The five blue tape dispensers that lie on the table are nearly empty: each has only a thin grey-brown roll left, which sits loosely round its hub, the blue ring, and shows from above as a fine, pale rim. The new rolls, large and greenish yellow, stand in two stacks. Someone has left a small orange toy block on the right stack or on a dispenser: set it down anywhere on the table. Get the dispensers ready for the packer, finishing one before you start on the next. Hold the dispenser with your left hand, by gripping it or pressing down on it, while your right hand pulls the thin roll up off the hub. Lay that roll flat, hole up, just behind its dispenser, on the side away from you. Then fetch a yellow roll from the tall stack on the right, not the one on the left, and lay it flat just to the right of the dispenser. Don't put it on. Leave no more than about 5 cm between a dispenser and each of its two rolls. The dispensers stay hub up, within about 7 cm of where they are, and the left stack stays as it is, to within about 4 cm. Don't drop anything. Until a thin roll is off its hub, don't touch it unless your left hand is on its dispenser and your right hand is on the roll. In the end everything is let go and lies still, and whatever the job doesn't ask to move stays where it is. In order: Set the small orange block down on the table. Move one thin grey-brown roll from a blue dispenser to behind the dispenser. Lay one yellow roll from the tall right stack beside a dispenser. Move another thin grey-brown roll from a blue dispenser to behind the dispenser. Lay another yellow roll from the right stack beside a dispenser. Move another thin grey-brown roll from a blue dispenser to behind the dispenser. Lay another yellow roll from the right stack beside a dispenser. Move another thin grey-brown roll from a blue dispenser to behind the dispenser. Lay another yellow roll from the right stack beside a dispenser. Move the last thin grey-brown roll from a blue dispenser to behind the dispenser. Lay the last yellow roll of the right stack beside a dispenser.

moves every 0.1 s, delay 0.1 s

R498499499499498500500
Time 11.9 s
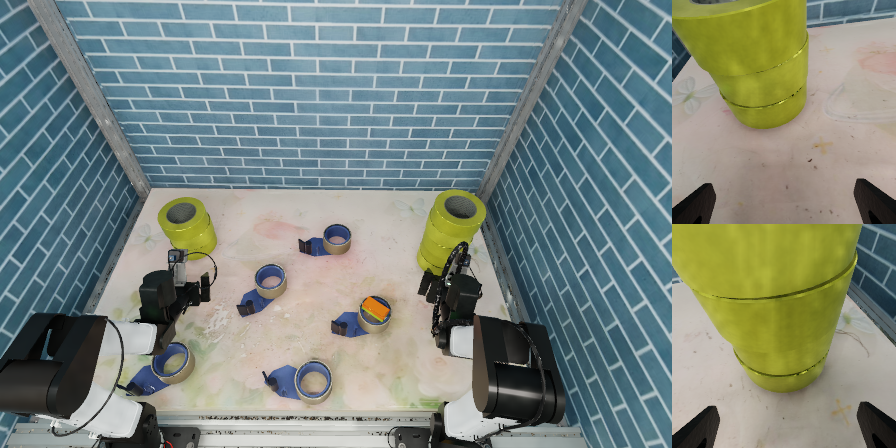C550 R579696371519543588597506476093 L411698372492546588600507505093

R496498498498497499500
R490495495495493497495
R485489494494489496495
R479485492491484495490
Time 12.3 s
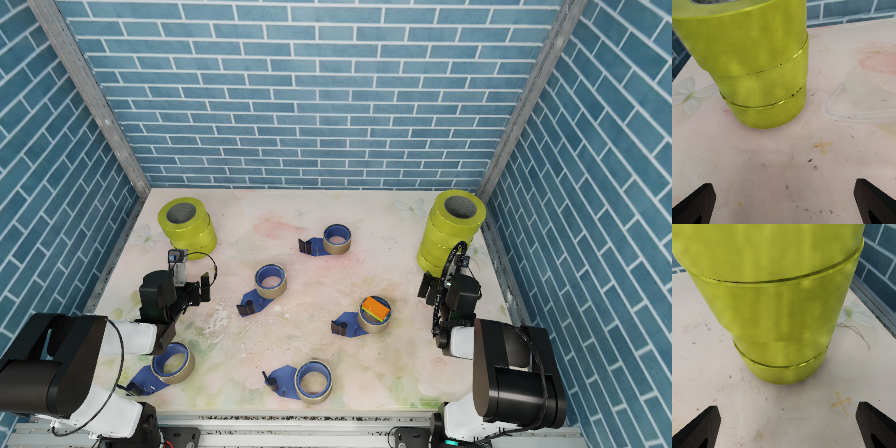C550 R578696369516547586598504479089 L411698372492546588600507505093

R475484492489481494493
R471485491486478493490
R468488488485477493494
R467491485483476493491
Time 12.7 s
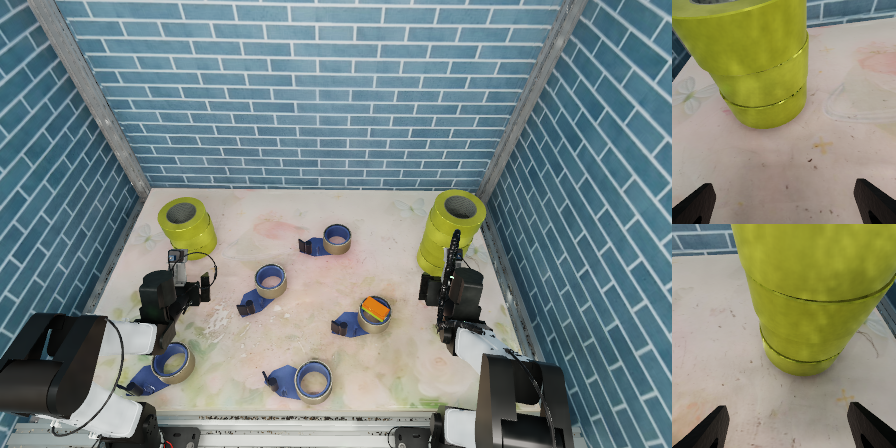C550 R572690367505555583600497496077 L411698372492546588600507505093

R467493483482476493493
R467492482482476493490
R467491481483476494493
R467491479483476494492
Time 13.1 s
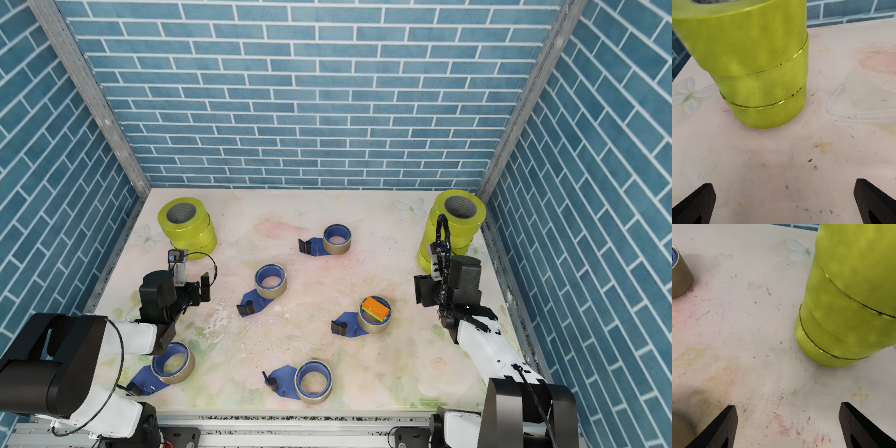C550 R563687364492568573598491519065 L411698372492546588600507505093

R468491478483476494495
R467491478483476494495
R467493477483476494500
R468498476482477494500
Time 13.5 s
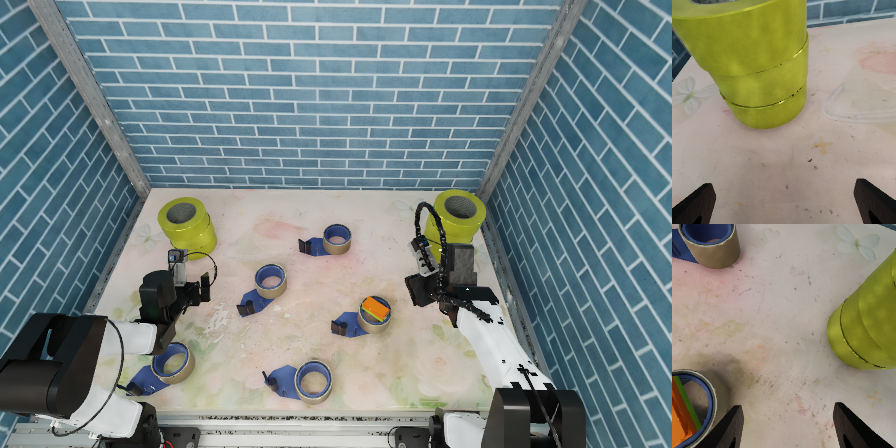C550 R554682360483578561591489541059 L411698372492546588600507505093

R469500475481477494500
R470500474481477494500
R471498475482478494500
R479499479486483496500
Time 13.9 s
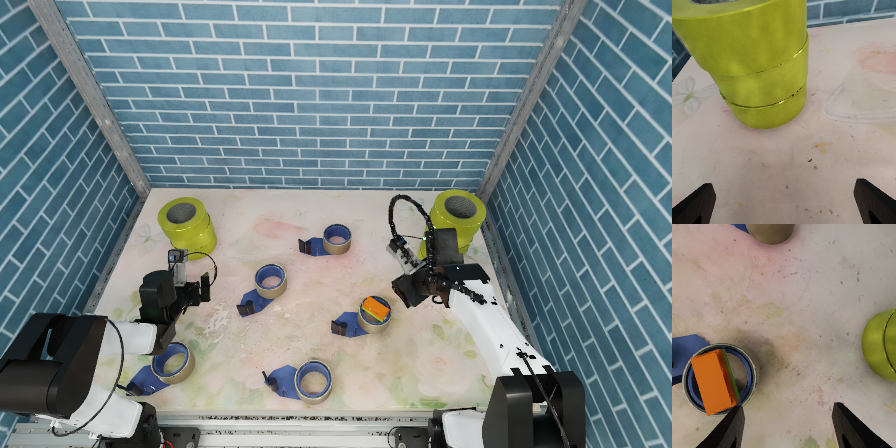C550 R545682356477587543579491561059 L411698372492546588600507505093

R481500480487485496500
R484501481488487497500
R482499484489487497500
R487499487491490498500
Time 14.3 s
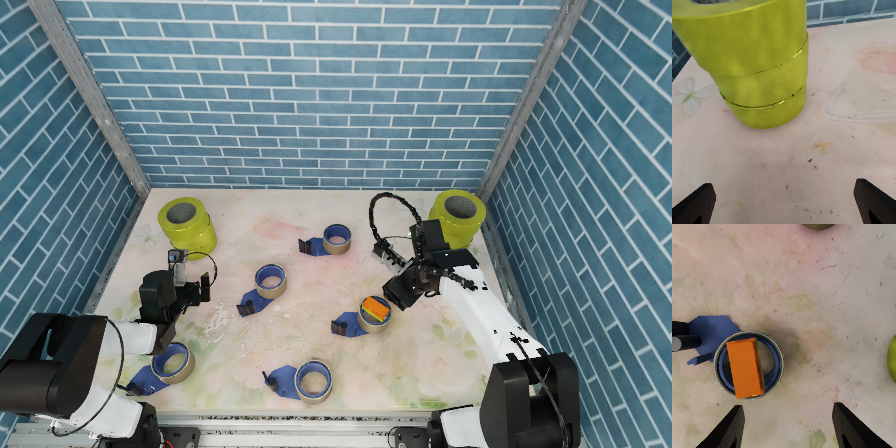C550 R540682353476592531570494571059 L411698372492546588600507505093

R489500489492492498500
R491501489493493499500
R489501490493493499500
R491501492494494499500
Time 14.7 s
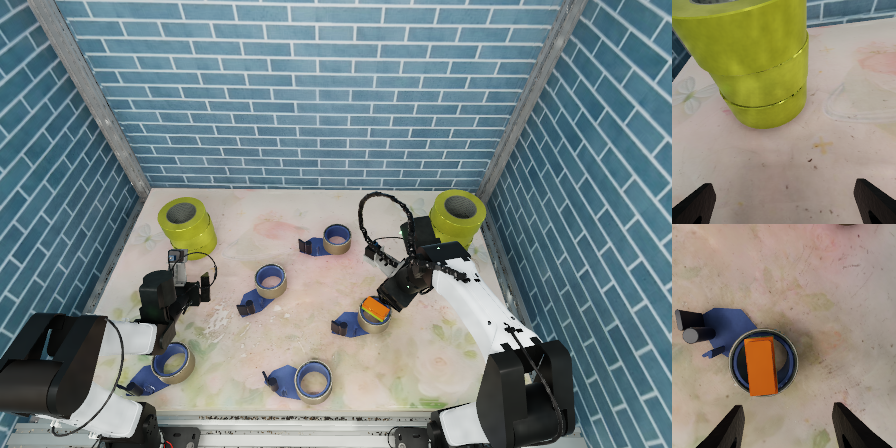C550 R538683351476594525565496576059 L411698372492546588600507505093

R491502494495495499500
R493503495496496500500
R495502495496497500500
R496500495497497500500
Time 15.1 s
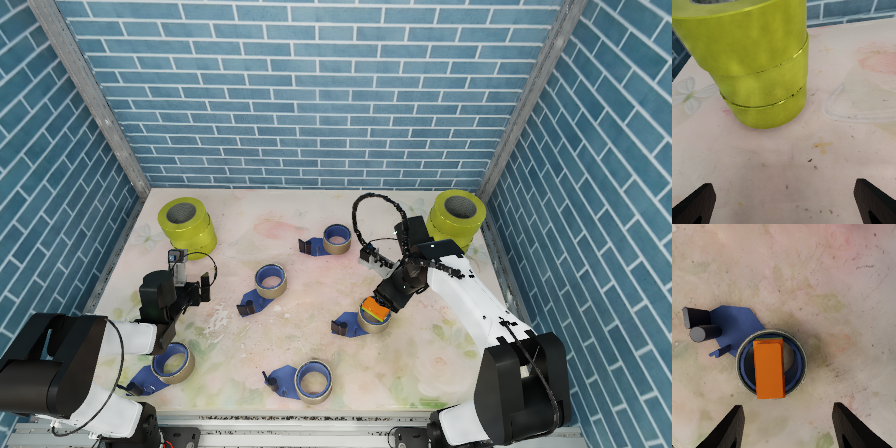C550 R536684351476595522563498577059 L411698372492546588600507505093

R497499496497498500500
R497498496497498500500
R497499496497498500500
R497498496497498500500
R497498496
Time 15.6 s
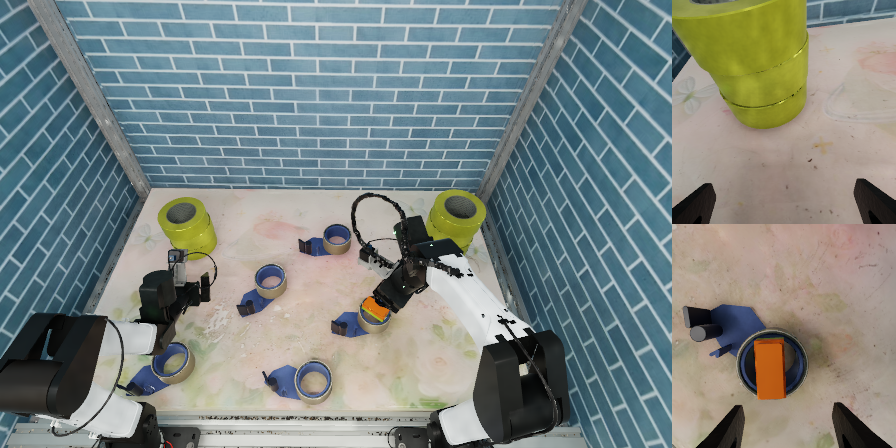C550 R536684351476595521563498578059 L411698372492546588600507505093

R498499496
R499500497
R499500498
hold
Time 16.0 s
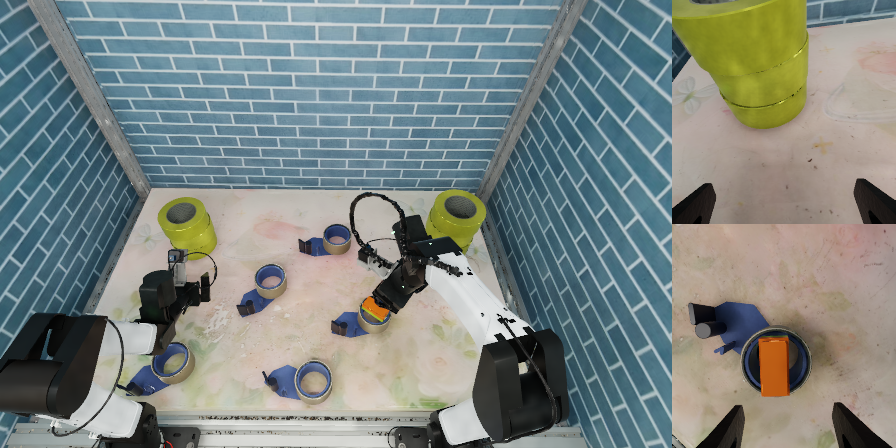C550 R536684350476595519562499579059 L411698372492546588600507505093

hold
hold
hold
hold
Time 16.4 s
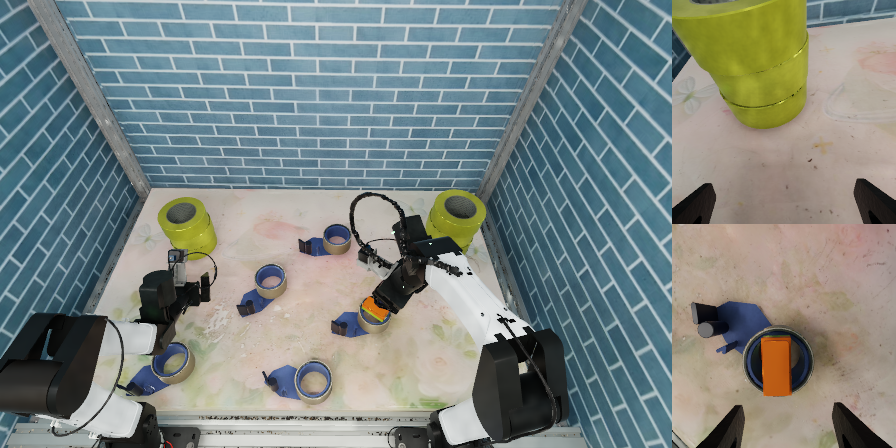C550 R535684349476595519561500579059 L411698372492546588600507505093

R500503494
R500506487
R498515489
R497523492
R496525500
R496524505502502501500
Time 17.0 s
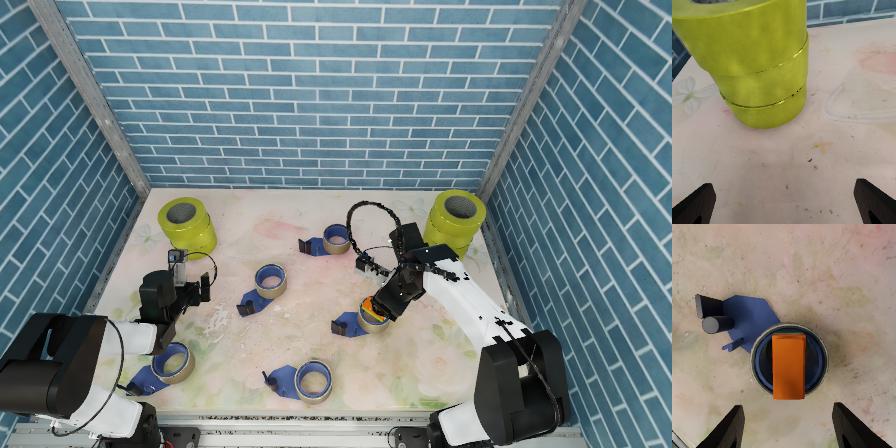C550 R534689346476595517560501580059 L411698372492546588600507505093

R496523506502503500500
R497520505501503500500
R498518503
R500516503
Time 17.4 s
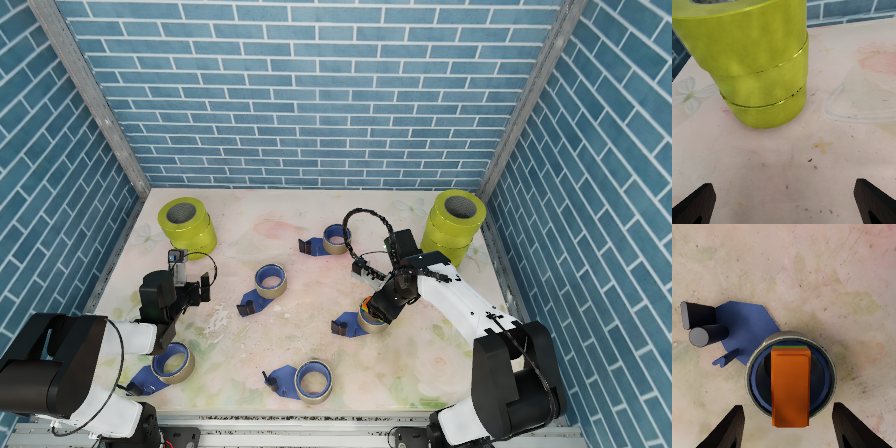C550 R532693348475595519560500580059 L411698372492546588600507505093

R500516501
R500516500
R501514499
R501514499
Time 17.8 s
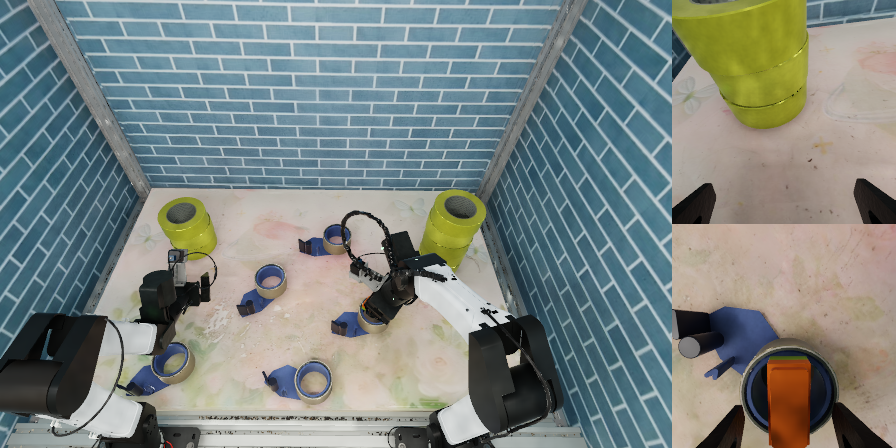C550 R531696349474595519560500580059 L411698372492546588600507505093

R502514499
R502513498
R503511498
R503509497
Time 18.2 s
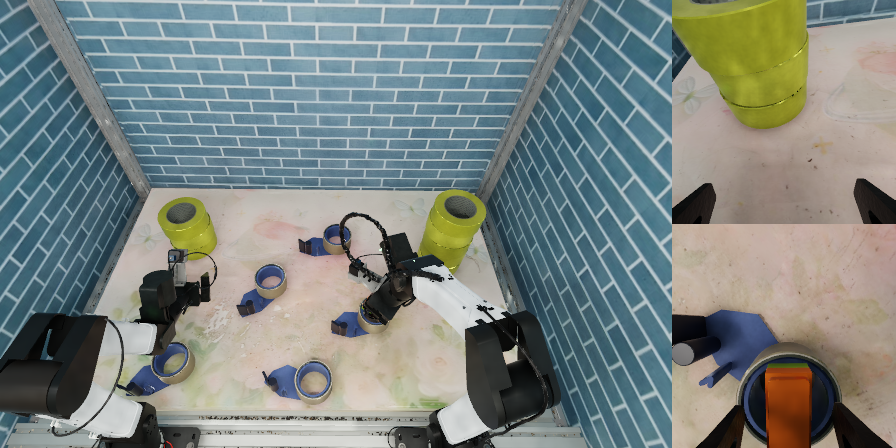C550 R531698350474595519560500580059 L411698372492546588600507505093

R504508497
R504508497
R504508496
R504507497
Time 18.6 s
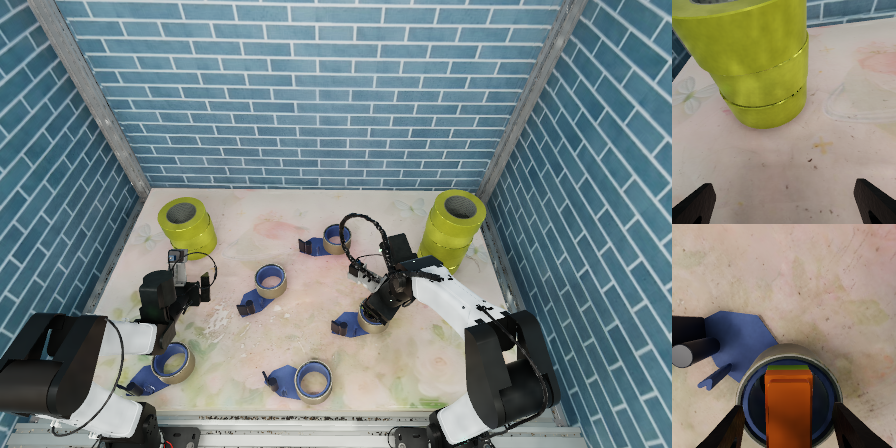C550 R531699349474595519561501579059 L411698372492546588600507505093

R503504499
R502502500
hold
hold
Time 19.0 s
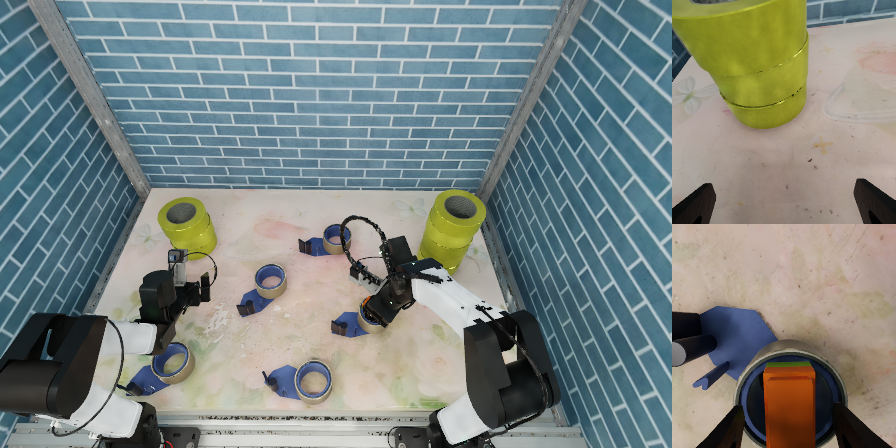C550 R531700349476595519562500578059 L411698372492546588600507505093

hold
hold
hold
R500499500500499500460
R500499500500499500460
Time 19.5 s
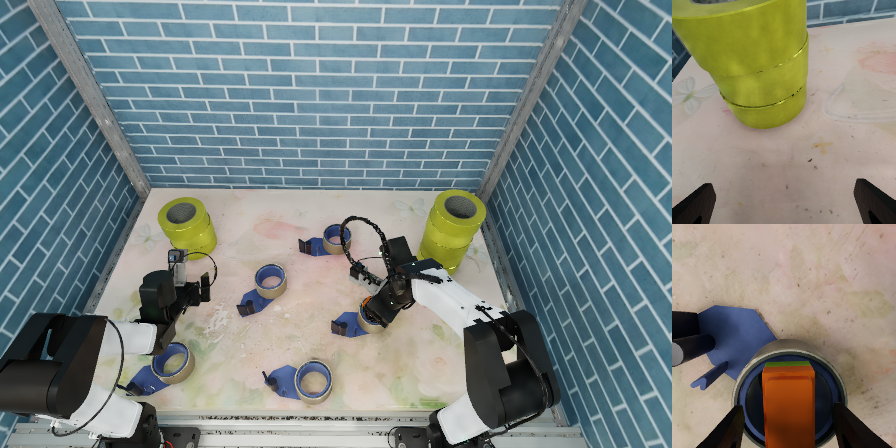C550 R532700349476595519562500578041 L411698372492546588600507505093

R500500500500500500473
R500499500500500500484
R500499500500500500484
R500499500500500500484
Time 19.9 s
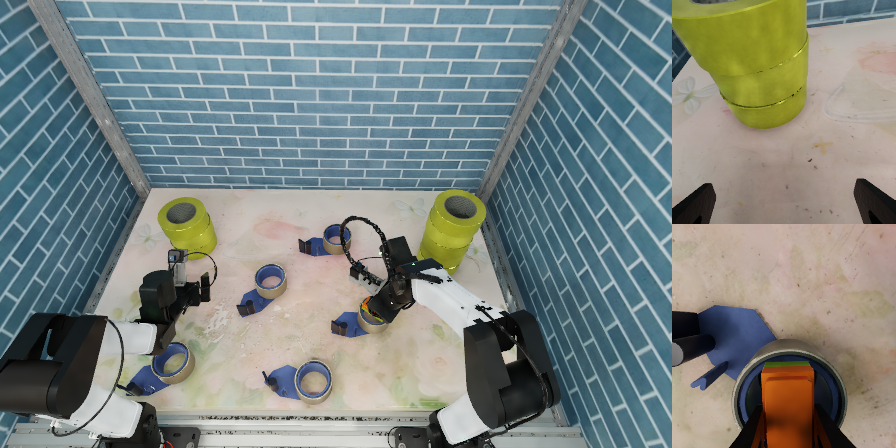C550 R532700349476595519562500578031 L411698372492546588600507505093

R500496500 L505498498499501499500
R500492500 L510496497499502499500
R500483500 L523491493497505497486
R500473500 L534484490497506495486
R500473502 L527486492498504495492
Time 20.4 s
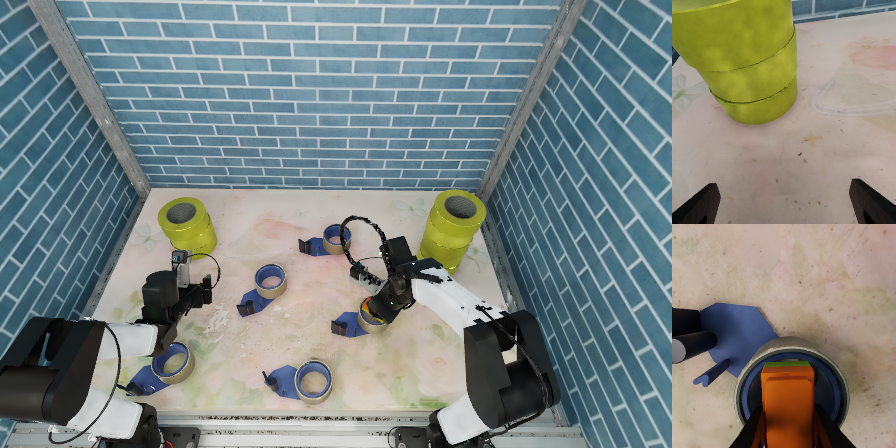C550 R532699348477596517562501578031 L416697370497549587600506500080

R502472502 L528488492497504495488
R504474499502501501490 L530492491495504494488
R506473498502502501490 L536488490495505494493
R511475496503505501490 L541485490496506493490
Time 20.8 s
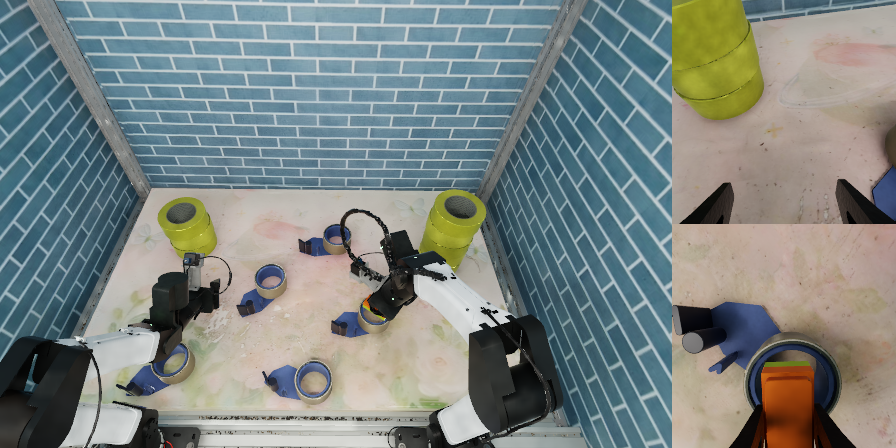C550 R532694347477596517562501578031 L427695365506553584600501492068

R517480494503507501490 L541486490495506493490
R522485492503509501490 L540490488494505493494
R518491492501507500490 L526493493496502495500
R523498486500509500490 L526492493496502494490
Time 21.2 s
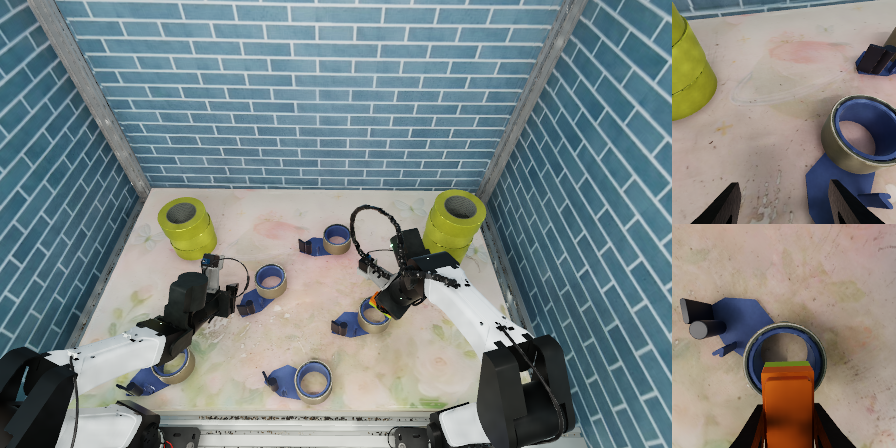C550 R537689346477595521567500574031 L441693361517557580598495482058

R529502483500512500490 L530490492496503494491
R537503479500515500490 L539487491496505493495
R526499487501511500490 L530487495498503494500
R526500487502511500490 L527488495498502494490
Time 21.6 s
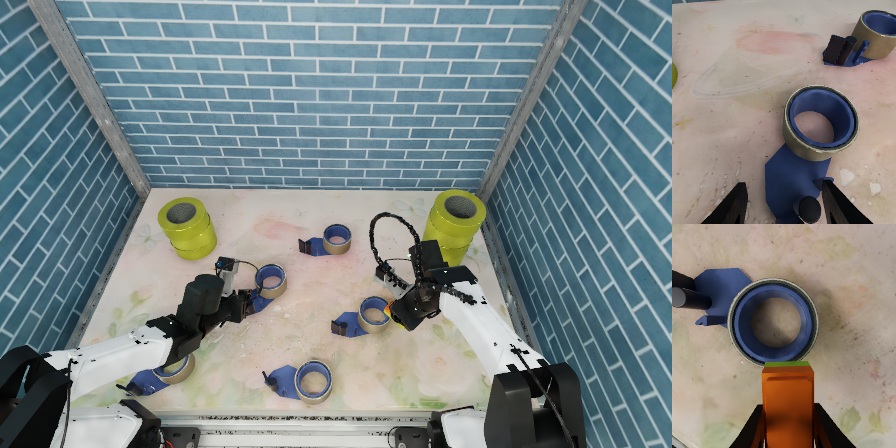C550 R546691340480595523576500565031 L451692357526560576596489476050

R530504484501513500490 L530490493497503494490
R537506479501516500490 L538490491496505494495
R528502486502512500490 L531491494497504495500
R527503486501511500490 L530493494496503495490
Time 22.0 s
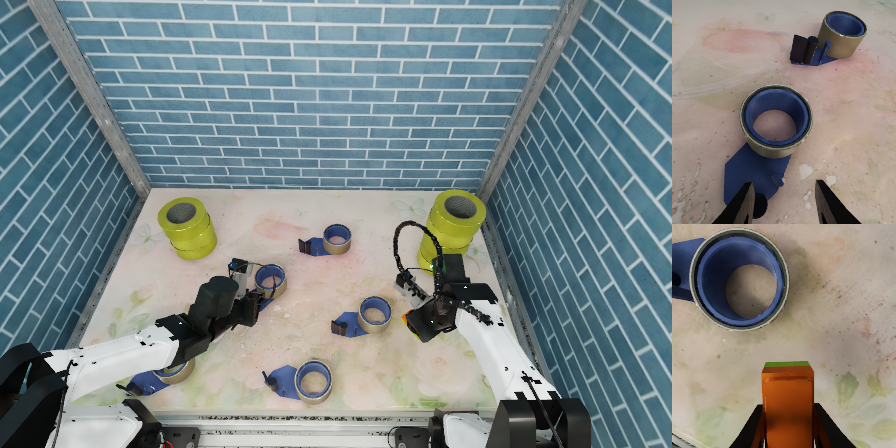C550 R556693334484595526585499553031 L461691353533561572594484471040

R529507483500511500490 L533494492495503494490
R536510478500514501490 L542493490495505494494
R525506483501509501490 L532493494496504495500
R521505486502507501490 L531493494496504494490
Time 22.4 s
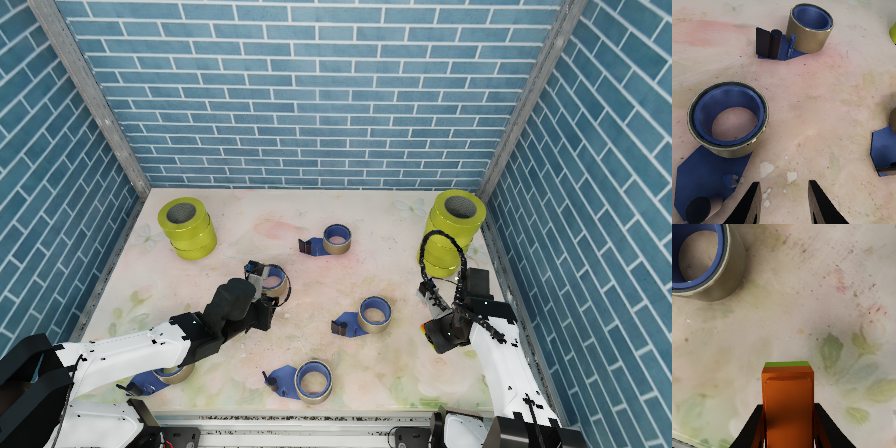C550 R567696328490596528592499538031 L472690350540563567591478466031

R519506487502506501490 L534493492495504494490
R525509483501509502490 L544492488494507493495
R517505489502506501490 L535492491496505494500
R512504492502503501490 L534492491496505494491
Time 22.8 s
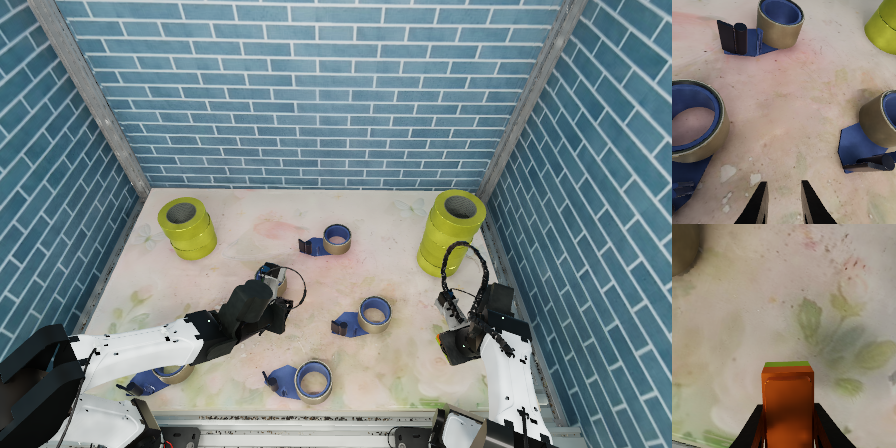C550 R575699323493596528596499527031 L482689346546564562588473462022

R510504494503502501490 L536493490495506494491
R514507492503505501490 L546492488494508493494
R511504496503503501490 L535492491495506494500
R506506499503501501490 L533494491495506494494
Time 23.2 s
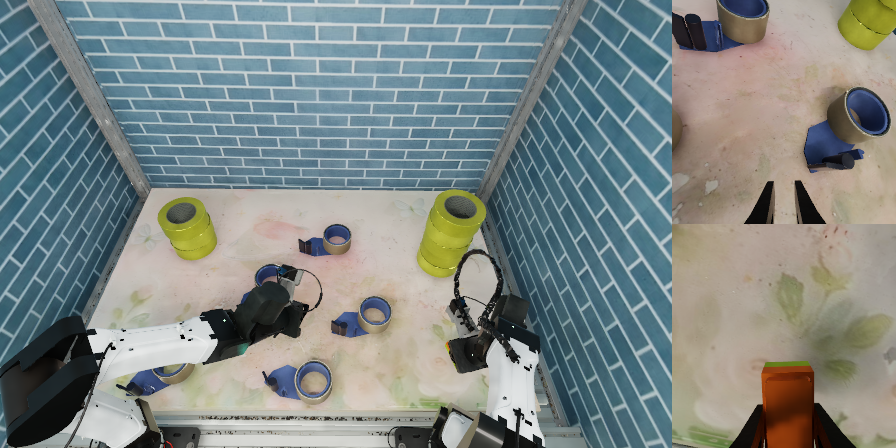C550 R579701320494596527598500522031 L492688343553564556584467458013

R504508501504500501490 L531496490495505494494
R504511500503501501490 L534497490495506494500
R504511500503501501490 L532496490496506494500
R503510503503500501490 L528495493496505493496
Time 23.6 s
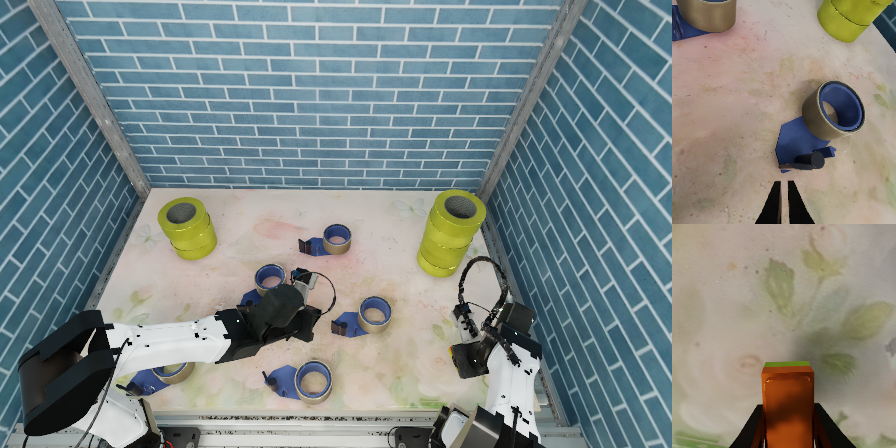C550 R580705319495596528598499520031 L499690340557565550582463456004

R502510503503499501490 L525494496497505493500
R501509503503499501490 L523494497498505493500
R500508504503499501490 L522493498499504494500
R500507504503500501490 L521492498499504494500
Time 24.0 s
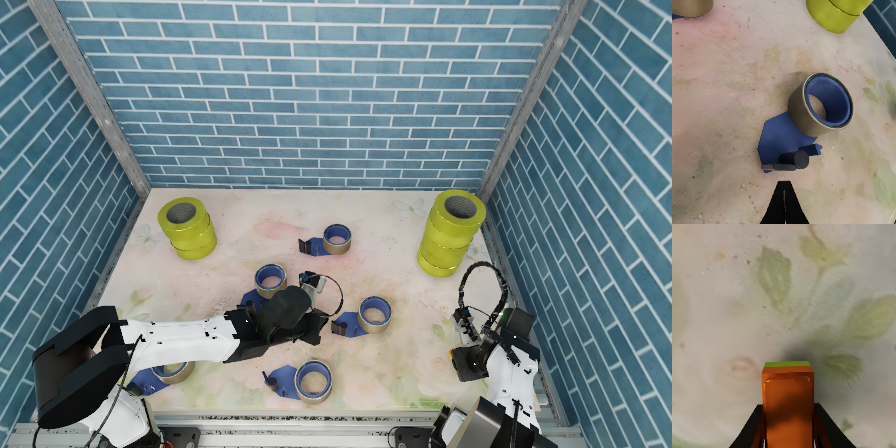C550 R581708318495596528598499520031 L503691338560566546579459455000

R500505504503500501490 L519491499500503494500
R499505504503500501490 L516492500500503494500
R499506504503500501490 L515495500500503494500
R499506503 L514496500500503495500
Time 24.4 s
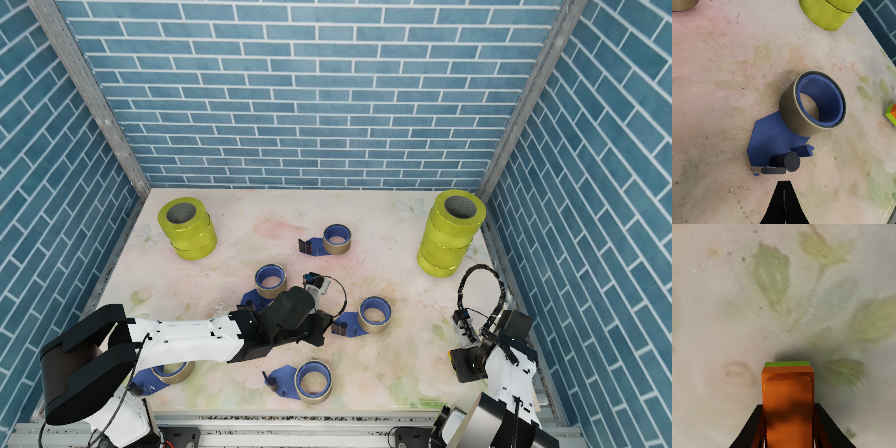C550 R581710319495596529598499520031 L505692338562565544578457454000

R499504503 L512496500500503495500
R499500503 L510494500500502496500
R499499503 L509493500500502496500
R498499502 L508494500500502497500
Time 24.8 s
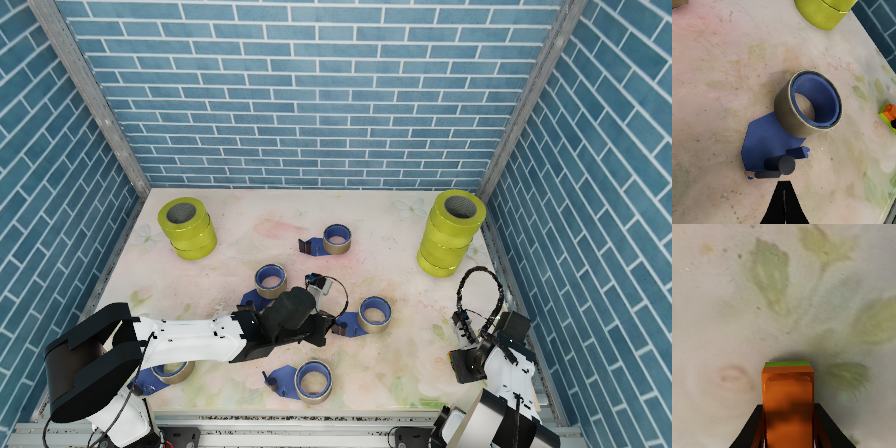C550 R581711319496596529598498520031 L506692337563564543576456453000

R498499502 L508494500500501497500
R498499502 L507494501501501497500
R499499501 L506494501
L505495501
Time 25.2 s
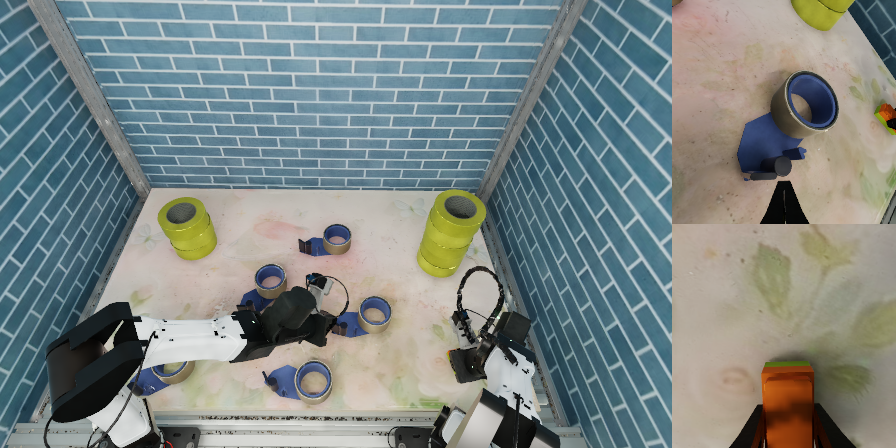C550 R580711319494595530598499520031 L507691337565563542575454452000

L503497500
hold
hold
hold
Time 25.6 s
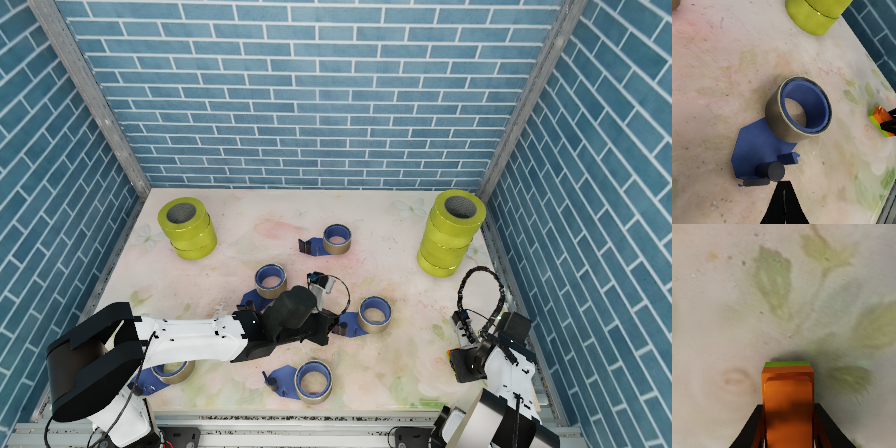C550 R580711319494595531598500520031 L508690338566562543574454452000

hold
R500500500500499500518
R500500500500499500518
R500500500500499500515
hold
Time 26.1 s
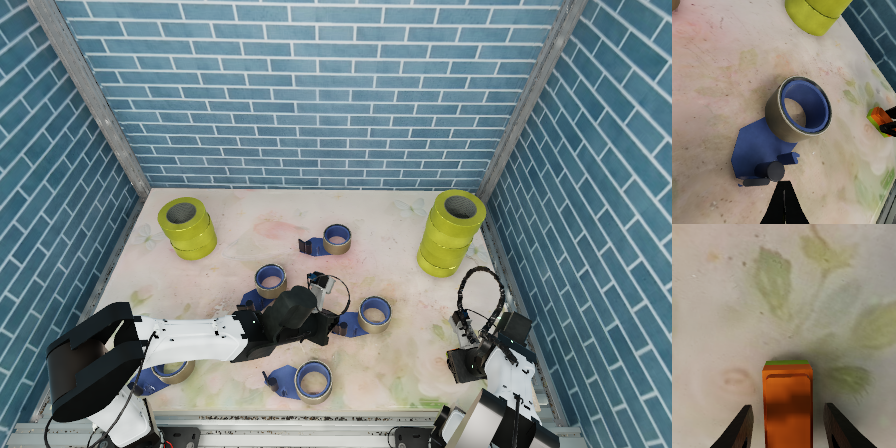C550 R580711319494595531598500520047 L508690338566562543574454452000

hold
hold
R500496500
R500492500
R499482500
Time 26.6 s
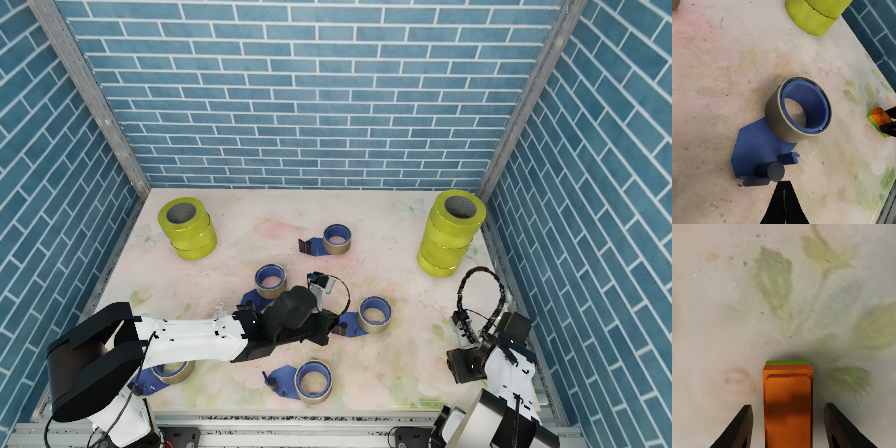C550 R580711319494595531598500521047 L508690337566562543574454452000

R499472502500499500500
R496465506502495500500 L501503500
R490465507502491502500 L503504501
R480472508501485504500 L507509501
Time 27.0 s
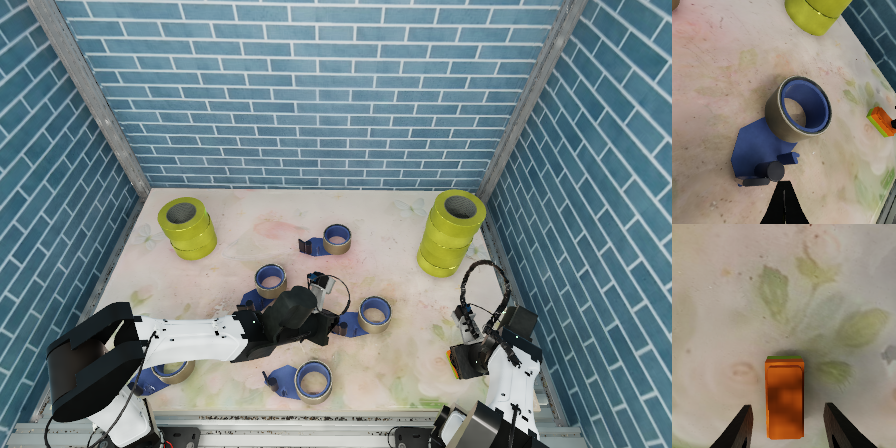C550 R580703321494594533597498523047 L509691337566562542574454452000

R473478510501480505500 L511512502
R469482513502477505540 L513512503
R468485514503476506540 L514509504
R468486516504475506527 L511503505501499497500
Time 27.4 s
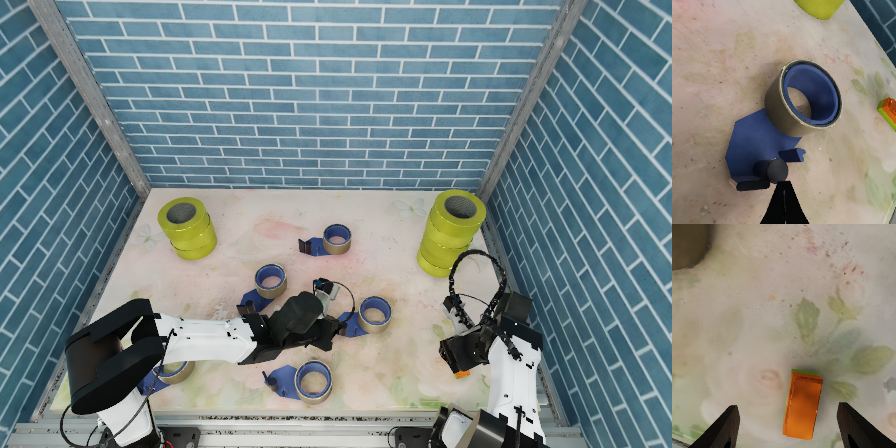C550 R572698325482593532590502544086 L511698336565565540575455451000

R469485517505475506506 L508500506502498497500
R469485518506474505500 L505499506502498497500
R468485519506474505500 L503501505502498498500
R467486519506474505500 L501503504
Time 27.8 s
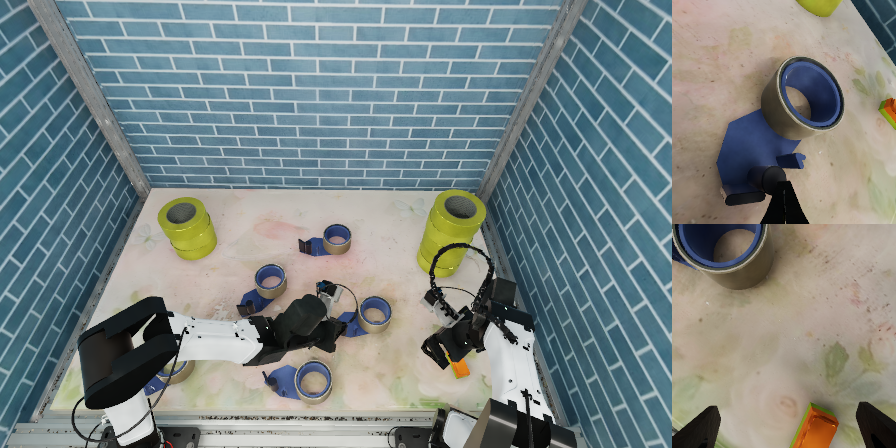C550 R563695330470590530575504566091 L513699337566563540574453451000

R467487519506474506500 L499505503
R468488519506474506500 L497507501
R468488520507474506500 L495509500
R477490515505482504500 L495509500
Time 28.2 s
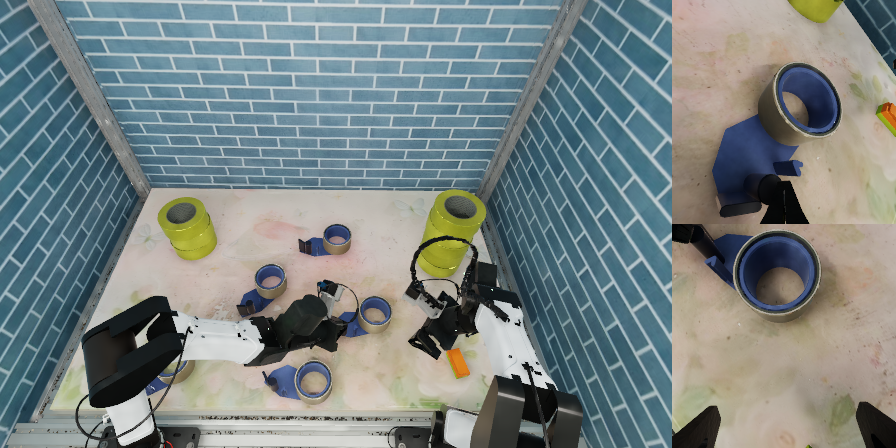C550 R554693336458588523555505583091 L514699337567561541573453451000

R479492513505484504500 L494509500
R480494512505486504500 L493510499
R479495513504486504500 L493510499
R484495511503490503500 L493510499
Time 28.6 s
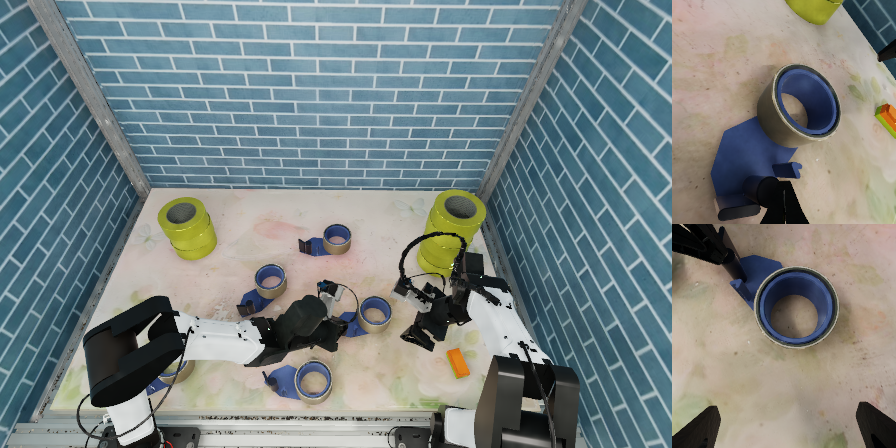C550 R548693339452585519542503591091 L514699337568560542573452451000

R487495510503493502500 L493510499
R488497509503495502500 L493510499499499503500
R488498509502495502500 L494509499499499503500
R488499509502495502500 L494509499498499503500
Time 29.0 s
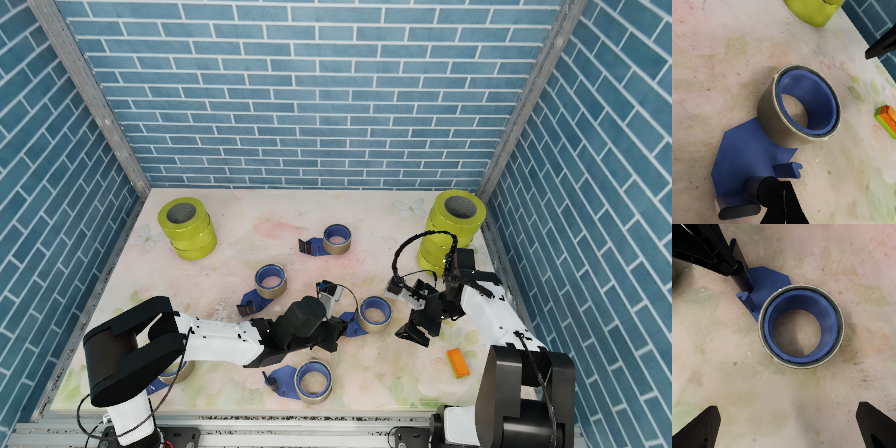C550 R545693340450585518536502593091 L514699337568559542572452451000

R490498509502496502500 L494509499498499503500
R490498509502497502500 L494509499498500503500
R490499509 L494509499498500503500
R491499507 L495509498498500503500
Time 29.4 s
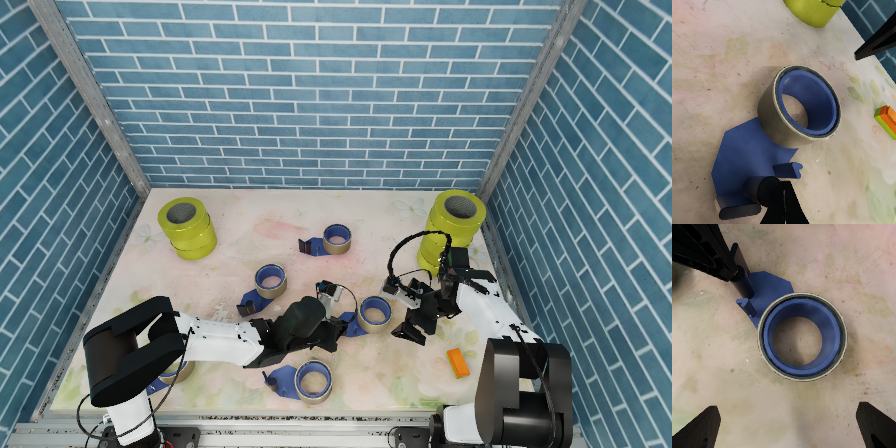C550 R543695342449584517533501594091 L514699337568559543572452451000

R493498506 L496508497498500503500
R495497504 L496508497498500503500
R496497503 L495508498498500503500
R496497502 L495508498498500503500
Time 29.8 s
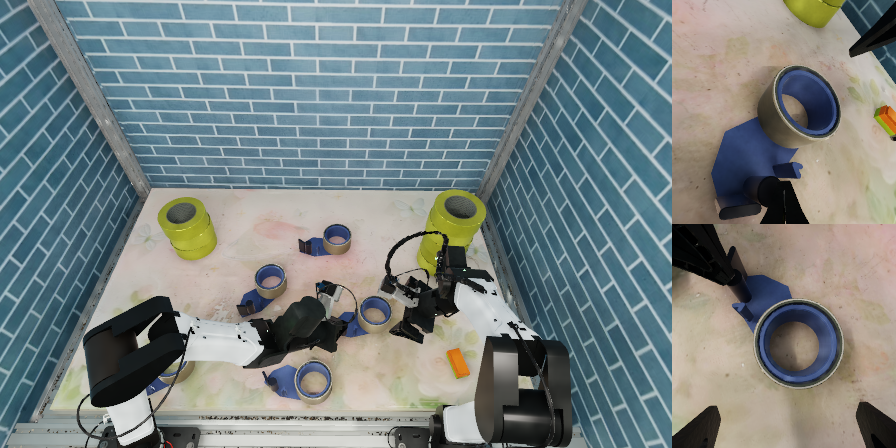C550 R543695343449584518532499595091 L514699337568559543572452451000

R496497502 L496508497498500503500
R496497502 L496508497498500503500
R497497502 L496508497499500503500
R499498501 L496508497499500503500
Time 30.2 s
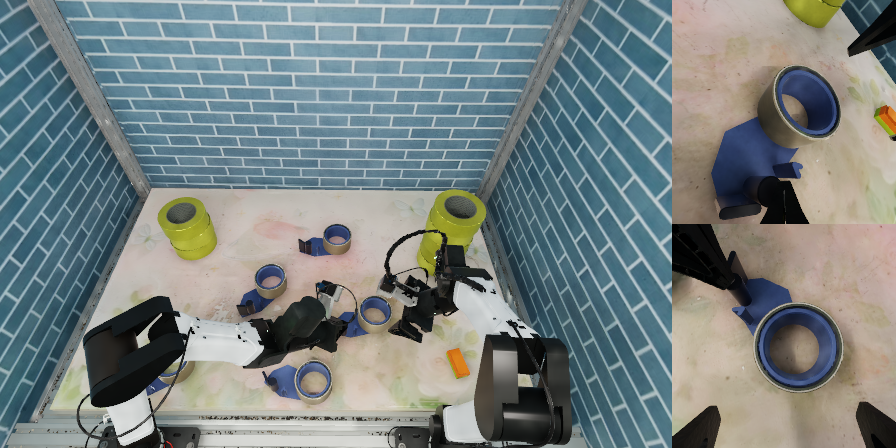C550 R542694343448583518533500595091 L514699337568559543572452451000

L496508497498500503500
L496508498498500503500
L496508498498500503500
R499510501 L496508498498500503500
R497520503 L496508498498500503500
R494528503 L496508497498500503500
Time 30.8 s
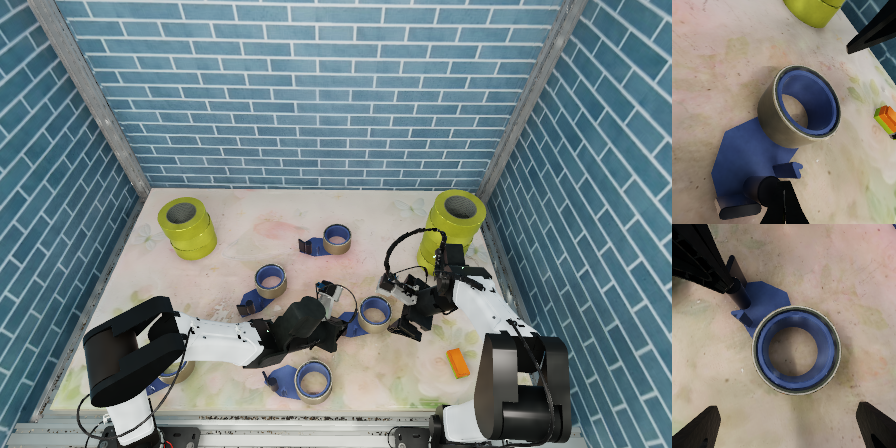C550 R541695344447583518533500594091 L514699337568559543572452451000

R491532502 L496508497498500503500
R488528504 L496508497498500503500
R487522508 L496508498498500503500
R490516508 L496508497498500503500
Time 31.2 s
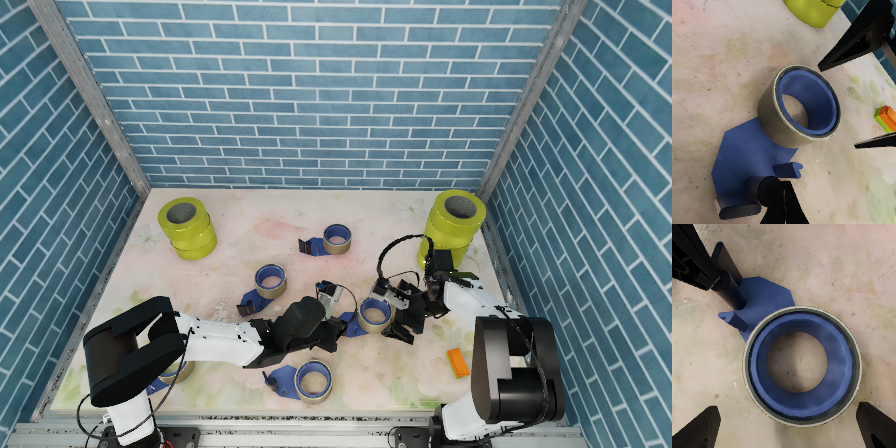C550 R537703345446583516531502595092 L514699337568559543572452451000

R492513507 L496508497498500503500
R494511505 L496508497498500503500
R494511503 L496508498498500503500
R495510503500501497500 L496507498498500503500
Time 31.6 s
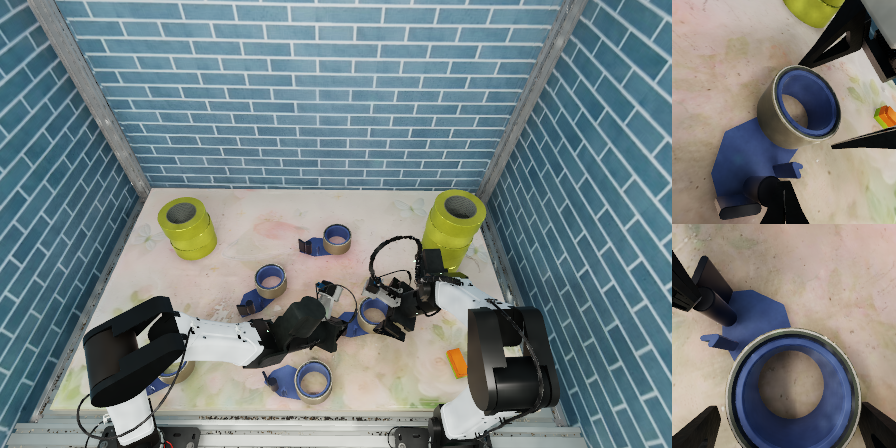C550 R534705348445582517531502595092 L514699337568559543572452451000

R498509501500501497500 L496507498498500503500
R499508502500502497500 L496508497498500503500
R499507504501502497500 L496508497498500503500
R499507504501501496500 L496508497498500503500
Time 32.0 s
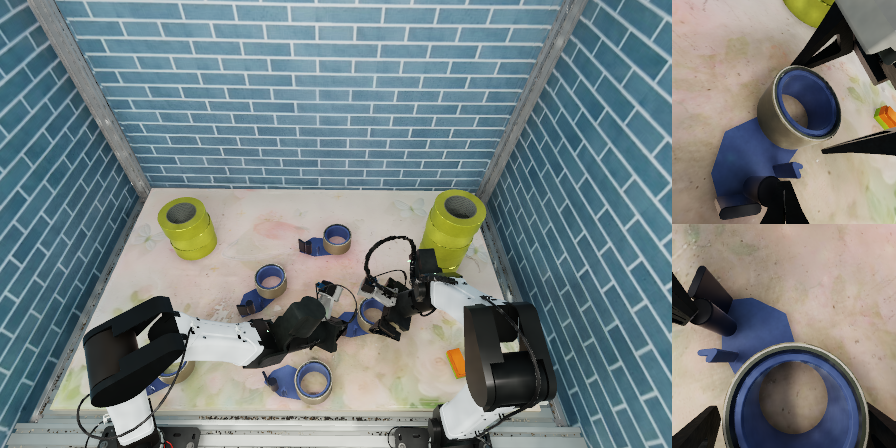C550 R531705348445582516532503595092 L514699337568559543572452451000

R500507504501501496500 L496508497498500503500
R502505504501501496500 L496508497498500503500
R503504504501501497500 L496508497498500503500
R503503504502501497500 L496508498498500503500
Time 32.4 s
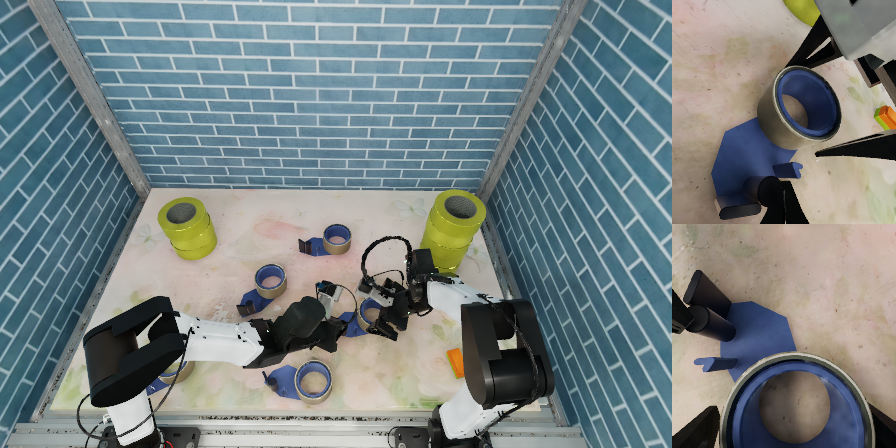C550 R530706348445582516532503595092 L514699337568559543572452451000

R503503504502501497500 L496508498498500503500
R503503504502501497500 L496508497498500503500
R503503503502501497500 L496508497498500503500
R503502502 L496508497498500503500
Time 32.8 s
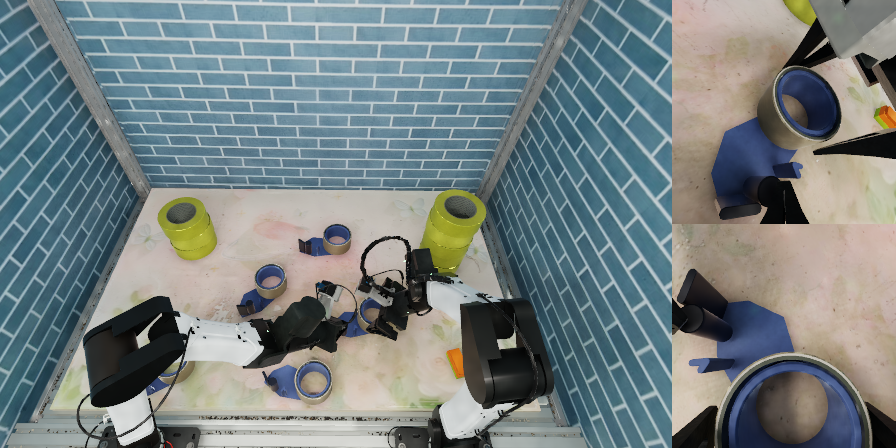C550 R531707349447583517532502595092 L514699337568559543572452451000

R502502500 L496508498498500503500
L496508498498500503500
R500501498 L496508497498500503500
R500501498 L496508497498500503500
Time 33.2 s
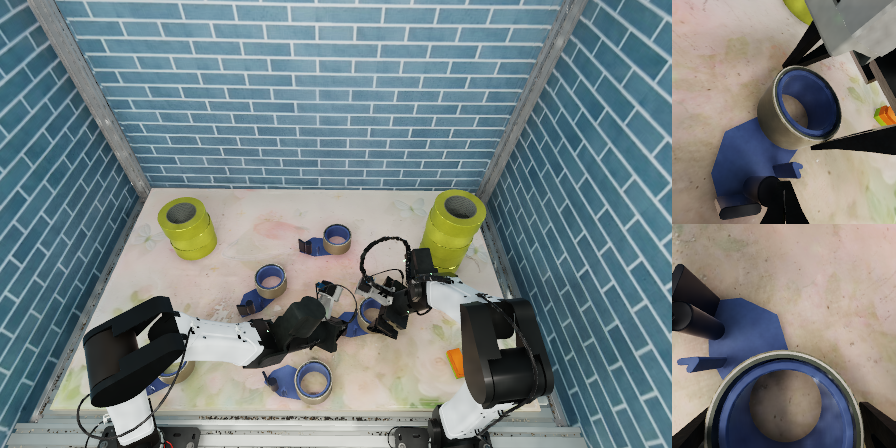C550 R531707350448583518533500594092 L514699337568559543572452451000

R500501497 L496508497498500503500
R500501497 L496508498498500503500
R500501497 L496507497498500503500
L496508497498500503500
L496508497498500503500
R500499500500500500482 L496508498498500503500
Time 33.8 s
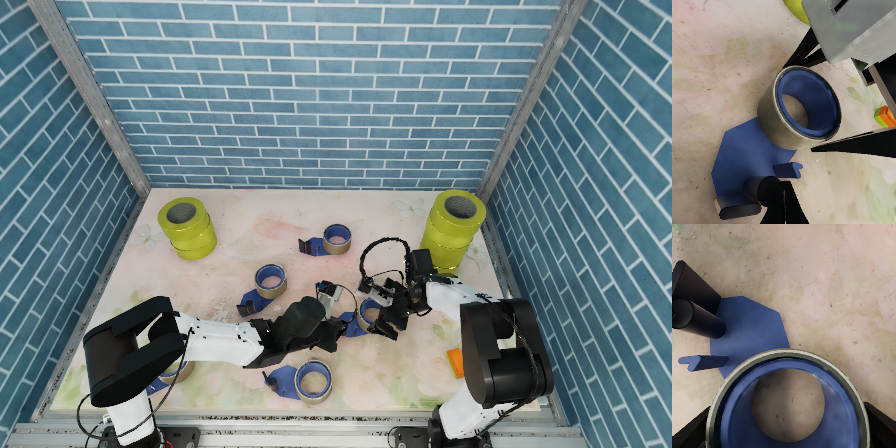C550 R531707349448584517533501594092 L514699337568559543572452451000

R500499500500500500482 L496508498498500503500
R500499500500500500490 L496508497498500503500
R500499500500500500492 L496508497498500503500
R500499500500500500492 L496508497498500503500
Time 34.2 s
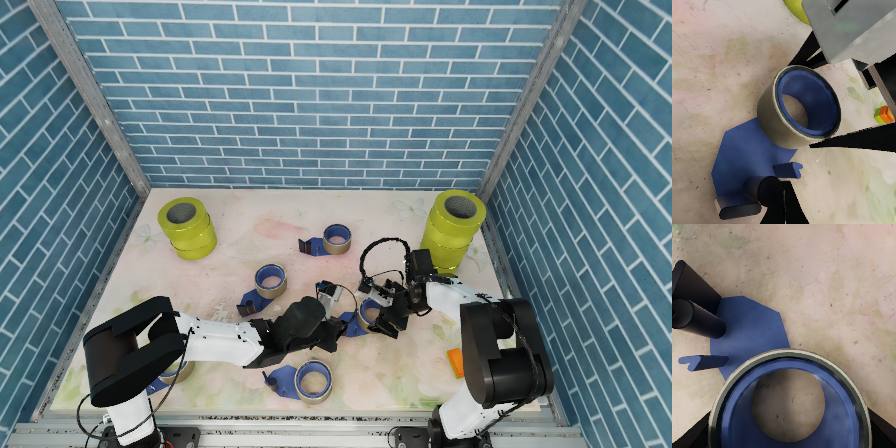C550 R531707349448584517533501594083 L514699337568559543572452451000

R500499500500500500492 L496508498498500503500
R500495500 L496508498498500503500
R500492500 L496508497498500503500
R500482500 L496508497498500503500
R499473501 L496508497498500503500
R499461502 L496508497498500503500
R499454502 L496508497498500503500
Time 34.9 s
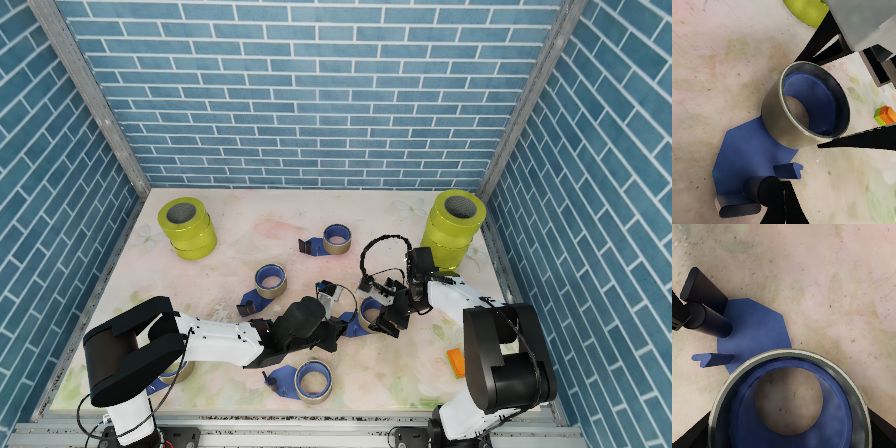C550 R531702349449584517533501594083 L514699337568559543572452451000

R499454503500501501490 L496508497498500503500
R499458503499503501490 L496508498498500503500
R498468506499507501490 L496507498498500503500
R497476509498511500490 L496507497498500503500
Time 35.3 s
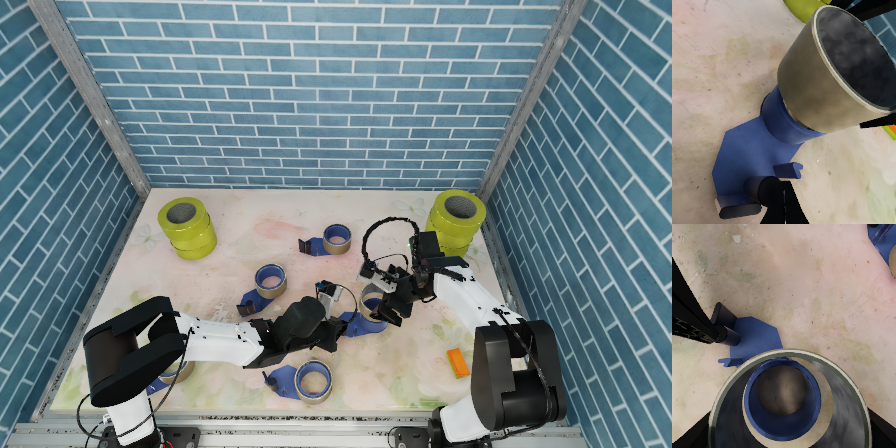C550 R531690351448583520535500594083 L514699338568559543573452451000

R497485515499517500490 L496507497498500503500
R497489523500522500490 L496507497498500503500
R497490530502525500490 L496507497498500503500
R497490535504528500490 L496507497498500503500
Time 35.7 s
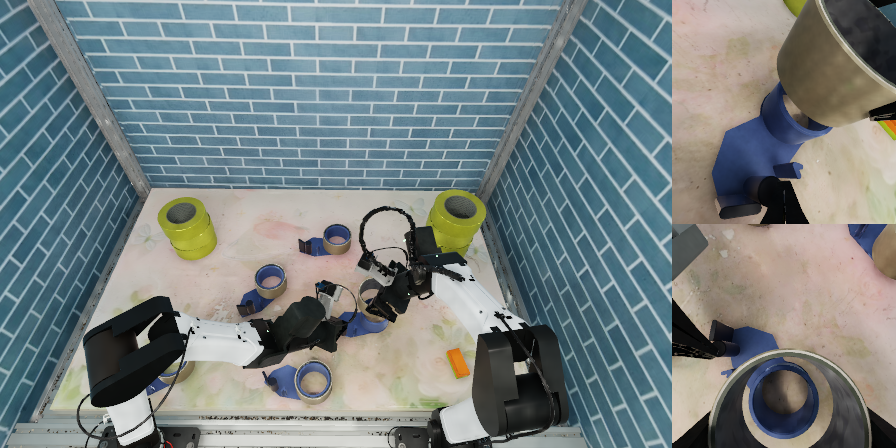C550 R530689353453585524550504587083 L514699338568559543573452451000

R497491537504529500490 L496507497498500503500
R497492539505530500490 L496507498498500503500
R498493541505530501490 L496507498498500503500
R498494542505531501490 L496507498498500503500
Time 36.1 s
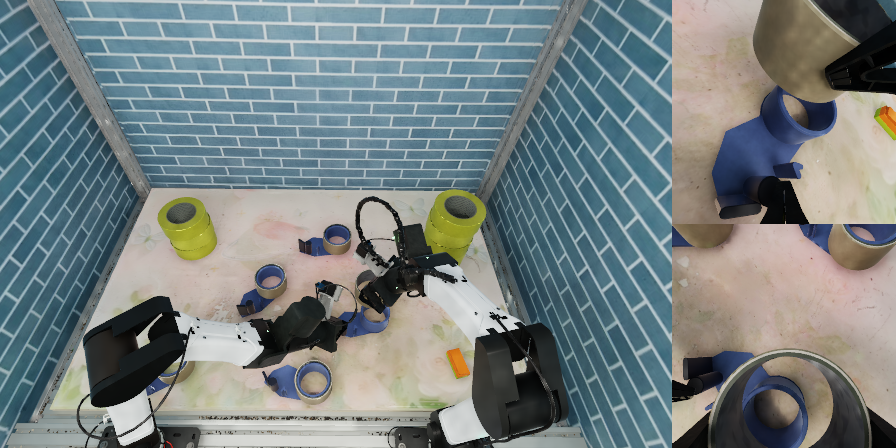C550 R528689359462586535570502571083 L514699338568559543573452451000

R498493544505531501490 L496507497498500503500
R498490545506531500490 L497507497498501503500
R498492544507528501490 L496507497498501503500
R499496541507527501490 L496507497498500503500
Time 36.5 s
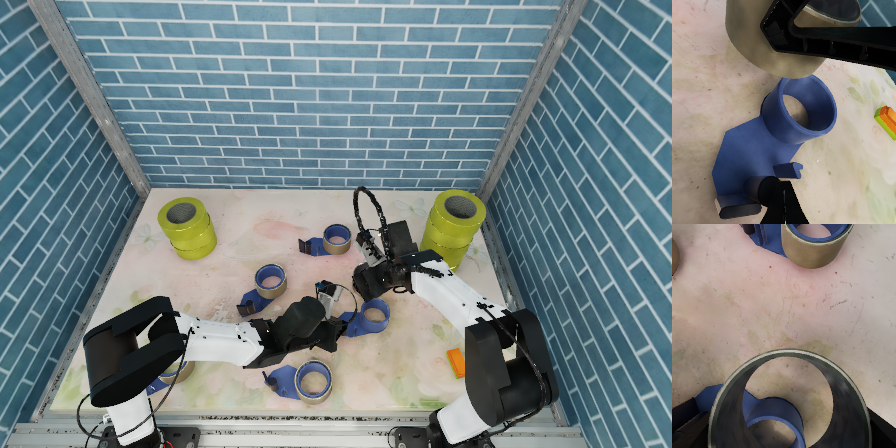C550 R527690366474587542587502550083 L514699338568559543573452451000

R500506534507521501490 L497508497498501503500
R499512530507517501490 L497507497498501503500
R499516526508511501490 L497507497498501503500
R500519520507507501490 L497507497498501503500
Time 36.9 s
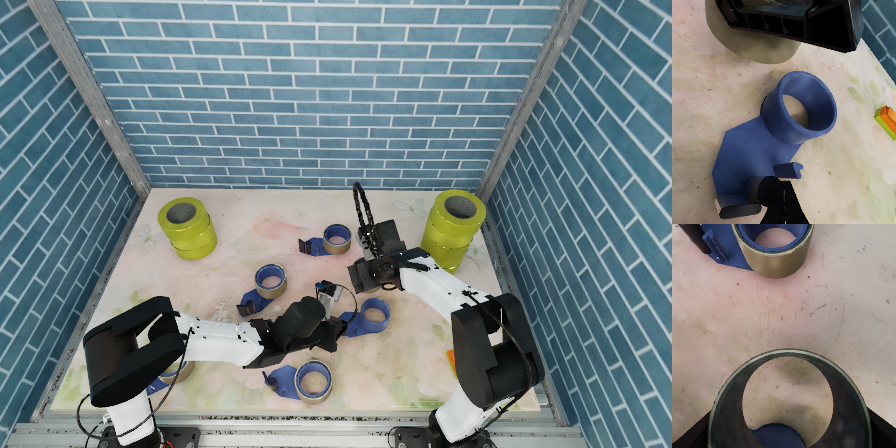C550 R527695372482587547594501535083 L514699338568559543573452451000

R500521515506504501490 L497507496498501503500
R499513514506503501490 L497507497498501503500
R498508515507502501490 L497507497498501503500
R498506515507502501490 L497507496498501503500
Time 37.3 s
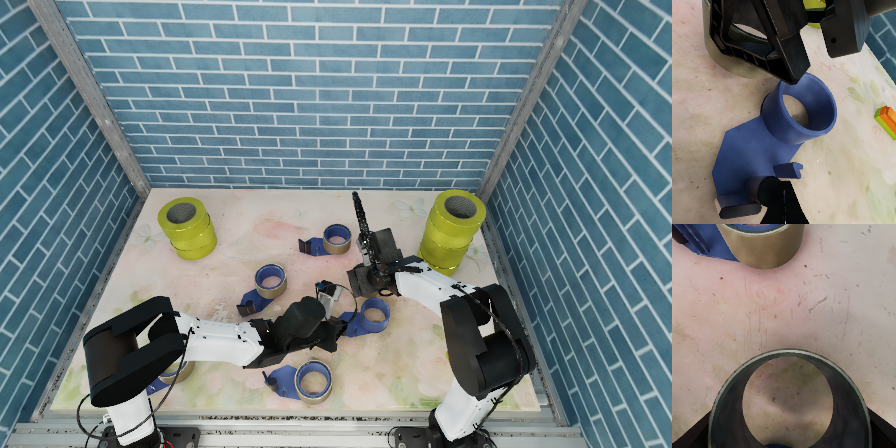C550 R527702372483587547595501532083 L514699338568559543573452451000

R498507514506501500490 L497507497498501503500
R498509512505501500490 L497507497498501503500
R499509511505501500490 L497507497498501503500
R499505511505501500490 L497507497498501503500
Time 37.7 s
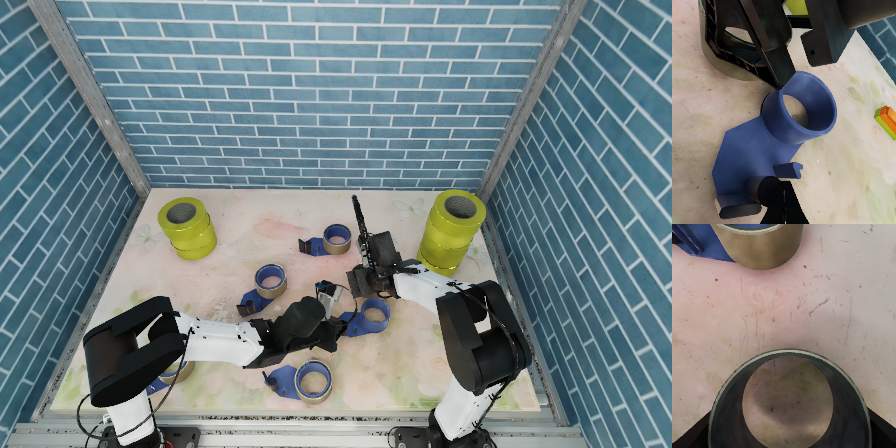C550 R527705372483586548595501532083 L514699338568559543573452451000

R499505511505501500490 L497507497498501503500
R498505512505501500490 L497507497498501503500
R499505511504501500490 L497507497498501503500
R499504510504501500490 L497507496498501503500
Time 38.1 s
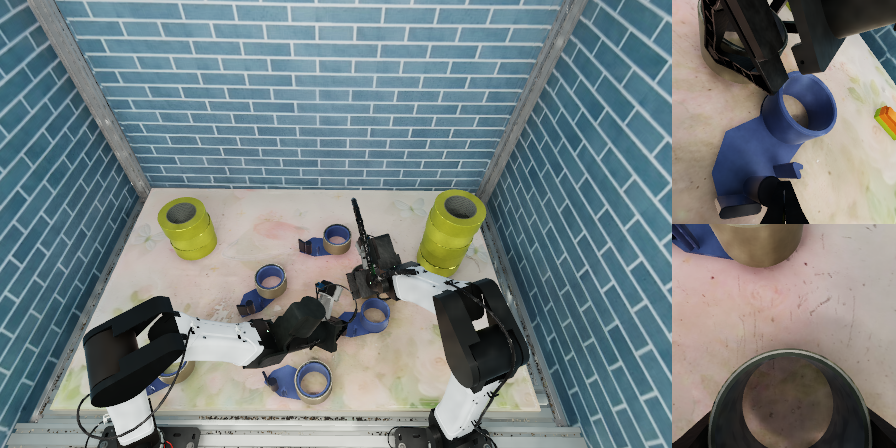C550 R527707373483586548595500532083 L514699338568559543573452451000

R499501509504501500490 L497507497498501503500
R499500509504501500490 L497507497498501503500
R499499509504501500490 L497507497498501503500
R499499509504501500490 L497507497498501503500
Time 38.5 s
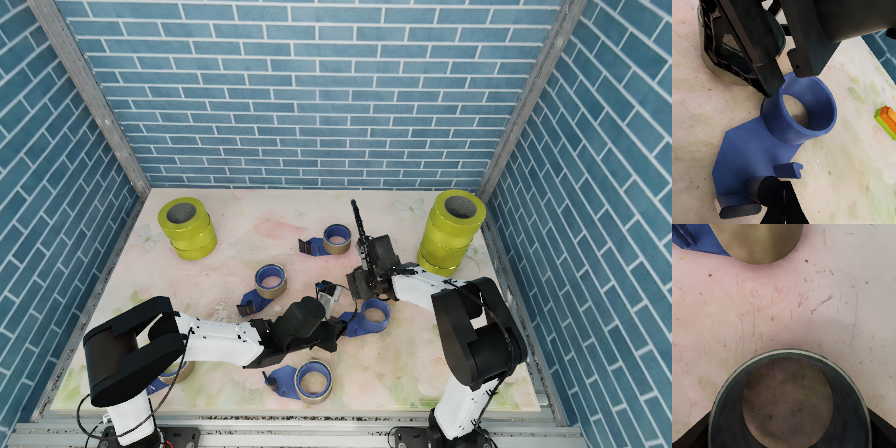C550 R527707373483586549595500532083 L514699338568559543573452451000

R500500508504501500490 L497507496498501503500
R500500506 L497507497498501503500
R500500503 L497507497498501503500
L497507497498501503500
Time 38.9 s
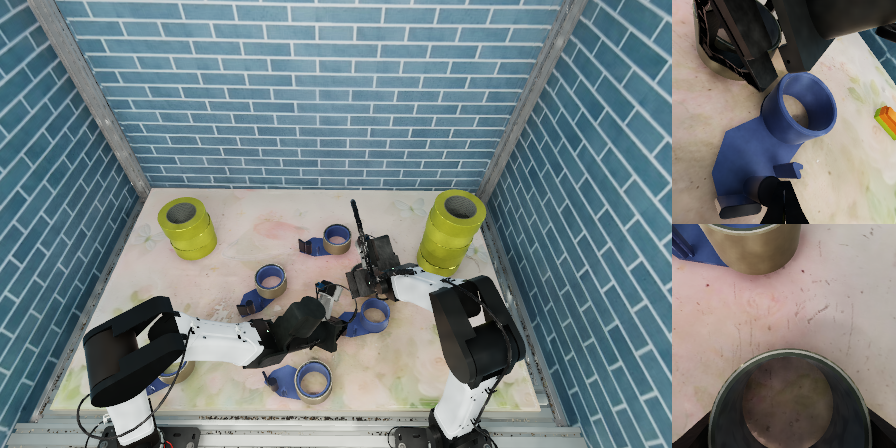C550 R527707375484584552595499531083 L514699338568559543573452451000

L497507497498501503500
L497507497498501503500
L497507497498501503500
L497507497498501503500
R500500499499500500514 L497507496498501503500
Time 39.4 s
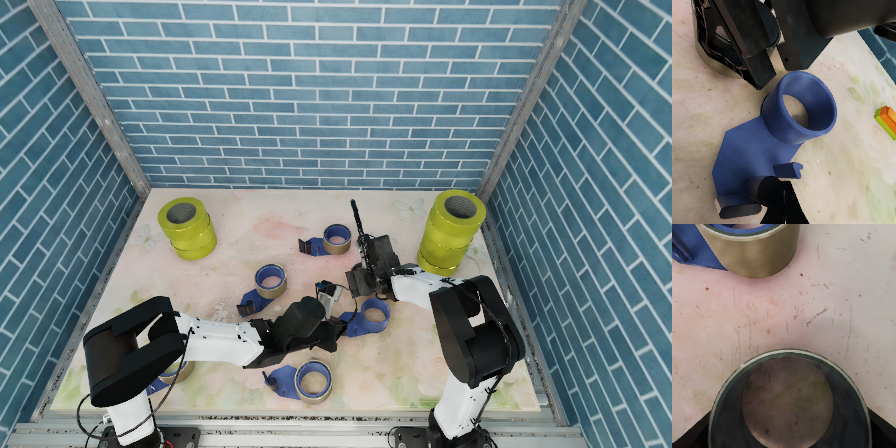C550 R527707375484584552595499531083 L514699338568559543573452451000

R500500499499500500510 L497507497498501503500
R500500500499500500508 L497507497498501503500
L497507497498501503500
L497507497498501503500
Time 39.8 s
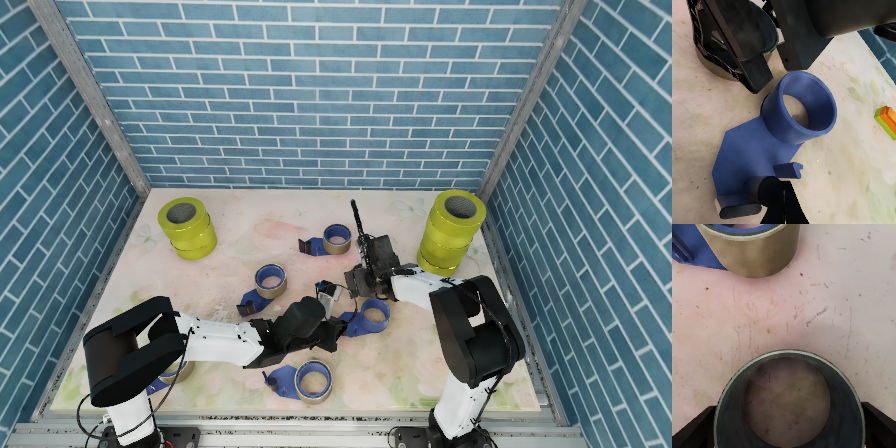C550 R527707375484584552595499531092 L514699338568559543573452451000

L497507497498501503500
R500496500 L498504498498501503500
R500492500 L500501498498501503500
R500479501 L503496500498501503500
R499467503 L506490502
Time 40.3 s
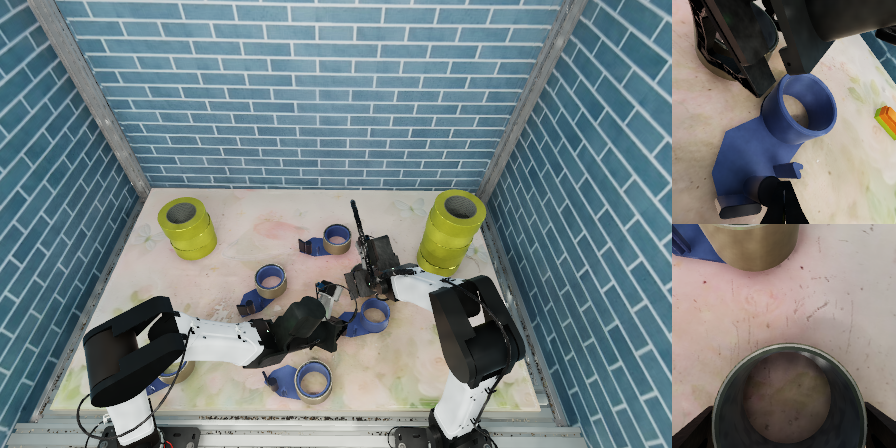C550 R527707374485585550595499531092 L514699338568560542573452451000

R501453505 L507486503
R504442506503501501500 L509482504
R506448504503501501500 L509481504
R512451503501503501492 L511477505502501498500
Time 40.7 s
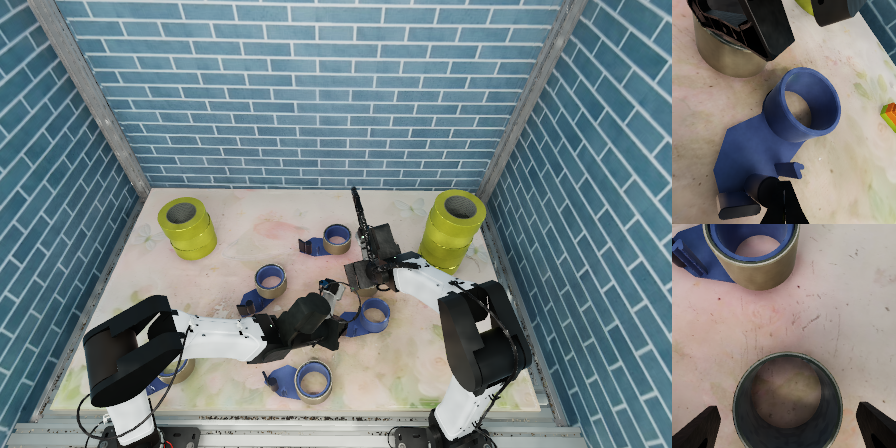C550 R526695376484584552595499531092 L514699338564565540576455453000

R517456501499504500492 L513474506503501496500
R520455502499505500495 L514471507503500495500
R522450503500505500491 L516467509504500494500
R523449503500505500492 L517464510504500493500
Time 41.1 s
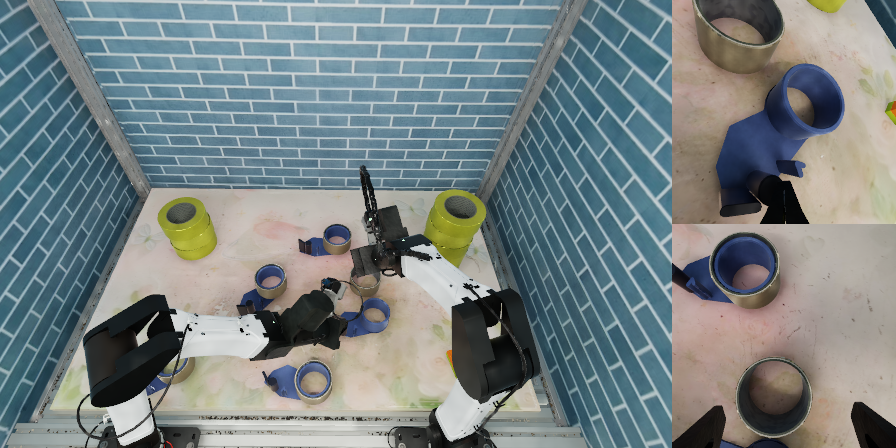C550 R531684378487585551596499527081 L514699338562568539577457454000

R525448503500506500495 L519461512505500492500
R519461500500504500500 L519460512506500491500
R518462498499504500491 L520458512507500489500
R520461498498504500491 L521456512507501488500
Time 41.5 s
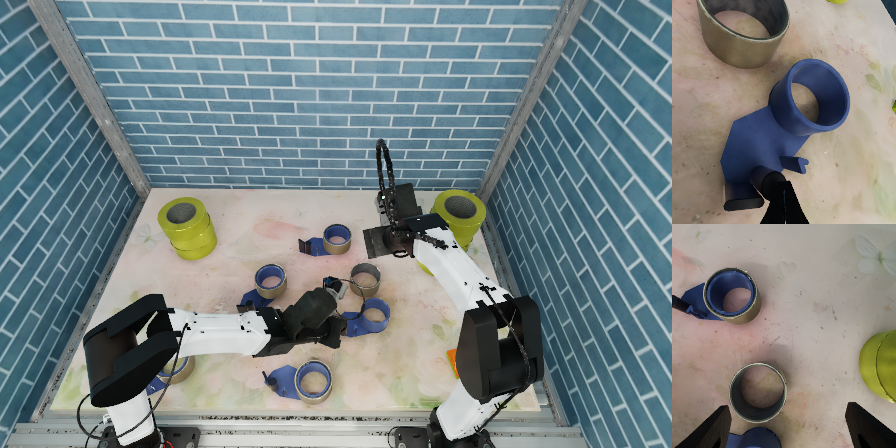C550 R537673381490585551598499521073 L513699337559572538579459455000

R523452502499505500495 L522453513507501488500
R519464501499504500500 L522453513508501487500
R519473500497504500492 L523453512508501486500
R521479499494504500492 L523453512509501486500
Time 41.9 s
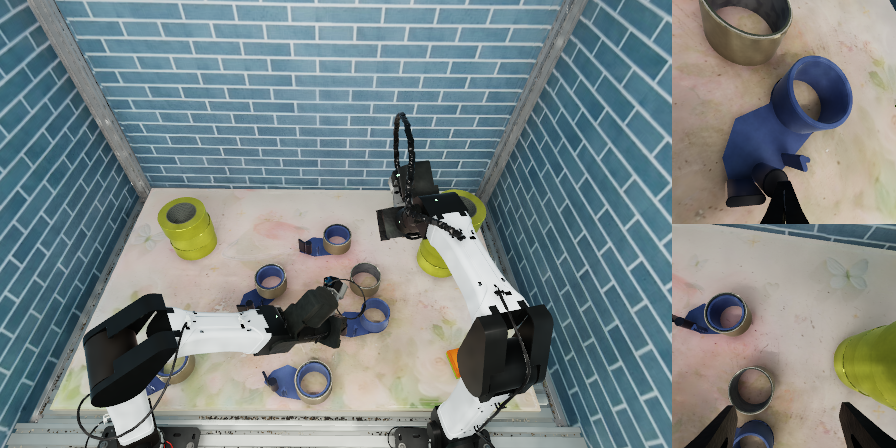C550 R542659383492584554599499516066 L513699337558573537580460455000

R525471503495505500500 L523453512509501486500
R532468505497506500500 L523453513509501486500
R535471504496505500500 L523453514509501486500
R534479503495504500500 L522455513509501486500
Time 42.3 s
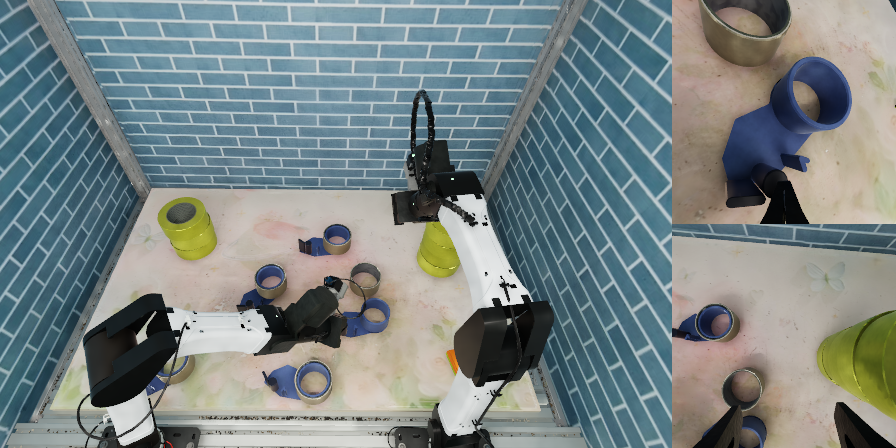C550 R551649387497585553600499508062 L514698338558572537579459455000

R534490505494503499500 L519460510508501487500
R530498504495502500500 L514468507506501489500
R526501504495501500500 L510475505505500491500
R521499504497500500500 L508483504503500494500
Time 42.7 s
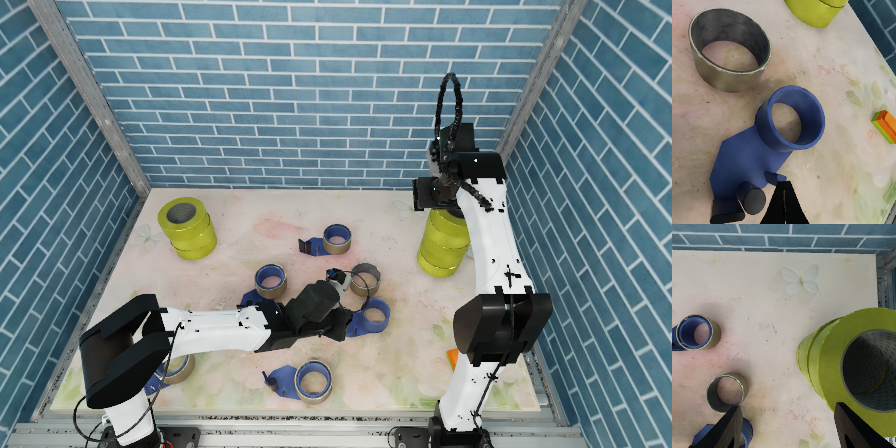C550 R562646390500587550600499501062 L517690340564565541576455453000

R512497502 L505492502502500497500
R508498502 L502498501
R508500502499499500500
R509500505 L499503500
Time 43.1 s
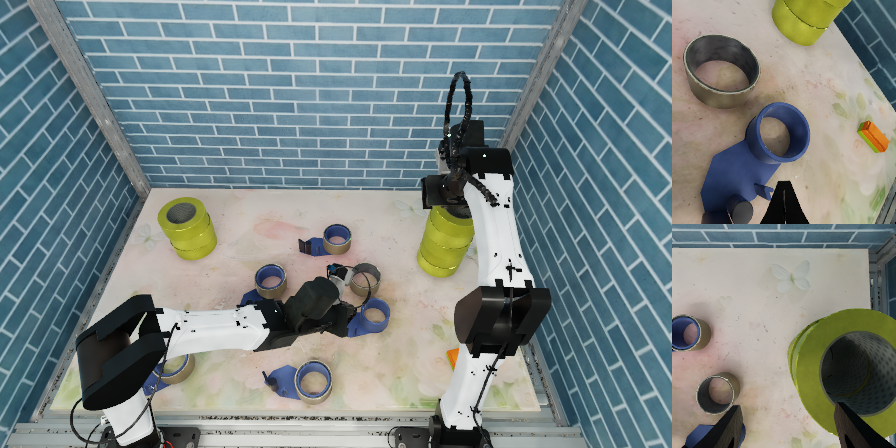C550 R565646391501587549600499501062 L519687341566562542574454452000

R510501505 L499503500
R509501505 L499503499
R507499503 L499503499
R504500503 L499503500
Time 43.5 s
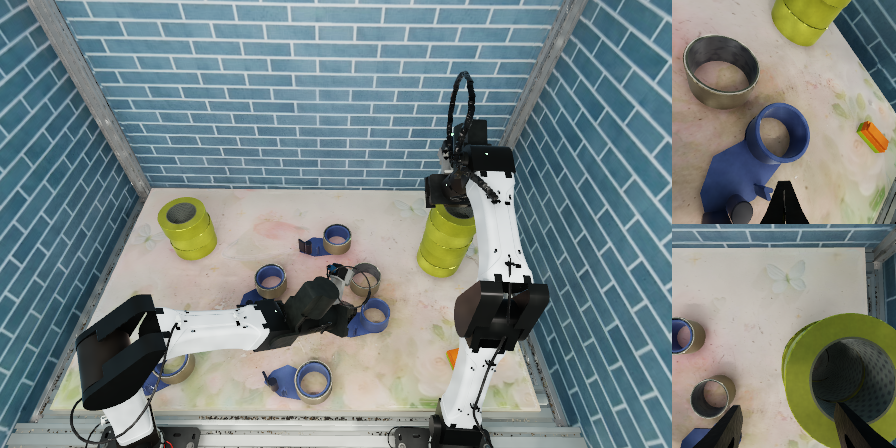C550 R568648393502588547600498500062 L519687341566562542574454452000

R503501503 L499503500
R502501504 L499503500
R502501503 L499503500
R502501503 L499503499
R502500503 L499503500
R502500503 L499503500
R502500503 L499503500
R502500503 L499503499
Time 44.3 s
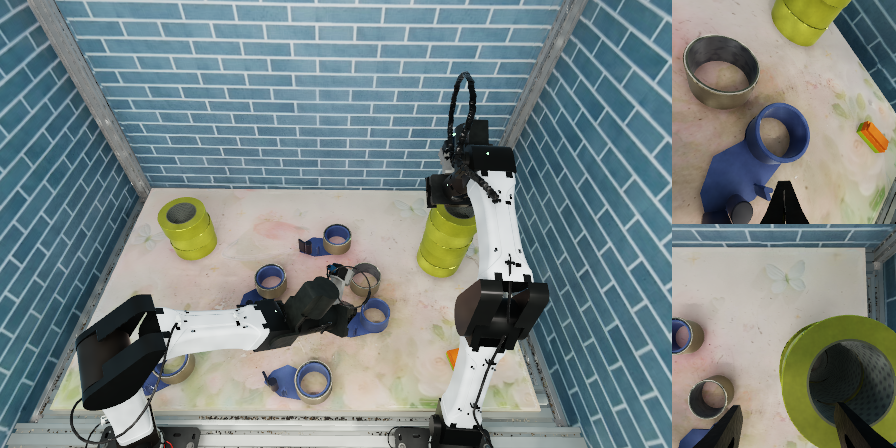C550 R569648393501588548600499500062 L519687341566562542574454452000

R501501502 L499502499
L499502500
L499502499
L499502499
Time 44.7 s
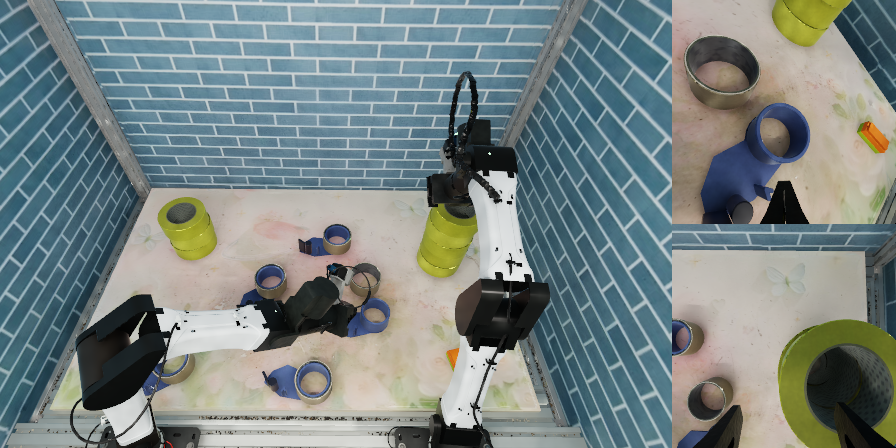C550 R569648394500587549600499501062 L519687341566562542574454452000

L499502499
L499502499
L499502499
L499502499
L500502499
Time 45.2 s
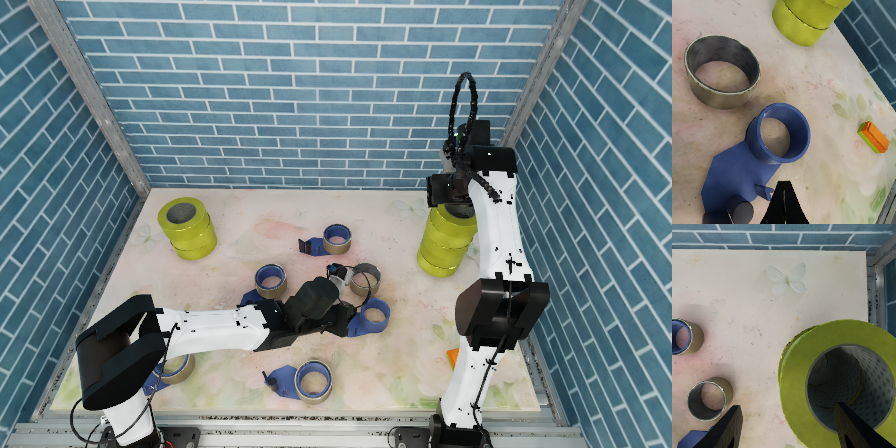C550 R569648394500588548600499501062 L519687341566562542575454452000

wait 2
R503501495
R507501491
R506506495
R504502501503501500500
R500497507506500500500
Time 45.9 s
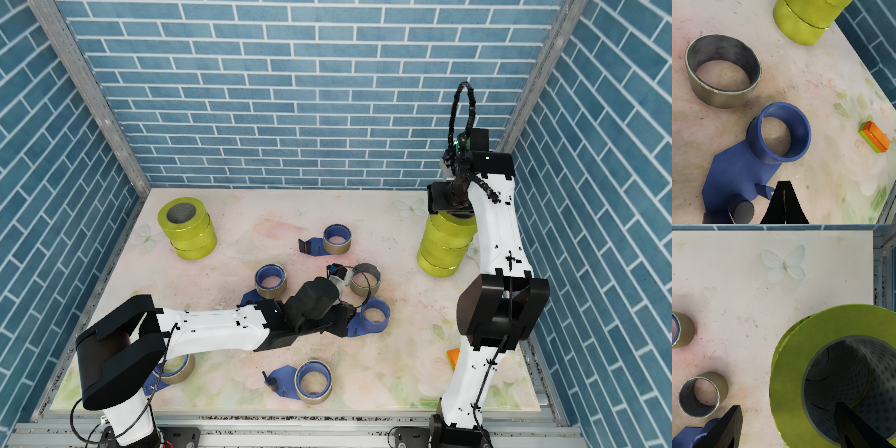C550 R571656393500591542600499500062 L518687341566562542575454452000

R498496510507500500500
R498496510507500500500
R498494507506500500500
R498493506505500500500
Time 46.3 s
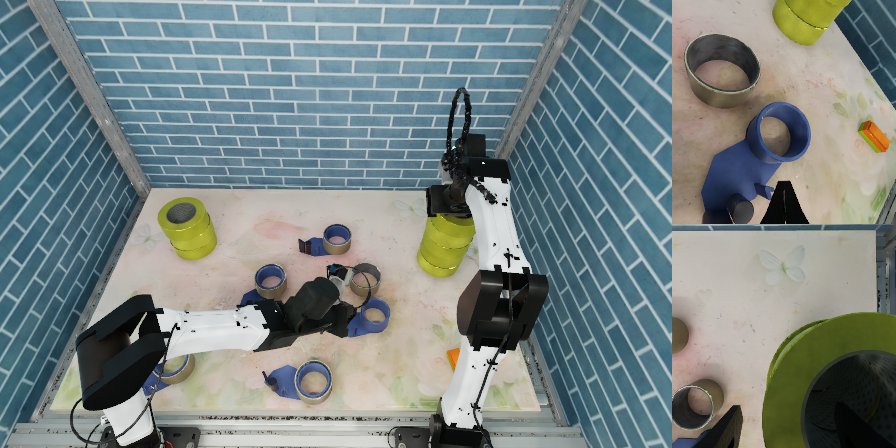C550 R571660396501590544600499500062 L519687341566562542575454452000

R498493506505500500500
R498496505504500500500
R499499505
R499497504
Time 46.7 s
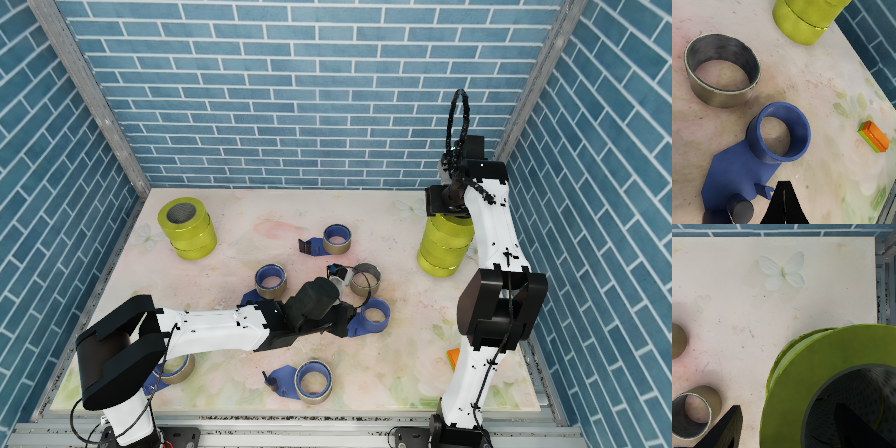C550 R571661397501589546600499500062 L519687341566562542575454452000

R499497504
R498499504
R498499503
R498498502
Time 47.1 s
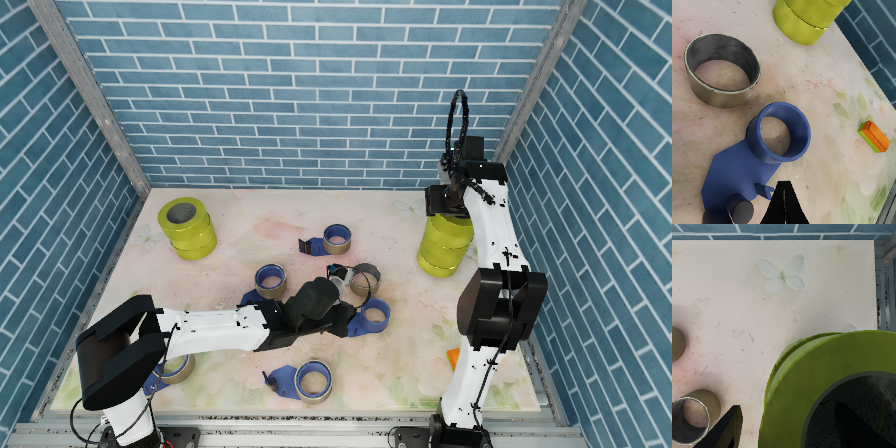C550 R571661398501588547600499500062 L519687341566562542575454452000

R499498501
R499499501
R499499501
R499498501
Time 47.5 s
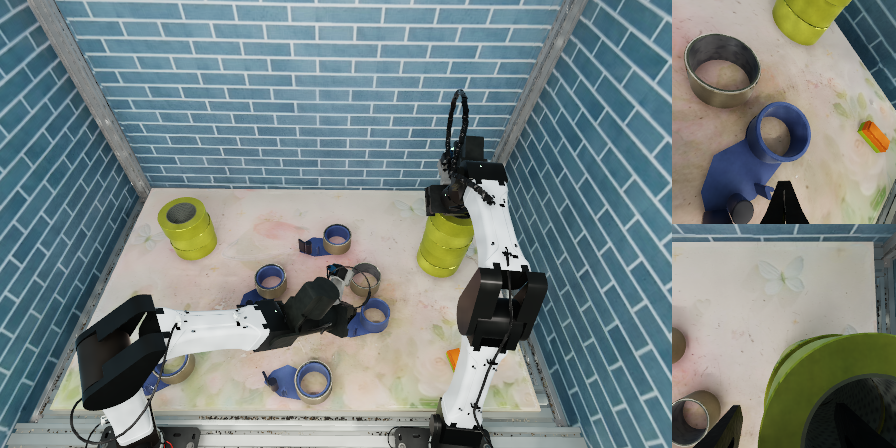C550 R571661398501588548600499500062 L519688341566562542575454452000

R499499500
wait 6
R499499500500500500460
R499499500500500500460
R499499500500500500466
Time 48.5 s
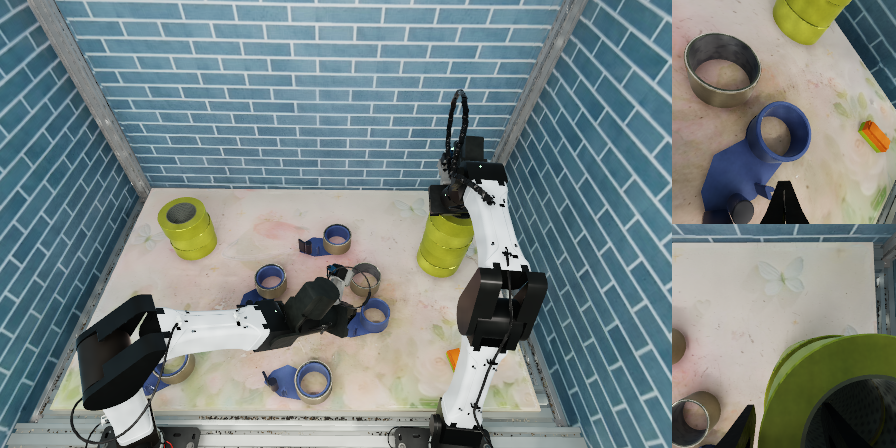C550 R571661398500588548600500500029 L519688341566562542575454452000

R500498500500500500481
R500499500500500500481
R500499500500500500481
R500494499
R500490498
R500481497
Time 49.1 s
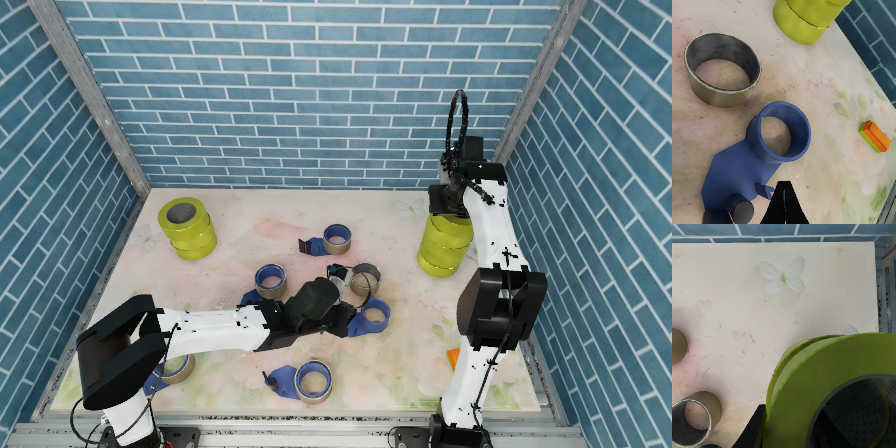C550 R571661398500588547600500500029 L519688341566562542575454452000

R500474497
R501470499
R501468499504500499490
R501475500504500499490
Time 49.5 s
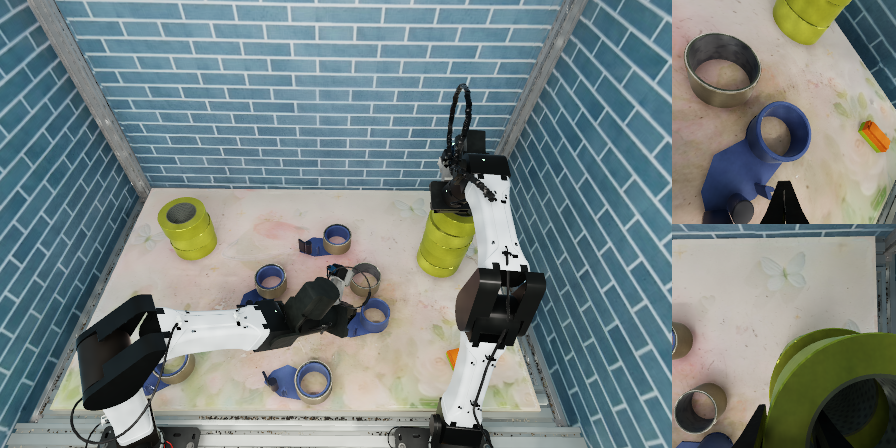C550 R571656397500589545600500500029 L519688341566562542575454452000

R501483501503500499490
R501488502503500499490
R501490504503500499490
R502488505505500499490
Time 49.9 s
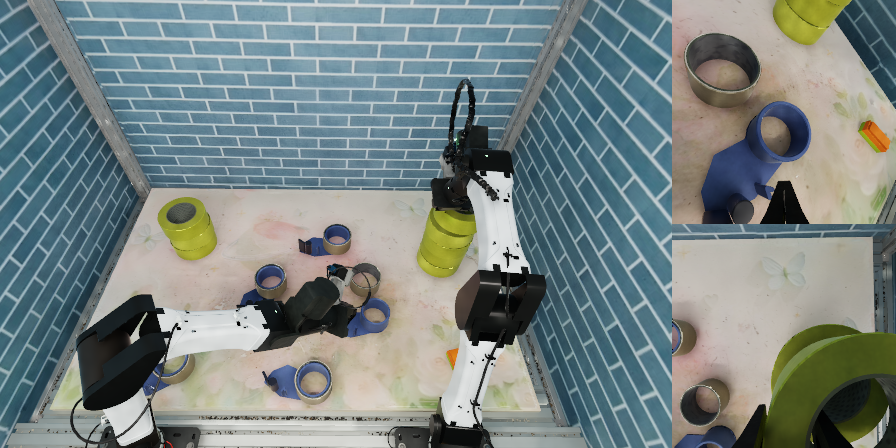C550 R571655396500590544600501500029 L519688341566562542575454452000

R502486506505500499490
R502486506506500499490
R502488505505500499490
R501494503503500499490
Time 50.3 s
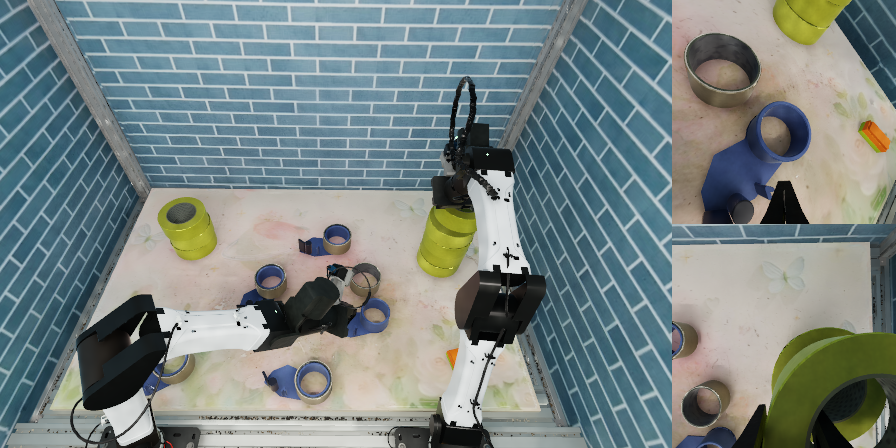C550 R571653397500589546600500500029 L519688341566562542575454452000

R501495502
R501495502
R501496501
R501496501
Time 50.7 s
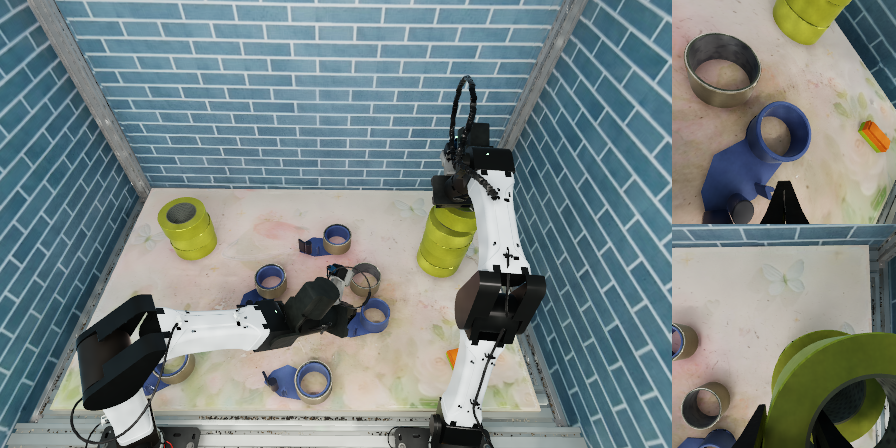C550 R571653397500588547600500500029 L519688341566562542575454452000

R501496500
R500497499
R500498499
R501498498
R500498499
R500498498
R500498498
R500498498
R500498498
R500498498
R500498498
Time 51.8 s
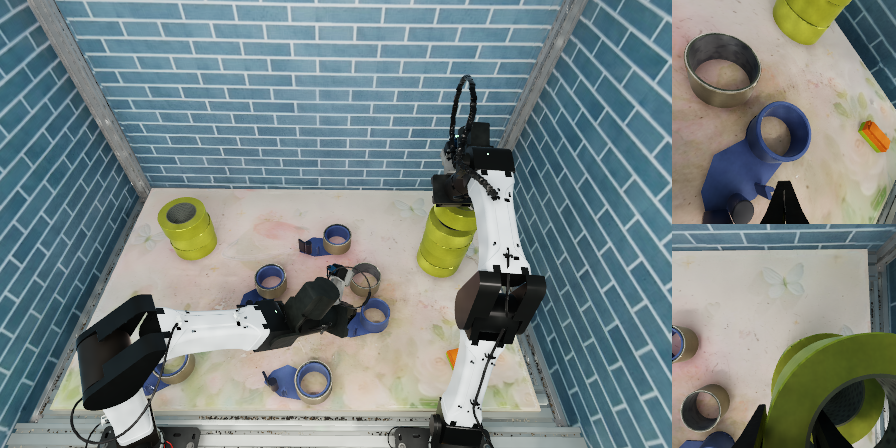C550 R571652397500588548600500500029 L519688341566562542575454452000

hold
hold
R500502500
R500503500
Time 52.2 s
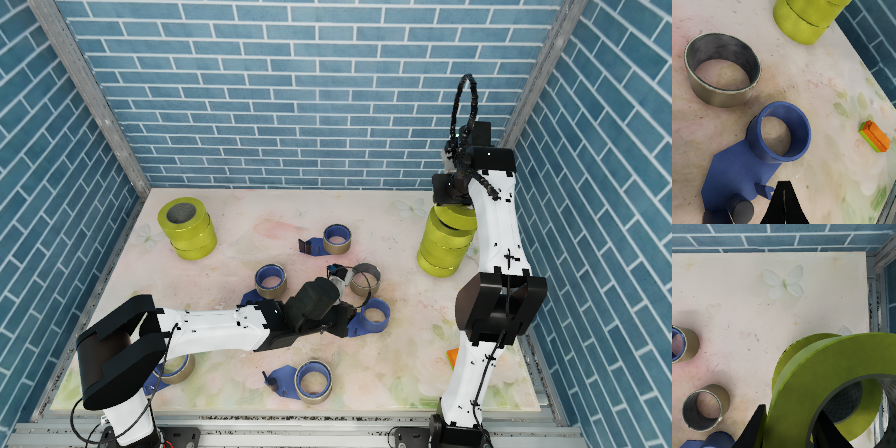C550 R571651397500587548600500500029 L519688341566562542575454452000

R500503500
R498503494499499500490 L498500503
R496503488499498500490 L496499507499499500500
R491503475499495500490 L492498513499497500500
R486499466501493500490 L489498518499496501500
R486496470503493500490 L488497520499496500500
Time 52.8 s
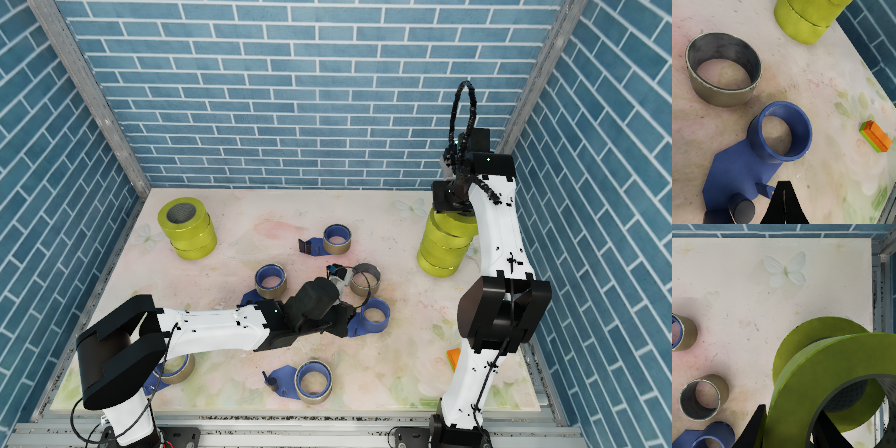C550 R569654389500589545600499503029 L517688342565563543576454453000

R484494471504492501490 L486495524499495500500
R484496473504491501490 L486495526498495501500
R482503468502490501490 L484494528498494501500
R484505475500491502490 L487495523499496501500
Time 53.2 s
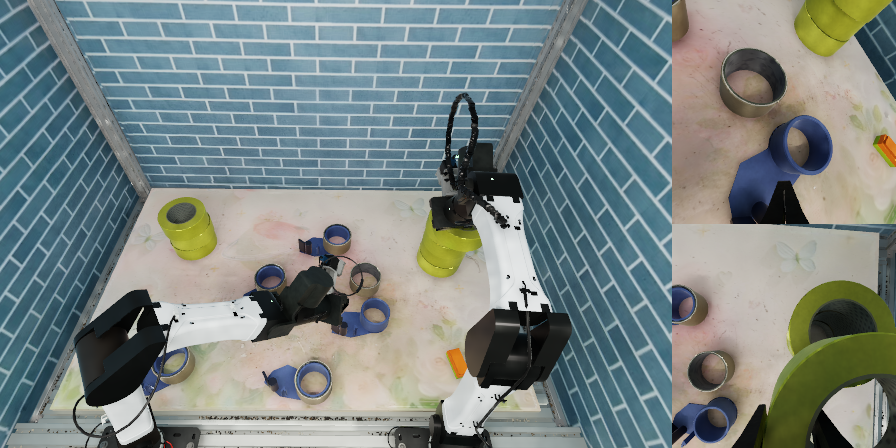C550 R565652377497588547599498510029 L513687350561564547579455459000

R483506475500491502490 L485498523498496501500
R483510474500490502490 L484499525498496501500
R481516466499490502490 L481498531498494501500
R481522467499489502490 L479497534498494502500
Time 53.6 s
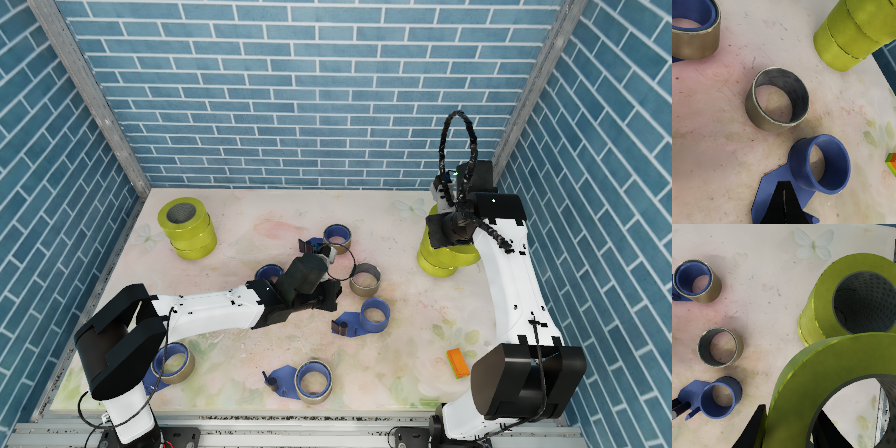C550 R561654366493588547598498518029 L509687358557565550582455465000

R483526472500488502490 L479498534498494502500
R484529478501489502490 L480499532498494502500
R485536483500489502490 L479501531497494502500
R486538487500489503490 L479502531497494502500
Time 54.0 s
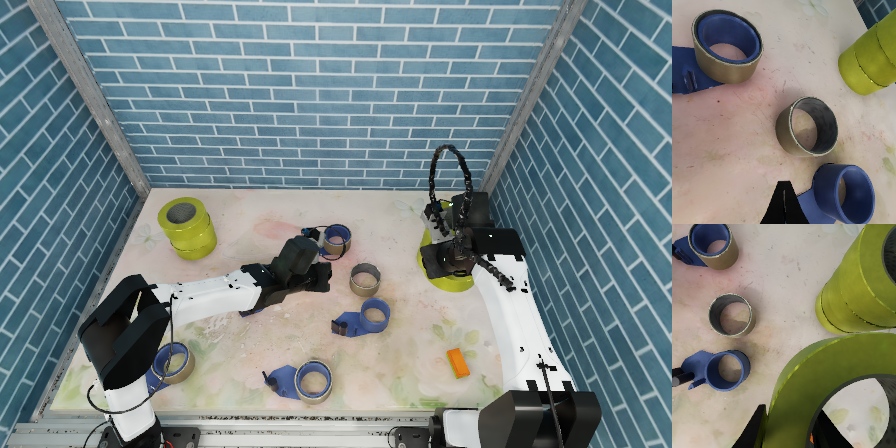C550 R557662355489588546596498527029 L503686369551567554586456473000

R487538490501489503490 L480501531497495502500
R488536492501490503490 L478502533497494502500
R488533493502490503490 L476503535497493502500
R488525497502491503490 L479503530497494502500
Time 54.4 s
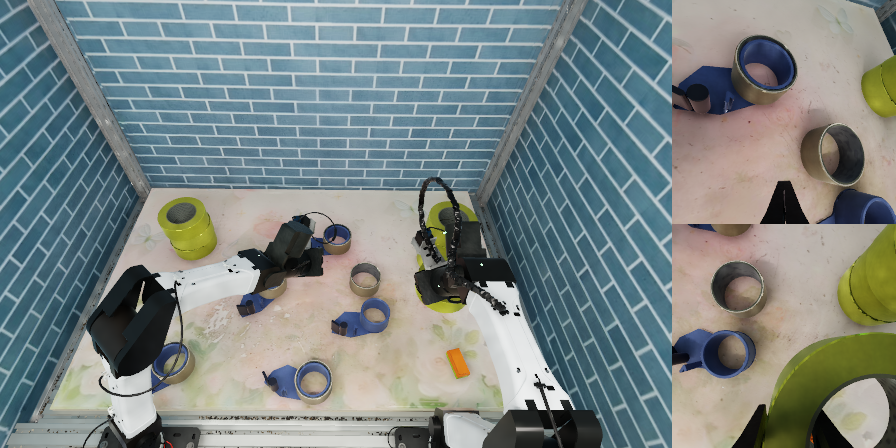C550 R555674349485589544594498535029 L497687380546569557588457481000

R488523498502492503490 L478504531497494502500
R488522497501492503490 L477505532497494502500
R490518498501493503490 L481504525498495502500
R490522496500494503490 L481505523498495502500
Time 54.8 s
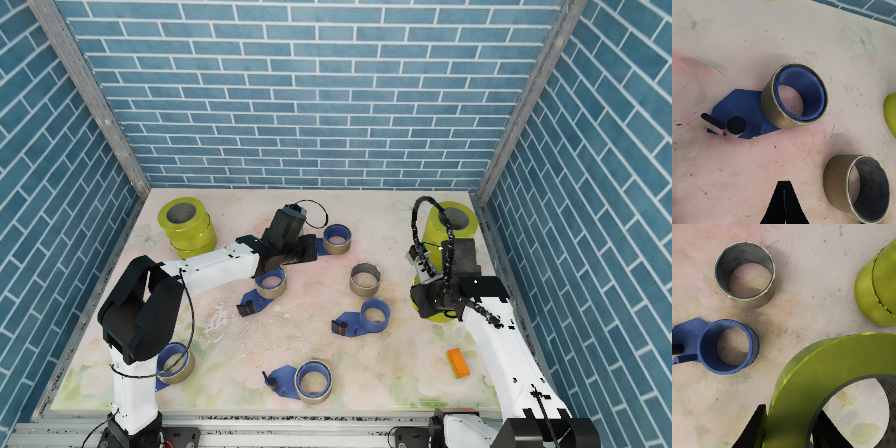C550 R554681346483588544591498541029 L491689391540570559590458489000

R490525495500493503490 L482504521497496502500
R490532495499494503490 L486502520498497502500
R490536495499494503490 L486502517498497501500
R491537500499495503490 L489502509
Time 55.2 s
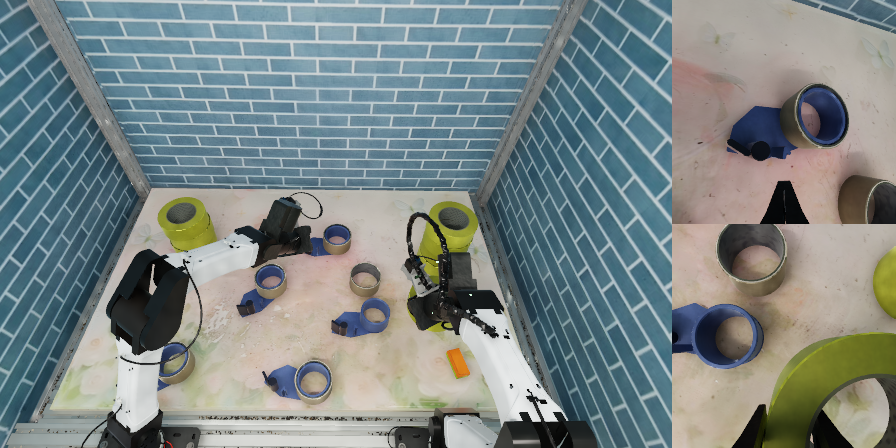C550 R553690343481588543589497545029 L487690396537572559591459494000

R492534503500496503490 L493501504
R493529506500497504490 L496500502
R493521506500498504490 L496499503
R493519505499498504490 L496499503
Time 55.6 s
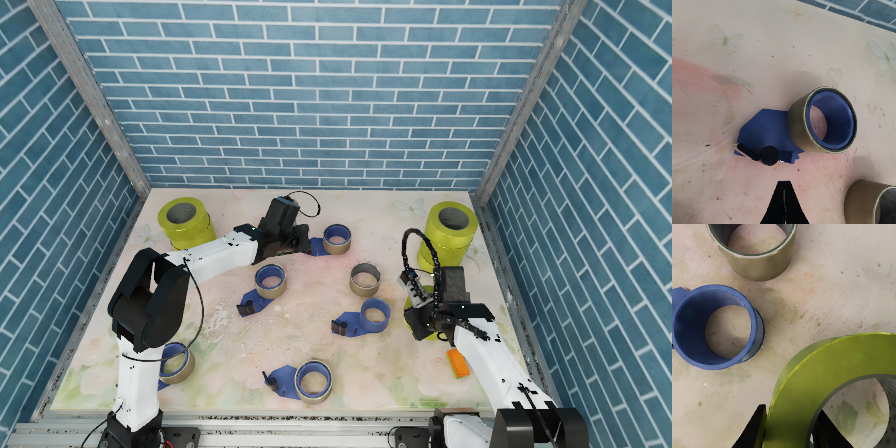C550 R553698343480588544589497546029 L487690397536573559591459495000

R494518504499498503490 L496499503
R494520502498498503490 L497500502
R494521500497498503490
R494520499497498503490
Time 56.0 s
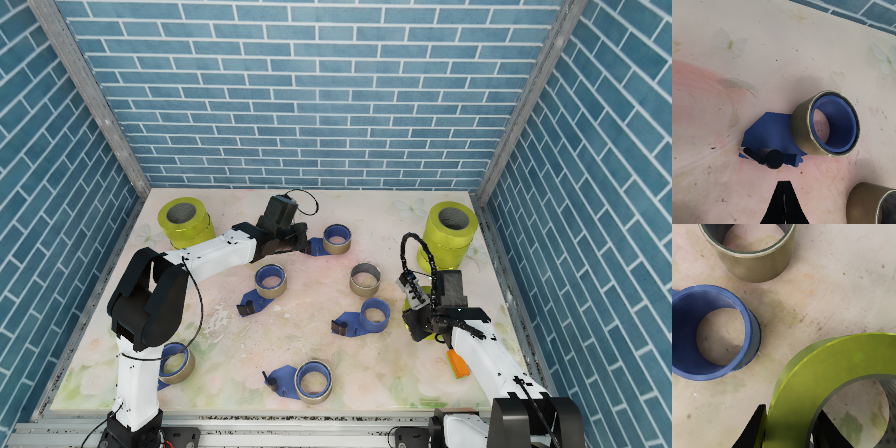C550 R553701344480587545589496546029 L485690398535573559591459496000

R494516500497498503490
R494516500497498503490
R494517499497498503490
R494517498496498503490
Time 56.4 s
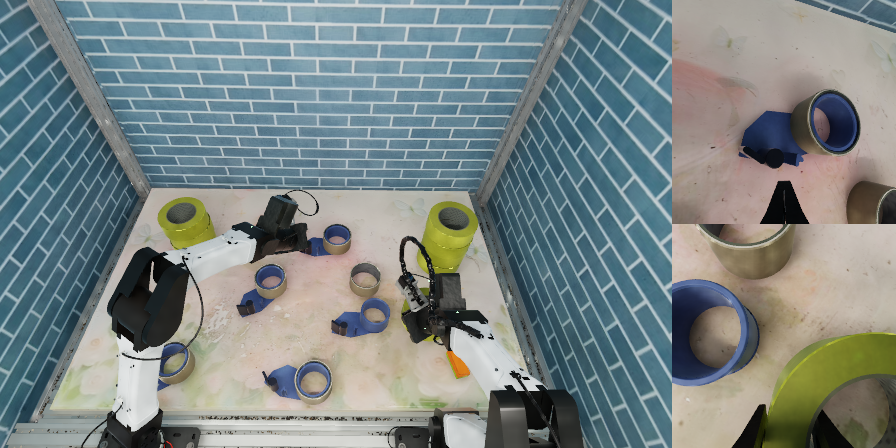C550 R552703344480586546589496546029 L485690398536573558591459495000

R494515497495498503490
R494512498496498503490
R494510498496498503490
R494510498496498503490
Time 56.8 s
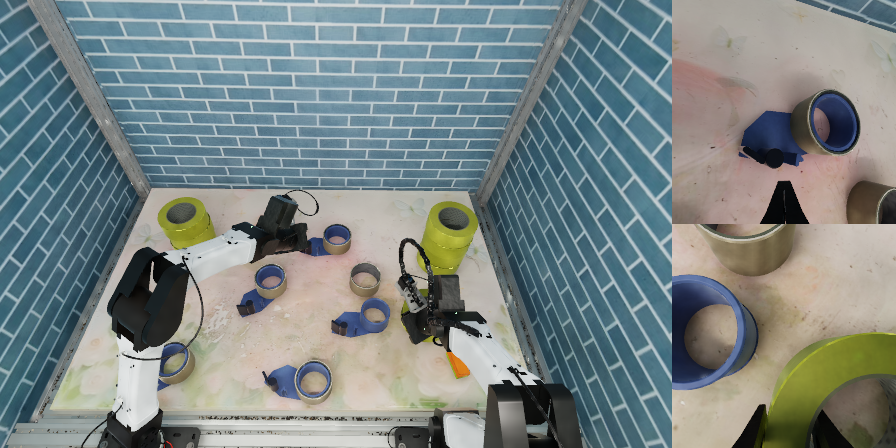C550 R552704344480587546589496546029 L485690398536573558591459495000

R494510497496498503490
R495509497496499503490
R496505497498499502490
R497502498
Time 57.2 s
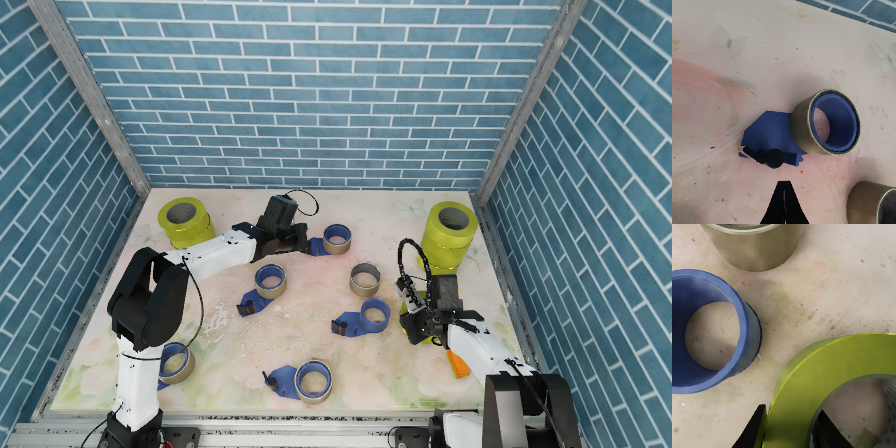C550 R551707344478588543588499547029 L485690398536573558591459495000

R499501499
R500501499
hold
hold
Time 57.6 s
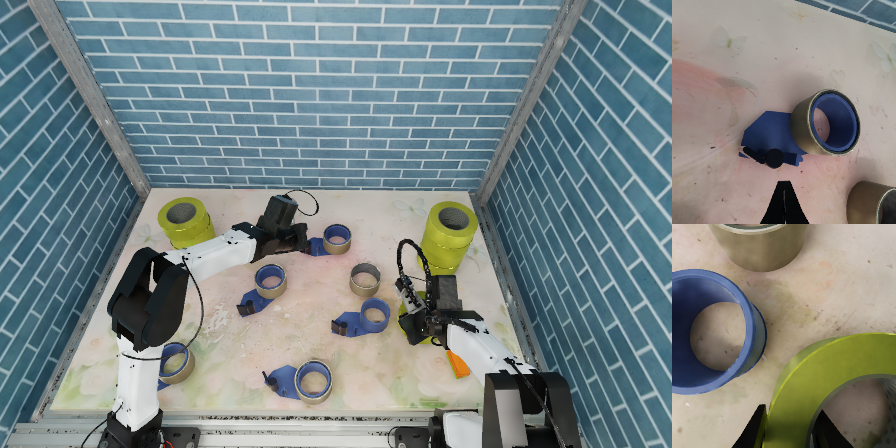C550 R551707344477587543588500548029 L485690398536573558591459495000

R501501499500501500515
R501501499500501500515
R501501499499501500513
R501503495
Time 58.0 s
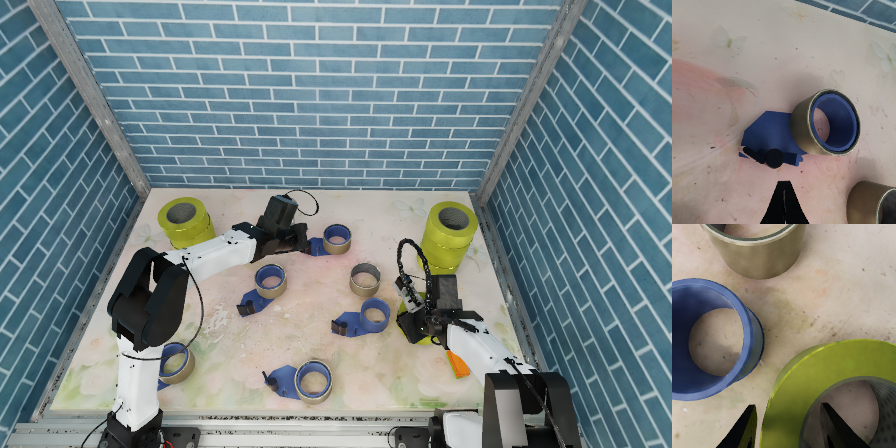C550 R551706345477586545588498548042 L485690398536573558591459495000

R501504493496501500500
R501504493496500500500
R501499494497500500500
R501494495
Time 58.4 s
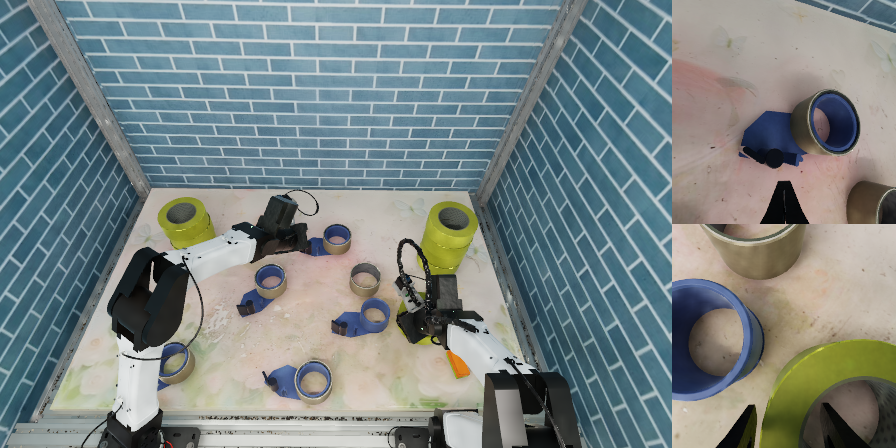C550 R551706344477587544588499548042 L485690398536573558591459495000

R499482498
R499469502
R494459513502497501500 L501501501
R490459520502495502500 L502503503
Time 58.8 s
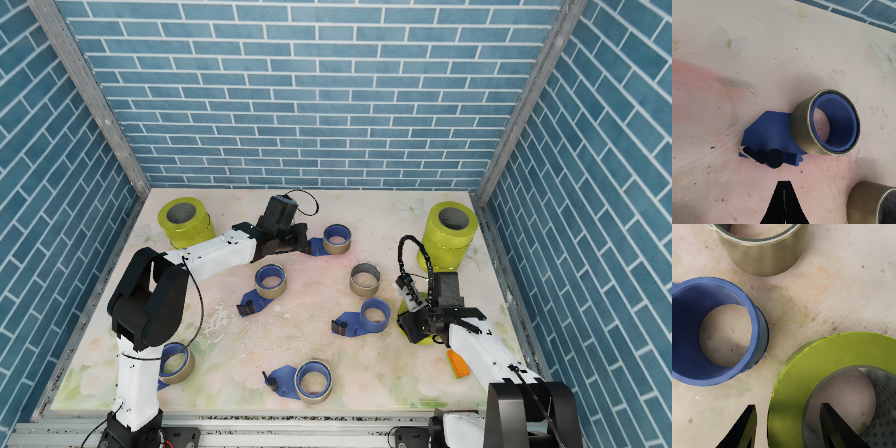C550 R551700345477587544588499548042 L485690398536573558591459495000

R490474513500495502500 L502503503
R485486516499492503500 L503507505
R480493521499490504500 L504510506
R477490530501488504500 L506510508
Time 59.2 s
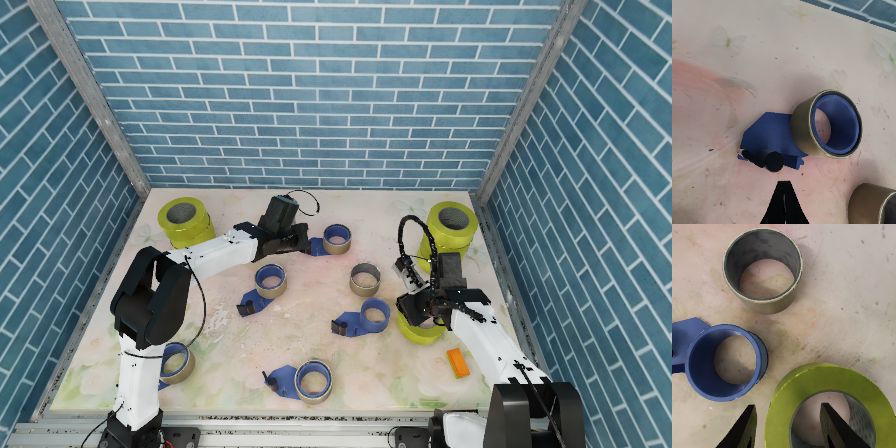C550 R548693351473586543585501552042 L486692399535573558591460495000

R475487538505487505540 L506510508
R474486541507487505540 L505508508
R472488543508486506532 L504507508
R477489534507488505512 L504504507
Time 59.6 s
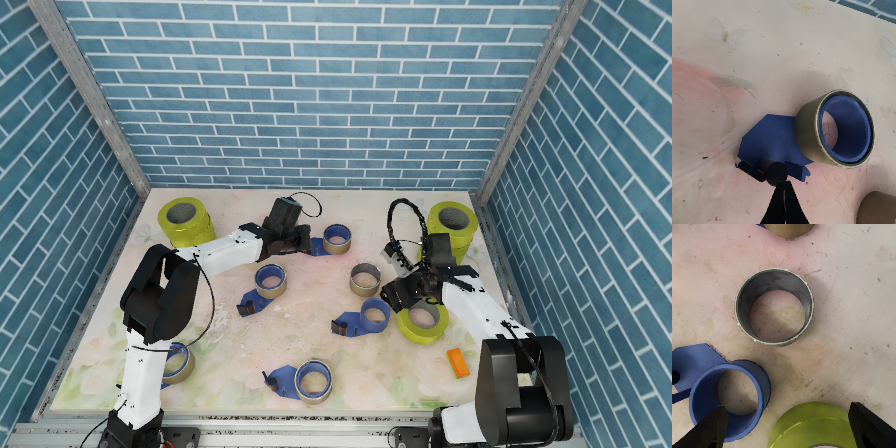C550 R541692362465584541579504561086 L487696400535574557592460496000

R477489535507488505506 L503503505
R475489537507488505500 L502503504
R472490543508486506500 L502503503
R477492533507488505500 L501504503
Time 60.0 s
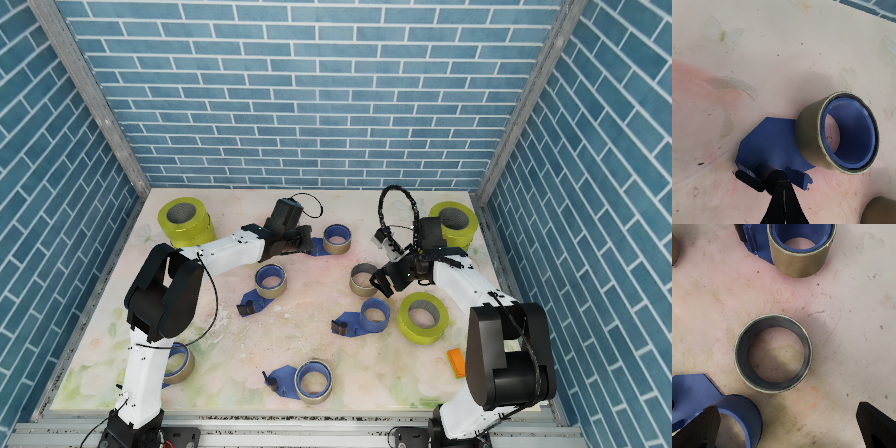C550 R536691373457581540572504569092 L488697401535573558591460495000

R477493532507488505500 L501505502
R475493534507487505500 L500507501
R471493542507486506500 L500507500
R476495532506488505500 L499507499
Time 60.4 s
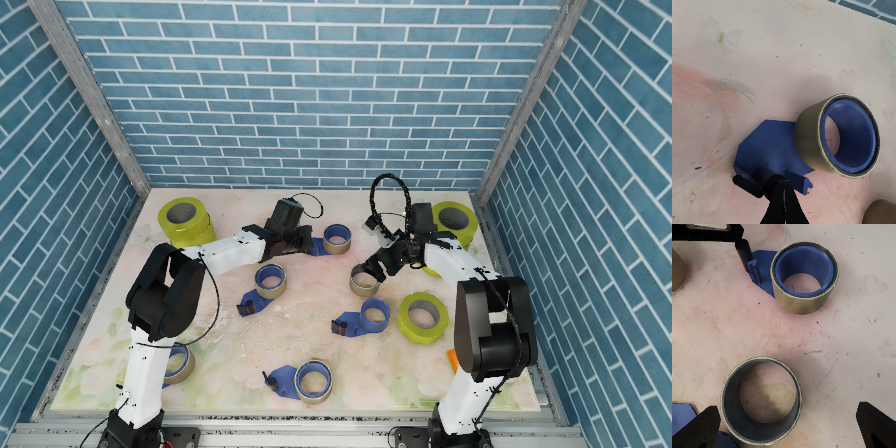C550 R530690384450577539565503576092 L488698402536573558591459495000

R476498530505489505500 L499508498
R476499528505489505500 L498510497
R475499531505488505500 L497512496
R478501524504489504500 L497513496
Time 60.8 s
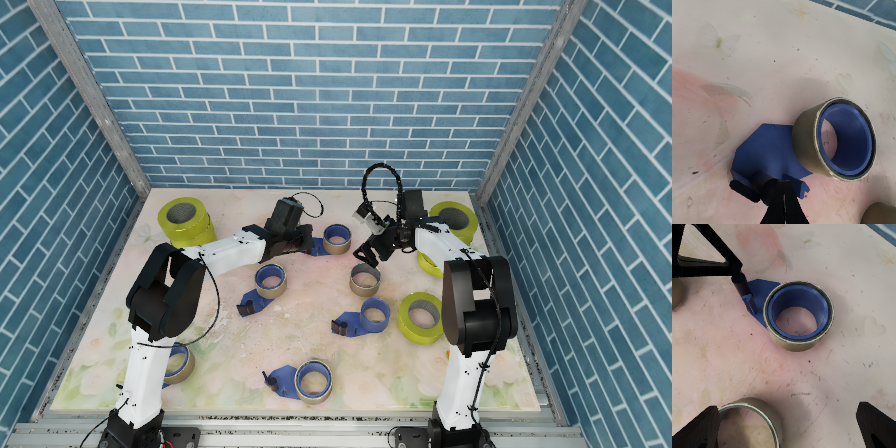C550 R524691395444573538558502581092 L489697403536572560591458494000

R481502517502491504500 L497514495
R483503512501493503500 L497515494
R484503511501494503500 L496515494
R486504509501494502500 L496515494
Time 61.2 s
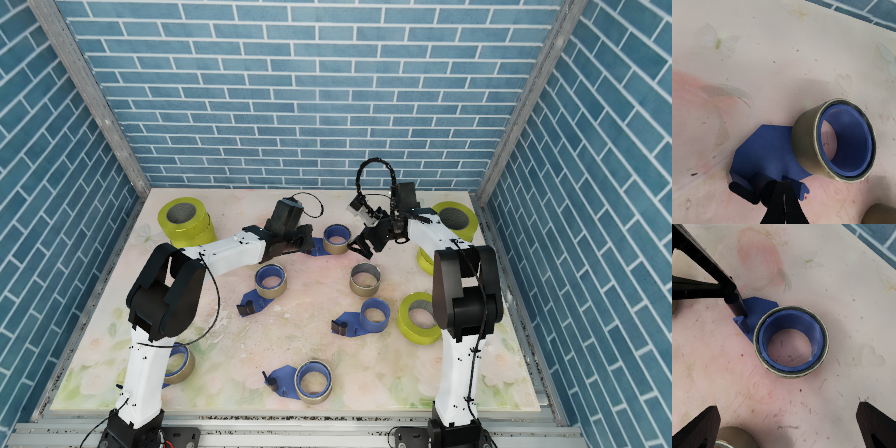C550 R521692401440571537553501585092 L488697403536572560591458494000

R487504507500495502500 L496514495
R488504507500495502500 L496513495
R490502504500496502500 L496513495
R490504504500497502500 L497514494
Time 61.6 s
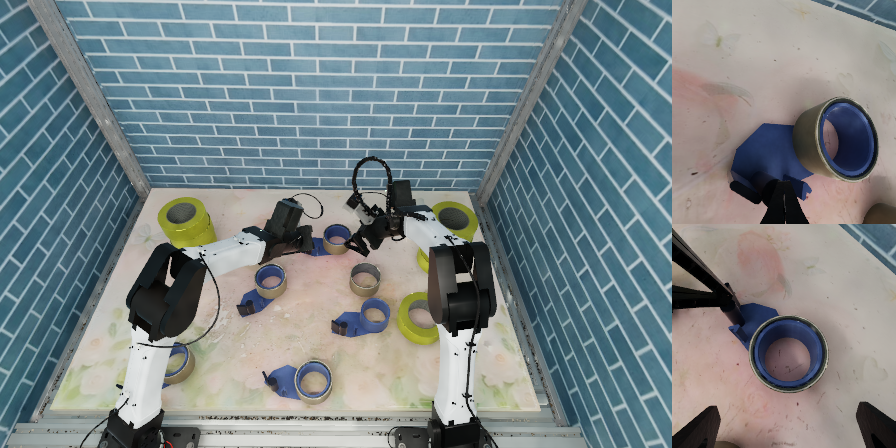C550 R519693403439570536551501586092 L488698402536572560591458494000

R490505503500497502500 L497512495
R490505504500497502500 L498509497
R491503504500497502500 L497509496
R492501504501498502500 L497508495
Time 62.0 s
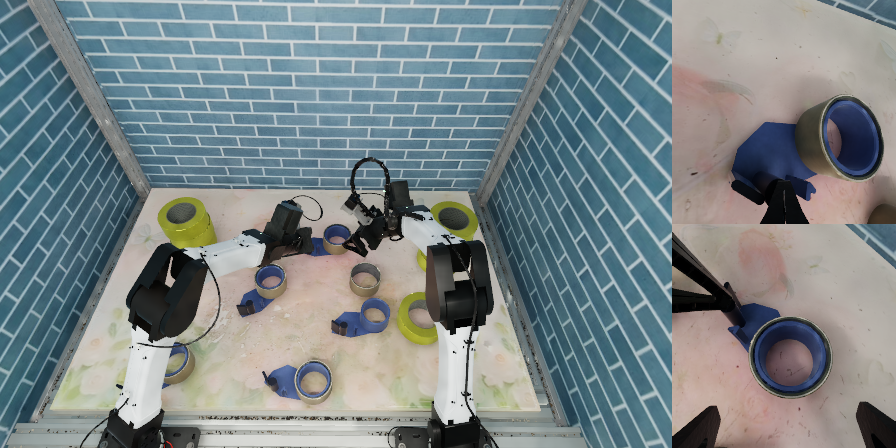C550 R518694403438571535551502586092 L488699402537571560591458494000

R493499503 L497509495497500502500
R493499503 L497509495497500502500
R493499502 L497508495497500502500
R494499502 L497508495497500502500
R495499502 L497508495497500502500
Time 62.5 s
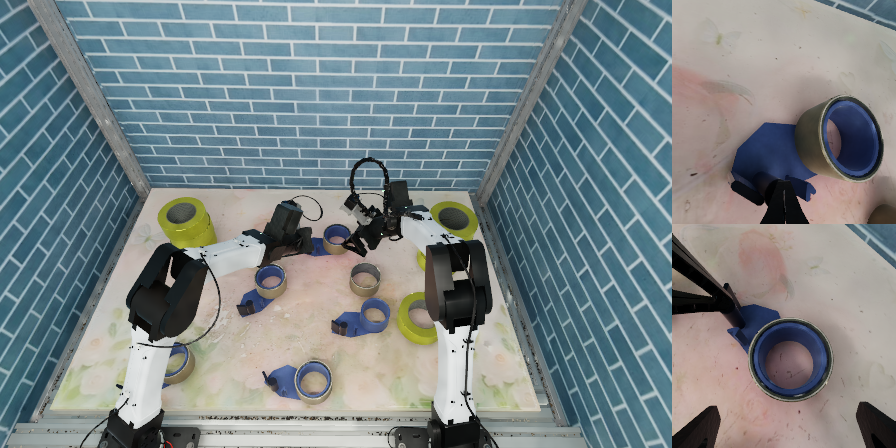C550 R517694403438570535550502587092 L488699402537571561590458494000

R496500502 L497508495497500502500
R498499502 L497508495497500502500
L497508495497500502500
L497507496497500502500
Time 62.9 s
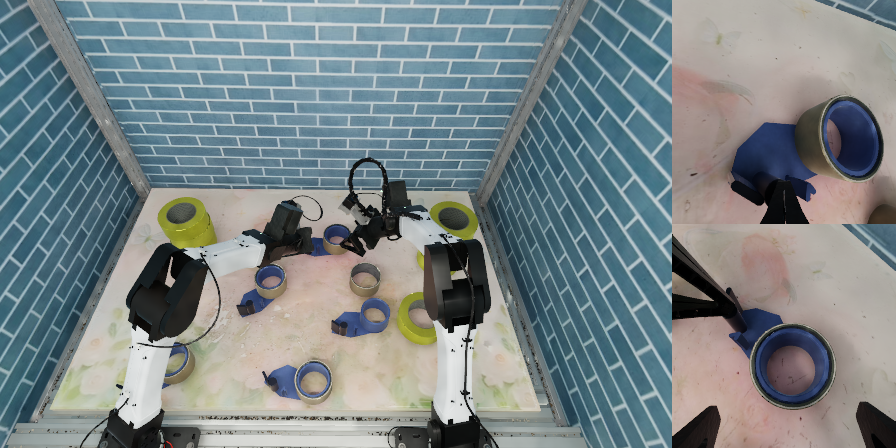C550 R516694404437569534549502587092 L488699402537571561590458494000

L497507495497500502500
L498507495497500502500
L498508495497500502500
R500508499 L497507496
R499516498 L497507496
R497522499 L497507496
R496528498 L498507496
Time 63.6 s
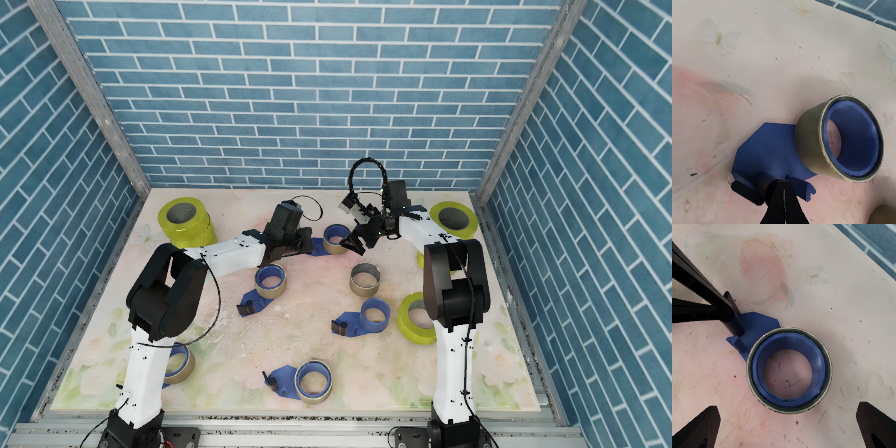C550 R515695405436568536549500587092 L488699402537571561590458494000

R492529500 L497507496
R491525503 L497507496497500502500
R493518503 L497507496
R494510506 L498507495497500502500
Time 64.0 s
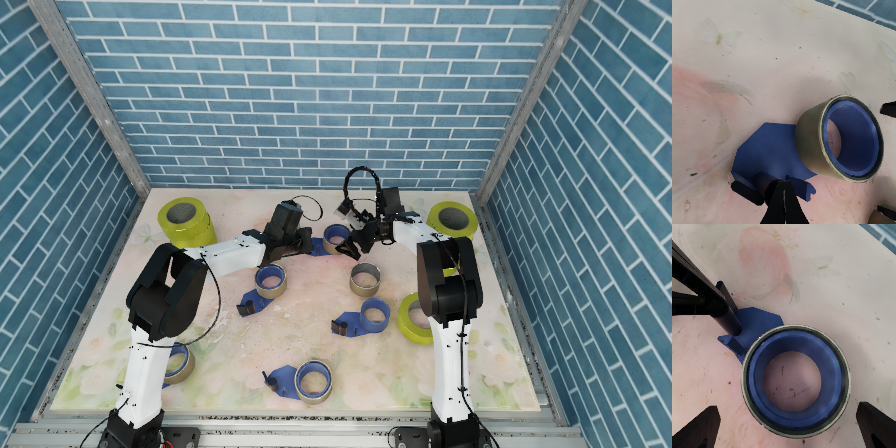C550 R512703405436569533547502588092 L488699402537571561590458494000

R494503509 L498507495
R494502509 L498508495497500502500
R495504507 L497507496
R496505507 L497507496
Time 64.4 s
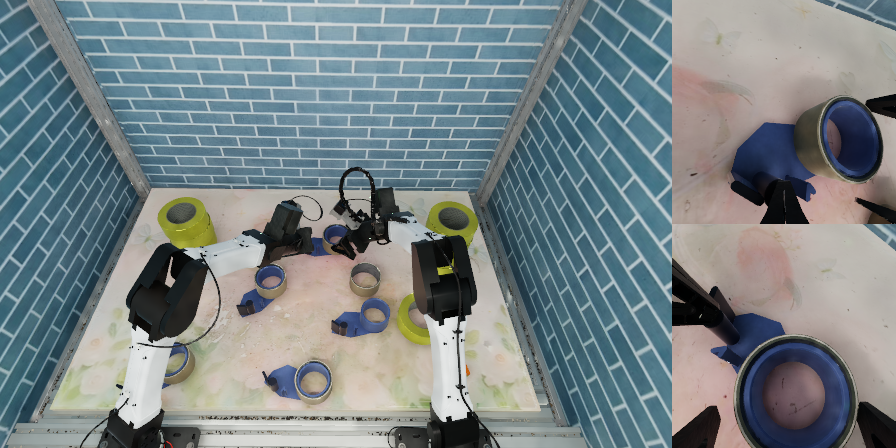C550 R509703408435568534547502588092 L488699402537571561590458494000

R496505507499502498500 L497507496
R497504506499502498500 L497507496
R500504504499502497500 L497507496
R502505502498503497500 L497507496
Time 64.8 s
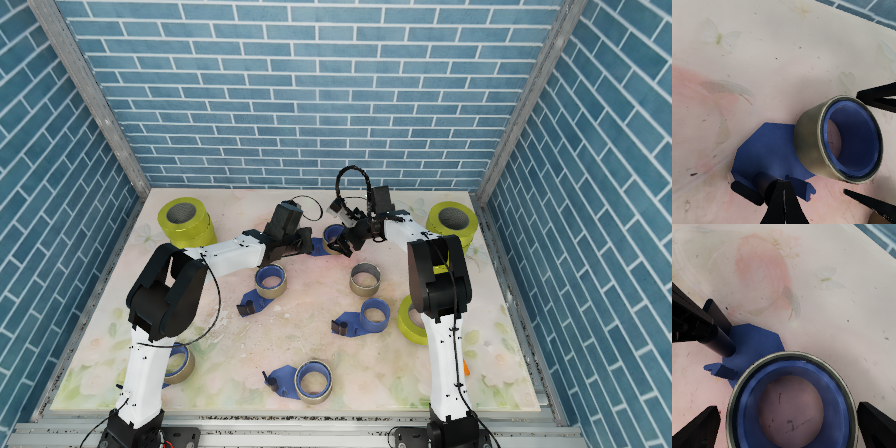C550 R507703410434567534546501589092 L488699402537571561590458494000

R504506501498503497500 L498507496
R504507500498503497500 L498507496
R505507500498503497500 L497507496
R505507500498503497500 L497507496
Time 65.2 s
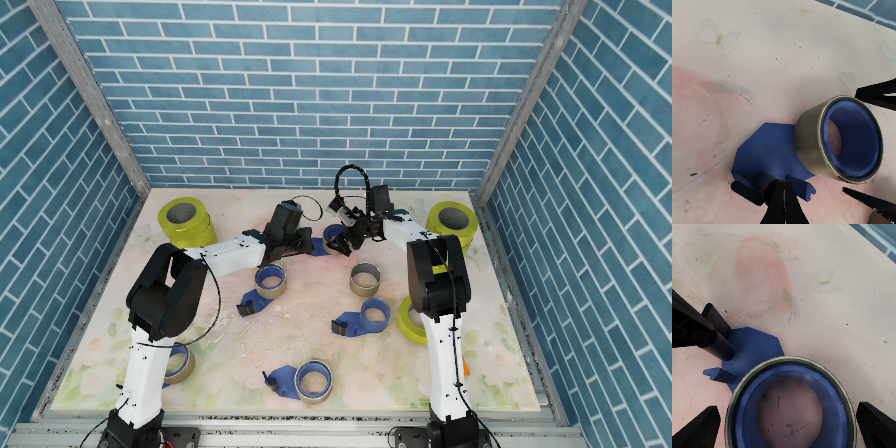C550 R506703410434567534547501588092 L488699402537571561590458494000

R505507500498502497500 L497507496
R505507500498502497500 L498507496
R504506499498502497500 L498507496
R503504499498502498500 L498507496
R502501500 L497507496
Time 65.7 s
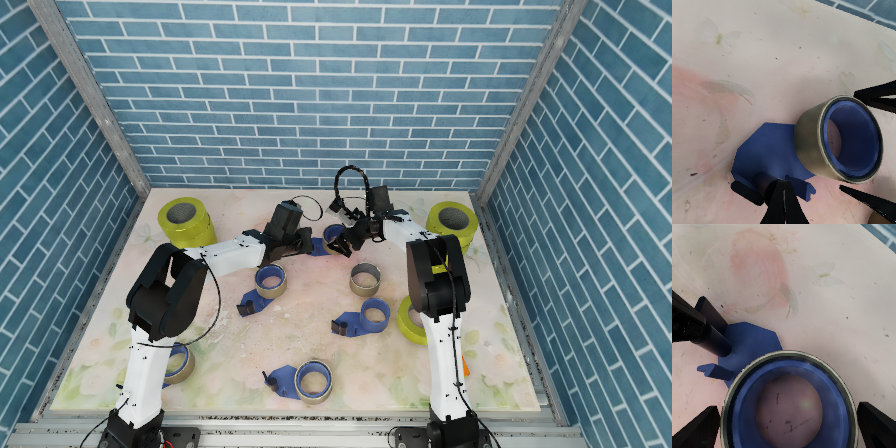C550 R507704410436569534548501588092 L488699402537571561590458494000

L497507496
L497507496
L498507496
L498507496
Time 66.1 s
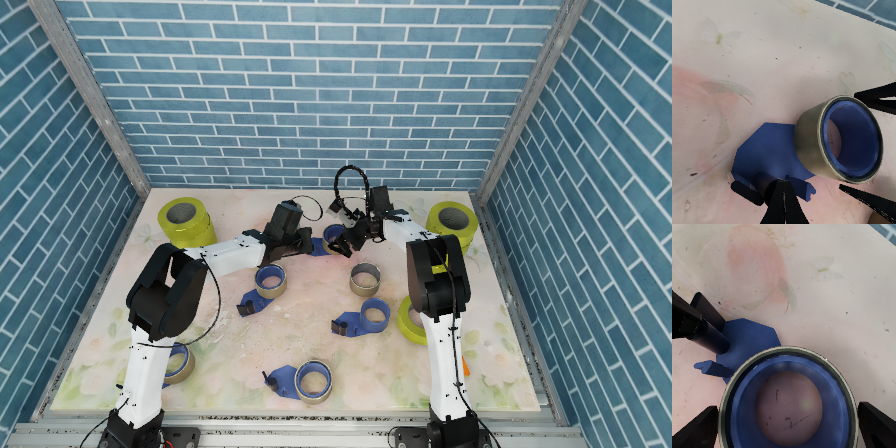C550 R508705410437570534549502587092 L488699402537571561590458494000

R500499500501500500482 L498507496
R500499500501499500482 L497507496
R500499500501500500490 L497507496
R500499500501499500490 L497507496
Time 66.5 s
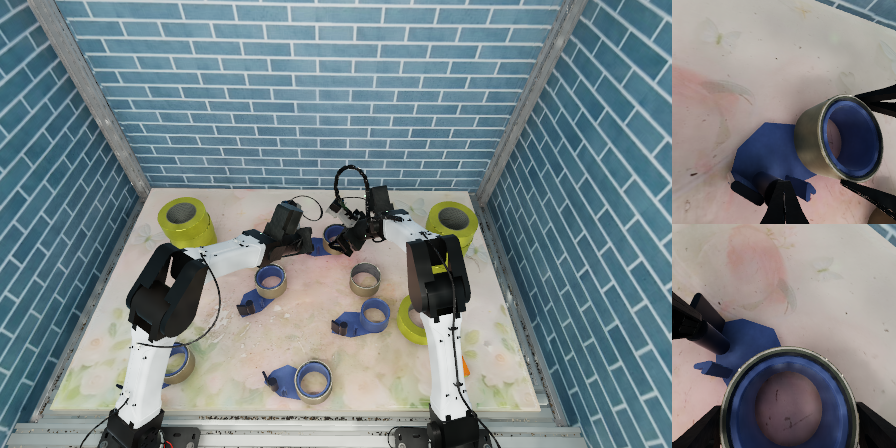C550 R508704410437570534549502587084 L488699402537571561590458494000

R500499500501500500490 L498507496
R500495500 L498507496
R500491500 L498507496
R500480500 L497507496
R500470500 L497507496
R500455500 L497507496
R499443501 L498507496
R499438502503501501490 L498507496
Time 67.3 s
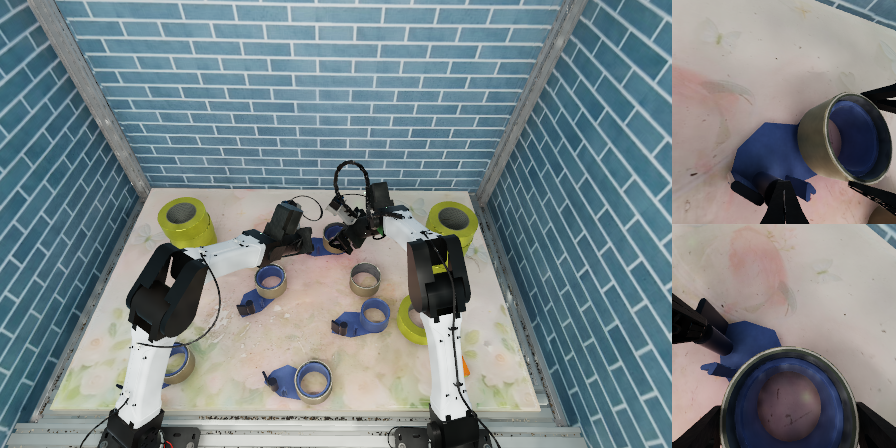C550 R508700410438571532549504587084 L488699402537571561590458494000

R499437503503502501490 L498507496
R498446508503506501490 L497507496
R496457512503510501490 L497507496
R495472519502516501490 L497507496
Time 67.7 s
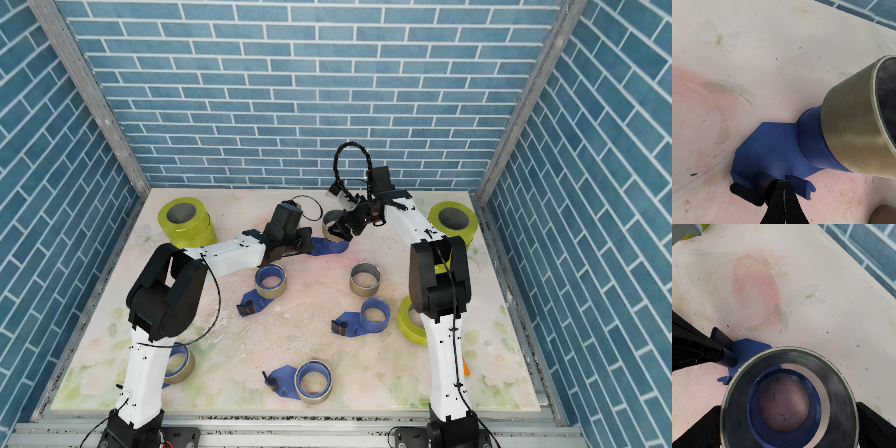C550 R507689413439571536553502585084 L488699402537571561590458494000

R494482525502521501490 L498507496
R494487534503525501490 L498507496
R494492542504528501490 L498507496
R495500545503529501490 L497507496
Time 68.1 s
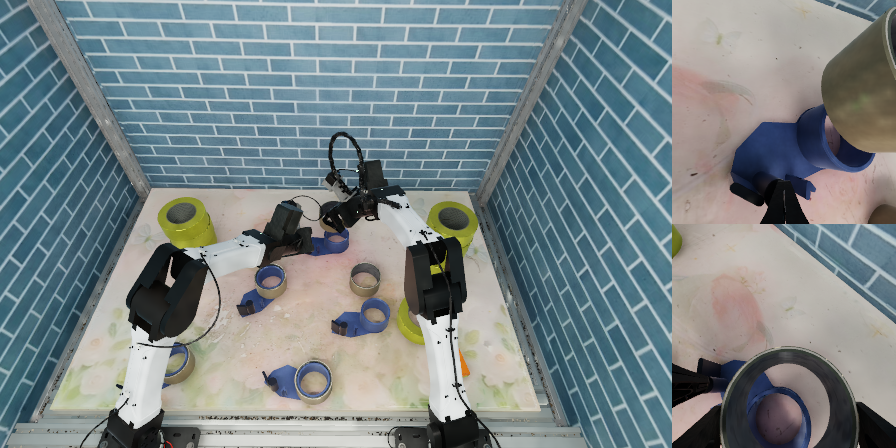C550 R504686420448571547568502573084 L488699402537571561591458494000

R497506544502529501490 L497507496
R499511537502526501490 L497507496
R501511532502523501490 L498507496
R503515523503517501490 L498507496
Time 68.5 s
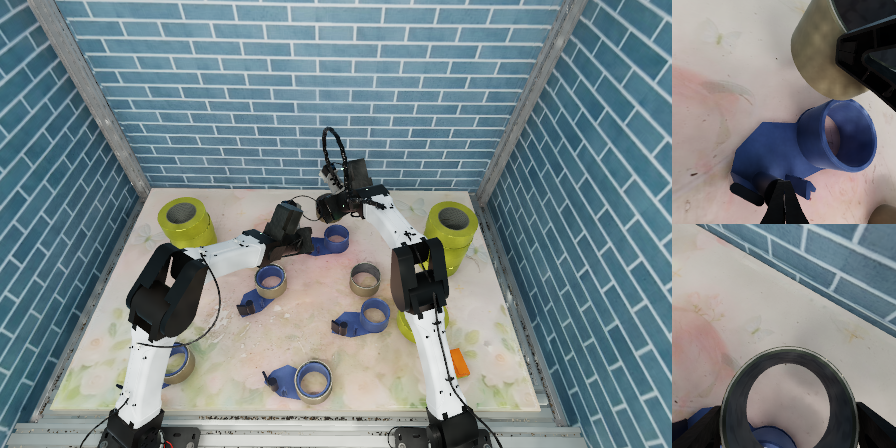C550 R502692429461572557583501555084 L488699402537571561591458494000

R503515519504512501490 L498507496
R503514514504508501490 L498507496
R502514511504505501490 L498507496
R501516507503503501490 L498507496
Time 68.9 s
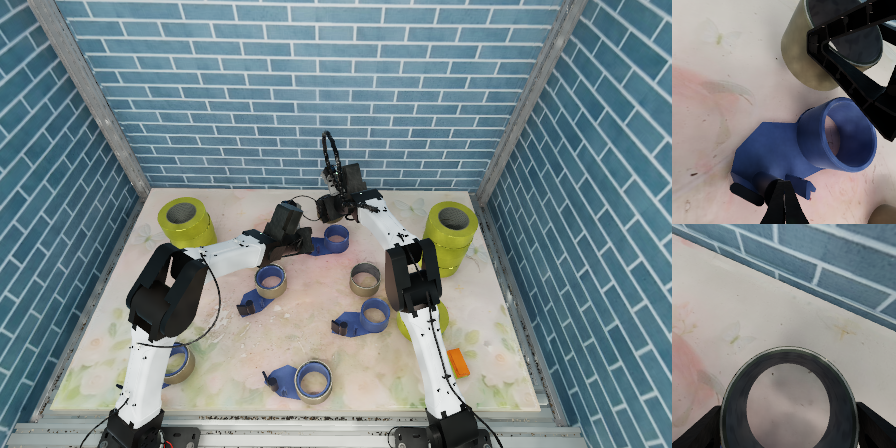C550 R503697433466572561588501548084 L488699402537571561591458494000

R500517505503502501490 L497507496
R500514505503502501490 L497507496
R499511506503501501490 L498507496
R499507506504501501490 L498507496
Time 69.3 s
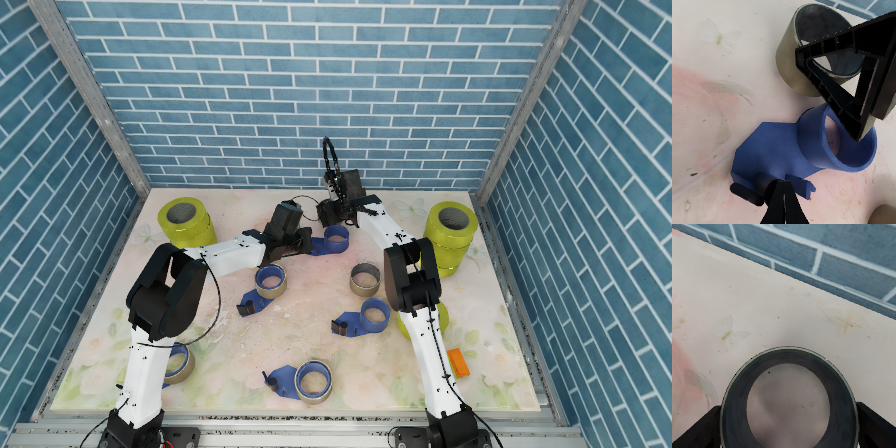C550 R503701432467572561588501547084 L488699402537571561591458494000

R499508506503501501490 L498507496
R500509505503501500490 L497507496
R499508505503501500490 L497507496
R500506504503501500490 L497507496
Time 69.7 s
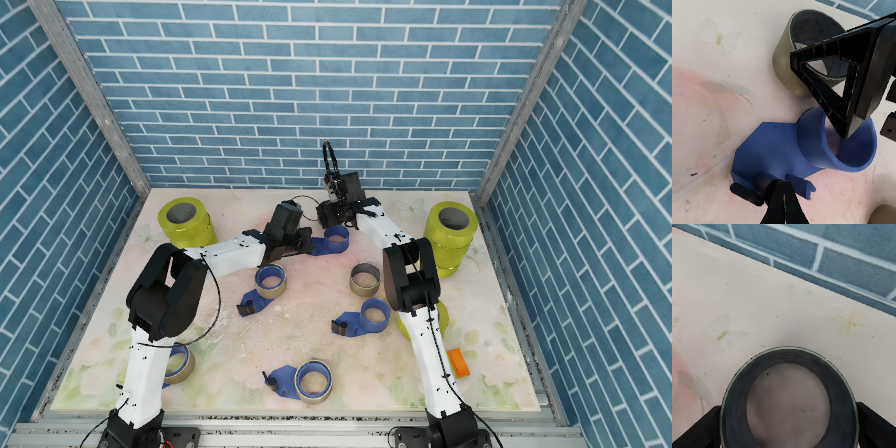C550 R503703433467572561588501547084 L488699402537571561591458494000

R500504504 L498507496
R500503503 L498507496
R500502504 L498507496
R499502503 L497507496
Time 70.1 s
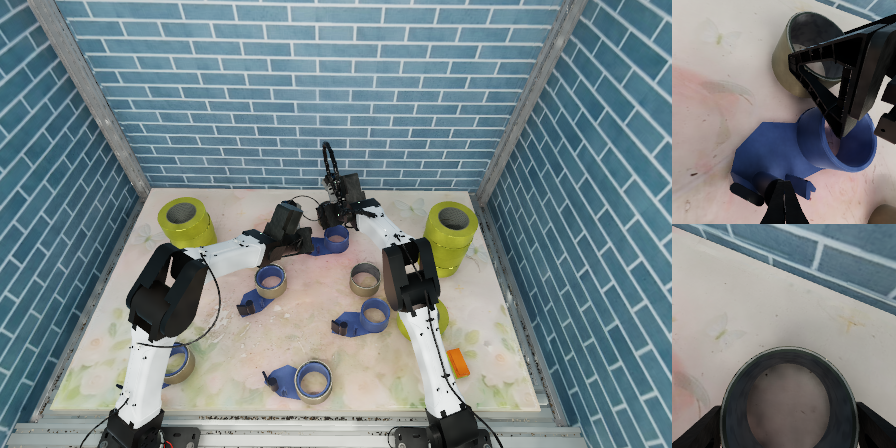C550 R503704433467571562588500547084 L488699402537571561591458494000

R499502503 L497507496
R499501502 L498507496
L498507496
L498507496
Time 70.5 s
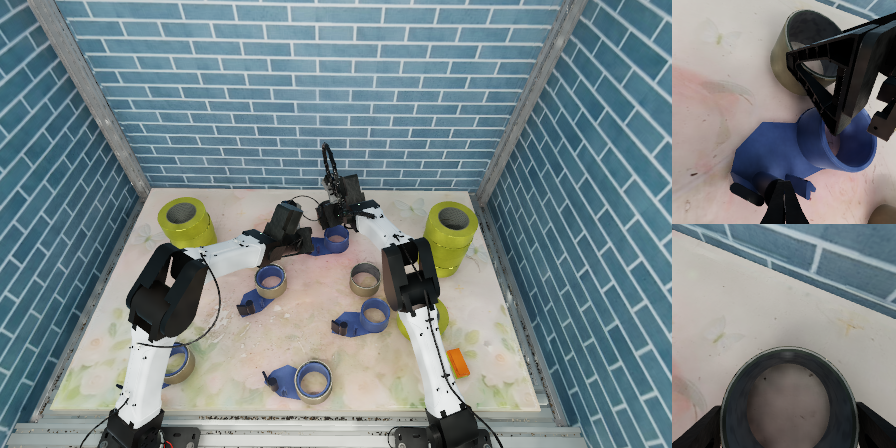C550 R503704434467570563589500546084 L488699402537571561591458494000

L497507496
L498507496
L498507496
L498507496
L497507496
R501501499499500500514 L497507496
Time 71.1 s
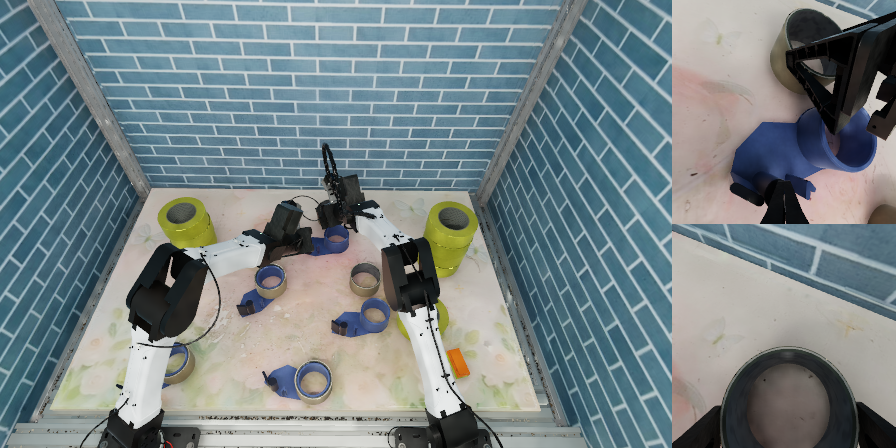C550 R503704434467570564589499546084 L488699402537571561591458494000

R501501499499500500509 L497507496
R501501499499500500508 L498507496
L498507496
L498507496
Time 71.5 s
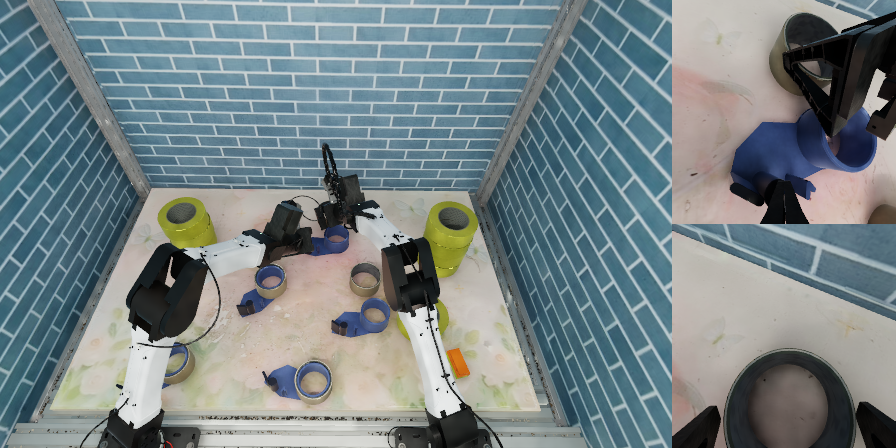C550 R503704434467570564589499546092 L488699402537571561591458494000

L497507496
R501496500 L498507496
R500492499 L498507496
R501480500 L499504497
R500466501 L499500499
R505452499501501501500 L501496501
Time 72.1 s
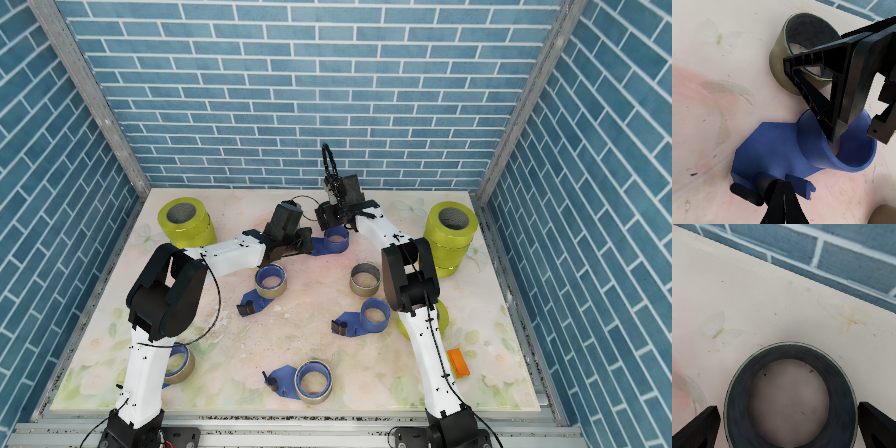C550 R503703433468572562589500546092 L488699402537571560591458494000

R511445495500503501500 L502491504
R512453493 L503490505
R519442489500504501492 L505486508
R526430488503506501492 L506483510503500498500
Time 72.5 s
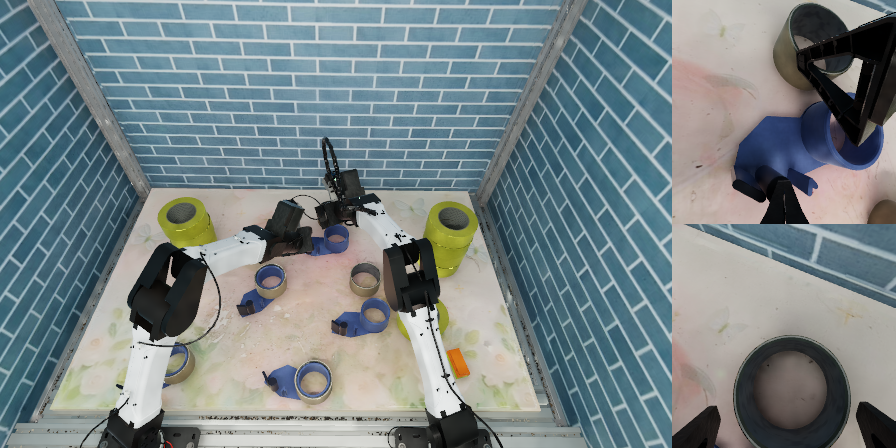C550 R504701430469576557589502545089 L488699401534575557592461496000

R524434492504505501495 L507483511504500498500
R527439490503506501500 L507480513505500497500
R530450486501507500492 L509476514505500497500
R536459478497508499492 L510473516506500497500
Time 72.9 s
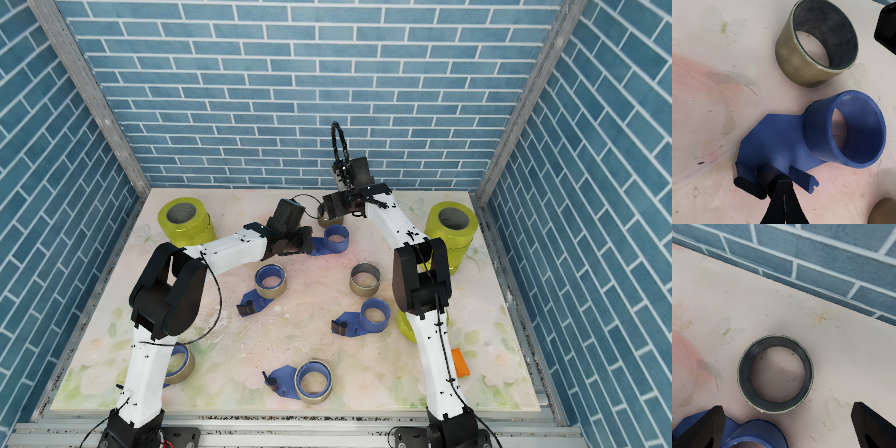C550 R510688428472575560591502541082 L488699401533577555592462497000

R540458475496508498500 L511470517506500496500
R533457481499507499500 L510469517508500495500
R534455481500507499493 L511466518509500495500
R534458477499507499493 L512463520509500494500
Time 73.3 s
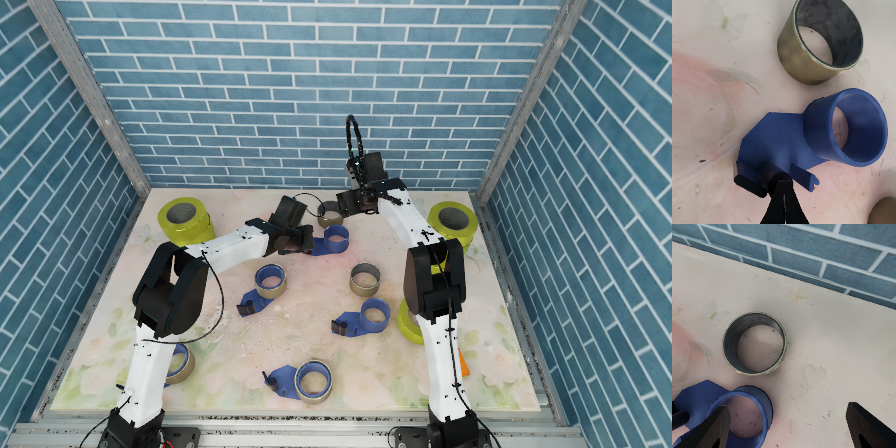C550 R520682423477578558594502534075 L488699401532579552593464498000

R538459473497508498500 L513459521510500494500
R532462478498507499500 L513459522511500493500
R534461478498507499494 L514457521512500493500
R535463475497507499494 L514454522513500492500
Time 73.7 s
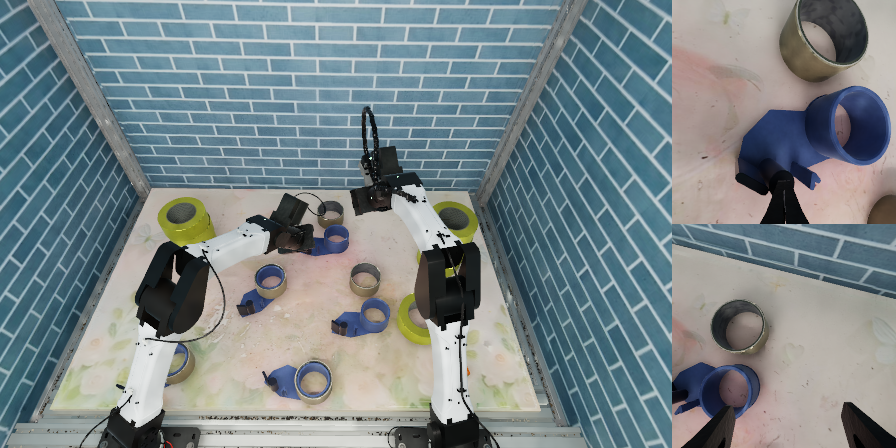C550 R529676417482581556596502528069 L487699401530581550594465499000

R539462471496508498500 L514452523513500492500
R532465474498507498500 L514452524514500492500
R533465473498507498494 L515453524514500491500
R534466471497507498494 L515456524514500491500
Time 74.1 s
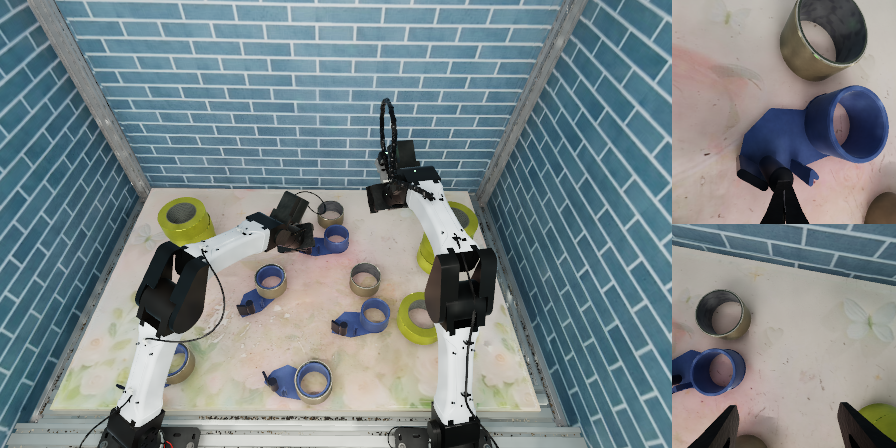C550 R539670412487583554598502521064 L487698401530582549594466500000

R539466468495508498500 L514457524514500491500
R533469473497507498500 L515456524514500491500
R534468472497507498500 L515456524515500491500
R534466471498507498500 L514460522514500492500
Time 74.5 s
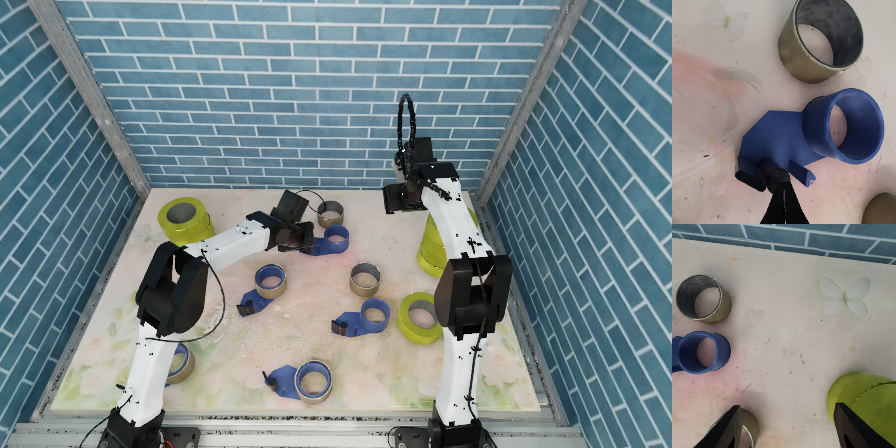C550 R549667406492587548599502514061 L488695403531580551593464499000

R539465468498507498500 L510469517511500493500
R531465473500506498500 L508476512509500495500
R531469474500506498500 L506480509507500496500
R528476475499505498500 L504484506505500497500
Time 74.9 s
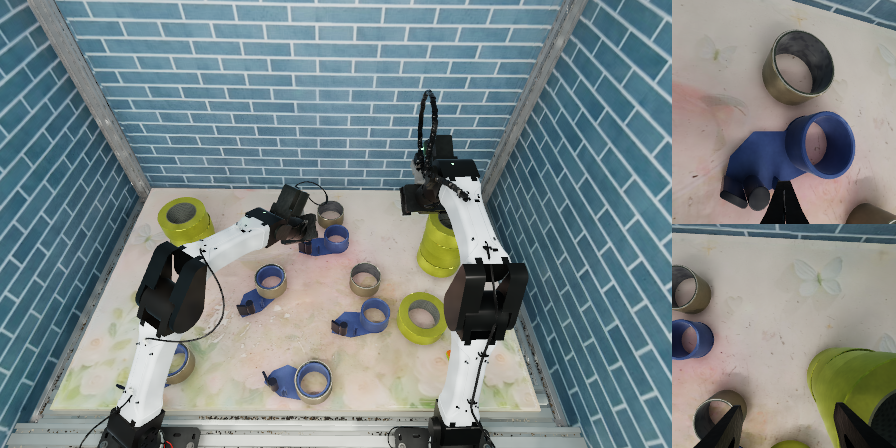C550 R559662400496589546600501506061 L490691406534575556592461496000

R527480475498504498500 L502487503503500498500
R523482476498503498500 L501490501
R519483479 L500492500
R515486481500501498500 L500493499
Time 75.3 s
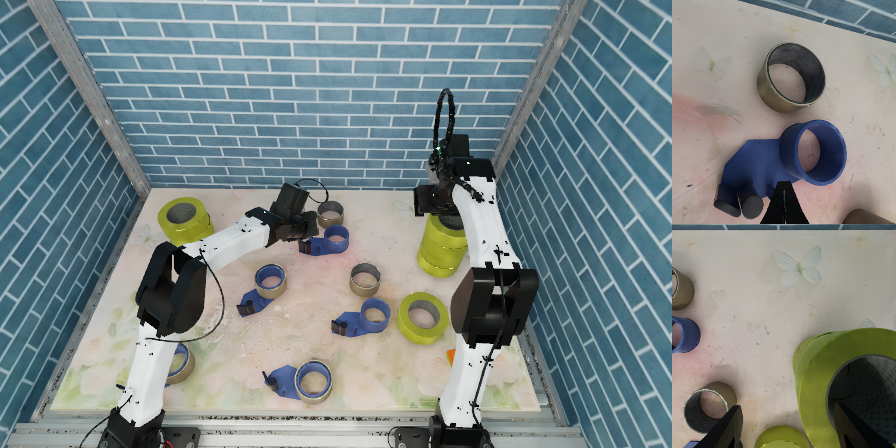C550 R566661396499590543600501501061 L491690407535574558591460496000

R512488483500501498500 L500493499
R512489484 L500494499
R512488487500501498500 L500496499
R511487487
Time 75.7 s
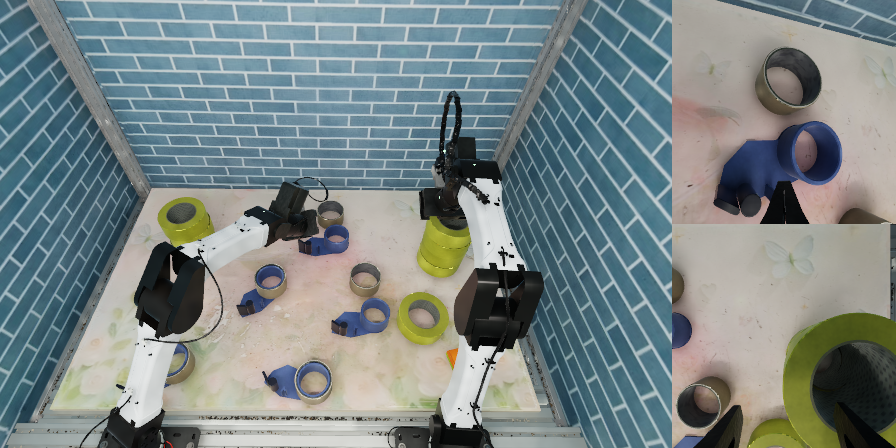C550 R568663394500591541600501499061 L491687407536573559591459495000

R508488490 L499502499
R506490492 L499504499
R505490492 L499504499
R504489493 L499503499
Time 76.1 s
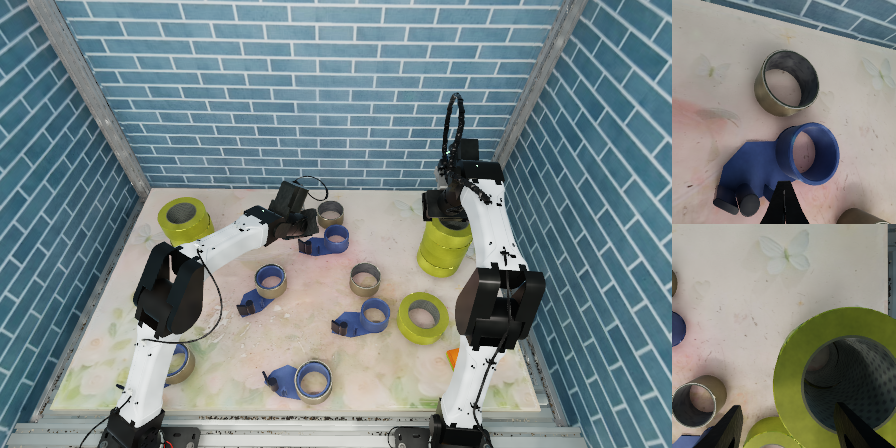C550 R569663394500592540600500499061 L491687407536572559591459495000

R504487494503500499500 L499504499
R504486494503500499500 L499503499
R504485494503500499500 L499503499
R504485494503500499500 L499503499
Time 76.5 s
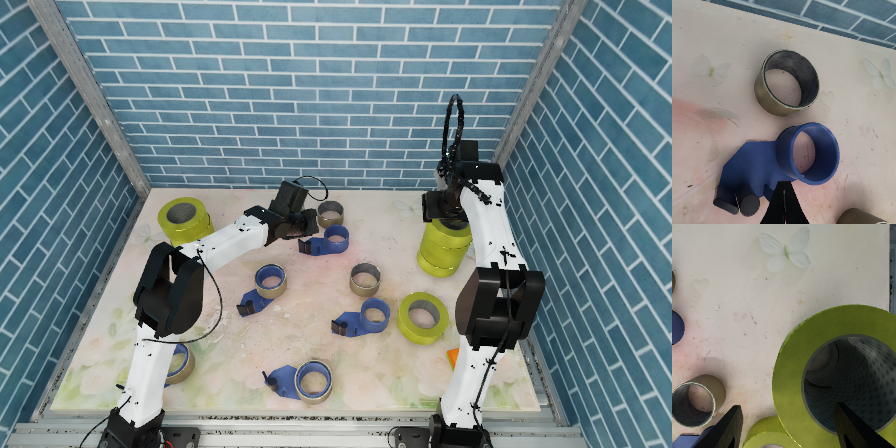C550 R570664393500592540600500499061 L491687407536573559591459495000

R503486494503499499500 L500503499
R502489495 L500503499
R501495497 L500502500
L500502500
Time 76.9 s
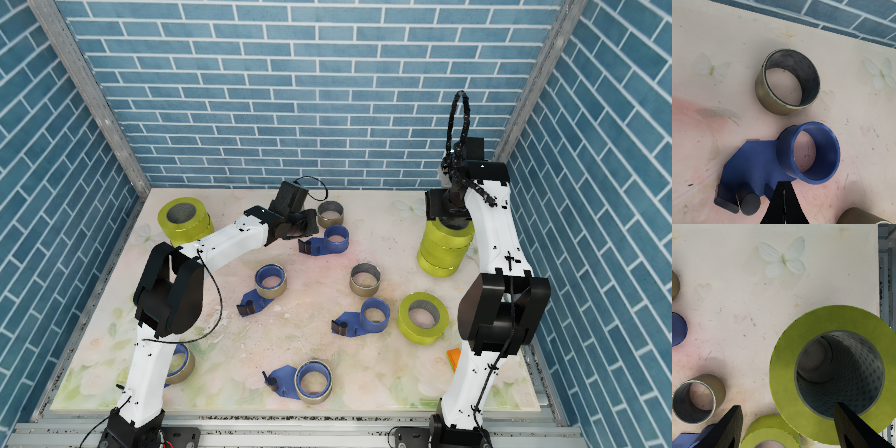C550 R570659392501590543600499499061 L491687407536573559591459495000

R500504500 L500502500
R499504500
R500504500
R500504500
R500504500
R500504500
R500504500
R500503501
R500503501
R499503501
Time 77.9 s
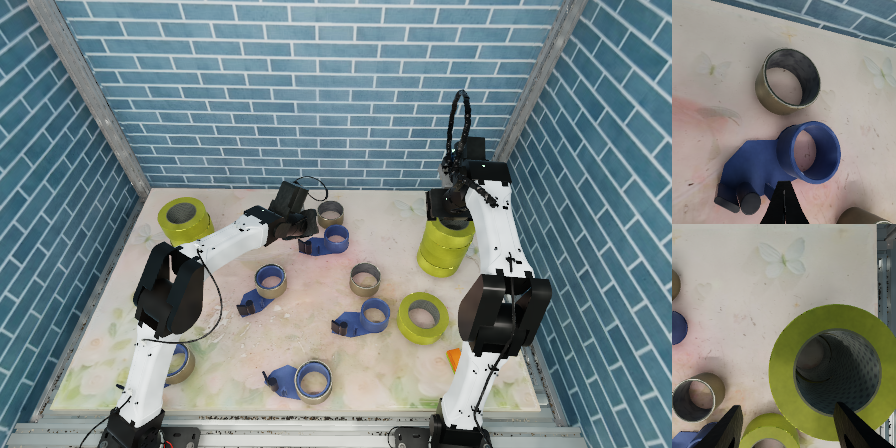C550 R571659392501591542600499499061 L491687407536573558591459495000

R499503501
R499503501
R499503501
R499502501
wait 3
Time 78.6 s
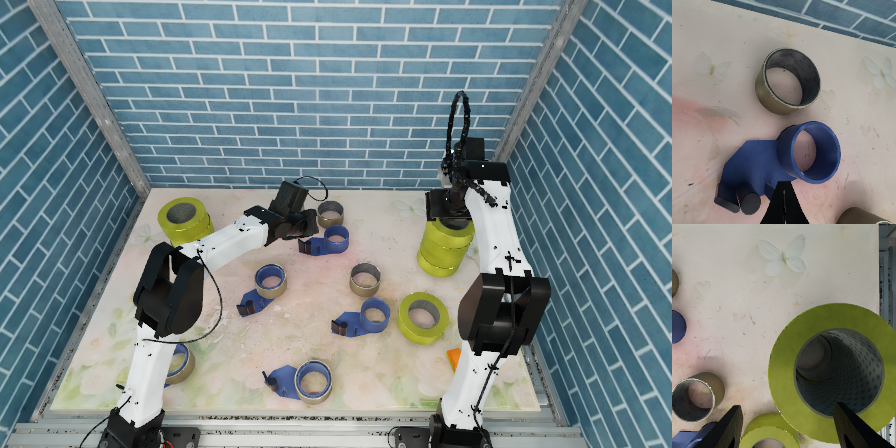C550 R571660392501591542600499499061 L491687407536573558591459495000

hold
R498507505
R497515509
R497521513
R498522515
R498518515
R498510513
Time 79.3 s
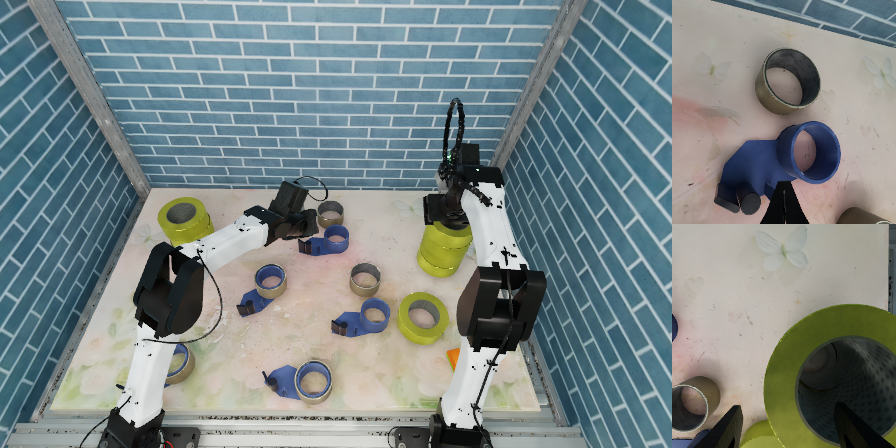C550 R571668394501592540600500499061 L491687407536573558591459495000

R498506511503501499500
R498505510503501499500
R498507509
R498509509
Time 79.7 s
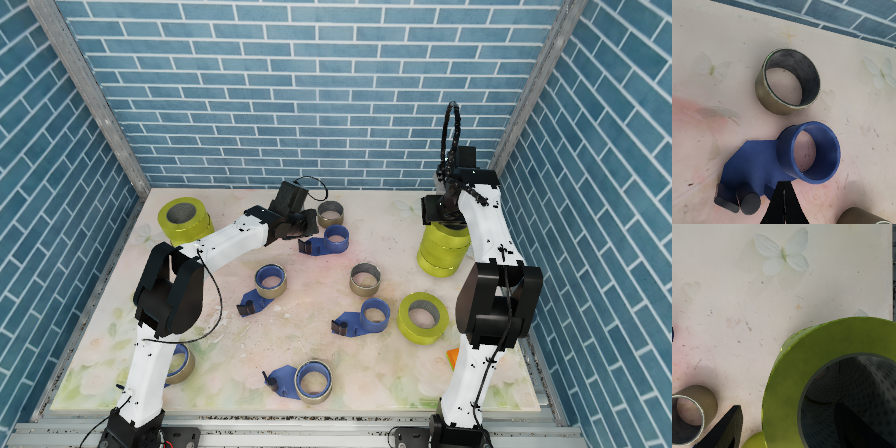C550 R570670397501591541600500499061 L491687407536573558591459495000

R499507508
R499506507
R499505506
R498504505
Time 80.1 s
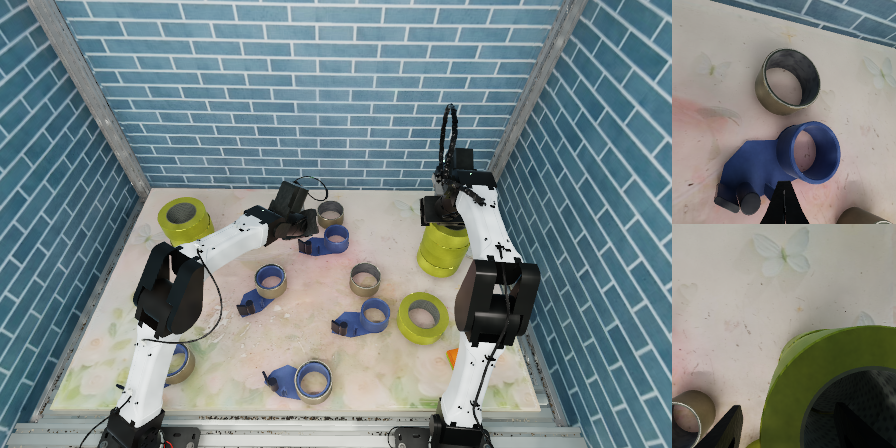C550 R571672398501591541600500499061 L491687407536573558591459495000

R499503504
R499502504
R499501503
R499501503
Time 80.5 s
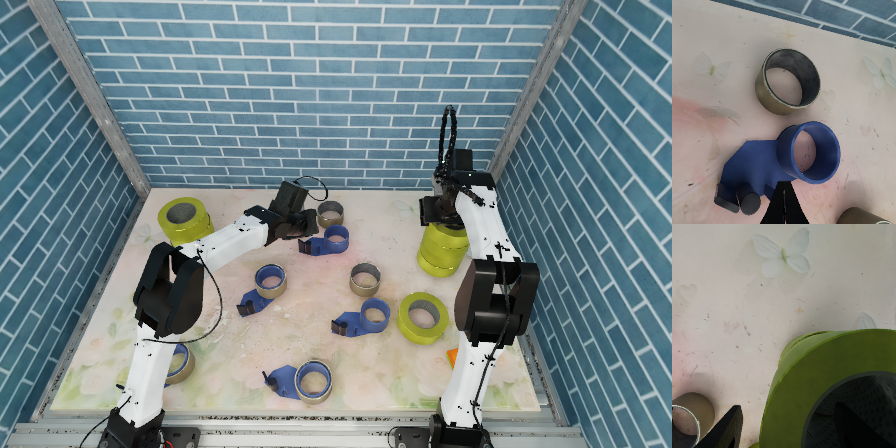C550 R570673398501591541600500499061 L491687407536573558591459495000

R499501503
R499501502
hold
hold
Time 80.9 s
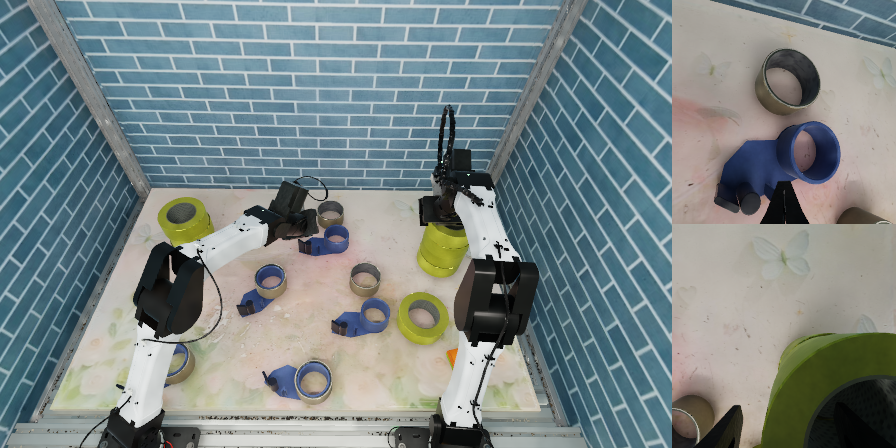C550 R570673399502591542600499499061 L491687407536573558591459495000

hold
hold
R500500500500500500460
R500500500500500500460
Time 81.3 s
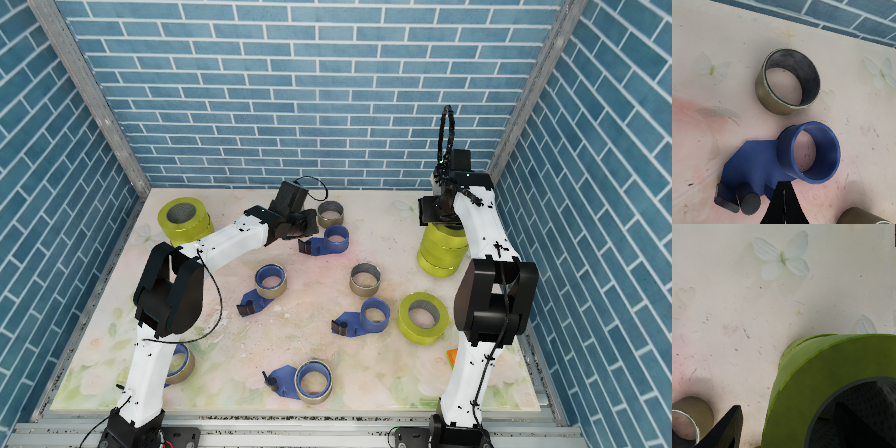C550 R570673399502591542600499498043 L491687407536573558591459495000

R500500500500500500467
R500500500500499500483
R500500500500499500483
R500500500500499500483
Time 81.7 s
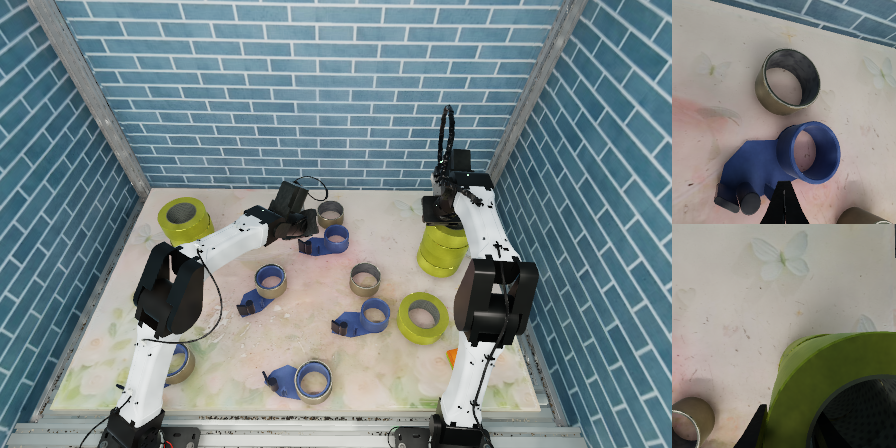C550 R570673399502591542600499498027 L491687407536573558591459495000

R500495499
R500491498
R500483497
R499475496
R500470495
R500465496
R500467499504499500490
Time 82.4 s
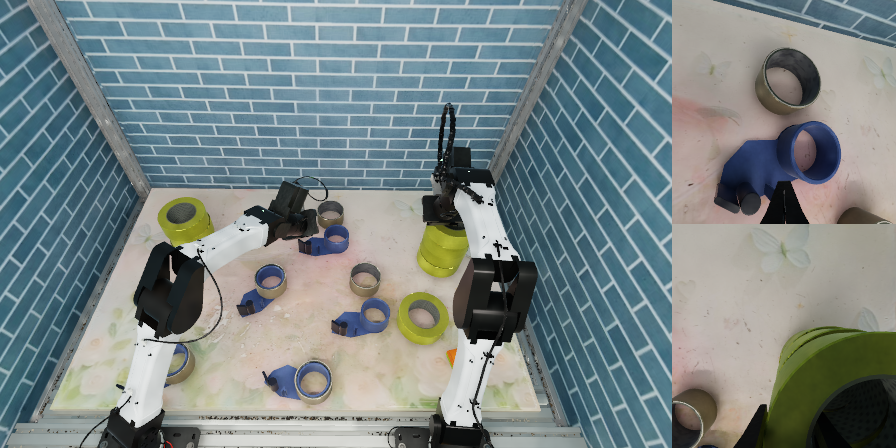C550 R570671397501593538600500498027 L491688407536573558591459495000

R500471502505499499490
R501478503505499499490
R501481504505499499490
R501480505506499499490
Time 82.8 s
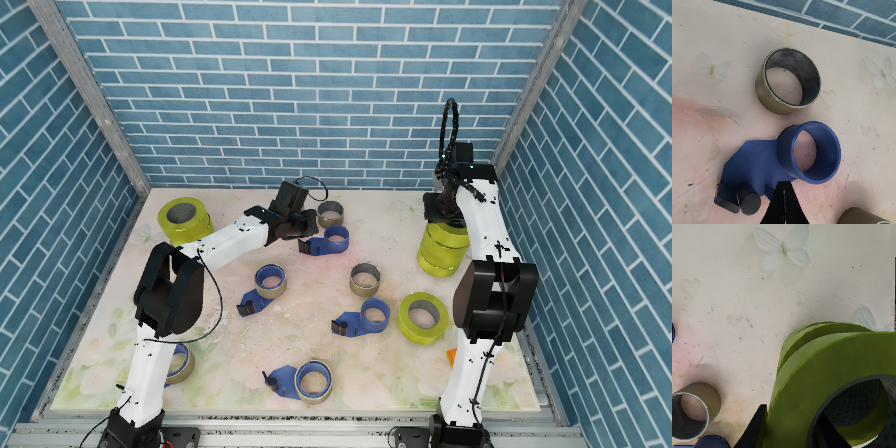C550 R570669396501593537600500498027 L491688407536573558591459495000

R501479506506499499490
R501479505506500499490
R501483504505500500490
R501491501503500500490
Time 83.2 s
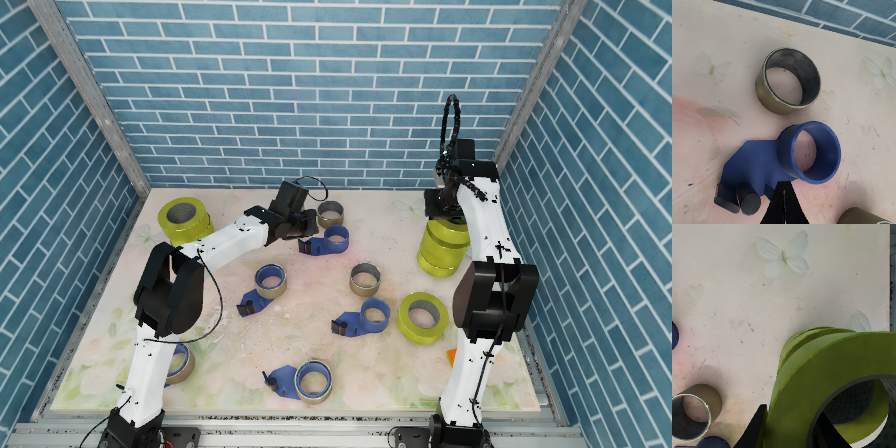C550 R570665398501592540600499498027 L491688407536573558591459495000

R500494500
R501495500
R501495500
R501495500
R500495500
R500495500
R500495500
R500495500
R500496500
R500497500
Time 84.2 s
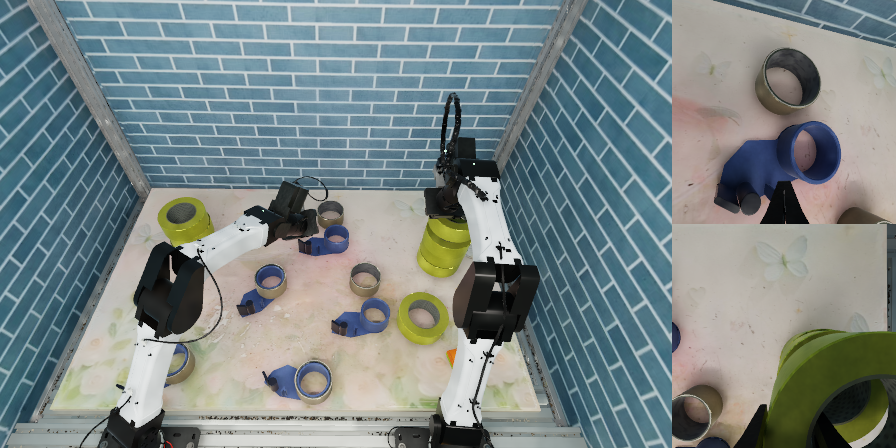C550 R570665398501591541600499498027 L491688407536573558591459495000

hold
hold
R500502500
R500503500
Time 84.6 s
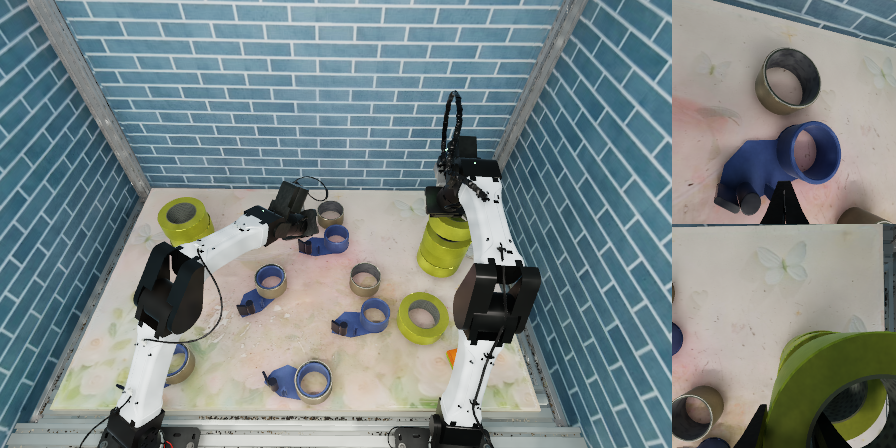C550 R570663398501591542600499499027 L491688407536573558591459495000

R500503500
R500503500
R494503500499499500490 L499499494
R488503501499497500490 L497499488500502500500
R475504504499494500490 L494498474500504500500
R462504506499491500490 L492494460501506500500
R464504507499491500490 L494480464503506498500
R463505509499490500490 L499466466507508496500
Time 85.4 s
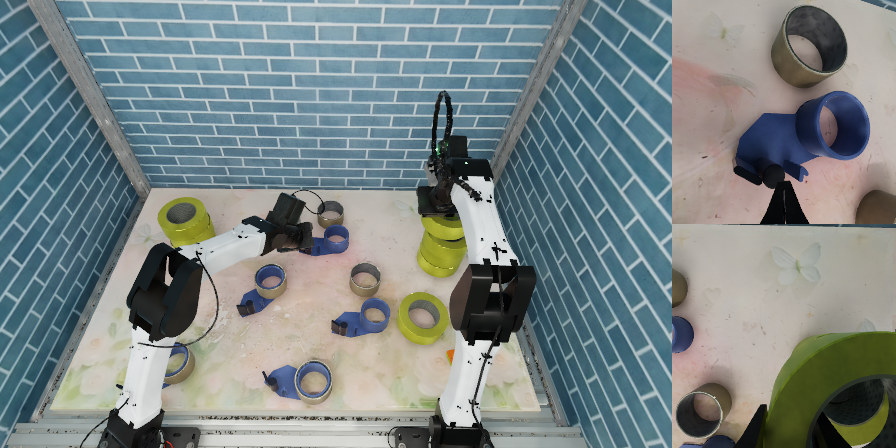C550 R561663398498590543600499506027 L487695397533578552593463496000

R463508510498490500490 L501464466508508495500
R459514511497490499490 L496474457505509496500
R468519508495492499490 L498481466504507497500
R469521506495492498490 L498483465504508497500
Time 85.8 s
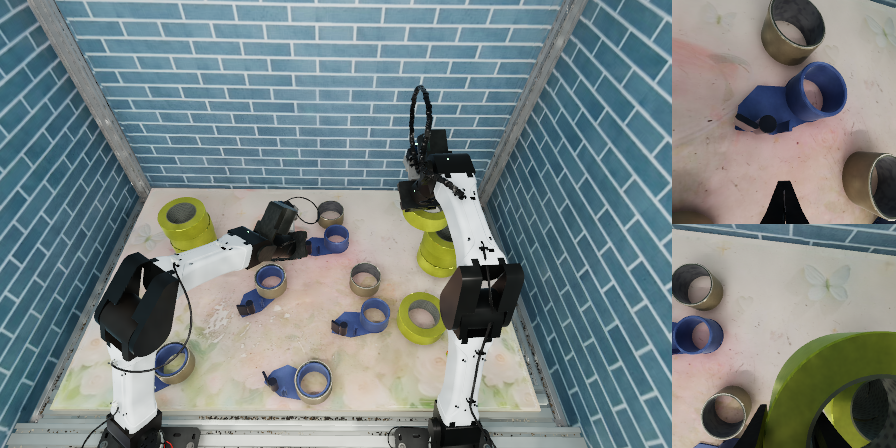C550 R549661401493589545599500516027 L485689386539576553591461489000

R471520506495492498490 L497485462504508498500
R467518508496491498490 L494487453503509498500
R474516507496493499490 L497484464503508498500
R477521505496493499490 L497484465504508497500
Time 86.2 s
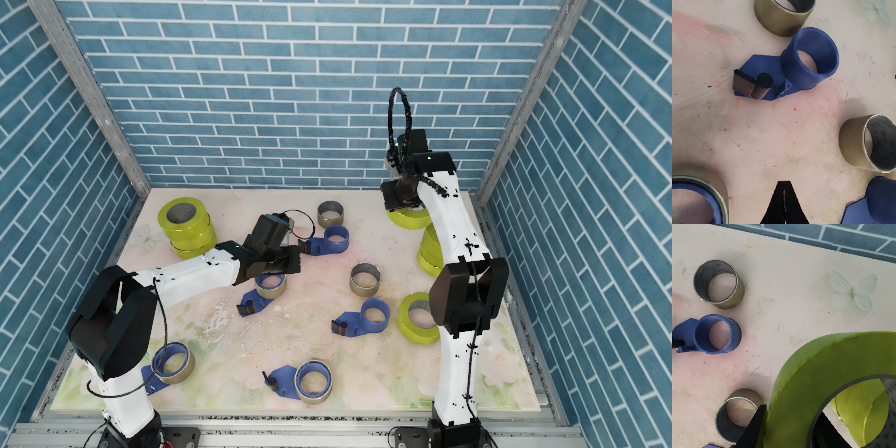C550 R540662403490589544597499524027 L483688375542575550590461483000

R481524503495493499490 L495488462504508497500
R482527504495493498490 L492494451502509498500
R485527505495494498490 L495492462502508498500
R486529505496494499490 L497490464503508497500
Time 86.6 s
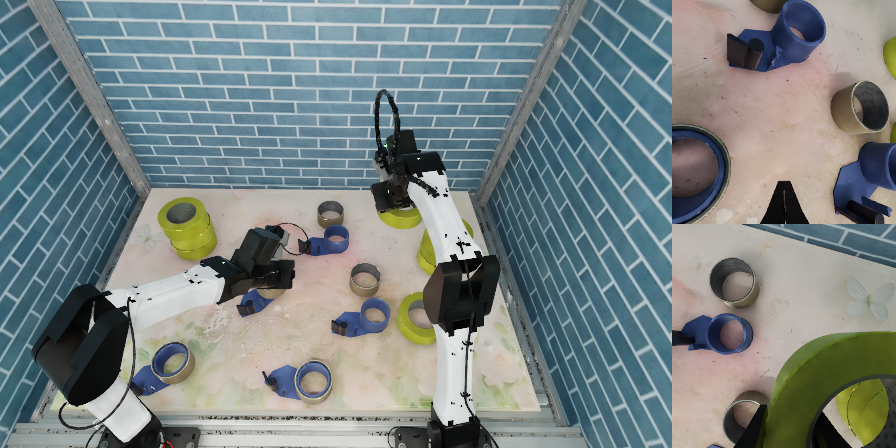C550 R535665403488590542595499530027 L481687363546575548589460477000

R488529506497494499490 L495493461503508498500
R490531506498494499490 L492498451502509499500
R491529504497495499490 L494496462502507498500
R490529504497495500490 L494496463502507498500
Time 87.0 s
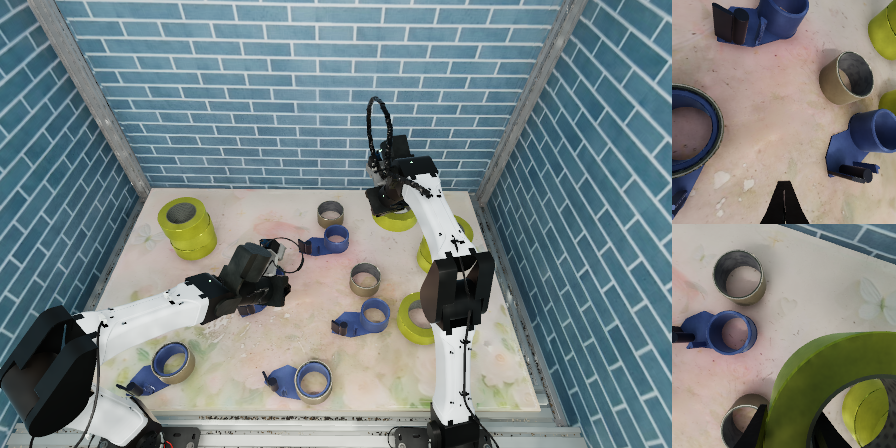C550 R534670404486590540594499534027 L479685352550573546587460470000

R489527504498495500490 L492500460501507499500
R489531504498494500490 L490503451500509500500
R491529503498495499490 L493501461500507499500
R490527503498495500490 L491503462500507500500
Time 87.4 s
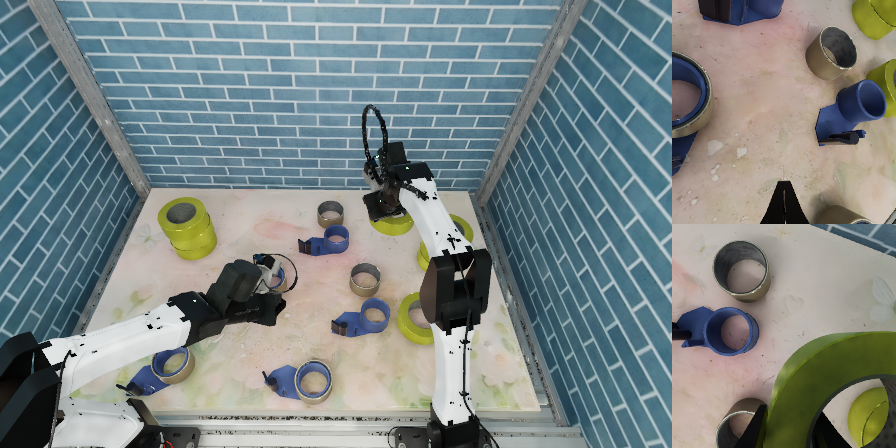C550 R532675404485591539593499538027 L477684341554572544584459464000

R490526504499494500490 L490508458499507501500
R489529504499494500490 L487512449498509501500
R490526502498495500490 L488509460499507501500
R490527502498495500490 L487510462499506501500
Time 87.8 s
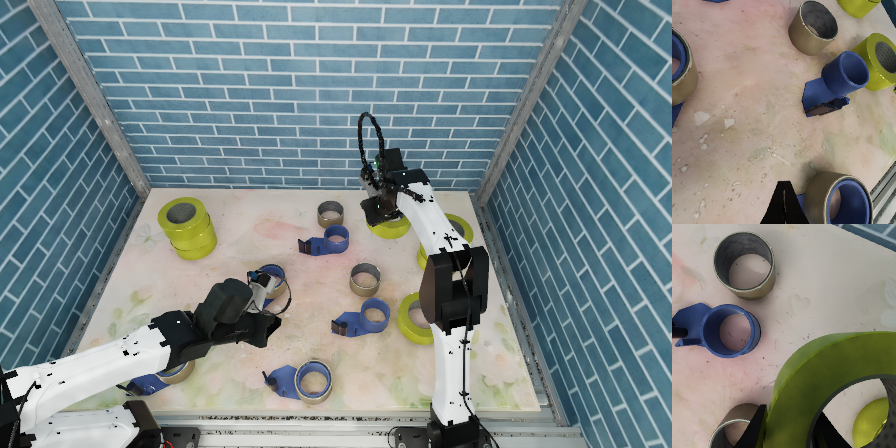C550 R531679405483590539591499541027 L475684330558571540580459457000

R490528503498494500490 L487513459498506502500
R490533502498494500490 L485517451498507502500
R491530501497495500490 L486514463498504502500
R491537501497496500490 L485515465498503502500
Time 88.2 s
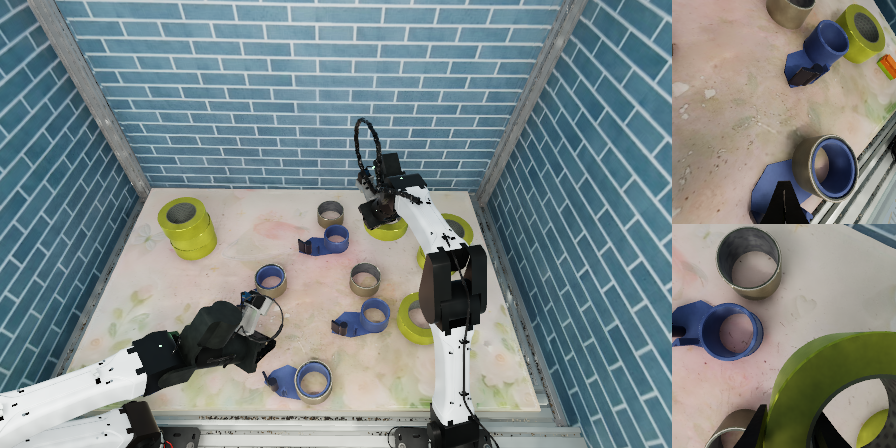C550 R530683405482590539590499545027 L473685317563570535575457450000

R491541502497496500490 L485516464498503503500
R492541502497496500490 L485518465498503504500
R493544501497497500490 L485516474498501504500
R493545502497497500490 L486516485498498504500
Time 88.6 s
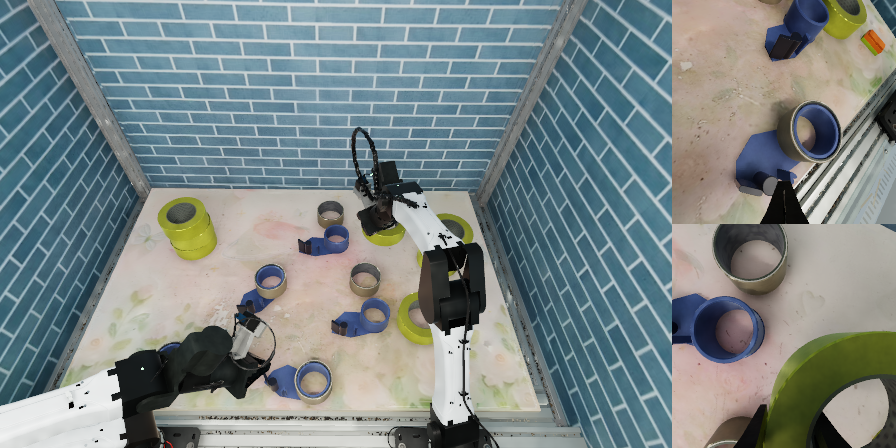C550 R529689405481590539589499546027 L472686307565569531572457445000

R494545501497498500490 L487516488498498504500
R494538501497498500490 L488515491498498503500
R494535501497498500490 L490513495499498503500
R494532501 L491512497499498503500
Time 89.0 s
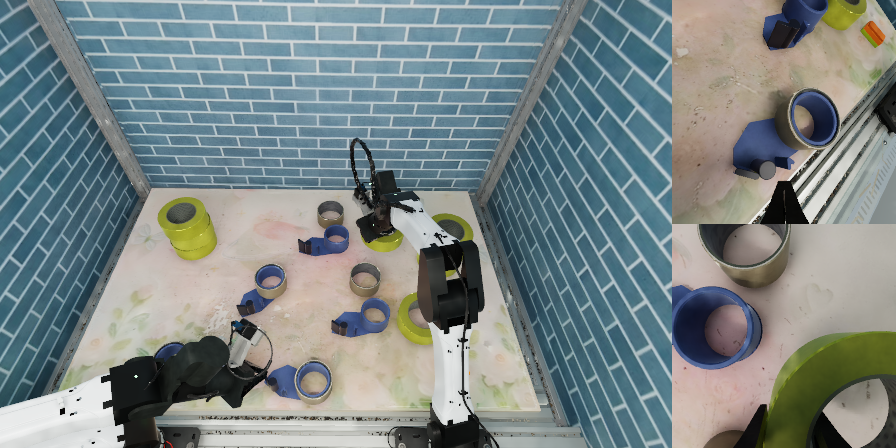C550 R529696405481590539588499547027 L470687305564570531573457446000

R494532500497498500490 L492512497499499503500
R495534498496499500490 L492512497499499503500
R495534497496499500490 L492511497499499503500
R495531497496499500490 L493509498
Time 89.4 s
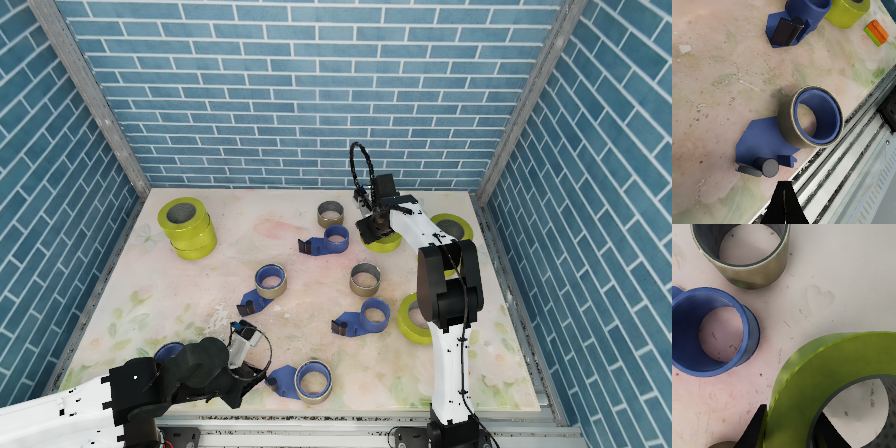C550 R529699406481589540588498547027 L469689304563572531574458447000

R495531497496499500490 L496505499
R495530498496499500490 L498502499
R495530498496499500490
R495529497495499499490
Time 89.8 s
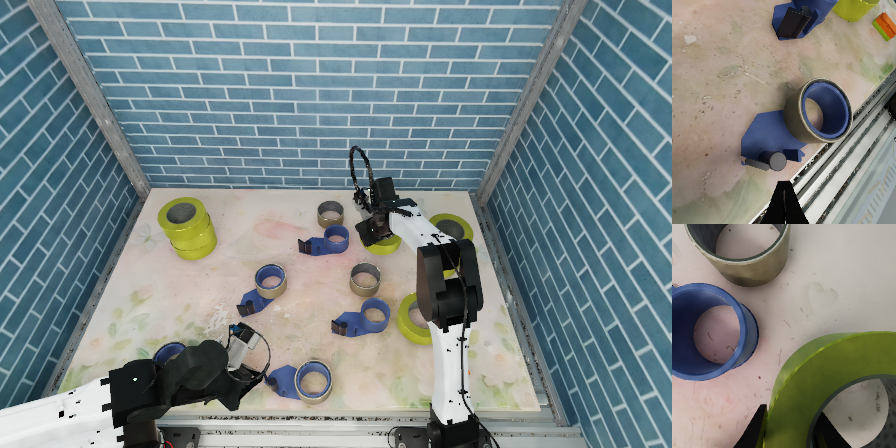C550 R529701406480589541588498547027 L468690304562572531574459447000

R496527496495499499490
R496525496495499499490
R496523496495499500490
R497523496495499500490
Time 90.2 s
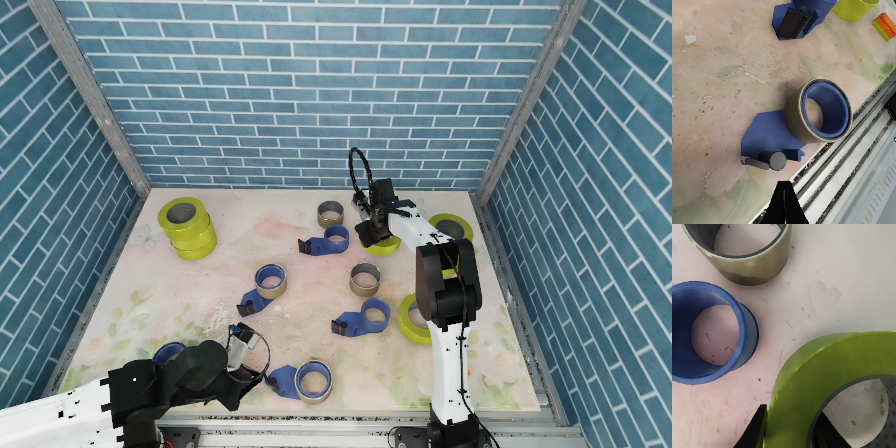C550 R528702406480589540588498547027 L468690304562572531574459447000

R497521496496499500490
R497513496497499500490
R498504498
R499498500
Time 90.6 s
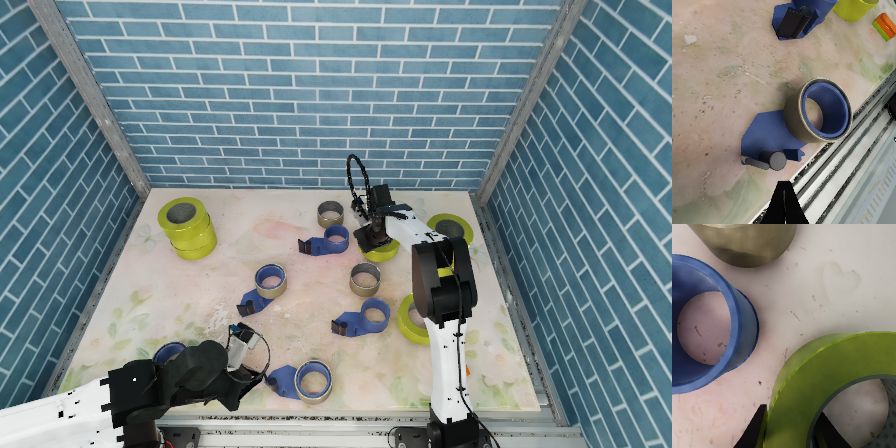C550 R527708405480591536588500548027 L468690304562572531574459447000

R500497501
R500497501
R501497501
R501498501
R501498501
R501498501
R501498501
R500497501
R501498501
R501498501
R500498501
R500498500
R500498501
R500498501
R500498500
R500498501
R500498501500500500517
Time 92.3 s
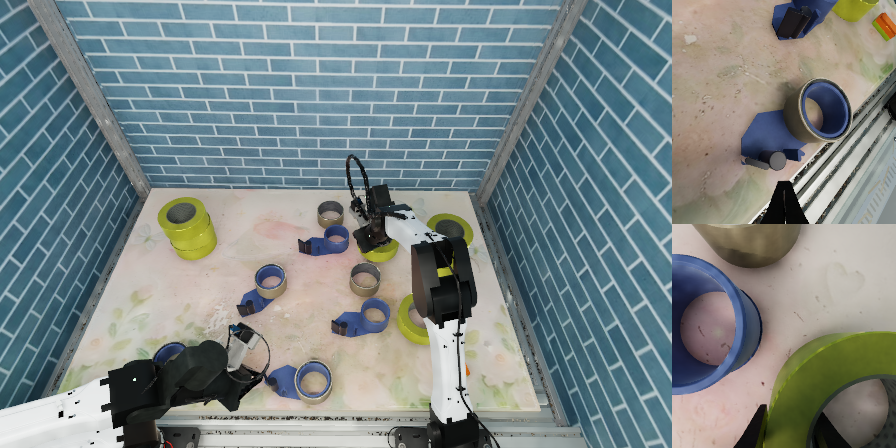C550 R527708405480591536588500548027 L468690304562572531574459447000

R500498500500500500517
R500498500500500500514
R501503496
R502505494497501499500
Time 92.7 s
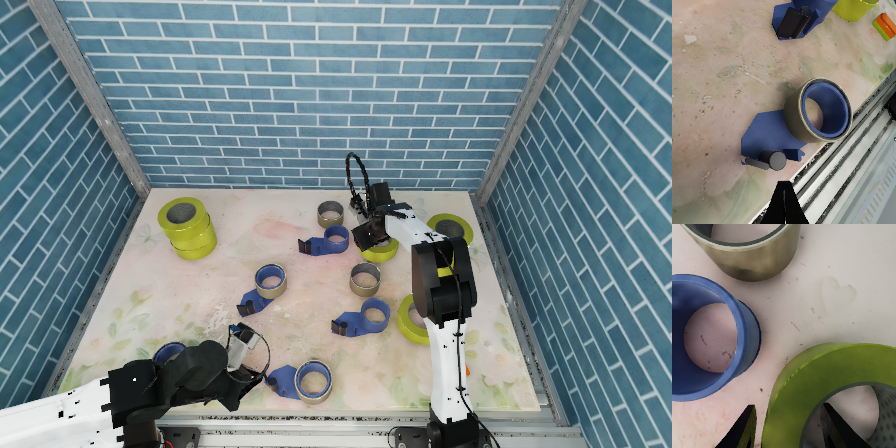C550 R527706407480590539587499549043 L468690304562572531574459447000

R502505494
R502501494
R502497494
R502485494
R501474496
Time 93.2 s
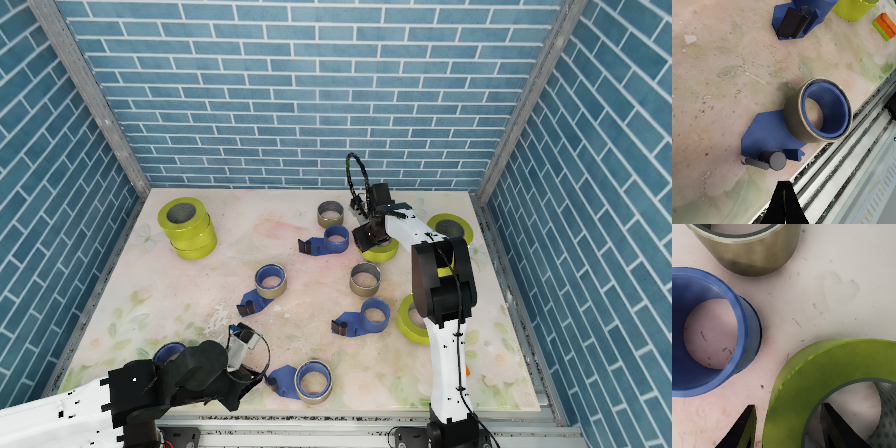C550 R527707405480591536587500549043 L468690304562572531574459447000

R499463490501499500500 L502502501
R498457482502498501500 L504504501
R495464468501495502500 L508508502
R492477456500493502500 L512509503
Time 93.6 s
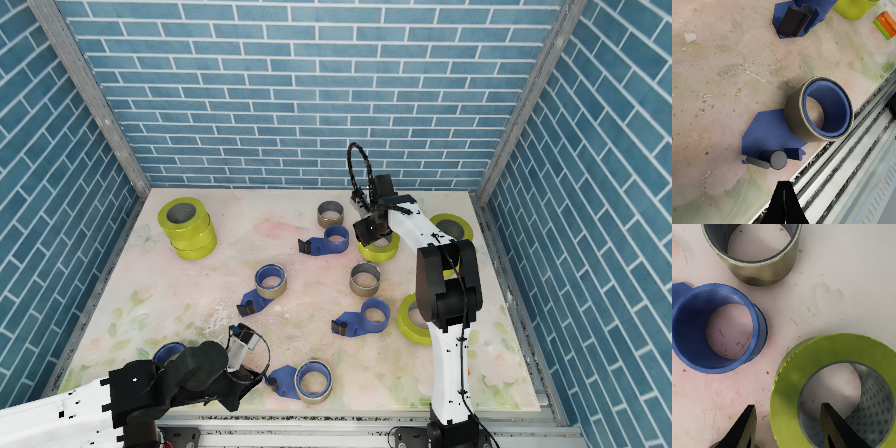C550 R527693404479589541587498549043 L468691304561573530574459447000

R490494455498492502500 L514508505
R488502455498491502500 L514505506502499496500
R487502458500491503500 L514502506502499495500
R487500455502491503500 L514503506502499495500
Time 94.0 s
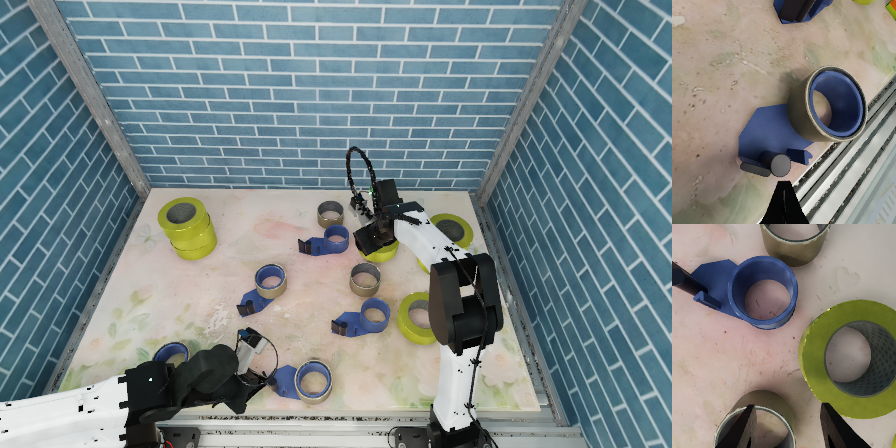C550 R526691389475590537584500555043 L470697303559575529575461447000

R488497470502493503500 L512499506502499495500
R487496472503493504540 L510498505503499496500
R487498469503492504540 L508498505503499496500
R488504456501491504532 L506501504502499497500
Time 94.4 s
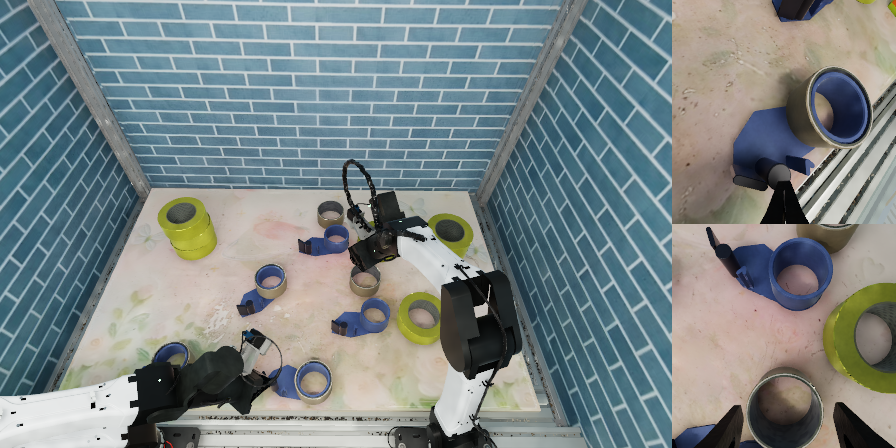C550 R523688378471588538580500560082 L472698304560574529575460447000

R489502467501492503511 L505501504501499497500
R488500470502492504506 L504500504501499497500
R488501468503492504500 L504500503502499497500
R488505456501491504500 L503502503
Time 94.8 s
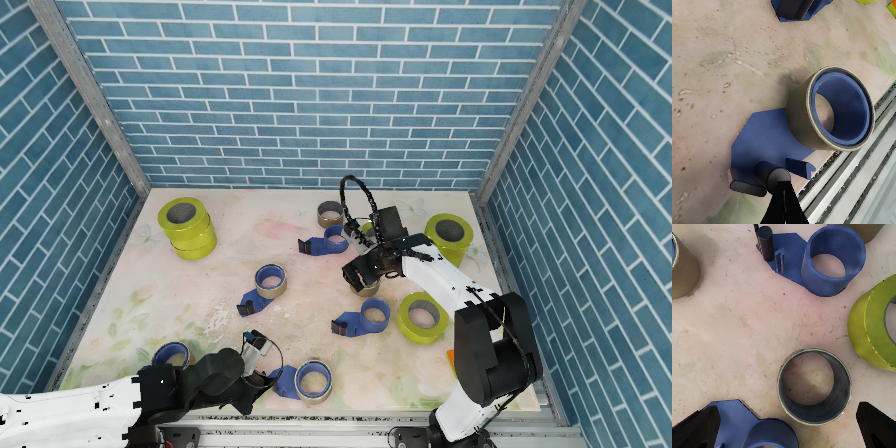C550 R521687367466586538576501565092 L473699304561573530574460447000

R489504467501493503500 L502502503
R488502469501493503500 L501503502
R489505466501493503500 L499504501
R489508455500492503500 L498506500
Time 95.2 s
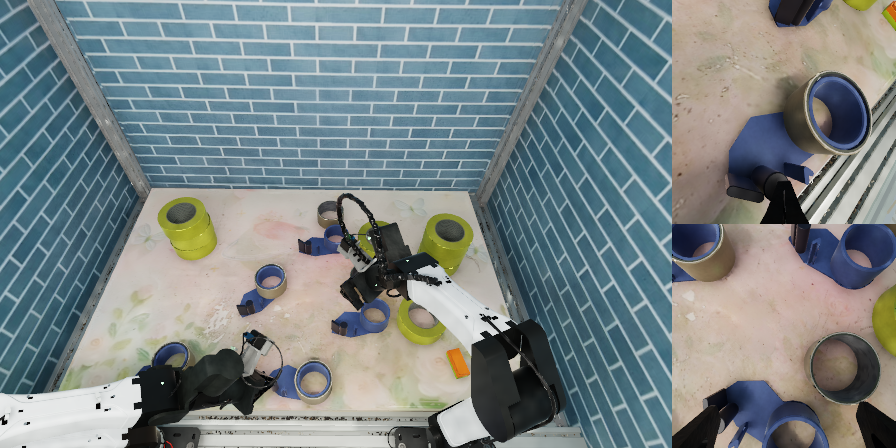C550 R518686356462584538571500571092 L473699304563572531574458447000

R491507466500494503500 L498506500
R490505469501494503500 L497507500
R490508467500494503500 L496508499
R490511456499493503500 L495509499
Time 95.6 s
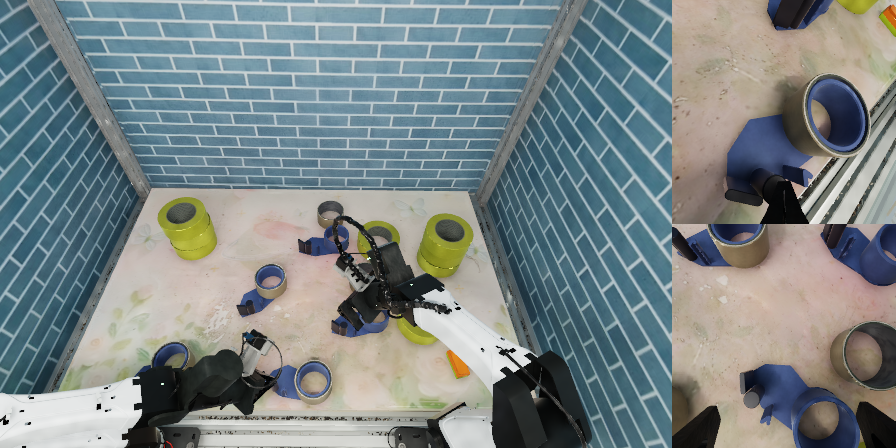C550 R516686345457582537565500576092 L474699305564570531573458446000

R493508468499495503500 L495509499499499503500
R493507469499496503500 L494509498498499503500
R492510466499495503500 L494510498498499503500
R491514455499493502500 L494510498498500503500
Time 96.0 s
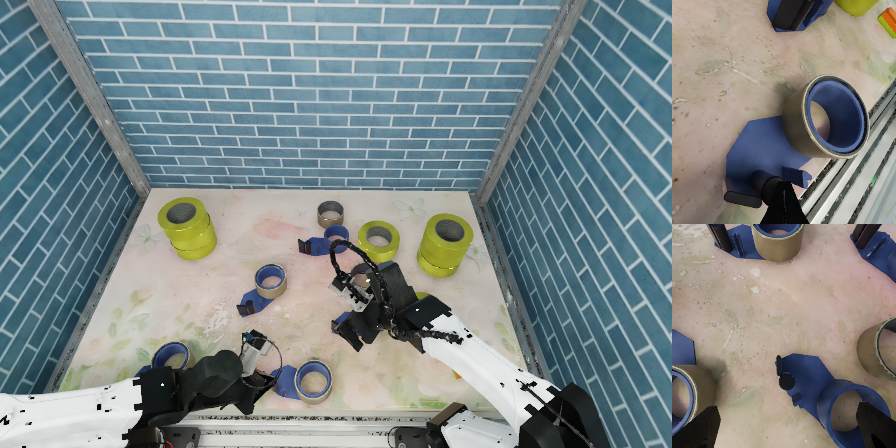C550 R513686334451580536559500581092 L474699305564570532573457447000

R494511468499496501500 L494510498499500503500
R495510471499498501500 L493510498499500504500
R496513469499498500500 L493510497498500504500
R495517458499496500500 L493510498498500504500
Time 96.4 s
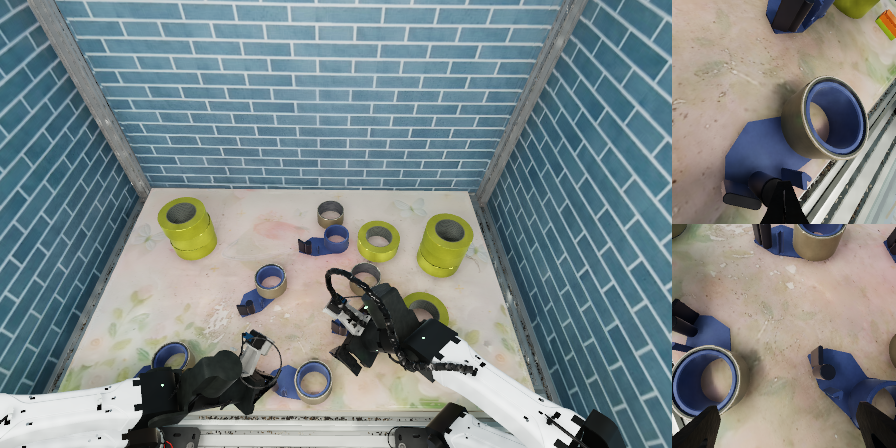C550 R510686322446577533552500585092 L474699305565569532573457446000

R498513471 L493510498498500504500
R498514476498500500500 L493509497498500504500
R498517479498501499500 L494509497498500504500
R497520476498500498500 L494509497498500504500
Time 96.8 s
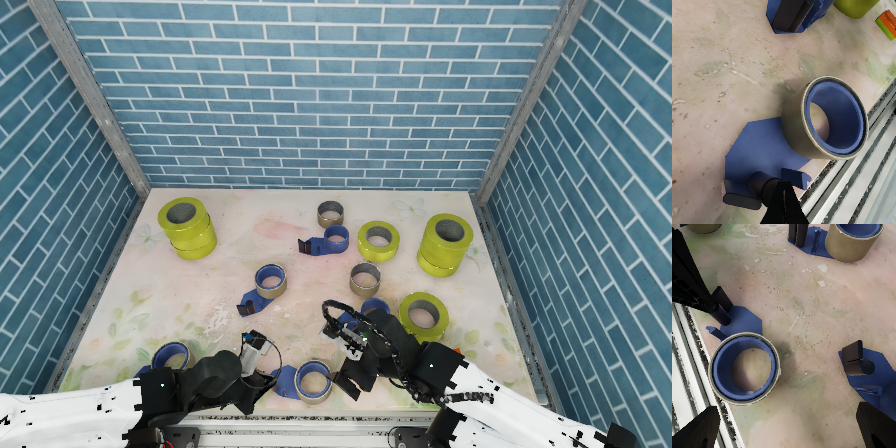C550 R508687312442575531546500589092 L474699305565569532572457446000

R496516480499500499500 L493509497498500504500
R498512491 L494508497498500504500
R497512495500503499500 L494509497498500504500
R496512496 L494509497498500504500
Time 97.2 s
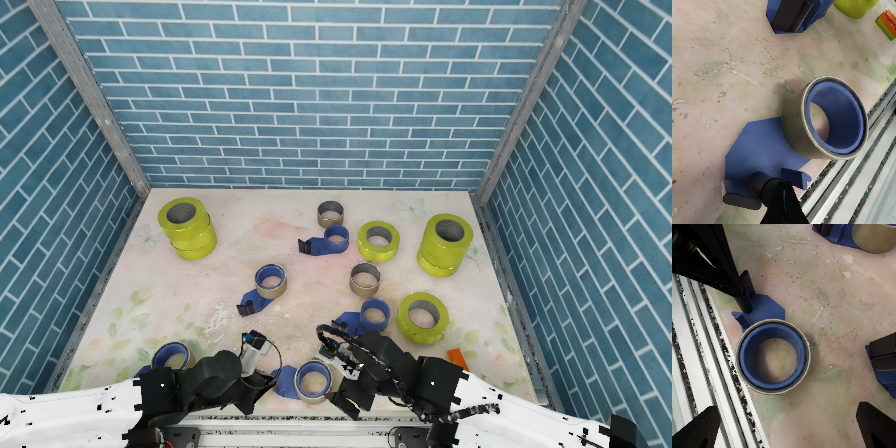C550 R506689306441576529544500590092 L474699305565569532572457446000

R495513495500501500500 L494507498499500504500
R495513496 L494507498499500503500
R496513497 L494507498499500504500
R496511498 L494507498499500503500
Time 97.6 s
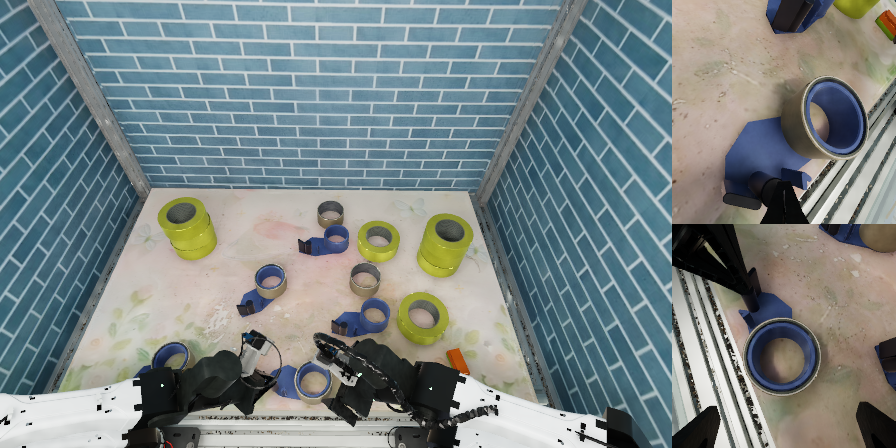C550 R505691303440575528542500591092 L474699305565569532572457446000

R495512501 L495506498499500503500
R495514503 L495506498499500503500
R496512503 L496506498499500503500
R497512502 L496506498499500503500
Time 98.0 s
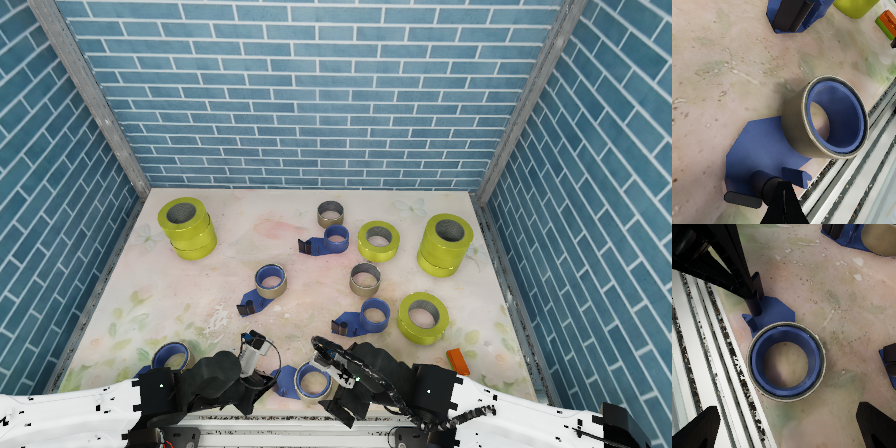C550 R503691303440575529543500590092 L474699305565569532572457446000

R498509501 L496506499499500503500
R499509501 L495506499499500503500
R500509501 L496506499499500503500
R500509501 L496506498499500503500
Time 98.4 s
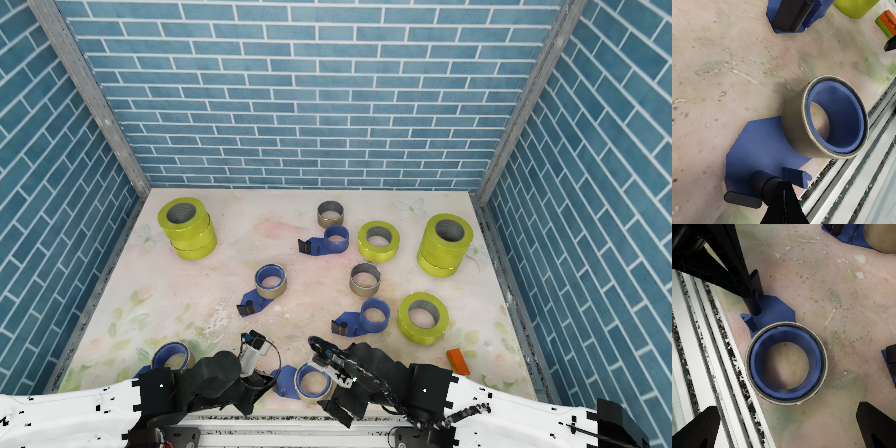C550 R503692304440575529543500590092 L474699305565569532572457446000

R500508500 L496506498499500503500
R500504500 L496506498499500503500
R500502500 L495506498499500503500
L496506499499500503500
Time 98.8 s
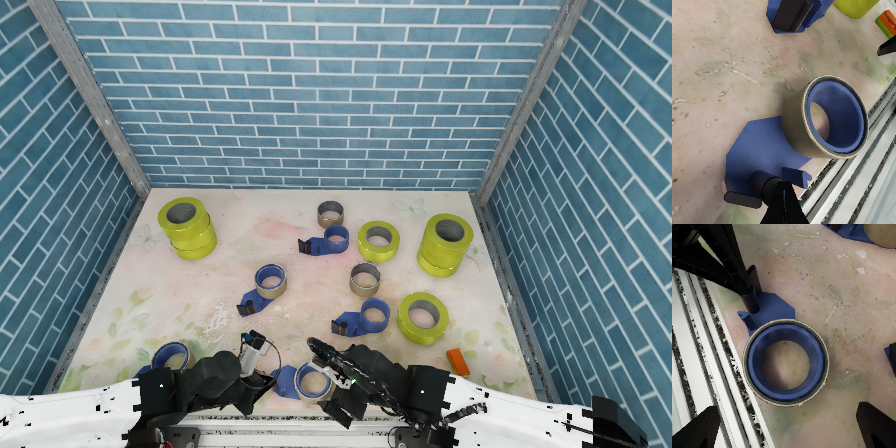C550 R503694304441576529544500590092 L474699305565569532572457446000

L495506499499500503500
L496506498499500503500
R499510500 L496506498499500503500
R498519500 L496506498499500503500
R496525501 L495506499499500503500
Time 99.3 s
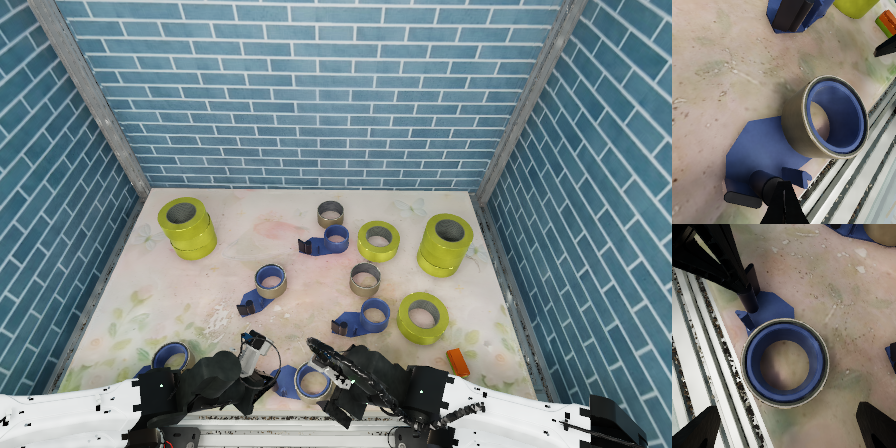C550 R503696304441575529544500590092 L474699305565569532572457446000

R492524503 L496506499499500503500
R485516506501499503500 L496506498499500503500
R480509508502499504500 L496506498499500503500
R480501508502499505500 L496506498499500503500
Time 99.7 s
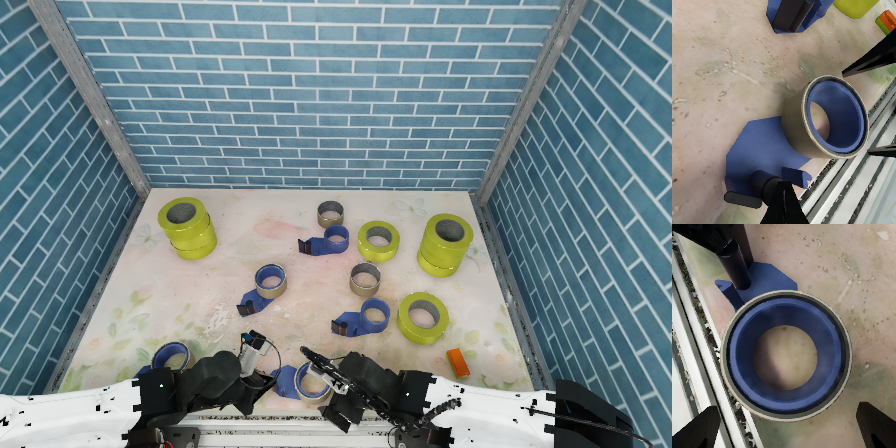C550 R502706304445579528544500590092 L474699305565569532572457446000

R481497508502499505500 L495506499499500503500
R483496507502499505500 L496506499499500503500
R484495507502500504500 L496506498499500503500
R484495507502500503500 L496506498499500503500
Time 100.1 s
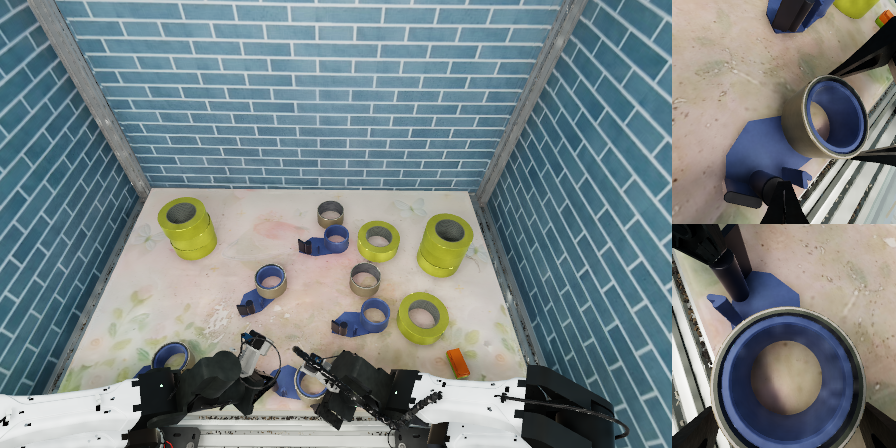C550 R499708306443577528544500590092 L474699305565569532572457446000

R484493507502500503500 L496506498499500503500
R482491508502499503500 L495506499499500503500
R483489508502499504500 L496506499499500503500
R484488507502499504500 L496506499499500503500
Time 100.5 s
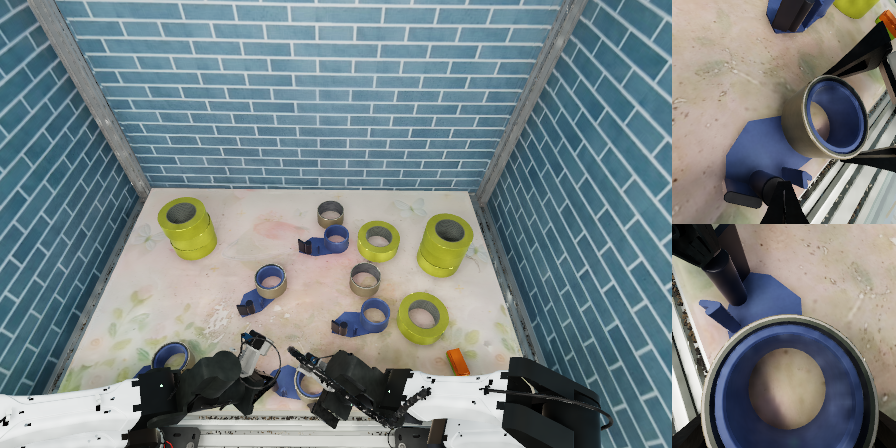C550 R497709306444578528544499590092 L474699305565569532572457446000

R487489506501499503500 L496506498499500503500
R489490505 L496506498499500503500
R490491505 L496506498499500503500
R492492504 L496506499499500503500
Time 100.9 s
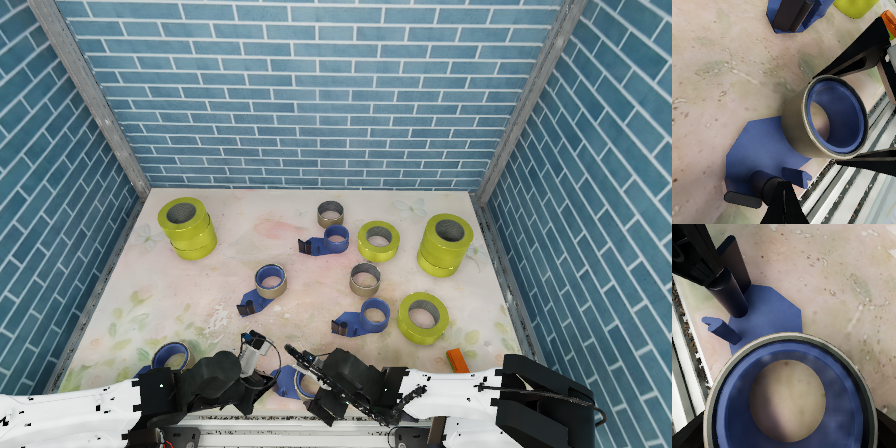C550 R495709307443577529544500590092 L474699305565569532572457446000

R492492504 L496506499499500503500
R492492504 L496506499499500503500
R493493502 L496506498499500503500
R497497500 L496506498499500503500
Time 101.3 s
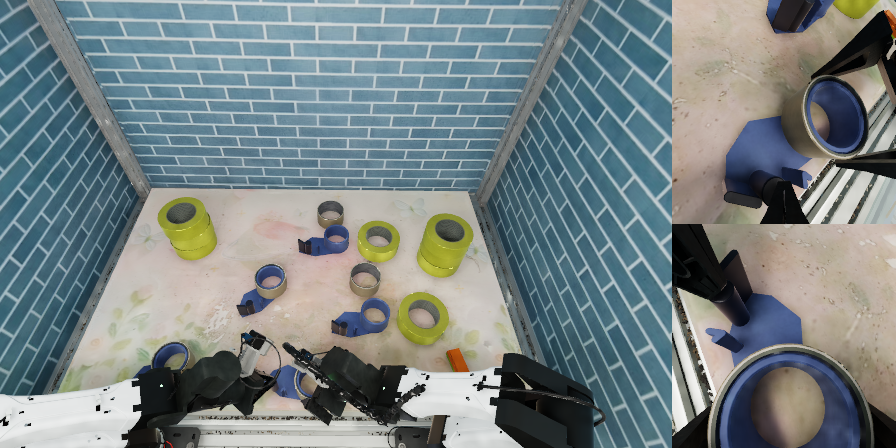C550 R493707308442576529544499590092 L474699305565569532572457446000

L496506498499500503500
L496506499499500503500
R500500500500500500482 L496506499499500503500
R500500500500500500482 L496506499499500503500
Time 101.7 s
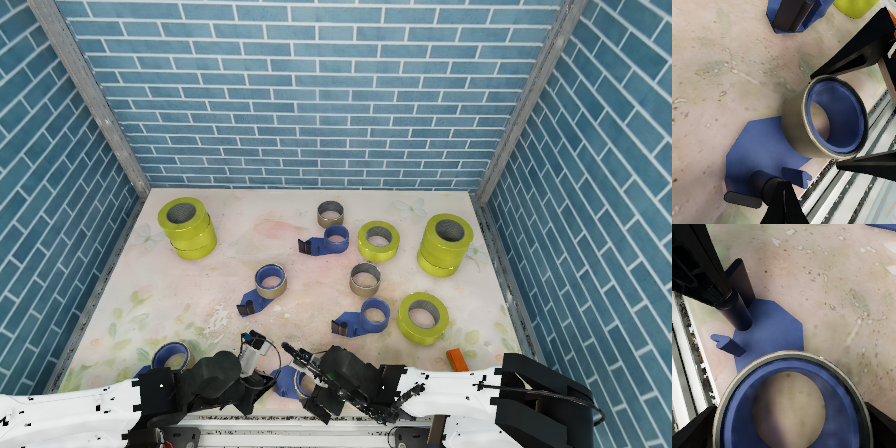C550 R493707308441576529543499590085 L474699305565569532572457446000

R501500500500500500490 L496506498499500503500
R500500500500500500491 L496506498499500503500
R500500500500500500491 L496506498499500503500
R500500500500501500491 L496506499499500503500
R500497500 L496506499499500503500
R501493500 L496506499499500503500
R501483501 L496506498499500503500
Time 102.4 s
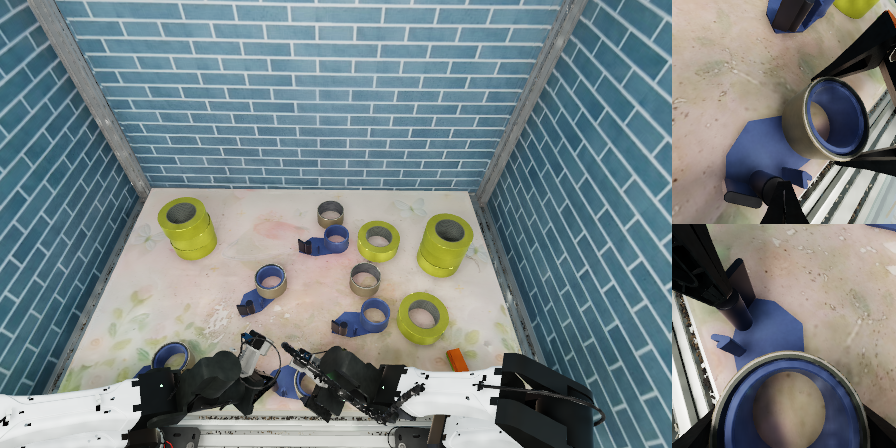C550 R493707308441576529543499590084 L474699305565569532572457446000

R501473501 L496506498499500503500
R500462501 L496506498499500503500
R502459500 L495506499499500503500
R502460501499500500490 L495506499499500503500
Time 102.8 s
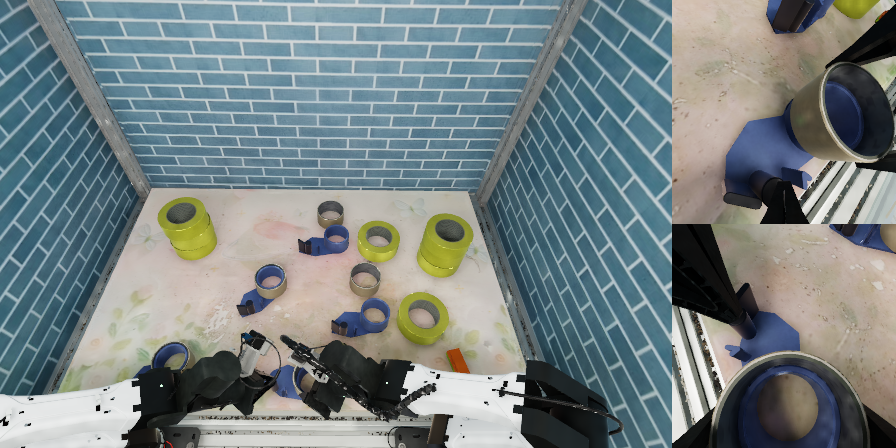C550 R493697308441575529543499590084 L474699305565569532572457446000

R502463503499499500490 L496506498499500503500
R501474507499495499490 L496506497499500503500
R502486511499491497490 L496506498499500503500
R499497519499485496490 L496506499499500503500
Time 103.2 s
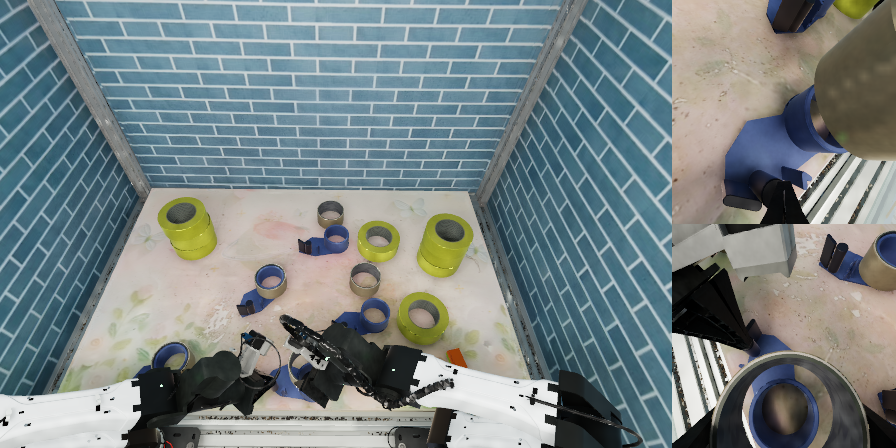C550 R491685312439574529542500591083 L474699305565569532572457446000

R494502524499479497490 L496506499499500503500
R490504528499474498490 L496506499499500503500
R486501528500470500490 L496506498499500503500
R484498525500468502490 L496506498499500503500
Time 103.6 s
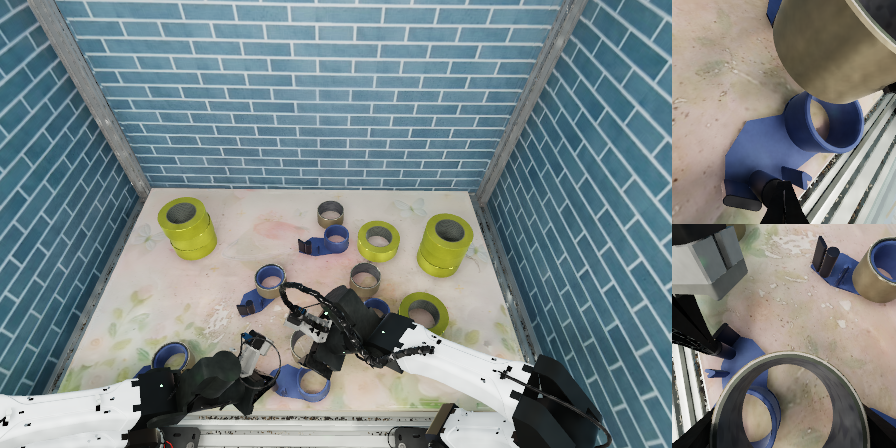C550 R490687325439577518528500596083 L474699305565569532572457446000

R485498522500468503490 L496506498499500503500
R488502515499471503490 L496506499499500503500
R492507509498475502490 L496506499499500503500
R495516500498480501490 L496506499499500503500
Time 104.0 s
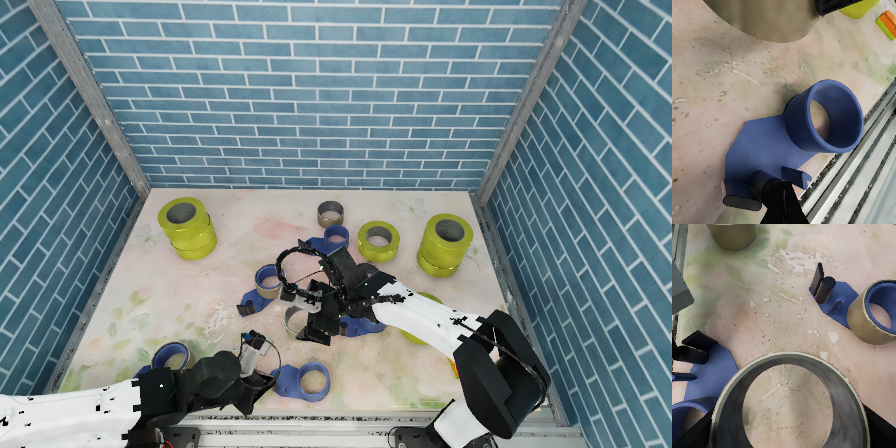C550 R485687337435576504504498600083 L474699305565569532572457446000

R498523495497485501490 L496506498499500503500
R500529491496490501490 L496506498499500503500
R500530491497493501490 L496506498499500503500
R500528491497496501490 L496506499499500503500
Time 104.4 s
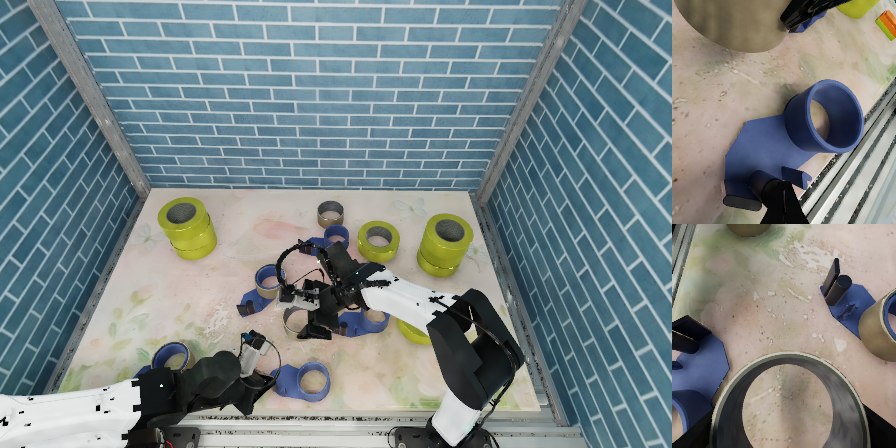C550 R484694339435576497493498600083 L474699305565569532572457446000

R502523490497497501490 L496506499499500503500
R502520490496498501490 L496506499499500503500
R502518490496498501490 L496506498499500503500
R502519490496498500490 L496506498499500503500
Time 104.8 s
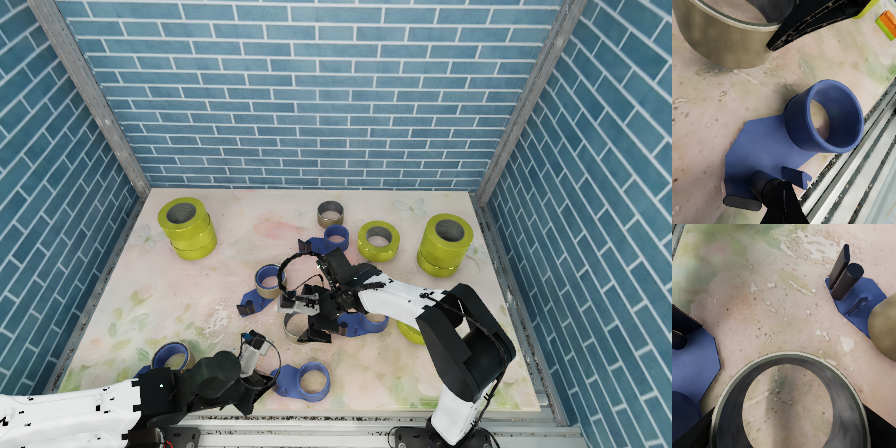C550 R484699339434575497492497600083 L474699305565569532572457446000

R503519490495498500490 L496506498499500503500
R503518489495498500490 L496506499499500503500
R503515489495498500490 L496506499499500503500
R504516488495499500490 L496506499499500503500
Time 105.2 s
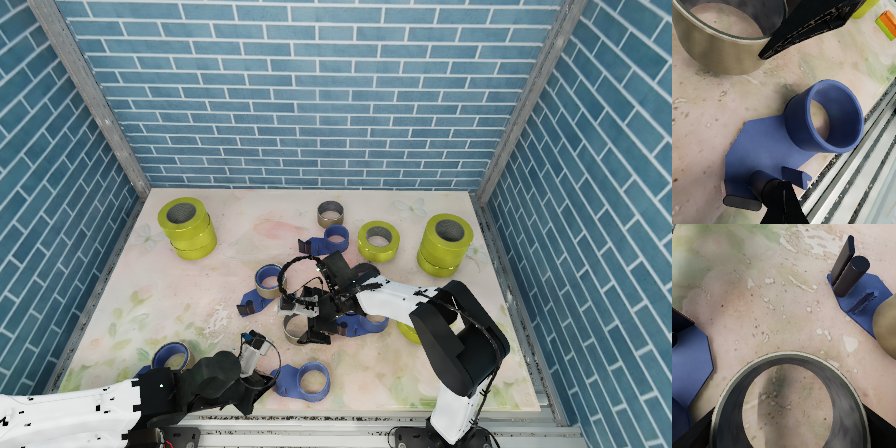C550 R484702339434575497492497600083 L474699305565569532572457446000

R504516488495499500490 L496506498499500503500
R505516488495499499490 L496506498499500503500
R504513488494499499490 L496506498499500503500
R504510489494499499490 L496506499499500503500
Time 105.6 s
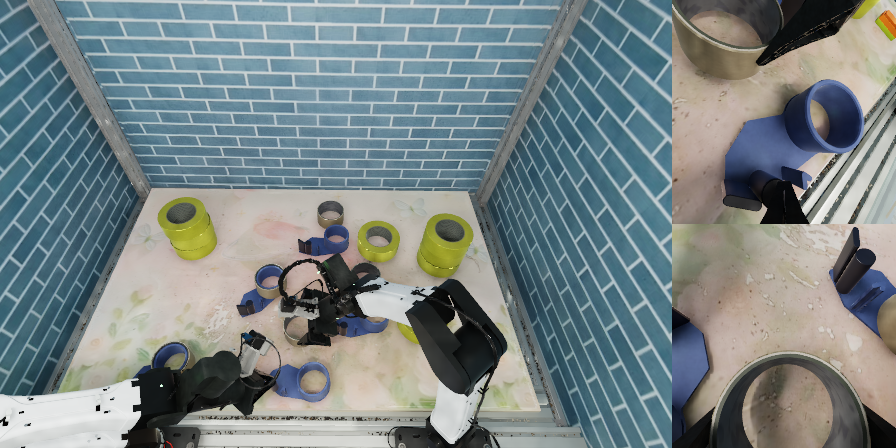C550 R484704339434575497492496600083 L474699305565569532572457446000

R504509488494499499490 L496506499499500503500
R504509488494499499490 L496506499499500503500
R504509488494499499490 L496506498499500503500
R504509489495499499490 L496506498499500503500
R504506491496499499490 L496506498499500503500
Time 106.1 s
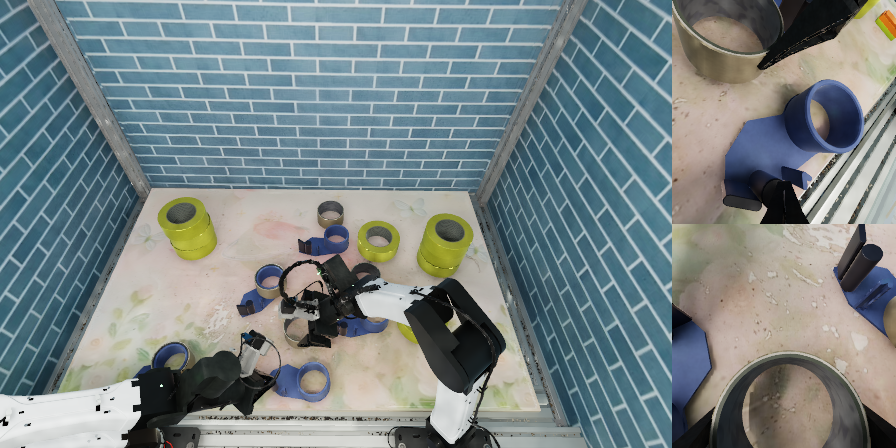C550 R484706337434575495491499600083 L474699305565569532572457446000

R502503495 L496506499499500503500
R501501497 L496506499499500503500
R501501498 L496506499499500503500
L496506498499500503500
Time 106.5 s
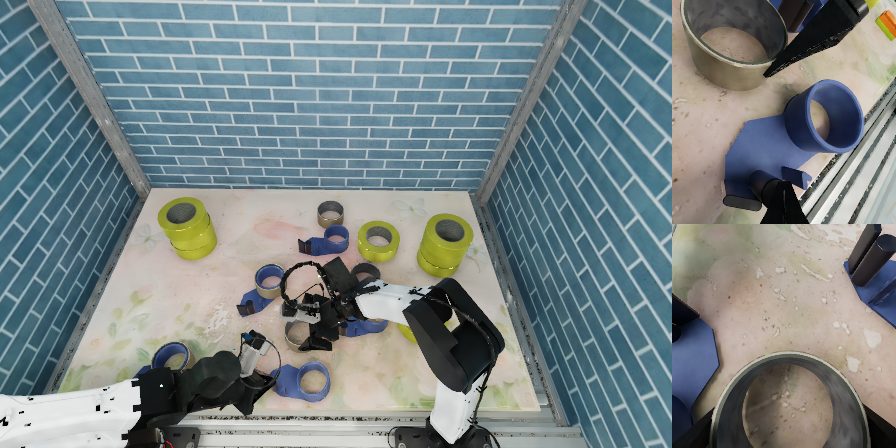C550 R485706336434575493490501600083 L474699305565569532572457446000

L496506498499500503500
L496506498499500503500
L496506499499500503500
L496506499499500503500
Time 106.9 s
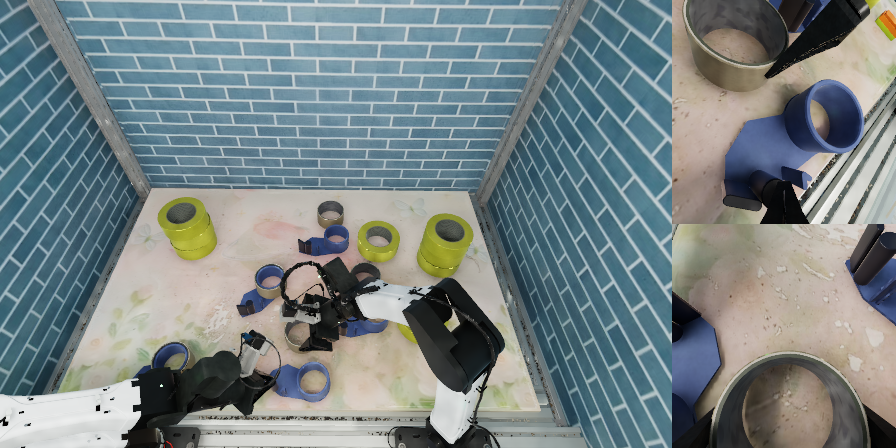C550 R485706336435575493490501600083 L474699305565569532572457446000

R500500500500500500514 L496506499499500503500
R500500500500500500510 L496506498499500503500
R500500500500500500508 L496506498499500503500
L496506498499500503500
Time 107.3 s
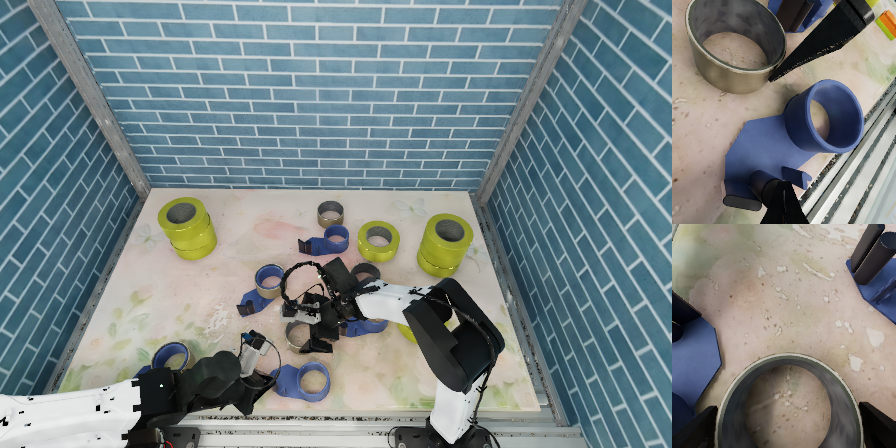C550 R485706336435575493490501600092 L474699305565569532572457446000

L496506499499500503500
L496506499499500503500
R500496500 L496506499499500503500
R500492500 L496506498499500503500
R500480501 L496506498499500503500
R499469502 L496506498499500503500
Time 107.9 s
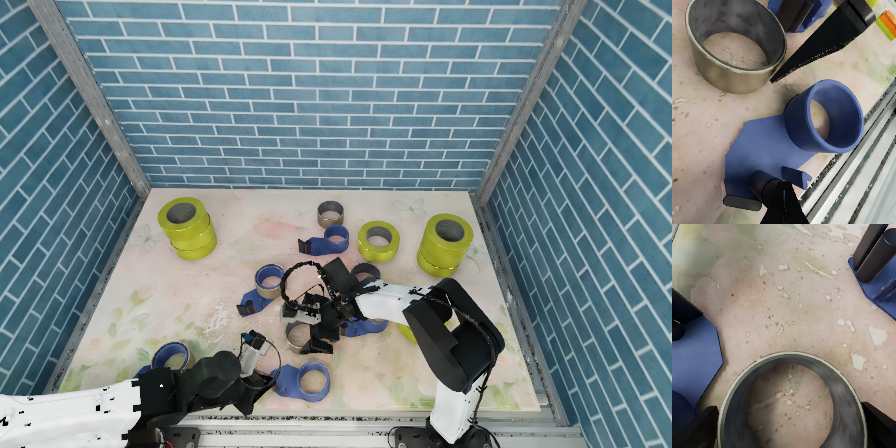C550 R486707335436576491490504599092 L474699305565569532572457446000

R501455507502503501500 L496506499499500503500
R504444511503505502500 L496506499499500503500
R514445517503510501496 L498503499499500503500
R523453521501515499500 L500500500499500503500
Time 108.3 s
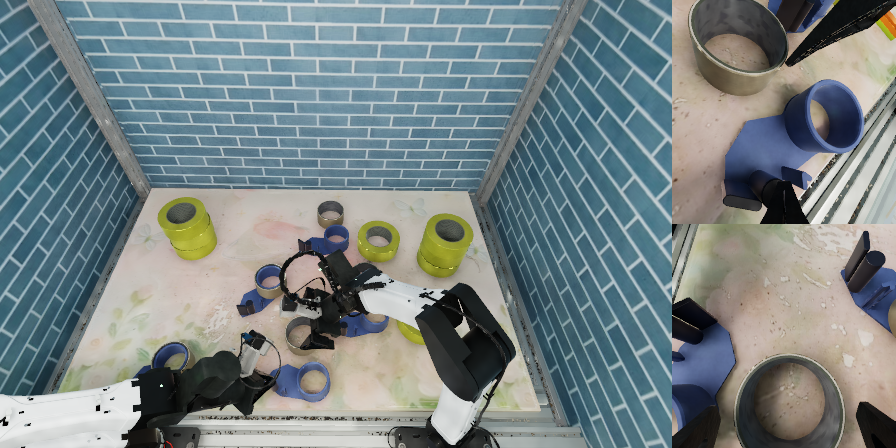C550 R487695337435576493493503600091 L474699305565569532572457446000

R532464524499520497492 L503496502499500503500
R536471526498523496494 L506492503499500503500
R528476523500519496500 L507491503
R528476525501519496495 L510487504
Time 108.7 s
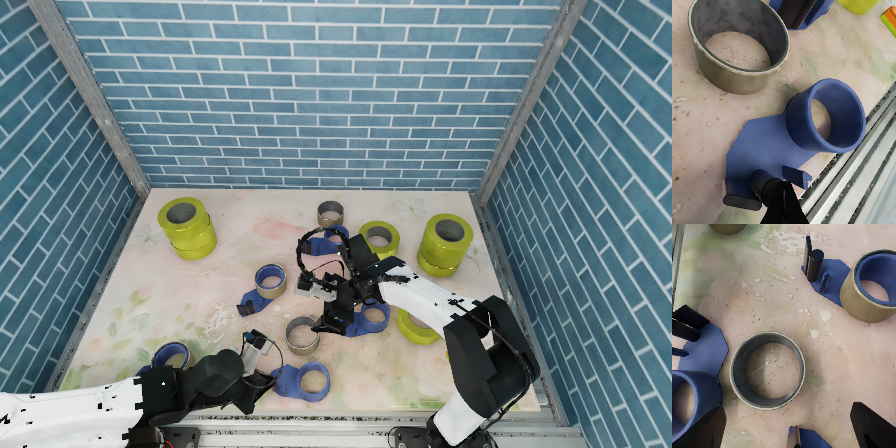C550 R497689343436577502513507599084 L474699305562572531574459447000

R530474527502520496495 L512482505
R526475524502518497500 L513481506
R530474527503520497494 L515477507502500496500
R532473528503521496495 L518474508502500495500
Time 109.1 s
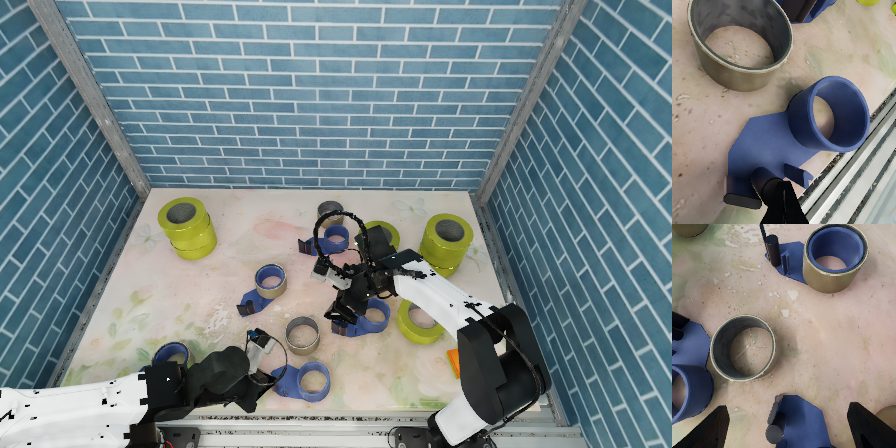C550 R505686348440579510529510595077 L474700305559575530576461448000

R528476525503518496500 L518475507502500495500
R531474527503520496495 L518469507503500494500
R533474528503521496495 L518464507503500492500
R529476524503518496500 L519463508504500491500
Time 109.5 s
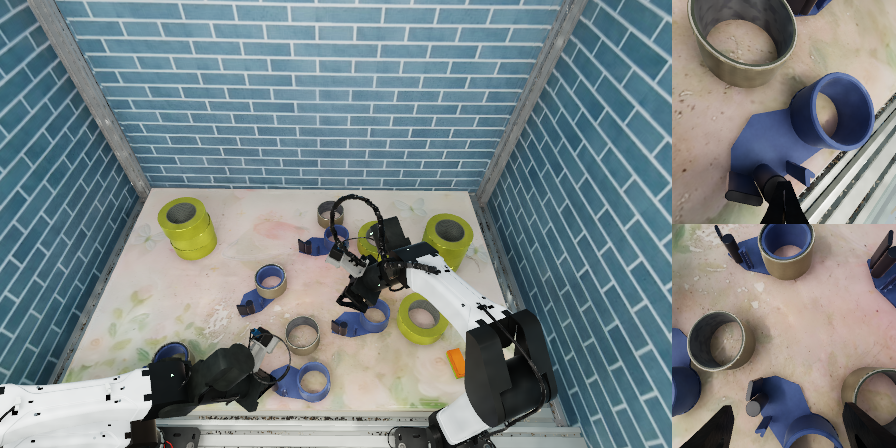C550 R514683354445582518546511588071 L473700305554579528578464449000

R533475526503520496494 L521460509505500489500
R534474527503521495494 L523457510506500487500
R530475524503518496500 L525456511506500486500
R533475526503520495495 L526457511507500485500
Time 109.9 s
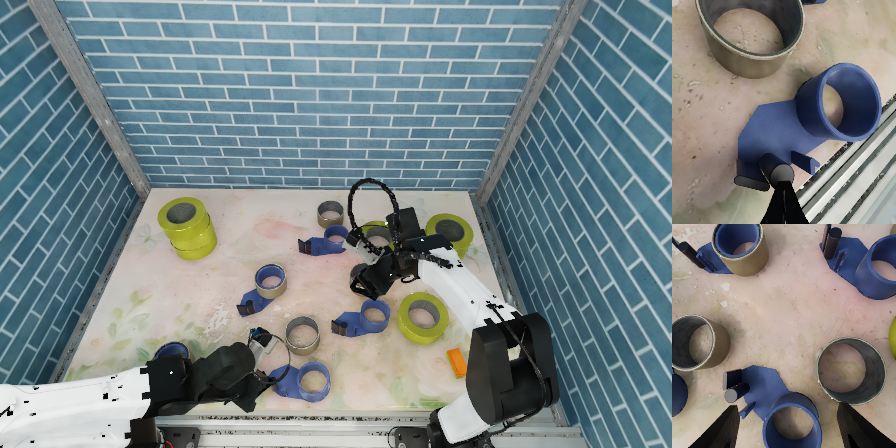C550 R523679360452584527562511578065 L472699304552581527579466449000

R536478527502521495495 L527459511507500485500
R532481523502519495500 L527461511507500485500
R535483526502520495500 L527461512507500484500
R536486527500521494500 L527460512507500484500
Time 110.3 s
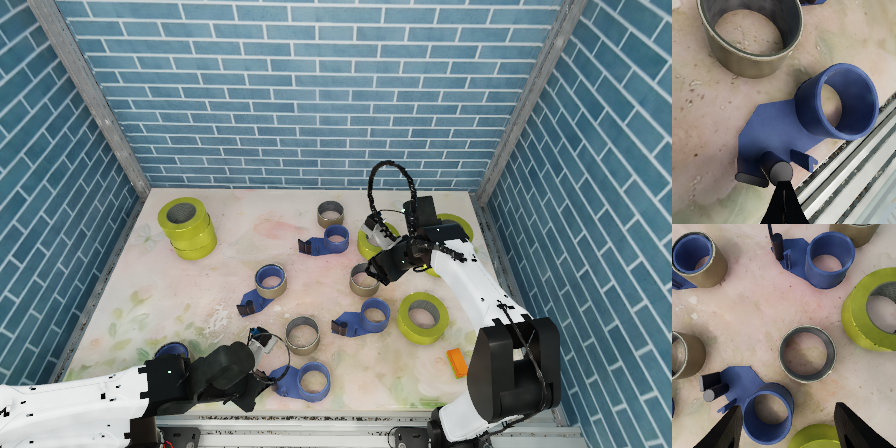C550 R532675366459585534574509566061 L471699304551582526580467449000

R532487525500519495500 L527460512507500484500
R536486527500520494500 L526463511506500485500
R538485526500522494500 L521473509505500488500
R534486524501519494500 L513484506503500492500
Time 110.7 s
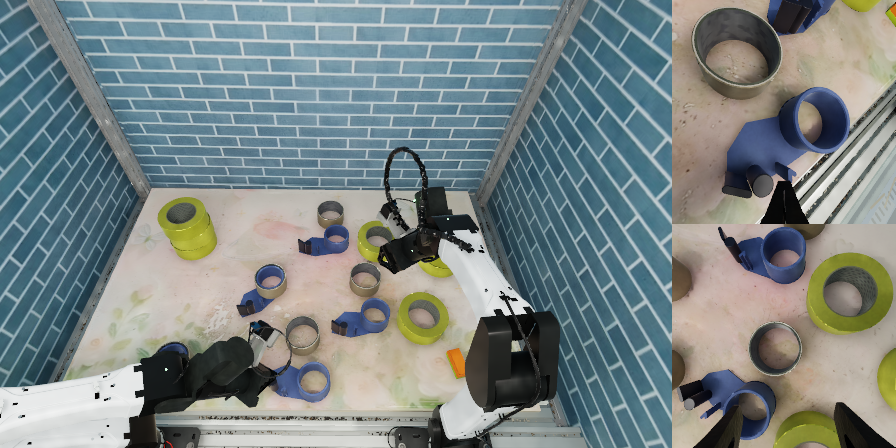C550 R541673372468587537585509552061 L476691306559575530576461448000

R537486525501521494500 L508492503502500495500
R539487525500522494500 L505495502501500497500
R535487523501519494500 L503497501
R538487525501521494500
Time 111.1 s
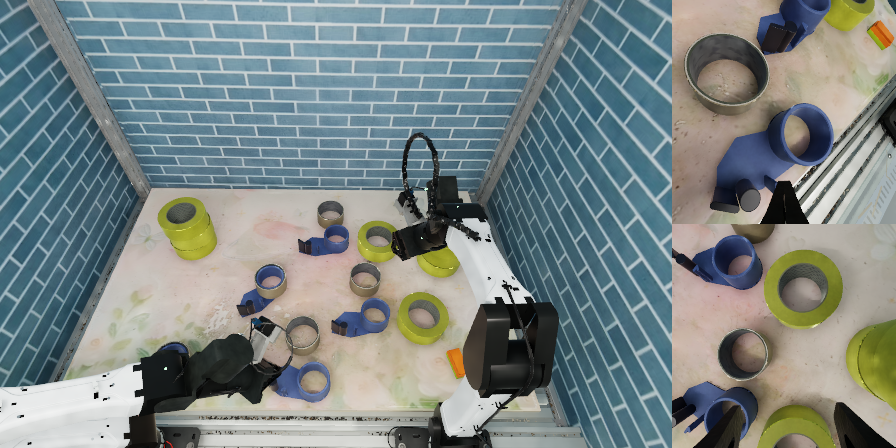C550 R551671379478589540593507535061 L478689307562572531574459447000

R539487524500521494500
R535486523501519494500
R534489522501519494500
R530492518500517494500
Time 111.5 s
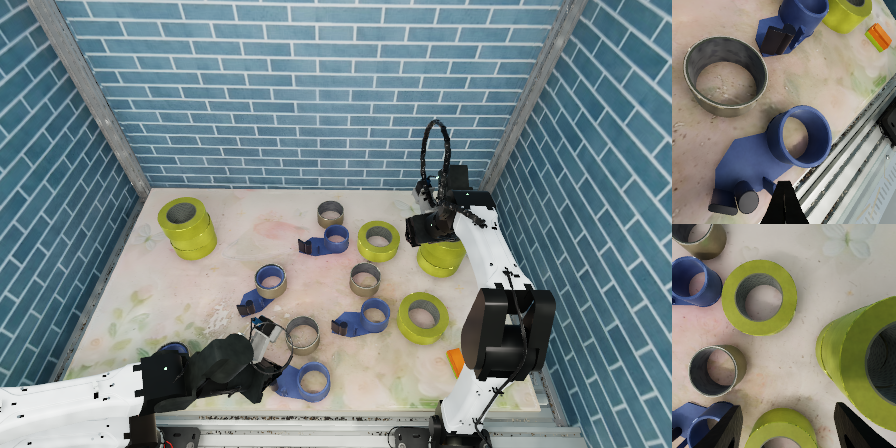C550 R560670384487590541598505519061 L478688307562572531574459447000

R528492519501515495500
R525492516501513495500
R522493514502511495500
R517494513503509495500
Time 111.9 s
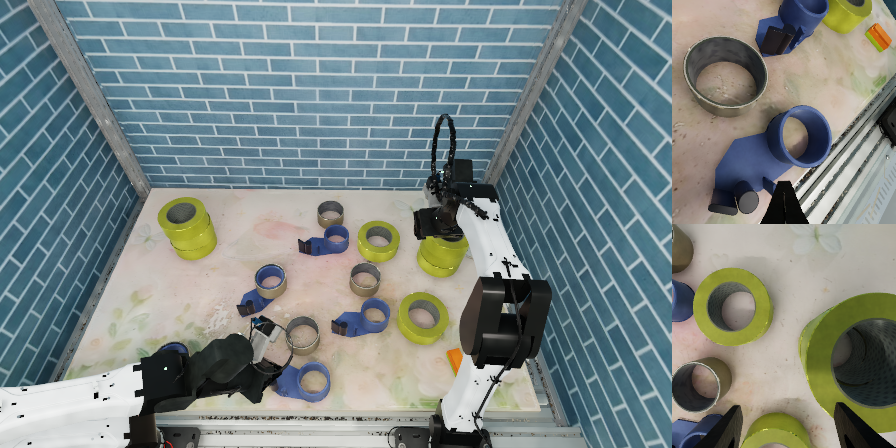C550 R565671388493592540600504509061 L478688307562572531574459447000

R515494513503508495500
R515494513503508496500
R515492514504507496500
R514493513504506496500
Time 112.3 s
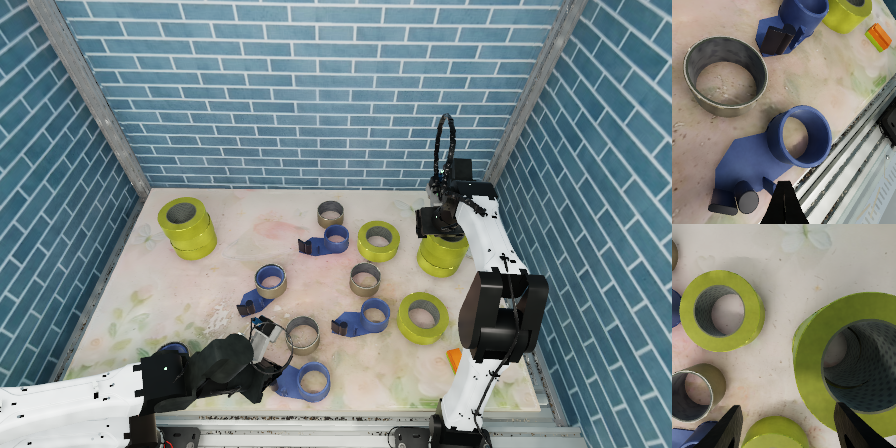C550 R567673389496592538600503504061 L478688307562572531574459447000

R512494513505505496500
R510493512505504496500
R509492512505504496500
R509491511505504496500
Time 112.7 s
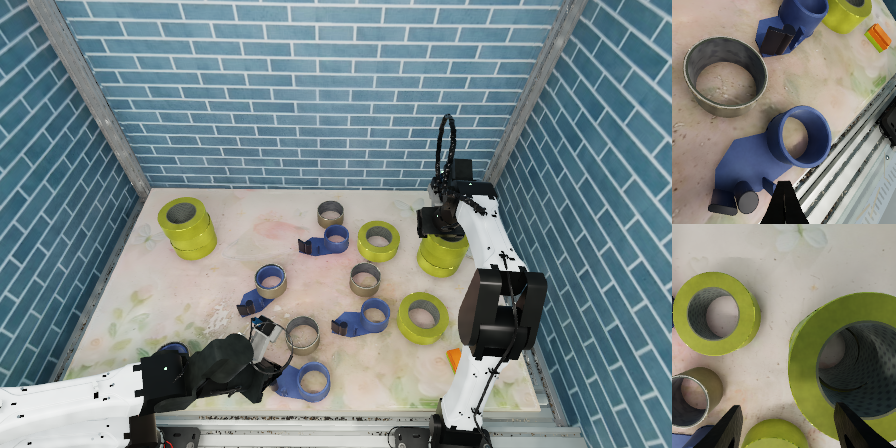C550 R567674390496592538600503503061 L478688307562572531574459447000

R509491511505503496500
R509490510505503496500
R509490510505503496500
R508490510505503496500
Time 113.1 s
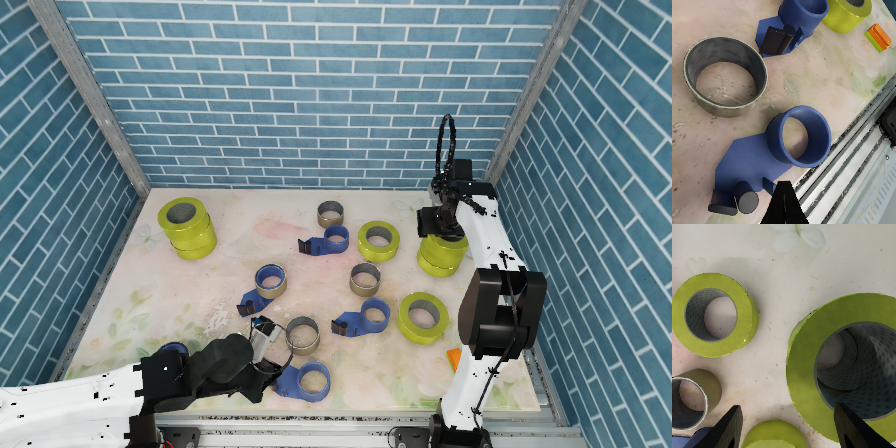C550 R568674391498592539600502502061 L478688307562572531574459447000

R506492508504502497500
R504495504502501498500
R502498501
hold
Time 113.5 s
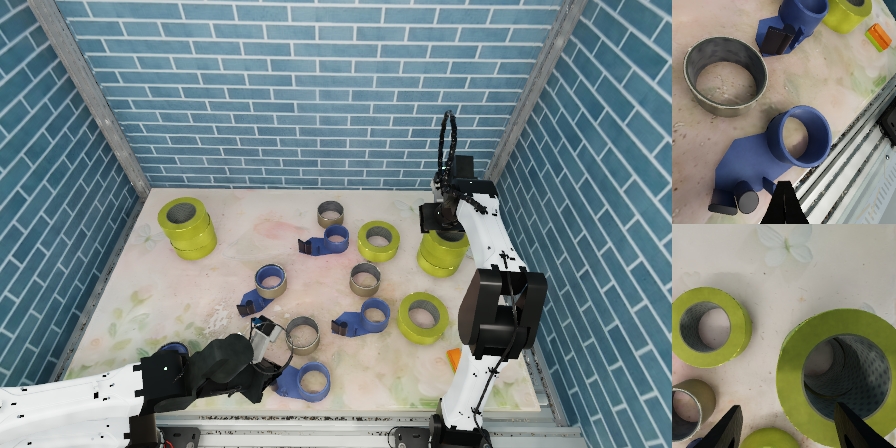C550 R570672393501591542600499500061 L478688307562572531574459447000

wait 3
R500508503
R501516506
R501522509
R500524509
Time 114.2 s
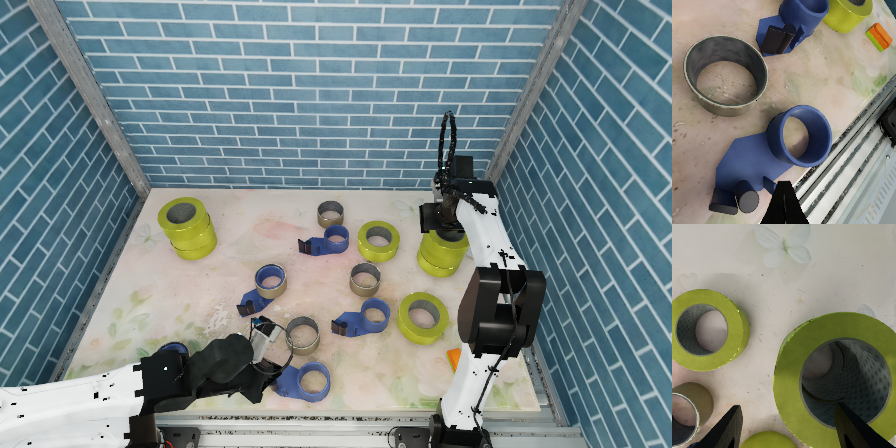C550 R570674395502591542600498500061 L478689307562572531574459447000

R499524507
R499521504
R499518503
R499516501
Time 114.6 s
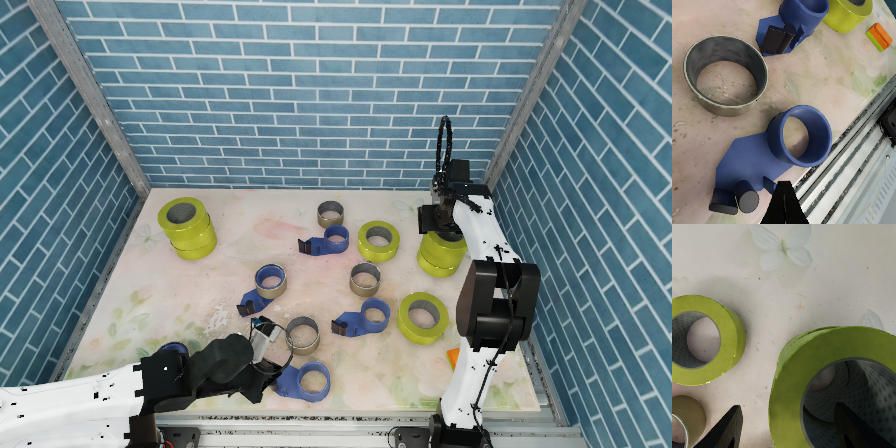C550 R570678397502590543600498500061 L478689307562572531574459447000

R498517501
R498518500
R498517499
R498516499
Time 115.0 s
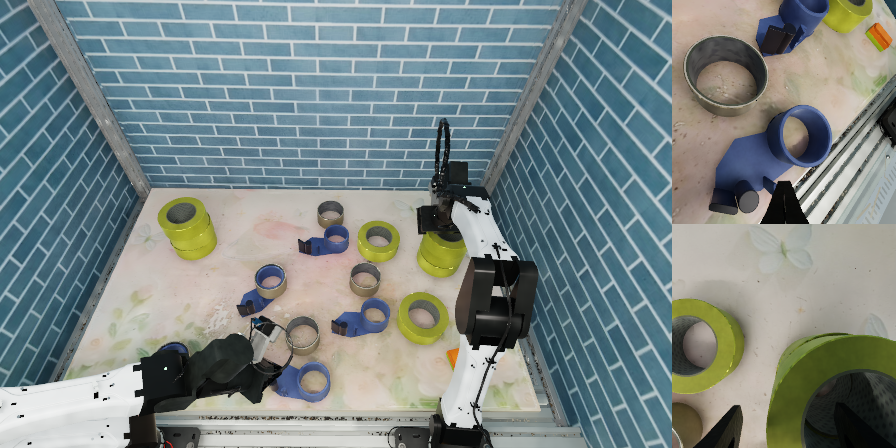C550 R571681399502590543600498500061 L478689307562572531574459447000

R498515499
R498513498
R498512496
R498511495
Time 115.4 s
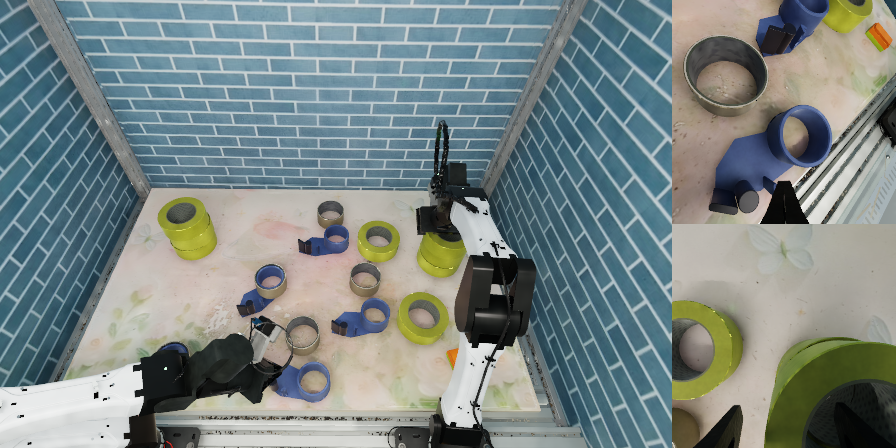C550 R571682400502590543600498500061 L478689307562572531574459447000

R498510495
R497509495
R498509495
R498508495
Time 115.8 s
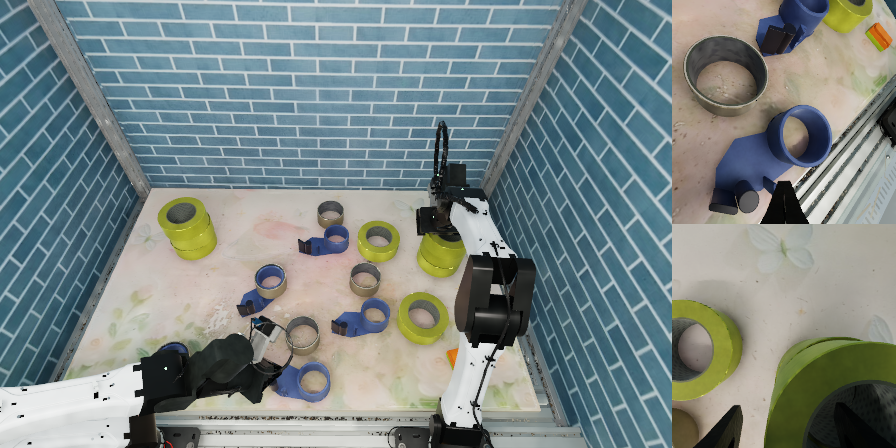C550 R571683399502590543600498500061 L478689307562572531575459447000

R498505497
R498502499
hold
hold
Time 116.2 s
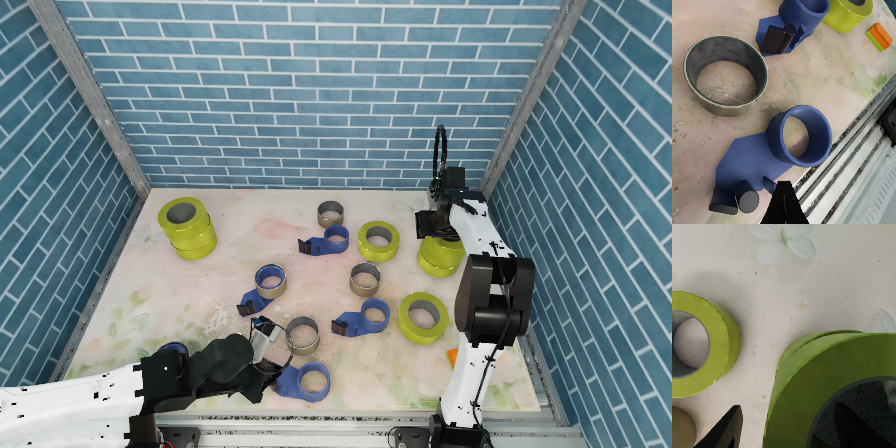C550 R571685398502591542600498500061 L478689307562572531575459447000

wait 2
R499499500500500501460
R499499500500500501460
R499499500500500501467
R499499500500500500483
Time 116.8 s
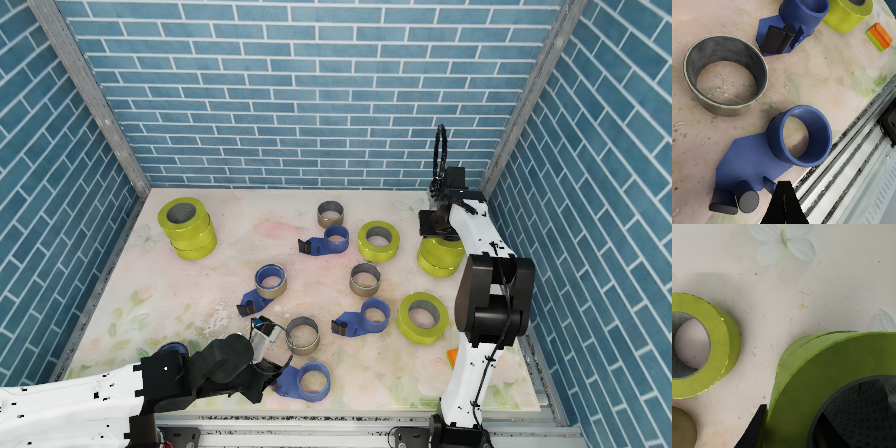C550 R571685398501591542600499499027 L478689307562572531575459447000

R499499500500500500483
R500499500500500500483
R500495499
R500490498
R500482497
R500474496
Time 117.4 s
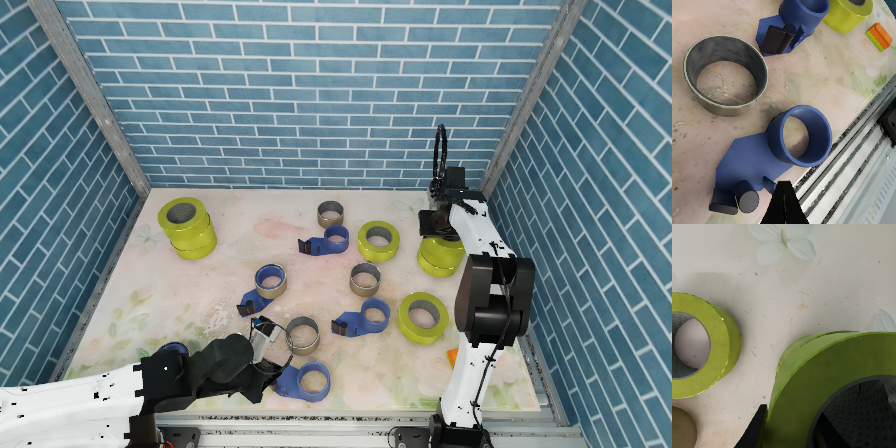C550 R570685398501591541600499500027 L478689307562572531575459447000

R500469497
R501466500503500499490
R502469504505500499490
R502474505506500499490
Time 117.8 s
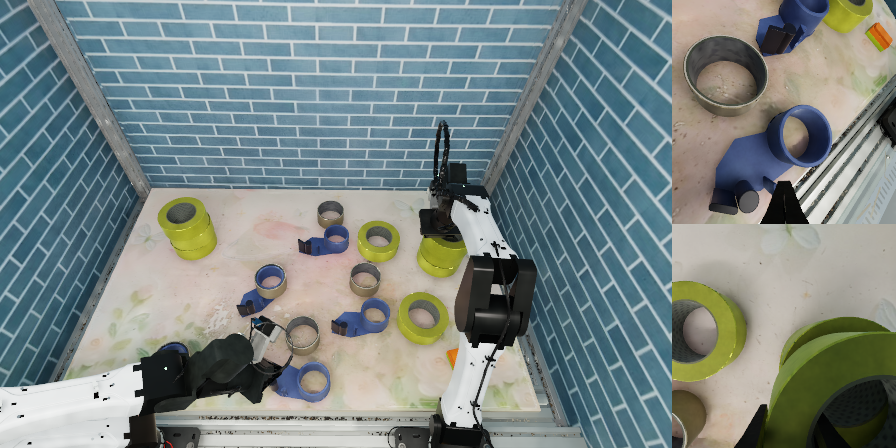C550 R570681396499593537600501500027 L478689307562572531575459447000

R502477506506500498490
R502477507507500498490
R503477507507501498490
R503477508507501498490
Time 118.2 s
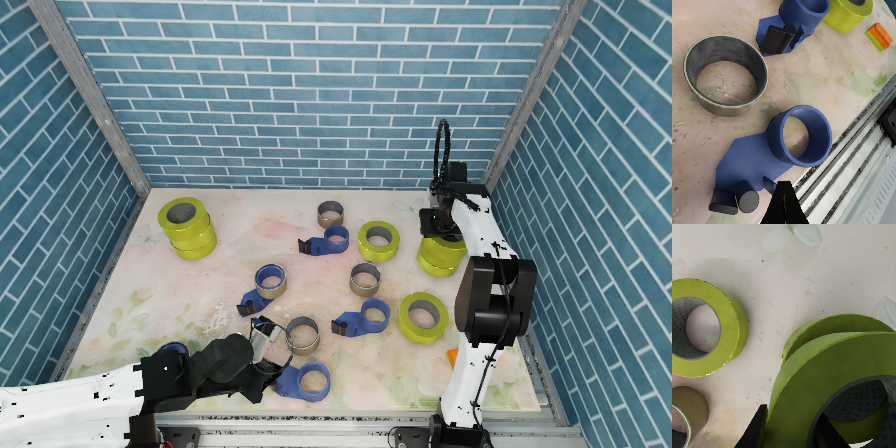C550 R569682395499593536600501500027 L478689307562572531575459447000

R503477508507501498490
R503479507506501498490
R502485503505501498490
R502489501503500499490
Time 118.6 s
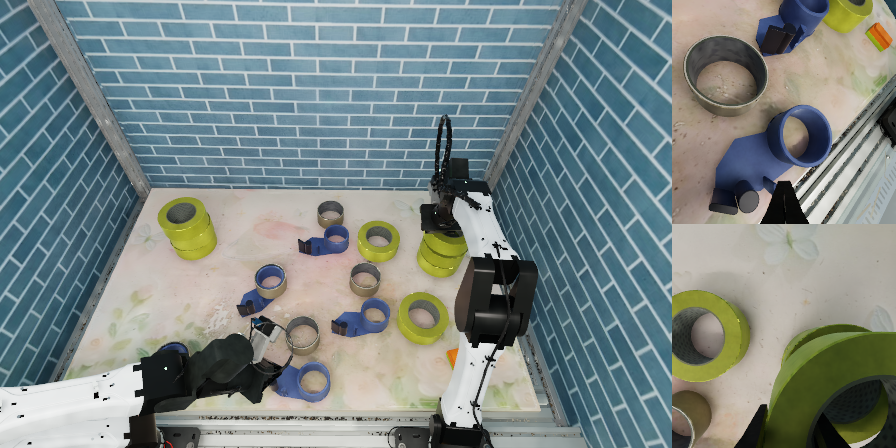C550 R570678397499592539600501500027 L478689307562572531575459447000

R502492500
R501495500
R500498500
hold
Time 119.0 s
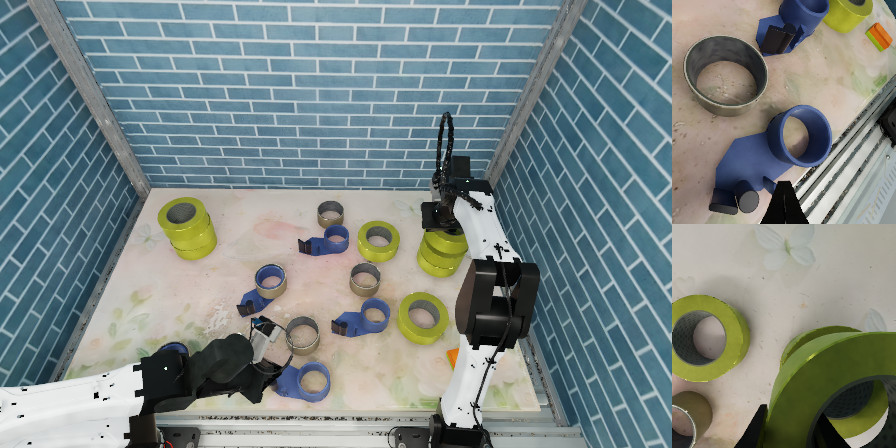C550 R570676397500591541600500500027 L478689307562572531575459447000

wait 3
R497500495 L499500501
R494500490500497499490 L498500503501500500500
R486501477500494499490 L496499506503499501500
R481503467499492500490 L494499509504499501500
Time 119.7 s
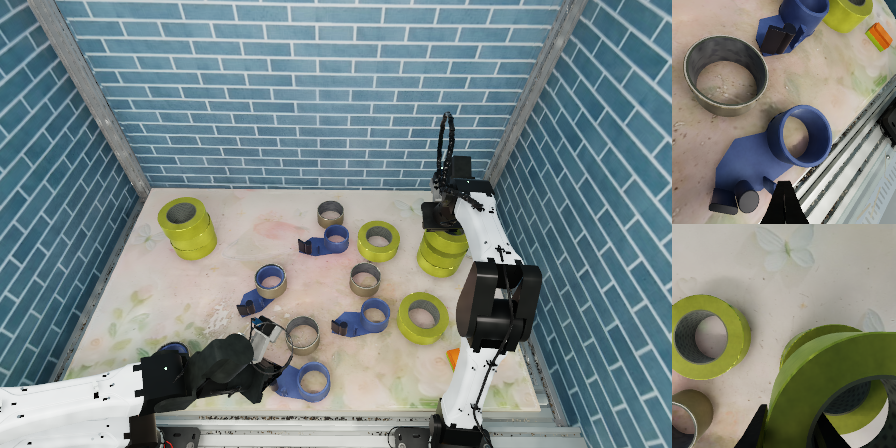C550 R569674395500591542600500501027 L478689307562572531574459447000

R481505471499492500490 L493499509504499501500
R478506472499491500490 L492498512505498501500
R477508471500490500490 L491498513505499502500
R473511464498489501490 L489499515506498502500
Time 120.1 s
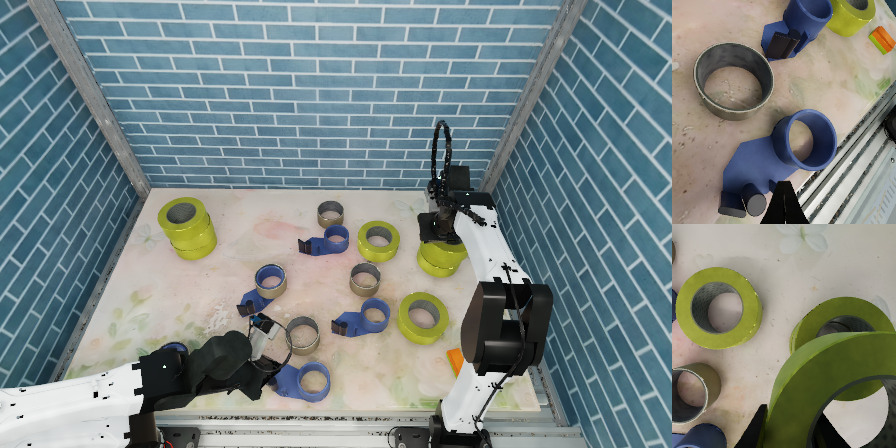C550 R564673384498590543600498508027 L477688309561572534575461447000

R478510472498491501490 L490499512505499502500
R477508474499491501490 L489499512506499502500
R477511472498491501490 L488500515507498503500
R473515463497489501490 L485501518508498503500
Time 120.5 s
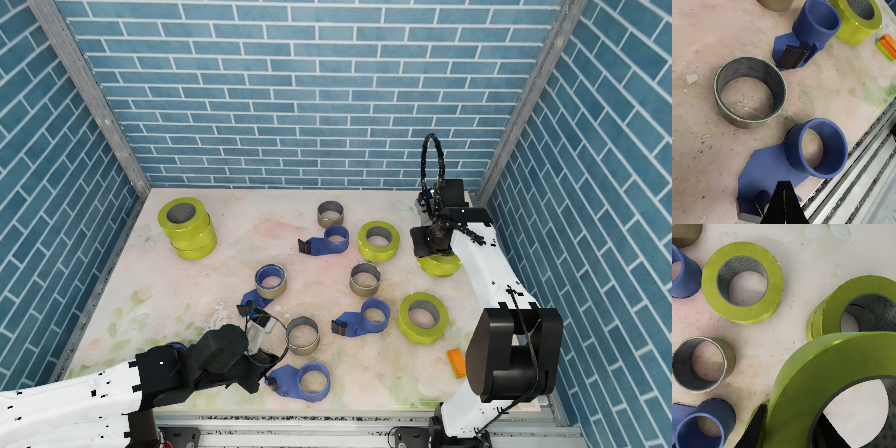C550 R558673374495590544599498516027 L475687313560571538577464447000

R478513471497491501490 L487502514507498503500
R478512472497491502490 L486502516507498503500
R478513471497491501490 L485503517508498503500
R474518463496489501490 L483504522509497504500
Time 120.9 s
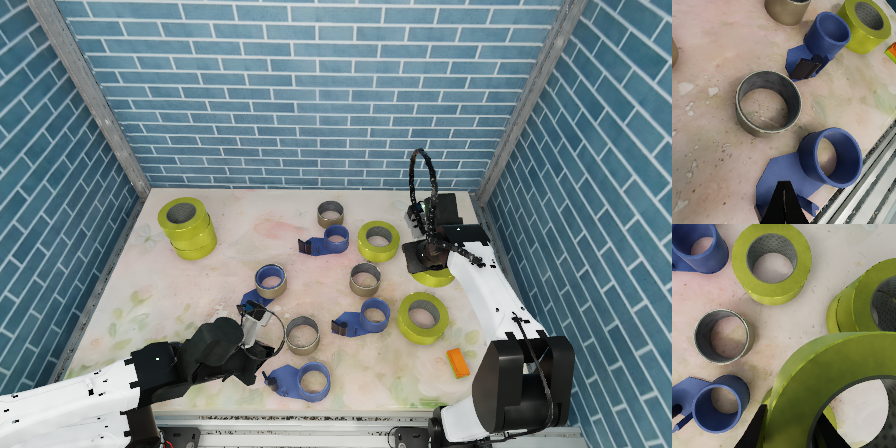C550 R552673365491589544597497525027 L472687318557570543579468447000

R478517469496491501490 L486504516508498503500
R479516470496491501490 L487504516508499503500
R479517469496491501490 L485505517508498503500
R475520462495490500490 L483505521509497503500
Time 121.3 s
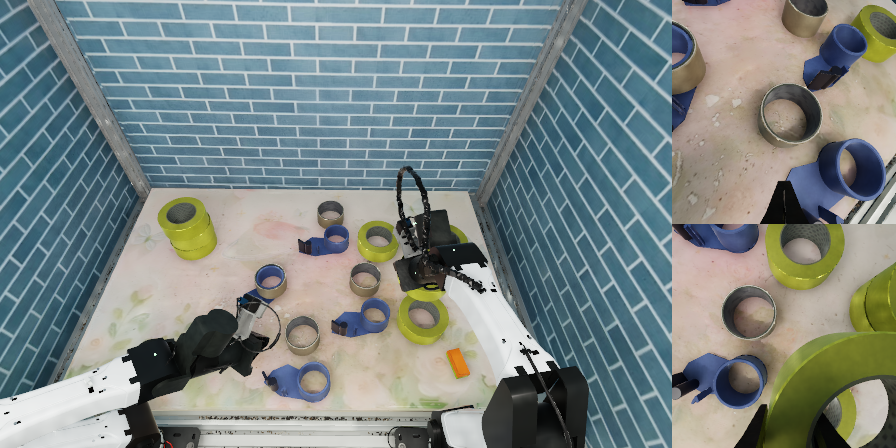C550 R545674355487589544594498534027 L469686324554569549581473448000

R480518470495492500490 L487505515508499503500
R481517470495493500490 L488504515508499502500
R481520468494494500490 L488504517509499503500
R477523460493492499490 L485505520509498503500
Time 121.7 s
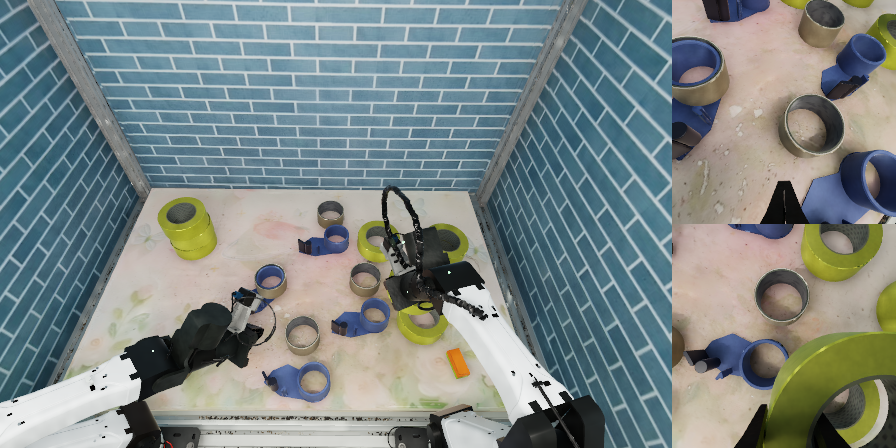C550 R539675346482588543590497543027 L465687329551566554583478448000

R483520469494494499490 L488505515508499502500
R485520469494495499490 L488507515508499503500
R485523467494495498490 L488507517508499503500
R482525461493494497490 L486507520509498503500
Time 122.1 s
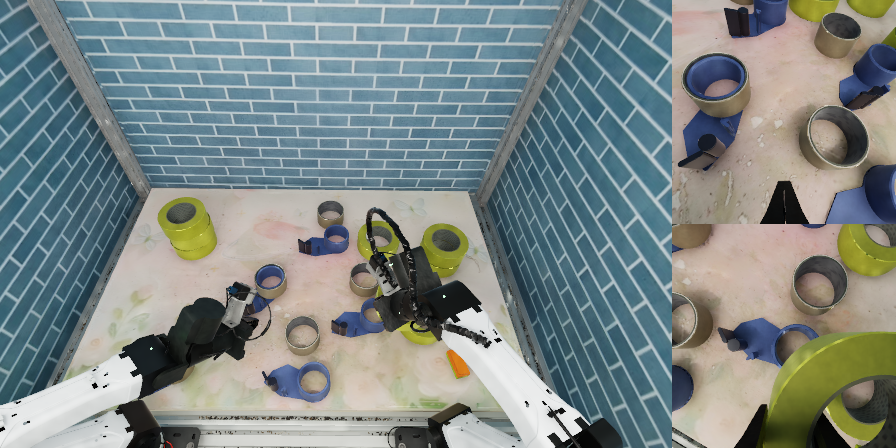C550 R532677336477588542586498551027 L461687334548564560585484449000

R485522469493495498490 L489506515507499502500
R487522470493497497490 L490505514507499502500
R487524468494497496490 L490504515508500502500
R484526462494495495490 L488506517508499502500
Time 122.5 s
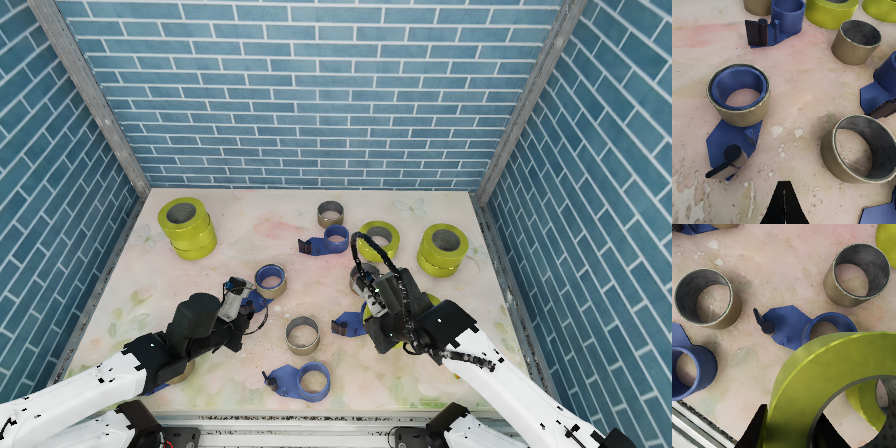C550 R525679326472588539580499559027 L458688340545561566587489451000

R489523471494497496490 L491506512506500502500
R491523474495498495490 L492505511507500502500
R490525471495498495490 L492504513508500501500
R491524473496497494490 L491505512507499501500
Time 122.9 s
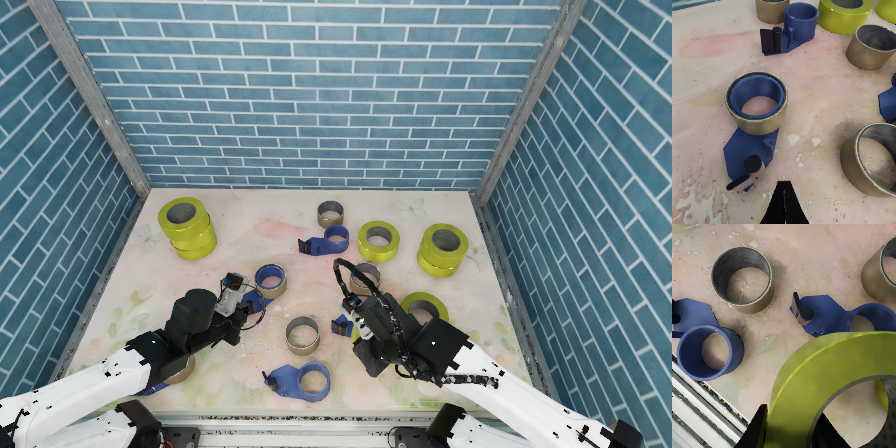C550 R519682316469588535575500566027 L455689344542558569588493452000

R490524475496498495490 L491506511506499501500
R492525480498500495490 L492503511507500501500
R495533485498501495490 L493503509506500501500
R496538488498501495490 L494504506505500501500
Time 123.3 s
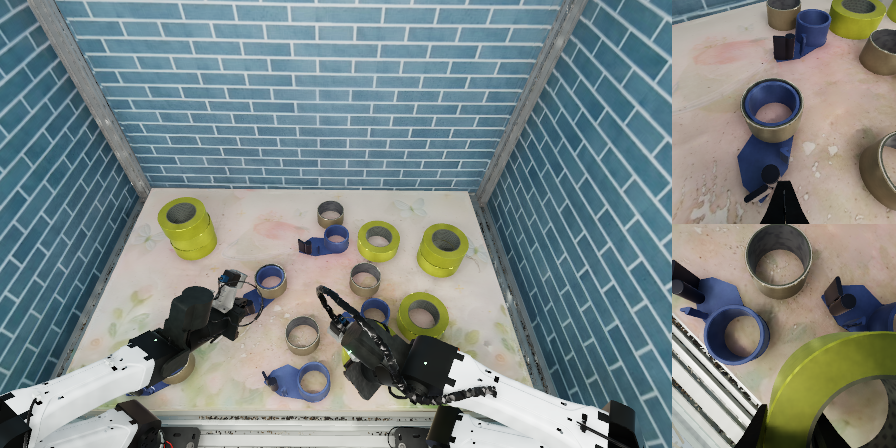C550 R514686307467589531569501572027 L453690348540556573589497454000

R500541496499503495490 L497503503504501500500
R501540500500503496490 L497503501
R500538501499502496490 L497504499
R501529502499502496490 L498505498
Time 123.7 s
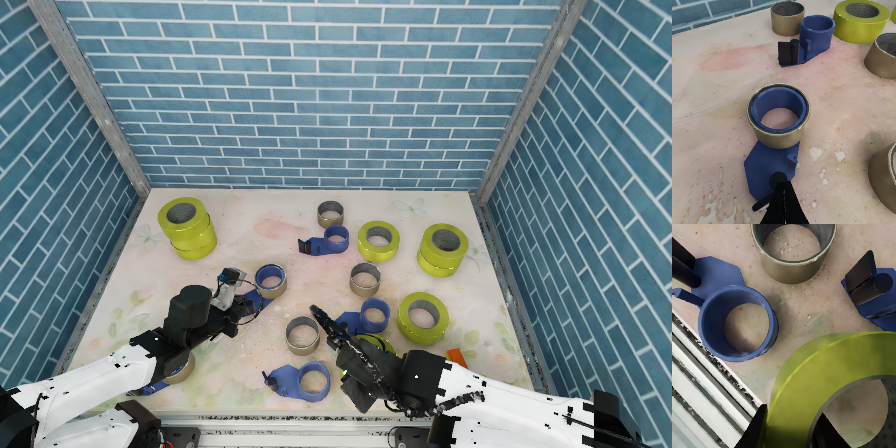C550 R514695305467589531570501572027 L453689349540554574589498454000

R500525502500502496490 L497505498
R501524502500502496490 L497505498
R503526501499502495490 L498504498
R505527500498502494490
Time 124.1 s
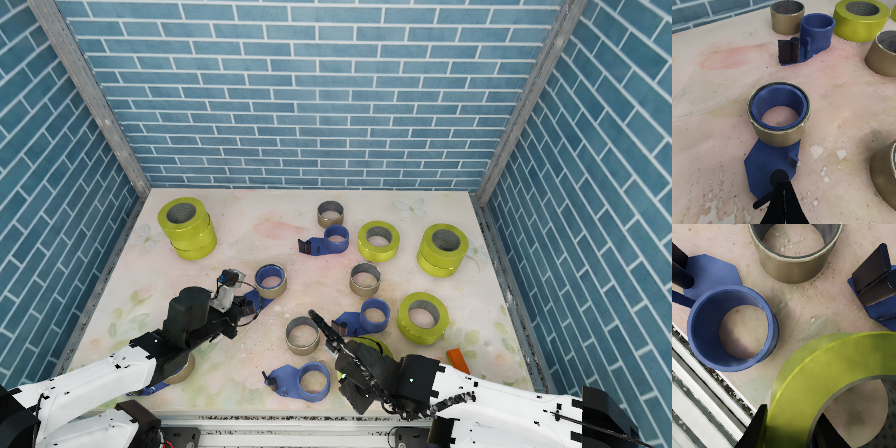C550 R513699306466589532570501571027 L452691349540554574588498453000

R505525500499502494490
R506522500499502494490
R506522499499501494490
R507523499499501494490
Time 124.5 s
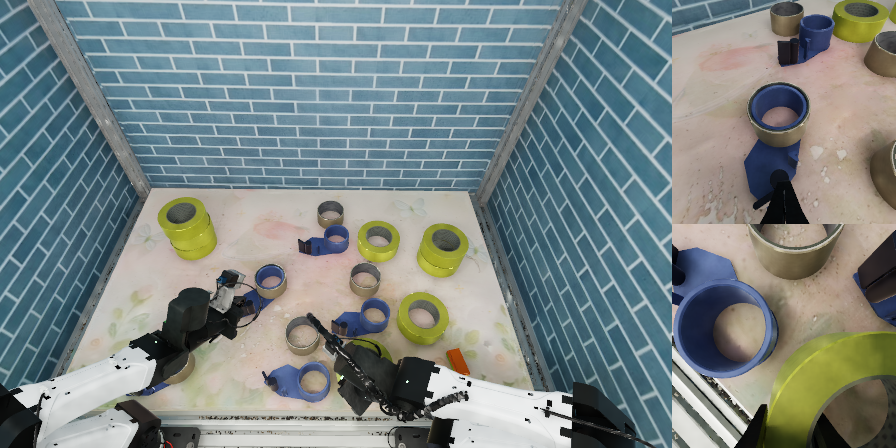C550 R513701306466588532570502571027 L452690349541553574588498453000

R507523499498501494490
R508521498498501494490
R507518499498501494490
R507516498498501494490
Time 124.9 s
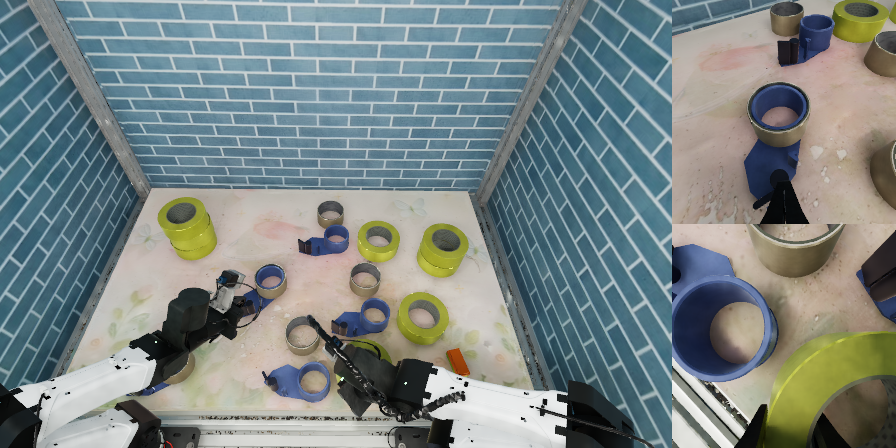C550 R512703306466588532570502571027 L452690349541553574588498453000

R508516498498501493490
R508517498498501493490
R508515498498501494490
R506509499499501496490
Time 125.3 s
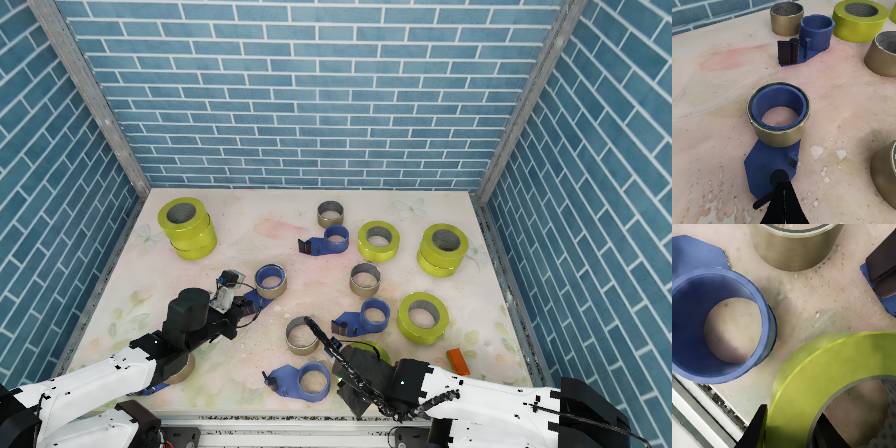C550 R514706306469590530571500571027 L452690349541553574588498453000

R503503500
hold
hold
hold
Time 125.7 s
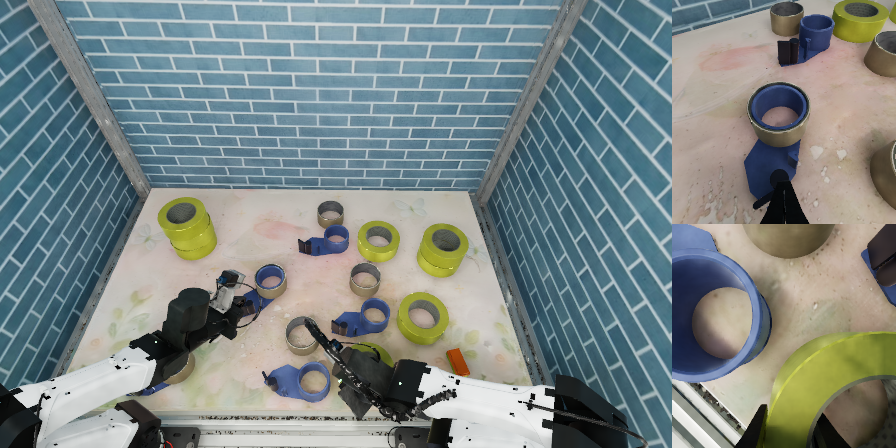C550 R514707306471591531571499570027 L452690349541553574588498453000

hold
R500500500500500500517
R500500500500500500517
R500500499500500500515
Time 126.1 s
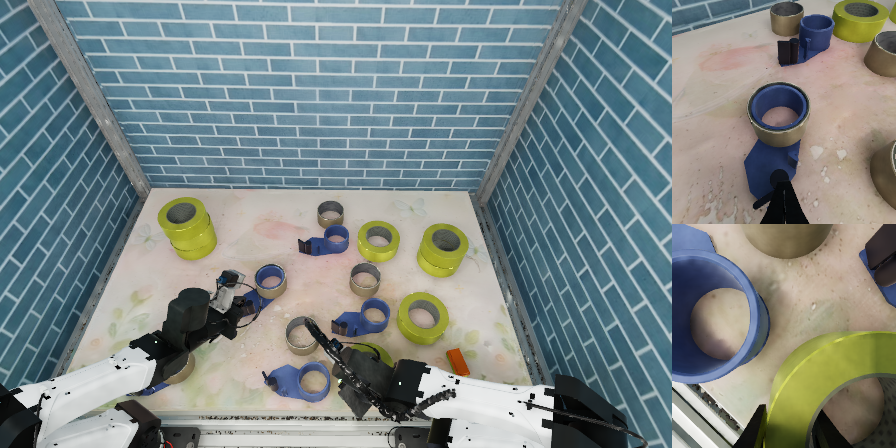C550 R514706307470590532572498570042 L452690349541553574588498453000

R501502497
R502502496
R502502496
R502498496
R502494496
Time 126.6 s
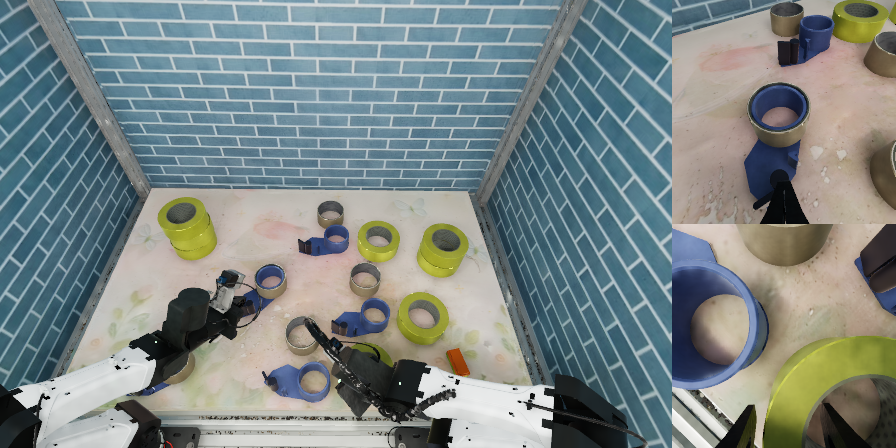C550 R514706307471590533572498570043 L452690349541553574588498453000

R501482497
R499470499
R493462508499496502500 L500503501
R491463514499492501500 L500505503
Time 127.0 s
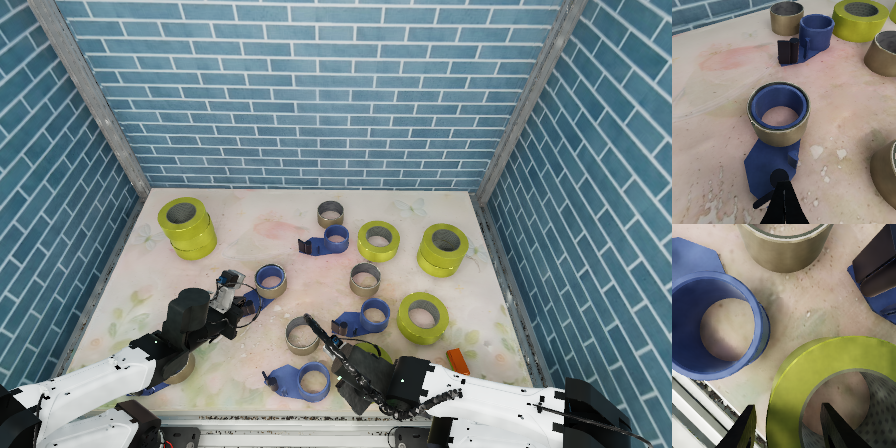C550 R512699308469589533571499571043 L452690349541553574588498453000

R489474523499488501500 L500509506
R484484527499484501500 L501512509
R482491526499482501500 L502511510
R475491529500479504540 L504507510
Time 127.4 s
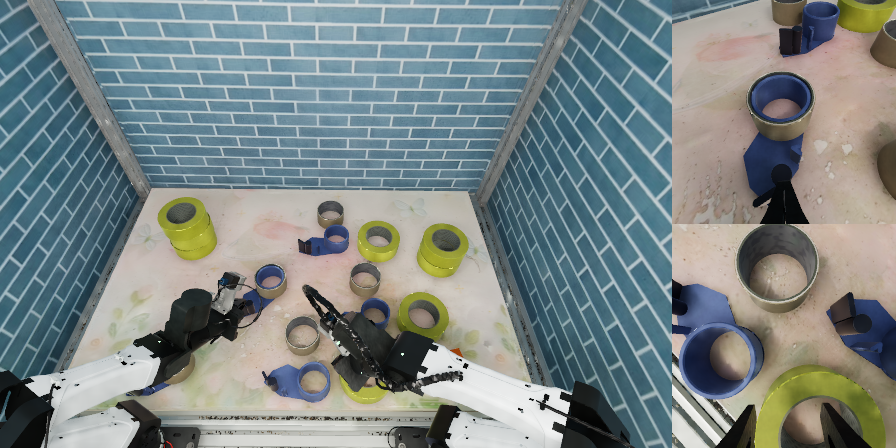C550 R510693317467590530566499575043 L451696349539557573589498454000

R469487532502478508540 L504503511504501498500
R467486536503477509532 L504503512504501498500
R472488526503481508511 L503502510504501499500
R472488526503481509506 L503501507503501499500
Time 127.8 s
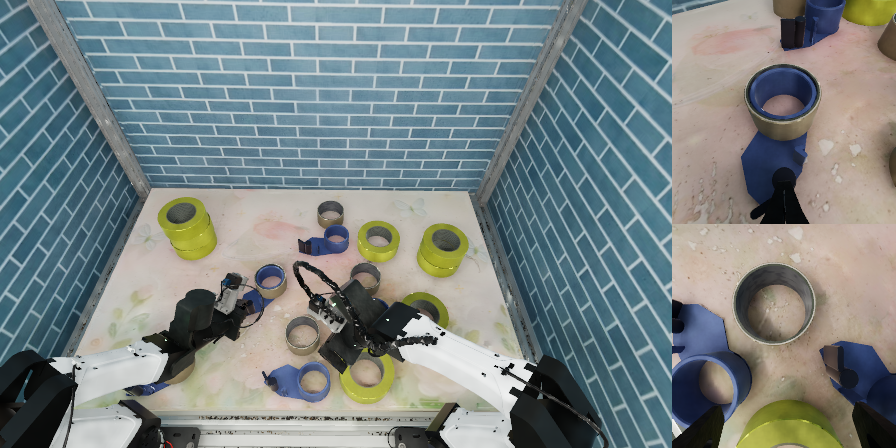C550 R504692329460588524554501584092 L452699351539556573589498454000

R472490528503481509500 L503500506504501499500
R469490535502480509500 L503501505503501499500
R475491528502484508500 L502502504
R475491526502483509500 L502502504
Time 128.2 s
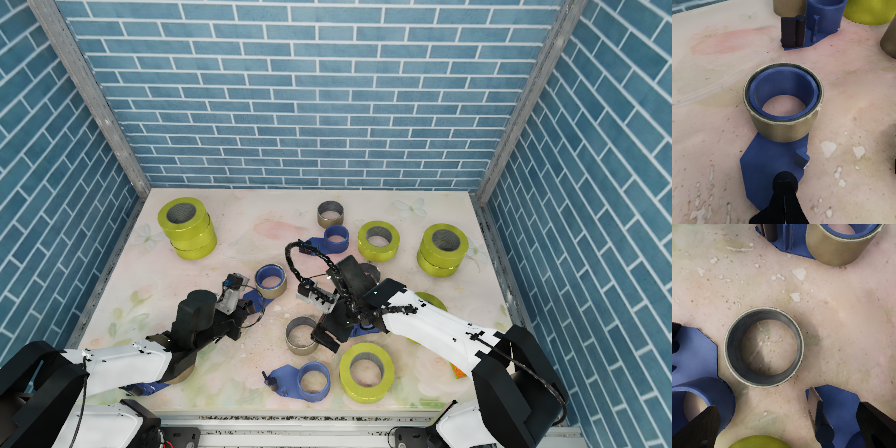C550 R497691339453586519541502591092 L452700352539555573589498454000

R475492526502482509500 L502503503
R472493534502480509500 L501504502
R478495525501484507500 L501504502
R479496523500483507500 L500505501
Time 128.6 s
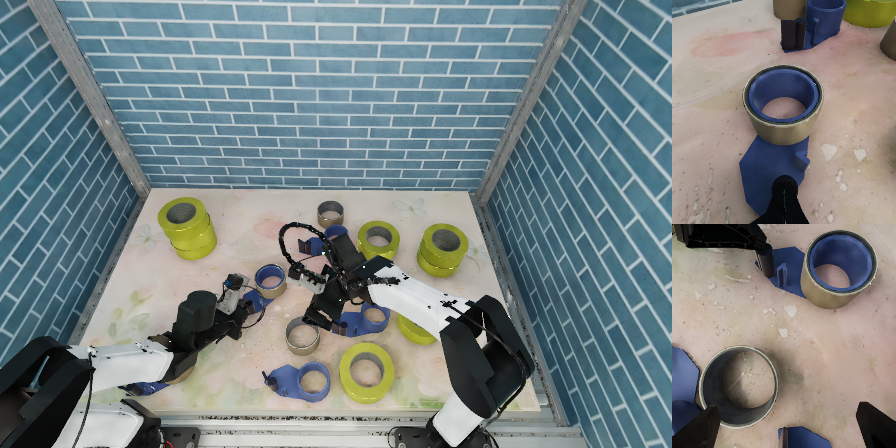C550 R490690351446583515528501596092 L452700352540554574589498454000

R479497522499482507500 L500506500
R475498530499481508500 L500507499
R483501520498485506500 L499508499
R484503516498484506500 L499509499
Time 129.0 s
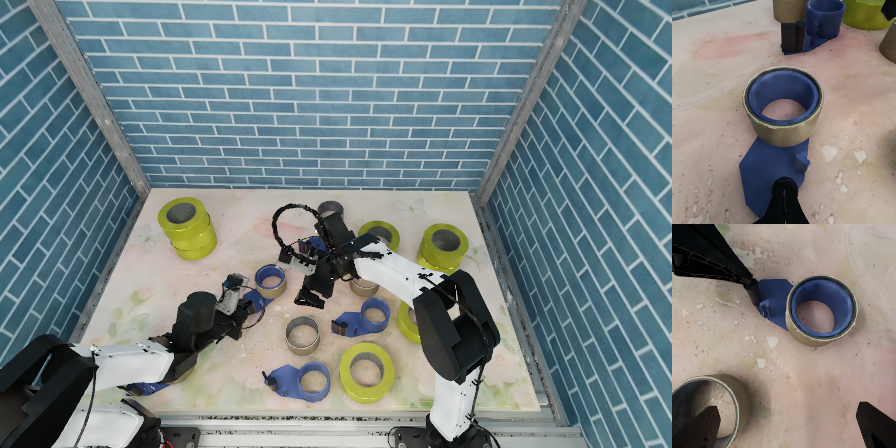C550 R483689362440579509515499599092 L452700352540552575589498454000

R484503513497484506500 L499510498
R481502518497485506500 L499510497
R486505514496487505500 L499511497
R489507507495489504500 L498511497
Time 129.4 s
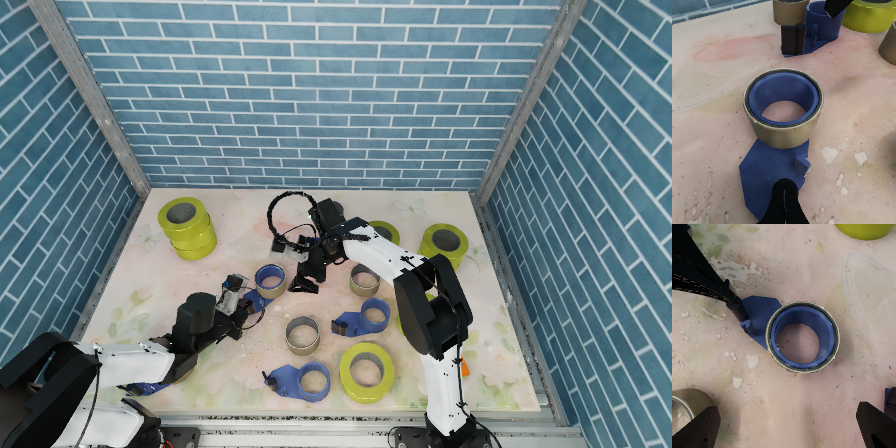C550 R477690370436577503503498600092 L453700353541551576589498454000

R491506502495491504500 L498511497497501502500
R492506500495492503500 L498512496497501502500
R493506499495494503500 L498512496497501502500
R494505499495494503500 L498511496497500502500
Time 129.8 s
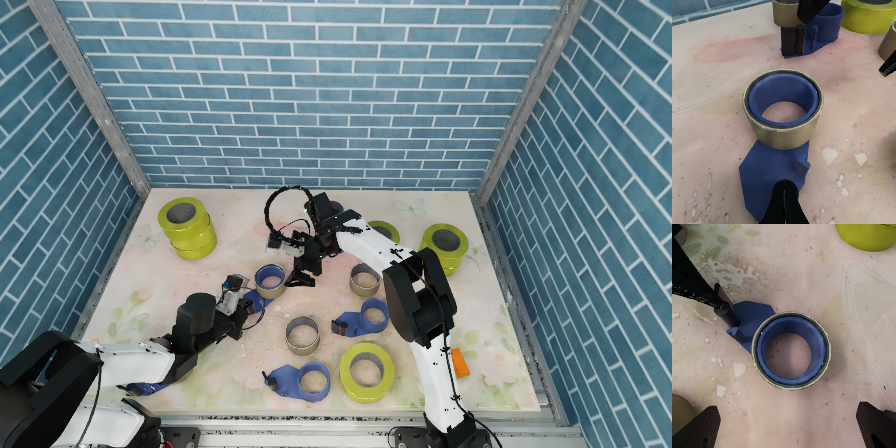C550 R474692373435576500496497600092 L453700353541550576588498453000

R495505498495495503500 L498511496496500502500
R494506497495496503500 L497511495496500502500
R494507495495496502500 L497511495496500502500
R495507495495497502500 L497511495496500502500
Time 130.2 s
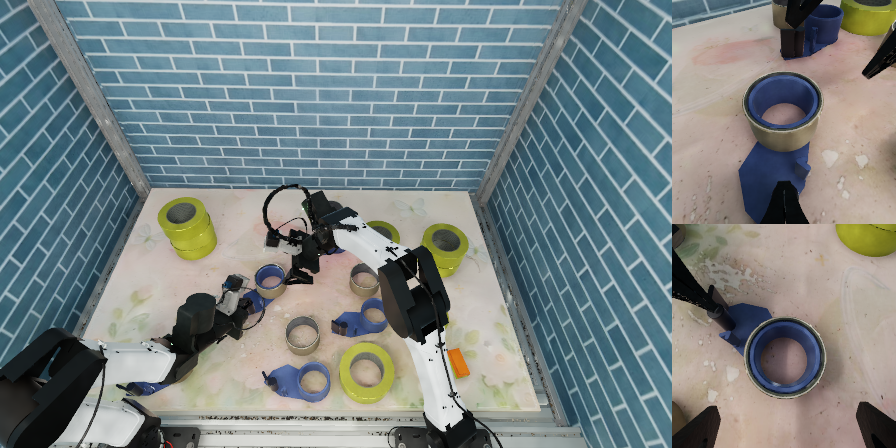C550 R473693374435576498494497600092 L453700353541550576588499453000

R497505496495497502500 L497510495496500502500
R498504494495498502500 L497510495496500502500
R498502494495498503500 L497510495496500502500
R498502494495498503500 L497511495496500502500
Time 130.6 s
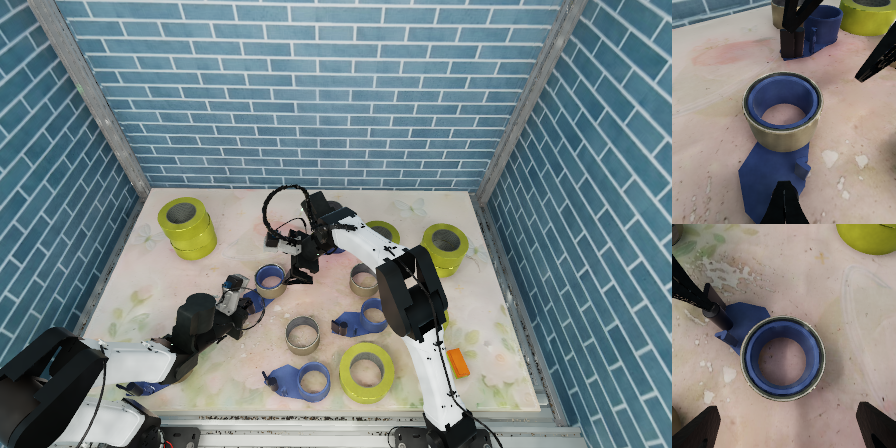C550 R473693375435576498494497600092 L453700353542550576588499453000

R498502494495498503500 L497510495496500502500
R499503495495498502500 L497510495496500502500
R500503496496499501500 L497510494495499502500
R500501498 L497510494495499502500
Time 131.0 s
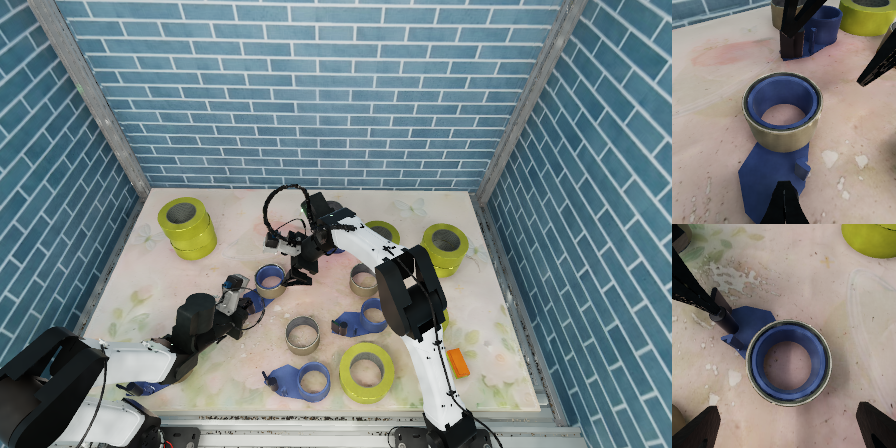C550 R472694373433574494492501600092 L453700353542549576588499453000

L497510495496499502500
L497510495496499502500
L497510495496499502500
L497510495495499502500
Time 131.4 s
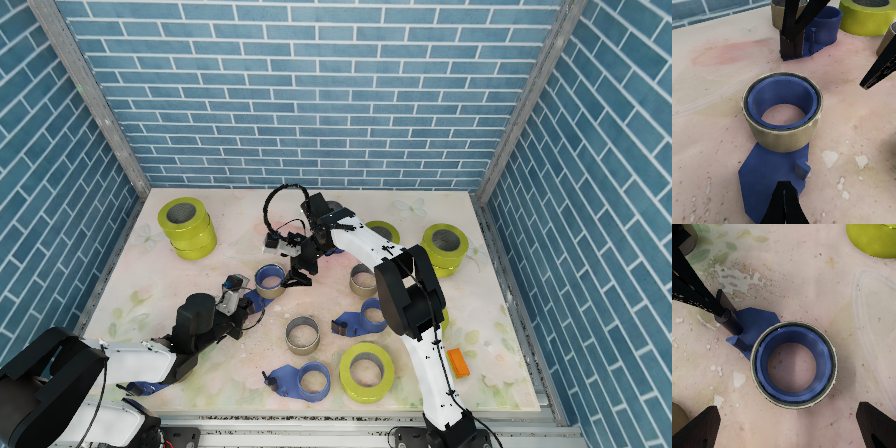C550 R472694373433574493492502600092 L453700353542549576588499453000

R501508500 L497510495495499502500
R500515500 L497510495496499502500
R498522500 L497510495496499502500
R497528499 L497510495495499502500
R492528499 L497510495495499502500
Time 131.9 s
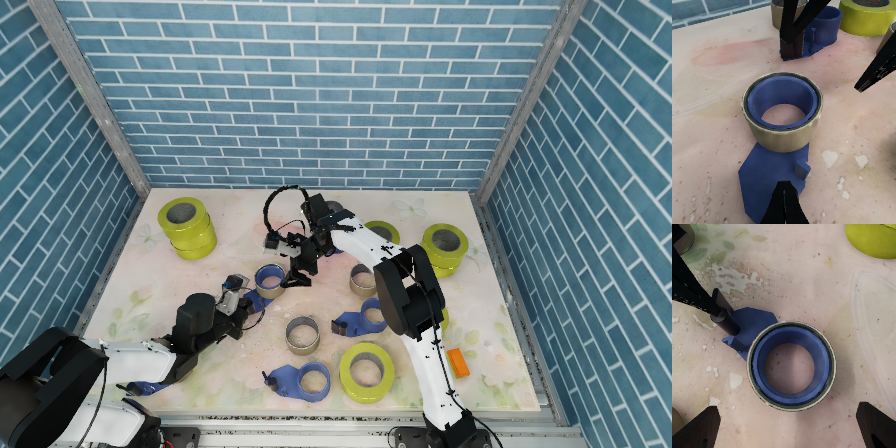C550 R471697373433574494492501600092 L453700353542549576588499453000

R488524500 L497510495496499502500
R488516499 L497510495496499502500
R487510499 L497510495495499502500
R487505501 L497510495496499502500
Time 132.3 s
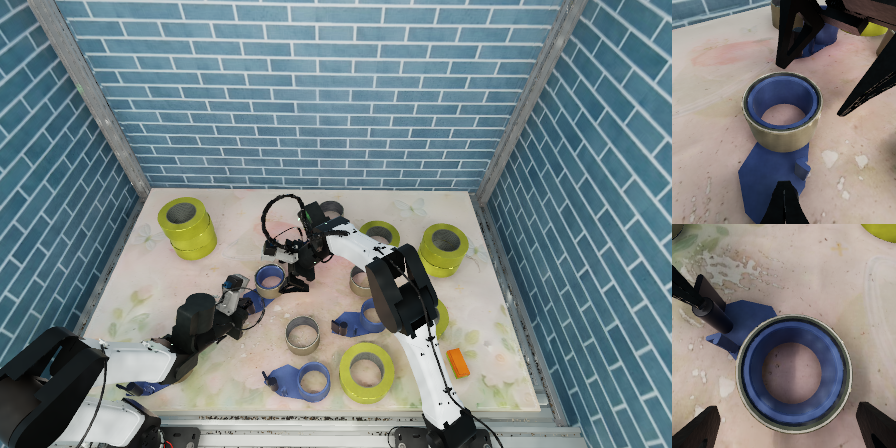C550 R469703373433574492491503600092 L453700353542549576588499453000

R487504504 L497510495496499502500
R487503505 L497510495495499502500
R488503504 L497510495495499502500
R489503503 L497510495496499502500
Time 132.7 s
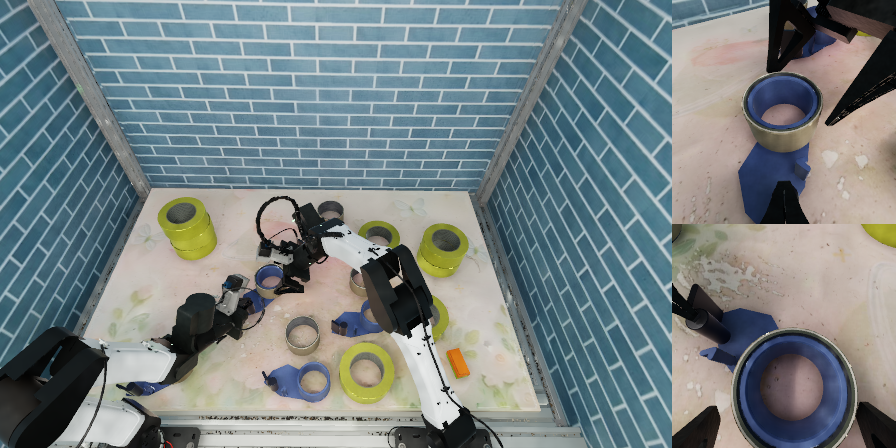C550 R466704373432573492491503600092 L453700353542549576588499453000

R491502503 L497510495496499502500
R492502504 L497510494495499502500
R494502504502502499500 L497510495495499502500
R496502504502502498500 L497510495496499502500
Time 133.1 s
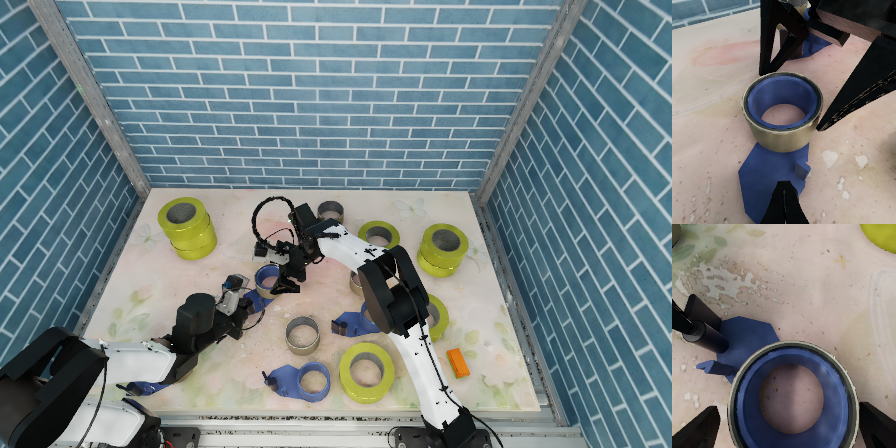C550 R463703373432573491491503600092 L453700353542549576588499453000

R497503503502502498500 L497510495496499502500
R497503503502502498500 L497511494495499502500
R498504503502502498500 L497510495495499502500
R498504503502502498500 L497510495495499502500
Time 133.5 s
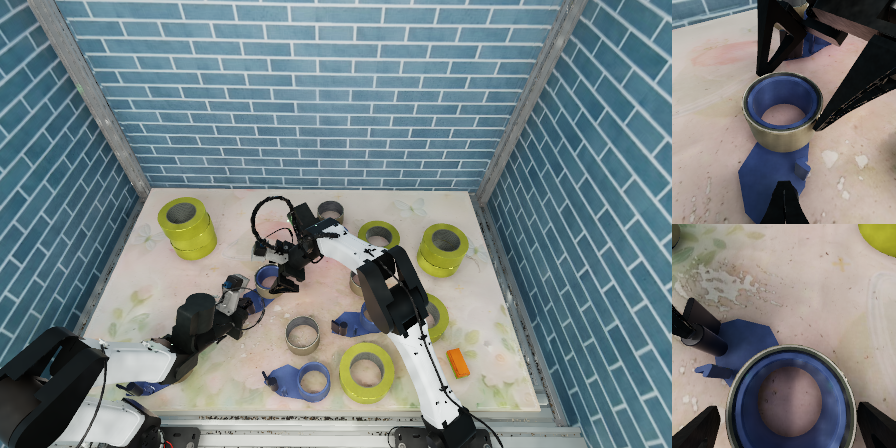C550 R463703373432573492491503600092 L453700353542549576588499453000

R499503503 L497510495496499502500
R499503502 L497510495496499502500
R500502502 L497510495496499502500
L497510495495499502500
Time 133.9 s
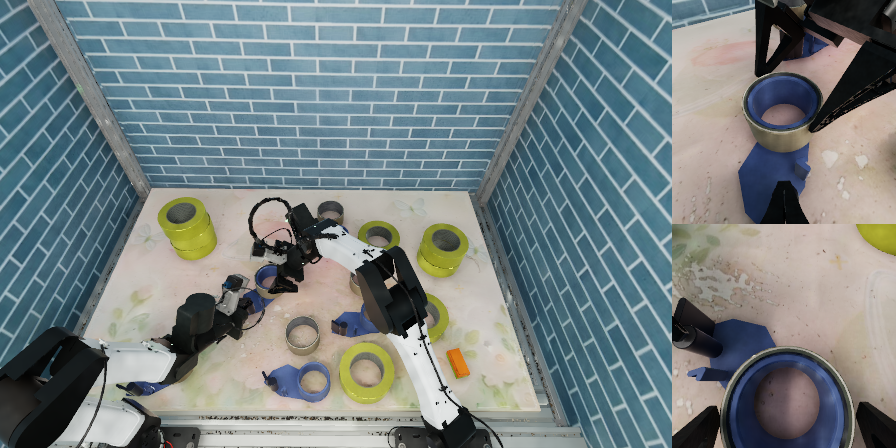C550 R462704374433574494492501600092 L453700353542549576588499453000

L497510495495499502500
L497510495495499502500
R501501499 L497510495495499502500
R501501499 L497510495496499502500
R501501499 L497510495496499502500
R501501498 L497510495496499502500
R501501498 L497510495496499502500
R501501499 L497510495495499502500
L497510495496499502500
L497510495496499502500
R501501499 L497510495496499502500
L497510495495499502500
L497510495496499502500
L497510495496499502500
R500500499499500500482 L497510495496499502500
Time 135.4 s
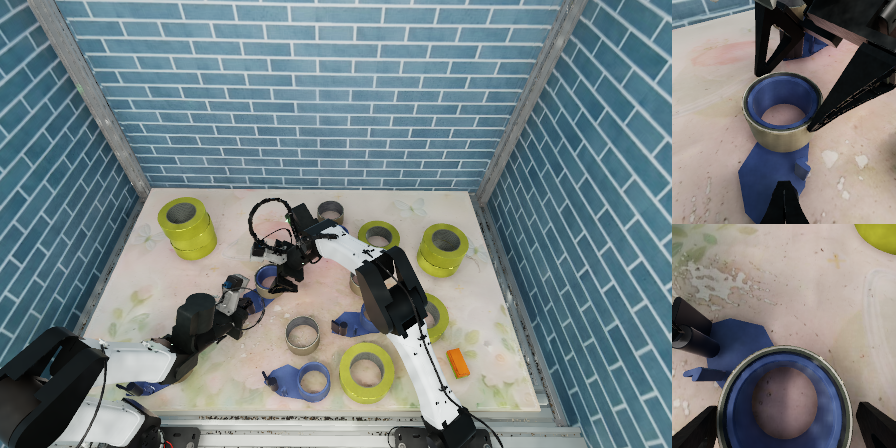C550 R463704374433574494492501600092 L453700353542549576588499453000

R500500499499500500482 L497510495496499502500
R500500499499500500489 L497511495495499502500
R500500500500500500491 L497510495495499502500
R500500500500500500491 L497510495496499502500
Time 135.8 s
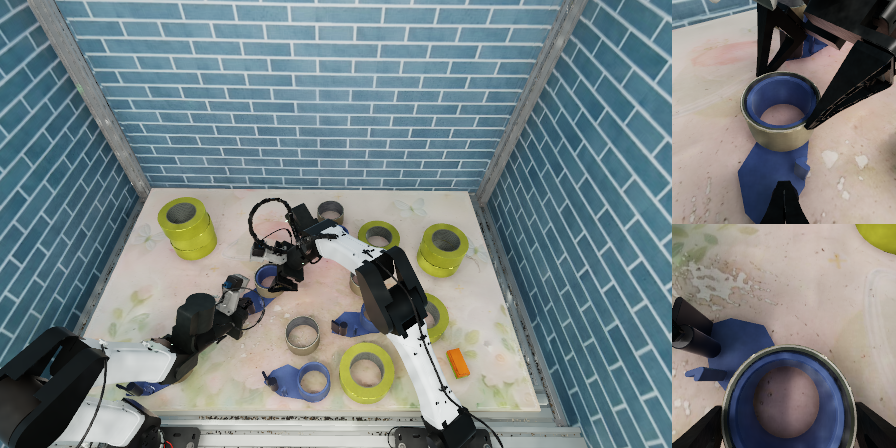C550 R463704374433574494492501600084 L453700353542549576588499453000

R500500500500500500491 L497510495496500502500
R500497500 L497510495496499502500
R500493500 L497510494496499502500
R500482500 L497510495496499502500
R500472500 L497510495496499502500
R500458500 L497510495496499502500
R499446501 L497510495496499502500
R498442503502501502490 L497510495496499502500
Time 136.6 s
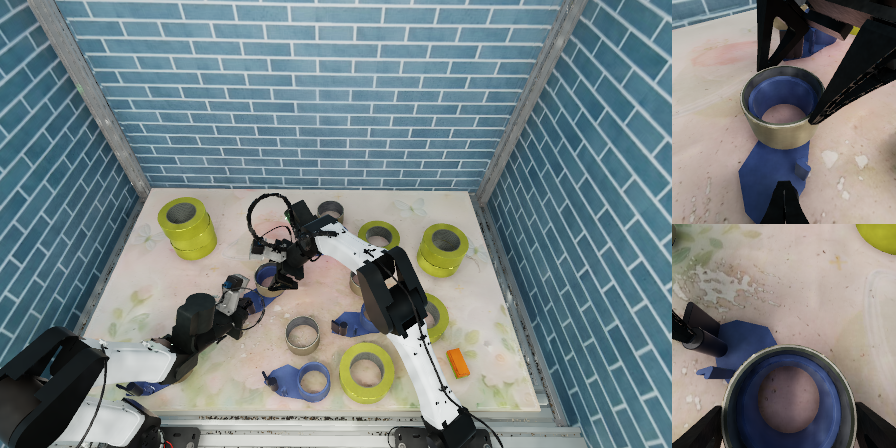C550 R463699374435575492492503600084 L453700353542549576588498452000

R499442504502502502490 L497510495496499502500
R498450509502506502490 L497510495496499502500
R497459513502510502490 L497510494496499502500
R496473521502516501490 L497510494495499502500
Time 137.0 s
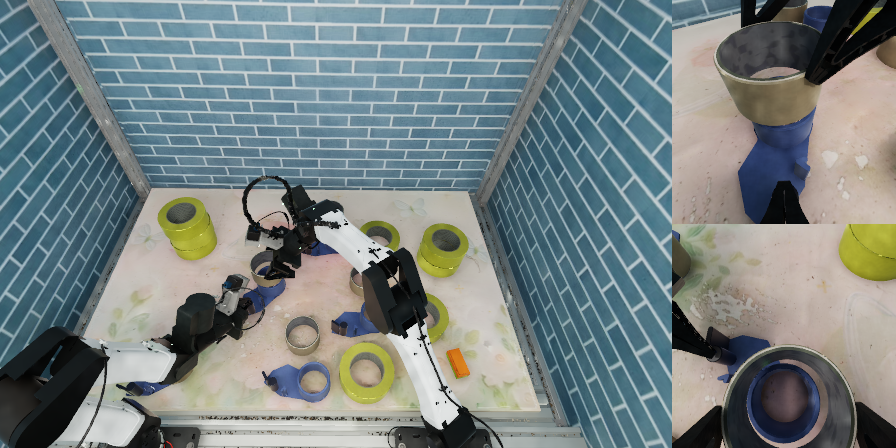C550 R462689376433574494495504600084 L453700353542549576588499453000

R495482528502520500490 L497510495496499502500
R492484537505524501490 L497510495496499502500
R489485544506527502490 L497510495496500502500
R487489547506529502490 L497510494495499502500
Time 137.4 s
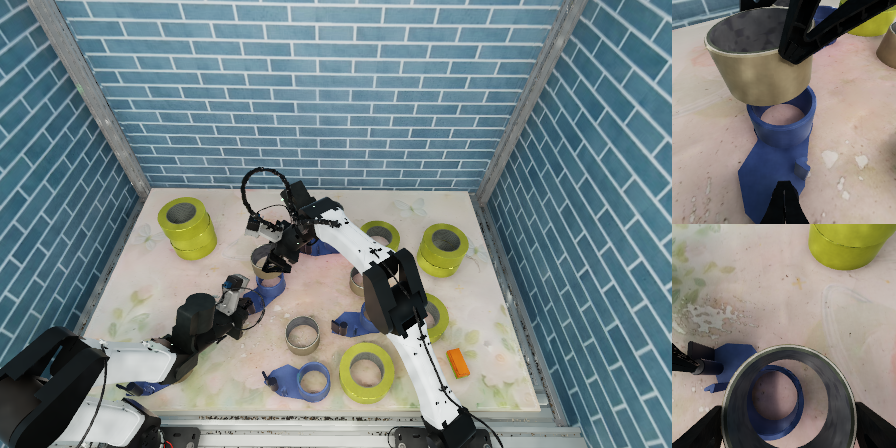C550 R462688382436577506515506599084 L453700353542549576588499453000

R486492548506529503490 L497510494495499502500
R486493546506528503490 L497510495495499502500
R486491544507528503490 L497510495496500502500
R487492540507524503490 L497510495496499502500
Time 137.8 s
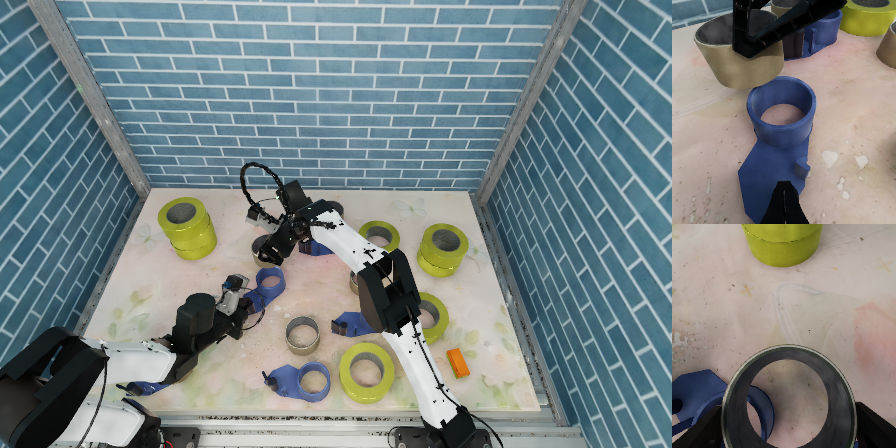C550 R460693392441578521540505591084 L453700353542549576588499453000

R489494536508521503490 L497510494496499502500
R491501528508515504490 L497510495495499502500
R493504523508511504490 L497510495496499502500
R493504518507508504490 L497510495496499502500
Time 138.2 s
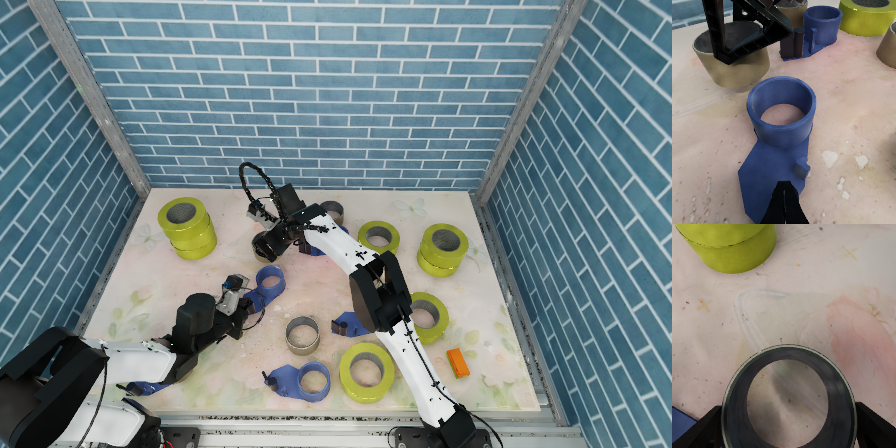C550 R459698398446578531554504584084 L453700353542549576588499453000

R493504515507505503490 L497510495496499502500
R493503512507503503490 L497510495496500502500
R493501510507502503490 L497510495496500502500
R493499510507502503490 L497510495495499502500
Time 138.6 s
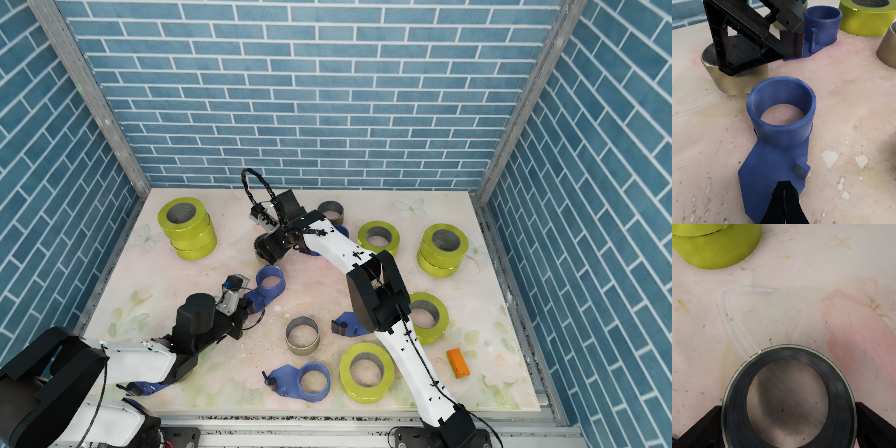C550 R459703399447579532556504583084 L453700353542549576588499453000

R492496510507502504490 L497510494495499502500
R492494510507502504490 L497510495495499502500
R493496509506502503490 L497510495496499502500
R494498507505502502490 L497510494496500502500
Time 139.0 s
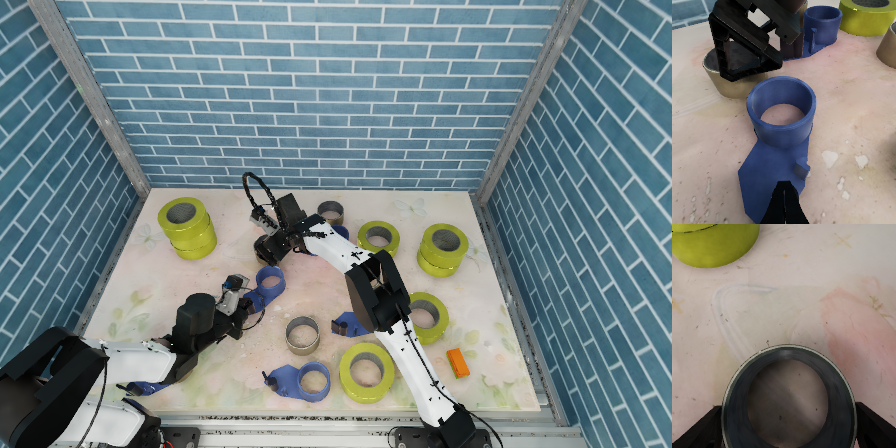C550 R458704400446577534556503583084 L453700353542549576588499453000

R495499506504502501490 L497510495496500502500
R495499506504501501490 L497510495495499502500
R496499506504501501490 L497510495495499502500
R496499505504501501490 L497510495495499502500
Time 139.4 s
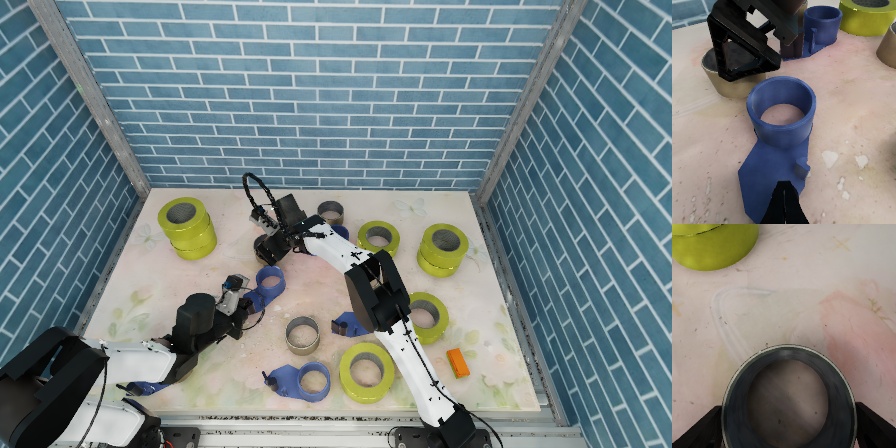C550 R458705400446576535556502583084 L453700353542549576588499453000

R496499505504501501490 L497510494496500502500
R496499505504501501490 L497510495496499502500
R497499504503501500490 L497510495495499502500
R497498504503501500490 L497510495495499502500
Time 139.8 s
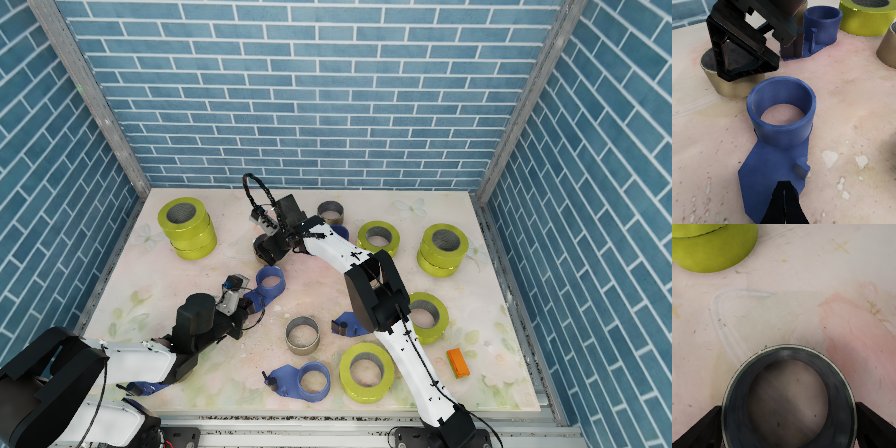C550 R458705401445576536556502582084 L453700353542549576588499453000

R498498503 L497510495496499502500
R499498502 L497510495496500502500
R499498502 L497510495496500502500
R500498501 L497510495495499502500
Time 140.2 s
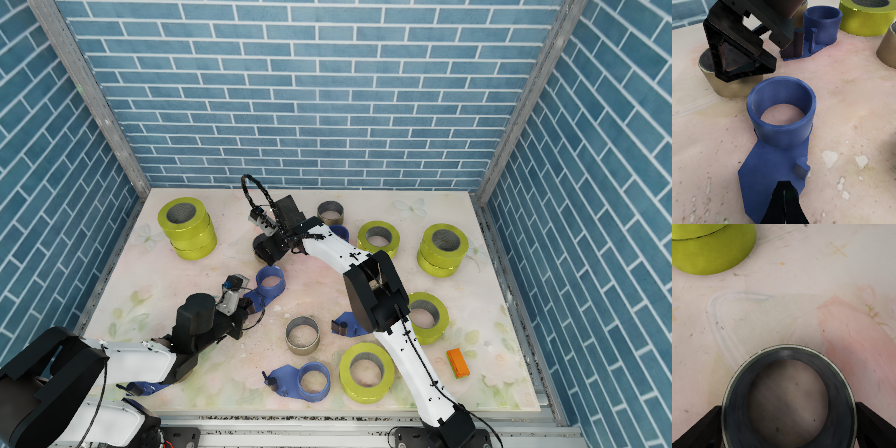C550 R457705401446575537557500582084 L453700353542549576588499453000

R500498501 L497510495495499502500
R500498501 L497510495495499502500
R500498501 L497510495496499502500
L497510494496500502500
L497510495496499502500
L497510495496499502500
L497510495495499502500
L497510495495499502500
L497510495496499502500
L497510495496500502500
L497510495496500502500
L497510495496499502500
L497510494495499502500
R500499500500500501514 L497510495495499502500
R500498500500500501510 L497510495495499502500
R500499500500500501508 L497510495496500502500
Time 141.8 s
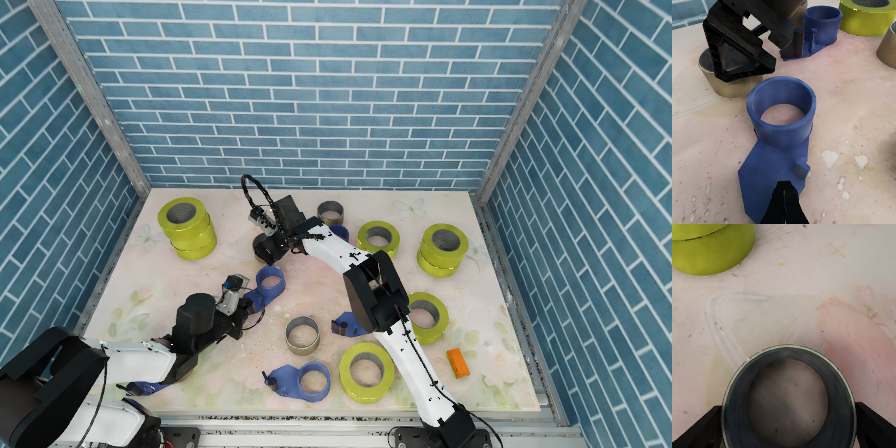C550 R457705401446575538557500582092 L453700353542549576588499453000

L497510495496500502500
L497510494495499502500
L497510495495499502500
R500494500 L497510495495499502500
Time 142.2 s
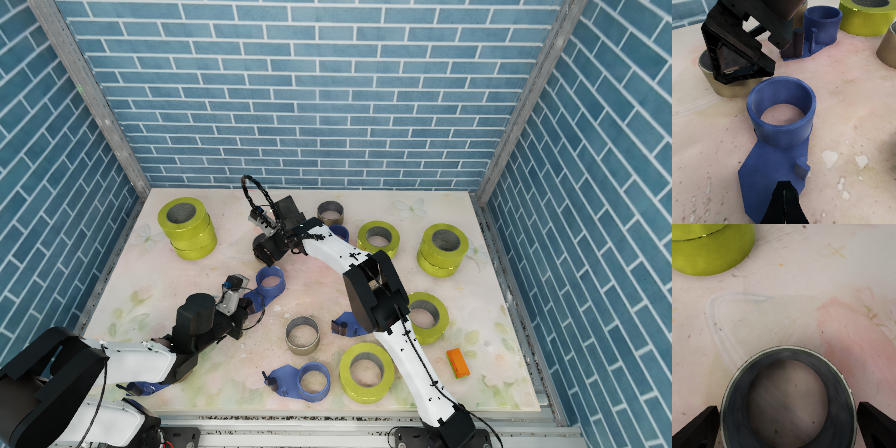C550 R457705401446575538557500582092 L453700353542549576588499453000

R500489500 L497510495496499502500
R499478500 L497510495496500502500
R499467500 L497510495496500502500
R505454500500502500500 L497510495495499502500
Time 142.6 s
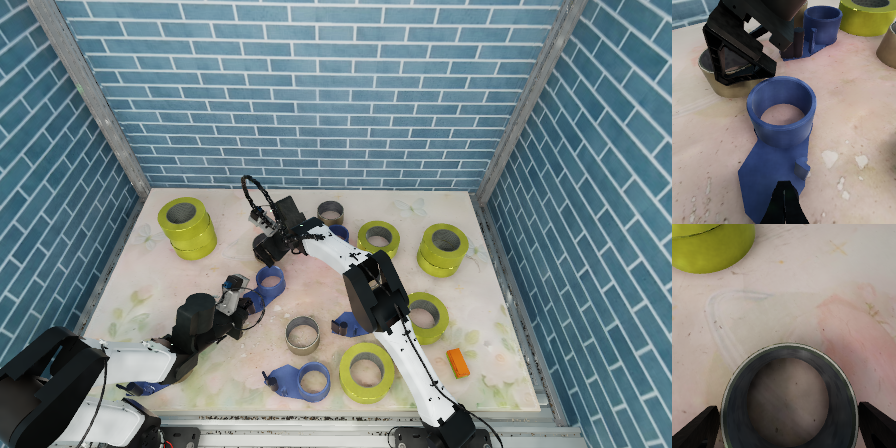C550 R457704401446576537557500582092 L453700353542549576588499453000

R511448499500503500500 L497510495495499502500
R526453496498506499495 L498508496495499502500
R536449496499509499495 L499505497496499502500
R536450499501509500500 L499504498496499502500
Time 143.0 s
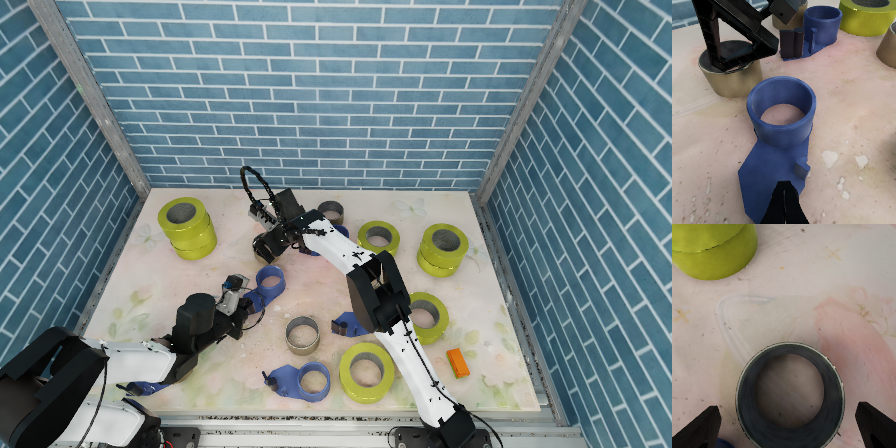C550 R461697399448578536559503580088 L453700353542549576588499453000

R542455501501511500494 L500501500496499502500
R543466499500511499494 L501497501496499502500
R547475496498512498500 L502494503496499502500
R534477498500509499500 L502494503497499501500
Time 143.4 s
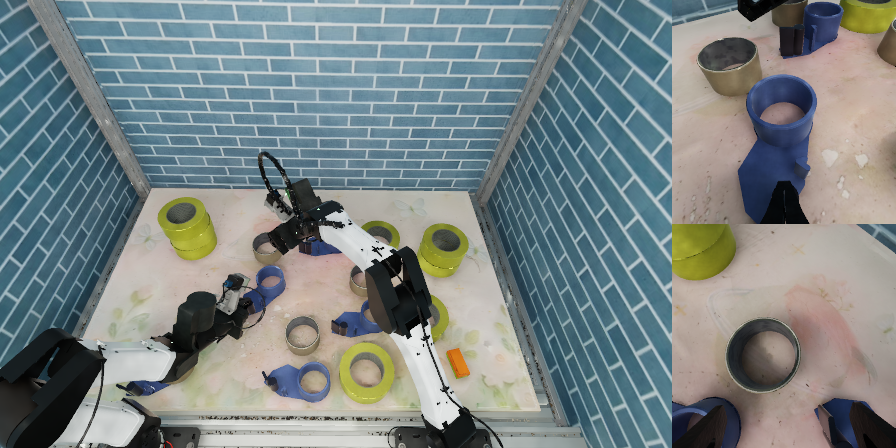C550 R473690399453579539567504574083 L453700353541552575588498453000

R535474499501510499493 L503491505
R538473498501511499493 L504487506
R545472497500512499500 L505484508
R534472500502509500500 L505484508
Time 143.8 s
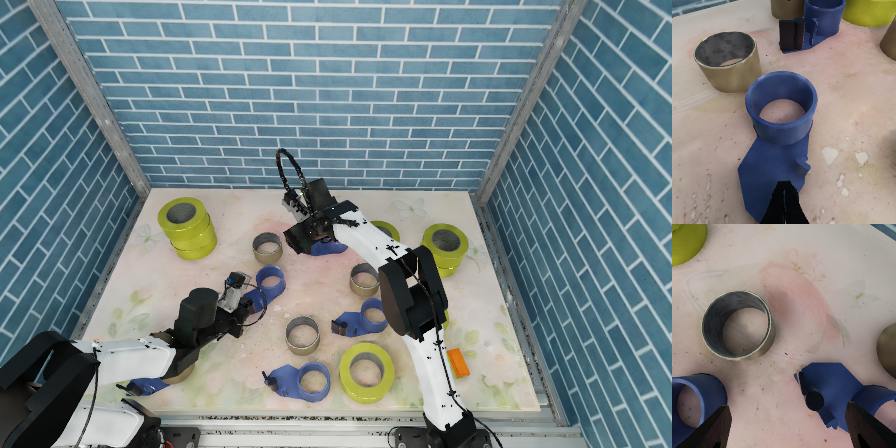C550 R484689397458581541574505567076 L453700354540556573588498453000

R537473501502510499494 L505480509503499499500
R539477498501510498494 L506477511504499498500
R546479495499512498500 L507474513504499498500
R534479495500509498500 L507474513505499497500
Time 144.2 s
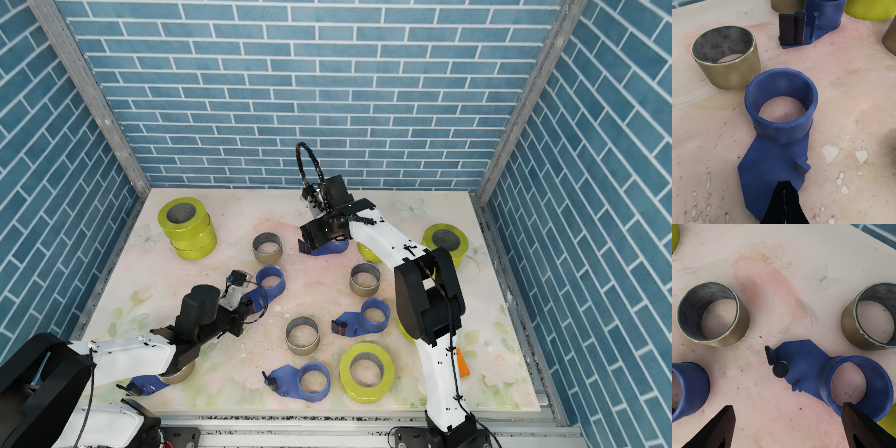C550 R495686397463582544580504559071 L453700354539559571588498453000

R538478496500510498494 L508470514506499497500
R540480495500510498494 L508467515507499496500
R548483492498512497500 L509463516508499496500
R536483493499509498500 L509463516509499496500
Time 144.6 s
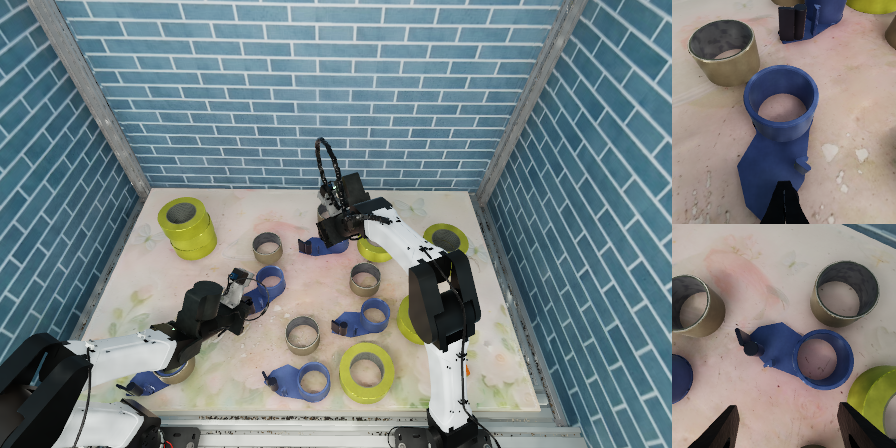C550 R506684397469583546586504551066 L453700354538562569588498453000

R539483494499510498494 L509461516510499495500
R540484493499510498494 L509459517511499494500
R547486491498511497500 L509456518512499494500
R536485492498508497500 L510456519513499494500
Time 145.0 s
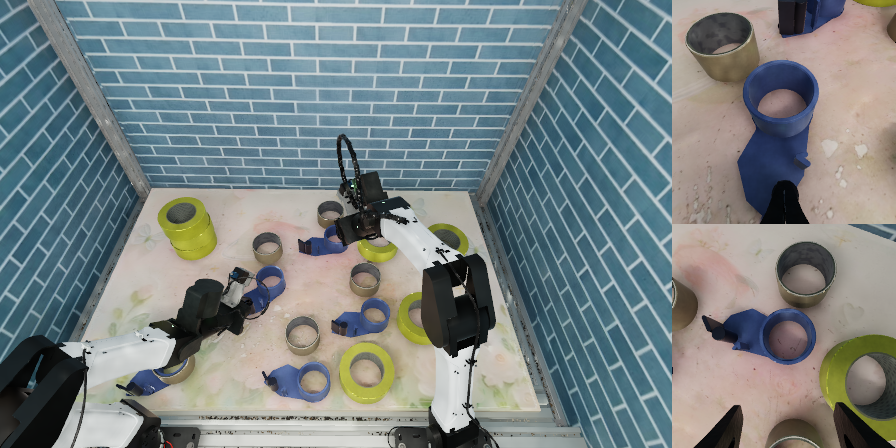C550 R518682396474585547591505542061 L453700353537564567588498453000

R538485493499509497500 L511456520514499493500
R539487491498509497500 L511456521514499493500
R546487489497511497500 L511456521514499493500
R535487490498508497500 L511456521514499493500
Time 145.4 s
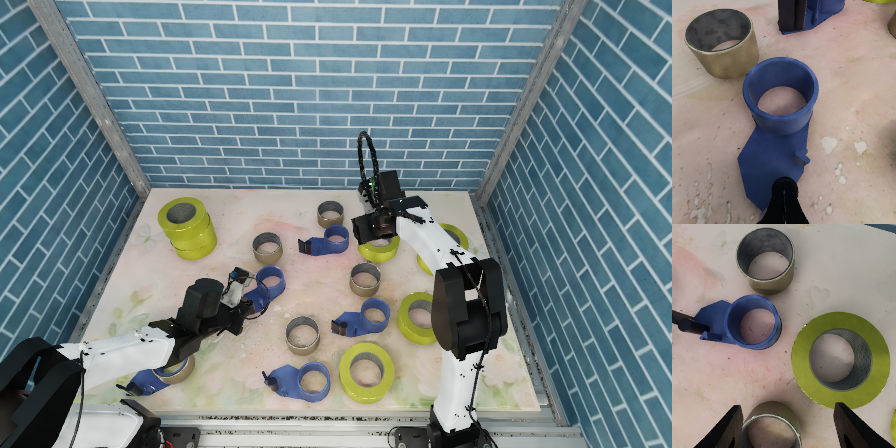C550 R529681395480586547594504534061 L453700353537565566588498453000

R538488491498509497500 L511456521515499493500
R540490489498510497500 L509460519513499493500
R545491488497511497500 L507472513510500494500
R535490489498509497500 L505484508507500496500
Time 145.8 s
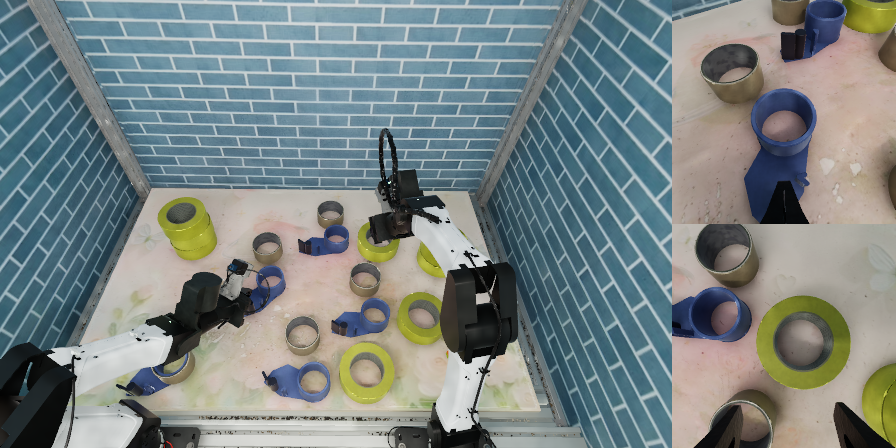C550 R541681394485587546597504524061 L455691357539557572588498453000

R537489490498509497500 L503492504504500498500
R538490489497509497500 L502496502
R544492487496510497500
R535491488497508497500
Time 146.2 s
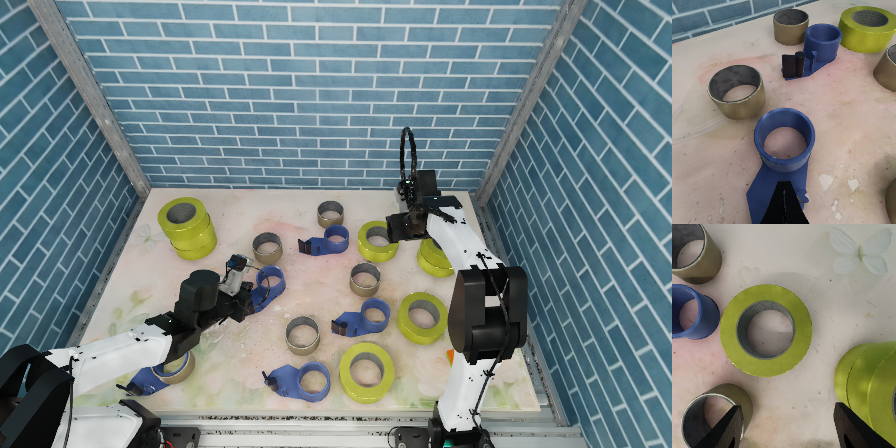C550 R552681394491589545599503514061 L455689358540553574588498453000

R534492490498508497500
R529493491498507497500
R527494491498506497500 L500502499
R525495491498506497500 L500502499
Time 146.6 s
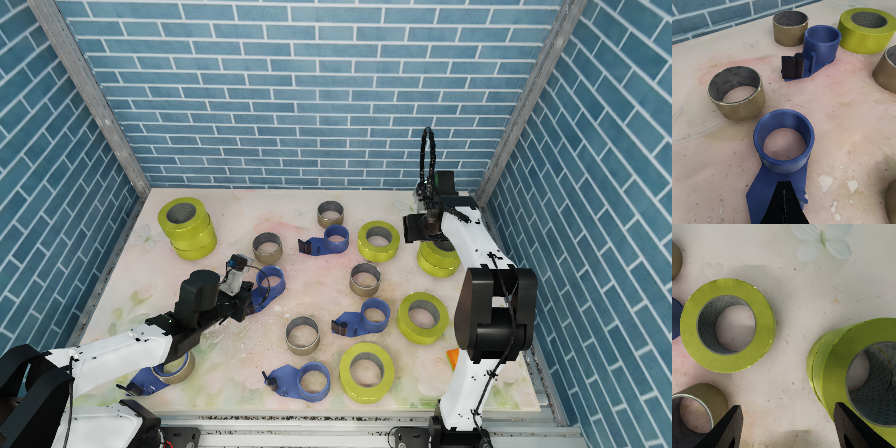C550 R562681393495590544600502506061 L456689358541553574588498453000

R519495492498504497500 L500502499
R514497493498503497500
R512499493498502497500
R512501494498502498500 L499502500
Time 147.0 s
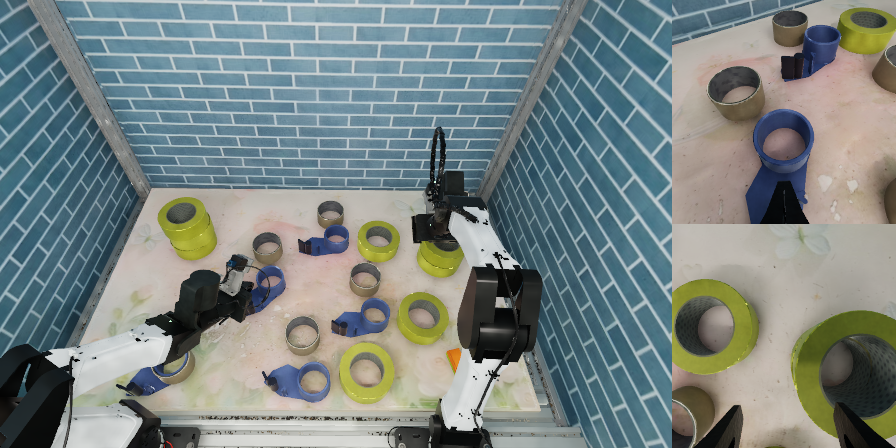C550 R566681393498590544600501502061 L456689358541553574588498453000

R513502495498503498500 L499502500
R513503496497503498500
R509502496498502498500
R506505498498501498500
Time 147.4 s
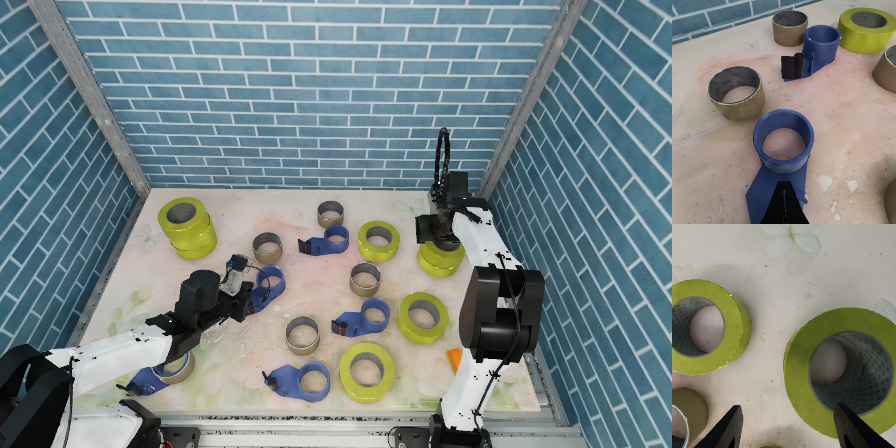C550 R569682392499590544600501500061 L456689358541553574588498453000

R505508499498501498500
R505508499498501498500
R505508498497501498500
R504507498497500498500
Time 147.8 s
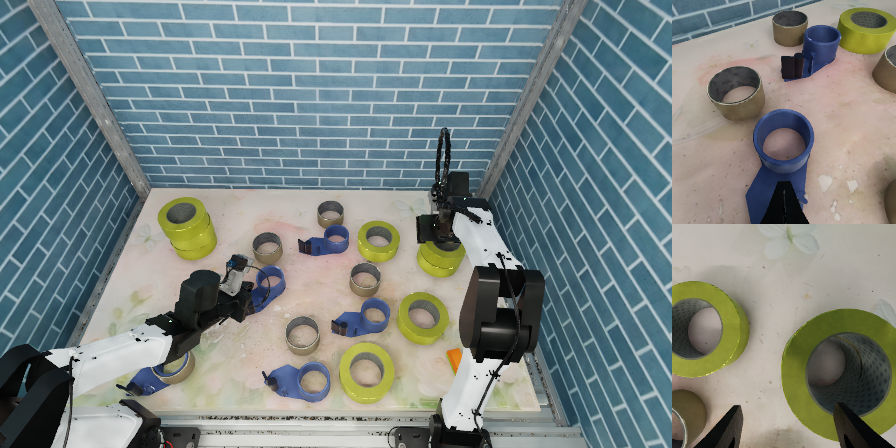C550 R569682393499590544600501500061 L456689358541553574588498453000

R504506497497500498500
R504505497498500498500
R504504497498501498500
R504504498
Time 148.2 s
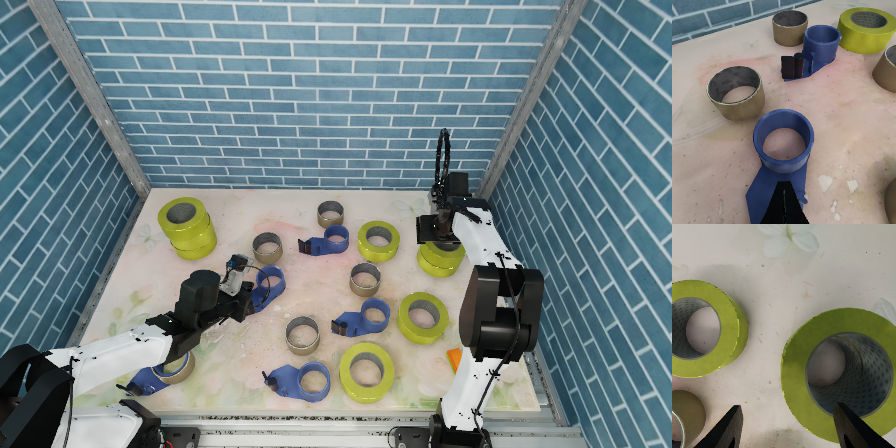C550 R569682393500590544600500499061 L456689358541553574588498453000

R503504498
R502504498
R501502498
R500500498
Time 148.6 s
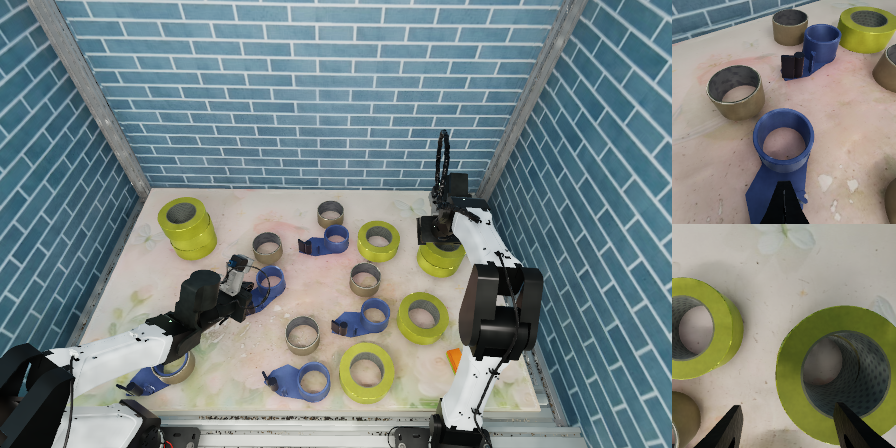C550 R570683393501590543600499499061 L456689358540554574588498453000

R500500498
hold
hold
hold
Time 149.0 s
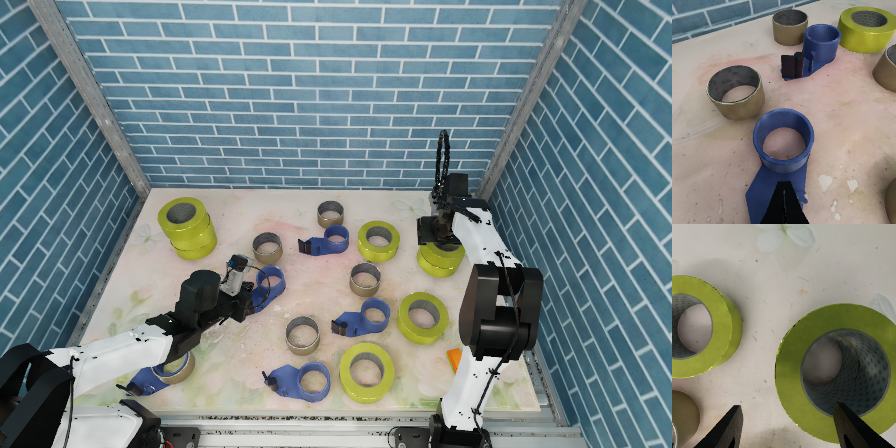C550 R570684392501591542600499499061 L456689358540554574588498453000

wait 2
R500507505
R501514509
R501521513
R501523515
R501519515
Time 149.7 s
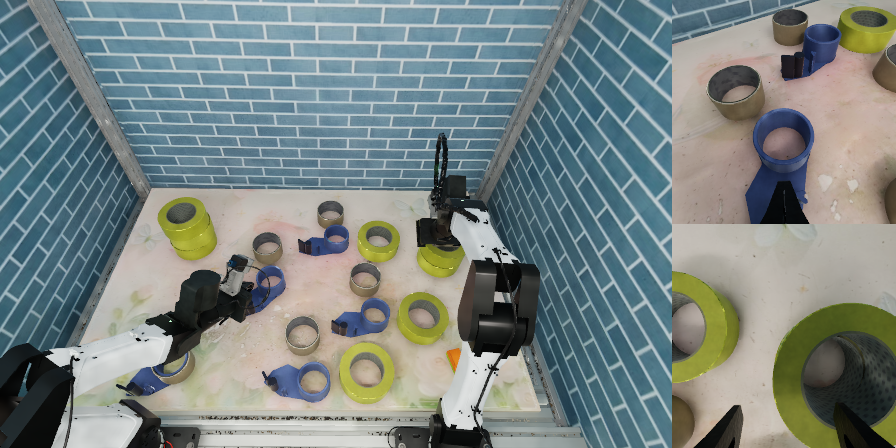C550 R571689394501592540600499499061 L456689358540554574588498453000

R500512513
R500508512503499500500
R500507511
R500508511
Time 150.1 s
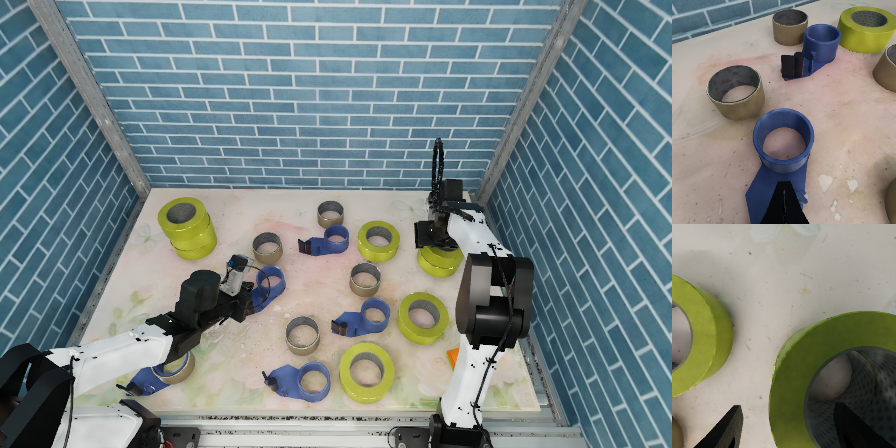C550 R571693396501592540600499499061 L456689358540554574588498453000

R499509510
R499506509
R499504510
R499504509
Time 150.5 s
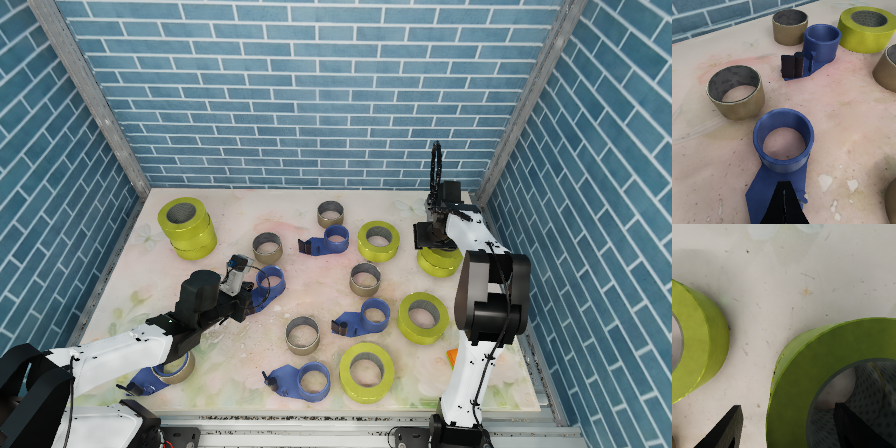C550 R571695397501592540600499499061 L456689358540554574588498453000

R499504508
R499502507
R499500507
R499500506
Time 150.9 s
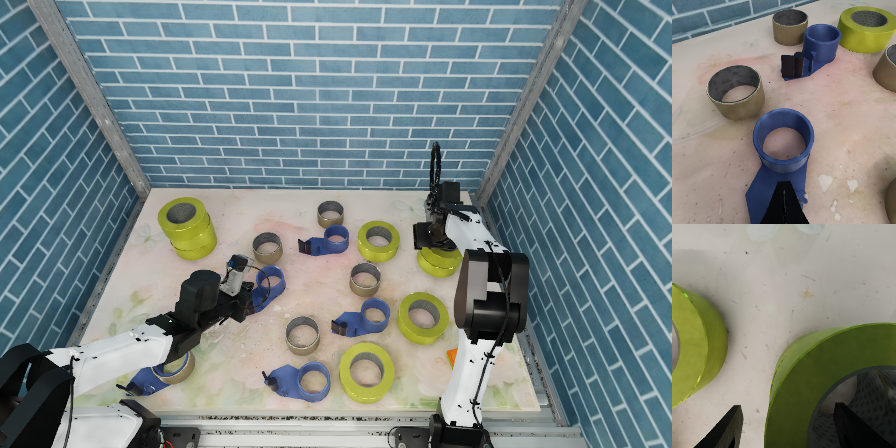C550 R571696398501592540600499499061 L456689358540554574588498453000

R499500506
R499500505
R499499504
R499499503
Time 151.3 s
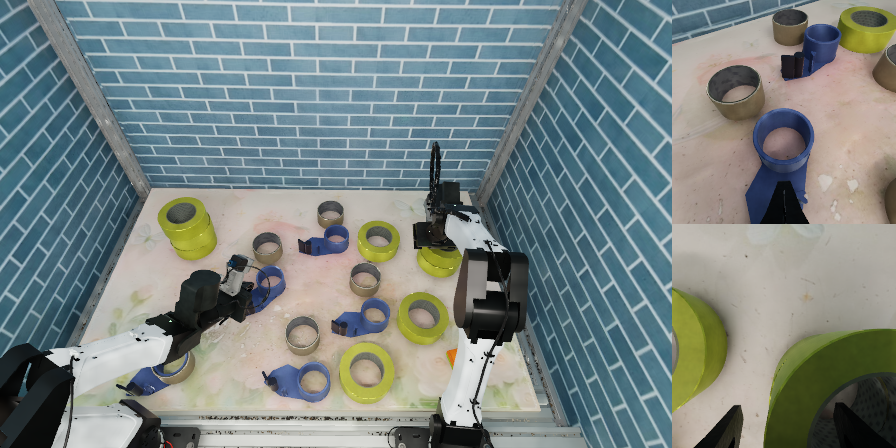C550 R571697399501591541600499499061 L456689358540554574588498453000

R499498502
R499499501
R499498501
R499498501
R499498501
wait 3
R500499500500500500460
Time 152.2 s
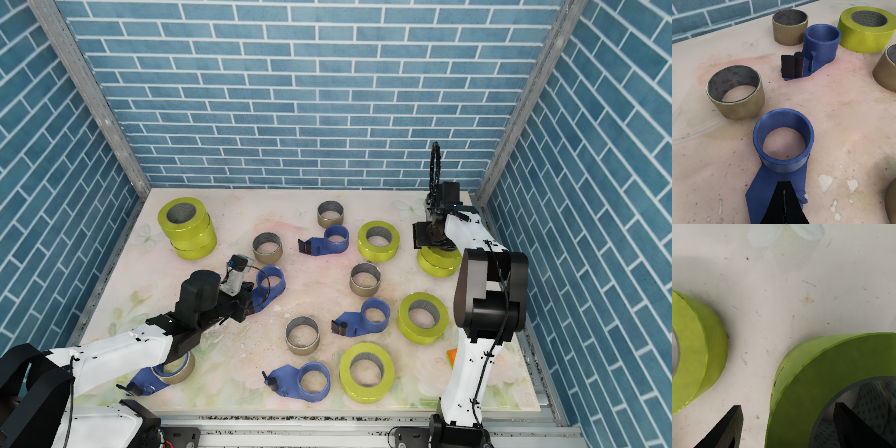C550 R571697399501591542600499500061 L456689358540554574588498453000

R499499500500500500460
R500499500500500500467
R500499500500501500483
R500499500500501500483
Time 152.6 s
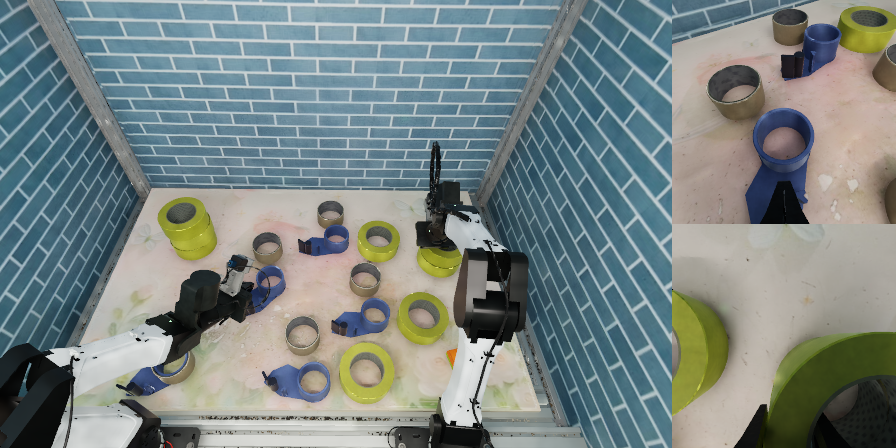C550 R571697399501591542600499500027 L456689358540554574588498453000

R500499500500501500483
R501494499
R501489498
R500479497
R500470497
R501465498
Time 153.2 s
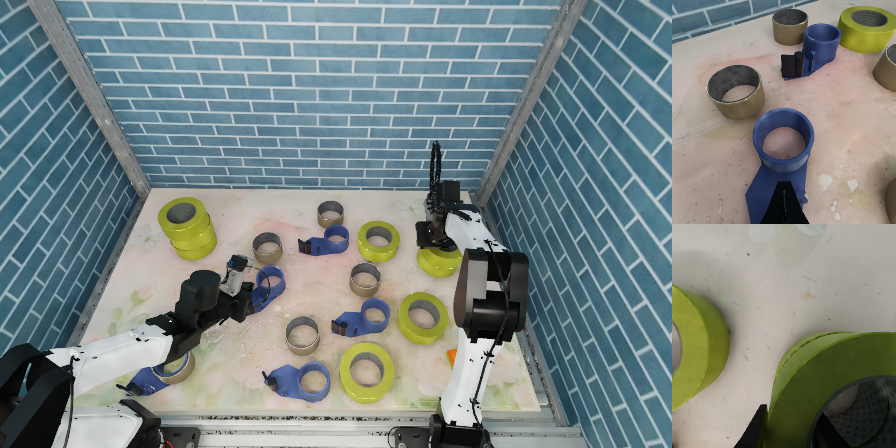C550 R571696397500592538600500499027 L456689358540554574588498453000

R502461500504500499490
R501466502505500499490
R501470502506500499490
R501473503506500498490
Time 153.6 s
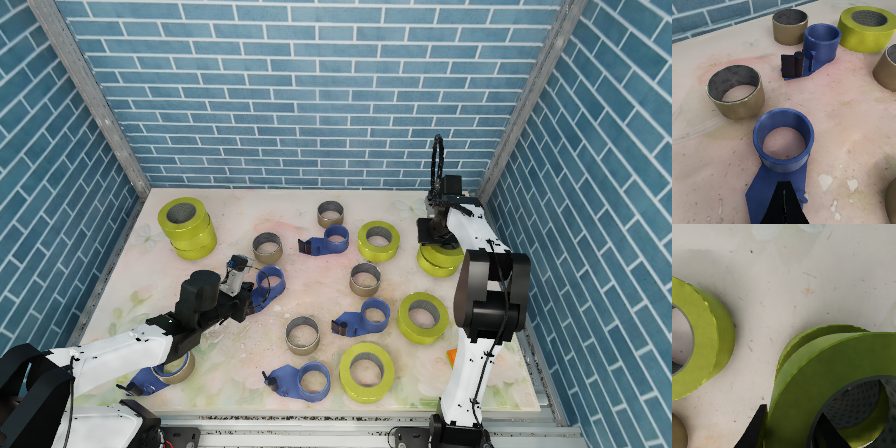C550 R570692397500593536600501499027 L456689358540554574588498453000

R502474504507500498490
R502474505507500498490
R503473506508501498490
R502473506508500498490
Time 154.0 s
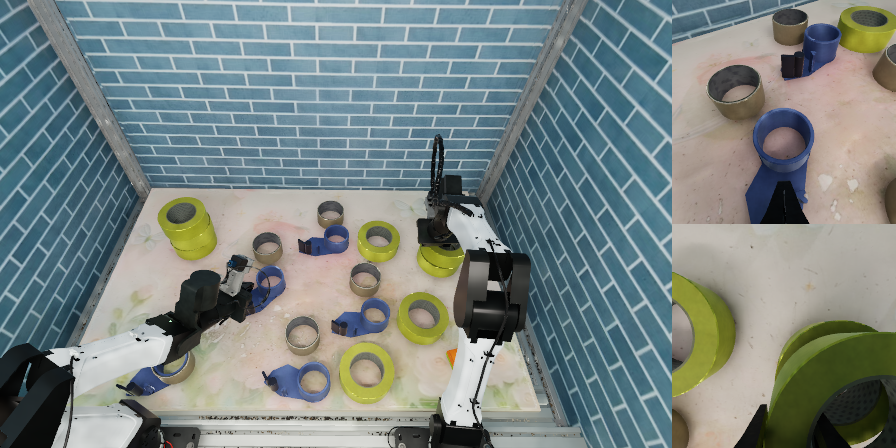C550 R570692396500593536600501499027 L456689358540554574588498453000

R502476506507500499490
R502483505506500499490
R501493504503500499490
R500502501
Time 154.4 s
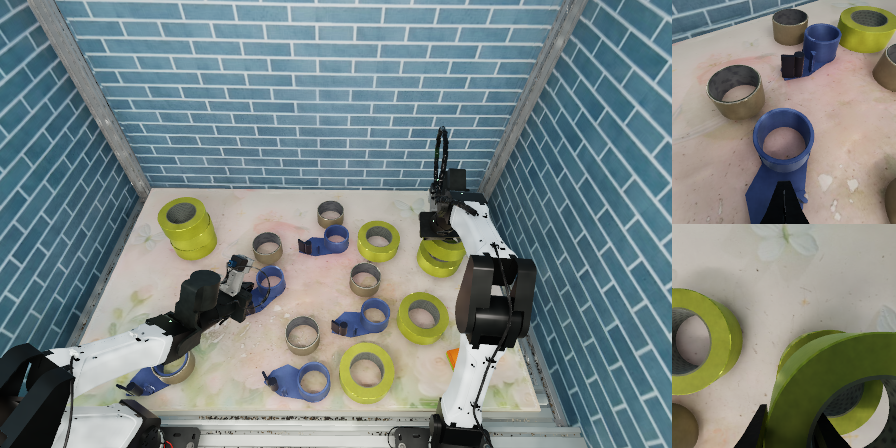C550 R570684398500591542600500499027 L456689358540554574588498453000

R501506501
R501506501
R501506501
R500506500
R501506500
R500506500
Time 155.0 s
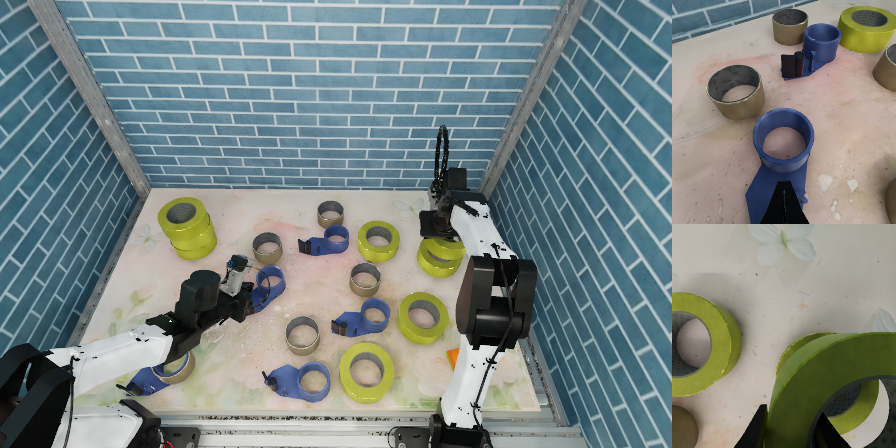C550 R571684398501590543600500499027 L456689358540554574588498453000

R500506499
R500506499
R500506499
R500506499
R500506499
R500506499
R500505499
R500504499
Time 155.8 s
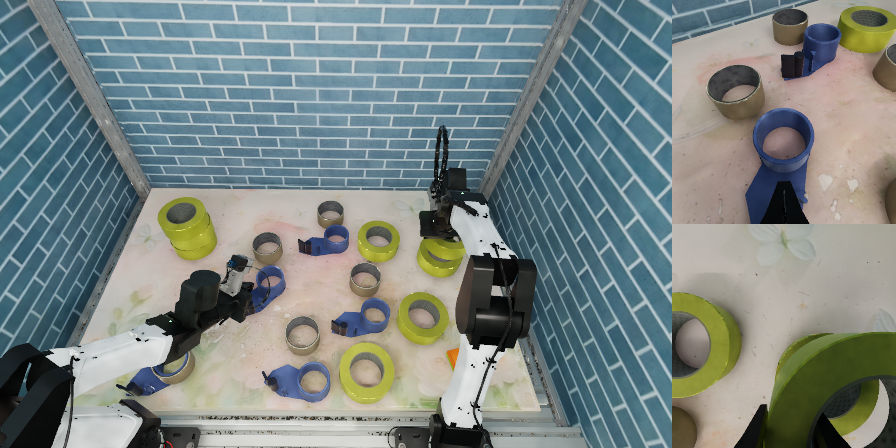C550 R571685398501591542600499499027 L456689358540554574588498453000

R500502499
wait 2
R496501497 L498499498498499499500
R492500496 L496499496497497499500
R483498492500498500490 L491499491493493497500
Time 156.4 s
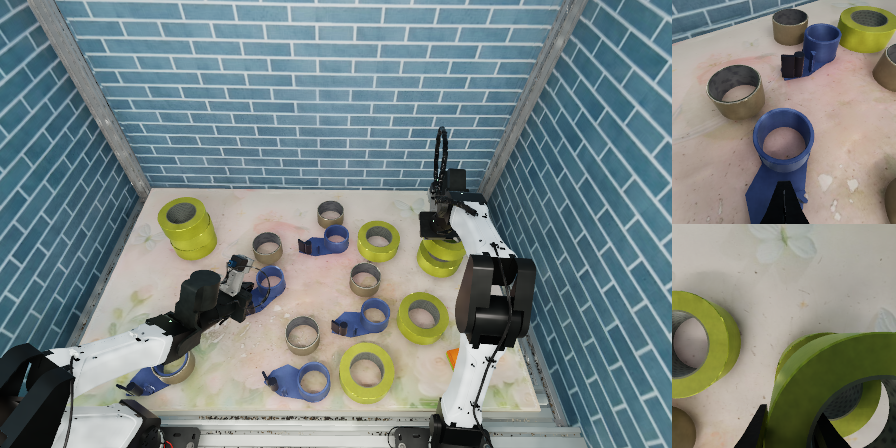C550 R571686398501591541600499499027 L456689358540554574588498453000

R474494490501497500490 L485497486489490496500
R462489487501495501490 L480497482486487494500
R456482485503495501490 L478498479483485494500
R464474488505496501490 L480500482484486495500
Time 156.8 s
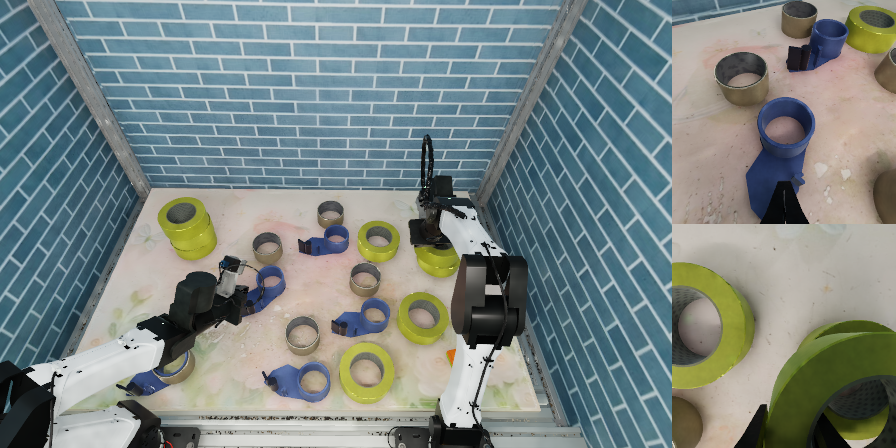C550 R561691394499593537600499506027 L452688354537559572592489462000

R466471487506497501490 L479500483484486495500
R466472487506498501490 L478497484484485495500
R469477486505498501490 L479495485486486495500
R464481484504497501490 L479494484485485494500
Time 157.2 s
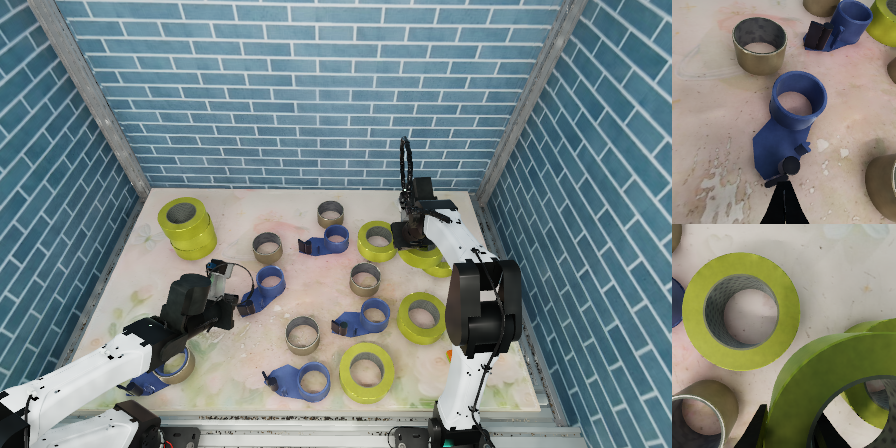C550 R549688390496592538599499512027 L446689349531567567595480476000

R462481484504497501490 L479496482484485494500
R467481486504498501490 L480497483485486495500
R465480485504498501490 L481496481485486495500
R465481485504498501490 L480496480484486494500
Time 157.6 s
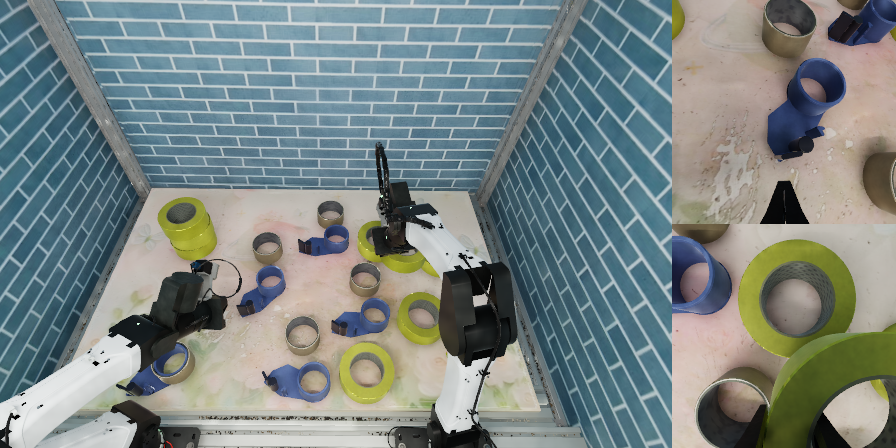C550 R537688386494592538598499519027 L441688345525574562596474492000

R469482485504499501490 L481496481485487494500
R466483484504498501490 L481496479484487494500
R465483484504498501490 L483497477483487493500
R469483486504498501490 L485496478485488493500
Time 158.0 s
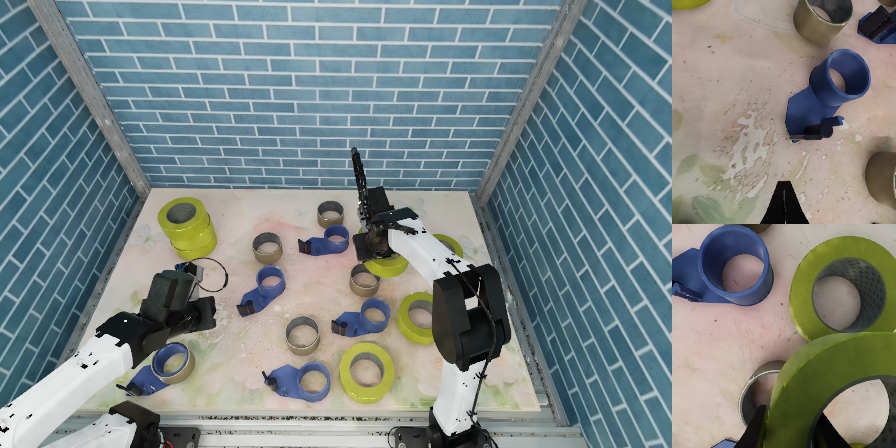C550 R525688382492592537597499525027 L435688342520581555595470510000

R467484485504498502490 L484496476484488493500
R466485485504498502490 L484497475483488493500
R470485487504499502490 L485496476484489493500
R467487486504498502490 L485497475484488493500
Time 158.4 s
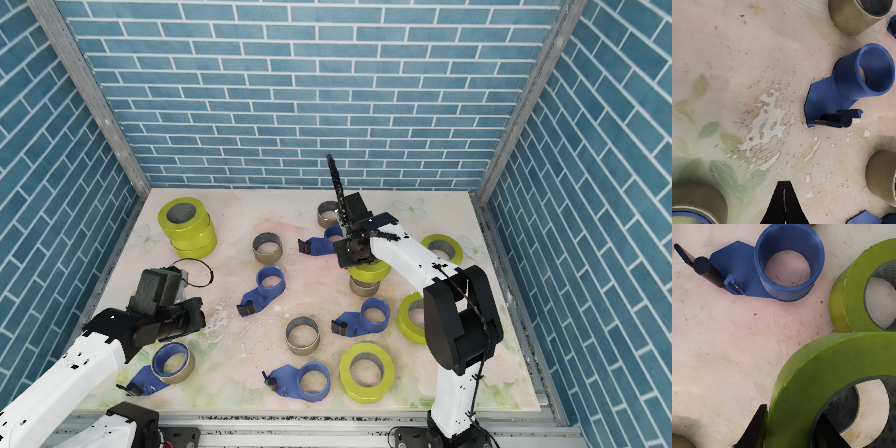C550 R513688377489592537595499531027 L429688338518586548591467526000

R465489487503498501490 L485498473483488492500
R469490489503499501490 L487497474484489493500
R465492489503498501490 L487496473484488492500
R463494491503498501490 L486497471482488492500
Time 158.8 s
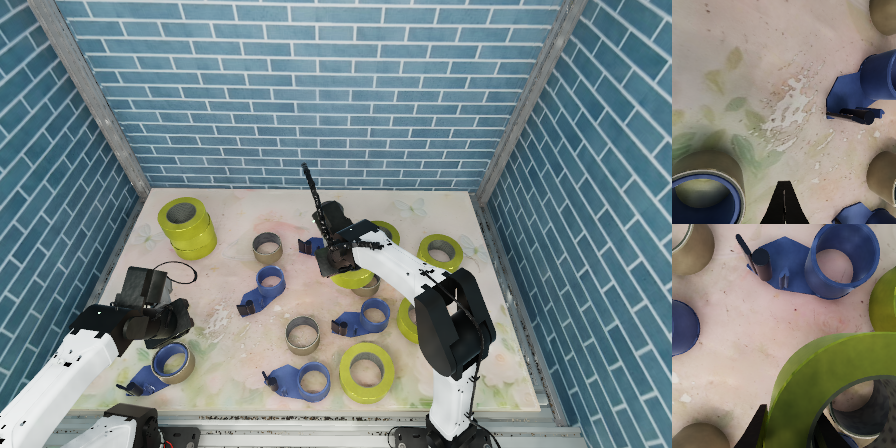C550 R502688371486592537593499536027 L423688333517591539584466542000

R469495495 L488497474484489492500
R467496494502499501490 L487498471482488491500
R467495494502499501490 L487499468480487490500
R469496495503499501490 L484500465477485489500
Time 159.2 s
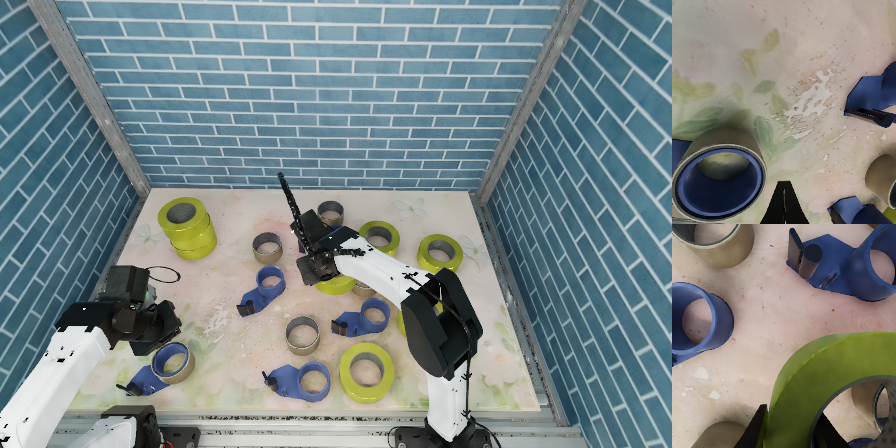C550 R491690368485592537591499541027 L417688329517594530574468558000

R472498495502499501490 L484499463476485489500
R480504497 L486499462476486488500
R485507501502501501490 L487499461477486487500
R490513503503502501490 L488498461477486487500
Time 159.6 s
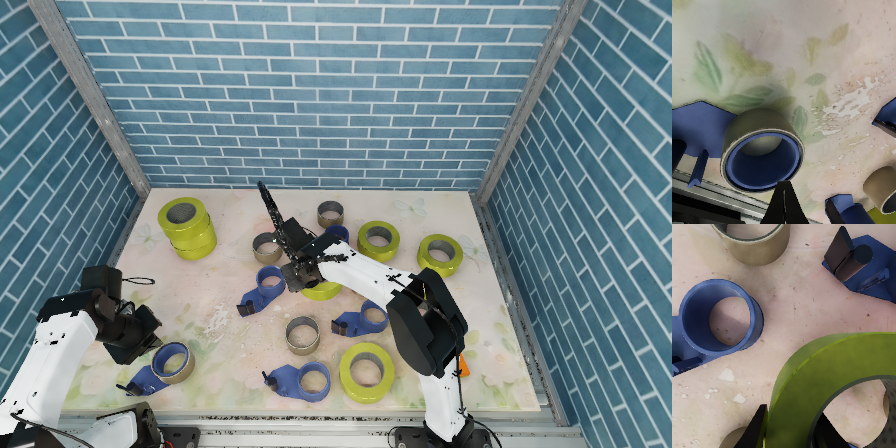C550 R484693365483592535590499544027 L407690322520597515558476578000

R494519503503502501490 L490498461477486486500
R497516502502502500490 L498495470482492489500
R499519501 L500494472484493489500
R499518501 L500493473485493489500
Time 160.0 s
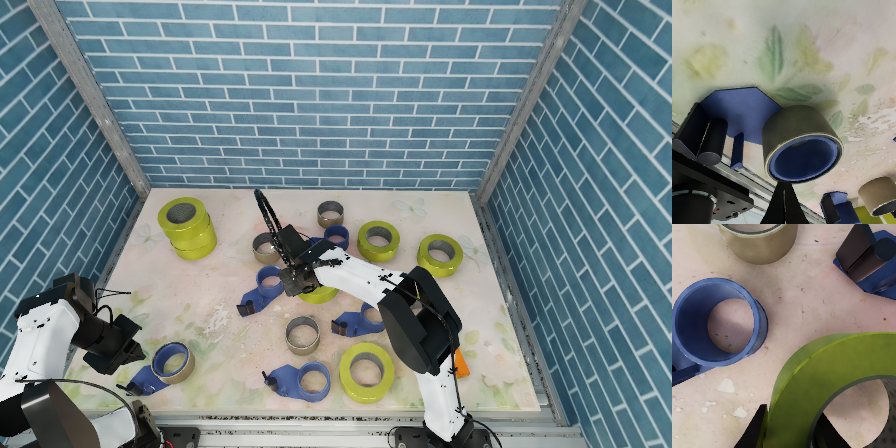C550 R482698366482591536590499544027 L402692317526597504546484588000

R500517501 L498494472484491489500
R500513500 L502493476486494491500
R500510501 L504493478487496492500
R499507501 L504492479488496492500
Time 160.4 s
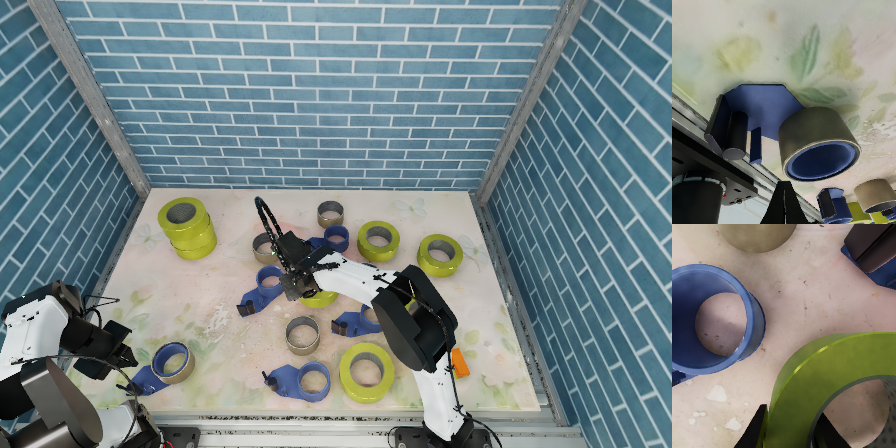C550 R482703366482591537590500544027 L398693313530595499537490592000

R500508501 L503492478488495492500
R501509500 L504492478487495492500
R501510499 L506491479488496492500
R501509499 L506491480488496492500
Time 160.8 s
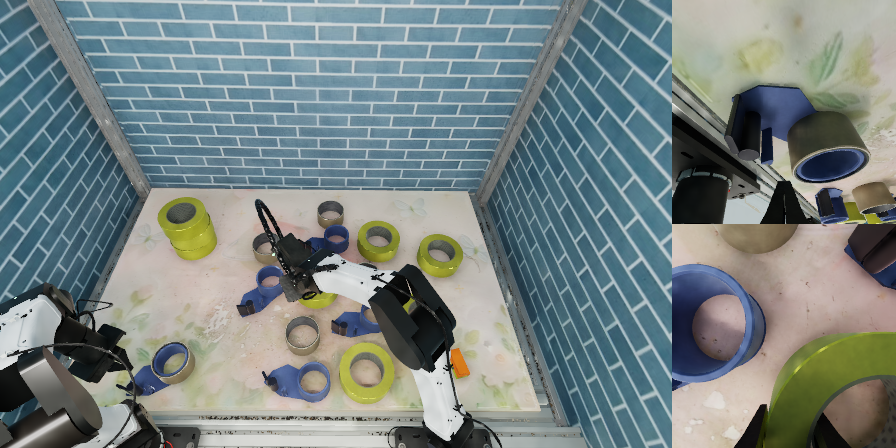C550 R482705366482591537590500544027 L395694311532595495532494595000

R501509499 L506491479488496492500
R501506499 L507490481490497492500
R501504499 L509489483491498492500
R501502499 L511489485492499493500
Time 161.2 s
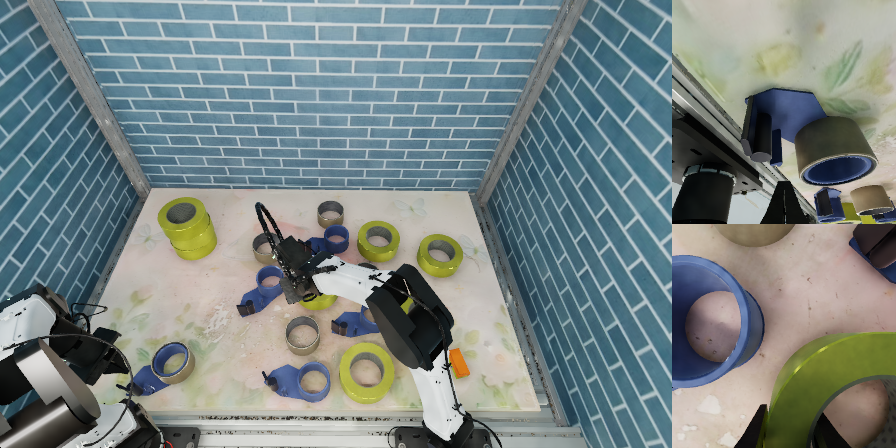C550 R482707366482591537590500544027 L394694310534594493528497596000

R501502499 L512489486492500493500
R502502499 L512489485492500493500
R502502498 L512489486492500493500
R502502499 L512490486493500493500
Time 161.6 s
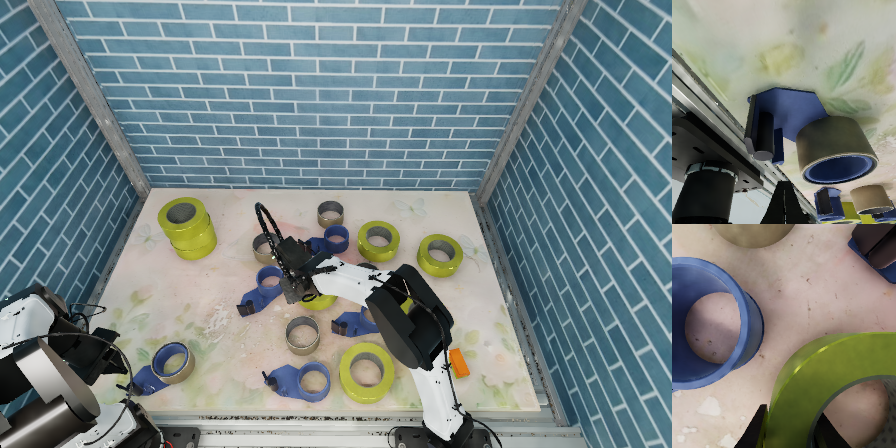C550 R482707366482591538590499543027 L394693309534594492528498596000

R501501499 L512492487494500494500
L511494489495500495500
L508496492496500496500
L505497495498500497500
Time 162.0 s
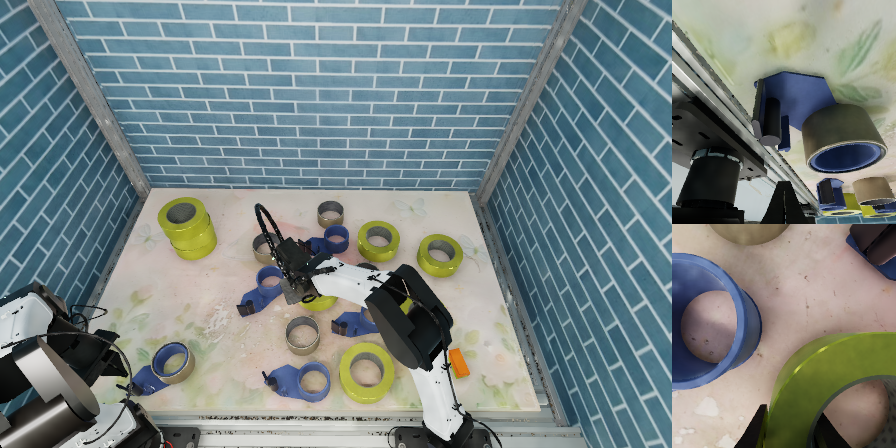C550 R482707366483591538590499543027 L396692307538592488528501596000

L503498497
hold
hold
hold
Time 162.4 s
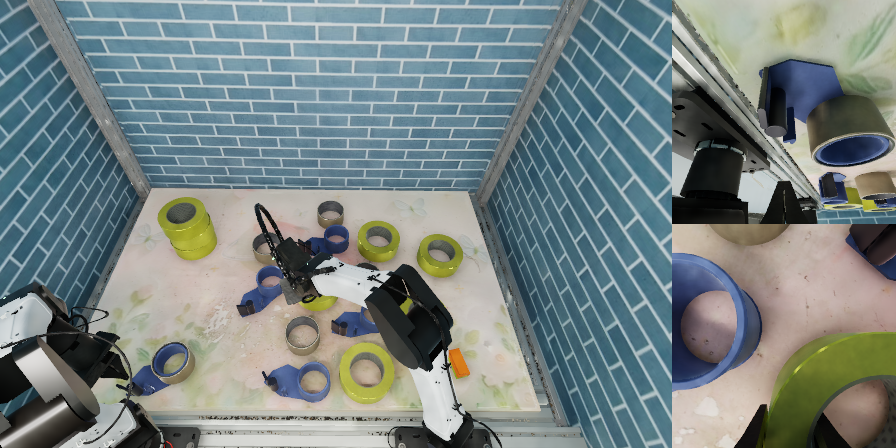C550 R482707366483591538590499543027 L397692306540591487528502596000

hold
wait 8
R500500500500500500517
R500500500500500500517
R500500500500500500515
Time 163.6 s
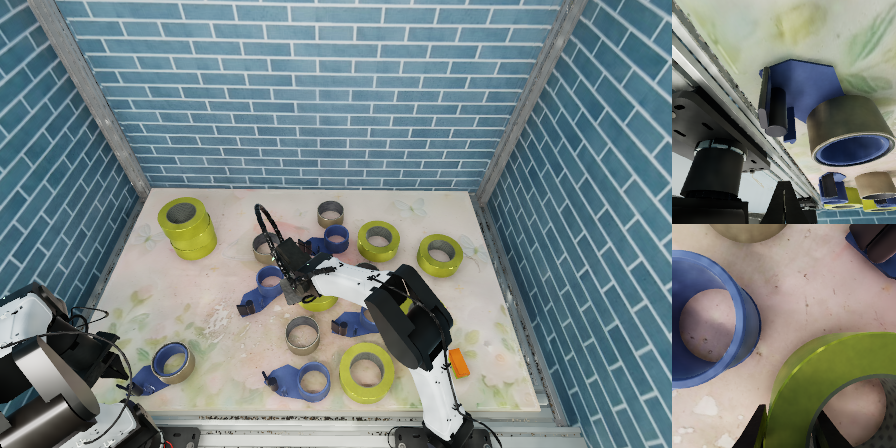C550 R483707366484591539591498542042 L397691306540591487528502596000

hold
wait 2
R498496499
R499492499
R498482499
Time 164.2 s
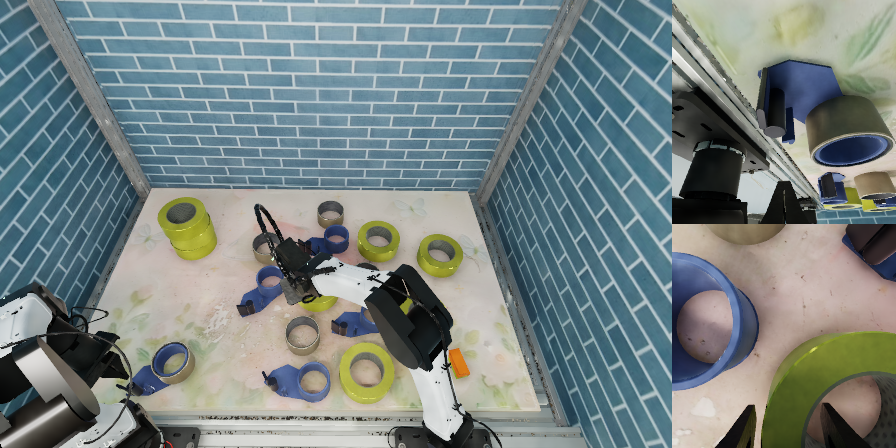C550 R482707366484591539591498542043 L397692306539591487528501596000

R499474497
R496466492500497502500 L500503499
R492461486501494503500 L500506499
R484462477502489505500 L500511497
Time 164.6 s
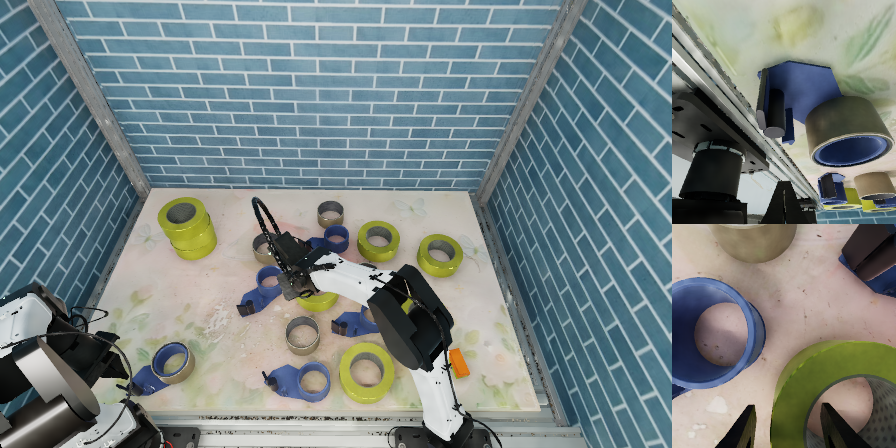C550 R481701366483590539590498544043 L396692306539591488528501596000

R475464471503486507500 L501517495
R479475477502488506500 L502516494
R478483474502487506540 L502516494
R476490473503486507540 L501515495
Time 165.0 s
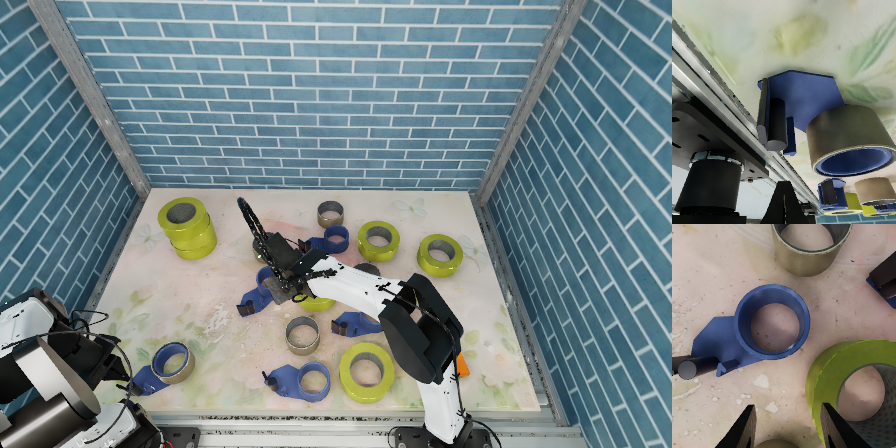C550 R473693359473588540584501555061 L396695306538592489528500596000

R478492474503486506531 L502515495
R472490470504484508511 L502514495497501499500
R469487471505483510506 L502514495497501499500
R473487475505485510500 L502513495497500498500
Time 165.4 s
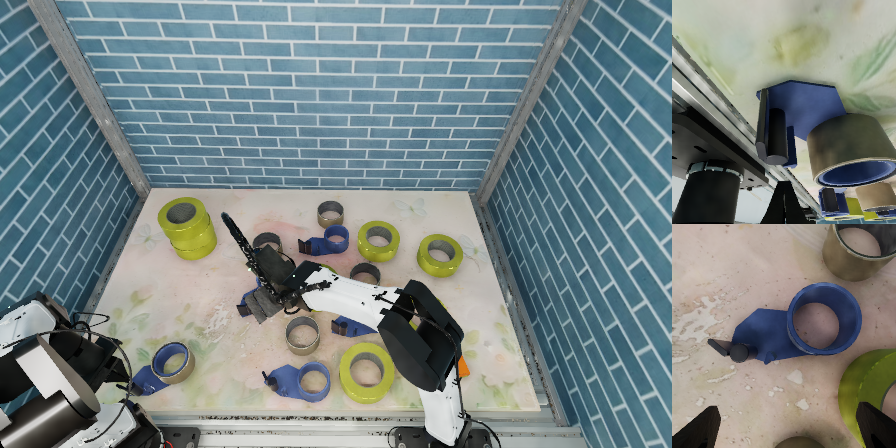C550 R465693351464585538575502566092 L395698306538592490528499596000

R471487473505484510500 L502512495496500498500
R469487472505483511500 L502511495496501498500
R472487474505485510500 L502510495497501498500
R470488472505484510500 L502510495497501498500
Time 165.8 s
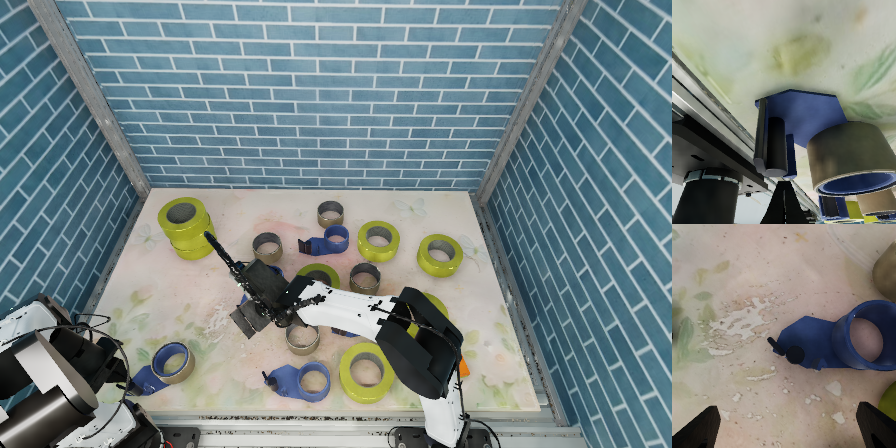C550 R455692343452581535563504577092 L395699307538592490527499596000

R468487471505483511500 L502510495496501498500
R471489474505485510500 L502510494496501498500
R470492472504484510500 L503510494496501498500
R469495470505483510500 L503509494496501498500
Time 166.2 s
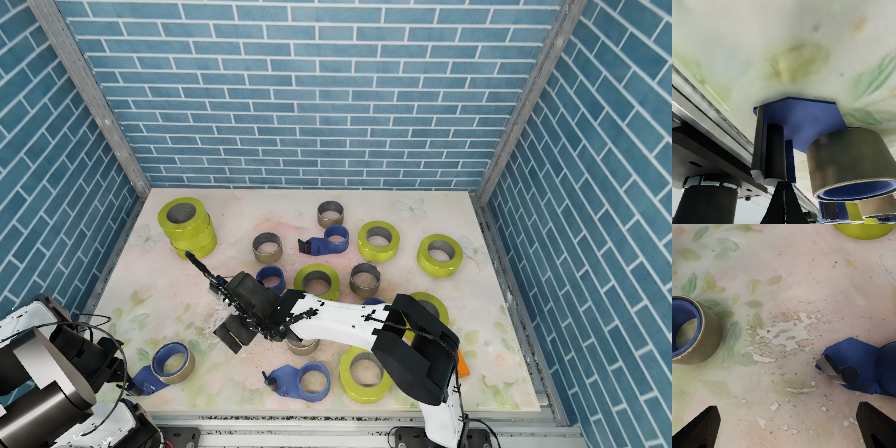C550 R446689335441575531551504586092 L394701307538592490528499596000

R472499473504484509500 L503509494496500498500
R471504471504483508500 L503508493496500498500
R469509470503482508500 L503508493496500498500
R472512473503484506500 L503507493496501498500
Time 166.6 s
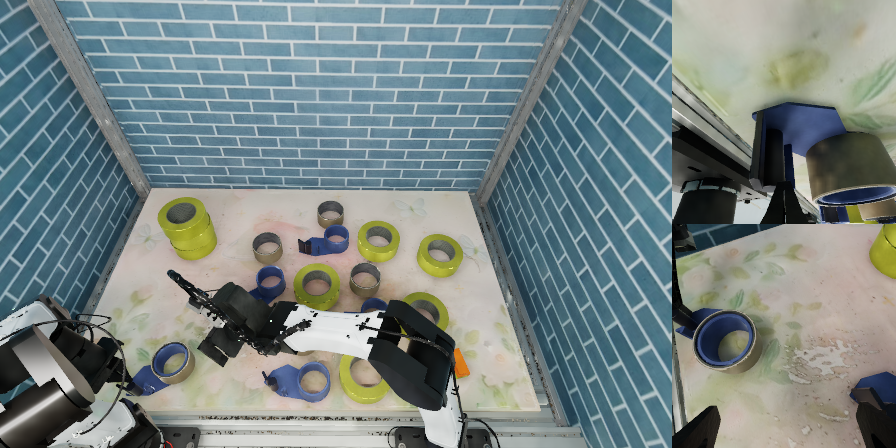C550 R437687327430568525536503593092 L394701307538592491527499596000

R472512474503484506500 L504507493496501498500
R474508477503486506500 L504506492496501498500
R474504481503488507500 L504506492496501498500
R476500486502490507500 L504505492496501498500
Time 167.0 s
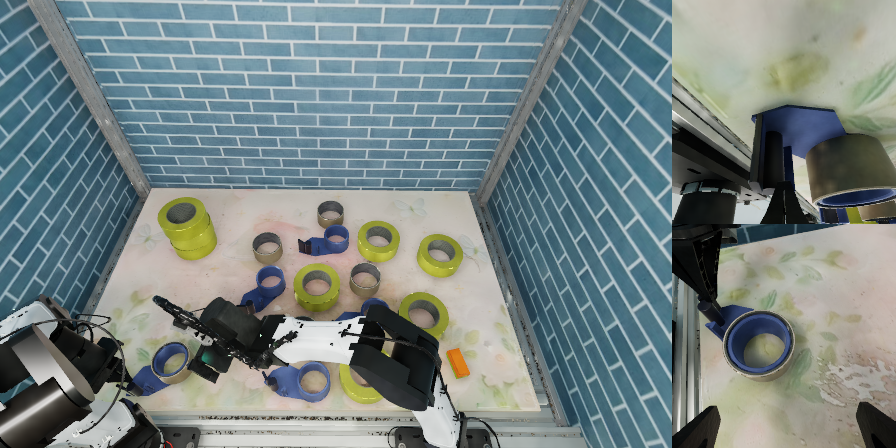C550 R430692320426566517523501597092 L394702307538592491527499596000

R478498490502491507500 L504505493496501498500
R480498493501493507500 L504505493496501499500
R483500494501494506500 L504505493496501499500
R484501493500494505500 L504505493496501499500
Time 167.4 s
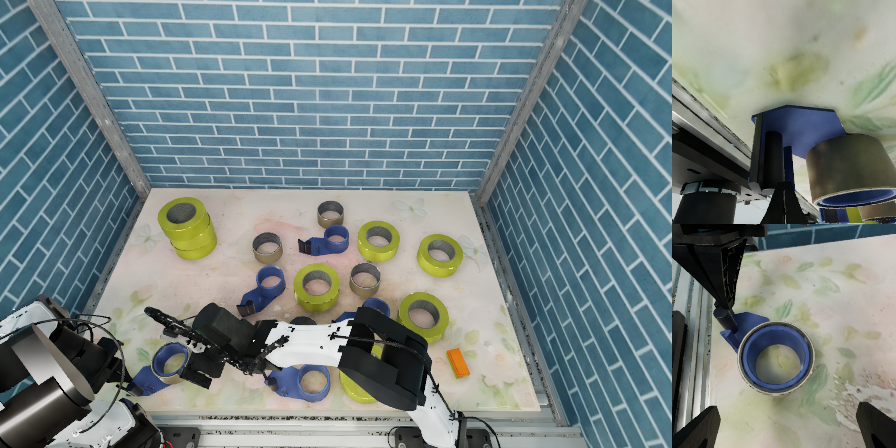C550 R425693318423562514518500598092 L394702307538592490527499596000

R485501493500494504500 L504505493496501498500
R487500494500495504500 L504505493496501498500
R488501496500496504500 L504505493496501498500
R489503497500497503500 L504505493496501499500
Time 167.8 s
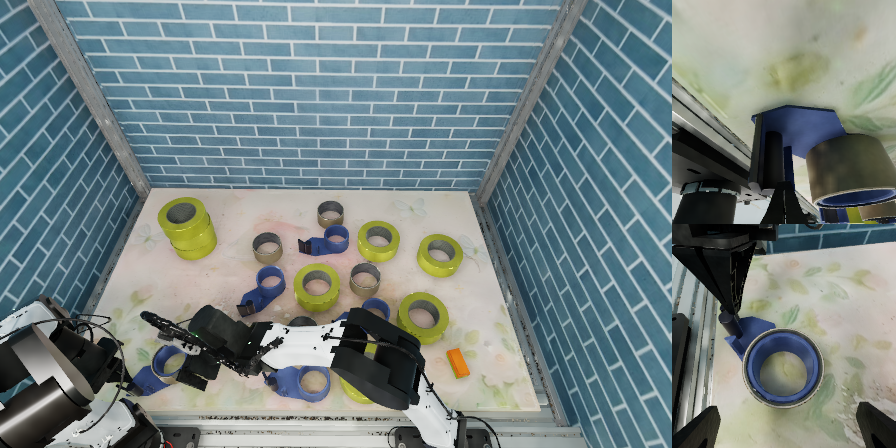C550 R423693317422561512515500599092 L394702307538592490527499596000

R490502497500497503500 L504505493496501499500
R492501497499498503500 L504505493496501499500
R493499497499498503500 L504505493496501499500
R494498498499498503500 L504505493496501498500
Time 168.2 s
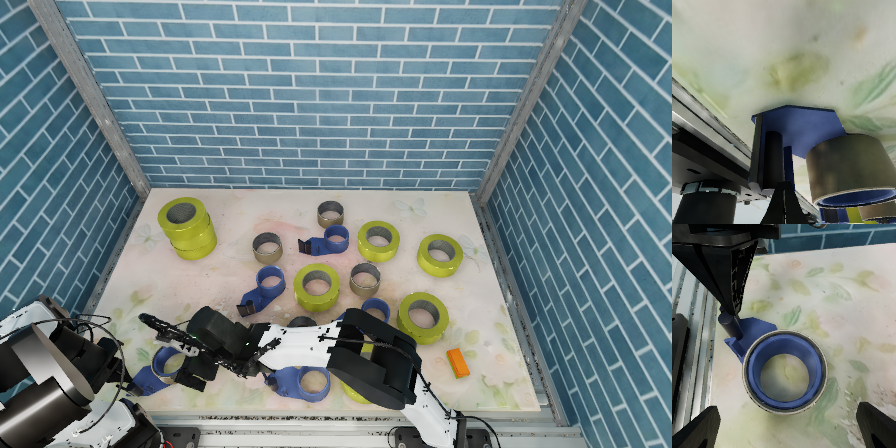C550 R422694317422561512515500599092 L394702307538592490527499596000

R494499498499498503500 L505505493496501498500
R494499498499498502500 L504505493496501498500
R495500498 L504505493496501499500
R497500498 L504505493496501499500
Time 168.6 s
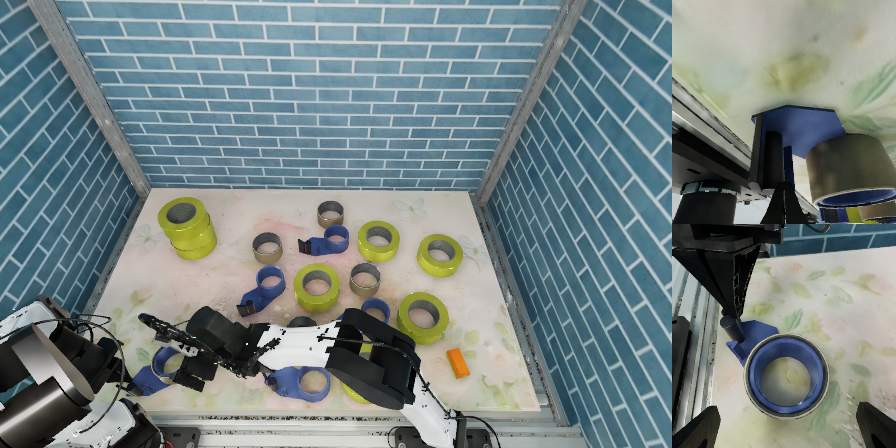C550 R421694317421560511514500599092 L394702307538592490527499596000

L504505493496501499500
L504505493496501498500
L504505493497501498500
L504505493496501498500
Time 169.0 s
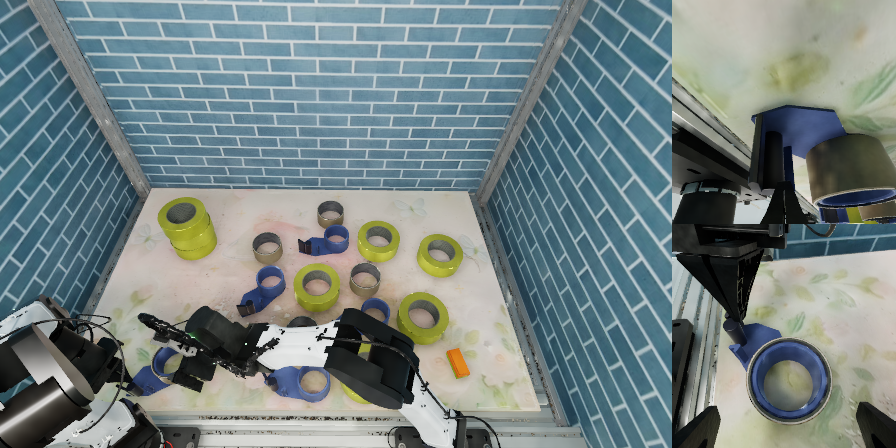C550 R420694317420559510513501599092 L394702307538592491528498596000

R500510498 L504505493496501499500
R500520496 L504505493496501499500
R498527496 L504505493496500499500
R499532497 L504505493496501499500
R496531501 L504505493496501499500
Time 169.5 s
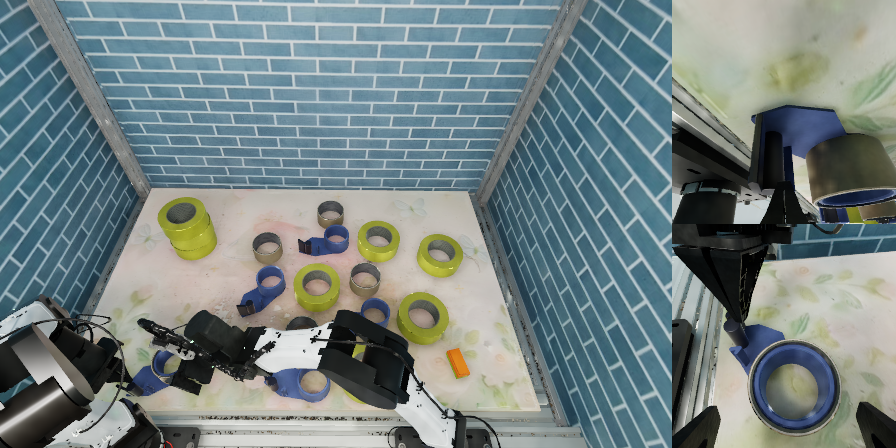C550 R418699316419558509512500599092 L394702307538592491528498596000

R494527504 L505505493496501499500
R494518505 L505505493497501498500
R491507505 L504505493497501498500
R489499506 L501502497
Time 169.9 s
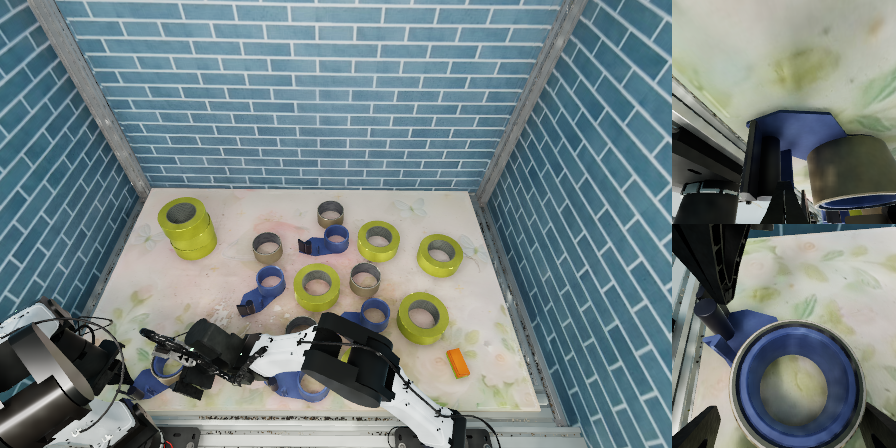C550 R417707316421561509512501599092 L395703305540591488528501596000

R488497506
R491501505 L498498501
R494506504 L499498501
R495507504 L499498501
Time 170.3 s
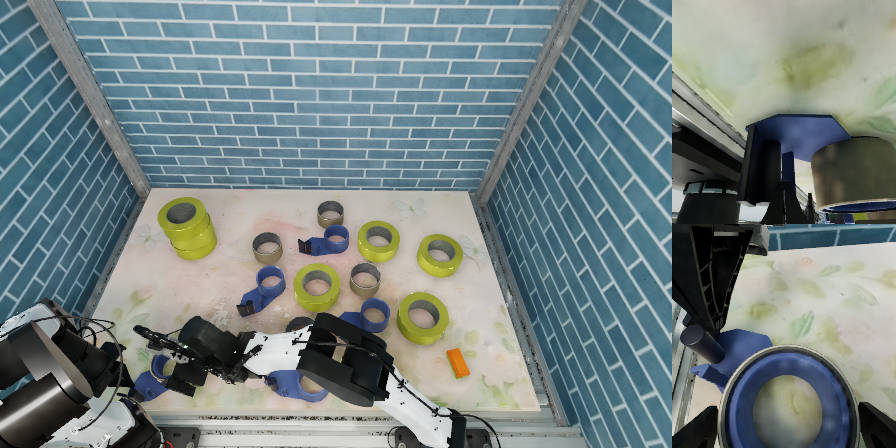C550 R412705317419558509512500599092 L395703305540591487528502596000

R497506503 L499498501
R499506502 L499498501
R501506502499501497500 L499498501
R502507502499501497500 L499498501
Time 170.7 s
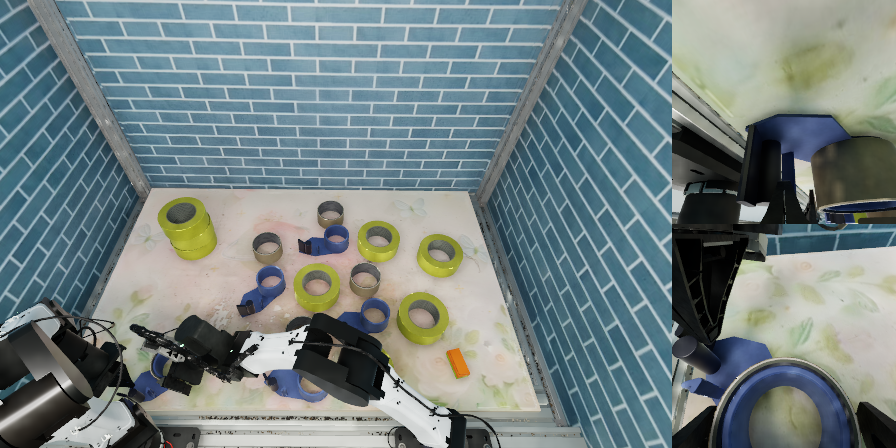C550 R410705318418557510512500599092 L395703305540591487529501596000

R503507501499501497500 L499498501
R504507501499501497500
R504506501499501497500
R504506501499501497500
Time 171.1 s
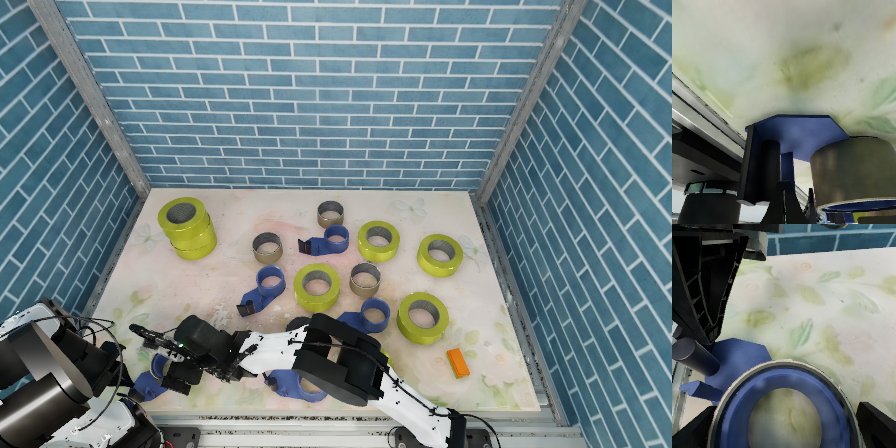C550 R410705318419557509512500599092 L395703305540591487529501596000

R504506501499501497500
R503505501
R502503502
R501501502
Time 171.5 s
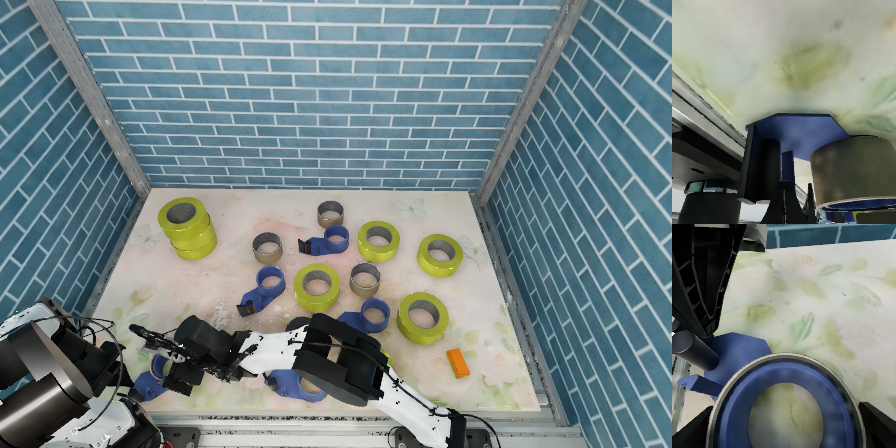C550 R411707318420559509512501599092 L395703305540591487529501596000

hold
R500499502
R500499502
R500499502
R500499502
hold
R499499500 L500502502500499501500
R499499499 L501504504500498502500
R499499498 L501508508501498504500
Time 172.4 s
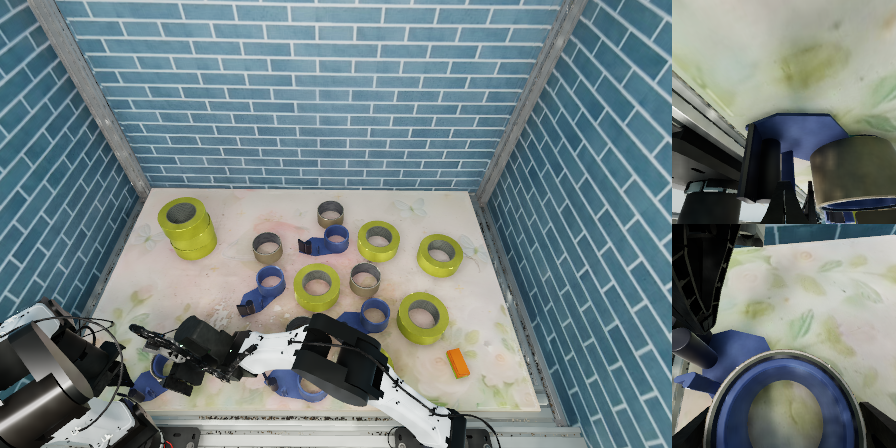C550 R411707318420560510512501599092 L395703305539591487528501596000

R500499498 L501512513501497506500
R500499498 L502517514502496506500
R500499497 L503521512501495506500
R500499497 L502522508501495504500
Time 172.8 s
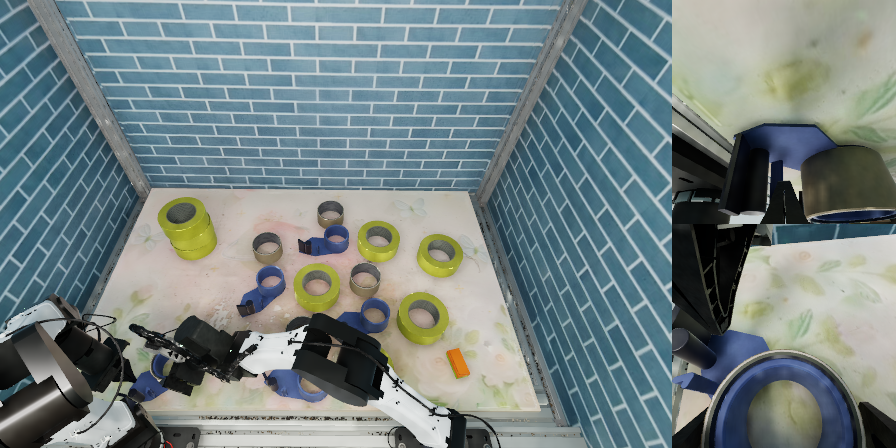C550 R411707318421560510513501599092 L395706309534593489526502597000

R500499497 L501521506501496503500
R500499497 L500517504501497502500
R500499497 L501516503
R500499498 L502516502
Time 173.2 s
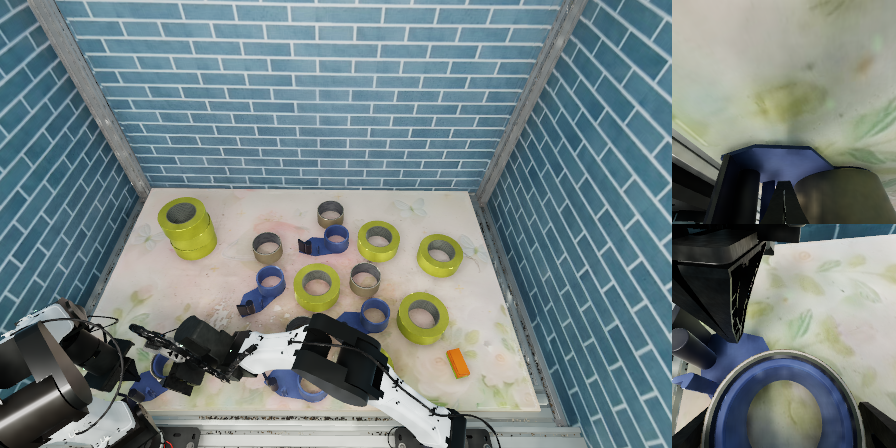C550 R411707318421560510513501599092 L394709310532595492523501597000

R500499498 L503514500
L503514499
L502514500
L502514499
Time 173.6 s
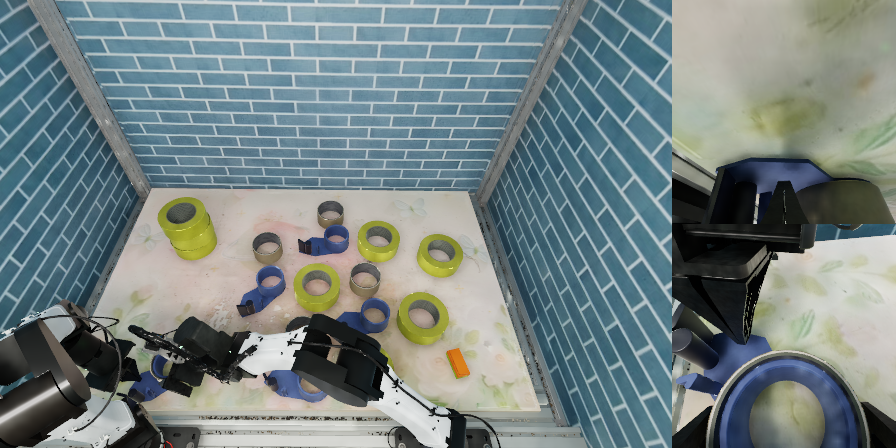C550 R411707317420560510512501599092 L394711311531595492523500597000

L502514499
L502512498
L503511498
L503510498
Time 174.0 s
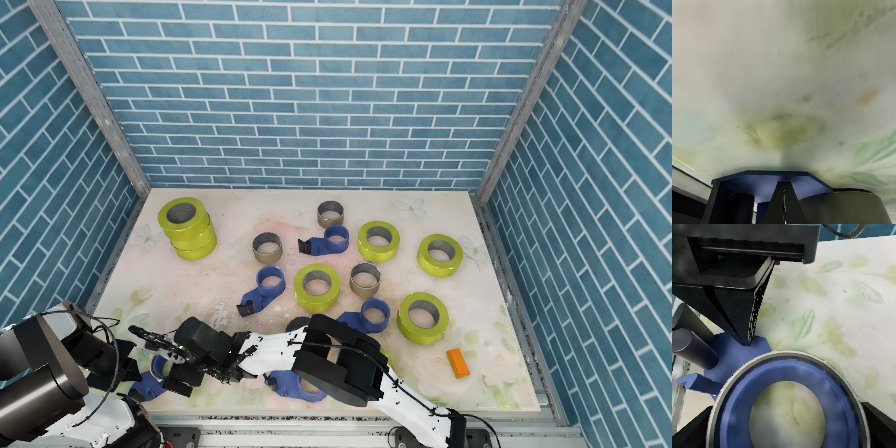C550 R411707317420560510512501599092 L393713311531595492523500597000

L504509497
L504508497
L504508497
L504508497
L504508497
L504508497
L504508497
R500499500500500500482 L504508497
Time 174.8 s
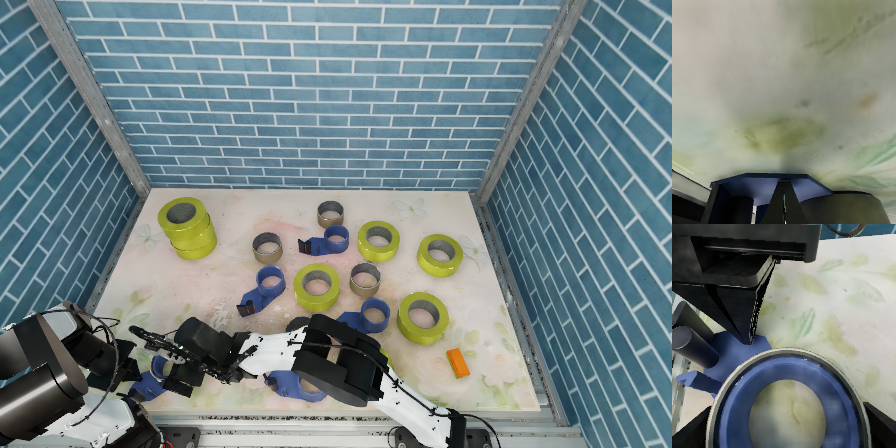C550 R411707317420560510512501599092 L393713311531595492523500597000

R500499500500500500482 L504508497
R500499500500500500490 L504508497
R500499500500500500491 L503508497
R500499500500500500491 L503508497
R500499500500500500491 L504508497
R500495500 L504508497
R500491500 L504508497
R500480500 L503508497
R500470500 L504508497
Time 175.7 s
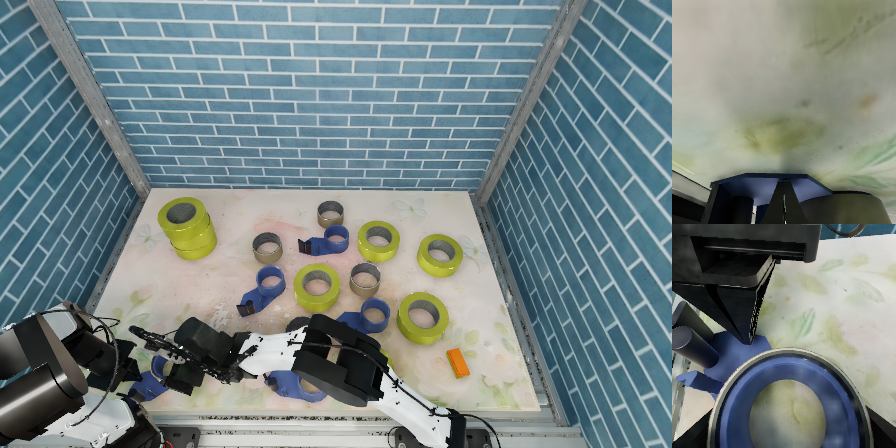C550 R411707317421560510512501599084 L393713311531595492523500597000

R499455500 L504508497
R498443501 L503508497
R496437504 L502508497
R496437506501500503490 L502508497
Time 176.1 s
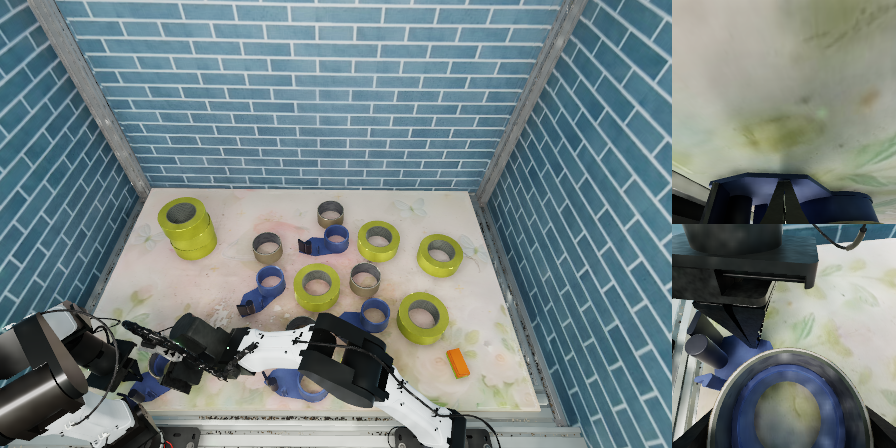C550 R411698317422561509512501599084 L394713311532594492523500597000

R497451515 L502508497
R498464522501499501490 L502508497
R499478533500497500490 L502508497
R499487544500495500490 L502508497
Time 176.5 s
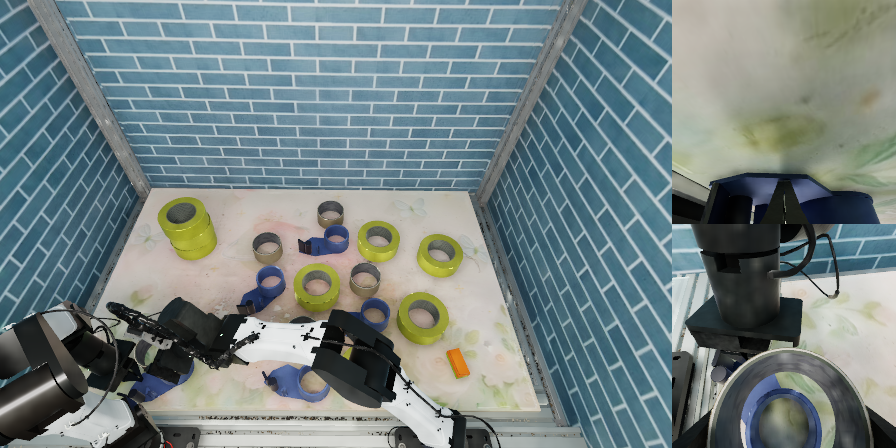C550 R409686320420559509512501599084 L394713311532594492523500597000

R499496540500495500490 L502508497
R498511539500494498490 L502508497
R499522534499492495490 L502508497
R497521524498492495490 L502508497
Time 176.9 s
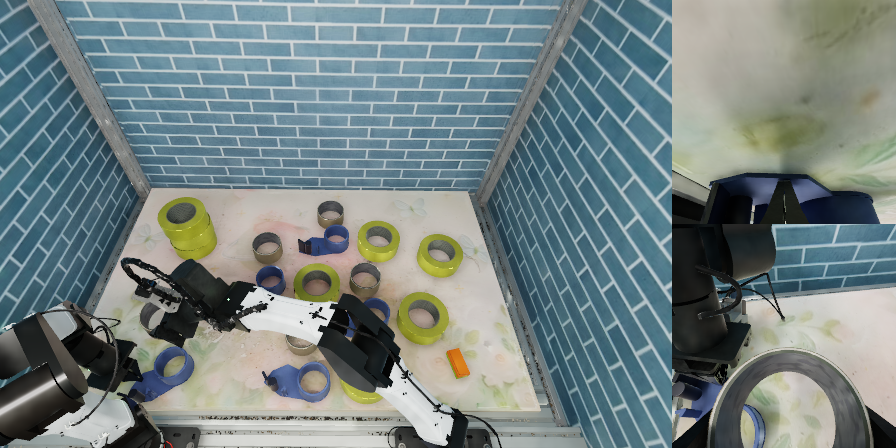C550 R409682337418557510512500599084 L394713311532594492523500597000

R498520520498492496490 L502508497
R499519518498493497490 L502508497
R499525516499494498490 L502508497
R500535513499495498490 L502508497
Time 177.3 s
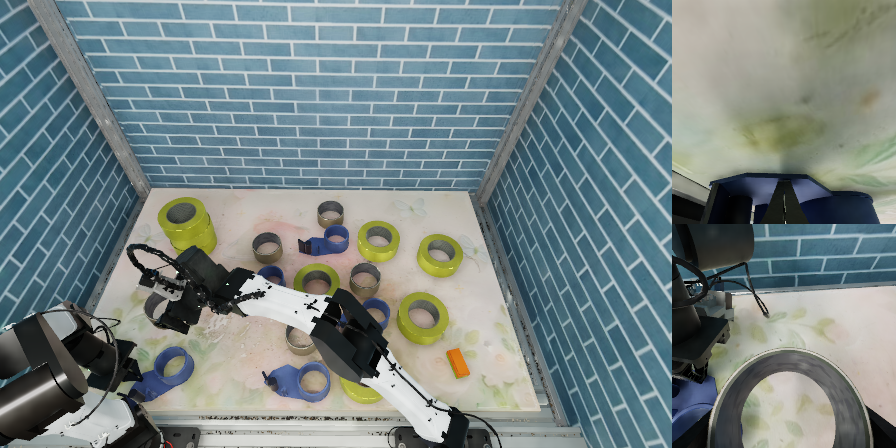C550 R408685343419558506507500600084 L394713311532594492523500597000

R501543507498496498490 L502508497
R499543503499496499490 L502508497
R499540501499496499490 L502508497
R499531501499497500490 L502508497
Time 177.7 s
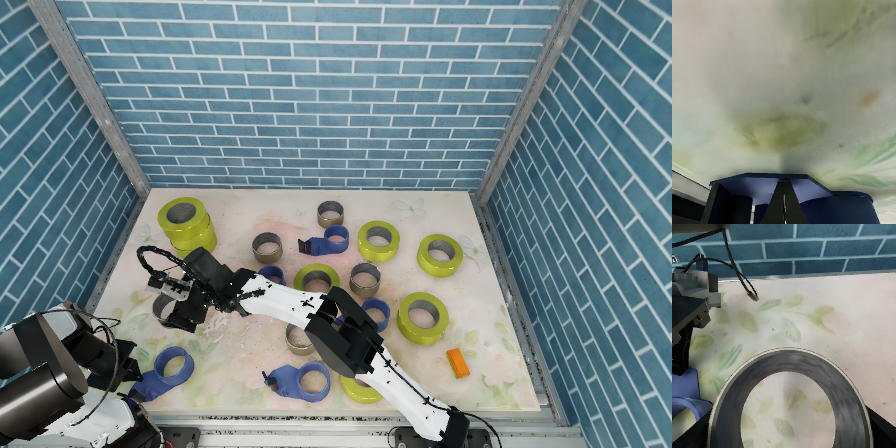C550 R409694345420560504506501600084 L394713311532594492523500597000

R499527501 L502508497
R499525501 L502508497
R499526501 L502508497
R500527501 L502508497
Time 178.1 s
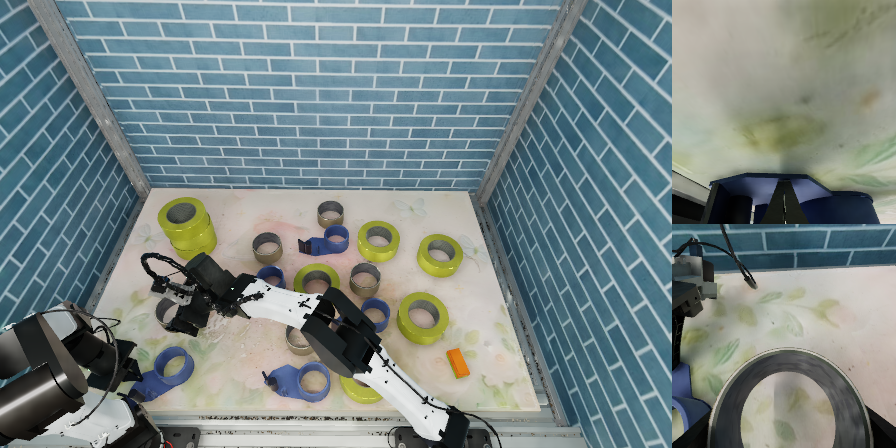C550 R408697345419558504505500600084 L394713311532594492523500597000

R501529501 L502508497
R501526501 L502508497
R501525501 L502508497
R501525501 L502508497
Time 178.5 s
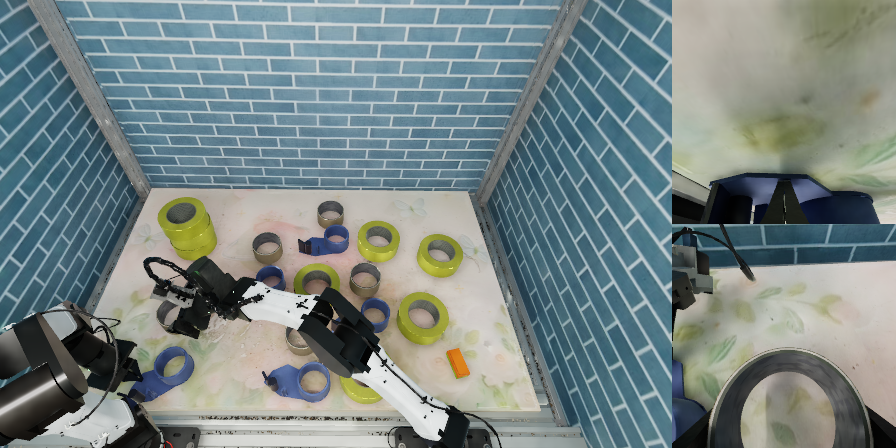C550 R408701345419558504505500600084 L394713311532594492523500597000

R502524500 L502508497
R502523500 L502508497
R502521500499498498490 L502508497
R502519500 L502508497
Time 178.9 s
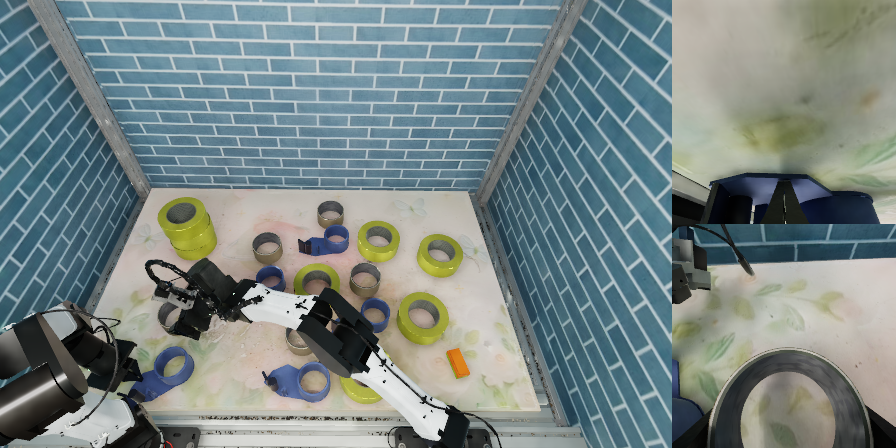C550 R408702345419558504505500600084 L394713311532594492523500597000

R502518501 L502508497
R502518502 L502508497
R502517500 L502508497
R501511500 L502508497
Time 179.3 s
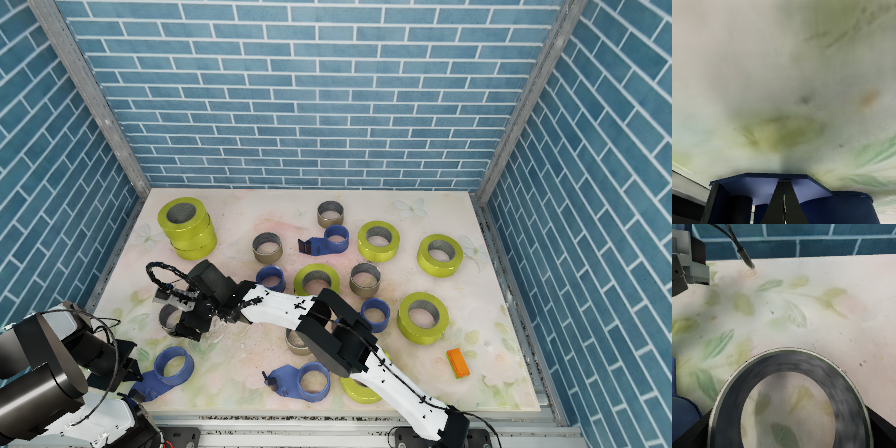C550 R408706344420560503504501600084 L394713311532594492523500597000

R501502501 L502508497
R500496501 L502508497
R499495501 L502508497
R499495501 L502508497
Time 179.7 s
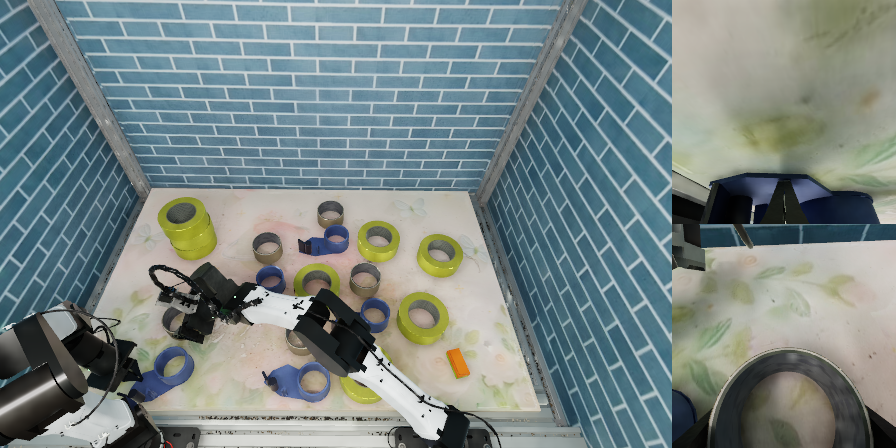C550 R409708344420560502503501600084 L394713311532594492523500597000

R499495500 L502508497
R499495500 L502508497
R499495500 L502508497
R499495500 L502508497
R499495501 L502508497
R499495500 L502508497
R499496500 L502508497
R499496500 L502508497
R499496501 L502508497
R499496501 L502508497
R499496501 L502508497
R499496500 L502508497
R499496500 L502508497
R499496501 L502508497
R499496501500500501514 L502508497
R499496501500500501509 L502508497
R499496500500500501508 L502508497
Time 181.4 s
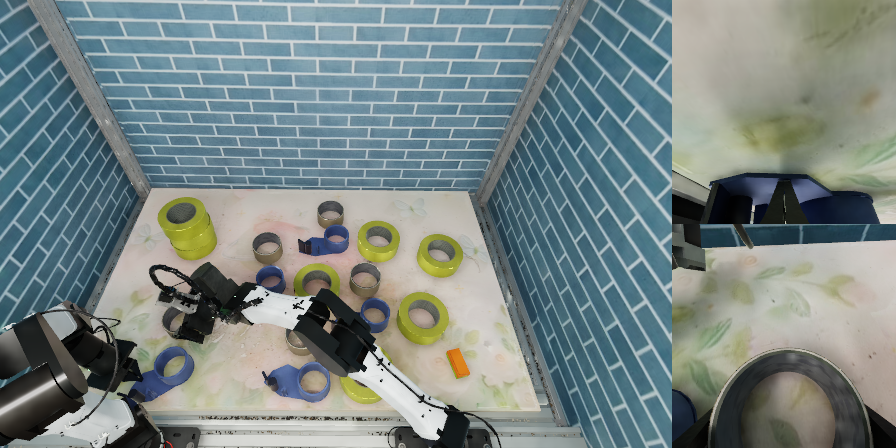C550 R409708344420560502503501600091 L394713311532594492523500597000

R499497500 L502508497
R500498500 L502508497
L502508497
R500494500 L502508497
R500490500 L502508497
R500478500 L502508497
R501468500 L502508497
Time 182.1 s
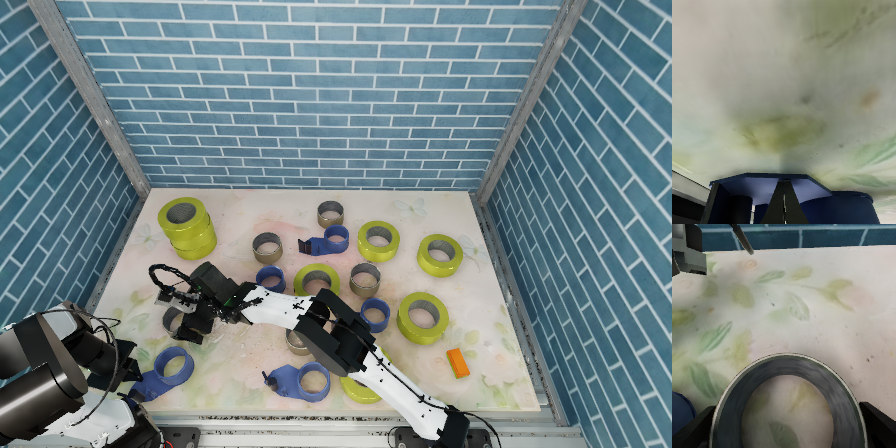C550 R408706345419559502503501600092 L394713311532594492523500597000

R509459501499502499500 L502508497
R517454503499504498500 L502508497
R531462507497507497500 L502506498
R542477511496511495500 L501505498
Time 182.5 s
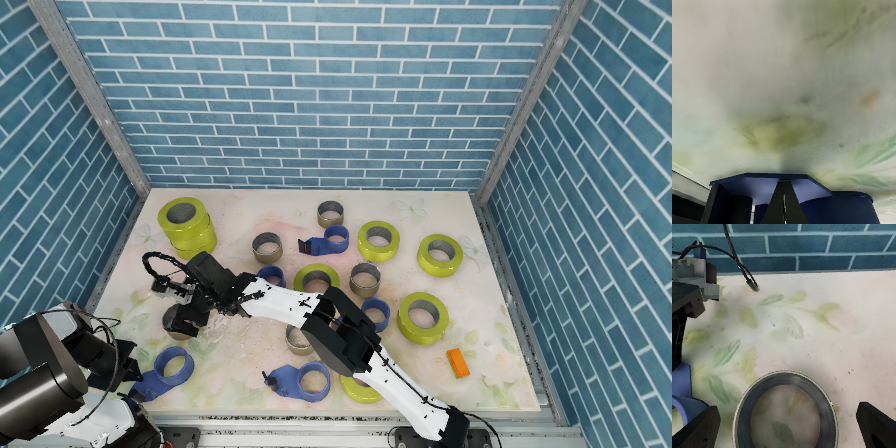C550 R409690345417556504504500600092 L394713311532594492523500597000

R544498512494512492500 L501504498
R545510514494513491492 L501500499
R546514514494514491492 L500496499
R550513513494515491495 L500491499
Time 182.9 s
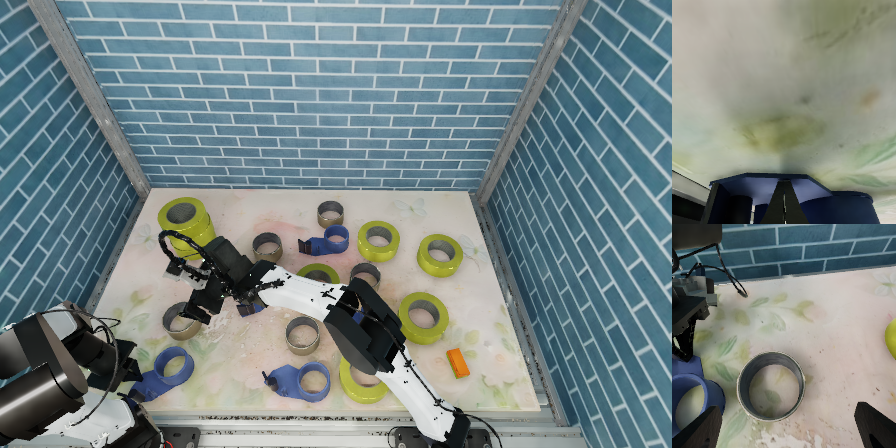C550 R423687349421560509515504599085 L394713311532594492523500597000

R537506512497512494500 L500491500
R536501513498512496500 L499483501
R539503513497513495500 L498476502
R547507513496514494500 L497470502
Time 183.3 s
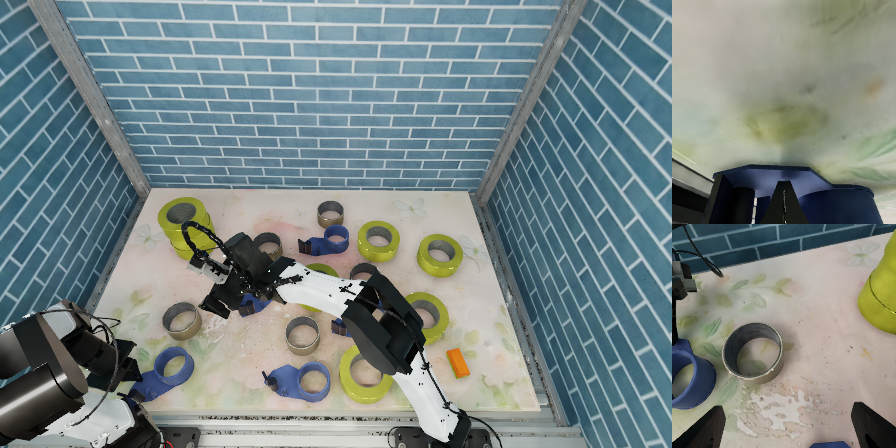C550 R434685352424563516525506597085 L394710311533594491523501597000

R538507512497512495500 L499475500
R539507513497512495492 L501475498
R541509512496513494492 L502473497
R548511512495514493495 L500468499
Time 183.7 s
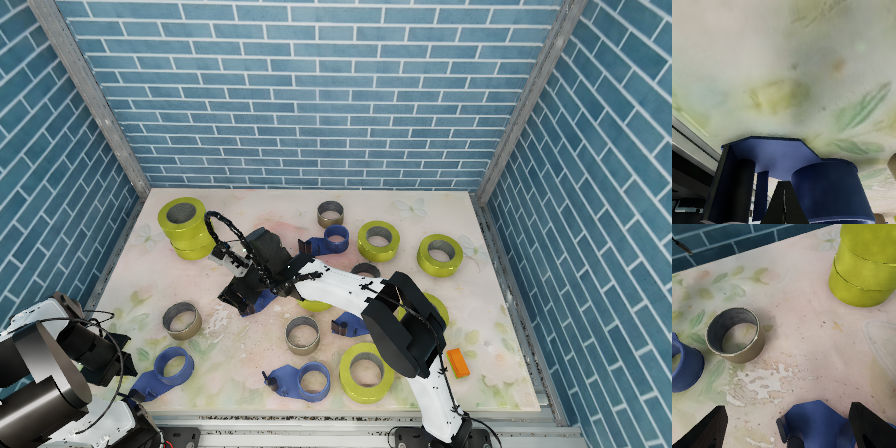C550 R445683356427565522536508593078 L393704311533594491523501597000

R539510509496512494500 L499473499
R541511509496512493495 L499474500499501500540
R544513508495512492495 L498474501498501500540
R551516509494514491500 L496471505499501500540
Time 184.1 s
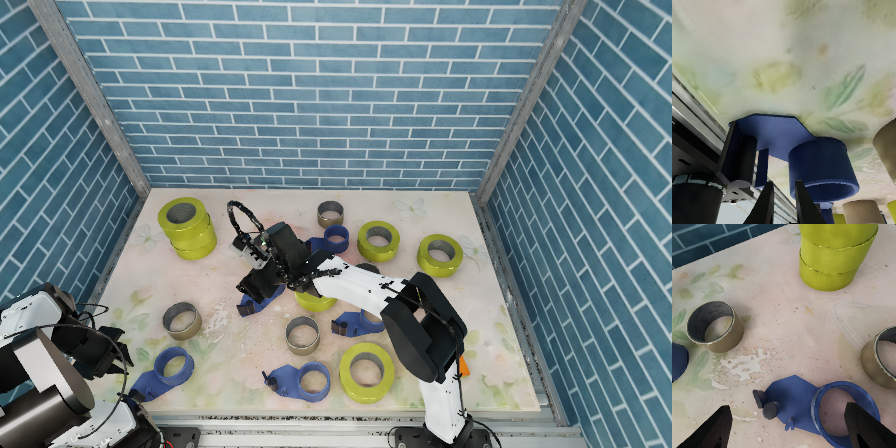C550 R456681360431566529546509589073 L392696313532594492523501597039

R541516506494511492500 L497477504499501500540
R543516507494512492495 L497478504498501499540
R545518506493512492495 L497478504498500499527
R552520506492514491500 L494475508498500499511
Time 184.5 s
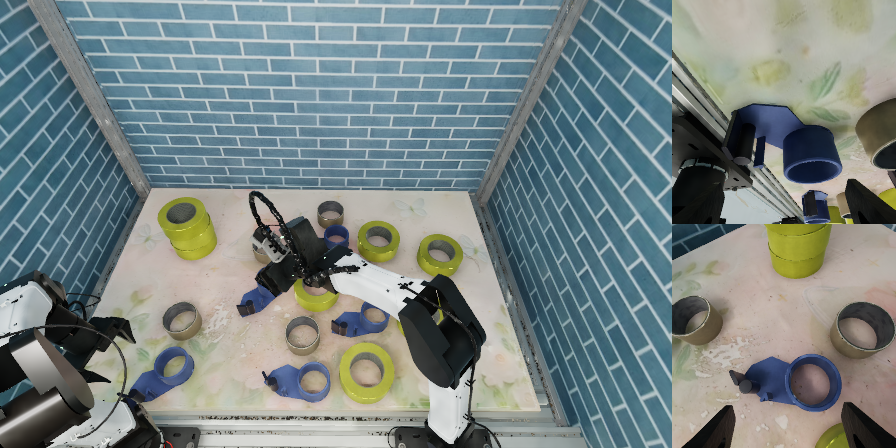C550 R467680364436568535555510583069 L390690315532595492523500597088

R543519504493511492500 L496480506
R544518505493512492500 L498484503
R545519504493512492500 L500488501
R551521504492513491500 L499487502
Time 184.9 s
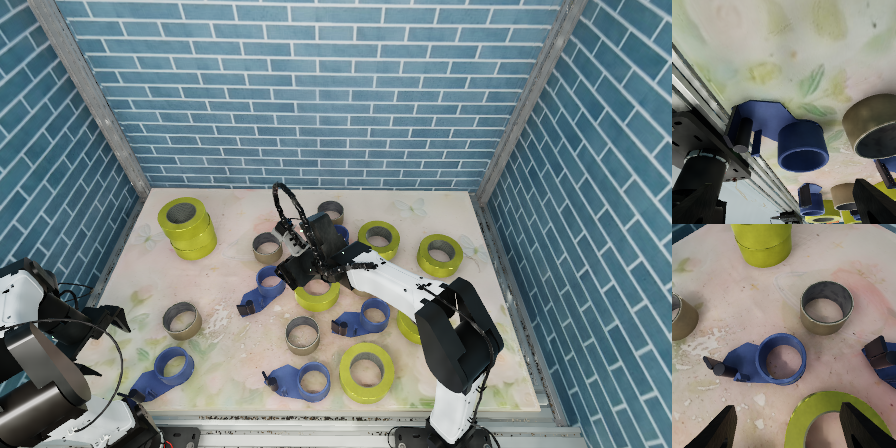C550 R479680368441571540564510576069 L389685317532594492523500597092

R542520502493511492500 L499489503
R544520503493512492492 L500492501
R545521502492512492492 L501494500
R551522502491513491495 L501495500
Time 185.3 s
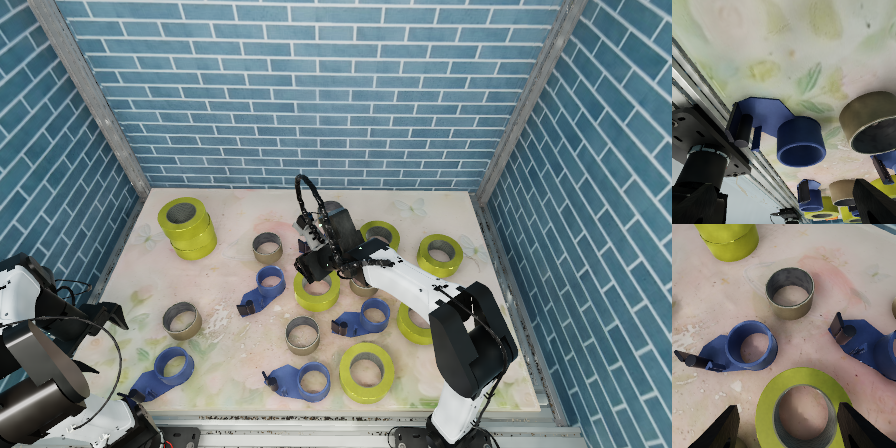C550 R490679371448573544572510569062 L388684318532594492523501597092

R542521500492511492500 L500495501
R543521500492511492500 L500495501
R545522500491511492500 L500496501
R550523501490513492500
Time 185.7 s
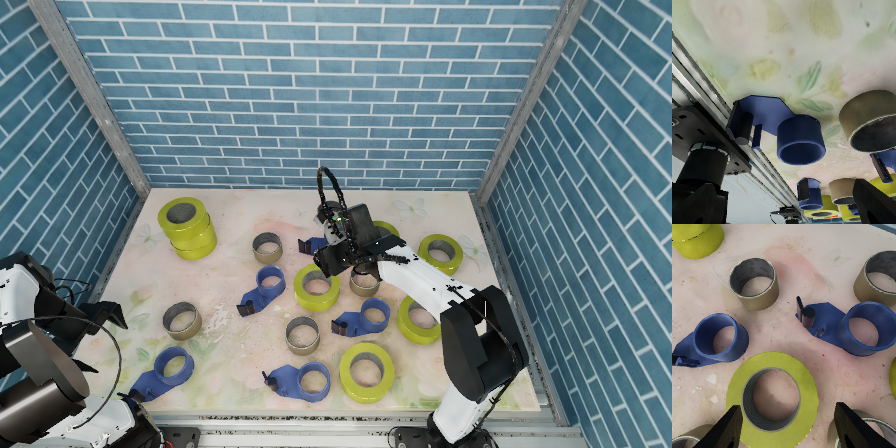C550 R502679375454575547579510560062 L388683318532594492523501597092

R542522499491511492500
R543522498491511492500
R544522498491511492500
R549522500490512492500
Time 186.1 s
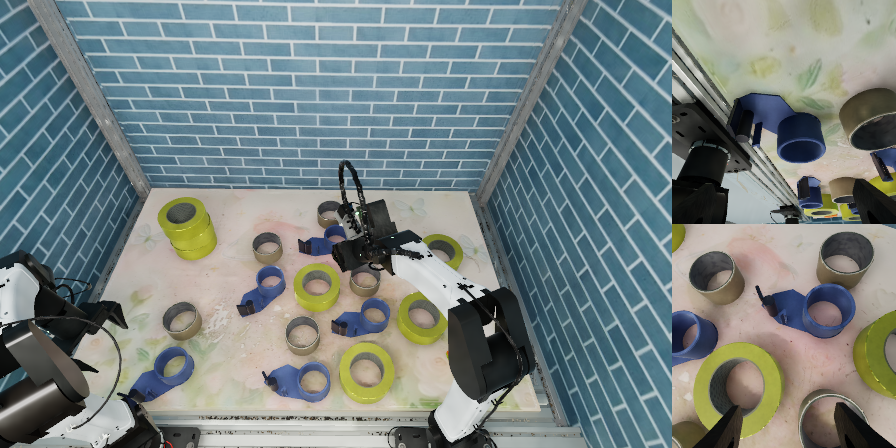C550 R513680378462578549586510551062 L388682318532594491523501597092

R542521498491510493500
R541520498491510493500
R541519499492510493500
R546518502491512493500
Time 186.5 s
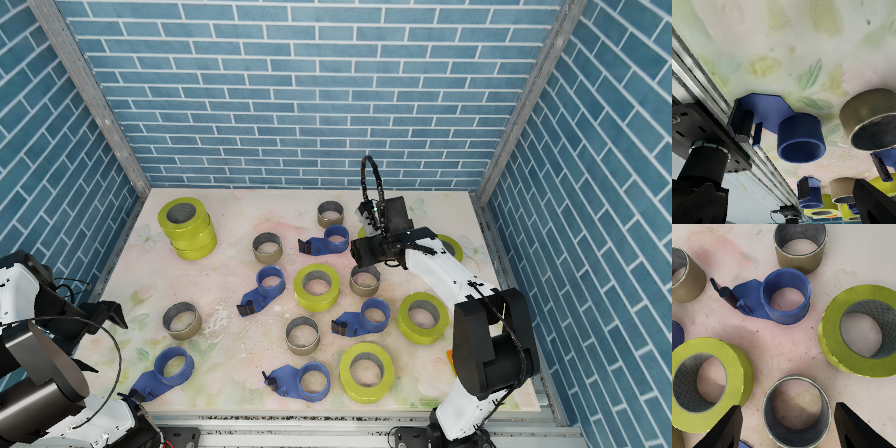C550 R525682381469581550591509540062 L388682318532594491523502597092

R538517501492510493500
R539517502492510493500
R539519503492510493500
R545522504490511493500
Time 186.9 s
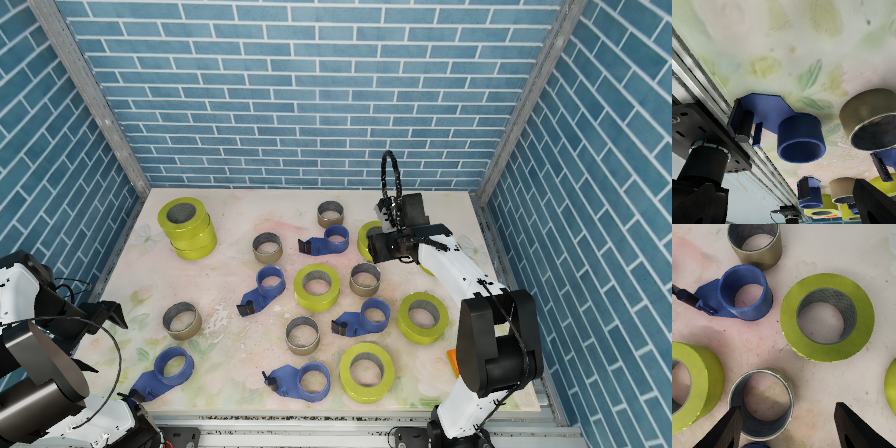C550 R537681383477582552595508530062 L388682318532594491523502597092

R538523503490509494500
R539527502489510493500
R539529501488510493500
R544529503488511493500
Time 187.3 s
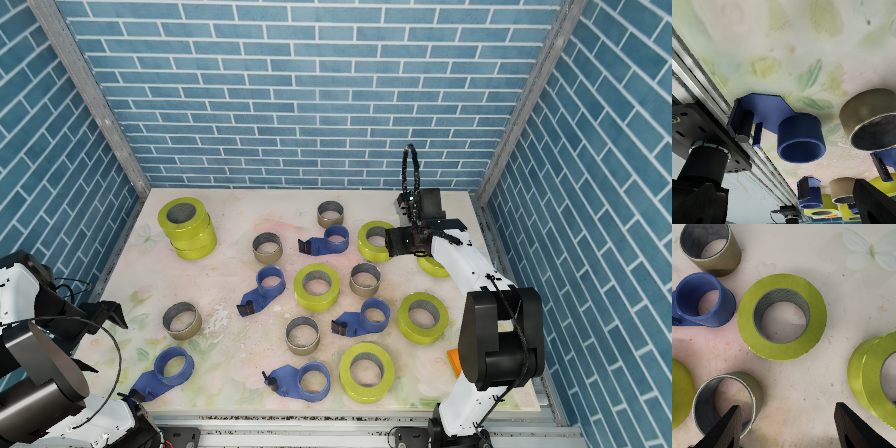C550 R548682387485584552598506519062 L388682318532594491523502597092

R537527501489509494500
R537529500489509494500
R533530500489508494500
R531531501489508495500
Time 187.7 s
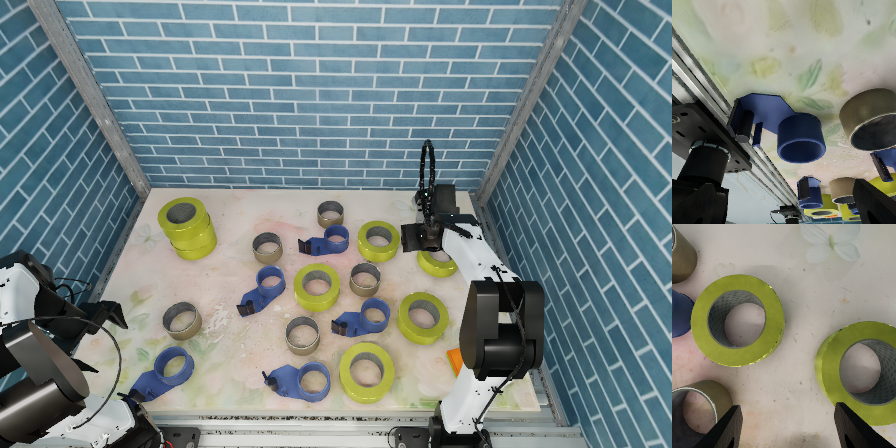C550 R560683390492586551600504509062 L388682318532594491523502597092

R528531500489507495500
R525531498489506496500
R520530497490505496500
R515530496490504497500
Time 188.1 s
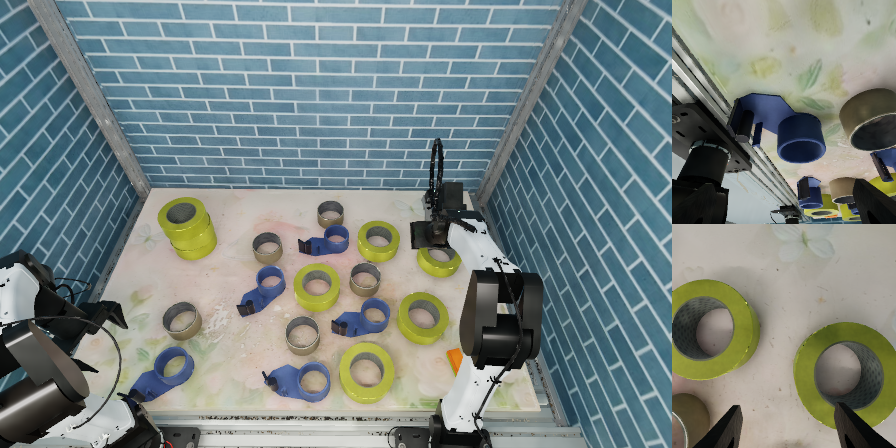C550 R567686393497587549600502503062 L388682318532594491523502597092

R513529495491503497500
R512528496491503497500
R511527496491503497500
R509527497492503497500
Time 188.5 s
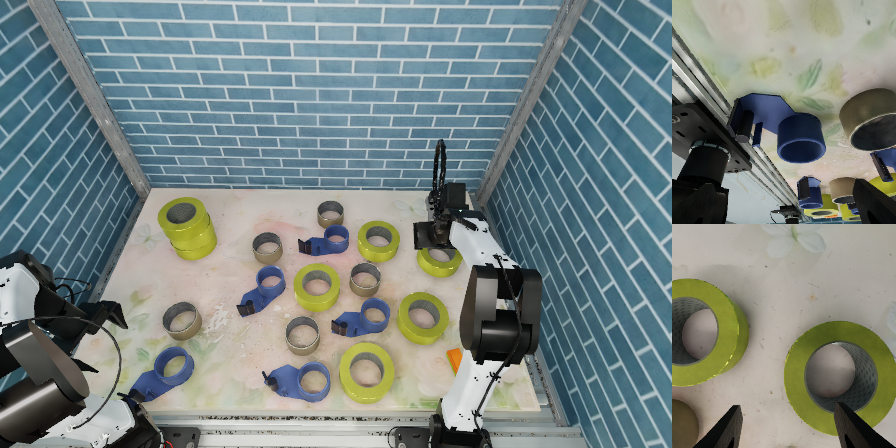C550 R569688394498588548600501501062 L388682318532594491523502597092

R508529497492502497500
R507528496492502498500
R507526495493502498500
R506523495493502498500
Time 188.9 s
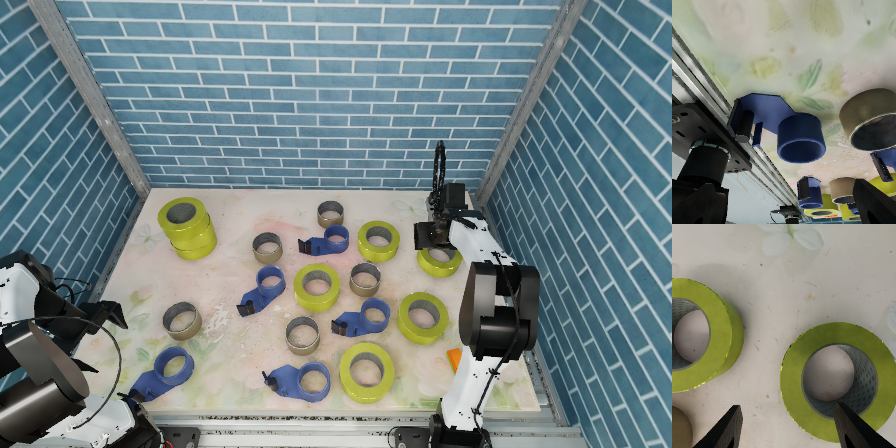C550 R569690394499588547600501500062 L388682318532594491523502597092

R506521495494501498500
R505522494493501498500
R505522494493501498500
R504520494494501498500
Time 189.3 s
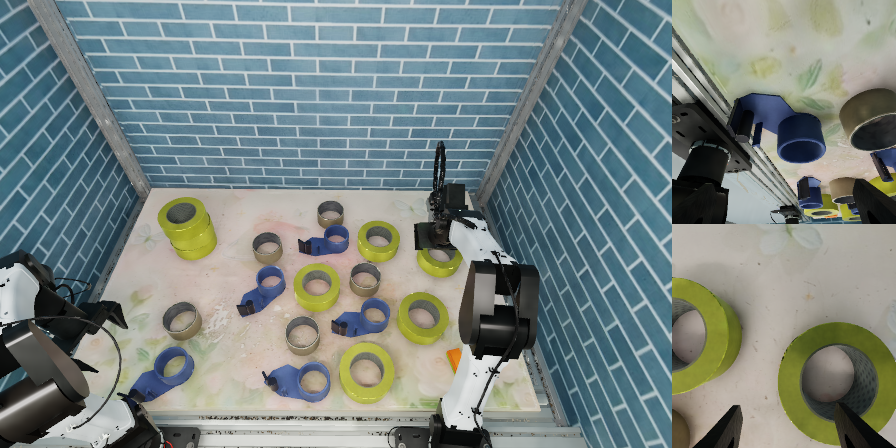C550 R570692394500589546600501500062 L388682318532594491523502597092

R503513495495501498500
R502506495497500499500
R501503496
R500503496
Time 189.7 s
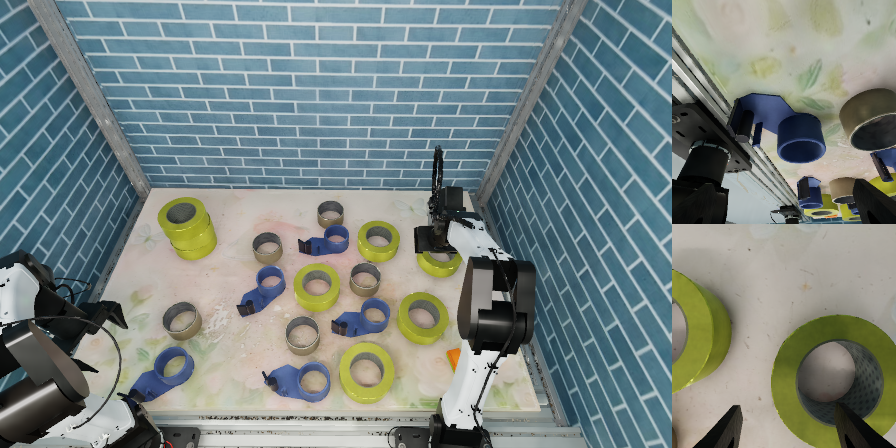C550 R571695394501590543600499499062 L388682318532594491523502597092

R499502497
R499502498
R499502498
R499501499
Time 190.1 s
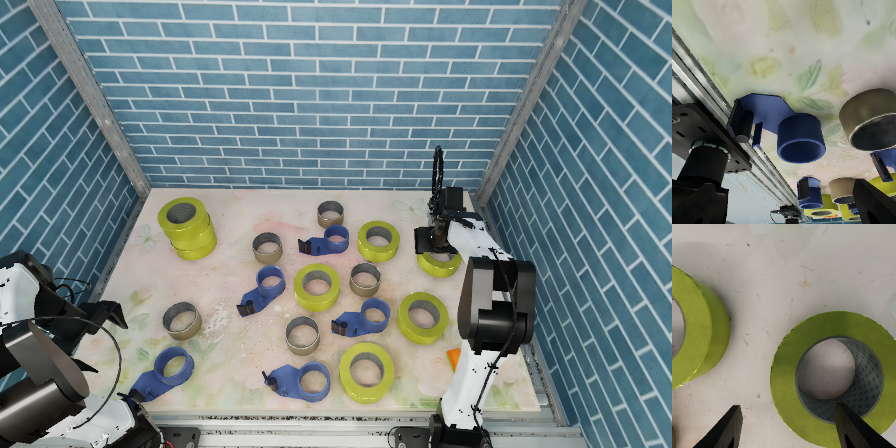C550 R571695393501591542600499499062 L388683318532594491523502597092

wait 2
R498509503
R498517506
R497522510
R498522512
R499518512
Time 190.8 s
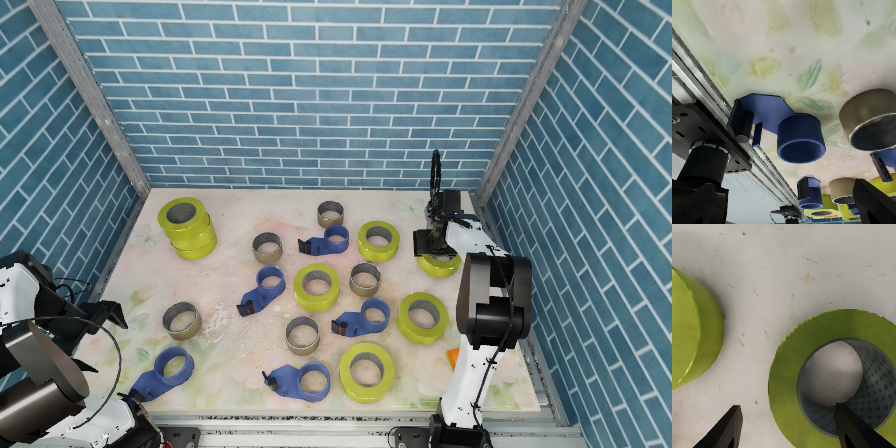C550 R571701394501592540600499499062 L388683318532594491523502597092

R499511511503501500500
R499507510503501500500
R499506509503501500500
R499507509
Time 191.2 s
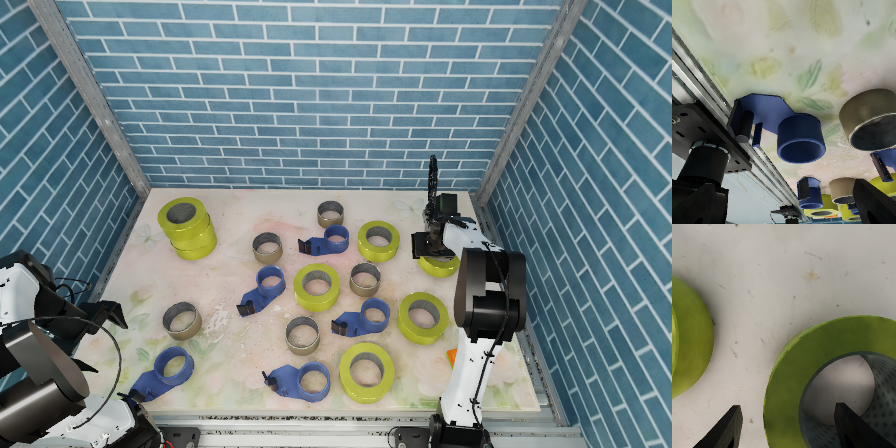C550 R571705396501592540600499499062 L388683318532594491523502597092

R499508509
R499505508
R499504508
R499502508503501500500
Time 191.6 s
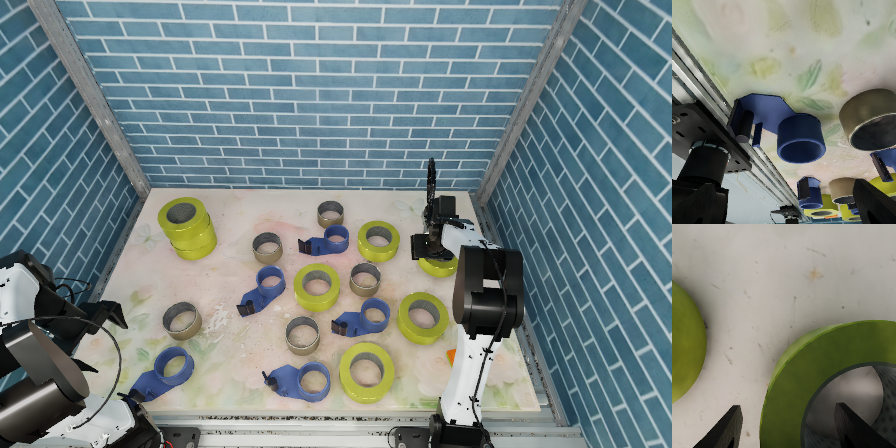C550 R571708397501592539600499499062 L388683318532594491523502597092

R499501508503501500500
R499500507
R498499506
R498498506
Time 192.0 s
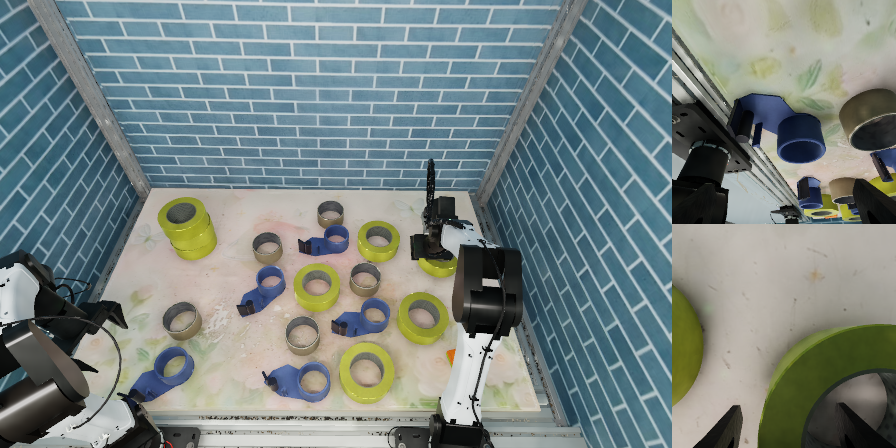C550 R571709397501592540600499499062 L388683318532594491523502597092

R499497506
R498498504
R498499503
R498499502
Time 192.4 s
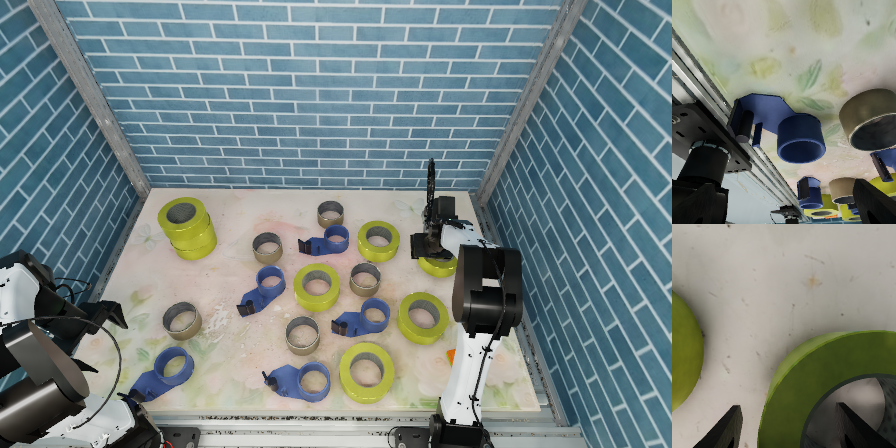C550 R571708399502591542600499498062 L388683318532594491523502597092

hold
hold
hold
hold
R500500500500500500460
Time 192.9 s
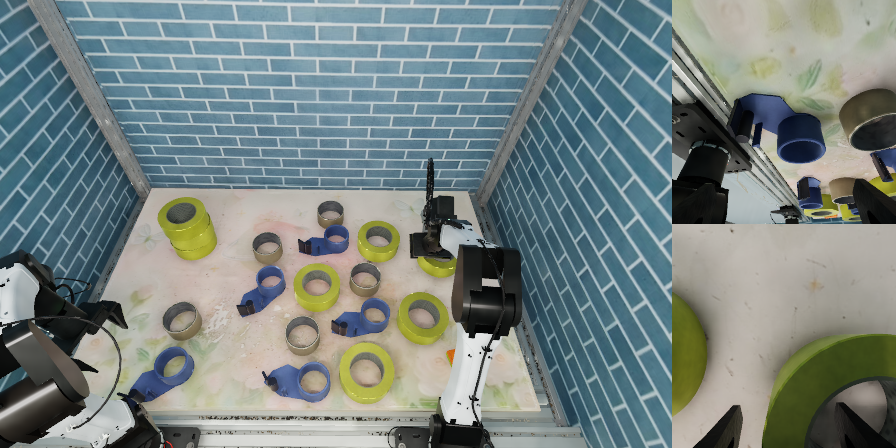C550 R571708399501591542600499498062 L388683318532594491523502597092

R500500500500500500460
R500500500500500500466
R500500500500499499482
R500500500500499499482
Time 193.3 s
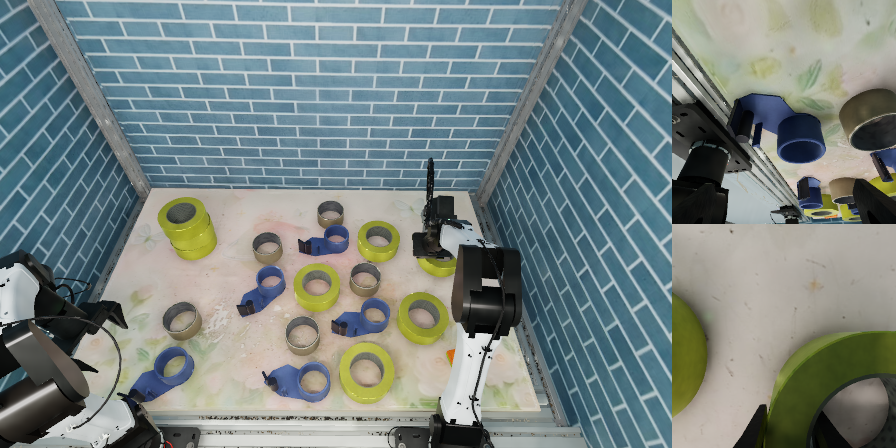C550 R571708399501591542600499498028 L388683318532594491523502597092

R500500500500499500482
R500489499
R500478498
R500458497
R500438497
R500427500503499499490
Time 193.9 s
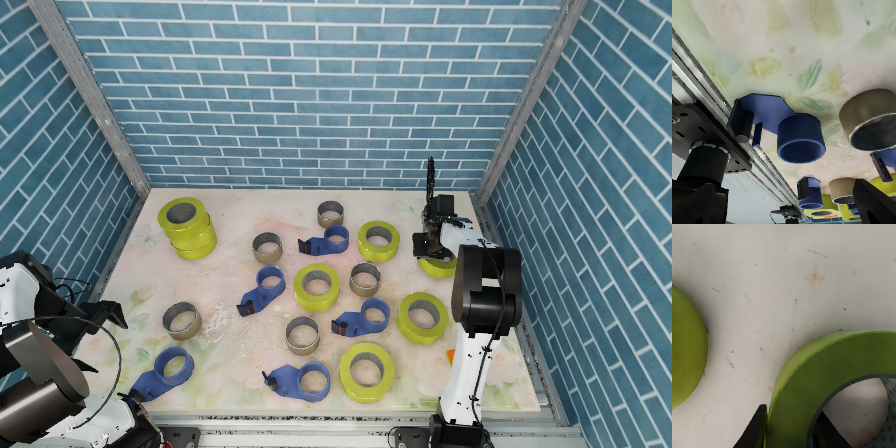C550 R571706397501593536600500498028 L388683318532594491523502597092

R501420502506499499490
R501432501508499499490
R501447499507499499490
R501461499506499499490
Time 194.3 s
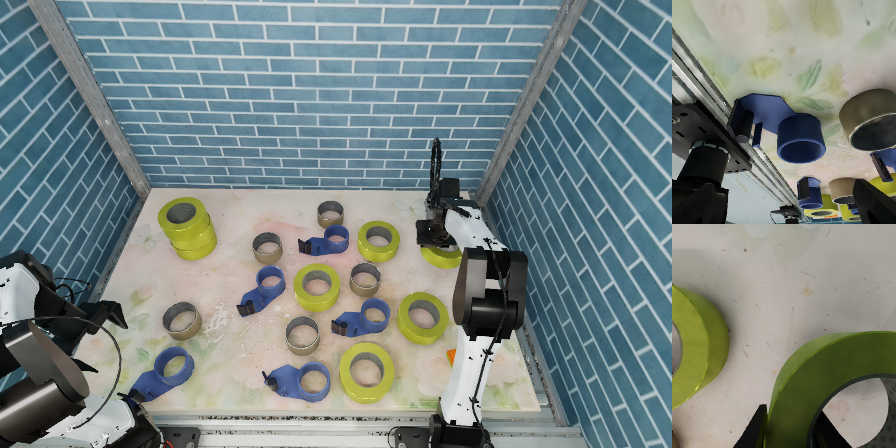C550 R571694397501593537600500498028 L388683318532594491523502597092

R501467501506499499490
R501466504508499499490
R501465507509499499490
R501466507509500499490
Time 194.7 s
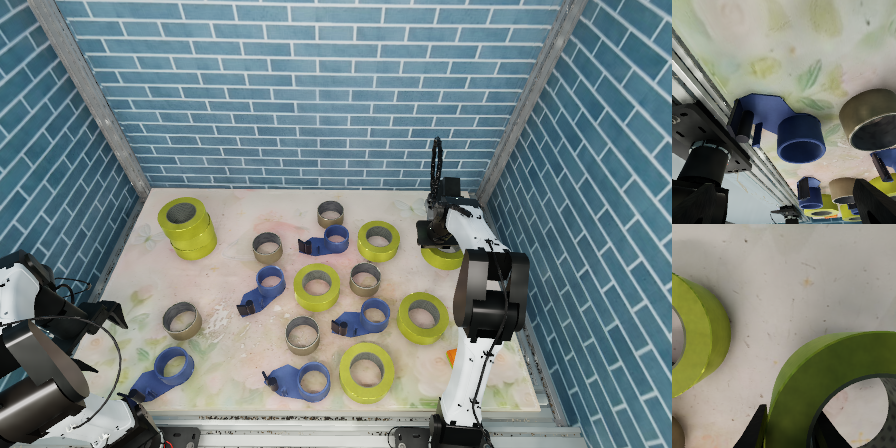C550 R571693396501594535600500498028 L388683318532594491523502597092

R501471507508500499490
R501482504505500499490
R501496502
R500506500
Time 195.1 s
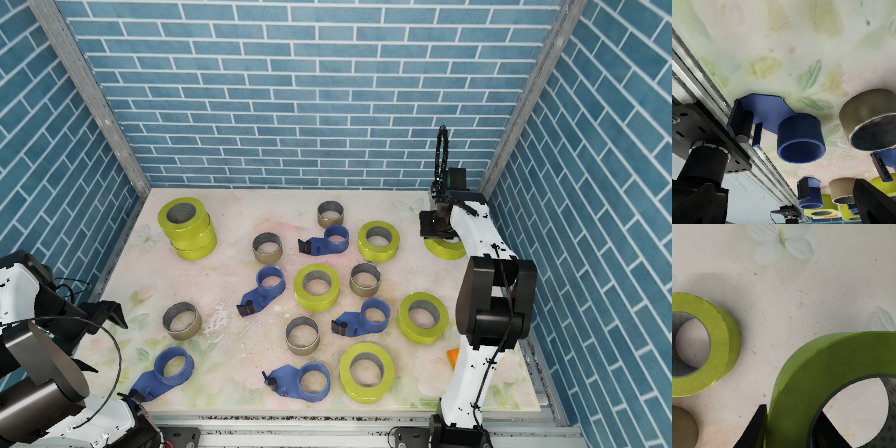C550 R571684398502590543600499498028 L388683318532594491523502597092

R500509500
R500508500
R500508500
R500508500
R500508500
R500508500
R500508500
R500507500
R500505499
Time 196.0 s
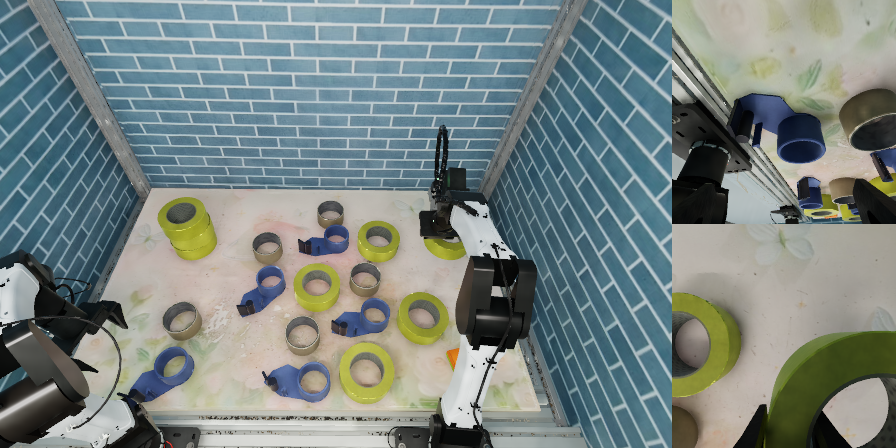C550 R571685398501591542600499498028 L388683318532594491523502597092

R500502499
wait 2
R495500496
R490499493500499500490
R478497485500497500490
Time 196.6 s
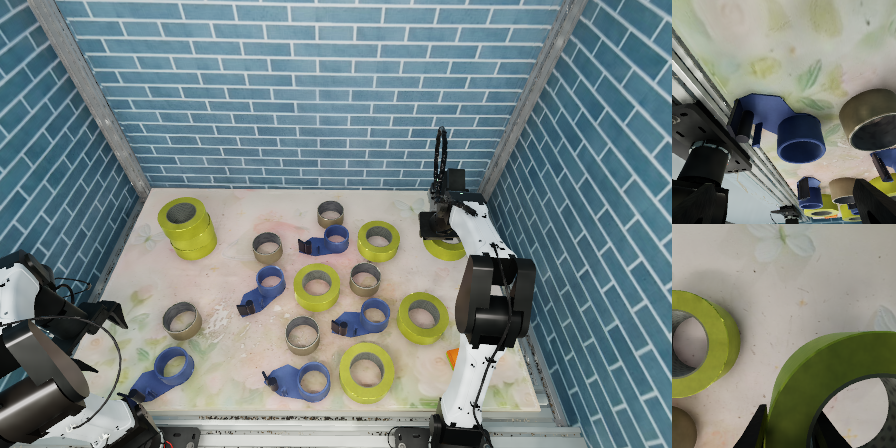C550 R570686397501591541600499499028 L388683318532594491523502597092

R469492478501497501490
R473485481503498501490
R473475482505498501490
R473472483507499500490
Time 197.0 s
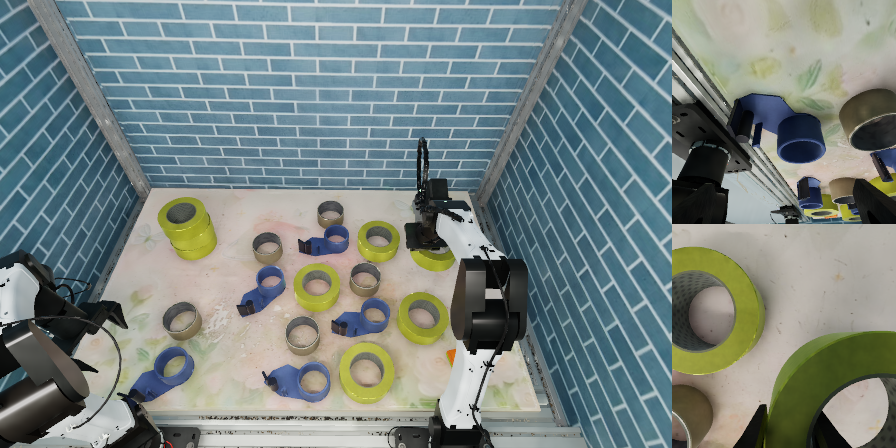C550 R559689391498593537600500505028 L388683318532594491523502597092

R470476477506499500490
R476481480504500500490
R475483481503500501490
R476484481503500500490
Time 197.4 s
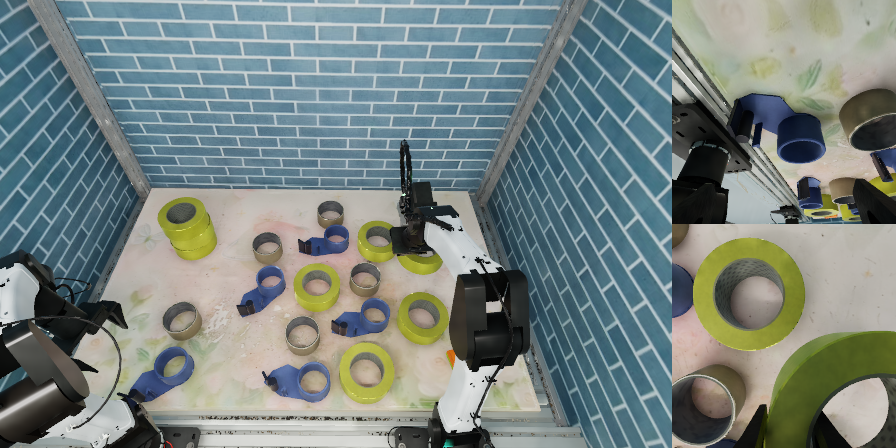C550 R549686386496592539599500510028 L388683318532594491523502597092

R472485475503500500490
R479485479503500500490
R477484479503500501490
R477485479503500500490
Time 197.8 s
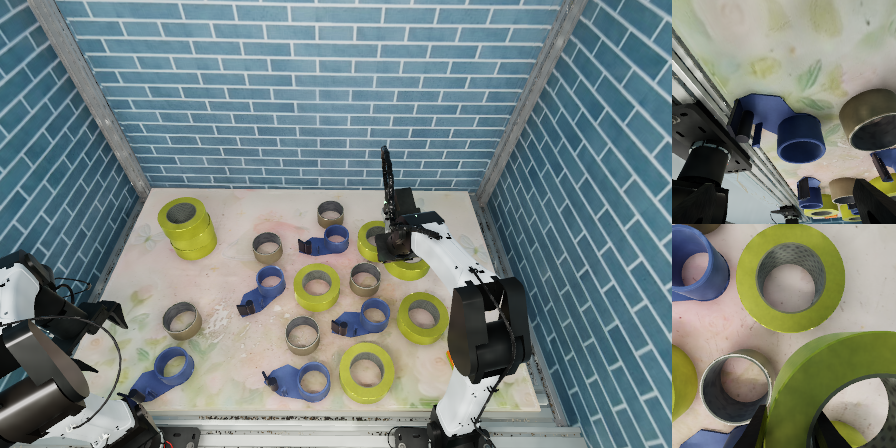C550 R539685379495592539599500515028 L388683318532594491523502597092

R473487474503500500490
R479488479
R478487479502500501490
R479488479502501500490
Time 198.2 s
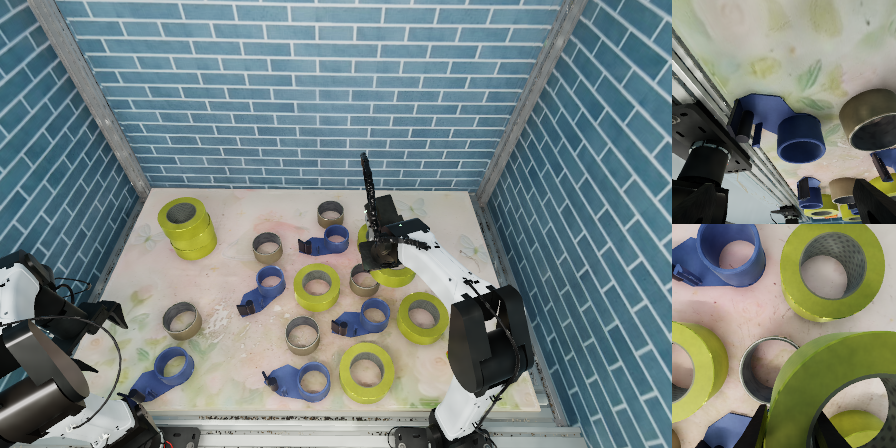C550 R528684373492591540598500519028 L388683318532594491523502597092

R475489474502501499490
R481490477
R480491476501501500490
R481491477501501499490
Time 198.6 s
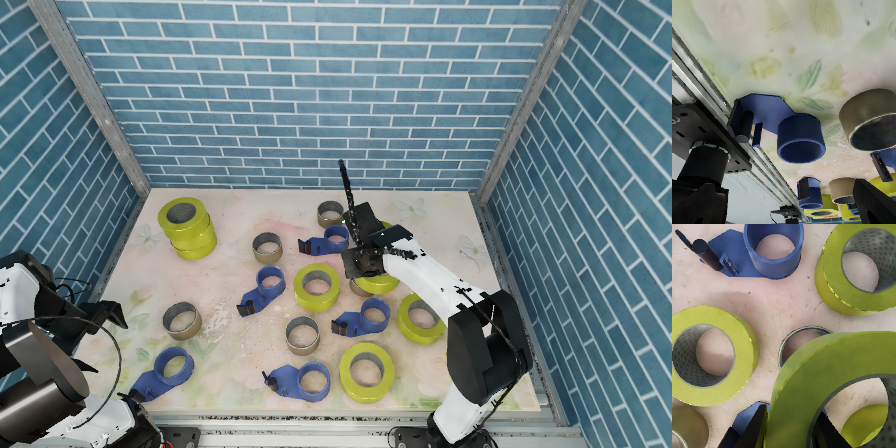C550 R518683367490591540597500523028 L388683318532594491523502597092

R478492473501501499490
R484492478
R483492477501501500490
R483492478501502499490
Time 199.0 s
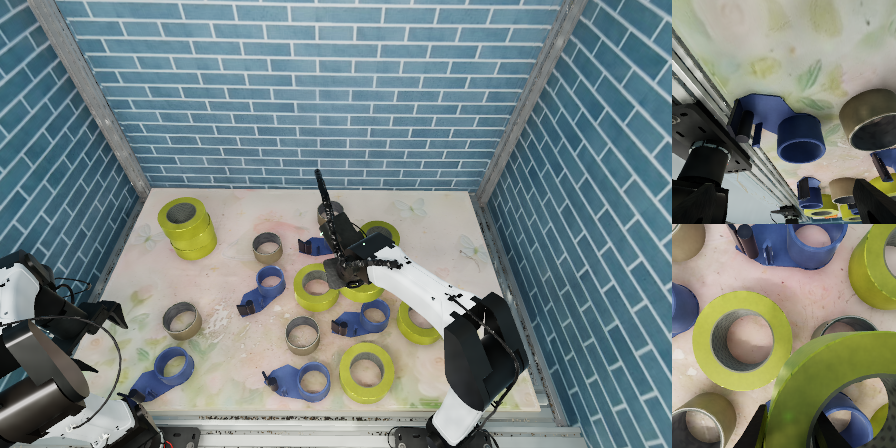C550 R508683361489591540596500527028 L388683318532594491523502597092

R479492475501501498490
R484492479
R482492481501501499490
R481492483502502499490
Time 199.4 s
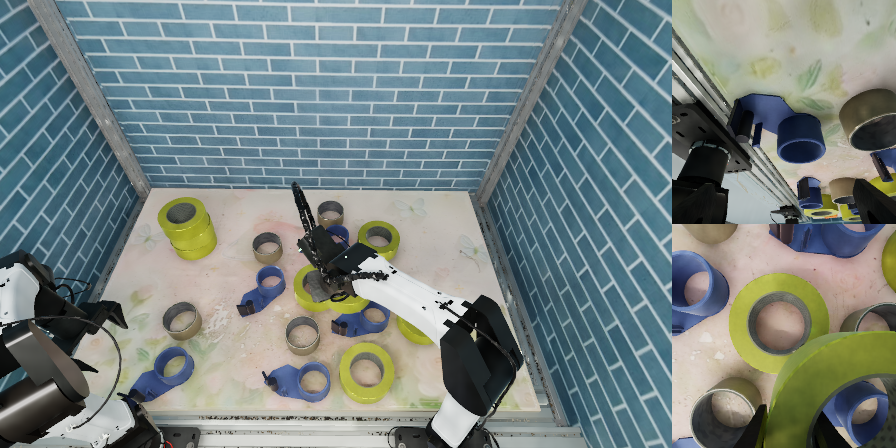C550 R499683353487591538595500531028 L388683318532594491523502597092

R475492481503501499490
R480493486
R478496486501501498490
R478498487501502498490
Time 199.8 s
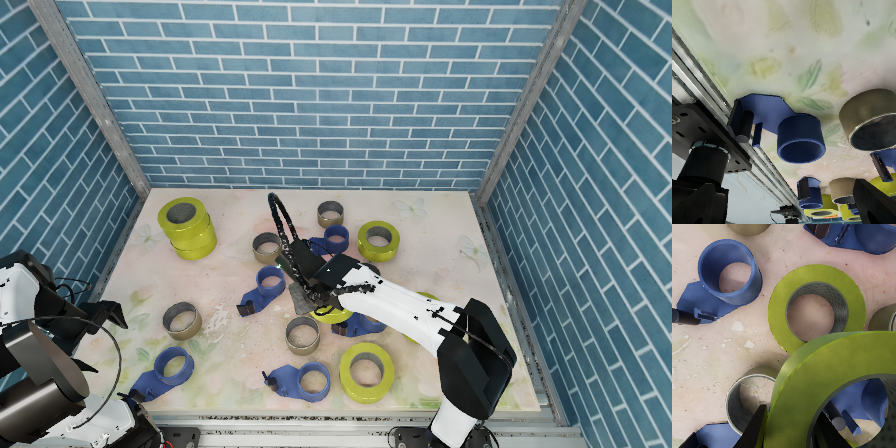C550 R490682346485591539594501535028 L388683318532594491523502597092

R473498484502502497490
R480497486501501498490
R480498485501501498490
R480498486501502497490
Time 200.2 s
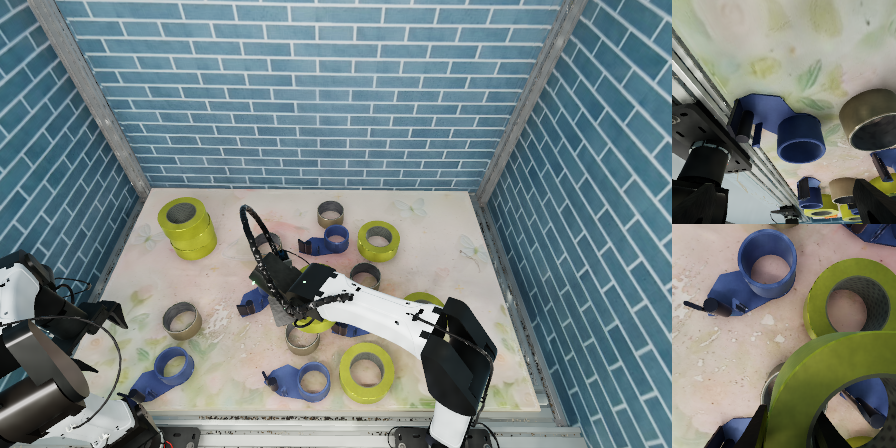C550 R480682339483591538592501538028 L388683318532594491523502597092

R475499484502501497490
R481499487502501497490
R481500484501501497490
R480499486502501497490
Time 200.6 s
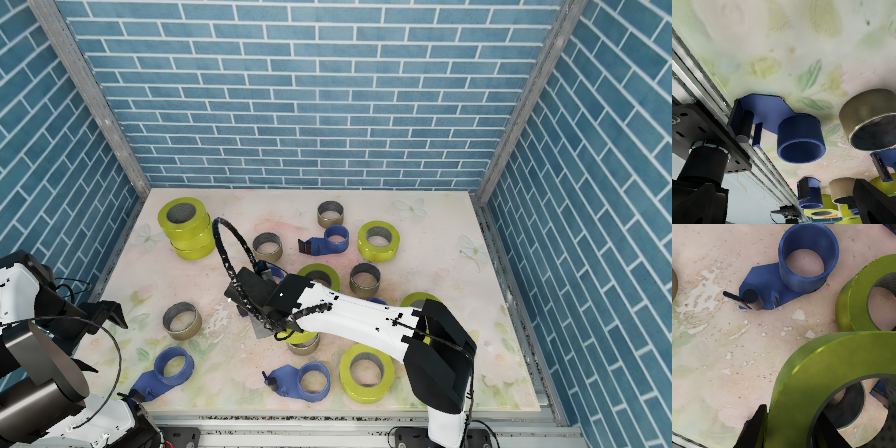C550 R470683333482591537591501541028 L388683318532594491523502597092

R474499484502501497490
R482499487502501497490
R482500485502501497490
R482501486502501496490
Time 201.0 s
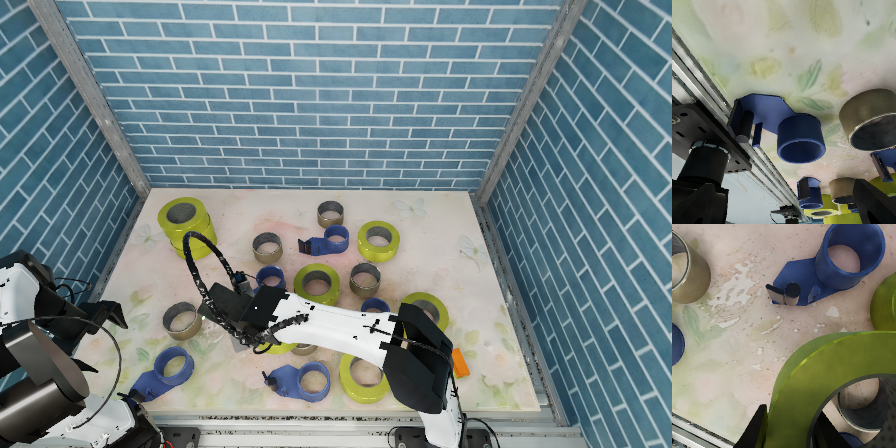C550 R460684327480591537590502544028 L388683318532594491523502597092

R476501485503500496490
R482501488502500496490
R483502486502500496490
R483501486502501496490
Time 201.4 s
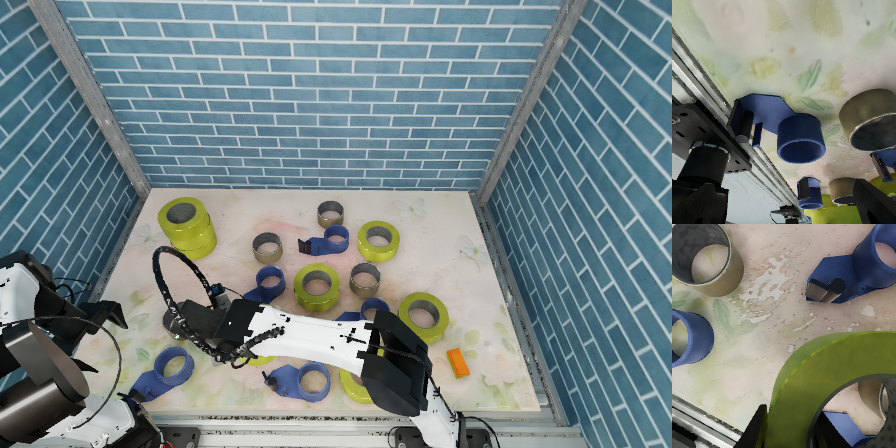C550 R450686321479591536588502548028 L388683318532594491523502597092

R476502484503500496490
R485501488503500496490
R486503486502500496490
R486503487502501495490
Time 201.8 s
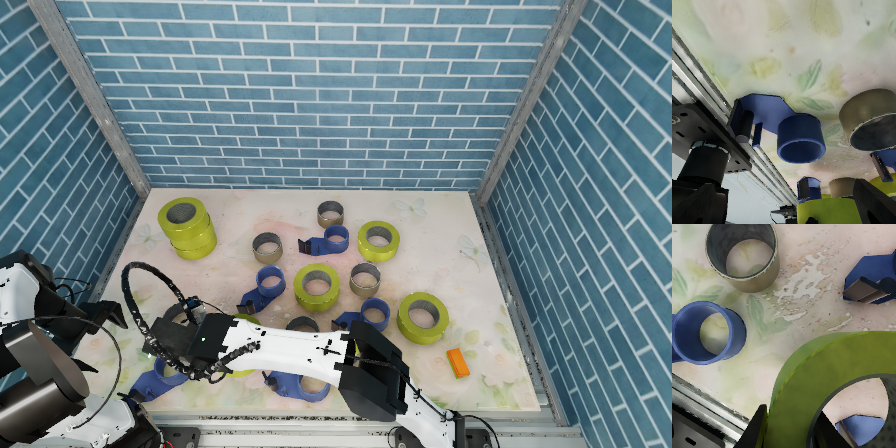C550 R440687315477591535586502551028 L388683318532594491523502597092

R486500491503501496490
R487504491503501496490
R492508489503500494490
R496515494503501495490
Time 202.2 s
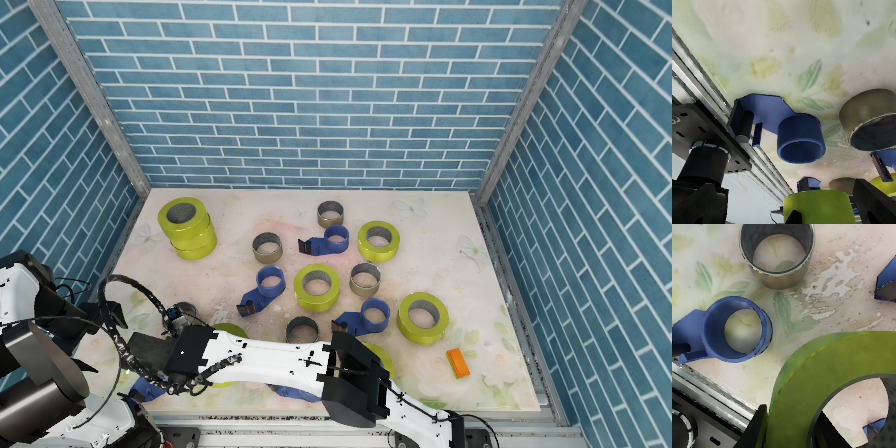C550 R432688310476591535585503553028 L388683318532594491523502597092

R499522498503501495490
R506528502503502495490
R507531505503503496490
R508532506503503496490
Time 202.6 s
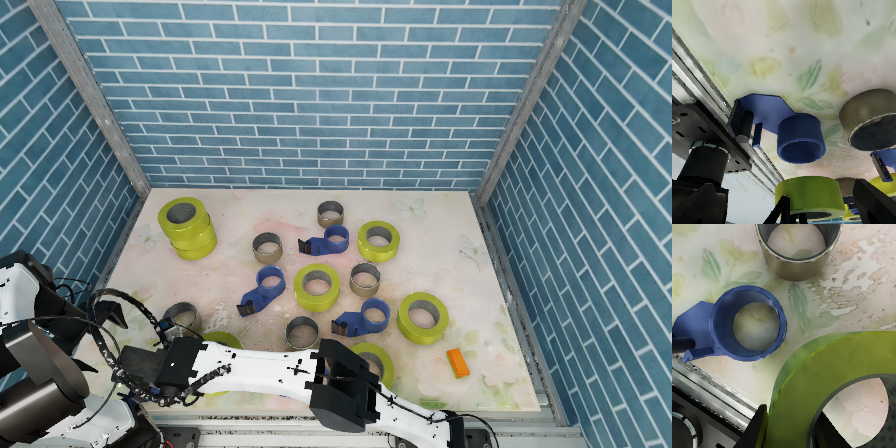C550 R430695308477591534584501554028 L388683318532594491523502597092

R506522506503503497490
R504516507504503498490
R504514506504503498490
R506516506503503497490
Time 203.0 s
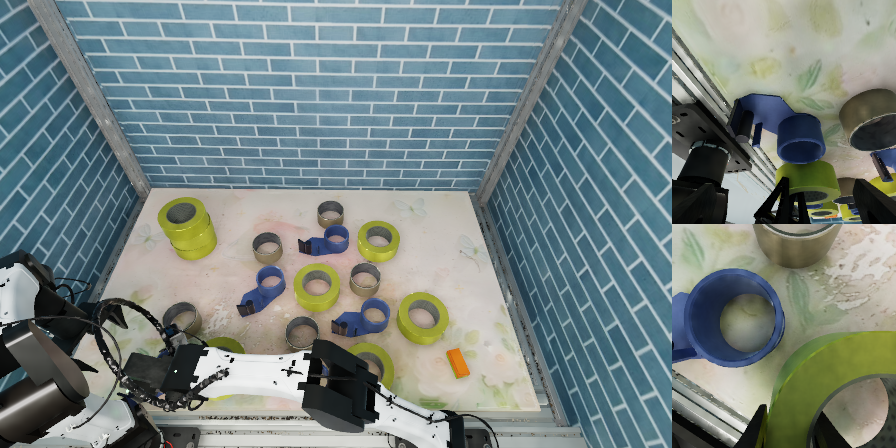C550 R430700308476591534584502554028 L388683318532594491523502597092

R508517506503502496490
R509517506503502496490
R509514506503502496490
R509513506503502496490
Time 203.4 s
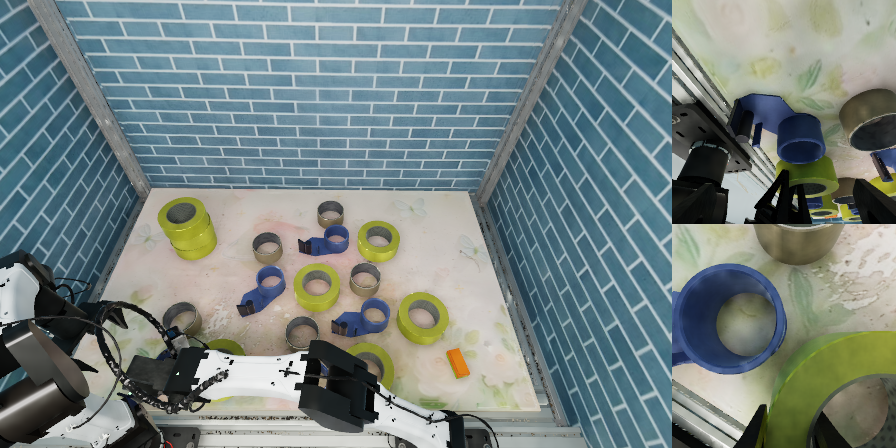C550 R430704308476591534584502554028 L388683318532594491523502597092

R508512506503502496490
R509512506503502496490
R510511506503502496490
R510509505503502496490
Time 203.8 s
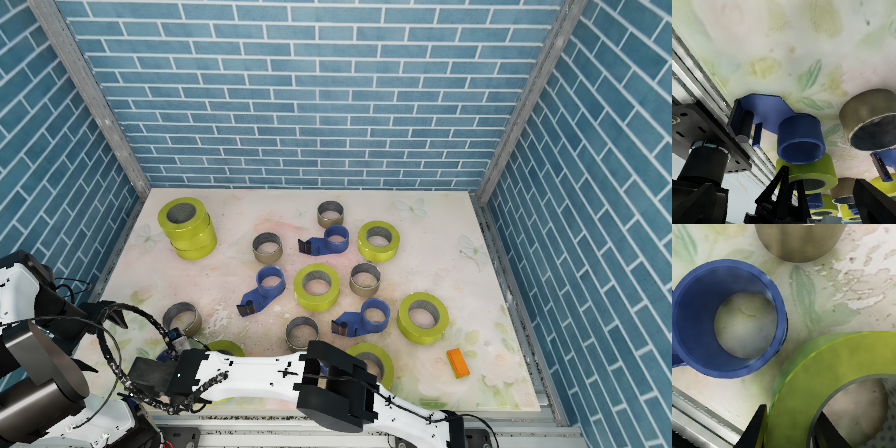C550 R429705308476591535584502554028 L388683318532594491523502597092

R510507506503502495490
R509505506503502496490
R509504506503502496490
R509504505503502496490
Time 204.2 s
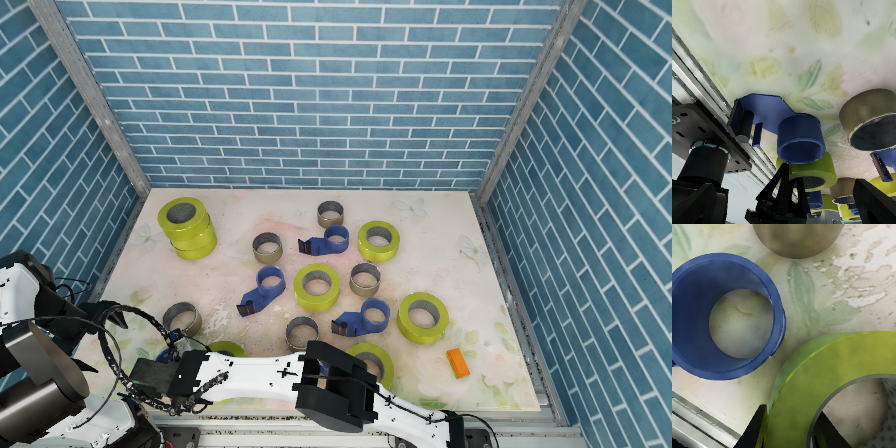C550 R430706309476590535585501553028 L388683318532594491523502597092

R508504504502502496490
R507505503501501496490
R506504501
R503502501
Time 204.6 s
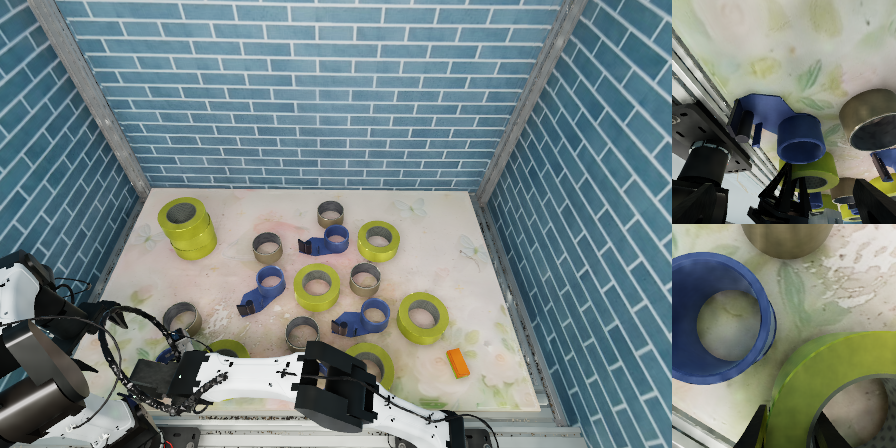C550 R432707309480591537585498552028 L388683318532594491523502597092

hold
R500498501
R499498500
R499498500
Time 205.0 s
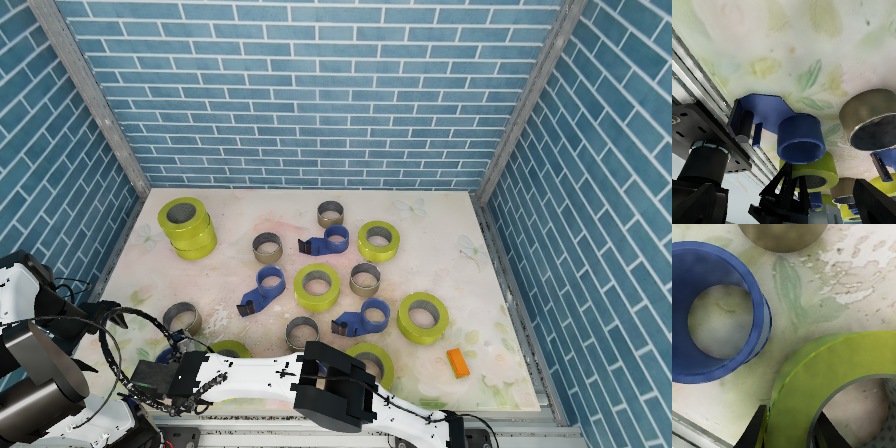C550 R432708309481591537585497552028 L388683318532594491523502597092

R499498500
R499498500
R499498500
R499498500
R499498500
R499498500
R499498500
R499498500
R499498500
R499498500
R499498500
R499498500500500501517
R499498500500500501517
R499498500500500501514
R499499498
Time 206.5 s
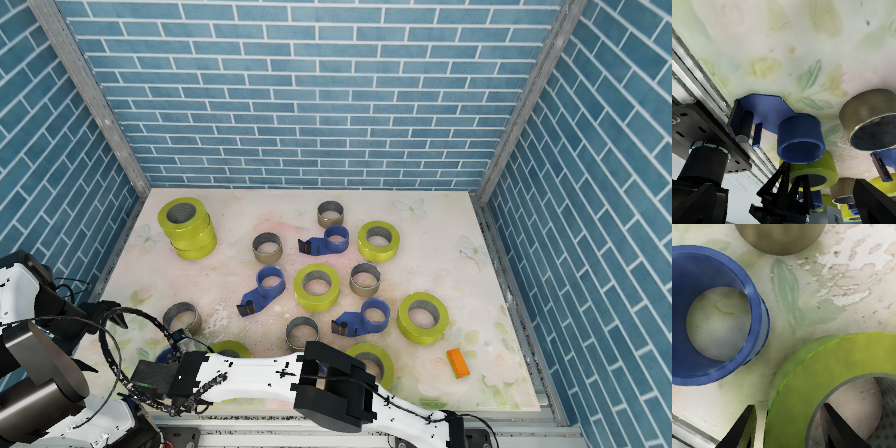C550 R432707310481590538585496552043 L388683318532594491523502597092

R499499498
R499500497
R500495498
R500491498
R500478498
R500465498
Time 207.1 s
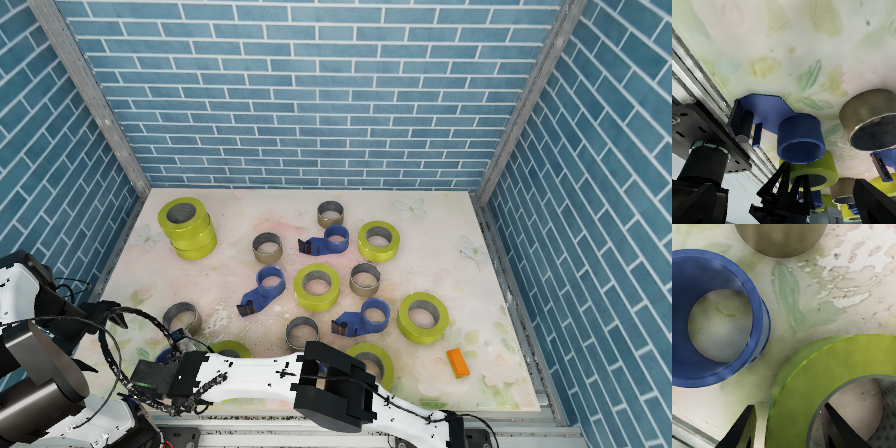C550 R432706310480590538585496552043 L388683318532594491523502597092

R503451497
R509445496
R522445493498500498540
R532447491498500497540
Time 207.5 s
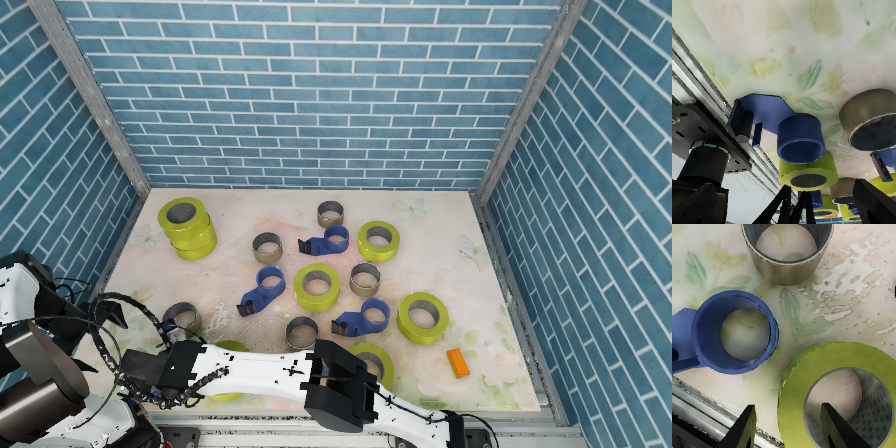C550 R431691310477589539585499552061 L388683318532594491523502597092

R541456489498500496532
R544465487498500496511
R539482487498500495506
R530494488498500495500
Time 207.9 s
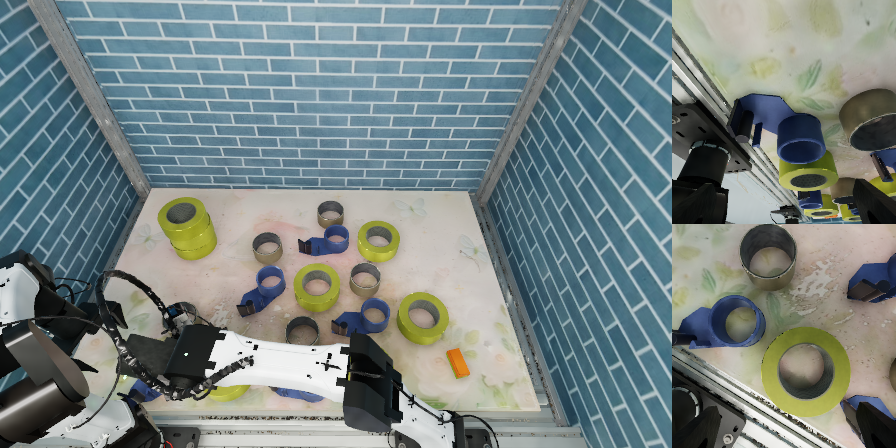C550 R442675308476589539586500552092 L388683318532594491523502597092

R517504491498499495500
R511509493498499495500
R507509494499500496500
R506508494499500496500
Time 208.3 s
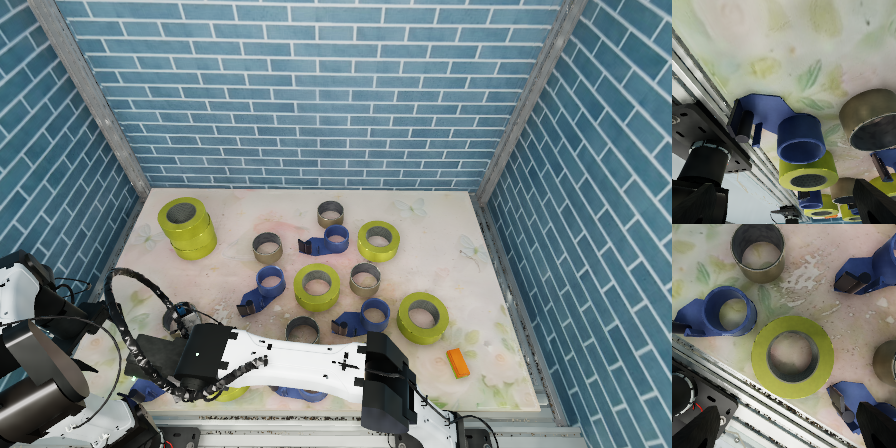C550 R444674308477589539586499552092 L388683318532594491523502597092

R506508494499500496500
R506507494499499497500
R505507495499499497500
R504505497
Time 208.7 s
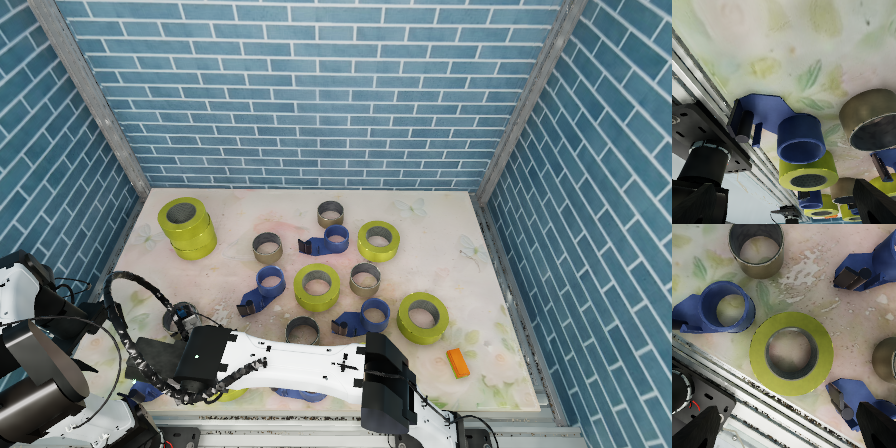C550 R446676306480590538585497552092 L388683318532594491523502597092

hold
hold
hold
hold
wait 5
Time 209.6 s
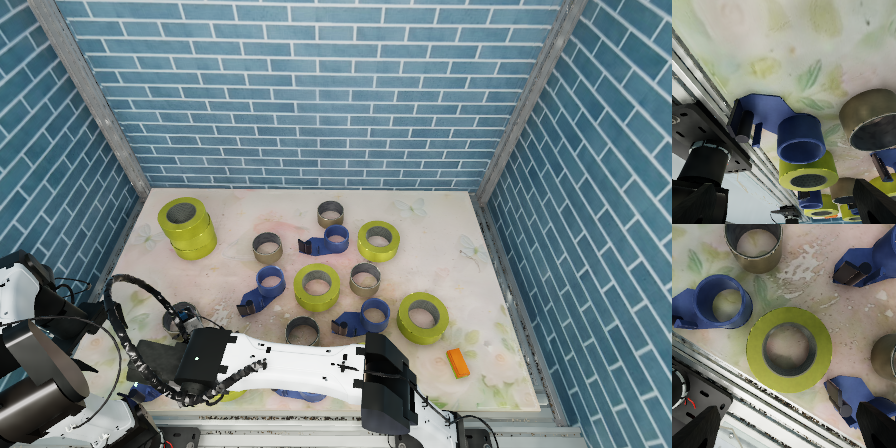C550 R446675306480590538585497552092 L388683318532594491523502597092

hold
hold
hold
hold
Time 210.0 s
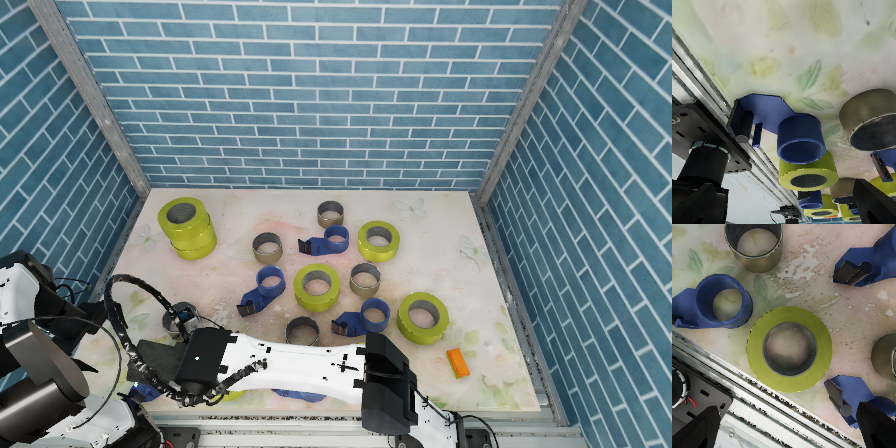C550 R446676306480590538585497552092 L388683318532594491523502597092

done
